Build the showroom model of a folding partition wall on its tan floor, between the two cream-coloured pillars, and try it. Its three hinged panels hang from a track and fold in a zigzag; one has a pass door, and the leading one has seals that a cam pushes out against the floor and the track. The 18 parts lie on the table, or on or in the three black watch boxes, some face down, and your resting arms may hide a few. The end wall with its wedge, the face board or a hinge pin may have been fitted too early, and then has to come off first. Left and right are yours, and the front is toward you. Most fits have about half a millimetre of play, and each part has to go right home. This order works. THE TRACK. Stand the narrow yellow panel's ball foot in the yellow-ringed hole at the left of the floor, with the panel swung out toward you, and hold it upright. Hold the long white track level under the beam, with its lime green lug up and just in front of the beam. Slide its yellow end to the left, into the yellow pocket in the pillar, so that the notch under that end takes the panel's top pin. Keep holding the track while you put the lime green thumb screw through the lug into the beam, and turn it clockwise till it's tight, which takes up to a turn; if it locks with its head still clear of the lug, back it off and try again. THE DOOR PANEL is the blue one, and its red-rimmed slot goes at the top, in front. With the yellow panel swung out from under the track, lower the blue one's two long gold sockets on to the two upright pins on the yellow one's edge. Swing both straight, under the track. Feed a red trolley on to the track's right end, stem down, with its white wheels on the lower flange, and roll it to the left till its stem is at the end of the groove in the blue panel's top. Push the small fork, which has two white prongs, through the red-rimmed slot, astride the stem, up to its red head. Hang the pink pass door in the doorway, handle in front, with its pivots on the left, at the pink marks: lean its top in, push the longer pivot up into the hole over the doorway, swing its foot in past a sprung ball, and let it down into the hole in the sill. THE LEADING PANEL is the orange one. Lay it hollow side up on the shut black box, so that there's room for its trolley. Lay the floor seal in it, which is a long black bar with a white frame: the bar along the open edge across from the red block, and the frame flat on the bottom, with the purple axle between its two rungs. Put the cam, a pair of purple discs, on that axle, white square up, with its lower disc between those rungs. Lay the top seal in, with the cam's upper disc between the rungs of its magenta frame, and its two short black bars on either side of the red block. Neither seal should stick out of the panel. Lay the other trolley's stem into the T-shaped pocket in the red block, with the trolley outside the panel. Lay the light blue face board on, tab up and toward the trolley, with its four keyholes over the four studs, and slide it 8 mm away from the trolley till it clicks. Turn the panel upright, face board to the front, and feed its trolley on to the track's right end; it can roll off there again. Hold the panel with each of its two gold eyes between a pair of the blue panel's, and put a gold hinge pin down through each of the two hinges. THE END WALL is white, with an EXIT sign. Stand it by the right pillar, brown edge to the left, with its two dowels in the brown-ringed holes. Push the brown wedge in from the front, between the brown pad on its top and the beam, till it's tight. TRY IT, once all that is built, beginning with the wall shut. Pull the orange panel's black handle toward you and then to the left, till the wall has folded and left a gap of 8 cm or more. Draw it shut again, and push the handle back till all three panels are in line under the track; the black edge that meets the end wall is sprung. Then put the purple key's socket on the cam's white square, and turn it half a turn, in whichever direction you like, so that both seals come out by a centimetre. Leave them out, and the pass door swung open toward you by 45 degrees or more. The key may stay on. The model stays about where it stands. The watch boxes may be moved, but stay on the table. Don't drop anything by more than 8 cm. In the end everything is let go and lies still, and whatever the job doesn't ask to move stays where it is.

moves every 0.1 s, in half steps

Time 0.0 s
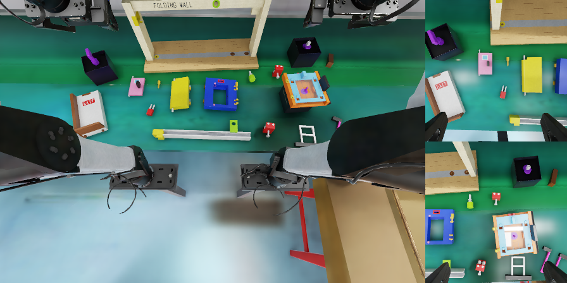C568 R561565346503587550600499496094 L432567348502589546600497501094

R489504497497502504500 L488502502504498500500
R476510493494502506500 L476502506508494502500
R453520484490502510500 L454508504514488504500
R432530475483502514500 L435506501520484507500
R421534463479502516500 L423506496524480507500
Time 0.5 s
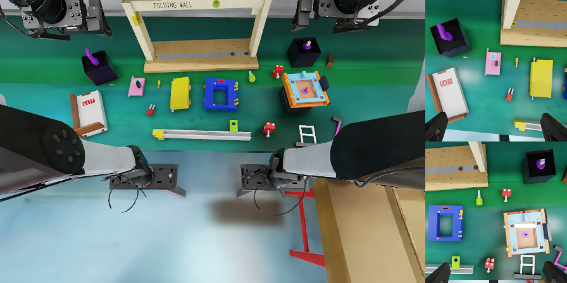C568 R553568346497589546600504498094 L424572347497588547600498510094

R422530453478504514500 L419502498525480509500
R433526452482506512500 L429500504525484509500
R437528447480506509500 L428502505524484510500
R439530446478508505500 L424506502524482510500
R439532446474508503500 L421506497524480510500
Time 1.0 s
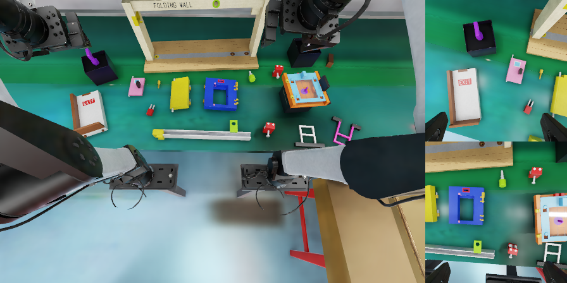C568 R537574339490593534599511500094 L408577344486584553596500527094

R444538451473510496500 L418504496525480512500
R448542455472512490500 L417502497525480512500
R451548460472514486500 L418500499523480513500
R457550471475516479500 L418502496523480513500
R462550480479516473500 L417506495520480512500
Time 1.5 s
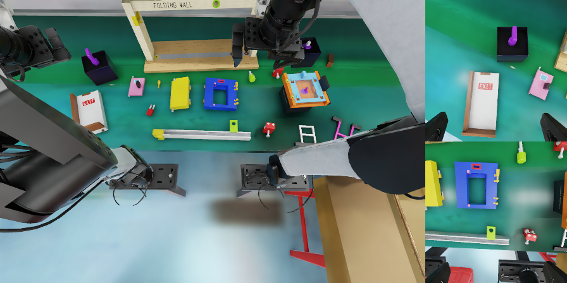C568 R522582333494598521600506499094 L392584341473579556590500544094

R465548485482514471500 L416510491520478512500
R481534490488514474500 L437500498517484511500
R478534496492512473500 L440504498515486508500
R468536504495510471500 L439508497515484506500
R458540507496508468500 L433516490514482504500
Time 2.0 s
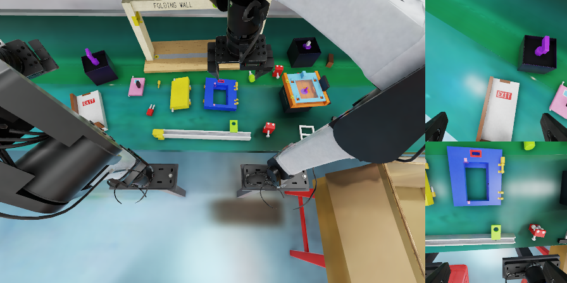C568 R512591332509599513600491497094 L380588337463574556583500555094

R449538514498506471500 L443518492511484503500
R445530521504504478500 L452510496511486503500
R441526525507502480500 L459504500512488505500
R460516519508502485500 L469500501509492504500
R460516522508502489500 L479496502508494502500
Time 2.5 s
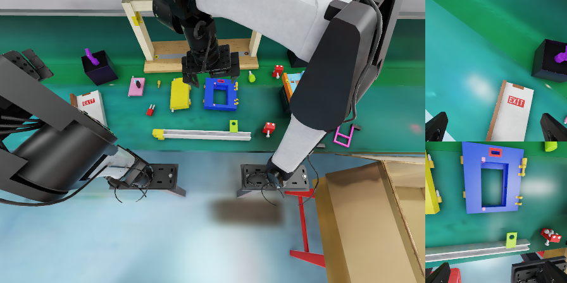C568 R499599335520597511598480499094 L373592335458573554579499562094

R457518526507500492500 L485492506506498503500
R440522532507498492500 L488492504506498503500
R456520524504498491500 L490492503505498502500
R456522524505498493500 L492494502
R457522526504498495500 L494496501
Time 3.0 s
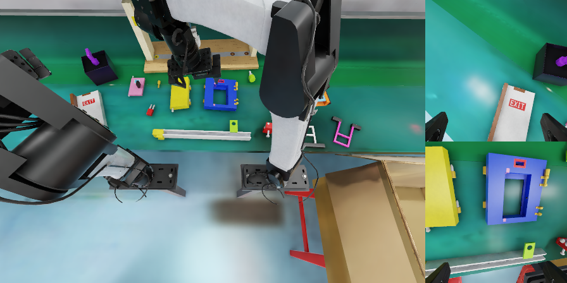C568 R488605340520597513598480500094 L372591335457571555578498563094

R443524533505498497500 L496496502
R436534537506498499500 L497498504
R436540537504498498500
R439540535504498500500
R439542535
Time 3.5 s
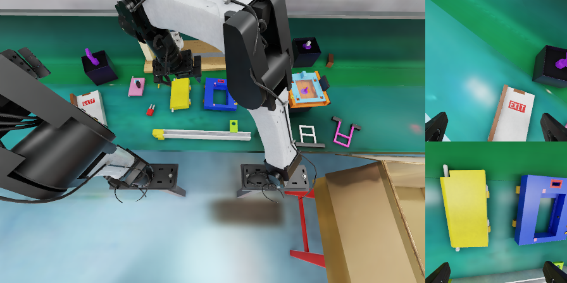C568 R474613348517597516598483501094 L372591336457571556578498563094

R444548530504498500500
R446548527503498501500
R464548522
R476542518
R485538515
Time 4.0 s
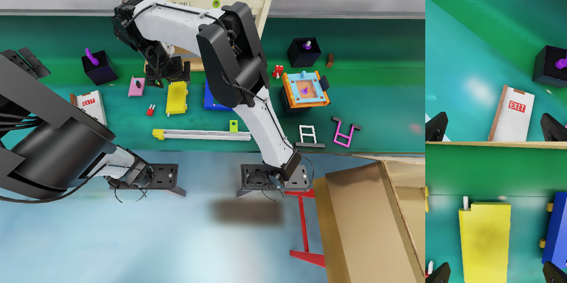C568 R466622353515597518599485502094 L372591336457571556578498563094

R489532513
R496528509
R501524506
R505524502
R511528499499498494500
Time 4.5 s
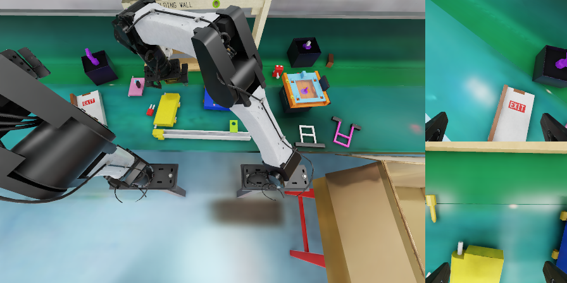C568 R463625356513597520599487502094 L372591336457571556578498563094

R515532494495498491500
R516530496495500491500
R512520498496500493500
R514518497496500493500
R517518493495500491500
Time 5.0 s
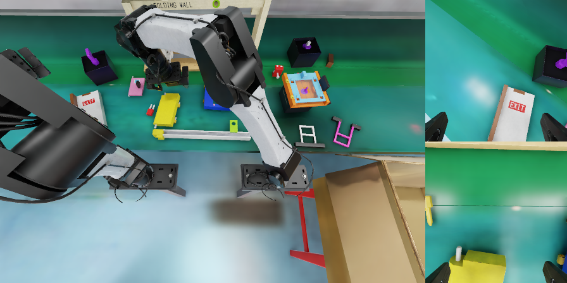C568 R463628356512597520599487502094 L372591336457571556578498563094

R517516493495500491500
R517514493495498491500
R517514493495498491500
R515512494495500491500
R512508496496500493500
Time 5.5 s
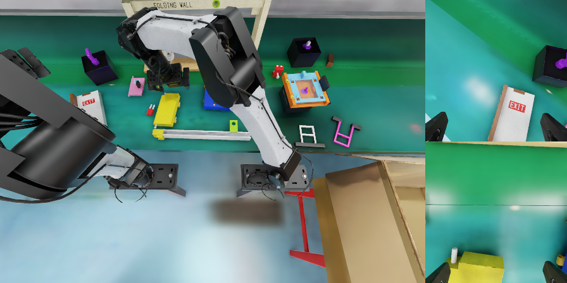C568 R464630355514597519599485502094 L372591336457571556578498563094

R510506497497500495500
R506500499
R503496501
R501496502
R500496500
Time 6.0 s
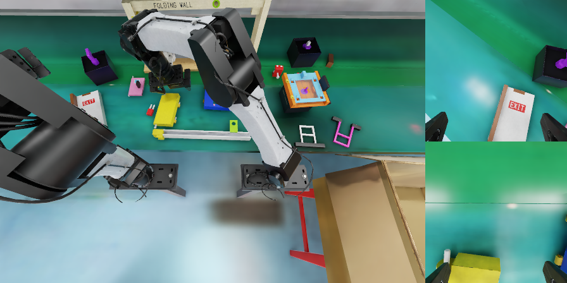C568 R465631355516597517599483503094 L372591336457571556578498563094

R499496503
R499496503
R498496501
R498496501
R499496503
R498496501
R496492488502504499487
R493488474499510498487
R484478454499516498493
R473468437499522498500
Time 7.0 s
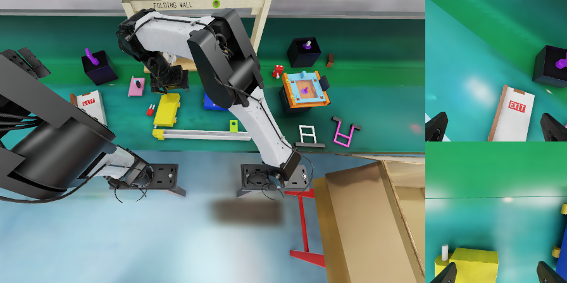C568 R465629352518597516598482498082 L372591336457571556578498563094

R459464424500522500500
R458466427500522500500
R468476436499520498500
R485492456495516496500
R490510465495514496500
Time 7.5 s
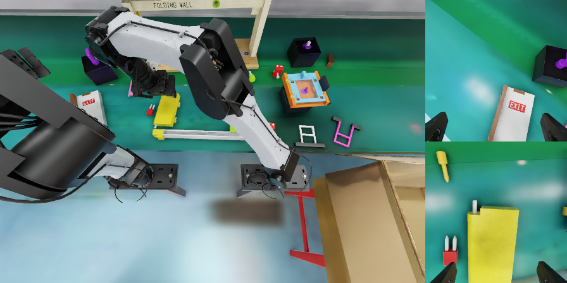C568 R456622342517597518598484491082 L372591336457571556578498563094

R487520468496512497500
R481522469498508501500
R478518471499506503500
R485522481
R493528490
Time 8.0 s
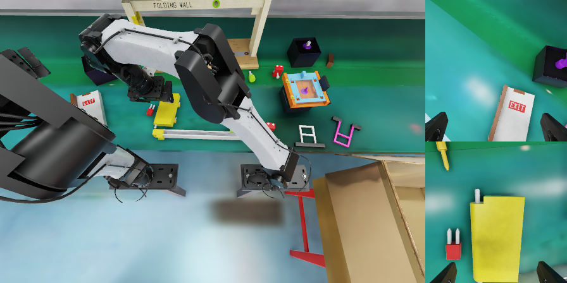C568 R454623338518597517598484487082 L372591336457571556578498563094

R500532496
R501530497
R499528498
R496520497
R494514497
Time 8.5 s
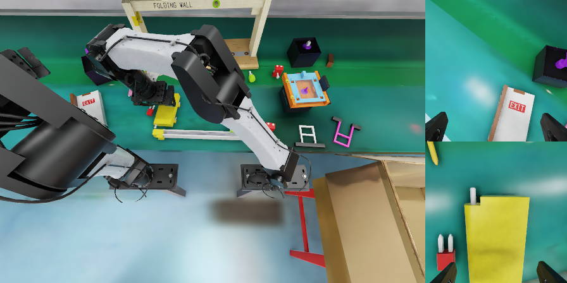C568 R455628337520597517598482487082 L372591336457571556578498563094

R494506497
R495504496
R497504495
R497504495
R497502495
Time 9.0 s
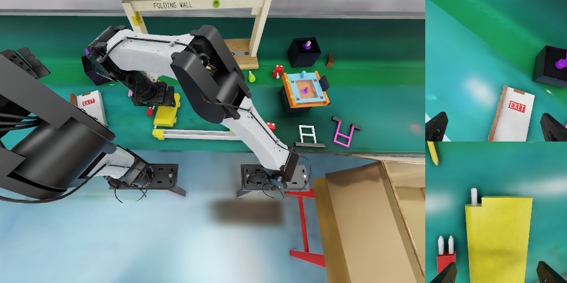C568 R455629337519597517598483487082 L372591336457571556578498563094

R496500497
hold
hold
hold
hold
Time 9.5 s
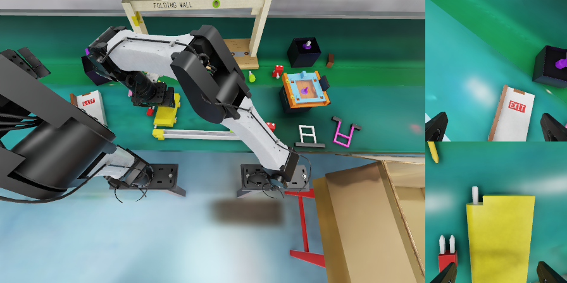C568 R454629337518597516598484486082 L372591336457571556578498563094

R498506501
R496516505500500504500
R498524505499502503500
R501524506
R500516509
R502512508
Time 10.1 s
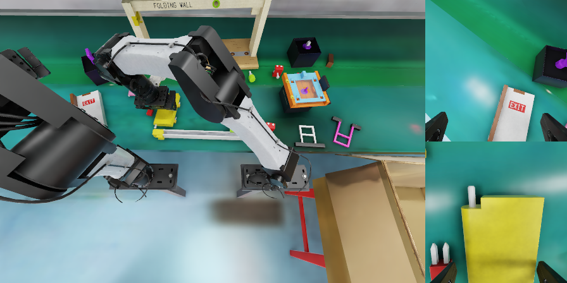C568 R455634337518597515598484486082 L372591336457571556578498563094

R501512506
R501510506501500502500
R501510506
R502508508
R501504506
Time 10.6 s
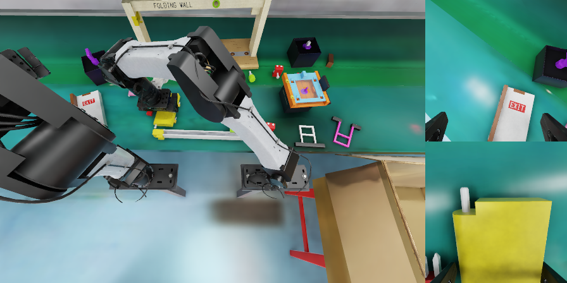C568 R456637337519597514598484485082 L372591336457571556578498563094

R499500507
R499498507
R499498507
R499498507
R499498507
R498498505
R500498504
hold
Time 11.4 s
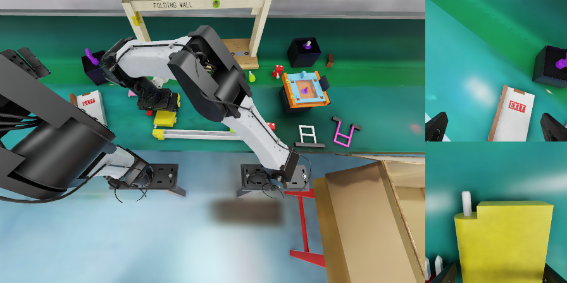C568 R456637338518597515598485485082 L372591336457571556578498563094

R500498500501498497460
R500498500501498497460
R500498500502498499460
R500498500502498499460
R500498500502500499460
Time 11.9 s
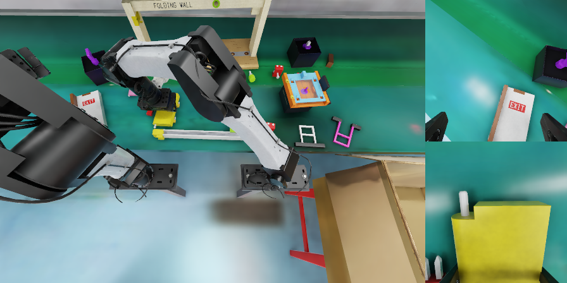C568 R456637338518597515598484485069 L372591336457571556578498563094

R504486498499500498490
R507472496498500496490
R505450497
R501432497
R498428496502498499490
R503436494
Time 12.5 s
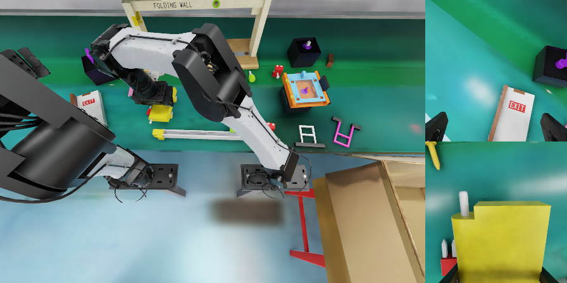C568 R454628339517597515598486485069 L372591336457571556578498563094

R510458493
R511472494
R509486495
R507490496
R504490498
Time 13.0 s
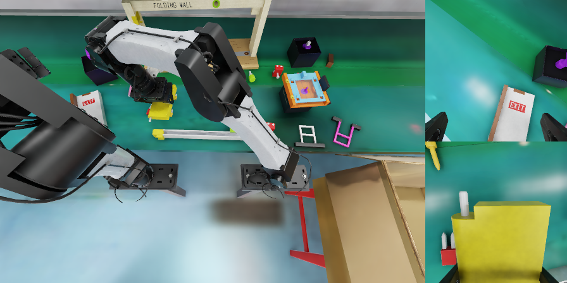C568 R455625338518597514598484485069 L372591336457571556578498563094

R502492499
R502494499
hold
hold
hold
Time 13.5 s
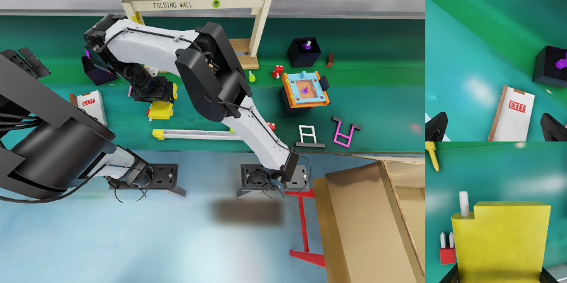C568 R456624338519597515597483485069 L372591336457571556578498563094

hold
hold
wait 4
R504494503503494501490 L499500498500500500460
R506488503506488499490 L500500500500500500460
R514476501512478493490 L500500500500500500466
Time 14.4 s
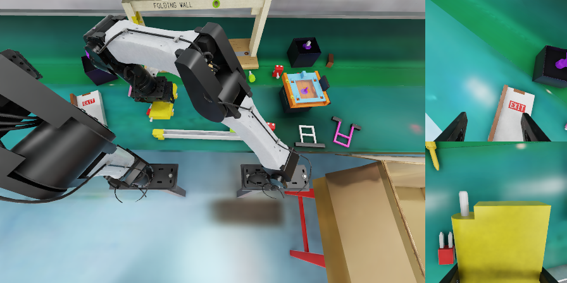C568 R456624338520597516598481488069 L372591336457571556578498563052

R522462499516470491490 L500500500500500500486
R522450499520460491490 L508506498501498493493
R520446503523456492490 L515512499501494486500
R512452509524452494490 L528520496500488475500
R505462513523448497490 L537524496501482468500
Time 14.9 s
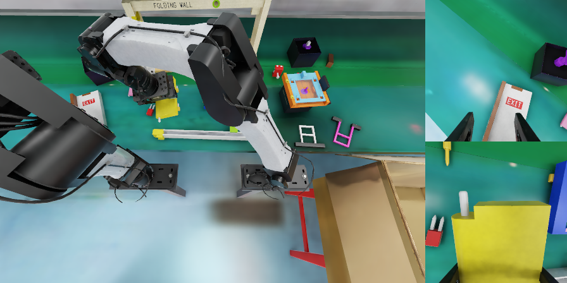C568 R461616336520593531596475511069 L373593335460574554575493565042

R499472519523446497490 L546528493499478460500
R494476522523446497490 L552532490499474455500
R486476524526446497490 L554534487497470452500
R482476526527446499490 L558536485496466450500
R481476524529448498490 L560534481491464450500
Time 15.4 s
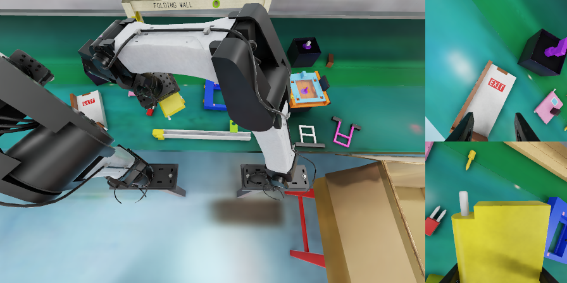C568 R462613338512588546587468539069 L383597334472582549561476575042

R479474525530448500490 L561534478489464449500
R479472528533448498490 L562530476487464450500
R479472525533450498490 L562530471485462451500
R479470525535452497490 L565528469483460452500
R479468525537452496490 L566526467482460453500
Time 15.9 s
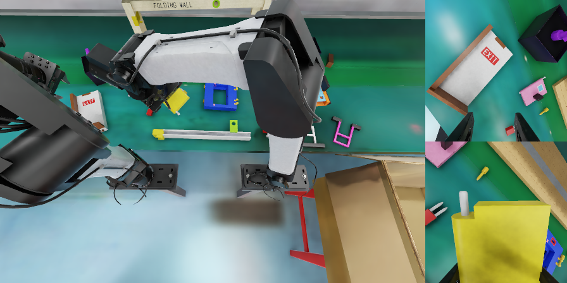C568 R462611339501580560568456558069 L393600332486591540537467587042

R481466524538454495490 L568524466480460454500
R483464523540454494490 L568522466478460455500
R482462521539454492490 L569520467476460456500
R484462520539454492490 L571516466475460454500
R485462522539456492490 L571514468475460454500
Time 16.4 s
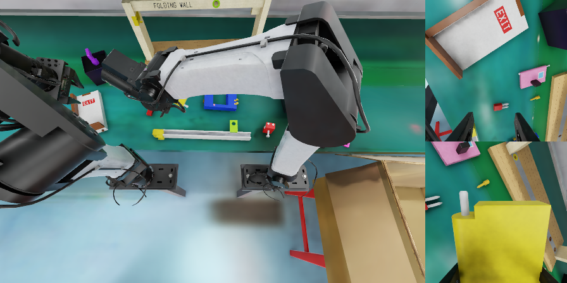C568 R463609341489569571543439566069 L404602328501596529510471595042

R487464523539458492490 L572512470475462454500
R486466521537456493490 L575510475474462452500
R485468519537456493490 L577508479476464452500
R483470518537454493490 L580504484475464450500
R480470518537454496490 L581502486477464449500
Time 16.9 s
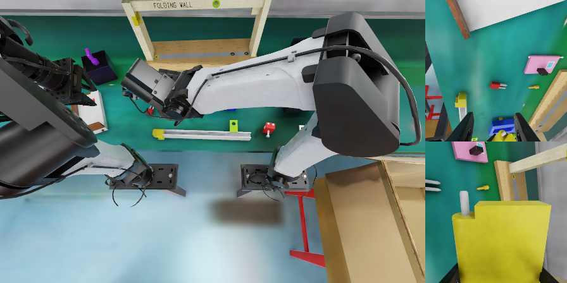C568 R465609341477559577514423563069 L415602327518596521485482597042

R476472518535452497490 L579498491476466447500
R472474515531450499490 L580498496478466446500
R466472514532446501490 L579494503477468444500
R464472513531444503490 L579492507479470443500
R465472510532444505490 L578488510478470442500
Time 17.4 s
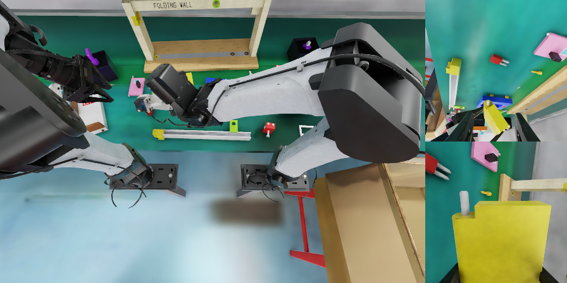C568 R466611343462553576487416552069 L426602330540590518466497594042

R466468509534444504490 L577486513478470442500
R472466506535450506490 L576482514477470440500
R475462504534454509490 L573478513475470441500
R477458503531462511490 L568478513474472444500
R479456502527468513490 L565478510473474446500
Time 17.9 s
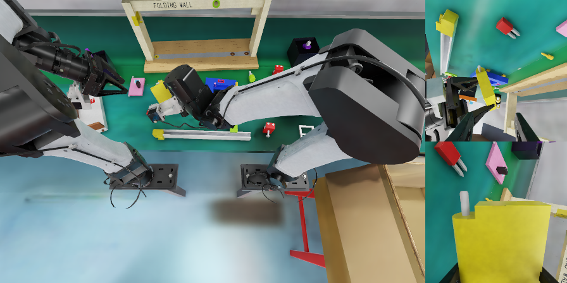C568 R466614344448548570468413537069 L436601335561577518455515588042

R479454502522476515490 L552482504477480458500
R479456502517484518490 L547486499477482462500
R480460502513488520490 L545490499477486467500
R483462502510492519490 L541494496477488469500
R487466500510492519490 L538500491479490473500
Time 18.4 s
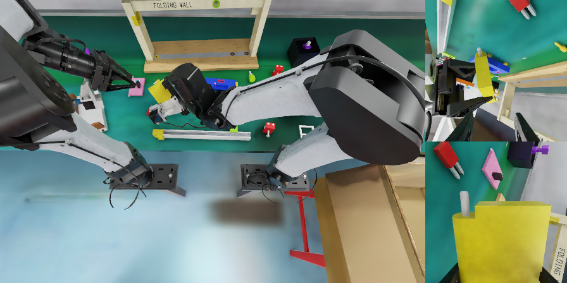C568 R465612344444545569466411530069 L441599338570569519452526584042

R488468502510494518490 L535504488481492478500
R488468502510494518490 L535508485483494482500
R487466505509496516490 L535510485484496483500
R489470506507498512490 L534510486485494485500
R493478504505500509490 L528506485485494485500
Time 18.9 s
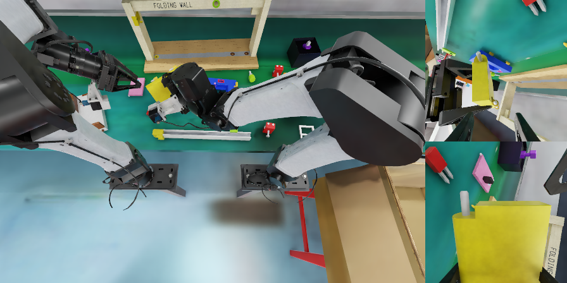C568 R464609344439539569471408527069 L444601339572568518452529583042

R496488502 L523502483486494487500
R498496501 L520498482488496486500
L521498480488496486500
L521498480488496486500
L521498480488496486500
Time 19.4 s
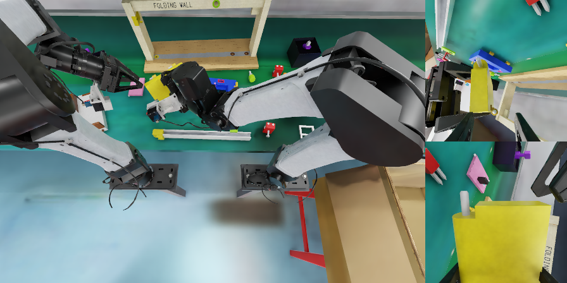C568 R463608344438538569472407526069 L445602339573566518452531582042

L517496482490498490500
L513494486492498493500
L509494491493498495500
L505496493
L503498496
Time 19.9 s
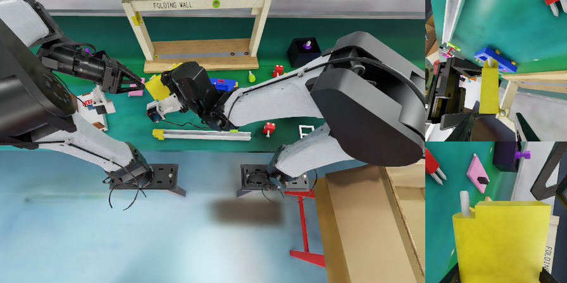C568 R463608344438538569472407526069 L447601337575564516452537580042

hold
hold
hold
L505504502
L514510504499496503500
L518512504
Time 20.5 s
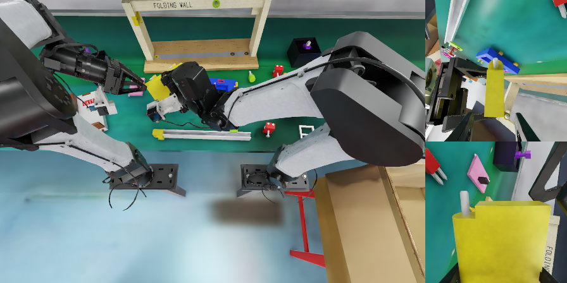C568 R463608344439538569472408526069 L449602336575564514452539579042

L517514507
L510512510
L505512513
L505512513
L506512515505500502500
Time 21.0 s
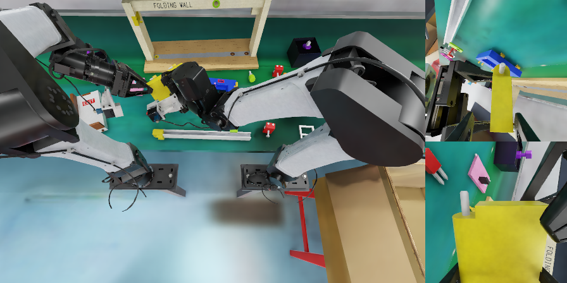C568 R463608344439538569472408526069 L452604335575565515451539578042

L509512513
L505510513
L502508512
L498504513505500502500
L496502514505500502500
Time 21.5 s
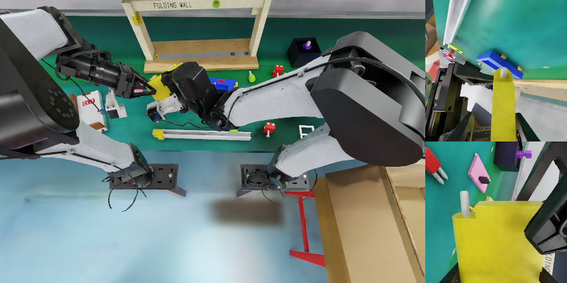C568 R463608344439538569472408526069 L454605336575564514451540578042

L495502512
L495502512
L497502511
L498502508
L498502505
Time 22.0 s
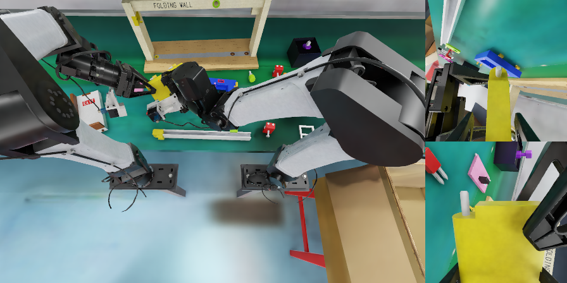C568 R463608344439538569472408526069 L454605337575565516451537579042

hold
L498500501500500500460
L498500501500500500460
L500500500498500501479
L501500497498500501481
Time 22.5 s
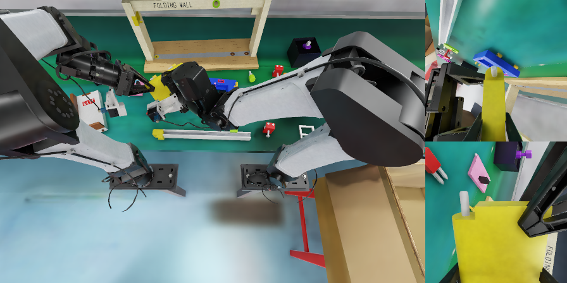C568 R463608344439538569472408526069 L453605337574565516451537579020

L501500497500500500481
L501500497498500501481
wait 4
R500500500500500500514
R500500500500500500507
R500500500500500500506
hold
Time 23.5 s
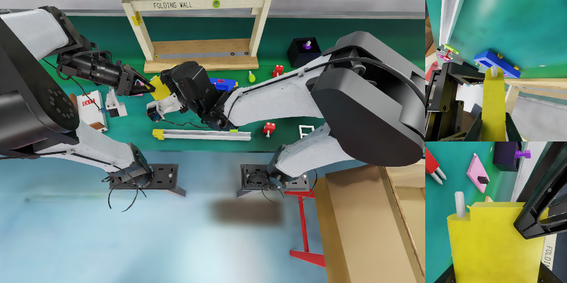C568 R463608344439538569472407526076 L454606337574565516451537579020

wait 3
R509500488
R519498476498500496500
R528490467
R535488463
R531488465 L498500505
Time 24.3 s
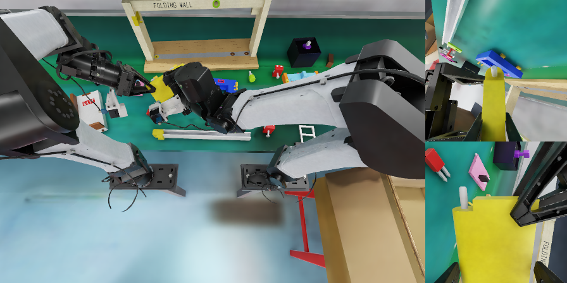C568 R466605341439537570473407526076 L454605336575565514451539578020

R523494472 L497502506
R522510474497500495500 L498500505
R523530476495500491500 L498498505
R525534475493500490500 L499498503
R523528476493500490500
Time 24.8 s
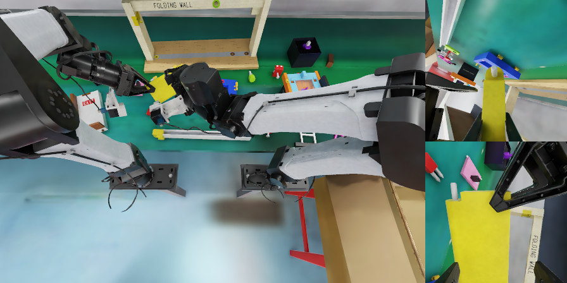C568 R468600338438534571476406524076 L453606337574566515451537578020

R522522477495498491500
R522522477495498491500
R521530480494498489500
R516534483493500488500
R513534486493500488500
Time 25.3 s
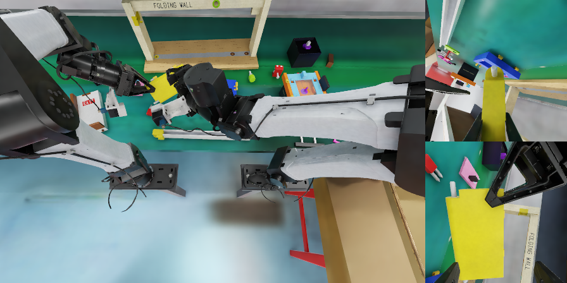C568 R470598336437533571477406523076 L453606337574566515451537578020

R511536487493500488500
R510532490494500489500
R510530490495498491500
R509526491496498493500
R508520493497498495500
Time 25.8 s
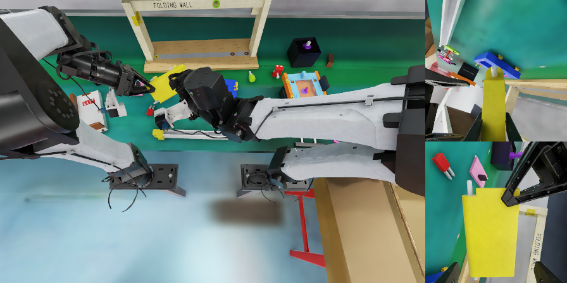C568 R471602335439537570473407526076 L453606337574566515451537579020

R503508496
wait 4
L497496495496502505490
L493494490490502510490
L484484488484504520490
L475480484480506531490
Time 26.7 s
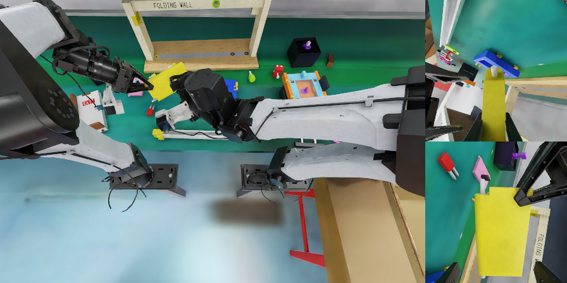C568 R472603334439538570472407526076 L452603337571569514450536579020

L470480487487514539490
L467484490496520543490
L467494493505526543490
L468502495512530543490
L470506496516534542490
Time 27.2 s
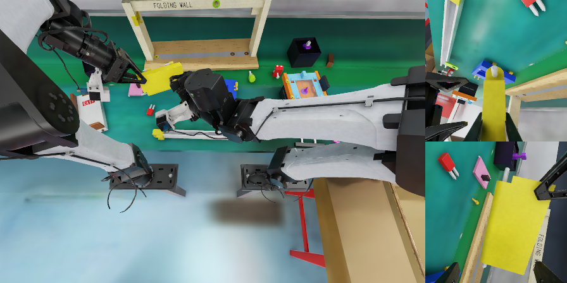C568 R472603334439538569472407526076 L449598339558581510454523586020

L470508500517536541490
L471508505522538540490
L469510510524540540490
L468510513525540539490
L467510518528540539490
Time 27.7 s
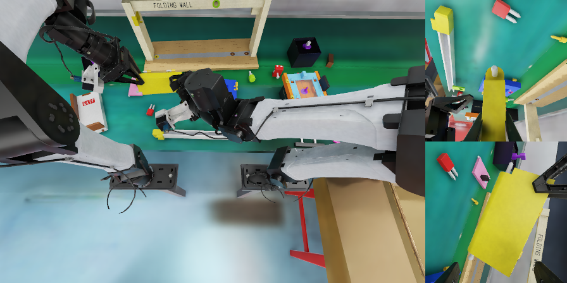C568 R472603334439537570472407525076 L447599338545589508472505596020

L467508523528542539490
L468508524528542539490
L466508525526542540490
L465506528529540541490
L465504528529540541490
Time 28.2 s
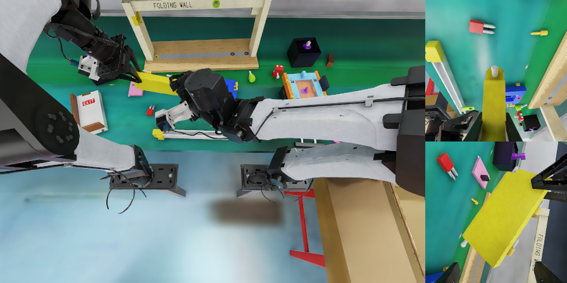C568 R472603334439537570472407525076 L445599341532594514501485599020

L466502530527540542490
L466504530526540543490
L464504531524540544490
L463500533525540546490
L463498533526540545490
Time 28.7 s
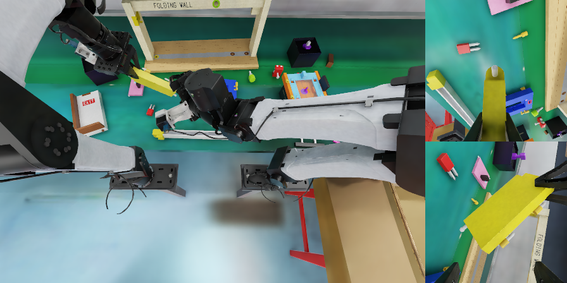C568 R472603334439537570472407525076 L444598343519596520529475592020

L463496533525540546490
L463494536525538546490
L464492538526538548490
L466490541526538548490
L465486544527536549490
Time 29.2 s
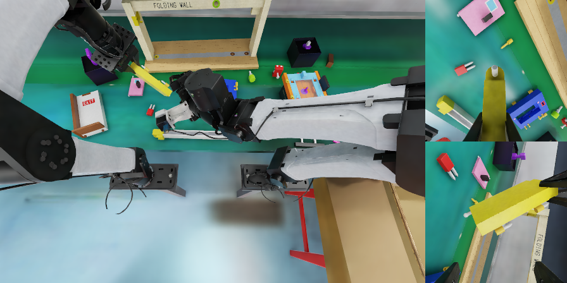C568 R472603334439537570472407525076 L443596346510596527554472579020

L465484549528536548490
L466482555528536548490
L468480558531534549490
L470478566533534548490
L471478573536534549490
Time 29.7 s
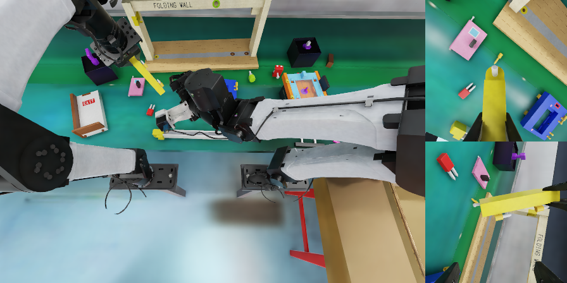C568 R472603334439537570472407525076 L442594352499592539579476557020

L471476581537534548490
L476476590539534547490
L481476604544534544490
L485476615548532542490
L483486625550530541490
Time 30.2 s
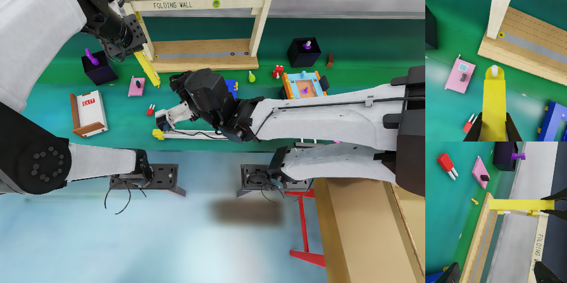C568 R472603334439537570472407525076 L442593363496583555594484532020

L484492634550530539490
L482502626545524537490
L482504614540520533490
L482500601535514527490
L481498590529508521490
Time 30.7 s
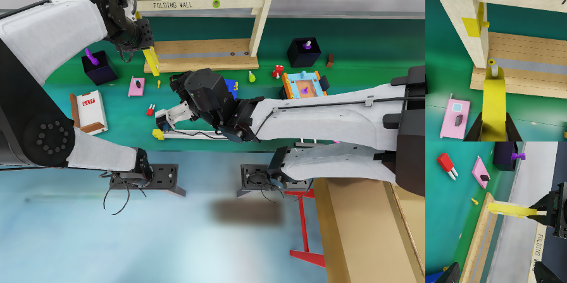C568 R472603334439537570472407525076 L443599378496575566599494512020

L477490571526502515490
L476488565523496513490
L474484562522494511490
L475486563519492510490
L475480559518492508490
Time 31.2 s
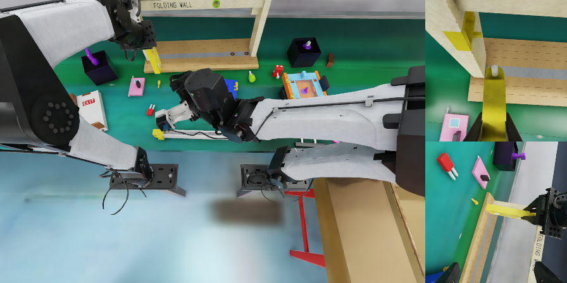C568 R472603334439537570472407525076 L443603384497574567600496509020

L475472559521492509490
L474478553521492509490
L474480553521492509490
L475484554518492508490
L475486554518490508490
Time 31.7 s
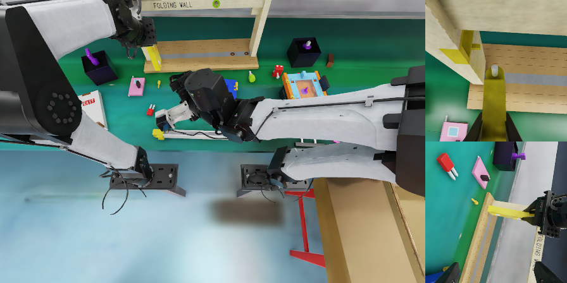C568 R472603334439537570472407525076 L443603387497573569600496508020

L476486547515490508490
L475486538515490508490
L475486534515490508490
L475486534514490509490
L475486534514490509490
L475486534515490508490
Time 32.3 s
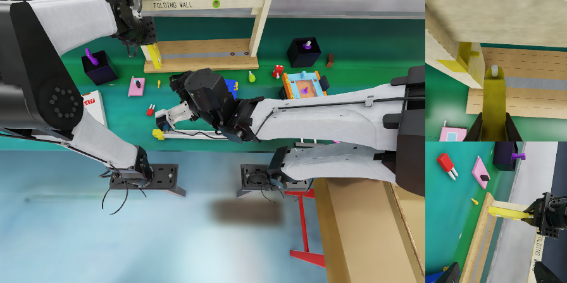C568 R472603334439537570472407525076 L443603389496572570600496509020

L478486530513492507490
L481486524513494507490
L488486516509496504490
L492486511508498502490
L499486507505500502490
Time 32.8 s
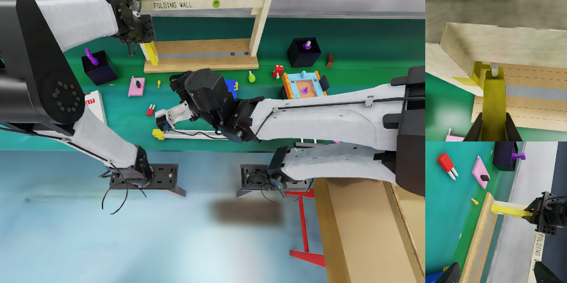C568 R472603334439537570472407525076 L440602392492569572599499512020

L500488504
L504492503
L503494501
L503494501
L503494501
L503494501
L503494501
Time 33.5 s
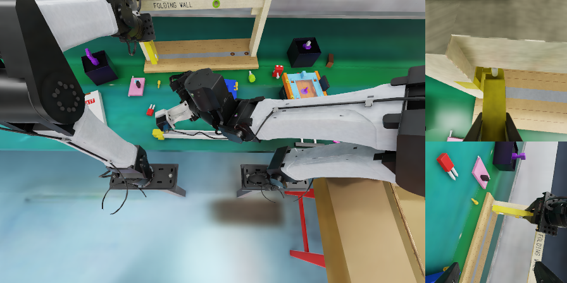C568 R472603334439537570472407525076 L440602393492568573599499512020

L503496501
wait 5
L503500501
L502504504
L502506508
L503506510
L503506510
L502506508
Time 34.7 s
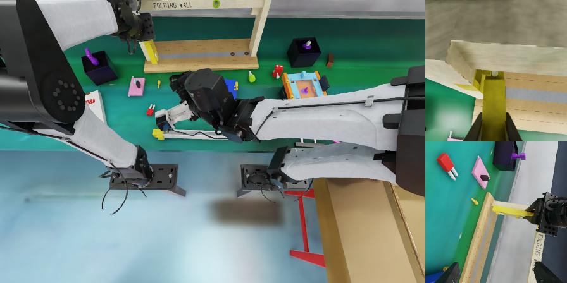C568 R472603334439537570472407525076 L440602393492568573599499512020

L503506505
L503506505
L503506505
L500506504
L501506502
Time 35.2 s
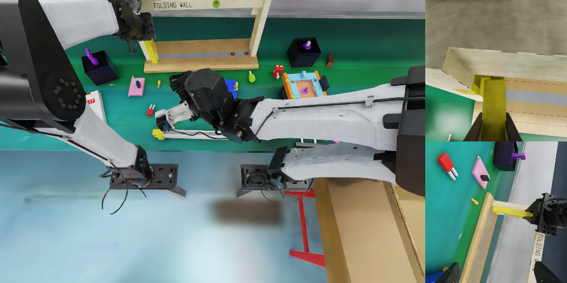C568 R472603334439537570472407525076 L440602394492567574599499512020

L502506499
L501504497
L498504496
L498504496
L501504497
L501504497
L501504497
L499504498
L501504497
L498506496
L497508495
L497508495
L500508496
L500508496
L499508494
L500508496
L500508496
L498506496
L498504496
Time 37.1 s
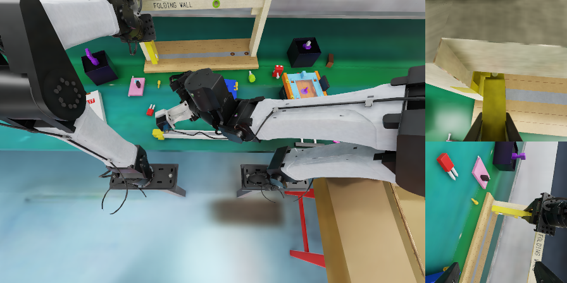C568 R472603334439537570472407525076 L440603394492568573599499512020

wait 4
L499498503
L498498505
L498498505
L500498504
L500500504
L498500505
L500500504
hold
hold
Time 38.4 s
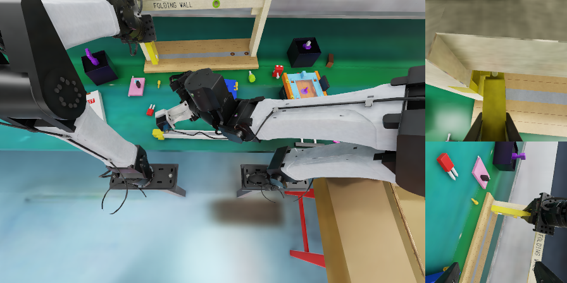C568 R472603334439537570472407525076 L440603394492568573599499512020

L499498503
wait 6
L498500501
L498502501
L498504501
L501508502
L500514500
L500512500
L501512497
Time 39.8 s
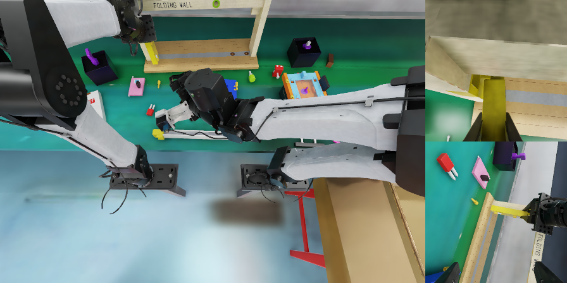C568 R472603334439537570472407525076 L439604395492568573599499512020

L501510497
L501512497
L501512497
L501512497
L501512497
L501510497
L501506497
L501506497
L501506497
L501506497
L502506499
L501506497
L502506499
L502506499
L502506499
L501506497
R507512501494506494468 L501506497
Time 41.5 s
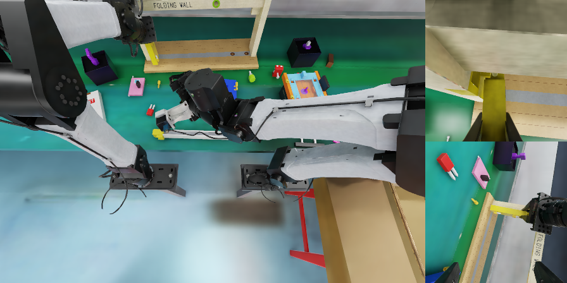C568 R472603334439537570472407526068 L439605394492567573599499512020

R515524499488510491468 L502506499
R530538497482516483484 L502506499
R539546497476522477500 L502506499
R551544493475526470500 L502506499
R561542490474530469500 L502506499
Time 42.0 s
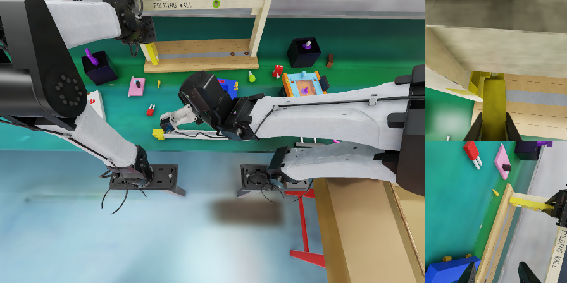C568 R477610334450552569465415539044 L439605394492567573599499512020

R574540485476534463500 L502506499
R585538481476536460500 L502506499
R592528477480538459500 L502506499
R600522475481538456500 L502506499
R600512471481538456500 L502506499
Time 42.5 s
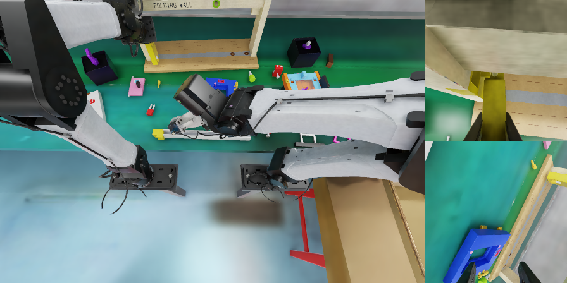C568 R490615330477570568458430558044 L439605394492567573599499512020

R601506468479538457500 L502506499
R589500463474538460500 L502506499
R580502459470536462500 L502506499
R555504454464536467500 L502506499
R536506453461534474500 L502506499
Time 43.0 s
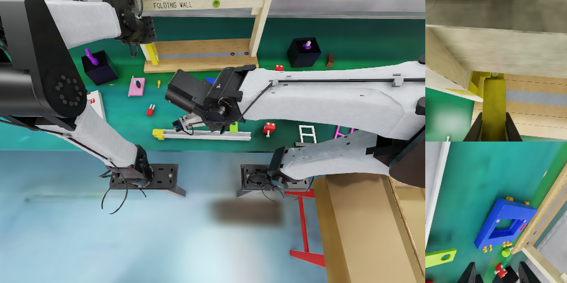C568 R499614325502582558462447576044 L439605394492567573599499512020

R511510453456534483500 L502506499
R495514453454534491500 L502506499
R483520452451534494500 L502506499
R476524452451536497500 L502506499
R473526451450536495500 L502506499
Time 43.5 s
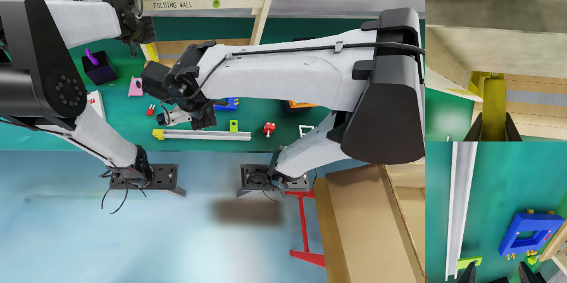C568 R491616320509593535479468592044 L439605394492567573599499512020

R472526449451536494500 L502506499
R472526452453536493500 L502506499
R472526456455534492500 L502506499
R490520465466526491500 L502506499
R500526470472520490500 L502506499
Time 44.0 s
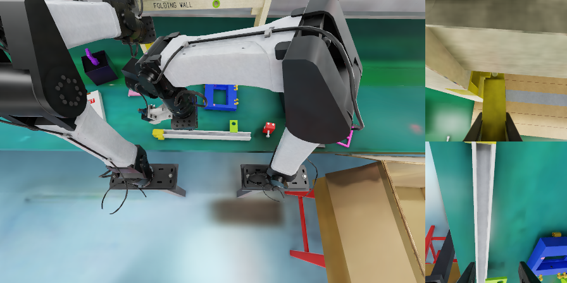C568 R481621315510599512497488599044 L439605394492567574599499512020

R509530475478514489500 L502506499
R507532480480512488500 L502506499
R508526485484510488500 L502506499
R510522490488506491500 L502506499
R511518492493504492500 L502506499
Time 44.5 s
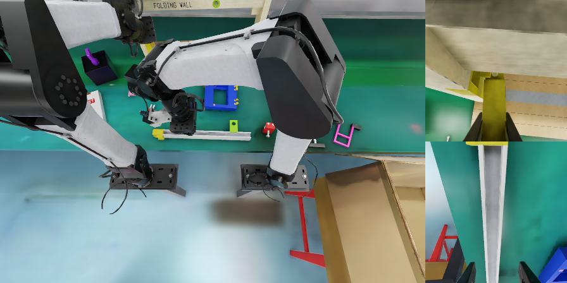C568 R480625313512599504502495600044 L439605394492567574599499512020

R514520492493502492500 L502506499
R520524491494502489500 L502506499
R526530488492502486500 L502506499
R528532489492502486500 L502506499
R528528489492502486500 L502506499
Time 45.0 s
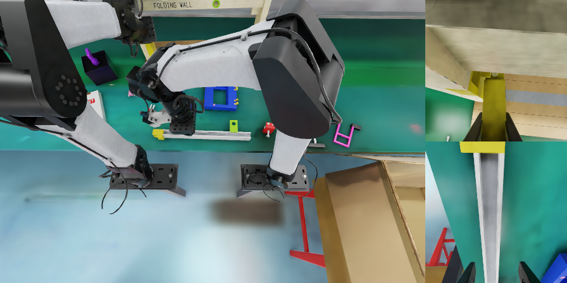C568 R479628314511599505503495600044 L439605394492567574599499512020

R528522489492502486500 L502506499
R526516488492500486500 L502506499
R524514489492500486500 L502506499
R526514488492500486500 L502506499
R526514488492500486500 L502506499
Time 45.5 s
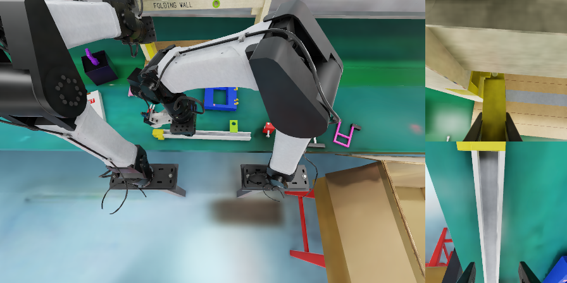C568 R480629314511599505503495600044 L439605394492567574599499512020

R526510488492500486500 L502506499
R522506490494500489500 L501506497
R516502491496500493500 L502506499
R509500495 L502506499
R504498498 L502506499
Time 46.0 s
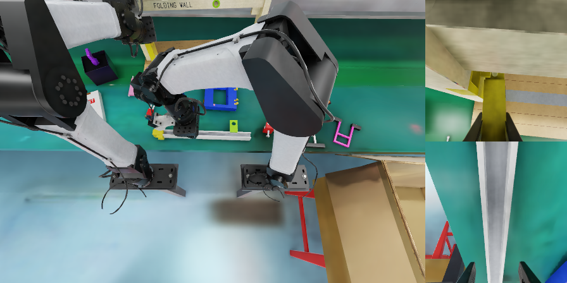C568 R483630313517599502503498600044 L439605394492567574599499512020

L502506499
L502506499
L502506499
L502506499
R496508502499500503500 L502506499
R495518503500502504500 L502506499
R498526501 L502506499
R498526501 L502506499
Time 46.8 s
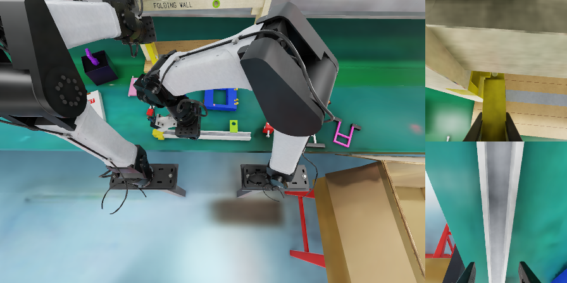C568 R484632312517598501504499600044 L439605394492567574599499512020

R496524502500500504500 L502506499
R491516505 L502506499
R491518505 L502506499
R493520504 L502506499
R496524502501500502500 L502506499
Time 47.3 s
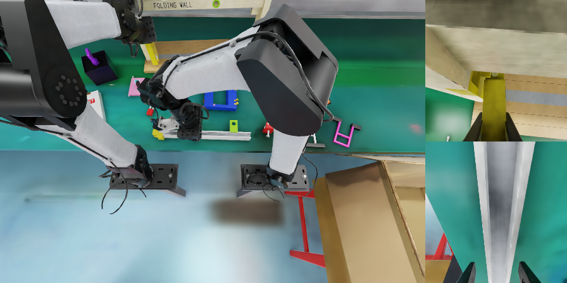C568 R485635312517599500504499600044 L439605394492567574599499512020

R495520503 L502506499
R492514507 L502506499
R492508507 L502506499
R491504505 L502506499
R493504504 L502506499
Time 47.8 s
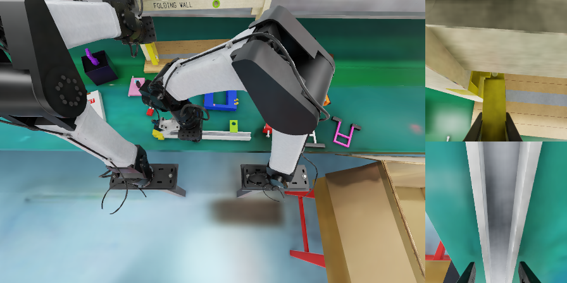C568 R485637312517599500505499600044 L439605394492567574599499512020

R493504504 L500506500
R495504503 L502506499
R496504502 L502506499
L502506499
L502506499
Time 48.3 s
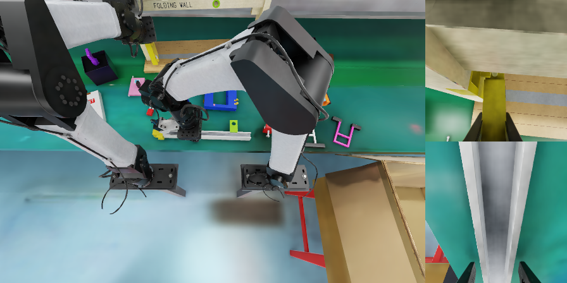C568 R484637312516599501505499600044 L439605394492567574599499512020

L502506499
L500506500
L502506499
L502506499
R500500500500498500460 L502506499
R500500500500498500460 L502506499
R500500500500500500477 L502506499
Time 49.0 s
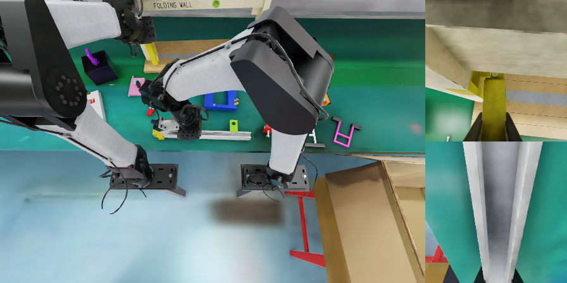C568 R484637312516599501504499600020 L439605394492567574599499512020

R500500500500500500480 L502506499
R500500500500500500480 L502506499
R500500500500500500480 L502506499
R504486498501500497490 L502506499
R506474494500498496490 L502506499
R506452494 L502506499
R505432497 L502506499
R498422501501500502490 L502506499
R493418504503500505490 L502506499
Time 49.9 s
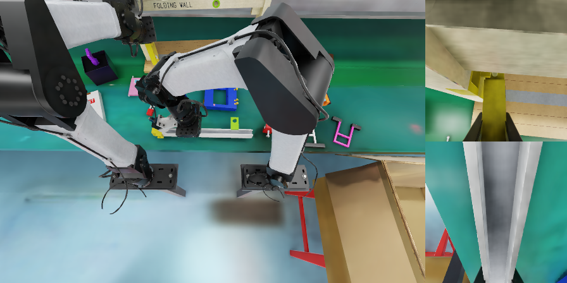C568 R484632312518598499504500600020 L439605394492567574599499512020

R498434501503500505490 L500506500
R500450500 L502506499
R504464498 L502506499
R500468500 L502506499
R498470501505500504490 L502506499
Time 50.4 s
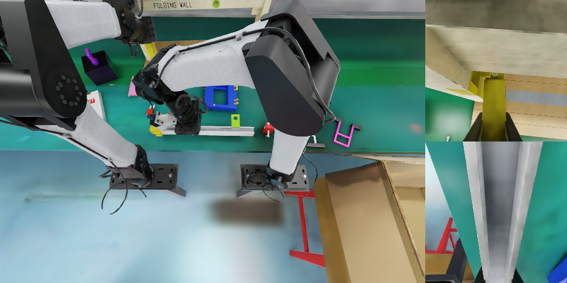C568 R485628312519598499504500600020 L439605394492567574599499512020

R496470502505500504490 L502506499
R495472503504500507490 L502506499
R495480503 L502506499
R498490501 L502506499
L502506499
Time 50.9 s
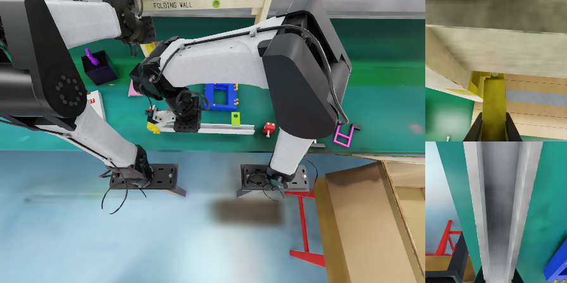C568 R484624312516599501504499600020 L439605394492567574599499512020

L502506499
L502506499
L502506499
L502506499
L502506499
L502506499
L502506499
L502506499
L502506499
R511498503503492496490 L502506499
R523494508504486495490 L502506499
R546484509507474492490 L502506499
R568474509508464489490 L502506499
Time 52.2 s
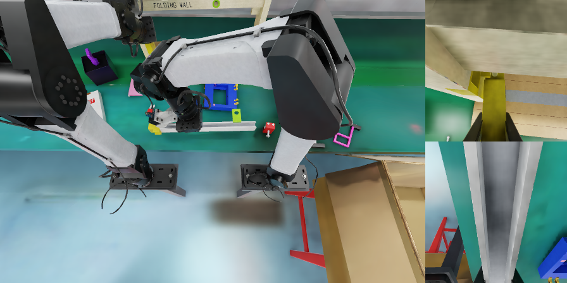C568 R486623313517599504496497600020 L439605394492567574599499512020

R588470507509454486490 L500506500
R599472510508448485490 L502506499
R595492519503444489490 L502506499
R585510527502442495490 L502506499
R568536538498448501490 L502506499
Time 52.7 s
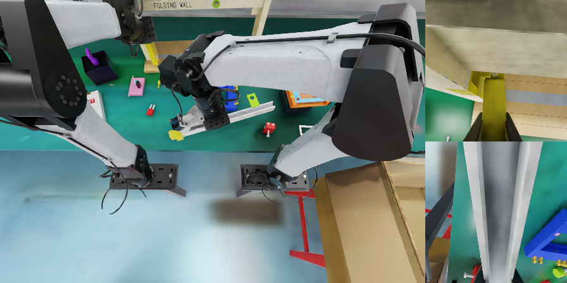C568 R503620315517598512469494595020 L439605394492567574599499512020

R550550546498454508490 L502506499
R524542537499466507490 L501506497
R514544526499478507490 L502506499
R508544519499486507490 L502506499
R514548513498494505490 L502506499
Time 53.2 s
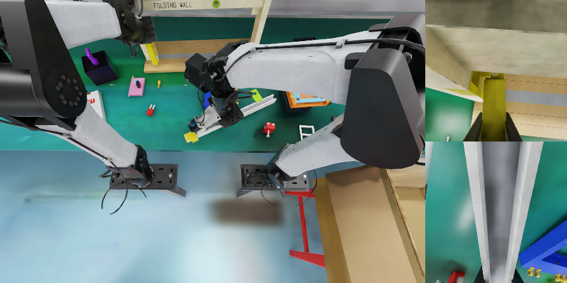C568 R510627321513598513456495589020 L439605394492567574599499512020

R511534508 L502506499
R504532503 L502506499
R502532499 L502506499
R506536494497500499490 L502506499
R508536493 L502506499
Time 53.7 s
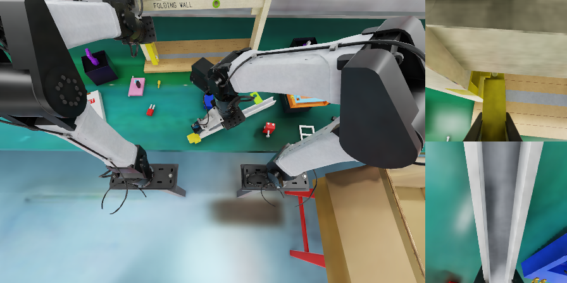C568 R511632322512598513455493589020 L439605394492567574599499512020

R507532496 L502506499
R509534495495502498490 L502506499
R508534493494502497490 L502506499
R510534493494500497490 L502506499
R509528491494500497490 L502506499
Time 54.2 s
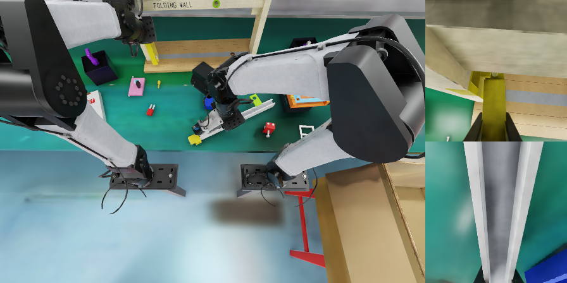C568 R512635322512598513455494589020 L439605394492567574599499512020

R507520492 L502506499
R507516492 L502506499
R507516492 L502506499
R507516492 L502506499
R507514492 L502506499
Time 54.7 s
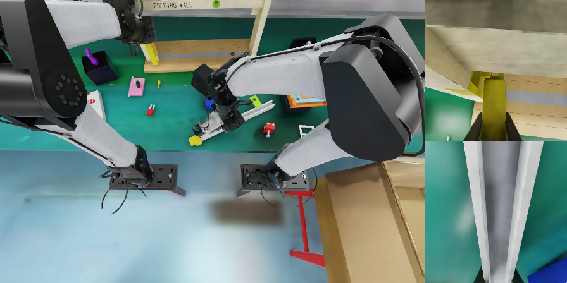C568 R512637322513599511455496589020 L439605394492567574599499512020

R506510494 L502506499
R504504498 L502506499
R504502498 L502506499
R504502498 L502506499
R504502498 L502506499
R504502498 L502506499
L502506499
L502506499
L502506499
L502506499
L502506499
R500500500500500500516 L502506499
R500500500500500500516 L500506500
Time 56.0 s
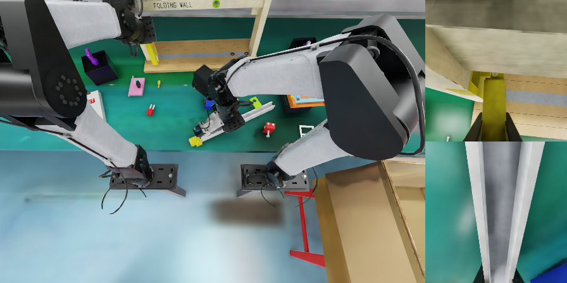C568 R512637321513599510455497589028 L439605394492567574599499512020

R498500501500500500514 L501506497
R493494504 L501506497
R495480498500500500500 L502506499
R498468492497500499500 L502506499
R495450491 L502506499
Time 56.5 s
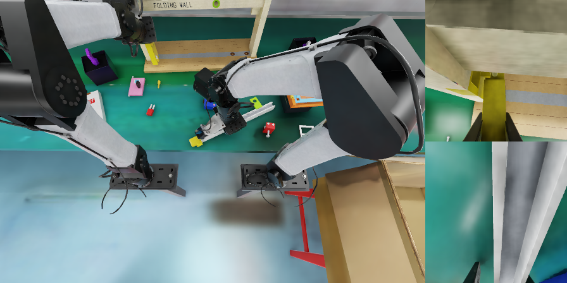C568 R514638319516598508455500589035 L439605394492567574599499512020

R490432494 L502506499
R483422498505508504500 L502506499
R479422500506512506500 L501506497
R483434502506524506500 L502506499
R487446505507534508500 L502506499
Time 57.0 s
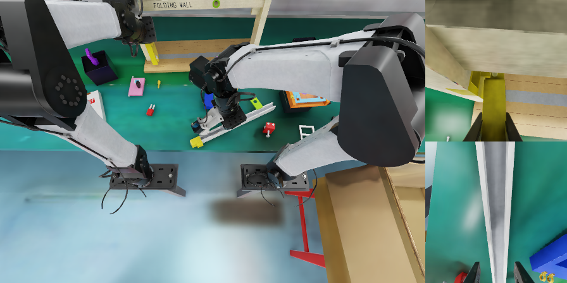C568 R512628320516598508460499592035 L439605394492567574599499512020

R490458503507544508500 L502506499
R493464504507550510500 L502506499
R491468505507556510500 L502506499
R492472507510558510500 L502506499
R491472509510560510500 L502506499
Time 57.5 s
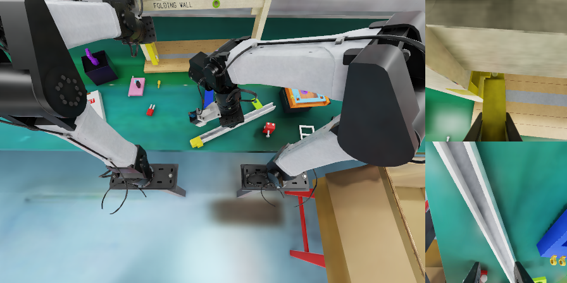C568 R513626319517598506486496599035 L439605394492567574599499512020

R491474509509562509500 L501506497
R491474509507562510500 L502506499
R491476509507562510500 L502506499
R493480508507562510500 L502506499
R493480508507562508500 L502506499
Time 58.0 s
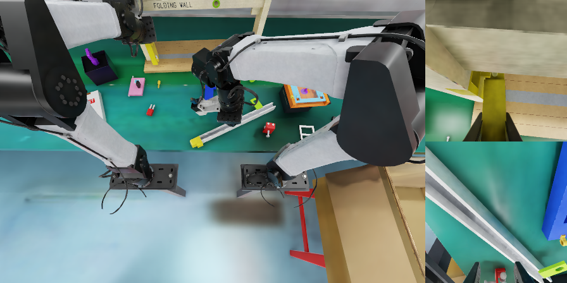C568 R514625320517599504521493598035 L439605394492567574599499512020

R491480509507562508500 L502506499
R491480512507562510500 L502506499
R492480511509562509500 L502506499
R492480511508562507500 L502506499
R491478509508562507500 L501506497
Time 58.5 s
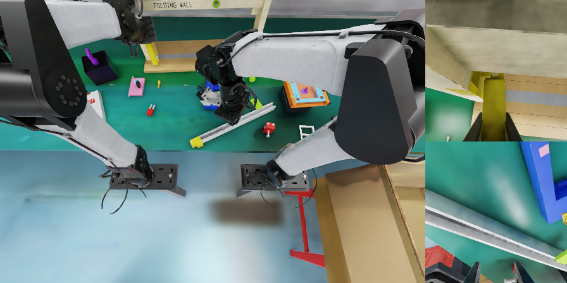C568 R515625320516599501550491586035 L439605394492567574599499512020

R491478512508562507500 L501506497
R491480512509562509500 L502506499
R491480514509562509500 L499506498
R491480512507546508500 L502506499
R488480511506530506500 L502506499
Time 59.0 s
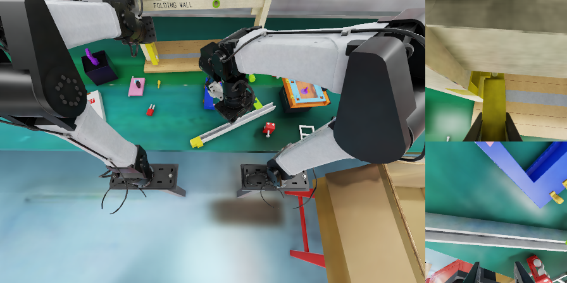C568 R517625321515599498577490563035 L439605394492567574599499512020

R487480509506516506500 L502506499
R485480510506510506500 L501506497
R485480510506508506500 L501506497
R486480512506506506500 L502506499
R490482510505504504500 L502506499
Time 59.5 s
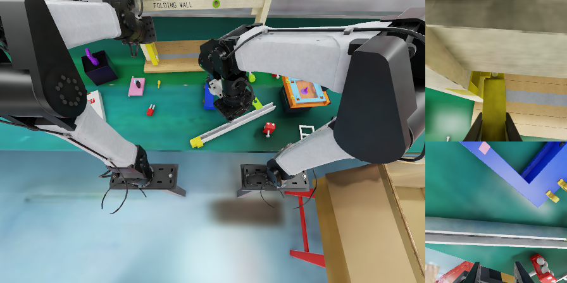C568 R515624322513599499580491559035 L439605394492567574599499512020

R494488506 L502506499
R498494501 L501506497
L502506499
L502506499
L502506499
L501506497
R501498502503516501500 L502506499
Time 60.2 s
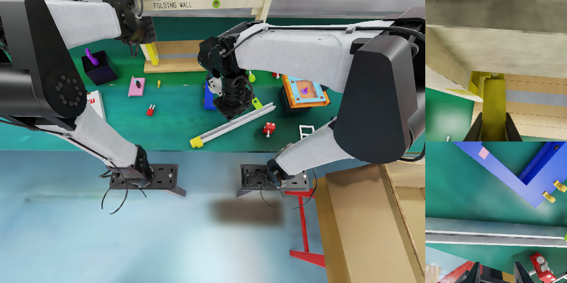C568 R515623322512599499581491558035 L439605394492567574599499512020

R502498504504532503500 L499506498
R504496503505544504500 L501506497
R505496504505552504500 L502506499
R505496504505556504500 L502506499
R506498503504556503500 L502506499
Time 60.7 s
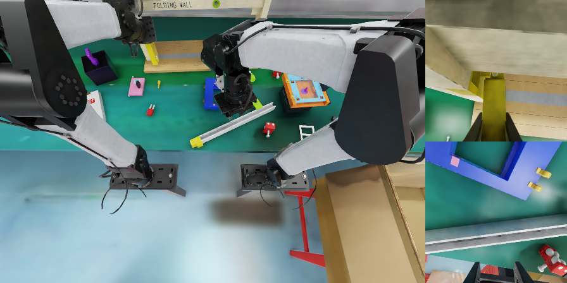C568 R516622322510599498594491534035 L439605394492567574599499512020

R506498503504558503500 L502506499
R506498503505558504500 L502506499
R506498503505558504500 L502506499
R506498503505558504500 L502506499
R505500502504558503500 L501506497
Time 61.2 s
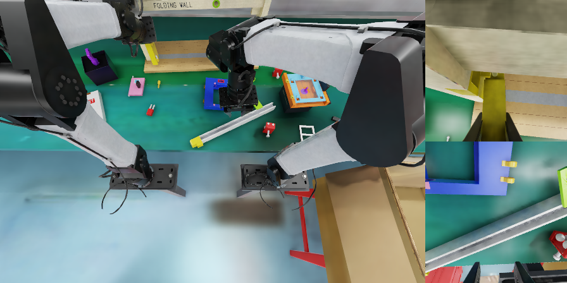C568 R517622323507600497600493500035 L439605394492567574599499512020

R505502502504558503500 L502506499
R506502503504558503500 L502506499
R508502502504558503500 L502506499
R508504502505558502500 L502506499
R508504502505558502500 L501506497
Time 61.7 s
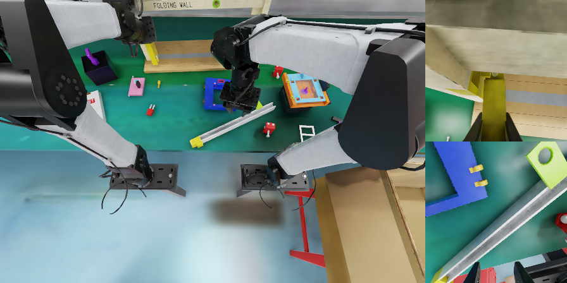C568 R517621324505600497594494466035 L439605394492567574599499512020

R507506501504558503500 L502506499
R510508501504558503500 L502506499
R511510499504558503500 L499506498
R509510500504558503500 L501506497
R510510501504558503500 L502506499
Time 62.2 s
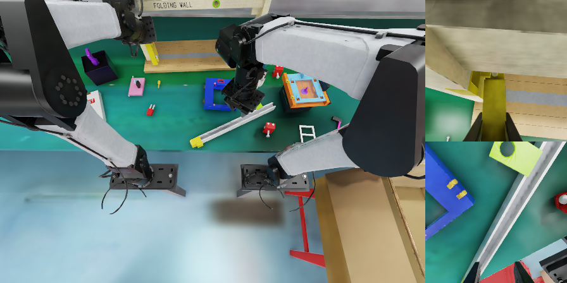C568 R518620324502600498577497436035 L439605394492567574599499512020

R508510502504558503500 L502506499
R510512501503558501500 L501506497
R510514501503556501500 L501506497
R508526502504546503500 L502506499
R506536503504536503500 L502506499
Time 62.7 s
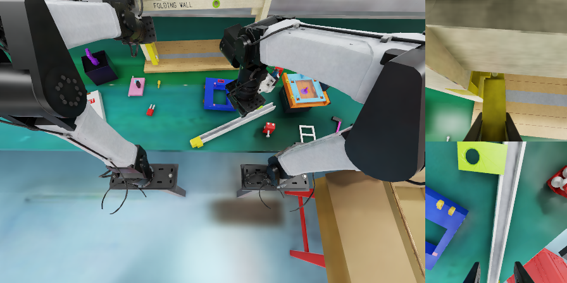C568 R520621324500600499553499415035 L439605394492567574599499512020

R506536503503524501500 L501506497
R503532505503516501500 L502506499
R503530505502508499500 L502506499
R505532502 L501506497
R506534499 L501506497
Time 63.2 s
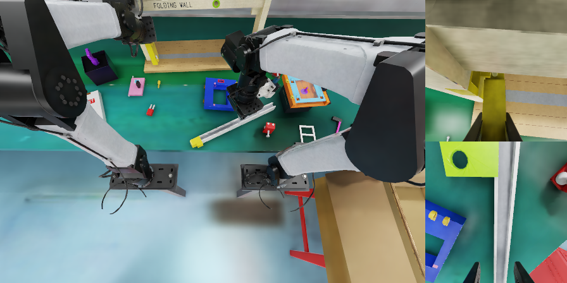C568 R519625325498600501546501411035 L439605394492567574599499512020

R505536497 L500506500
R507538496 L502506499
R507532496 L501506497
R506526499 L501506497
R506520499 L501506497
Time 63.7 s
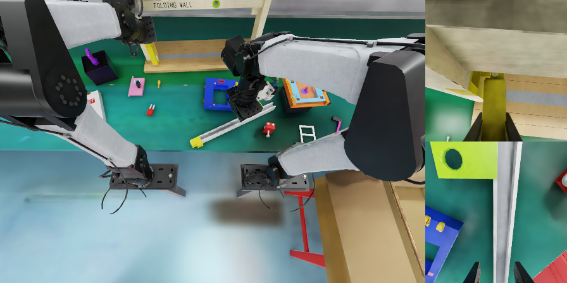C568 R520627325498600501546502411035 L439605394492567574599499512020

R505520497 L502506499
R507520496 L499506498
R507520496 L499506498
R507516496 L501506497
R506508499 L501506497
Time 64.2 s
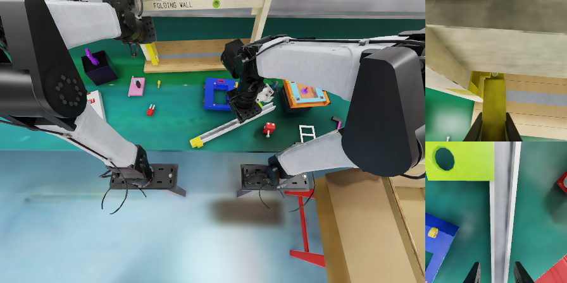C568 R520630324499600500546500411035 L439605394492567574599499512020

R504504500 L502506499
L499506498
L499506498
L502506499
L502506499
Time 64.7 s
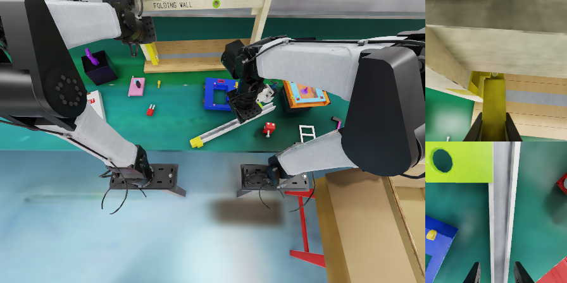C568 R520630324499600500545500411035 L439605394492567574599499512020

L502506499
R499506503504500498509 L502506499
R498516505506498499509 L501506497
R499522503506498499505 L502506499
R501522502 L501506497
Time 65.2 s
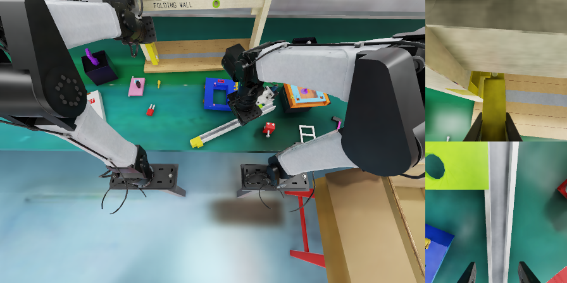C568 R521633324500600501545501411044 L439605394492567574599499512020

R499518503 L499506498
R496512505 L501506497
R496512505 L502506499
R497514504 L502506499
R498518501500500500500 L501506497
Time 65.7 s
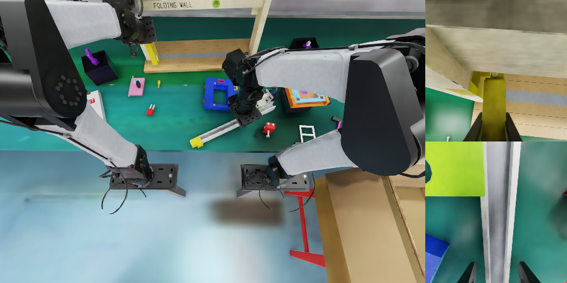C568 R522636324500600502545502411044 L439605394492567574599499512020

R498516501 L502506499
R496508502 L499506498
R495504503 L502506499
R495500503 L501506497
L502506499
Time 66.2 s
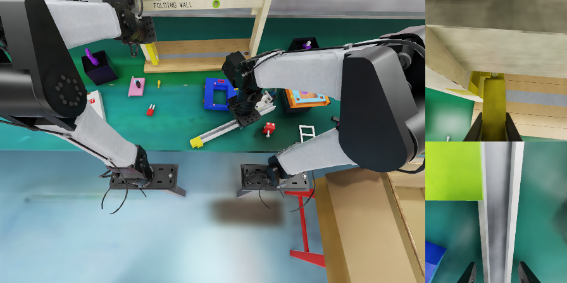C568 R521637324500600502545502411044 L439605394492567574599499512020

L499506498
L501506497
L502506499
L499506498
L499506498
L501506497
L502506499
L501506497
L501506497
R501500502500500500460 L501506497
R501500502500500500460 L499506498
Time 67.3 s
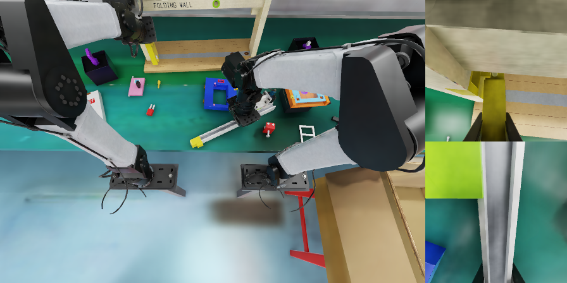C568 R521637324500600502545502411021 L439605394492567574599499512020

R501500502500500500477 L499504498
R501500502500500500480 L501506497
R500500500500500500480 L502506499
R500500500500500500480 L501506497
R503488496497500499490 L501506497
R506474490495500498490 L501506497
R505454493 L501506497
R501434497498500501490 L501506497
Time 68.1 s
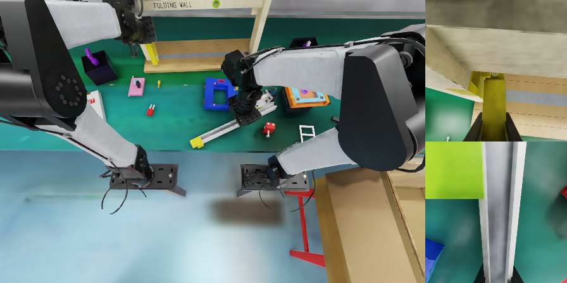C568 R522636323502600500545499411020 L439605394492567574599499512020

R496428502502500504490 L501506497
R498428501505500504490 L502506499
R502452495 L502506499
R504470491 L499506498
R504484491 L501506497
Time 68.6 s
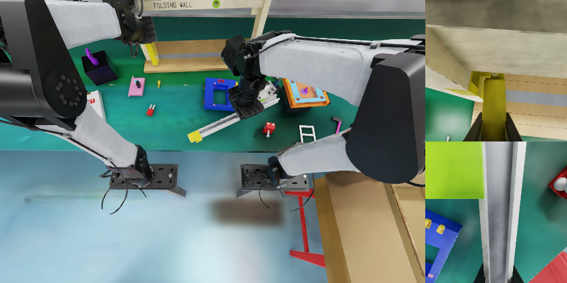C568 R521627324501600502545501411020 L439605394492567574599499512020

R502486495 L502506499
R499486498 L499506498
R497484499 L501506497
R498486501 L501506497
R496488502 L501506497
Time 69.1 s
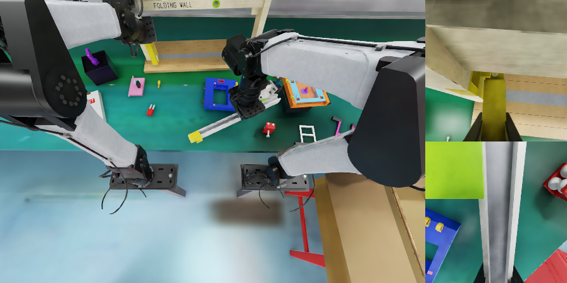C568 R521625324501600502545501411020 L439605394492567574599499512020

R498494501 L501506497
L501506497
L501506497
L501506497
L499506498
R503488494499504494490 L501506497
R509474488497510486490 L501506497
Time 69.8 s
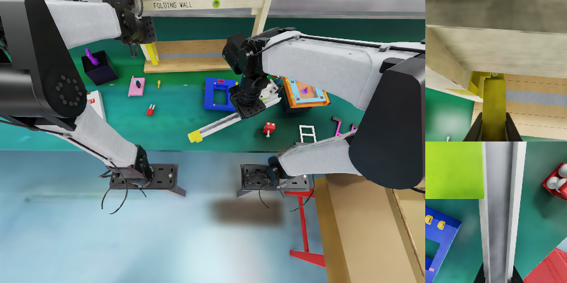C568 R521624324501600502545501411020 L439605394492567574599499512020

R515442485500516475490 L501506497
R518420483503520467490 L501506497
R513404500515518465490 L501506497
R510398515527518465490 L501506497
R502420533535512472490 L502506499
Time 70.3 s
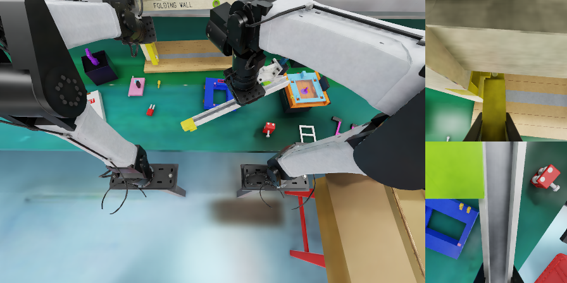C568 R518605326511599513539507408020 L439605394492567574599499512020

R493442549539508479490 L502506499
R494470549533506485490 L501506497
R486478562535502488490 L501506497
R477476579542500493490 L501506497
R473480576539498497490 L501506497
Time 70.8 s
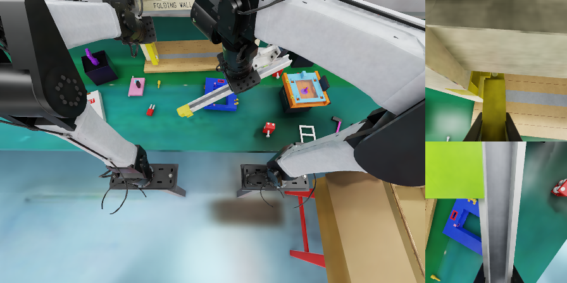C568 R515598334516594531539523411020 L439605394492567574599499512020

R467476586545498499490 L501506497
R464474592549496498490 L501506497
R466478584544496497490 L501506497
R465474591548498497490 L501506497
R465472599553500497490 L501506497
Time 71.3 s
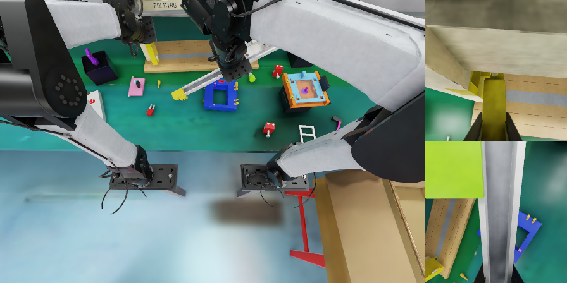C568 R511594346514584552541543419020 L439605394492567574599499512020

R470476584546500496490 L502506499
R475474588548502497490 L501506497
R479472591553504497490 L501506497
R485480577543506495490 L501506497
R485472581548510497490 L501506497
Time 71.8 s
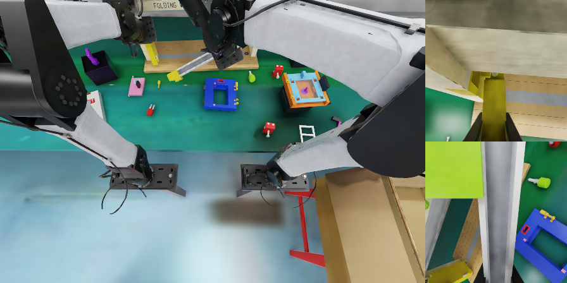C568 R506589359513570571542561432020 L439605394492567574599499512020

R485462585554512498490 L501506497
R486456592561516503490 L501506497
R487452593565518506490 L501506497
R490450592566520512490 L501506497
R493450588566522517490 L501506497
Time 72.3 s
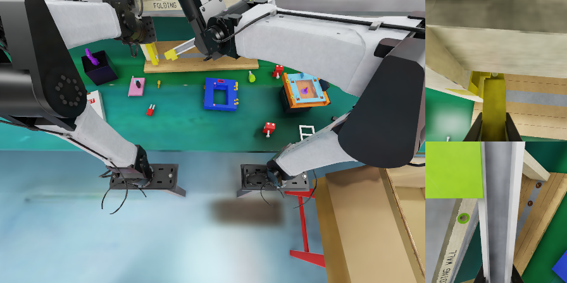C568 R504585372516549585539577448020 L439605394492567574599499512020

R495456583565520524490 L501506497
R493462579565516531490 L501506497
R488478575561506537490 L501506497
R482486571558498544490 L501506497
R475496563555488547490 L501506497
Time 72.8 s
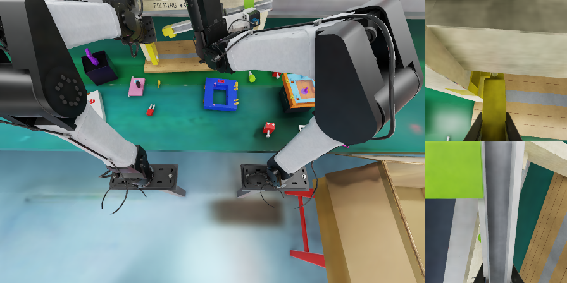C568 R503586387516524596523593473020 L439605394492567574599499512020

R470500557552478549490 L501506497
R472504545550472546490 L501506497
R476504536546470543490 L501506497
R479504529540474535490 L501506497
R480504527532478530490 L501506497
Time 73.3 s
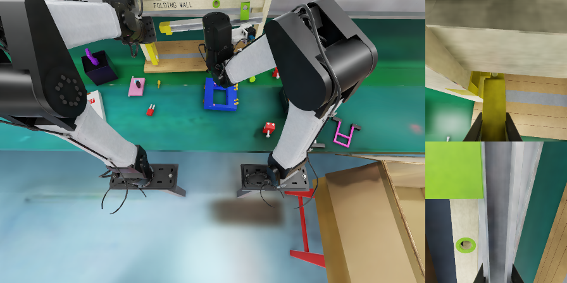C568 R501595396501510599508599490020 L439605394492567574599499512020

R479502529526486522490 L501506497
R480506534517492516490 L501506497
R468494538514496513490 L501506497
R460476540517498514490 L501506497
R464468531517498514490 L501506497
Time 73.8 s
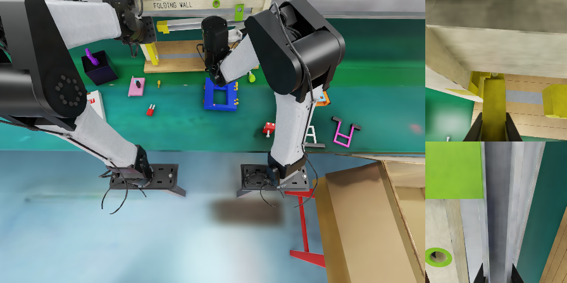C568 R497598403497506600504600494020 L439605394492567574599499512020

R468478520513498511490 L501506497
R467490511509498509490 L501506497
R466494509509498509490 L501506497
R473494505509500509490 L501506497
R479494502509500509490 L501506497
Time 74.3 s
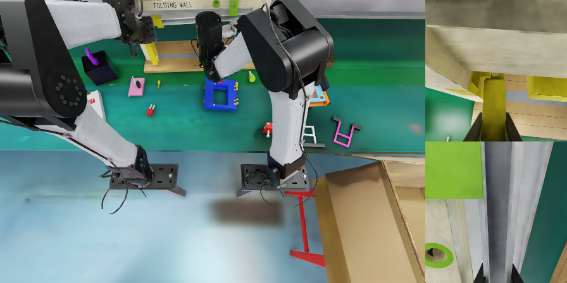C568 R493597406496505600503600496020 L439605394492567574599499512020

R479492502508500507490 L501506497
R473492501508500507490 L499504498
R469492501508498507490 L501506497
R469494501508496507490 L501506497
R475496500508496507490 L501506497
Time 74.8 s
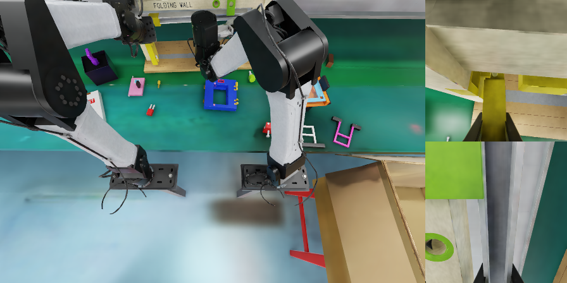C568 R491596406498504600503600496020 L439605394492567574599499512020

R482496501508498507490 L501506497
R482496501508496507490 L501506497
R482496501508496507490 L501506497
R482496501507496508490 L501506497
R481496499508496507490 L501506497
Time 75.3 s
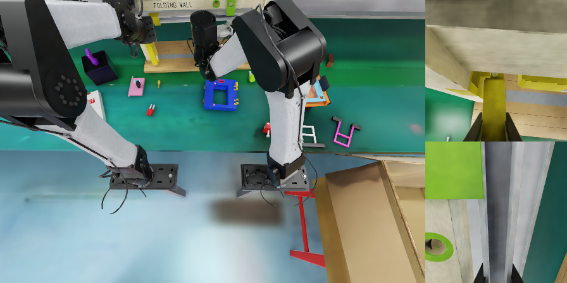C568 R491596406499504600503600496020 L439605394492567574599499512020

R483496498506496506490 L501506497
R487496498506496506490 L501506497
R496490500505498504490 L501506497
R501486502505500504490 L501506497
R503488501 L501506497
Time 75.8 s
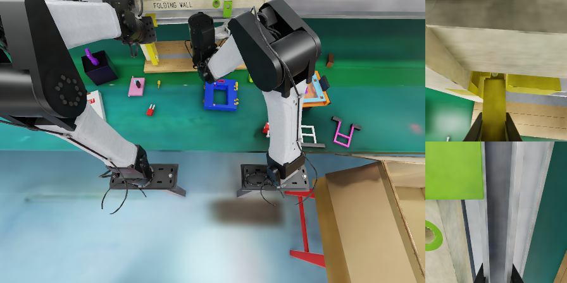C568 R488597406496502600501600498020 L439605394492567574599499512020

R503490501 L501506497
R504492500 L501506497
R504494500 L501506497
R504496500 L499506498
R504498500 L501506497
R504498500 L501506497
R504498500 L501506497
L501506497
R496498500 L502506495502500499490
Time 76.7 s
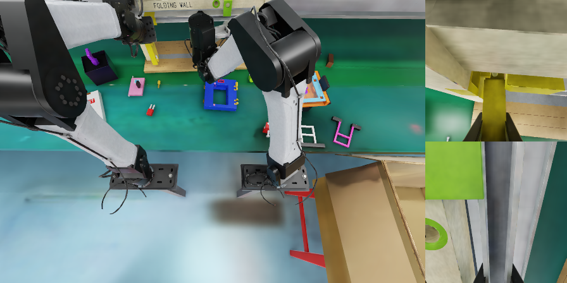C568 R488596406496501600500600499020 L439605394492567574599499512020

R490498499 L502508492504500500490
R491498500 L502506492
R486500499502500499490 L502508492504500500490
R484502500 L504508491505500502490
R479506500 L504508491
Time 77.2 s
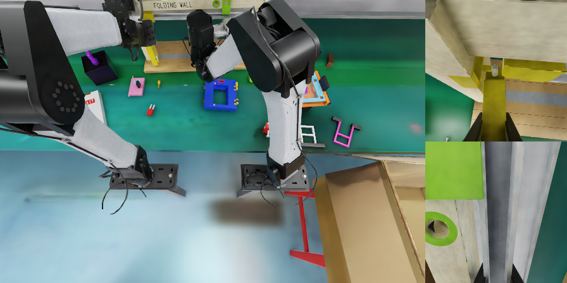C568 R486594406496499600499600501020 L439605393492563577599499512020

R478510501 L503506496
R482514501 L501506497
R488514499 L502506499
R491514500 L502506499
R491514500 L501506497
R491514500 L501506497
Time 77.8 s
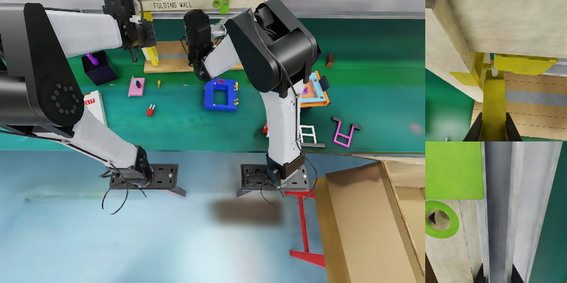C568 R485594407497499600498600501020 L439605393492563577599499512020

R491514500 L502506499
R493514499 L501506497
R493512499 L501506497
R495510498 L502506499
R497506499 L502506499
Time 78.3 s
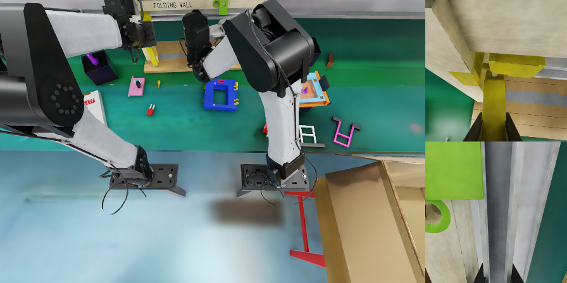C568 R484595407497499600500600501020 L439605393492563577599499512020

L502506499
L501506497
L501506497
L501506497
L502506499
R496504500500498500490 L502506499
R492504498 L503504501496500500490
R492504498 L503504501
R493504499 L501504502
R496502500 L501504502
L503504501
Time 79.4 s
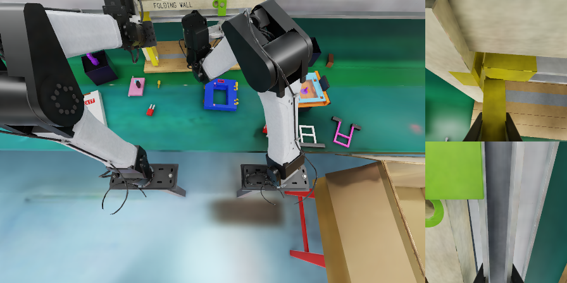C568 R483596406496500600500600500020 L439605393492563577599499512020

L503504501
L503504501
L501504502
L501504502
L502504499
L502506499
L502504499
L502504499
L502504499
R496498497 L502504499
R492498498 L502504499
R489498497 L502504499
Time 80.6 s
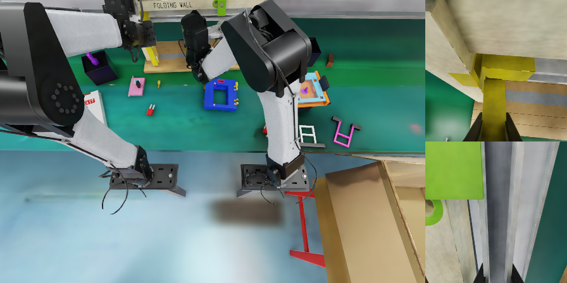C568 R483596406496499600500600501020 L439605393492563577599499512020

R489498497 L502504499
R489498497 L502504499
R489500497 L502504499
R486500496 L500504500
R482500496 L502504499
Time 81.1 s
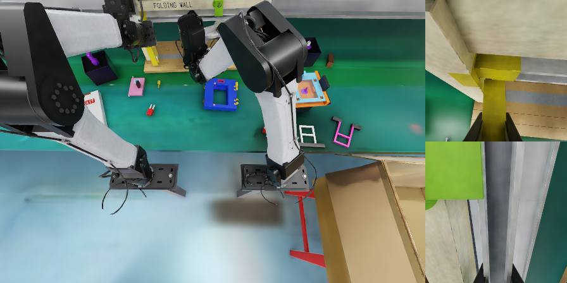C568 R480596406496499600500600501020 L439605393492563577599499512020

R480498497 L502504499
R480498497 L502504499
R482498496 L502504499
R482498496 L502506499
R482498496 L502506499
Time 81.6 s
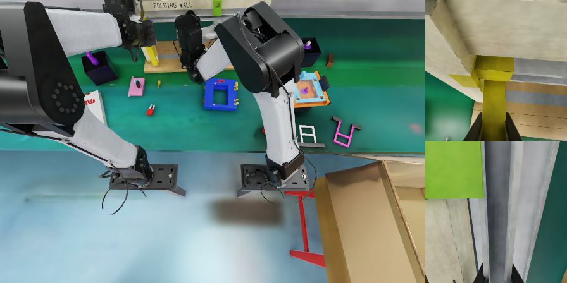C568 R480596406498499600500600501020 L439605393492563577599499512020

R485498497 L502506499
R489500497 L501506497
R492500498 L501506497
R491500496 L501506497
R492500498 L501506497
R492500498 L501506497
R492500498 L501506497
R494500497 L501504497
R494500497 L501506497
R494500497 L501504497
R494500497 L501504497
R494500497 L501504497
R495500498 L501506497
R495500498 L501504497
R495500498 L501506497
R495498498 L500502500498500501514
R495498498 L500500500500500500512
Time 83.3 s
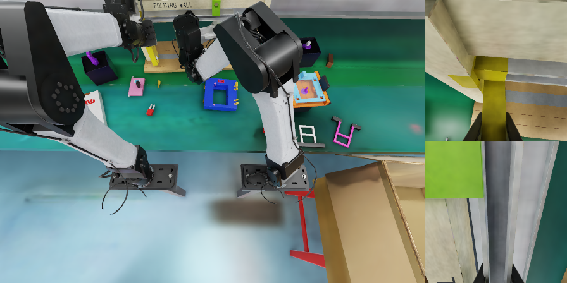C568 R479596406498499600499600501020 L440605393491563577599499512026

R495498498 L500500500500500500510
R495500498 L499494494
R500500500 L499484482500500500500
R506500503500500500490 L500478470498498501500
R504500503 L501468456
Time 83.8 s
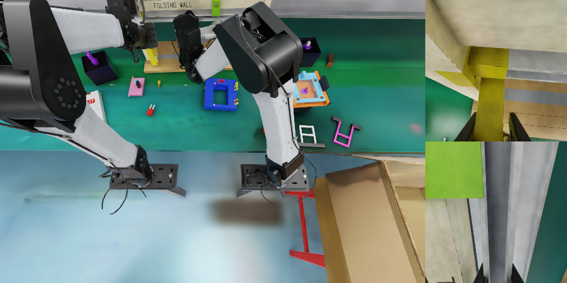C568 R479596406498499600499600501020 L440607393492565575599499512031

R504500503 L504452444501498497500
R504500503 L502442444508496489500
R504500503 L501440452513494482500
R504500503 L500450459518490470500
R504500503 L502458462520490462500
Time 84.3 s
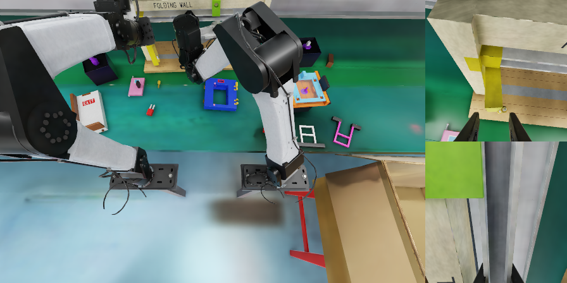C568 R479596406498499600499600501020 L441599386495561579599491513031

R504500503 L497460465524488455500
R504500503 L493452470529486453500
L494444472531488449500
L496440472533488448500
L497440470535490447500
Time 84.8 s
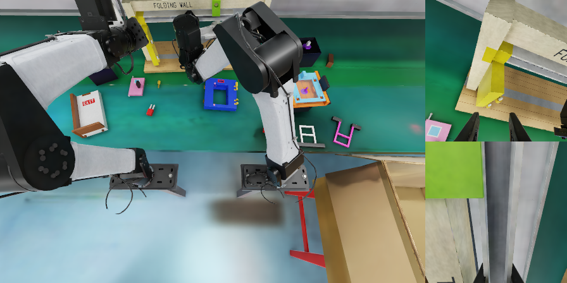C568 R479596406498499600499600501020 L439594380503551586591463519031

L501442468535492447500
L502442465534494445500
L503440464534496445500
L505440463536498444500
L505442463537498446500
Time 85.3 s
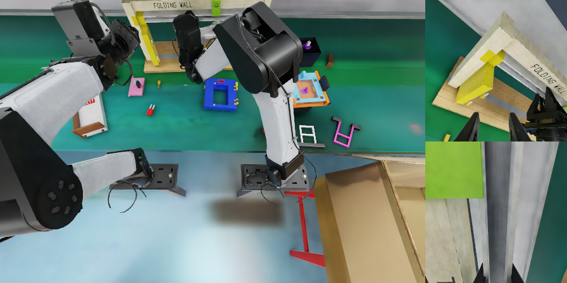C568 R479596406498499600499600501020 L439589374511534593573433516031

L506444469535498447500
L506442474535498447500
L506442481535496447500
L504444486537494446500
L502446499535490447500
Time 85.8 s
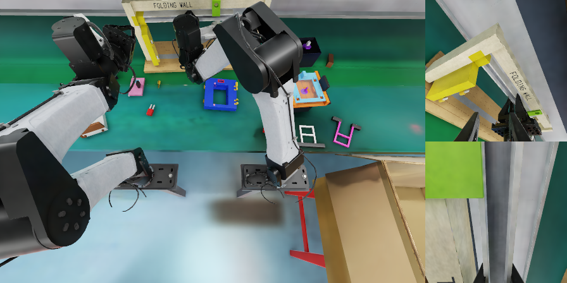C568 R479596406498499600499600501020 L439585371514516598547412507031

L499448512535488447500
L500458534533480448500
L501470547531474449500
L507484555527472453500
L509490554526470456500
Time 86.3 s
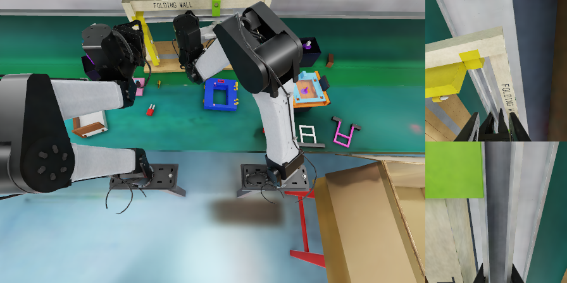C568 R479596406498499600499600501020 L444589380508505600520402504031

L510486552526472459500
L516482546523476467500
L517480541521480472500
L518486533517486477500
L511488524514488483500
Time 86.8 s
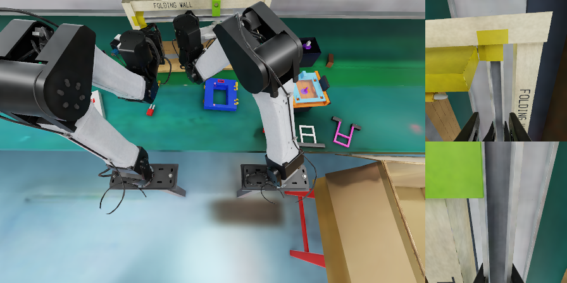C568 R479596406498499600499600501020 L451597390499503600505400503031

L504488525511492487500
L503484526510494490500
L505486527508496493500
L505486522506498494500
L501484518507498496500
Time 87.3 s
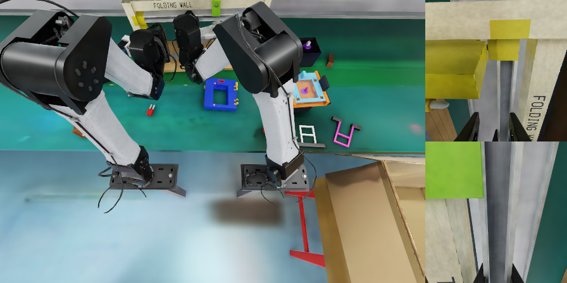C568 R479596406498499600499600501020 L453599395497502600501400502031

L498482517507498496500
L496482518507498496500
L494480519505498497500
L494478519505498497500
L495480516
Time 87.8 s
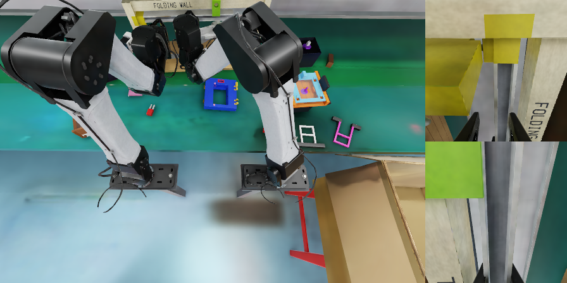C568 R479596406498499600499600501020 L454598398497500600500400500031

L496488509
L496494505
L494494501
L494492501
L494492501
L494492501
L494492501
L494492501
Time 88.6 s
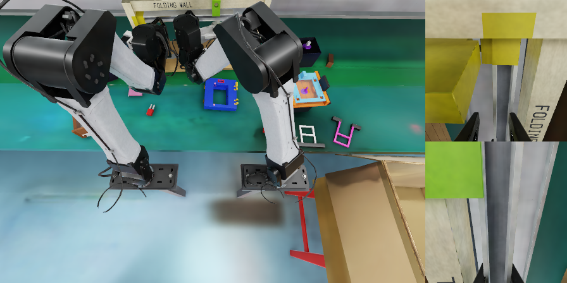C568 R479596406498499600499600501020 L454598399497501600500400501031

L494490501
L497490499
L499490498
L499490498
L500490500
L500490500
L498490501
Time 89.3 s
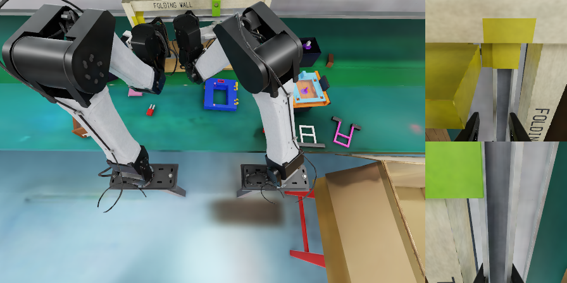C568 R479596406498499600499600501020 L453598399497501600500400501031

L496490505504498500500
L495492507
L496494509
L499498510
L501504511
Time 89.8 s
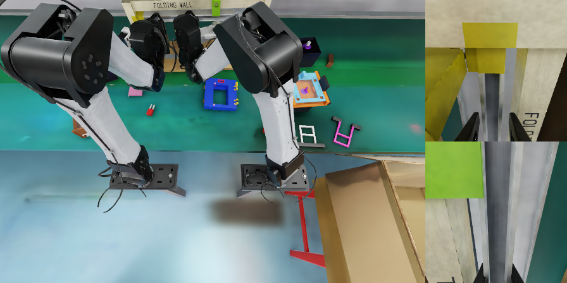C568 R479596406498499600499600501020 L453595400496498600499400498031

L501508511
L501514511
L501514515
L501514518
L500514521
L501514522
L501514522
L499514523
L501514522
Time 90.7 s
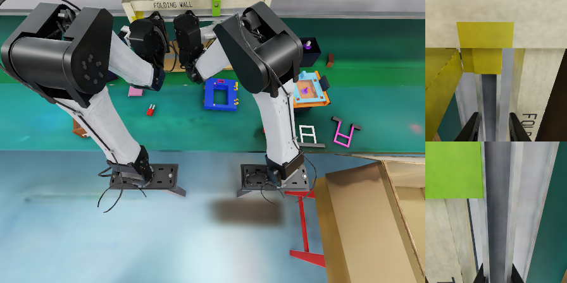C568 R479596406498499600499600501020 L453594401496498600499400498031

L501514522
L500514521
L500514521
L501514522
L501514522
L500514521
L501514522
L501514522
L500514521
L500514521
L501514515
L503514510
L503514505
L504514500
L504516495
L506516490
L506516485
L506518481
L505516479
L505512479
L503508489
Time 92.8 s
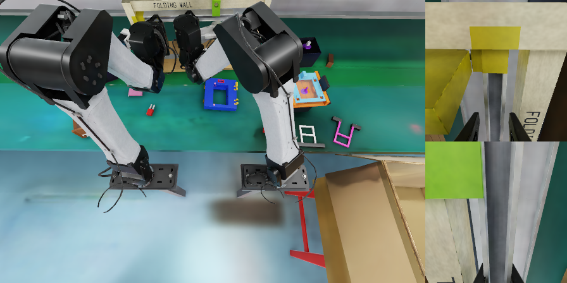C568 R479596406497499600499600501020 L452596399495499600499400499031

L504506498
L504508500
L506508499
L506508499
L506508499
L508508498
L509508500
L506510499
L504510500
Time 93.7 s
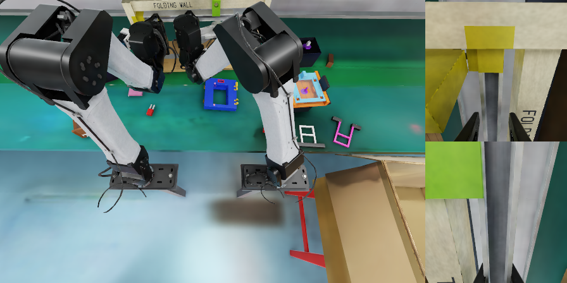C568 R479596406497499600499600501020 L452595399495498600499400498031

L502512499
L500516500
L500514500
L500512500
L499506498
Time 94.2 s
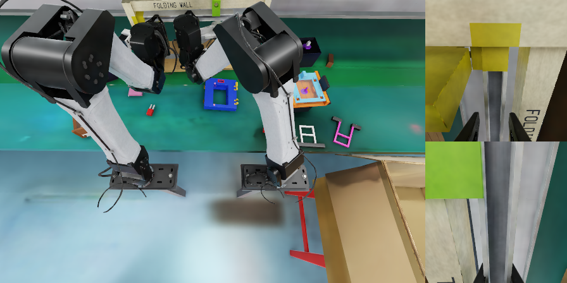C568 R479596406497499600499600501020 L453596399496498600499400498031

L499506498
L499504498
L499504498
L499504498
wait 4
L502502504
L503502505
L502502508
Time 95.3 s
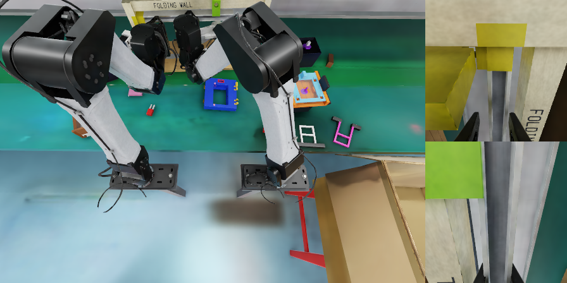C568 R479596406497499600499600501020 L452597399495499600499400499031

L501500511
L501496515
L502492517
L502488520
L502486520
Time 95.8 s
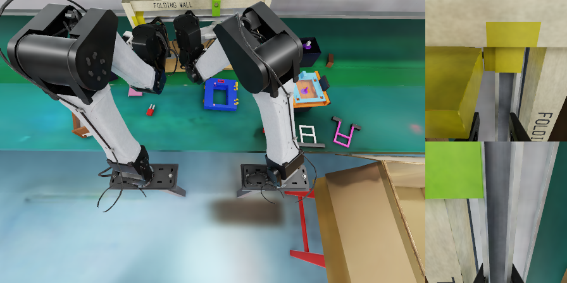C568 R479596406497499600499600501020 L453598400495500600500400500031

L502488520
L503488519
L502488521
L503490523
L503488523
L502488524
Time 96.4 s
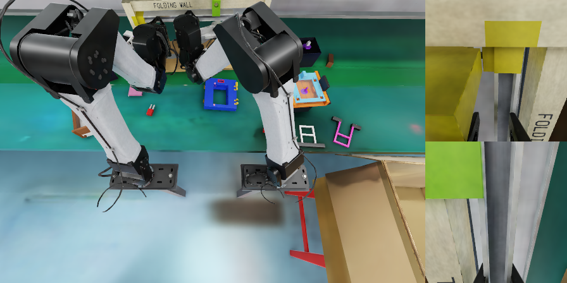C568 R479596406497499600499600501020 L453598401495499600499400499031

L502488524
L501488522
L503488523
L501488522
L501488522
L502488524
L501488522
L502488524
L503488523
L501488522
L501488522
L502488517
L504488512
L506490506
L505490502
L503490496
L502490492
L502490487
L502488483
L503480485
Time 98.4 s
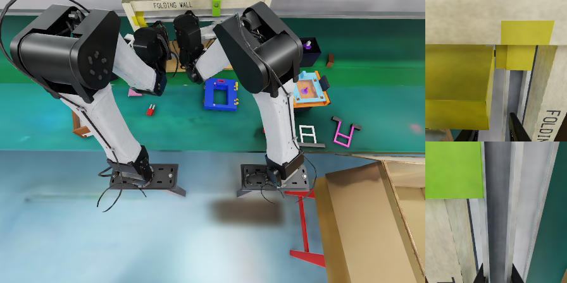C568 R479596406497499600499600501020 L453601399495502600500400502031

L501474486
L500468496506502499500
L498468505507502501500
L499468507507502501500
L501470506506502499500
L503470505506502499500
L503470505508502498500
L503470505508502498500
L503470505508502498500
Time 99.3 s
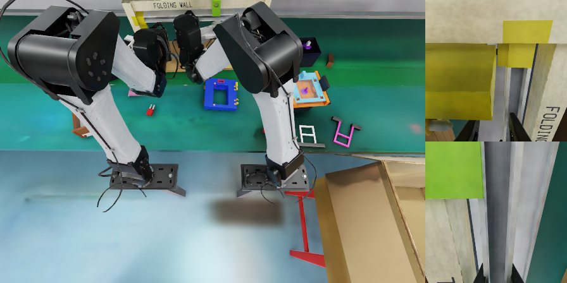C568 R479596406497499600499600501020 L453601398495502600500400502031

L503470505506500499500
L502472504506500499500
L501482502
L500496500
L500504500
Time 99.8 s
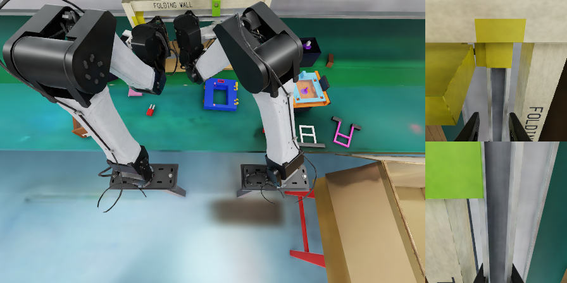C568 R479596406497499600499600501020 L453597399496499600500400499031

L500506500
L500506500
L500504500
L500504500
L500504500
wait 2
L499500503
L498498505
L498496508
L498492508
L498494508
L498496508
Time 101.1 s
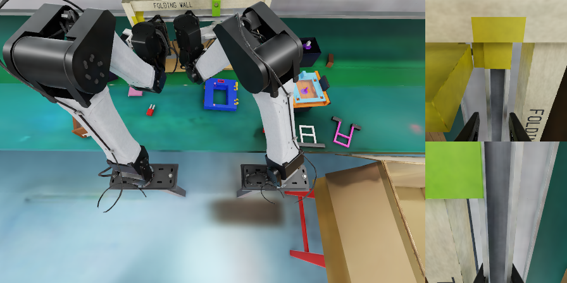C568 R479596406497499600499600501020 L453596400496499600500400499031

L497496511
L497498511
L496500514
L495504512
L496508514
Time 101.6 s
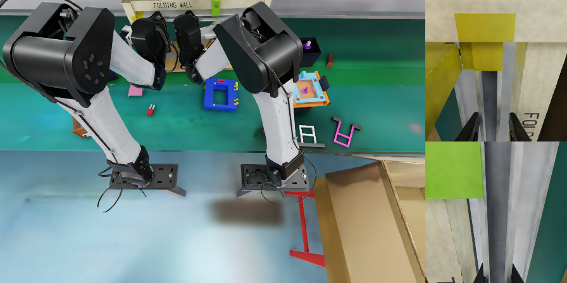C568 R479596406497499600499600501020 L454595401496498600500400498031

L494510515
L495510516
L495510516
L493510513
L494510510
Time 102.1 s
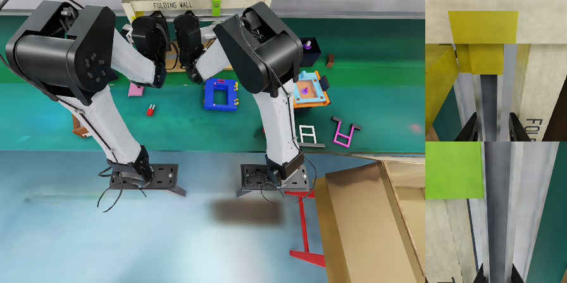C568 R479596406497499600499600501020 L454595403496499600500400499031

L493510508
L495510507
L494510506
L494510506
L496510505
L497506504
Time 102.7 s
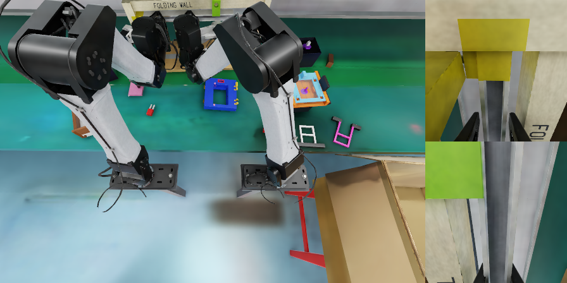C568 R479596406497499600499600501020 L453596404495500600500400500031

hold
L500496500
L500496500
hold
hold
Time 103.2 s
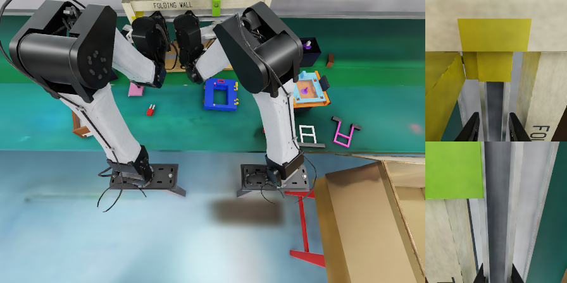C568 R479596406497499600499600501020 L453596404496499600500400499031

L500500500500500500492
L500500500500500500492
L500500500500500500484
L500500500500500500485
L500500500500500500487
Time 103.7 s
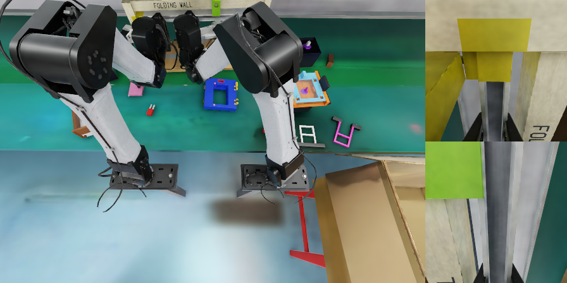C568 R479596406497499600499600501020 L453596404496499600500400499021

L500500500500500500492
L500500500500500500492
L500500500500500500492
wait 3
R500500500500500500514
R500500500500500500512
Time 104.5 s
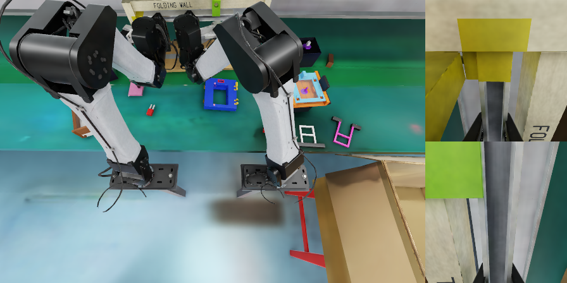C568 R478596406495499600499600500026 L453596404496499600500400499021

R500500500500500500511
R514496501500510500500
R521494500503514501500
R521494500503512501500
R519492490504512503500
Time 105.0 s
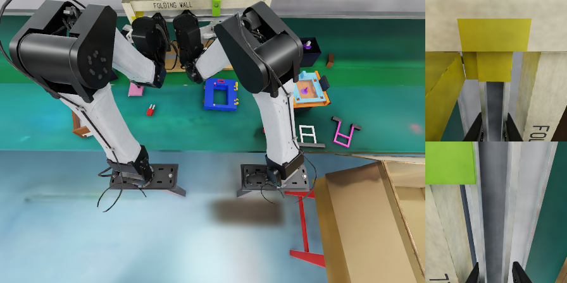C568 R477597406494500600500600500032 L453596404496499600500400499021

R516490475505510504500
R514492458505508504500
R509496441
R508492434502500499500
R509494436501496493500
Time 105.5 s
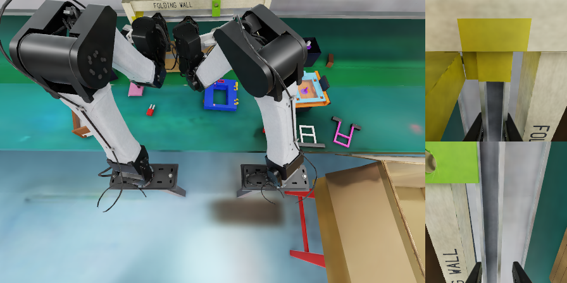C568 R478598398496501600500600499032 L453596404496499600500400499020

R521500446498494483500
R528508455496490475500
R534518459492486464500
R539526463488482457500
R549532464486480449500
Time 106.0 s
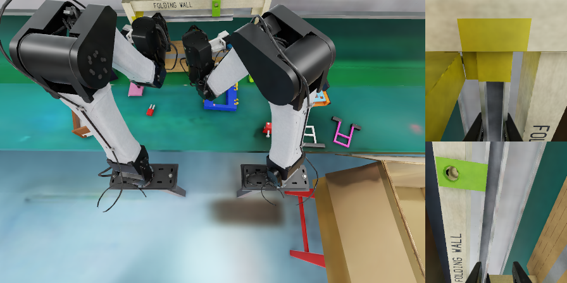C568 R484599390490506599516599495032 L453596404496499600500400499020

R554540466484478445500
R553546464481478444500
R550550462480476442500
R551552459480476442500
R552552458480476442500
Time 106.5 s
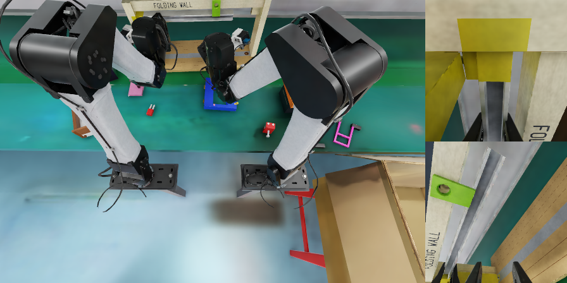C568 R496605384483520596546588489032 L453596404496499600500400499020

R555554459480476442500
R554554457479474443500
R554556457479474443500
R555558454478474442500
R554558453478474442500
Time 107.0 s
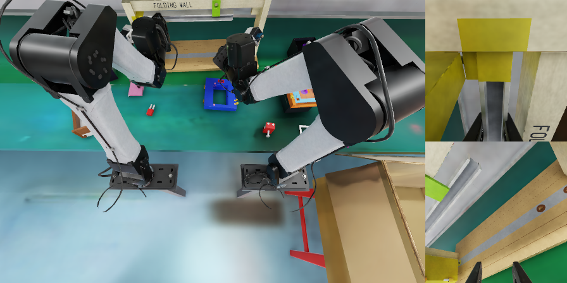C568 R509610378481535592572568488032 L453596404496499600500400499020

R556560452476474443500
R556558452477474444500
R557560451477474444500
R557560451477474444500
R557560451477476444500
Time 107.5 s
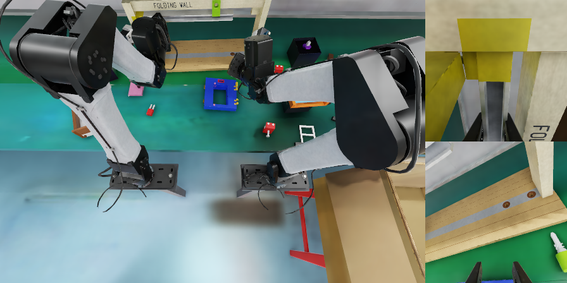C568 R520615373484549586589544491032 L453596404496499600500400499020

R557556451479476443500
R559554450479476443500
R559552454479476448500
R560548459481478451500
R539542467484484463500
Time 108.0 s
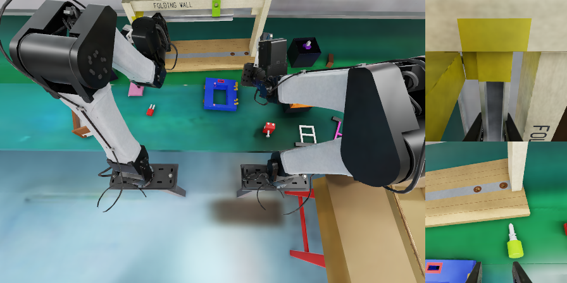C568 R533621367493561579599512499032 L453596404496499600500400499020

R527544479487486473500
R520542491490490478500
R521542498490492482500
R517542502492496489500
R508532507496496493500
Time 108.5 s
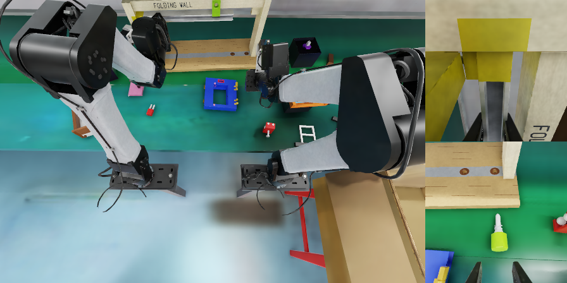C568 R537627367497566575600500503032 L453596404496499600500400499020

R501524511
R500520513
R501518515
R501516515500500500500
R499512512
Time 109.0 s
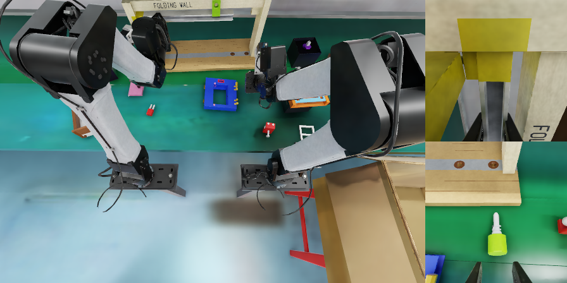C568 R537631368498568574600499504032 L453596404496499600500400499020

R499504512
R499500510
R499502507
R498502505
R498504505
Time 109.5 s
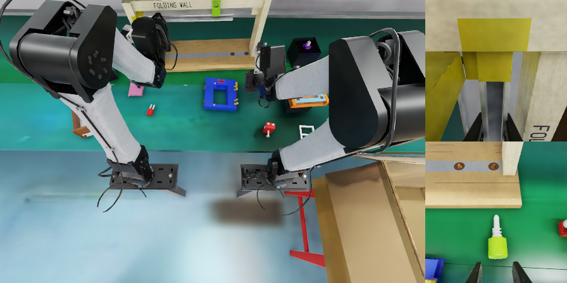C568 R537631369498567574600499504032 L453596404496499600500400499020

R499504503
hold
hold
hold
hold
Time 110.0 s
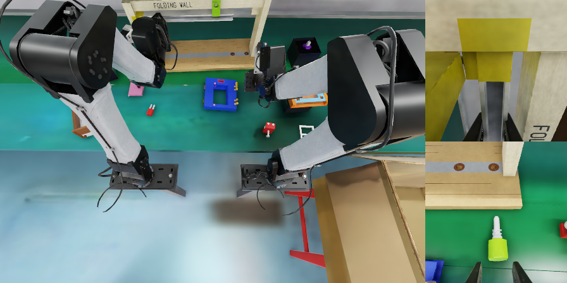C568 R537631369498567574600499504032 L453596404496499600500400499020

hold
R499504510502498499513
R497506520504498500513
R499512523503498501507
R498510522
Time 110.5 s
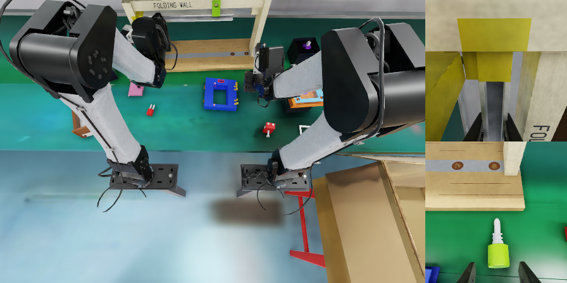C568 R537634371497567574600499504045 L453596404496499600500400499020

R499506519
R499502514
R498504513
R499506514
R499510514499500498500
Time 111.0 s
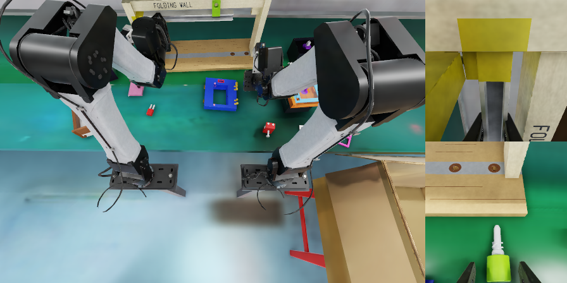C568 R537635374497566575600500505045 L453596404496499600500400499020

R499508512
R499504507
hold
hold
hold
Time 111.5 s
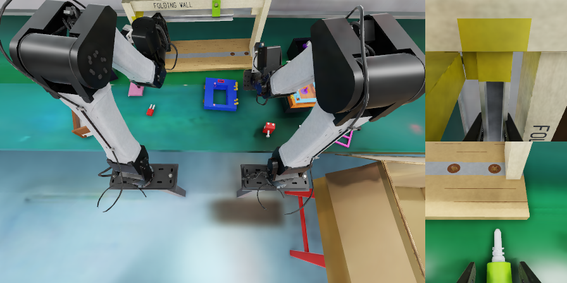C568 R537636375497566575600499505045 L453596404496499600500400499020

R500502500500498500460
R499502498500498500460
R500500500500500500476
R502502499500500500479
R502500499500500500479
R499500498500500500479
R502494495497500499490
R501486490493500499490
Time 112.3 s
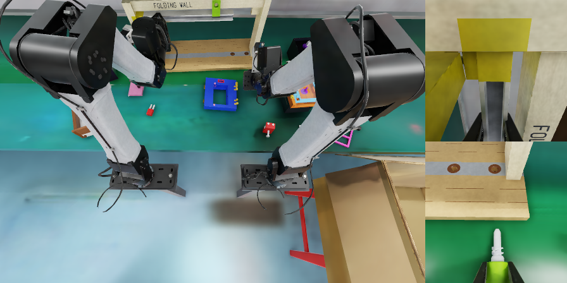C568 R537636375497567575600499505021 L453596404496499600500400499020

R501464490496500500490
R501442493
R501428497503500501490
R500426500
R500454496
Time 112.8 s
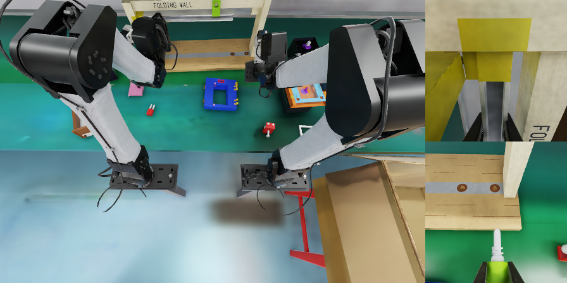C568 R537625376497565576600499505021 L453596404496499600500400499020

R501480490
R501496488
R501498490
R501492493
R500490496
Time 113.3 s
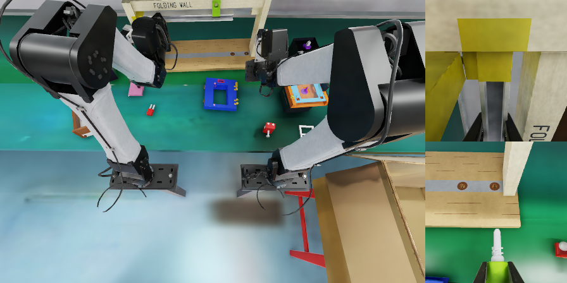C568 R537625375497567574600499505021 L453596404496499600500400499020

R501488497
R500488500
R501492502
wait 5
R496494500501502493490
R492486498501506486490
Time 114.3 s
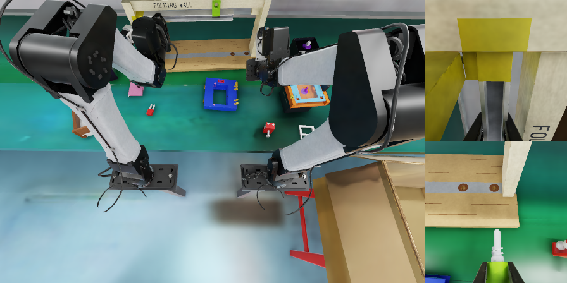C568 R537624375497567574600499505021 L453596404496499600500400499020

R478466498504506478490
R467448497506508469490
R453426501510508460490
R448416501512508455490
R442410502515508451490
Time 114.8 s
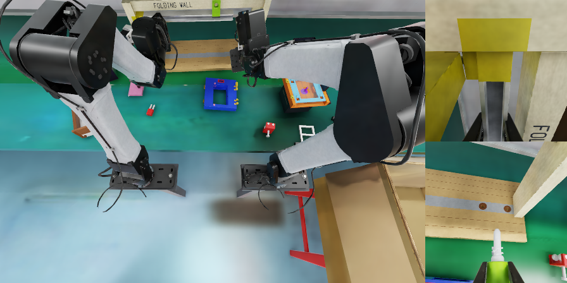C568 R524610377507560580598480507021 L453596404496499600500400499020

R444408501515508449490
R442412502514508449490
R441422505512506450490
R447446511508506457490
R450462513505504463490
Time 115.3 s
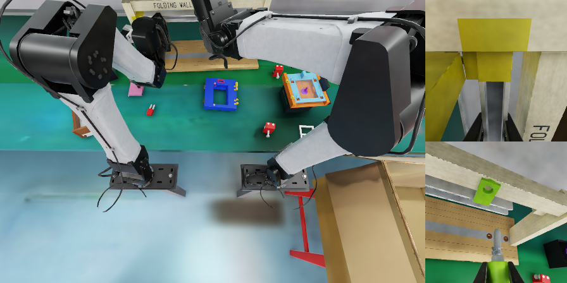C568 R506588380515546588591459506021 L453596404496499600500400499020

R473482521503506471490
R488496525500506479490
R500508525499506485490
R502514520498506488490
R501516518497506490490
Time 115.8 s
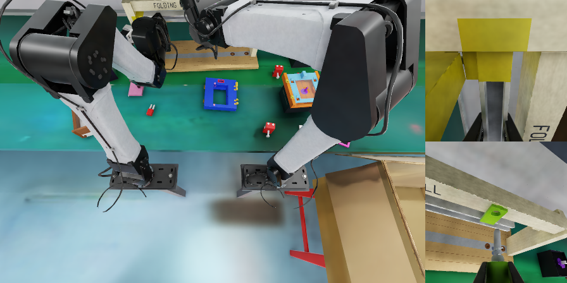C568 R501584384518543589588453505021 L453596404496499600500400499020

R506518519497506490490
R507518521497506490490
R507518521498506492490
R503518523498504492490
R503518519499504494490
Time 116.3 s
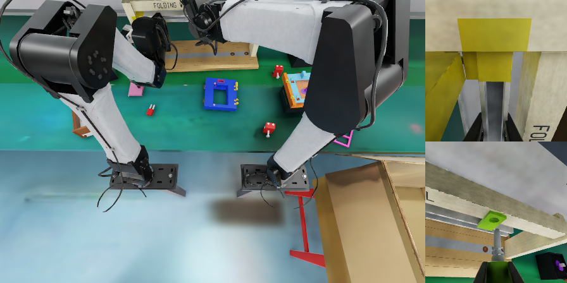C568 R502584387519543588587451504021 L453596404496499600500400499020

R500518513497504495490
R499518510
R498516508
R500520504
R500522504497502495490
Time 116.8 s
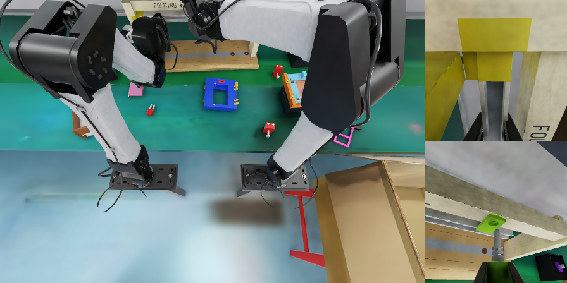C568 R502584388520543588587451504021 L453596404496499600500400499020

R500518504
R501512502
R503504501
hold
hold
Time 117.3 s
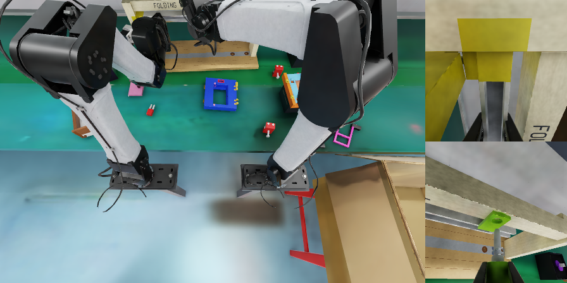C568 R502586389521543587586449504021 L453596404496499600500400499020

hold
hold
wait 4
R501504502
R503502505
R500502509
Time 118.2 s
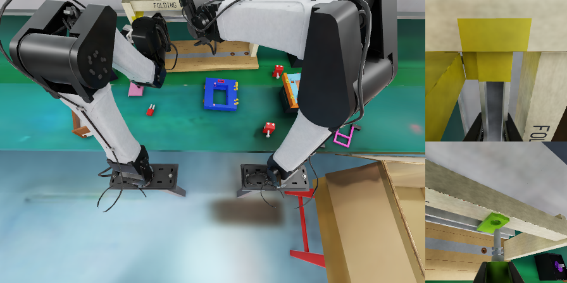C568 R502585389522543588586449504021 L453596404496499600500400499020

R499502512
R499502514
R497498515
R496492514
R495488512
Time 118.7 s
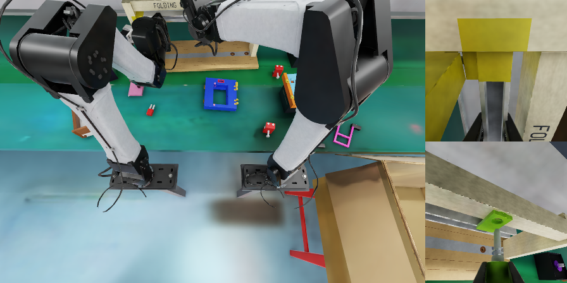C568 R503588390523544587585448504021 L453596404496499600500400499020

R494486510
R494486510
R493488508
R496494505
R496502502
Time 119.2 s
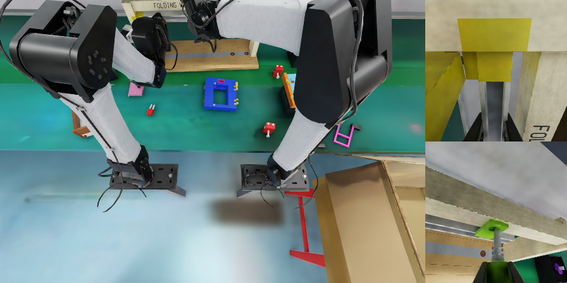C568 R502585391522543588586449503021 L453596404496499600500400499020

R497504499
hold
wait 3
R497502499
R494504501
R494502501
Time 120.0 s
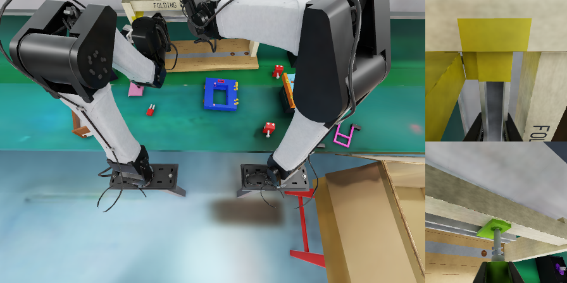C568 R502586391522543588586449504021 L453596404496499600500400499020

R496502500
hold
hold
R500496500
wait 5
R504498500
R508496502
R508496502
R505496502
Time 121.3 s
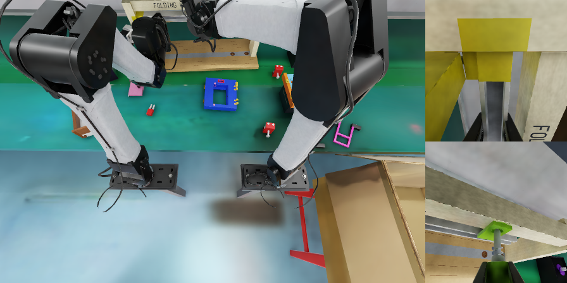C568 R501586392522543588586450504021 L453596404496499600500400499020

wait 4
R503500501
R504500503
R503500505
R503500505
R500500509
R499502512
R500502516
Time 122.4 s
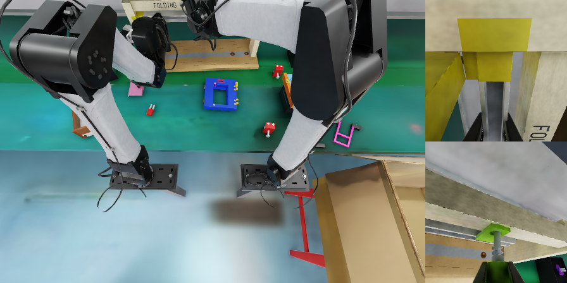C568 R502586393522543588586449503021 L453596404496499600500400499020

R499502519
R499502519
R499500519
R498500513
R498500508
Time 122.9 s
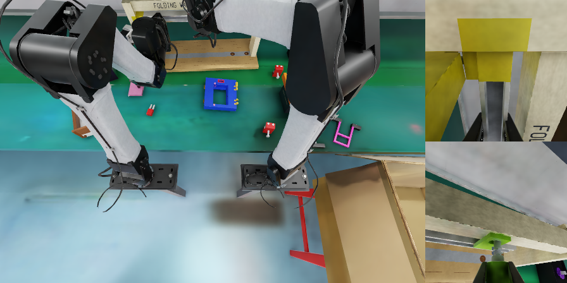C568 R502586395522543587586449503021 L453596404496499600500400499020

R498500505
R498500505
R498500505
R497500504
R497500504
R497500504
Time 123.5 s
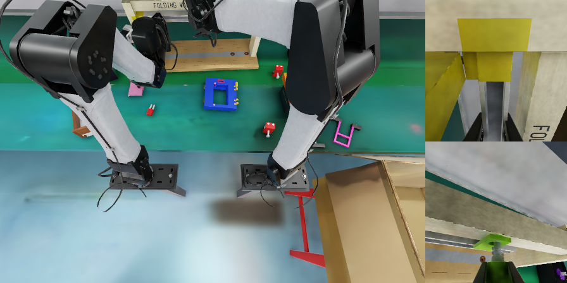C568 R502586396522543587586449504021 L453596404496499600500400499020

hold
hold
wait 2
R501500502
R502500504500502500490
R501500506
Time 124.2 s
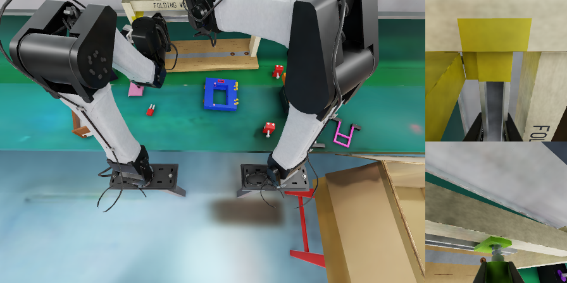C568 R502586397522543588586449504021 L453596404496499600500400499020

R501500506
R502500508
R502500512
R501500518
R501500522
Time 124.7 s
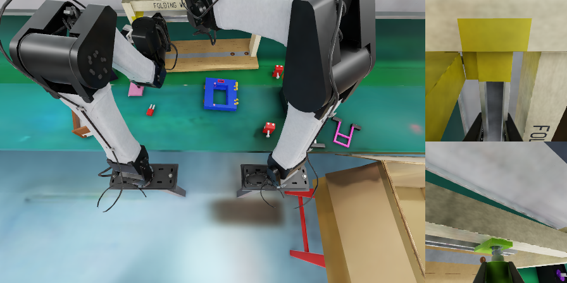C568 R502586397522544587585448505021 L453596404496499600500400499020

R500500521
R500500521
R500500521505502504490
R500500521505502504490
R500500521506502503490
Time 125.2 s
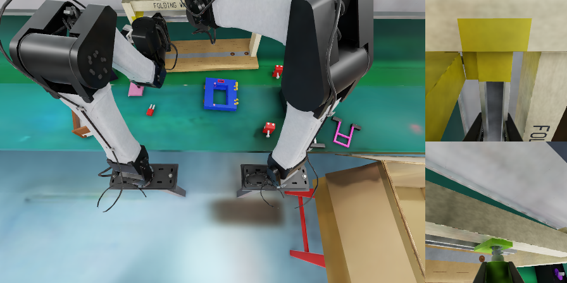C568 R502586397523545586585447505021 L453596404496499600500400499020

R500500521507500505490
R500500521507500505490
R500500521507502505490
R500500521507502505490
R500500521507502505490
R500500521507502505490
R500500521507502505490
R500500521507502505490
R501500511504500503516
R500500500500500500516
R500500500500500500514
R500500496
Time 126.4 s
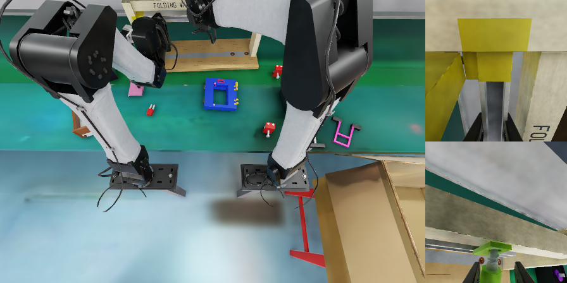C568 R502585398523544587585447505036 L453596404496499600500400499020

R498498483
R495496471496500497500
R488486457499496494500
R481472444502492492500
R475462425509484488500
R478454412514480483500
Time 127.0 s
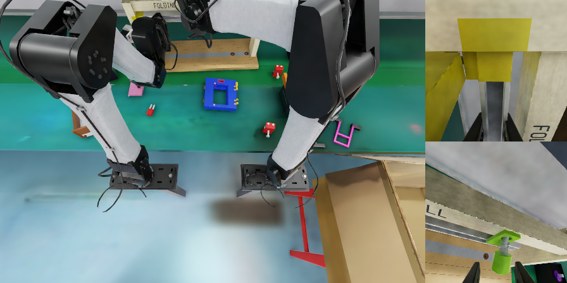C568 R497584393519544588583445509036 L453596404496499600500400499020

R482456408518476479500
R483458409522474477500
R490468426519480481500
R494476426519480481500
R494480421521480480500
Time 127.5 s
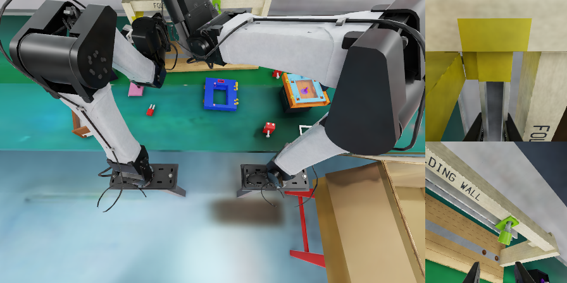C568 R492579375506533594573434518036 L453596404496499600500400499020

R498486421517482482500
R501484418522478481500
R505484417525476480500
R509490432522482481500
R506490440525480480500
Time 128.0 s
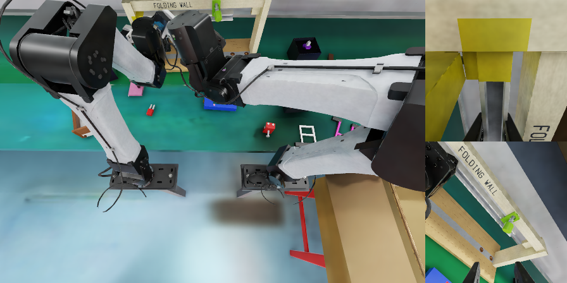C568 R490579360493522597560423522036 L453596404496499600500400499020

R505490445529478478500
R509496466534478470500
R508486493537480468500
R506482536534486470500
R508488561529494473500
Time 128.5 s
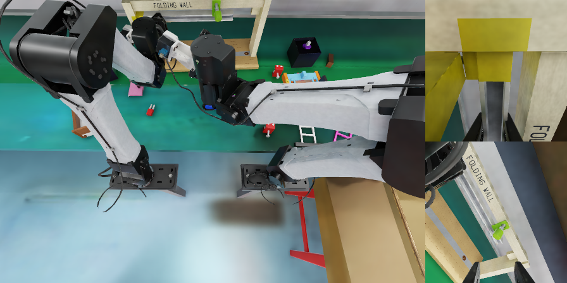C568 R491580357485508599544411514036 L453596404496499600500400499020

R505498559520496478500
R505502559515498481500
R509492563513500486500
R513488575514504488500
R511486558511502492500
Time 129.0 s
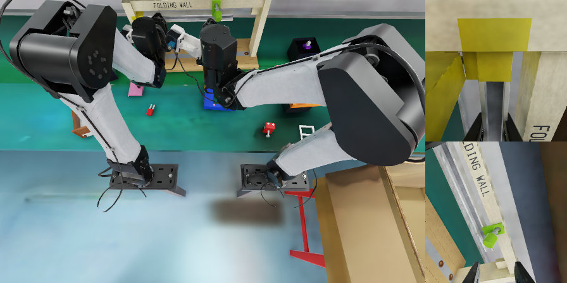C568 R496583374491503600530405506036 L453596404496499600500400499020

R511494549510500493500
R511496542508500493500
R512498543508502493500
R515502540506502494500
R512500530506500494500
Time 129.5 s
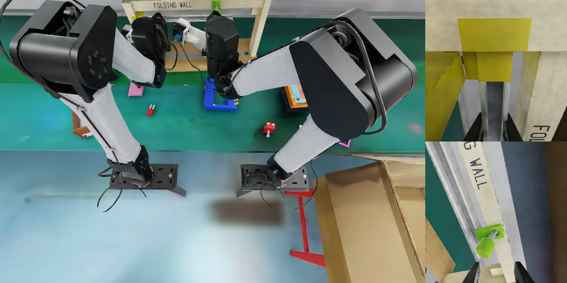C568 R499585384495501600525403502036 L453596404496499600500400499020

R504496516
R500494513
R499494512502498499500
R501498515
R504502516502500499500
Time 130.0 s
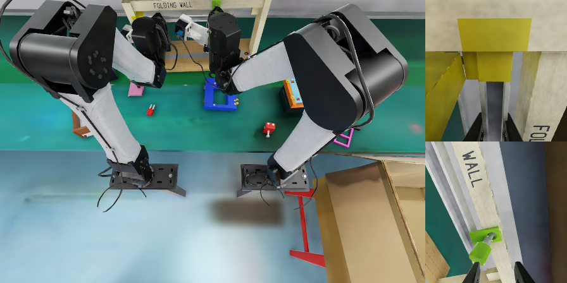C568 R500584388495499600524403500036 L453596404496499600500400499020

R503508514
R503508514
R501502511
R498496505
R497494499
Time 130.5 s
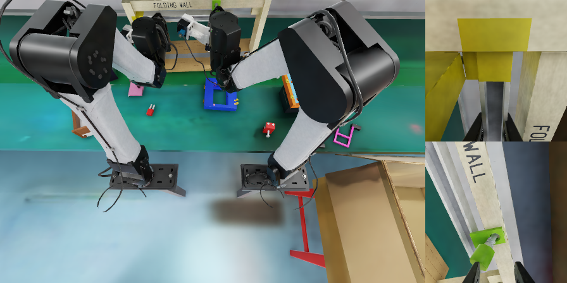C568 R501585390496499600523403500036 L453596404496499600500400499020

R496498497
hold
hold
hold
hold
hold
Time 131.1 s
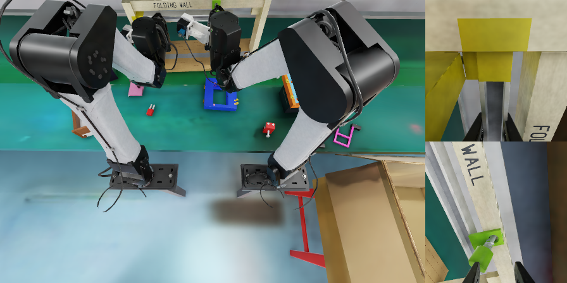C568 R501585390495498600523403499036 L453596404496499600500400499020

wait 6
R502502504
R503502510
R500502513
R501502518
R498500522
R496494522
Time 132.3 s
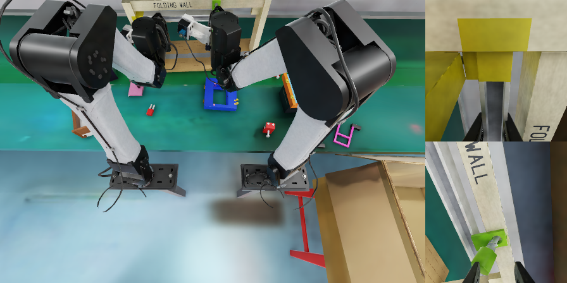C568 R501586391494499600523403500036 L453596404496499600500400499020

R497492524
R498492526
R500490530
R504490532
R512488530502508499500
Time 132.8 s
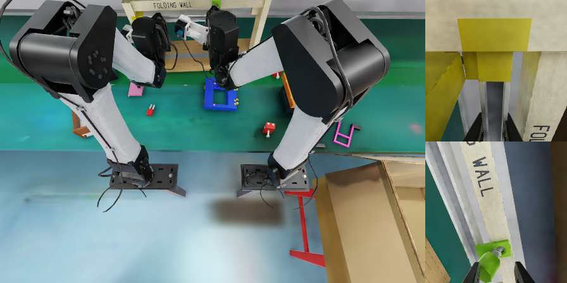C568 R498586392490499599523403502036 L453596404496499600500400499020

R517488527503510501500
R517486527503510501500
R519486526503510501500
R519486526503510501500
R519484526503510501500
R519484526503510501500
R519484526503510501500
R519484526503510501500
R519484526503510501500
R518484524503510501500
R520484524503510501500
R520484525503510501500
R514486522503508501500
R510486518503506501500
R508488514
R507490512
R506492511503504501500
R504492507501502502500
R503494505
R503496501
R502496499500500500500
R501498497
R502498495
R502498492
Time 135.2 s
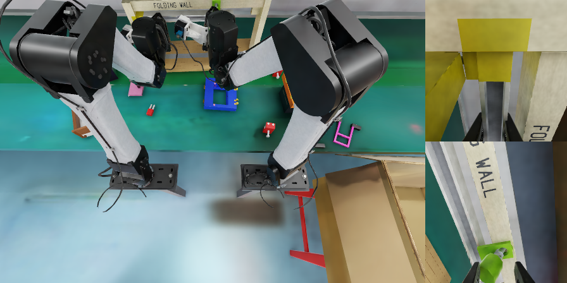C568 R498587393490500599522402502036 L453596404496499600500400499020

R504498491
R506494490
R507490492
R505486493
R506482494
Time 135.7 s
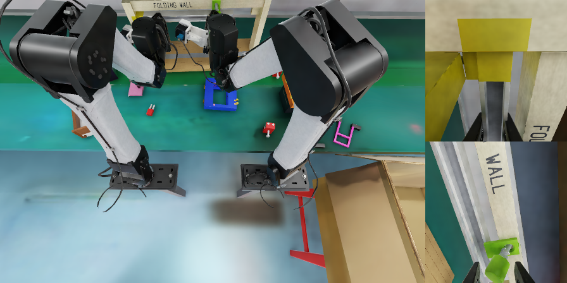C568 R498589392490502599521402504036 L453596404496499600500400499020

R504480495
R504480495
R504480495
R504484495
R504490495
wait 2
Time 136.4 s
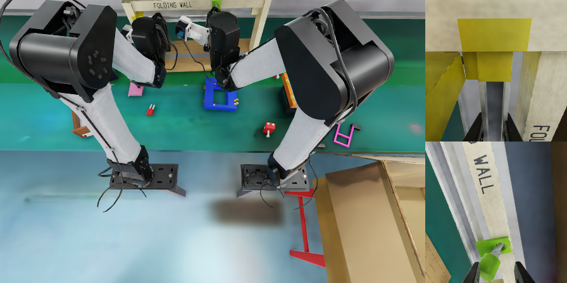C568 R499587391490500600522403502036 L453596404496499600500400499020

hold
hold
hold
R498500501500500500540
R498500501500500500540
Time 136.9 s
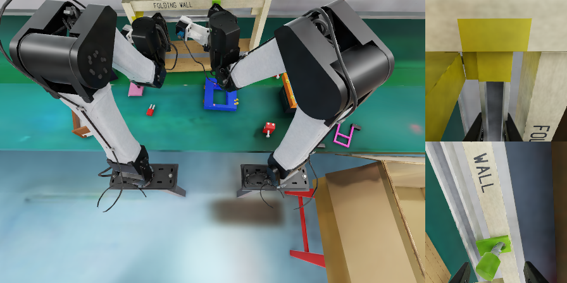C568 R499587391491500600522403502065 L453596404496499600500400499020

R498500501500500500524
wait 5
R503500501
R506500499
R509498500500502496500
R512498498500502491500
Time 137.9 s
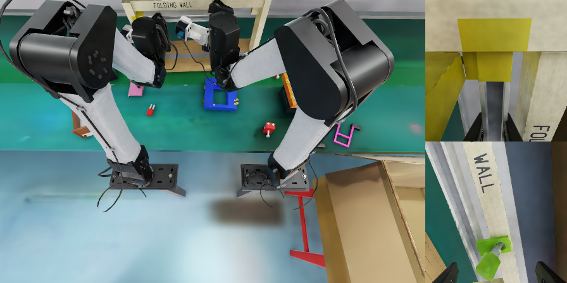C568 R499587391491500600522402502079 L453596404496499600500400499020

R515498499502504483500
R517498498503506476500
R520498498503508471500
R520496498504508470500
R519496501504508473500
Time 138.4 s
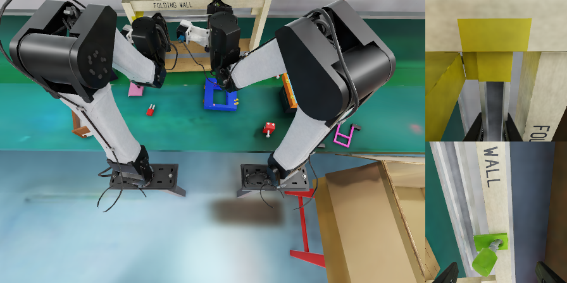C568 R500586391493500600508400500079 L453596404496499600500400499020

R515496503502506478500
R512496509501504486500
R509496516501502490500
R507496521502502495500
R507496526
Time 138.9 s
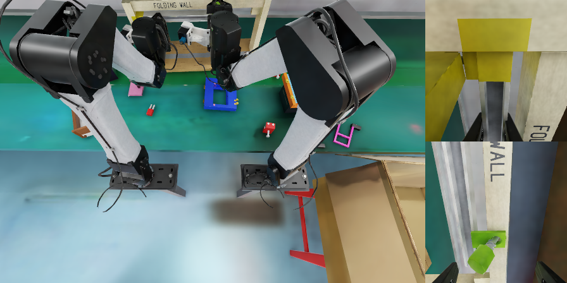C568 R501585392495499600501400499079 L453596404496499600500400499020

R502498524
R500508525
R499514528
R500514525
R500510521
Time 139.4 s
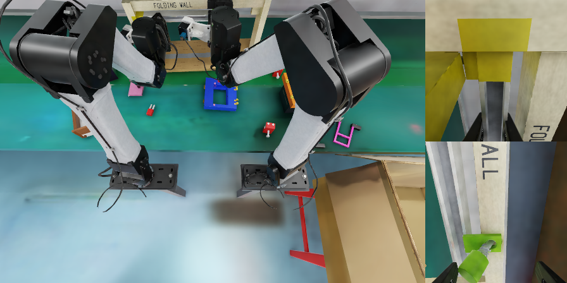C568 R502584394496498600501400498079 L453596404496499600500400499020

R499510514
R498512513
R498512513
R498512513
R499512512
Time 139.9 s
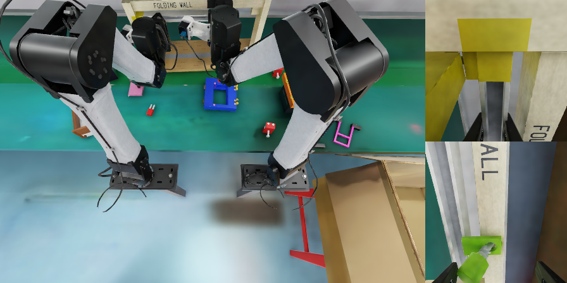C568 R502584396495497600501400497079 L453596404496499600500400499020

R499512507
R499508503
R498504501
hold
hold
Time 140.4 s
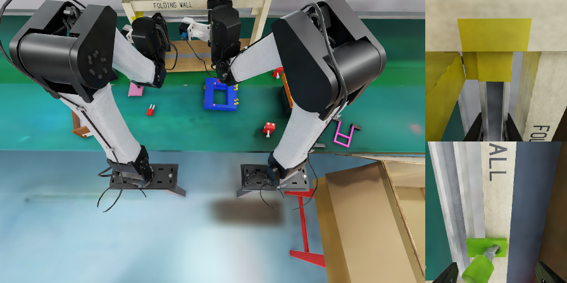C568 R502585396495499600500400499079 L453596404496499600500400499020

hold
R499500503
R498500505
R499500507
R499500507
R502500504
hold
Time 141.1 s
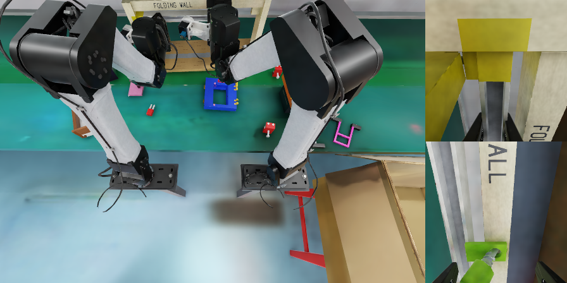C568 R501585397495499600500400499079 L453596404496499600500400499020

hold
hold
R500500500500500500495
R500500500500500500495
R500500500500500500495
R500500500500500500495
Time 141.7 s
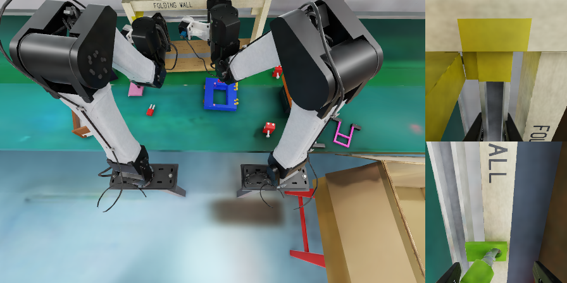C568 R501585397495499600500400499072 L453596404496499600500400499020

R500500500500500500495
R500500500500500500495
R500500500500500500495
R500500500500500500495
R500500500500500500495
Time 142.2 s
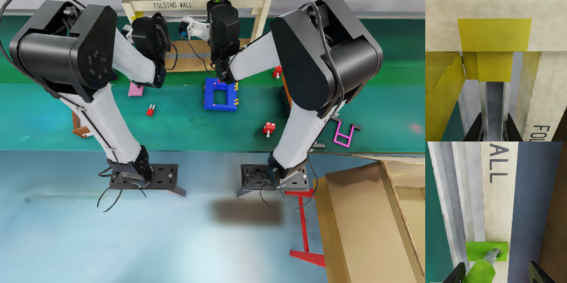C568 R501586397495499600500400499063 L453596404496499600500400499020

R500500500500500500495
R500500500500500500495
R500498500500500500495
R500500500500500500495
R500498500500500500495
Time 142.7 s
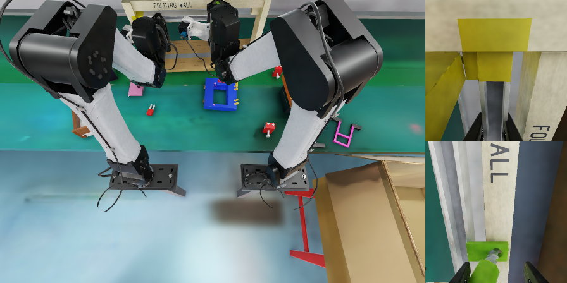C568 R501586397495499600500400499054 L453596404496499600500400499020

R500498500500500500495
R500498500500500500495
R500498500500500500495
R500498500502500499495
R500498500502500499495
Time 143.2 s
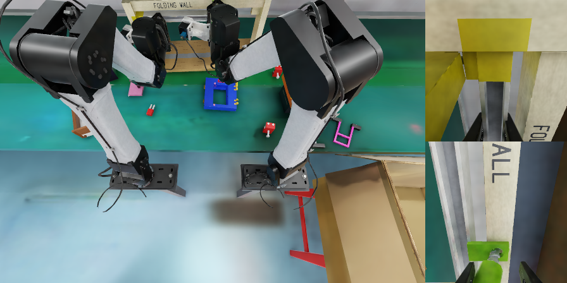C568 R501586397495499600499400499045 L453596404496499600500400499020

R500498500501500502495
R500498500501500502495
R500498500501500502495
R500496500501500502495
R500496500501500502495
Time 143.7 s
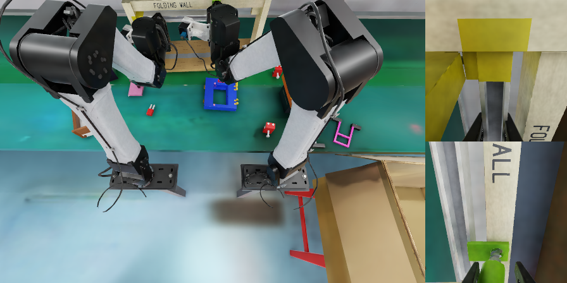C568 R501586397495499600499400499037 L453596404496499600500400499020

R500498500501500502495
R500496500501500502495
R500498500501500502495
R500498500501500502495
R500498500501500502495
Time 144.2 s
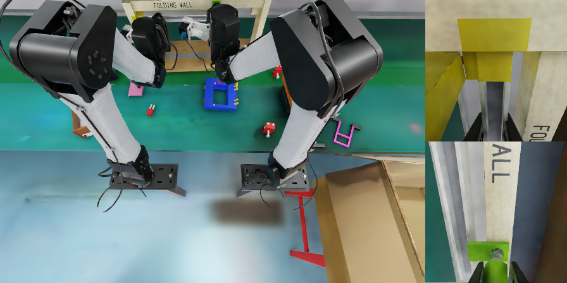C568 R501586397495499600499400499028 L453596404496499600500400499020

R502498499501500502495
R502498499501500502495
R502498499500500500495
R503498501502500499495
R502498499502500499495
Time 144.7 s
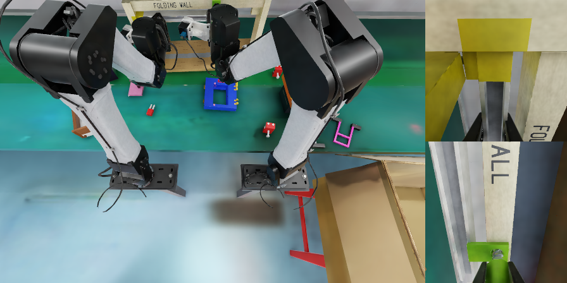C568 R501586397494499600500400499022 L453596404496499600500400499020

R502498499502500499495
R502498499502502499508
hold
hold
hold
hold
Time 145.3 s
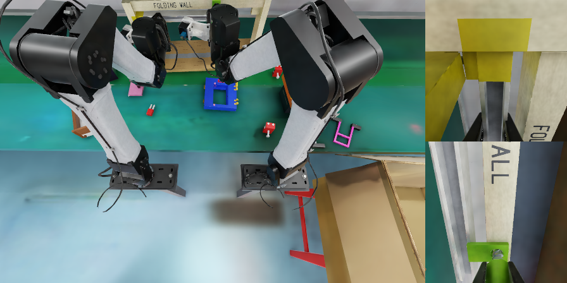C568 R501586397494499600499400499022 L453596404496499600500400499020

R499498498500504500500 L500498500
R499498498501508502500 L500498500501500497490
R496498497501510502500
R500496500501514502500
R498496501500514500500
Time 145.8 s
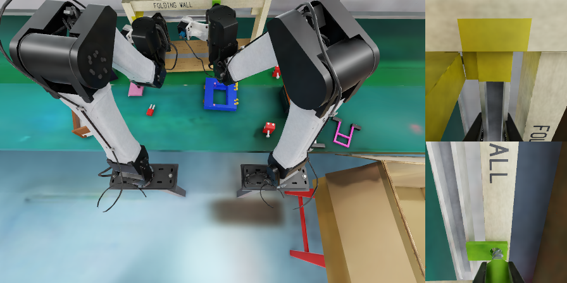C568 R501586397498498600500400498022 L453596404496499600500400499020

R495498503500514500500
R496498502500510500500
R496498502500506500500
R496498502
R496498502
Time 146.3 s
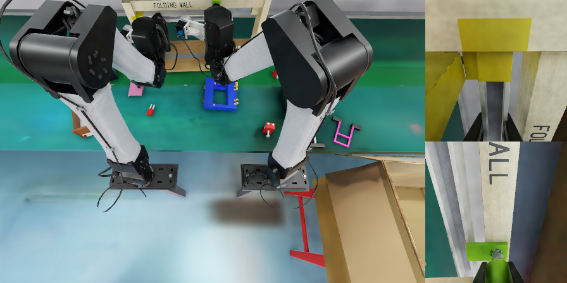C568 R501586397502497600500400497022 L453596404496499600500400499020

R496496502
R496498502
R496498502
hold
hold
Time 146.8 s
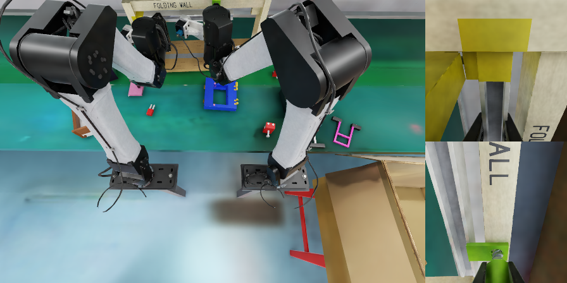C568 R501586397504498600500400498022 L453596404496499600500400499020

hold
hold
hold
L500498500
L500498500499500498490
hold
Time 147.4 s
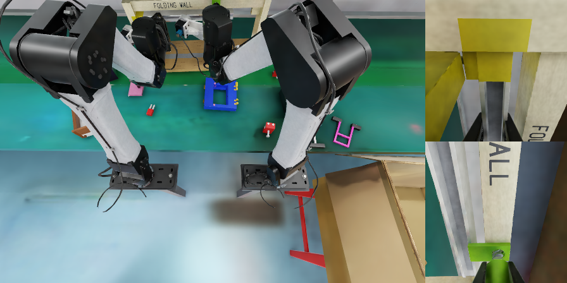C568 R501586397504498600499400498022 L453596404496499600499400499020

R496498502
R499498503
R501498506
R501498506
R502498508
R498498508
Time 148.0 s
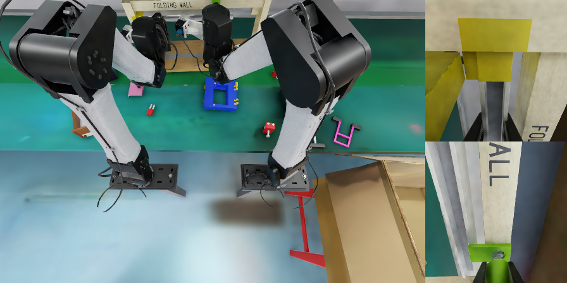C568 R501585398504498600499400498022 L453596404496499600499400499020

R498498508
R497498511
R497498511
R497498511
R497498511
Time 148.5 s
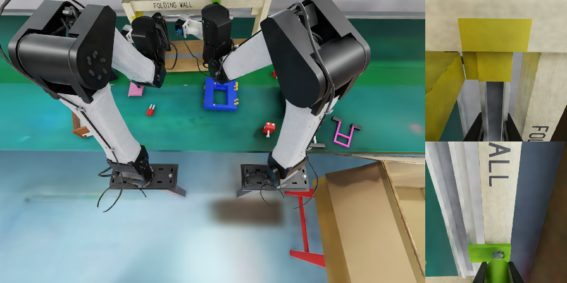C568 R501585398504498600499400498022 L453596404496499600499400499020

R497498511
R497498511
R497498511
R497498511
R497498511
R497498511
R497498511
R497498511
R497498511
R497498511
R497498511
R493498508500496509490
R491498505500496516490
R490500503499494528490
R489500501499494537490
R493500504498494547490
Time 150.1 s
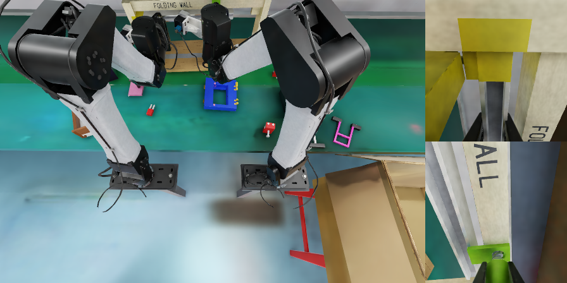C568 R501585398505498600511401498021 L453596404496500600499400500020

R497502504496494552490
R498502505495494555490
R496500505496494556490
R495502503495494557490
R496500502495494557490
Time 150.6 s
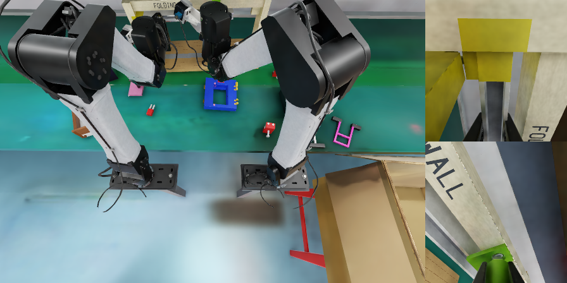C568 R500585399506500600539408498021 L453596404496500600499400500020

R496500502495492557490
R496500500495492557490
R496500500495492557490
R496500502495492557490
R496500502496492559490
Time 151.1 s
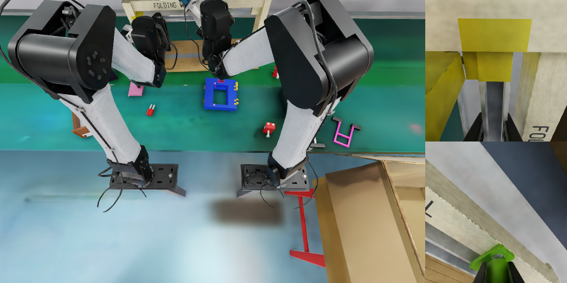C568 R501585399505502600567426498021 L453596404496500600499400500020

R496498502494492560490
R496498502495492562490
R497498504494492560490
R497498504494492560490
R497498504496490559490
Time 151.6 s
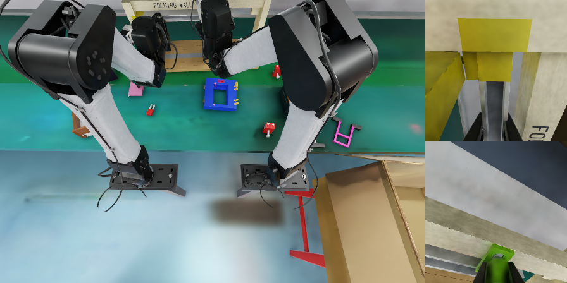C568 R501585399504504600590456498021 L453596404496500600499400500020

R497498504496490559490
R497496504496490559490
R497496504496490556490
R499496503497490554490
R499496503497492545490
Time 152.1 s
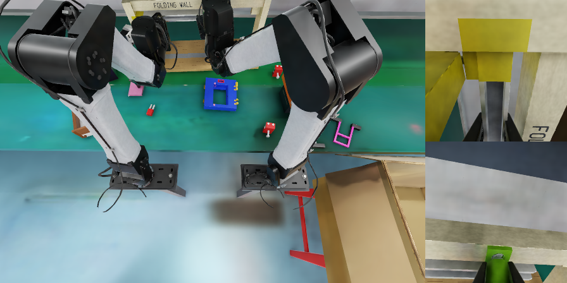C568 R501585399502506600599483499021 L453596404496500600499400500020

R499496503498492538490
R499496503498492526490
R499496503498492517490
R499496503499490510490
R499496503498490505490
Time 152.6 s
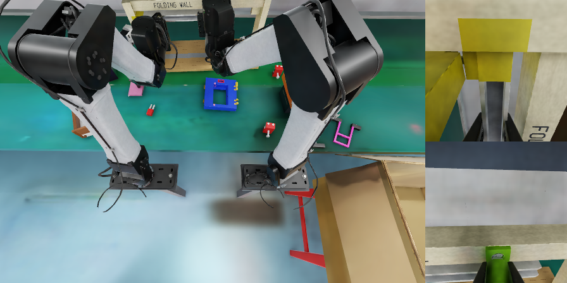C568 R501585399502506600600498498021 L453596404496500600499400500020

R499496503498490505490
R499496503498492505490
R499496503499492503490
R499496503499492503490
R499496503499492503490
R499496503499492503490
R499496503499492503490
R499496503499492503490
R499496503499492503490
R499496503499490510490
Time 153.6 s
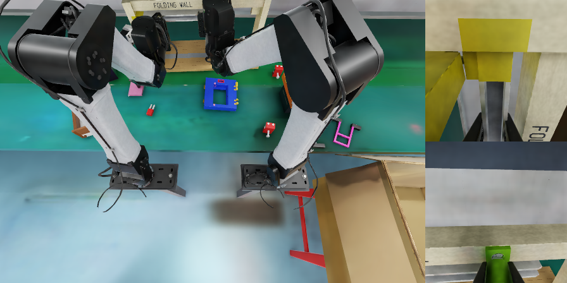C568 R501585399502506600600498498021 L453596404496500600499400500020

R499496503498490517490
R500496504498490530490
R500496504499490539490
R500494504499490548490
R500494504499490553490
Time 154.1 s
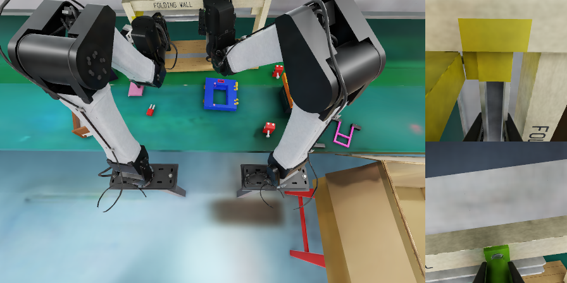C568 R501585399501507600599515498021 L453596404496500600499400500020

R500494504499490557490
R500494504498488560490
R501494506499488562490
R500494504500488564490
R500494504500490564490
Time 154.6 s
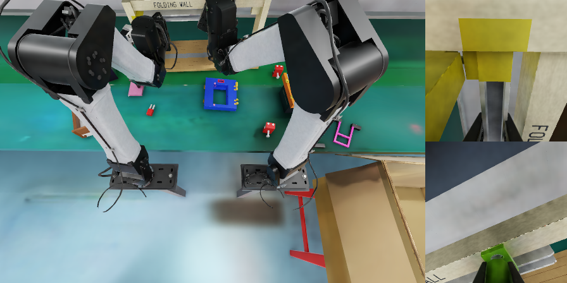C568 R501585399498508600589546498021 L453596404496500600499400500020

R500496504499490562490
R500496504501490561490
R502494504502490563490
R502496504500490564490
R502494504500490564490
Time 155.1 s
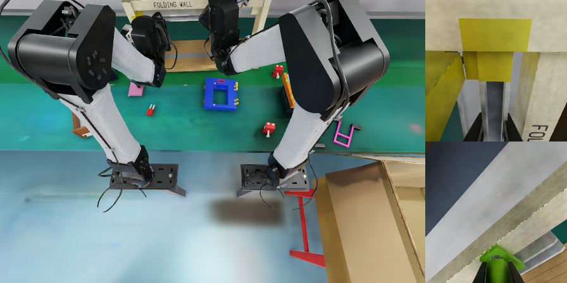C568 R501585400496507600568573498021 L453596404496500600498400500020

R502496504502490563490
R502496504502490563490
R502494504502492563490
R502496504502492563490
R502496504502492563490
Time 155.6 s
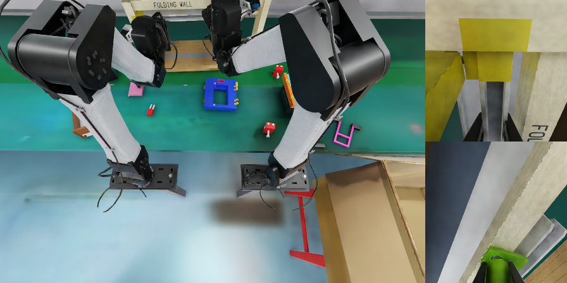C568 R501585400493506600541591497021 L453596404496500600498400499020

R502496504503494564490
R502496504503494564490
R502496504503494564490
R502496504503494564490
R502496504502492563490
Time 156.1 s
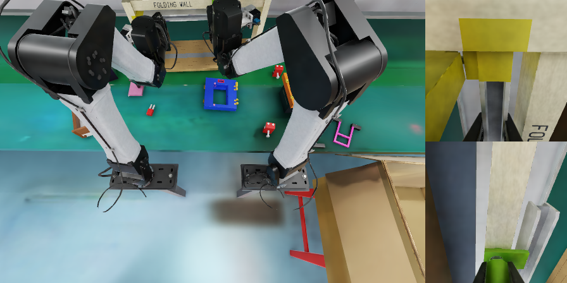C568 R501586400492504600508600497021 L453596404496500600498400499020

R502496504502492563490
R503498505502492563490
R502498504502494558490
R500498504502494554490
R500500504501494545490
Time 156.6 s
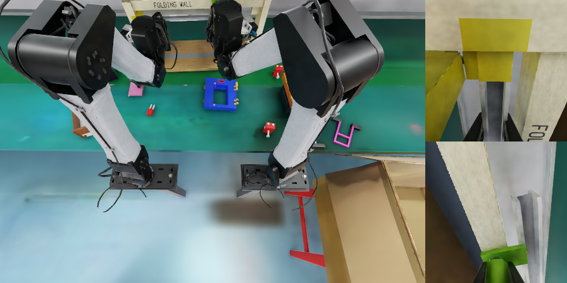C568 R501586400491502600476597496021 L453596404496500600498400499020

R499500503502494538490
R499500503503494526490
R499500503502494517490
R499500503503494510490
R499500503504494507490
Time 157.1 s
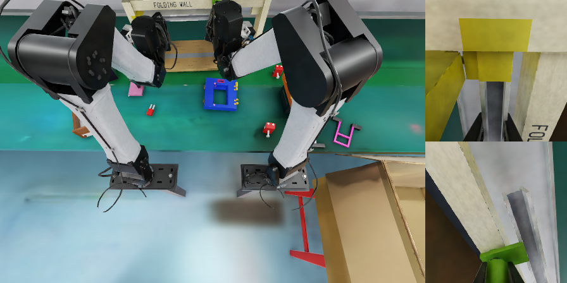C568 R501586400491501600465594496021 L453596404496500600498400499020

R499500503503494505490
R499500503505494504490
R499500503504494503490
R499500503504494503490
R499500503504494503490
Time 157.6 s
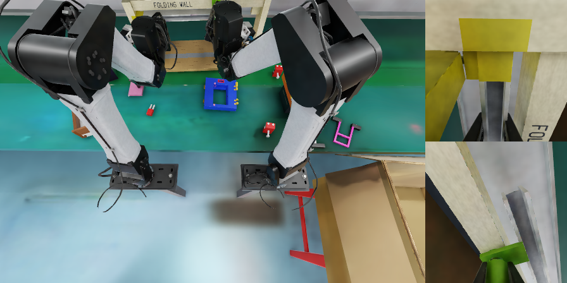C568 R501586400491501600464593496021 L453596404496499600498400499020

R499500503504494503490
R499500503504494503490
R499500503504494503490
R499500503504494503490
R499500498502502504517
R499500494499512503517
R502500495499512482512
R504510495498510458500
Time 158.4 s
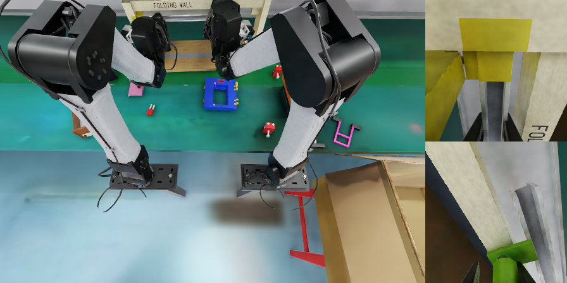C568 R501584400494499600465593499037 L453596404496499600498400499020

R507516496499508419500
R507516496501508388500
R507516496502508365500
R508516498503510355500
R511514499505510349500
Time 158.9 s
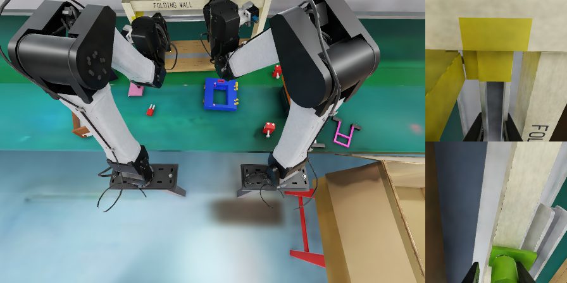C568 R500584400494499600528596502037 L453596404496499600498400499020

R511512499504510348500
R509512500505508345500
R508514498505508345500
R508514498503508346500
R506516499502508344500
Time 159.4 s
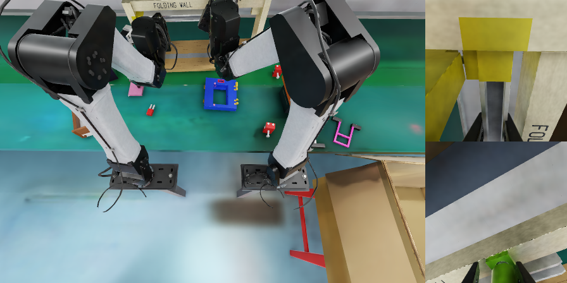C568 R501583400496497600592539505037 L453596404496499600498400499020

R506518499502508344500
R506520499502508344500
R505522497502508344500
R505522497500508345500
R507524496500508345500
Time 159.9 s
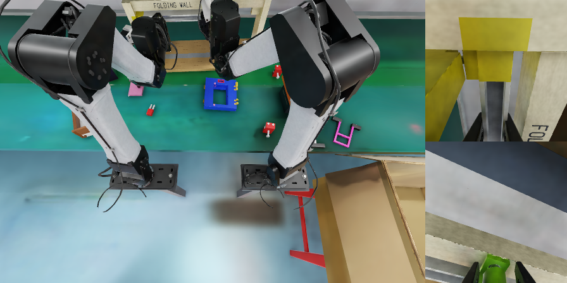C568 R501582400495496600588453502037 L453596404496499600498400499020

R508524498500508345500
R505524497500508345500
R507524496500508345500
R510524497500508345500
R512522498501510347500
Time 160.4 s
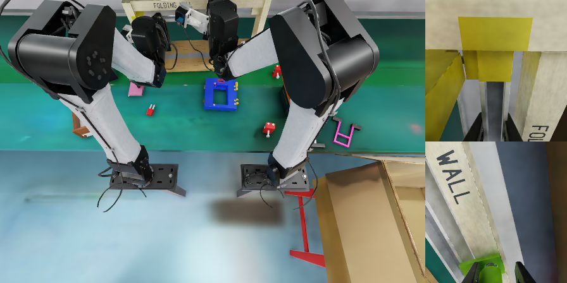C568 R499583399492497600518402498037 L453596404496500600498400499020

R515520499501510368500
R518518499503510387500
R518514499502508424500
R518510499500508454500
R518508499501508477500
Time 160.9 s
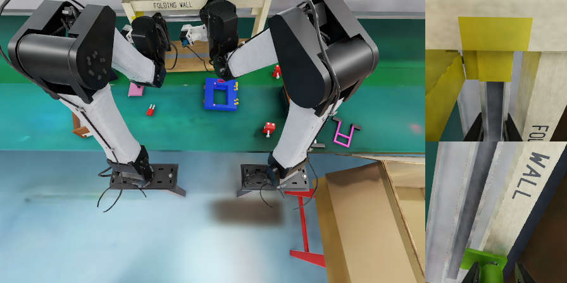C568 R498585399491499600465406496037 L453596404496500600498400500020

R520508498500508487500
R520506498501506493500
R518506499500506496500
R515506499501506497500
R512508496
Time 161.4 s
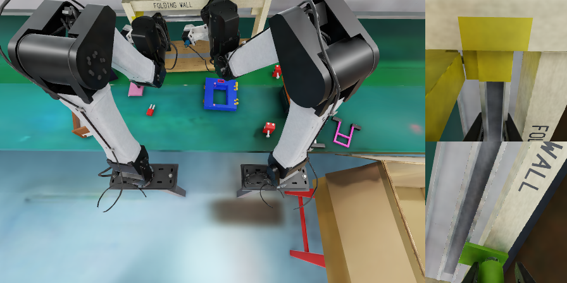C568 R500584400494498600461408496037 L453596404496500600498400500020

R504512495
R501512497
R499512498
R497514499
R497512499
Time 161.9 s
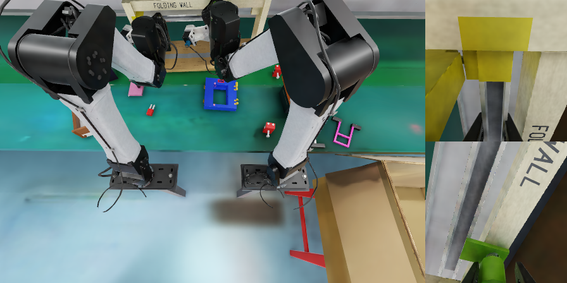C568 R501584399495497600461408495037 L453596404496500600498400500020

R497510499
R497510499
R498508501
R498508501
R498506501
R498504501
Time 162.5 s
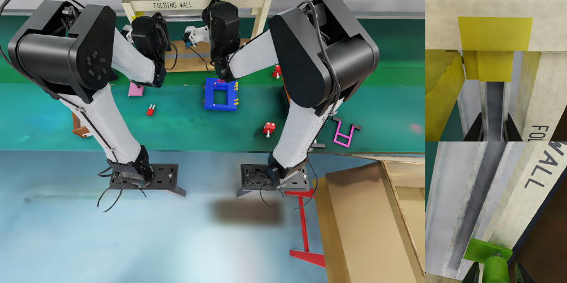C568 R501585399495498600461408496037 L453596404496500600498400500020

hold
hold
hold
hold
R498500501500500500493
R498500501500500500493
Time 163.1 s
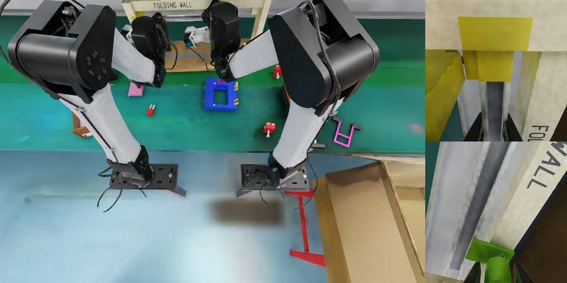C568 R501585399495499600461408497033 L453596404496500600498400500020

R498500501500500500486
R498498501500500500486
R498498501500500500486
R498498501500500500486
R498498501500500500493
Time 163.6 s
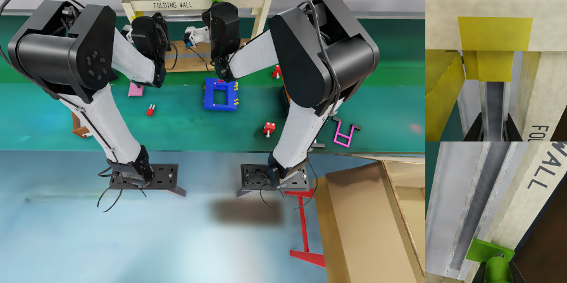C568 R501585399495499600461408497023 L453596404496500600498400500020

R498498501500500500493
R497500504500500500493
R498502508
R498502508498500517490
R498502508497500533490
R498502508498498563490
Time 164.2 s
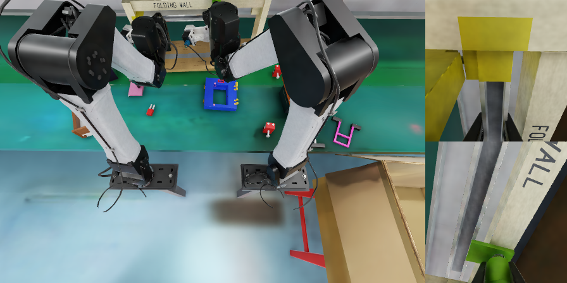C568 R501585399495499600469405497023 L453596404496500600498400500020

R498502508496498584490
R497502506496498602490
R497502506495498612490
R497502506495498617490
R498502505495498617490
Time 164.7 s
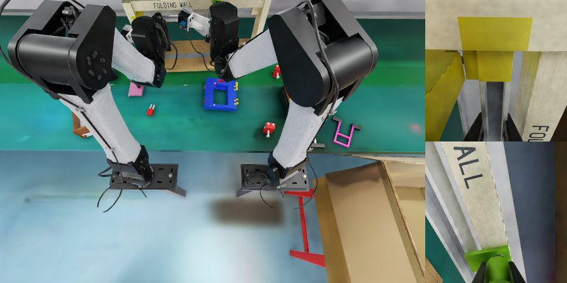C568 R501585399496499600522402500023 L453596404496500600499400500020

R498502505496498618490
R498502505496498618490
R498500505494498619490
R498500505494498619490
R498500505495498621490
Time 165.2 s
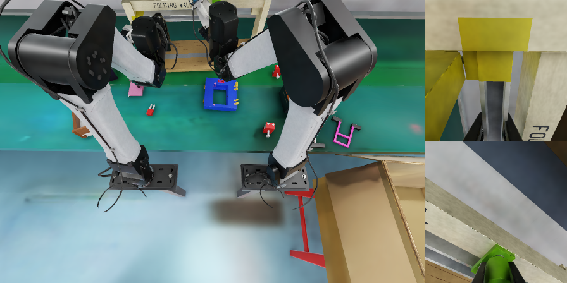C568 R501586400497499600583444502023 L453596404496500600499400500020

R500502504495498625490
R500502504496498623490
R499502503495498621490
R499502503495498621490
R499502503495498621490
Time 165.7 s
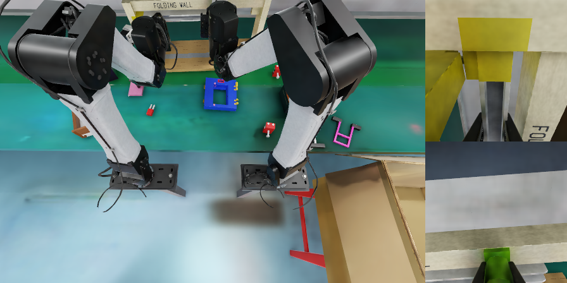C568 R501586400497499600599514503023 L453596404496500600499400500020

R499502503496498618490
R499502503496498618490
R498502501496498618490
R500502500496498618490
R500502500496498618490
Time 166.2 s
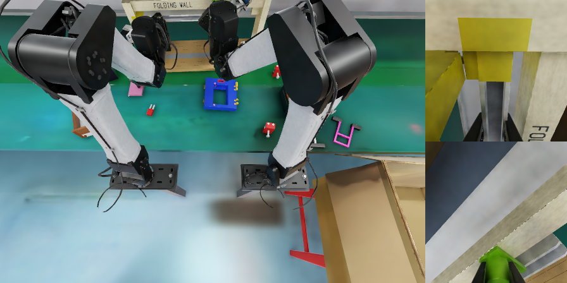C568 R501586400497500600565576502023 L453596404496500600499400500020

R500502500496498618490
R500502500495498617490
R502502499495498617490
R502502499495500617490
R502502499493500617490
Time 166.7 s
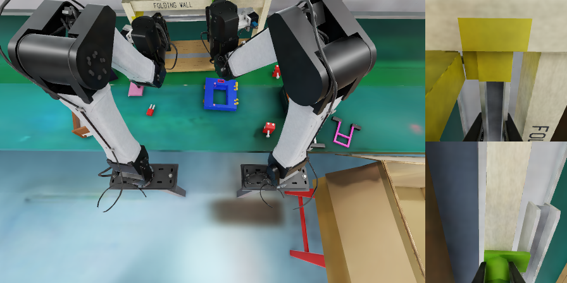C568 R501586400496501600503600499023 L453596404496500600499400500020

R502502499494500603490
R504502500495500596490
R504502500495500571490
R502502499497500549490
R502502499497500529490
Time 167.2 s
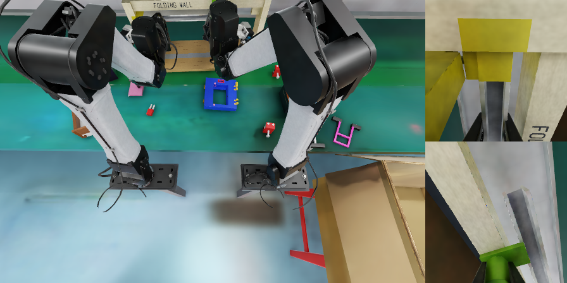C568 R501586400495501600463593497022 L453596404496500600499400500020

R501502497499500519490
R502502499499502512490
R501502497499502510490
R502502499498502505490
R504502500
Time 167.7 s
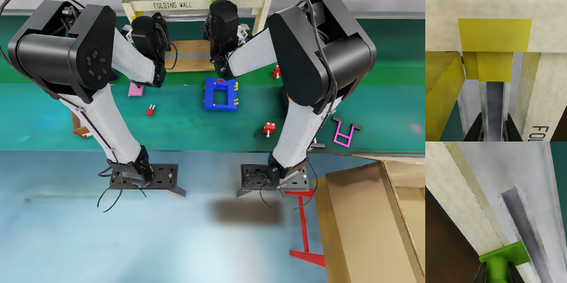C568 R501586400495501600457590497021 L453596404496500600499400500020

R504502500
hold
R504500498500502500517
R508500498499502498517
R506500499502502478512
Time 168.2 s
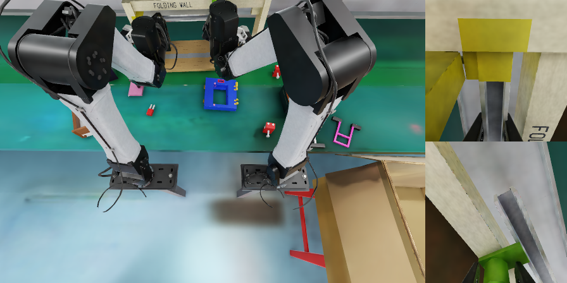C568 R501586400496502600454589497037 L453596404496500600499400500020

R503496496502500458500
R498494496504500423500
R498494496506500397500
R498492496507500378500
R499492498507498366500
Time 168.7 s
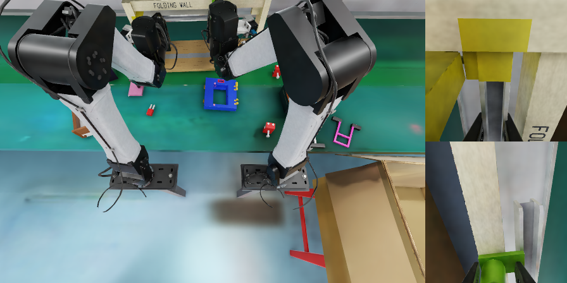C568 R502587400498502600496600498037 L453596404496500600499400500020

R499492498507498362500
R498492496508498359500
R495492496508498359500
R495492496507498357500
R495492496508498375500
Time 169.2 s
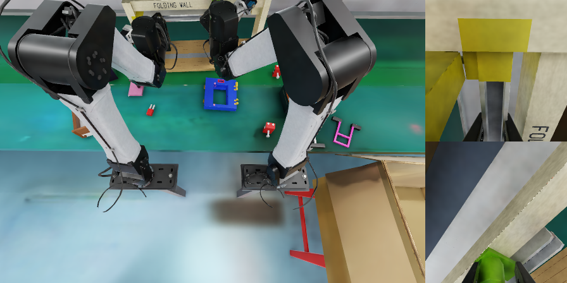C568 R502587400498502600567575500037 L453596404496500600499400500020

R496492497506498394500
R496492497506498426500
R496494497504498452500
R496494497504498470500
R496494497503498480500
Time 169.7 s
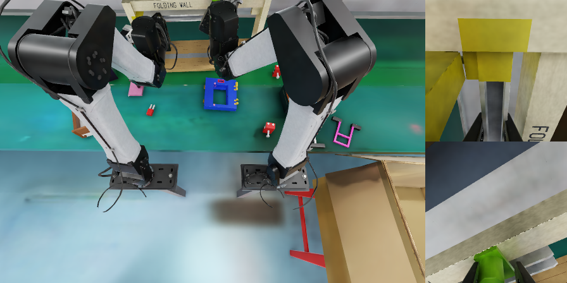C568 R502587400499501600587549501037 L453596404496500600499400500020

R496492497503496485500
R498494496504496486500
R496494497504496491500
R495492496504496495500
R496490497
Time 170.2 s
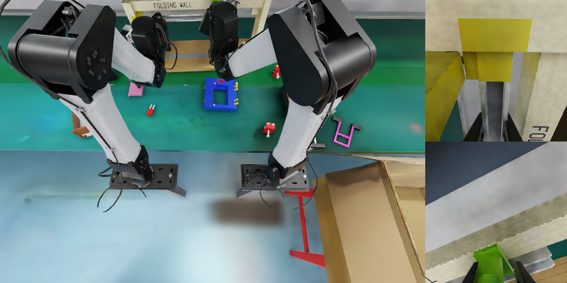C568 R502587400498501600590543501037 L453596404496500600499400500020

R497490499
R497492499
R499494498
R500496500
hold
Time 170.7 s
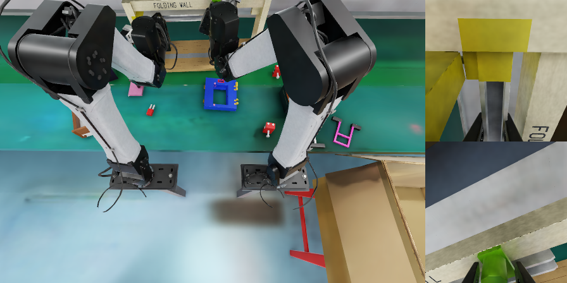C568 R502586400497500600590543503037 L453596404496500600499400500020

hold
R500498500500502500516 L500500500502500499514
R500498500500502500516 L500500500502500499507
R500498500500502500508
L500508496
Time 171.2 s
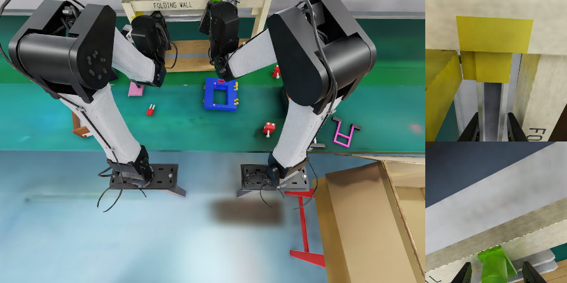C568 R502586400497500600590543503052 L453595404496499600495400498027

L500506496
L500504496
L500504496
R503498489 L501504486
R502496478 L500504475
R503502460 L501504456
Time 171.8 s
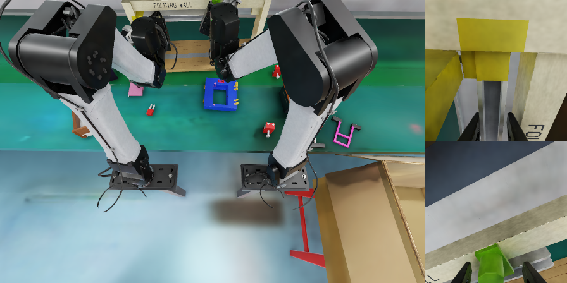C568 R502587399498500600590543502052 L453595403496498600497400497027

R501502447498502501500 L504504444
R494512439495506498500 L503502435495498503500
R492518439491510496500 L505500434
R490534431484516491500 L506510440493502508500
R492550427478520485500 L503520446489506513500
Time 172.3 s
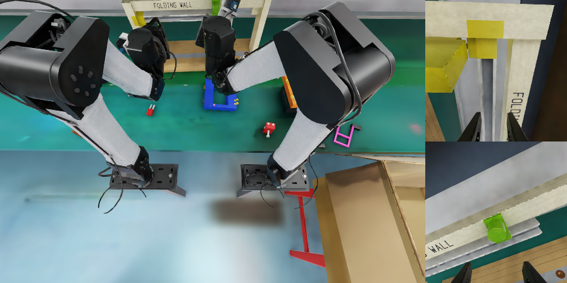C568 R500589388500503600591541499052 L453594393496496600497400496027

R499548439478520485500 L503524460487506514500
R503548435478520480500 L503524464483510518500
R504546427480520476500 L505528468480514522500
R501546418481520474500 L503536467478518526500
R495544414481514469500 L498546467473518530500
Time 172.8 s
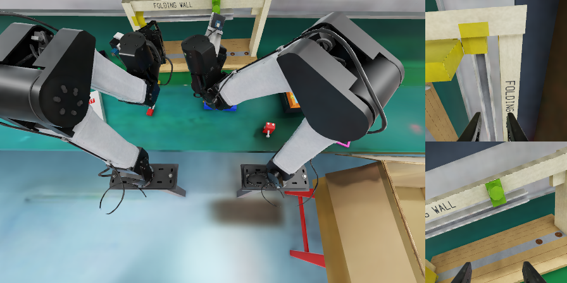C568 R495596373509514599595528487052 L452592386501497600508400497027

R498546417479510466500 L495552466469520535500
R500544420480508463500 L498552467469522535500
R491546425476500460500 L493552463469524539500
R483552427472492456500 L489556458466528543500
R493540449477494467500 L496558463469522535500
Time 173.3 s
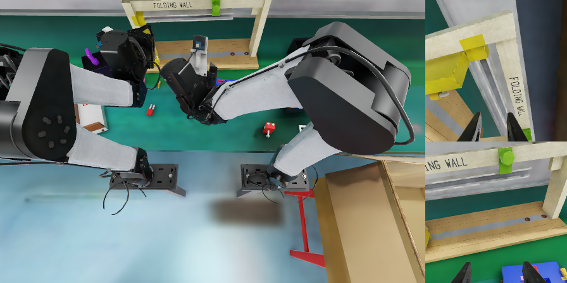C568 R489603358509525596599506489052 L448592382509505599528404502027

R489536458477490469500 L497556461467524536500
R483532464473486471500 L498560458466526539500
R475536461465480473500 L485556451465528544500
R469542460459476474500 L483550448466530546500
R478548464451478477500 L489546449466532546500
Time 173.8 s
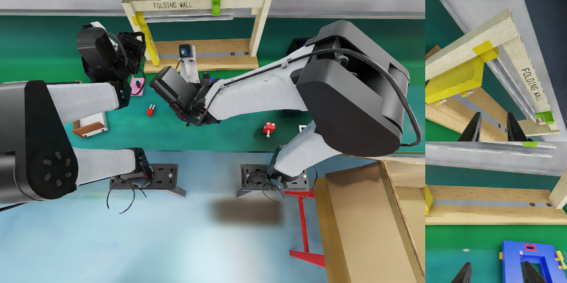C568 R484609352504540591599490500052 L442594376517518597552415507027

R485552465447480478500 L491540450467532545500
R491554462446482479500 L491536450470532546500
R500560459444484480500 L492536447470532546500
R507562453441486480500 L491536446469532544500
R514562449439488480500 L490532444469532544500
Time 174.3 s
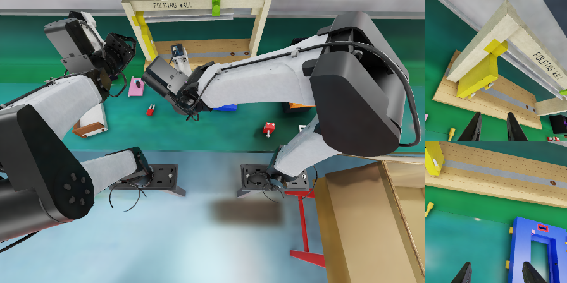C568 R481614346498565576598485515052 L436594370522533592575435506027

R519558447438492481500 L489530442469532544500
R521554443438494481500 L489530442469532544500
R525546441436498482500 L491530441468532542500
R529542441436500482500 L492528439470532541500
R533534443436502482500 L491526437470532541500
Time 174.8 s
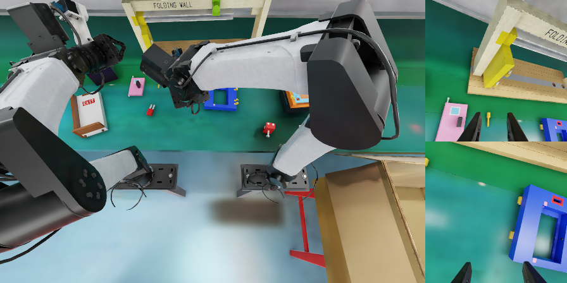C568 R482619340500586551596487523052 L429593364521549585592461500027

R536528444436504482500 L491528437469532539500
R536520449435508485500 L489524438469530539500
R534516454434510488500 L488522440471528539500
R535510468436512491500 L487522443472526536500
R534508479437514493500 L485522447471522531500
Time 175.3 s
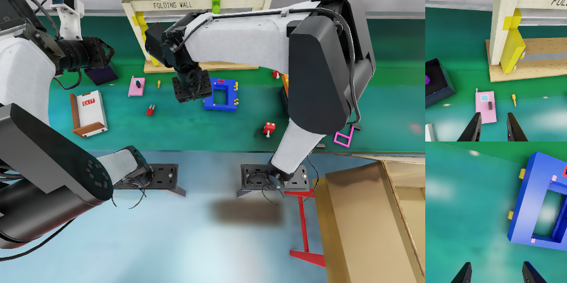C568 R485619338502597522598493519052 L423590358516560578599490488027

R536506503437516498500 L489524451472518524500
R535506522440516503500 L494524455476514518500
R537510535448516505500 L506526460480510509500
R540514535454514507500 L511524467482506501500
R535514527461512508500 L514522472484502495500
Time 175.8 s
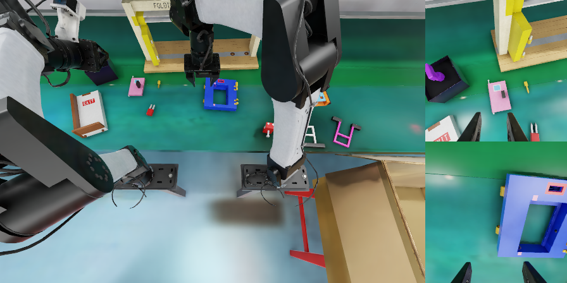C568 R490618352496600499600504505052 L420591356512566574598502482027

R528522519467510506500 L514518475485500494500
R523530508472506504500 L513516477487500493500
R518532499474504503500 L514516476486500491500
R514532497479504502500 L514514479489500492500
R510522490480502502500 L511510483490500494500
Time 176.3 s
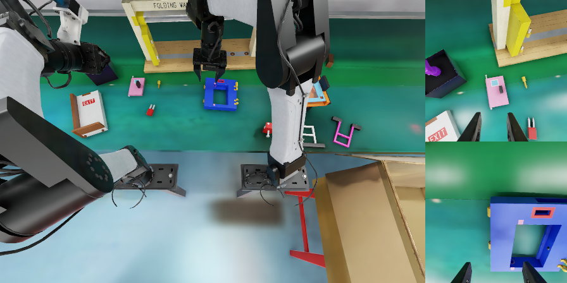C568 R494622358492599491600508498052 L421593354513569571598500481027

R505522484484500500500 L508506489494500497500
R504526482486498499500 L505502493
R502530478486498499500 L503500496
R504536478485498497500
R504542473484498495500
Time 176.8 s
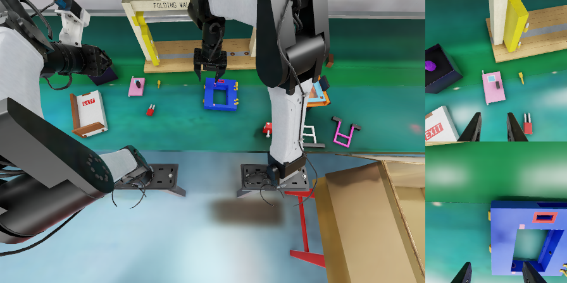C568 R494623359490599492599510497052 L421593352514571569598498482027

R505544472484498495500
R506538474484500495500
R507532476484500495500
R507526476484500495500
R507524476484500495500
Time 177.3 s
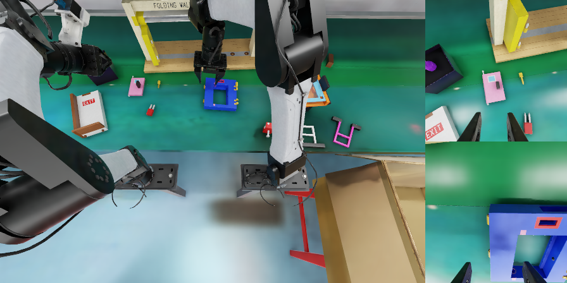C568 R494626359490599491599510497052 L421593352514571569598498482027

R508524473484500495500
R506522474484500495500
R507520476485500494500
R507512480489500497500
R508504485492500498500
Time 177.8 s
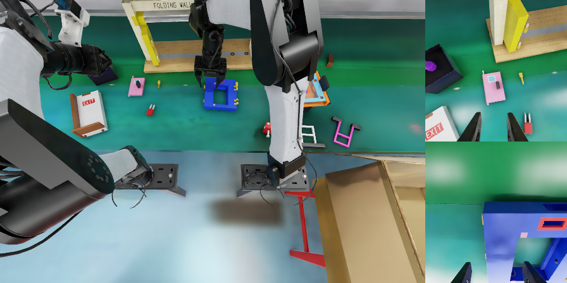C568 R494629357492599486600508497052 L421593352514571569598498482027

R504498491
R503498496
R500498500
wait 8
R497508504
R494516506504500503500
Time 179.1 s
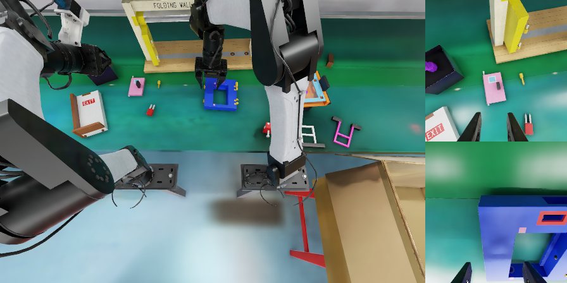C568 R495629355492598484600507496052 L421593352514570570598499482027

R495524503
R497530499
R500530496500500500500
R497520499
R496520500
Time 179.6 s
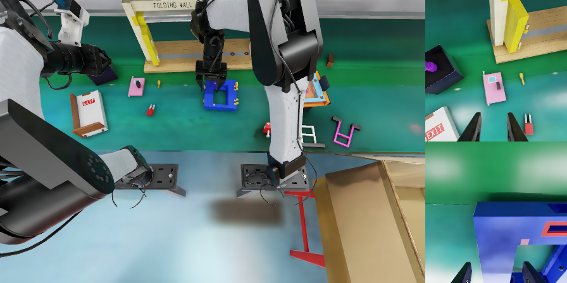C568 R495632355492598484600508497052 L421593352514570570598499482027

R496524497
R497528495
R497524495
R496518497
R495512498
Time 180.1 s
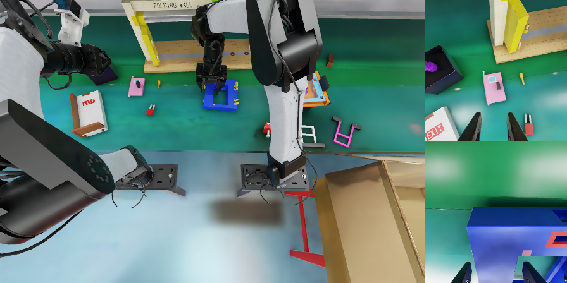C568 R495634355492598485600508497052 L421593352514570570598499482027

R496510497
R495510496
R497508495
R496506497
hold
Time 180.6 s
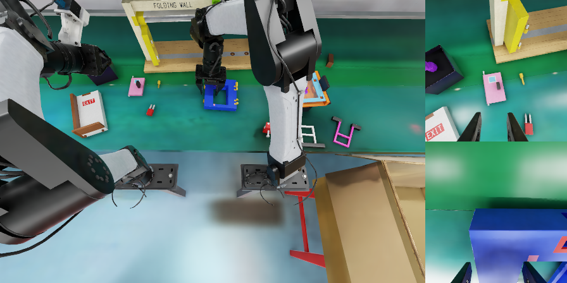C568 R494636355492598485600508497052 L421593352514570570598499482027

hold
hold
R502500499497502499460
R502500499497500499460
R502498499499500498466
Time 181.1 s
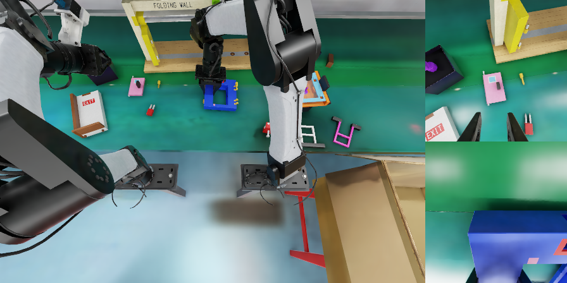C568 R494636355492598485600508497031 L421593352514570570598499482027

R502498499499500498469
R502498499497500499469
R502498499499500498469
R504486495497500499490
R508474493496500497490
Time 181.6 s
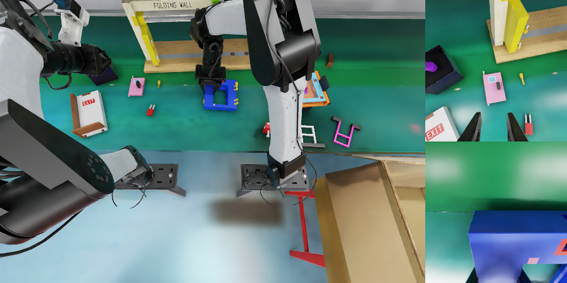C568 R494636354492598484600507497031 L421593352514570570598499482027

R506452494
R503432501500502500490
R501426506
R500426504504502503490
R504442500
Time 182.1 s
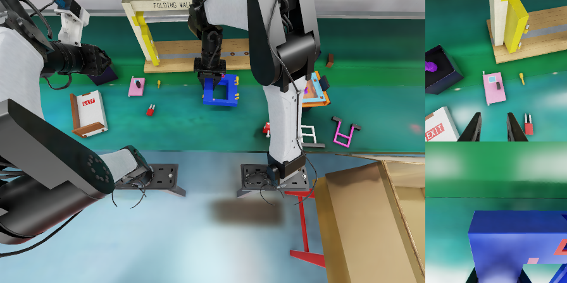C568 R494629355493598482600507496031 L421593352514570570598499482027

R504456498
R505466497
R503466501506500503490
R502466504507500505490
R501466506509500504490
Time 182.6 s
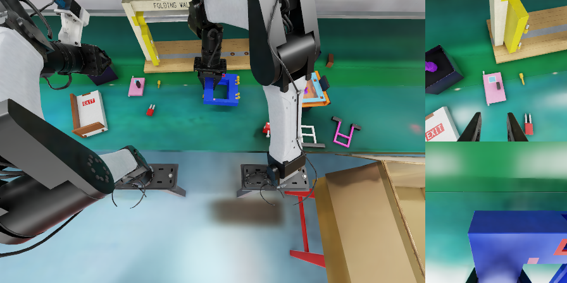C568 R494628354494598481600506496031 L421593352514570570598499482027

R500468504509500504490
R500472504508500502490
R500482504
R502494504
R501504502
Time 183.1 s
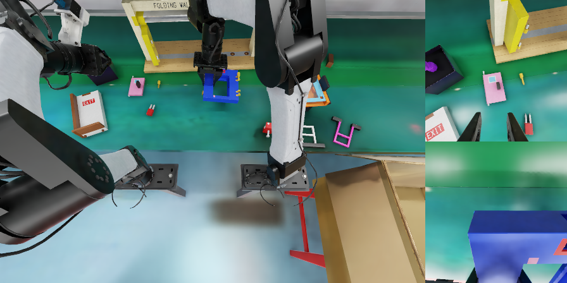C568 R494623354492598484600508496031 L421593352514570570598499482027

R501504502
R499504503
R499504503
R499504503
R501506502
R501506502
R501506502
R500506500
R496506509506498499490 L501496506504508500500
R493508517514496497490 L505494513509518500500
R487508527527496495490 L502492524517528498500
R480508534535494493490 L497490533523536497500
R472502533544492492490 L492490543528542496500
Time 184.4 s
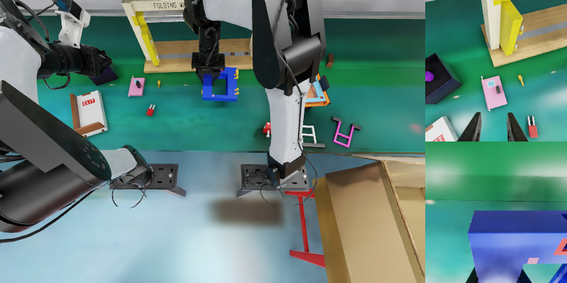C568 R493625357496600494600504499031 L421594354522567571596499471027

R468488538553492494490 L492484552535546497500
R464474542559494495490 L493478563539548497500
R461464546563494498490 L496476568542548498500
R458460548564496502490 L503480573543548495500
R460460544564498502490 L508486573545548494500
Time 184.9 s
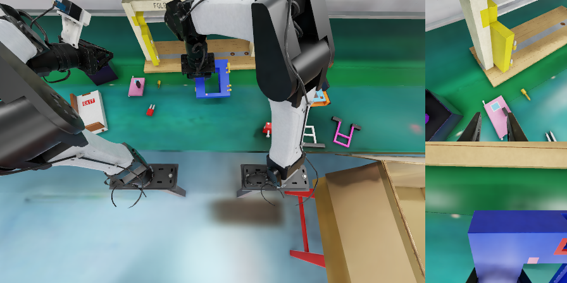C568 R486623361500597522600499507031 L419597365543554572585502448027

R458452543566500505490 L512496573543548491500
R453444544567502507490 L517504573543548491500
R449436548570502512490 L517510568541544487500
R447430549569504515490 L520516562538542486500
R447426549570504517490 L518512547532534487500
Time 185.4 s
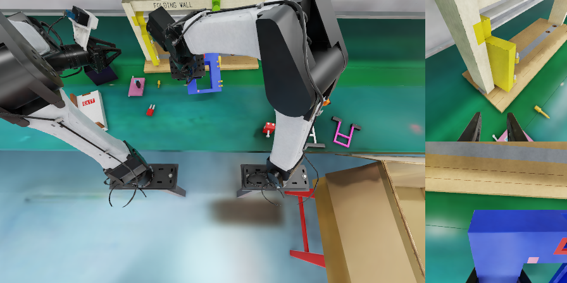C568 R478619363498585552599497510031 L420604377563538568571509430027

R445422550571504518490 L516508537528528489500
R443418551572504520490 L512494523522518490500
R442414552573504522490 L508488514516512491500
R439410556575504521490 L507486508510508493500
R438408558575504521490 L506488506507506492500
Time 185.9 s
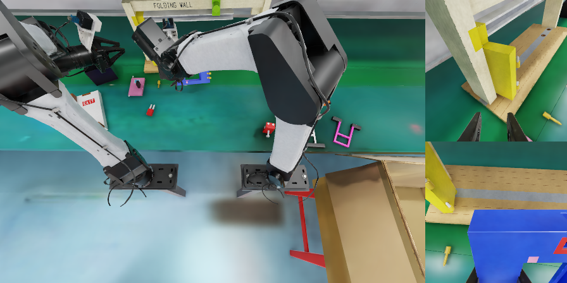C568 R467611369491563577599501511031 L422605381568531566565515426027

R440414562575506516490 L505492504504506491500
R444432564573508513490 L505492504502506492500
R454458559566512508490 L505496504501504493500
R465470549560514506490 L504500500499502494500
R473478538553514505490 L504502498
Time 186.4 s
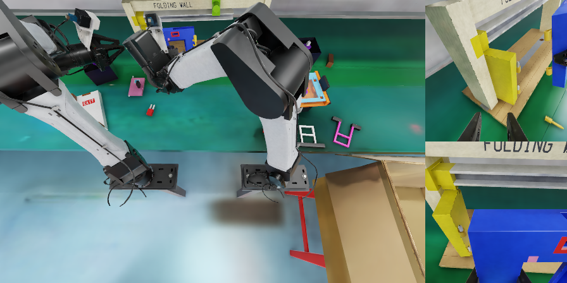C568 R458607379492533594600499509031 L422604381571527565564516425027

R477482528547514507490 L501504497
R477488524535510506490 L501504497
R477488521527508508490 L499504498
R477480521521506509490
R480470518518504513490
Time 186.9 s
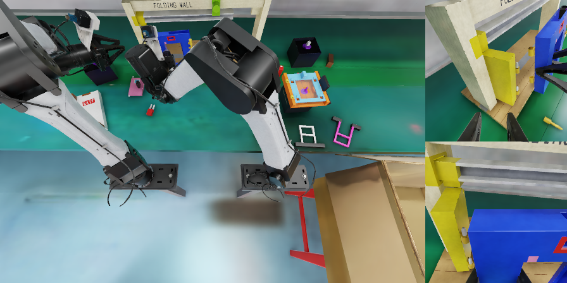C568 R454612383496522597600494506031 L422604381571527565564515424027

R483472514517504514490
R484480513513504511490
R485488515512504509490
R485492515512502509490
R487494514511502508490
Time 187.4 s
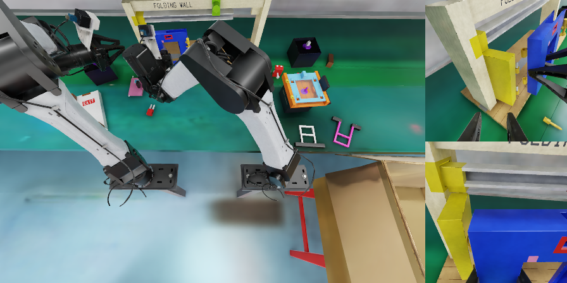C568 R452612385496521598600495505031 L422604381571527565564514424027

R491490514512504509490
R492484511510504510490
R496478509510502510490
R497476506510502510490
R497478506510502510490
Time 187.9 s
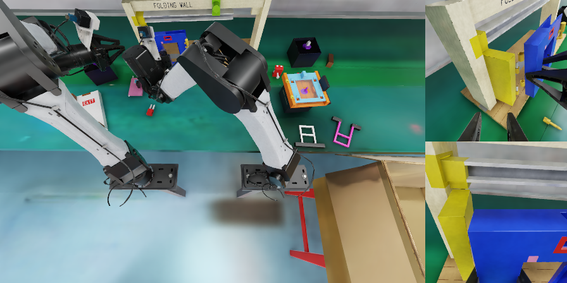C568 R451613385496520598600495505031 L422604381571527565564514424027

R497478506510502510490
R497480506510502510490
R498482505508502507490
R497488504507502505490
R499492503
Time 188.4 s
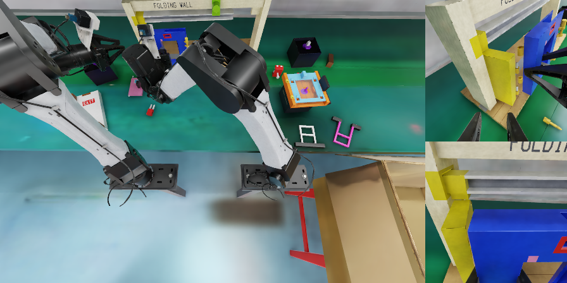C568 R451611386496516599600499504031 L422604381571527565564514424027

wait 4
R499504498
R499504498
hold
hold
hold
R497504499
R494506501
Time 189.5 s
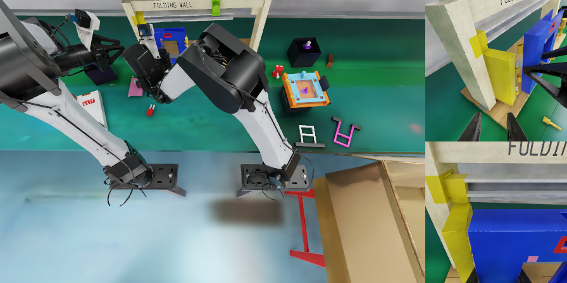C568 R450610386497515599600499504031 L422604381571527565564514424027

R492506502
R490506503
R494502501
R496502500
hold
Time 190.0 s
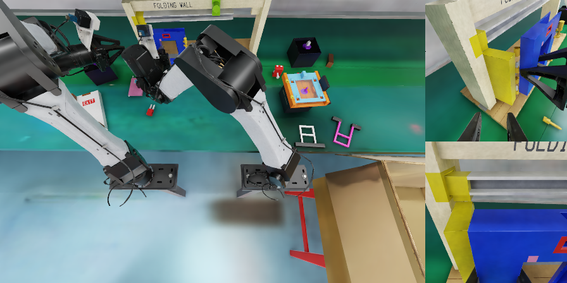C568 R449611387497515599600500503031 L422604381571527565564514424027

hold
hold
hold
hold
hold
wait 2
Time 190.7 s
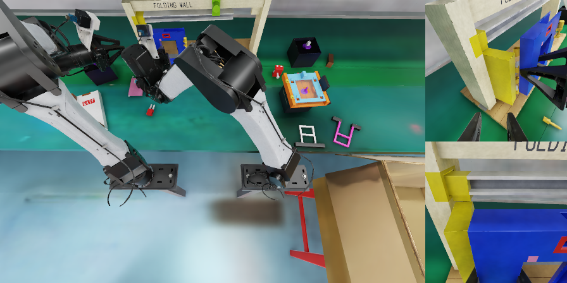C568 R449611387497515599600499503031 L422604381571527565564514424027

hold
R501502497
R504502495
R501506497
R498510496
R499510498
R499508498
hold
R500496500
R502496499
R502496499
R500496500
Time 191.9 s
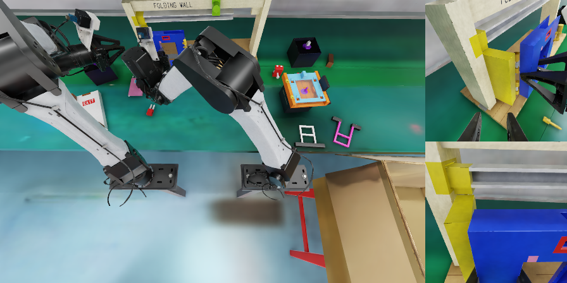C568 R449613387497516599600498504031 L422604381571527565564514424027

hold
hold
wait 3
R502502499
R501504497
R501506497
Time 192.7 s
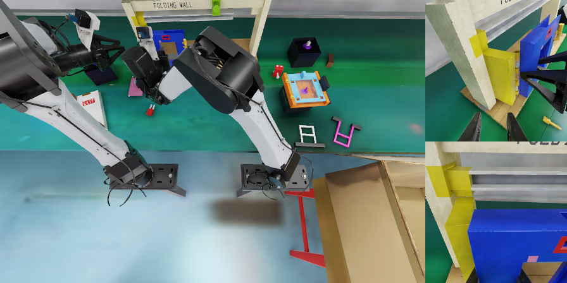C568 R449612387497515599600499504031 L422604381571527565564514424027

R502510499
R502512499
R502516499
R502520499
R502524499
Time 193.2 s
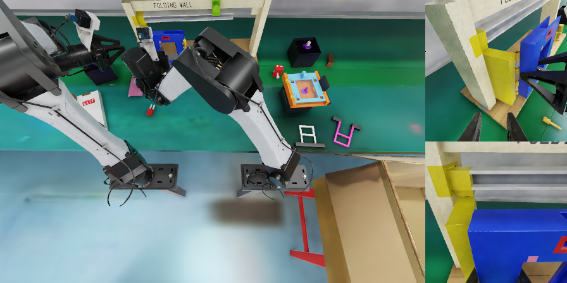C568 R449613387497514599600500503031 L422604381571527565564514424027

R502524499
R504524498
R504524498
R504524498
R504524500
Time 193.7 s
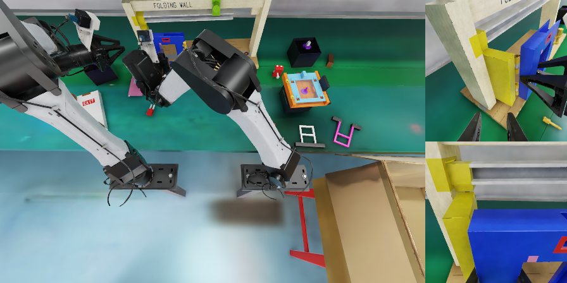C568 R448614386497514599600500503031 L422604381571527565564514424027

R504524500
R504522500495498496490
R505524502495498496490
R505522502495498496490
R503520501495498496490
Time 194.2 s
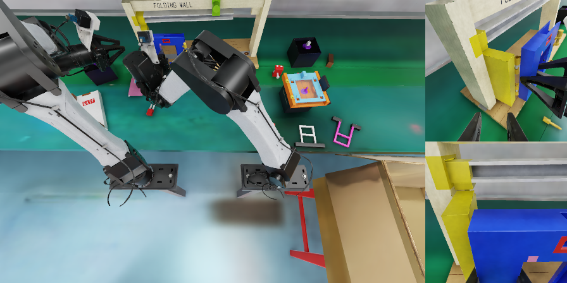C568 R448615386497514599600501503031 L422604381571527565564514424027

R502518499495498496490
R502518499495498496490
R502518499495498496490
R501518497495498496490
R501516497495498496490
R501516497
R501516497
R501516497
R502516499
R502516499
R502514499
R502514499
R502512499
R502512499
R502512499
R502512499
R501512497
R502512499
R502512499
R502512499
R502512499
R502510499
R502506499494500494490
R503504501494500494490
R503502501492500493490
R503502501492502493490
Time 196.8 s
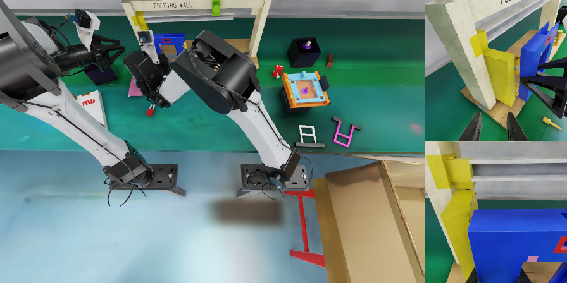C568 R448615386496514599600501504031 L422604381571527565564514424027

R503500501493502492490
R502496499497502495490
R501486502
R501486502
R501486502
R502488504
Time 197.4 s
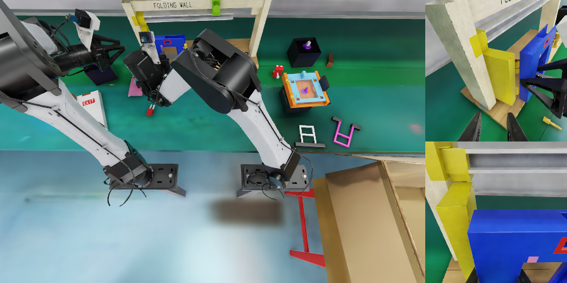C568 R449617387496517598600500504031 L422604381571527565564514424027

R501488502
R501488502
R500488500
R500488500
R498488501
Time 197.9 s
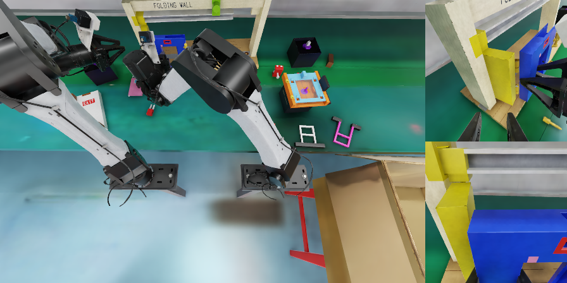C568 R449617387497518598600499503031 L422604381571527565564514424027

R498490501
R498490501
R498490501
R498490501
R498490501
R498490501
R500490500
R500492500
R500492500
R500492500
R500492500
R500492500
R501492502
R500496500500500500514
R500498500500500500514
R500498500500500500513
R496488502505502518500
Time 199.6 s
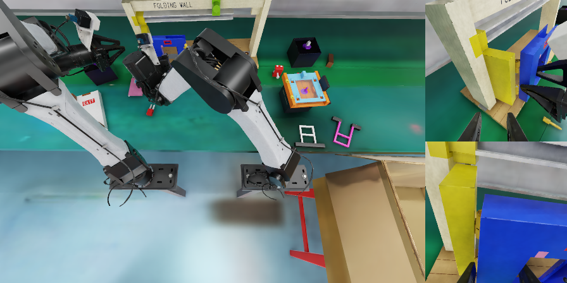C568 R450619386498522598599485505044 L422604381571527565564514424027

R496478493508504527500
R498472483508506532500
R500468466509506534500
R501464452509506534500
R514458449511506537500
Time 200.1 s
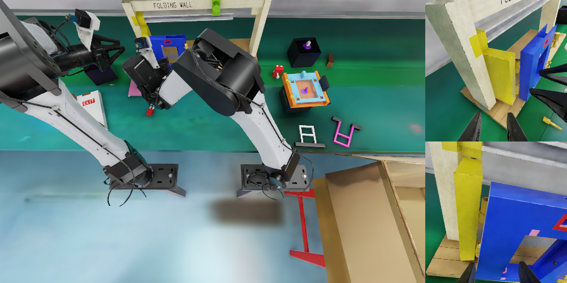C568 R450619380497523597598482507044 L422604381571527565564514424027

R525456454512504539500
R554460469513506541500
R569462481514506543500
R563464491515506544500
R552470504515506544500
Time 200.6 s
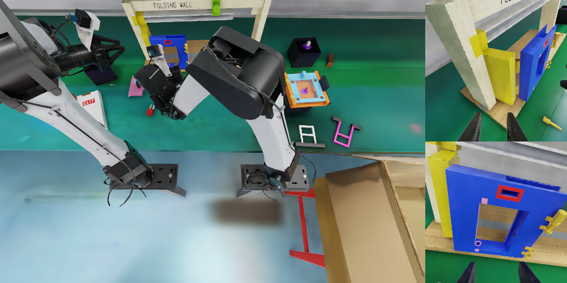C568 R462618373497522597598481507044 L422604381571527565564514424027

R543474516515506544500
R536480517512504543500
R530482513511502542500
R519476510511502542500
R506472515513502541500
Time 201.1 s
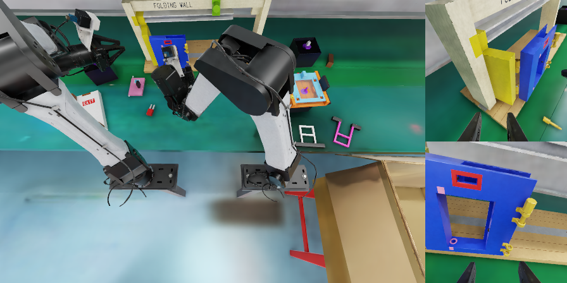C568 R471620374498522598598483505044 L422604381571527565564514424027

R499472519512502539500
R498476522511502537500
R499480523511502537500
R497482524510502535500
R495484525510502535500
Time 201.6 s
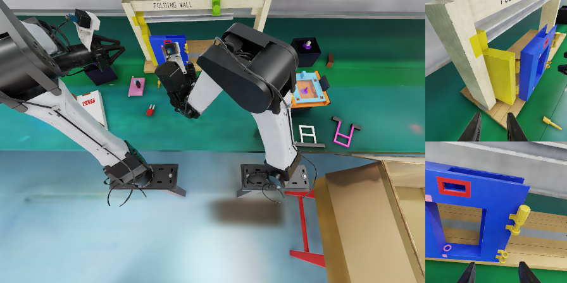C568 R472619377498521598599484505044 L422604381571527565564514424027

R494486522510502535500
R489484517510502535500
R487486514510502535500
R486486512510504535500
R488488511509504534500
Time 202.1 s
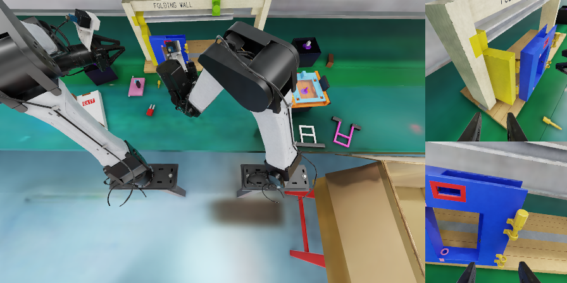C568 R472619378498521598599485506044 L422604381571527565564514424027

R488488511509504534500
R490492507508504532500
R494492506508502527500
R496488505506502524500
R497486504505502518500
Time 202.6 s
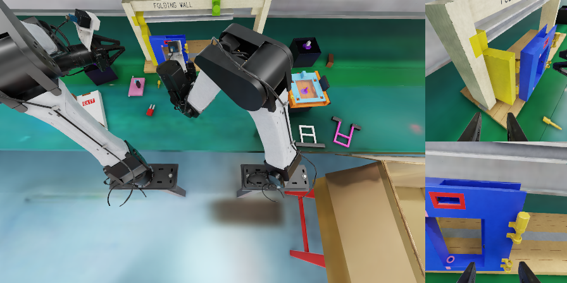C568 R471618379497518598600495504044 L422604381571527565564514424027

R499490503504502512500
R500496500
hold
hold
R502504499
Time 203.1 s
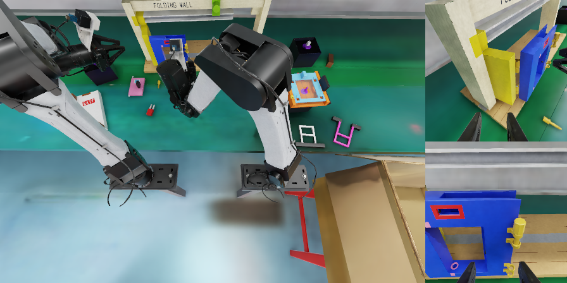C568 R471617379496516599600500504044 L422604381571527565564514424027

R502506499
R502504499
R502504499
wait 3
R499504507499496498505
R496504514500494500505
R498506522
R496506527
R494500522
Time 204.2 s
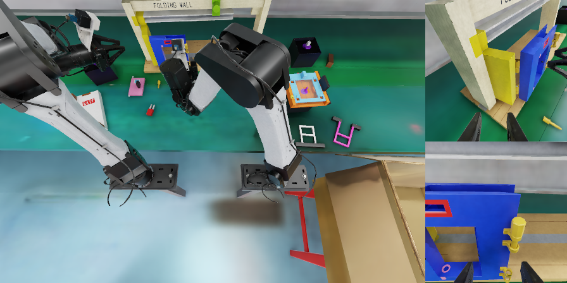C568 R472619382497517598600499504049 L422604381571527565564514424027

R492496518
R491494516
R491492516
R492492518
R490492519
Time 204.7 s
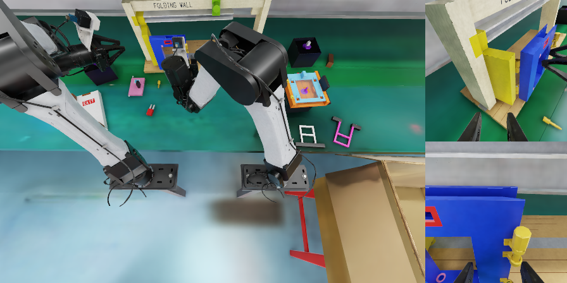C568 R472620385496517598600499504049 L422604381571527565564514424027

R490494519
R491496512
R492496507
R492496502
R492494502
R492494502
R492494502
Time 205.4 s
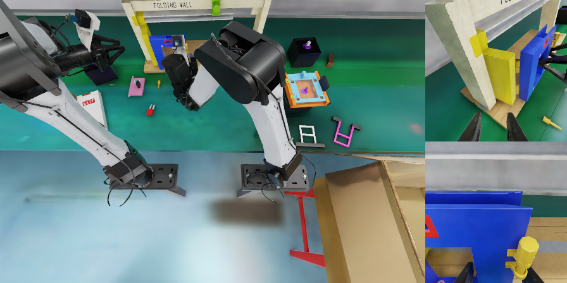C568 R471620387495517598600499505049 L422604381571527565564514424027

R494494501
R496496502
hold
R498498501501500502495
R500498500500500500495
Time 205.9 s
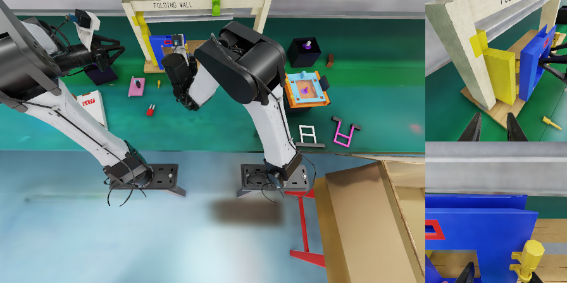C568 R471619387494516598600500506046 L422604381571527565564514424027

R501500502500502500495
R502500499500500500495
R502500499500500500495
R502500499500502500495
R502502499500500500495
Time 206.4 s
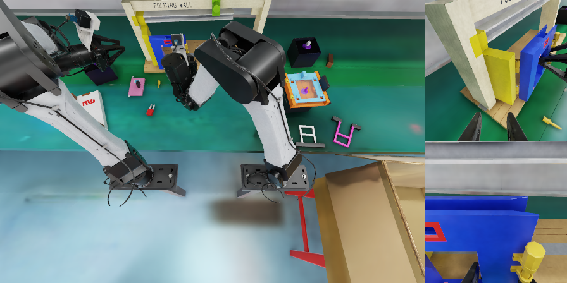C568 R470619387494516598600500506037 L422604381571527565564514424027

R502502499500500500495
R502500499500502500495
R502500499500500500495
R502500499500500500495
R502502499500500500495
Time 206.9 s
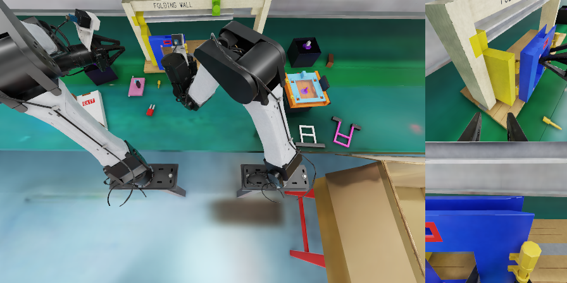C568 R471619387494516598600500506031 L422604381571527565564514424027

R502502499500500500495
R502502499500500500508
R513500507499500498500
R525500512
R531500520
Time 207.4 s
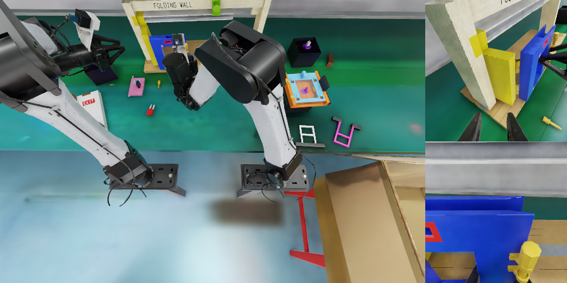C568 R471619388493516598600500507031 L422604381571527565564514424027

R538500525
R536500528498504496500
R533502528
R523502526
R513500525
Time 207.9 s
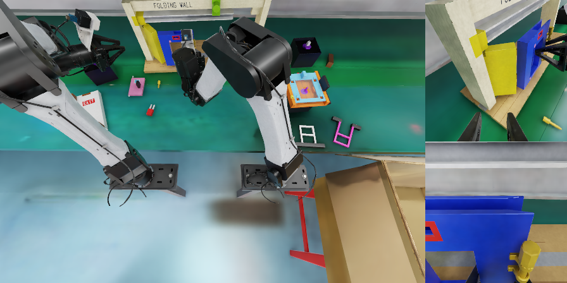C568 R478619393495515599600500505031 L422604381571527565564514424027

R510500527
R512500530
R507500530
R505502529
R504502528
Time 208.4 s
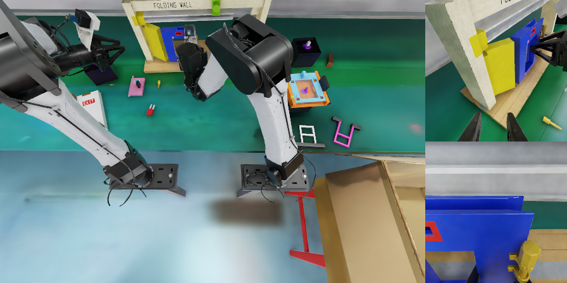C568 R480619398495516599600500505031 L422604381571527565564514424027

R501500527
R498500526
R497500524496502497500
R496500518
R495502516
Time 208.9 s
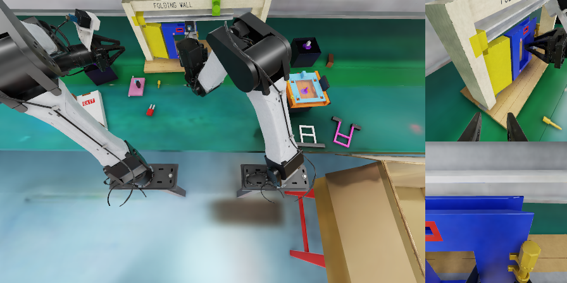C568 R480619402496516599600500504031 L422604381571527565564514424027

R495502516
R494502519
R494502519
R494502515
R496502509
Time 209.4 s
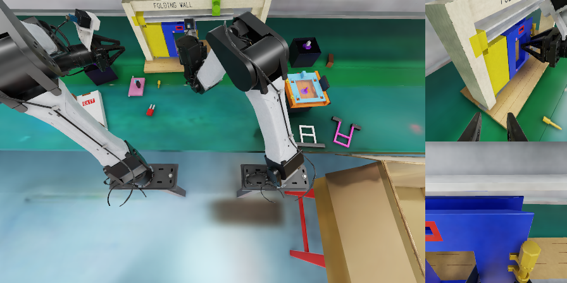C568 R480619405497516599600500503031 L422604381571527565564514424027

R497502506
R497502506
R497502506
R496502505
R497502504
hold
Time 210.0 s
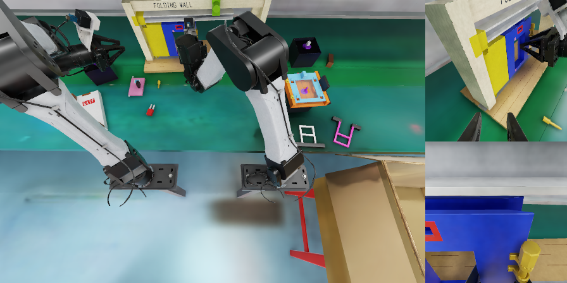C568 R479619405497517599600500503031 L422604381571527565564514424027

hold
hold
hold
hold
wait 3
R499502498500500500514
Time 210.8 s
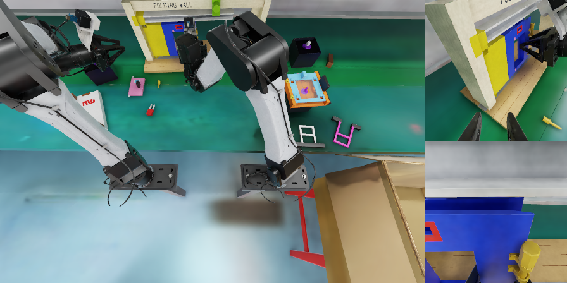C568 R479619405497517598600500503031 L422604381571527565564514424027

R499502498500500500514
R500500500502500499508
hold
hold
R500496500
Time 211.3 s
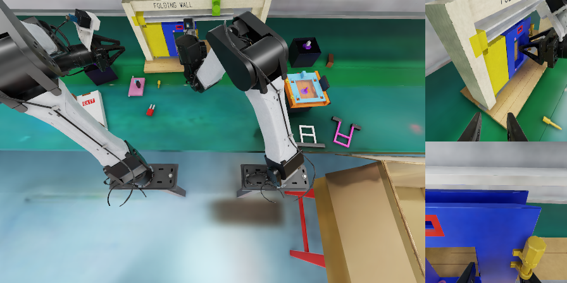C568 R479620405496518598600498504045 L422604381571527565564514424027

R501488488504502503500
R500482479505502504500
R507484462500504504500
R510484447
R517480434491504505500
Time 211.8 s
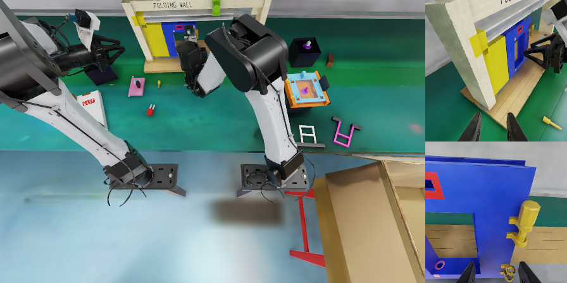C568 R480624400497521598600496504045 L422604381571527565564514424027

R525470432486504508500
R540470431477508508500
R551482427469510505500
R546496439470508503500
R552506433467508502500
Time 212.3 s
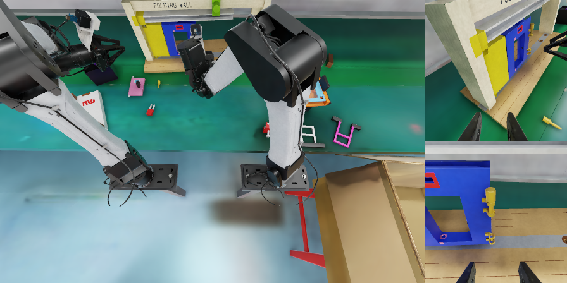C568 R486620389498534594600499502045 L422604381571527565564514424027

R560512426463508499500
R560512426463508499500
R562502426464508501500
R563502423462508502500
R564508425462508502500
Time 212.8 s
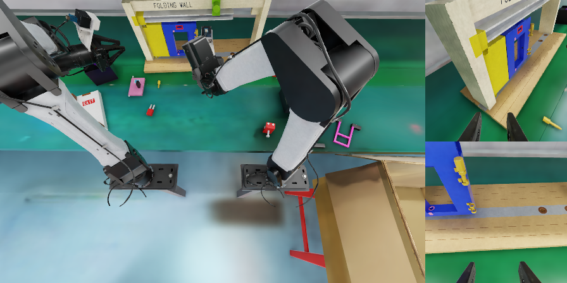C568 R495619377501552585600500499045 L422604381571527565564514424027

R568508420460508501500
R570510415457508500500
R567514414459506500500
R568512411459506500500
R569514406456506499500
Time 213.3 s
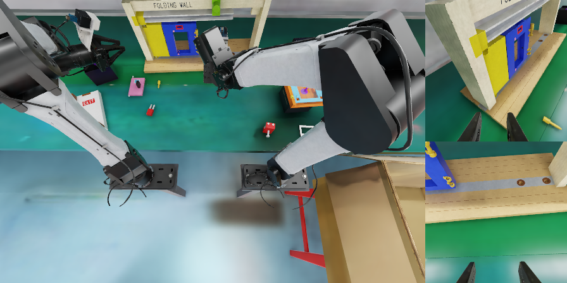C568 R505618365502568573600501496045 L422604381571527565564514424027

R567514409457506500500
R569510406457506500500
R570510403454506500500
R565510406459506500500
R564506404457506500500
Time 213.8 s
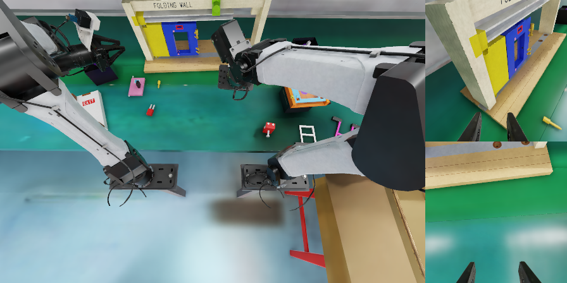C568 R515617353503582558600502492045 L422604381571527565564514424027

R563502402457506500500
R561500410460504501500
R560494409460504501500
R557490408458502502500
R551488413462500502500
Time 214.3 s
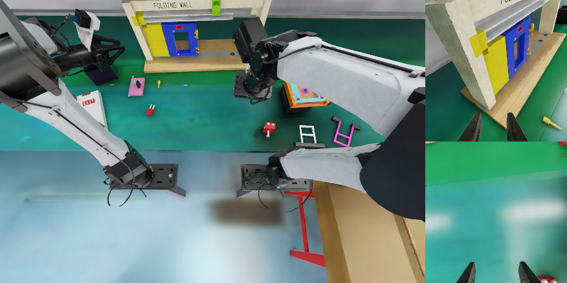C568 R527617339504593536599501487045 L422604381571527565564514424027

R552486411462498502500
R555488404460498501500
R550486412462498502500
R554488414462500502500
R553488417465500503500
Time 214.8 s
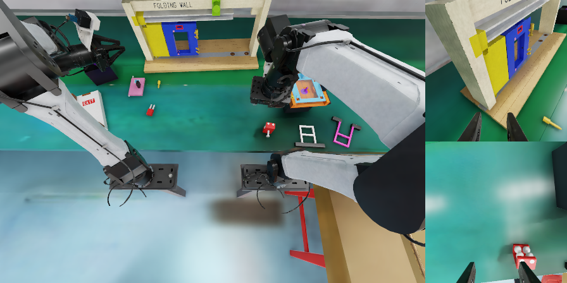C568 R538616328503599517599500483045 L422604381571527565564514424027

R548488424469500501500
R537498434476500502500
R530506445480500502500
R524512453483502502500
R517514456485500501500
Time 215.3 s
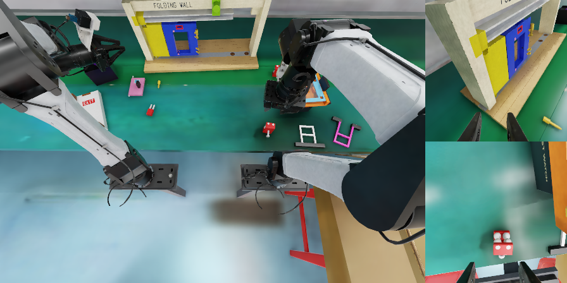C568 R545617323502600507598499479045 L422604381571527565564514424027

R508518457487498500500
R503520460487498500500
R503522464489500501500
R503520471492500502500
R502520474494500501500
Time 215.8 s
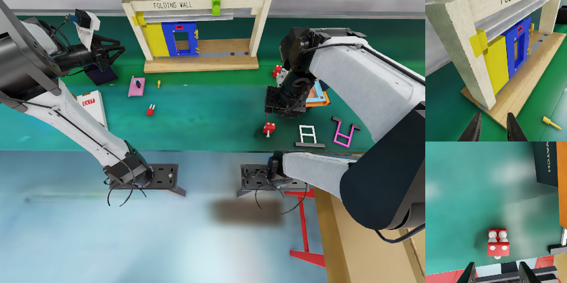C568 R546620320502600504598499479045 L422604381571527565564514424027

R502520474494500501500
R500516475494500501500
R500510475494500501500
R501504477494500501500
R500504475493500499500
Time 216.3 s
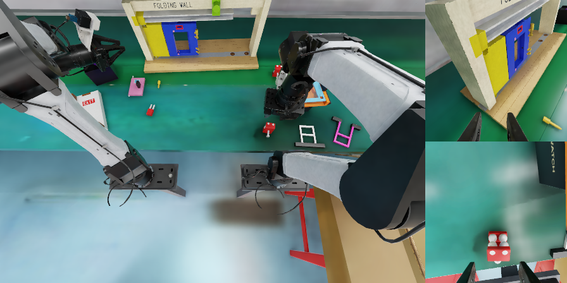C568 R546622320502600504598499480045 L422604381571527565564514424027

R500504475493502499500
R500504475493502499500
R501502477494502501500
R500500479494502501500
R499500485
R500500491
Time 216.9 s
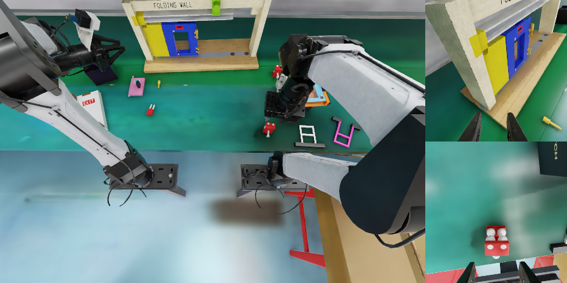C568 R546622318502600502598498480045 L422604381571527565564514424027

R500500496
hold
hold
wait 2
R500510504502500499509
R498518508503498501509
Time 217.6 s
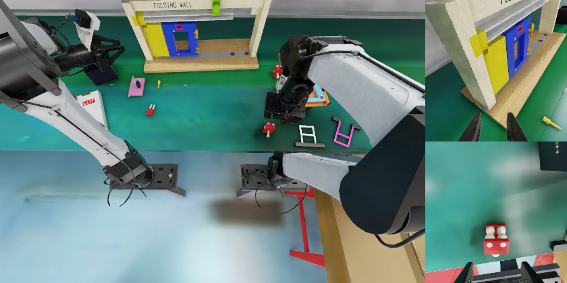C568 R546623317502600500598498479051 L422604381571527565564514424027

R498526505503498501505
R498526508
R498524508
R499516510
R499516510503500501500
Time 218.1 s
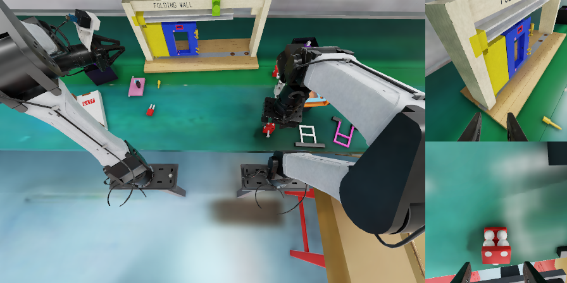C568 R546627316502600500598498479053 L422604381571527565564514424027

R500516509
R499520507
R499520507
R500514509
R501508511
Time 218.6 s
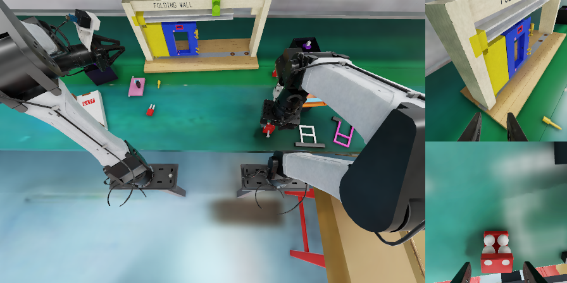C568 R546629316501600500598499479053 L422604381571527565564514424027

R501504511
R500504509
R499504507
R499504507
R500504504
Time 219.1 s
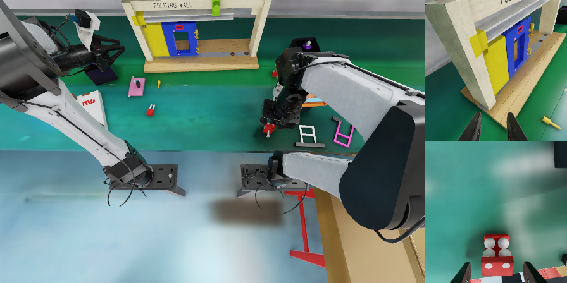C568 R546630316501600501598499479053 L422604381571527565564514424027

R500502504
hold
hold
R500500500499498498460
R499500498499498498460
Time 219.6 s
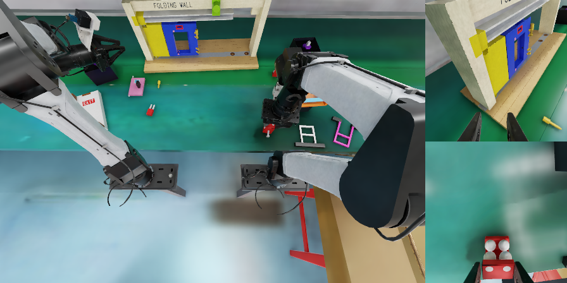C568 R546630317501600501598499479032 L422604381571527565564514424027

R499500498499500498465
R502500499500500500471
R502500499500500500471
R499500498498500501471
R499488494497498499490
R501476488495500498490
R501454490
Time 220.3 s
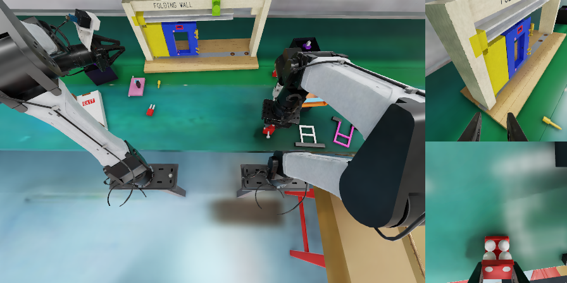C568 R546629316501600499598498479029 L422604381571527565564514424027

R502434499500500500490
R501426506
R502430504504500500490
R501454497
R501472493
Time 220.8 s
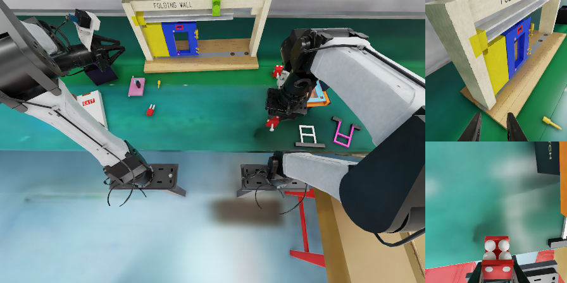C568 R546619318501600501598499479029 L422604381571527565564514424027

R501484493
R501486497
R501486502
R502486504
R502488504
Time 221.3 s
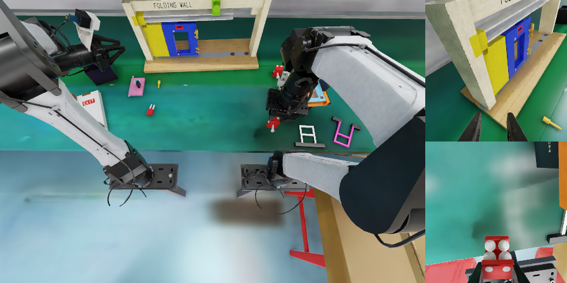C568 R546618317501600500598499479029 L422604381571527565564514424027

R502490504
R500496500
hold
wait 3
R499496507507502496490
R499492510512504493490
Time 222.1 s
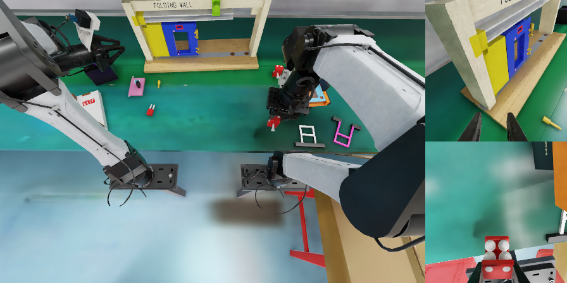C568 R546617317502600501598499479029 L422604381571527565564514424027

R493484520523506492490
R487480530533508489490
R478480555542504493490
R475482575548502497490
R473488594550500500490
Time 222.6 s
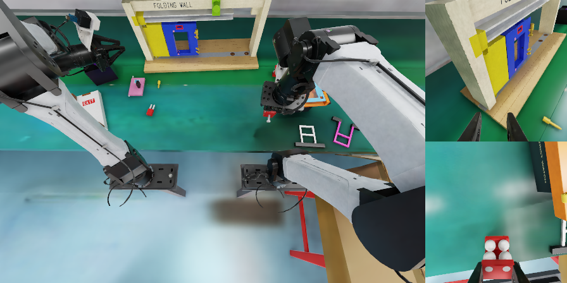C568 R542612323504597523598500481029 L422604381571527565564514424027

R471492602551498502490
R476496590542498502490
R475492593542498502490
R472490599545498503490
R472494595540496503490
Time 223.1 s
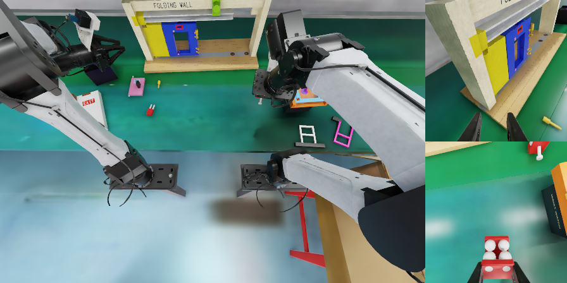C568 R537611338501589545599506485029 L422604381571527565564514424027

R472492599542496502490
R471486607547496502490
R472484599545494503490
R471478602549494503490
R468472606554494503490
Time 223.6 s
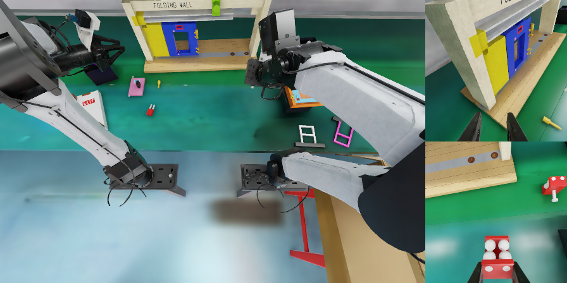C568 R533610351498579561599510490029 L422604381571527565564514424027

R473472592548494501490
R472464595553494501490
R472456599558496503490
R476460581549496503490
R476454581553496501490
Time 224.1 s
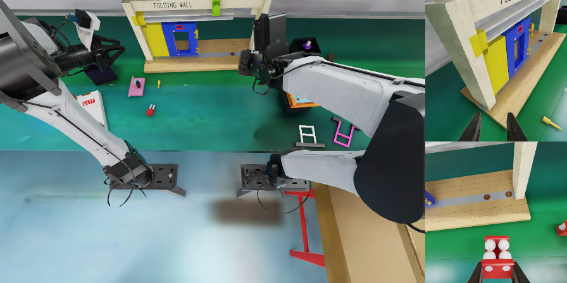C568 R528607367495561579599512498029 L422604381571527565564514424027

R475442584558496503490
R478434589566498501490
R482430589569498501490
R486418587572498499490
R490408587577498499490
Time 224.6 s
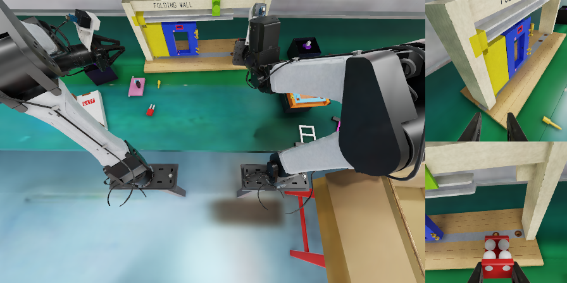C568 R524602382492536593599510504029 L422604381571527565564514424027

R499418591572502495490
R510432590567504493490
R513436579558504494490
R512434569552504495490
R506434553546504496490
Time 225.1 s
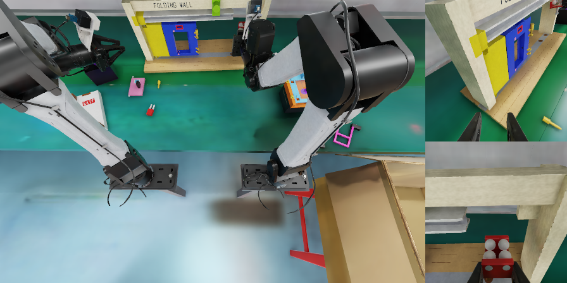C568 R525601397495514599600502505029 L422604381571527565564514424027

R503448544539504497490
R505464534530504497490
R500472521522502499490
R495472512519502501490
R490472507518502504490
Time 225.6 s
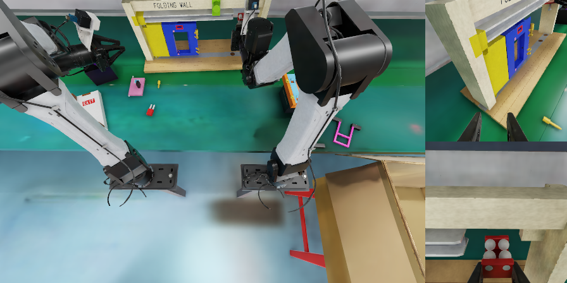C568 R525599402496505600600499504029 L422604381571527565564514424027

R488478507515502503490
R485484506513502502490
R481486503513502502490
R486484503513502502490
R493484504513502502490
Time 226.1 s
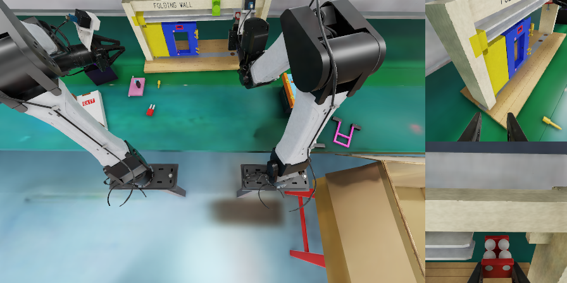C568 R522599402496504600600498504029 L422604381571527565564514424027

R497484504511502503490
R499482503512502505490
R499482503512502505490
R499482503512502505490
R497484504511500503490
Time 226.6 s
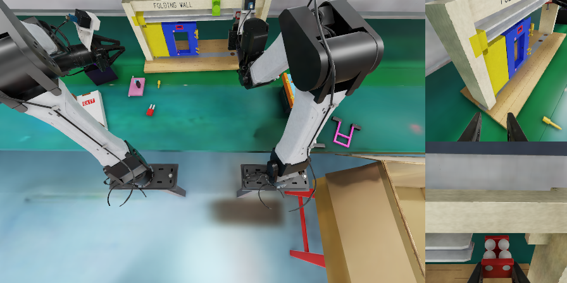C568 R523598402497502600600498503029 L422604381571527565564514424027

R496484502509500504490
R497486499508500502490
R499490498
hold
hold
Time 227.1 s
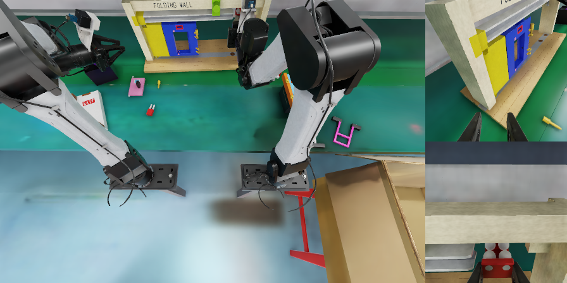C568 R522595403497497600600500503029 L422604381571527565564514424027

R500508500
R500508500
R500506500
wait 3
R497504499
R493504499
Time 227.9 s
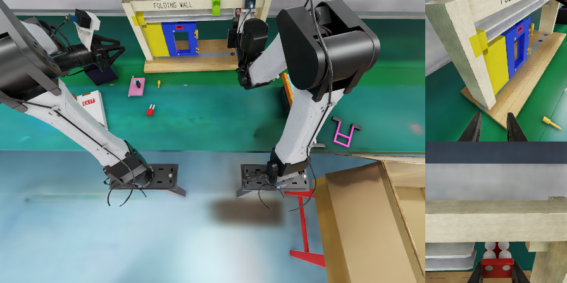C568 R522596403497498600600500503029 L422604381571527565564514424027

R490504499
R486504499
R491504500
R496504502
R501504502
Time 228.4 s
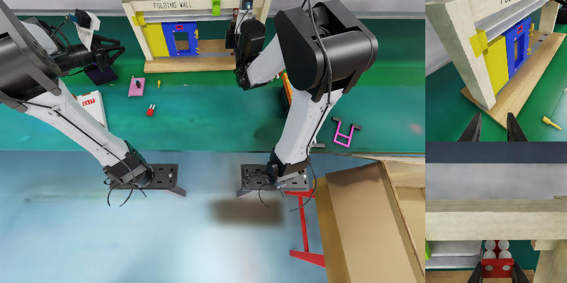C568 R520596402497498600600500503029 L422604381571527565564514424027

R501504502
hold
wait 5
R498500501
R496502502
R496500500
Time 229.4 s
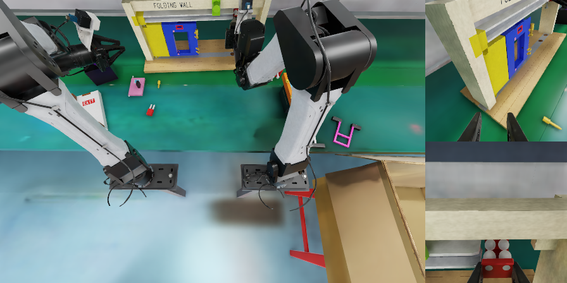C568 R520597403497498600600499503029 L422604381571527565564514424027

R493500499
R492500498
R492500498
R490500499
R490498499
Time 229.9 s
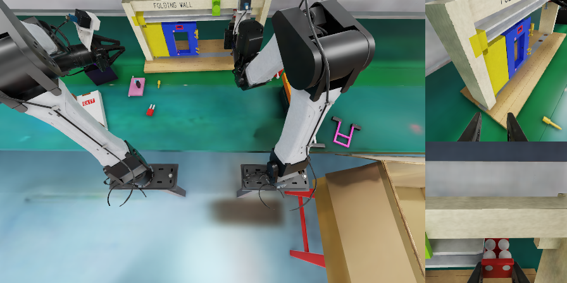C568 R519597402497498600600499503029 L422604381571527565564514424027

R487498500
R484498500
R481500499
R481502499
R486502499
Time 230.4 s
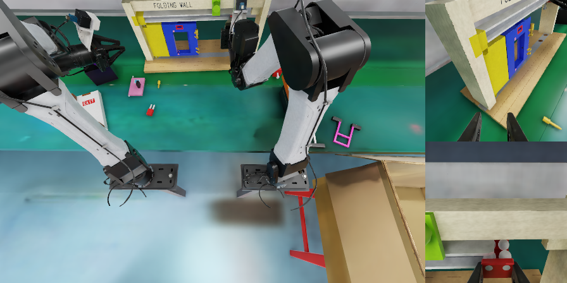C568 R516597402497498600600500503029 L422604381571527565564514424027

R491502500
hold
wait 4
R497500499
R495500498
R492502498
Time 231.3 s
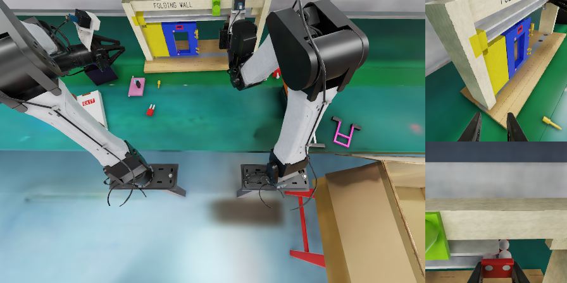C568 R515597402497498600600500503029 L422604381571527565564514424027

R490502499
R487500498
R483500498
R483500498
R481500499
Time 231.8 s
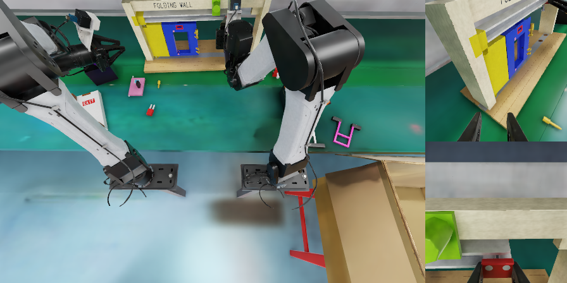C568 R512597402497498600600500503029 L422604381571527565564514424027

R489500497
R495500498
hold
hold
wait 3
R493502499497502499490
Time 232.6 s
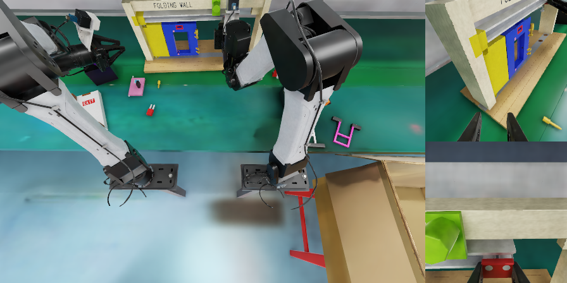C568 R511597402497498600600500503029 L422604381571527565564514424027

R486504499
R472504499
R461504499
R456504499497502499490
R456504499
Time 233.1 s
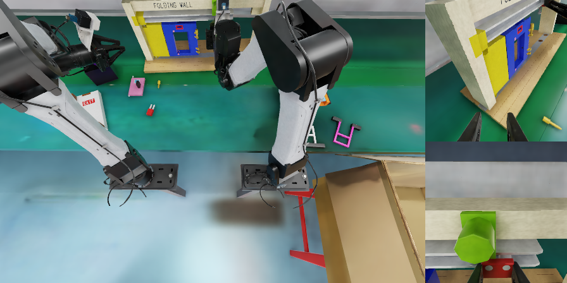C568 R504597402497499600600499503029 L422604381571527565564514424027

R459504500
R462504500
R460504501
R460504501
R460504501497504499490
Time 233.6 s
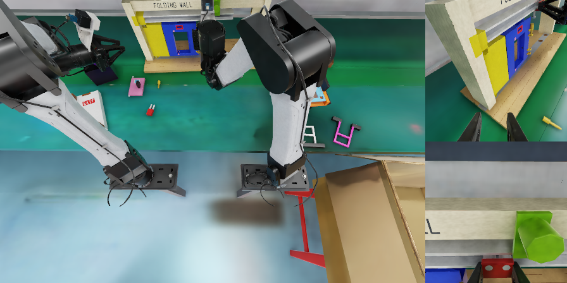C568 R493597401497499600600499503029 L422604381571527565564514424027

R462504502
R469502501
R474502503497502499490
R481502503
R483502502
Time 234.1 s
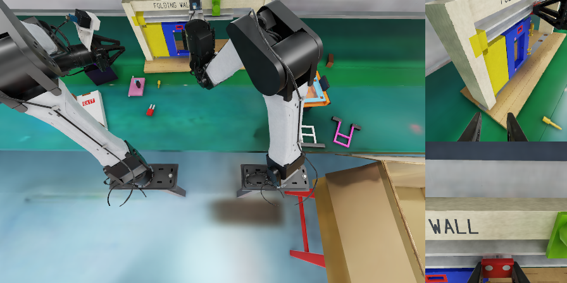C568 R486597401497500600600499503029 L422604381571527565564514424027

R486502503
R486502503
R486502503
R486502503
R486502503
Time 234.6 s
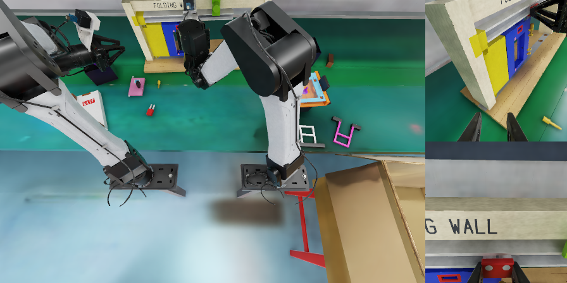C568 R482597401497500600600499503029 L422604381571527565564514424027

R488502504
R486502503
R481502503
R477504503
R472504504
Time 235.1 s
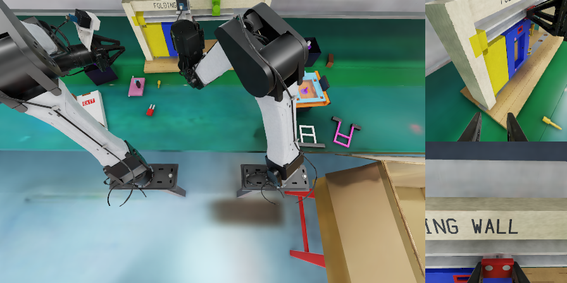C568 R477597401497500600600499503029 L422604381571527565564514424027

R471504502
R472504504
R484504504
R486502503
R488502502
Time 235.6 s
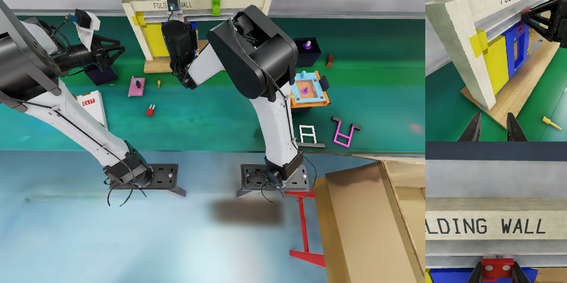C568 R472597400497500600600499503029 L422604381571527565564514424027

R488502502
R486502503
R488502504
R493502504
R490502503
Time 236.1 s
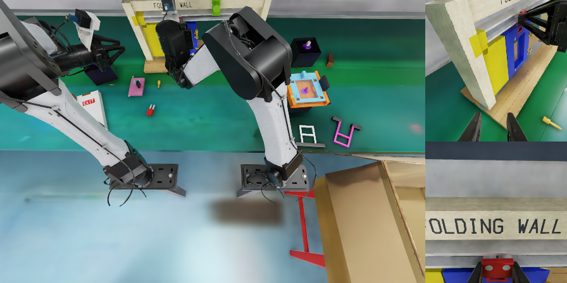C568 R469597400497500600600499503029 L422604381571527565564514424027

R490502503500500500490
R491502505
R495502503
R496502505
R496502505
R496502505
R496502505
R496502505
R495502503
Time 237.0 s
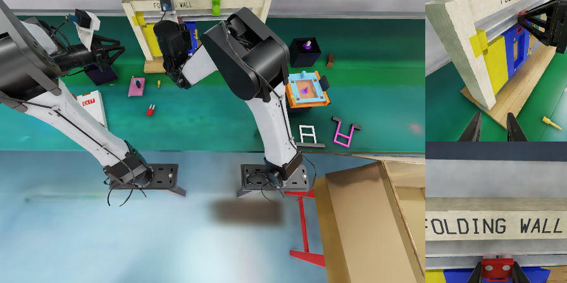C568 R468597400499500600600498501029 L422604381571527565564514424027

R495502503
R494502501
R494502501
R494502501
R494500501
R496500502500498500514 L500500500500500500516
R500500500500500500507 L500500500500500500516
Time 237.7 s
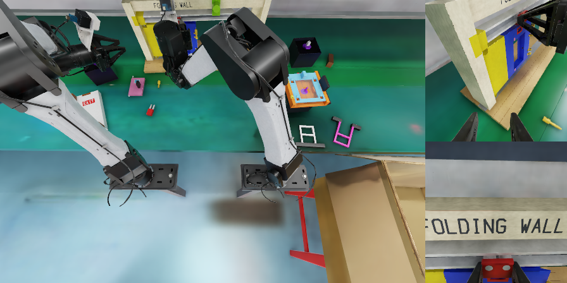C568 R468597400499500600600498501034 L422604381571527565564514424038

R500500500500500500506 L500500500500500500509
R506502499
R509500486 L503506496493496504500
R512496475501506502500 L502512492487492505500
R517498459499504503500 L503520480475486509500
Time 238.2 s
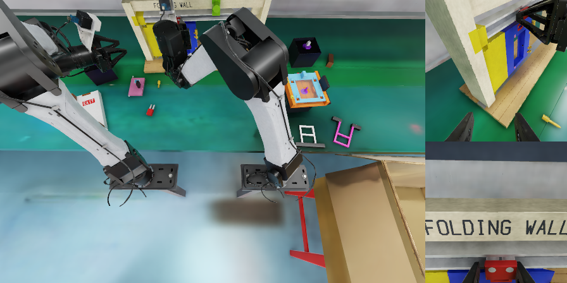C568 R467597400498500600600498502036 L422606381570530565565511425042

R522500445 L506520469468482513500
R534498436494502501500 L510516460462478518500
R548476438493502504500 L513516452459474520500
R574462444490502507500 L515522449457474521500
R588466448485500506500 L512526446454472520500
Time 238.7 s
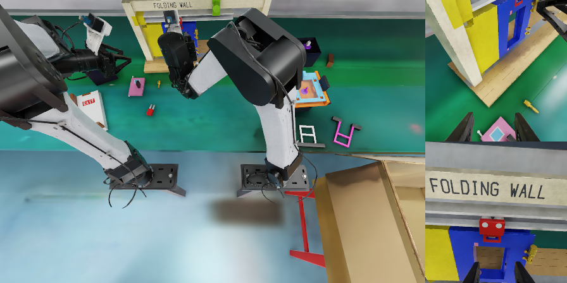C568 R472601390494508599600495506036 L426609373558551564572503431042

R576478456484500504500 L505522459463476516500
R582492462482502501500 L501522461465478515500
R586504461478500498500 L503522460466478514500
R597510452476500497500 L506522456465478515500
R576502464483502498500 L504514466474482512500
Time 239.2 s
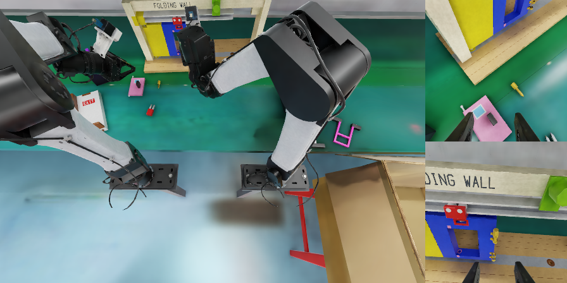C568 R487599383493520598599495509036 L428613366547567557579496439042

R573498463484500500500 L501512468477482512500
R575504457481498499500 L502514462474480512500
R592512448478498496500 L507516458471480513500
R576504459483502498500 L503508467477484512500
R571504459483500498500 L500510466477482512500
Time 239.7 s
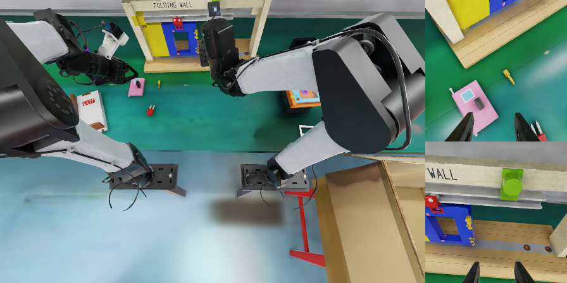C568 R500598378491530595599496511036 L430615361538577550584494446042

R575514453480496497500 L501514461474480514500
R590520444475496495500 L506514456470478516500
R598512442475496495500 L507512453470478516500
R591512442475494495500 L504514452468476517500
R587522437474492494500 L500516450468474517500
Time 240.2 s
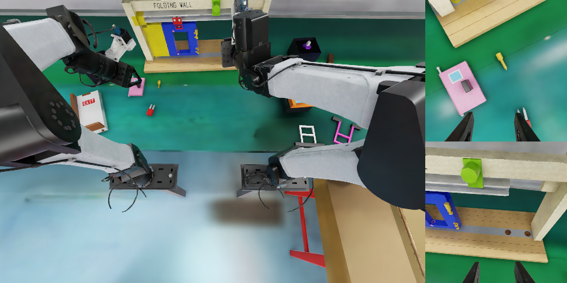C568 R516596372489540591599498513036 L433617355528588540589492455042

R586530436471490493500 L502516449467474518500
R583530435471490493500 L501516447468474517500
R579528437472488495500 L500514450468476517500
R575524437474486494500 L498512451469474519500
R573518438475486495500 L498512451469474519500
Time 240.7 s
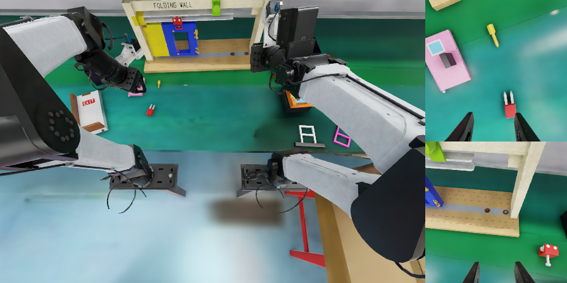C568 R533597365488552584599499515036 L436620348518595525593492464042

R565510440478484496500 L498508454470476521500
R565496447482486496500 L498506458472478520500
R565490451485488494500 L500506462476480518500
R568490454487490493500 L501506468476480518500
R545494462490490494500 L497504477482484517500
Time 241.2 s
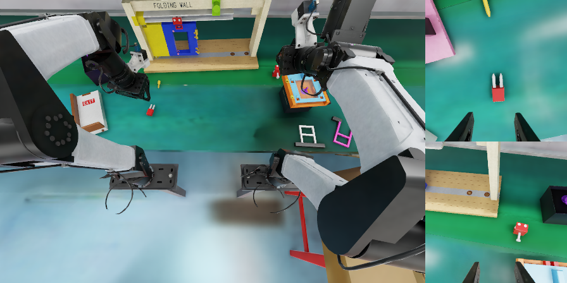C568 R552596357488562577599500516036 L439622340508599509597495474042

R544494463491492496500 L494512485485486515500
R544498467489494497500 L493516490491488512500
R551498468489498497500 L493520492492490511500
R547498470491498496500 L495522491491492509500
R527500474494496497500 L495520491491494509500
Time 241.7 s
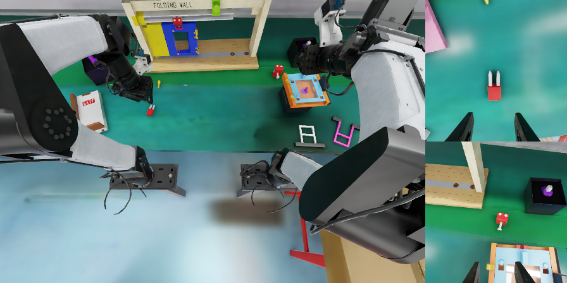C568 R563594353489566574599500515036 L440625339504600503598497479042

R519500476494496497500 L493522492493494508500
R515500478494496497500 L492524493495496507500
R517500482495498498500 L491524491497496506500
R516500483 L490522494497498506500
R511502483496498497500 L491520496497498506500
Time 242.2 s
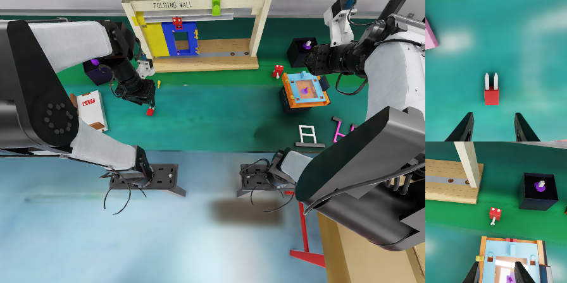C568 R568593352489569572599500515036 L441628338504600502598496479042

R509500484 L491520496498498508500
R509498484496500497500 L492520493497498506500
R510498485 L492518493497498506500
R506500485 L491514496497498506500
R500502487 L491510496498498505500
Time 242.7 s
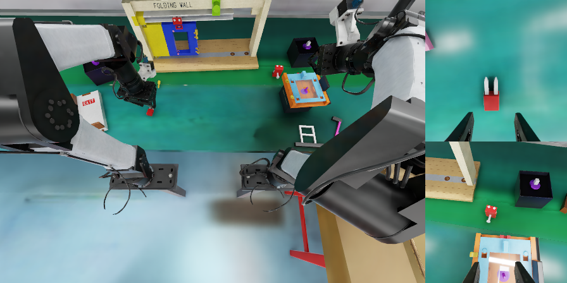C568 R571593351490570571599499515036 L441630338504600501598497479042

R496504488 L490508494498498505500
R496502488 L490506494497498506500
R496502488 L490506494497498506500
R496502488 L493504495498498505500
R497502490 L494504494
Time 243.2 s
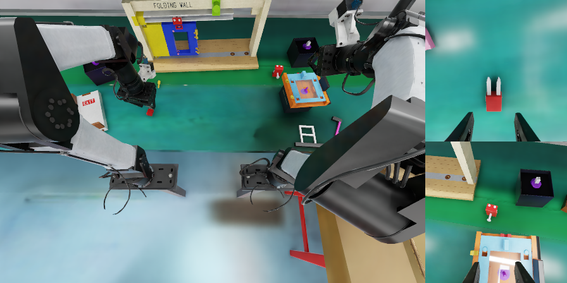C568 R571593350489570571599499515036 L440631338502600501598498480042

R498500492 L495502496
R497500495
R497504495
R498506496
R498508496
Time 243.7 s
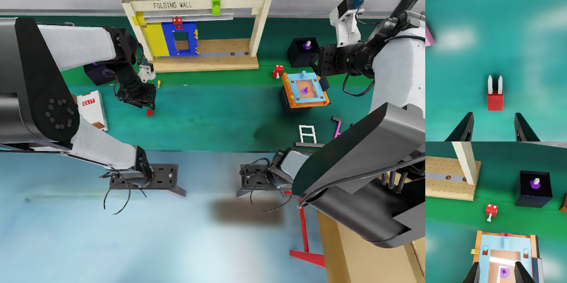C568 R570592349490569571599499515036 L440632337501600500598499480042

R499508498
R500506500
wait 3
L501506506
L500516509503500501500
L501524506
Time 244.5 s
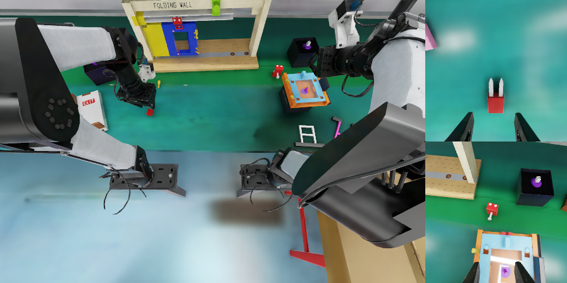C568 R570593349490570571599499515036 L440632338501600502598499480042

L500530500
L501530497
L500522500
L500522500
L500522500497500499500
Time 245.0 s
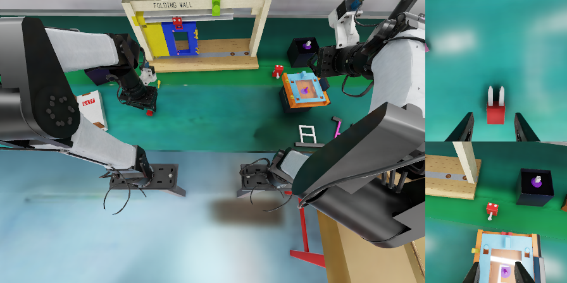C568 R570593349490570571599499515036 L440635338501600502598500480042

L500526496
L500522496
L501516497
L501512497
L501510497
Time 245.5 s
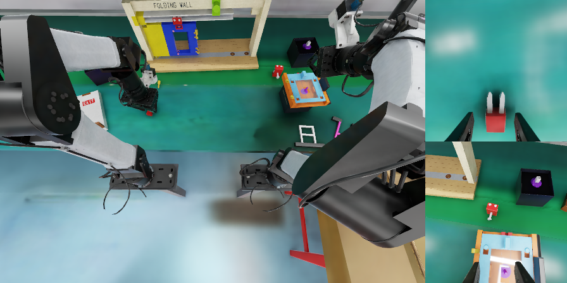C568 R570593349490570571599499515036 L440637338501600502598500480042

L500510496
L500510496
L500508496
L501504497
L501502497
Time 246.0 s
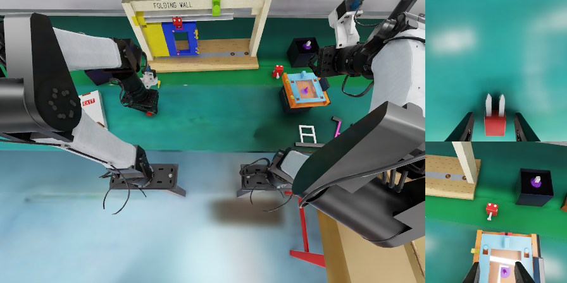C568 R570593349490570571599499515036 L440639337501600501598499480042

hold
L500500500498500501460
L500500500498500501460
L501498502500500500479
L499498503500500500483
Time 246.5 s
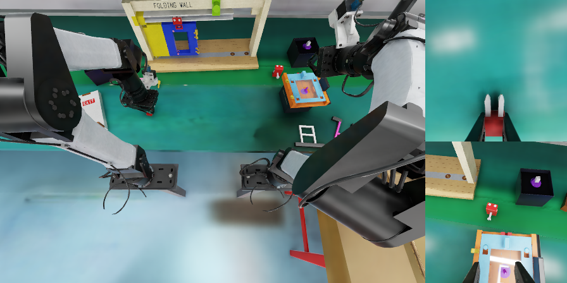C568 R570593349490570571599499515036 L440639337501600500598499480018

L500498504500500500483
L500498504500500500483
L499486498
L501474493496500500490
L500452496498500501490
L500434500
L500428504504500500490
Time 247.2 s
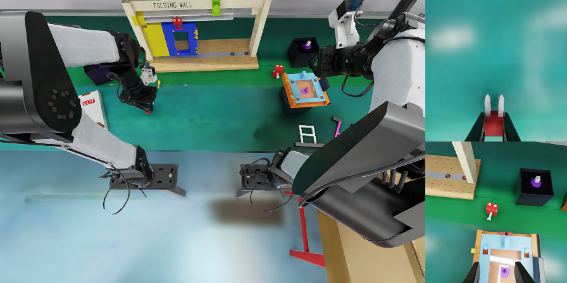C568 R570593349490570571599499515036 L440634338501600499598499480018

L501428502
L500450496
L500470491
L501482488
L501484493
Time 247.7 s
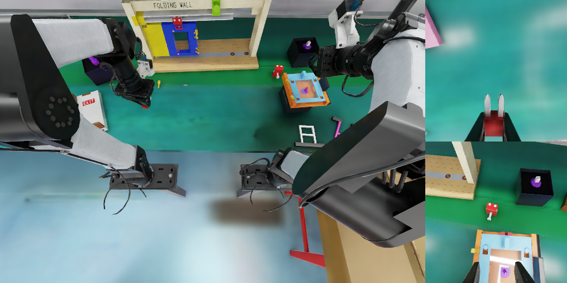C568 R570593349490570571599499515036 L440628338501600498598499480018

L499484498
L500484500
L498486501507500501490
L499490503
L499494503
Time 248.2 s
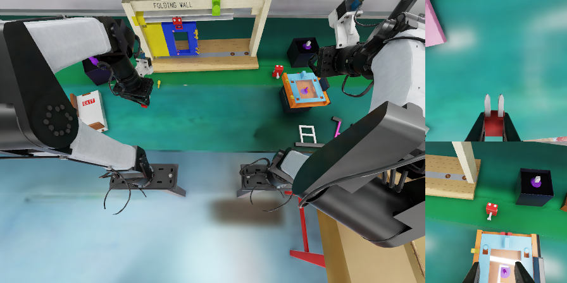C568 R570593349490570571599499515036 L440626338501600501598499480018

hold
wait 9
L496504500498494501490
L489504501497486499490
L478504505499476498490
L469506510499466498490
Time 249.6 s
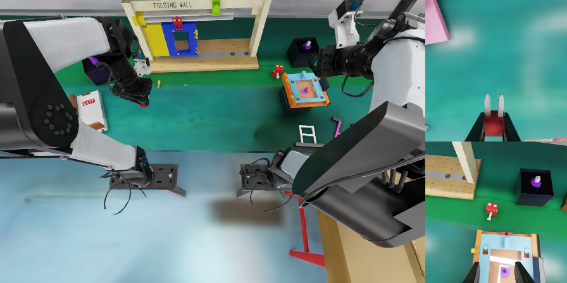C568 R570593349490570571599499515036 L438626337501600501599499486018

L458504516500458500490
L454504520500452500490
L450502525502448499490
L447502524502446499490
L446502522502444499490
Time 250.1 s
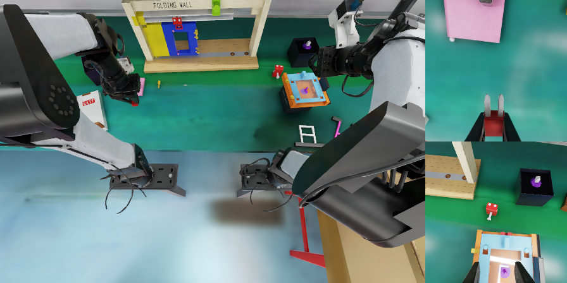C568 R570593349490570571599499515036 L430627340501600500599499513018

L446502522502444499490
L446504522502444499490
L446504522502444499490
L449506523502448499490
L452508521502452499490
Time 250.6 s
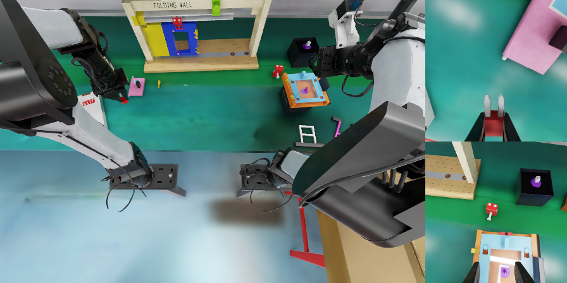C568 R570593349490570571599499515036 L419628344501600501588499547018

L460522522504464500490
L468530520504472500490
L477528517504482500490
L486528508502488499490
L494528501499492498490
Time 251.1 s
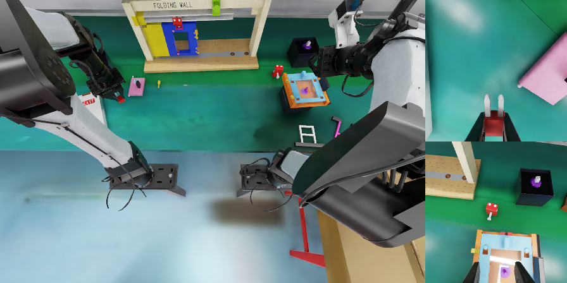C568 R570593349490570571599499515036 L414632347500600503581498558018

L497532495496494497490
L500534491496494497490
L499530489496496497490
L500528491496496497490
L500528491496496497490
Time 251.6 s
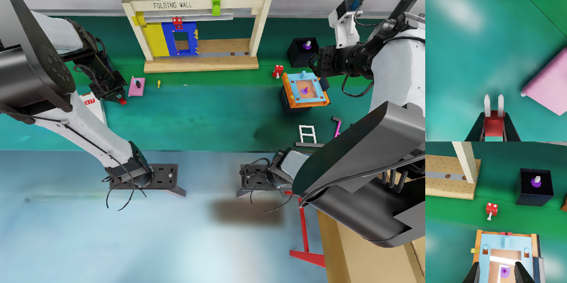C568 R570593349490570571599499515036 L414635347500600503581498559018

L501528488495496498490
L501524488494496497490
L500518491496496497490
L501514493
L500512491
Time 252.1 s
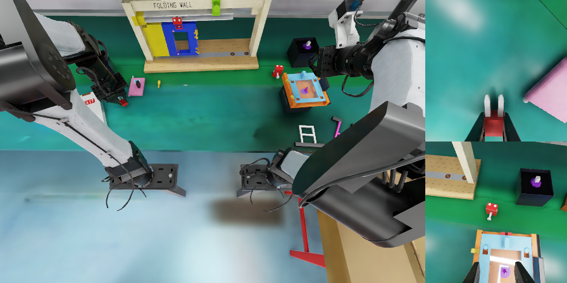C568 R570593349490570571599499515036 L414637347500600503581499559018

L501510490
L501510488496496497490
L500508491
L501506493
L500506496
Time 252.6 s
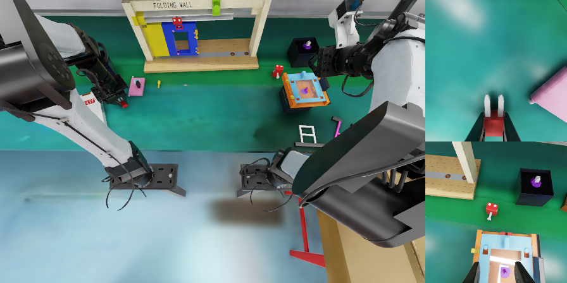C568 R570593349490570571599499515036 L413638345500600501580499561018

hold
hold
hold
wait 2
R500500500500500500507 L501498502500500500514
R500500500500500500506 L500500500500500500507
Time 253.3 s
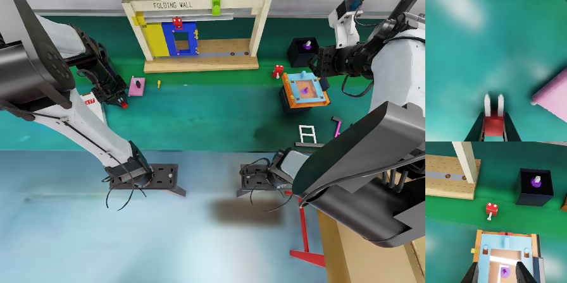C568 R570593349490570571599499515040 L413639345501600501579499561023

L500500500500500500505
hold
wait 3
R488502499 L503488494497500499500
R478502501503502501500 L506478485494500497500
R453508498 L505460488
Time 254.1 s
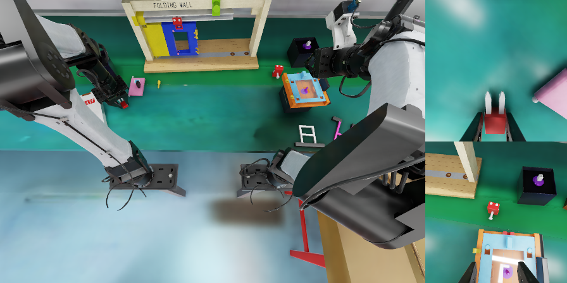C568 R568594349489571570599500515042 L414639344502600499579500561024

R432508496508502502500 L503442494
R423508496510504501500 L495432503504500503500
R424508498511506503500 L489430506507502505500
R439504501510508501500 L488436502508502507500
R442504502510510501500 L480438502512502509500
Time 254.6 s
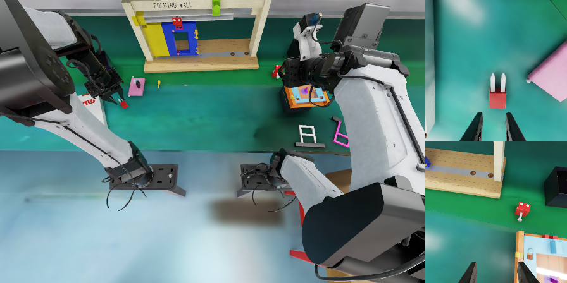C568 R551599347485569571598500521042 L413631344501600499579499562024

R440504503512510501500 L474438503516504512500
R437506502513508502500 L467436506519506515500
R436504503514508504500 L456432508524508519500
R438500506514510504500 L448432505526508522500
R432496509516508505500 L442430506528508526500
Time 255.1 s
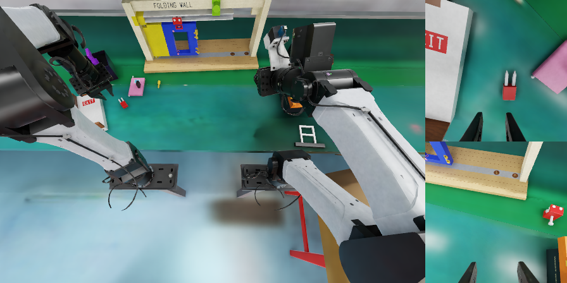C568 R533603345481567572597500526042 L407622343495599509578498562024

R432496509517508507500 L440430503530508527500
R432494509517508507500 L442434502530508527500
R431494510518508508500 L443436499529508525500
R456488515515510508500 L458450502522508520500
R455490513514510509500 L459450504525510521500
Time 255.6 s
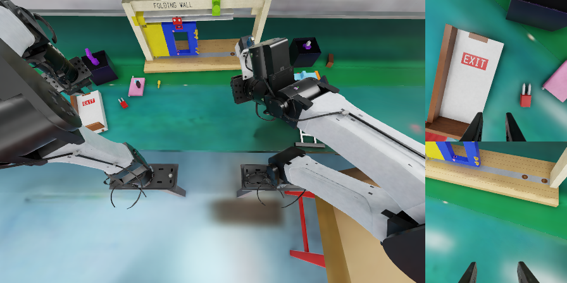C568 R517606344476563574595501531042 L396613342483596524578498562024

R448490512514508509500 L456446503526510522500
R426496506514502509500 L448436501531508524500
R445496507512502509500 L457442505528508523500
R447494508512504509500 L457440505528508523500
R439492508515504510500 L455440501529508525500
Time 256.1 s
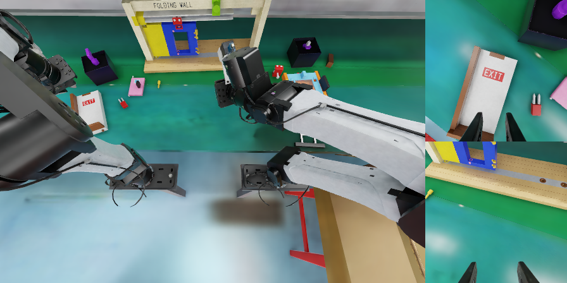C568 R504609343472561574594501535042 L388606339474590535578498563024

R420496503514500509500 L444430498533506528500
R438494504512502509500 L456438503529506525500
R443488508513504511500 L460438506527508524500
R435482510514504513500 L460442506524508523500
R417488506513500511500 L454438500525504525500
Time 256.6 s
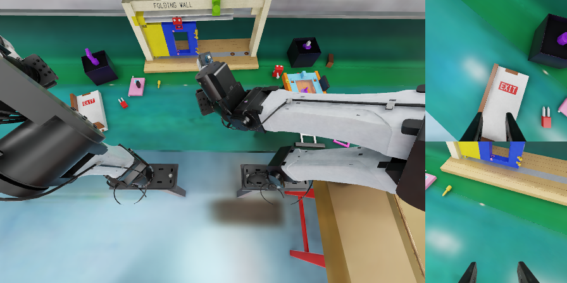C568 R492614340468560573592501539042 L380600336466583544577497564024

R430482506513500511500 L464442501522504524500
R429472511515502515500 L472446506521506523500
R422472511515502515500 L476450506519508522500
R406480507514498513500 L473452505518506520500
R427480508511500512500 L479454507517506518500
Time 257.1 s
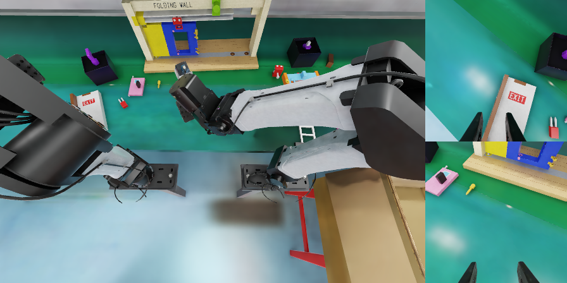C568 R476619338463559572589499546042 L373596334460577550575496566024

R429480507511500512500 L487458509514508517500
R422480508512500514500 L495462512511508517500
R406486503511498512500 L497464511510508515500
R425486504510500510500 L497466511508506514500
R427484503510500510500 L497466511508506514500
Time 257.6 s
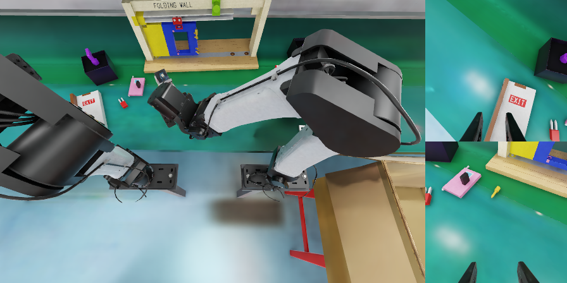C568 R463622336459558571586499550042 L372594334459574553576497565024

R422486503510500510500 L496470509507504512500
R408492502510498510500 L498480508505504509500
R428490502509500509500 L498490505
R431490503509500509500 L499498503
R427490503509500509500
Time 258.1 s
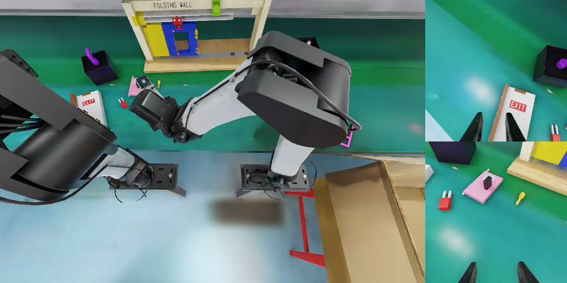C568 R451624335456556570584498554042 L372591335456571555577499563024

R409496499509498509500
R431496499508500507500
R432498500508498507500
R428498502508498507500
R413500504509498509500
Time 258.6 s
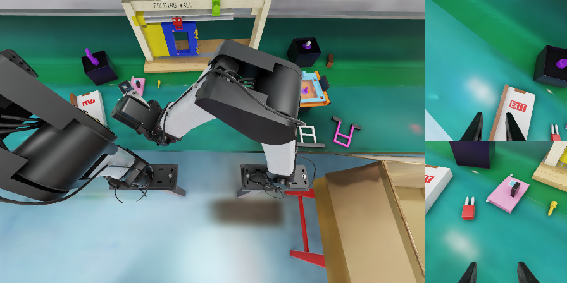C568 R437628334453554569582499557042 L372591335456571555578499563024

R432498500508498507500
R445500507509500504500
R454500516509502504500
R450500520507502505500
R456502519507502505500
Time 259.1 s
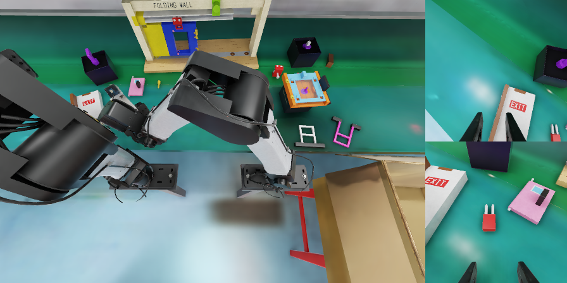C568 R425631334450553569580499559042 L372591335456571555578499563024

R472496515506502503500
R477494517506502503500
R481494519505502504500
R477496521505502504500
R479500520505502504500
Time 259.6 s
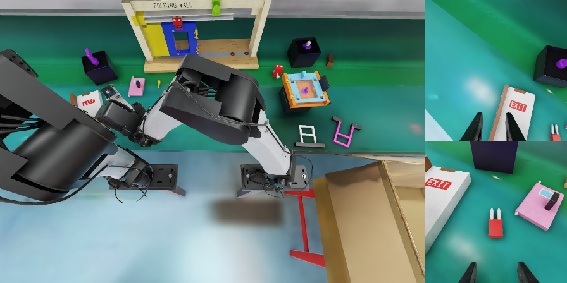C568 R422633335450552569580498560042 L372591335456571555578499563024

R480500522505502504500
R478500523505502504500
R481496519503502505500
R483492514503502505500
R486490512
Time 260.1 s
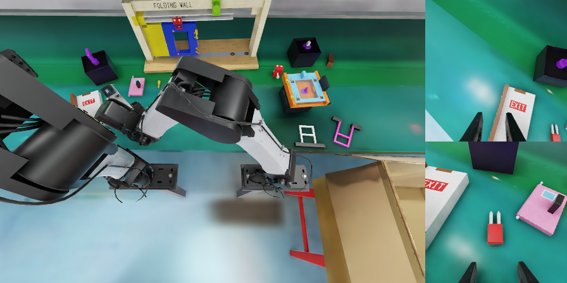C568 R420634337450552569580498559042 L372591335456571555578499563024

R487490509
R490492510
R491494509
R493496508
R495496507
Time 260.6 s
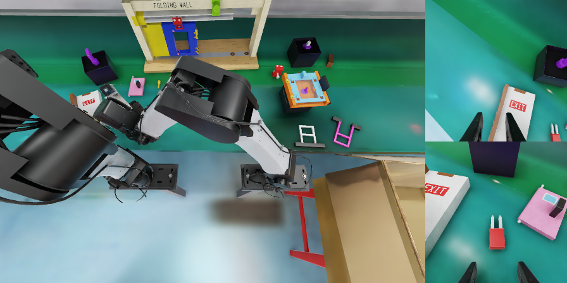C568 R419634338449551570581499559042 L372591335456571555578499563024

R496496505
R499496503
hold
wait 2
R496504509
R489508517
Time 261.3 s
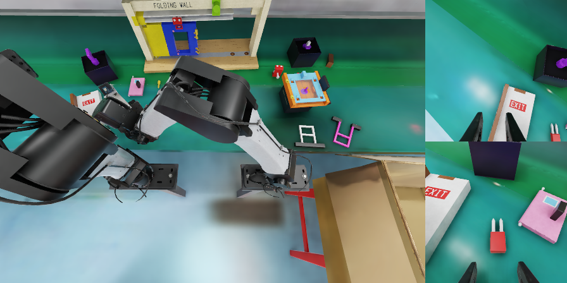C568 R418633339449550570581499559042 L372591335456571555578499563024

R488510520
R491512516
R492512511
R489510508
R486510508
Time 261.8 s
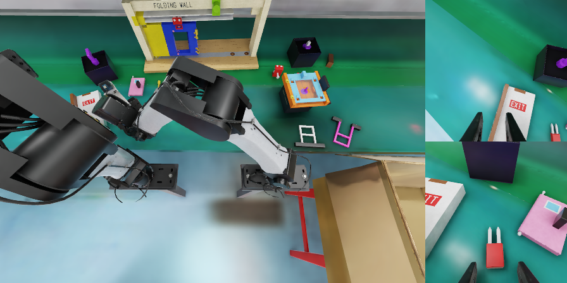C568 R416635343450549571582498558042 L372591335456571555578498563024

R487510509
R489512508
R492510502
R495508498
R494506494
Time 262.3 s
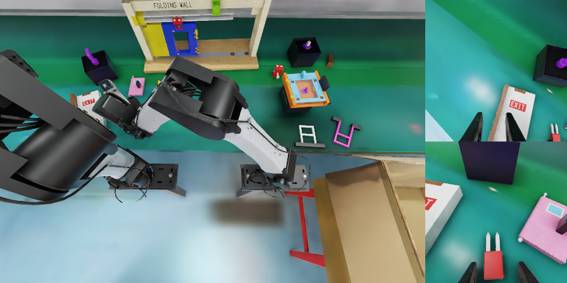C568 R415636345451549572582498557042 L372591335456571555578498563024

R494504494
R494504494
R494504494
R495504496
R498506496
R499504498
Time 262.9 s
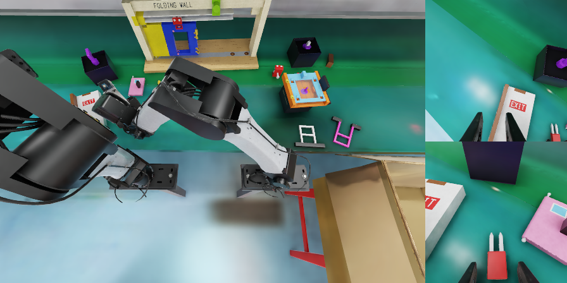C568 R415636344449550571581499559042 L372591335456571555578499563024

hold
hold
hold
R502502499502498499460
R502502499502498499460
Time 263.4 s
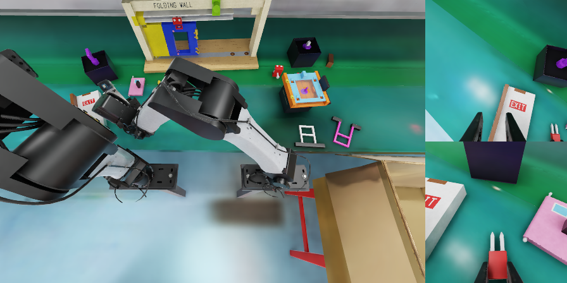C568 R414637344449550570581499559018 L372591335456571555578499563024

R502502499500500500480
R502502499500500500483
R503502501500500500483
R503502501500500500483
R504492498
R505482497499500498490
R504460495
R503438494
R502422495
R498406496502500504490
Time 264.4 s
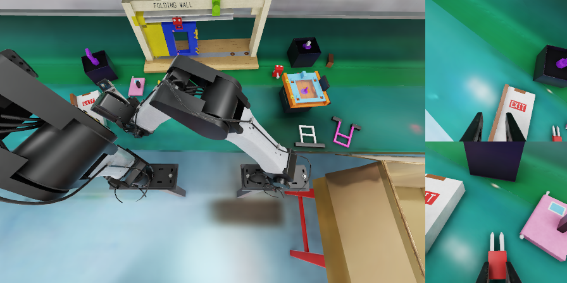C568 R416635343451552570580496560017 L372591335456571555578499563024

R493410499502500508490
R494424501503500510490
R496442500502500508490
R496450500501500506490
R495452498501500506490
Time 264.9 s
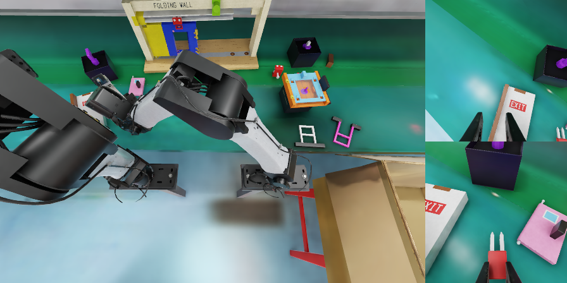C568 R415631344451552570580497560017 L372591335456571555578499563024

R495450498501500506490
R493450499502500508490
R494458501502500508490
R496478502
hold
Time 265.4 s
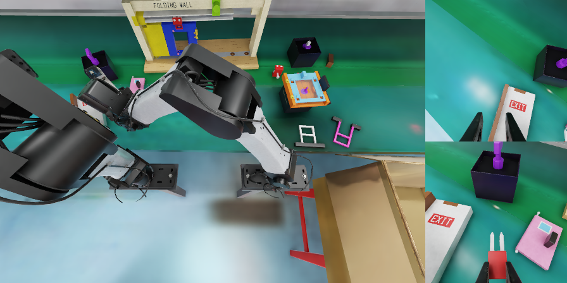C568 R415623344448549570580499560017 L372591335456571555578499563024

R502512499
R502512499
R502514499
R502512499
R502512499
R502512499
R502512499
R502512499
R502512499
R515508510499506498490
R527504520499510498490
R550496534499518498490
R570488546500524496490
R587472555501528497490
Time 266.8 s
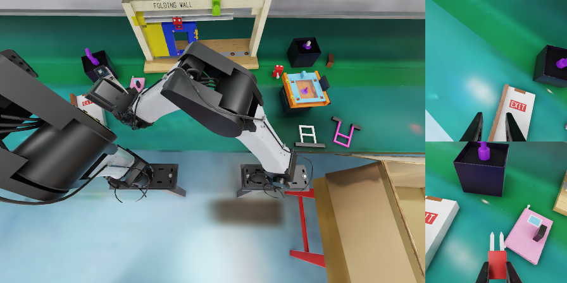C568 R419626346452552571583499556018 L372591335456571555578499563024

R588448557503530501490
R577438549505528504490
R576438548504528503490
R579450546503528501490
R586458545501528497490
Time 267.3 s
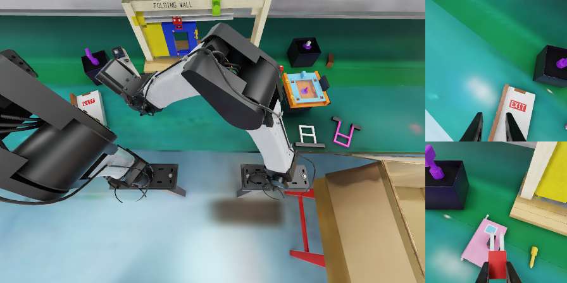C568 R434619358465551579591499541018 L372591335456571555578499563024

R589460547501528497490
R589456547502528499490
R588456546502528499490
R588454546502528499490
R588454546502528499490
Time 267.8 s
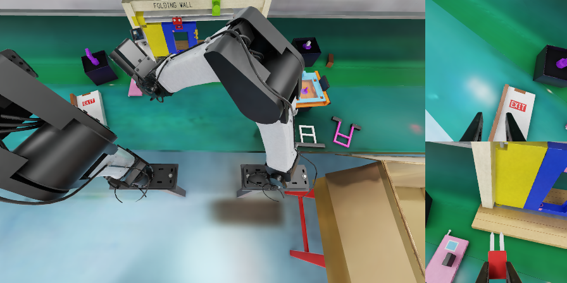C568 R448613368478552583597499526018 L372591335456571555578499563024

R585456540502528499490
R586456542502528499490
R586454545502528499490
R568456538502522499490
R559452538504520500490
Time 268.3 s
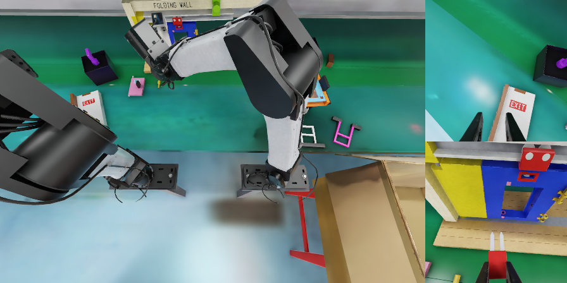C568 R462611376491554584599499512018 L372591335456571555578499563024

R546446539506516503490
R536446533506514503490
R528448535507512505490
R520452532506510503490
R514458531506506503490
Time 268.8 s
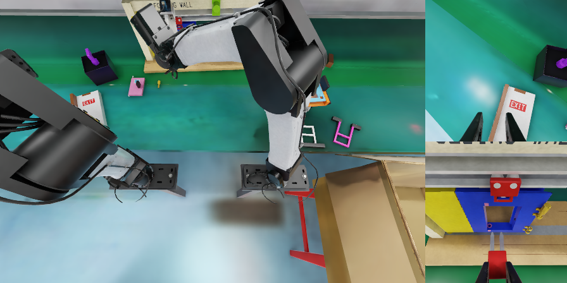C568 R467606383496553585600500504018 L372591335456571555578499563024

R512468523505504502490
R510480519
R505486518
R500484521
R499488523
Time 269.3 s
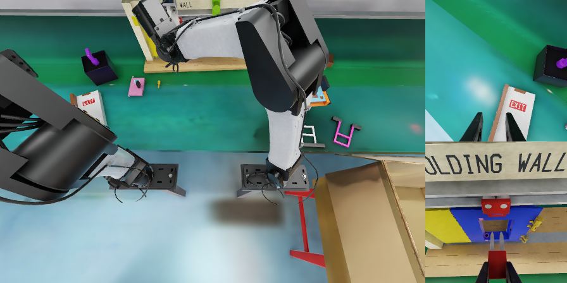C568 R469602387497551586600502502018 L372591335456571555578499563024

R499494523
R499502519
R498506513
R499504507
R498502505
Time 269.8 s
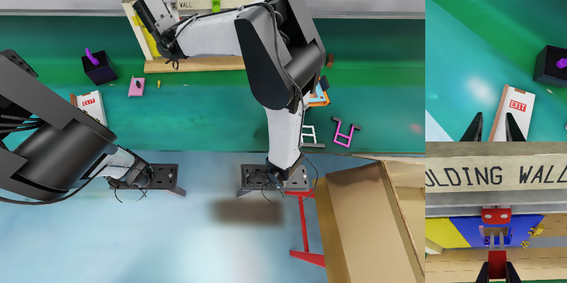C568 R469602389497551586600502502018 L372591335456571555578499563024

R498500505
R500500504
R500502504
R502502504
hold
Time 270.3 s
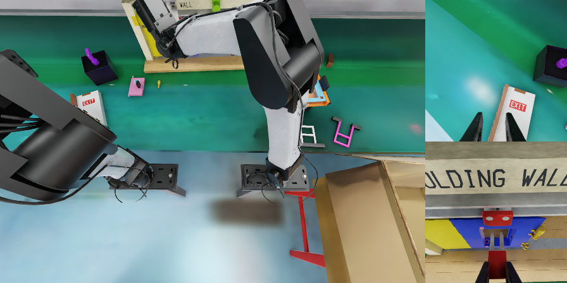C568 R469602389497551586600501503018 L372591335456571555578499563024

hold
hold
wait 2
R501498506500502500490
R504500512
R503500514
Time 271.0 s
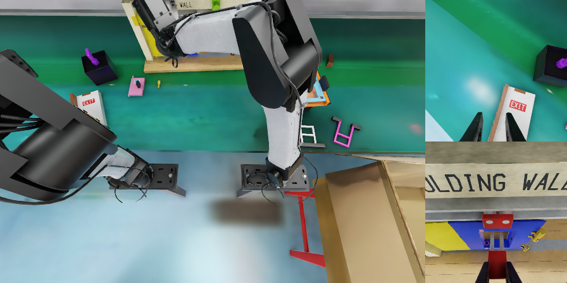C568 R469602390498551586600501502018 L372591335456571555578499563024

R502504512
R499504507
R499502503
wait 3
R496500500
R493500499
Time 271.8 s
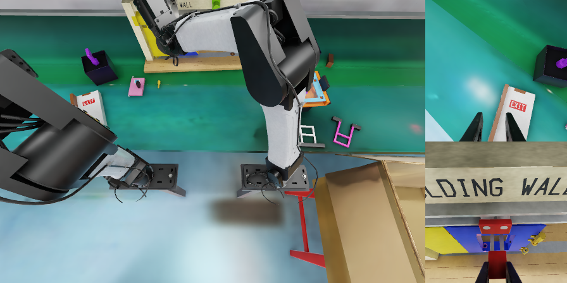C568 R469602392498551586600500502018 L372591335456571555578499563024

R493500499
R495502498
R496504497
R496502497
R496502497
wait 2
R502500504
R506500506
R504500507
R501498506
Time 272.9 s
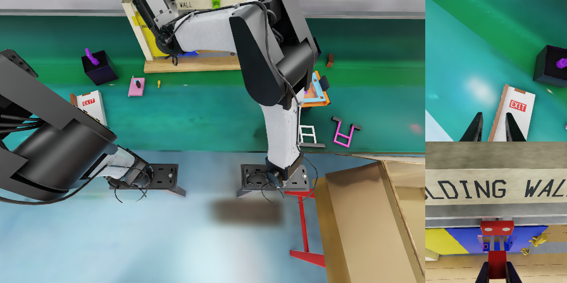C568 R469602392498551586600500502018 L372591335456571555578499563024

R500498509
R500498509
R502500508
R502500508
R502500508
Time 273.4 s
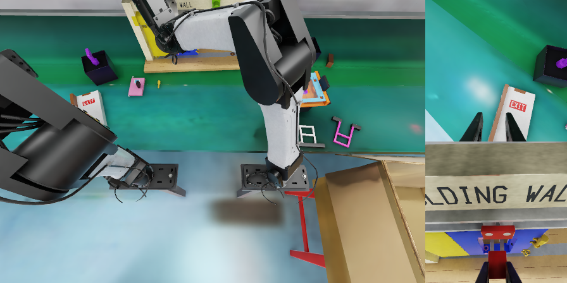C568 R468602393499551586600500502018 L372591335456571555578499563024

R502500508
R501500511
R501500511
R501500511
R501500511
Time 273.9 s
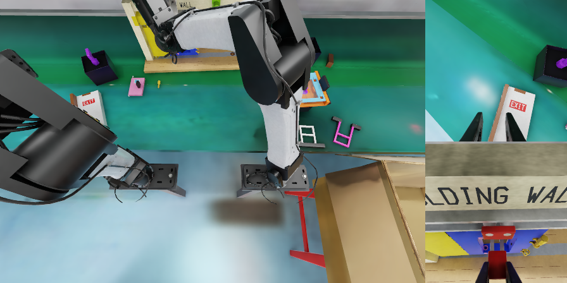C568 R468602393499552586600499502018 L372591335456571555578499563024

R501500511
R501500511
R501500511
R501500511
R501500511
R501500511
R501500511
R501500511
R501500511
R501500511
R501500511
R500500509
R502498508
R504498507
R504498507
R504498507
R504498507
R504498507
R504498507
R504498507
R504498507
R504498507
R504498507
R504498507
R504498507
R504498507
R504498507
R504498507
R499500503
R496500497500498500490
R496500497
R496500497
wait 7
R498500496 L513504507502504495500
R497500495 L525506514503508489500
R498500492 L544510522507516480500
R499500489 L557512530509522475500
R500502491 L572512536512528468500
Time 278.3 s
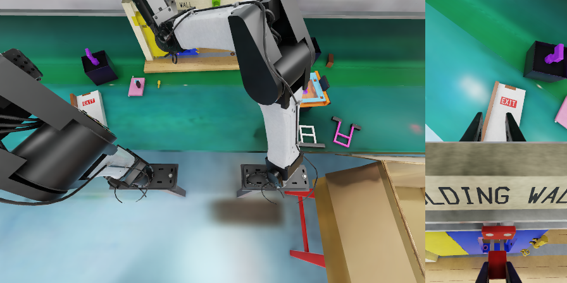C568 R468602393499552586600499502018 L376592338465572559581492558024

R501500493 L582512542514530463500
R502502492 L588512546515532460500
R502500492 L592512548517534459500
R502502492 L592510548516534457500
R503500494 L593508545517534456500
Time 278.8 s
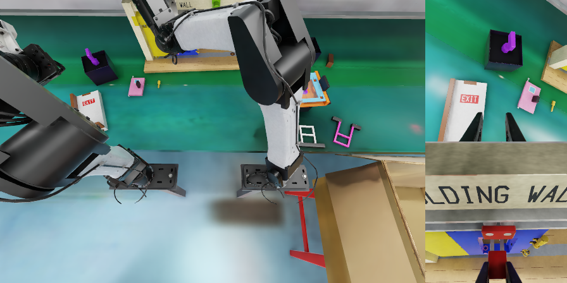C568 R468602393499551586600499502018 L391595346493572569587470540024

R503500494 L593508545517534456500
R503500494 L594506544517534456500
R503500494 L596508543517534456500
R503500494 L595510542516534455500
R503500494 L594514540515534456500
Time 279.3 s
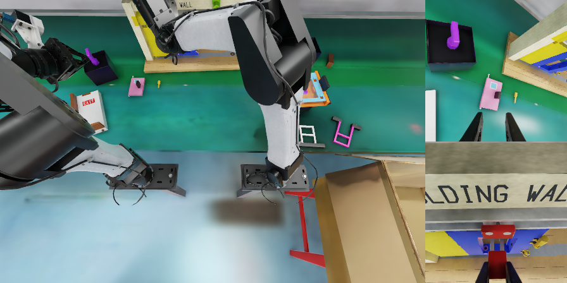C568 R469602393498551586600500502018 L406596356523563574584448518024

R504500495 L594516540514534454500
R503500496 L595516537516536453500
R503500496 L592512536516534455500
L592510536516534455500
R501492502 L592506536516534455500
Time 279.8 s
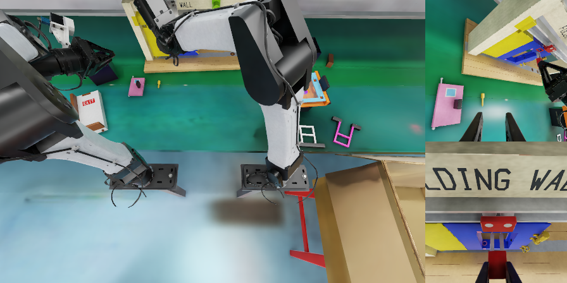C568 R469604392498554584600498503018 L422599364552549570571429497024

R500488504 L590506536516534455500
R500486504 L582508530514532458500
R500486504 L568506520511526465500
R500488504 L555504513508522468500
R500488504 L548504508507518471500
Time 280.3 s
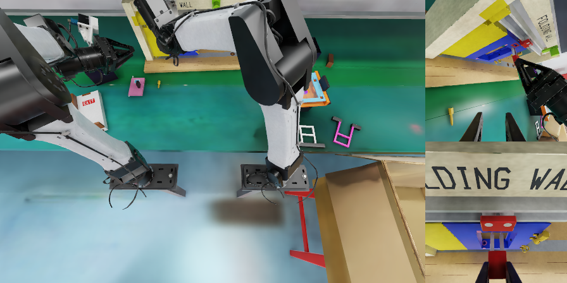C568 R469604392498554584600498503018 L435601371571533563555419481024

R500488504 L544506506505516475500
R500488504 L541510500501514477500
R499490503 L533506498500512479500
R499492503 L528506496499512482500
R498494501 L527508495499510482500
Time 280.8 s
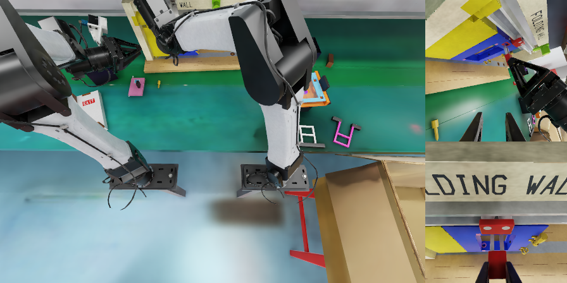C568 R469603392499552585600498502018 L440602374577526559547415476024

R498494501 L527510495498510483500
R498496501 L528510494498510483500
L524510494499510485500
L519510490497508486500
L514508488496506488500
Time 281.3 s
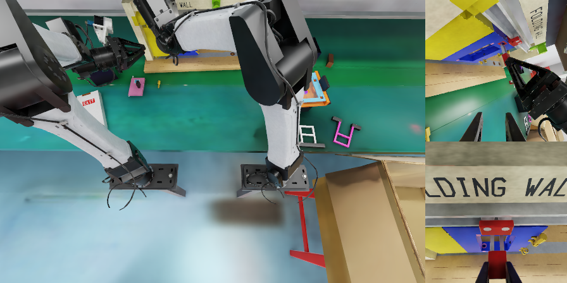C568 R469603392499552585600499502018 L442603375579523556543414474024

L513506486496506488500
L513508486497506490500
L513508486497504490500
L509508488495504491500
L507504492497502495500
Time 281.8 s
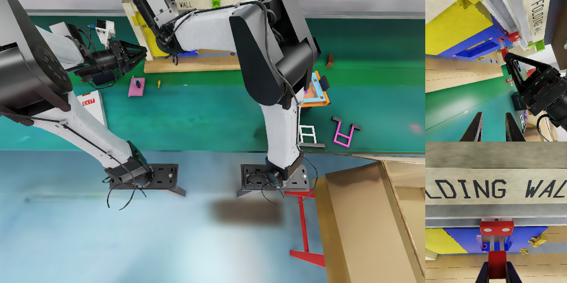C568 R469603393499552586600499502018 L444604373581521555540412475024

hold
hold
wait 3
R500500500501500502490
R502500504504500503490
R506502506505502504490
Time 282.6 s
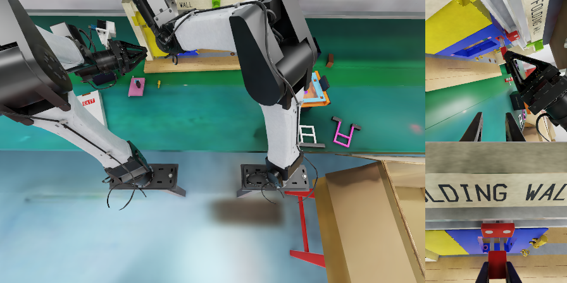C568 R469602393498551586600500502018 L444604373582520554539411475024

R506504506
R506506506
R507506508
R506506511
R506506511
R504506512
R502506512
R501506515
R500506513
R500506513
R500506513
R500506513
R500506513
R500506513
R500504513
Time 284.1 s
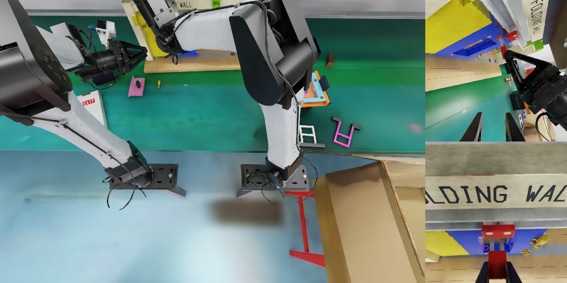C568 R469602393498551586600500502018 L444603373582520554539411475024

R499504512
R500502509
R500502509
R500502509
R500502509
R500502509
R500502509
R500502509
R500502509
R500502509
R500502509
R502502508
R502502508
R501502506
R503504505
R504504507
R504504507
R504504507
R505504509
R503504510
R504504512
R504504512
R504504512
R504504512
R504504512
R504504512
R504504512
R504504512
R504504512
R504504512
R504504512
R504504512
R504504512
R504504512
R502504508
R498504505
R499504503
R499504503
R500504500
R500504500
R501504497
R501504497
R501504497
R501504497
R501504497
R501504497
R501504497
R501504497
R501504497
R501504497
R501504497
R501504497
R501504497
R501504497
R501504497
R502504492
R502506487501500502490
R506506494
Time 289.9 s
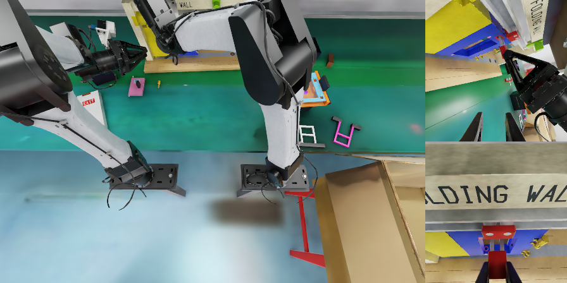C568 R468602393498550587600500502018 L444603373581520554539411475024

R509506500
R508504498
R508504498
R506504499
R506504499
R508504498
R508504498
R508504498
R508504498
R506504499
R506504499
R508504498
R508504498
R506504499
R503504494
R501504488
R502504487
R501504486
R501506481
R501506481
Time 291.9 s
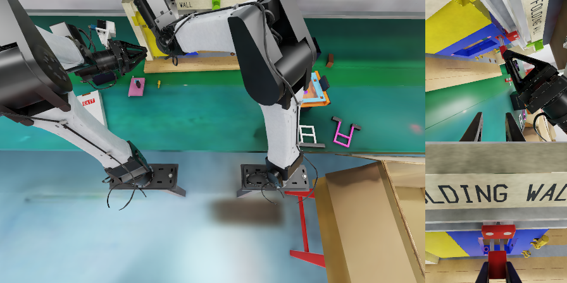C568 R468602393498549587600500502018 L444603373581520554539411475024

R502504483
R502504483
R502504483
R502504483
R502504483
R502504483
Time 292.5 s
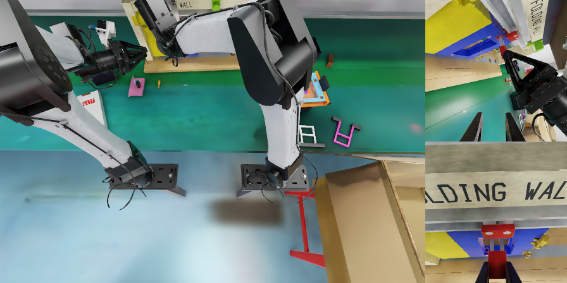C568 R468603393498548587600502502018 L444603373581520554539411475024

R502504483
R503504485495498496490
R505504488495498496490
R506506490495498496490
R505506493
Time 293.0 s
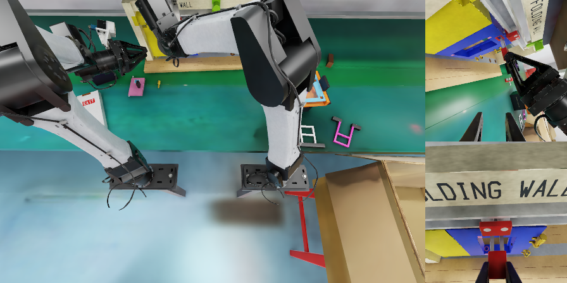C568 R469602392497549587600503502018 L444603373581520554539411475024

R503506494
R501508497
R501506497
hold
hold
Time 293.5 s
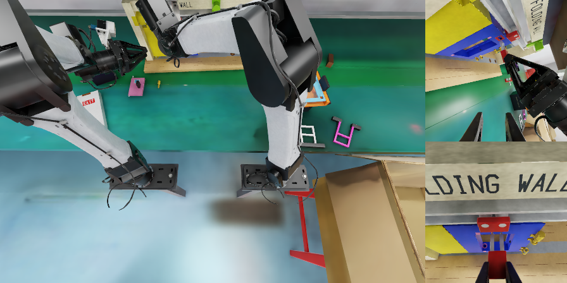C568 R470603392497550587600501502018 L444603373581520554539411475024

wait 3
R500502504
R503502510
R503502510
R500502509
R499500507
R499500507
R499500507
R499500507
R499500507
R499500507
R498500505
R498500505
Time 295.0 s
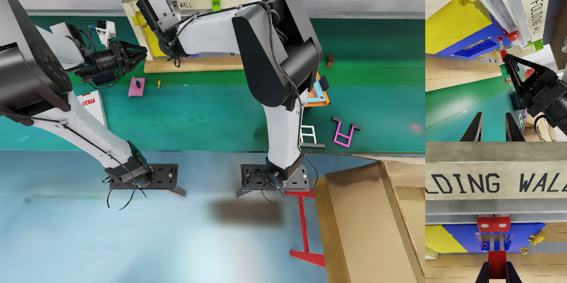C568 R470603392497550586600501503018 L444603373581520554539411475024

R496500505
R497500504
R497502504
R498504501
R498506501
R498506501
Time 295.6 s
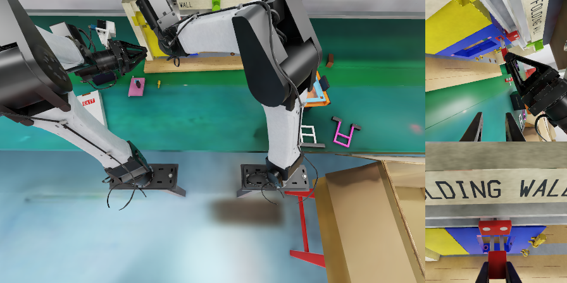C568 R469602392497550587600502503018 L444603373581520554539411475024

R500506500
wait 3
R503502501500502500490
R504502503
R504504503
R502504504
R502504504
hold
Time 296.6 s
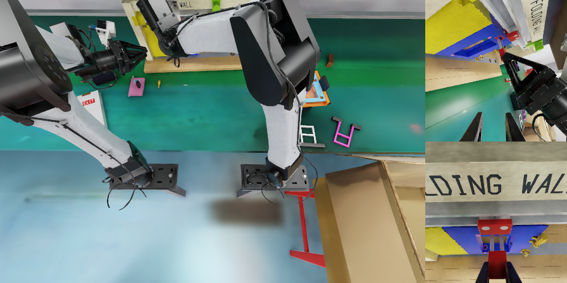C568 R469603393497550586600501503018 L444603373581520554539411475024

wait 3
R502498504
R502498504
R502498504
R500498504
hold
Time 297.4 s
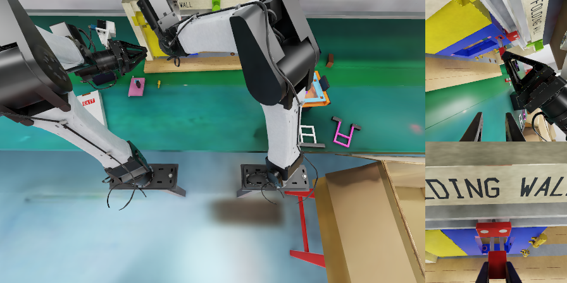C568 R469603393497550587600501502018 L444603373581520554539411475024

hold
R500498500
hold
R501498502
R501498502
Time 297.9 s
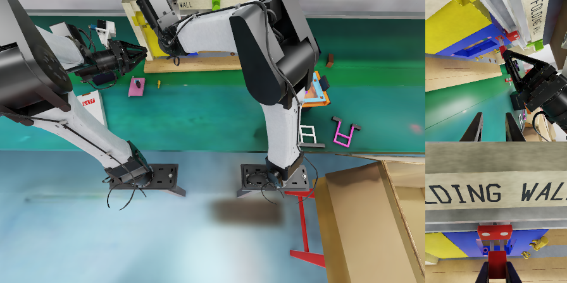C568 R469603394497549587600502502018 L444603373581520554539411475024

hold
hold
hold
hold
R503500501
R502500504
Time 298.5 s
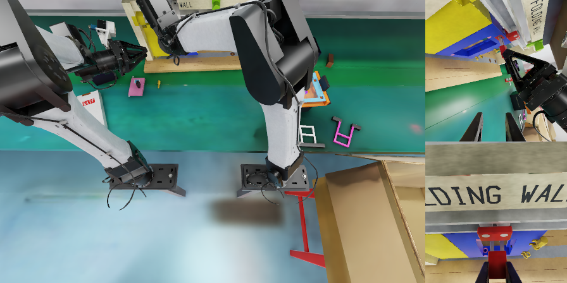C568 R469603394497550587600502502018 L444603373581520554539411475024

R501502506
R501502506
R500500509
R500500509
R501500511
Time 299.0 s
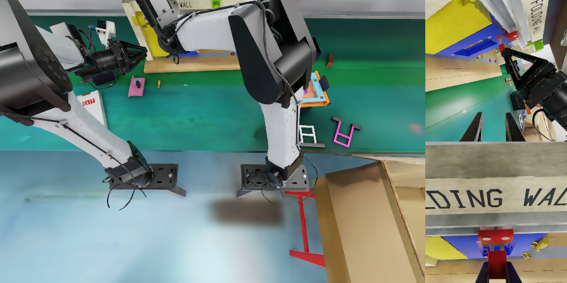C568 R469603395497550587600501502018 L444603373581520554539411475024

R500500513
R500500513
R500500513
R502500512
R502500512
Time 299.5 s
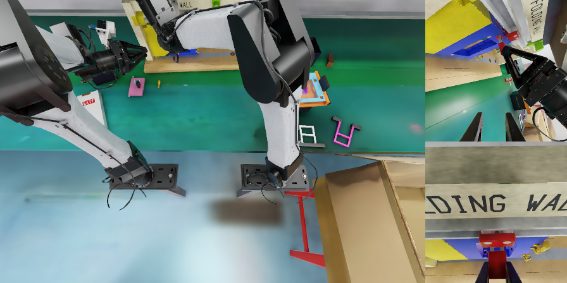C568 R469603395498551586600500502018 L444603373581520554539411475024

R502500512
R502500512
R502500512
R501500511
R501500511
R501500511
R501500511
R501500511
R501502511
R501500511
R501500511
R501500511
R499500510
R499498512
R499498512
R500498513
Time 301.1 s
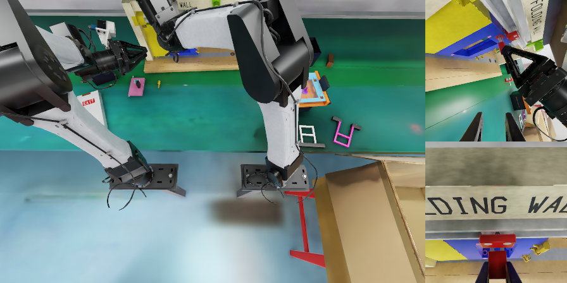C568 R469603396498551586600500503018 L444603373581520554539411475024

R500498513
R500498513
R500498509
hold
hold
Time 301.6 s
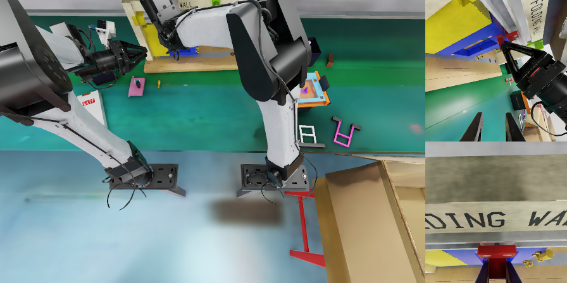C568 R469602398497550586600501503018 L444603373581520554539411475024

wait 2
R504498503500504500490
R506500506
R505500509
R505500509
R505500509
R506500511
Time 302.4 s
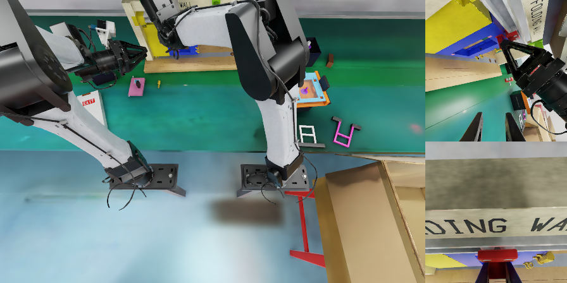C568 R469602399498550586600501502018 L444603373581520554539411475024

R506500511
R506500511
R506500511
R505500509
R505500509
R506500511
R505500509
R505500509
R505500509
R505500509
R505500509
R505500509
R505500509
R503500505500502500514 L500500500500500500508
R500502500500500500507 L500500500500500500508
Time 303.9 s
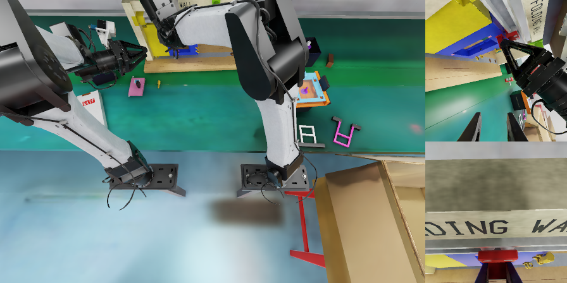C568 R469603399498551586600501502023 L444603373581520554539411475029

R500502500500500500505 L500500500500500500505
R497496495
R493488479 L494510501496498505500
R492484468 L489518501489494508500
R495476453 L479528502483490518500
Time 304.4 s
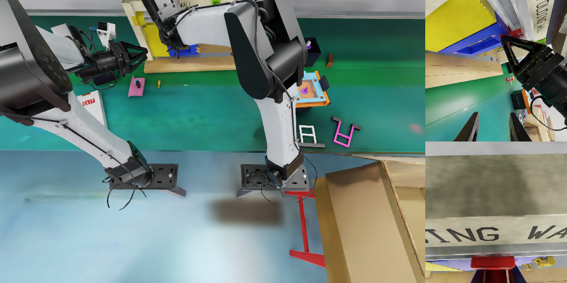C568 R470604400499551586600500501024 L444605372581523554540411478032

R502468440 L471534505478488526500
R519458430498496501500 L462536500475488534500
R533448430 L455542492471490539500
R553452430496492502500 L452544483467492540500
R568464432493490499500 L452542478465494540500
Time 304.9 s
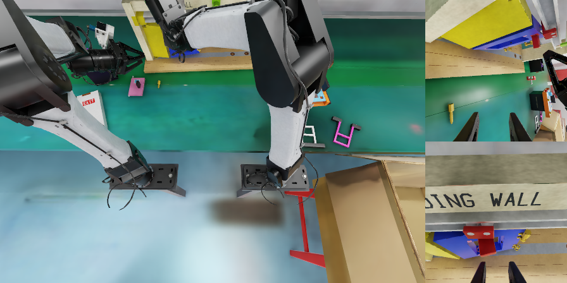C568 R474600392498551586600501502024 L439609373572543554556418491032

R555480443493490499500 L463538477471496531500
R558486448492490498500 L469536476472498529500
R559494445491488496500 L472536477471500527500
R567498439489486497500 L472530481472502529500
R573492438489486497500 L474528485474504528500
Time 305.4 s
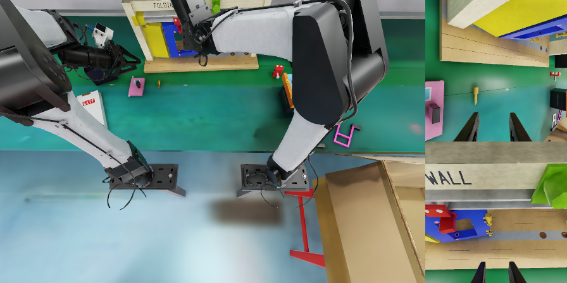C568 R489599385497555583600500503024 L434613369562563547570429503032

R573488438492486498500 L477534483471504527500
R572492436489484497500 L480536479470504528500
R546502446489484497500 L486530483476504520500
R546506446488484495500 L485528485477504521500
R550512441485484494500 L483528486476506522500
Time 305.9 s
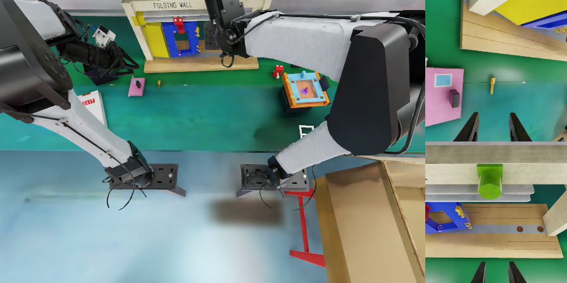C568 R505595380495557582600501506024 L431617367551578537581442510032

R565516431485484492500 L483526489476508527500
R548510442488486495500 L485522490479506520500
R544508442489484497500 L486522487479506520500
R546514439486482496500 L484524488477506524500
R558520430482480496500 L484524491476506527500
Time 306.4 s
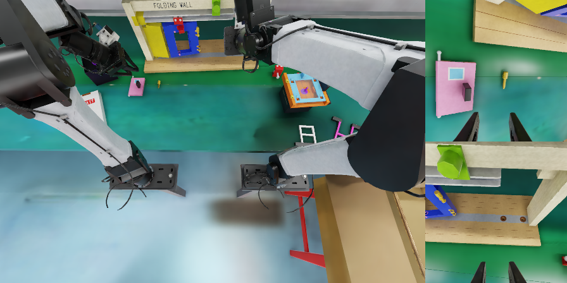C568 R519595373493560580600499509024 L429618366541587527588454512032

R568516429485482497500 L484524491475508529500
R561514428485480497500 L482522487474508532500
R556520427483478498500 L480522488474506532500
R552522429483476498500 L478518489475506534500
R552524429483476498500 L475518488475506534500
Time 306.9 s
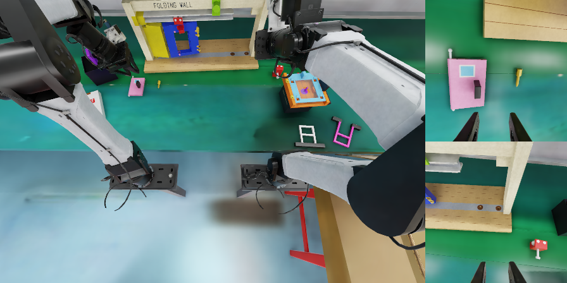C568 R538593366493563578600498510024 L428620366526595516596473509032

R548524429483474498500 L475516488475506534500
R544522431484476500500 L476514490477506533500
R544520433485478501500 L480512493479506532500
R543518436486480503500 L482510496480506531500
R519514447488480504500 L482510496484502525500
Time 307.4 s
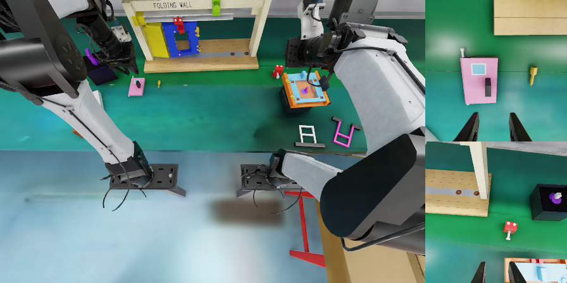C568 R555594359494566574599497510024 L427620366510599508599489504032

R515506451490480503500 L483518498487500518500
R515496456495482503500 L483524498488500516500
R522492461497486504500 L487526500490500515500
R517494464497488504500 L488528502491500512500
R500498470496484505500 L492524502492500511500
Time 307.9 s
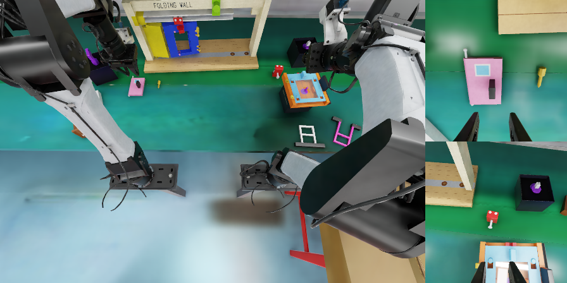C568 R567593354496568573599496510024 L426622366503600504600497501032

R491500475494484506500 L491528500493498508500
R488500477495486507500 L492532498492498507500
R485502476495488507500 L493536495491496505500
R483502477495488507500 L493538492491496505500
R482500480497488506500 L494536489490498503500
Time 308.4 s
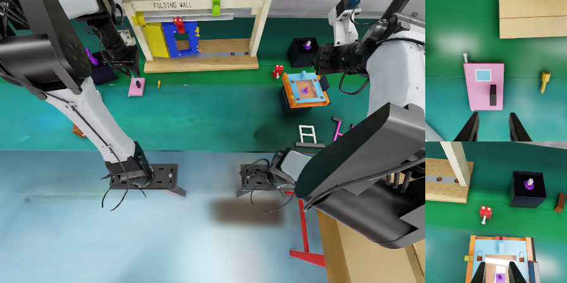C568 R572593352495569572599495511024 L426625367501600504600499501032

R482500483498490508500 L495534491491498505500
R482500483498490508500 L493534492491498505500
R478500485498490508500 L493532492490498503500
R472500486498490508500 L493528492490498503500
R467500486498490508500 L493524492490496503500
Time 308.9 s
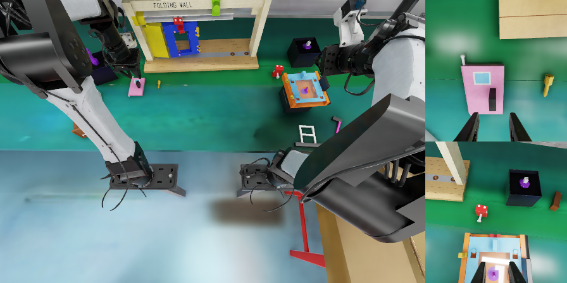C568 R575593351496570572599495511024 L426627367501600504600499500032

R466500487498490508500 L493522492493498504500
R467500489498490508500 L493522492493498504500
R467500489498490508500 L494520489490496503500
R472498490499492507500 L495518491492498502500
R479496491500494504500 L496512493495498503500
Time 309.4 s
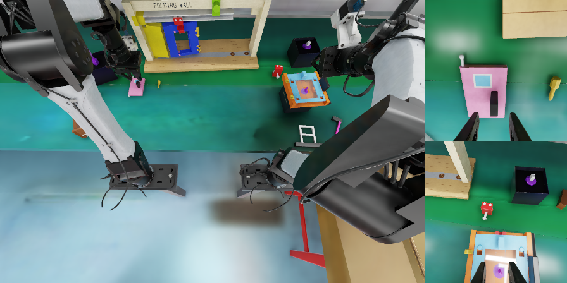C568 R572593350492570571599498513024 L426629366500600501600500501032

R485496494 L498502496
R492498498
R496502500
hold
hold
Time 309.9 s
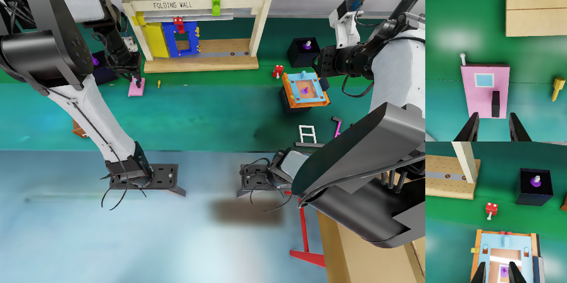C568 R571593349490570571599499515024 L425630366499600500600501502032

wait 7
L500506504
L499514507504498498500
L500522504
L499526503
L498524501499500498500
L497518504
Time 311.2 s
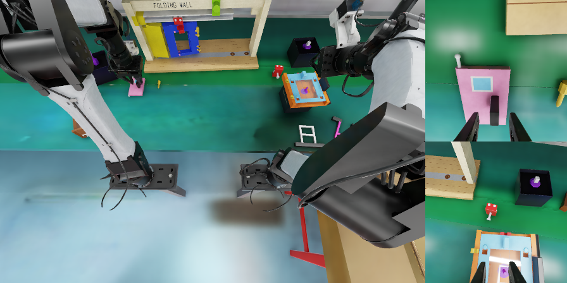C568 R571593349490570571599499515024 L426632366499600501600501502032

L499520503
L500526500
L501530497
L499528498
L498522501
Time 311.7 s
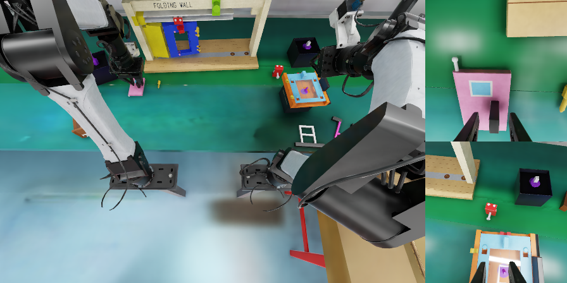C568 R571593349491570571599499515024 L426634366499600501600501502032

L498518501
L500516500
L500516500
L500516500
L502514499
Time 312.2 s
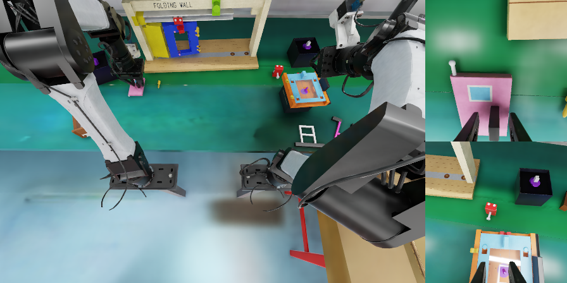C568 R571593349491570571599499515024 L426636366499600500600501502032

L502506499
hold
hold
hold
L501498502500500500468
L501498502500500500468
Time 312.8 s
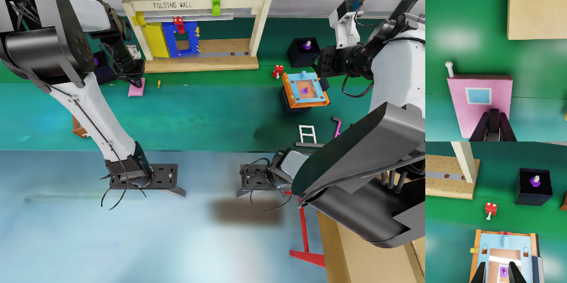C568 R571593349491570571599499515024 L426637366499600500600501502013

L501498502500500500487
L499498503500500500492
L499498503500500500492
L499498503502500499492
L500486500500500500492
L502474495497500499492
L501454497
L500436500500500500492
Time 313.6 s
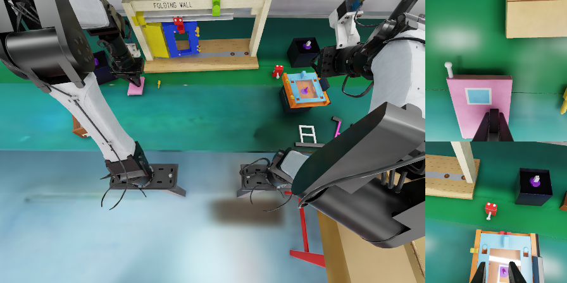C568 R571593349491570571599499515024 L426634366500600499600500502009

L498430501
L499428498503500501492
L501442493
L501456490
L500466491
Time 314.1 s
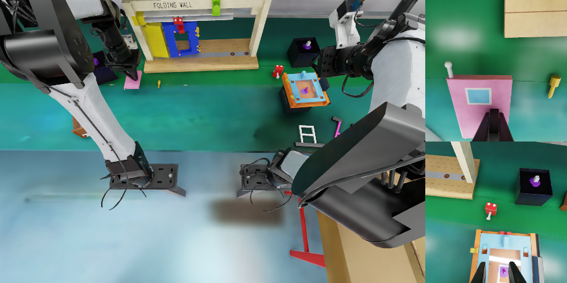C568 R571593349491570571599499515024 L426628366500600498600500502009

L500470496
L499472498505500502492
L500472500507500501492
L498474501507500501492
L498482501
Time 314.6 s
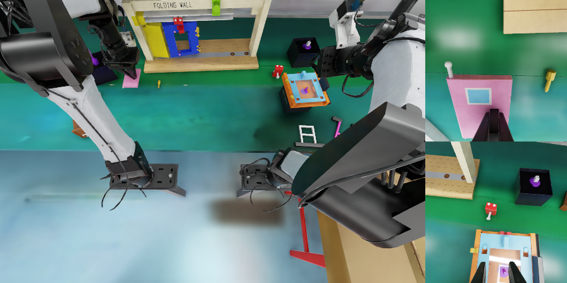C568 R571593349491570571599499515024 L426625366500600500600500502009

L500492500
hold
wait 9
L510504497500496500492
L519504492502494499492
L539506475502490499492
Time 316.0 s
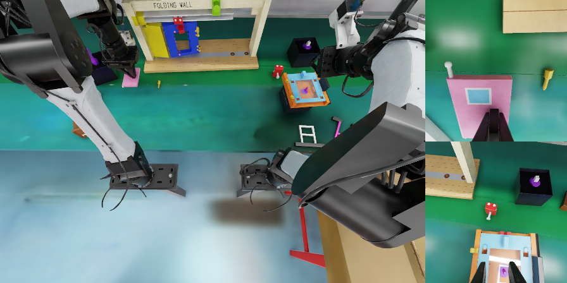C568 R571593349491570571599499515024 L426624366500600501600500503009

L554508457502486499492
L570506444502486499492
L572506443502482499492
L558506452502482499492
L557510451499482498492
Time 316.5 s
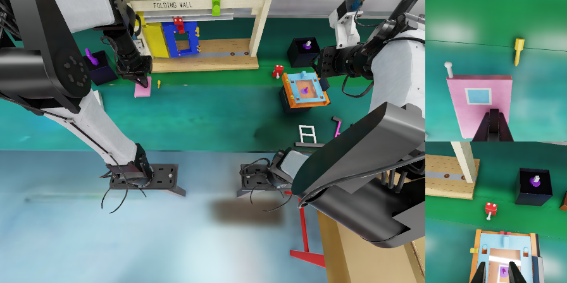C568 R571593349491570571599499515024 L439625355500600501600500507009

L559514445499482498492
L555514445499484498492
L557516446499486498492
L551518452500488500492
L538520461500490500492
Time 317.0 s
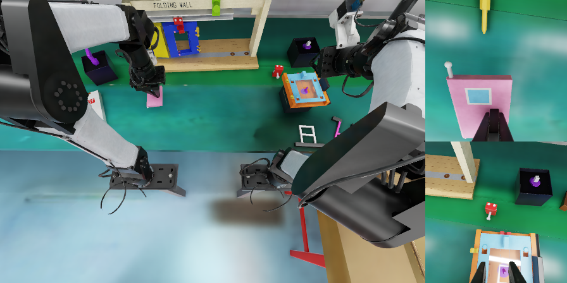C568 R571593349491570571599499515024 L450626345501600501599499511009

L529528470500492500492
L521534480502494499492
L517534484
L513532486
L509528491501498502492
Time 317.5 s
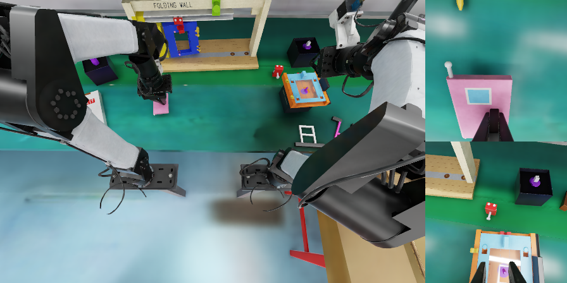C568 R571593349491570571599499515024 L454631342502600500599498512009

L504526491
L501526490
L501524490
L501526488495498503492
L500528487495498503492
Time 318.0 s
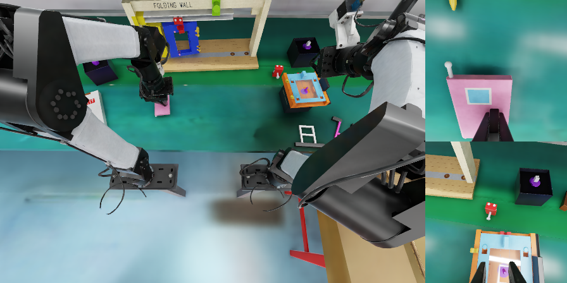C568 R571593349491570571599499515024 L454633342502600502599498512009

L499530485493498504492
L498528483493498504492
L499524485492498502492
L499522485492498502492
L499522485493498504492
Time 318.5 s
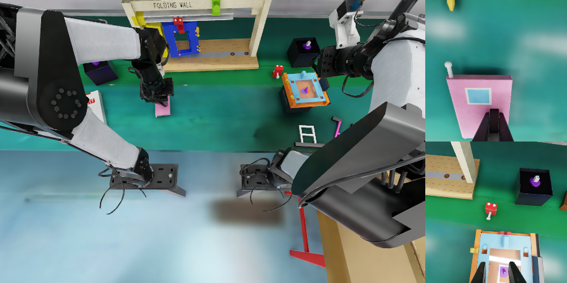C568 R571593349491570571599499515024 L454634342502600502599497512009

L500522484493498504492
L499518485493498504492
L500510491
L498504496
hold
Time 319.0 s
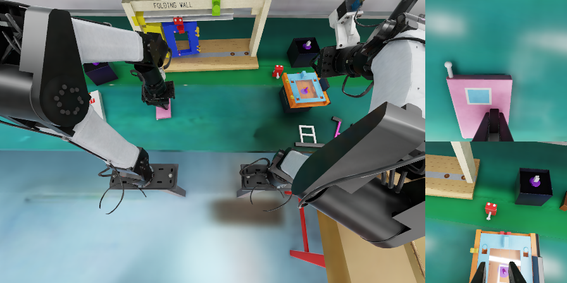C568 R571593349491570571599499515024 L454637340502600500599498513009

hold
L499500498500500500516
L497502499500500500516
L497500499500500500513
hold
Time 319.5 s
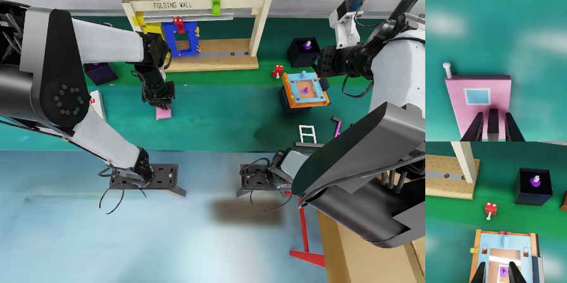C568 R571593349491570571599499515024 L455637341502600500599498513023

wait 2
L498488492496500502500
L497476486494500501500
L495458487494500501500
L495440491
L499426503500502500500
L500420504499502498500
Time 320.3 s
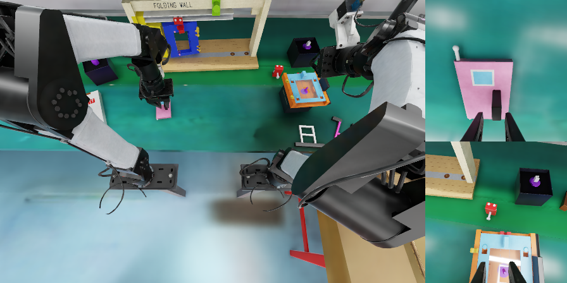C568 R571593349491570571599499515024 L454631339501600495599500513023

L501426506489502497500
L499432507482502496500
L499462512479502495500
L499492510479500495500
L501508502482500496500
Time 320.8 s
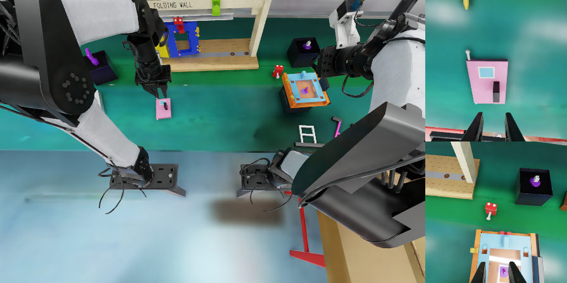C568 R571593349491570571599499515024 L454624343500599487599501513023

L502508499490500494500
L504504503497502495500
L504504503
L505510502
L504514498
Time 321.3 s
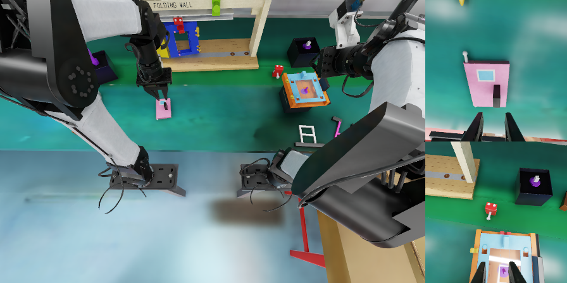C568 R571593349491570571599499515024 L454627342501599485599501513023

L505516497497500495500
L504512500
L505506502
L504502500
L504500500
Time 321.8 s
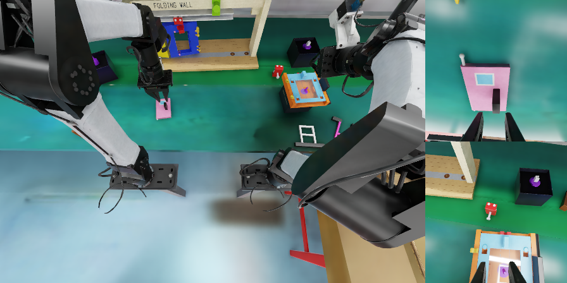C568 R571593349491570571599499515024 L454628342501599484599501513023

hold
L504500498
hold
hold
hold
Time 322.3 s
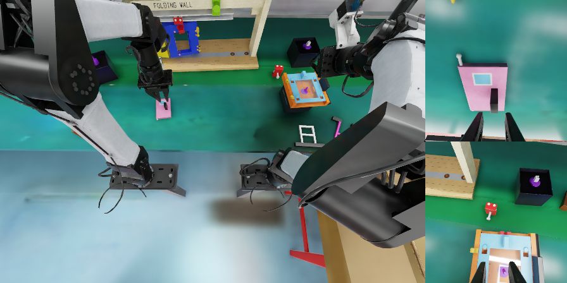C568 R571593349491570571599499515024 L454629342503599484599499513023

L502508499499500498509
L503518501502498499509
L504524498500498500505
L504526498
L504522500
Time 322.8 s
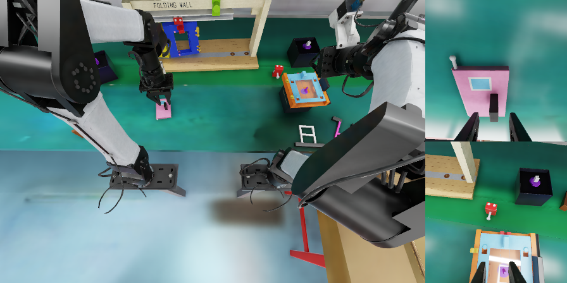C568 R571593349491570571599499515024 L455632341503598483599499513032

L504514503
L504512503
L504514503502498499500
L504518498
L504514498
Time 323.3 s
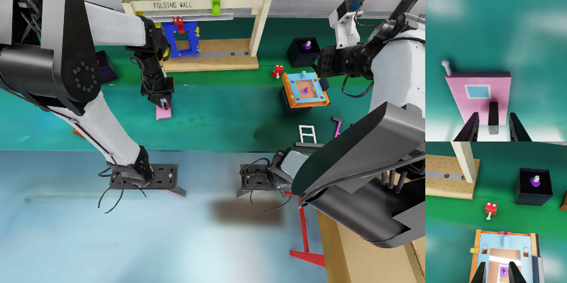C568 R571593349491570571599499515024 L455635340504598482599498513032

L503508501
L503502505
L503502505
L504502503
hold
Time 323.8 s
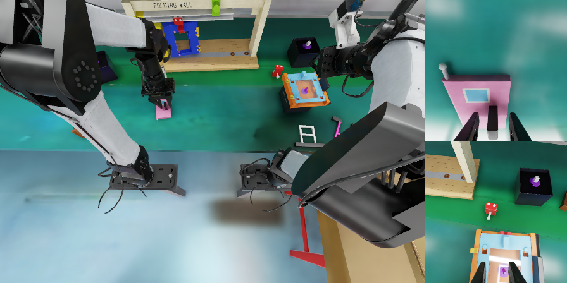C568 R571593349491570571599499515024 L455636340504599483599498513032

hold
hold
L500500500498500501468
L500500500498500501468
L500498500498500501487
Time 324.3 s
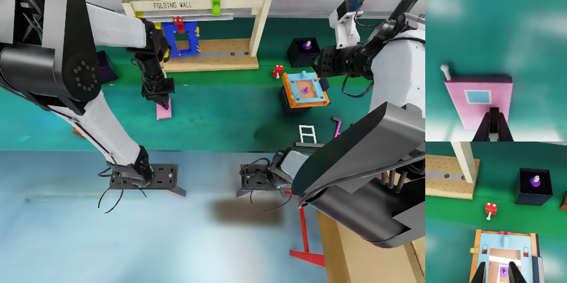C568 R571593349491570571599499515024 L455636341504599483599498514008

L500498500500500500492
L500498500500500500492
L500498500498500501492
L497486495
L497472490496500502492
L496452493
L496434502
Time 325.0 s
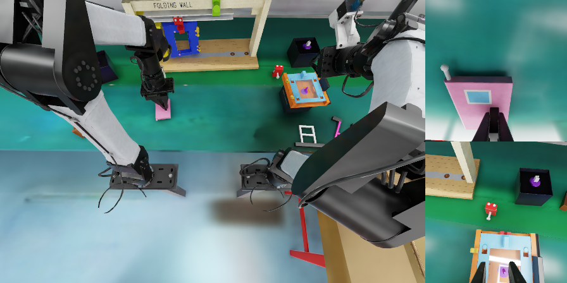C568 R571593349491570571599499515024 L455634339503598480599499514009

L498426508505502502492
L498426505507502501492
L497444499507502501492
L498460496
L498474496
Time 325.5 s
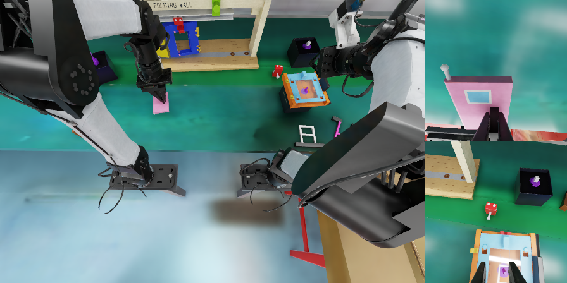C568 R571593349491570571599499515024 L455626340504598480599499514009

L498478501
L500478504506500499492
L500478504509500500492
L501480506509500500492
L500486504506500499492
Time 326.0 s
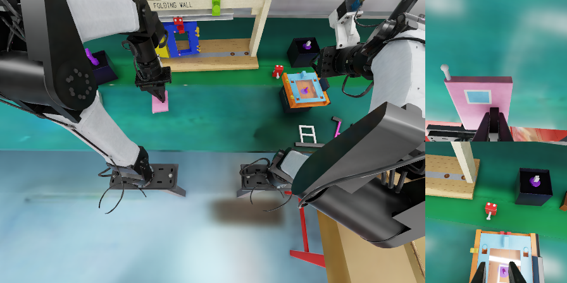C568 R571593349491570571599499515024 L455624340504598483599499514009

L499494503
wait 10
R493496508504496498500 L502502512505500502492
R484494517510492497500 L503502523513500502492
R467492527517484493500 L508500539525500505492
R454490532523478492500 L511498553536500503492
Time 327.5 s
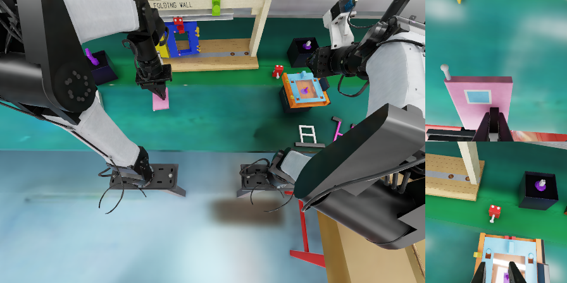C568 R567594351488569572598497520024 L456623343503599488599499513009

R440482541533470489500 L515492565546500505492
R434474550539464488500 L517488568553500505492
R432474559543460486500 L518484572557498505492
R431474567543458486500 L519482576559498504492
R433478570543458486500 L518480579562498505492
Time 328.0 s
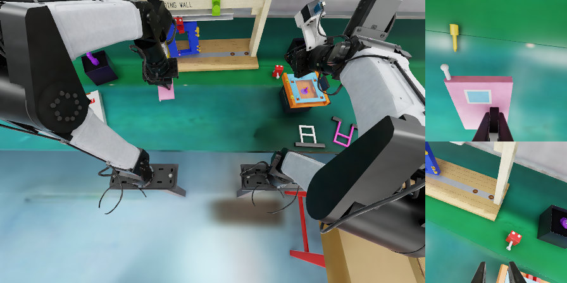C568 R555595358475558577591488539024 L459622352501599513599498511009

R432482571543458486500 L519478585564498504492
R430484568543458486500 L521474584564498504492
R428484564543456488500 L522468588565498503492
R425484559543456488500 L523464590570498503492
R423486555543458488500 L522458591572498502492
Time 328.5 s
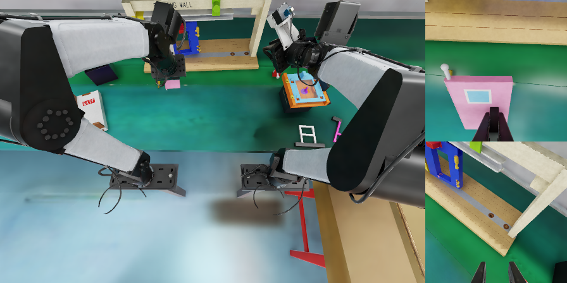C568 R540598370456546577577475559024 L464621363498590543600498507009

R417490547546458489500 L522454591572498502492
R415490541546458489500 L523446592573498501492
R415494537545458491500 L524440591575500500492
R415492532545458491500 L524440587575500500492
R416496530545458491500 L523446581569500501492
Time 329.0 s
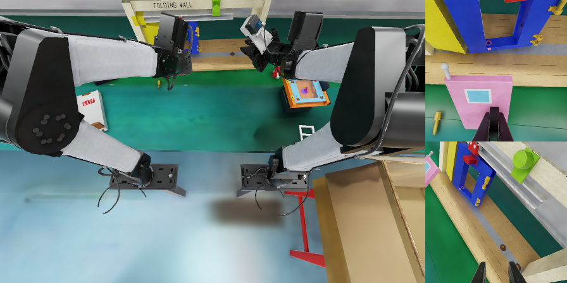C568 R521602378436533569555457572024 L469617376498568574600498505009

R414498526545456491500 L522454574564500502492
R420504532544458492500 L518468563554500503492
R424504541542458493500 L514476551545500503492
R444490539537468496500 L509474538535500502492
R456490544534472495500 L505478534528500501492
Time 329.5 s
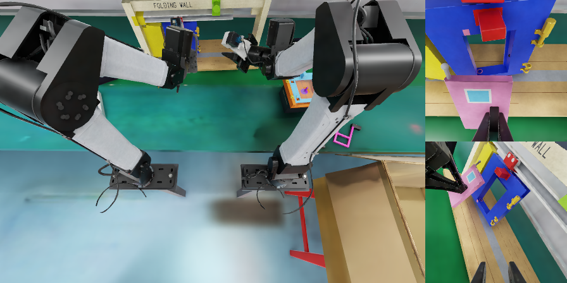C568 R507610383422527556535444575024 L472617384498551586600499503009

R462494543530476497500 L500484530522500499492
R466504546526478497500 L498494526517498502492
R476506531519484497500 L500496521514498501492
R479504525517486498500 L498494522513498500492
R484498525515488499500 L498492526513498500492
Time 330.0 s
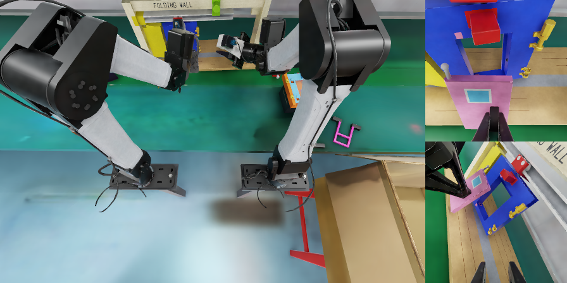C568 R502613389417523550526436572024 L473619386498549587600500503009

R483500527513488500500 L496492527513500500492
R485504522511490499500 L496490530512498498492
R488500516509492500500 L496480527514498497492
R491496509507494501500 L500476530514500497492
R493492508507496501500 L501478531514500497492
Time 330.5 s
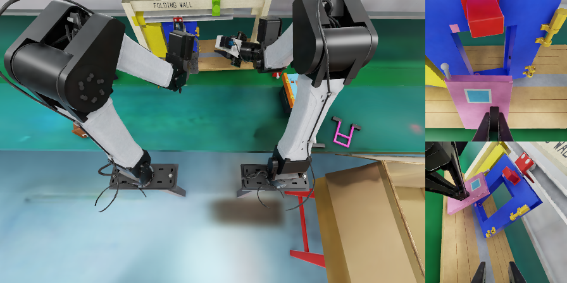C568 R501615392415522548522434571024 L472622388497549587600501503009

R495492507507496501500 L500482534514500497492
R495492507505496502500 L500486534512500498492
R495494507505498502500 L500484530512500498492
R497494506 L501480527514502497492
R497496504 L501478522514502497492
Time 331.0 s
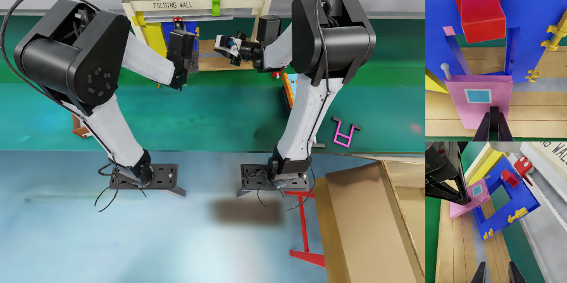C568 R500614392414521547522432570024 L472623390496549587600502504009

L502478520513502495492
L501478518512500496492
L502478517512500496492
L501478518512500498492
L502480517512500498492
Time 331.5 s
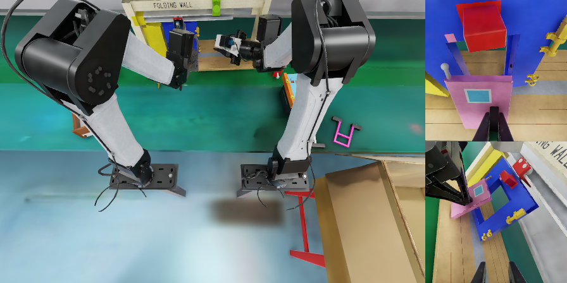C568 R500613393414520547522431569024 L472622391496547588600501504009

L502484512510500497492
L502488508506500499492
L500490504
L499496503
hold
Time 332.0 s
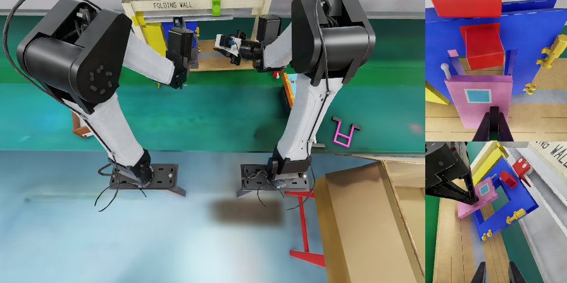C568 R500613393414520547522431569024 L472620393497544590600500504009

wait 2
L497504499499492498492
L496508500499486498492
L497512504499478498492
L501516506497474499492
L508518507497474499492
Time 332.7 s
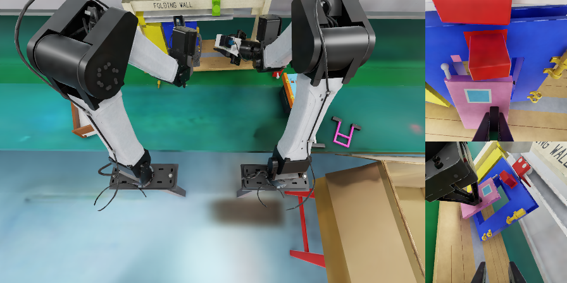C568 R500613393414520547522431569024 L472620395490543590599500512009

L510518506497476499492
L504516507497482499492
L498514508496486500492
L495512507496490500492
L497510506498494501492
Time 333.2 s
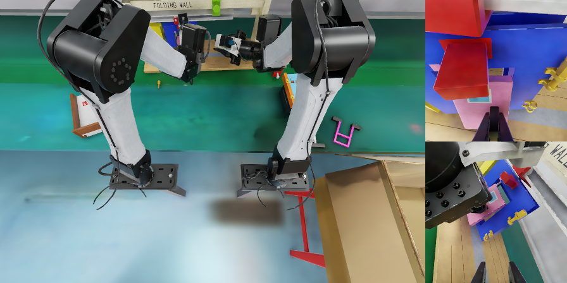C568 R500613393414520547522431569024 L474621399484542589598499518009

L497510506501496502492
L495510507
L494506510505496502492
L493500513510496501492
L495498507508496502492
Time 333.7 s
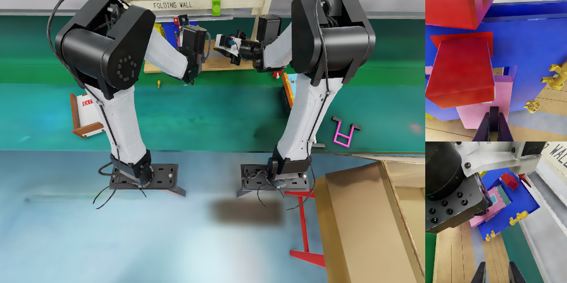C568 R500613393414520547522431569024 L474622401483540590598499519009

L496498505506496503492
L496498500
L496500500
L496500497
L496502497
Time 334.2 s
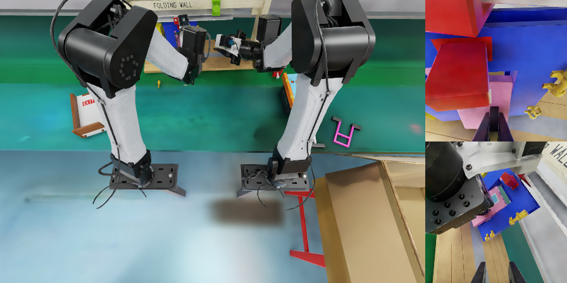C568 R500613393414520547522431569024 L473622401482538591598499520009

L496502497
L498504496
L498504496
L500506496
L500506496
L500506496
L498506496
L503504496
L504502495498502501492
L504502495
L501502497
hold
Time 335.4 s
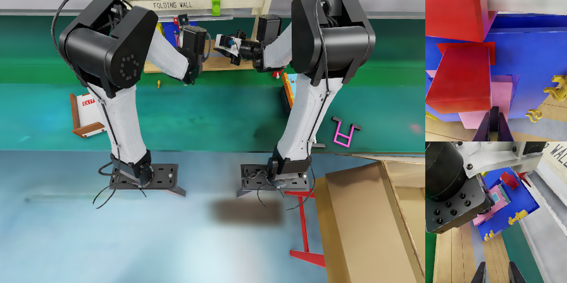C568 R500613393414520547522431569024 L473621401481537591598499521009

hold
L501502497
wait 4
L501500497
L503498496
L503496496501502497492
L503492496
L502488499
L504484503505500497492
L504478503507500496492
L504476503510500497492
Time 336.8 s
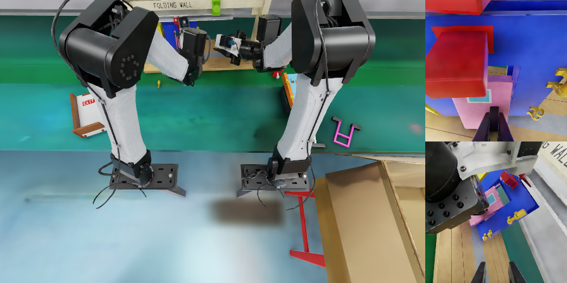C568 R500614393414520547522432569024 L473623400481539590598500521009

L503472505511500499492
L504466507512500498492
L502468508512500498492
L502470508512500496492
L501472506512500496492
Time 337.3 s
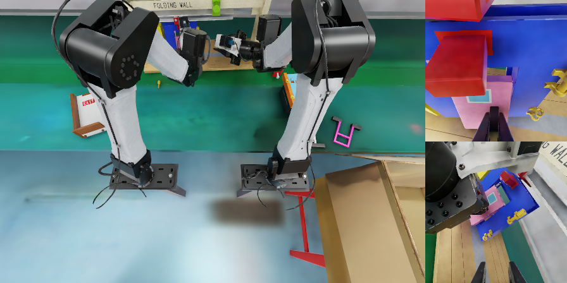C568 R500614393414520547522432569024 L473622400481537591598501520009

L503474505510500497492
L503474505510500497492
L503476505507500496492
L502480504505500497492
L502484504
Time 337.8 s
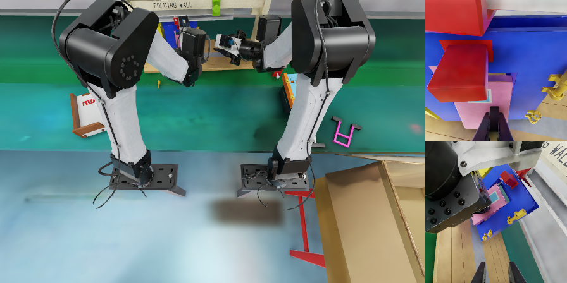C568 R500614393414520547522432569024 L473621401481535592598500520009

L502484504
L501486502
L501492502
hold
hold
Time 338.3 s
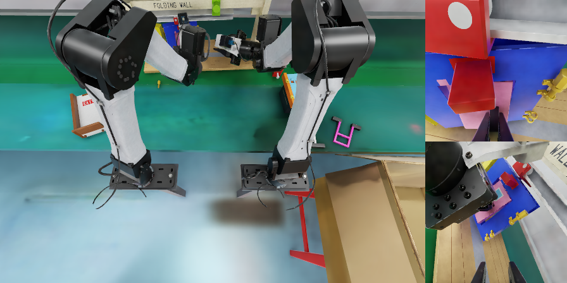C568 R500614393414520547522432569024 L473618401482533593598499520009

L500504500
L500504500
L500504500
L500504500
L500504500
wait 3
L499500503500502500492
L498496505503504501492
L501492506504508500492
L504488507507512501492
L504486507510518501492
L505484509512524501492
L502486508514524501492
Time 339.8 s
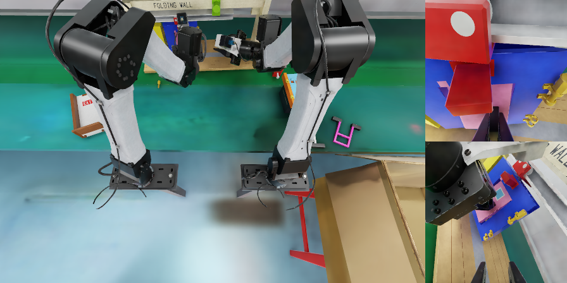C568 R500614393414520547522432569024 L473618401487531594599499514009

L498486508517522502492
L498490508519518501492
L497492511522516502492
L498496513522510502492
L497500511522508502492
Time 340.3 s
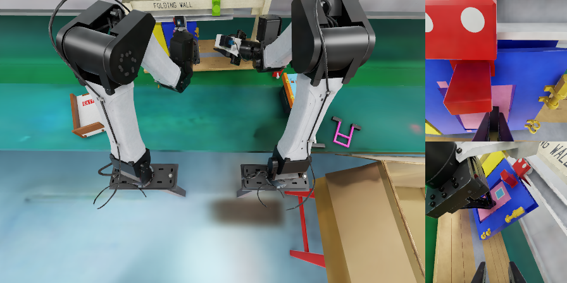C568 R500614393414520547522432569024 L472618402494525597600500506009

L498498508516506500492
L498498505512504501492
L499498503507504501492
L499498503506504499492
L499498503506504499492
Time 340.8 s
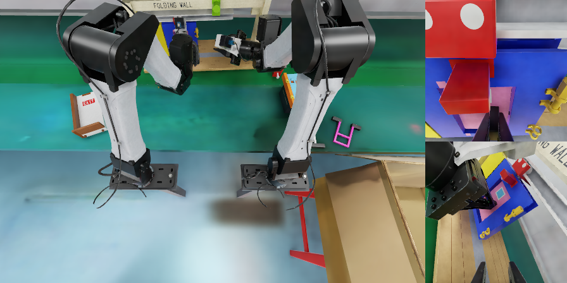C568 R500614393414520547522432569024 L472618403495521598600500506009

L499498503506504499492
L499498503506502499492
hold
hold
hold
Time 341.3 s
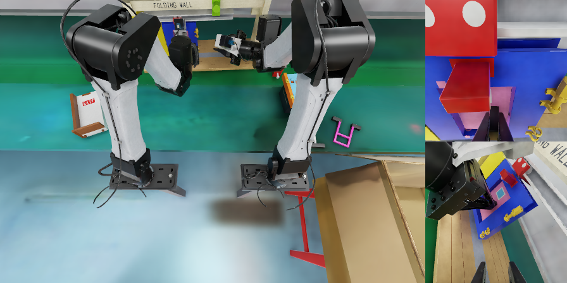C568 R500614393414520547522432569024 L472618403496518598600500504009

hold
hold
L498498501503500501492
L496498502506500499492
L497498504509498500492
L497498504509498500492
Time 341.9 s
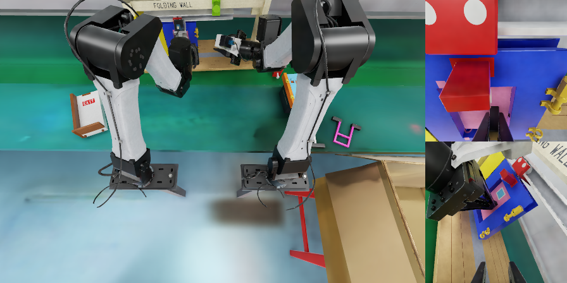C568 R500614393414520547522432569024 L472618404496515599600499504009

L496498502507498501492
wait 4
L501498497496500500492
L504498495493502499492
L505498497493502499492
L504498495493500499492
L504498495493500499492
L504498495493500499492
L504498495493500499492
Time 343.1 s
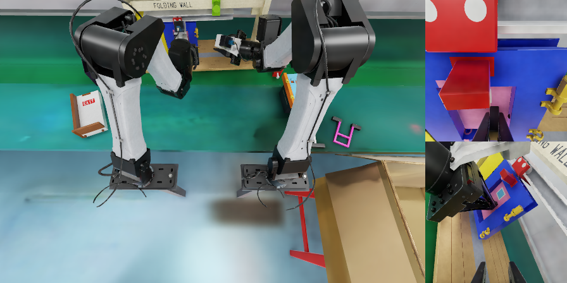C568 R500614393414520547522432569024 L472618404496514599600500504009

L504498495493502499492
L505498497494502501492
L505500497
L504498498
hold
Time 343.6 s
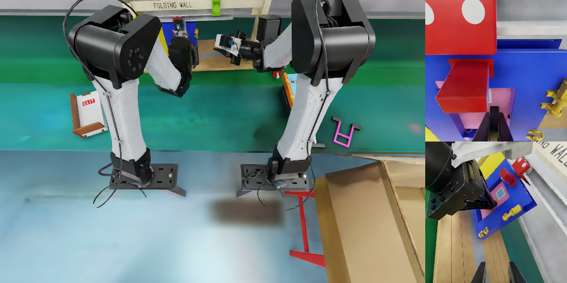C568 R500614393414520547522432569024 L471618403496517598600500504009

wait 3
L502500499
L502502499499500498492
L502504499
L500508500
L500508500
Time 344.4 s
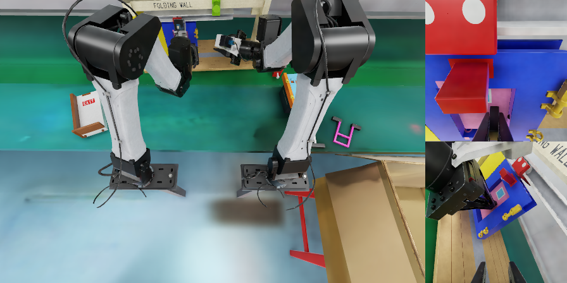C568 R500614393414520547522432569024 L471618403496517598600500504009

L500510500
L500514500
L500516500
L500516500
L500518500
L500520500
L500522500
L500522500
L500522500
L500522500
L500522500
L500522500
L500522500
L499520498
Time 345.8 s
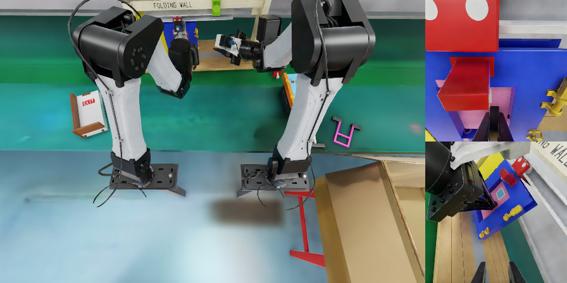C568 R500614393414520547522432569024 L472618404496514599600498504009

L499520498495500503492
L499518498493500504492
L499516498495500503492
L499514498495500503492
L499514498495500503492
L499514498
L499512498
L499512498
L499512498
L499512498
L499512498
L499512498
L499510498
L499510498
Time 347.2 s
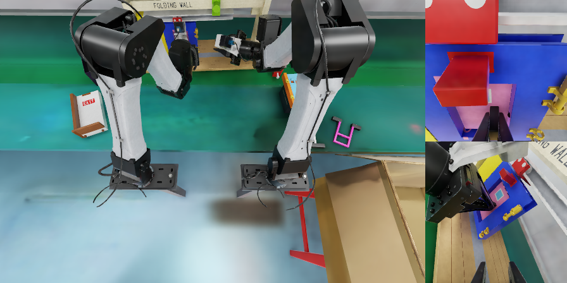C568 R500614393414520547522432569024 L472619404496515599600499504009

L499510498
L499510498
L500510500
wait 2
L502504499
L500506500497500499492
L500508500
L500512500
L502514499
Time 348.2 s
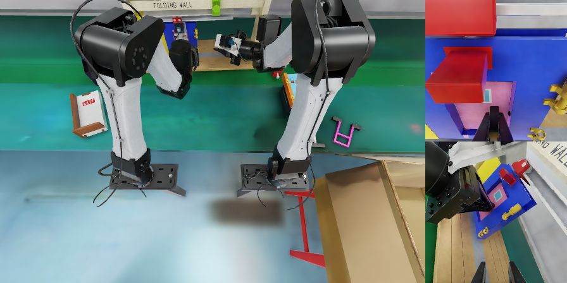C568 R500614393414520547522432569024 L471620403495516599600500505009

L502516499
L502516499
L499516498
L499516498
L501516497
L502516499
L502516499
L501516497
L502516499
L501516497
L502516499
L502516499
L502516499
L501516497
L501508497497500499514
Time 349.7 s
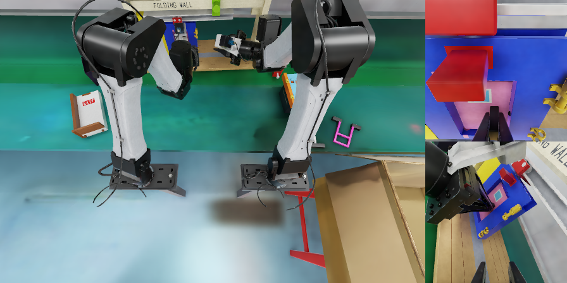C568 R500614393414520547522432569024 L471620404495515599600499505009

L499502498500500500507
L499502498500500500505
L501470502512500496500
R508498498496506502500 L502444508519500492500
R517496498492512502500 L502440508521500493500
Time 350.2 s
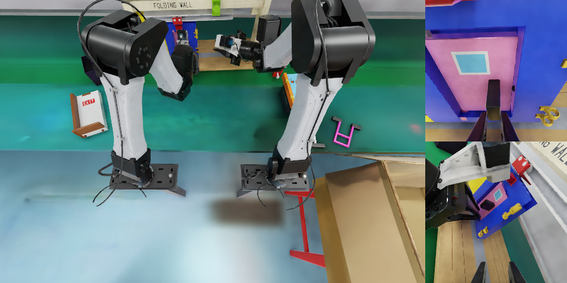C568 R500615392414521547523433570024 L471629402495525597600504504016

R527492490487522505500 L503438510521500493500
R535478485485530506500 L503436510523500492500
R544462476484538509500 L503436510523500492500
R549452473485542510500 L503438510523500492500
R554454469481546510500 L502444508519500492500
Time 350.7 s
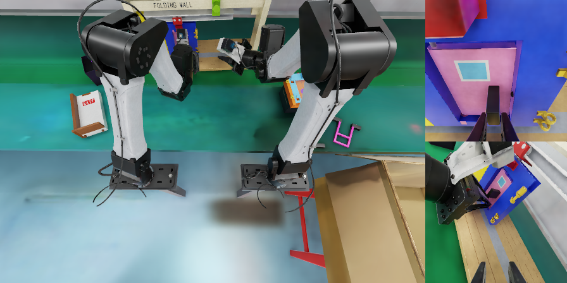C568 R504616385422527556534444575024 L471627402495523597600503504016

R560462468477548512500 L501452506515500494500
R562468464474550512500 L501462493512498496500
R563476461472550511500 L501474481508498498500
R563482457469550510500 L501492463
R562488455466550509500 L504500452500500500500
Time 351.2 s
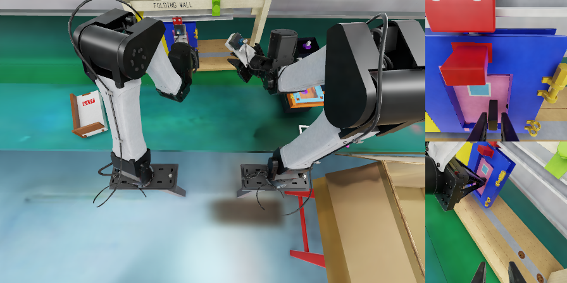C568 R514611375439535571559459570024 L472620400497515599600499503016

R562492451465550510500 L518502449496508502500
R560498447465550510500 L530502450496516502500
R561502444465550510500 L549504448494526506500
R562504442464550508500 L564508445492534507500
R561502444464550508500 L574514444490542507500
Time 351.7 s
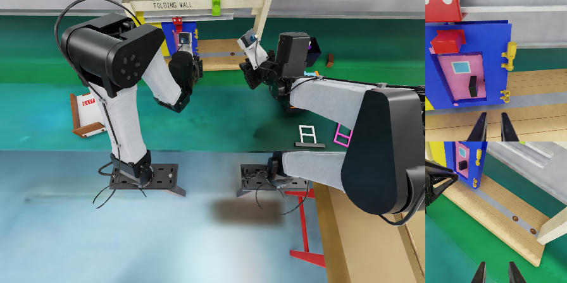C568 R524608364459546579578474556024 L480619389510517598600500490016

R561502444465550507500 L579518444490544510500
R549508455472540506500 L561520458490534510500
R547504456473538505500 L562522455488536511500
R547498456474538507500 L565526451486538512500
R537488464481532506500 L553530455486534512500
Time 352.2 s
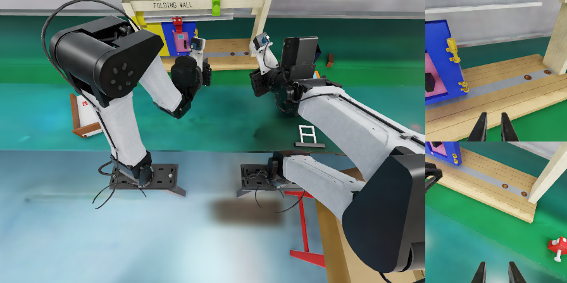C568 R532610355475560576590486540024 L492618380532519593594501467016

R541474466483534507500 L561532449487536514500
R546468464483538507500 L564536445485538515500
R540470469487534505500 L555534450487532514500
R542470464487534505500 L558530448486536512500
R544472460483538507500 L561532444487538514500
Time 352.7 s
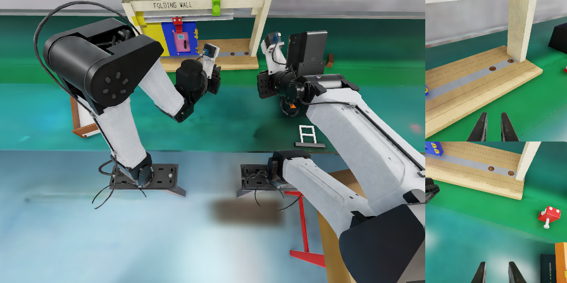C568 R538608347486568572597493525024 L504619371550524583585503448016

R539474467487532505500 L551532452487534514500
R542468464487534505500 L557534446487536514500
R543470458485538506500 L560536443485538515500
R538470466488532504500 L551532452487532514500
R541470462487534505500 L558526448489536513500
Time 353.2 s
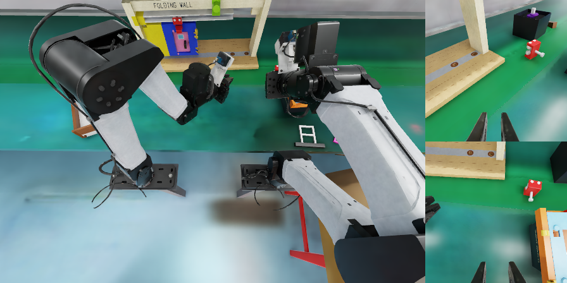C568 R544606340497576565600498507024 L515622361566531569572503430016

R542472457485536506500 L563522448489540513500
R536472462488532504500 L554516457491534509500
R537470459488532504500 L560516452491538509500
R540472456485536506500 L565518447490540510500
R536472462488532504500 L558518455490534510500
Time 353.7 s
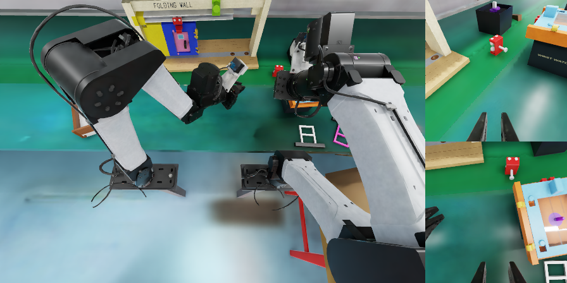C568 R550603333506583556599501488024 L526622353578535552554502416016

R537472459486532503500 L562518451491536512500
R538474452484534504500 L562524446489540513500
R535476460486530503500 L550524453491534512500
R536474458486532503500 L557526453491534512500
R538476457484532504500 L555532454489532513500
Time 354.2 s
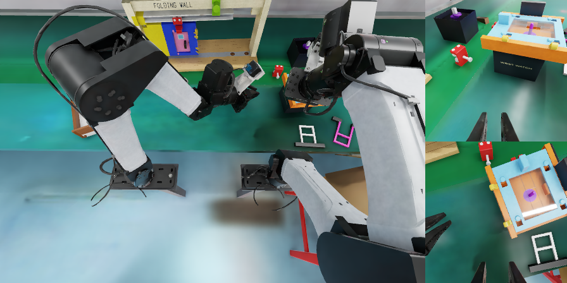C568 R556600326512588545595502470024 L537620345587537534536502407016

R536474462486530503500 L550532462491528512500
R534474466489528501500 L547540470491524512500
R527478470489524501500 L538546477491518512500
R528478471491522500500 L537546484491514512500
R523478476493518499500 L531542486492512511500
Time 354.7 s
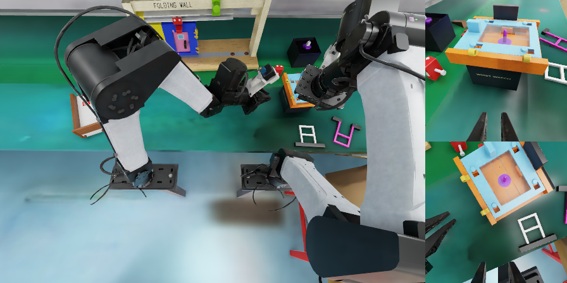C568 R561597321515592535590502455024 L546621340590538523525501403016

R519480481496514497500 L525540491494508510500
R515482485499512498500 L520542496494506510500
R516482487499512498500 L519544497494504510500
R517480489501510497500 L520542498494504510500
R516480491501510497500 L520540498494504510500
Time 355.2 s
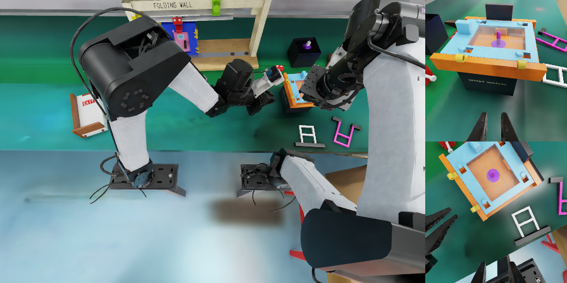C568 R563597319516594531587501451024 L550622340590538521522501402016

R513482491501508497500 L519540501494502510500
R511482494501506497500 L512540501494502510500
R509484495503506496500 L504540500494500510500
R507484496503504496500 L502540499494500510500
R507484496504504495500 L501538502494500510500
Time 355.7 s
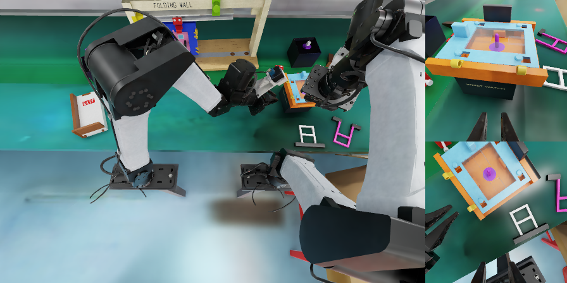C568 R564596318517594529586501449024 L552622340590538520521501402016

R508484498503504496500 L500538500494500510500
R506486499 L501538502494500510500
R506490499 L500534500494500510500
R504496498 L500520500497500506500
L500506500
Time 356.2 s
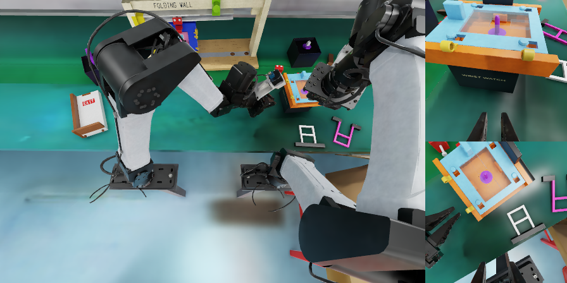C568 R565595318518594529585500447024 L552627340589542519521499402016

hold
hold
hold
L504504507500500500540
L507510512499498498540
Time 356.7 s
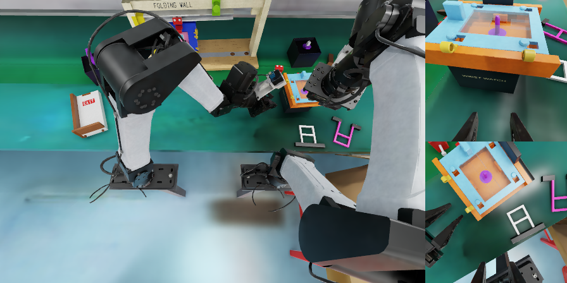C568 R565595318518594529585500447024 L552627340588543519521499402044

L510516515499498498540
L509518513499498498540
L510512515501498497531
L513506516502498495511
L515504519503498494500
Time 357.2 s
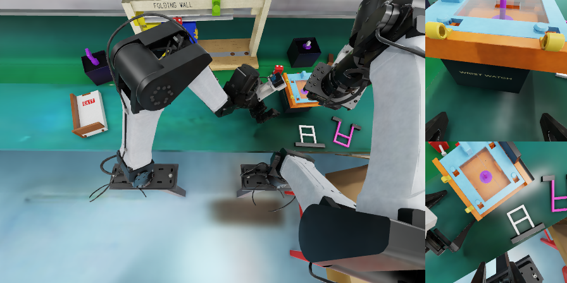C568 R565595318518594529585500447024 L554632342588544518521498402094

L514504517503500494500
L517504514502500495500
L519502510502500495500
L515498508502500495500
L513498507502500495500
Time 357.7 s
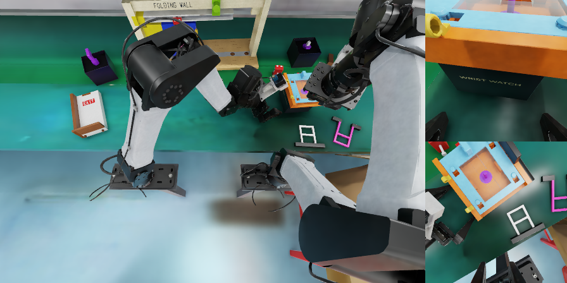C568 R565595318518594529585500447024 L557635344588544519521499402094

L514496509
L518494508
L520494507
L513496502
L507498501
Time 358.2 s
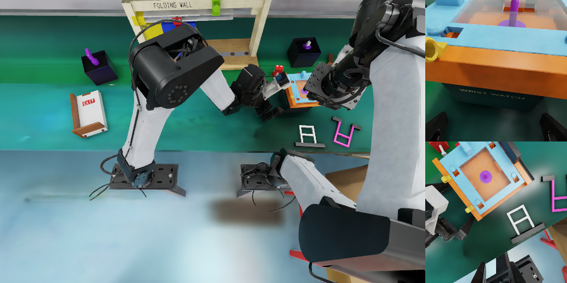C568 R565595318518594529585500447024 L560634345589542519521500402094

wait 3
L503498501
L507494501
L511490503
L513490502
L509494504499498498500
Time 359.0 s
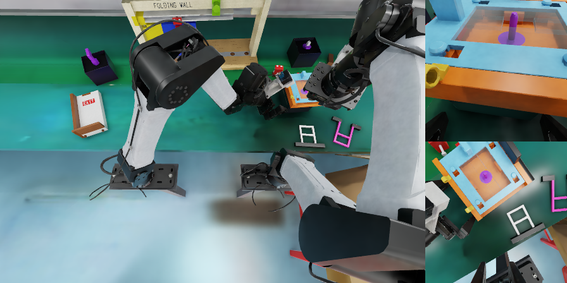C568 R565595318518594529585500447024 L562632345589541519521501402094

L506498503
L504502507
L503500510
L501502511
L500504509
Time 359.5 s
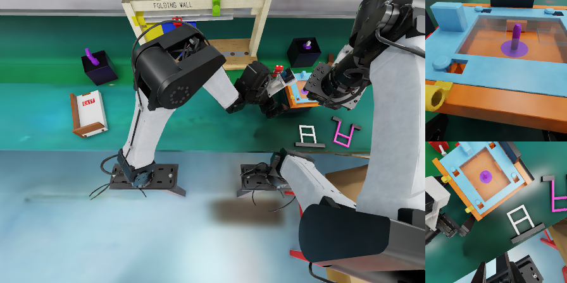C568 R565595318518594529585500447024 L564631347590540520521501402094

L501506506496504502500
L502508504495506503500
L502506504496508502500
L499506503496510502500
L496508502496510502500
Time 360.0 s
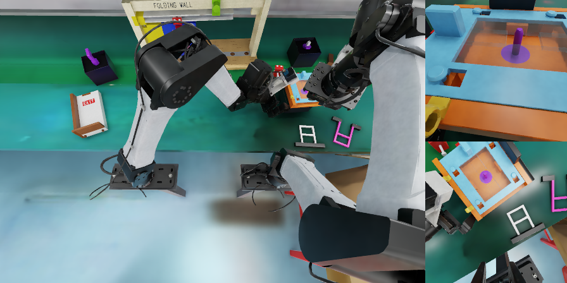C568 R565595318518594529585500447024 L565631347590540517518500402094

L496508502496510502500
L496508502498510501500
L498506501498512501500
L498504501498512501500
L498504501498512501500
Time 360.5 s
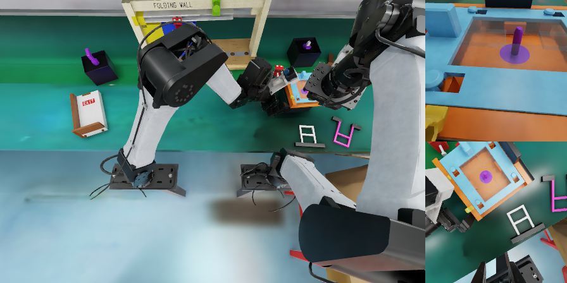C568 R565595318518594529585500447024 L566632347591541513514499401094

L500504500499510503500
L502506499499510503500
L505506497498510501500
L506506494498510501500
L505508493498508501500
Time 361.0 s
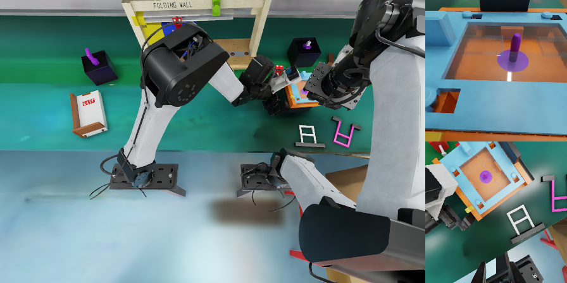C568 R565595318518594529585500447024 L568632347591541509510500400094

L506506494498508501500
L508504493498506501500
L506504494
L503504494
L501504497
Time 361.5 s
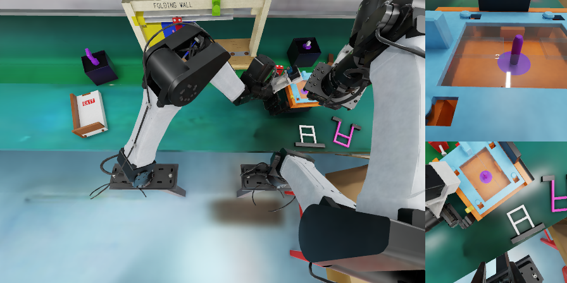C568 R565595318518594529585500447024 L569632347591541507508499400094

L499504498
L499502498
L498504496
L498502496
L498502496
L498502496
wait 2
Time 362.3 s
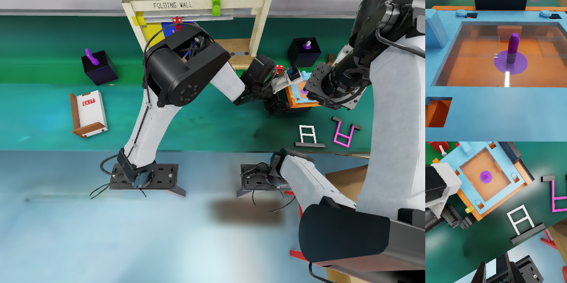C568 R565595318518594529585500447024 L569632347591541506507499400094

hold
hold
L500502500500500500494
L500502500500500500494
L500502500500500500488
L500502500500500500488
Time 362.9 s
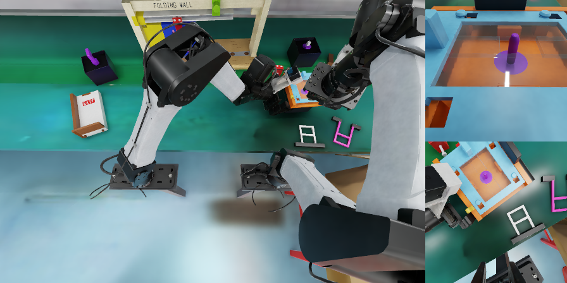C568 R565595318518594529585500447024 L569632347591541506507499400090

L500502500500500500494
L500502500500500500494
L495500498500502500494
L489500497500506500504
L481498490500510500500
L474498485500514500500
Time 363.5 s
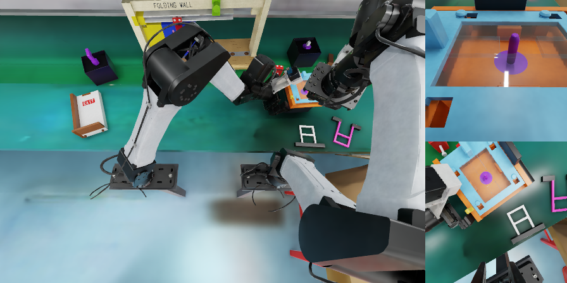C568 R565595318518594529585500447024 L569632346591541504505499400090

L460498476501520502500
L449498469499526503500
L432500462498530505500
L423502458497532506500
L415504453497534506500
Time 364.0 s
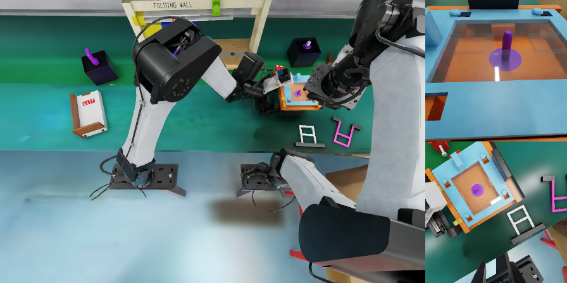C568 R565595318518594529585500447024 L561632344591540493492501400090

L413504449497536506500
L410506447495538507500
L408506443495538507500
L407506441492538507500
L406506439492536507500
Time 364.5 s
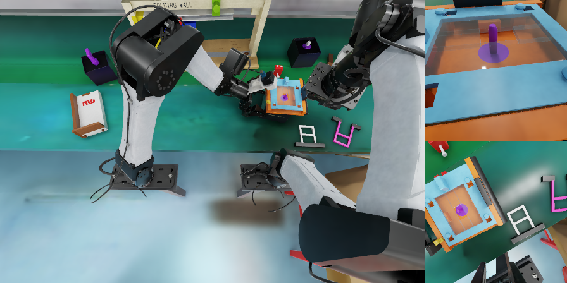C568 R565595318518594529585500447024 L548632339588541476473502404090

L408506439492536507500
L414508437490534507500
L426506440489528506500
L433504448488524507500
L438504452487520509500
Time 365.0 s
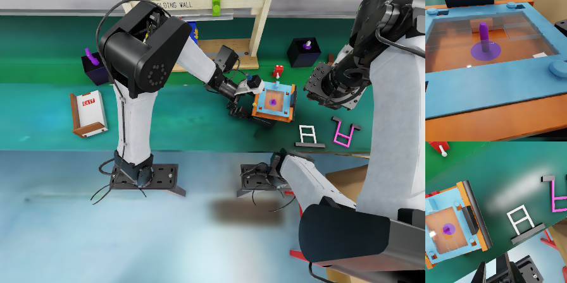C568 R565595318518594529585500447024 L538632335584541463458505409090

L440506457487516509500
L450504461487510509500
L454504466487508509500
L456504469487508509500
L455504472488508511500
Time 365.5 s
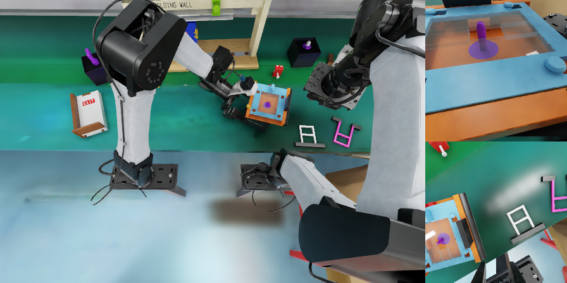C568 R565595318518594529585500447024 L533632333581540458452505412090

L456506474490508510500
L460506476489508508500
L468504479490506507500
L475504479490504507500
L479506482490502507500
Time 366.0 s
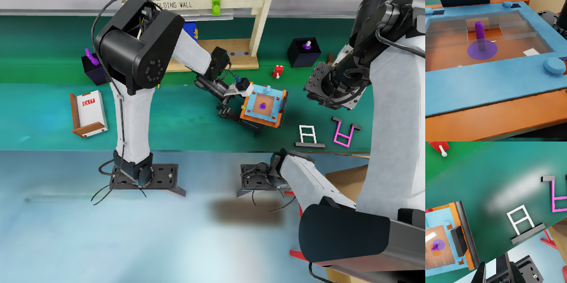C568 R565595318518594529585500447024 L529632332579541455449505414090

L482506483489500508500
L482506483489500508500
L482506483489500508500
L483506484490500507500
L488504486491500505500
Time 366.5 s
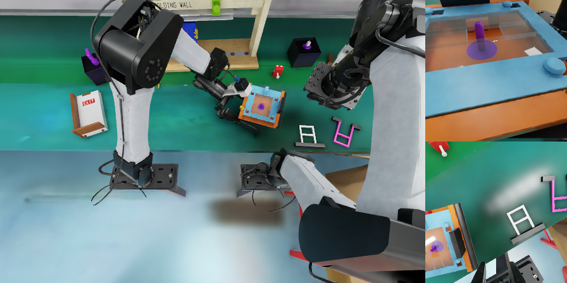C568 R565595318518594529585500447024 L528632332579542454449502414090

L492504489493500504500
L495502491
L498502492
L499502494
L500500496
L500502496
L500500496
L498500496
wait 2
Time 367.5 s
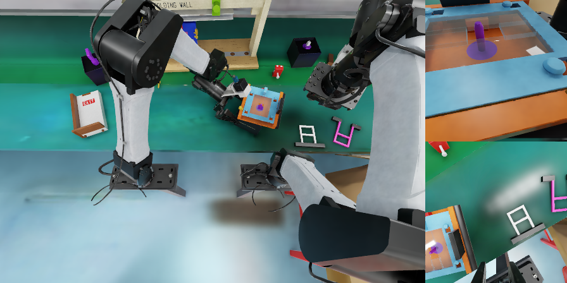C568 R565595318518594529585500447024 L527632331578541453449500414090

R500500500500500500529 L499500498498500501514
R500500500500500500529 L499500498498500501505
R500500500500500500515
hold
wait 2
R497504490496508500500 L492496502
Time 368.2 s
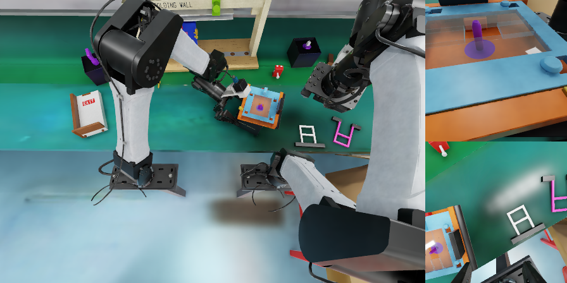C568 R565595318518594529585500447052 L527633330578541453449499414094

R492506481494516501500 L482492501498502501500
R486506466487528500500 L471486505
R484506454481534499500 L462480514
R478504455482542501500 L463468529504498498500
R476502460483548502500 L468456542509492495500
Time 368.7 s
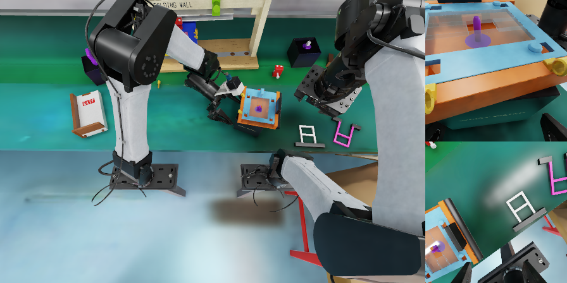C568 R560595314520596522577499436052 L520631330577541451449491414094

R472504474488550507500 L474444544511486494500
R474506485488552511500 L476432545515482494500
R472508495490554515500 L480416538517478493500
R470508500489554517500 L478414530515476494500
R467508506491552521500 L482420526515476494500
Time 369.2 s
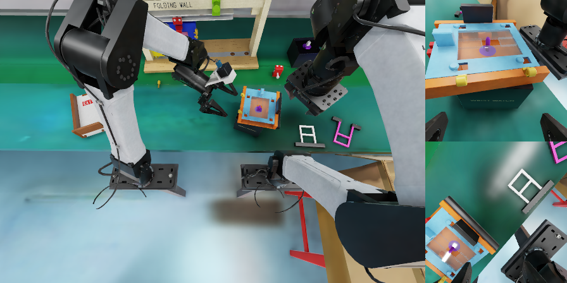C568 R554596315516598512556501417052 L513621333582541460460490409094

R465508507489550522500 L486426528515478494500
R466508509490550524500 L503438526517484493500
R467508511490550524500 L517448523519488492500
R467510511487550523500 L529462516519492492500
R466510514487550523500 L536468512517496493500
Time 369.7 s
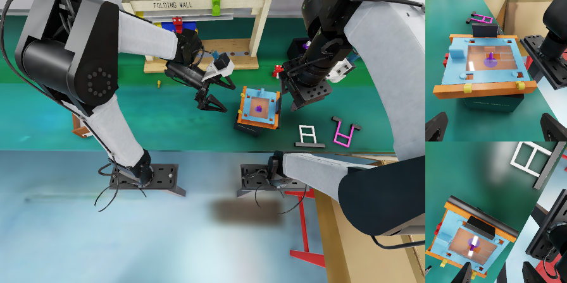C568 R548598319504600505529503404052 L513614332584542466468489406094

R467510515487550523500 L534470516519498492500
R468510517487550523500 L524470523520498491500
R468510517485550522500 L515472528519496490500
R468510520482550521500 L513472527519496490500
R468510520482550521500 L512472526521498489500
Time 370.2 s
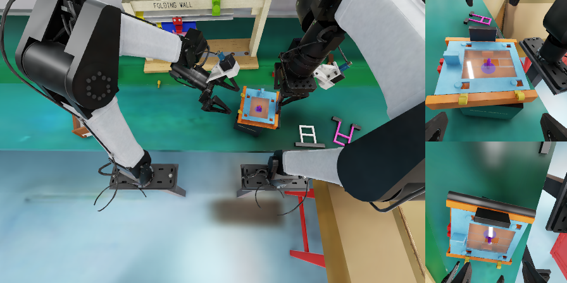C568 R542600324490600499501499400052 L515613331584542466468488406094

R469510519479550520500 L511470524522498490500
R470512521478550519500 L510474522520500491500
R471512522476550518500 L507482517514500492500
R474514523474544514500 L505492513509500495500
R476512520474536512500 L506494511505500497500
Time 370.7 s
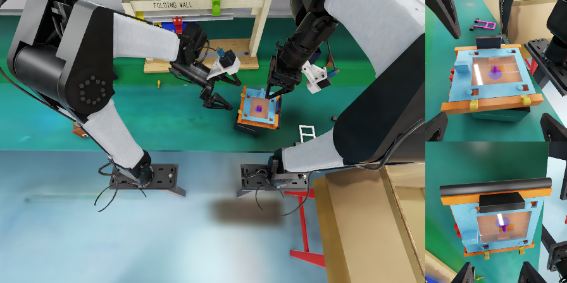C568 R537602330479598494476489404052 L516611333586541469468496405094

R481512515477528508500 L504496507
R487510509480518504500 L503496505
R491510505482510501500 L502498504
R495508503484506500500
R496510500483504498500
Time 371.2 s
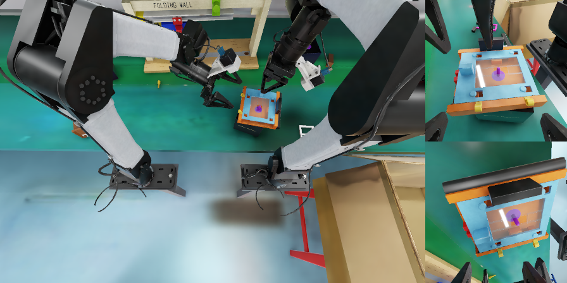C568 R536603336475596490466481408052 L517610334586541470468499405094

R495510498483502498500
R495510496483502498500
R496508488483500498500
R498506483486500499500
R498504479486500499500
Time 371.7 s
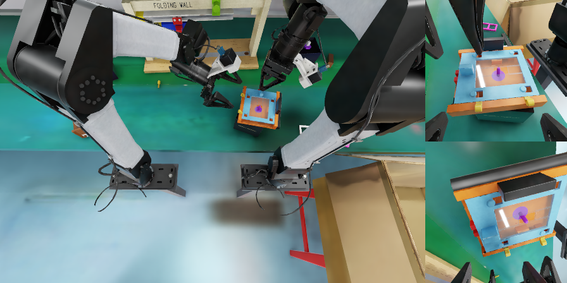C568 R535604339475596488465480409052 L517610334586541470468499405094

R497504477486500499500
R498504479486500499500
R498504479486500499500
R498504479487500498500
R498502483490500499500
R499500489
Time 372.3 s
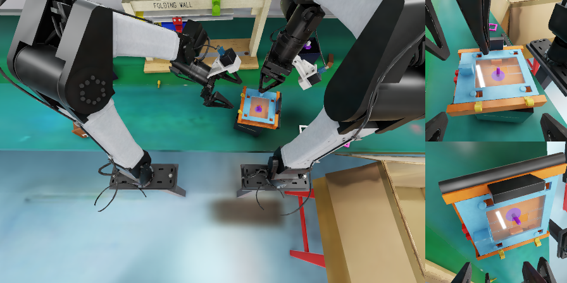C568 R535605337476596484465476410052 L517610334586541470468499405094

R501500493
hold
hold
hold
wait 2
L504498503502496499495
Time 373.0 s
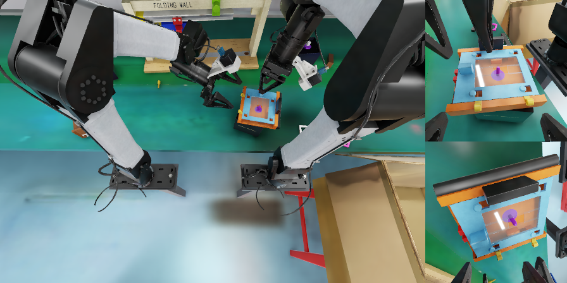C568 R535605336476595482464474410052 L517610334586541470468498405094

L506498506502492499495
L505498502504486498500
L505500493504482498500
L503498485506482499500
L506490485510484497500
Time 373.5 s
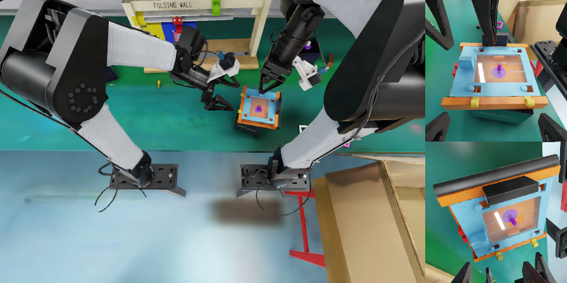C568 R535605336476595482464474410052 L517612333588541476476495403090

L509490486510490497500
L509496488508492498500
L513498491508496498500
L516500491508496498500
L513496495508498498500
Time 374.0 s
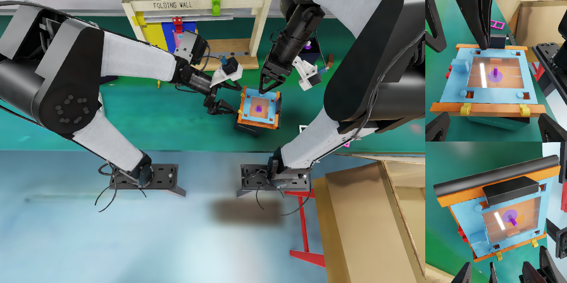C568 R535605336476595482464474410052 L519613330589541479479495402090

L513498495508498498500
L513500495508498498500
L512502493508498498500
L509502495506498499500
L504500498506498499500
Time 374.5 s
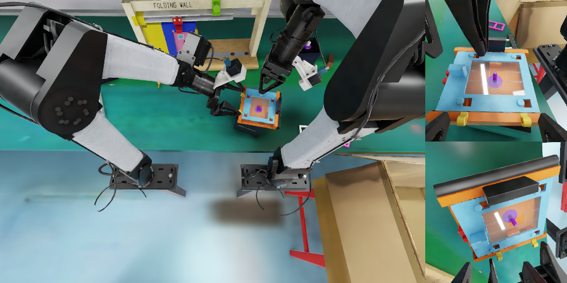C568 R535605336476595482464474410052 L521613330589541479479496402090

L502500499506498499500
L501500497506500499500
L501500497506500499500
hold
hold
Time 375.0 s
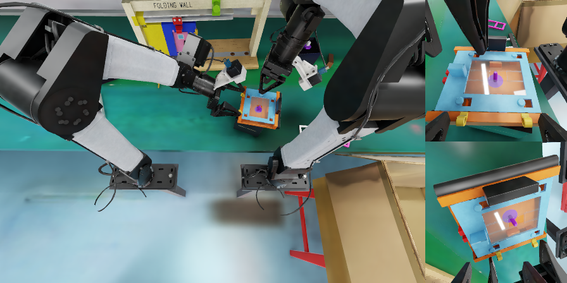C568 R535605336476595482464474410052 L521614330589541480480497402090

L499496498
L499494498
L500494500
L500496500
hold
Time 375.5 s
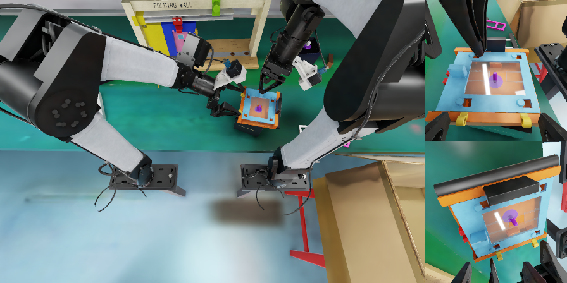C568 R535605336476595482464474410052 L521613330589541481480498402090

hold
L500500500500500500492
L500500500500500500492
L500498500500500500484
L500498500500500500484
L500500500500500500484
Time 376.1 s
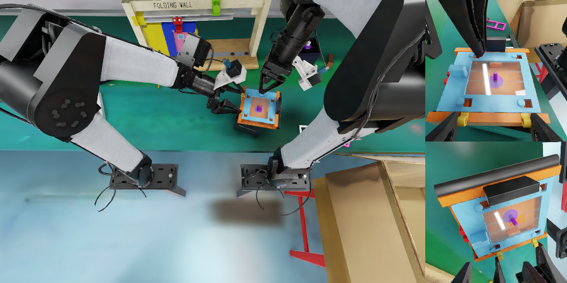C568 R535605336476595482464474410052 L521613330589541481480498402072

L500500500500500500484
L500500500500500500492
L500500500500500500492
L496498497498502501492
L493498495498504501490
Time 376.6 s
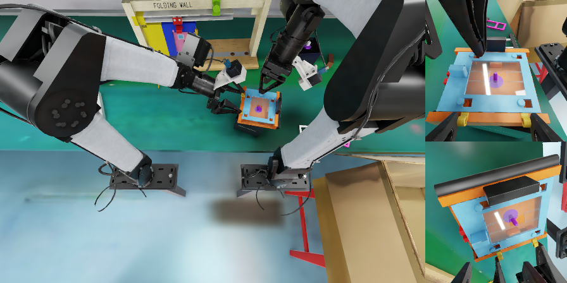C568 R535605336476595482464474410052 L521613330589541481480498402072

L492496493498506501490
L490494490498510501490
L485496485496516502490
L483496482496518500490
L484498483495516498490
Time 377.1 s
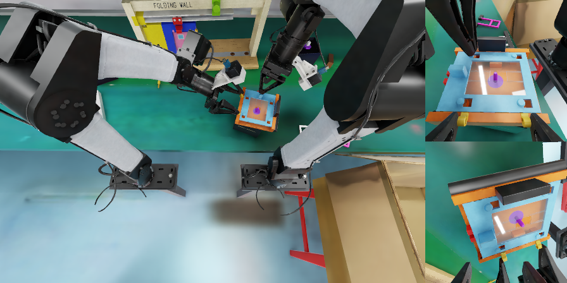C568 R535605336476595482464474410052 L519613328587544477475499403072

L486498487494518497490
L485498492494518497490
L487500498494518497490
L488500499495516496490
L490504499494514494490
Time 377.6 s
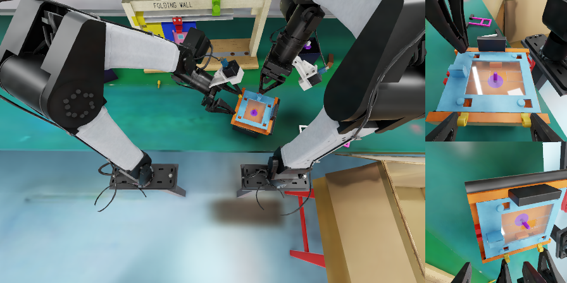C568 R535605336476595482464474410052 L517612328584544470466500406072

L490508499493510495490
L492508498493508495490
L495508498494504497490
L496506497493502499490
L497506499493502499490
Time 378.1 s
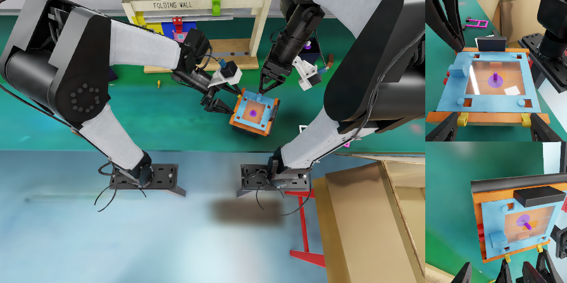C568 R535605336476595482464474410052 L517612328584543467463502407072

L497506499491502500490
L497506499491502500490
L497506499493500499490
L496504497
L496504497
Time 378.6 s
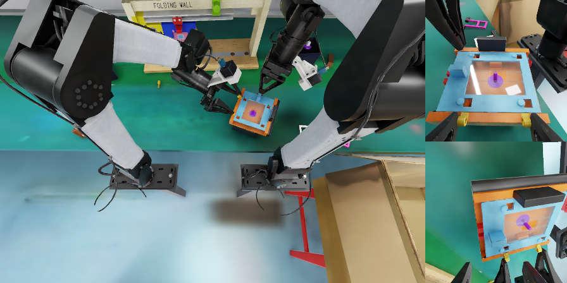C568 R535605336476595482464474410052 L517613328584542466463500407072

L499504498
L499502498
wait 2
R501508497495500503500
R500516496487500505500
R499526494483500507500
R497530490480500509500
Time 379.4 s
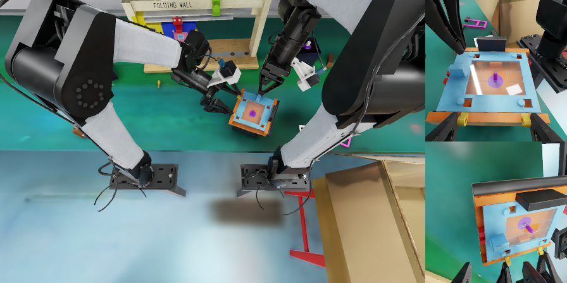C568 R535607336476594478465470411052 L517613328584542466463499407072

R496526488484500509500
R498526488488502507500
R498526488489502506500
R497528490491502505500
R499522494494502506500
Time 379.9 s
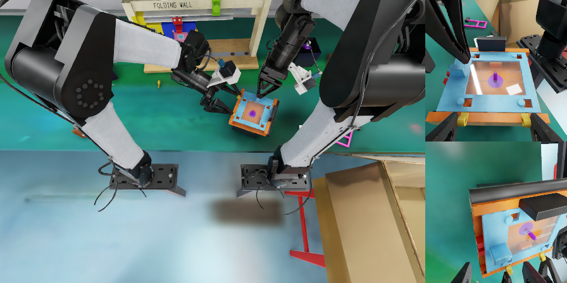C568 R534610336474593474466466412052 L516613328584541466463499407072

R499520494496502505500
R499518494496502505500
R500520491495502503500
R501520493495502503500
R501520493495502503500
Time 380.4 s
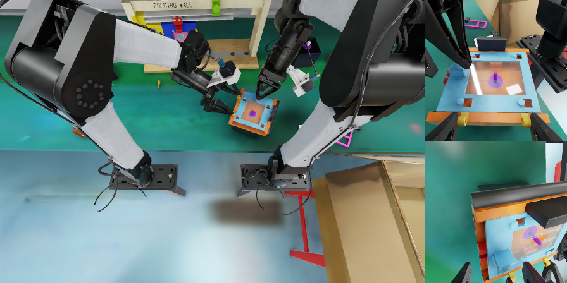C568 R534613336474593474466466412052 L516613328584541466463499407072

R499520494495502503500
R500518491493502504500
R500514491493502504500
R500512491493502504500
R500510491495502503500
R499510489493502504500
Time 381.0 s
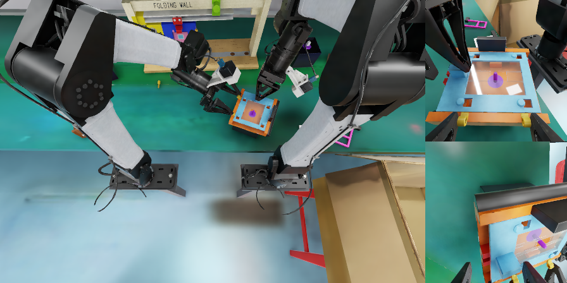C568 R534614336474593474466466412052 L516613328584541466463499407072

R499510489493502504500
R500508491495502503500
R499504494
hold
hold
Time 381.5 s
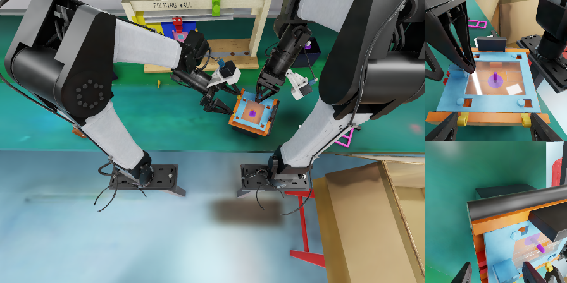C568 R534615335472592472466463413052 L516613328584541466463499407072

hold
hold
R501500502500500500495
R501502502500500500495
R502504504500500500492
R502504504497500499492
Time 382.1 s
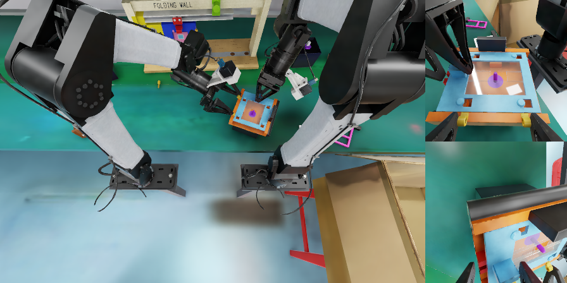C568 R534615335472592472466463413044 L516613328584541466463499407072

R503506505497500499492
R501506506497500499492
R501502506500500500492
R501502506500500500492
hold
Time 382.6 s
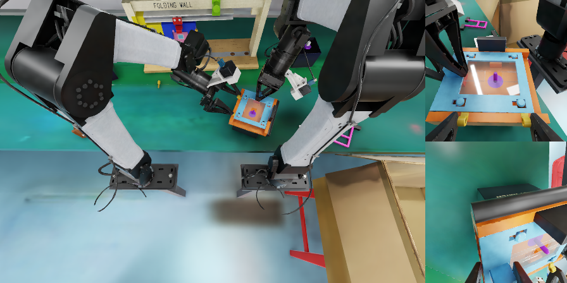C568 R534616336472592472466463414032 L516613328584541466463499407072

hold
hold
hold
hold
hold
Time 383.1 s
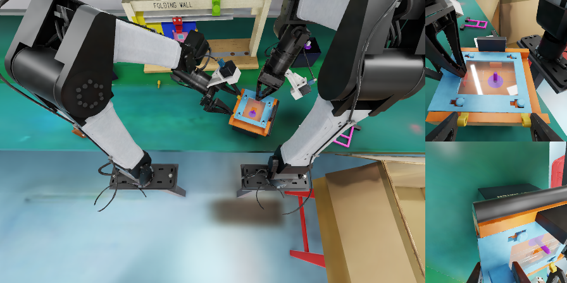C568 R534616336471591471466462414030 L516613328584541466463499407072

hold
hold
R499498498500500500511
R499498498500500500511
R500498500500500500506
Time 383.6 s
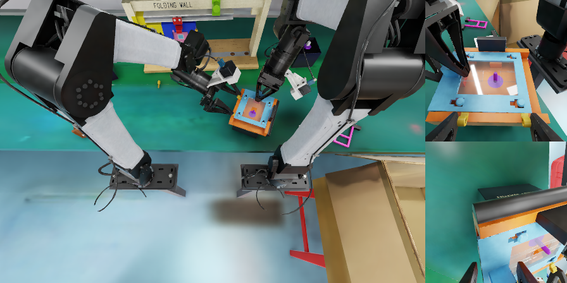C568 R534617336471591471466462414041 L516613328584541466463499407072

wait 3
R499496498
R499494498502498499500
R499494503506498499500
R500494509510498497500
R500494513520500496500
R501494518531500495500
R501494515541502492500
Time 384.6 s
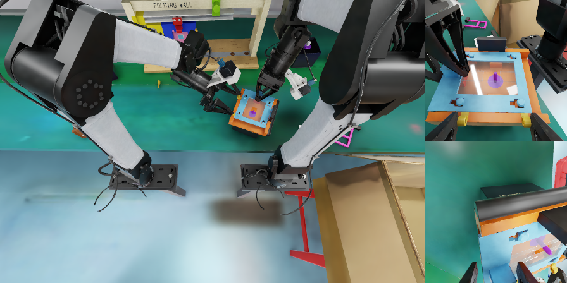C568 R534616336472593476466467412041 L516613328584541466463499407072

R502492512545502491500
R501494511547502490500
R502496512547502490500
R500498513541504492500
R500498513535504493500
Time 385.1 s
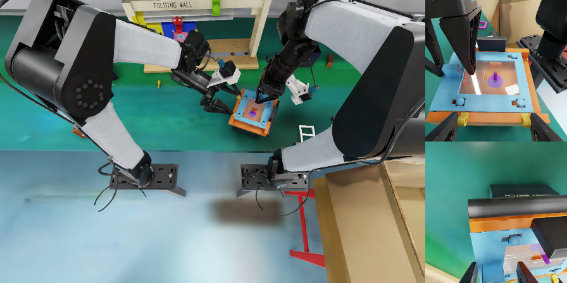C568 R534615334476597499465490407041 L516613328584541466463499407072

R501500515524504494500
R501500515516502496500
R502500517512502496500
R501500515512502496500
R501500515510502497500
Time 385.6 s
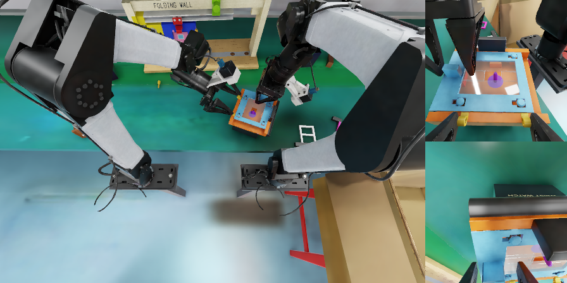C568 R534615334478597503464495407041 L516613328584541466463499407072

R501500515511500499500
R502500512509500500500
R502498508506500499500
R502498504
hold
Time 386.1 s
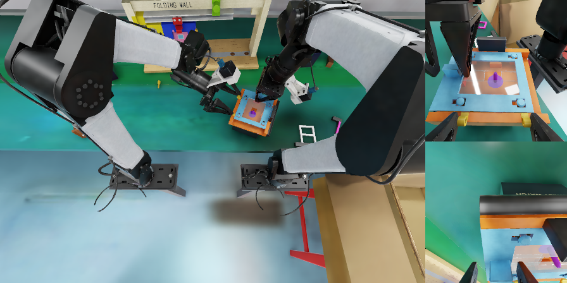C568 R534615336479597507464499407041 L516613328584541466463499407072

hold
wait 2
R499500498500500500492
R499500498500500500492
R499500498500500500484
R500500500500500500484
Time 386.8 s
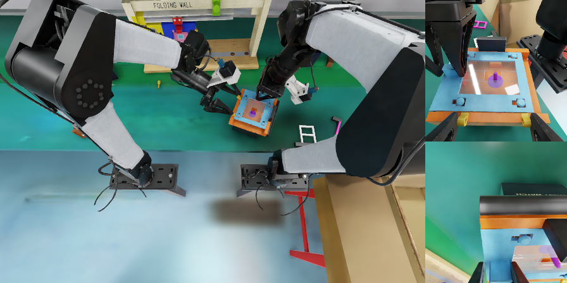C568 R534615336479597508464499407024 L516613328584541466463499407072

R500500500500500500484
R500500500500500500487
R500500500500500500487
R500500500500500500492
R500500500500500500492
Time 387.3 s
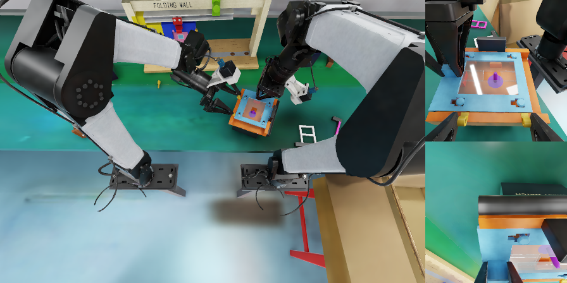C568 R534615336479597507464499407019 L516613328584541466463499407072

R500498500500500500492
R500494500
R500492500
R500490500
R500488500
R500484500
R500482500
R500480500
R500480500
R500480500
R500480500
R500482500
R500482500
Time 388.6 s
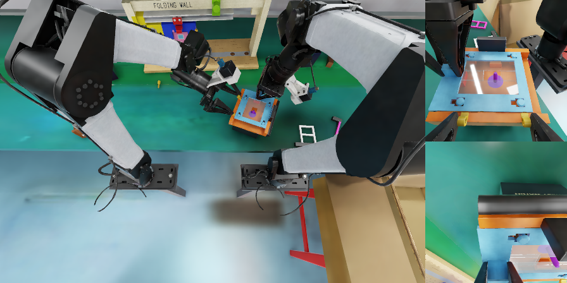C568 R534614336479597507464499407019 L516613328584541466463499407072

R500482500
R498484501
R499486503 L498504501
R497490504 L496506502
R497492504 L496508502
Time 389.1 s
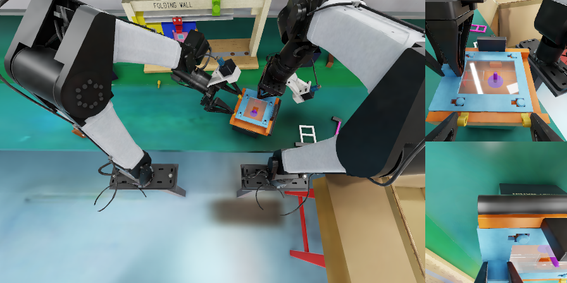C568 R535613335480598506463499407019 L517612327585539465463499407072

R495494503 L496508502
R495496503 L496508502
R495496503 L498508501
R495496503 L498508501
R496496505 L498508501
R496496502 L498508501
R496496502 L498508501
R495496503 L498508501
R496498502 L498508501
R496498502 L497508499
R496498502 L497508499
R494498501 L498508501
R493500499 L498510501
R492502498 L498512501
R492504498 L499512503
R493504495 L500510500
R502518492494502494490 L503502501
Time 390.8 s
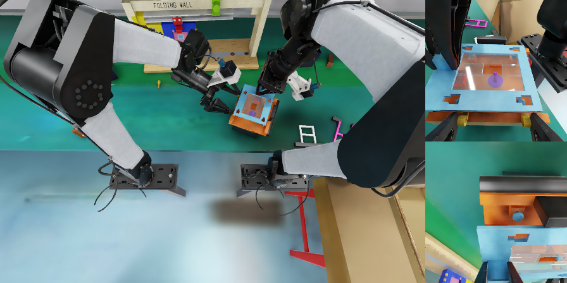C568 R533609336476596511465502406020 L517613328584542466463499407072

R504524491492502493490 L502504499
R508524493491504491490 L504504498
R510522493491504491490 L504506498
R512522493490504490490 L504506498
R514524492489504488490 L504508498
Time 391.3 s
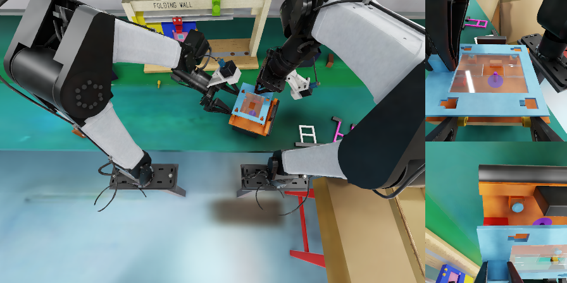C568 R531608337474596512465502406020 L516613328584542466463500407072

R515528490489506488490 L503508496
R517532489489506488490 L503508496
R517534489489506488490 L503508496495502498490
R517534489489504488490 L503508496495502498490
R515532490489504488490 L503508496
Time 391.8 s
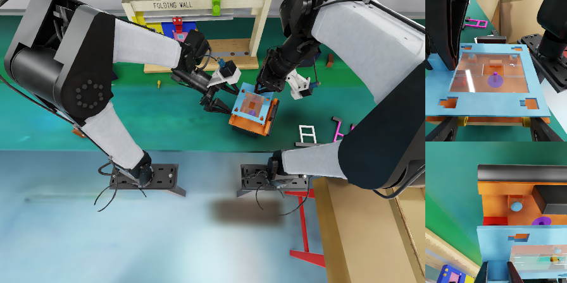C568 R532608336475596511465502407020 L516613328584542466463499407072

R513530491490504490490 L503508496
R511522494492502493490 L503508496
R508514498495502496490 L503508496
R504510500 L501508497
L501508497
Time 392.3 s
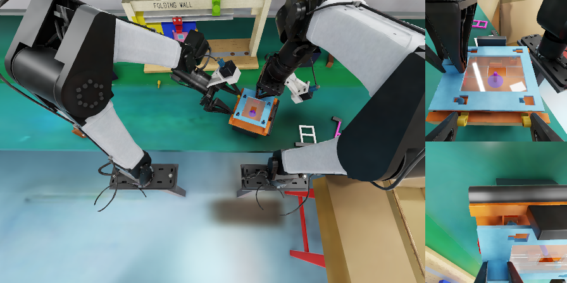C568 R533612335479598507463498407020 L516613328584542466463499407072

R499496503 L501508497
R499494503 L501508497
R498496501 L501508497
R498496501 L501508497
R498496501 L501508497
R498496501 L501508497
R498496501 L501508497
R498496501 L503508496
R498496501 L503508496
R500496500 L502504499497500499514
L500500500500500500507
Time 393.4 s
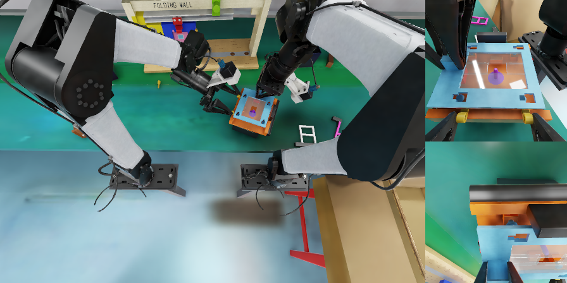C568 R533612335479598507463499407020 L516614328584543467463500407074

R500496500 L502496499
L507480496497502490500
R500494500 L502470495495504487500
R502490499 L496462488491506484500
R504480498 L486450491490506482500
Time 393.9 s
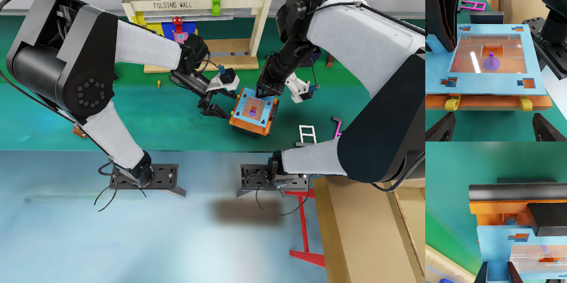C568 R533611335479598507463499407020 L514619328580550468463499407079

R504472498 L478442498490506482500
R504462491496500502490 L474430512491502480500
R506460481493502504490 L476424518495498478500
R510456460489508508490 L476422518495490478500
R514456442482510512490 L476420518494484476500
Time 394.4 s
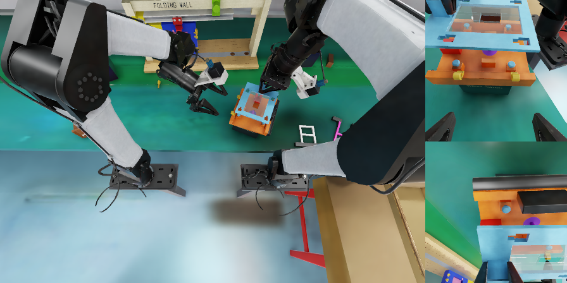C568 R534604334477597507461498408020 L505616330580551468465496406079

R527456428480508513490 L476412515498482476500
R541458424478502514490 L475404509502480474500
R531470435482498510490 L485414501500484475500
R542484457487486505490 L489424497498486476500
R556496477492478498490 L493430499497488477500
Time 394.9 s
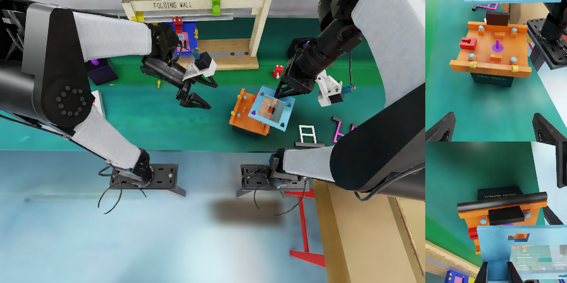C568 R543598325472596502457489410020 L498610332583551478475499403079

R568500491495476496490 L493432499497486477500
R577514499493472492490 L500434500497490477500
R581524502491468491490 L508440498497494477500
R586528504491466491490 L513444500494496476500
R586532508491468491490 L513446500497496477500
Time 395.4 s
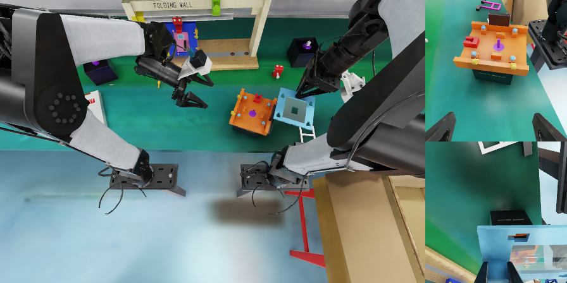C568 R559601326475597498467489406019 L496608332584551481478499402079

R586534512492470493490 L514446501497496477500
R586538520493472492490 L514446501497496477500
R583542532496480493490 L514448501497496477500
R578544540501488493490 L514452501497498477500
R578544547503494494490 L514460501498500480500
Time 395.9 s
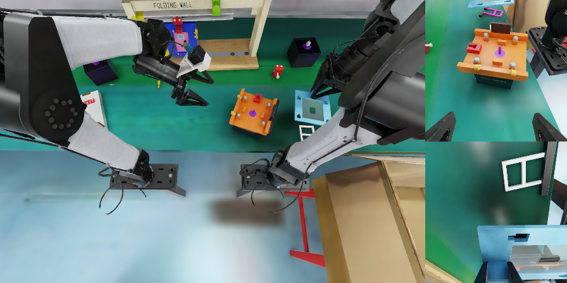C568 R573608331477597494476488404020 L496605332586548482480499402079

R569546556504500495490 L512470501498500483500
R563546566507506496490 L508478502501502488500
R554548571507510496490 L505486502501502493500
R546548577510512497490 L503492501
R539548581511514499490
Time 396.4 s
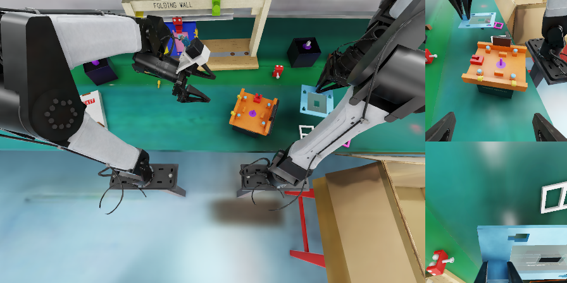C568 R584616344479598499472493404020 L498601332589542481480499402079

R535548581511514499490 L499504498
R532552580512514501490 L499506498
R529554575512514501490 L499506498
R521546559507510501490 L498506501
R515548549505508502490 L500506500
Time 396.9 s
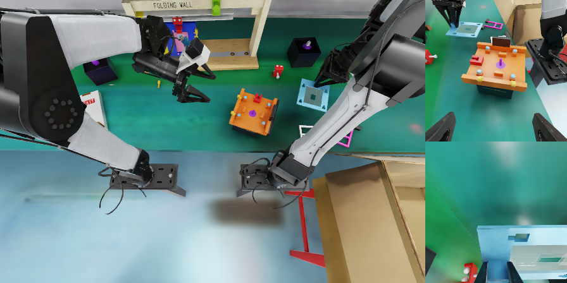C568 R590624356480598507465500406020 L498601332589542481480500402079

R510548540503506501490 L500506500
R508546532 L498506501
R505548522 L498506501
R501544515 L498504501
R499542510 L500504500
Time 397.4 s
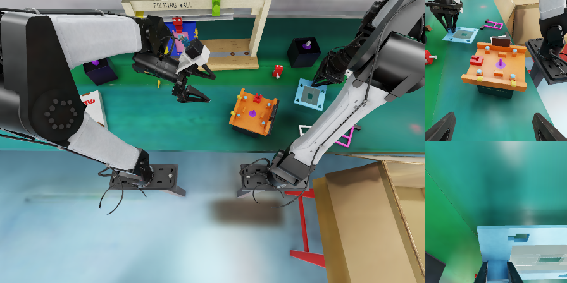C568 R592629360481598511464503407020 L498601332589542481479500402079

R495544503 L500504500
R492546498494500506490 L500504500
R491546496492500507490 L500504500
R490546494492500507490 L500504500
R491544491491500505490 L498504501
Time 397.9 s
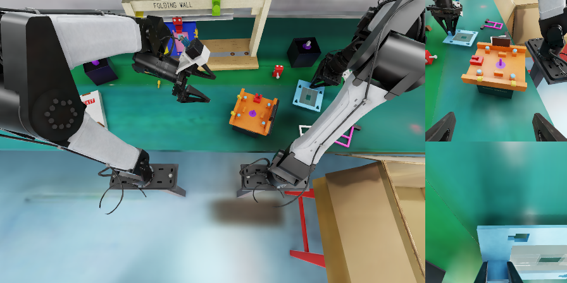C568 R592632361481598511464503407020 L498601332589542481479500402079

R490538490493500504490 L500504500
R491534491493500504490
R492530493493500504490
R493526495493500504490
R492526493493500504490
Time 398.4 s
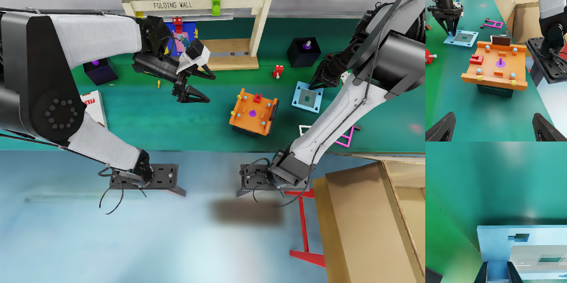C568 R592634361480597511464503407020 L498601332589542481479500402079

R492526493493500504490
R492522493493500504490
R494516494
R496506497
hold
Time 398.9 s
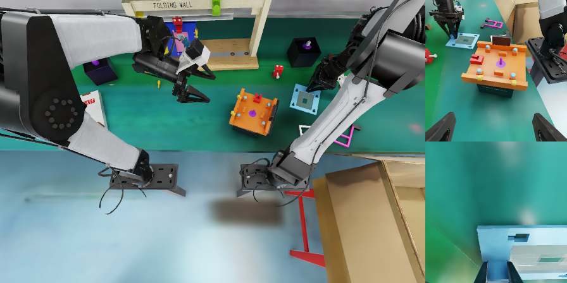C568 R591637360479597508464500407020 L498601332589542481479500402079

hold
R499500498500500500516
R499500498500500500516
R499500498500500500512
hold
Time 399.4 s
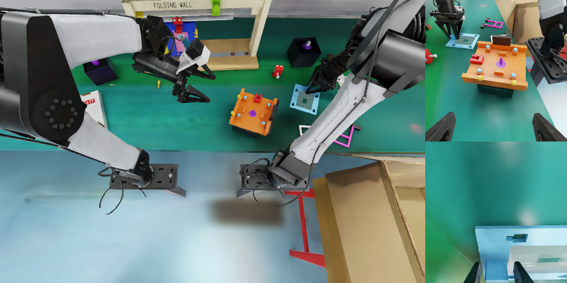C568 R590637360478597508464499407034 L498601332589542481479500402079

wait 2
R502488492498500501500
R503478485495500503500
R508458485
R512440489
R519430492504494498500
R518430488505488497500
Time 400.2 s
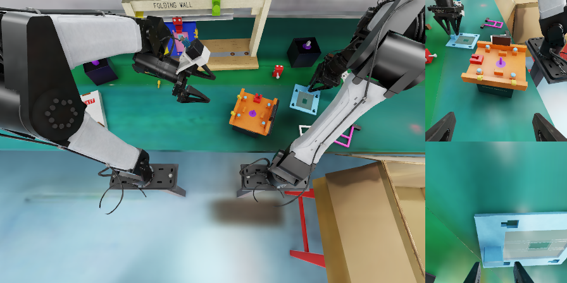C568 R591633359476597505464496407035 L498601332589542481479500402079

R516438480506476494500
R514438479511468492500
R511446474514456488500
R509454466513450486500
R502466453509444486500
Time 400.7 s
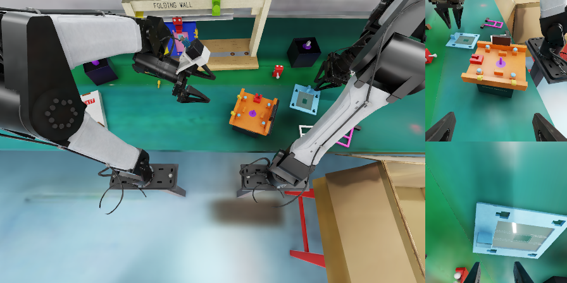C568 R591627355478597505484501401035 L498601332589542481479500402079

R498476446507442487500
R500478445507442487500
R503478446506440485500
R505476450508440485500
R505478450509440484500
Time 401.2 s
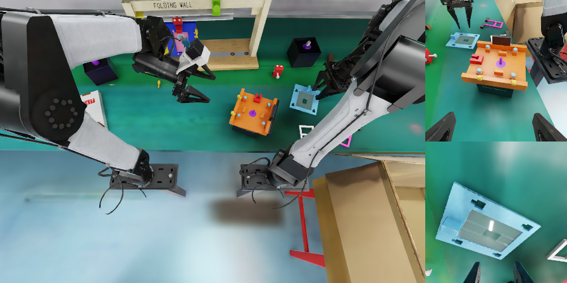C568 R589626344481598499518503402035 L498601332589542481479500402079

R503478451510440485500
R507478453510440485500
R507480458512438484500
R507482458510438485500
R506484456510438485500
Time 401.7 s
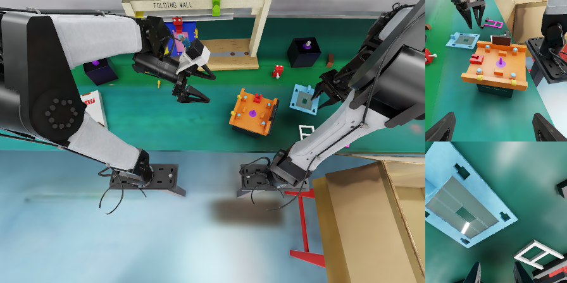C568 R586625334485599496551505414035 L498601332589542481479500402079

R507482458510440485500
R507484458510440485500
R505484459510440485500
R504484457511438487500
R502486458511438487500
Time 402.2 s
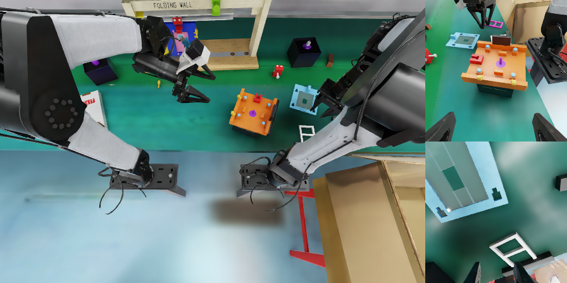C568 R584625325490599496578505437035 L498601332589542481479500402079

R502486458511438487500
R503486460510438485500
R502486458509438486500
R502488458509438488500
R500490459509440488500
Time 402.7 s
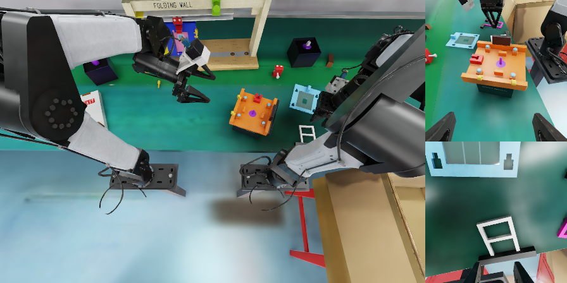C568 R582624315496600498595503468035 L498601332589542481479500402079

R500494459509444488500
R502506470509452488500
R506514478508464489500
R509516488506474490500
R512514498507482492500
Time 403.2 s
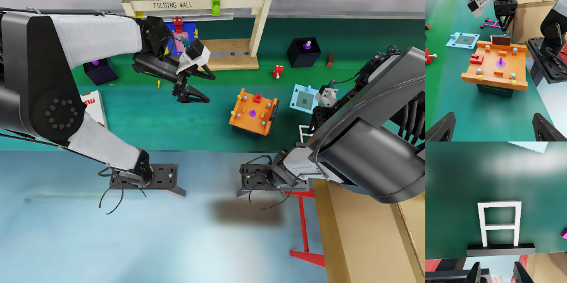C568 R580627308499600498600501490035 L498601332589542481479500402079

R514510504507490492500
R512510505507494492500
R512510505505496493500
R511512503505498493500
R512510505506498494500
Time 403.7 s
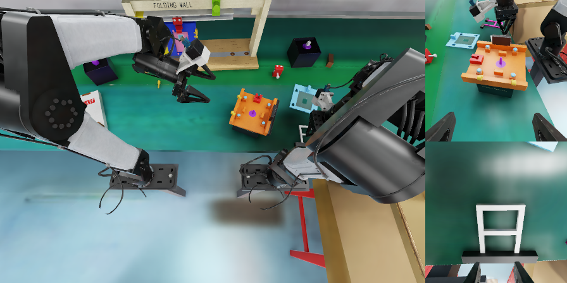C568 R580631308500600499600500493035 L498601332589542481479500402079

R510508506504498495500
R510502506504498495500
R510500506504498495500
R508498502
R506498503
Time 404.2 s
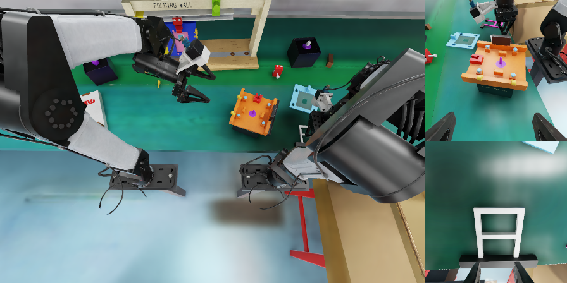C568 R580631308501600500600499493035 L498601332589542481479500402079

R506498503
R505498502
R505498502
R503496501
R503496501
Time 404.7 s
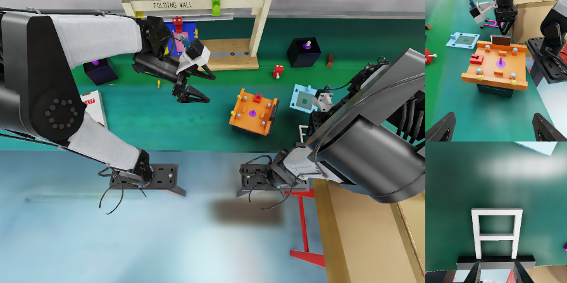C568 R581632309501600501600499494035 L498601332589542481479500402079

hold
hold
hold
hold
hold
R500500500500500500540
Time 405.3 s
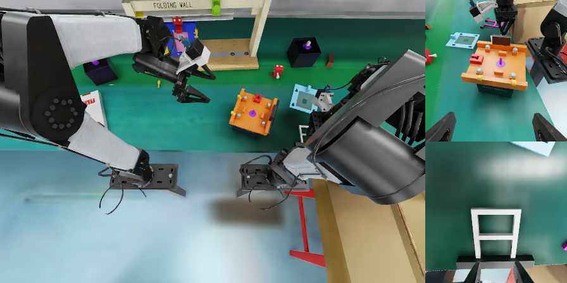C568 R581631309502600501600498494044 L498601332589542481479500402079

R500498500500500500540
R500498500500500500521
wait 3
R502508504
R506518506502500499500
R503524505
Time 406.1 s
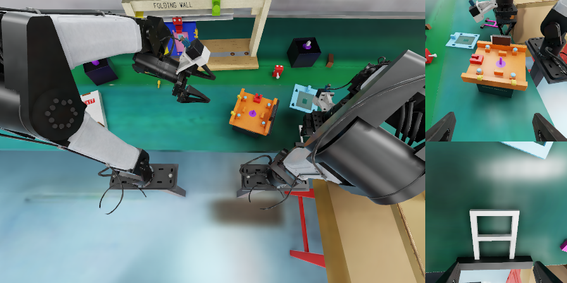C568 R582631309503600502600498494075 L498601332589542481479500402079

R498532501
R496532497
R497526499
R498524501
R498524501499500503500
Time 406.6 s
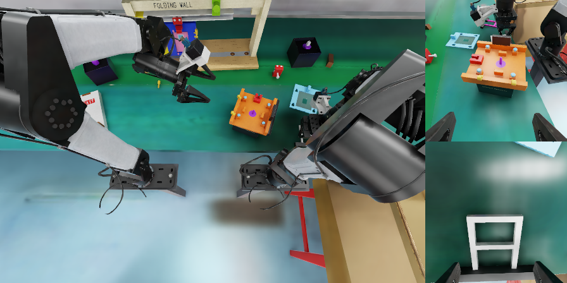C568 R582635309503600503600497494075 L498601332589542481479500402079

R497528499
R497524499
R497520499
R497514499
R496512500
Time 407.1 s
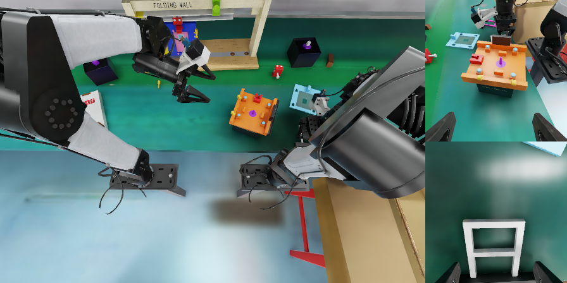C568 R582637309503600503600497494075 L498601332589542481479500402079

R495512498
R495512498
R495510498
R496506500
hold
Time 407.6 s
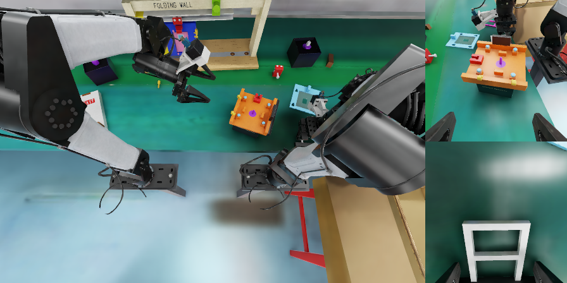C568 R581638308502600502600498494075 L498601332589542481479500402079

hold
hold
R498500501499500503460
R498500501499500503460
R498500501498500501460
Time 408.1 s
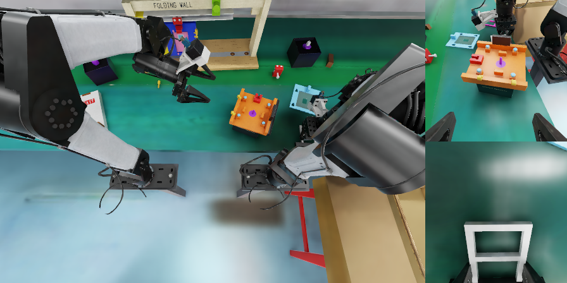C568 R581639309502600502600498494050 L498601332589542481479500402079

R500498500500500500460
R500498500500502500460
R500498500500502500460
R495486496497500504490
R491474491496500505490
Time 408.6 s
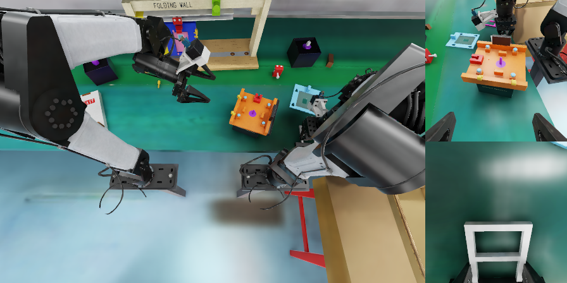C568 R581638308501600501600499494050 L498601332589542481479500402079

R493454495
R498436501500500500490
R506428506504500495490
R505430504504500495490
R500454500
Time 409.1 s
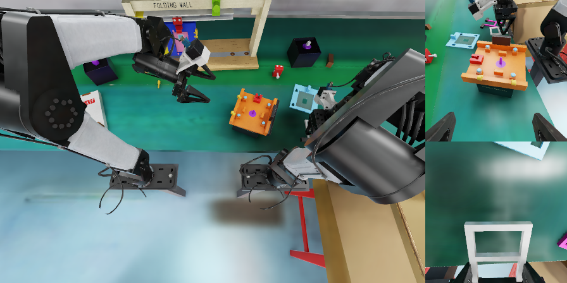C568 R582629309502600502600499494050 L498601332589542481479500402079

R495474496
R495486496
R497488499
R501488502
R502488504
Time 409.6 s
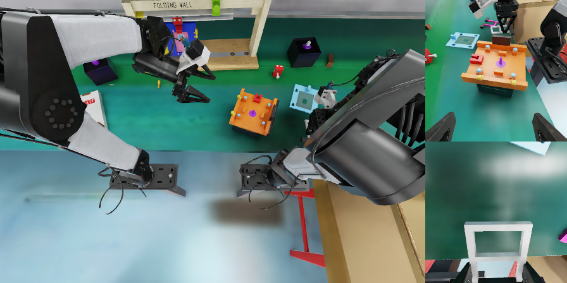C568 R581627308500600500600500494050 L498601332589542481479500402079

R504488503
R504490503
R502494504
hold
hold
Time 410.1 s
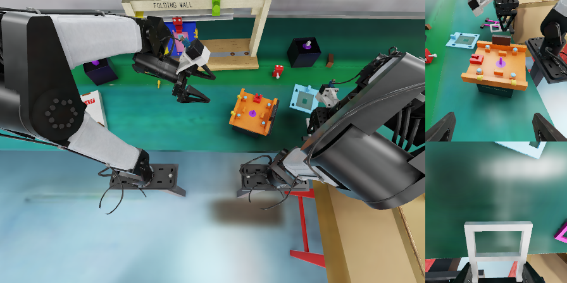C568 R581626309501600501600499494050 L498601332589542481479500402079

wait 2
R503500501497508495490
R506498503493518492490
R510492510490530485490
R514488517487538480490
R514486526486544474490
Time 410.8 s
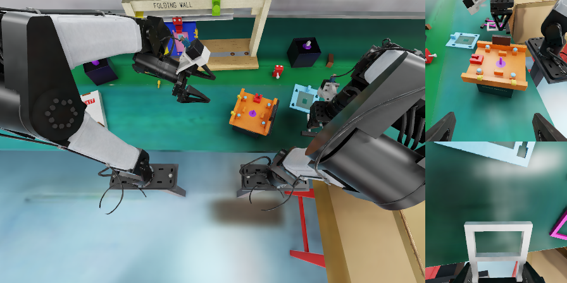C568 R581624312507600499598492484050 L498601332589542481479500402079

R512486530486550469490
R510484535490552465490
R508480541494554460490
R504478546502554458490
R502476546506552456490
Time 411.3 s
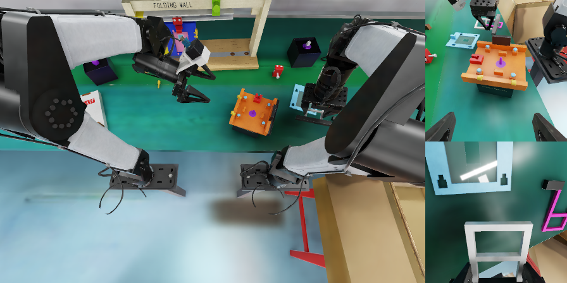C568 R579620323525597492589474462050 L498601332589542481479500402079

R495476553513552457490
R491474559520550457490
R499482539516540466490
R493488538515534474490
R483492544516528480490
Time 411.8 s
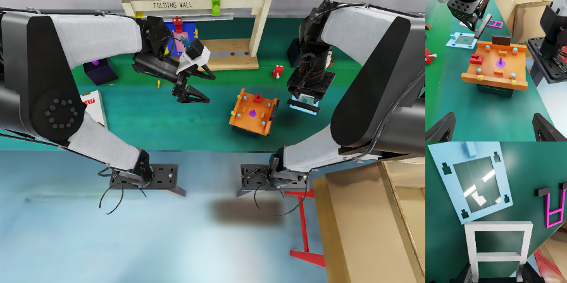C568 R574616333538592495574466443050 L498601332589542481479500402079

R473492555517524482490
R460500560516514491490
R458508557511506499490
R453514557506500503490
R462516543503500505490
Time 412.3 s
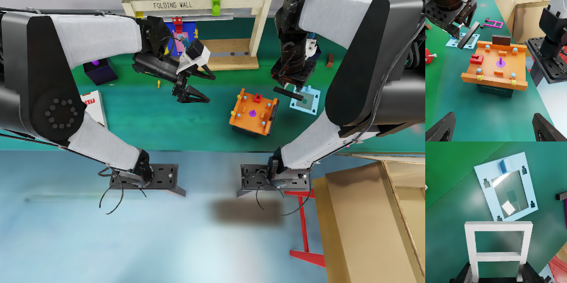C568 R563616346539592501572470437050 L498601332589542481479500402079

R457522546500494513490
R452528546497488520490
R450530550496484522490
R441538555495478528490
R436540555495474532490
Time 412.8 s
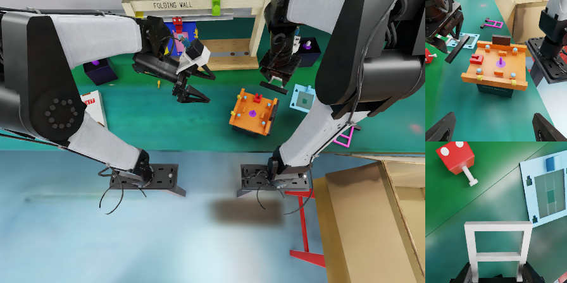C568 R554619353528596502578478442050 L498601332589542481479500402079

R450536545495476528490
R451538549497476529490
R452540551498476530490
R465534544499480523490
R474540539501484518490
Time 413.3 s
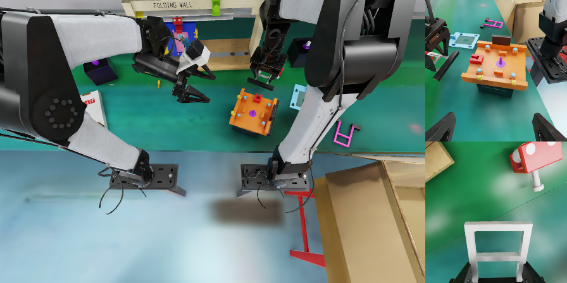C568 R543626362507600502588494454050 L498601332589542481479500402079

R481542533500488513490
R487540530501490511490
R493542524501492506490
R501540518501494502490
R503540514
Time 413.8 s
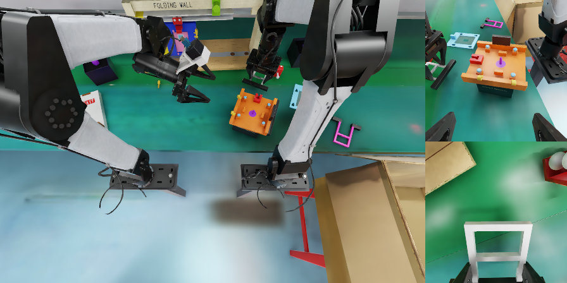C568 R540631366501600502590500457050 L498601332589542481479500402079

R507540508
R506540503
R508542498
R508544493
R509546491495498498490
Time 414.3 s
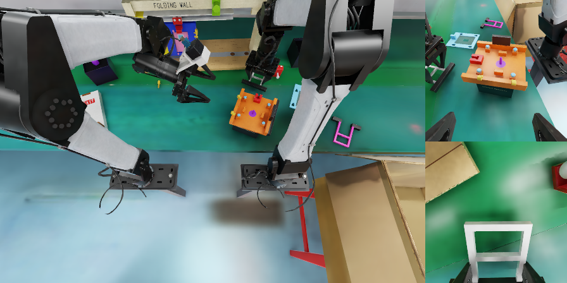C568 R540634367501600503591501458050 L498601332589542481479500402079

R509542491495498498490
R510534493
R508530493
R508528493
R508526493
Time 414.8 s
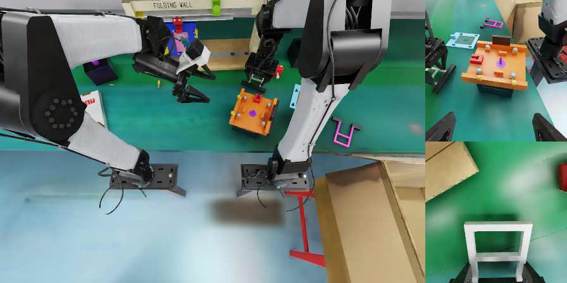C568 R540635367501600503591501458050 L498601332589542481479500402079

R509526491494498497490
R507524492
R506514494
R506504499
R505500502
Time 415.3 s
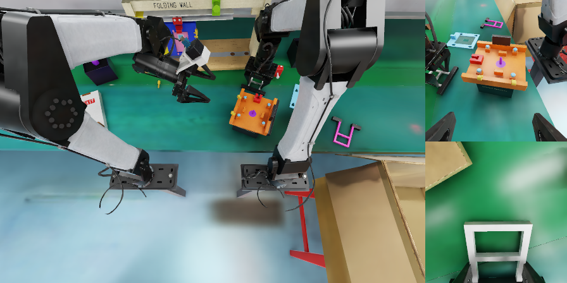C568 R540638366501600501591499459050 L498601332589542481479500402078

R505500502
R504500500
hold
hold
hold
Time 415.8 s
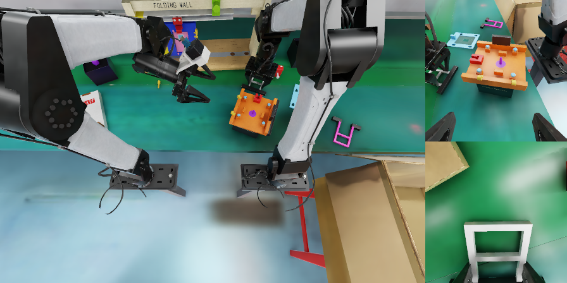C568 R541638366502600501591499459050 L498601332589542481479500402078

hold
R500500500500502500514
R500500500500502500507
R500500500500502500506
hold
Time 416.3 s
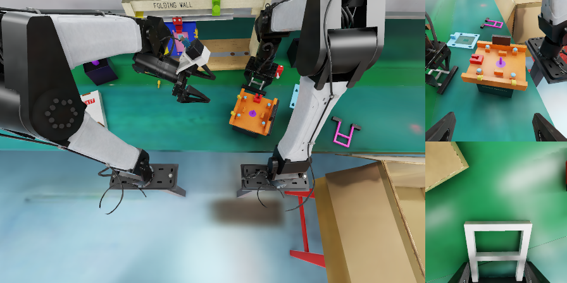C568 R541638366502600501591499459057 L498601332589542481479500402078

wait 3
R501490493498500501500
R500478487494498501500
R500460487493498499500
R497442490
R498428501503494501500
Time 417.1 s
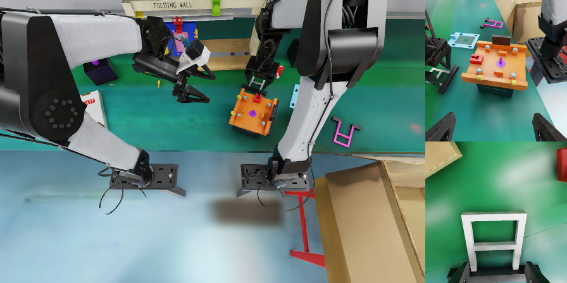C568 R541636364502600497591497459057 L498601332589542481479500402078

R502424504505490502500
R502430504509478504500
R502432508514468504500
R501444506515456506500
R499452503515448506500
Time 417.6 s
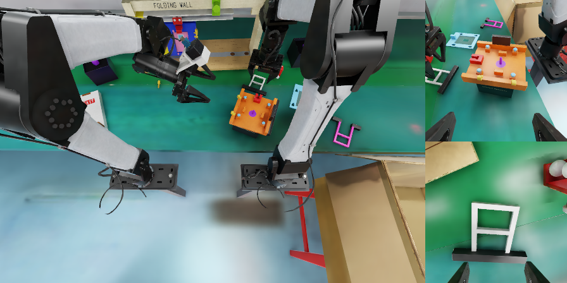C568 R542629365502600499596498472057 L498601332589542481479500402078

R497462499515444506500
R496468493513442507500
R495472491511440508500
R493474495512438509500
R492474498514438509500
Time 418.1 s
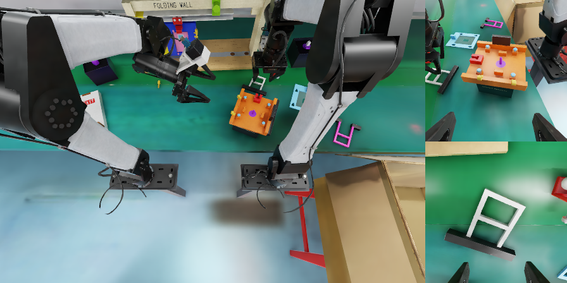C568 R544627363500600501600500504057 L498601332589542481479500402078

R489474497514438509500
R487472500515438510500
R487470500515438510500
R487472500515438510500
R486472499514438509500
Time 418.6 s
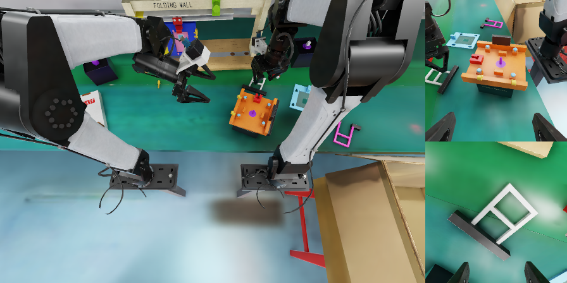C568 R544627361496600503593503537057 L498601332589542481479500402078

R484472500514438509500
R484472500516438509500
R483474498516438509500
R485472497516438509500
R484472500516438509500
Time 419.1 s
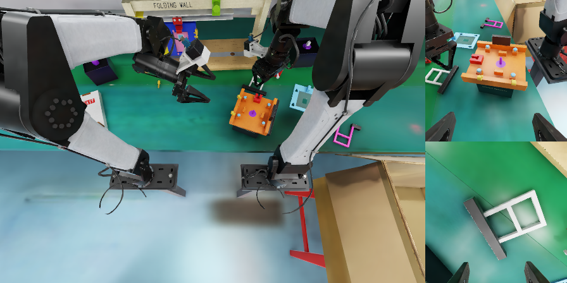C568 R543626360493600505575502566057 L498601332589542481479500402078

R484472500516438509500
R484474500516440509500
R484476500516442509500
R479490502516452509500
R477500503515462510500
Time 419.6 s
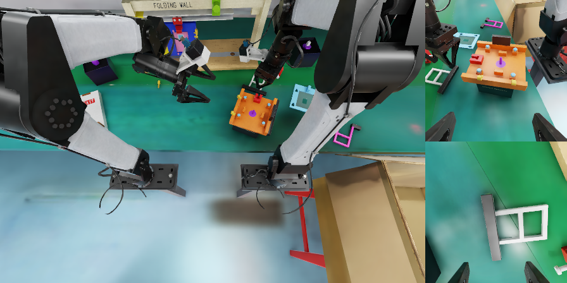C568 R542626359489599506551501586057 L498601332589542481479500402078

R476500506512472509500
R478498510512480509500
R481498510511486508500
R482504505507492508500
R481506503507494508500
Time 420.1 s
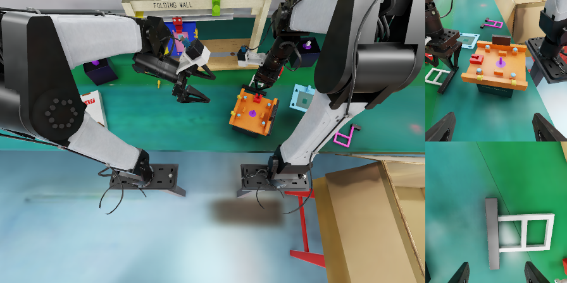C568 R542629360488599508544498590057 L498601332589542481479500402078

R481508503505494509500
R481510503504494507500
R481504503504494507500
R481502503502494508500
R482500501502494508500
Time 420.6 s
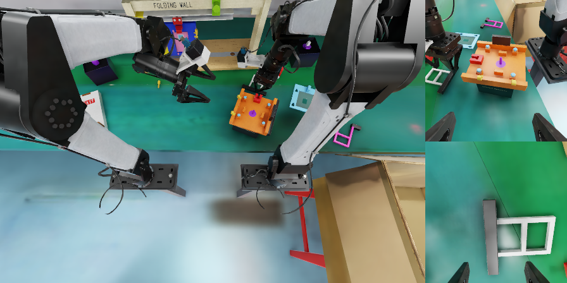C568 R542631360488599509544497590057 L498601332589542481479500402078

R482498501502494508500
R481498499502494508500
R481498499501494506500
R483498498501496506500
R487496500
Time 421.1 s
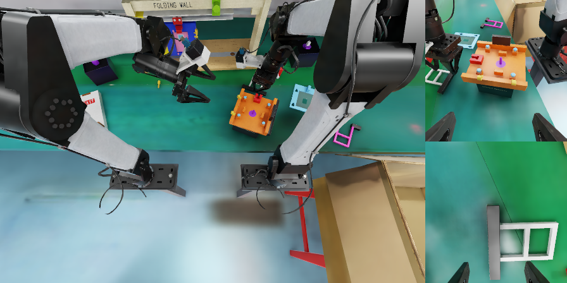C568 R540631360486599509543498590057 L498601332589542481479500402078

R493496499
R498496501
hold
hold
hold
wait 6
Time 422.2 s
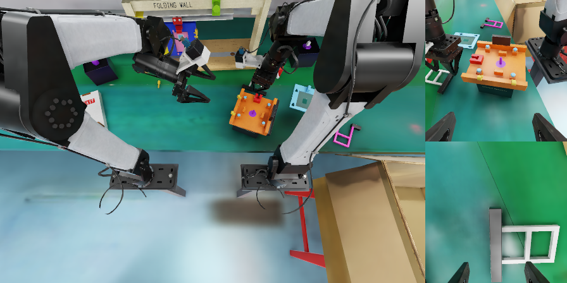C568 R539631360484598509542498591057 L498601332589542481479500402078

R498510501500498500480
R496518502499498498480
R496522502499498498490
R496526502
R498530501
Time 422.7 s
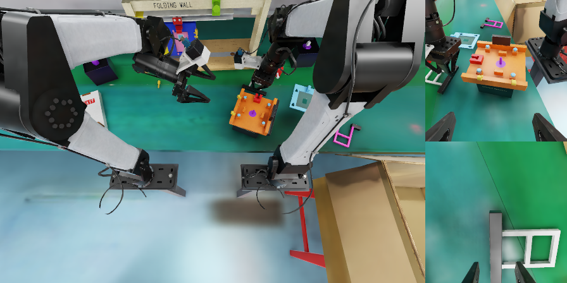C568 R539632361484598510541497591037 L498601332589542481479500402078

R498532501
R498534501
R498536501
R500536500
R502530499
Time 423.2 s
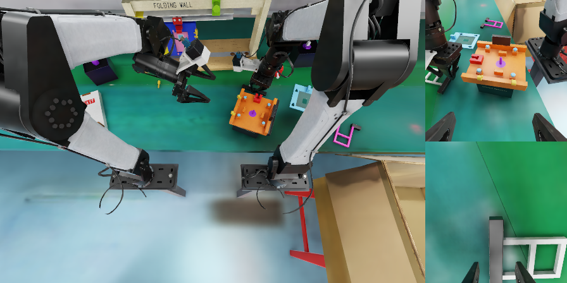C568 R538635361484598511541497591037 L498601332589542481479500402078

R502524499
R501520497
R503518496
R502518495495500498500
R502518495493500499500
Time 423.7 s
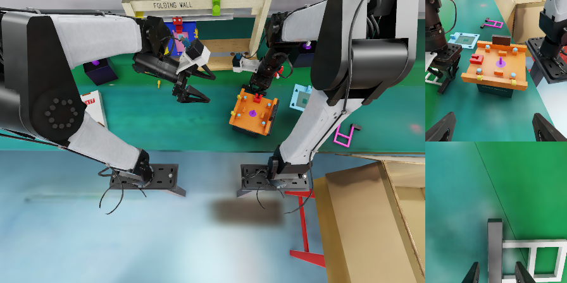C568 R538636361484598511541496591037 L498601332589542481479500402078

R503516496495500498500
R503510496
hold
hold
hold
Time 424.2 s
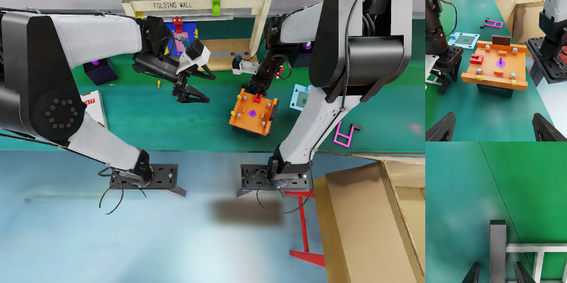C568 R538638361485598508541499591037 L498601332589542481479500402078

R501498502500500500462
R501498502500500500462
R500500500500500500485
R500500500500500500487
R500500500500500500487
R500500500500500500487
R500488496498500501490
R500476491496500500490
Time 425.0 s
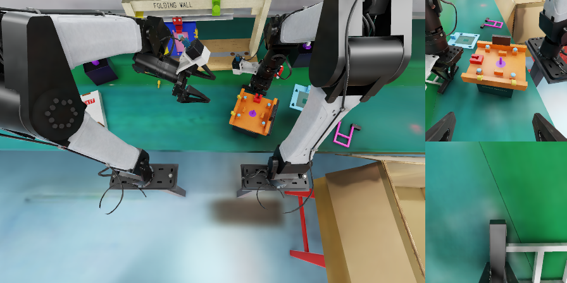C568 R538638361485598508541499591013 L498601332589542481479500402078

R501454493
R501434497498500501490
R500422504504502500490
R499418507507502501490
R499436503507500501490
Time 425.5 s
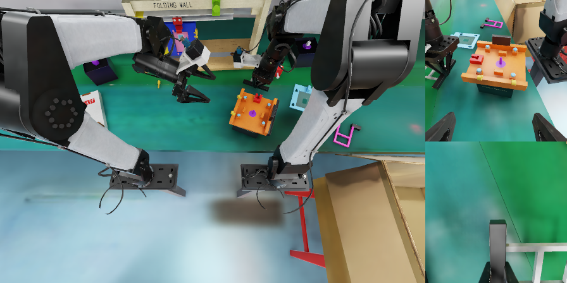C568 R538630361485599507541500591013 L498601332589542481479500402078

R500456500
R501474497
R500478500
R499478503
R500478504
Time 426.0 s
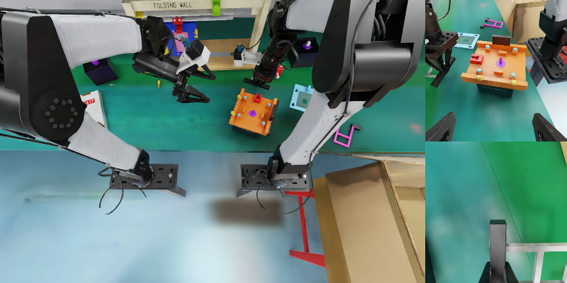C568 R538628360485599506541500591013 L498601332589542481479500402078

R500478504
R499482507
R500488504
hold
hold
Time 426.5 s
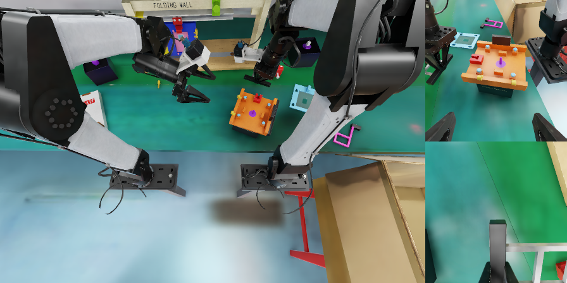C568 R538625361485598509541498591013 L498601332589542481479500402078

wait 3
R507500501501508497490
R517500502503514496490
R528496501505524493490
R538494498509532491490
R546492489511540487490
R551490481512546484490
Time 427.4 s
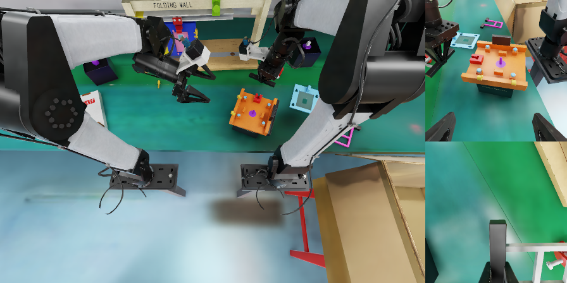C568 R543623360490598515553493584013 L498601332589542481479500402078

R536472462508546482490
R523454446506544481490
R500432432506534481490
R481420422502524483490
R470420414500514484490
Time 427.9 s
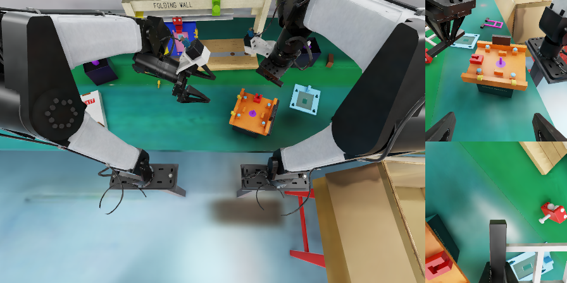C568 R542609350503597524567481572013 L498601332589542481479500402078

R470418414499510485490
R476416413501506486490
R480416408502504487490
R488434406499500489490
R494452410497496490490
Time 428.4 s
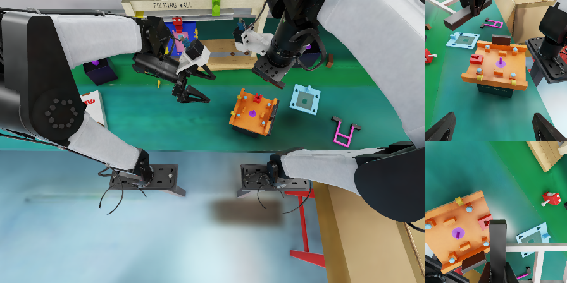C568 R534591333505596528563475574013 L498601332589542481479500402078

R497468420495496491490
R485490426491484496490
R470504432489474501490
R463534445481468503490
R460562451475466504490
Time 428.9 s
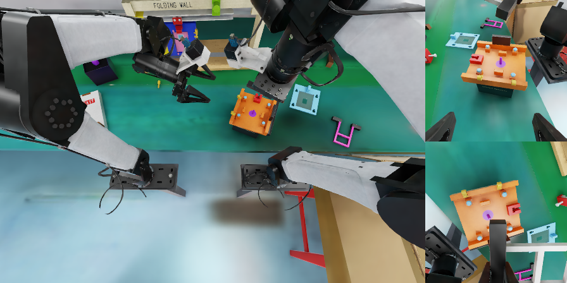C568 R530588319501597526552477582013 L498601332589542481479500402078

R469584460469470501490
R474582469473474501490
R476564481480480502490
R480554488485484501490
R483548493489486501490
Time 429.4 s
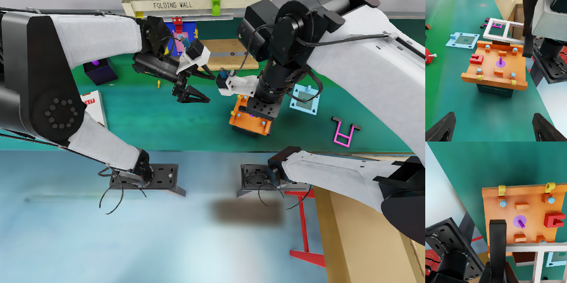C568 R527601312499600509539492592013 L498601332589542481479500402078

R487546493491490500490
R490540494491492500490
R490534499494494501490
R494532501496496500490
R495532503
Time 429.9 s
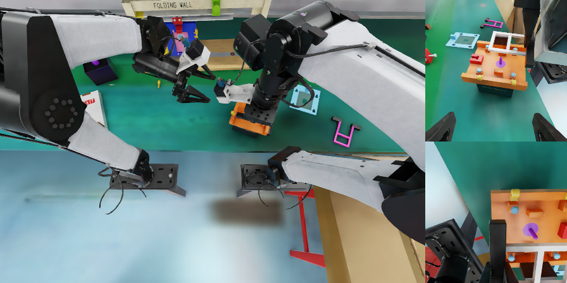C568 R526606310498600506537495593013 L498601332589542481479500402078

R496532502
R496532502
R496528502
R496522502
R496516502
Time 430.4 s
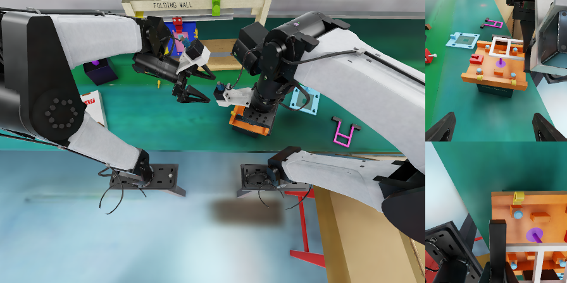C568 R526609310498600505536496593013 L498601332589542481479500402078

R496514502
R497514499
R497514499
R499510498
R498506501
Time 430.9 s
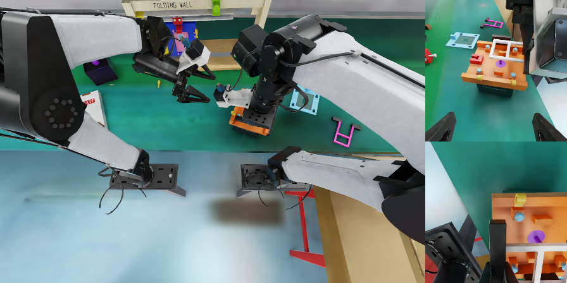C568 R526610310498600505536496593013 L498601332589542481479500402078

R498504501
hold
hold
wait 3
R502506499
R502510499497500499490
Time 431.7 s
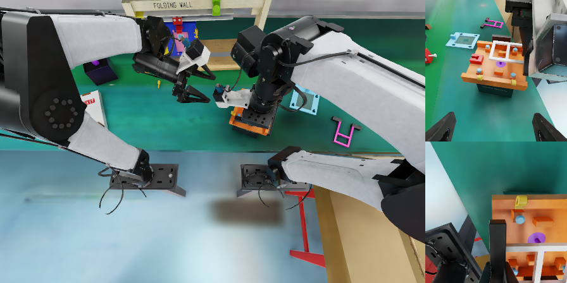C568 R525611310498600504536496593013 L498601332589542481479500402078

R502514499
R501514502
R499508503
R499504503
R500500504
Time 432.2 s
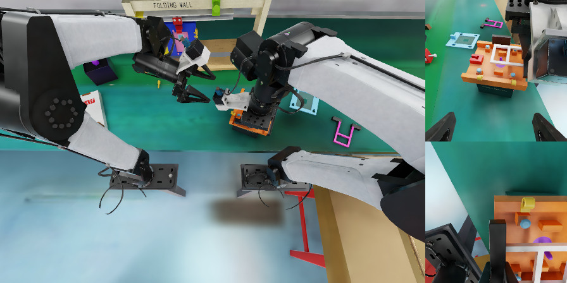C568 R525613310499600503535498594013 L498601332589542481479500402078

hold
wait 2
R501504502
R501508502
R501510502
R501512502
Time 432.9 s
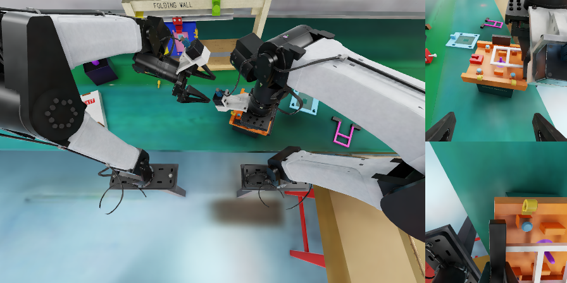C568 R525614310499600503535498594013 L498601332589542481479500402078

R499512503
R500512504
R500510504
R500510504
R499508503
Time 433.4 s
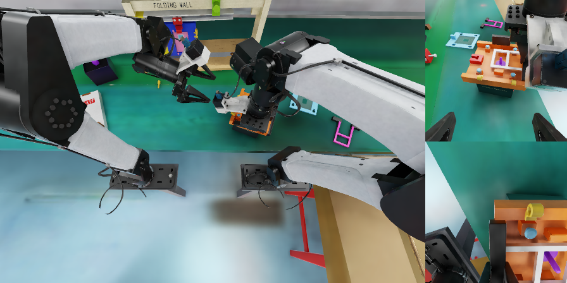C568 R525617310499600503535498594013 L498601332589542481479500402078

R499504503
hold
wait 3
R501502502500502500514
R501502502500502500512
R501500502500502500510
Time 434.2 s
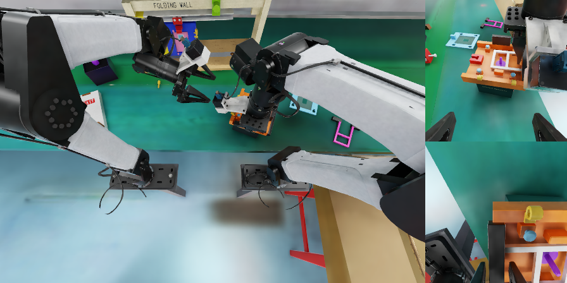C568 R525617310499600503535497594025 L498601332589542481479500402078

hold
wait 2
R497502499
R495504498
R491506500
R490506503
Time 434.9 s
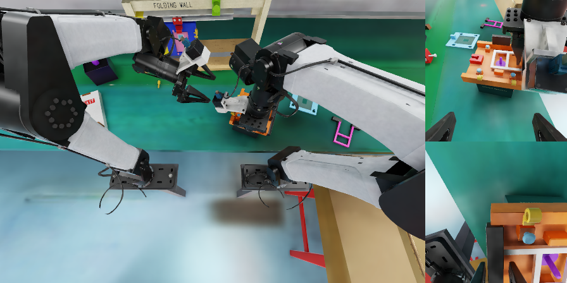C568 R525618311499600503536498593025 L498601332589542481479500402078

R488506504
R488504504
R490504503
R488502504
R488500504
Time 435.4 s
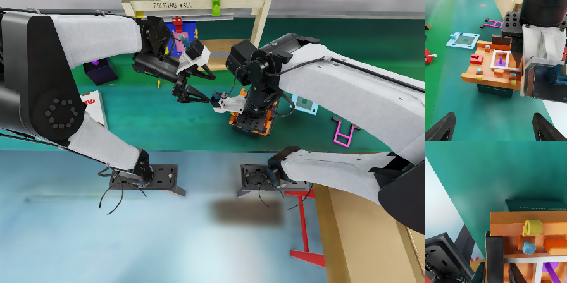C568 R524618311499600503536498593025 L498601332589542481479500402078

R488500504
R487498505
R485496506
R485496506
R484494509
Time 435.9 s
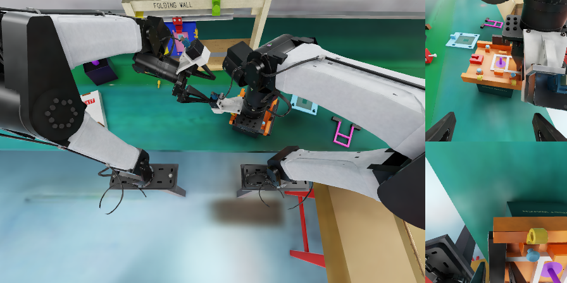C568 R523619311500600502536498593025 L498601332589542481479500402078

R482494510
R481494510
R483494511
R485494510
R487494509505498504500
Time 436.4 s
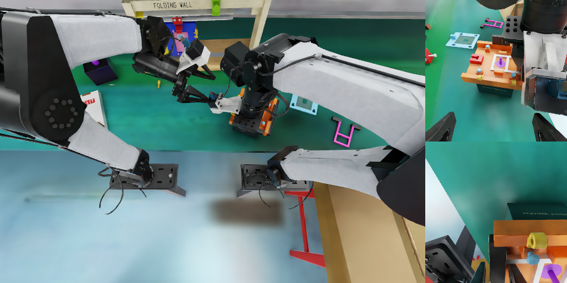C568 R522619311501600501536499593025 L498601332589542481479500402078

R487494509505498504500
R487494509505498504500
R487494509
R489494508
R490494507
R494496506
R496496505
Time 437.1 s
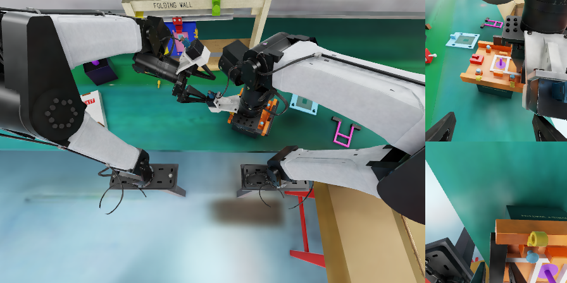C568 R521619312500600503535498594025 L498601332589542481479500402078

hold
hold
hold
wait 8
R508490493496500497500
R516478487495500496500
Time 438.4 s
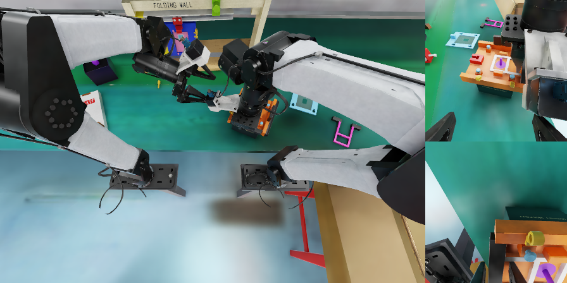C568 R520618313498600503535497594025 L498601332589543481480500402078

R516462487495500496500
R522452481494500494500
R526448481493500495500
R529446482494500497500
R538452491496502500500
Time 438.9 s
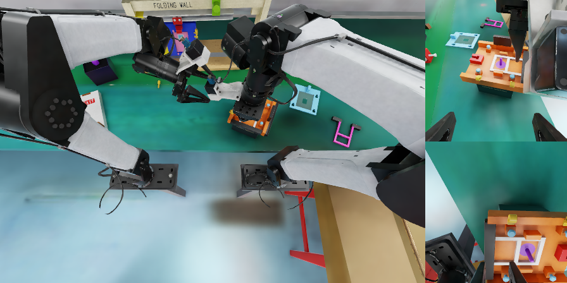C568 R520609314496600505536496593025 L498601332589543481480500402078

R546458500500504504500
R561464512505510509500
R569468522511514512500
R568474534515522515500
R560478545519524515500
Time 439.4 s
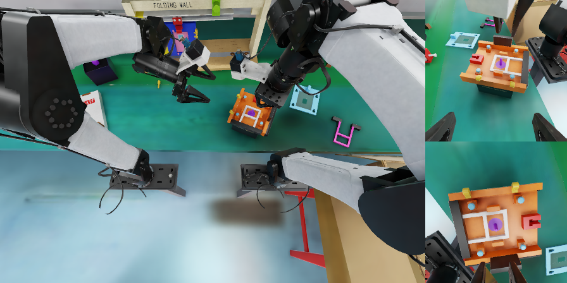C568 R533601322488598516553493585025 L498601332589543481480500402078

R549484557521526514500
R543488568521526514500
R529492555517518511500
R531494561517520511500
R535496565519522510500
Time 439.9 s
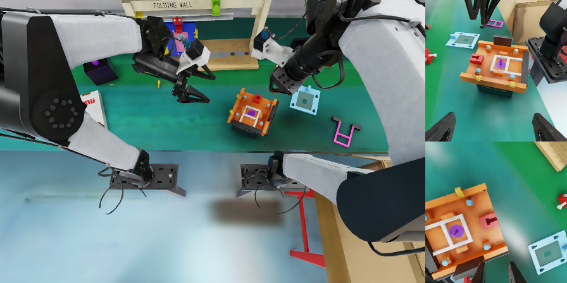C568 R541599333485594530568488572025 L498601332589543481480500402078

R535496561517522511500
R542498566519524510500
R544498569520524512500
R546498568518526513500
R551500570518526513500
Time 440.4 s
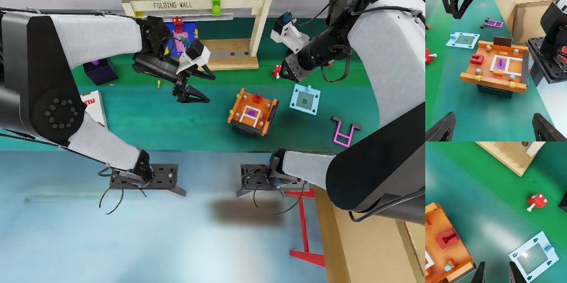C568 R551599346485589543580485558025 L498601332589542481479500402078

R553498569520528512500
R557496572522528511500
R561494571524528510500
R565496570524528510500
R569496569524530510500
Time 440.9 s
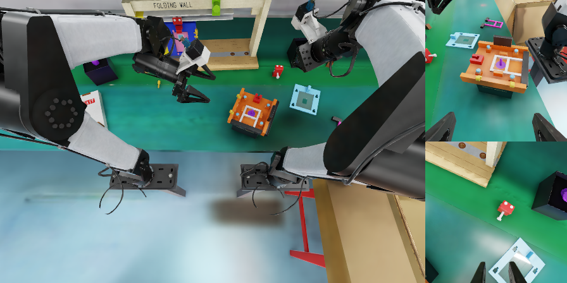C568 R563600358489582556590485540025 L498601332589542481479500402078

R571496568524530510500
R572496570524530510500
R571496568524530510500
R570494571524532510500
R571494573526534511500
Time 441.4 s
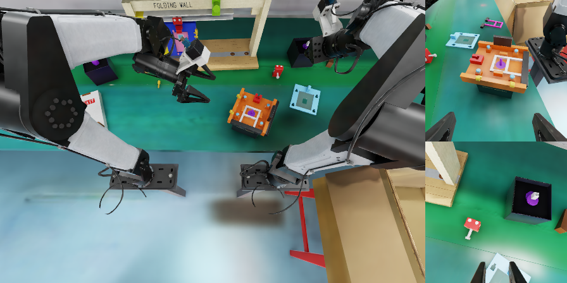C568 R577602370496575566597487521025 L498601332589542481479500402078

R566496571525532509500
R561500576525532512500
R556504583525534514500
R553502581523532513500
R543520570507528512500
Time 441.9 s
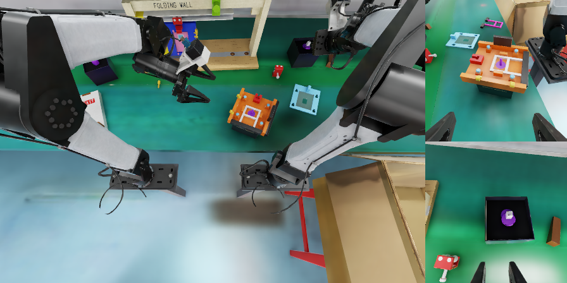C568 R586606383502568574600495502025 L498601332589542481479500402078

R533530557494524510500
R526538545486520508500
R514538526485516506500
R508534519480512504500
R507528517476508502500
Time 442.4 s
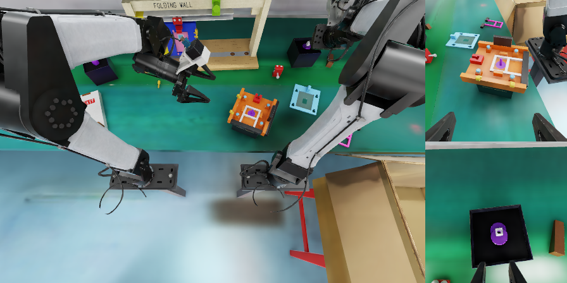C568 R590610392504572570600500494025 L498601332589542481479500402078

R506524519478506501500
R504526512478506501500
R502532499479506502500
R502530499480506502500
R503526501482504501500
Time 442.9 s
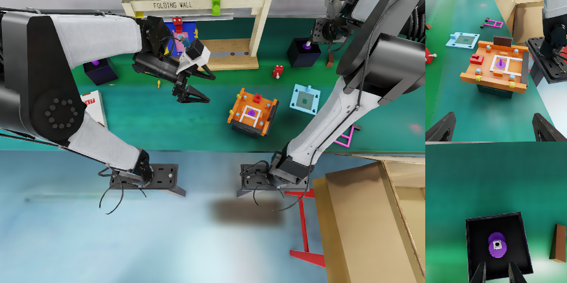C568 R591611397504577564600500494025 L498601332589542481479500402078

R503522505483504498500
R504520507483504498500
R503522501486504499500
R501522493488504499500
R501524488490504499500
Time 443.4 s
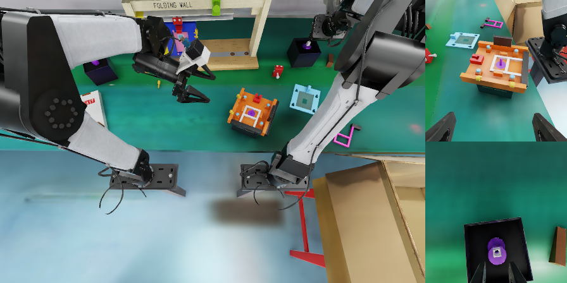C568 R591611399504579561600499494025 L498601332589542481479500402078

R501522490490504499500
R501522490490504499500
R500520491493504499500
R501518493493502499500
R500514496
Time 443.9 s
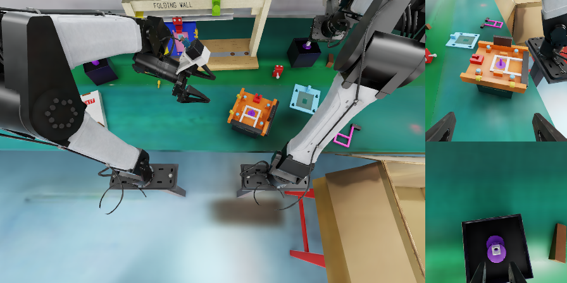C568 R591612398506581559600499493025 L498601332589542481479500402078

R500512496
R501506497
hold
hold
hold
R496504497496496500495
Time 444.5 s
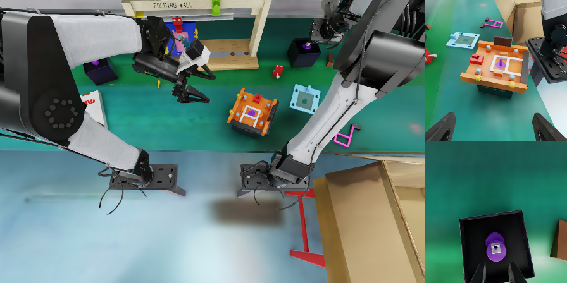C568 R591614397506582557600499492023 L498601332589542481479500402078

R493512495489492501495
R495516503488488502500
R498516513487486500500
R498514517491488500500
R496510514494490501500
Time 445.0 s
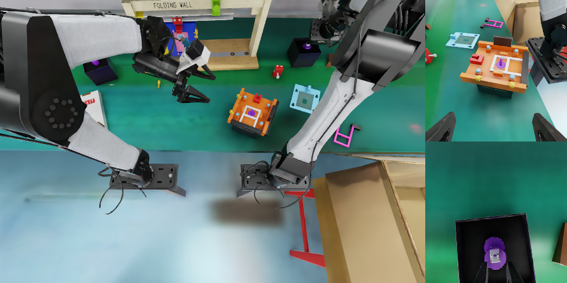C568 R592617399503586552600499496020 L498601332589542481479500402078

R495508512496492500500
R496504509498494501500
R497504511
R496508509
R498510513
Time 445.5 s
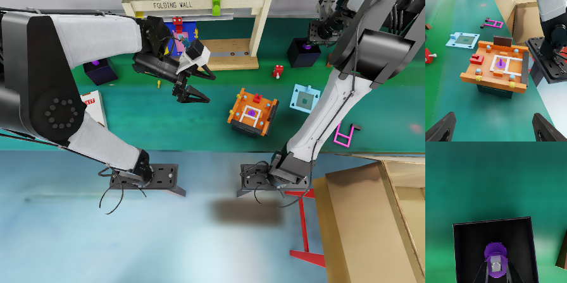C568 R591619400502587550600499498020 L498601332589542481479500402078

R498508513
R498502513
R499498510
R499498510
R499498510
R499498510
R498498508
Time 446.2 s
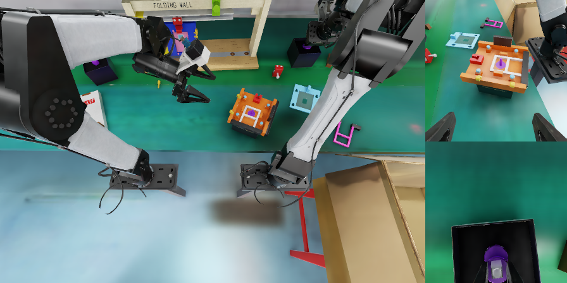C568 R591620401502587550600499498020 L498601332589542481479500402078

R498498505
R497498504
hold
R498498501500498500480
R500498500500500500480
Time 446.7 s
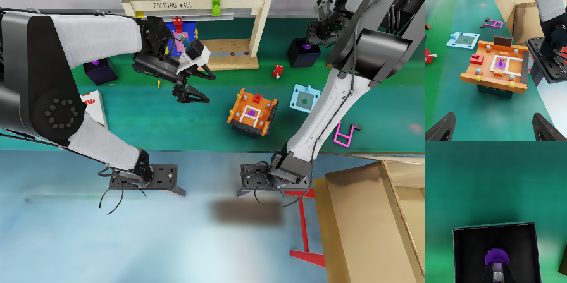C568 R591620402501586550600499499009 L498601332589542481479500402078

R500498500500500500491
R499498498500500500491
R499498498500500500491
R499492494498500501491
R497486490496500502491
R501472493501500502491
R506458494506500499491
R508448489515500499491
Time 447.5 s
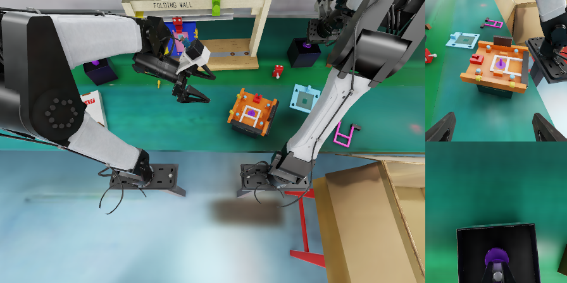C568 R591619402500586551600500500009 L498601332589542481479500402078

R508436482524500498491
R504432470528500496491
R509432466529502495491
R511438474528502496491
R509450479523502497491
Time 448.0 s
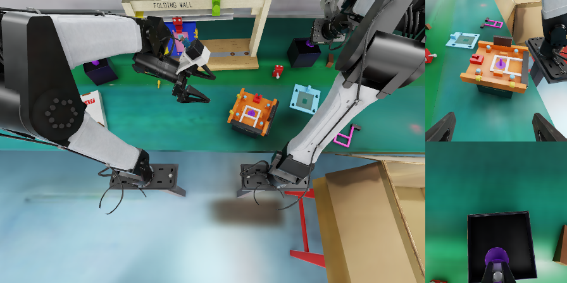C568 R590613397500580559600500500009 L498601332589542481479500402078

R509462486519502497491
R506468485514502497491
R507466483514502497491
R507464480514502497491
R508462477514502497491
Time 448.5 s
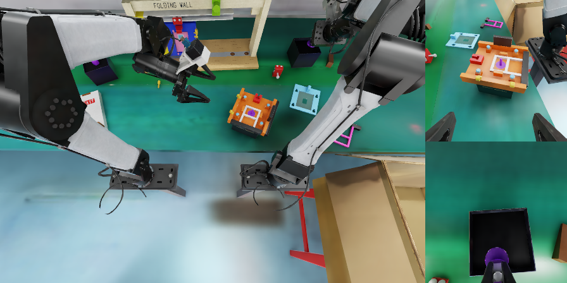C568 R590612394499578563600501500009 L498601332589542481479500402078

R508462477514502497491
R507466483512502498491
R505470488510502497491
R505474493510502497491
R505476493507502496491
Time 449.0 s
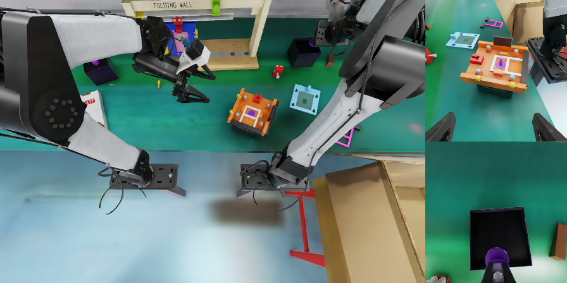C568 R590610393500576565600500500009 L498601332589542481479500402078

R504476491505502497491
R504474491505502497491
R504478491505502497491
R505486493
R503498496
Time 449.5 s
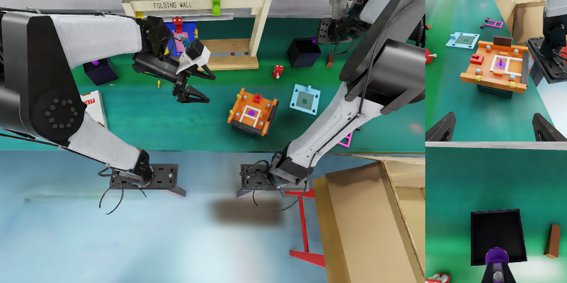C568 R591607392501574568600499500009 L498601332589542481479500402078

R502504499
R500506500
R500506500
R500504500
R500504500
R500504500
R500504500
R500504500
R500504500
R501514488495492498491
R500522475490484499491
R505534450481474499491
R504546427474466498491
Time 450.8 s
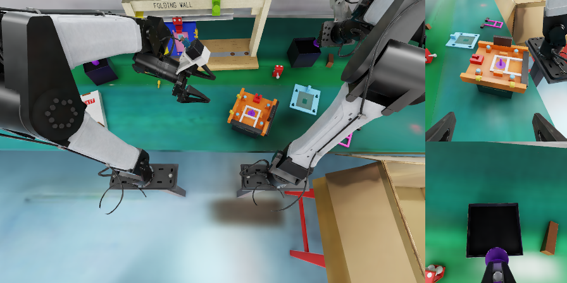C568 R593608388499576565600497506009 L498601332589542481479500402078

R503548412471458502491
R499548405472454506491
R491540416477458508491
R487532416481456510491
R481526415485454515491
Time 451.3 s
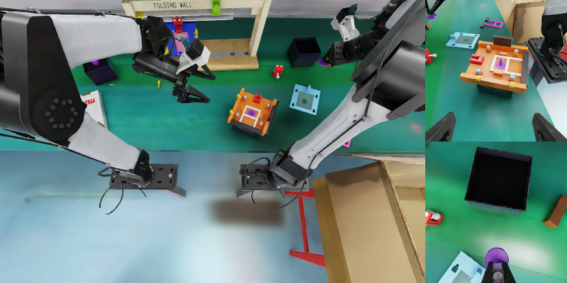C568 R596614372486583554596499527009 L498601332589542481479500402078

R480522417486456517491
R480512413491456521491
R475502411495456525491
R471496420498458526491
R461484419504458528491
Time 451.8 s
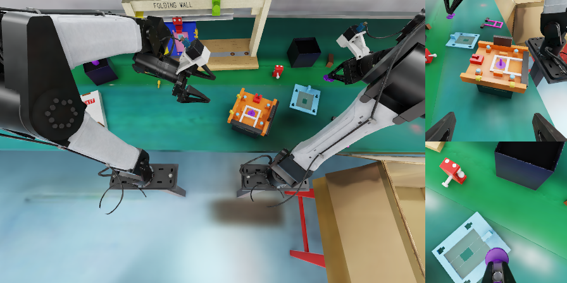C568 R598616358472584547589505545009 L498601332589542481479500402078

R449472418508458532491
R449472435509464529491
R435456439512464530491
R419442444513462529491
R399436452512462526491
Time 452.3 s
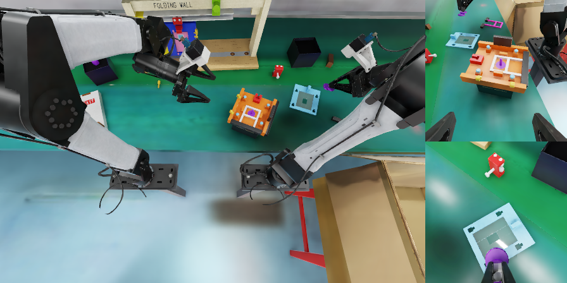C568 R592612345452576544575510565009 L498601332589542481479500402078

R390432461509464520491
R397436469504472516491
R391446475498474513491
R386458478492476511491
R388466479489478508491
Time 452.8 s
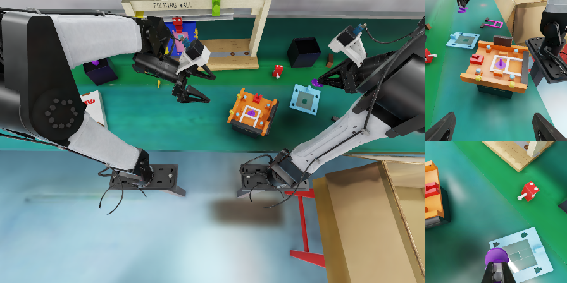C568 R576603343445575538562505579009 L498601332589542481479500402078

R391472475487480505491
R395476470484482500491
R395484466480484497491
R399486461481484494491
R405490458484484491491
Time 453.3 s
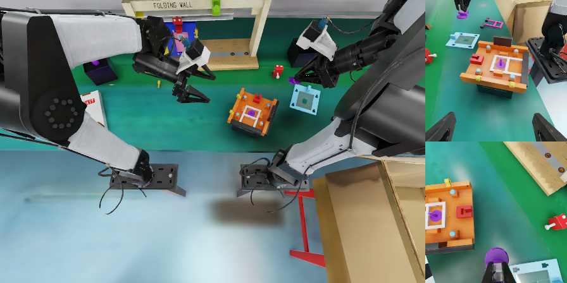C568 R556599341445579527548503588009 L498601332589542481479500402078

R408494456484486488491
R437496464485492492491
R441498459487492493491
R439502454489490492491
R428504446490486490491
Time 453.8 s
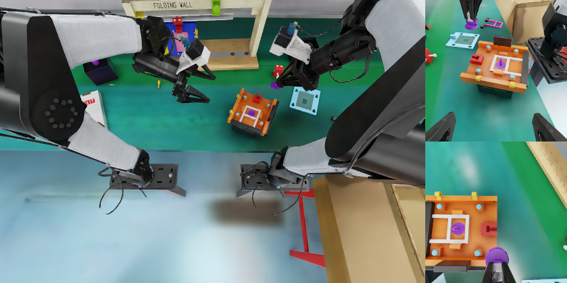C568 R544599336448583521539501592009 L498601332589542481479500402078

R425502441494484489491
R438506445497486490491
R449512448495488491491
R469510464493494495491
R480518472491498496491
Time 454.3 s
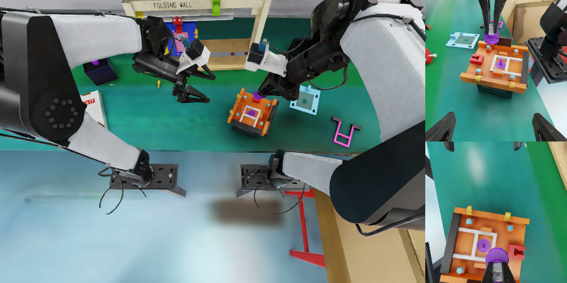C568 R530599328451585518525494597009 L498601332589542481479500402078

R487524475492498498491
R485528472492496498491
R488518477495498498491
R493514483
R497516486493502499491
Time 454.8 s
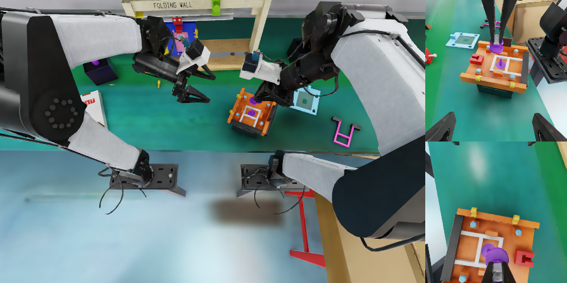C568 R528603326452586517524494597009 L498601332589542481479500402078

R499520485491500500491
R498520483490500499491
R498520483490500499491
R496518484491500500491
R496512484491500500491
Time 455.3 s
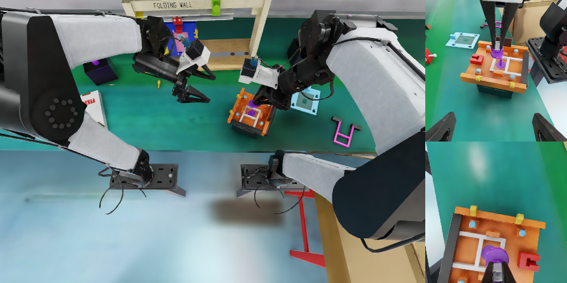C568 R528606325452586517524494597009 L498601332589542481479500402078

R497506486491500500491
R497502486491500500491
R498502483491500500491
R498502483491500500491
R498502483491500500491
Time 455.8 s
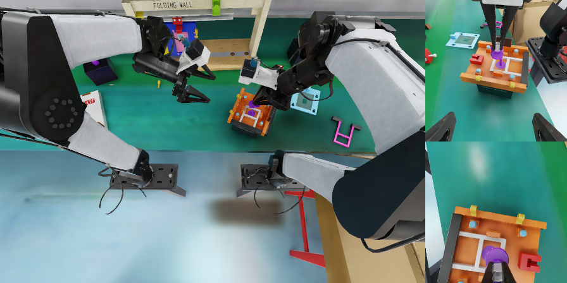C568 R528607325452586516524495597009 L498601332589542481479500402078

R497502486493500499491
R499502489
R499502494
hold
hold
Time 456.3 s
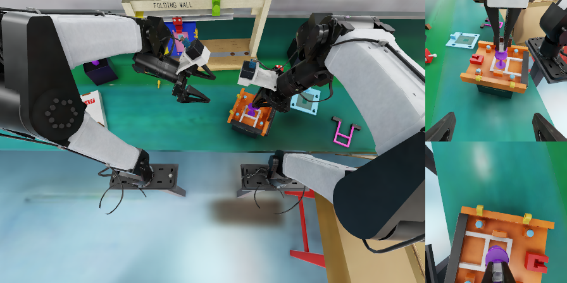C568 R528607324452587514524498597009 L498601332589542481479500402078

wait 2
R500504500
R502506499
R503510501
R502510504
R503510505
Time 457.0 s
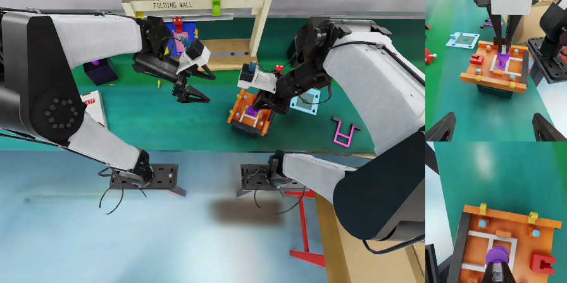C568 R528609322452587512524500597009 L498601332589542481479500402078

R502510508
R503506510
R503502510
R503500510
R502500508
R502500508
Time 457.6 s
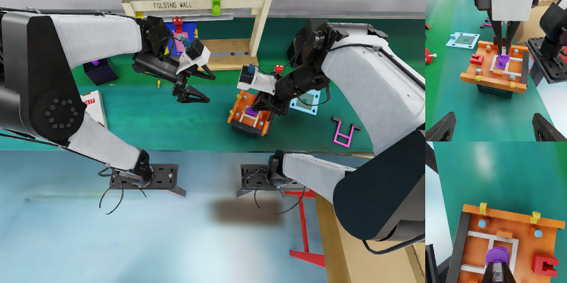C568 R528610322452587512524499597009 L498601332589542481479500402078

R502498508
R502498508
R501500506
hold
hold
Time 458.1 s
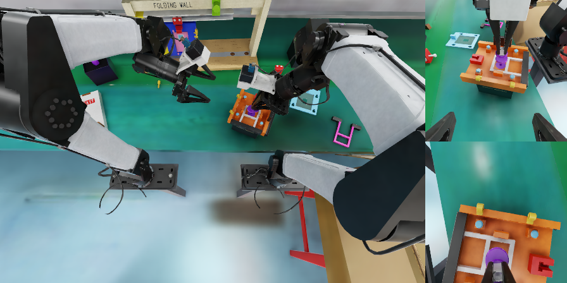C568 R528610323452587514523497597009 L498601332589542481479500402078

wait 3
R499502498
hold
R499504498
R497504499
R498506501
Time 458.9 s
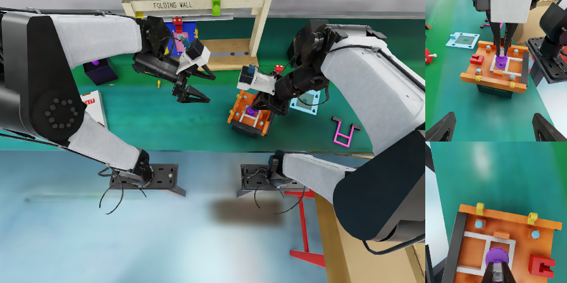C568 R528610323452587514523497597009 L498601332589542481479500402078

R498506501
R498506501
R498506501
R498506501
R498506501
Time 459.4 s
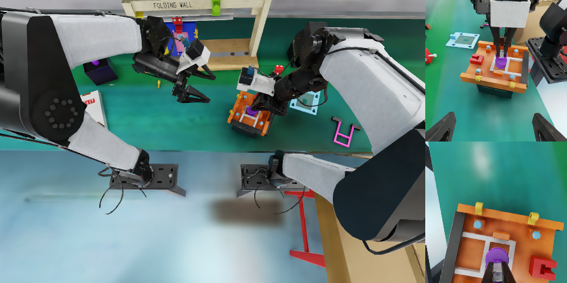C568 R528611323452587514523497597009 L498601332589542481479500402078

R497506499
R497506499
R500506500
R500506500
R500506500
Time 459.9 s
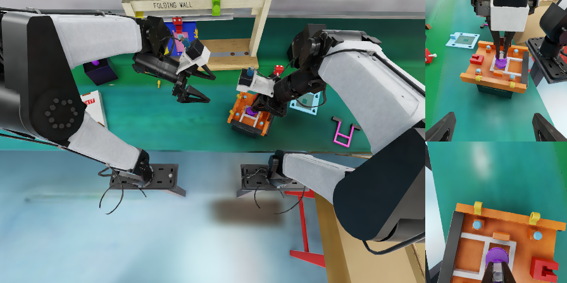C568 R528612323452587514523497597009 L498601332589542481479500402078

R497504499
hold
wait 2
R499502498498500501514
R500502500498500501509
R500500500498500501507
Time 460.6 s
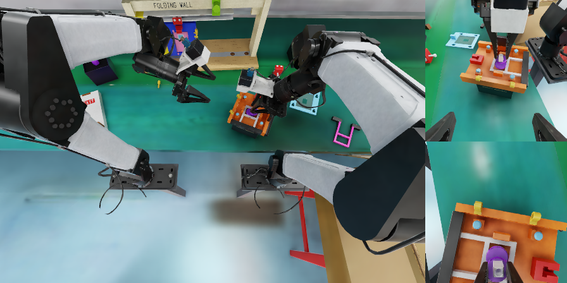C568 R528613323452587514523497597019 L498601332589542481479500402078

hold
hold
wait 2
R498500501
R499502503
R499506503
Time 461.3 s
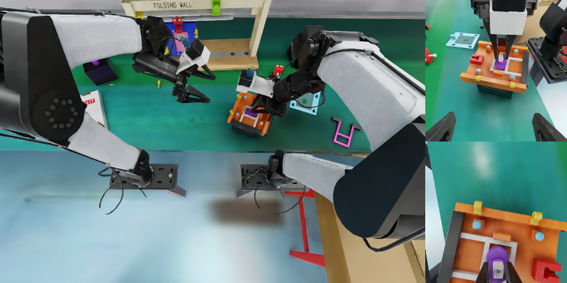C568 R528613323452587513523498597018 L498601332589542481479500402078

R501508502501502497500
R503510501499502494500
R506512499496504488500
R510510497496506480500
R512510498494508472500
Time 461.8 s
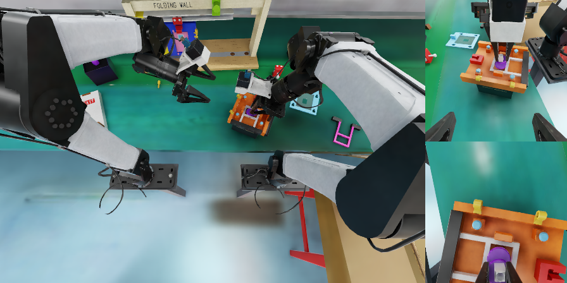C568 R528615323456589511523499597018 L498601332589542481479500402078

R516506500492510464500
R522504502490510456500
R522502502489510451500
R520498503490508448500
R518496504491506450500
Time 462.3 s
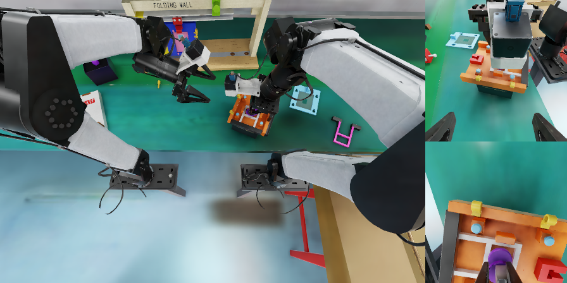C568 R527615323479597506522499598018 L498601332589542481479500402078

R514496504493506454500
R514494504495506462500
R514494504496506468500
R514494504499506478500
R514492504501504486500
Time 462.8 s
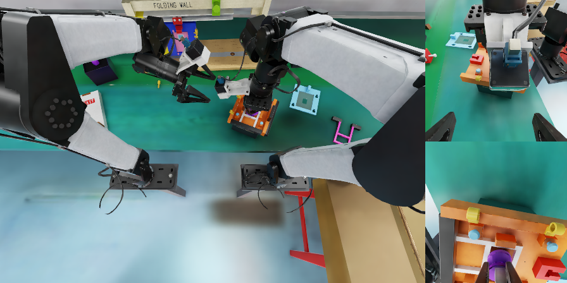C568 R527615323496600501522500598018 L498601332589542481479500402078

R514492504501504490500
R513492502502502492500
R511492503502502492500
R506494503
R502494504
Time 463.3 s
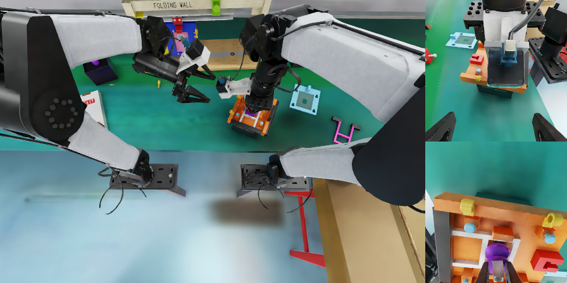C568 R529615323500600502523498597018 L498601332589542481479500402078

hold
hold
hold
hold
R498500501499500503495
R498500501501500502495
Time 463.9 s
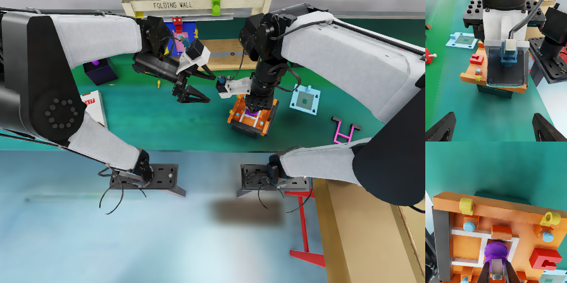C568 R529614323501600502523498597015 L498601332589542481479500402078

R498500501501500502495
R498500501501500502495
R498500501501500502495
R498500501501500502495
R498500501501500502495
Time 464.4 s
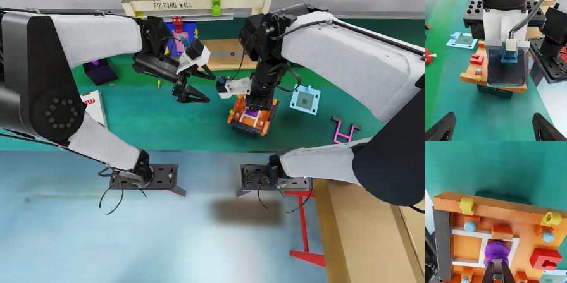C568 R529614323501600502523498597009 L498601332589542481479500402078

R498500501501500502495
R499502503501508502508
R499502503501516502500
R499504503501524502500
R496506502500530504500
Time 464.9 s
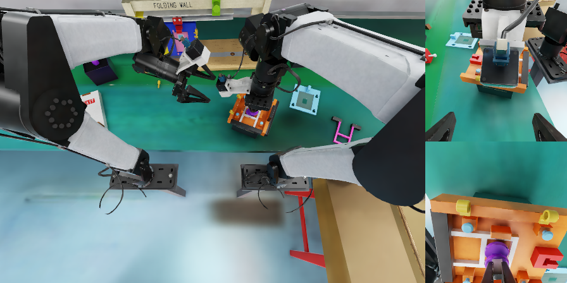C568 R529614323501600502529498596009 L498601332589542481479500402078

R496508502499532503500
R496508502499534503500
R496508502499536503500
R498508501499536503500
R498508501499536503500
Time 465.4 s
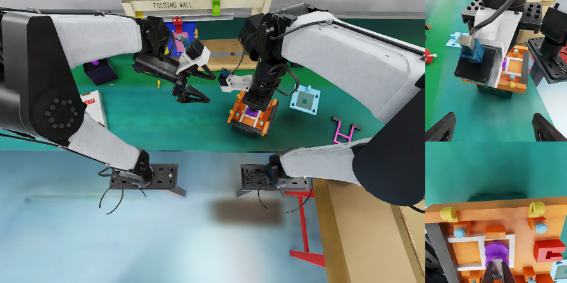C568 R529614323501600502547498588009 L498601332589542481479500402078

R496508502499538503500
R496508502499538503500
R496508502499538503500
R497508504499536503500
R497508504499536503500
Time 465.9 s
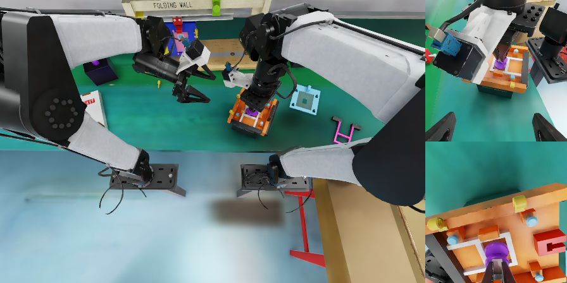C568 R529614323501600502564498577009 L498601332589542481479500402078

R497508504499538503500
R497508504501538502500
R499508503501538502500
R499508503501538502500
R497508504501536502500
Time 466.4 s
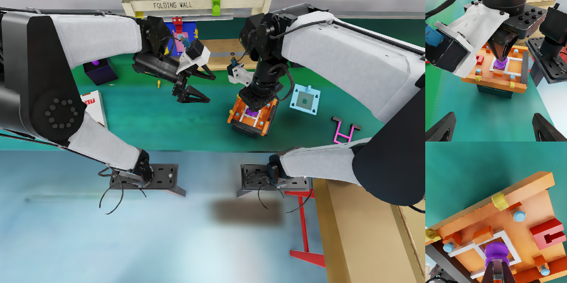C568 R529614323501600502579498561009 L498601332589542481479500402078

R499508503501536502500
R499508503501536502500
R499508503501538502500
R499508503501538502500
R500508504501538502500
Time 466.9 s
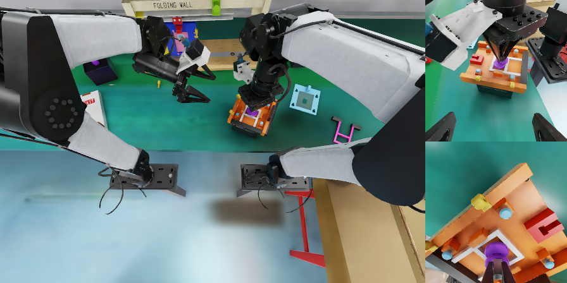C568 R529614323501600502589498546009 L498601332589542481479500402078

R500508504501538502500
R500508504501536502500
R500508504501536502500
R500508504501538502500
R500508504501538502500
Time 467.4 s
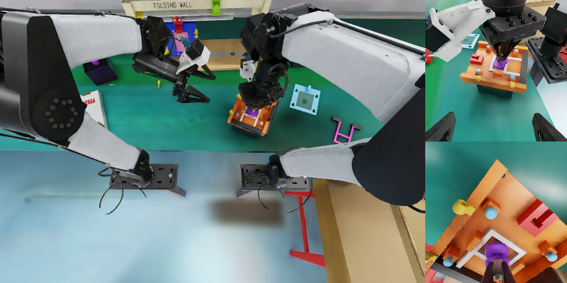C568 R529614323501600501597499525009 L498601332589542481479500402078

R500508504501538502500
R500508504500538500500
R500508504500538500500
R500508504500538500500
R500508504500536500500
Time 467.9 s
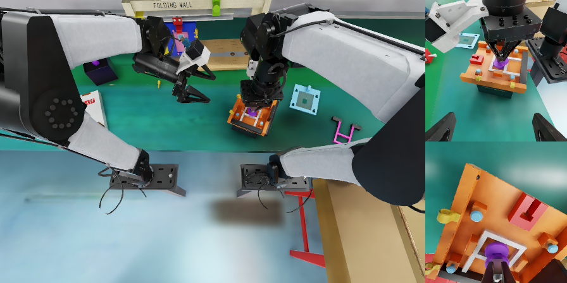C568 R529614323501600501600499504009 L498601332589542481479500402078

R500508504500536500500
R500508504500536500500
R500508504502538499500
R500508504502538499500
R500508504500538500500
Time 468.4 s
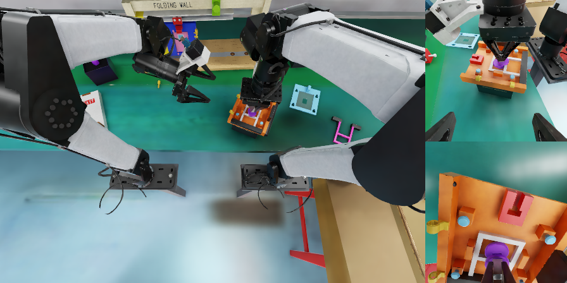C568 R529614323501600501598499483009 L498601332589542481479500402078

R503508505500536500500
R503508505502536499500
R502508504502536499500
R502508504502534499500
R502508504502530499500
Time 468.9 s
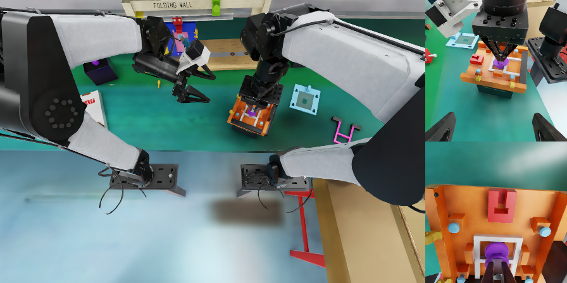C568 R529614323501600501593499464009 L498601332589542481479500402078

R502508504500520500500
R502508504502514499500
R500508504502508499500
R502508504
R503508505
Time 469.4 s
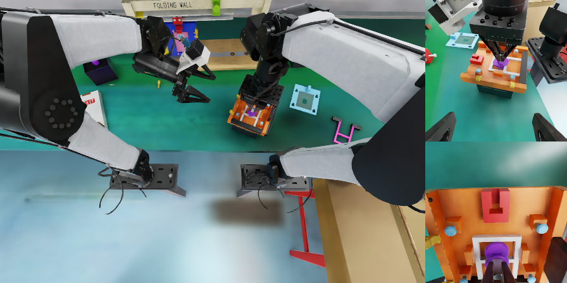C568 R529614323501600500591499458009 L498601332589542481479500402078

R503508505
R500508504
R500508504
R500504504
R500502504
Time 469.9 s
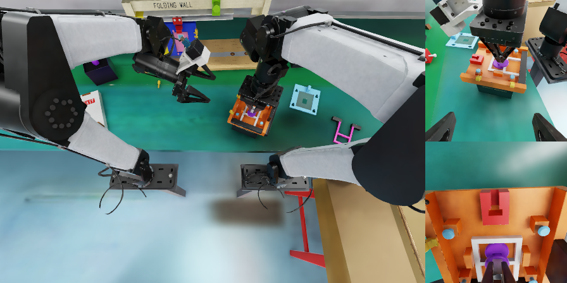C568 R529615323501600500590499457009 L498601332589542481479500402078

hold
hold
hold
R503500501500500500514
R501500502500500500507
hold
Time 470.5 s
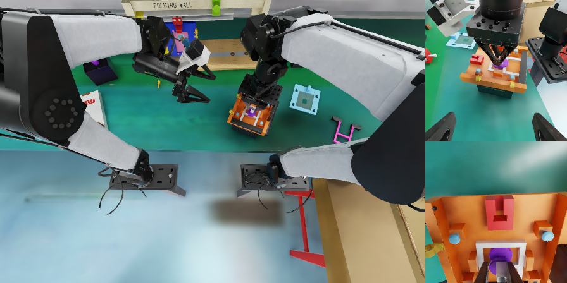C568 R528615324500600503590501456018 L498601332589542481479500402078

R502500492
R502500492
R502500492
R502500492
R502482492
R501466493
R500452496
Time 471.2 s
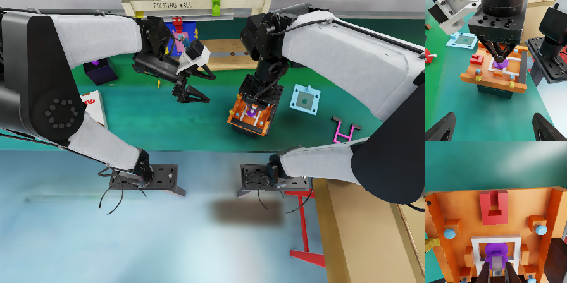C568 R529613323501600501590499456017 L498601332589542481479500402078

R498446501
R499462498
R500478496
R502490495
R499492498
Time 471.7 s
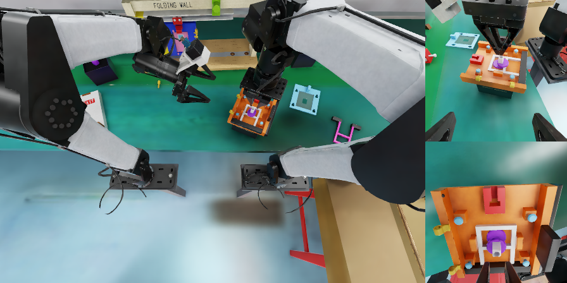C568 R529609323501600500590499456017 L498601332589542481479500402078

R498492501
R497492504
R497492504
R499496503
hold
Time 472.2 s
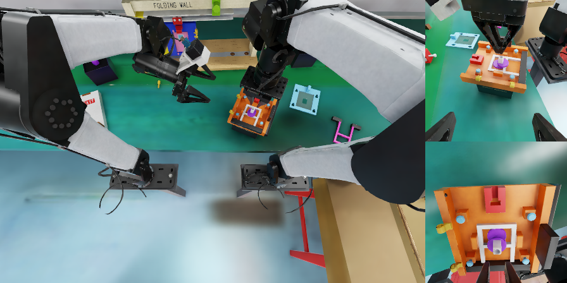C568 R529608323501600500590499456017 L498601332589542481479500402078

hold
hold
R510492485496494500540
R521484471491488500540
R541474466490482503539
R556464470492476507519
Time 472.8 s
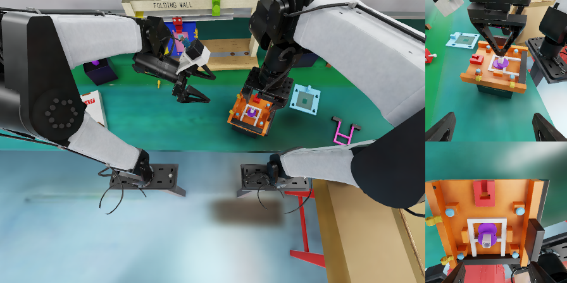C568 R533606321500600497591499459069 L498601332589542481479500402078

R570470491498478508510
R575480509502478508500
R568490520506480506500
R569498522506482503500
R571504525506484503500
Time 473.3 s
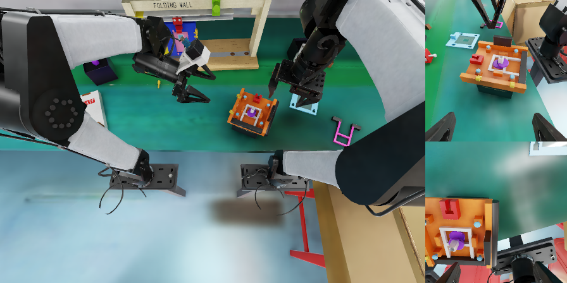C568 R549602322497600500592503462074 L498601332589542481479500402078

R577510529506488503500
R558508528507490501500
R561508524509490500500
R567510518511492499500
R585512518511496499500
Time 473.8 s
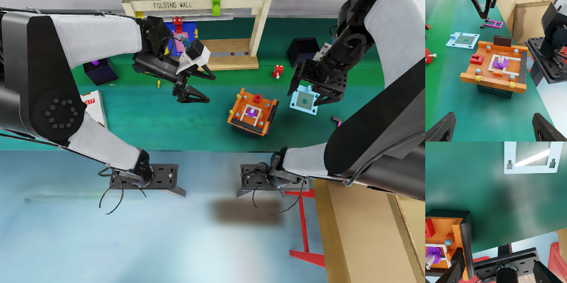C568 R563603324496600502592505460074 L498601332589542481479500402078

R566510517508494498500
R564512513507492496500
R570512508509492495500
R585514502509496495500
R568512504509496495500
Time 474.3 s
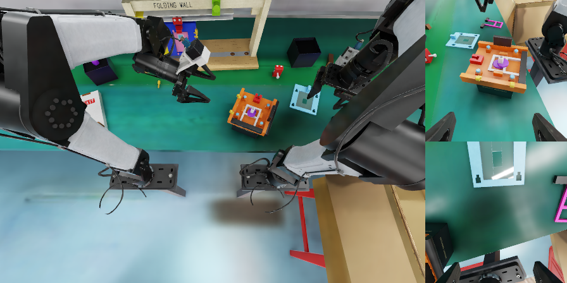C568 R578606323497600505590505457074 L498601332589542481479500402078

R567514502509492495500
R571514496508492493500
R585518488508494493500
R568516495506494494500
R567518493505492493500
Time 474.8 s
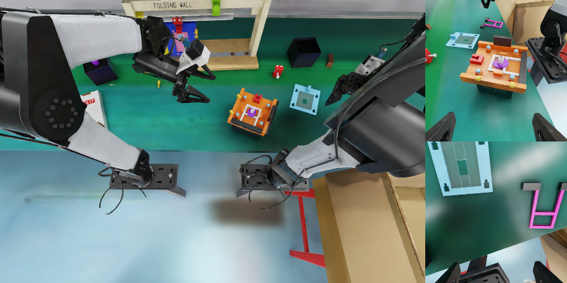C568 R591608319499600507590504456074 L498601332589542481479500402078

R571520489505494493500
R584524482504496491500
R572520486504496491500
R569530492503494489500
R571538493501496490500
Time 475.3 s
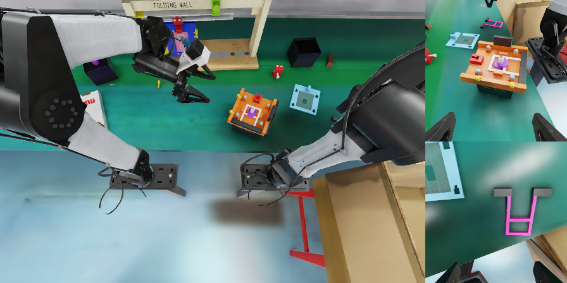C568 R603612315503600508590501455074 L498601332589542481479500402078

R577548490500500491500
R559540491499500494500
R544542497501498493500
R530544502499496494500
R523552501
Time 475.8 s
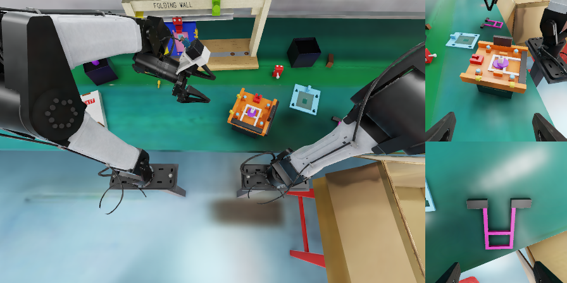C568 R612619314506600508589498455074 L498601332589542481479500402078

R517556498
R510548497
R508540498
R504536498498498501500
R501538497
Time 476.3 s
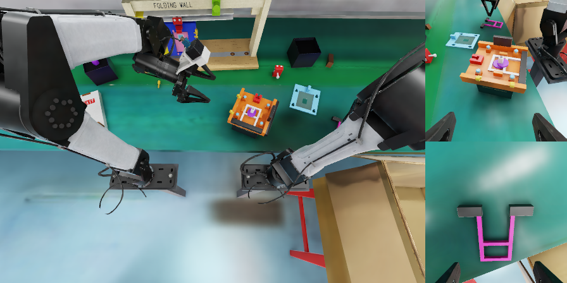C568 R614625314506600507589498455074 L498601332589542481479500402078

R499538498
R496538497
R496534497
R496528497
R496524497
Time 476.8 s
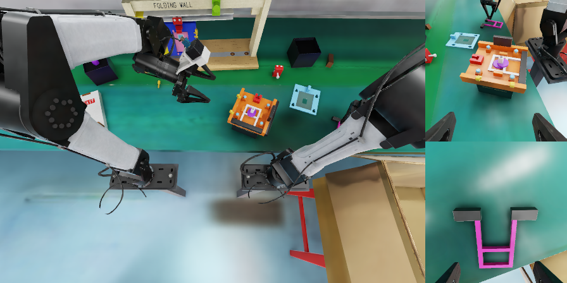C568 R614628314506600507589498455074 L498601332589542481479500402078

R496520497
R495520496
R495522496496500505500
R495520496496500505500
R495518496
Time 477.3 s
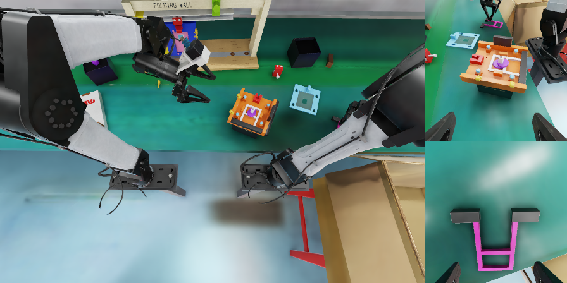C568 R613629314505600506589498455074 L498601332589542481479500402078

R496510497
hold
hold
hold
hold
R503508501502500499500
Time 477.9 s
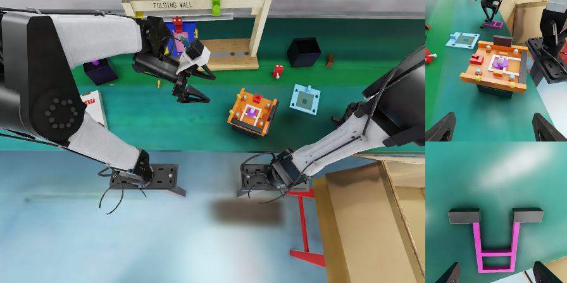C568 R613630313505600506589498455074 L498601332589542481479500402078

R505518502
R504526500
R501528502
R501522502
R504514503
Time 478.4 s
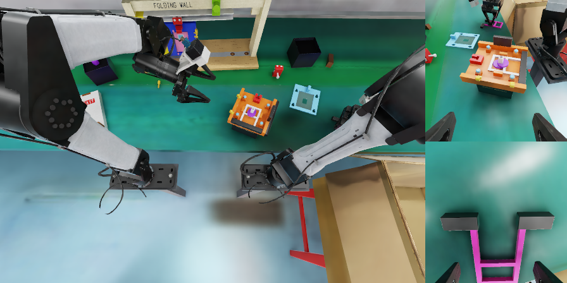C568 R613635313504600505589498455074 L498601332589542481479500402078

R503512505
R500514504501498502500
R497518504
R497518504
R497510504
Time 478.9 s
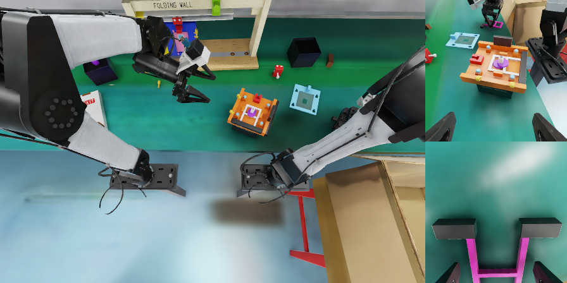C568 R613638313504600505589499455074 L498601332589542481479500402078

R499504503
hold
hold
hold
hold
R499500503503500501460
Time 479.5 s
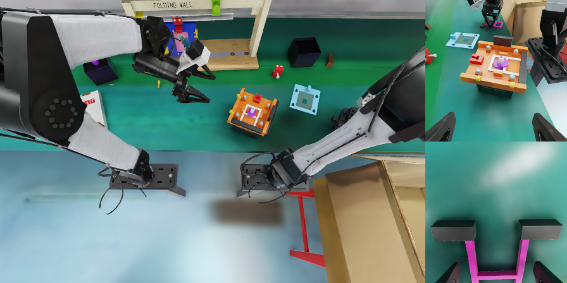C568 R613638313504600505589499455074 L498601332589542481479500402078

R499500503503500501460
R499500503501500502460
R499500503500500500460
R499500503500500500460
R498500501500500500460
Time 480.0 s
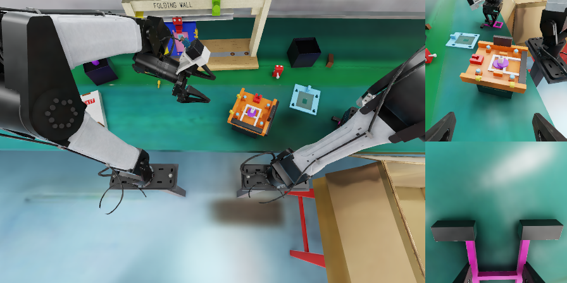C568 R613638314504600506590499455050 L498601332589542481479500402078

R496488497499500503490
R493476495
R494454494
R498434496
R505420502503500496490
R511416503503502494490
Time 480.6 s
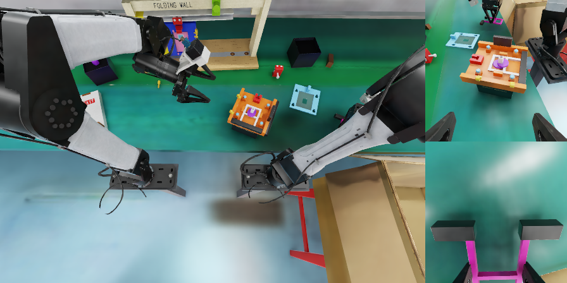C568 R613632314502600505590501456050 L498601332589542481479500402078

R504436500503502494490
R501458497
R498474496
R501476497
R504476498
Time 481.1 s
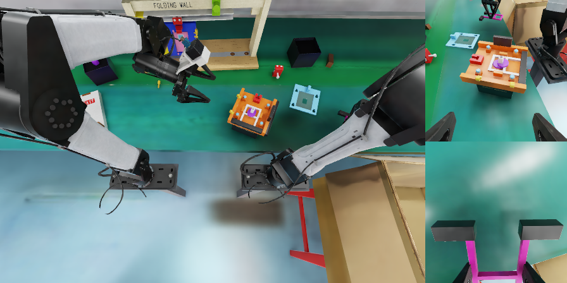C568 R613628314502600506590501456050 L498601332589542481479500402078

R504476500
R507478501
R507482501
R504490500
hold
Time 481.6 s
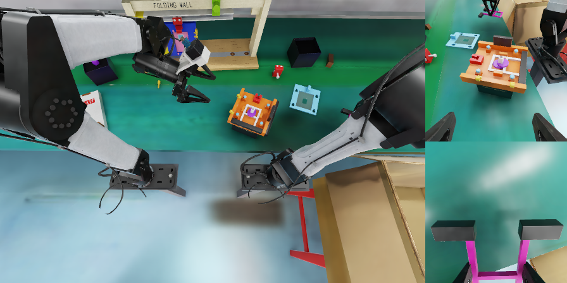C568 R613625314504600507590499456050 L498601332589542481479500402078

hold
hold
hold
R488492495496498502490
R473484492496496505490
R449466485494494506490
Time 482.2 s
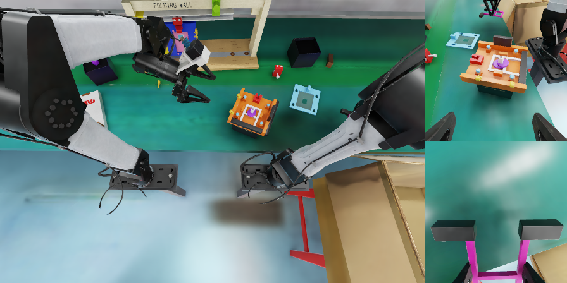C568 R611624313503600506590500455050 L498601332589542481479500402078

R429452477491494505490
R404446482489496506490
R386448487486500508490
R383464493482504510490
R390478498481506510490
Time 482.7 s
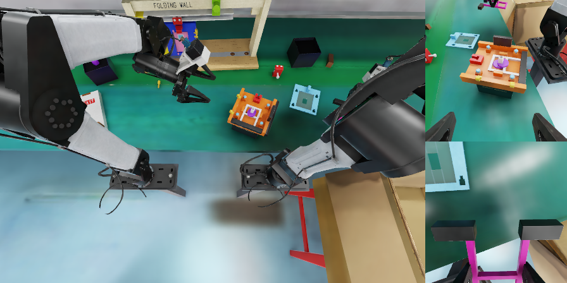C568 R595610314505600505591497459050 L498601332589542481479500402078

R404488499482508510490
R409490499482510505490
R411488500483510502490
R414486501486510499490
R415486498485510497490
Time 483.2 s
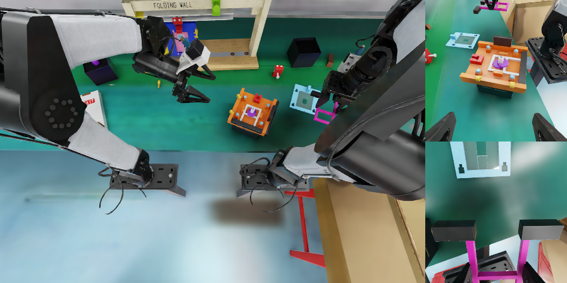C568 R577606318504600499591496460050 L498601332589542481479500402078

R418484496487512493490
R421482497487512493490
R423480496492512489490
R424478498493512488490
R430480497495512487490
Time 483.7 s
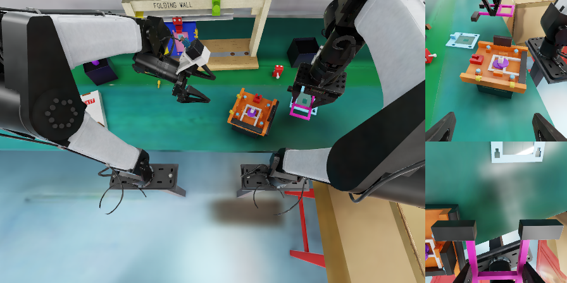C568 R559601320508600496592491461050 L498601332589542481479500402078

R434484504498514488490
R434490513498516488490
R435494519501514488490
R434506529499510489490
R439514531497508490490
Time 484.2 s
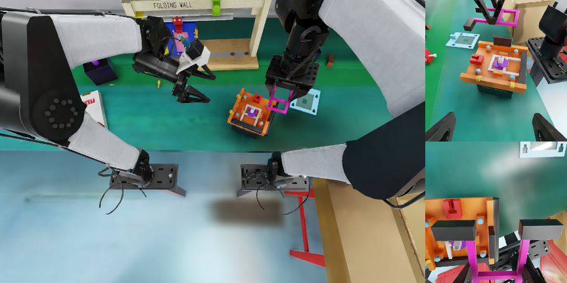C568 R543599323511599497591489460050 L498601332589542481479500402078

R444516530497506490490
R462514527500506491490
R469518523501504493490
R477520521501502493490
R476524520501500493490
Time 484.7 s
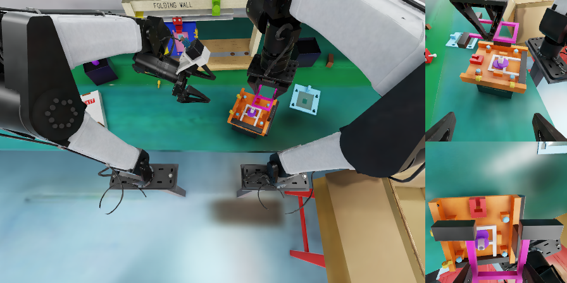C568 R534601326513599495590487459050 L498601332589542481479500402078

R479524520501498493490
R486524517501498493490
R495526512499498494490
R500530509498498492490
R503534505496498493490
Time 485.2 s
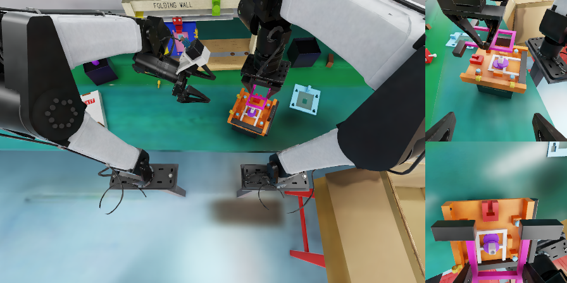C568 R532603328512599497590488459050 L498601332589542481479500402078

R503538501495498491490
R503534501495498491490
R503528501495496491490
R504522503496496493490
R505522502495498491490
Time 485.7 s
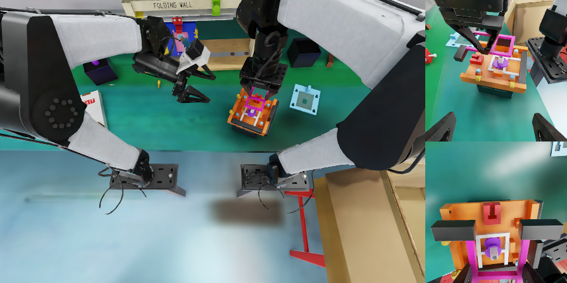C568 R531605329512599497590488459050 L498601332589542481479500402078

R506520499495496491490
R506520499495496491490
R506516499496498493490
R504510500
R503504501
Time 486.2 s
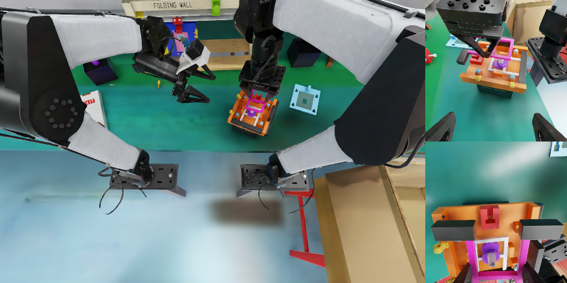C568 R532607329516599495590484460050 L498601332589542481479500402078

hold
hold
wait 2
R499506498
R499512498
R499516498
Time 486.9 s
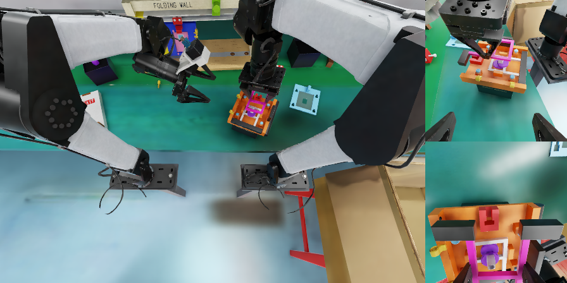C568 R532609328516599495590483460050 L498601332589542481479500402078

R498516501498500501490
R496514502
R496516502
R496510502
R496506502
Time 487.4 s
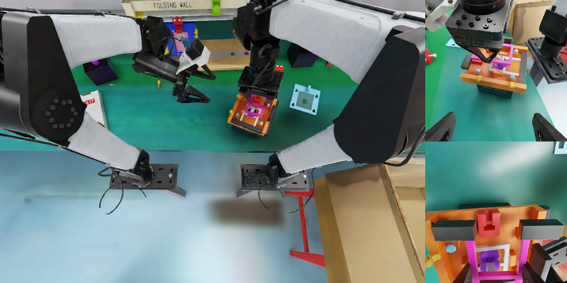C568 R532611328517598494590482460050 L498601332589542481479500402078

R497500504
hold
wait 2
R498504501
R498508501
R497512499
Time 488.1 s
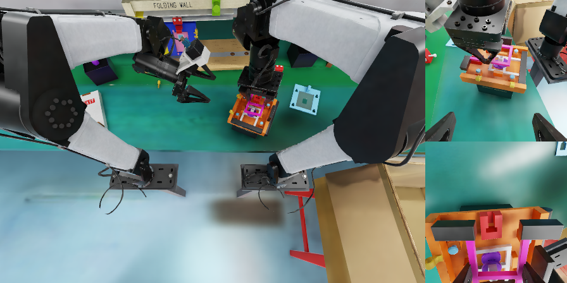C568 R532612328516599495590483460050 L498601332589542481479500402078

R499514498
R497514499
R498514501
R496512502
R498512501
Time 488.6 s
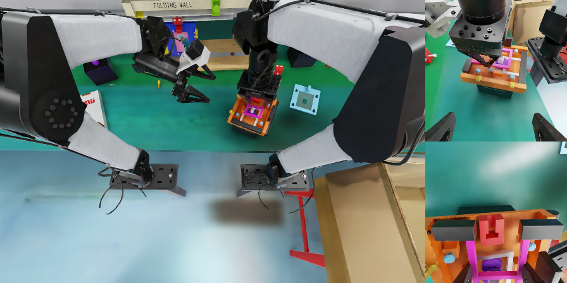C568 R532615328516598494590483460050 L498601332589542481479500402078

R498510501
R498506501
hold
hold
hold
hold
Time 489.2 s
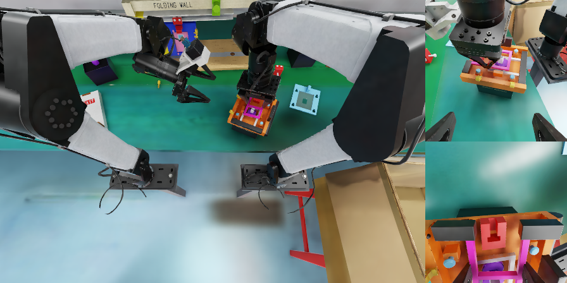C568 R532615328516599495590483460050 L498601332589542481479500402078

R499500498498500501514
R499500498498500501508
R499500498498500501507
hold
hold
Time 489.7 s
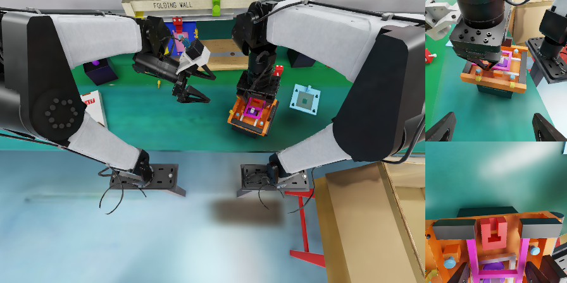C568 R532616328516599494590483460058 L498601332589542481479500402078

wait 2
R500502500501500502500
R501504502503502505500
R500506500504500507500
R498506501506500511500
R496502505508500511500
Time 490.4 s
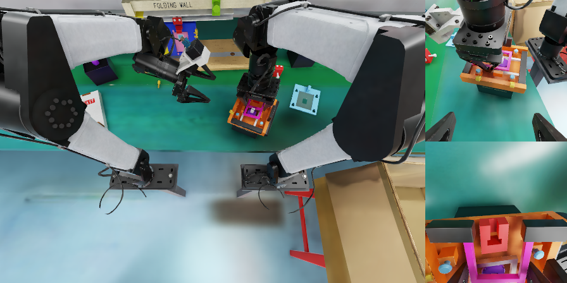C568 R532617328514599493591485460058 L498601332589542481479500402078

R495498507511500512500
R491496509510500510500
R490498507510500510500
R489498506509498509500
R488496502508498507500
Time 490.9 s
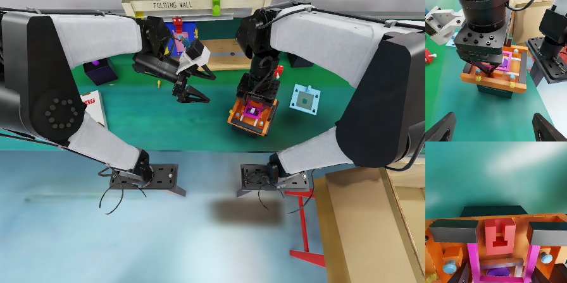C568 R531618328509599495591490460058 L498601332589542481479500402078

R488494502507498505500
R490494503507500505500
R492494502506500503500
R494494501506500503500
R494494501506500503500
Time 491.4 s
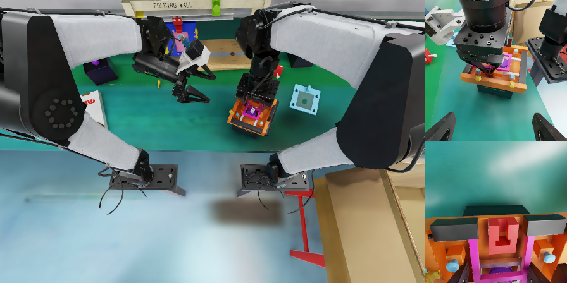C568 R530618328508600496591491460058 L498601332589542481479500402078

R494494501506500503500
R494494501506500503500
R495494503506500503500
R495498503
R497500504
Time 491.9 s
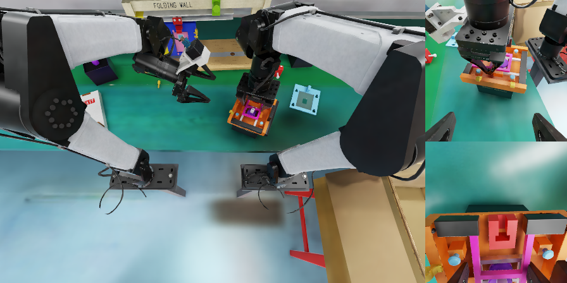C568 R530617328507600498592493461058 L498601332589542481479500402078

R497500504
R497500504
R497500504
R497500504
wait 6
R499500503
R497500504
R497500504
R500500504
R502500504
R504500503
R504498503
R504498503
R504500503
R504498503
R504498503
hold
hold
R499500503
R495500503
R496500505
R497498504
R502498504
R504498503
hold
hold
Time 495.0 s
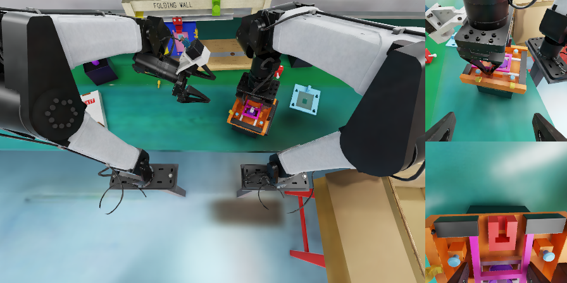C568 R530617328506600499592494460058 L498601332589542481479500402078

hold
hold
R496498502
R494498501
R494498501
R496498502
R498498501
R503498501
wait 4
R498498501
R494498501
R494498501
R497500499
R500502496
R504502495
R503502496
R503502496
R503502496
R503502496
R502502495
R502502495
R503502496
R503502496
R503502496
R502502495
R503502496
R502502495
R503502496
R502502495
R505496497498500501500
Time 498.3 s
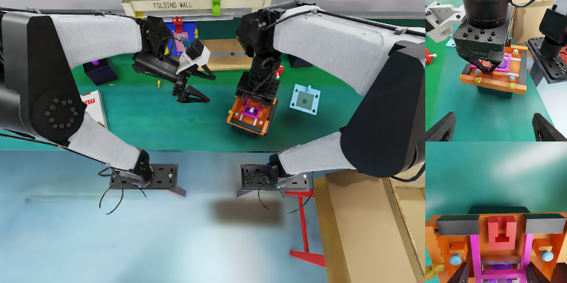C568 R529617329506600500592494460058 L498601332589542481479500402078

R506490499500500504500
R505484502501500506500
R504478503502498508500
R501482502501498506500
R500486500
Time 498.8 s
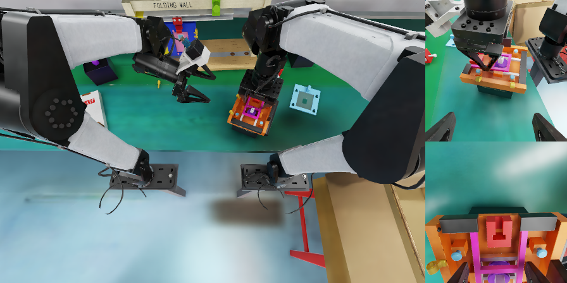C568 R530615329503600501591498460058 L498601332589542481479500402078

R499488498
R499490498
R500490500
R500490500
R500490500
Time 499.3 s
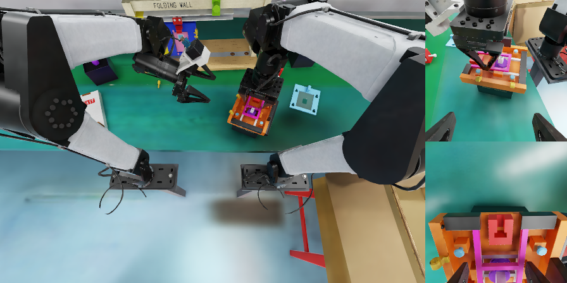C568 R530614329502600501592499460058 L498601332589542481479500402078

R502494499
hold
hold
hold
hold
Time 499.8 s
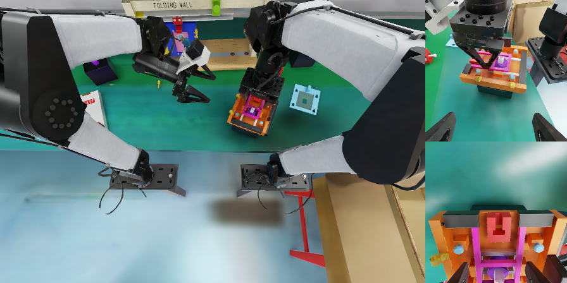C568 R530614329502600501592498460058 L498601332589542481479500402078

hold
R498500501500500500482
R498500501500500500482
R498500501500500500491
hold
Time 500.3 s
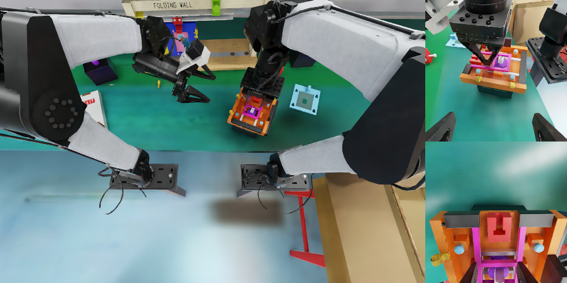C568 R530614329502600501592498460040 L498601332589542481479500402078

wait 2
R502506499
R505508497
R505512497498498501500
R505514497
R503516496
R500520496
R499520494
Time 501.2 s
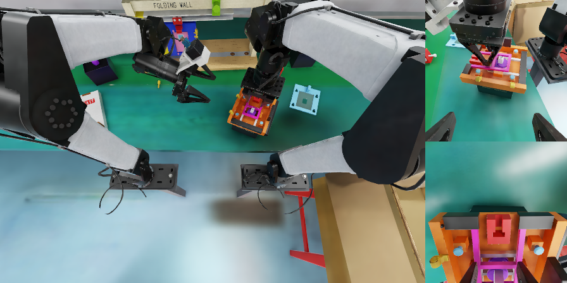C568 R531614329502600501592499461040 L498601332589542481479500402078

R499518494
R499516494
R500514491
R500514491
R499514489
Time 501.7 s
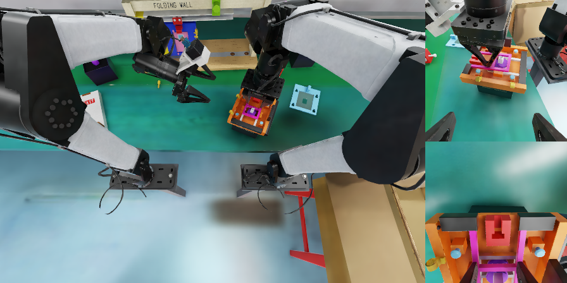C568 R531615329502600500592499461040 L498601332589542481479500402078

R497512490
R497512490
R498510492
R499510494
R499510494
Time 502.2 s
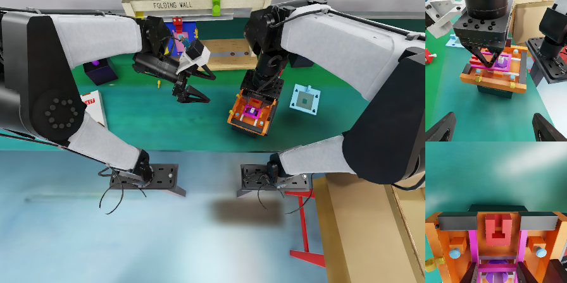C568 R531616328502600500592498461040 L498601332589542481479500402078

R499510494
R499506494
R499506494
R500506496
R500506496
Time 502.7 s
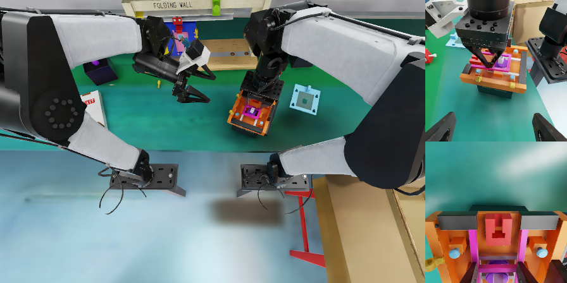C568 R530616328502600502592499461040 L498601332589542481479500402078

R500506496
R500506496
R500506496
R500506496
R502506495
R502506495
R502506495
R502506495
R502506495
R502506495
R502506495
R501506493
R501506493
R500506491
R500506491
R499506489
R499506489
R499506489
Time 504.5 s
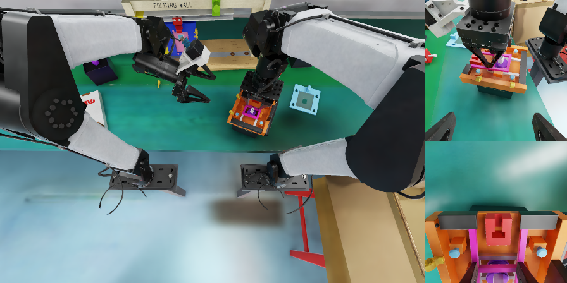C568 R530616328502600503592499461040 L498601332589542481479500402078

R498506488
R498506488
R498506488
R498506488494498501500
R498506488494498501500
R498506488494498501500
R498506488494498501500
R498506488493498499500
R498506488493498499500
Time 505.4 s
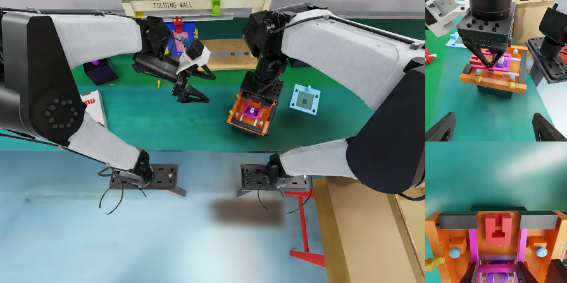C568 R530616328503600504592499461040 L498601332589542481479500402078

R498506488494498501500
R498506488494498501500
R498506488494498501500
R498506488494498501500
R498506488494498501500
R498506488492498502500
R498506488491498500500
R498504488491498500500
R498504488492498502500
R498504488492498502500
R498504488491498500500
R498504488492498502500
R498502488491498500500
R498502488492498502500
R498502488492498502500
R498502488491498500500
R498502488491498500500
R498502488492498502500
R498502488492498502500
R498502488492498502500
R498502488492498502500
R498502488491498500500
R498502488492498502500
R498502488492498502500
R498502488492498502500
R498502488492498502500
R498502488492498502500
R498502488491498500500
R498502488494498501500
R498500488494498501500
R498500488494498501500
R498500488492498502500
R498500488494498501500
R498498488494498501500
R498498488494500501500
R497498486494498501500
R497498486494498501500
R497498486494498501500
R498498488494500501500
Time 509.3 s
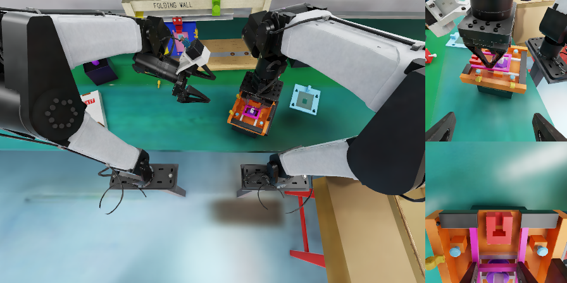C568 R530616328503600504592499461040 L498601332589542481479500402078

R500496487494500501500
R501496488494500501500
R500498491
R502498495
R503496505
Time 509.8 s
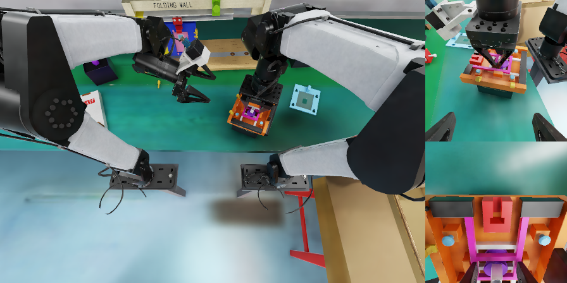C568 R529616324501600498592498462040 L498601332589542481479500402078

R503496514505500497500
R504496516508500498500
R504496516508500498500
R502496517508500498500
R501496515506500499500
R502496512
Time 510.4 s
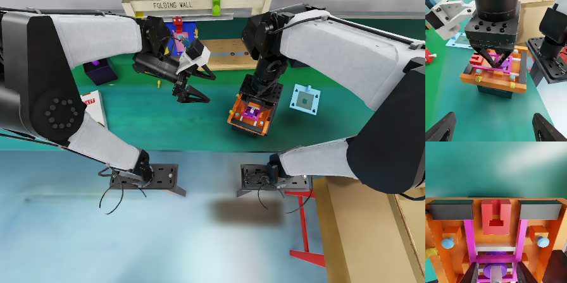C568 R530616325502600499592498462040 L498601332589542481479500402078

R501496511
R499496507
R498496505
R499498503
hold
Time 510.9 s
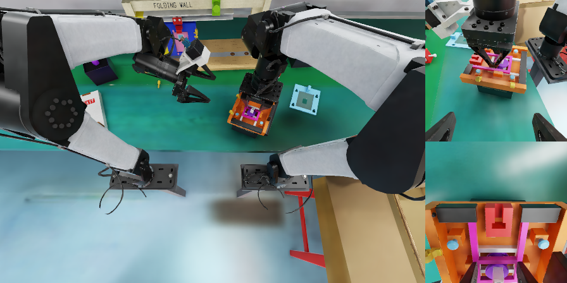C568 R530615326502600500592499462040 L498601332589542481479500402078

hold
hold
R500500500500500500506
R500500500500500500506
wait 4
R501488493497500499500
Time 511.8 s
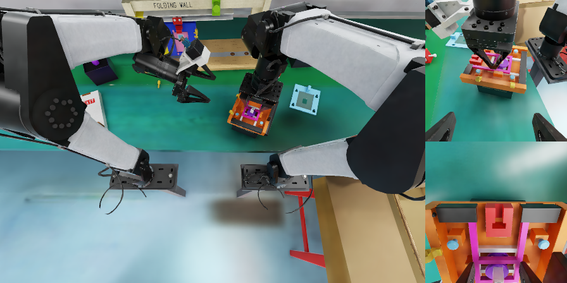C568 R530615326502600501592499462046 L498601332589542481479500402078

R504478486494500497500
R505462484494500497500
R506452481492500498500
R499450473493502499500
R493452465492502502500
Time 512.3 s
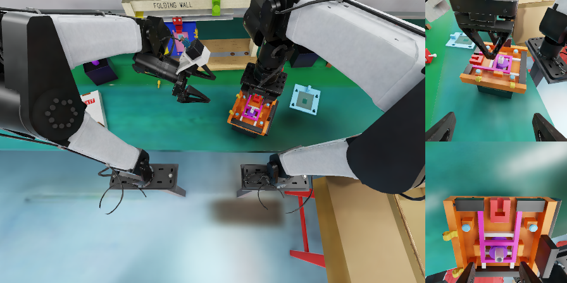C568 R529607327501600501592499462046 L498601332589542481479500402078

R484460441490504507500
R474460418491504514500
R466466412495496521500
R461472412500490525500
R477494465508482519500
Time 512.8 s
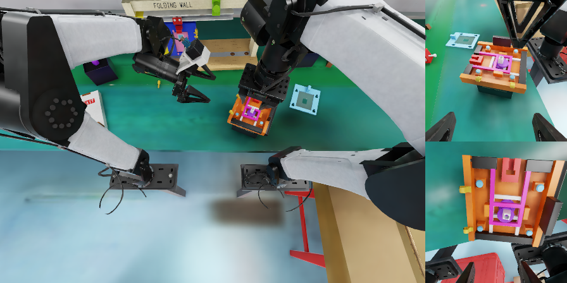C568 R524599317493600504594508466046 L498601332589542481479500402078

R492512515515476510500
R499518532512482505500
R508522553512484501500
R516524564510488497500
R526528577511490494500
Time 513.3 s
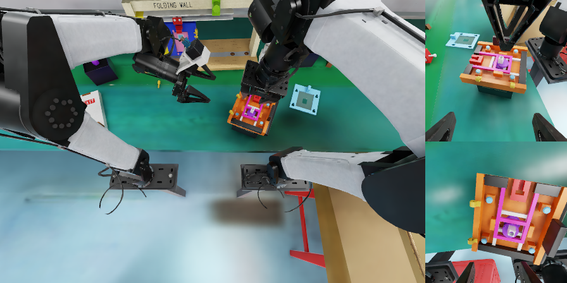C568 R525601324490599510596513475046 L498601332589542481479500402078

R533528582513490491500
R538524584515488490500
R543522584515488490500
R547520583515488490500
R549518583515488490500
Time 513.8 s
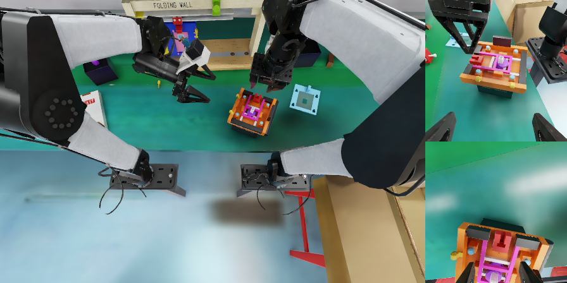C568 R535607338496599514597507478046 L498601332589542481479500402078

R551516582517490489500
R555518577517490489500
R559518575515490490500
R561518574514490488500
R560518577514488488500
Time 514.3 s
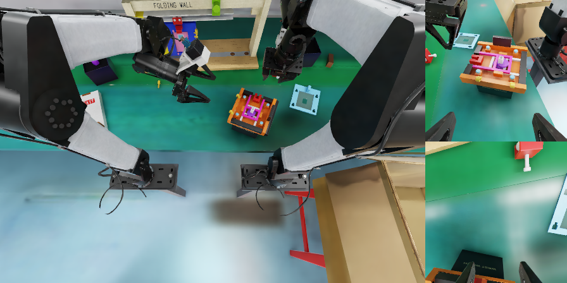C568 R547612351503598519598501481046 L498601332589542481479500402078

R560516577515488490500
R561516576515488490500
R554514582517490493500
R546512589518490495500
R536510587520490498500
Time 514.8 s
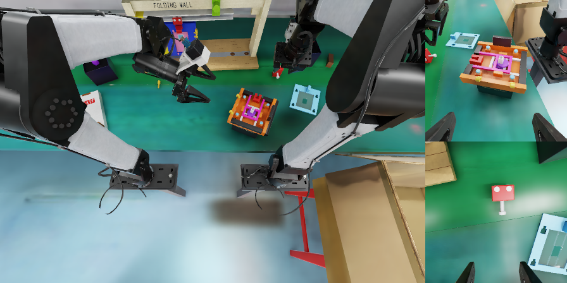C568 R559617365507597525599497484046 L498601332589542481479500402078

R525510580518492499500
R514512568516492500500
R506512558514492501500
R503512548513494502500
R501506536511496503500
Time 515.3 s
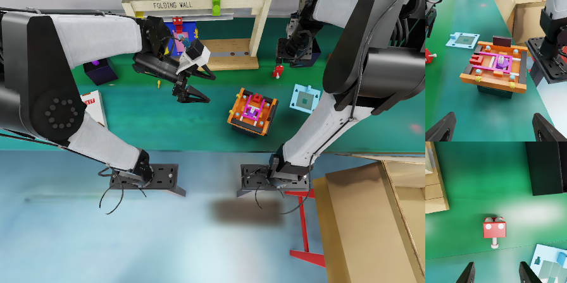C568 R563620374508595530599496487046 L498601332589542481479500402078

R497508529509498504500
R496510522507498505500
R495516521505498504500
R496520518503498505500
R496520518503498505500
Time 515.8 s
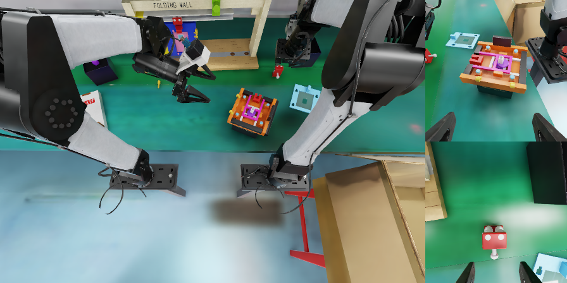C568 R563622376508595531599496488046 L498601332589542481479500402078

R495520516505498504500
R497514515505498504500
R495510512505500504500
R495510507
R494510506
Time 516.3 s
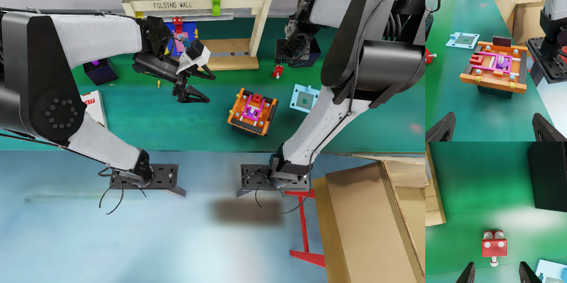C568 R564623378508594533599496488046 L498601332589542481479500402078

R493510504
R495510503
R494510501
R495510498
R497508495
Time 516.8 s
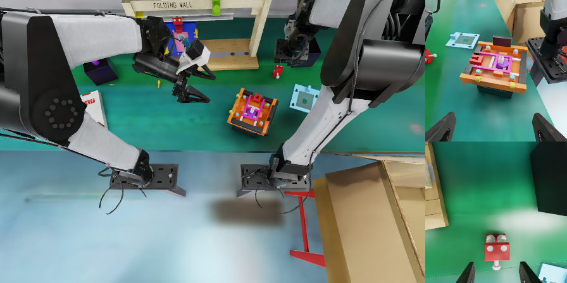C568 R563624379506594534599497489046 L498601332589542481479500402078

R498506496
hold
hold
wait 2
R502508504500500500508
R501514511503500501508
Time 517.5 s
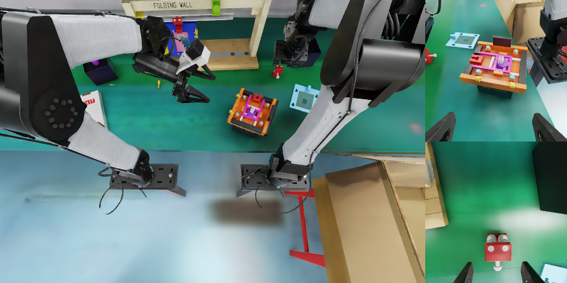C568 R563625379506594534599498488051 L498601332589542481479500402078

R502522512
R503524510
R502520508500500500500
R501512506
R500510509
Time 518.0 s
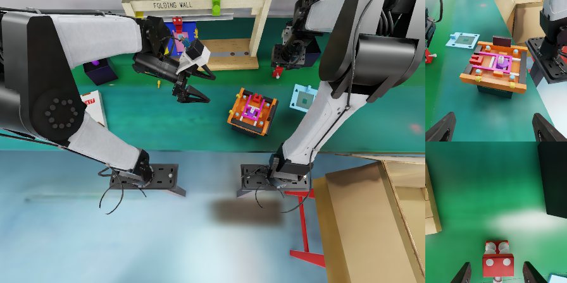C568 R563629380505594533599499488053 L498601332589542481479500402078

R499510507
R499514507
R500514504
R500510504
R500504504
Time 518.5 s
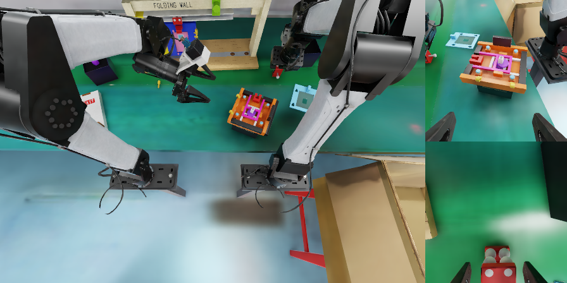C568 R563632381505594533599499488053 L498601332589542481479500402078

hold
hold
R498500501500498500460
R498500501500498500460
R500500500500498500465
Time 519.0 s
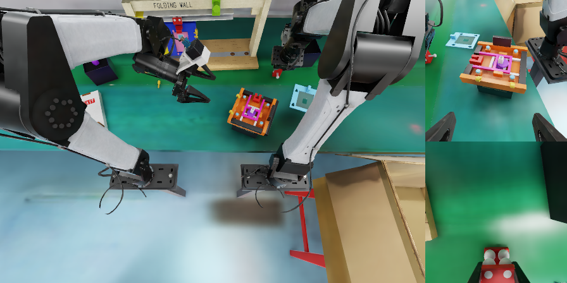C568 R563632381506594534599499488029 L498601332589542481479500402078

R500500500499498498471
R500500500500498500471
R500500500500500500471
R498488496497500499490
R498478492496500500490
R499456494
R499434498499500498490
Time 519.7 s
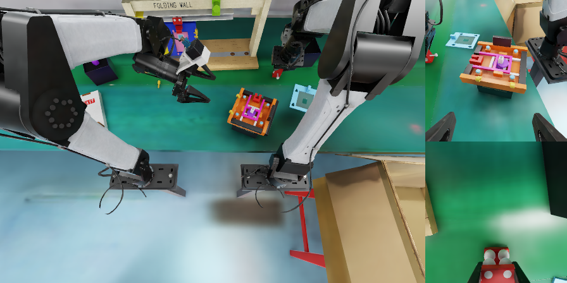C568 R563631380505595531599499488029 L498601332589542481479500402078

R500420504
R501416506505498497490
R501430502506500499490
R500442500508500498490
R499454498508500498490
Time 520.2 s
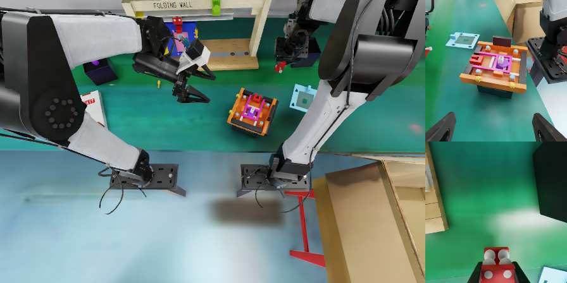C568 R563624381505595530599499488029 L498601332589542481479500402078

R500458500508500498490
R501460502508500498490
R501460502508500498490
R502464504508500498490
R501474506505500497490
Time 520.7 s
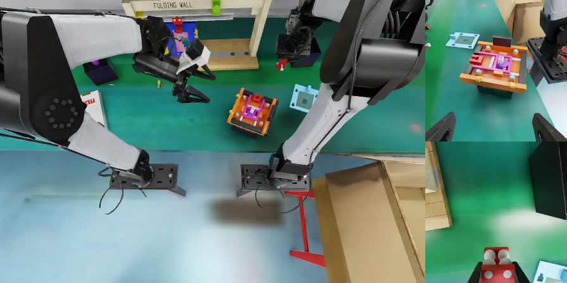C568 R563620380505594533599499488029 L498601332589542481479500402078

R501488506
hold
R502504499
R502506499
R500504500
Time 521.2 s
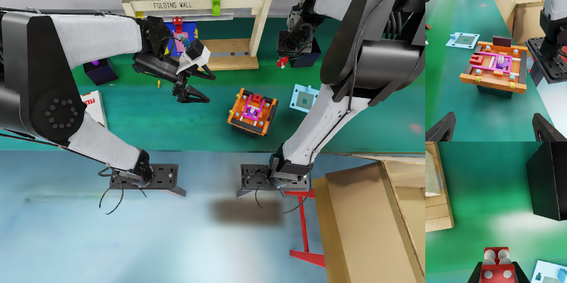C568 R563619381506594534599498488029 L498601332589542481479500402078

R501504502
R500504500
R500504500
R500504500
R500504500
R500504500
R495502491498508496490
R490502481495514496490
R475500459494526489490
R464496438492534486490
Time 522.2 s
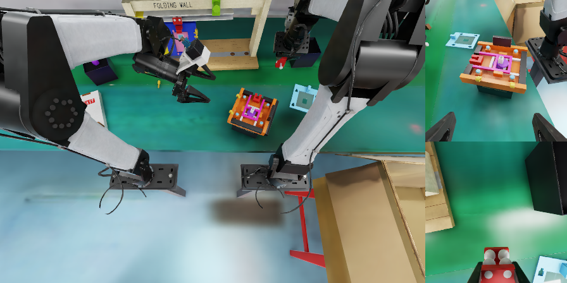C568 R561619379511594531598494483029 L498601332589542481479500402078

R460490417495540482490
R464480413500542479490
R479482423503540480490
R481482424502536487490
R479482423503532494490
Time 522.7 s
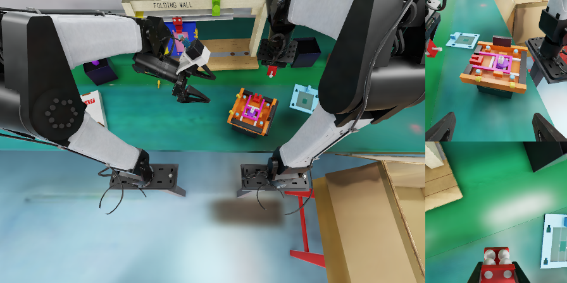C568 R550615366525593529593485467029 L498601332589542481479500402078

R473482417501528497490
R464470424502516508490
R459462433502508517490
R470468444503504519490
R474480448502504520490
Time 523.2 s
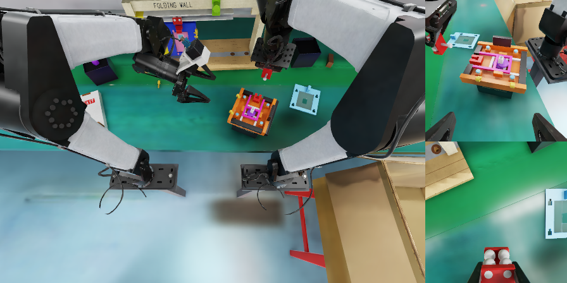C568 R543607356520592533592493461029 L498601332589542481479500402078

R482502455497504515490
R488516461494504510490
R489524467494502506490
R490524469
R493518474
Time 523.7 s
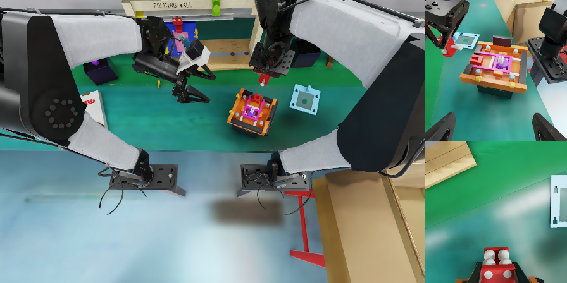C568 R540608351517594531592496461029 L498601332589542481479500402078

R497510481
R498506488
R500506491
R500508491
R500508491
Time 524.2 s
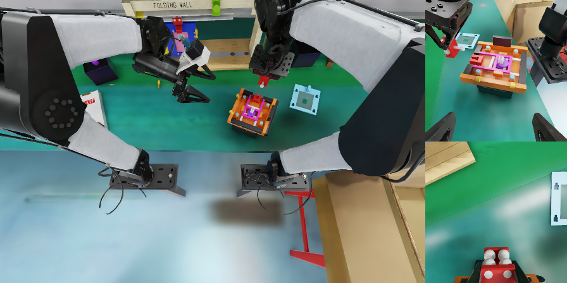C568 R540609350516594531592497461029 L498601332589542481479500402078

R498506492
R498502496
hold
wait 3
R498504496
R497508490
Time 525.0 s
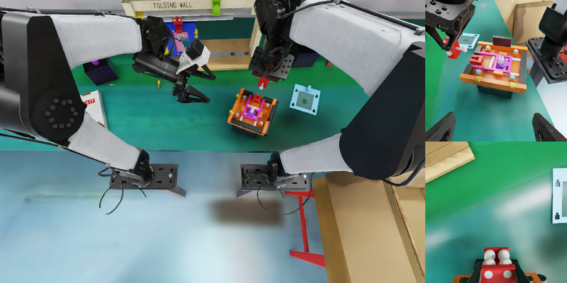C568 R540609349516594531592498460029 L498601332589542481479500402078

R495510487
R495510487
R497504495
R497506495
R499506494
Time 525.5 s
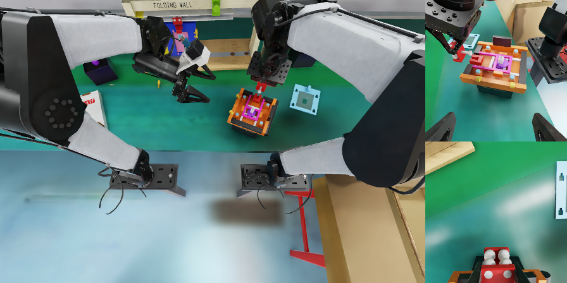C568 R538611347515594531592498461029 L498601332589542481479500402078

R496510488
R498510488
R499506494
hold
R504498503
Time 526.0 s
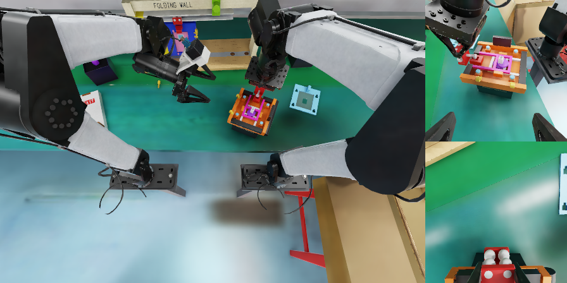C568 R537613345515594531592499461029 L498601332589542481479500402078

R505498502
R505498502
R505498502
R505498502
R504500503
hold
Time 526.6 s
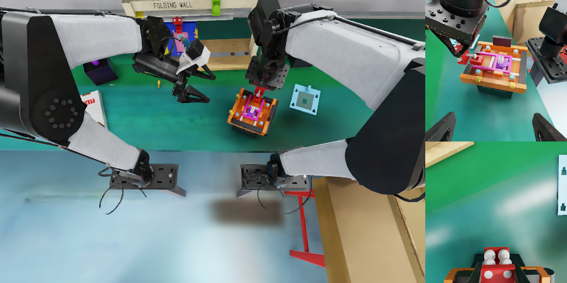C568 R538613345516594531592498460029 L498601332589542481479500402078

hold
hold
hold
R503500501
R504502500
R504502500
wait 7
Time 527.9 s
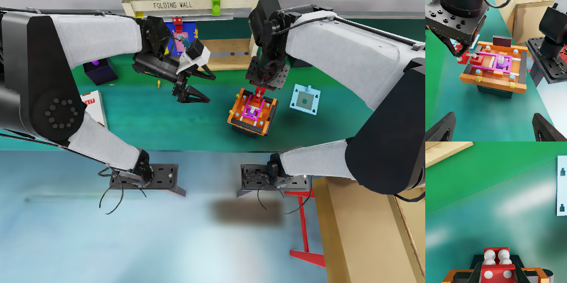C568 R538613345516594531592497460029 L498601332589542481479500402078

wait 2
R499500498
R496502497
R495502496
R495502496
R495502496
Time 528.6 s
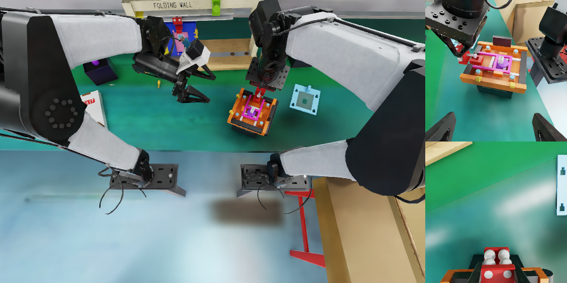C568 R538613344516594531592497461029 L498601332589542481479500402078

R495502496
R496504493
R495504491
R495506491
R494508489
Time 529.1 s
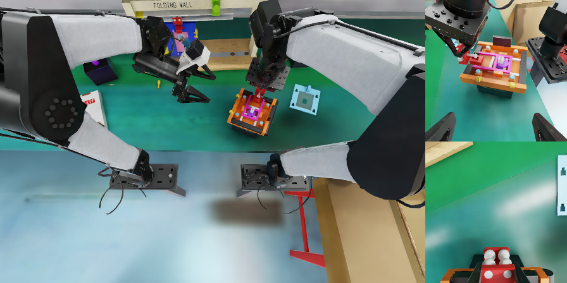C568 R538613344516593532592498461029 L498601332589542481479500402078

R494508489
R494510489
R496510488
R496512488
R498512488
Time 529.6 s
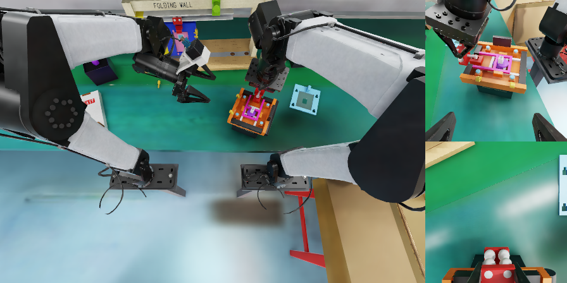C568 R538613344515593533592499461029 L498601332589542481479500402078

R498514488
R498514488495502498490
R498514488495502498490
R498514488493502499490
R498514488493500499490
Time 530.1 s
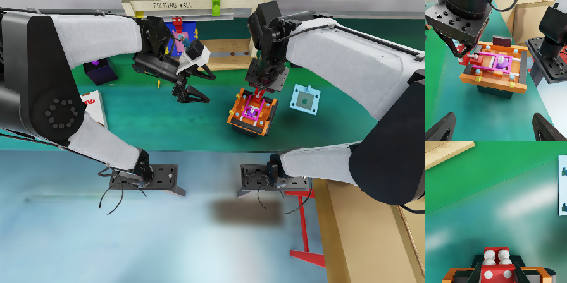C568 R538613344516593534592499460029 L498601332589542481479500402078

R498514488493500499490
R497514490493500499490
R497514490493500499490
R498514492494500501490
R498514492494500501490
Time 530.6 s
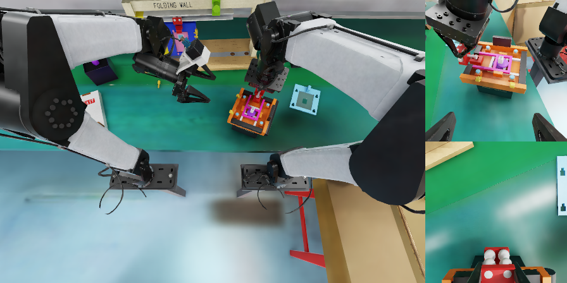C568 R538613344517592534591498460029 L498601332589542481479500402078

R498514492494500501490
R498514492494498501490
R498514492494498501490
R498514492494498501490
R496514493494498501490
R498514492492498502490
R498512492492498502490
R497510490494498501490
R497510490494498501490
R498508492494498501490
R498508492494498501490
R498506492494498501490
R498506492494498501490
R498506492494498501490
R498506492494498501490
R498506492494498501490
R498506492494498501490
R498506492494500501490
R498506492494500501490
R498506492494500501490
R498506492494500501490
R498506492494500501490
R498506492494498501490
R498506492
R498506492
R498506492
R497506490
R495506491
R497506490
R498506492
R498506492
R495506491
R495506491
R498506492
R498506492
R497506490
R497506490
R495506491
R497506490
R498506492
R498506492
R498506492494500501490
R498506492
R498506492
R498506492
R498506492
R498506492
R498506492
R498506492
R498506492
R498506492
R498506492
R498506492
R500506491
R498506492
R499498494496500500490
R501492497498500501490
R503486501
R505482504
R506478511
R508474519
R508468523
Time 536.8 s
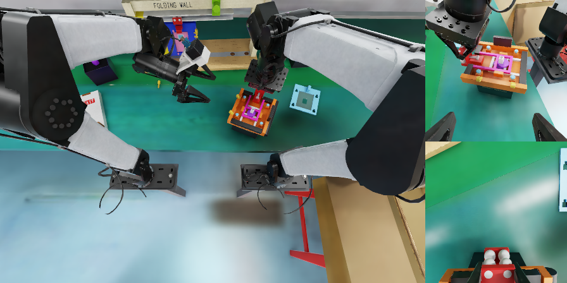C568 R537615343515594529592497460029 L498601332589542481479500402078

R508466527509500500490
R511464533511500499490
R511462533511500499490
R512460539512498498490
R514460543514498497490
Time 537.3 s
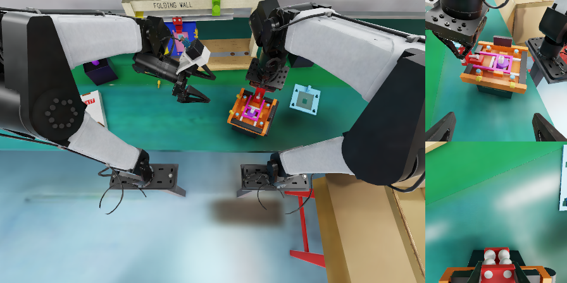C568 R538615344514596525592497461029 L498601332589542481479500402078

R513458545516500496490
R510460544519500497490
R509460543519502497490
R508460541521502498490
R509458543521502498490
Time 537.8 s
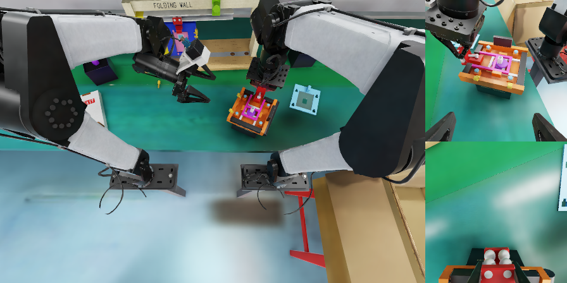C568 R538615344514596522592496462029 L498601332589542481479500402078

R509458543521502498490
R509458543521502498490
R508464536520502496490
R506478524514500497490
R503488510508500498490
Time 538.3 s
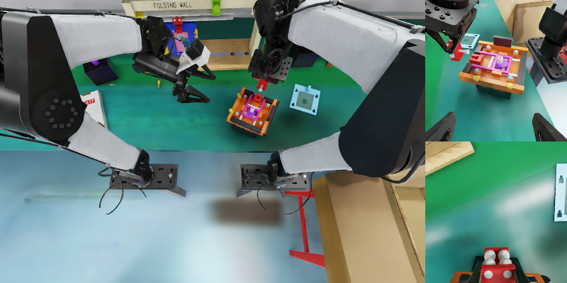C568 R539611348515595529592497461029 L498601332589542481479500402078

R502490504
R501492502
R500494500
hold
hold
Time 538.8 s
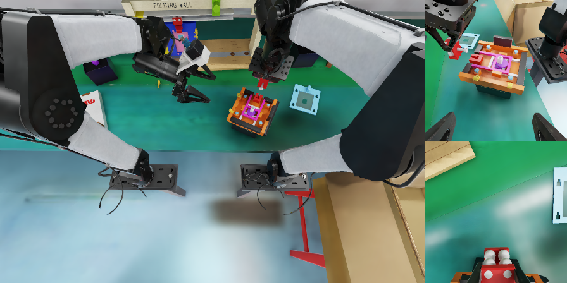C568 R540610349515594531592498461029 L498601332589542481479500402078

hold
R495504496
R493506492
R491510487
R493514483
R493520479
R494526476
R494528476
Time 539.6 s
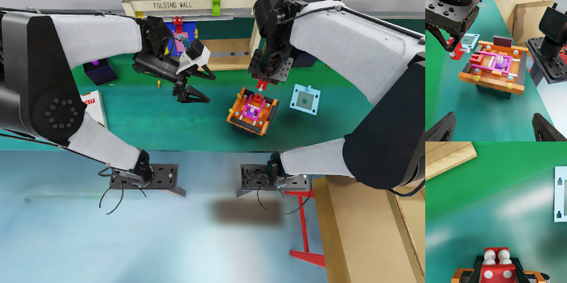C568 R539609348515593533592499461029 L498601332589542481479500402078

R492526477
R494522481
R496518484
R498516488
R498516488
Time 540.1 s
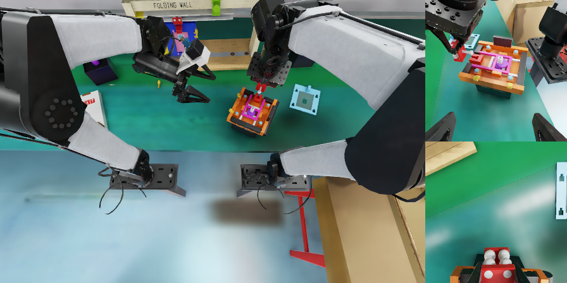C568 R538611346515593533592499461029 L498601332589542481479500402078

R498518488
R498518488
R499514489
R499508494
R501504497
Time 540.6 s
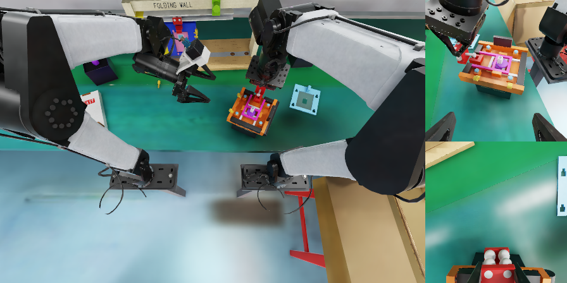C568 R538612345515594531592498461029 L498601332589542481479500402078

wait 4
R499502498
hold
R501504497
R498504496
R498504496
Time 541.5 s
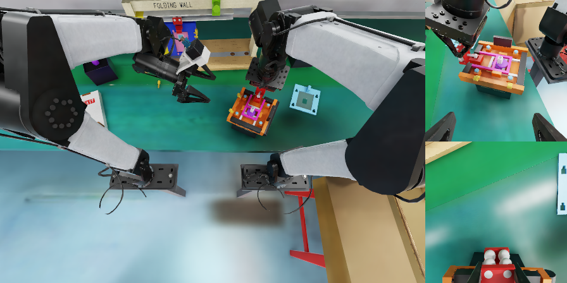C568 R538613344516594530592497461029 L498601332589542481479500402078

R498500496
R498500496
R498500496
R498502496
R498502496
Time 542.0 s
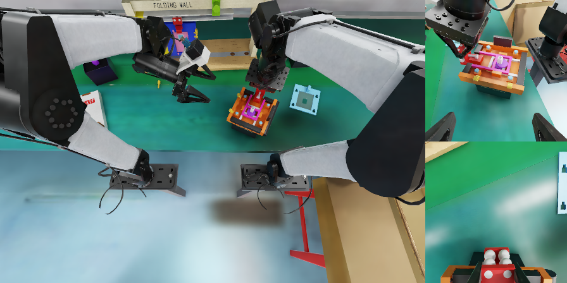C568 R538614344516594531592497461029 L498601332589542481479500402078

R497502495
R497502495
R497504495
R496506493
R496506493
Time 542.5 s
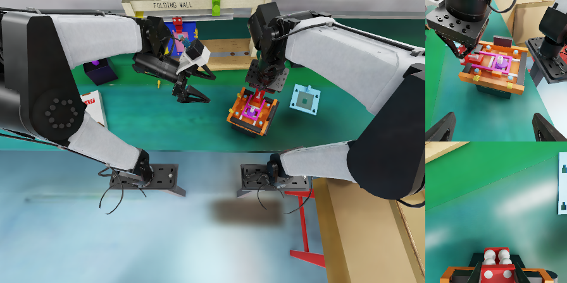C568 R538614344516593532592498460029 L498601332589542481479500402078

R496506493
R496506493
R496506493
R496506493
R496506493
R496506493
R496506493
R496506493
R497506495
R497506495
R495504496
R496504497
R498504496
R498504496
R498504496
R498504496
R498504496
R498504496
R498504496
R498504496
R498504496
R499506498
R502508499
R503512501
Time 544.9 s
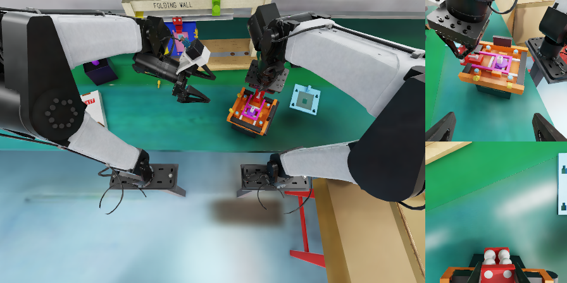C568 R538615344516593533592498460029 L498601332589542481479500402078

R503514501
R503512501
R502512499
R502512499
R502512499
R502512499
R502512499
R502512499
R502512499
R502512499
R502512499
R502512499
R502512499
R502512499
R500512500
R500512500
R500512500
R500512500
R500512500
R500512500
R500512500
R500512500
R500512500
R500512500
R500512500
R500512500
R500512500
R500512500
R500512500
R500512500
R503512501
R503512501
R503512501
R503512501
R503512501
R502512499
R503512501
R503512501
R502512499
R502512499
R502512499
R503512501
R502512499
R502512499
R500504500
R497498499500498500490
R501492502
R504486503500500500490
R507480508
R508476511500502500490
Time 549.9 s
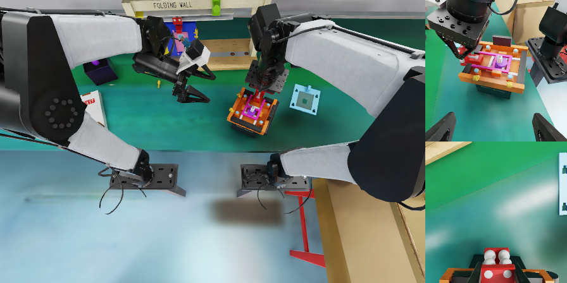C568 R538615344515593532592499460029 L498601332589542481479500402078

R510472518
R515468524501504497490
R518464529504504495490
R522460536509506495490
R522460536511506494490
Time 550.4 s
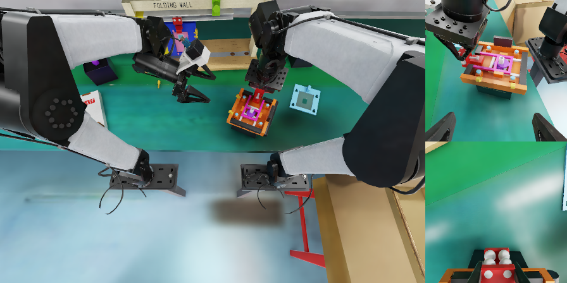C568 R537615343513596526592498461029 L498601332589542481479500402078

R524458540512506493490
R525456546514506492490
R525456546517506493490
R524458544519506492490
R523458542520506491490
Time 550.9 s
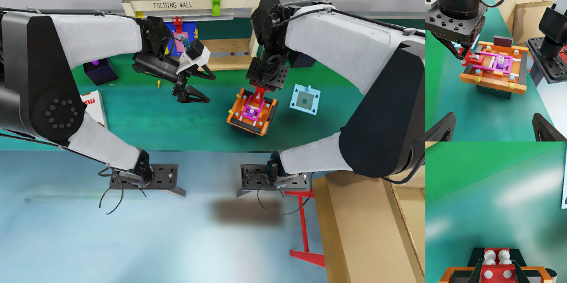C568 R538615344512597522592498460029 L498601332589542481479500402078

R523458542520506491490
R523458542520506491490
R524458544520506491490
R521464539520504491490
R515478524514502492490
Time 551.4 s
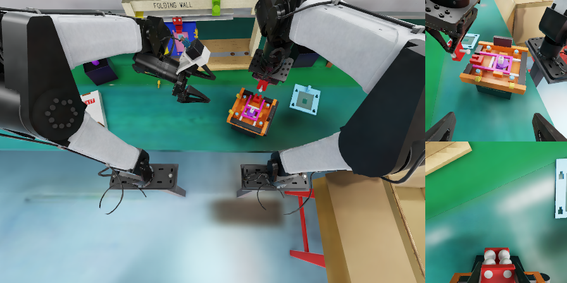C568 R540611348514595528591499458029 L498601332589542481479500402078

R509492509506500494490
R504494503
R503496501
hold
hold
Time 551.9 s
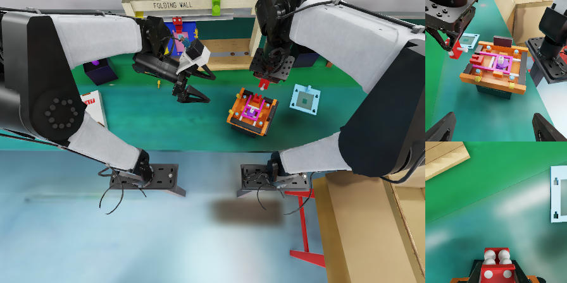C568 R541610349517594530591497458029 L498601332589542481479500402078

R497496499
R497496499
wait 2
R495502496
R493506490
R491510487
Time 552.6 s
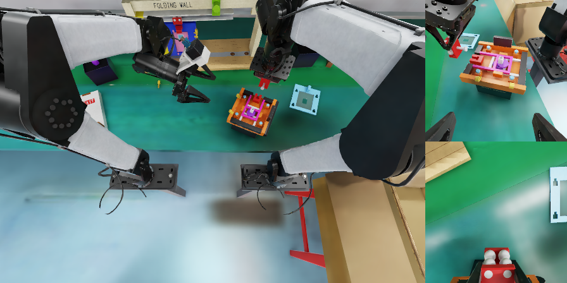C568 R541609349516594531591498458029 L498601332589542481479500402078

R491514484
R491522480
R492526477
R494526476
R495524478
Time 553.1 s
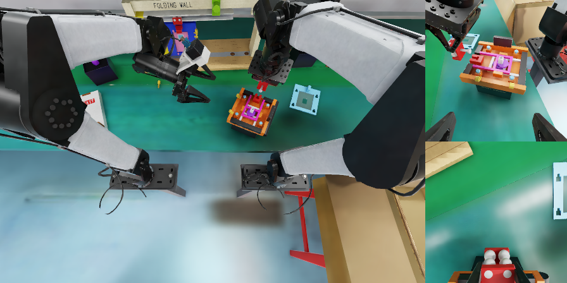C568 R539610347516594531591499459029 L498601332589542481479500402078

R497522481
R497518486
R499516489
R500516491
R501516490
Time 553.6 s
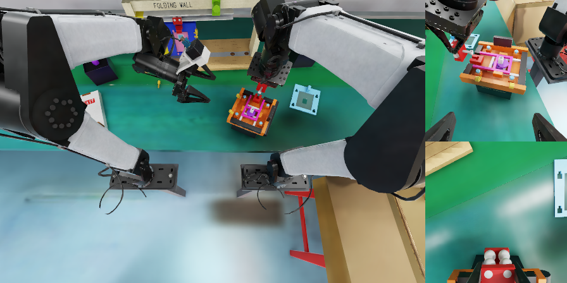C568 R539611346515594532591499459030 L498601332589542481479500402078

R501516490
R500514491
R499508494
R501504497
hold
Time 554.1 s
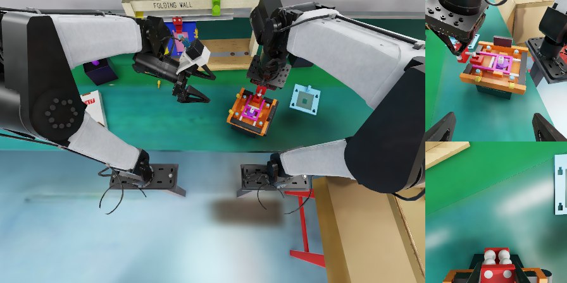C568 R539613345516594530591498458030 L498601332589542481479500402078

hold
R499504498
R499504498
R498504496
R495504496
R495502496
R495502496
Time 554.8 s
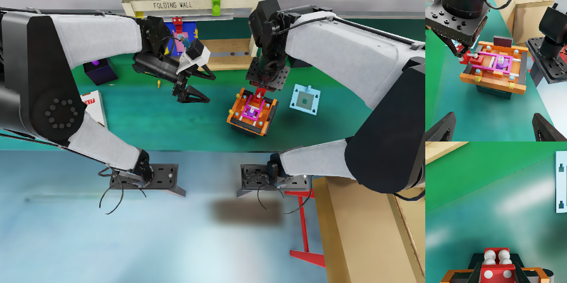C568 R538614344517594530591497458030 L498601332589542481479500402078

R498500496
R497502495
R497502495
R496504493
R496504493
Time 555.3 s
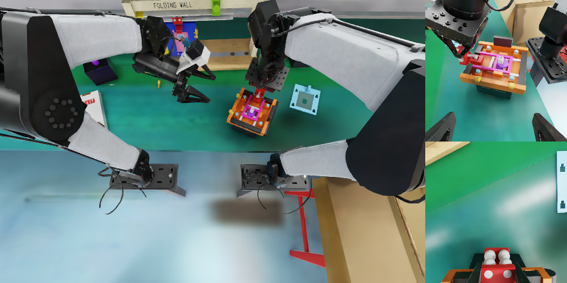C568 R538614344517594531591498458030 L498601332589542481479500402078

R498504492
R497506490
R496506488
R496508488
R496510488
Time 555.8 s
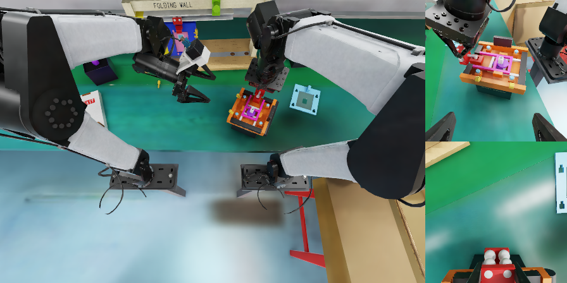C568 R538614344517593532590498457030 L498601332589542481479500402078

R494512489
R496514488
R496514488
R494514489
R494514489494498501490
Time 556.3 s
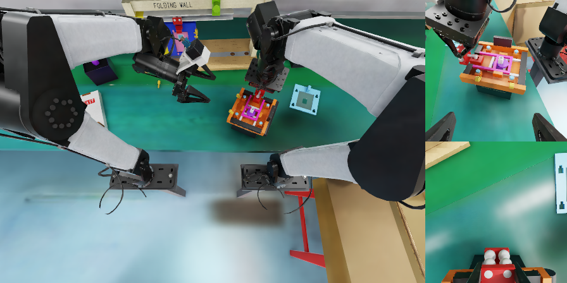C568 R538614344517593533590498457030 L498601332589542481479500402078

R494514489494498501490
R496514488494498501490
R496514488495500503490
R496514488493500504490
R494514489492498502490
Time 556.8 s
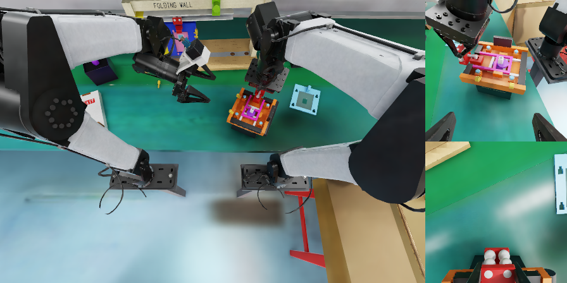C568 R538613344518592534590498457030 L498601332589542481479500402078

R494514489492498502490
R495512491492498502490
R495512491494498501490
R496512493494498501490
R496512493494500501490
R496512493494500501490
R496512493494498501490
R496512493494498501490
R495512491494498501490
R495512491494498501490
R496512493494498501490
R495510491494498501490
R495510491494498501490
R495508491494498501490
R495506491494498501490
R495506491494498501490
R495506491494498501490
R495506491494498501490
R495506491494498501490
R495506491494500501490
R495506491494500501490
R495506491494500501490
R495506491495498503490
R495506491495498503490
R495506491495498503490
R495506491493498504490
R495506491493498504490
R495506491495498503490
R498506492495498503490
R498506492495500503490
R498506492495500503490
R498506492495498503490
R498506492495498503490
R498506492495500503490
R498506492495500503490
R498506492495498503490
R498506492495498503490
R498506492495500503490
R498506492495500503490
R498506492495498503490
R498506492495498503490
R498506492495498503490
R498506492495500503490
R497506490495498503490
R495506491495498503490
R495506491495498503490
R495506491495498503490
R495506491495498503490
R495506491495498503490
R495506491495498503490
R495506491495498503490
R495506491495498503490
R495506491495498503490
R495506491495498503490
R495506491495498503490
R495506491495498503490
R495506491495498503490
R495506491495498503490
R498506492495498503490
R498506492495498503490
R498504492495498503490
R498502492495500503490
R498502492495500503490
R498502492495498503490
R498500492495498503490
R498500492495498503490
R498498492495498503490
R499498494495500503490
R499498494
R499498494
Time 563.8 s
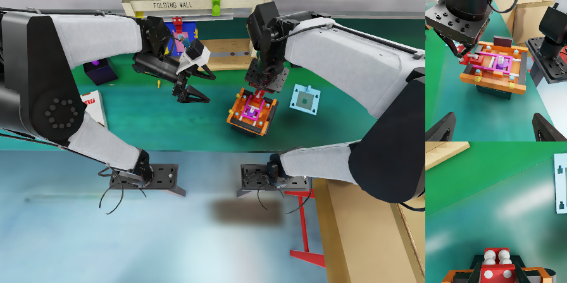C568 R538614344518593533590498457030 L498601332589542481479500402078

R499498494
R499498494
R500498496
R505490504
R508484511509500495490
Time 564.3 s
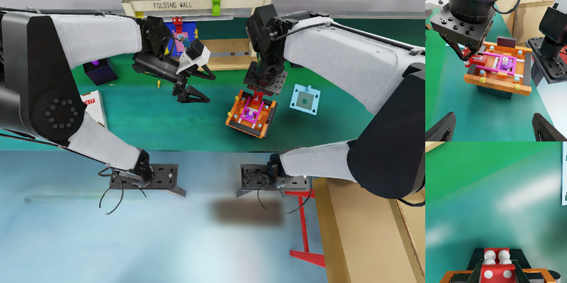C568 R537615341514595528591499458029 L498601332589542481479500402078

R508484511509500495490
R508486511509500495490
R507486512509502495490
R508486511509502495490
R506486511507502496490
R504488512507502496490
R501492511
R500494509
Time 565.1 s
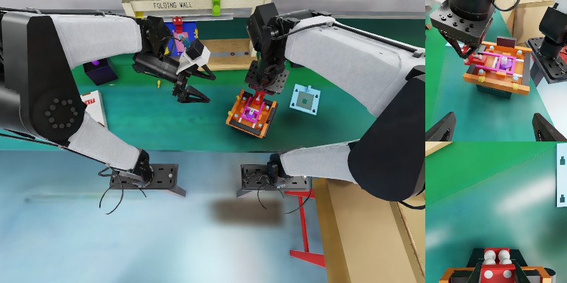C568 R538614342516594529591497458029 L498601332589542481479500402078

R500496509
R500496509
R498496505506500499490
R496498502506498499490
R496502500509498500490
R496508497507500501490
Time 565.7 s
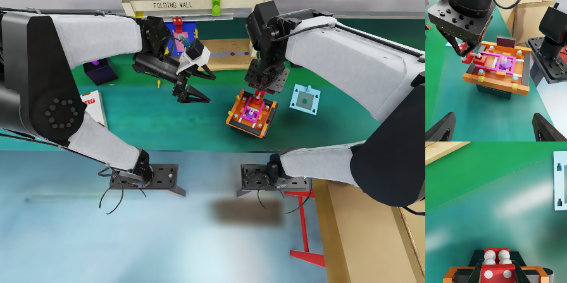C568 R538612342518593533591498458030 L498601332589542481479500402078

R497518495
R498524492
R496526493
R495526491
R495526491
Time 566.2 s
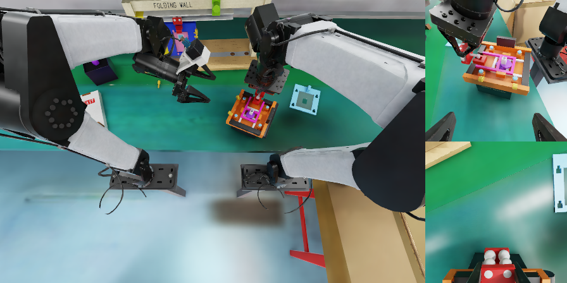C568 R538613343518592535591498458030 L498601332589542481479500402078

R495528491
R496524493
R495524491
R495524491
R495524491
R497524490
R495524491
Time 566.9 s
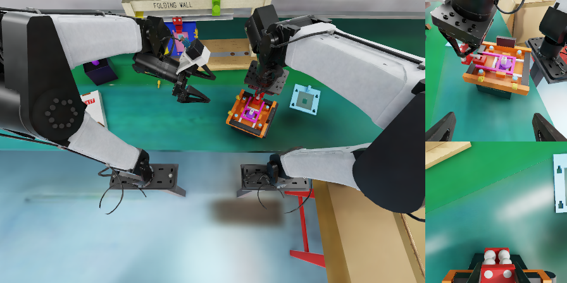C568 R538613343518591536591498458029 L498601332589542481479500402078

R495522491
R495524491494500501490
R494522489492498502490
R493524488492498502490
R493524488490498503490
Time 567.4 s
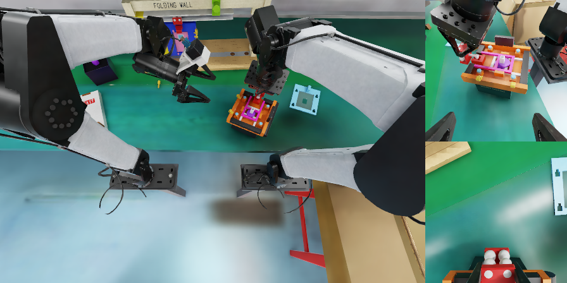C568 R538613343519590538591499458030 L498601332589542481479500402078

R492524486490498503490
R492524486488498504490
R492524486488498504490
R496520488488498504490
R498516492487498505490
R500514496487498505490
R499510498487496505490
R497506499487496505490
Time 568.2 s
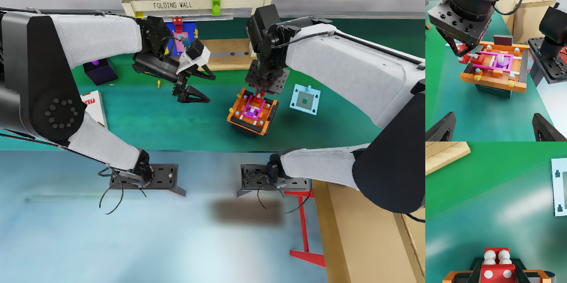C568 R539613344519591537590499457030 L498601332589542481479500402078

R497500499488496504490
R497496499488496504490
R498490501491496505490
R498490501493498504490
R499490503
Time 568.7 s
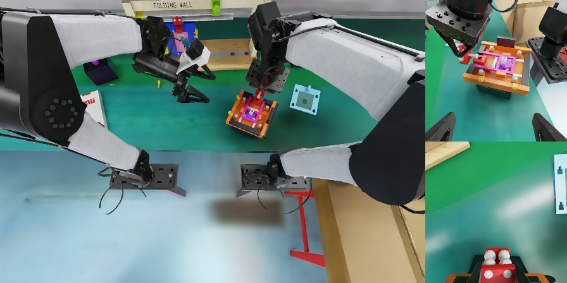C568 R538613344517592534591498458030 L498601332589542481479500402078

R501490502
R499490503
R499490503
R499490503
R499490503
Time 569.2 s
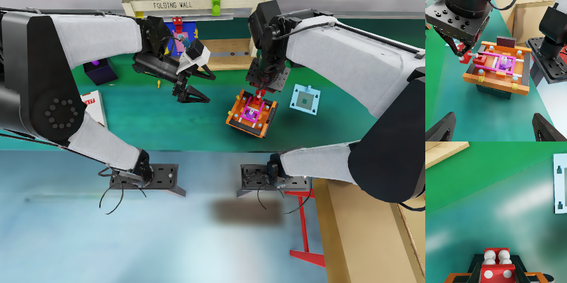C568 R539613344517593533591498458030 L498601332589542481479500402078

R499492503
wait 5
R497500499
R496502497502498499490
R495504496
R496504493
R495506491
R494506489
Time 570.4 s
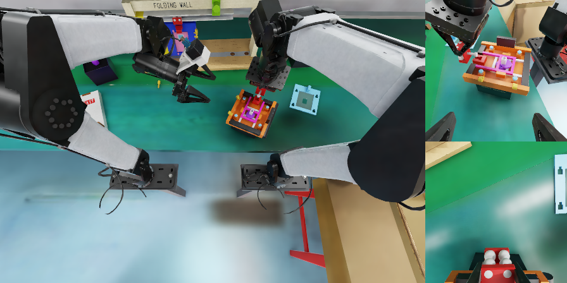C568 R538612344516593532591498459030 L498601332589542481479500402078

R496508488
R498508488
R499508485
R499508485
R500506487
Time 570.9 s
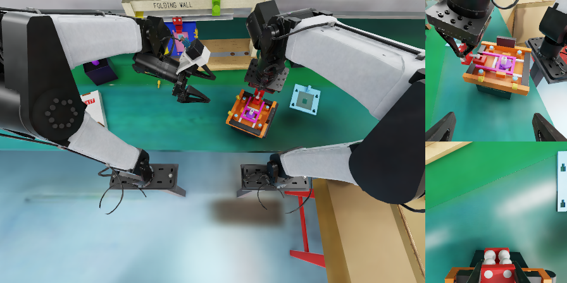C568 R537613343516593532592498460030 L498601332589542481479500402078

R501506490
R501504493
R501504493
R501504493
R502504495
R503502496
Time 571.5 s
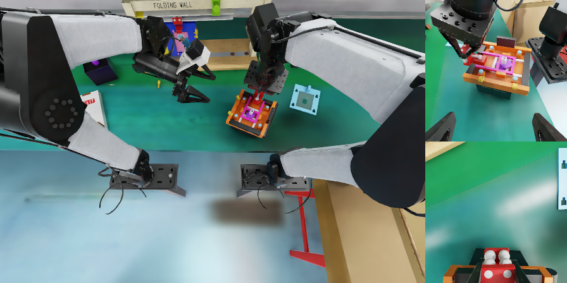C568 R537613342516593532592498460030 L498601332589542481479500402078

R504500498
hold
hold
hold
hold
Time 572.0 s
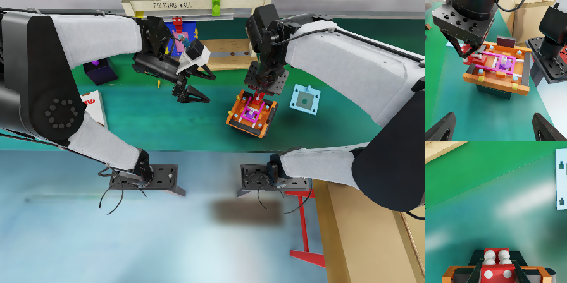C568 R537613342517593533591498459030 L498601332589542481479500402078

hold
R499502498
R499504498
R499506498
R498506496
R498506496
R498506496
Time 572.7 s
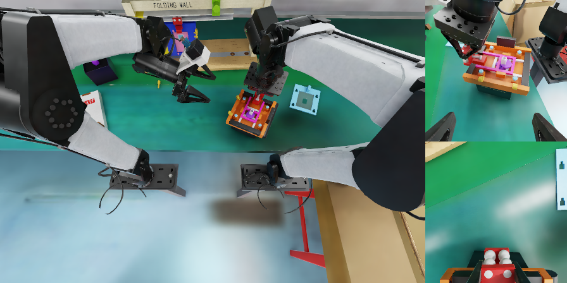C568 R537614342517593534591498459030 L498601332589542481479500402078

R498504496
R498502496
R500502496
R498502496
R500502496
R500502496
R498502496
hold
R499504498
R499504498
R499508498
R499508498
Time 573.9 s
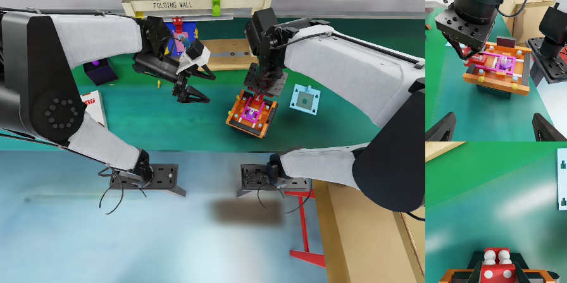C568 R537615342517592534591498459030 L498601332589542481479500402078

R501508497
R501508497
R501506497
R501504497
R501504497
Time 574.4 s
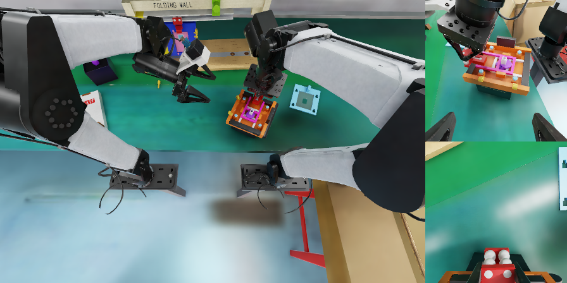C568 R537616342517592534591499459030 L498601332589542481479500402078

R501504497
hold
hold
hold
hold
hold
R499504498
R499504498
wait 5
R502502499498500501514
R502502499498500501507
R500502500498500501506
R501496506
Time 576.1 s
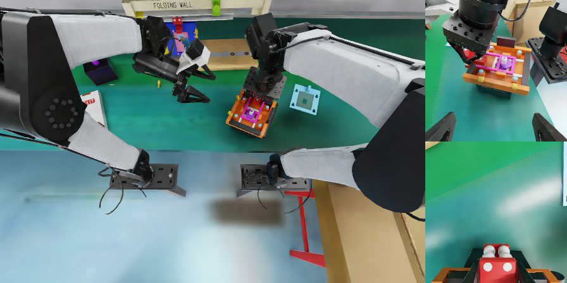C568 R537617340515594532592499460036 L498601332589542481479500402078

R503494510
R503494510
R503494510
R502486499501502497500
R501478488500502496500
R498460483
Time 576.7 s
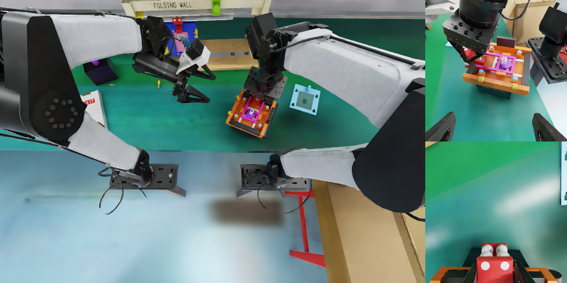C568 R537617339516594531591498459036 L498601332589542481479500402078

R497444481
R503436485502500495500
R513434491503500494500
R533448503500494487500
R550460512497490481500
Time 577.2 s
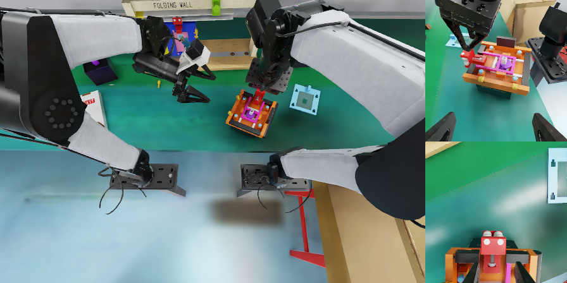C568 R538607338518593531592495461036 L498601332589542481479500402078

R572476520492488477500
R585488522488486474500
R575496521488486477500
R575496516486484478500
R577496515487486480500
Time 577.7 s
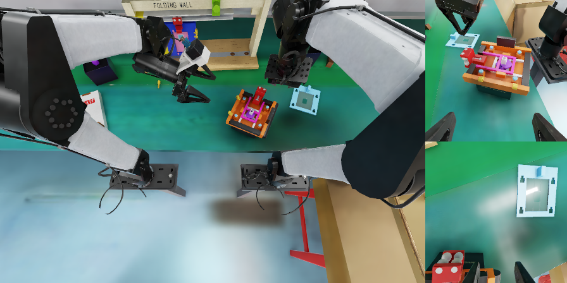C568 R553607341527593523592481466036 L498601332589542481479500402078

R583496514485488481500
R589498509483488482500
R588500507483486484500
R587500505483488484500
R585502502483488489500
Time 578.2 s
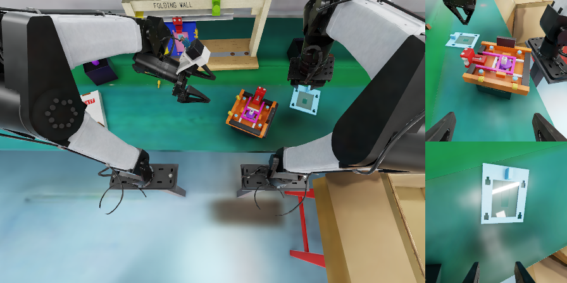C568 R571610340534593510591470471036 L498601332589542481479500402078

R585504502480488493500
R584504500482488496500
R581510511483490507500
R578518517484494517500
R554514521490494519500
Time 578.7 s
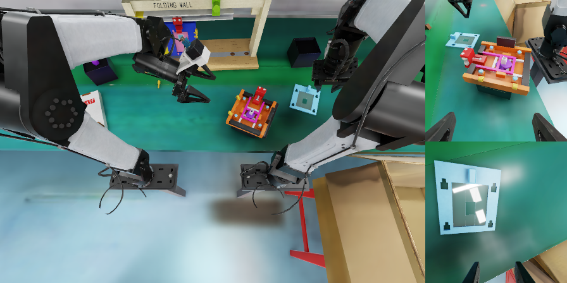C568 R590613340532595499592469475036 L498601332589542481479500402078

R528520539497502529500
R507522555504510537500
R494524581508514539500
R484530584507516537500
R475528572507514535500
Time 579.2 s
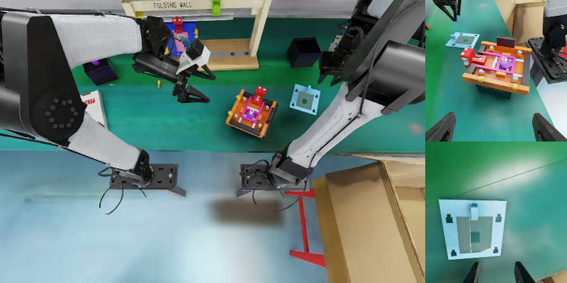C568 R594619352514599498594486469036 L498601332589542481479500402078

R475516546504512525500
R479518532503508519500
R481522528501506515500
R487528530502506512500
R487528530502506512500
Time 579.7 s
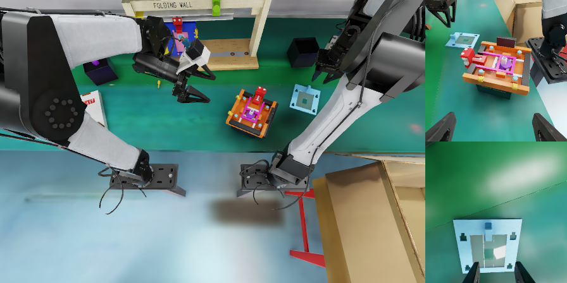C568 R593624358505600499594495465036 L498601332589542481479500402078

R487524523502504508500
R491518521505502504500
R491516516
R489520513
R488526507
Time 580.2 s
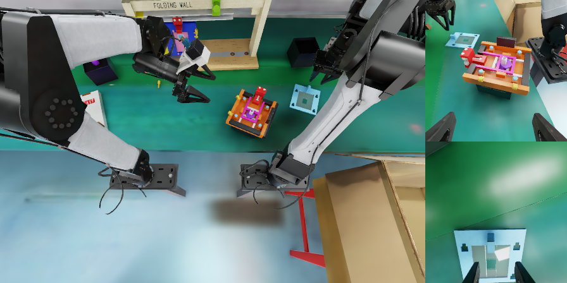C568 R593627360504600501593496464036 L498601332589542481479500402078

R486530503498502505500
R487524505498502505500
R487520505498502505500
R486516503498500505500
R485512501498500505500
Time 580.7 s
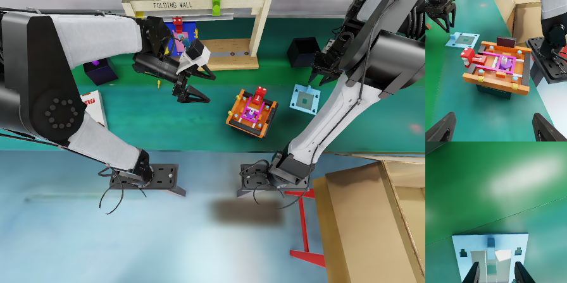C568 R593629361504600501593497464036 L498601332589542481479500402078

R485512501498500505500
R485512501497500506500
R487512500498500505500
R490508499
R496502497
hold
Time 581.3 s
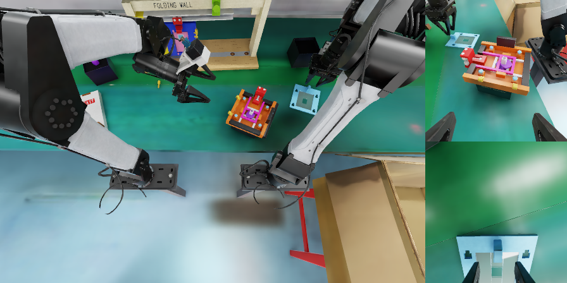C568 R591630361501600500593499464036 L498601332589542481479500402078

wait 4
R505506502
R508514502502502499500
R507522501
R505528497
R504528498
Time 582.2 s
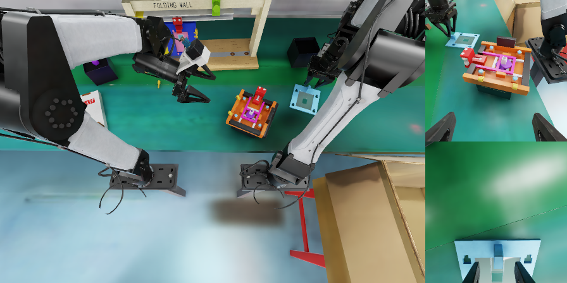C568 R591633361501600501593499464036 L498601332589542481479500402078

R503520501
R504520503
R504520500
R504524498497502499500
R501522497
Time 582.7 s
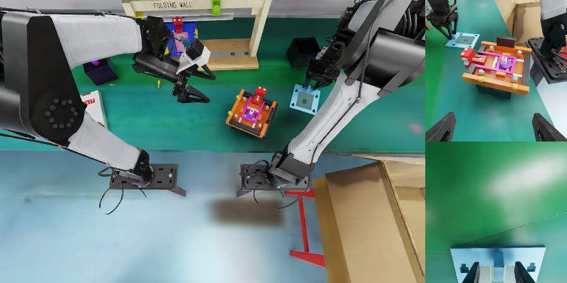C568 R591636361502600501593499464036 L498601332589542481479500402078

R504516498
R504512498
R505508497
R504508498
R503508496
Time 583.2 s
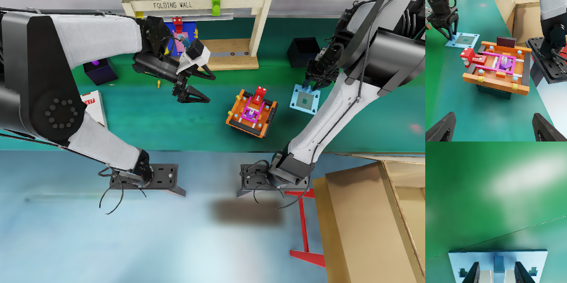C568 R591636361502600501593499463036 L498601332589542481479500402078

R503508496
R503506496
R504504498
hold
hold
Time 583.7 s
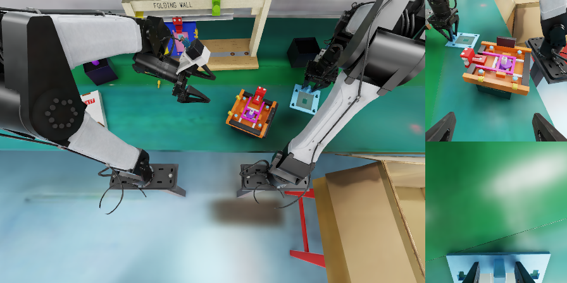C568 R591638360501600500593499463036 L498601332589542481479500402078

R502498499500498500463
R502498499500498500463
R502498499500498500486
R501498502500500500491
R501498502500500500491
R501498502500500500491
R499486498
R497474495496500502491
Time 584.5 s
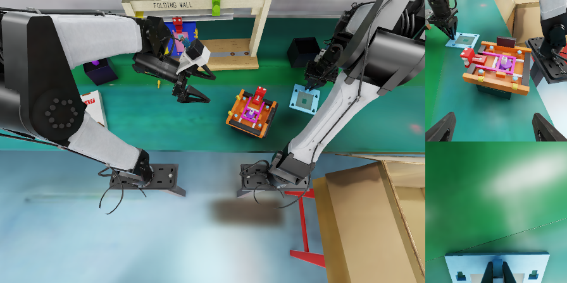C568 R591637360501600500593499463010 L498601332589542481479500402078

R497454495
R500434500500500500491
R501428502
R500426500504500498491
R499438498
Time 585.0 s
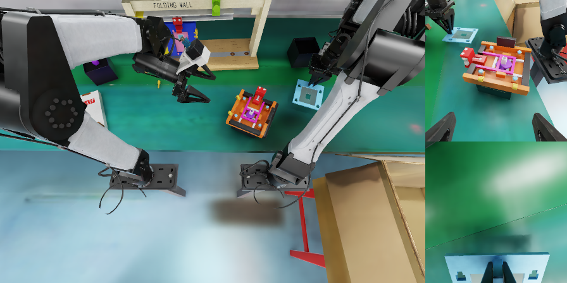C568 R591631361500600498593499463010 L498601332589542481479500402078

R498450496
R498458496
R500462500505500497491
R501462502507500496491
R502462504507500496491
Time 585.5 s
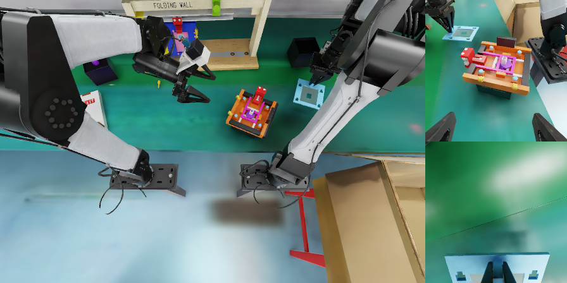C568 R591629360500600497593499463010 L498601332589542481479500402078

R503466505507500496491
R502476504505500497491
R501492502
R499504498
R499508498
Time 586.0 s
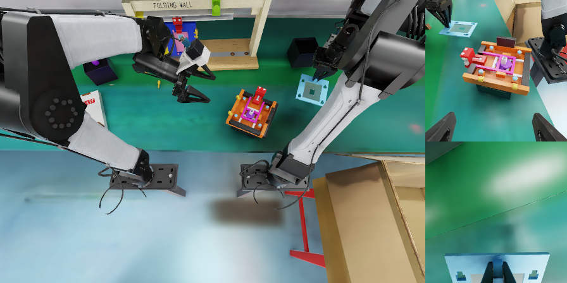C568 R591624361501600500593499463010 L498601332589542481479500402078

R500506500
R500506500
R500506500
R500506500
R500506500
R500506500
R500506500
R493500488498498505491
R488496474498496508491
R479484448496494514491
R468472424494494519491
R471466438498494517491
R467460438501494518491
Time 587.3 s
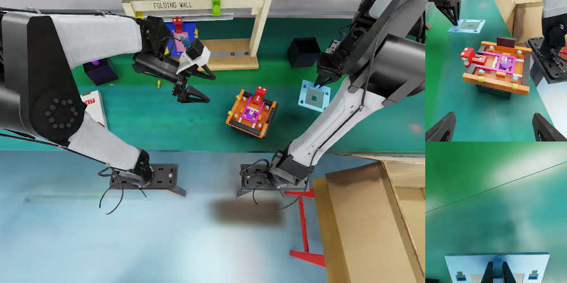C568 R590622352496600497593503465010 L498601332589542481479500402078

R459464433500494521491
R454468423499496523491
R449464418499496523491
R445462419500496525491
R441464420500496525491
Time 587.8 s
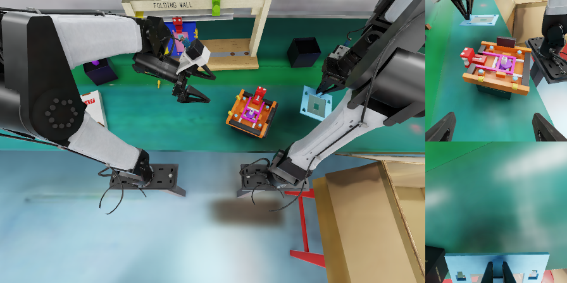C568 R585617340487599497593511465010 L498601332589542481479500402078

R431466423497500524491
R423468428495504521491
R419470435494506519491
R411470448492514511491
R402470462488520502491
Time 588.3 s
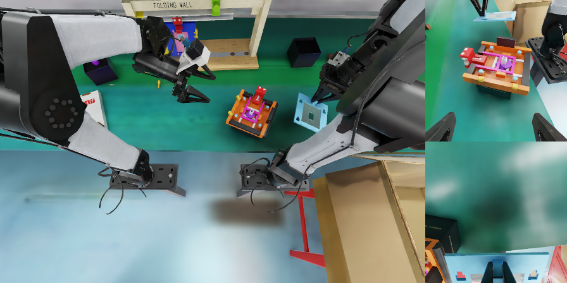C568 R573610327480598496591517463010 L498601332589542481479500402078

R417478477488518502491
R422480494487518493491
R425484509490520485491
R435486510491516484491
R436480516498518483491
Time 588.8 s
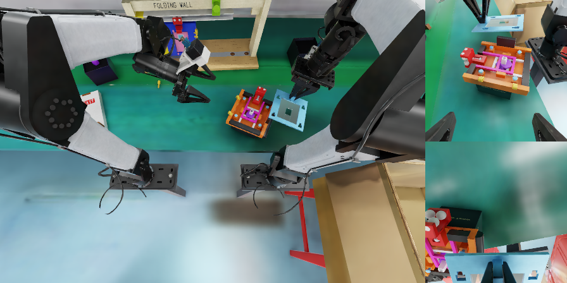C568 R556607329486599491591509460010 L498601332589542481479500402078

R440476523503520480491
R440476528505518479491
R431476528509512484491
R437480523510512485491
R441484521511510487491
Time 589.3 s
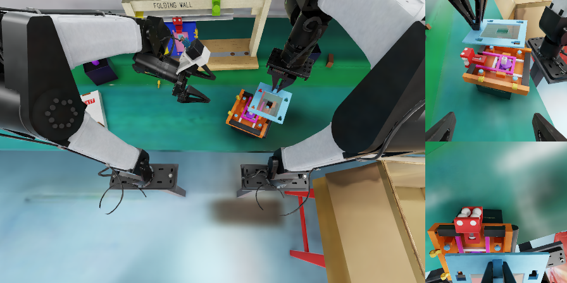C568 R542603333497600494591500458010 L498601332589542481479500402078

R458488518510510490491
R467494518510508493491
R472500515509506495491
R469502514509504495491
R471504513510502497491
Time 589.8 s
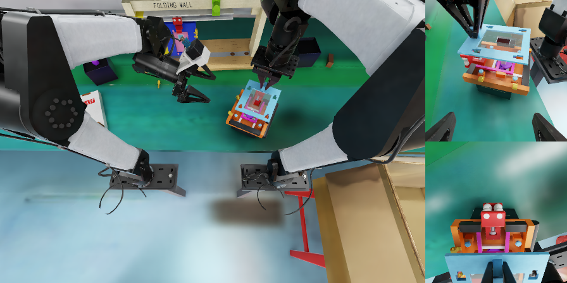C568 R535603335501600499590499457010 L498601332589542481479500402078

R482504512508502498491
R491510509
R497516504
R498522501
R499524498499500498491
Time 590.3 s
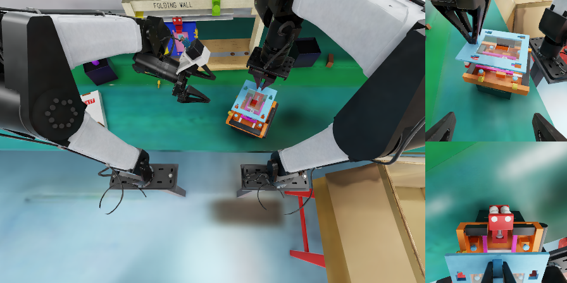C568 R533605335501600500590499457010 L498601332589542481479500402078

R497520499
R498514501
R498510501
R498508501
R497508499
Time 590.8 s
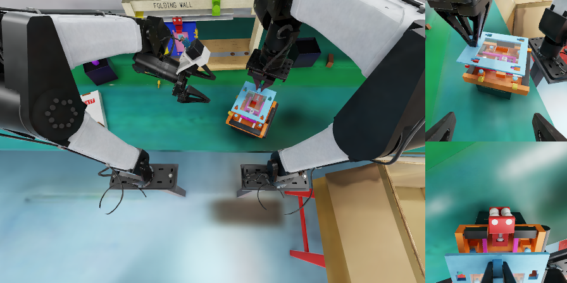C568 R533606336501600500590499457010 L498601332589542481479500402078

R499508498
R499508498
R499504498
hold
hold
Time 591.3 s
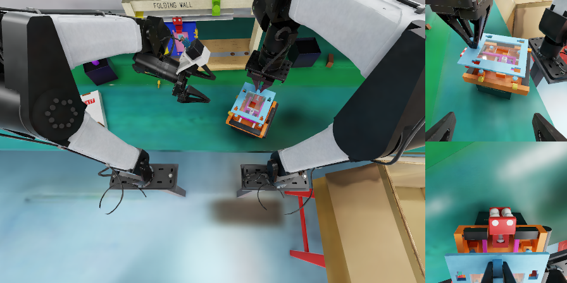C568 R533607335501600500590499457010 L498601332589542481479500402078

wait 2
R502504499
R504510500
R504512498
R504512500
R505510502
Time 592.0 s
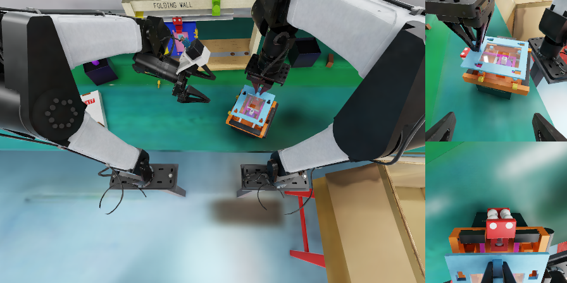C568 R533609335502600499590498457010 L498601332589542481479500402078

R506510503
R505510502
R505508502
R505504502
R506498503
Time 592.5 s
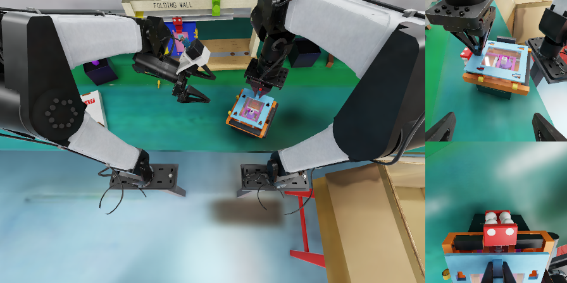C568 R533612334502600499590498457010 L498601332589542481479500402078

R505494504
R505494504
R505494502
R505494502
R503494501
hold
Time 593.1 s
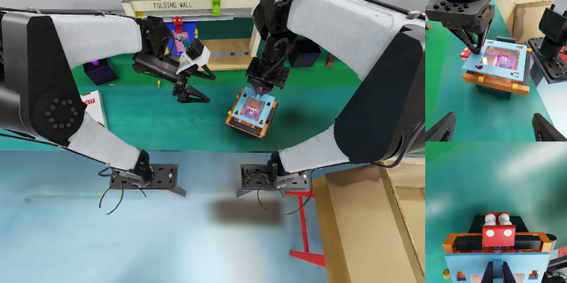C568 R534611335502600500590499457010 L498601332589542481479500402078

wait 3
R500504500
R502506499
R503510501
R503512501
R501510502
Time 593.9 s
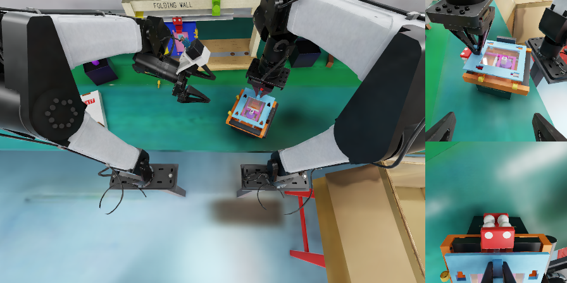C568 R534612335502600500590499457010 L498601332589542481479500402078

R501506502
R500504500
hold
hold
hold
hold
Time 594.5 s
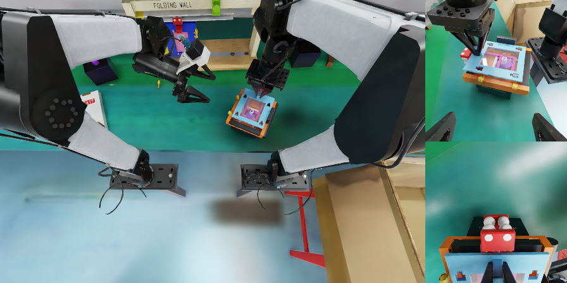C568 R534613335502600501590499457010 L498601332589542481479500402078

hold
R498502501
R497504499
R496506500
R496508500
R498508501
R498508501
R498508501
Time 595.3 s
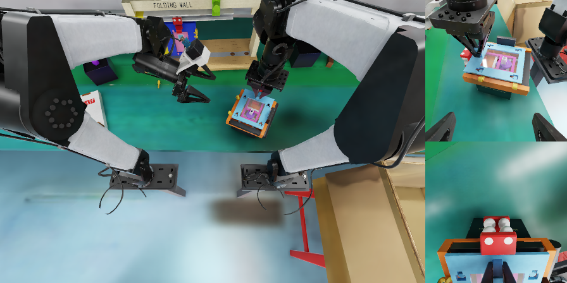C568 R534614335501600501590499457010 L498601332589542481479500402078

R498508501
R498508501
R498510501
R498508501
R498508501
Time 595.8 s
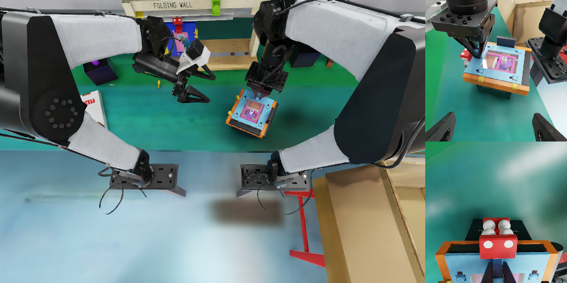C568 R534615335501600501590499457010 L498601332589542481479500402078

R498506501
R498504501
R498504501
R498504501
R498504501
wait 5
R498502501500500500540
R498502501500500500540
R500502500500500500540
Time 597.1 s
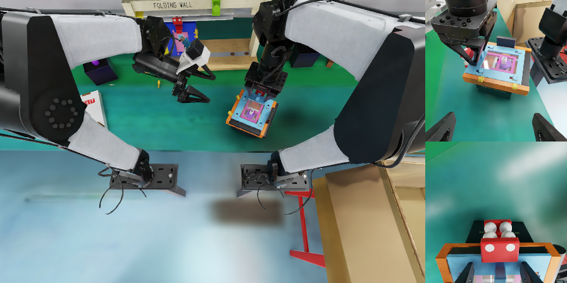C568 R534615335501600502590500457051 L498601332589542481479500402078

R501500497499500498533
R502500495497500499526
R503500494496500497510
R503500494
R503500494
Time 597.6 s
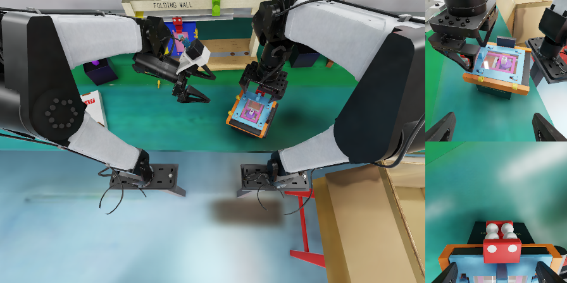C568 R534615336501600502590500457080 L498601332589542481479500402078

R503500494
R502490487495500498500
R503480480493500499500
R501464481495498498500
R499450489
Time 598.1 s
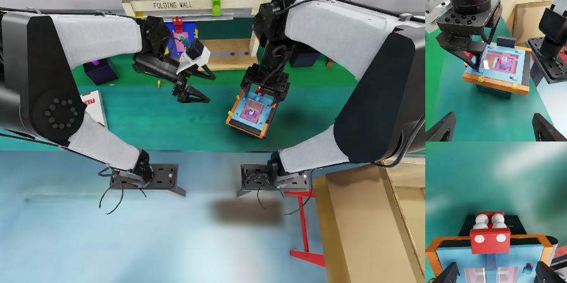C568 R535615332503600497590496457080 L498601332589542481479500402078

R494448506505488502500
R493454513510482501500
R494466510510470501500
R493474508509460500500
R493476508511452499500
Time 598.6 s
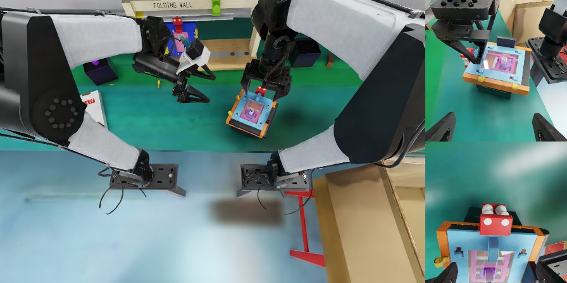C568 R534610332504600497595495469080 L498601332589542481479500402078

R493476508511448499500
R493476508512446501500
R493476508512444501500
R492478507512444501500
R493478504512442501500
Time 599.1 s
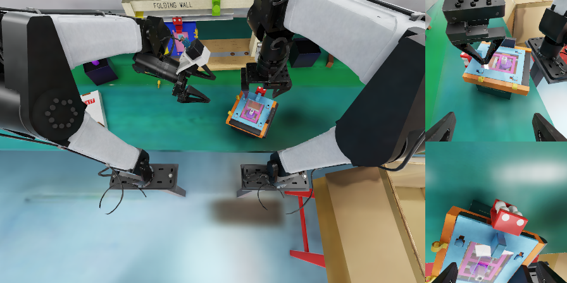C568 R533609332507600499600493500080 L498601332589542481479500402078

R492480502512442501500
R494482501512442501500
R493486499509442500500
R494488501509444500500
R492490502509444500500
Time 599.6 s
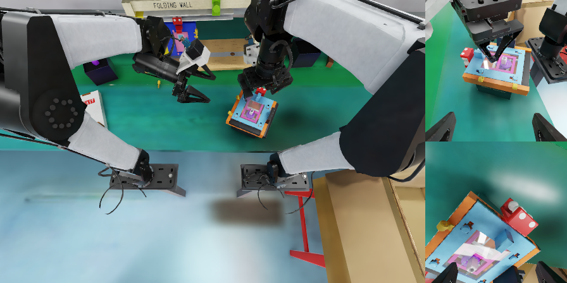C568 R533608331508600502594492532080 L498601332589542481479500402078

R492488502509442500500
R490488503510442501500
R491486505510442501500
R490488503510442501500
R488488504510442501500
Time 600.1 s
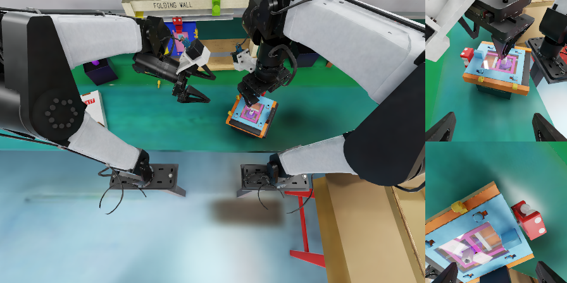C568 R533608329509600504581490558080 L498601332589542481479500402078

R488488504511442503500
R488488507511442503500
R488488507511446503500
R487490505511448503500
R487490505509456504500
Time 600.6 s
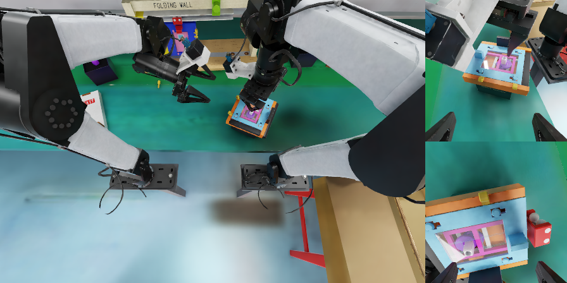C568 R532608328509599507556489582080 L498601332589542481479500402078

R488490504509462504500
R489496508510472506500
R489502508510480506500
R489502508510486506500
R488496511510492506500
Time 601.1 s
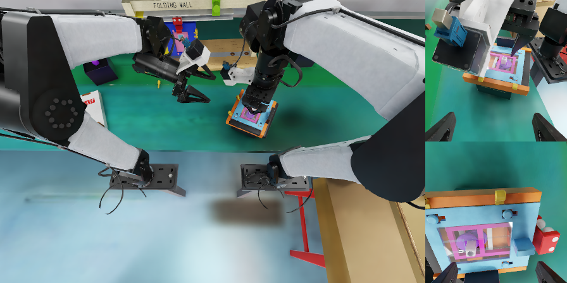C568 R532610327509599507544489589080 L498601332589542481479500402078

R489490513511494508500
R491488512511496508500
R491488512511496508500
R490488510511496508500
R491490509508498507500
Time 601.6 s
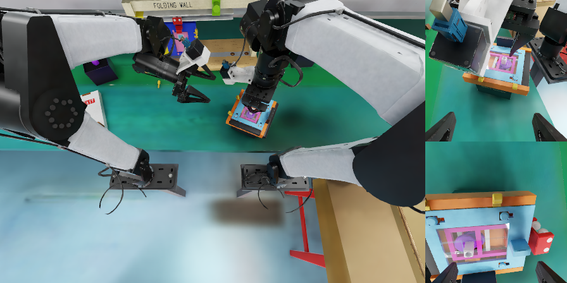C568 R531609328507599511543487589080 L498601332589542481479500402078

R494496506505498504500
R495500503
R496500500
hold
hold
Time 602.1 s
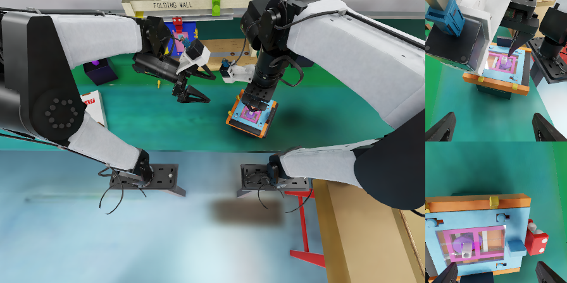C568 R531608329506599513543486589080 L498601332589542481479500402078

hold
R499506498
R500512500
R500516500
R498516501499500503500
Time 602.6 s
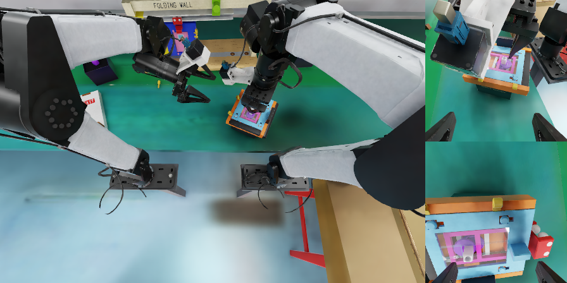C568 R531610328506599512543486589080 L498601332589542481479500402078

R499516503
R499514503
R499514503
R500512504
R500512504
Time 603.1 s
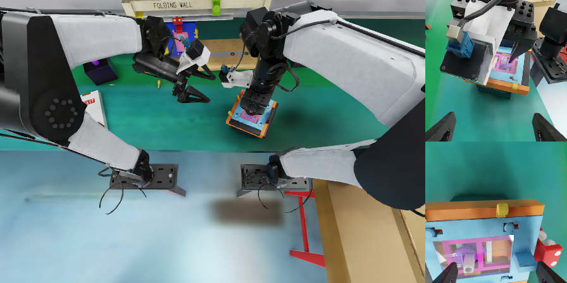C568 R530613328505599512542487590080 L498601332589542481479500402078

R502510504
R501508502
R501504502
hold
R504502503
R504502503
hold
R501500497499500498495
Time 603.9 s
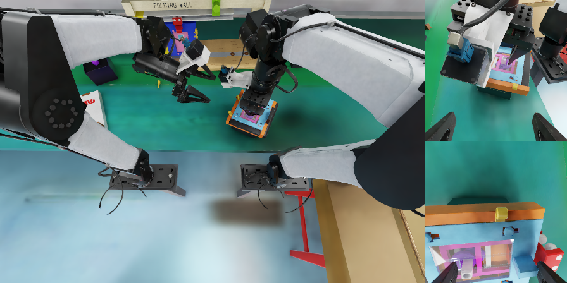C568 R530614329505599513542487590079 L498601332589542481479500402078

R500500496499500498495
R500500496499500498494
R502500495499502498494
R502500495499500498494
R502500495499500498494
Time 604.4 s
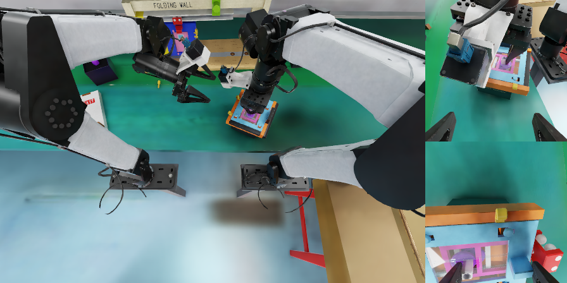C568 R530614329504599513542487590068 L498601332589542481479500402078

R503500496499502498494
R503500496499502498494
R504500498499502498494
R504500498499502498495
R504500498499502498495
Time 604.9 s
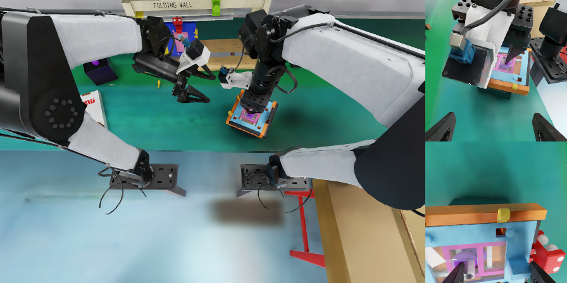C568 R530614328504599512542487590065 L498601332589542481479500402078

R504500498499502498507
hold
hold
hold
hold
R502500499499500498514 L500500500500500500492
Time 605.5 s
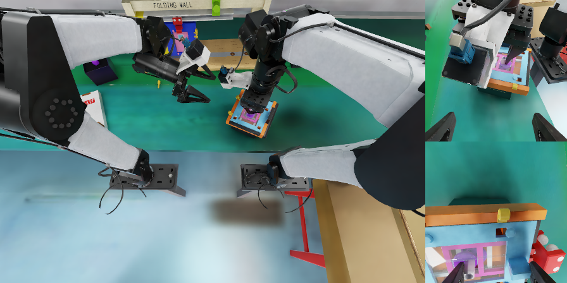C568 R530614328505599512542487590067 L498601332589542481479500402076

R502500499499500498507 L498500501500500500492
R500498500 L500500500500500500484
R496498505 L500500500500500500484
R494498506 L500500500500500500484
R494498506 L500500500500500500484
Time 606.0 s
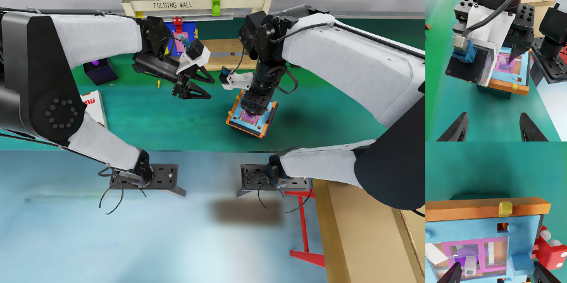C568 R531614327507599511543487589072 L498601332589542481479500402049

R494498506 L500500500500500500484
R494498506 L500500500500500500484
R494498506 L500500500500500500484
R497498506 L500500500500500500487
R497498506 L500500500500500500493
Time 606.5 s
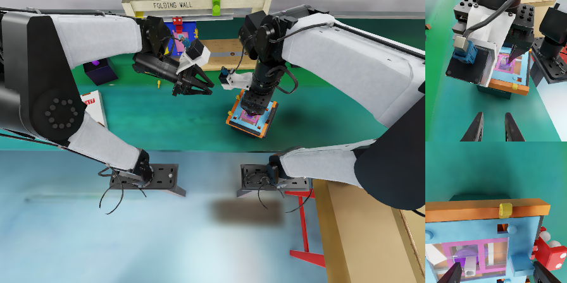C568 R531614328506599511543487590072 L498601332589542481479500402023

R497498504
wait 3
R502490495498502501500 L494500501497494504500
R502480487496502500500 L489502501493488508500
R502464483496504500500 L478500501491478514500
R502454478493506499500 L468498499491468521500
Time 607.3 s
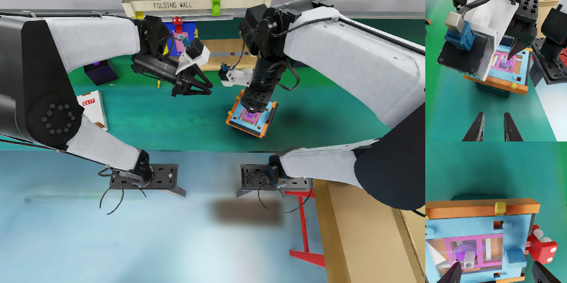C568 R530611328506599512542486590072 L497601332588544483483497402021

R503454480494516501500 L459496500492460523500
R505460479495526503500 L455496501490454524500
R510474476492536502500 L453500505489448522500
R513482473489544501500 L452504508488444520500
R514486475488550502500 L450506513491442516500
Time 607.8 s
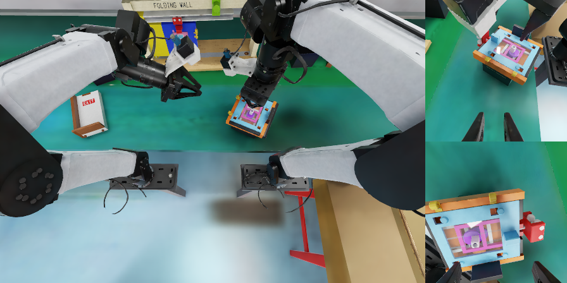C568 R530603327505599511555488582072 L489599329584554505512491401021

R514490476488554504500 L450506518492440515500
R517496477488556504500 L451508531496440514500
R517498477488558504500 L452510542498438513500
R518498479488558502500 L453510560502438512500
R517496482488558504500 L454508570505438513500
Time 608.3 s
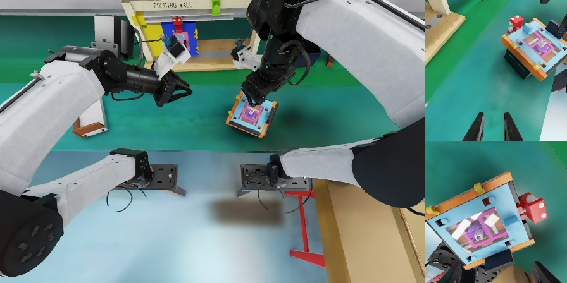C568 R532602325505600505578493562072 L481600332573561529545489411021

R518498483488558502500 L456502587510436510500
R517498482488558502500 L457498596515436510500
R517498482486558503500 L459492609518436508500
R517498482486560503500 L463484616523436508500
R517500482488558502500 L466480623524436507500
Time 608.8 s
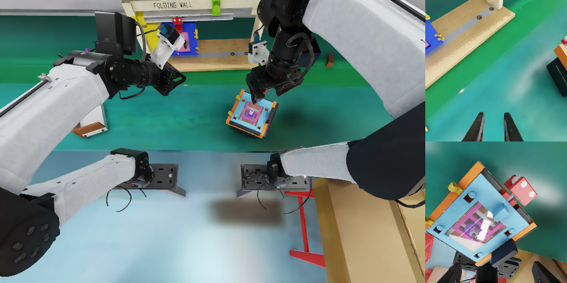C568 R535601324503600499594497533072 L475602347555565553572496431021

R515500481488556502500 L470474625528436505500
R513500482489542501500 L474470603526448502500
R513500482489542501500 L478460607531448499500
R513498482489544501500 L484450613535446497500
R512498484489538501500 L490450599533456498500
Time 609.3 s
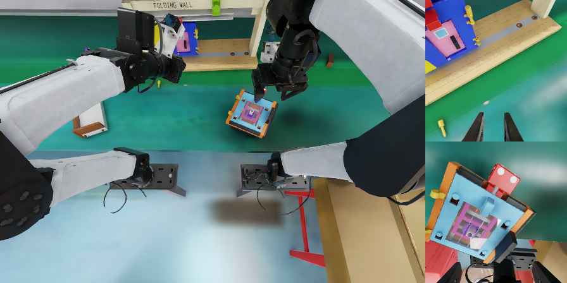C568 R537601323501600495600500507072 L474605362535564568588503452021

R512498484489542501500 L495444605537452493500
R512498484487546500500 L499438612541448492500
R509500484488538499500 L499440596536456492500
R511498483488540499500 L502442592539454488500
R513498482487546500500 L504440591544450485500
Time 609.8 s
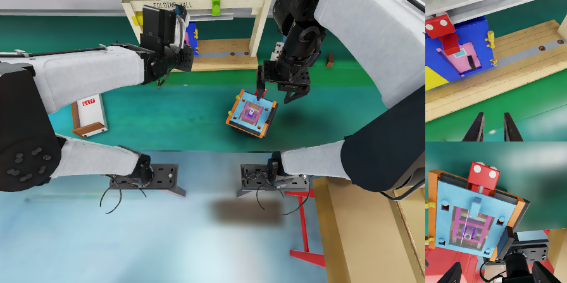C568 R539601322498600492599501485072 L476605375520557580596506471021

R517498482487548500500 L516450593545446482500
R516498483487546500500 L524456587544448481500
R509498484488534499500 L511450567541456483500
R508498485488526499500 L503448560538462482500
R506498485490522499500 L503450555536466483500
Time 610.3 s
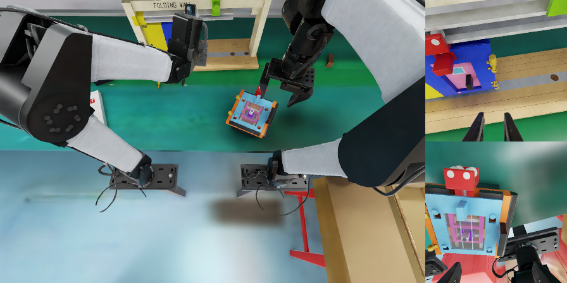C568 R541601321495599489594501465072 L482607385506546589599505491021

R508498485490520499500 L508460553532470483500
R506498485493516499500 L506466540526476486500
R506498485493512499500 L500464534523482488500
R504498486493508499500 L494462535520484491500
R504498486493506499500 L493466538519486492500
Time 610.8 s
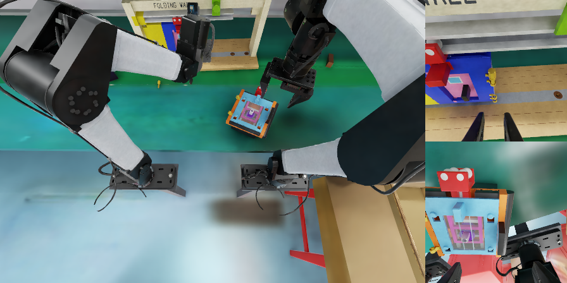C568 R541600321494599488591501459072 L484607389501541591600502498021

R504500486493506499500 L495472537517488493500
R505500488495504498500 L493476533515490494500
R502500492 L490478533515488494500
R502500495 L489474531515490494500
L489472526515490494500
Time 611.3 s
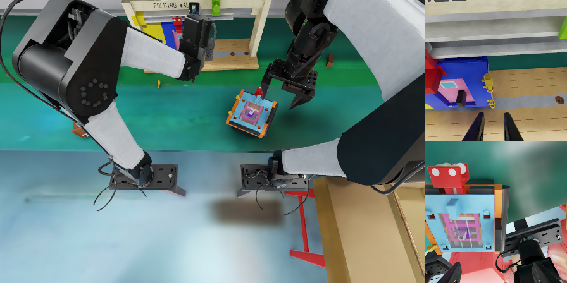C568 R541600319494599486590499457072 L485609392500540591600502499021

L489468522515490494500
L489468522515490494500
L491468521515490494500
L491468521515490494500
L491472516513492495500
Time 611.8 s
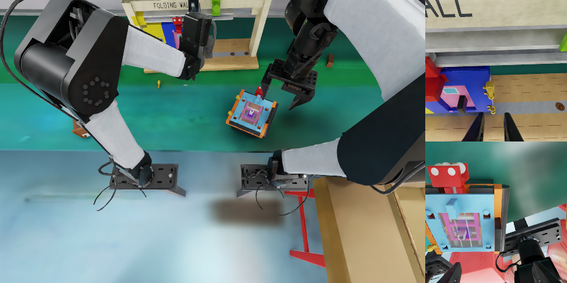C568 R541600319494599486590499457072 L485607394499537593600500501021

L491482512510494497500
L494490506504496498500
hold
hold
L501504497
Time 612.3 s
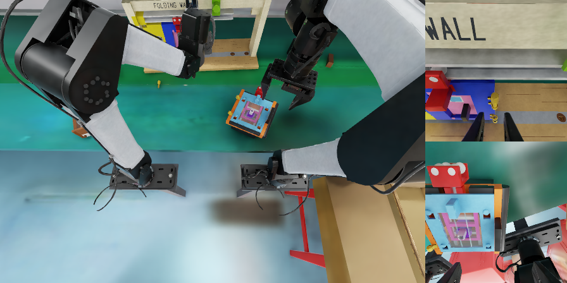C568 R541600319494599486590499457072 L484604395497534594600499503021

L501506497
L501506497
L501506497
L501506497
L501504497
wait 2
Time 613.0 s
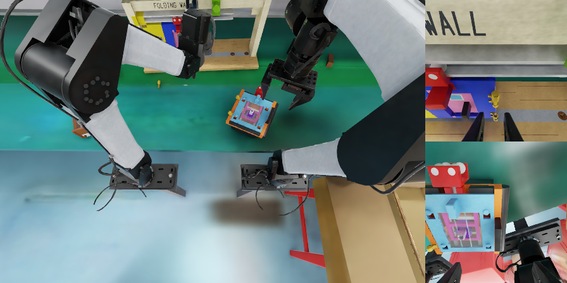C568 R541600319494599486590499457072 L483605395497535594600499503021

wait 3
L501504511
L499506519
L501506518
L500506521
L502504520
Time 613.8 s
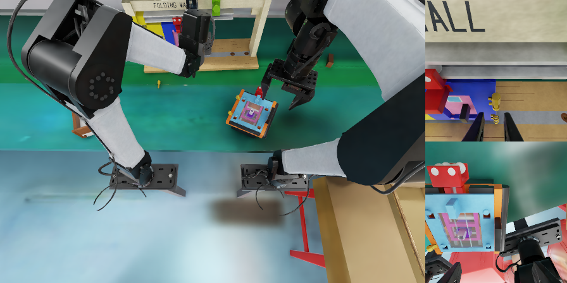C568 R541600319494599486590499457072 L483606397497536593600500504021

L502500517
L501500518
L501500518
L501498518
L501500518
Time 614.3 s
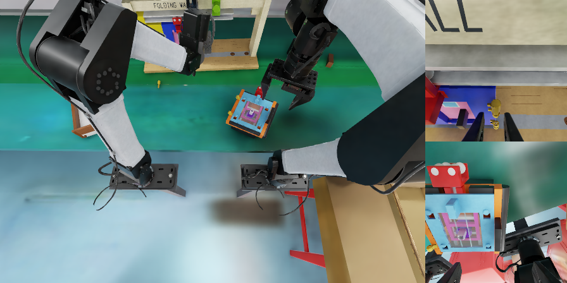C568 R541600319494599486590499457072 L483608399497536593600499504021

L502498520
L502498520
L501496515
L502494508
L502494508
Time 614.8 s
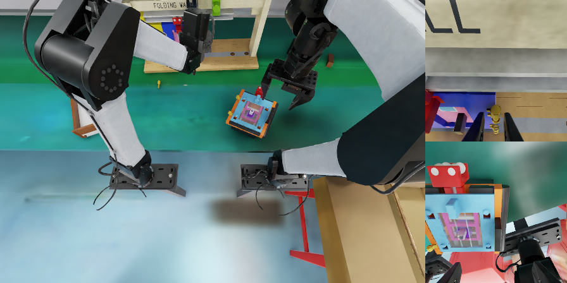C568 R541600319494599486590499457072 L483608401497537593600499504021

L501494506
L501492506
L501494506
L502496504
hold
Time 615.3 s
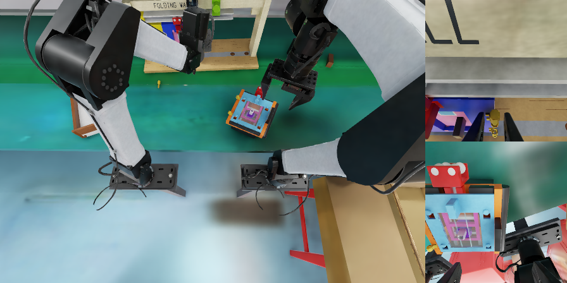C568 R541600319494599486590499457072 L483608402497535594600499503021

hold
hold
L500498500
L500496500
L500496500
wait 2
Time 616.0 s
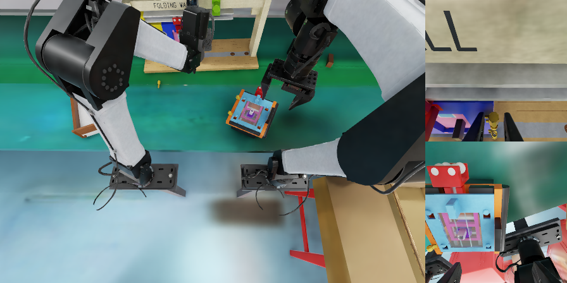C568 R541600319494599486590499457072 L483607402498534594600499503021

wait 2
L499500498498498501495
L499500498498498501495
L499498498498498501492
L499500498498498501493
L499498498500498500494
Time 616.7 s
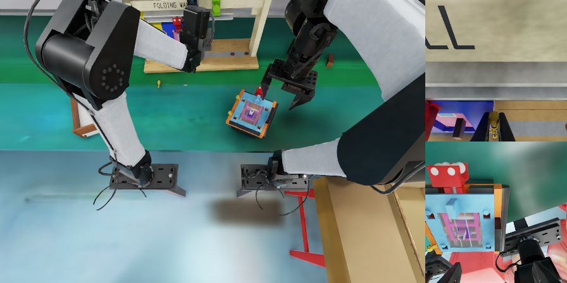C568 R541600319494599486590499457072 L483607402497536593600499503010

L499496498500498500495
L499496498502498499495
L499496498502498499495
L499496498502500499495
L499494498502500499506
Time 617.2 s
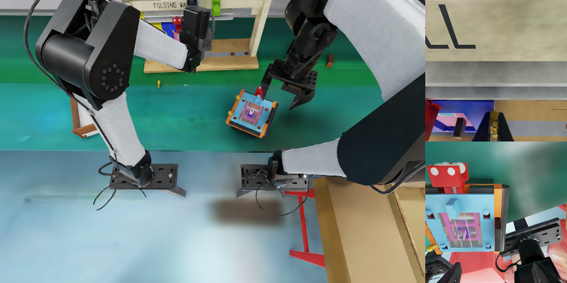C568 R541600319494599486590499457072 L483607402497536593600500503009

L499490498
L499488498
L499484498
L499482498
L499478498
L499478498
L500478500
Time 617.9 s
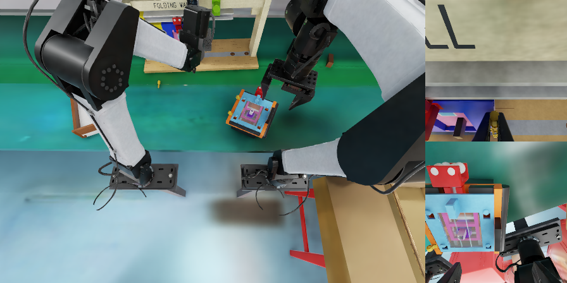C568 R541600319494599486590499457072 L483607402497537593600500503009

L500478500
L500478500
L500478500
L500478500
L500478500
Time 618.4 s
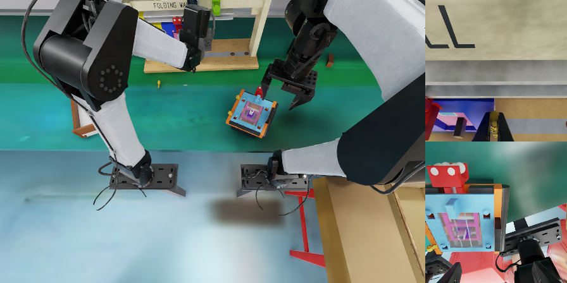C568 R541600319494599486590499457072 L483607402497537593600500503009

L501480502
L500480504
L500482504
L500482504
L501484506
L501484506
L500484504
L500484504
L500486504
L500486504
L500486504
L502486504
L502486504
L500488504
L502488504
L502488504
L502488504
L502488504
L502488504
L502488504
L502488504
L500490504
L502490504
L502490504
L500490504
L502490504
L502490504
L502490504
L502492504505500497509
L501494502509500495500
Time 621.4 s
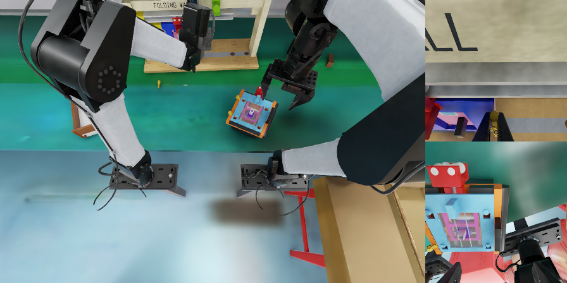C568 R541600319494599486590499457072 L483606402497536593600500503009

L501494502509500495500
L499508498
L497540490491500505500
L497540490491500505500
L497540490490500503500
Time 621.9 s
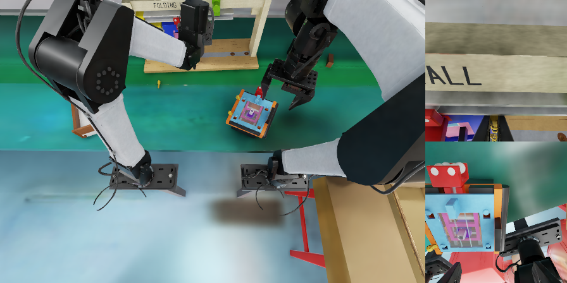C568 R541600319494599486590499457072 L484601403498530595600497503009

L497540490490500503500
L497540490490500503500
L497538490490500503500
L498538492488500504500
L498538492488500504500
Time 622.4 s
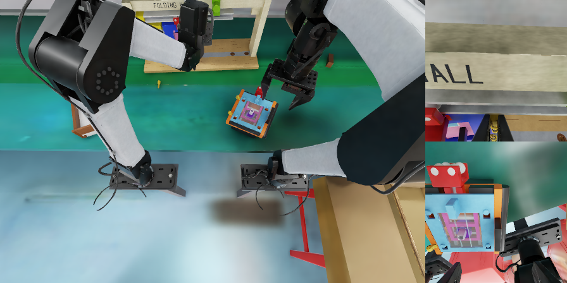C568 R541600319494599486590499457072 L484601403498529596600496503009

L496538493487500505500
L496536493488500504500
L498536492488500507500
L498536492489500506500
L496534493489500506500
L496534493489500506500
L499534494489500506500
L499534494489500506500
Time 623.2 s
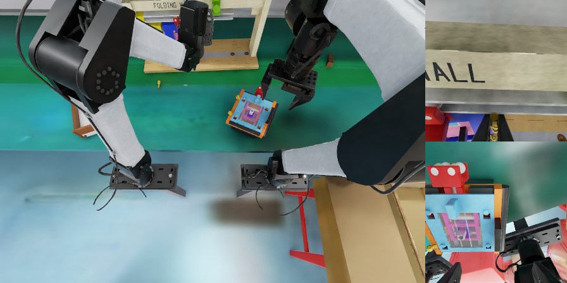C568 R541600319494599486590499457072 L484601403498529596600495504009

L499532494489500506500
L499526494489500506500
L499520494491500505500
L500514496495500503500
L501508497
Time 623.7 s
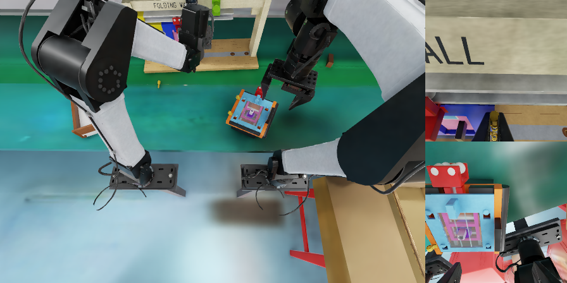C568 R541600319494599486590499457072 L483604402497532595600498504009

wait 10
L501494502
L501490502
L500486500
L500484500
L500480500
L498478501
L499474503
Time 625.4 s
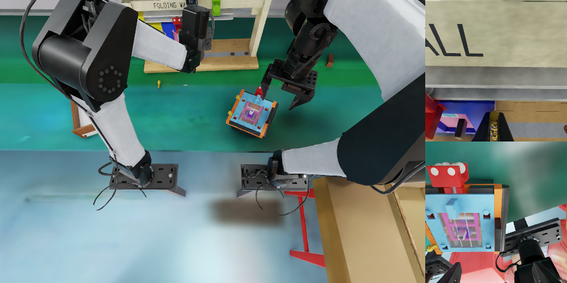C568 R541600319494599486590499457072 L483606402497534594600499504009

L501468502
L501464502
L502458504
L502458504
L502456504
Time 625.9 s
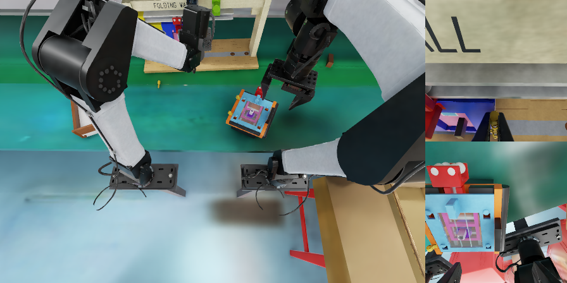C568 R541600319494599486590499457072 L483606401496536593600500504009

L502456504505500497500
L502456504505500497500
L502456504507500496500
L501456502507500496500
L502458504509500495500
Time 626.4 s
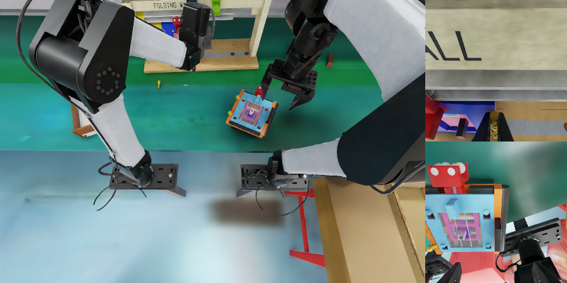C568 R541600319494599486590499457072 L483605401496536593600500504009

L502468504507500496500
L502484504
hold
L503504501
L503504501
L503504501
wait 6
R499516498500500500495 L502502495500502500505
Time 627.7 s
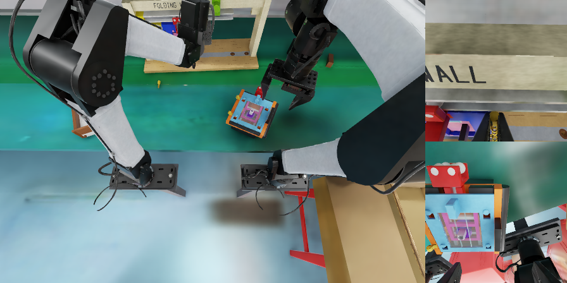C568 R541600319494599486590499457072 L483600402496533594600498504009

R497532495500500500495 L503502489
R497542495500500500490 L505500484
R497542499503500501490 L502500478
R497524506505500502490 L501500468
R498510508507500501490 L499498460
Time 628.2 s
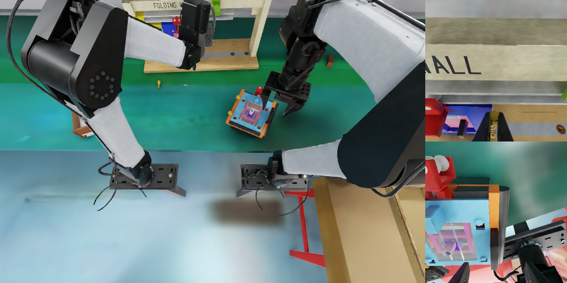C568 R542608317494598483590498457054 L484601400498533594600498503009

R498500508507500501490 L495496457
R498498505504500500490 L494496460
R496498502503500501490 L492498464
R498498501503500501490 L492500473
R498498501503500501491 L491500475
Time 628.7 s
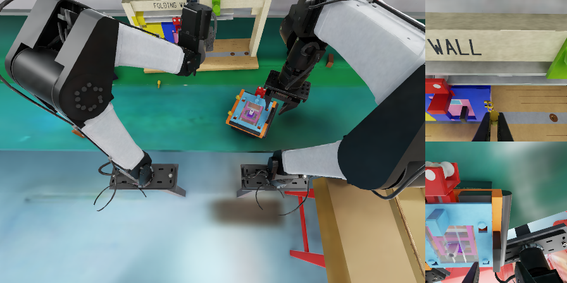C568 R541608318494599485590499457037 L485600394498533594600498502009

R497498499500500500495 L491502475
L489502472
L491502471
L489502476
L490504481
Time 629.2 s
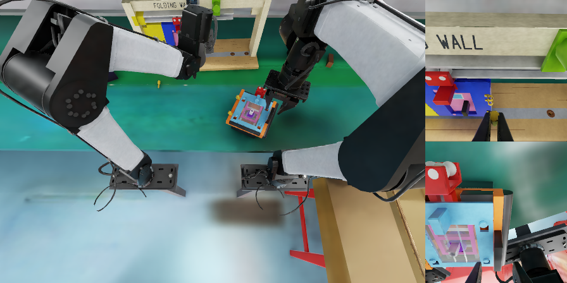C568 R541608318494599486590499457032 L485599391498532595600497503008

L490506485
L489506488
L492504489
L492506489
L493504490
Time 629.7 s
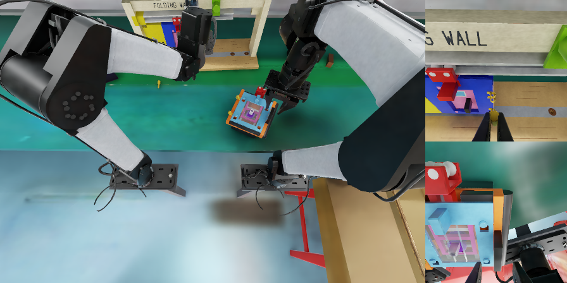C568 R541608318494599486590499457032 L484600390497533594600498503008

L494502494
L496502497
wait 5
R499508503503500501500
R498518505
R497526504
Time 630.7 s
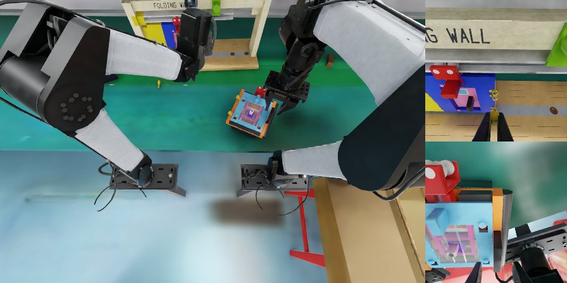C568 R541608318494599485590499457032 L484600389497533594600498504008

R498530501
R497528499
R499520503
R499518503
R499518503
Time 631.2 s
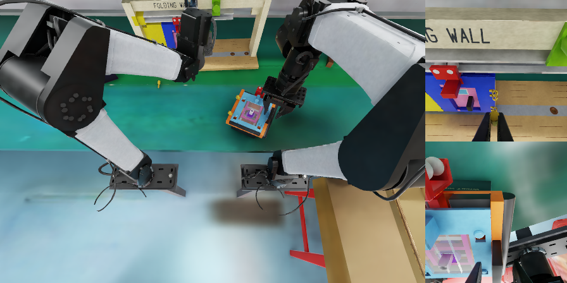C568 R541613317494598483590498457032 L484600389497533594600498504008

R498522501
R498518501
R499512503
R498506505507502501500
R498504505
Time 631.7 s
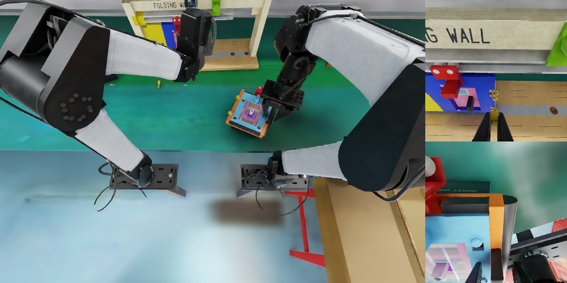C568 R541615316494598483590498457032 L484600389497533594600498504008

R499502503
hold
R499502503503500501467
R499502503502500499467
R499502503500500500488
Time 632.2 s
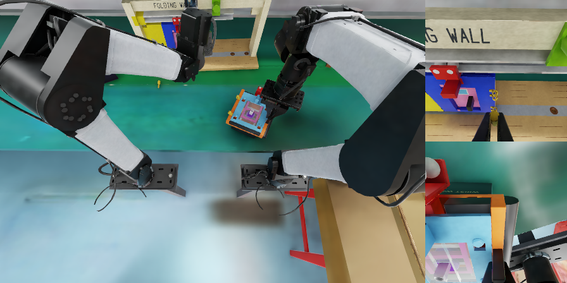C568 R541615317494599485590499457009 L484600389497533594600498504008

R500502500500500500492
R500502500500500500492
R500502500500500500492
R502486495497500499492
R501472490495500498492
R501446493
R500422496497500499492
R501414502501500502492
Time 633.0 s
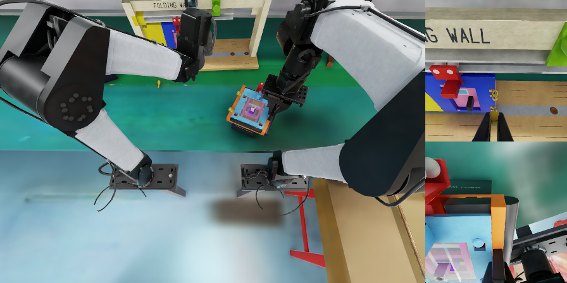C568 R541609318494599486590499457009 L484600389497533594600498504008

R500420500500498500492
R501446490
R501468486494500501492
R501484486494500501492
R501486490
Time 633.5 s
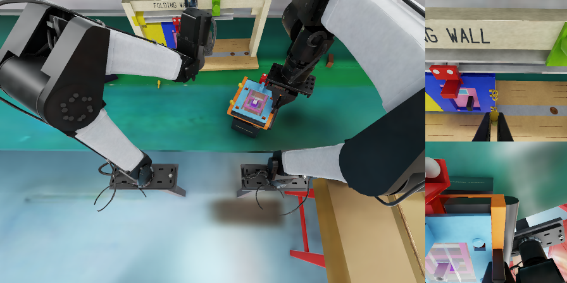C568 R541602318494599487590499457009 L484600389497533594600498504008

R500486496
R500486496
R499488498
R500492500
R499496498
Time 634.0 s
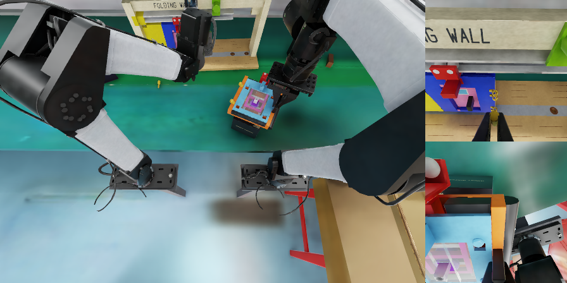C568 R541601317494599486590499457009 L484600389497533594600498504008

hold
hold
R505494504504498498492 L508496498503508496500
R510490510510496497492 L514494497505516493500
R518482524520494496491 L524492489507528487500
R523478535530492493492 L531482486510538481500
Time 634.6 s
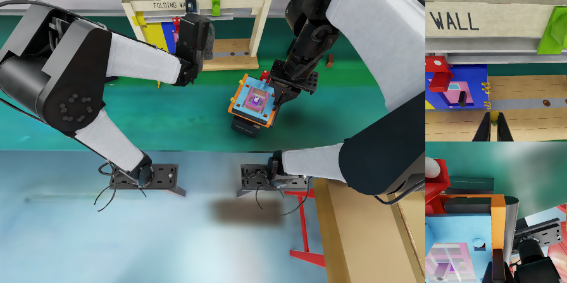C568 R541599318494599489591500458009 L486603387506534594600495496008

R526476556545490491491 L530474479514544476500
R524478578556488490491 L530468475518550474500
R520484596564488488491 L531470469520552473500
R518490609566486487492 L532470467520556473500
R513498613567486484491 L530470463520556473500
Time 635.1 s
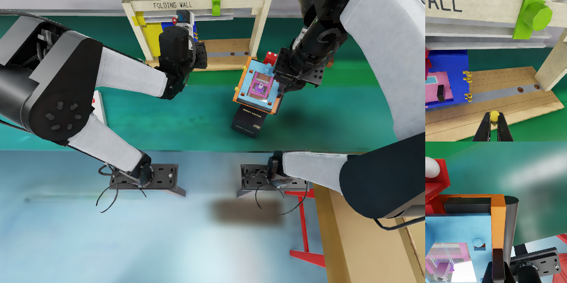C568 R544597328498599515594507466009 L488604381534528590593480470008

R513500616567486484492 L526472461520556473500
R509494622571488484492 L521474464520552473500
R505484627576488484491 L518478465516548475500
R501474629578488485492 L520484473514540479500
R500464630581490486491 L517496477509534484500
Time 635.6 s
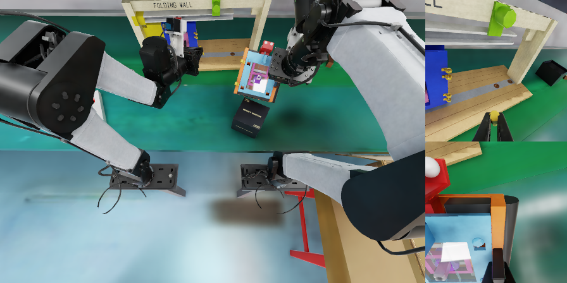C568 R545601341503591541597507477009 L489604376559516579579471447008

R496456632584490487491 L517498484506524490500
R494446633586492487491 L510494490505514493500
R491436635589492488491 L507492496504508495500
R488426638592494489492 L504496498503504496500
R485422636593494491492
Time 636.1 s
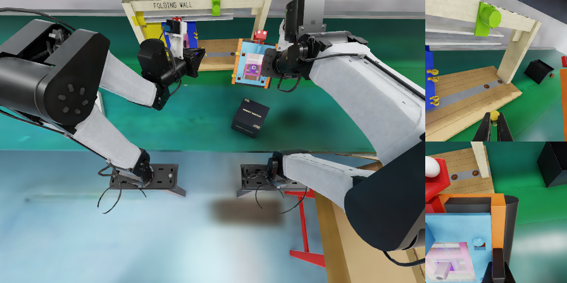C568 R544604356504574567599505488009 L491603374565512575574469440008

R483420632594494493492
R481424624588494495491 L499504503
R480424615587496496492 L498504501
R477422605583496498491
R476420595584494500491
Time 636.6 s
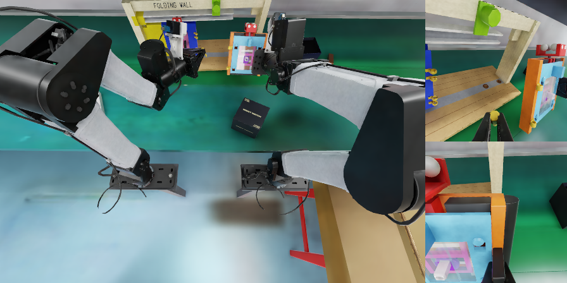C568 R540609371501555584600502497009 L491603374566511574574469440008

R478426580581494502491
R481430565576496502491
R483422552568498504492
R485416540564498504491
R488412532560498506491
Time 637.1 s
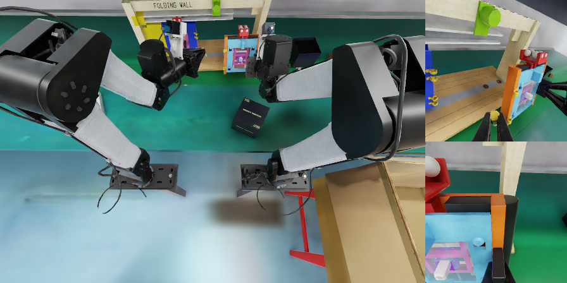C568 R537614378499541591600498502009 L491603374566511575574469440008

R491418525556500506492
R490428519549500507491
R491430516545500508491
R494430515543500508491
R495432512542500507492
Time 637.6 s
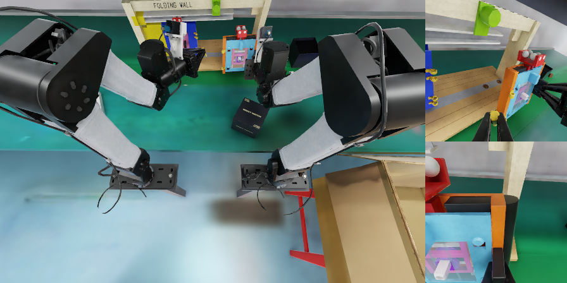C568 R536616380498535594600497504009 L491603374566511575574469440008

R494436510542500507492
R496434509541502508491
R496428509539502509492
R497420511539502509492
R497420511539502509491
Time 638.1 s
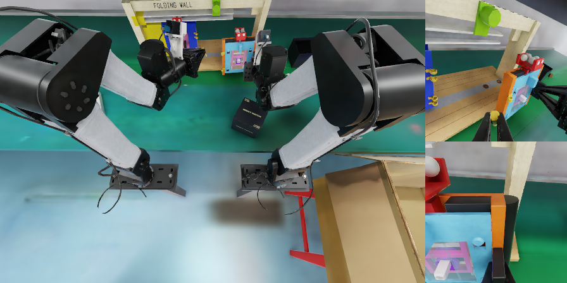C568 R536617380497533594600496504009 L491603374566511575574469440008

R497422511537502510491
R498424508536502508491
R499428510534502509492
R499430510532502508492
R499434512530502509491
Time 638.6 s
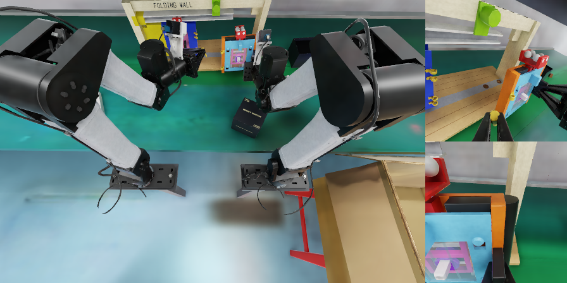C568 R535615380496528596600497505009 L491603374566511575574469440008

R499440512527502508491
R500448509523502506492
R502458508518502504492
R500470504513502502491
R501480502507500501491
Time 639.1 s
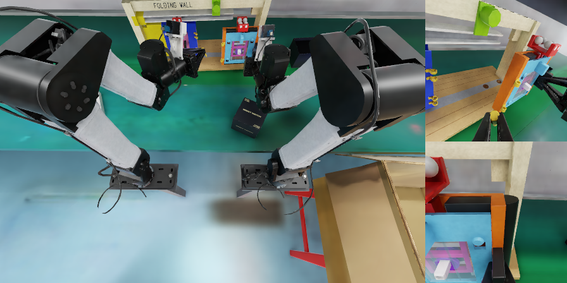C568 R535609381497520598600499504009 L491603374566511575574469440008

R501488502
R501494502
hold
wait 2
R501500506502500499491
R501500511504500500491
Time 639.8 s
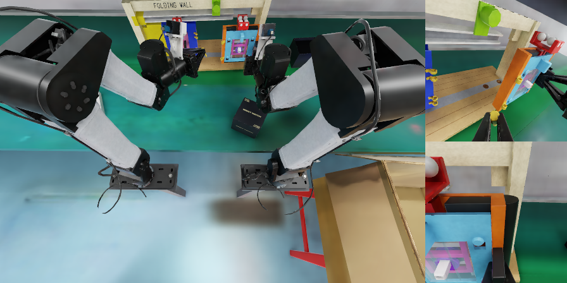C568 R535607381497517598600500503009 L491603374566511575574469440008

R501506518
R500516525
R498528530
R500528534
R500524538
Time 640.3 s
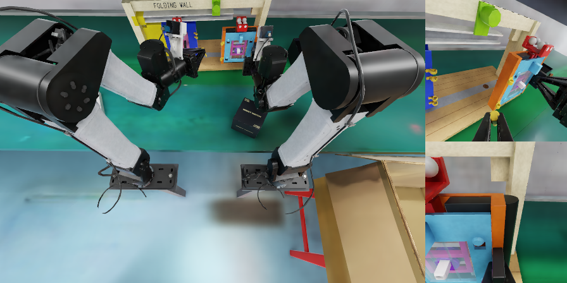C568 R535611384497517599600500503009 L491603374566511575574469440008

R500522538
R498514530
R499514528502500499491
R499512528
R500516530
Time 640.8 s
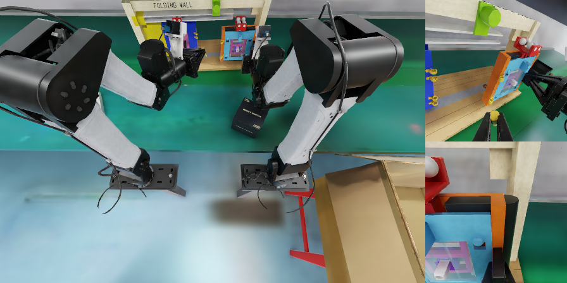C568 R535613389497515599600500503009 L491603374566511575574469440008

R501518522
R502518520
R500516521497500499491
R498516526
R501518527
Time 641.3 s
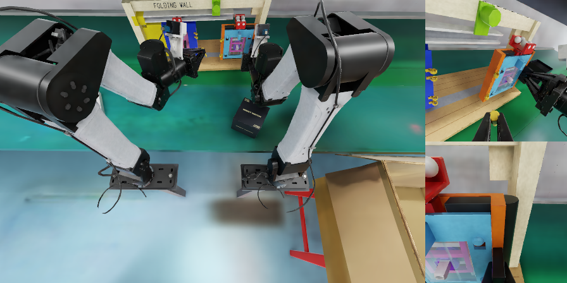C568 R534614392497515599600500503009 L491603374566511575574469440008

R502522520
R502522512
R500520509
R500518509
R500518509
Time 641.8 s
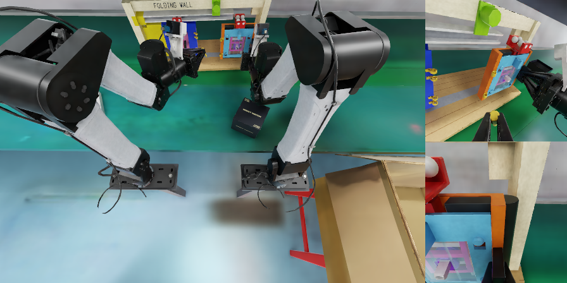C568 R534614393497515599600500503009 L491603374566511575574469440008

R501516506
R502512504
R501506502
hold
hold
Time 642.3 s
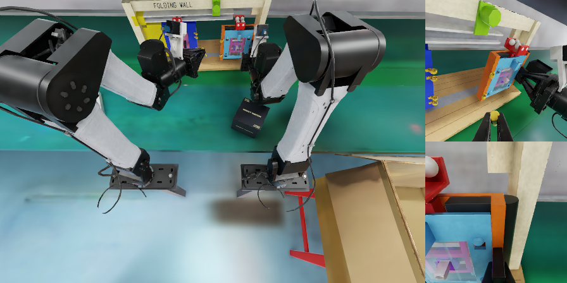C568 R535616394497516599600500503009 L491603374566511575574469440008

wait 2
R500502504
R499502512
R500502516
R500504516
R500508513
R500508513
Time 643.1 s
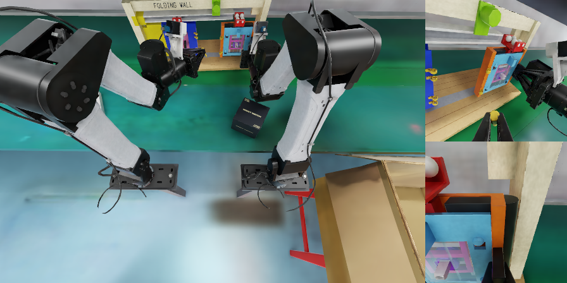C568 R534616397497515599600500503009 L491603374566511575574469440008

R499508514
R500508516
R500508516
R500508516
R500508513
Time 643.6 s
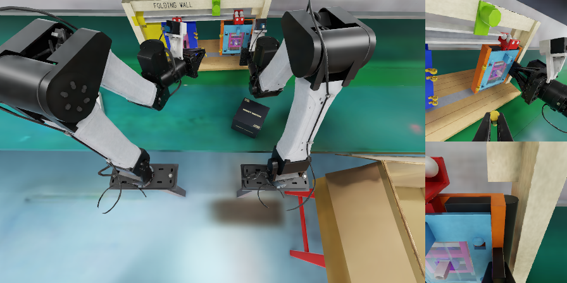C568 R534616401497515599600500503009 L491603374566511575574469440008

R499506514
R499508514
R500508516
R500508509
R500508504
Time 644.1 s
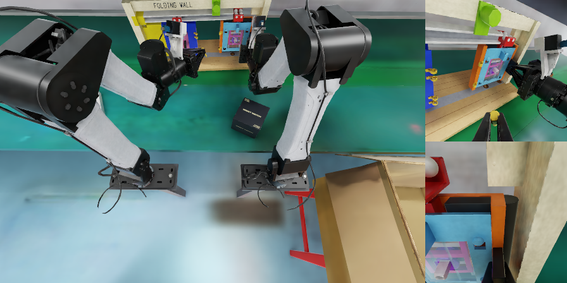C568 R534616404497515599600500503009 L491603374566511575574469440008

R500508500
R500506500
R500506500
R500504500
hold
hold
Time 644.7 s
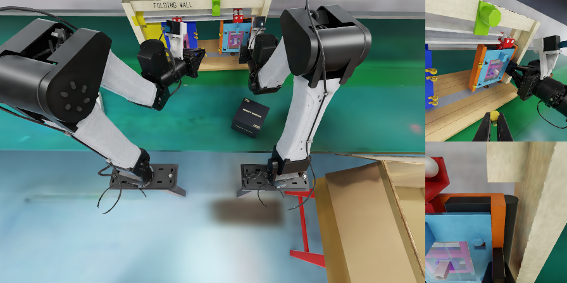C568 R534617404497517599600500503009 L491603374566511575574469440008

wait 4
R497500499
R493500499
R490500499
R490500499
R490500499
R488500499
R487500498
R486500499
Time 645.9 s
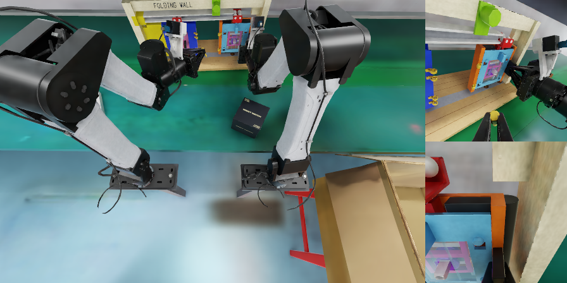C568 R533617404497517599600500503009 L491603374566511575574469440008

R486502499
R486502499
R484502500
R483502498
R483502498
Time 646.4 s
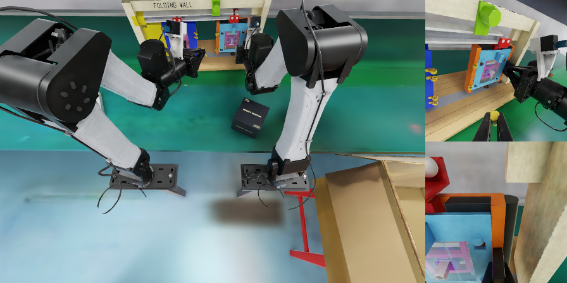C568 R530617404496516599600499504009 L491603374566511575574469440008

R483504498
R483504498
R483504498
R487504498
R493504499
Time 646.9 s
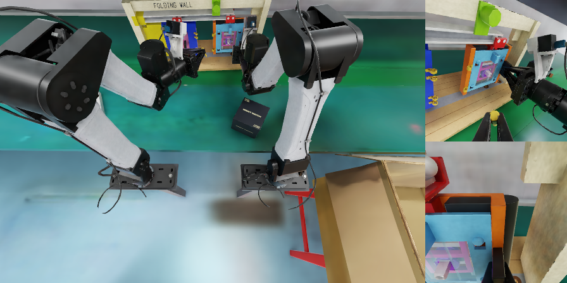C568 R527617403496516599600499504009 L491603374566511575574469440008

R497504499
R499504498
R499504498
R499504498
R496504497
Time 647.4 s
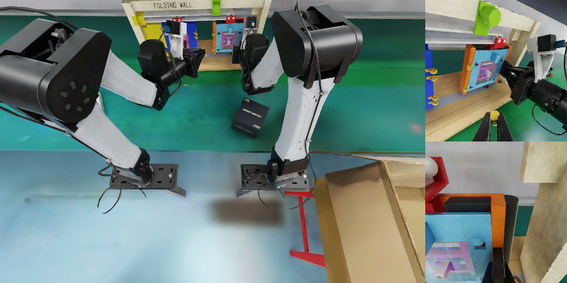C568 R527617403497516599600499503009 L491603374566511575574469440008

R496504497
R499504498
hold
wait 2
R495502498
R490502499
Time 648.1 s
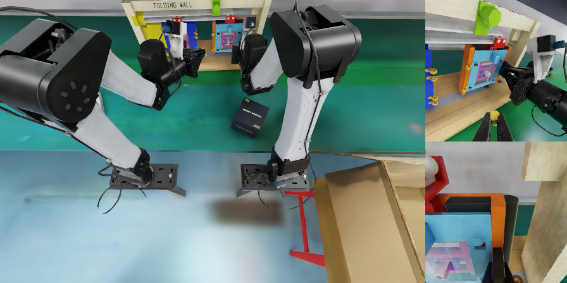C568 R527617403498516599600500502009 L491603374566511575574469440008

R486502499
R481502499
R475502500497498499492
R470502498
R468502499
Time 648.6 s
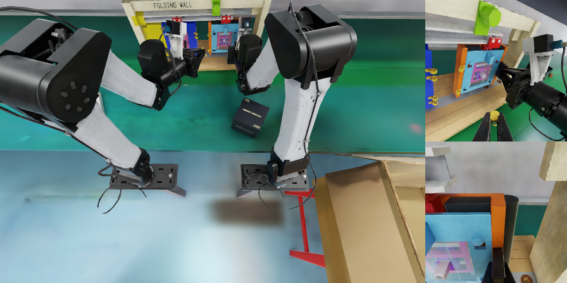C568 R522617403497517599600500503009 L491603374566511575574469440008

R470502498
R479504500
R484504500500500500491
R487504500
R488502499
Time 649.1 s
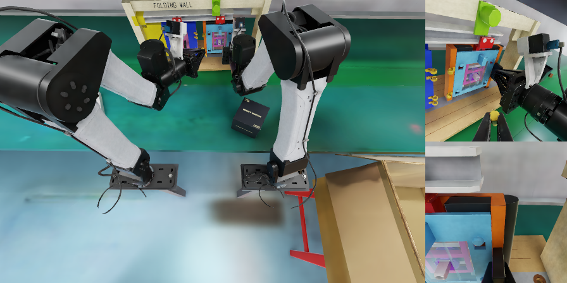C568 R518617403496517599600500504009 L491603374566511575574469440008

R486502499
R484502500
R487502500
R491502500
R496502500
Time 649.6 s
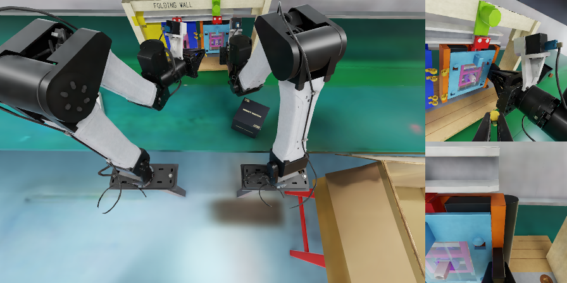C568 R516617403496516599600500504009 L491603374566511575574469440008

hold
hold
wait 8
R497502499
R495502498
R493502499
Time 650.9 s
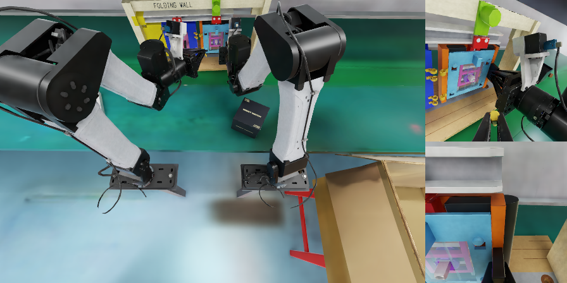C568 R515617403496516599600500504009 L491603374566511575574469440008

R493502499
R493502499
R493502499
R492502498
R492502498
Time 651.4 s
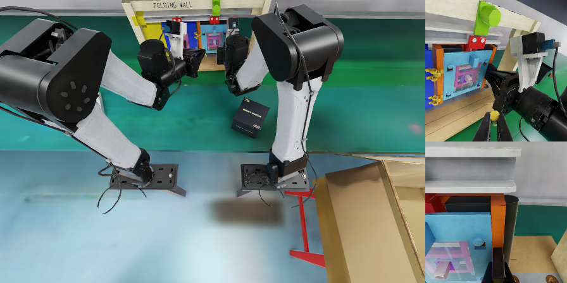C568 R513617403496516599600499504009 L491603374566511575574469440008

R492502498
R493502499
R496502500
hold
hold
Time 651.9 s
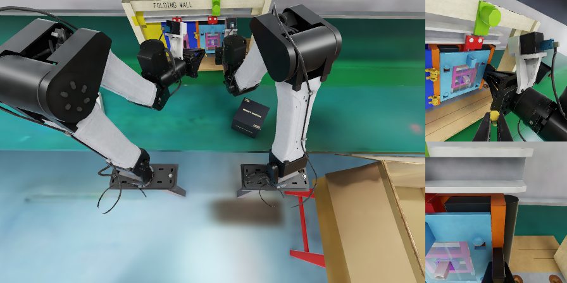C568 R512617403496516599600499504009 L491603374566511575574469440008

hold
L493506504496494505500
L487512505493488508500
L477508508489478513500
L469506510489470517500
L465502515489462522500
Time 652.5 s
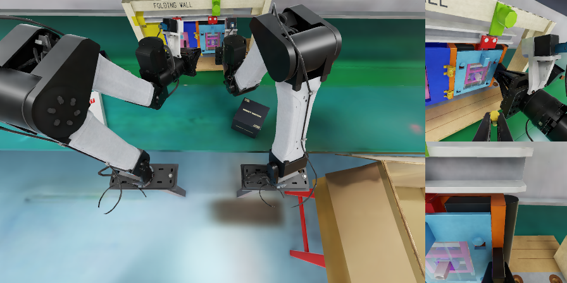C568 R512617403496516599600500504009 L487603375557517581581469450008

L465502519489456526500
L468500522488454529500
L468494524489452531500
L467490523491452530500
L466490521492452532500
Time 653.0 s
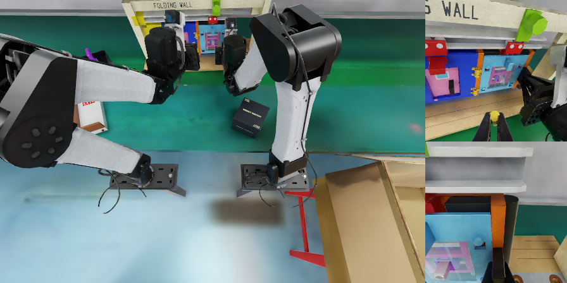C568 R512617403496516599600500504009 L483601378531528591594480474008

L468488522492452532500
L474484523494454531500
L486486537495460525500
L496496548496466522500
L505518552494474519500
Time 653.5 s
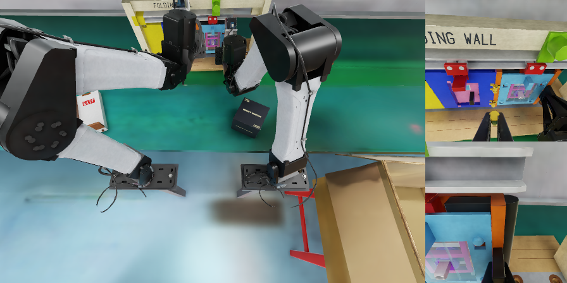C568 R512617403496516599600500504009 L482596384506531595600493496008

L511526551492482515500
L510522547495488512500
L507514546498492508500
L505508531498494505500
L504506528498496505500
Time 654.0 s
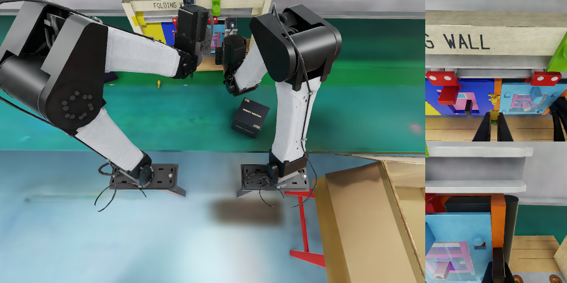C568 R512617403496516599600500504009 L484599391499534594600497502008

L500504530498496505500
L499506532
L498510526497498506500
L499512523497500506500
L501512522496500505500
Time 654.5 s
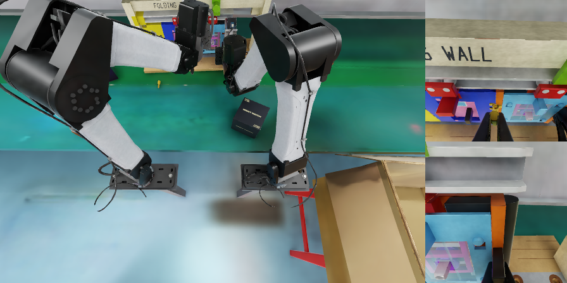C568 R512617403496516599600500504009 L483599395498533594600497503008

L503510526
L505510527
L507512521
L507512517
L507514512497502504500
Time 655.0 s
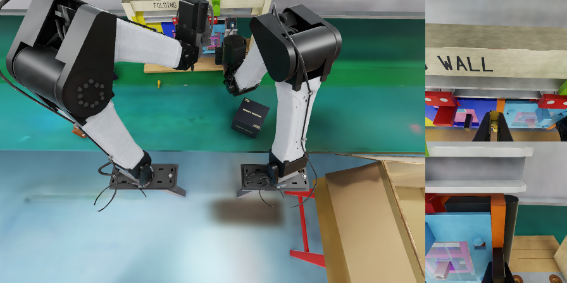C568 R512617403496516599600500504009 L483599397497533594600497504008

L506512511
L506512511
L506510511
L505508509
L503502505
L502498504
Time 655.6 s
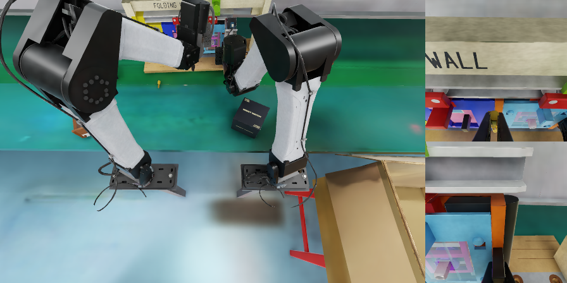C568 R512617403496516599600500504009 L483600398497535594600498504008

hold
hold
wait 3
L499500503
L499500507
L499500510
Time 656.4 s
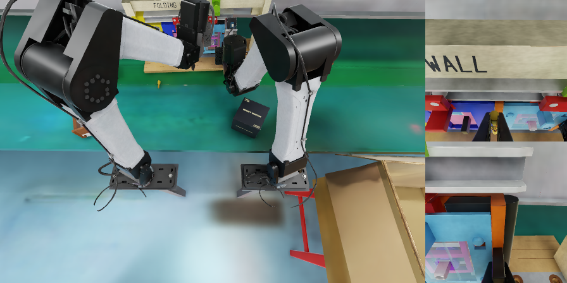C568 R512617403496516599600500504009 L483600399497534594600498504008

L499500512
L501500511
L501500511
L501498506
L502498504
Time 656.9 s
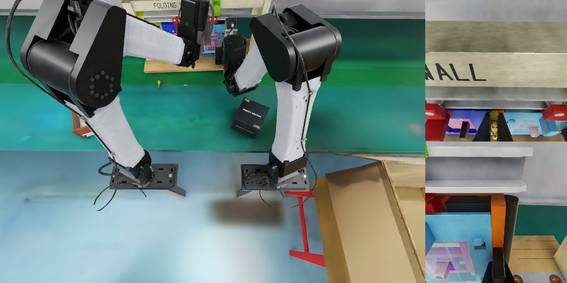C568 R512617403496516599600500504009 L483601401497535594600498504008

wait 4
L502500499
L502502499
L503504501
L503506501
L502506499
L502504499
L504506498
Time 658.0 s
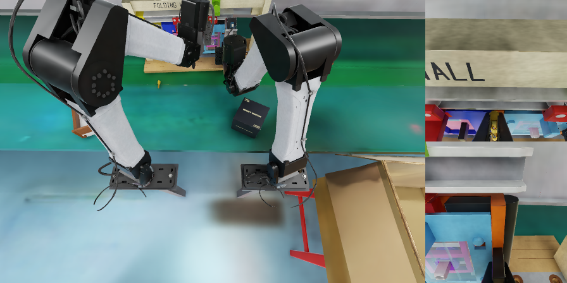C568 R512617403496516599600500504009 L483601402497534594600498504008

L503510496
L503514496
L503516496
L502520495
L499522494
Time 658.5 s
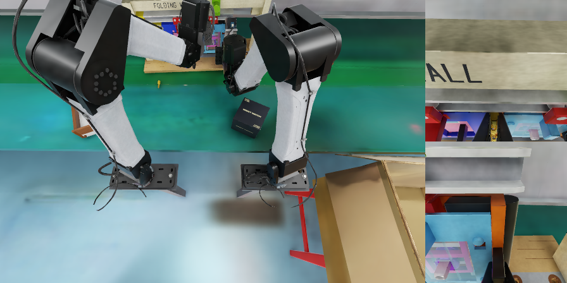C568 R512617403497516599600499503009 L484601402497533594600498504008

L499526494
L498530492
R496500497 L498530492
R496502497 L497530490496500505500
R496502497 L497528490494500506500
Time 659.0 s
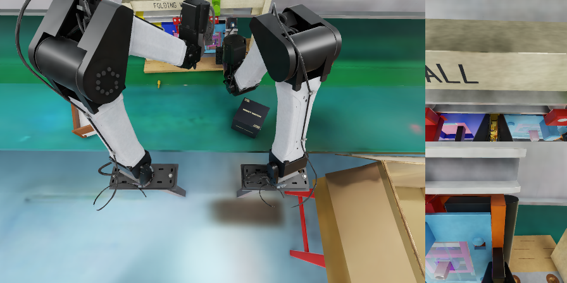C568 R513617403498516599600499502009 L484601403498532595600497503008

R495502498 L494530489493500504500
R495502498 L494528489493500504500
R495500498 L496528488493500504500
L497524490495500503500
L495524491493500504500
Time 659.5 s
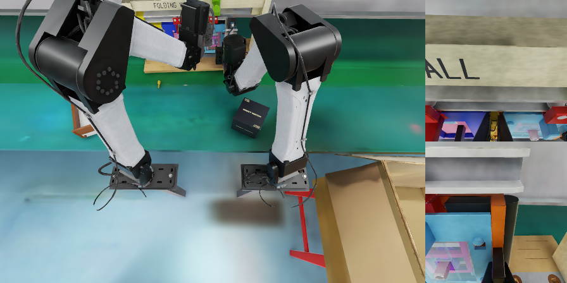C568 R512617403497516599600500503009 L484602402498531595600497503008

L496524493493500504500
L496524493493500504500
L496522493493500504500
L496522493491500505500
L497522495491500505500
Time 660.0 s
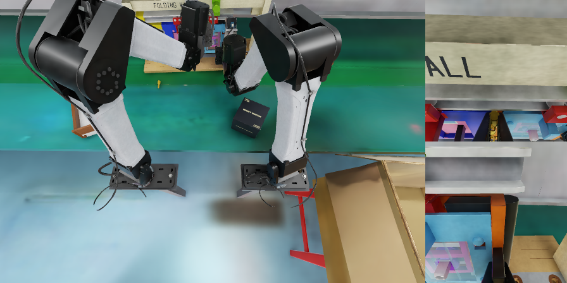C568 R512617403497516599600500503009 L484602402498531595600497503008

L499522494491500505500
L497522495491500505500
L497520495493500504500
L497518495493500504500
L497518495493500504500
L497518495493500504500
L498518496493500504500
L498516496493500504500
L498516496493500504500
L498516496493500504500
L498516496495500503500
L498516496495500503500
L498516496495500503500
L498514496495500503500
L498512496495500503500
L500510496
L500508496
L500504496
L501502497
L501500497496500502500
L501496497
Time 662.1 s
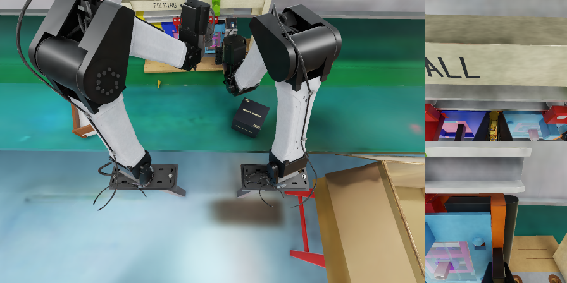C568 R512617403497516599600499503009 L484602402497531595600497504008

L501494497
L501490497500502500500
L501488497
L499484498
L496484497497500499500
L494484497494500501500
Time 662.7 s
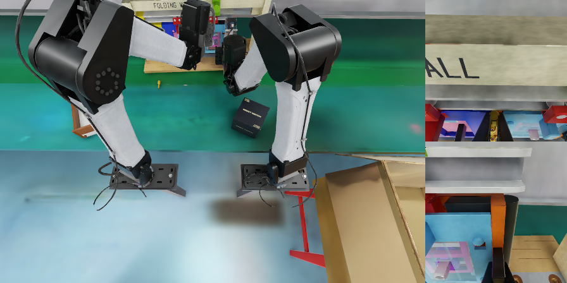C568 R512617403497516599600499503009 L484602402497532595600498504008

L494484497
L495484496
L496482497
L501468502508500493500
L502466504508500493500
L500466504508500493500
L502468504508500493500
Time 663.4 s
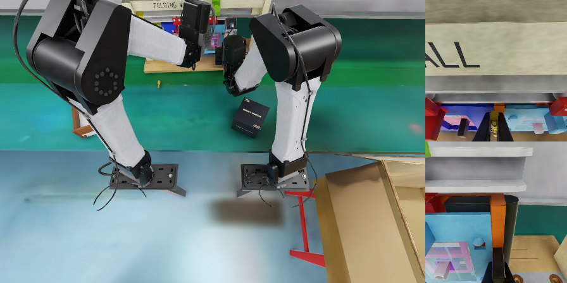C568 R512617402496516599600500504009 L483604401496538593600501504008

L501468502508500493500
L501468502509500495500
L501468502509500495500
L499472503509498495500
L499472503509498495500
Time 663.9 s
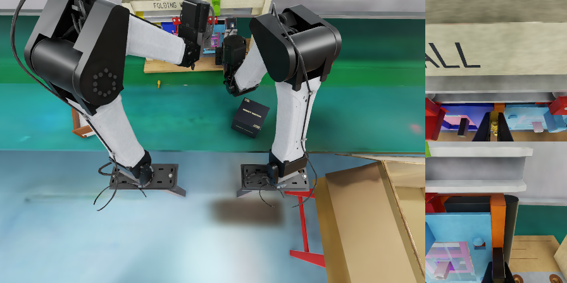C568 R512617402496516599600500504009 L483604401497538592600501503008

L499472503509498495500
L499472503509498495500
L499474503509498495500
L499472503509498495500
L500472504509498495500
L500472504510498497500
L500474504510498497500
L500474504510498497500
L500476504508498498500
L500476504508498498500
L500476504508498498500
L500478504507498496500
L500480504507498496500
L500482504505498497500
L500490504
L506502506
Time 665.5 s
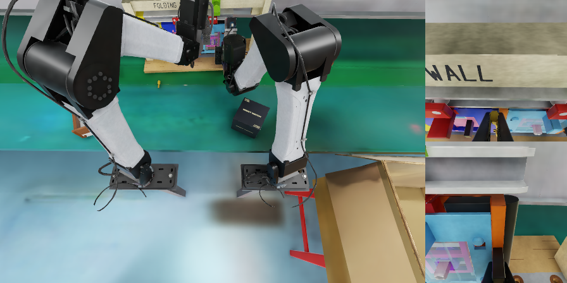C568 R512617403496517599600500504009 L482600401495536593600500505008

L507506505
L509506504
L509504504
L509504504
L507506505
L507506505
L505506504
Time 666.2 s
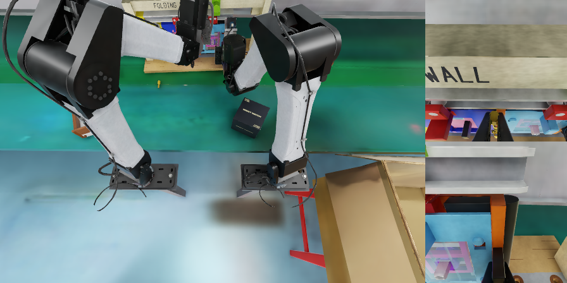C568 R512617403496517599600500504009 L483600401497535593600499504008

L504506503
hold
hold
hold
hold
hold
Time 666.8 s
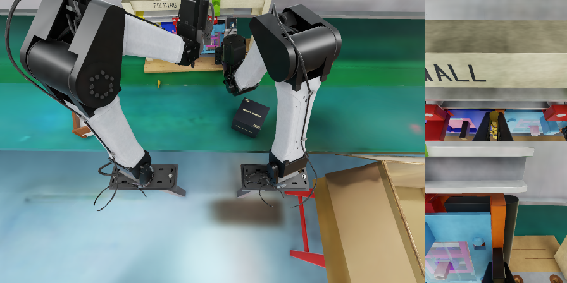C568 R512617403496517599600500504009 L483601401497536593600499503008

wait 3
L500502500
L501502502
L503504501
L503504501
L502504499
L500502500
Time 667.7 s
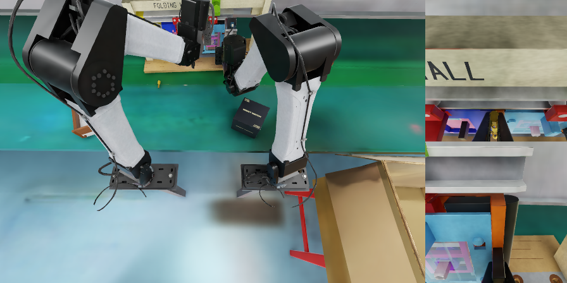C568 R512617403496516599600500504009 L483602402497536593600499503008

L500504500
L500504500
L500506500
L500506500
L500506500
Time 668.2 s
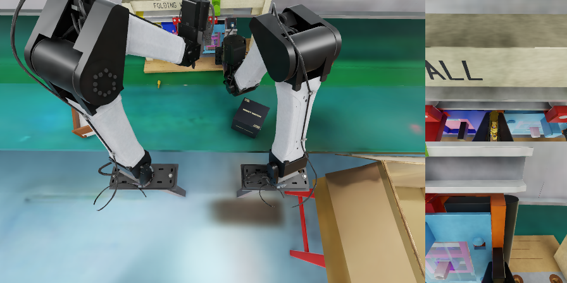C568 R512617403496516599600500504009 L483602402497536593600499503008

L499506498
L499508498
L497510499
L495510498
L492510498
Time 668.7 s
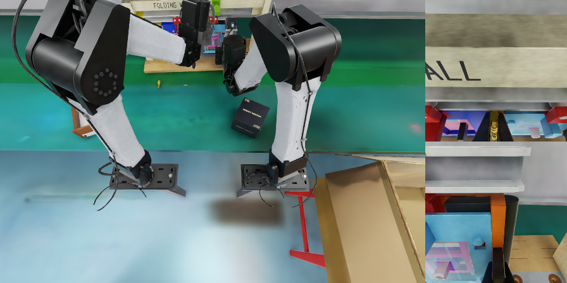C568 R512617403497516599600500503009 L484602402497535594600499503008

L492510498
L495510496
L495510496
L495510496
L495510496
L495510496
L495510496
L497510495
L498508496
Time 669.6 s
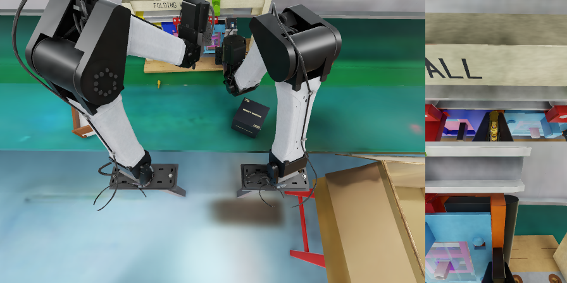C568 R512617403497516599600500503009 L484602402498534594600498503008

L496508497
L496508497
L498508496
L498508496
L498508496
L498508496
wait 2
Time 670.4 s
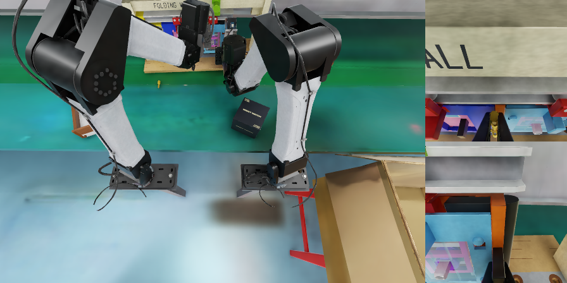C568 R512617403497516599600500503009 L483604401497536593600499503008

L501496502
L501496502
L499496503
L499496503
L501496502
L501496502
L501496502
L499496503
L501498502
L501500502
L503502501503500501500
L503502501
L503502501
L504502500
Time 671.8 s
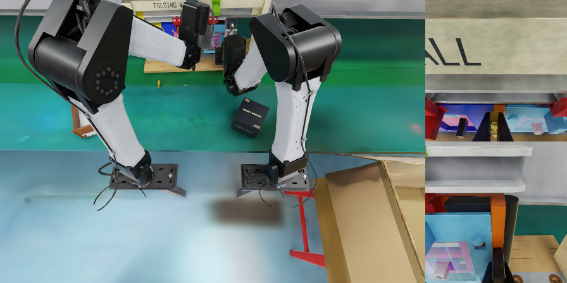C568 R512617403497516599600500503009 L483605401497536593600499503008

L504504498
L504506498504500500500
L502508499
L502508499
L502504499
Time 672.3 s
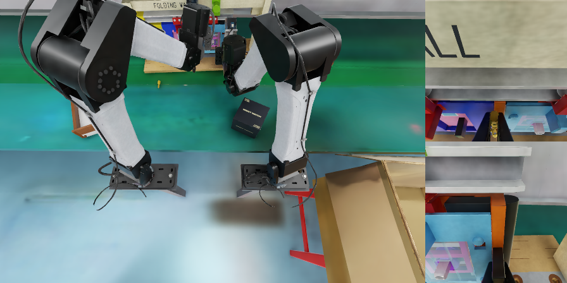C568 R512617403497516599600500503009 L483606402497536593600499504008

hold
hold
hold
hold
hold
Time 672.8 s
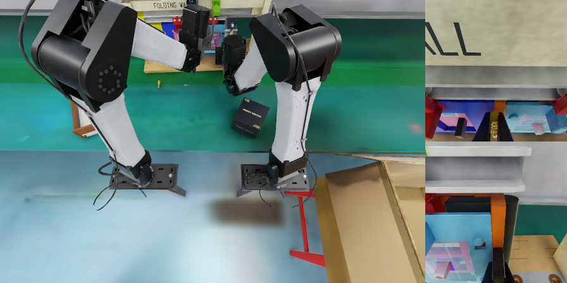C568 R512617403497516599600500503009 L483606401497535594600499504008

hold
hold
hold
L500502500
L500504500
L500506500
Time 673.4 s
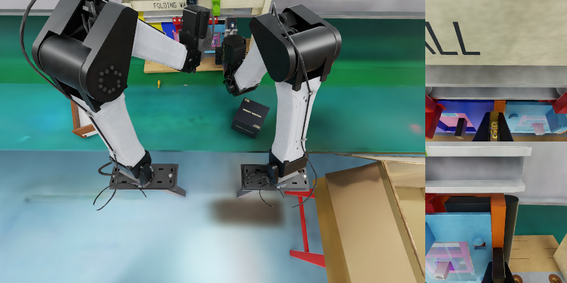C568 R512617403497516599600500503009 L483606401497534594600499504008

L499506503
L501510502
L500510500
L498512501
L498514501
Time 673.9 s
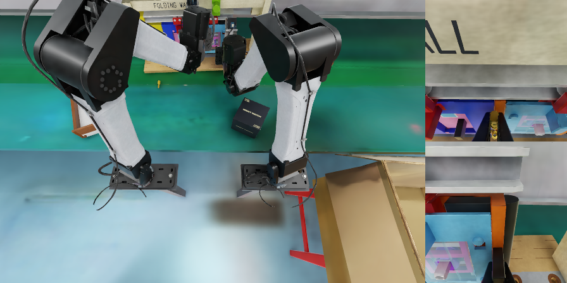C568 R512617403497516599600500503009 L484606402497533594600499504008

L498516501
L498518501
L496518502
L496518502
L496518502
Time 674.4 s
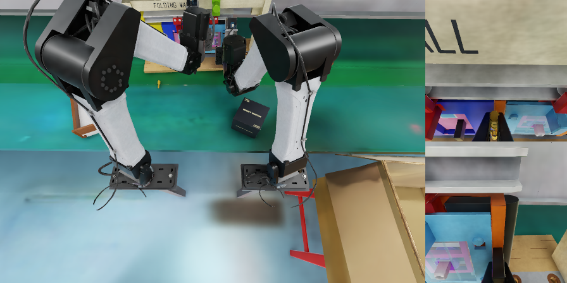C568 R513617403498516599600500502009 L484606402497532595600498504008

L496518500
L496518500
L496518500
L497516499
L496518500
L496518500
L497518499
L496516500
L496516500
L496516500
L496516500
L496516500
R497500499500498500514 L497508499498500501514
R497502499500498500507 L500502500500500500510
R502500499500502500505 L502498499500500500505
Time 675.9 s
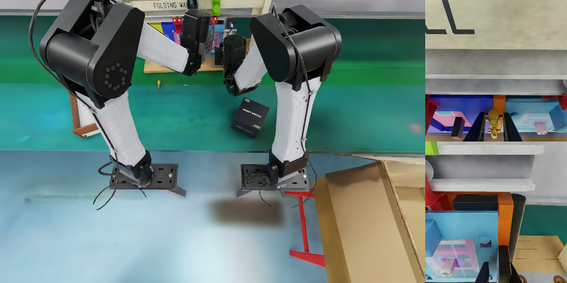C568 R511617403494517598600500506017 L483609402497534594600499504019

R512500501500508500500 L502484499
R513496491502508499500 L502478487
R515492481502510499500 L501474477
R514488463501508502500 L498474458499498498500
R512478455503506505500 L496464446498498496500
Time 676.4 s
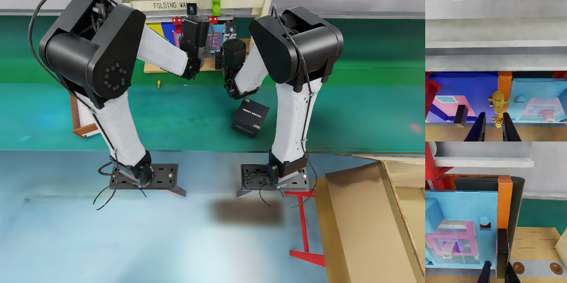C568 R511620398494520598600499506016 L482612399496537593600502504018

R506476456498502513500 L482460442491498491500
R499482460493500520500 L469468442483496486500
R495486471486498528500 L451488443473494483500
R496492475480496534500 L436506441463490482500
R499498485481498528500 L446510450466492484500
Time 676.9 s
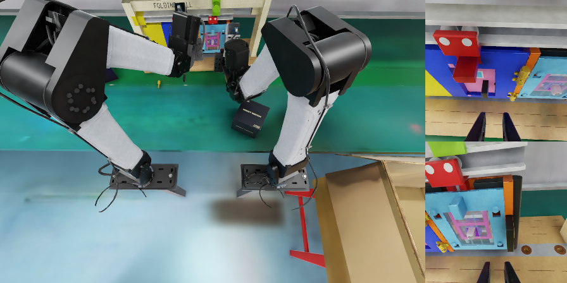C568 R509616390486525596599513511016 L474611390495549587600497507018

R499500485480496531500 L446516447463494486500
R497502486480494534500 L445518441460496490500
R501502488484496529500 L455510450467496490500
R504498491481494533500 L455506454465498494500
R504498491479494536500 L458506457460500497500
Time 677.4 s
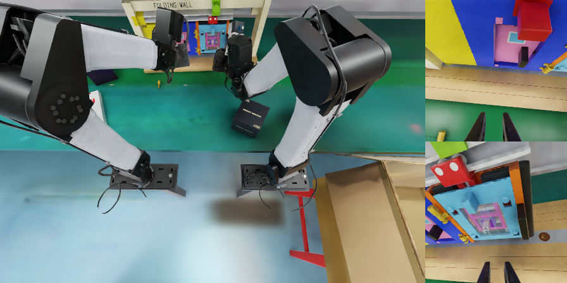C568 R505616387474532591593533515016 L463618382493569572599497513018

R504498486474492541500 L453504459454502500500
R503496485474490544500 L455500463453506501500
R501498481472490545500 L461508457449512503500
R501500481470490546500 L467522452444516501500
R500500479469490544500 L470524444441518500500
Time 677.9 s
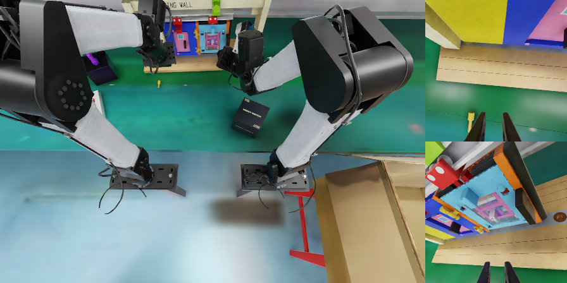C568 R505616384457538582580559514016 L453621378493587550599501512018

R500498479469490544500 L470520441440518498500
R501494481469490544500 L471508443444516494500
R502492483469490544500 L471502447448514492500
R505492493469490544500 L476508456456510490500
R510490501471490543500 L481514465465508489500
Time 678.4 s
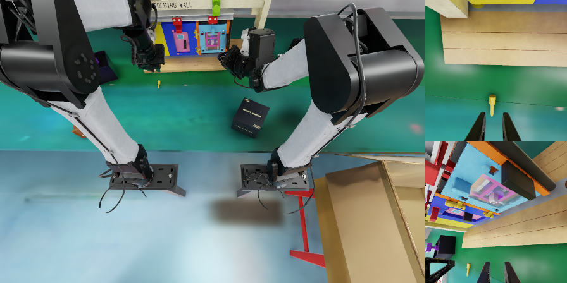C568 R505617380441540570560580505016 L445626373497597522600502506018

R513492516477492537500 L492522473476506493500
R513498525484494529500 L500518479485506494500
R510508527486496521500 L505510488494504497500
R511508524491496516500 L505506493
R512498526498500513500 L504504491
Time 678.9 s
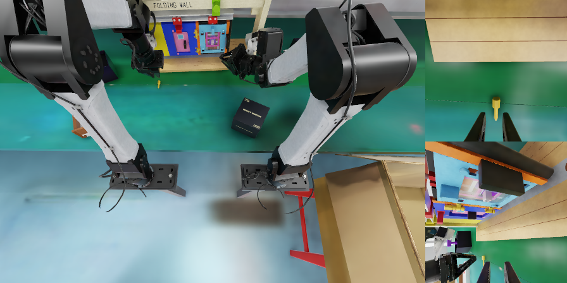C568 R506618381432538563546589497016 L444631372499599516600500504018

R515496528500502509500 L503502489
R516498530500502509500 L504498486
R518502533499502507500 L503494489
R521502534499504507500 L504494486
R518500529502504504500 L504494486
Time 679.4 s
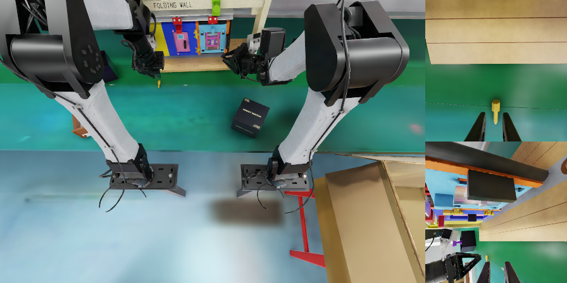C568 R507619382429536560541591494016 L444632372499599516600500503018

R513498525 L504494486
R512496523505504502500 L502494487
R512496523505504502500 L501494490
R512496523504506500500 L502492495
R512496523504506500500 L500492500
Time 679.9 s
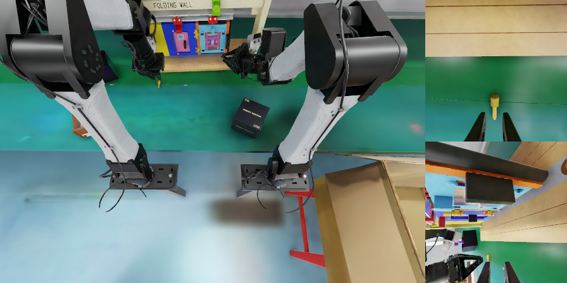C568 R508619383428535560539592494016 L444632370500599513600499503018

R511496521506506499500 L501490502
R510498515504504498500 L500490504
R507500508 L500490504
R505500504 L500492504
L500492504
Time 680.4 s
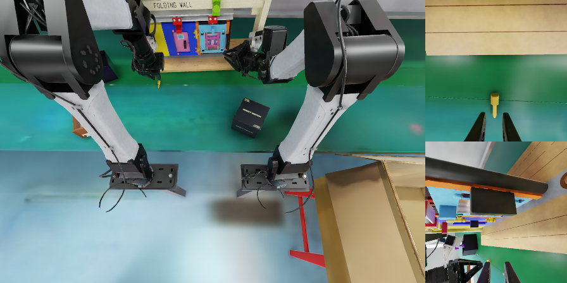C568 R509618386429534562539592495016 L444632370500599513600499503018

L499496503
hold
hold
hold
L499508507502500499515
L499516512502500499515
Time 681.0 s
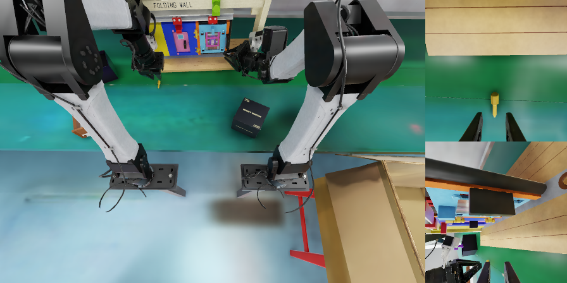C568 R509619386429534562539592495016 L444631370500599514600499503025

L499524512502500499508
L499530507
L499538503
L499538498
L499538498494500501500
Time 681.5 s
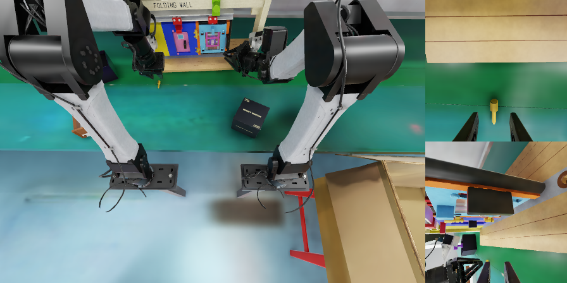C568 R509619385429534562540592495016 L444632372501599517600499503033

L499542498493500499500
L499546498493500499500
L498546496491500500500
L498540496493500499500
L498532496493500499500
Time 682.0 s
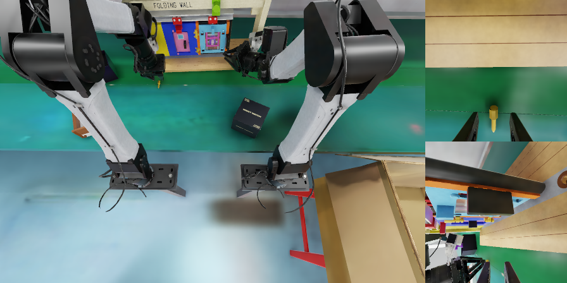C568 R509619385429534562540592495016 L444635372501599517600499503033

L498530496494500501500
L497530495494500501500
L497530495494500501500
L498526492494500501500
L497516495
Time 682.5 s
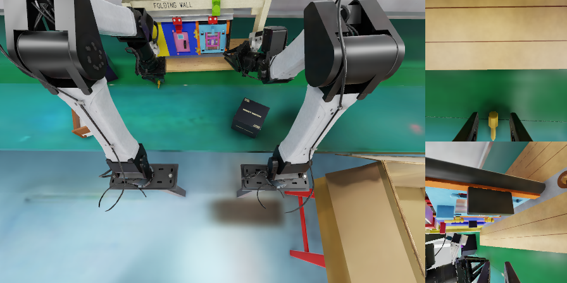C568 R509619385429534562540592495016 L444638372501599514600499503033

L497504499
hold
hold
L500500500500500500494
L500500500500500500494
L500500500500500500488
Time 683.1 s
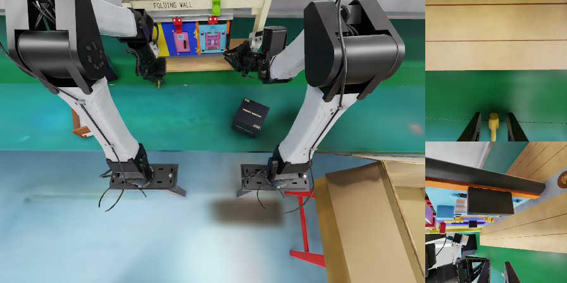C568 R509619385429534562540592495016 L444638372501599514600499503025

L500500500500500500488
L500500500500500500488
L500500500500500500490
L500500500500500500492
L500500500500500500494
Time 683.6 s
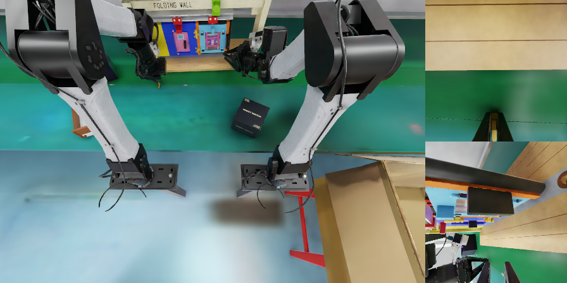C568 R509619385429534562540592495016 L444638372501599514600499503008

L500500500500500500495
L500500500500500500495
L500500500500500500504
L500484500
L500470500
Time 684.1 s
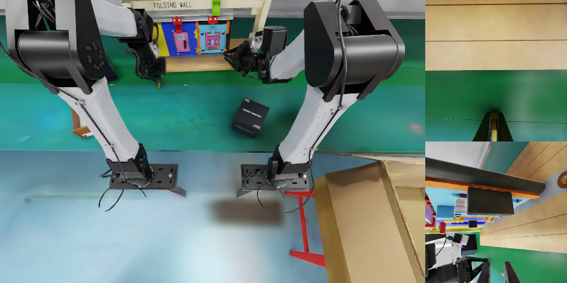C568 R509619385429534562540592495016 L444638372501599514600499503008

L500470500
L501470502
L501474506
L501474506
L500474509
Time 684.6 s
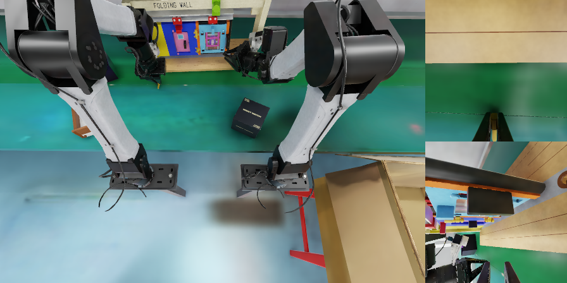C568 R509619385429534562540592495016 L444638370501599511600499503008

L501474511
L501476511
L501482506
L499486503
L501492502
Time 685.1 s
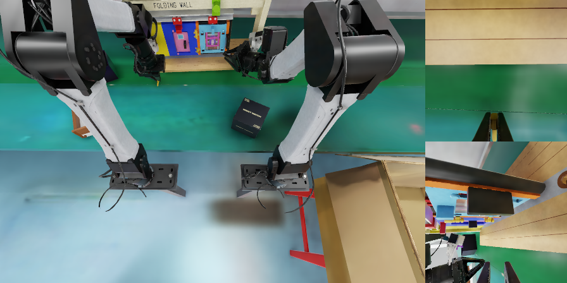C568 R509619385429534562540592495016 L444635372501599514600499503008

hold
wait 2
L501502481
L502502462
L503504435
L501510418
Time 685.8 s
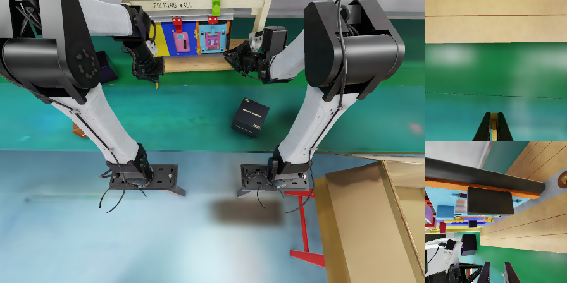C568 R509619385429534562540592495016 L444634365501599514600499503008

L501512418
L502514428
L503512446
L501514456
L502516462
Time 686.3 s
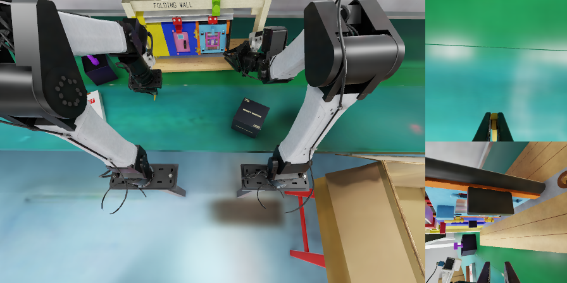C568 R509619385429534562540592495016 L444633353501599515600499503008

L502518465
L502516474
L503520480
L503522480
L502526478
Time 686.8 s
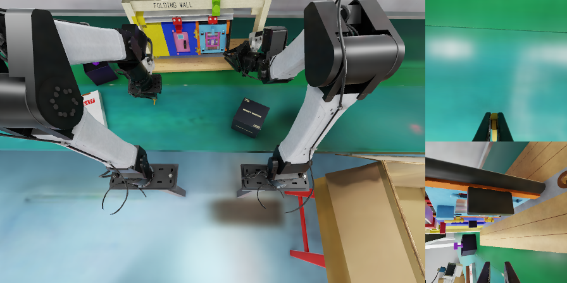C568 R509619385429534562540592495016 L444634349501599515600499503008

L504522482
L503522489
L502524492
L502524492
L504520491
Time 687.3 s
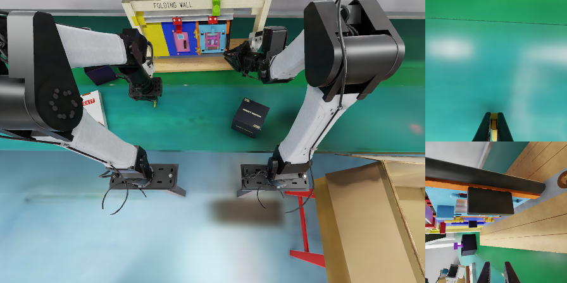C568 R509619385429534562540592495016 L444636348501599515600499503008

L502518492
L502518492
L503518489
L503518489
L503516489
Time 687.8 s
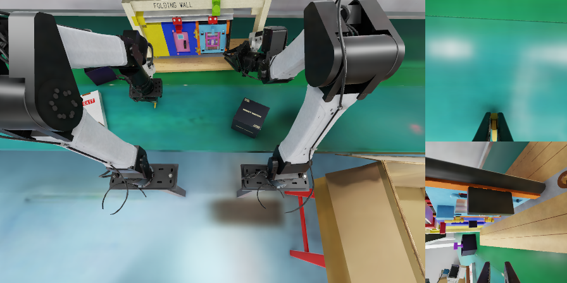C568 R509619385429534562540592495016 L444637348501599515600499503008

L502510495
L501508497
L501506497
L500506496
L500504496
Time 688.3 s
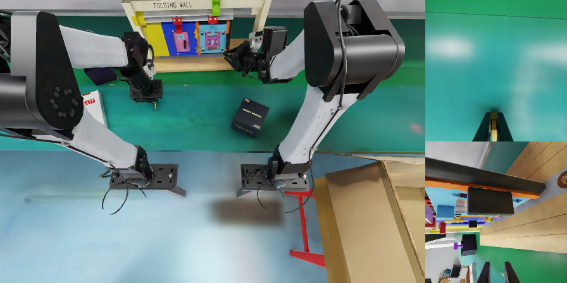C568 R509619385429534562540592495016 L444638347501599515600499503008

hold
hold
L500500500498500501522
L500500500498500501522
L500500500498500501515
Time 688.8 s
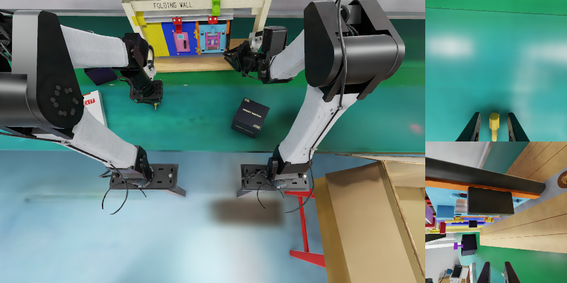C568 R509619385429534562540592495016 L444639347501599514600499504029

hold
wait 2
L501488493496500500500
L500480484490500499500
L499474485486500499500
L497470490481500499500
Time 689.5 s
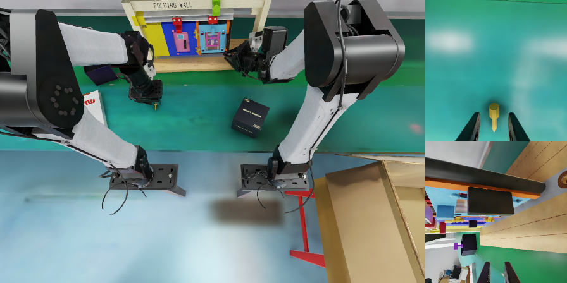C568 R509619385429534562540592495016 L444636345500600509600499504030

L500474491471500497500
L500482484461500499500
L499488485453500498500
L499488485451500497500
L499490485462500498500
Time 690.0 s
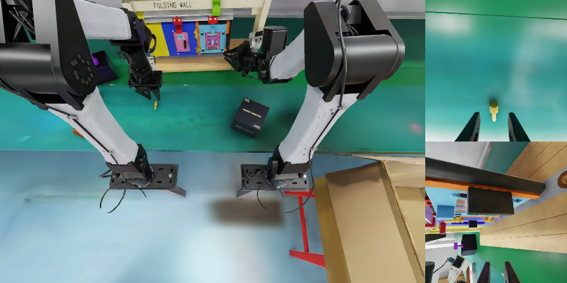C568 R509619385429534562540592495016 L444634349500599488600501504030

L498490483469500497500
L498490483470500496500
L498492492470500496500
L498494496473500496500
L498494492475500495500
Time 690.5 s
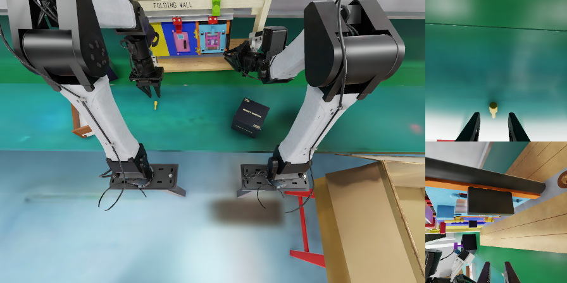C568 R509619385429534562540592495016 L444634350500597474600501504030

L497492486480500497500
L498492483486500496500
L497492481489500497500
L496494484491500496500
L496494488494500497500
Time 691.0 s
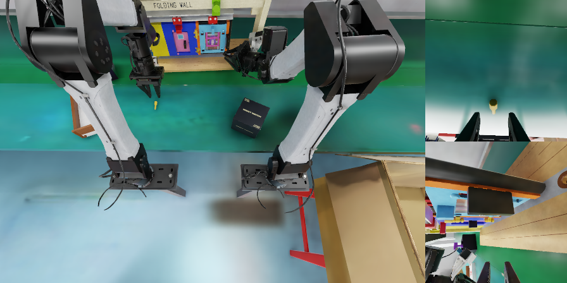C568 R509619385429534562540592495016 L444633350500595469600501504030

L497496490494500497500
L498496492
L499498494
hold
hold
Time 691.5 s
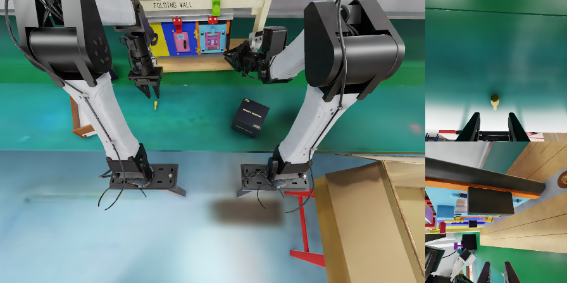C568 R509619385429534562540592495016 L444632348501594467600500504030

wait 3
L501510497
L500518496
L501524493
L500526491
L500526491
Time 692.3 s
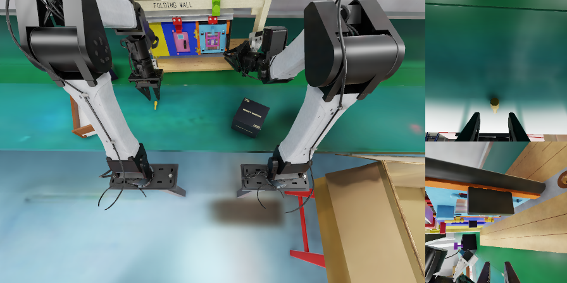C568 R509619385429534562540592495016 L444634347502594466600500504030

L502526495
L502526495
L502526495
L502520495
L501514497
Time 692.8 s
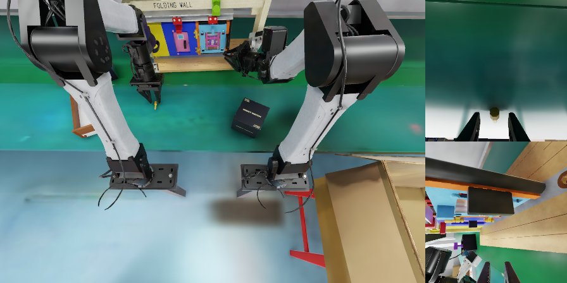C568 R509619385429534562540592495016 L444637347502594466600500504030

L502512499
L502510499
L501510497
L503508496
L503508496
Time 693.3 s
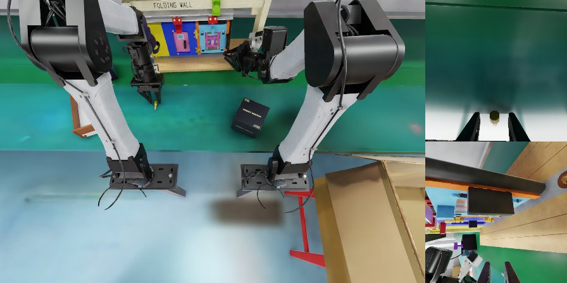C568 R509619385429534562540592495016 L444638346502594466600500504030

L502504499
hold
L502500499500500500495
L502500499500500500495
L501500497500500500490
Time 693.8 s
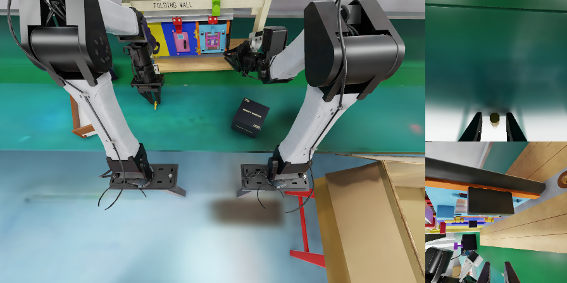C568 R509619385429534562540592495016 L443639347501594467600500504024

L501500497500498500490
L502500499500498500490
L502500499500498500491
L500500500500500500493
L500500500500500500495
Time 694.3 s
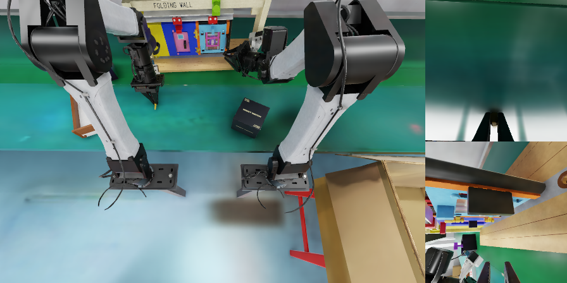C568 R509619385429534562540592495016 L444639346502594466600500504009

L501500502500500500495
L501500502500500500495
L501500502500500500495
L499484498500500500505
L498466496
L497454495
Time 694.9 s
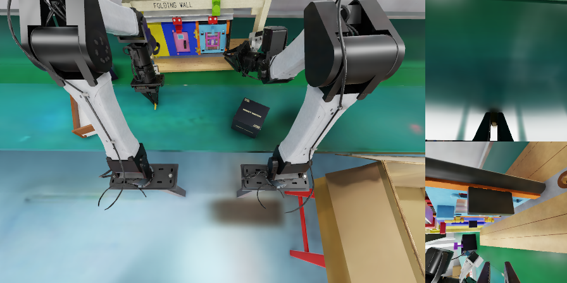C568 R509619385429534562540592495016 L444638346502594465600500504008

L499442494
L499446498
L499454503507500501500
L499464503507500501500
L497470504
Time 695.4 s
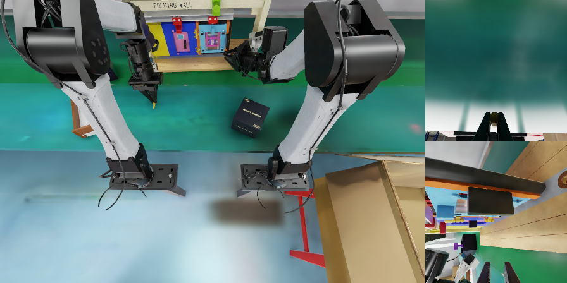C568 R509619385429534562540592495016 L444635345502594465600499504008

L497472504
L497472504
L497476504
L498484505
L499494503
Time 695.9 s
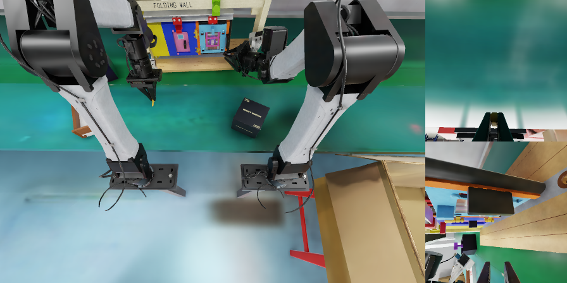C568 R509619385429534562540592495016 L444631345502594467600499504008

hold
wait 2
L499500510506500503500
L501500518512500505500
L503496530524498507500
L504490541536498508500
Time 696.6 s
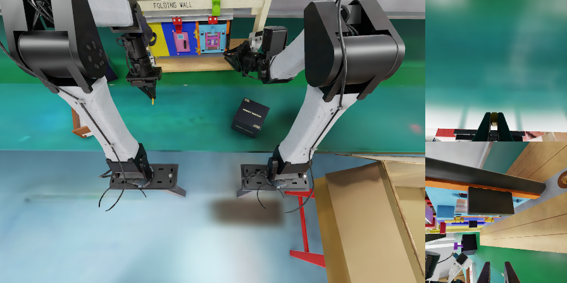C568 R509619385429534562540592495016 L444630347501596472600500505008

L507484546546498509500
L508482548550496509500
L510478552555496509500
L510476556557494508500
L513474566558496507500
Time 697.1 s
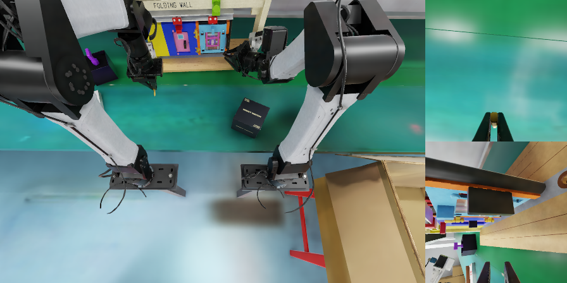C568 R509619385429534562540592495016 L446624353498600502600502507008

L515474574561496508500
L518478584561498508500
L521478589563498507500
L526476599564500509500
L531474604566500508500
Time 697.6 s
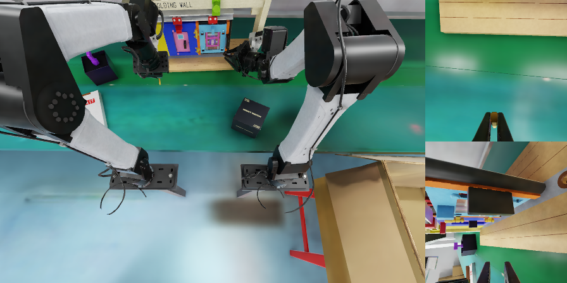C568 R509619385429534562540592495016 L450620362495595530600503507008

L539470611569500506500
L543468613571500505500
L549464612573500504500
L556460613573500504500
L540468587558498503500
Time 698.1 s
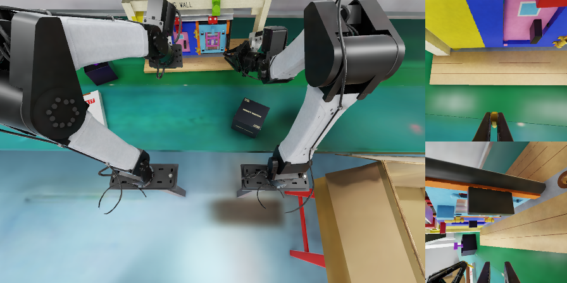C568 R509619385429534562540592495016 L461617378494577563600505504008

L546474580557496501500
L553478576559496500500
L540484562547496499500
L553478556552496495500
L560466552558496494500
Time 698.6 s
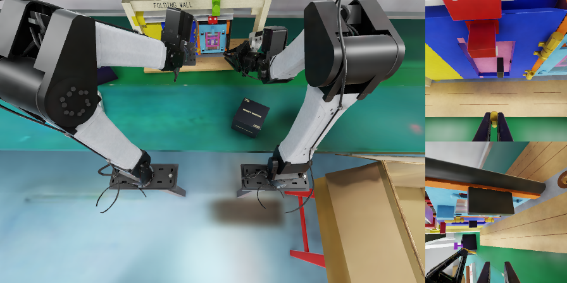C568 R509619385429534562540592495016 L471615387495560580600505503008

L564472543559496491500
L565478533553498489500
L548480526544496490500
L537478526538496491500
L521484530528496494500
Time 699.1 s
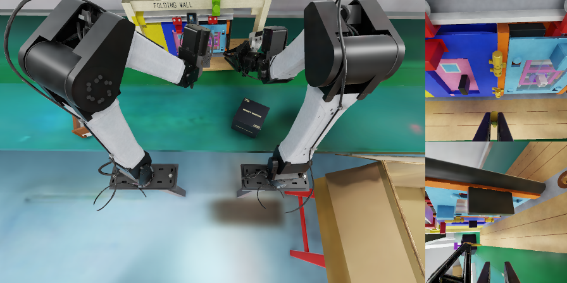C568 R509619385429534562540592495016 L483615391498542591600501502008

L509496534520496496500
L502498538514496497500
L504490541514498497500
L500480543516498496500
L498480535514498497500
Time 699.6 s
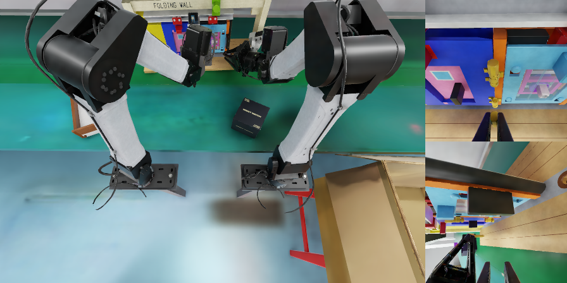C568 R509619385429534562540592495016 L484616394497540592600500503008

L501486531512500498500
L503490530511500499500
L505492534511500499500
L503494535511500499500
L500496530509502500500
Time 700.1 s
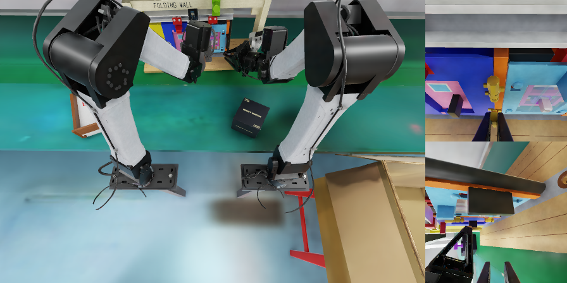C568 R509619385429534562540592495016 L483615398496539592600499504008

L501496522509502500500
L502494517509502500500
L504494516509502500500
L504494516509502500500
L504494516509502500500
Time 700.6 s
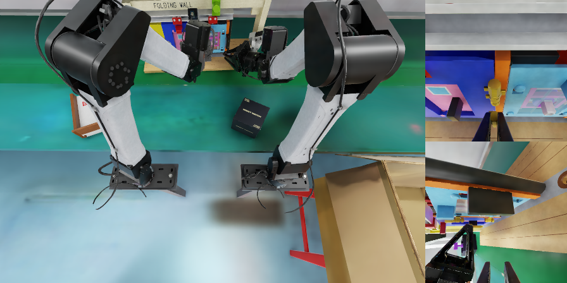C568 R509619385429534562540592495016 L483616399497539592600500504008

L503492514511500499500
L502488512510500497500
L502484508508500498500
L501486506505500497500
L501492502
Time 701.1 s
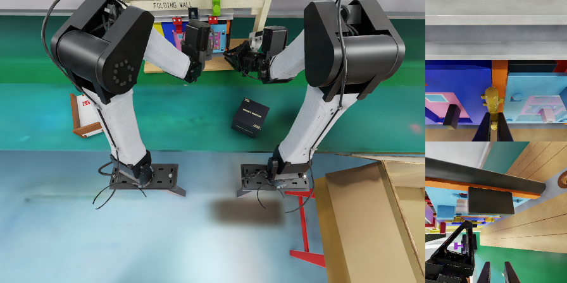C568 R509619385429534562540592495016 L484615401497535594600499503008

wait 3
L499502503
L498504505
L499508507
L499510507
L501510506
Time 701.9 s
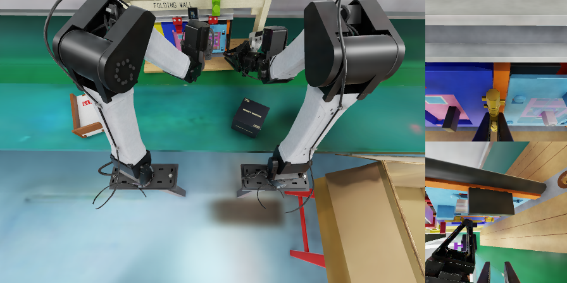C568 R509619385429534562540592495016 L483616402498535594600499503008

L500512504
L501510502
L501510502
L500510500
L500510500
L500508500
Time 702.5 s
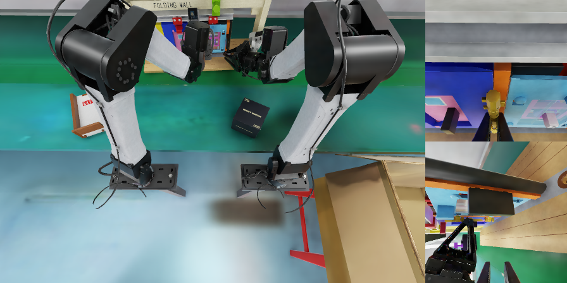C568 R509619385429534562540592495016 L483616402498534594600498503008

L500508500
L500506500
L499504498
L499504498
L499504498
L499504498
L499504498
L499504498
hold
L499504498
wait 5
L498502501
L498504501
L497506499
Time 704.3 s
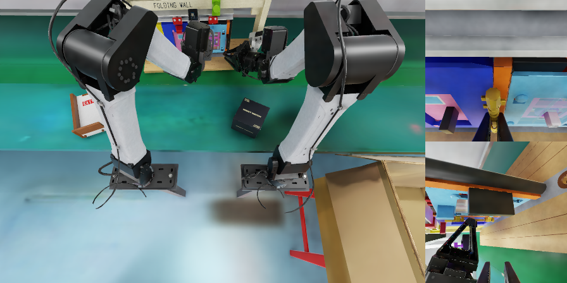C568 R509619385429534562540592495016 L483617402497535594600499503008

L498506501
L500504500
L500504500
L500504500
hold
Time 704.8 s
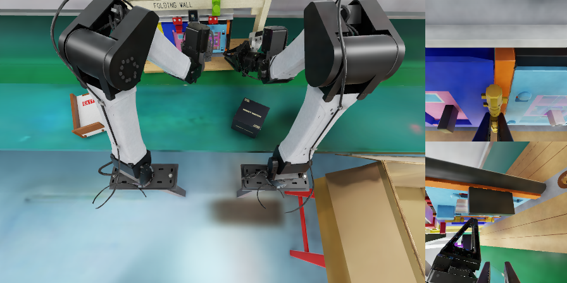C568 R509619385429534562540592495016 L483618402497536593600499503008

L500504500
hold
L498504501
hold
L502502499
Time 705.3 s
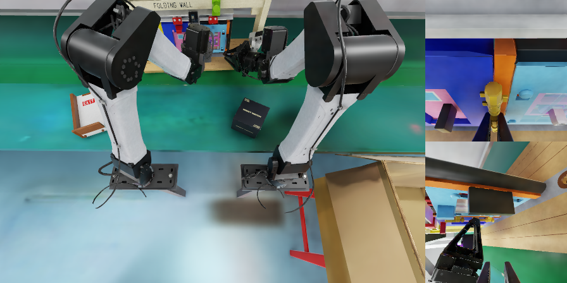C568 R509619385429534562540592495016 L483619402497536593600499503008

L505500497
L505500497
L505500497
L505498497
L505498497
L505498497
L505496497
L503498496
hold
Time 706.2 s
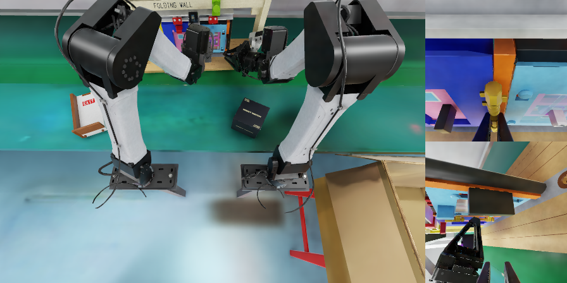C568 R509619385429534562540592495016 L483619402497535594600499503008

hold
hold
hold
hold
hold
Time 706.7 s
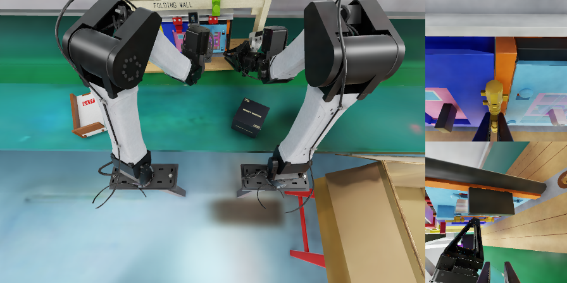C568 R509619385429534562540592495015 L483619402497535594600499504008

L500504500
L500506500
L500508500
L500510500
L502512499
L502512499
L502512499
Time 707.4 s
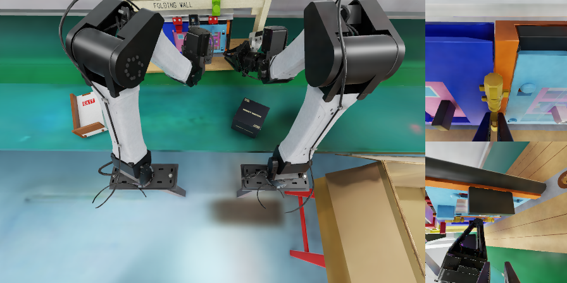C568 R509619385429534562540592495015 L483621402497535594600499504008

L500510500
L500506500
hold
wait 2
L501504502
L503508501
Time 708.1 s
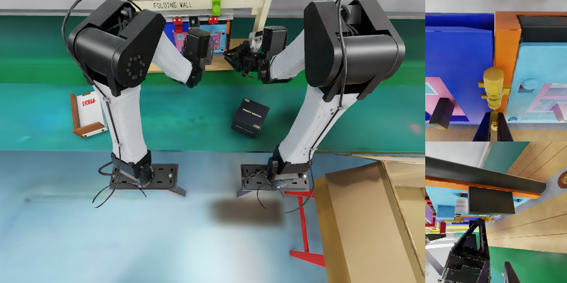C568 R509619385429534562540592495015 L483622402497535594600499504008

L503508501
L503506501
L503506501
L502508499
L502510499
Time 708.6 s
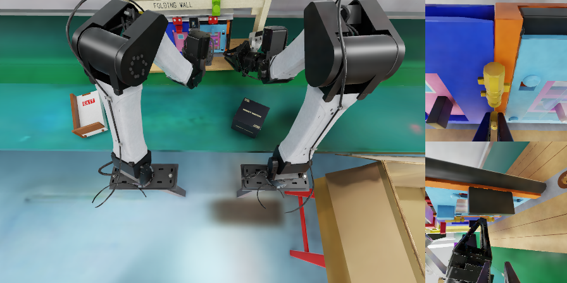C568 R509619385429534562540592495015 L483623402497534594600499504008

L504512498
L504512498
L503512496
L503512496
L503512496
L501512497
L501512497
L501512497
L501512497
L501512497
L501512497
L501510497
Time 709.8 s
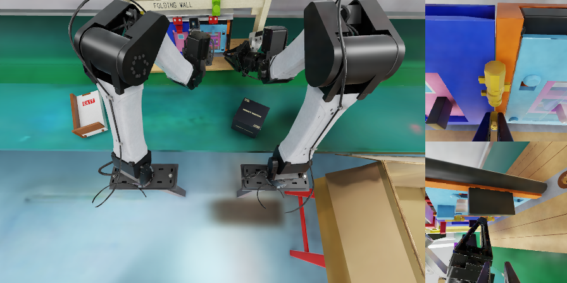C568 R509619385429534562540592495015 L483623403497533594600498504008

L501510497
L501510497
L500510496
L498510496
L498510496
L498510496
L498510496
L498508496
L498508496
L499504498498500501514
L500500500500500500510
L501496502502500499506
L505462513514500492500
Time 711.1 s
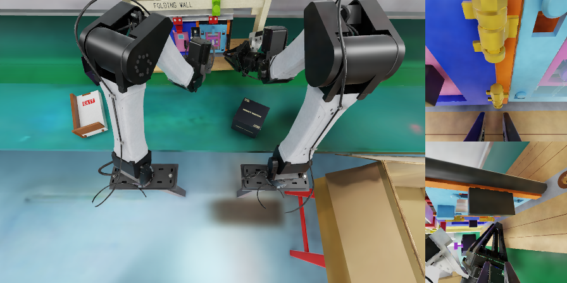C568 R509619385429534562540592495015 L483632400496543590600504503019

L506432511521498489500
L505422502526496488500
L503418485523496488500
L501404477525496487500
L484404470517494486500
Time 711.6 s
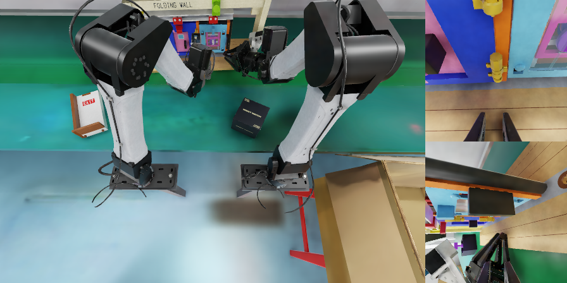C568 R509619385429534562540592495015 L482634393496547588600505502019

L469406471513494486500
L452412474508492485500
L443418474505492484500
L443426483505492484500
L443432483503494485500
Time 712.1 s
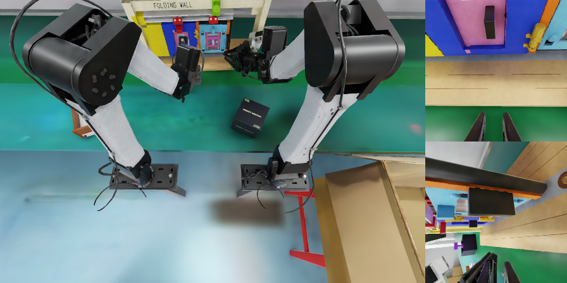C568 R509619385429534562540592495015 L472632382494557582600504505019

L442434481500494484500
L435434476499494485500
L458432493506496485500
L459436492507498487500
L455440488504498486500
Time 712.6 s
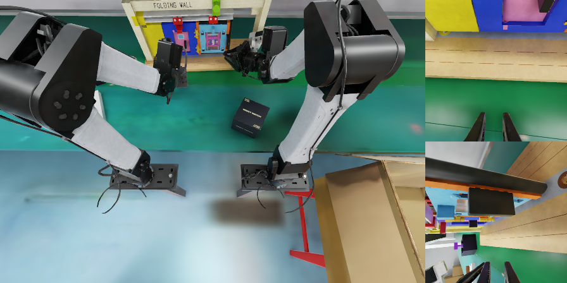C568 R509619385429534562540592495015 L460631373493568573600501508019

L436438478502496487500
L430432479502496487500
L434434479501500490500
L435442476498502492500
L434446474499502494500
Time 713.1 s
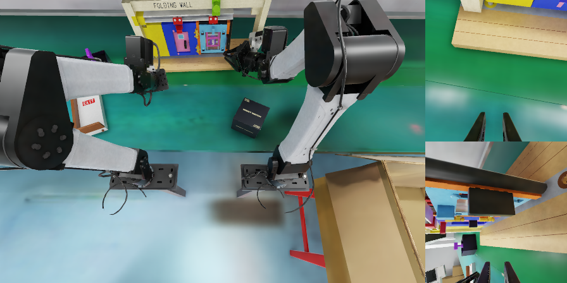C568 R509619385429534562540592495015 L445630363493579561599496516019

L433444477500502496500
L433440482503504496500
L432434487504504498500
L429428495506504499500
L427424499507506501500
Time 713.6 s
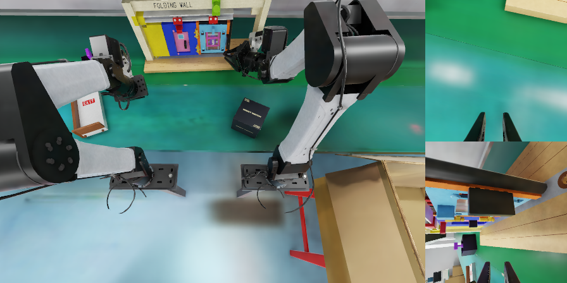C568 R509619385429534562540592495015 L430630351495589546597494523019

L424426498508506502500
L422430494507506505500
L419434494506506506500
L440440507511508508500
L438444506509508509500
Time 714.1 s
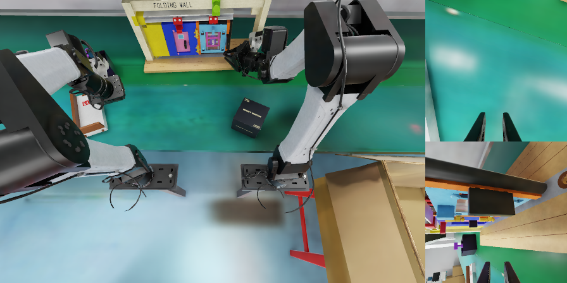C568 R509619385429534562540592495015 L417626344498593536596492527019

L430448501506506511500
L410446497503502510500
L425448509509504513500
L425450504507504512500
L421452497503504514500
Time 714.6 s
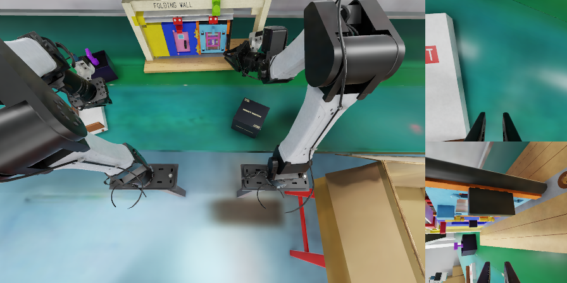C568 R509619385429534562540592495015 L406625337500596526595491530019

L401450490500500513500
L416452500504502516500
L414456496502502517500
L408458493501500518500
L391458488499496519500
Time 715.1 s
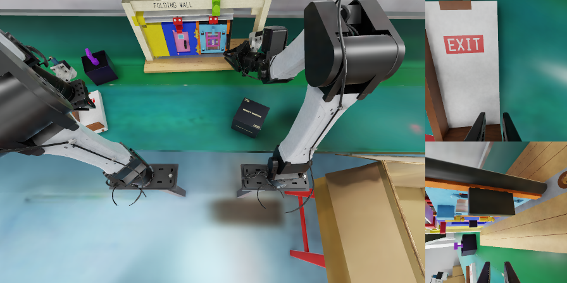C568 R509619385429534562540592495015 L394623332503598518593491535019

L404460495502498520500
L416468500504500520500
L423476505505502522500
L421480506507500521500
L422478511508500523500
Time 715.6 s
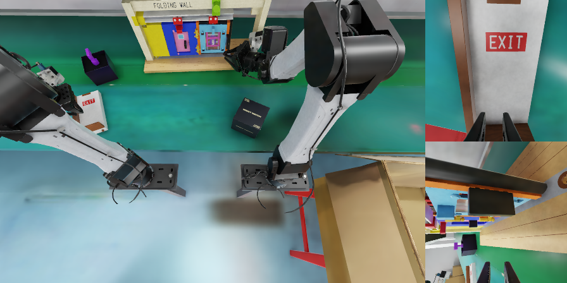C568 R509619385429534562540592495015 L385625328503599512592492538019

L431470515511500524500
L441472521513502525500
L445476525513502525500
L448482526513502525500
L450486525512502523500
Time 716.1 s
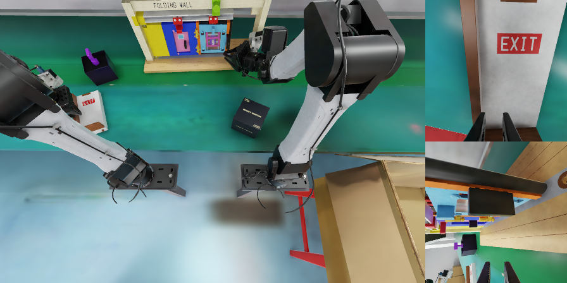C568 R509619385429534562540592495015 L383627328503599510592493538019

L450486525512502523500
L453490523512502523500
L455486522513502520500
L459482520513502520500
L459480520513502520500
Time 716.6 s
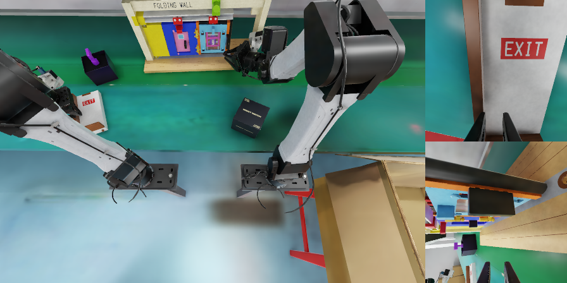C568 R509619385429534562540592495015 L382629328503599510592493538019

L459480520513502520500
L459480520513502520500
L459480520513502520500
L459480520513502520500
L460480519513500520500
L472482515509500516500
L487484509505500509500
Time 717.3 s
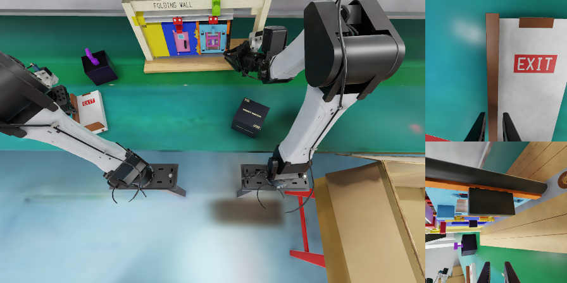C568 R509619385429534562540592495015 L377628331496599515593498538019

L497486504
L501488502
L503492501
L503496501
hold
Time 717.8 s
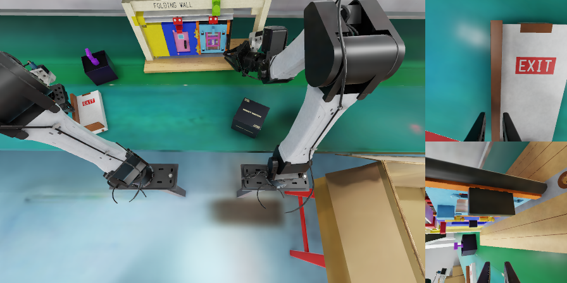C568 R509619385429534562540592495015 L376627331494598516593500538019

hold
hold
hold
L498506505501500502515
L495514512504500503515
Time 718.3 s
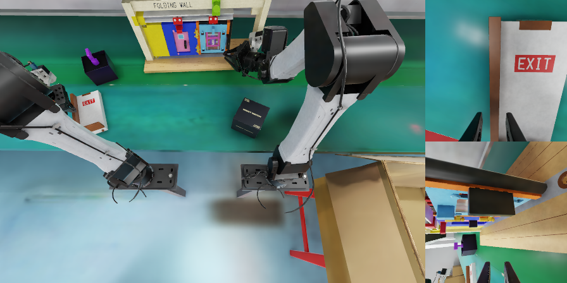C568 R509619385429534562540592495015 L377627331494599516593499538029

L495522512503500501508
L499528510
L503536505
L507536501
L509540500497500495500
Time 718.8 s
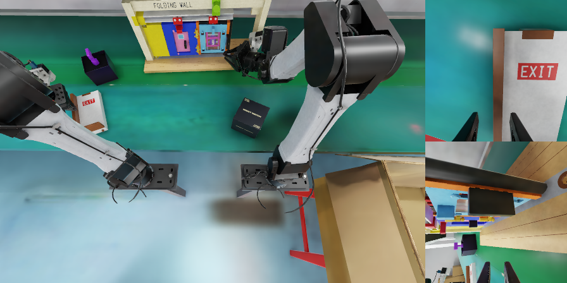C568 R509619385429534562540592495015 L375627332491598518593501537033

L507542501496500493500
L507548501496500493500
L508546498496500493500
L510538497496500493500
L508532498497500495500
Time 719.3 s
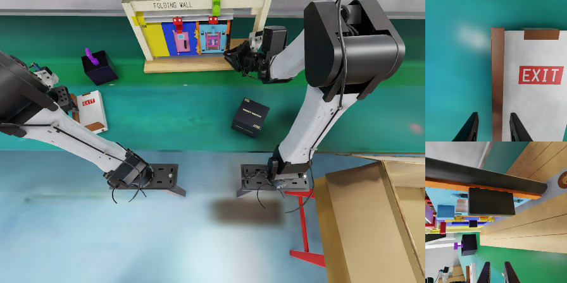C568 R509619385429534562540592495015 L375630332492598518593501537033

L508528498497500495500
L508530498497500495500
L510530497496500493500
L510526497497500495500
L506516499
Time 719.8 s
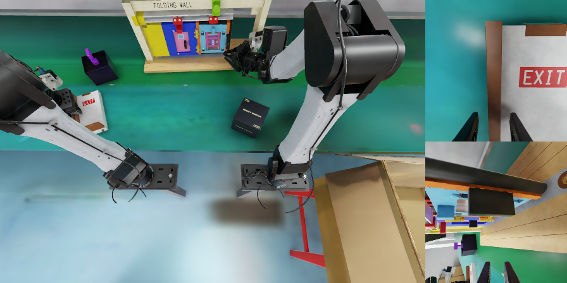C568 R509619385429534562540592495015 L376633332494599516593500537033

L503504501
hold
L498498501500498500467
L500498500500498500467
L500498500499498498486
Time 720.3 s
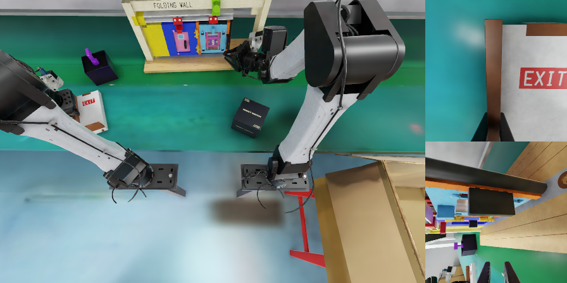C568 R509619385429534562540592495015 L376634332494598516593500537010

L500498500499500498491
L500498500499500498491
L500498500500500500491
L504488495499500498491
L507476492497498495491
L503454494
L499434498500498500491
L491426505505500504491
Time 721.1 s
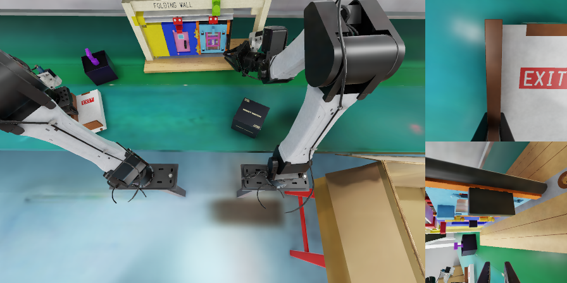C568 R509619385429534562540592495015 L378631331497599514593497537010

L491424505506500506491
L494436501506500506491
L496448502507500508491
L496460502507500508491
L496464505507500508491
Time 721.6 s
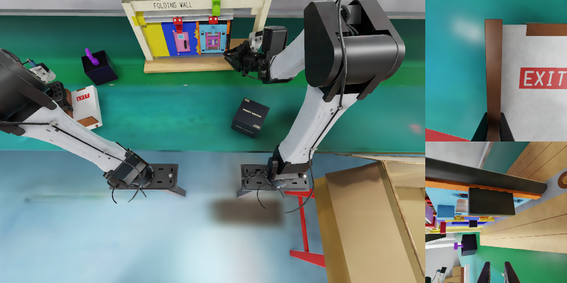C568 R509619385429534562540592495015 L377625331498599513593497538010

L494466506507500508491
L491466505507500510491
L491468505507500510491
L492476507507500508491
L496488505
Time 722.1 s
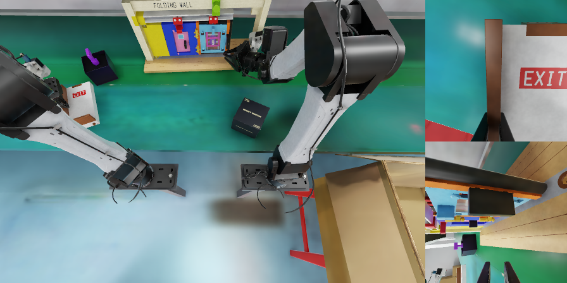C568 R509619385429534562540592495015 L377621332494599516593499537010

hold
L498504501
L498504501
L498504501
L500504500
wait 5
L502504499
L502504499
L513504502499506498491
L524504507499512498491
L547506511499524498491
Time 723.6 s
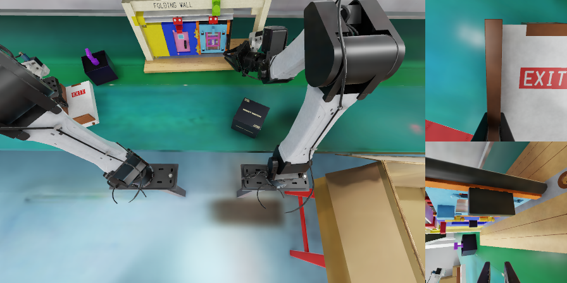C568 R509619385429534562540592495015 L376621332493598517593500537010

L567506514499532498491
L585502515500540500491
L591494517503542501491
L568494513503534501491
L568496513503534501491
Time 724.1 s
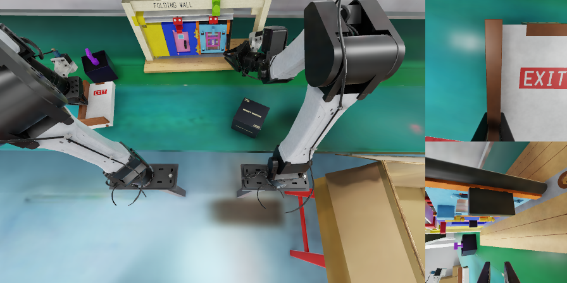C568 R509619385429534562540592495015 L392622336498598517599500514010

L576502514500536500491
L572504507499532498491
L580502509499536498491
L581500511500536500491
L572502507500532500491
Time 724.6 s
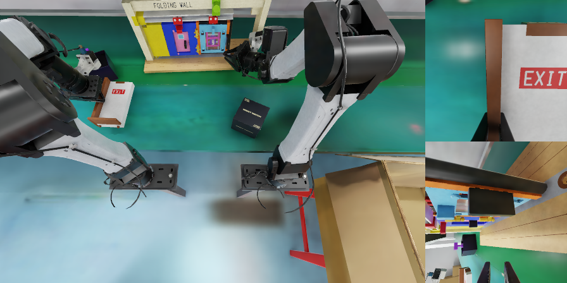C568 R509619385429534562540592495015 L404622339501598518600500495010

L577502508500534500491
L579502507500536500491
L569504506497530499491
L575502507498534501491
L577504508498534501491
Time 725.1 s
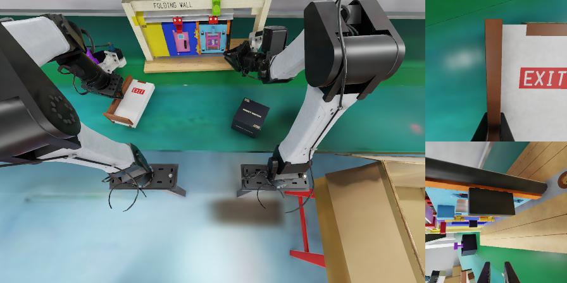C568 R509619385429534562540592495015 L421622342505598517596500471010

L567504502498530501491
L573504504500532500491
L574504506500534500491
L565502506500532500491
L572502507500534500491
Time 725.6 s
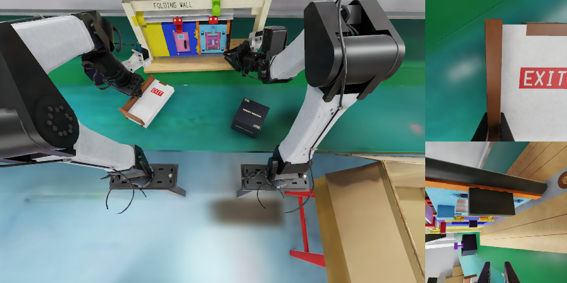C568 R509619385429534562540592495015 L435623345509598516588500452010

L575504509498536501491
L566504508498532501491
L570506512498534501491
L567508518500532500491
L549506519501526502491
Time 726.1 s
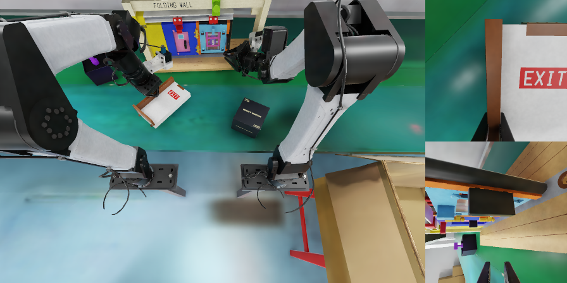C568 R509619385429534562540592495015 L450624346512598513574499433010

L545512521503522501491
L538516520503520501491
L533518519503516501491
L524524514503512501491
L515526510500508500491
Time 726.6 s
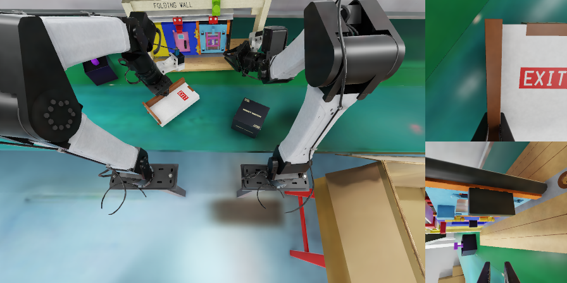C568 R509619385429534562540592495015 L457626348513598513567501426010

L506530503498506501491
L506536494496506500491
L504532491496506500491
L504530491494506501491
L504528491494504501491
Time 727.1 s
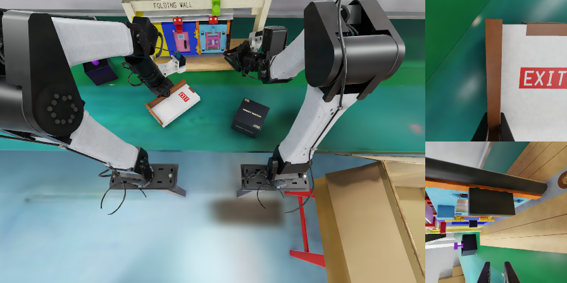C568 R509619385429534562540592495015 L457630349514598514567501425010

L503532489494504501491
L504528486494504501491
L503522489494504501491
L504516491496504500491
L502514492
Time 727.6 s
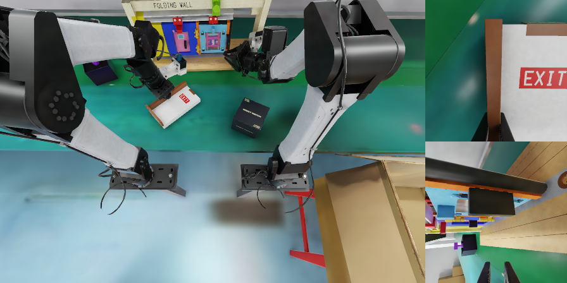C568 R509619385429534562540592495015 L457632349514598514567501425010

L504514491496504500491
L503514489494504501491
L503512489494504501491
L502508492
L501504493
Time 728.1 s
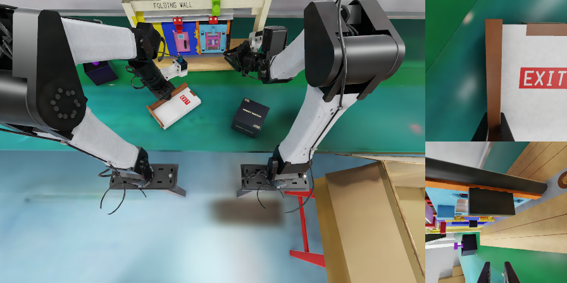C568 R509619385429534562540592495015 L458633349514598512565500424010

L499504494
L499504494
L499504494
L499504494
L499504494
L499504494
L499504494
L498502496
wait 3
R500500500500500500518 L500502500500500500534
R500500500500500500518 L500500500500500500534
R500500500500500500509 L499500503500500500525
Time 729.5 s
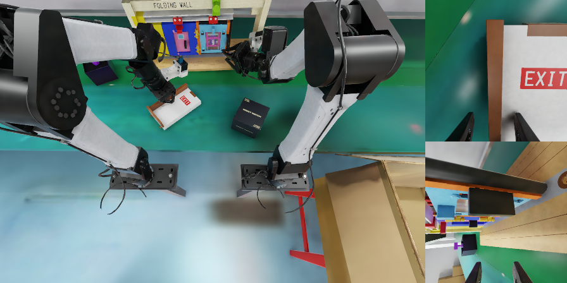C568 R509619385429534562540592495033 L458634349514598512565500424042

hold
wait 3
R491502491494504501500 L497490490496500500500
R483502484486506503500 L494480485494500501500
R467502463476510506500 L493462483
R452498444468512508500 L493444492
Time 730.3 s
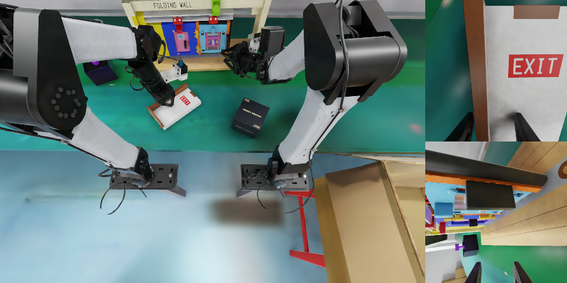C568 R506618383430537561538592489033 L457633344513599504564495424043

R446500429465514510500 L492432507508498498500
R451502426462518509500 L490426515514496497500
R464510433463518507500 L488432516516496496500
R468520433459518504500 L485438519518492495500
R471528429457518500500 L483440523521490493500
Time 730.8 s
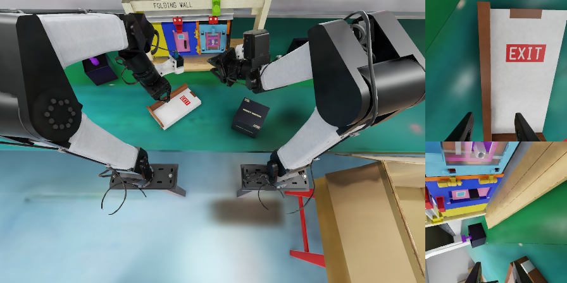C568 R495616370430542557533591473033 L456626344514599506565495424043

R472534427455518497500 L480440527524488494500
R470538423452516492500 L473432530531484490500
R470542423452516487500 L466428534535478488500
R481542440458514486500 L470436532533480489500
R481540444457514480500 L463436529535478488500
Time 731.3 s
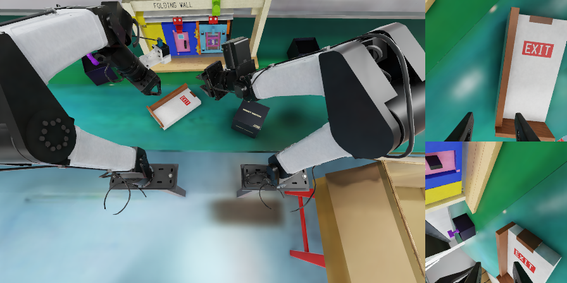C568 R486621354434559547534579449033 L450618346519597518574498433043

R479532448457514475500 L457436530535474485500
R471522447458512468500 L445430529541466483500
R472522445458510464500 L443428529542464482500
R486528444458512457500 L445428528542464482500
R495540441456512449500 L443426529542464482500
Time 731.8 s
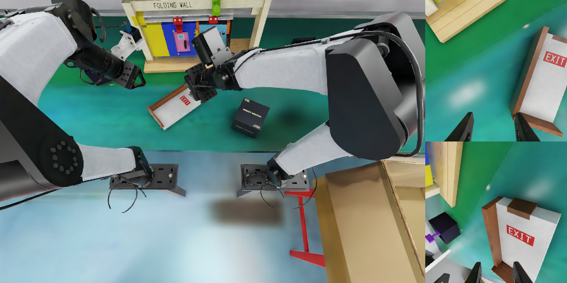C568 R476620346445576534544561434033 L438608348522590539587500450043

R504540436456510444500 L438426529543462483500
R509534436459508440500 L434424529546462484500
R513520441460504440500 L436426525543464486500
R514512442461502437500 L438428524542466489500
R508504457462498443500 L451434522536472492500
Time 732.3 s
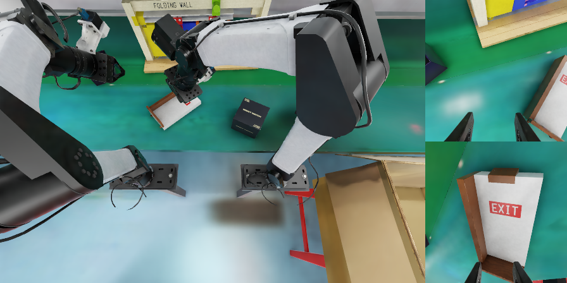C568 R468618339466593517557534426033 L426600350518579558596498473043

R504500466462496446500 L459440520533478494500
R504502486462496455500 L476452518526486497500
R503504501463496461500 L484460517522492502500
R505514513462496468500 L492464515518494504500
R505520518465494473500 L491466514517496507500
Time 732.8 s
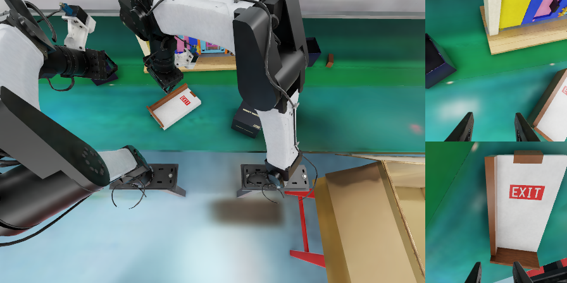C568 R458614345479598503563516424033 L422597351517575564598495480043

R518524508470496478500 L491468512517496507500
R521536498473498480500 L491468512517496507500
R519542490477498483500 L492472511515496506500
R511544494481498485500 L493482508508498502500
R509542495483498486500 L496492505
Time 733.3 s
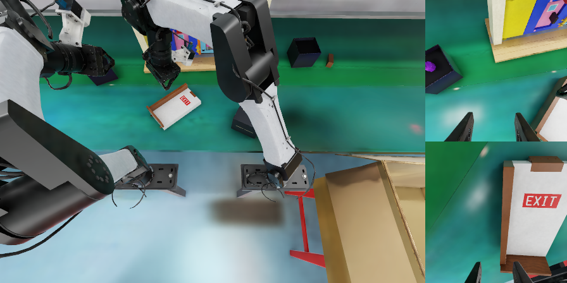C568 R456618349482598494564507424033 L422593352515571569598499481043

R513540491486498487500 L496498502
R517536486489498488500
R517536482489498488500
R517540482489500488500
R516544480489500488500
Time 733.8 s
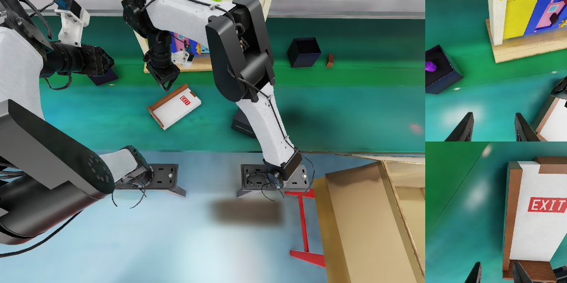C568 R456621350482598493565506424033 L422593352514571569598499481043

R515546481489500488500
R516542483491500487500
R517536484491500487500
R518534483491500487500
R520534482488500486500
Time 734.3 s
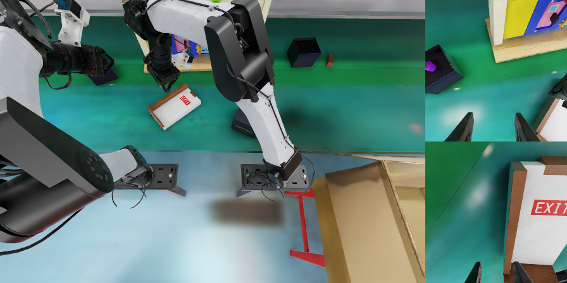C568 R455622350481598494565507424033 L421593352514571569598499481043

R522534481488500486500
R522532481488500486500
R520528482491500487500
R517518486492500489500
R513508491496500493500
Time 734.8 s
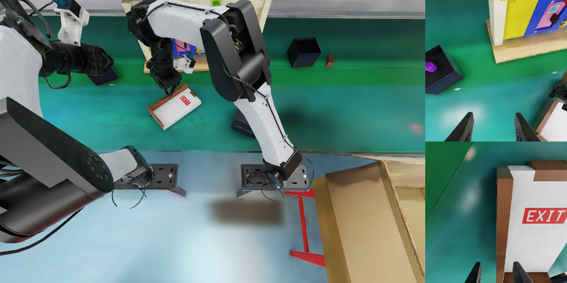C568 R457627348487598489565500424033 L421593352514571569598499481043

R506500494
R502496499
R501496502
R501496502
R498496501
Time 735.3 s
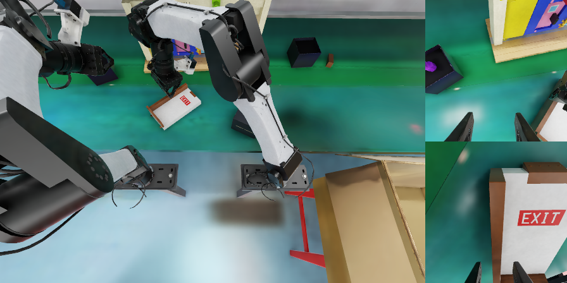C568 R458627348488599488565499424033 L421593352515571569598498481043

R498496501
R498496501
R498496501
R497496499
R497496499
R498496501
R494504501
R493512504502500504500
R492520502
R493524499
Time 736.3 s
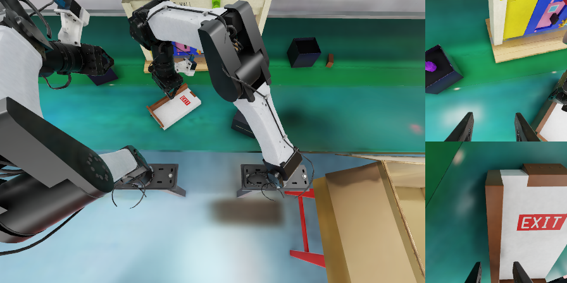C568 R459629347489599488565498424033 L421593352515571569598498481043

R490520503502500504500
R488510504
R489508506
R490514503
R492518502
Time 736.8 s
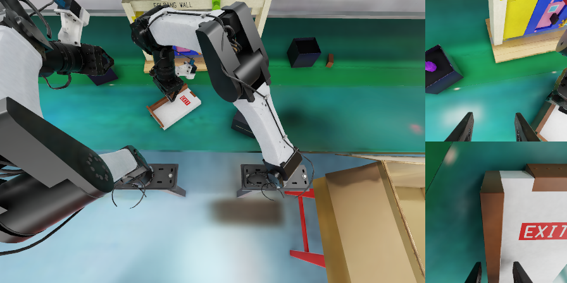C568 R458632347489599488565498424033 L421593352515571569598498481043

R490512503
R490508503
R491504505
R493502504
R495502503
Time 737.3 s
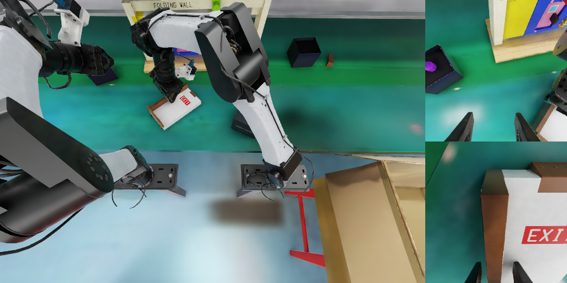C568 R458633347488599488565499424033 L421593352515571569598498481043

R495502503
R495502503
R495502503
R496502502
R496502502
R496502502
R496502502
R496502502
R496502502
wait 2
R498502501499500498467
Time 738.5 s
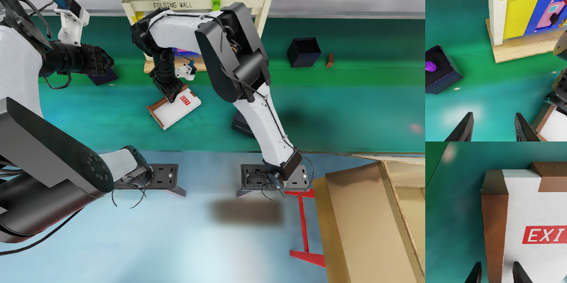C568 R458633347488599489565499424023 L421593352515571569598498481043

R498502501499500498467
R500502500499500498487
R502502499499500498491
R502502499499500498491
R502502499499500498490
R504490495498500496490
R508478493497500495490
R506456494
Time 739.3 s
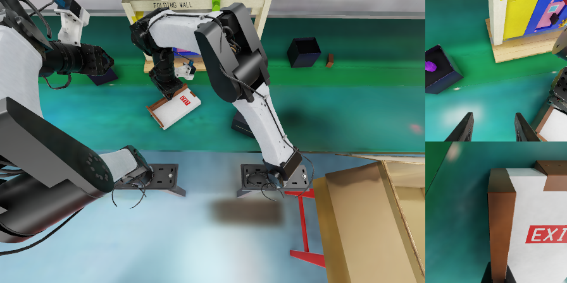C568 R457633347488599489565500424010 L421593352515571569598498481043

R507436496
R505424497499500498490
R509424495
R515448490
R519468485495500496490
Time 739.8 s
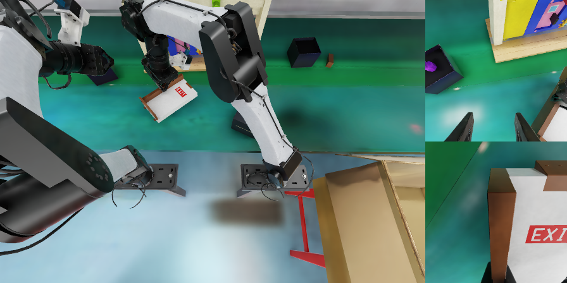C568 R455623349485599491565503424010 L421593352515571569598498481043

R521484484494500494490
R517486486495500496490
R517484489
R517484489
R513486491
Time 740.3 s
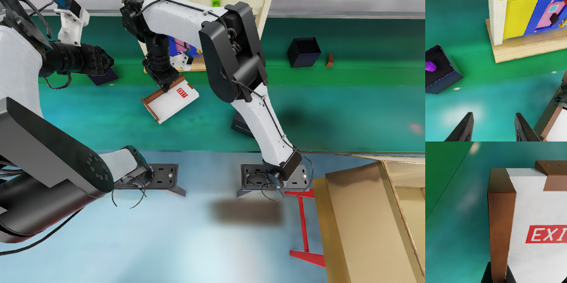C568 R456623348487599489565500424010 L421593352515571569598498481043

R510486493
R507486496
R504484498
R501482502
R497482504
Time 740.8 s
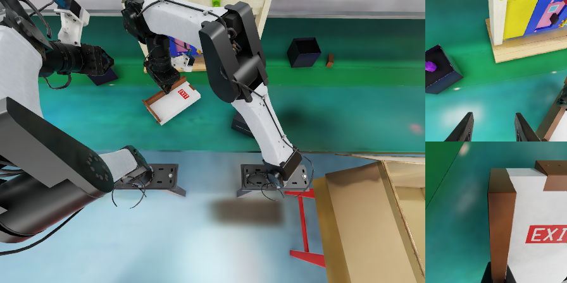C568 R457623347489599487565497424010 L421593352515571569598498481043

R497484504
R496490502
R498496501
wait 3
R498498508506506499490
R498498513513514500490
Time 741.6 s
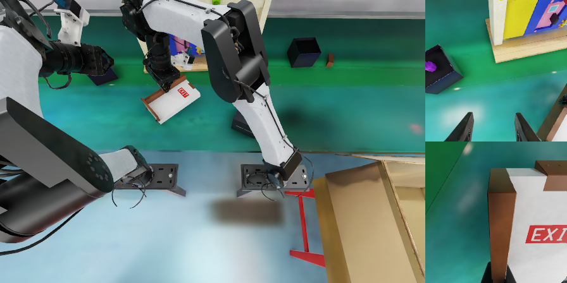C568 R457622347488599489564499423010 L421593352515571569598498481043

R499494514521524500490
R500490516528532501490
R500480525538526507490 L504498507507504505500
R500474538549518510490 L508496514512506509500
R515468558554504512490 L518496520520514516500
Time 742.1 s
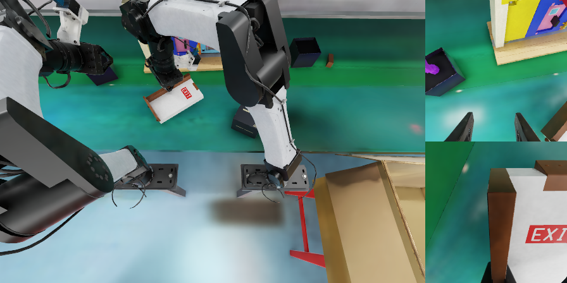C568 R461619347488599506555512417010 L421592353514569571598501480043

R527464574558496510490 L528500521525518521500
R532460585561488508490 L538502525529524525500
R538458591564484504490 L543500529534528529500
R544456594564482500490 L547500532538530532500
R545450596564480497490 L549502532539532534500
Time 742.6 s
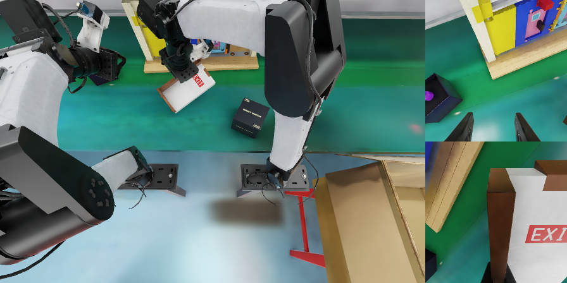C568 R472612355484593532560535428010 L430595357518559578593517466043

R546446593566480492490 L549500532541532534500
R547442591567480489490 L549496532542530536500
R527454574553486492490 L532492526533520528500
R530450572553488489490 L531488524535520527500
R539446572556488486490 L532490526536520528500
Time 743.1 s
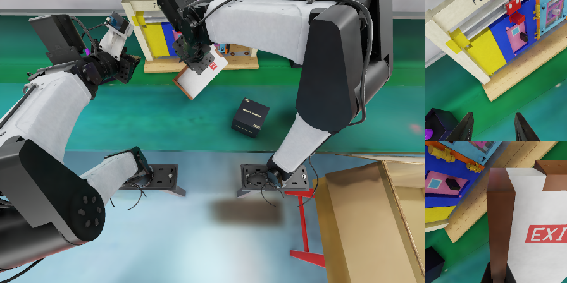C568 R482606364484583553570547447010 L439596362525547585581537456043

R533454562548492488490 L528498519528516523500
R543442563551496486490 L536500519529520525500
R547434566555496484490 L535500522533520528500
R538444557550496487490 L530504518527516524500
R551438557552500483490 L535506518528520523500
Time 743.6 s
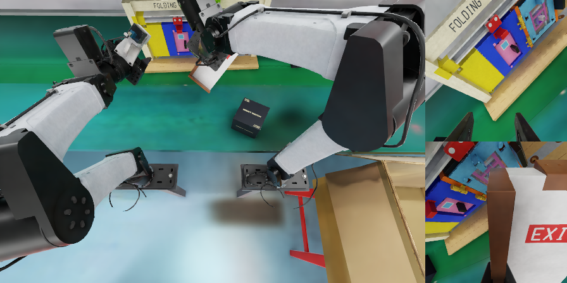C568 R493601368489573567578549461010 L446597365531538587569553452043

R555432556555500479490 L536500519532520526500
R545438550548502483490 L531504515528518521500
R553430548551504481490 L539506513528520523500
R560424547556506477490 L544502515534524525500
R550436541549506481490 L538502511529520521500
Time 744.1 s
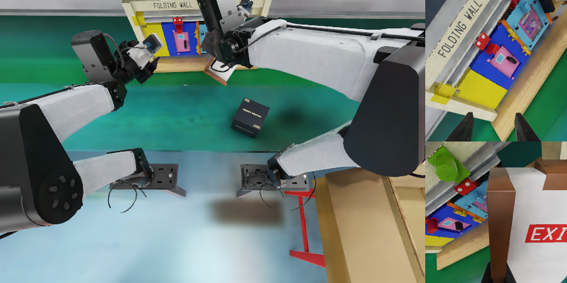C568 R505596370496560580585544472010 L453600368539530587555568452043

R559430538551508477490 L542504511530522522500
R564424538555508475490 L546500514535524527500
R574426533558510469490 L556506515539528529500
R579422532561512465490 L559512513539530529500
R566424535561508462490 L559510512539532531500
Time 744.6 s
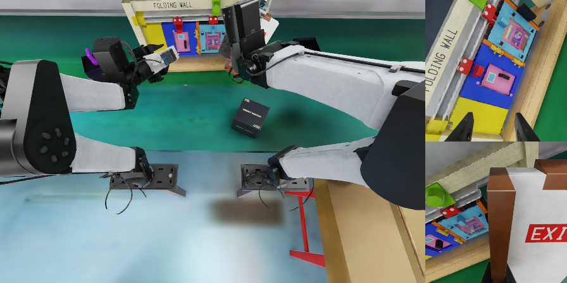C568 R519593371506544590593530479010 L462604372549523584537582456043

R554428537563504461490 L559504512541532530500
R525456546557492462490 L559504512542532532500
R501480552552484465490 L559502513544532531500
R478502555541478471490 L554496516542530527500
R464516551533476477490 L550492516541528526500
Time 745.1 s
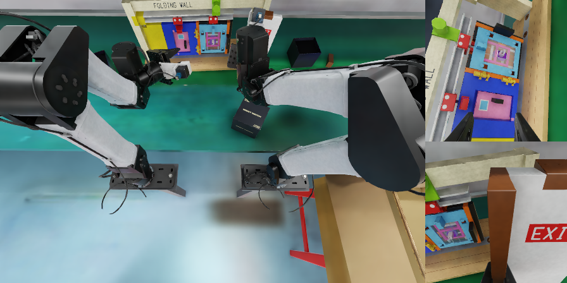C568 R523601375507529595599508490010 L472609375562518576514593466043

R464506542530478484490 L542490511535524522500
R469492535529480491490 L547498511533524523500
R476484531529484495490 L549508510529524521500
R480480527529488498490 L544514510524522519500
R485474522526492502490 L536514508520520516500
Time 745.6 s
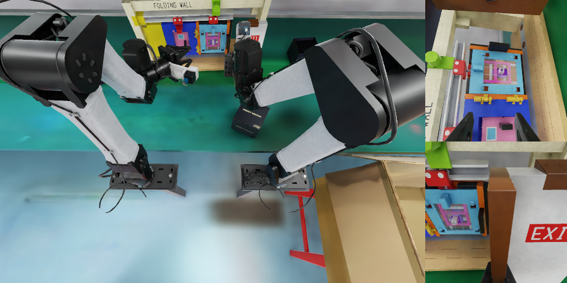C568 R519610378498528596600498502010 L480611379571515569498598481043

R490466519524496503490 L531506506519516515500
R493458517525500505490 L529506503517514514500
R496460518523500506490 L528510501513512511500
R498462517523500506490 L522510499509510509500
R497466515522502506490 L521514500508510507500
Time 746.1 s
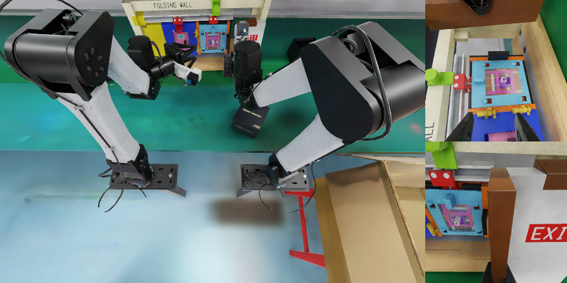C568 R518609379497526596600497504010 L484611381576514564491599490043

R499464514522502506490 L521514500508508507500
R499462512520502507490 L522514502507510508500
R499460510520502507490 L518510499506508506500
R499464507515502508490 L512506498504504503500
R500472504512502505490 L510512493
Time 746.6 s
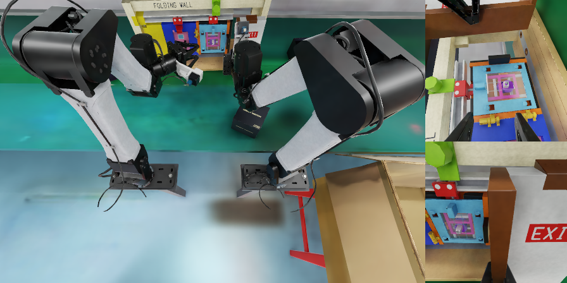C568 R518607380496521598600498504010 L486611382578513562487599495043

R502482504506502503490 L509514491
R501488502 L507514492
R500494500 L505512493
L505512493
L503510494
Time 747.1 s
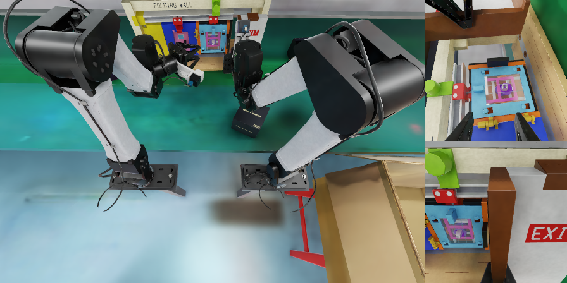C568 R518605381497518598600499503010 L487612381578513561487599495043

L500508496
L499506498
L496504500
L496502502
hold
R498498505503498501490
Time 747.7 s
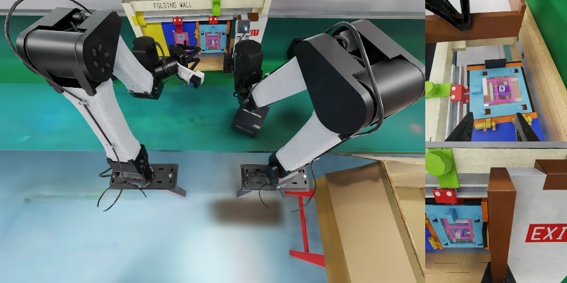C568 R518605381497518598600499503010 L487613381578513561487599495043

R498498513505498502490
R497506520
R496514527
R494522531
R491516534
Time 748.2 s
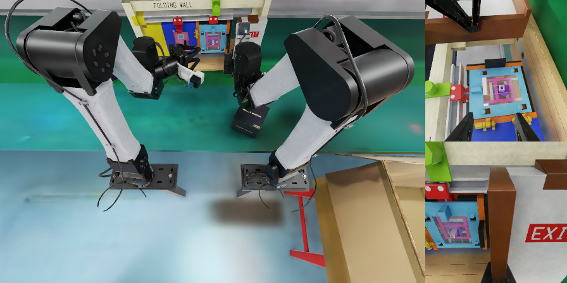C568 R519609383498518598600499502010 L487613381578514561487599494043

R489512538
R490512540503496501490
R491506530
R493504529
R492506527
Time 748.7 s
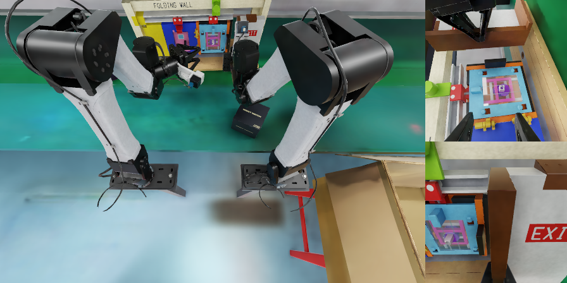C568 R519611388498518598600500502010 L487613381578514561487599494043

R491510530
R492512523
R494508522
R494504523
R494504526
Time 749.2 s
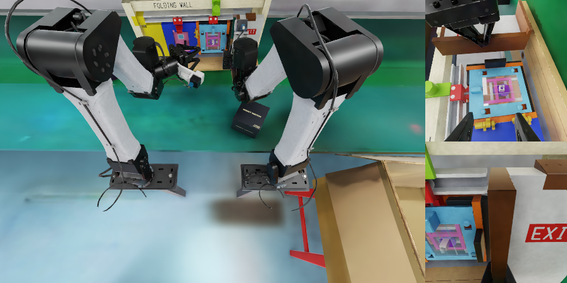C568 R519612392498518598600500502010 L487613381578514561487599494043

R492506527
R493508520
R491506514
R494506510
R493506508
R493506508
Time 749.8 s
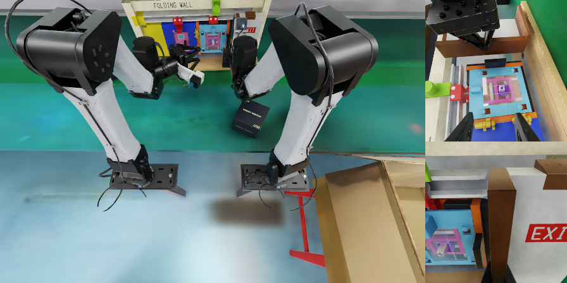C568 R518612394498517598600501502010 L487613381578514561487599494043

R494504510
R495504507
R496500505
R499498503
hold
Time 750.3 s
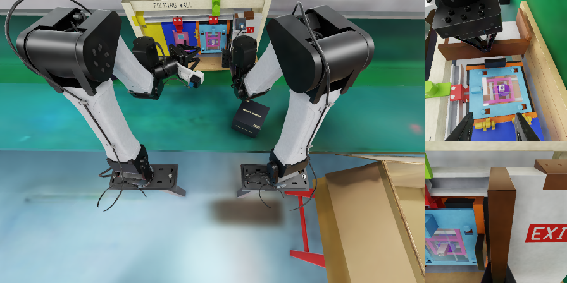C568 R518613394496518598600500504010 L487613381578514561487599494043

hold
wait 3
R500500504
R501500511
R500498513
R500500513
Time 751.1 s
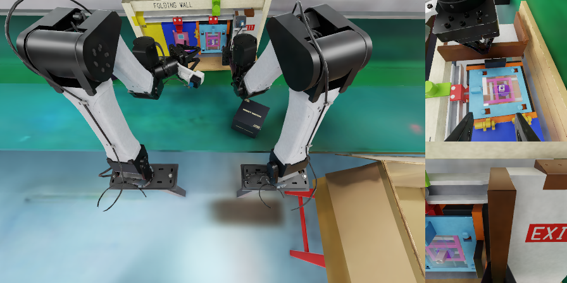C568 R518611396496516599600500504010 L487613381578514561487599494043

R499504512
R499508512
R500512513
R500514513495500498490
R500512516495502498490
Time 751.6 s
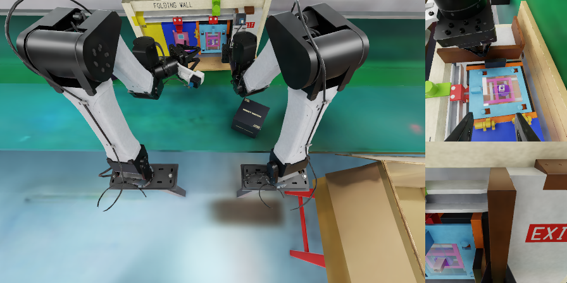C568 R518611398497514599600500503010 L487613381578514561487599494043

R500512521493502499490
R501512522493500499490
R500512525493500499490
R500510525493500499490
R500510525493500499491
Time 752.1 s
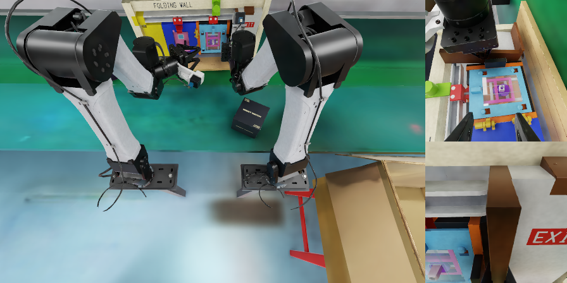C568 R517611401498514599600500502010 L487613381578514561487599494043

R500508521493498499490
R501508518493498499491
R500508513493498499490
R500508513493498499490
R499508512493498499490
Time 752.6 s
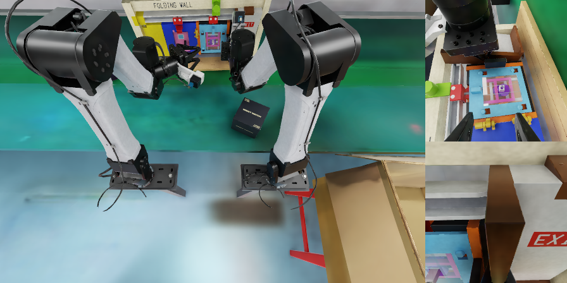C568 R517611402498515599600500502010 L487613381578514561487599494043

R499508512495498498490
R499508512495498498490
R499508512495498498490
R500508509495498498490
R500508509495498498490
R500506509495498498490
R500508509495498498490
R500508509495498498490
R500508509495498498490
R500506509495498498490
R500508509495498498490
R500506509495498498490
R498508505493498499490
R497508499493498499490
R497510495490498499490
R499510489490498499490
R498510483487498498490
R499510478486498499490
R498514471483498498490
R500516466481498499490
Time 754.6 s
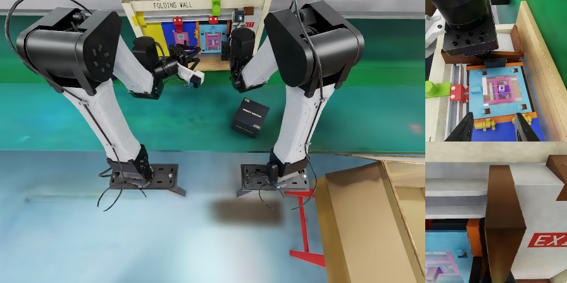C568 R518612401498518598600499502010 L487613381578514561487599494043

R501514468484498500490
R504510470479500500490
R505506472476498502490
R504502473475498500490
R502500474475498500490
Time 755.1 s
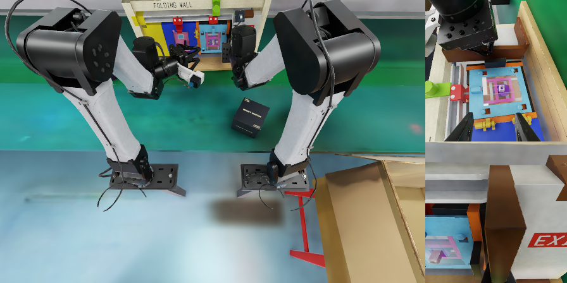C568 R518613398497528596600498504010 L487613381578514561487599494043

R498502480480498502490
R499502485485500501490
R500502487490500503490
R500502487492500502490
R500502487492500502490
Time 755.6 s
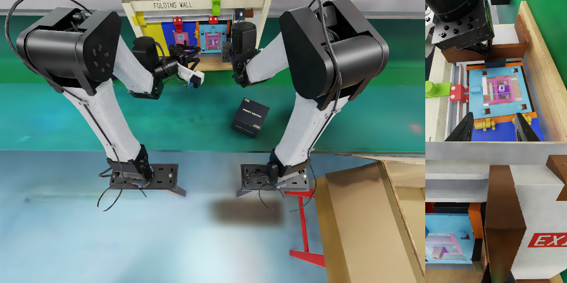C568 R518613397496532595600499504010 L487613381578514561487599494043

R500502487492500502490
R501502488494500501490
R502502492
R502502495
R503502496
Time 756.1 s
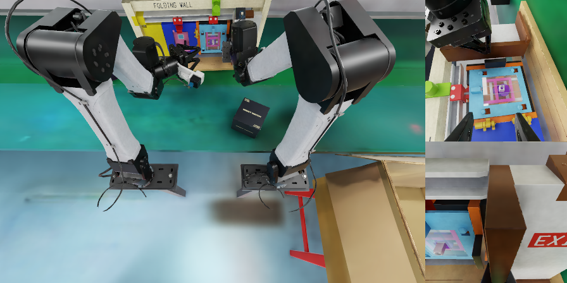C568 R518613396496535594600500504010 L487613381578514561487599494043

R501504497
R502502499
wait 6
R501502502
R503504505
R503504510
R499504512
R499504514
R499506519
R499504519
R499504519
R498504517
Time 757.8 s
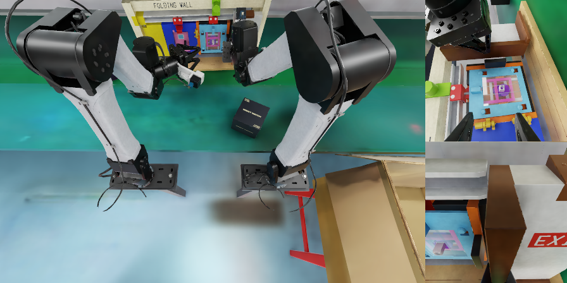C568 R518613396496535594600500504010 L487613381578514561487599494043

R498504517
R498506517
R498506513
R499506507
R499504503
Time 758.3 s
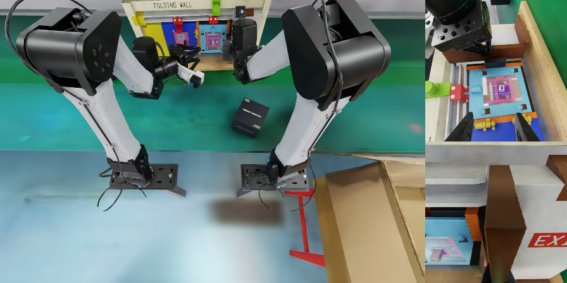C568 R518613398496534594600500504010 L487613381578514561487599494043

R500504500
R499504498
R499504498
R499504498
R499504498
R499504498
R499504498
R499504498
R499504498
R499504503
R498504505
R500504509
R500504509
R501504511
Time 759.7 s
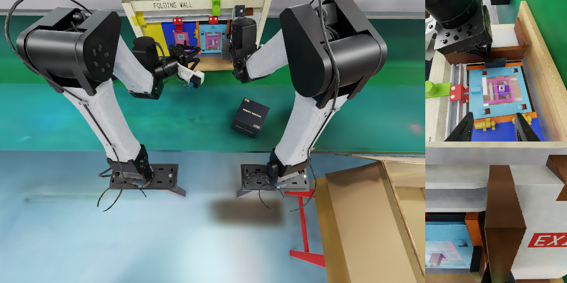C568 R518613399496534594600500504010 L487613381578514561487599494043

R501504511
R501504506
R502504504
hold
R503504501
R503504501
R503504501
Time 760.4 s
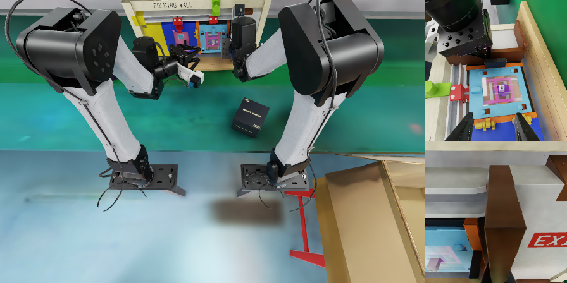C568 R517613401496533594600500504010 L487613381578514561487599494043

R502504499
R502504499
R502504499
R501504497
R501504497
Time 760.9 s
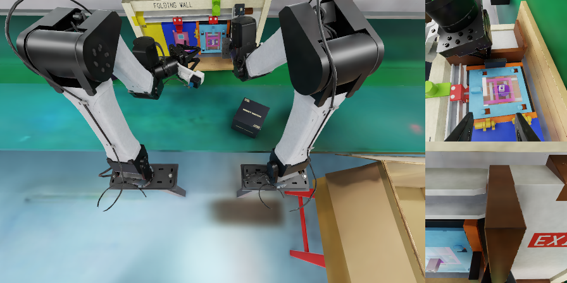C568 R518613401496534594600500505010 L487613381578514561487599494043

R501504497
R501504497
R501504502
R500504504
R499504507
R499504510
R500504509
R500504504
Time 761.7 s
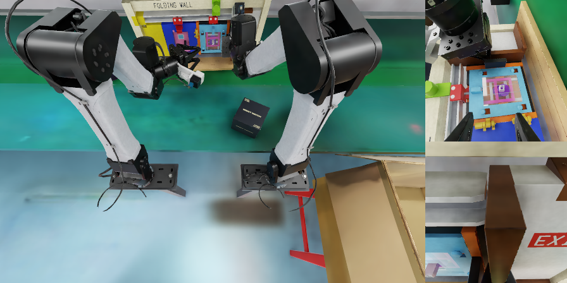C568 R518613402496534594600500504010 L487613381578514561487599494043

R499504503
R500504500
R500504500
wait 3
R500504500
R499504503
R499504503
R499504503
R500502500
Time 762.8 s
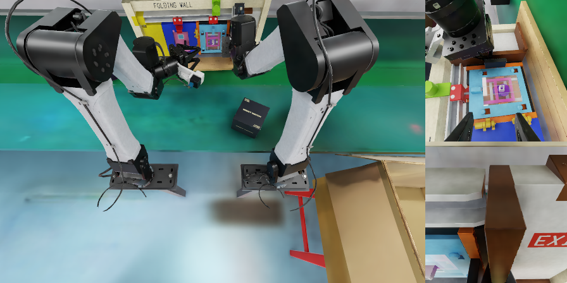C568 R518614403496534594600500504010 L487613381578514561487599494043

R500504500
R500506500
R500506500
R501508502
R500510500
R500508500
R500506500
R500504500
R500504500
R501504502
R500506500
R500504500
R501504502
R503504501
R503504501
R503504501
R501504502
R503504501
R501506502
R501508502
R503508501
R503510501
R503510501
R503510501
R503510501
R503510501
R503510501
R503510501
R503510501
R503510501
R503510501
R503510501
R503510501
R503510501
R503510501
R500506500500500500514
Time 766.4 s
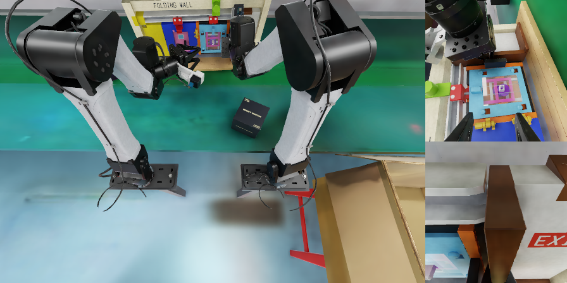C568 R517615403496534594600500504010 L487613381578514561487599494043

R500502500500500500507
R500502500500500500505
hold
R493496488
R495492478
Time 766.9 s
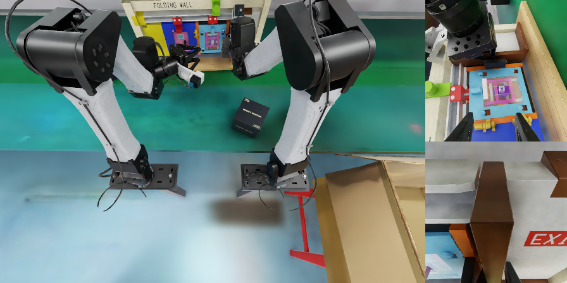C568 R518615403497534594600499503017 L487613381578514561487599494043

R497488461
R504480448497498499500
R519464447
R533456448499500498500
R555466450495502496500
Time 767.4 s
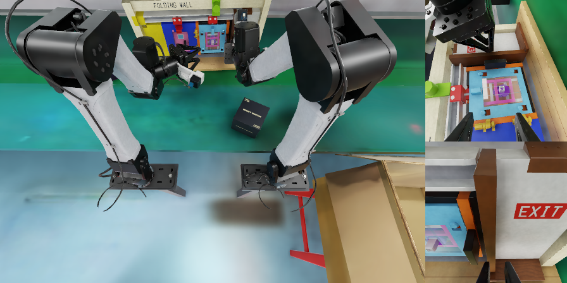C568 R521614395496536593600499504017 L487613381578514561487599494043

R572478448490502494500
R557490458491500496500
R556494461489500497500
R560498463489500497500
R563498461489500497500
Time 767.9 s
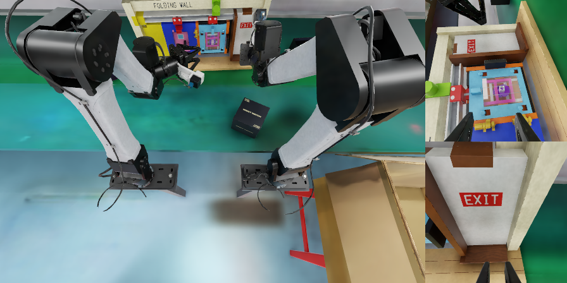C568 R535613390500541591600497501017 L487613381578514561487599494043

R574494465491502496500
R574496469494502497500
R571500471492502498500
R572502473492504498500
R571502475492504498500
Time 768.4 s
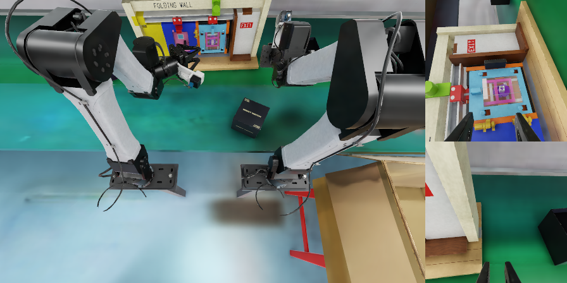C568 R553613386508545589600496494017 L487613381578514561487599494043

R570502478495504498500
R573502479495506498500
R572500482495506498500
R570502483493504499500
R572504486494504501500
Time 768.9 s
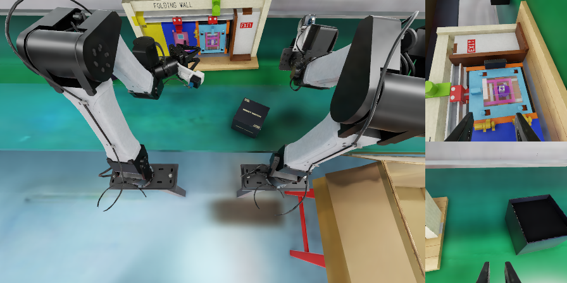C568 R571615383515548586599495485017 L487613381578514561487599494043

R574504490494506501500
R572506491496506500500
R571508489496506502500
R571506489496506502500
R574506490497508504500
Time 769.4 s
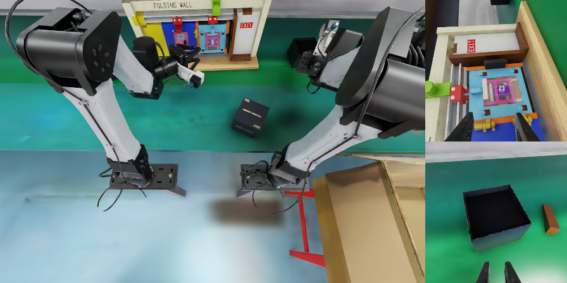C568 R589618380522551583597496476017 L487613381578514561487599494043

R573506497499510503500
R575508500499510503500
R575510505500512504500
R549500506501506502500
R547504511504508503500
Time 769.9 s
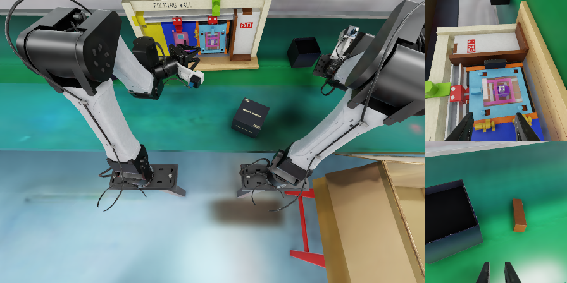C568 R605623379529553579594497467017 L487613381578514561487599494043

R552510517504510503500
R562518523502512504500
R547508516502510504500
R535504518504508503500
R526502522504504500500
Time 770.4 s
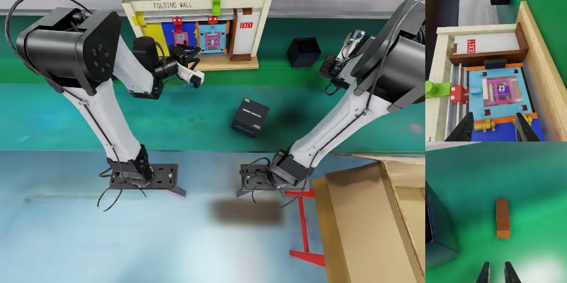C568 R614628382532555577593499462017 L487613381578514561487599494043

R528508526504504500500
R526510522
R519504519
R513494520
R509492520
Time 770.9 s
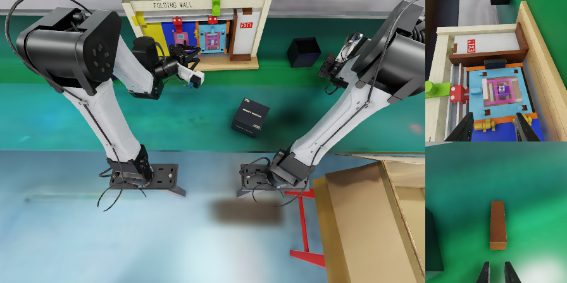C568 R618632386533555577592499461017 L487613381578514561487599494043

R507492521
R506496519
R506498519
R504494516
R502490512
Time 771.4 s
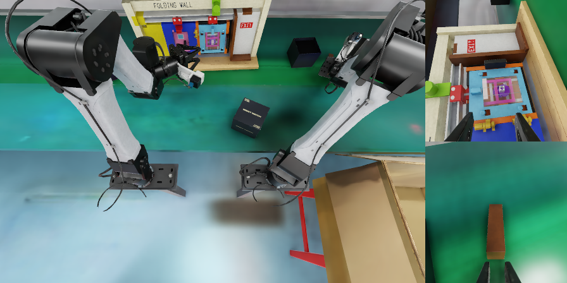C568 R619634388533555577592499461016 L487613381578514561487599494043

R499488510
R498486508
R498488508
R497488506
R498490505
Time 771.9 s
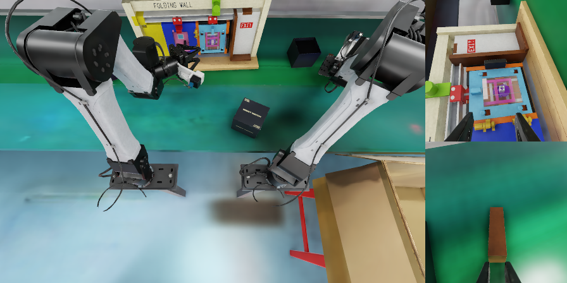C568 R619634389533554577592500461016 L487613381578514561487599494043

R499492503
R501492502
R500494500
R500494500
R500494500
R500494500
R500494500
R500494500
R500496500
R500496500
R500496500
R500496500
R500496500
R500496500498500501527
R500496500498500501527
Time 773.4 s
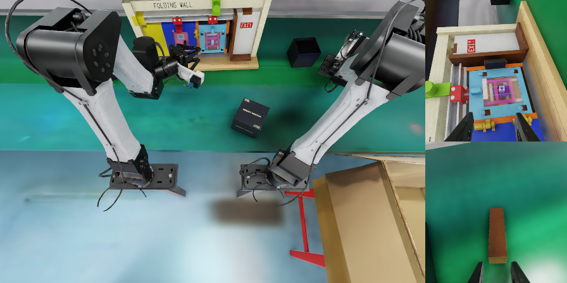C568 R619633389534554577592500460036 L487613381578514561487599494043

R500496500500500500514
hold
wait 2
R503508510
R507514517
R508514519500498500500
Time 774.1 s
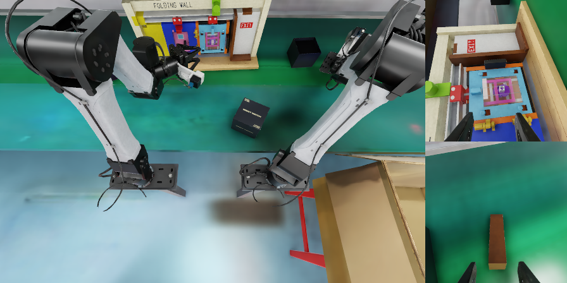C568 R620630391534552578592499461043 L487613381578514561487599494043

R507528517
R504546512495498503500
R503556510491500505500
R503554510493500504500
R502548512493500504500
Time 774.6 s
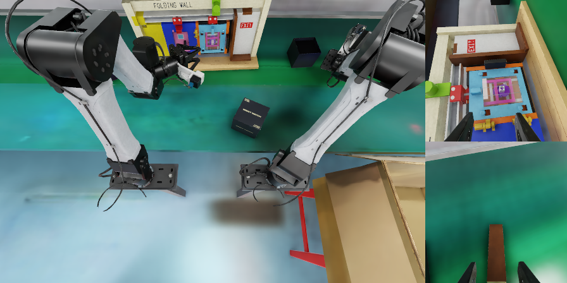C568 R621631394534551579592499461043 L487613381578514561487599494043

R504546512493500504500
R501546506493500504500
R499548498493500504500
R497548495491500505500
R497548495491500505500
R497546495493500504500
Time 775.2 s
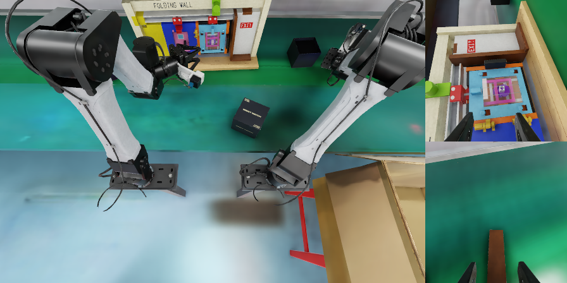C568 R622631396534550579592499461043 L487613381578514561487599494043

R497548495492500507500
R497540495494500506500
R499520498
hold
hold
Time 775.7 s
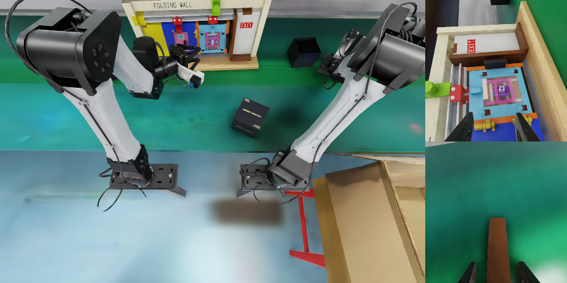C568 R622637395533554577592500461043 L487613381578514561487599494043

R501496502
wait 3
R500498500500500500460
R500498500500500500460
R500498500500500500478
R500498500500500500481
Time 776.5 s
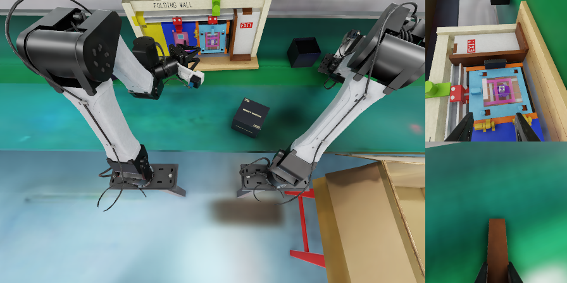C568 R622637395533554577592500461019 L487613381578514561487599494043

R502498499500500500481
R500498500500500500481
R499490498
R498480496498500501490
R498458496
R498436496
R498420496502500499490
R503408501504500495490
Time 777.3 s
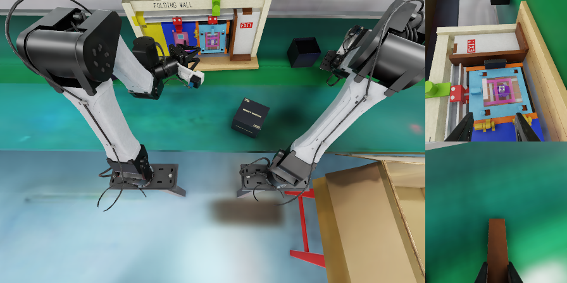C568 R621632395532556576592500461019 L487613381578514561487599494043

R504426503506500494490
R503450501
R499472498
R498480496
R499476498
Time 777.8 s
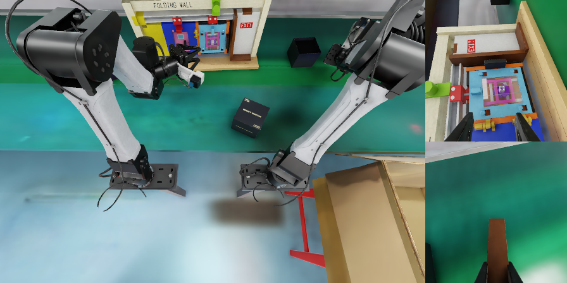C568 R622627395532555577592500461019 L487613381578514561487599494043

R500474500
R500474500
R500478500
R500486500
hold
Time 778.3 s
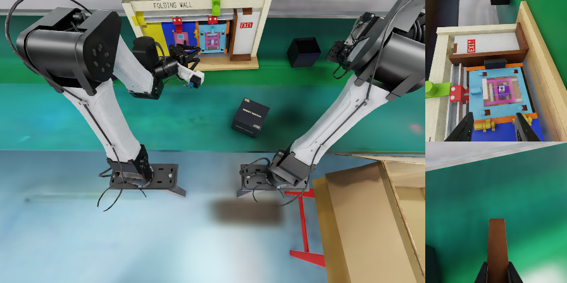C568 R622623395533553578592499461019 L487613381578514561487599494043

R499506498
R499508498
R499508498
R499508498
R499506498
R499508498
R499506498
R499506498
R499506498
R500506500
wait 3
R491494496499498503490
R479486491498494505490
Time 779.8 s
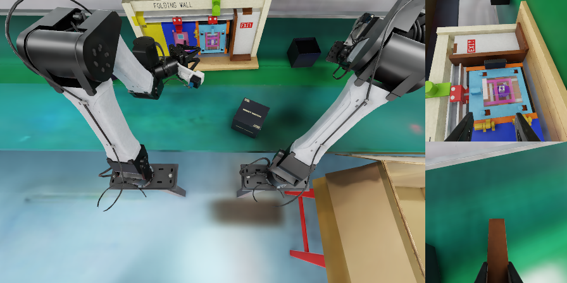C568 R621624395533554578592499461019 L487613381578514561487599494043

R460466481499492507490
R443440474501488506490
R422412474506486503490
R409398479511486499490
R403416484509486500490
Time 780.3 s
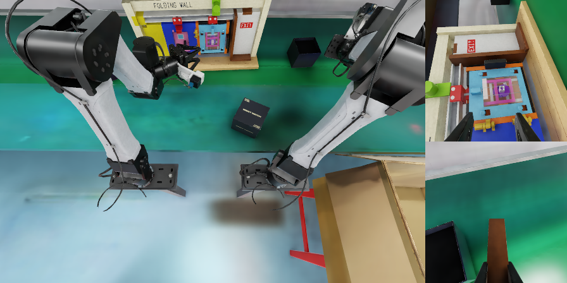C568 R610612390528551581594500467019 L487613381578514561487599494043

R407438487506488499490
R415456487503490501490
R445478487
R447476486501498502490
R441472484503498501490
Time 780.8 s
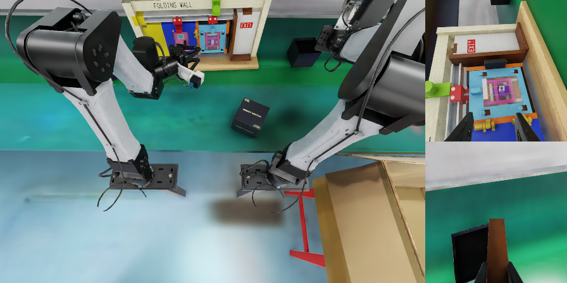C568 R597603390523548585597499474019 L487613381578514561487599494043

R423466480504494500490
R442468486504496500490
R446468484507498501490
R442474481505498502490
R424476477504496500490
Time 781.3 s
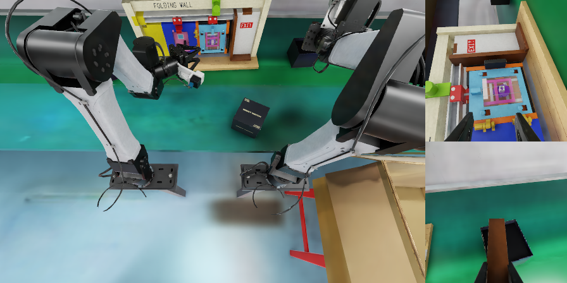C568 R583599387520545587598498479019 L487613381578514561487599494043

R443472487504496500490
R447472486507498501490
R444482480505498502490
R429486475505498502490
R446482484505498502490
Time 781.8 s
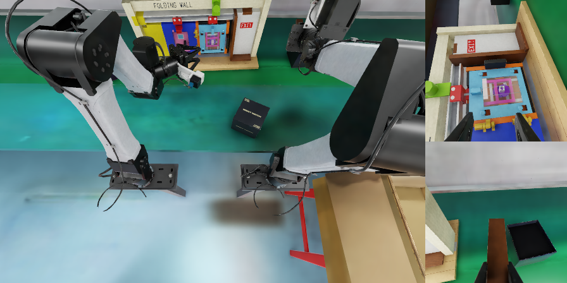C568 R566595383513541590599497487019 L487613381578514561487599494043

R449478486508498502490
R445482487506500503490
R429488482506498503490
R415484485508494502490
R422486485508496502490
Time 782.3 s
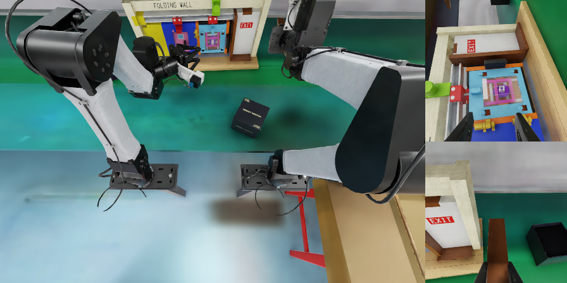C568 R552593381508539592600497493019 L487613381578514561487599494043

R430486488509498504490
R428488489507496505490
R432488491507496505490
R440488494507496505490
R461488496507500505490
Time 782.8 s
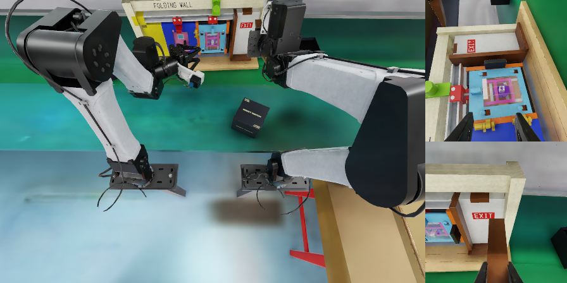C568 R534593379499537593600497502019 L487613381578514561487599494043

R472492504505502504490
R478494510505502504490
R476496515502500504490
R479496516
R488492520
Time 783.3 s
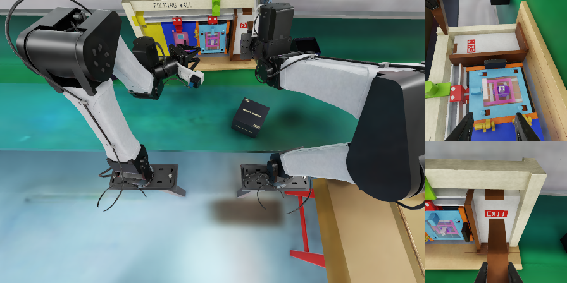C568 R529595379497538593600497504019 L487613381578514561487599494043

R494482526505502504490
R498478530506502503490
R499478532506502503490
R498480530506502503490
R498480526505502504490
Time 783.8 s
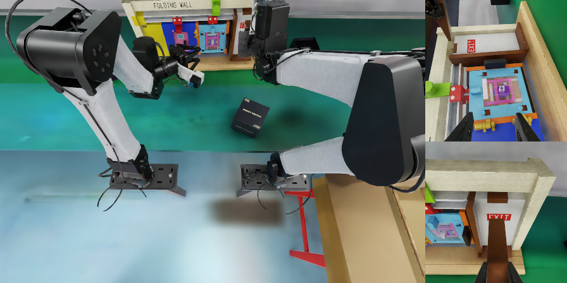C568 R528596382497538593600497504019 L487613381578514561487599494043

R500480521505502504490
R501478518506502503490
R501480515505502504490
R501482515505502504490
R500482513505502504490
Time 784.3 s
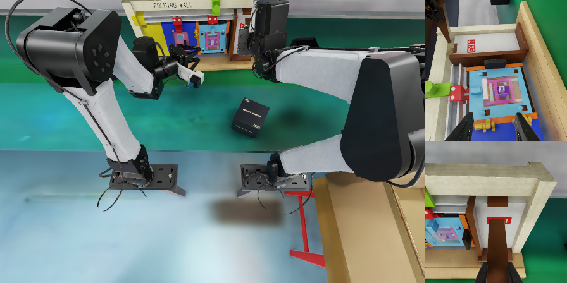C568 R528595383497537593600498504019 L487613381578514561487599494043

R501484511
R501490506
R500496504
hold
hold
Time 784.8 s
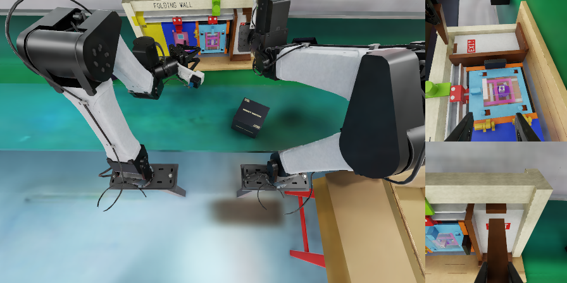C568 R528593385497536593600499503019 L487613381578514561487599494043

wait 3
R498498505
R499498510
R499498514
R500500516
R501500515
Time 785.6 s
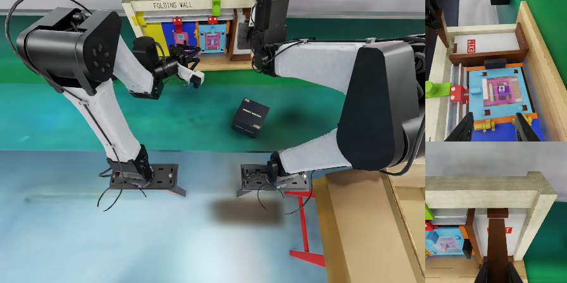C568 R528593387497535593600500504019 L487613381578514561487599494043

R501500515
R500500516
R500500516
R501500518
R502500517
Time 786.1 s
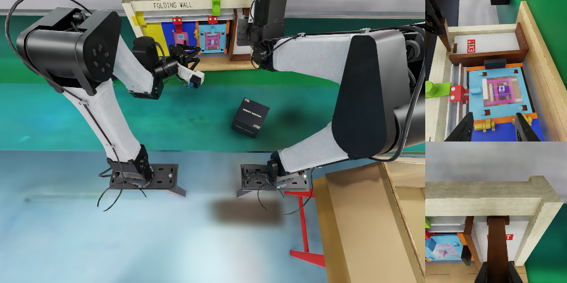C568 R527593390497535593600500503019 L487613381578514561487599494043

R502500517
R501500515
R500502516
R500502516
R500502516
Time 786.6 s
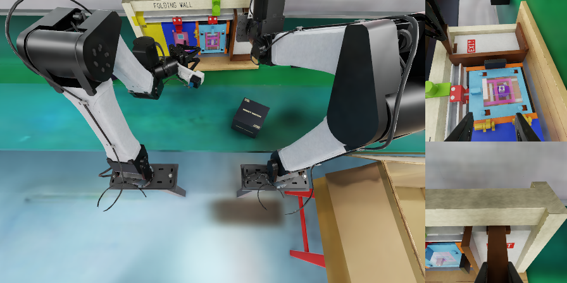C568 R527592394497535594600500503019 L487613381578514561487599494043

R501500515
R501500515
R500500516
R501504511
R501504506
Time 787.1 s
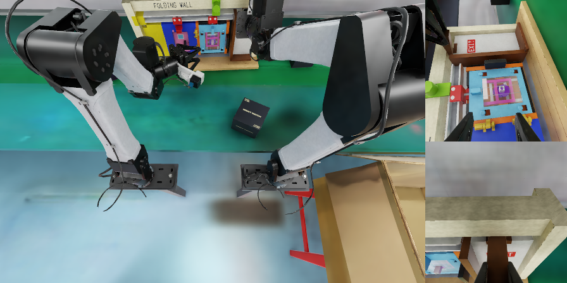C568 R527592397497535594600501503019 L487613381578514561487599494043

R503504501
R502504499
R502504499
R502504499
R502504499
R502504499
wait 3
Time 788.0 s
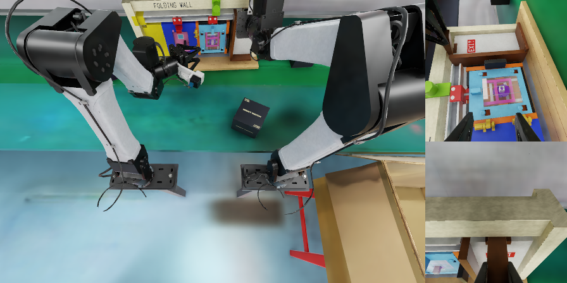C568 R527592397497535594600500503019 L487613381578514561487599494043

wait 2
R500504504
R501502506
R500500509
R500498509
R499498512
R499500512
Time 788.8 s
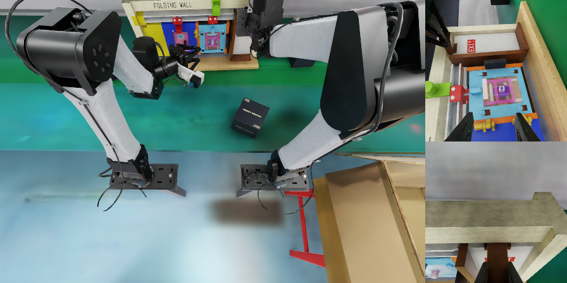C568 R527592399497535594600500503019 L487613381578514561487599494043

R499500512
R499500510
R499500510
R499500512
R499500512504500500490
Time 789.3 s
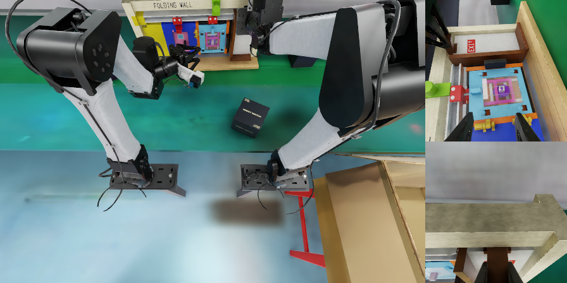C568 R527592400497536593600499503019 L487613381578514561487599494043

R499500512
R498500513507500501490
R495500512509498500490
R495500512509498500490
R495500512509498500490
R495500512509498500490
R497500511509498500490
R498500513509500500490
R498500513509500500490
R497500511509500500490
R495500512509498500490
R495500512509498500490
R495500512509498500490
R495500512509498500490
R495500512509498500490
R497500511509500500490
R498500505504500500514 L500500500500500500471
R500500500500500500507 L500500500500500500471
R498500501500500500505 L500500500500500500484
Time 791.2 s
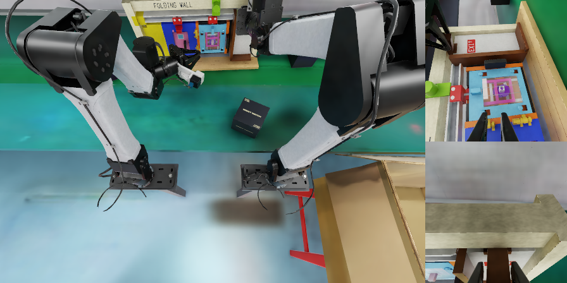C568 R527592400497536593600499503027 L487613381578514561487599494015

hold
R498496488 L501496502494494497500
R497496474497500499500 L501490506487486493500
R498494458 L505476504479478486500
R503490442496498500500 L510458501473470480500
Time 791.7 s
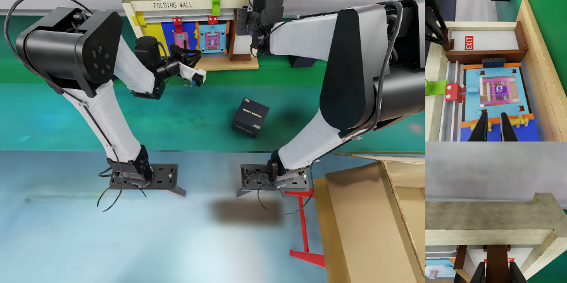C568 R528592399497536593600499503026 L487613381576515563489599489014

R514492429493496499500 L511440492473466471500
R521500425487494498500 L509436486471462468500
R531516419480490497500 L504442482469460464500
R542532414473488496500 L500444479468460463500
R533538427473490496500 L494460485475468470500
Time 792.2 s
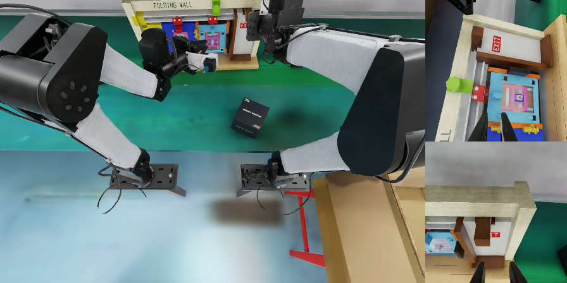C568 R534588386496541591600498506026 L494599377566512574511596475014

R533540426471488497500 L487468484478470471500
R533542423471484497500 L485474481479472470500
R537542416471484497500 L486472478480472472500
R544536413472484499500 L488462474483474468500
R539536413472482499500 L487460475486474466500
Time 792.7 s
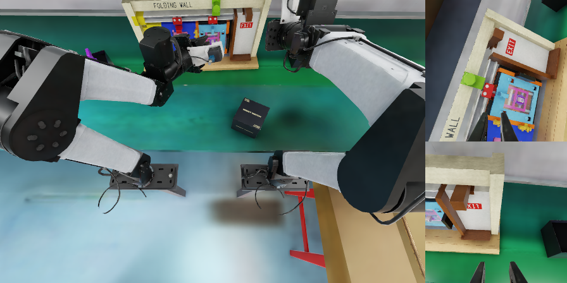C568 R545590375493552585600498510026 L494592372558510581530590467014

R537538412472482499500 L482468476485474467500
R539536413472484499500 L482474480485474467500
R540534415473484501500 L482474483487476468500
R543528415476486502500 L482474483487476468500
R522518436482486501500 L480482488490480473500
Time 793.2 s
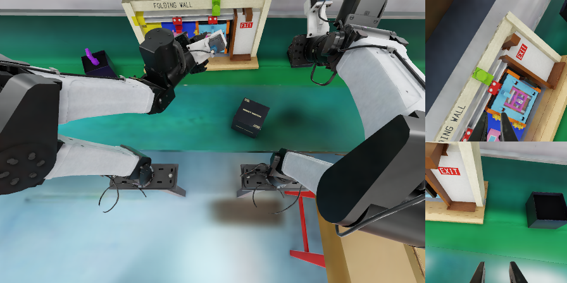C568 R560594361493563577599498511026 L494586368550507586549580465014

R520506441485486501500 L483482489489480472500
R529496444488488499500 L481482490487478468500
R536494444489492501500 L484484488487478468500
R534498445489494501500 L484480491488476461500
R523500449488492502500 L485480497486472457500
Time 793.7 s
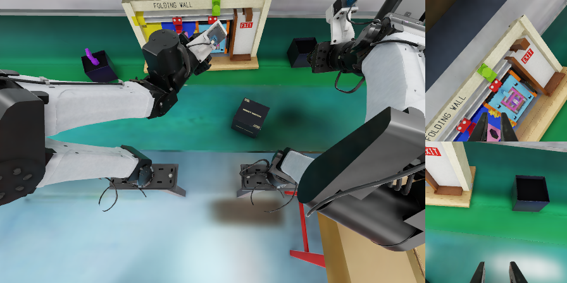C568 R571593353495568573599497510026 L494584366542506590565567465014

R505504463490490503500 L488484507483470452500
R492506477494490506500 L491482514484468450500
R479510486495490507500 L498482530485466447500
R478510489495492507500 L508492541485466447500
R479508491497494506500 L517510552485464447500
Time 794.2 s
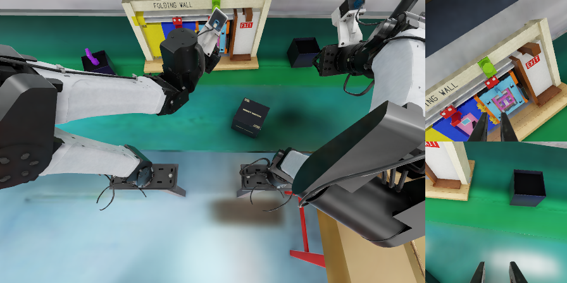C568 R573592350494570572599496512026 L496585369531508595583546469014

R482506492497494506500 L522522558485462447500
R485504494498496505500 L512508543493470458500
R488504495 L510508540499472460500
R494502497 L513512541500470459500
R496502497 L522518545500472462500
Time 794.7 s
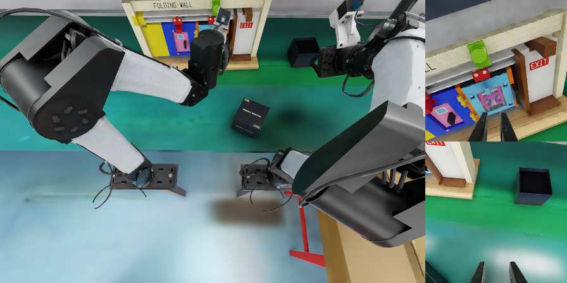C568 R571593349491570571599499514026 L502595379515514598596523482014

L526532540499474464500
L523538538500474466500
L525544539501474468500
L518530529502478474500
L514528526504480478500
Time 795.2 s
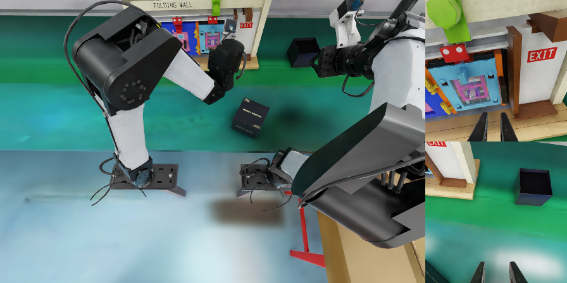C568 R571593349491570571599499514026 L509607385506518598599511492014

L511522524505482479500
L514526526504484482500
L511528521503486485500
L509518516504488486500
L503506519506490490500
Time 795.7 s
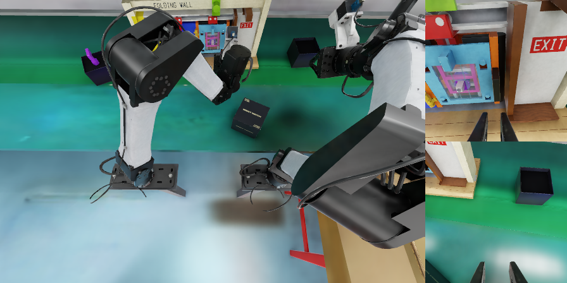C568 R571593349490570571599499514026 L512615389501519598600503499014

L500498521505492493500
L499496523506494494500
L498498522504494495500
L494502523503494496500
L491502525503494496500
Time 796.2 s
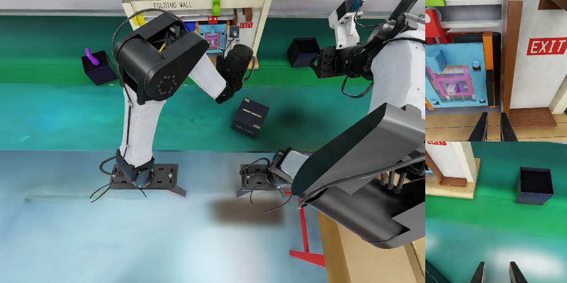C568 R571593349490570571599499514026 L513616392500518598600501500014

L490502524503494496500
L492502518
L495502512
L496500509
L496500509
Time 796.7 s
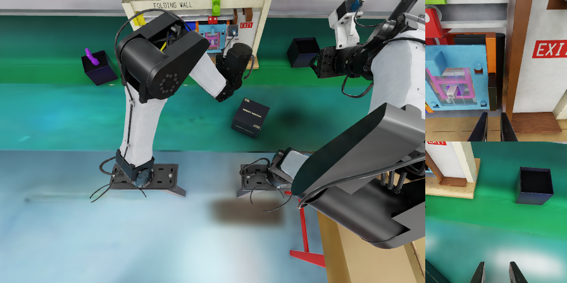C568 R571593349490570571599499514026 L513616393499518598600500501014

L495500507
L495500507
L496498505
L497496504
L498496501
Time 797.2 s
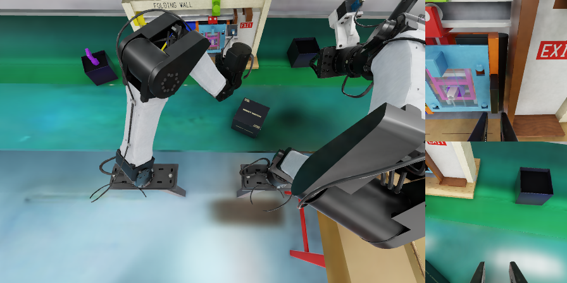C568 R571593349490570571599499514026 L512616394498518598600500502014

hold
hold
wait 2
L499500510
L495500521500496500500
L497502520
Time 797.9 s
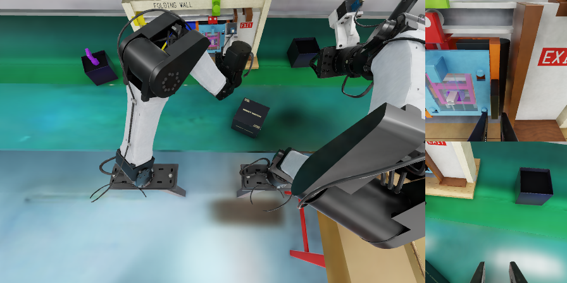C568 R571593349490570571599499514026 L512615396497516599600498503014

L498504517
L499510514
L501510511
L499510512
L500512513
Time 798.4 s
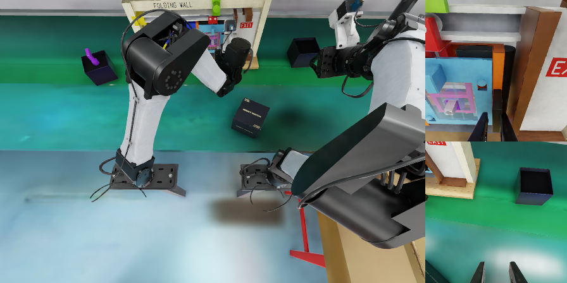C568 R571593349490570571599499514026 L511615399496515599600497505014

L503512510
L502512512
L502512512496502505500
L504512512496502505500
L504512507496502505500
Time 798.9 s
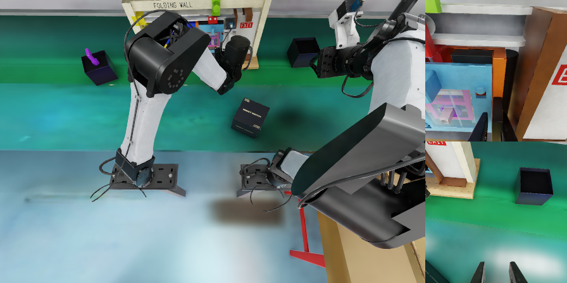C568 R571593349490570571599499514026 L511615402495515599600497505014

L503512501496502505500
L502512499496502505500
L504510500496502505500
L504510500496502505500
L502508499
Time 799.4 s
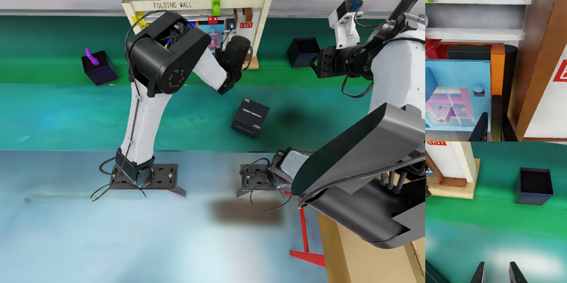C568 R571593349490570571599499514026 L511617402495516599600498505014

L502504499
hold
hold
hold
hold
L500498500500500500495
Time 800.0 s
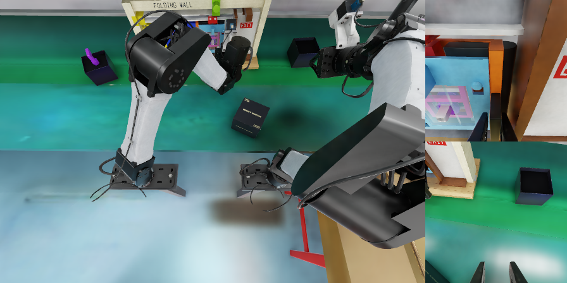C568 R571593349490570571599499514026 L512617402496517598600498505013

L500498500500500500495
L500498500500500500495
L497498499500500500495
L497498499500500500495
L497498499500500500495
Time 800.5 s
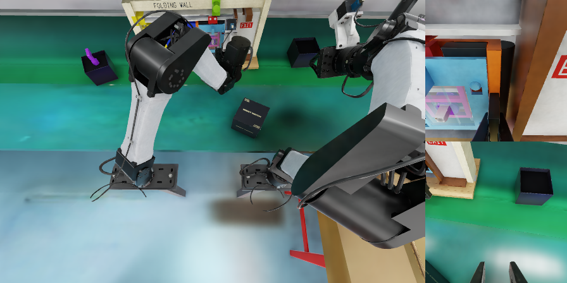C568 R571593349490570571599499514026 L512617402496517598600499504009

L505498497502506499507
L512496496502514499500
L516496491502524499500
L518494488502532499500
L522492481502544499500
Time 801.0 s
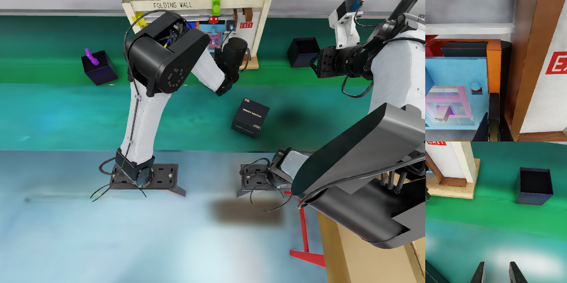C568 R571593349490570571599499514026 L513617401503516599600499497009

L523490476500552500500
L519492472500558500500
L515492469500562500500
L507492467500562500500
L502494465500562500500
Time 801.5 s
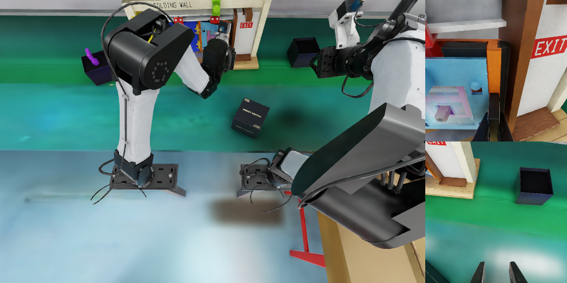C568 R571593349490570571599499514026 L511617398532517593595500468009

L494496464500558500500
L490496465500556500500
L486498466498552501500
L482498467497548499500
L480498468497546499500
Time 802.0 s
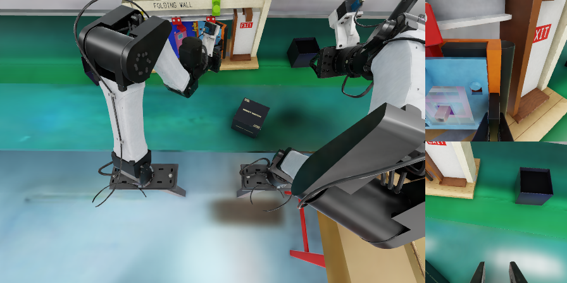C568 R571593349490570571599499514026 L505617395555517582583501444009

L478500468496544500500
L477500469496540500500
L475500470496538500500
L473502471496536500500
L473502471496534500500
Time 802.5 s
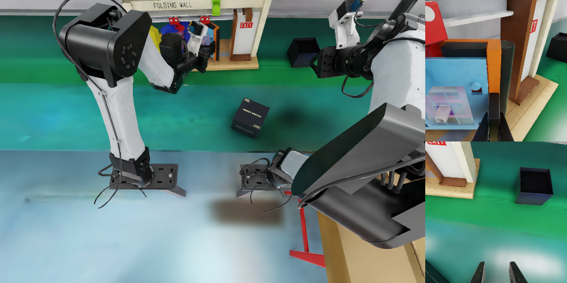C568 R571593349490570571599499514026 L498617393570517569570500429009

L469502476496530500500
L469500480496524500500
L480500484496518500500
L485500485496516500500
L486500487494514501500
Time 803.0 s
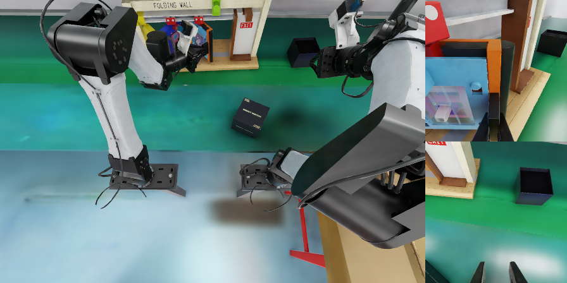C568 R571593349490570571599499514026 L492617392577516562563500422009

L484500488494514501500
L488500491496510500500
L488500491496510500500
L488498491496508500500
L485498492496510500500
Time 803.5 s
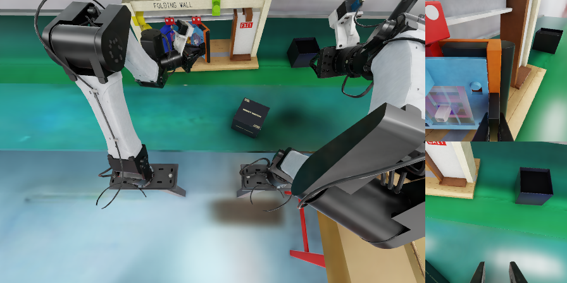C568 R571593349490570571599499514026 L489617392580517557558500419009

L483498493496508500500
L490498494496506500500
L494498494496504500500
L499498494
L500498496
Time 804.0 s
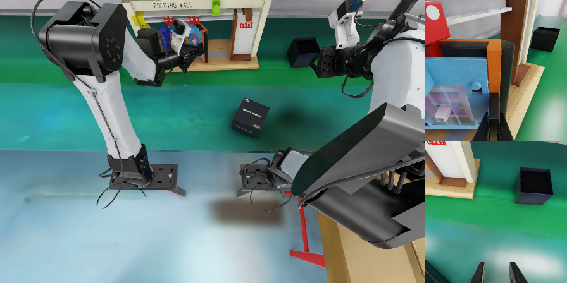C568 R571593349490570571599499514026 L487617392582517555556500417009

L500498496
L500498496
L500498496
L500498496
hold
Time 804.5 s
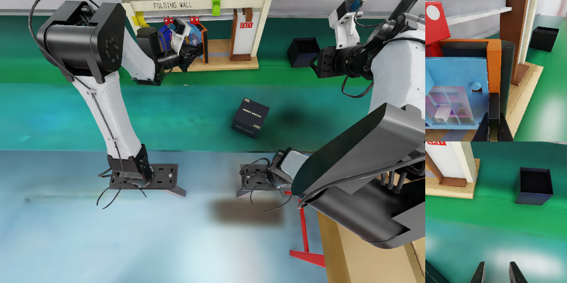C568 R571593349490570571599499514026 L487617391582518555556499417009

hold
hold
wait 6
L506498503502494499500
L509496509502488499500
L519496510502482499500
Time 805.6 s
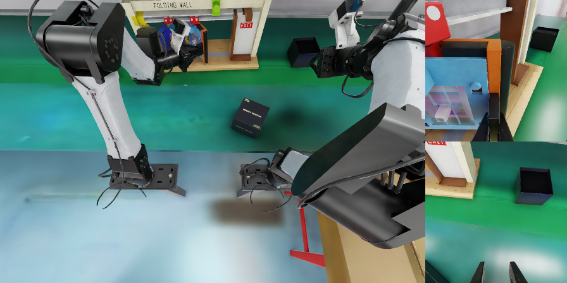C568 R571593349490570571599499514026 L487617391581518555557499418009

L525496512502478499500
L527496513501474497500
L525496514501472497500
L525496516501468497500
L524496519501466497500
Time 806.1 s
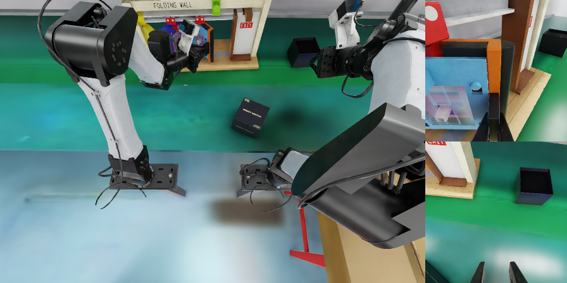C568 R571593349490570571599499514026 L493617392575518563565499424009

L526496518501464497500
L526498518501462497500
L526498518499458498500
L524500519499456498500
L522502520499454498500
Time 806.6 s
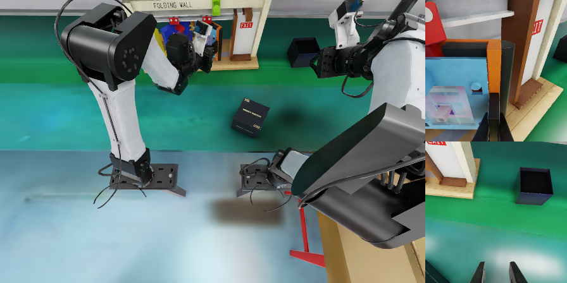C568 R571593349490570571599499514026 L501617394561519577579500438009

L519502522498454496500
L519504522501452497500
L520506524501450497500
L516508525502444499500
L510510527500440500500
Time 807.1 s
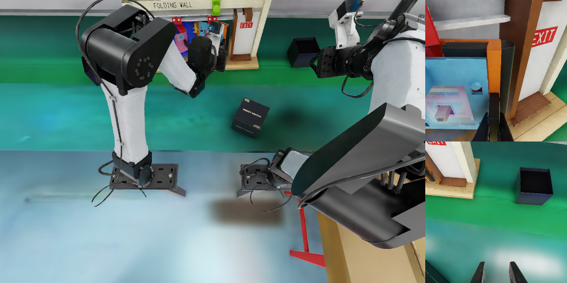C568 R571593349490570571599499514026 L509617396541520589591499458009

L503510526500438500500
L500510525502438499500
L488512520503450501500
L487510518503458501500
L490508515503464501500
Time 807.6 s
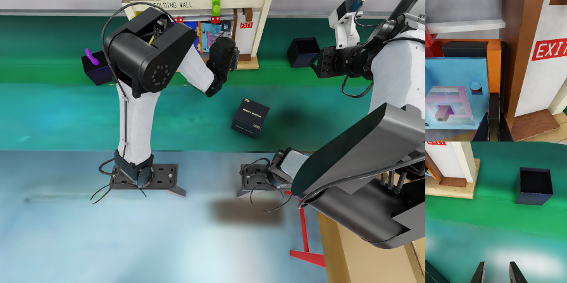C568 R571593349490570571599499514026 L513617398519520596598499481009

L494508515503466501500
L492508511503472501500
L492506511504474500500
L496504514504474500500
L494502515506470499500
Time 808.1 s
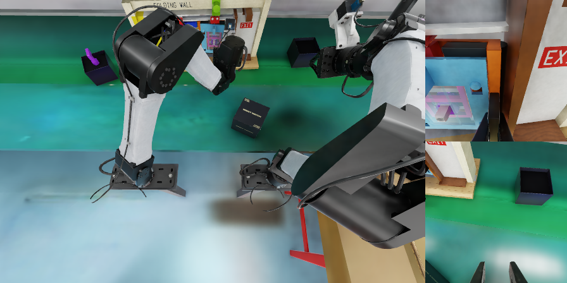C568 R571593349490570571599499514026 L513617400507520598600499493009

L494502515506470499500
L494502510506478499500
L495502507504484500500
L497502504504488500500
L497502504504490500500
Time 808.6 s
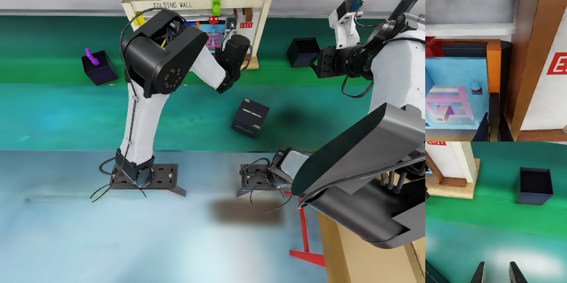C568 R571593349490570571599499514026 L512617401499520598600500501009

L500502504506492499500
L500502504506492499500
L499502503504494500500
hold
hold
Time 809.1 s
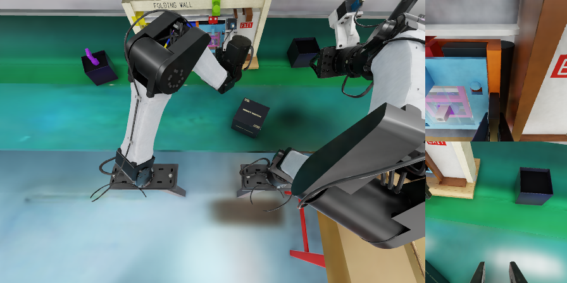C568 R571593349490570571599499514026 L512617402496518598600499504009

hold
hold
hold
hold
L500500500500500500514
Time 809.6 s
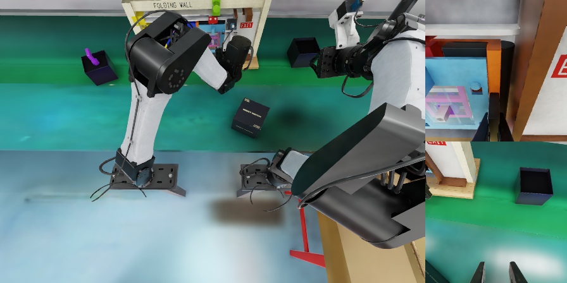C568 R571593349490570571599499514026 L512617402496518598600500504011

L500500500500500500506
hold
hold
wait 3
L501496490
L500494479499500498500
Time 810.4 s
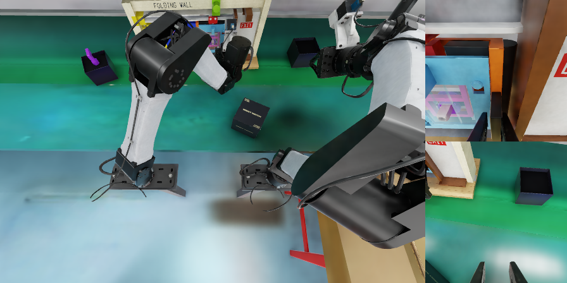C568 R571593349490570571599499514026 L511618402495518598600500505015

L495492462
L492488447496498497500
L474476448495498496500
L456460456495496491500
L430458467492494489500
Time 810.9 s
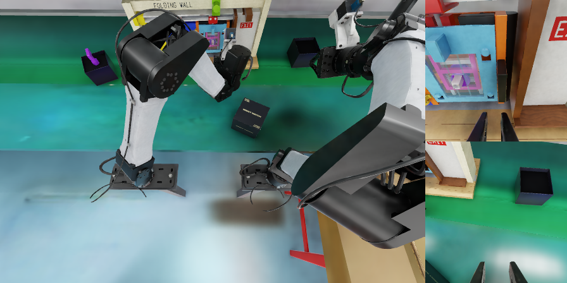C568 R571593349490570571599499514026 L509620392496523597600503503015

L413468474486492491500
L421480484486494491500
L421486484485494492500
L421492479483496493500
L415492478481496494500
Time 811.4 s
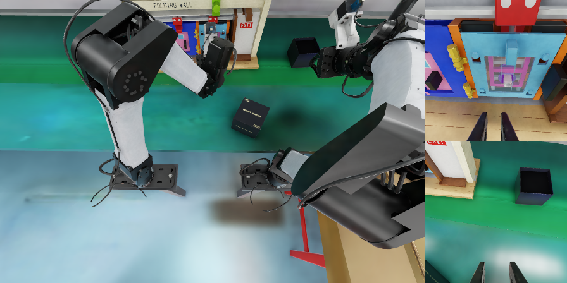C568 R571593349490570571599499514026 L493617390491532594600501509015

L409486479483496493500
L409486479483496493500
L410490476480496493500
L411494473480496493500
L412496472480498493500
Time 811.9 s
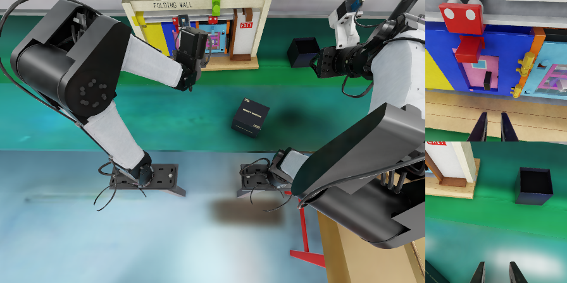C568 R571593349490570571599499514026 L476614388487540591599499514015

L411498471478498494500
L413498470478498494500
L413498470478498494500
L417500468479500495500
L417502468478500496500
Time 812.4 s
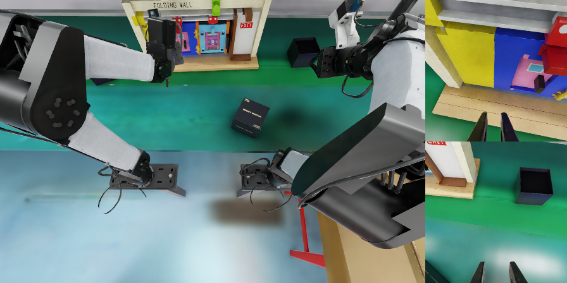C568 R571593349490570571599499514026 L455612385484550585598496521015

L418502467478500496500
L418500467479500495500
L421494468479500495500
L423486471481502494500
L426480476484502495500
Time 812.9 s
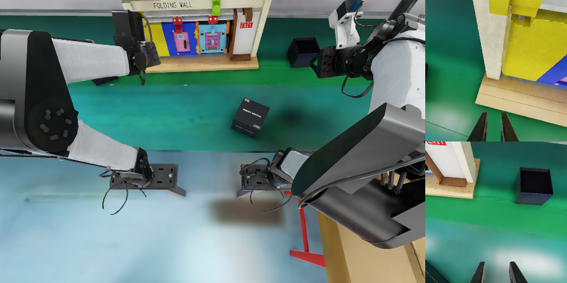C568 R571593349490570571599499514026 L436613381481562576596497527015

L426474481487502493500
L426474481488502495500
L425474479486502496500
L455476484491504496500
L455476484491502496500
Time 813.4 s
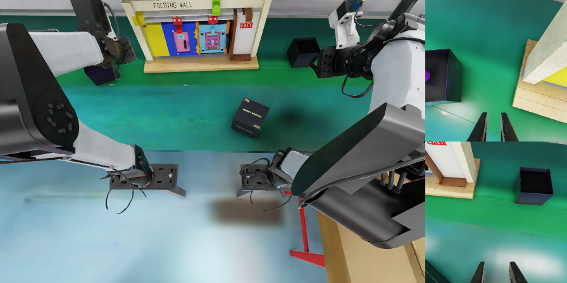C568 R571593349490570571599499514026 L420611379479568570595497532015

L449482482488502495500
L428480480486498496500
L444484485489500497500
L449492486488500495500
L448496487488500495500
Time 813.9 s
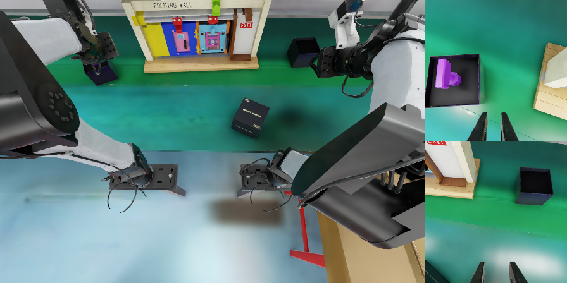C568 R571593349490570571599499514026 L407608377477572565593498535015

L430490488488496495500
L442488490492496498500
L454492495494498497500
L464500501495500496500
L462502505496498497500
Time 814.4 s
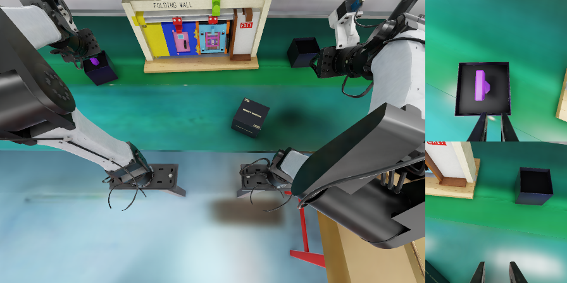C568 R571593349490570571599499514026 L394607377474575561591499540015

L464502506
L477496503
L485496506
L490498507501500497500
L491502509
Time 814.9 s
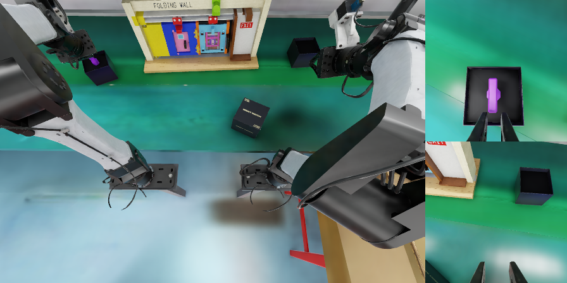C568 R571593349490570571599499514026 L390609378474577559591499541015

L490504510
L490502510
L489500513
L489492513507500501500
L490486510507500501500
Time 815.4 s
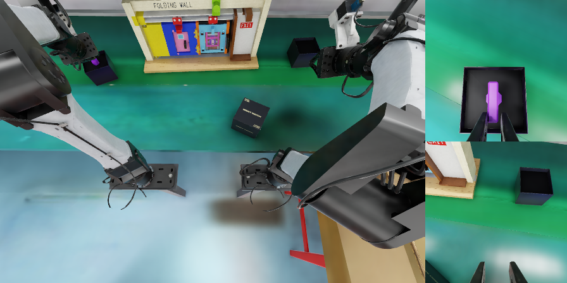C568 R571593349490570571599499514026 L389613379475578557591499541015

L492484507507500501500
L494484506
L494484506
L495486503
L495486503
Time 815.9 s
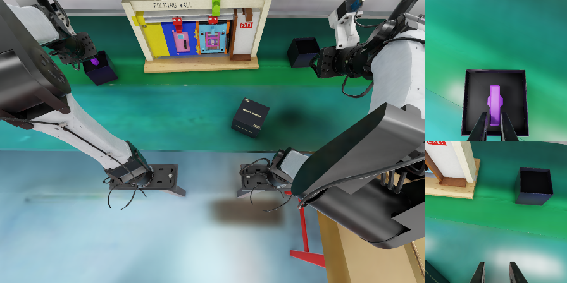C568 R571593349490570571599499514026 L388612380474577559591498542015

L497488504
L499490503
L501492502
L500494500
L502496499
L502496499
L500496500
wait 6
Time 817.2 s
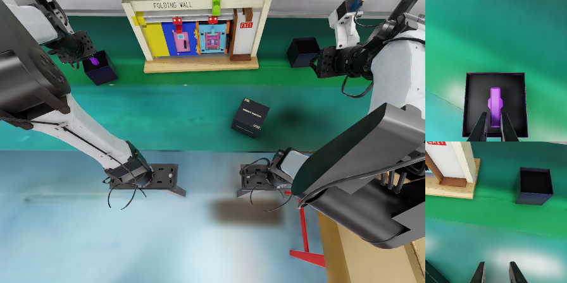C568 R571593349490570571599499514026 L388611380475576559591498541015

L500496500500500500518
L500496500500500500518
L501498497500500500510
hold
L503502496
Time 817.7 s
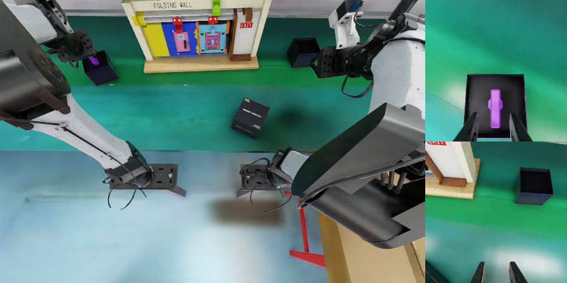C568 R571593349490570571599499514026 L388611381474576560591498541032

L503502496
L500512504
L499520512
L499522514
L496526518
L494532519
L494534522
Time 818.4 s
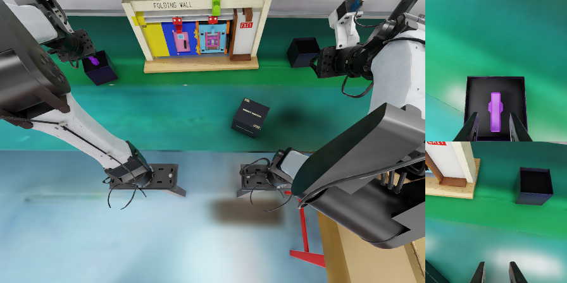C568 R571593349490570571599499514026 L387611381474575560591498541032

L494534522
L494532522
L494532522
L496528518
L497524515
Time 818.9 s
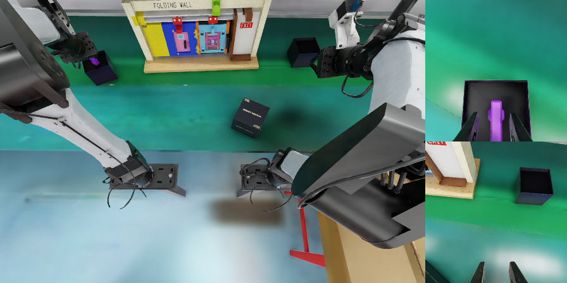C568 R571593349490570571599499514026 L386614383474576560591498541032

L498522513
L498520513
L497522511
L499522510
L499520507
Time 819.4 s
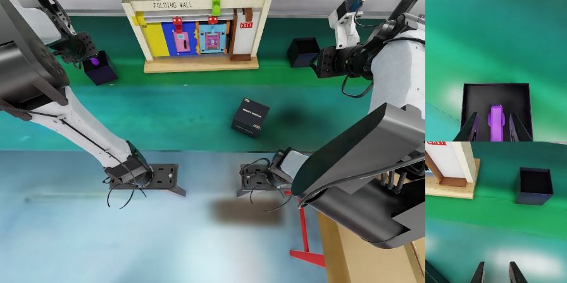C568 R571593349490570571599499514026 L386615384475576560591498541032

L500512504
L500504504
hold
L500500500500500500467
L500500500500500500467
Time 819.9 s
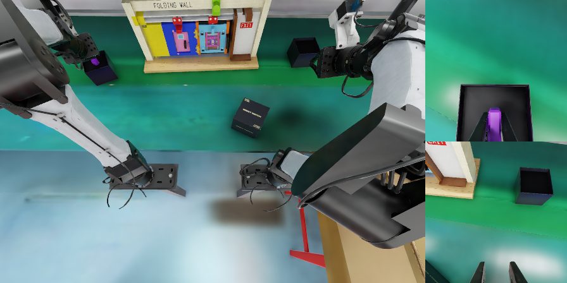C568 R571593349490570571599499514026 L386616385475576560591498541011

L500500500500500500487
L502500499500500500491
L502502499500500500491
L500500500500500500491
L502494492496500497491
L508488485494500497491
L510472472496500497491
L513458461500500500491
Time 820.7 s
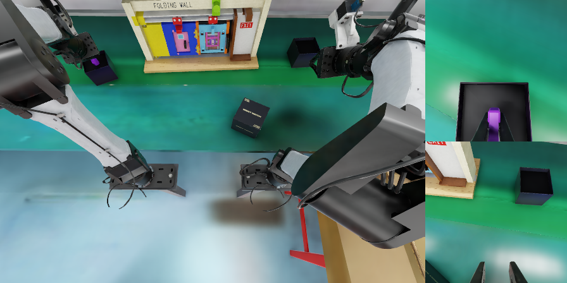C568 R571593349490570571599499514026 L387616384476577559591497541009

L520454448
L526460443
L525480441
L520498448
L516504455
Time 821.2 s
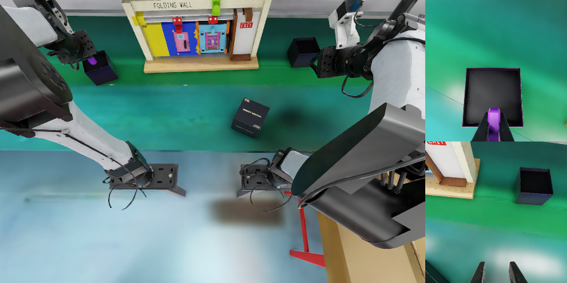C568 R571593349490570571599499514026 L390609378474575561591498541009

L514502458
L512498459
L510494460
L511496462
L511498462
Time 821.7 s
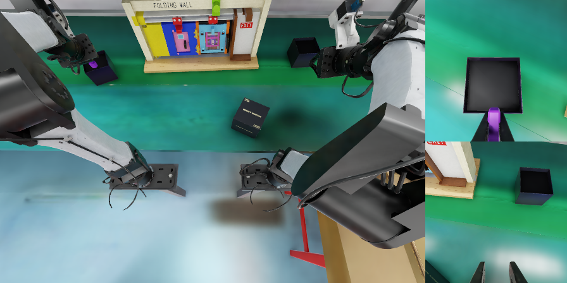C568 R571593349490570571599499514026 L392609374475576560591498541009

L509498466
L507500471
L506498477
L506500478
L505502479
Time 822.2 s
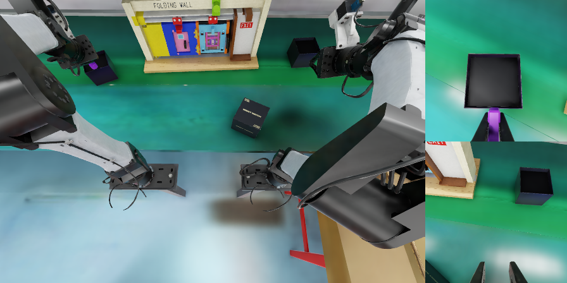C568 R571593349490570571599499514026 L392609372474576560591498542009

L505500479
L504500482
L503500489
L504502495
L502504499
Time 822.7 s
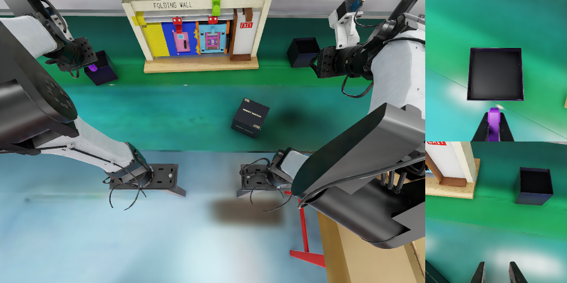C568 R571593349490570571599499514026 L393609370475576560591498541009

hold
hold
hold
L502504492500490500491
L505506484500482500491
L515512465500468500491
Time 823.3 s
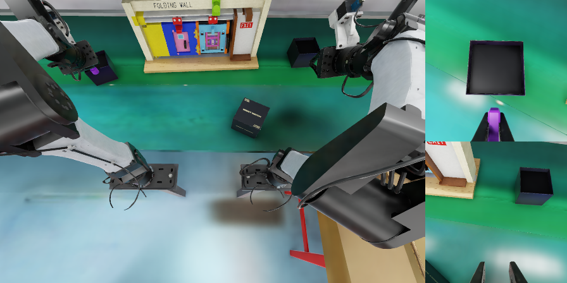C568 R571593349490570571599499514026 L394611367474578557590497544009

L523512454503456501491
L533514443503450501491
L530516438503446501491
L518512449503450501491
L520518444502450499491
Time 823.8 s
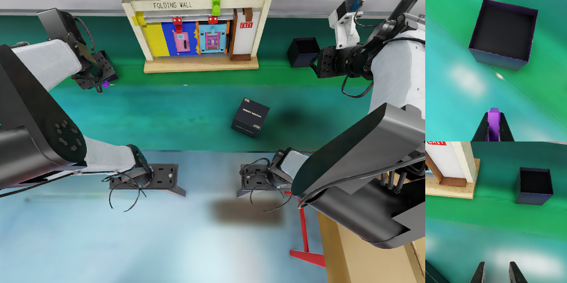C568 R571593349490570571599499514026 L402615357463578550578497563009

L525522437500450500491
L528526435500452500491
L531528435500454500491
L529528441500456500491
L518520454499464503491
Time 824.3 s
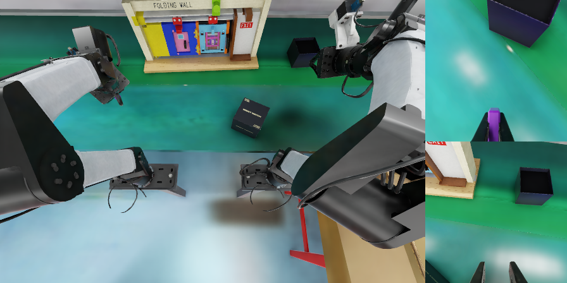C568 R571593349490570571599499514026 L412621346455580541563496577009

L514524467500472504491
L509526479503480505491
L507526483503486505491
L502524492503490505491
L496518500503490505491
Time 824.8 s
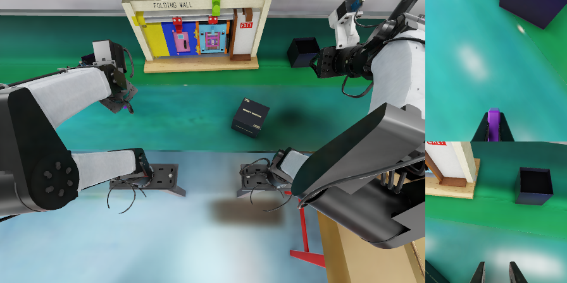C568 R571593349490570571599499514026 L415626342454581537558496581009

L495516503503492505491
L494520501501494506491
L495518498499494507491
L495518498498494505491
L493516499497494506491
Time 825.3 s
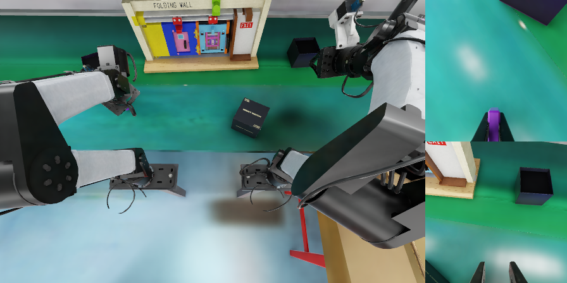C568 R571593349490570571599499514026 L415629342453580537557496582009

L493518495497494506491
L493514495497494506491
L493510495498494505491
L493504499499494507491
L492504498498494505491
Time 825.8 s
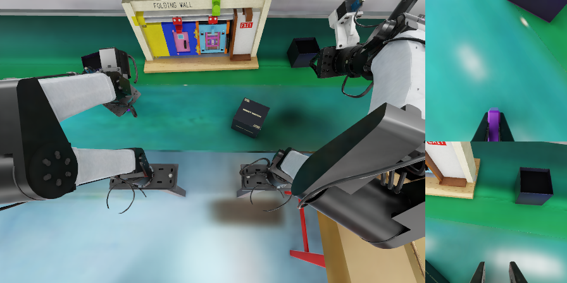C568 R571593349490570571599499514026 L415631342453580537557496582009

L494504497497494506491
L493506495497494506491
L494504497498496505491
L495504496
L497504495
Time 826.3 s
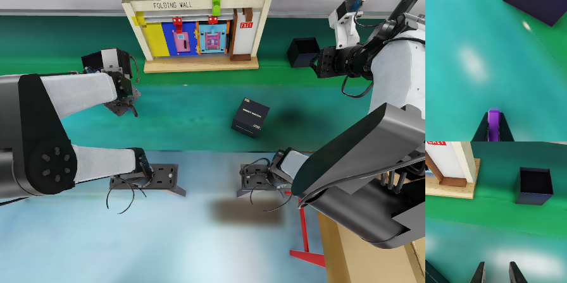C568 R571593349490570571599499514026 L414631342450579536556497583009

L499504494
L500504496
L502504495
L502504495
L502504495
L502504495
L503504496
L503504496
L501502497497500499516
L500500500500500500516
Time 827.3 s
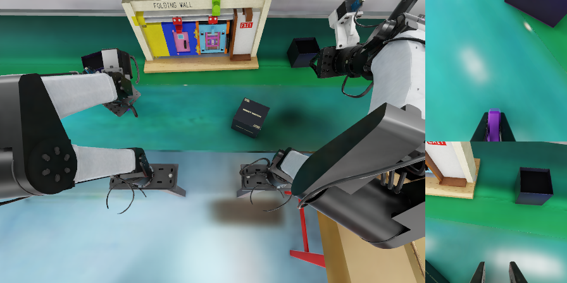C568 R571593349490570571599499514026 L414631342450579535555498583017

L500500500500500500513
L498492508
L503484501502498499500
L509480488497496499500
L518474490495500491500
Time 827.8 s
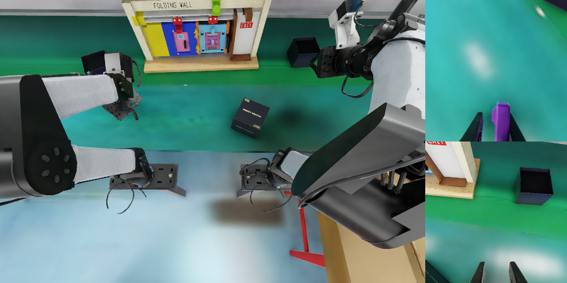C568 R571593349490570571599499514026 L415633338451582530555503583024

L521464500496504484500
L517460511492504473500
L518464517487506464500
L512470514482504458500
L514480509475506454500
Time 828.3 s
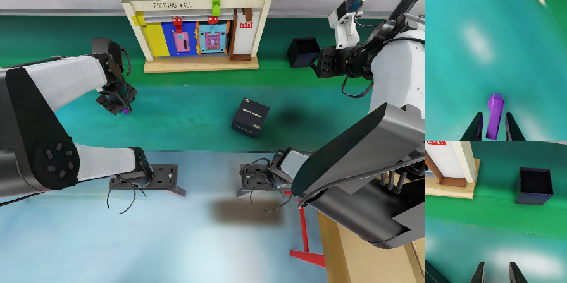C568 R571593349490570571599499514026 L417629337465591521554501584024

L512480509474506452500
L511476512476506452500
L509476516482506458500
L508478514486504462500
L507480512489504467500
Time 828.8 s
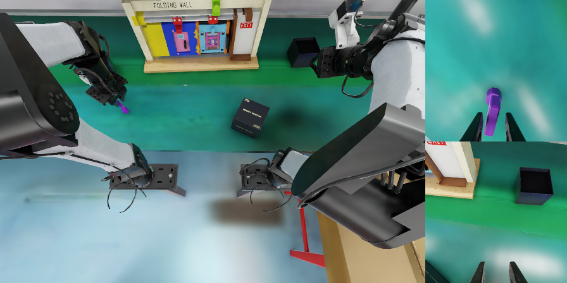C568 R571593349490570571599499514026 L416627339486599507553501585024

L503480514490504473500
L501480518494504476500
L502482517498504483500
L502482512501504488500
L502484512502504492500
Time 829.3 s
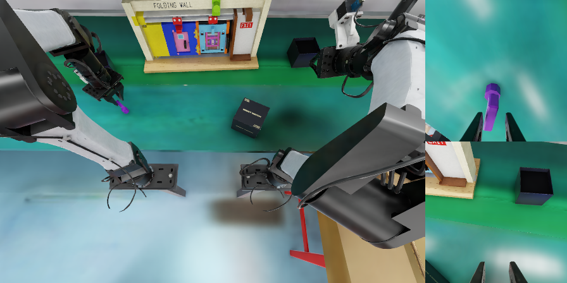C568 R571593349490570571599499514026 L416627340498600500553501585024

L500484513504502495500
L498484517507502496500
L496486518507502496500
L497488515506502499500
L499492510
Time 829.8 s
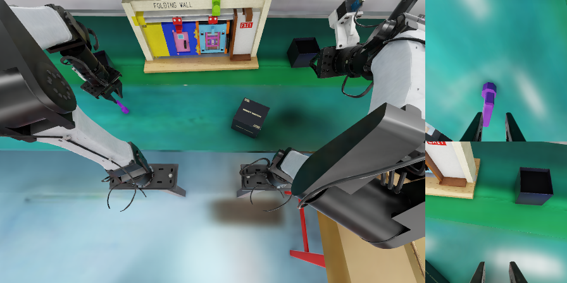C568 R571593349490570571599499514026 L416625341500600501554499584024

L500498504
hold
hold
hold
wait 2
L499500498500508500500
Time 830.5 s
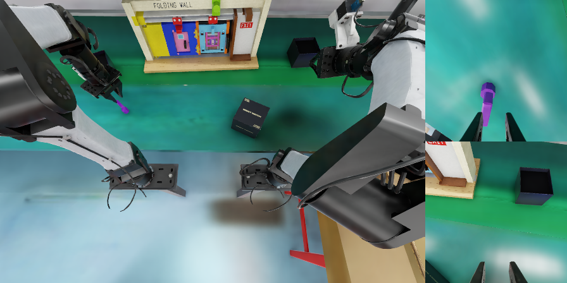C568 R571593349490570571599499514026 L416625341501600502554498584024

L499500494498514501500
L499500489499522503500
L499500485499528503500
L499506482499526503500
L498512480501522502500
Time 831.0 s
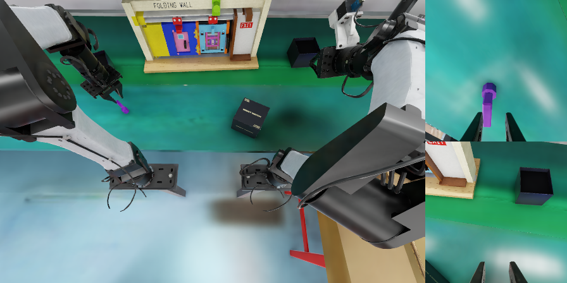C568 R571593349490570571599499514026 L416625341501600501565499576024

L499520482501514502500
L496520488504508503500
L497518495505504504500
L496516497
L497518495
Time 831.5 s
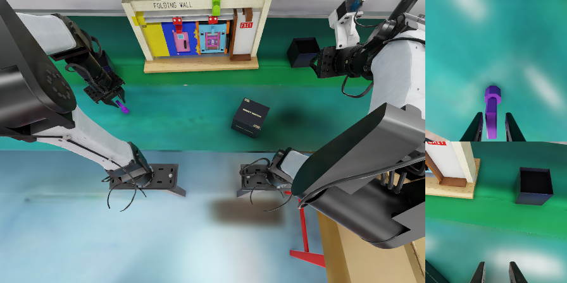C568 R571593349490570571599499514026 L416629339501600500569499573024

L497518495
L498520492
L497516495
L497512495
L497508495
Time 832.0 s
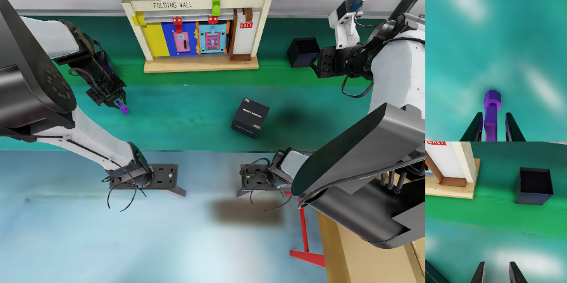C568 R571593349490570571599499514026 L416631339501600502569498573024

L499508494
L498506492
L500508491
L498504492
L497500495
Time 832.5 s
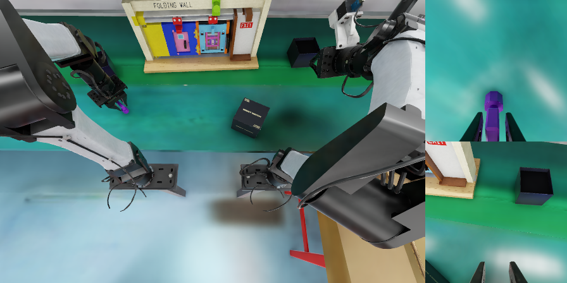C568 R571593349490570571599499514025 L417632338501600501569499573024

L496496500
L497496499
L497496499
hold
hold
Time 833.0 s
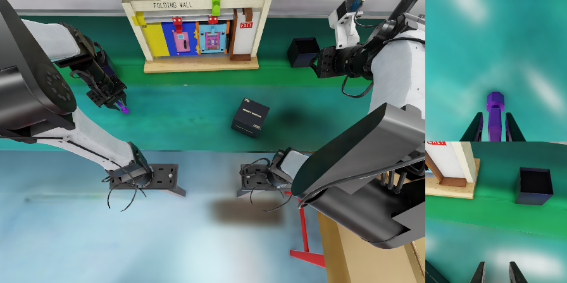C568 R571593349490570571599499514025 L416632338500600502569499573024

hold
hold
L500500500499500498476
L500500500499500498476
L501500502499500498491
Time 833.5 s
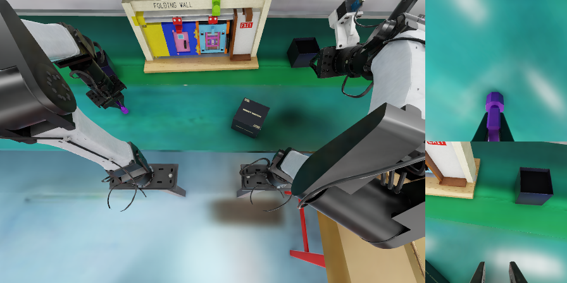C568 R571593349490570571599499514025 L416632338499600502569499573009

L503500501499500498491
L503500501499500498491
L505488497496500497491
L507476492495500496491
L505454497
L502438504502500499491
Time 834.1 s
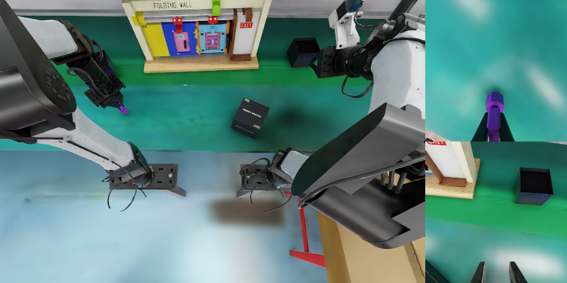C568 R571593349490570571599499514025 L416629337501600499569500573009

L502430508
L503434505504500500491
L504456500
L505478497
L507490496
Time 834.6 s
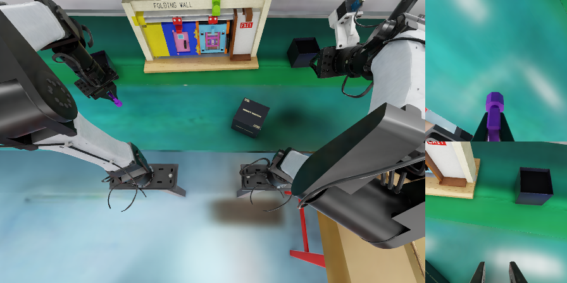C568 R571593349490570571599499514025 L416621338500600501569499573009

L505492502
L503492505
L503492505
L501492506
L501494506
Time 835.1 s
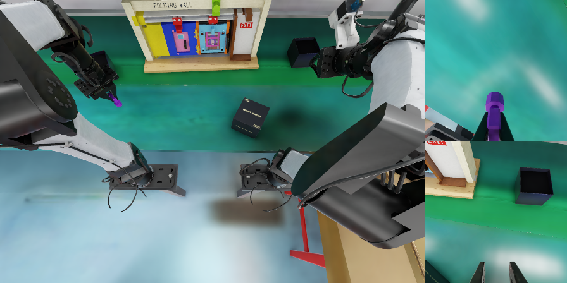C568 R571593349490570571599499514025 L416620338500600500569500573009

L500494504
L501496502
hold
hold
hold
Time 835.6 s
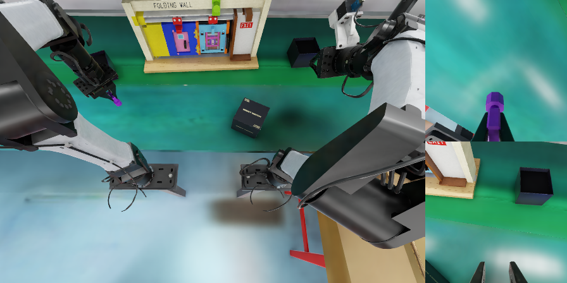C568 R571593349490570571599499514025 L416619338500600501569499573009

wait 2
L503500505501502506491
L506500511501506511491
L516498517504512520491
L521500523505516527491
L529500525506522533491
L534504525504524537491
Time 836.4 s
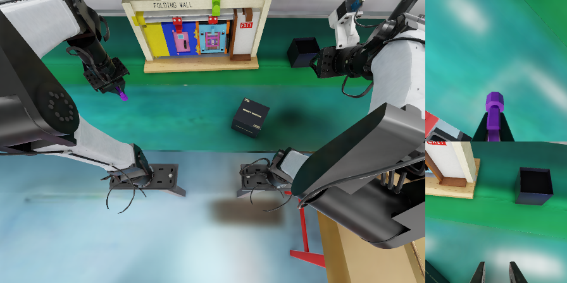C568 R571593349490570571599499514025 L423617343490599506578505562009

L538506525506526540491
L539506526507528542491
L539504529508528544491
L538502532509528543491
L536502533510528544491
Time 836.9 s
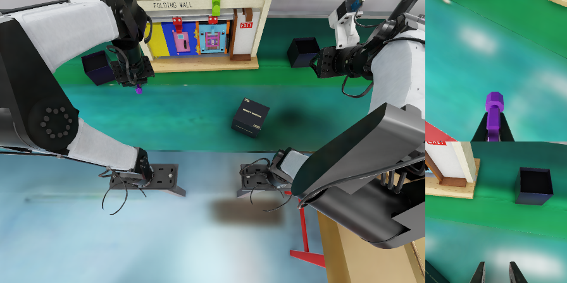C568 R571593349490570571599499514025 L437616349472594516589520541009

L536504533509528545491
L537508535507528546491
L538510536507530546491
L540504540509530545491
L543496545513532545491
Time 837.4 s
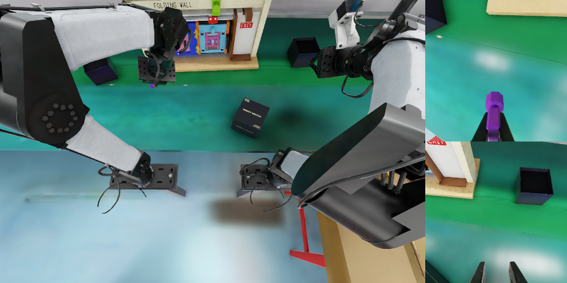C568 R571593349490570571599499514025 L449617353457585529590539519010

L545494549513534545491
L548492551513534545491
L548492551514536547491
L551490552514536547491
L553490551514536547491
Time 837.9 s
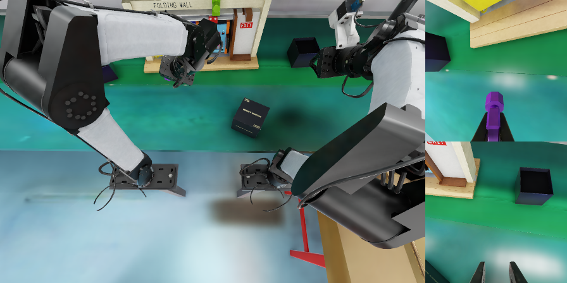C568 R571593349490570571599499514025 L462616360449572546581558500009

L554488553514536547491
L556490554514538547491
L557490551515538549491
L562488551517538548491
L565488553516538546491
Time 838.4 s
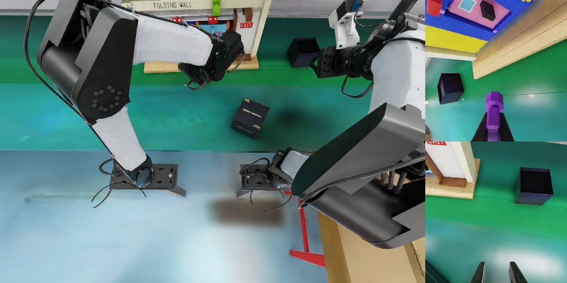C568 R571593349490570571599499514025 L475615368448557564563576483009

L568486554518538545491
L571484555518538545491
L571484552519538544491
L570486549518536545491
L565492544517534543491
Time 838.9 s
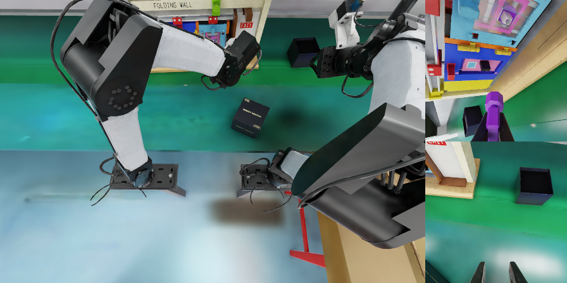C568 R571593349490570571599499514025 L490611376458541581539589475009

L562498539515532544491
L557500535514532543491
L558500532515532540491
L549504532513528536491
L545510533512526535491
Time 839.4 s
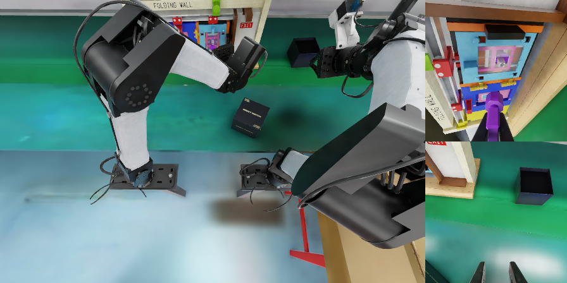C568 R571593349490570571599499514025 L501610382469528591511596475009

L531518536510520527491
L520522532506516519491
L513520527504510512491
L503518526504506507491
L494518526
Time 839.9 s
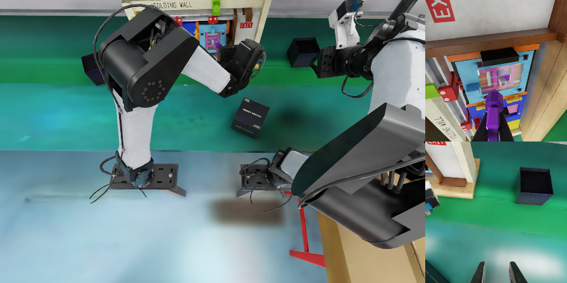C568 R571593349490570571599499514025 L505612386475523594498597476009

L494518526
L494516526
L496516527
L497514524504498495491
L499512519504498495491
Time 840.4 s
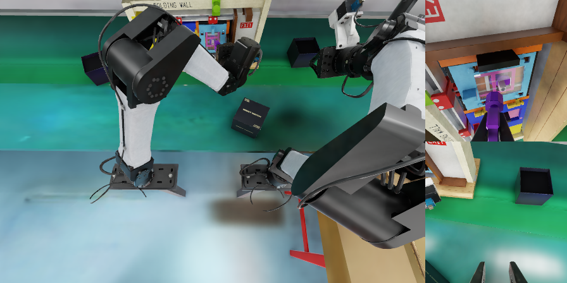C568 R571593349490570571599499514025 L504613390476523594496597476009

L498512513504498495491
L499512510
L499512510
L499512510
L498512508
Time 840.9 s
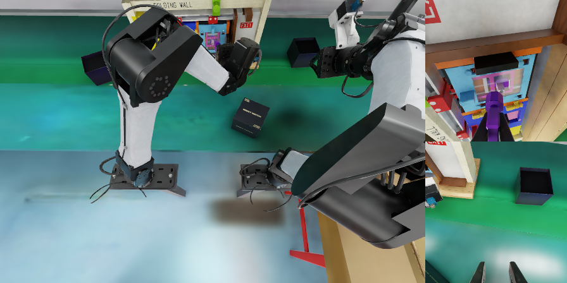C568 R571593349490570571599499514025 L504614390475523594497597476009

L498504505
hold
hold
hold
hold
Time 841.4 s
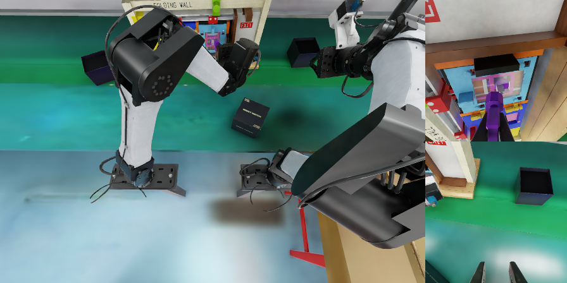C568 R571593349490570571599499514025 L504614391475521595499597478009

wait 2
L496504502
L494506506
L493506508
L494508510
L494510510
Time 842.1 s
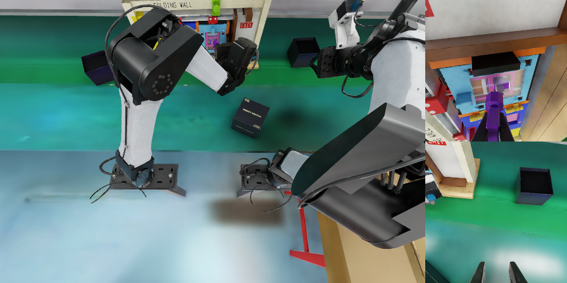C568 R571593349490570571599499514025 L503615392475522594499597477009

L497508511
L499506507
L501502506
L504500503
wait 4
L501502502
L499502503
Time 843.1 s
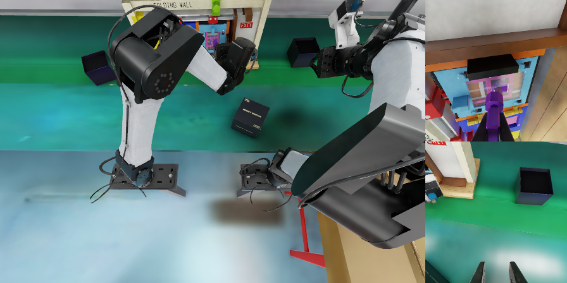C568 R571593349490570571599499514025 L503616393475522594498597477009

L497504504
L493506504
L493506504
L493506504
L492508502
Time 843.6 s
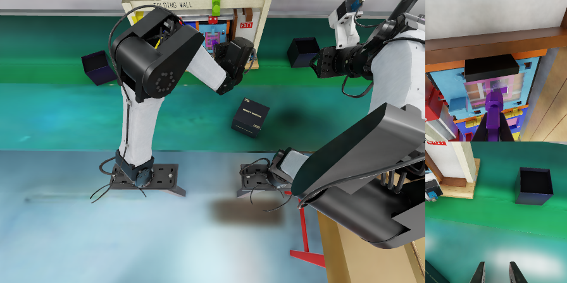C568 R571593349490570571599499514025 L502616395475521594499597478010

L492510502
L491510500
L491512500
L490510499499502503491
L488512499
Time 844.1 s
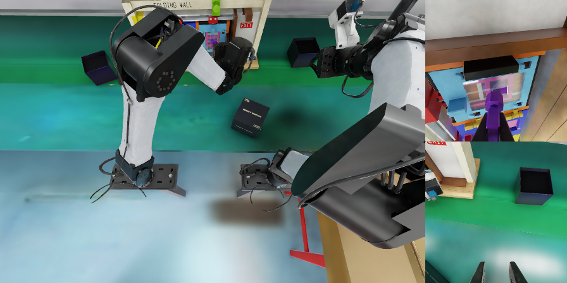C568 R571593349490570571599499514025 L502616395476521595499598478010

L488510499503504501491
L488510499
L488510499504504500491
L488510499504506500491
L487510498505506502491
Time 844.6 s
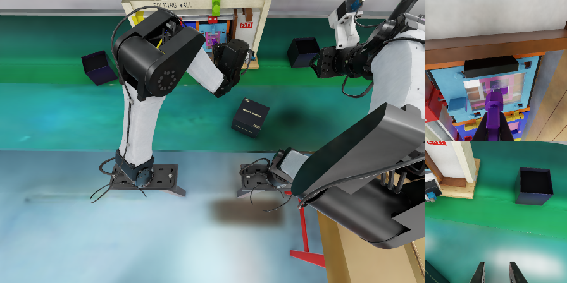C568 R571593349490570571599499514025 L502616395479518596499598481010

L486510499505506502491
L487510500505506502491
L487508500505506502491
L487508500504506500491
L488508499504508500491
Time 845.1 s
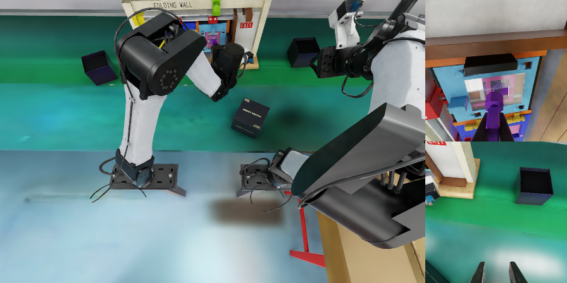C568 R571593349490570571599499514025 L501616395483514598498599486010

L487508500506508499491
L488508502507508501491
L488508502506508499491
L488508502506510499491
L488508502505510497491
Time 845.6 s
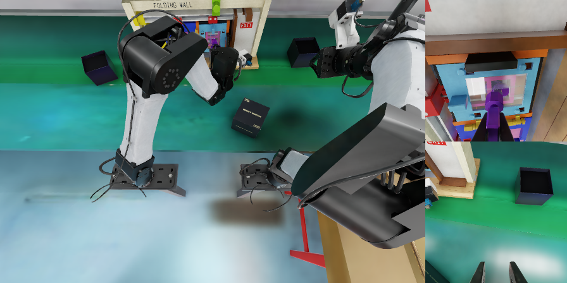C568 R571593349490570571599499514025 L501617395488510599499600490010

L488508504506508494491
L488510504505508493491
L489510506504508491491
L489508506503508489491
L490508507503508489491
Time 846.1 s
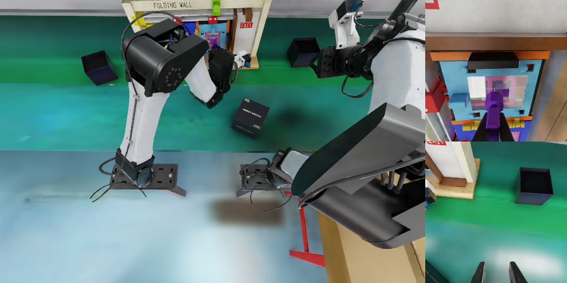C568 R571593349490570571599499514025 L501617395491506599503600494010

L489508508502508487491
L489508508502508487491
L490510510504510486491
L490510510504510486491
L490510510503510485491
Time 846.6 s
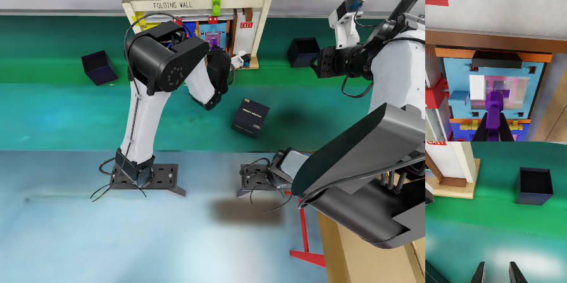C568 R571593349490570571599499514025 L501617395494503600509600498010

L489510513501510486491
L489510513501508488491
L491510512499506494491
L491510512498506496491
L489510513496506497491
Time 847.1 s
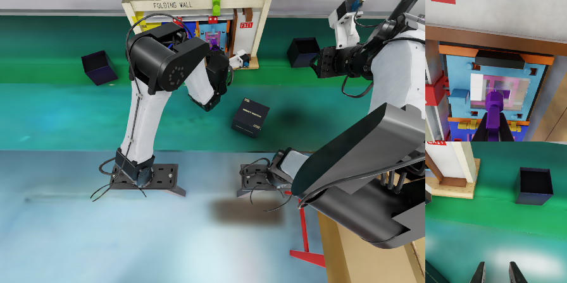C568 R571593349490570571599499514025 L501617395495501600513599499010

L491510512496506497491
L491510512496506497491
L491510512496506497491
L491510512496506497491
L491512512496506497491
L491510512496506497491
L491510512496506497491
L491510512496506497491
L491510512496506497491
L487516509492500502491
L486522508488494507491
L488522504482490512491
L489524501477484517491
L491520496474478519491
L492508493476476518491
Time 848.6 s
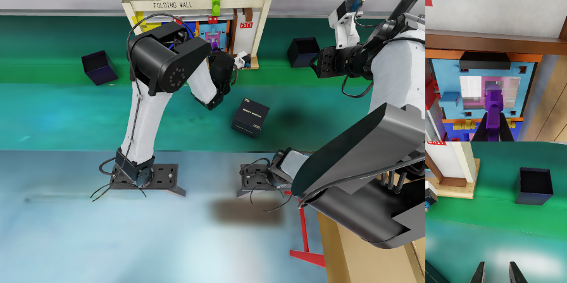C568 R571593349490570571599499514025 L501620395490508599507599493010

L494498489477476517491
L498488488481478515491
L501478486484478513491
L505468484487480509491
L505464484490482507491
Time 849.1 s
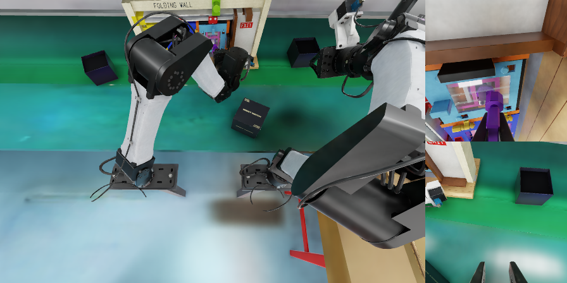C568 R571593349490570571599499514025 L502621395477518596498598481010

L507460483493484504491
L501464486498488501491
L495468487502490499491
L492472489502492499491
L494472489503494496491
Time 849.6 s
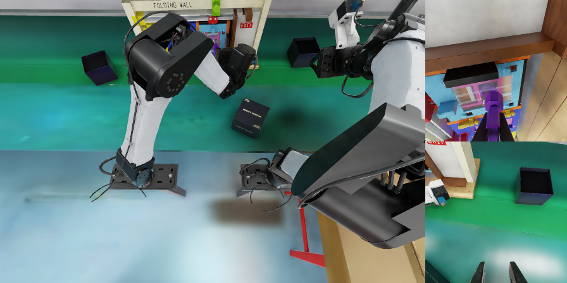C568 R571593349490570571599499514025 L503620394472520594495597478010

L497470490503496496491
L498468492504496495491
L500470491504498495491
L499478494504498495491
L498494496
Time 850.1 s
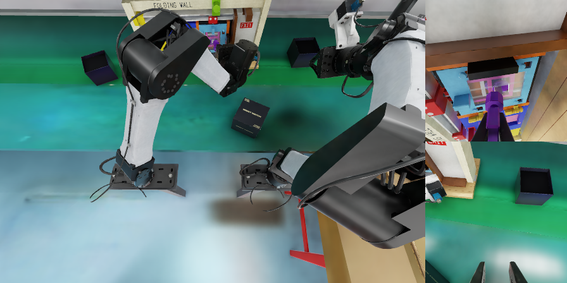C568 R571593349490570571599499514025 L503615393471518594498598481010

L496506497
L497510499
L499510498
L499510498
L499508498
L499508498
L499508498
L499508498
L500506500
L500506500
L500504500
L500504500
L500504500
L500504500
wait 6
L497504504
L494506506
L494506506
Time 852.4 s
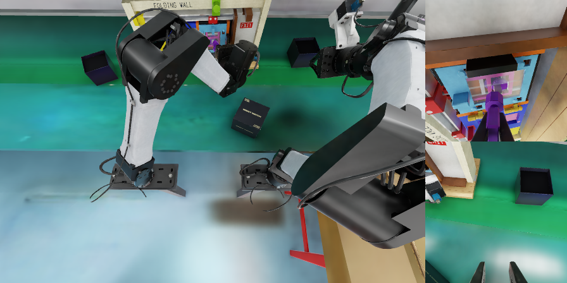C568 R571593349490570571599499514025 L503616393471518594498598480010

L496508505
L497506506
L496506509
L494508510
L492508511
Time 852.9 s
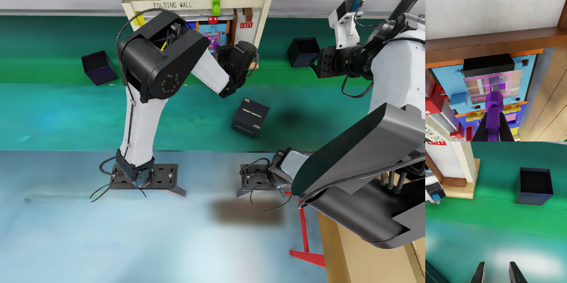C568 R571593349490570571599499514025 L503617393471519594498598480010

L492508511
L493506508
L495504507
L497504506
L497502506
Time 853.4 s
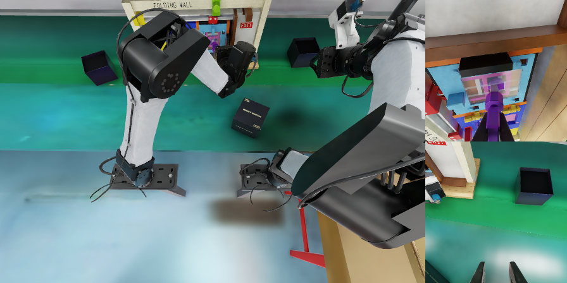C568 R571593349490570571599499514025 L502617393471519594498598480010

L497502506
L497502506
L497502504
hold
hold
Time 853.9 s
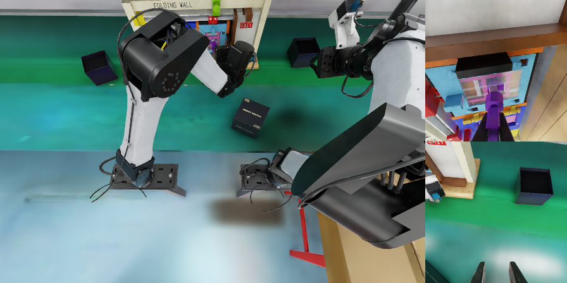C568 R571593349490570571599499514025 L502617394472519594498598480010

hold
L499500503
L498500505
L497502506
L497502506
L497502506
L496502505
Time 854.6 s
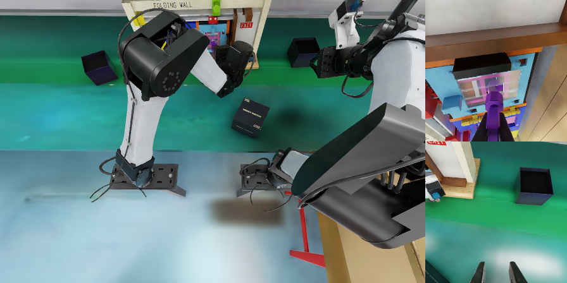C568 R571593349490570571599499514025 L501618395472519594498598480010

L497502504
L497500504
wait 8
L499498503
L502496504504502500491
L499496503504504500491
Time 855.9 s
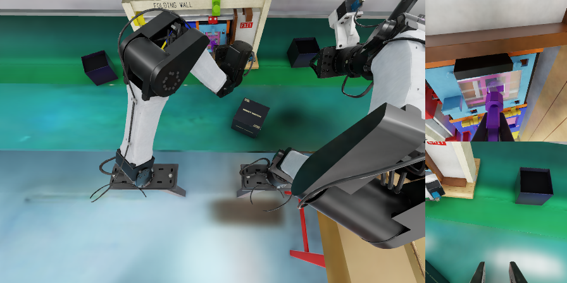C568 R571593349490570571599499514025 L501618395472518594498598481010

L499498503506506499491
L499498498506506499491
L500500496507506501491
L500500496507506501491
L498500496507508501491
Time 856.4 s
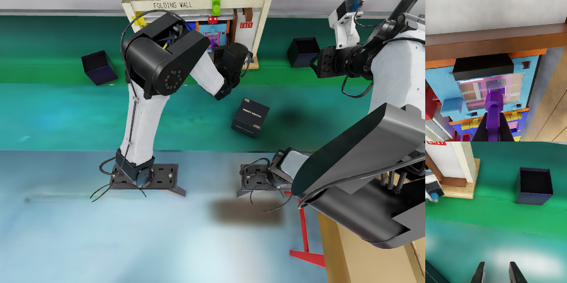C568 R571593349490570571599499514025 L501618396476515596497599484010

L498500496507508501491
L501500497506510499491
L501498497506510499491
L501498497506510499491
L501498497508510498491
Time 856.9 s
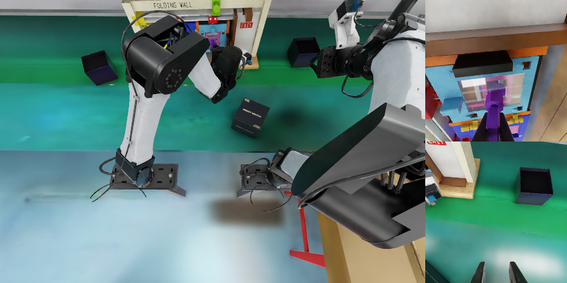C568 R571593349490570571599499514025 L500618396480512597497599487010

L501498497508510498491
L501498497510510497491
L503498496509510495491
L503498496508510493491
L501498497507508492491
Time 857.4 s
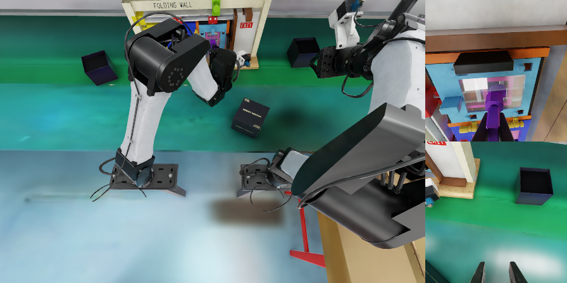C568 R571593349490570571599499514025 L500618397486508599498600492010

L501500497507508492491
L501500497508508489491
L502498495508508489491
L500498496507506487491
L501498497506506485491
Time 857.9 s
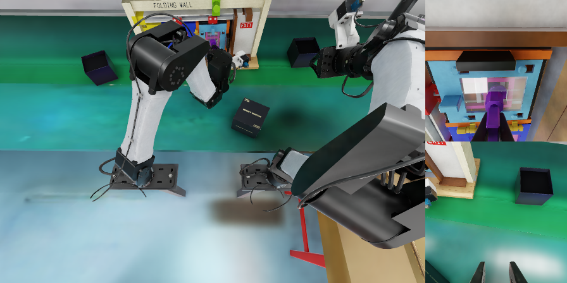C568 R571593349490570571599499514025 L500618397490505599502600495010

L501498497508506485491
L501500497508506485491
L499500498508506485491
L499500498506506485491
L499500498506508485491
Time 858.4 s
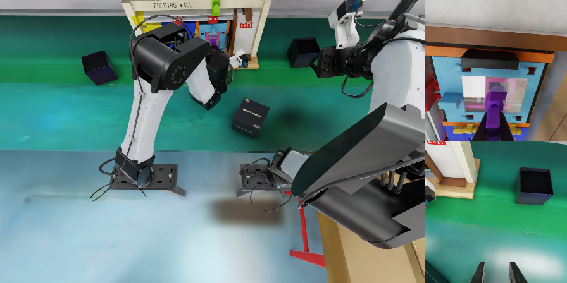C568 R571593349490570571599499514025 L500619397492502600508600499010

L498500496504506486491
L498500496503504489491
L498500496502502492491
L498500496502502495491
hold
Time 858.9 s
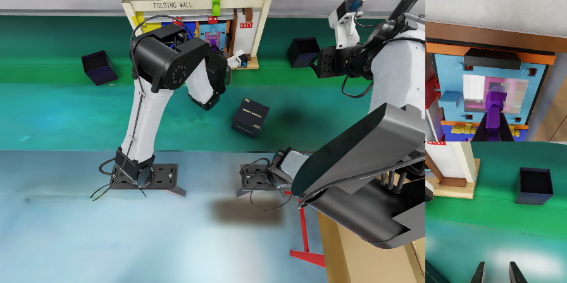C568 R571593349490570571599499514025 L499619397495501600511599500010

hold
hold
hold
hold
hold
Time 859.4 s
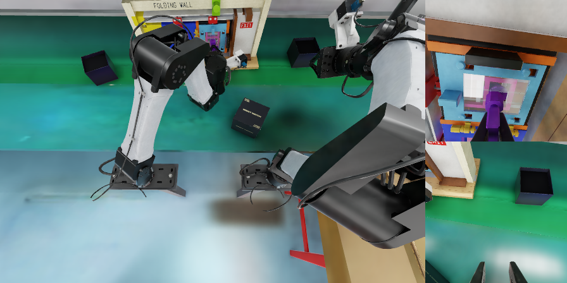C568 R571593349490570571599499514025 L499619397495500600513599500010

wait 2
L502500499501500493491
L502500499500500484491
L503500501501500472491
L503498501502500465491
L504498500503500455491
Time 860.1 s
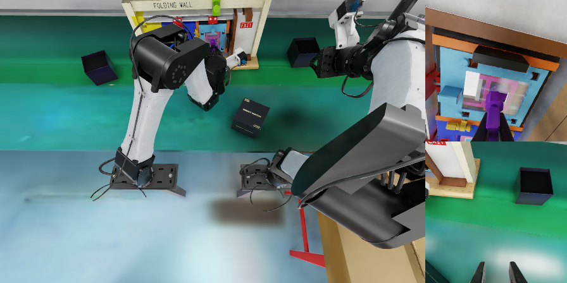C568 R571593349490570571599499514025 L499619397496500600526597501010

L504498500503500451491
L505498502503500446491
L507498501504500444491
L507498501504500444491
L507498501504500444491
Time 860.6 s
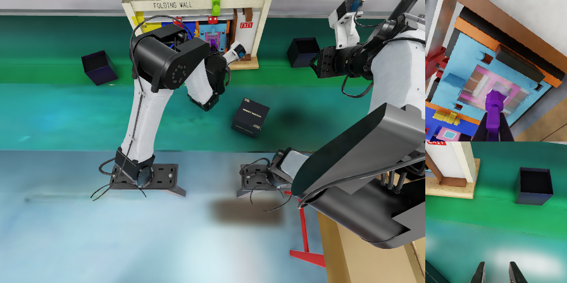C568 R571593349490570571599499514025 L499618397496500600555583502010

L507498501504500444491
L507498501503500442491
L507498501503502442491
L507498501503502442491
L507498501504502444491
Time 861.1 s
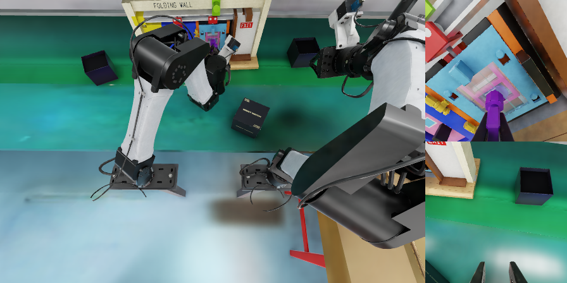C568 R571593349490570571599499514025 L499618397496500600580559503010

L507496501504502444491
L506496499504502444491
L504498500503500442491
L504498500501500443491
L504496500501500443491
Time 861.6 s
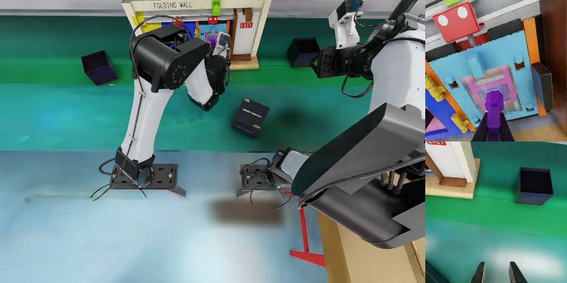C568 R571593349490570571599499514025 L499618397496500600596528504010

L506498499502500444491
L505498497500502445491
L504496498500502445491
L504496498500502445491
L505498497500500445491
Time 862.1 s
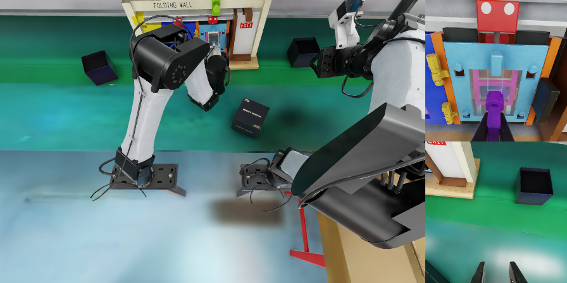C568 R571593349490570571599499514025 L499618397496500600600496504010

L504498498500500445491
L504498498498500446491
L505498497498500446491
L505498497498500446491
L505496497499500448491
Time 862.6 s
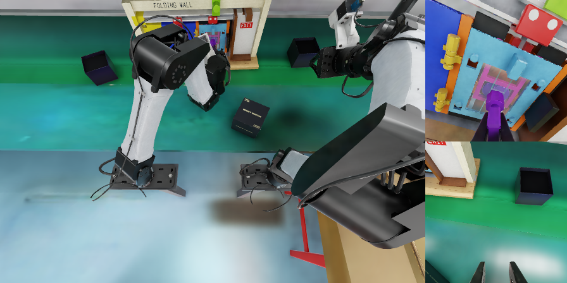C568 R571593349490570571599499514025 L498618397495500600592461504010

L505496497497500449491
L505498497497500449491
L505496497497500449491
L505496497497500449491
L505496497497500449491
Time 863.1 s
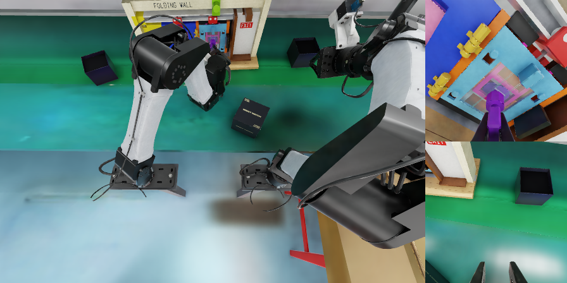C568 R571593349490570571599499514025 L498619397495500600570429503010

L505498497497500449491
L505498497497500449491
L505498497497498449491
L505498497497498449491
L505498497497498449491
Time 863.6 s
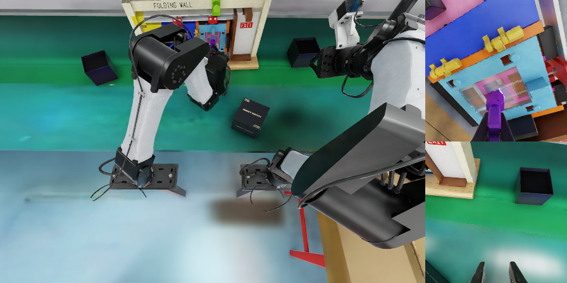C568 R571593349490570571599499514025 L498619397495500600541409502010

L504498498497500449491
L504498498496500450491
L504498498496500450491
L502498499496498450491
L502498499497498452491
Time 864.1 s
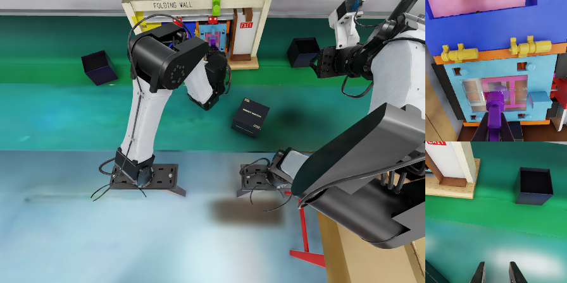C568 R571593349490570571599499514025 L498619397495501600511401502010

L502498499497500456491
L502498499495500466491
L502498499496500475491
L502498499495500487491
L502496499494500494491
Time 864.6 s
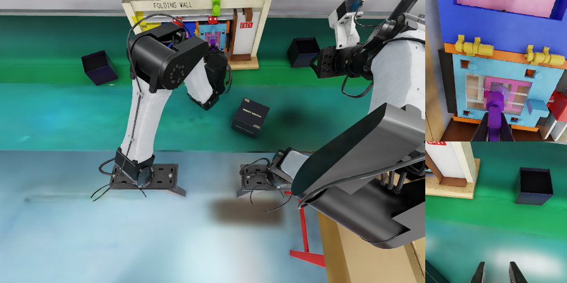C568 R571593349490570571599499514025 L498619397494502600487401501010

L502496499
L502496499493500504491
L502498499494500506491
L502498499495500507491
L502498499497500506491
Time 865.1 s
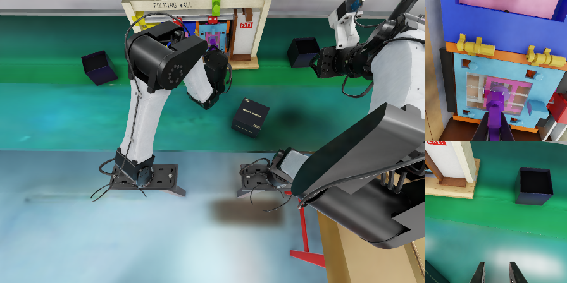C568 R571593349490570571599499514025 L498619397494503600485401502010

hold
hold
hold
hold
hold
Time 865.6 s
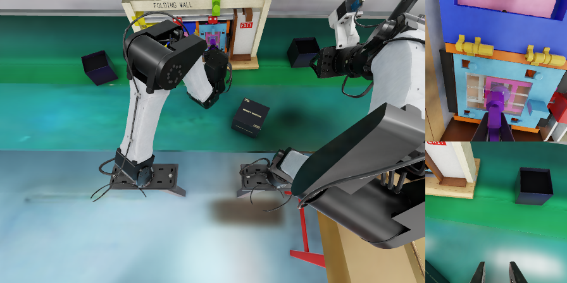C568 R571593349490570571599499514025 L498619397494504600487401503010

L502500499500500500514
L500502500500500500509
L500502500500500500507
L500496500
L501498490498498496500
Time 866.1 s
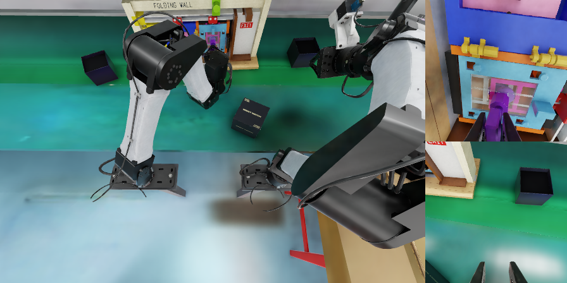C568 R571593349490570571599499514025 L498620397494506600489401506018

L502504478493498495500
L504502466484498495500
L505504459479500495500
L505494459480502504500
L501484461483504514500
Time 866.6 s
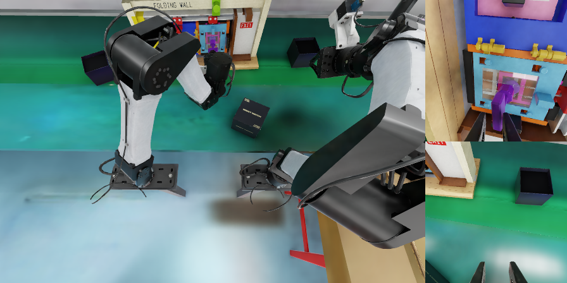C568 R571593349490570571599499514025 L498621390494517598493402517018

L493474465489506526500
L490464469496510534500
L482470476500512541500
L480476479502512546500
L481480485502514549500
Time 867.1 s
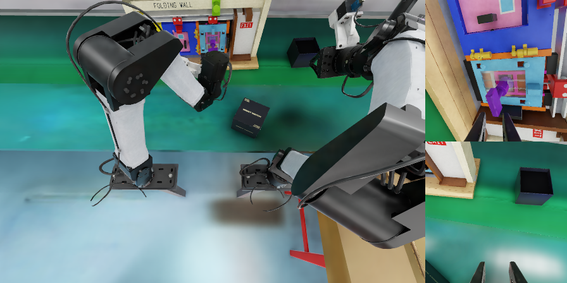C568 R571593349490570571599499514025 L493617383495522597519404522018

L485478490504516550500
L486472499505516547500
L483470502507516546500
L482472505510516547500
L481472506510516547500
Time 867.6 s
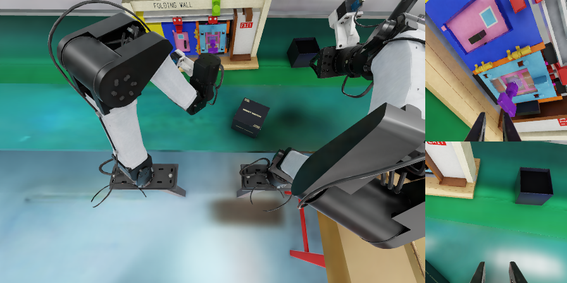C568 R571593349490570571599499514025 L488617381496523597551417521018

L481472508510514547500
L482470510510514547500
L482466510511514546500
L481468508511514546500
L480470509510514547500
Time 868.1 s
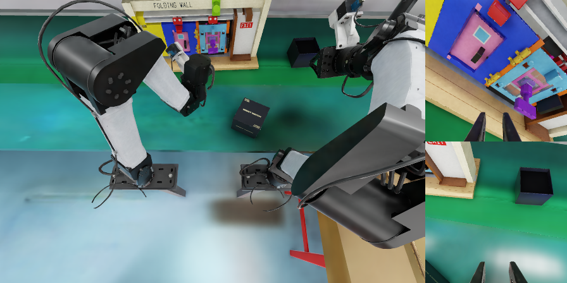C568 R571593349490570571599499514025 L483617381496522597577439517018

L481470510511516549500
L482468512512516548500
L484470513512514548500
L485470515512514548500
L486472517512514548500
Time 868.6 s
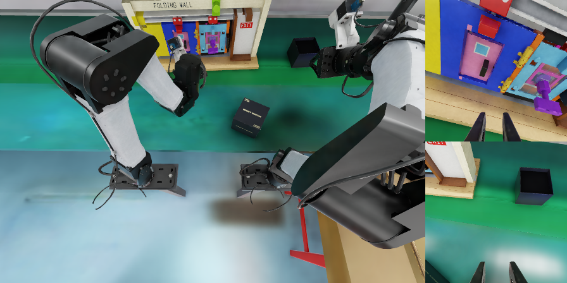C568 R571593349490570571599499514025 L477617382496521598594468511018

L481480524511514546500
L480486531510514547500
L484496543508512539500
L492504545505510531500
L501502547507510521500
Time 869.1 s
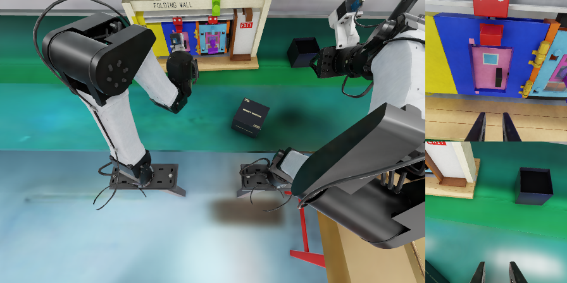C568 R571593349490570571599499514025 L471619387495522598600496506018

L506492540509508513500
L507488537512506505500
L507486535511504499500
L507486535512504496500
L506486533511502494500
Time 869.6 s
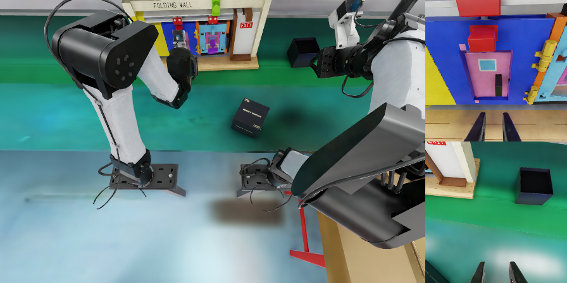C568 R571593349490570571599499514025 L471620392495521598600502505018

L506490533509502495500
L504492532509502495500
L505492529509502495500
L505494522508502493500
L507494517508504493500
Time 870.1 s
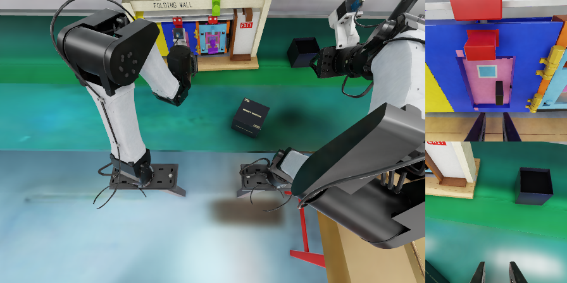C568 R571593349490570571599499514025 L471620394495520598600502505018

L508492514508504493500
L506492515508502493500
L506490515508502493500
L505490513508502493500
L504488507507502496500
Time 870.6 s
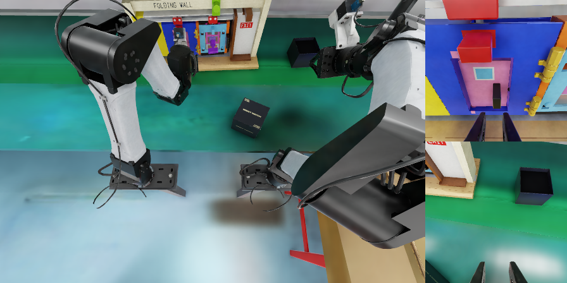C568 R571593349490570571599499514025 L471620396496519598600501504018

L502490504505500497500
L501494502
hold
hold
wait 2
L499504510
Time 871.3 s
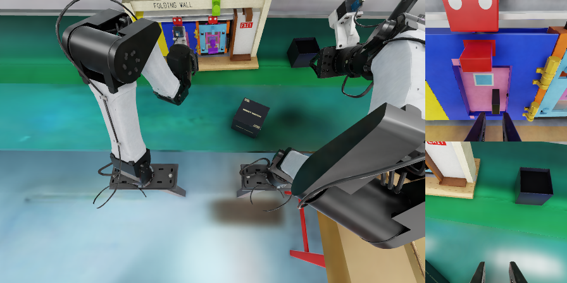C568 R571593349490570571599499514025 L471618396497517599600500503018

L500506521498496501500
L499506519
L498510517
L496514514
L494516510
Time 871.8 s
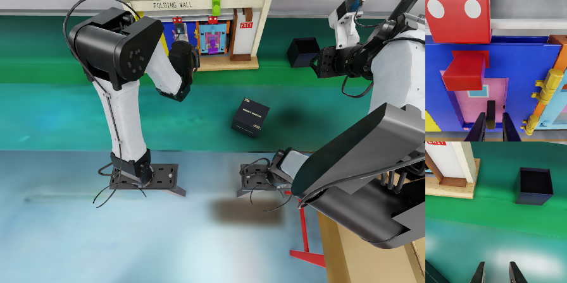C568 R571593349490570571599499514025 L472618400496515599600499504018

L495514512
L495514512
L495512512
L495514512
L495516512
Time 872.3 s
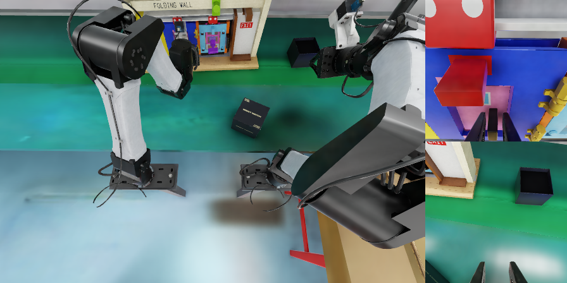C568 R571593349490570571599499514025 L472618403495515599600499505018

L496514509
L498514505
L498512501
L500512500
L500512500
L500512500
L500512500
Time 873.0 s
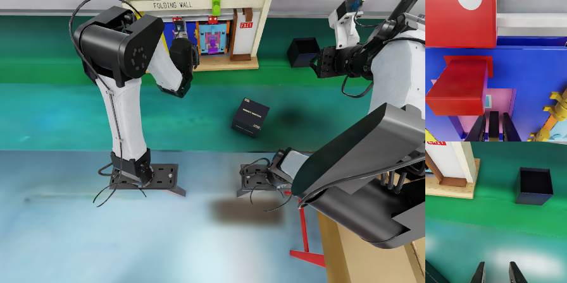C568 R571593349490570571599499514025 L471619404495516599600500506018

L499510498
L499506498
hold
hold
hold
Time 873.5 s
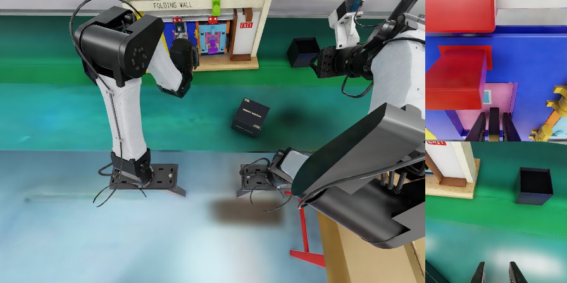C568 R571593349490570571599499514025 L471621404495518598600501505018

hold
L500496500502500499495
L500498500502500499495
L500498500502500499494
L500498500502500499495
L500498500502500499495
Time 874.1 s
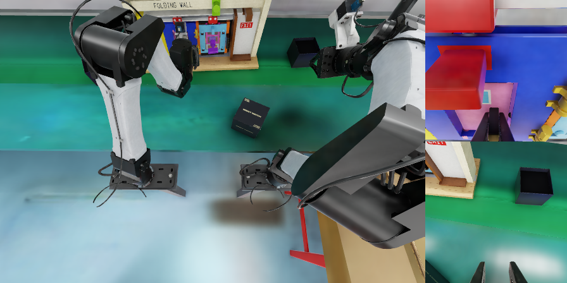C568 R571593349490570571599499514025 L471621404495518598600500505009

L500498500502500499495
L500498500502500499495
L500498500502500499495
L500498500502500499495
L506496499502508499507
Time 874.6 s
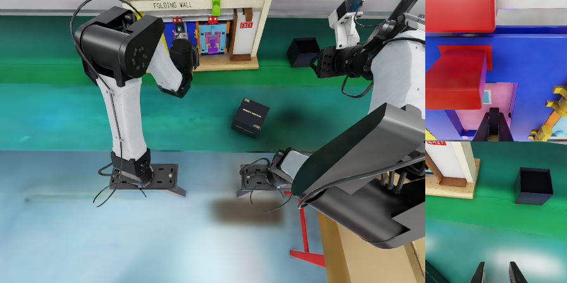C568 R571593349490570571599499514025 L471621404495517598600500505009

L512494498502518499500
L517494493502530499500
L521494489500540500500
L523496483499550503500
L525496480497558504500
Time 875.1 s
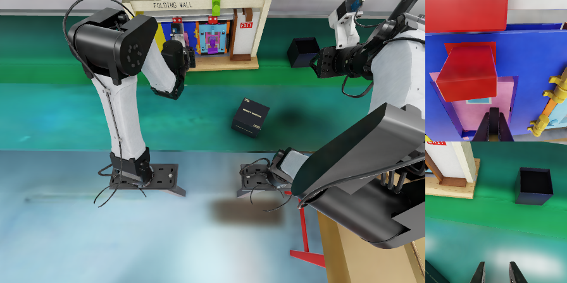C568 R571593349490570571599499514025 L471620403508516598600499492009

L523498476497562504500
L524500473496564505500
L521502471495564503500
L520504469495564503500
L517504468493564504500
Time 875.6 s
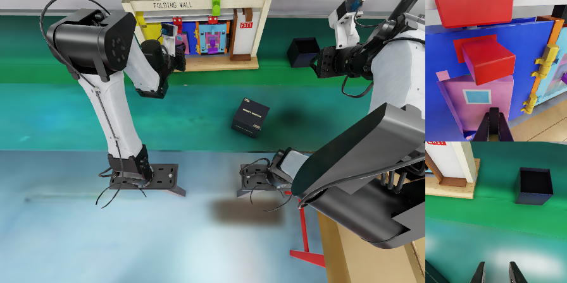C568 R571593349490570571599499514025 L470621400542516589590499457009

L517506468493562504500
L513508470492562502500
L512508468492560502500
L508508473492560502500
L503508476495556503500
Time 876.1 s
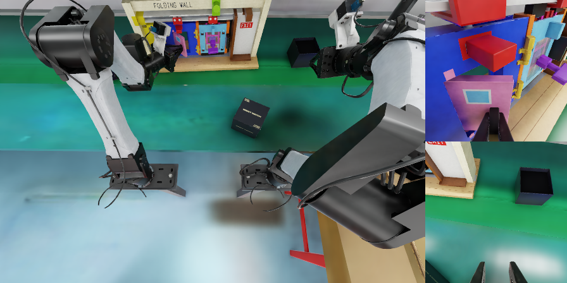C568 R571593349490570571599499514025 L468620398566517573575499433009

L505510479495544503500
L504510482494536501500
L501508486494532501500
L499506489496530500500
L501508490496524500500
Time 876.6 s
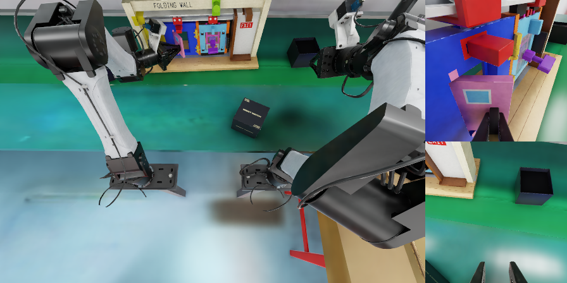C568 R571593349490570571599499514025 L466620397580518557558500418009

L501506493496520500500
L497504495497520499500
L498502496497516499500
L500502496496510500500
L500502496496506500500
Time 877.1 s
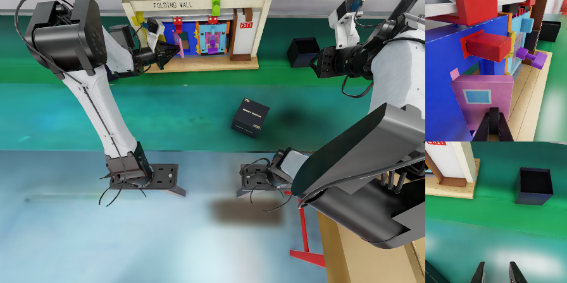C568 R571593349490570571599499514025 L466620397585517550551500414009

L501502497
hold
hold
hold
hold
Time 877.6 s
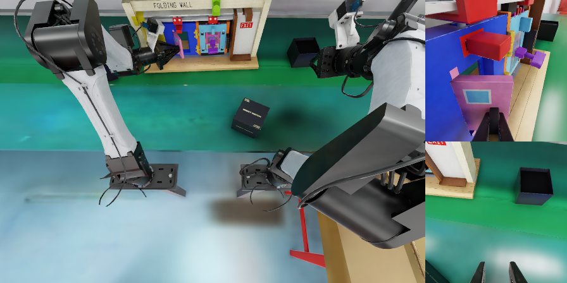C568 R571593349490570571599499514025 L466620397586518549549500413009

hold
hold
hold
hold
hold
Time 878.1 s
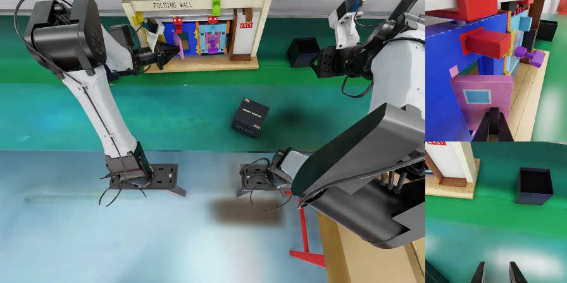C568 R571593349490570571599499514025 L466620396586518548549499413009

L502500499500498500514
L502498499500498500507
hold
hold
hold
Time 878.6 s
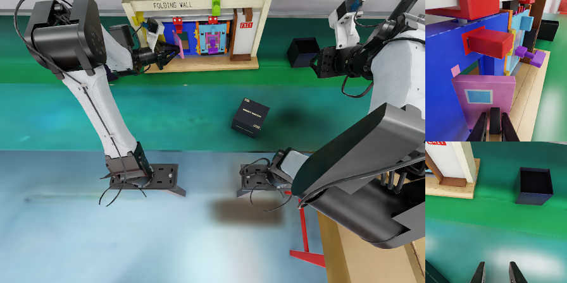C568 R571593349490570571599499514025 L466621397585518549550498413016

hold
hold
L493498490503502501500
L484496483
L472494477
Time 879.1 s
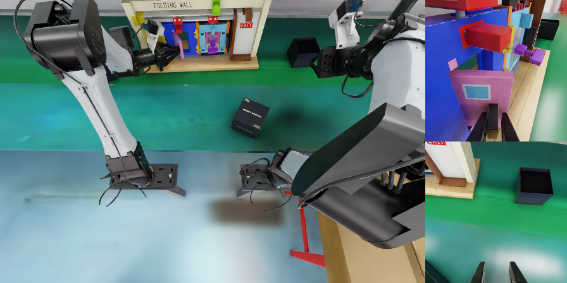C568 R571593349490570571599499514025 L465622396585519549550498414016

L459488470501500502500
L449480464497494504500
L449474460492490507500
L451470451485482510500
L448474446479476511500
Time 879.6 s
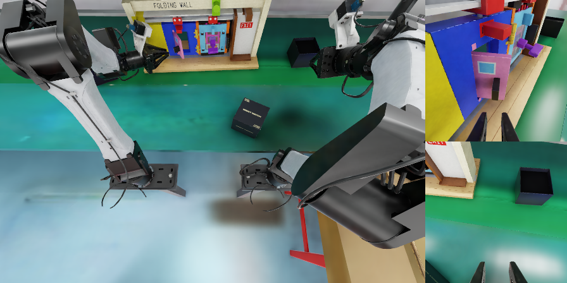C568 R571593349490570571599499514025 L455618389580524555558495419016

L445476436472468515500
L442480434468466517500
L459492449474474512500
L460494447473474513500
L458498439468472513500
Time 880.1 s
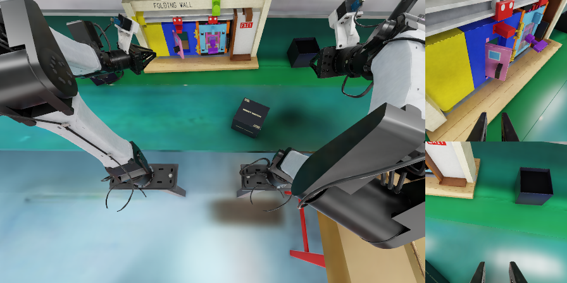C568 R571593349490570571599499514025 L446611380566538565573491432016

L462500446473476510500
L458486443474474512500
L457490437473470513500
L465498444473476510500
L460490440474474512500
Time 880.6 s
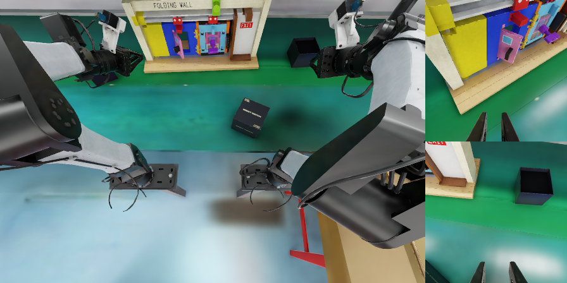C568 R571593349490570571599499514025 L438606370550550571584491447016

L456488435470470512500
L463490445475476509500
L458470443477472512500
L449460443478470514500
L441446441480466518500
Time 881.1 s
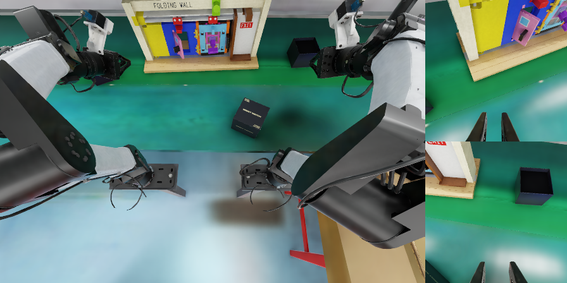C568 R571593349490570571599499514025 L429601360532563571593493465016

L443442440483466518500
L456456449483472514500
L465470455484476509500
L478486468486484503500
L487492480489490501500
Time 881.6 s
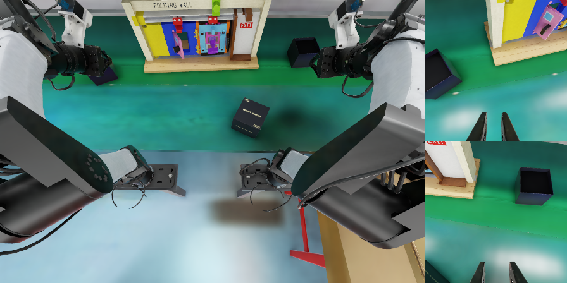C568 R571593349490570571599499514025 L422594353515570570598499479016

L493490488496496500500
L496488493
L495486496
L496484497
L497484499
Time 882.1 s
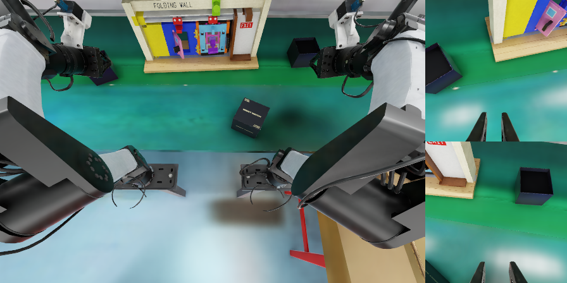C568 R571593349490570571599499514025 L421594352514571569598498481016

L500488500
L500494500
hold
hold
hold
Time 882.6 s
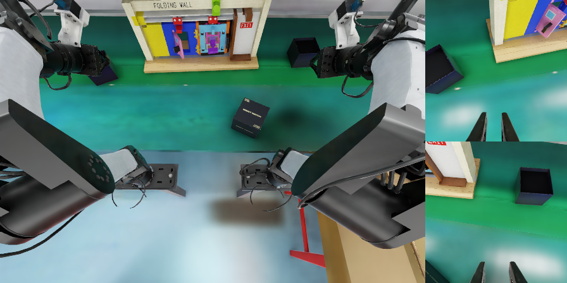C568 R571593349490570571599499514025 L421593352514571569598499481016

hold
hold
hold
hold
hold
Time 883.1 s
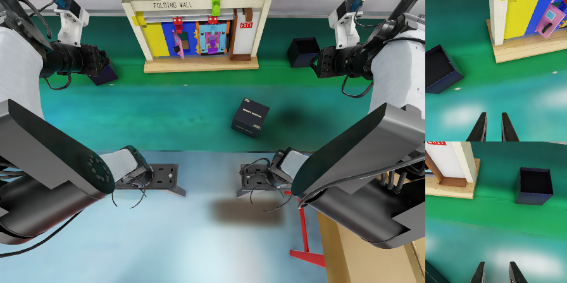C568 R571593349490570571599499514025 L421593352514571569598499481016

hold
hold
hold
hold
hold
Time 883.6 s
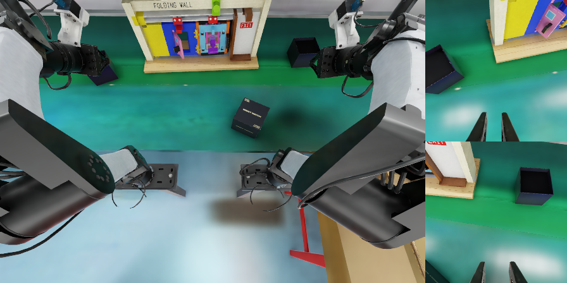C568 R571593349490570571599499514025 L421593352514571569598499481016

done
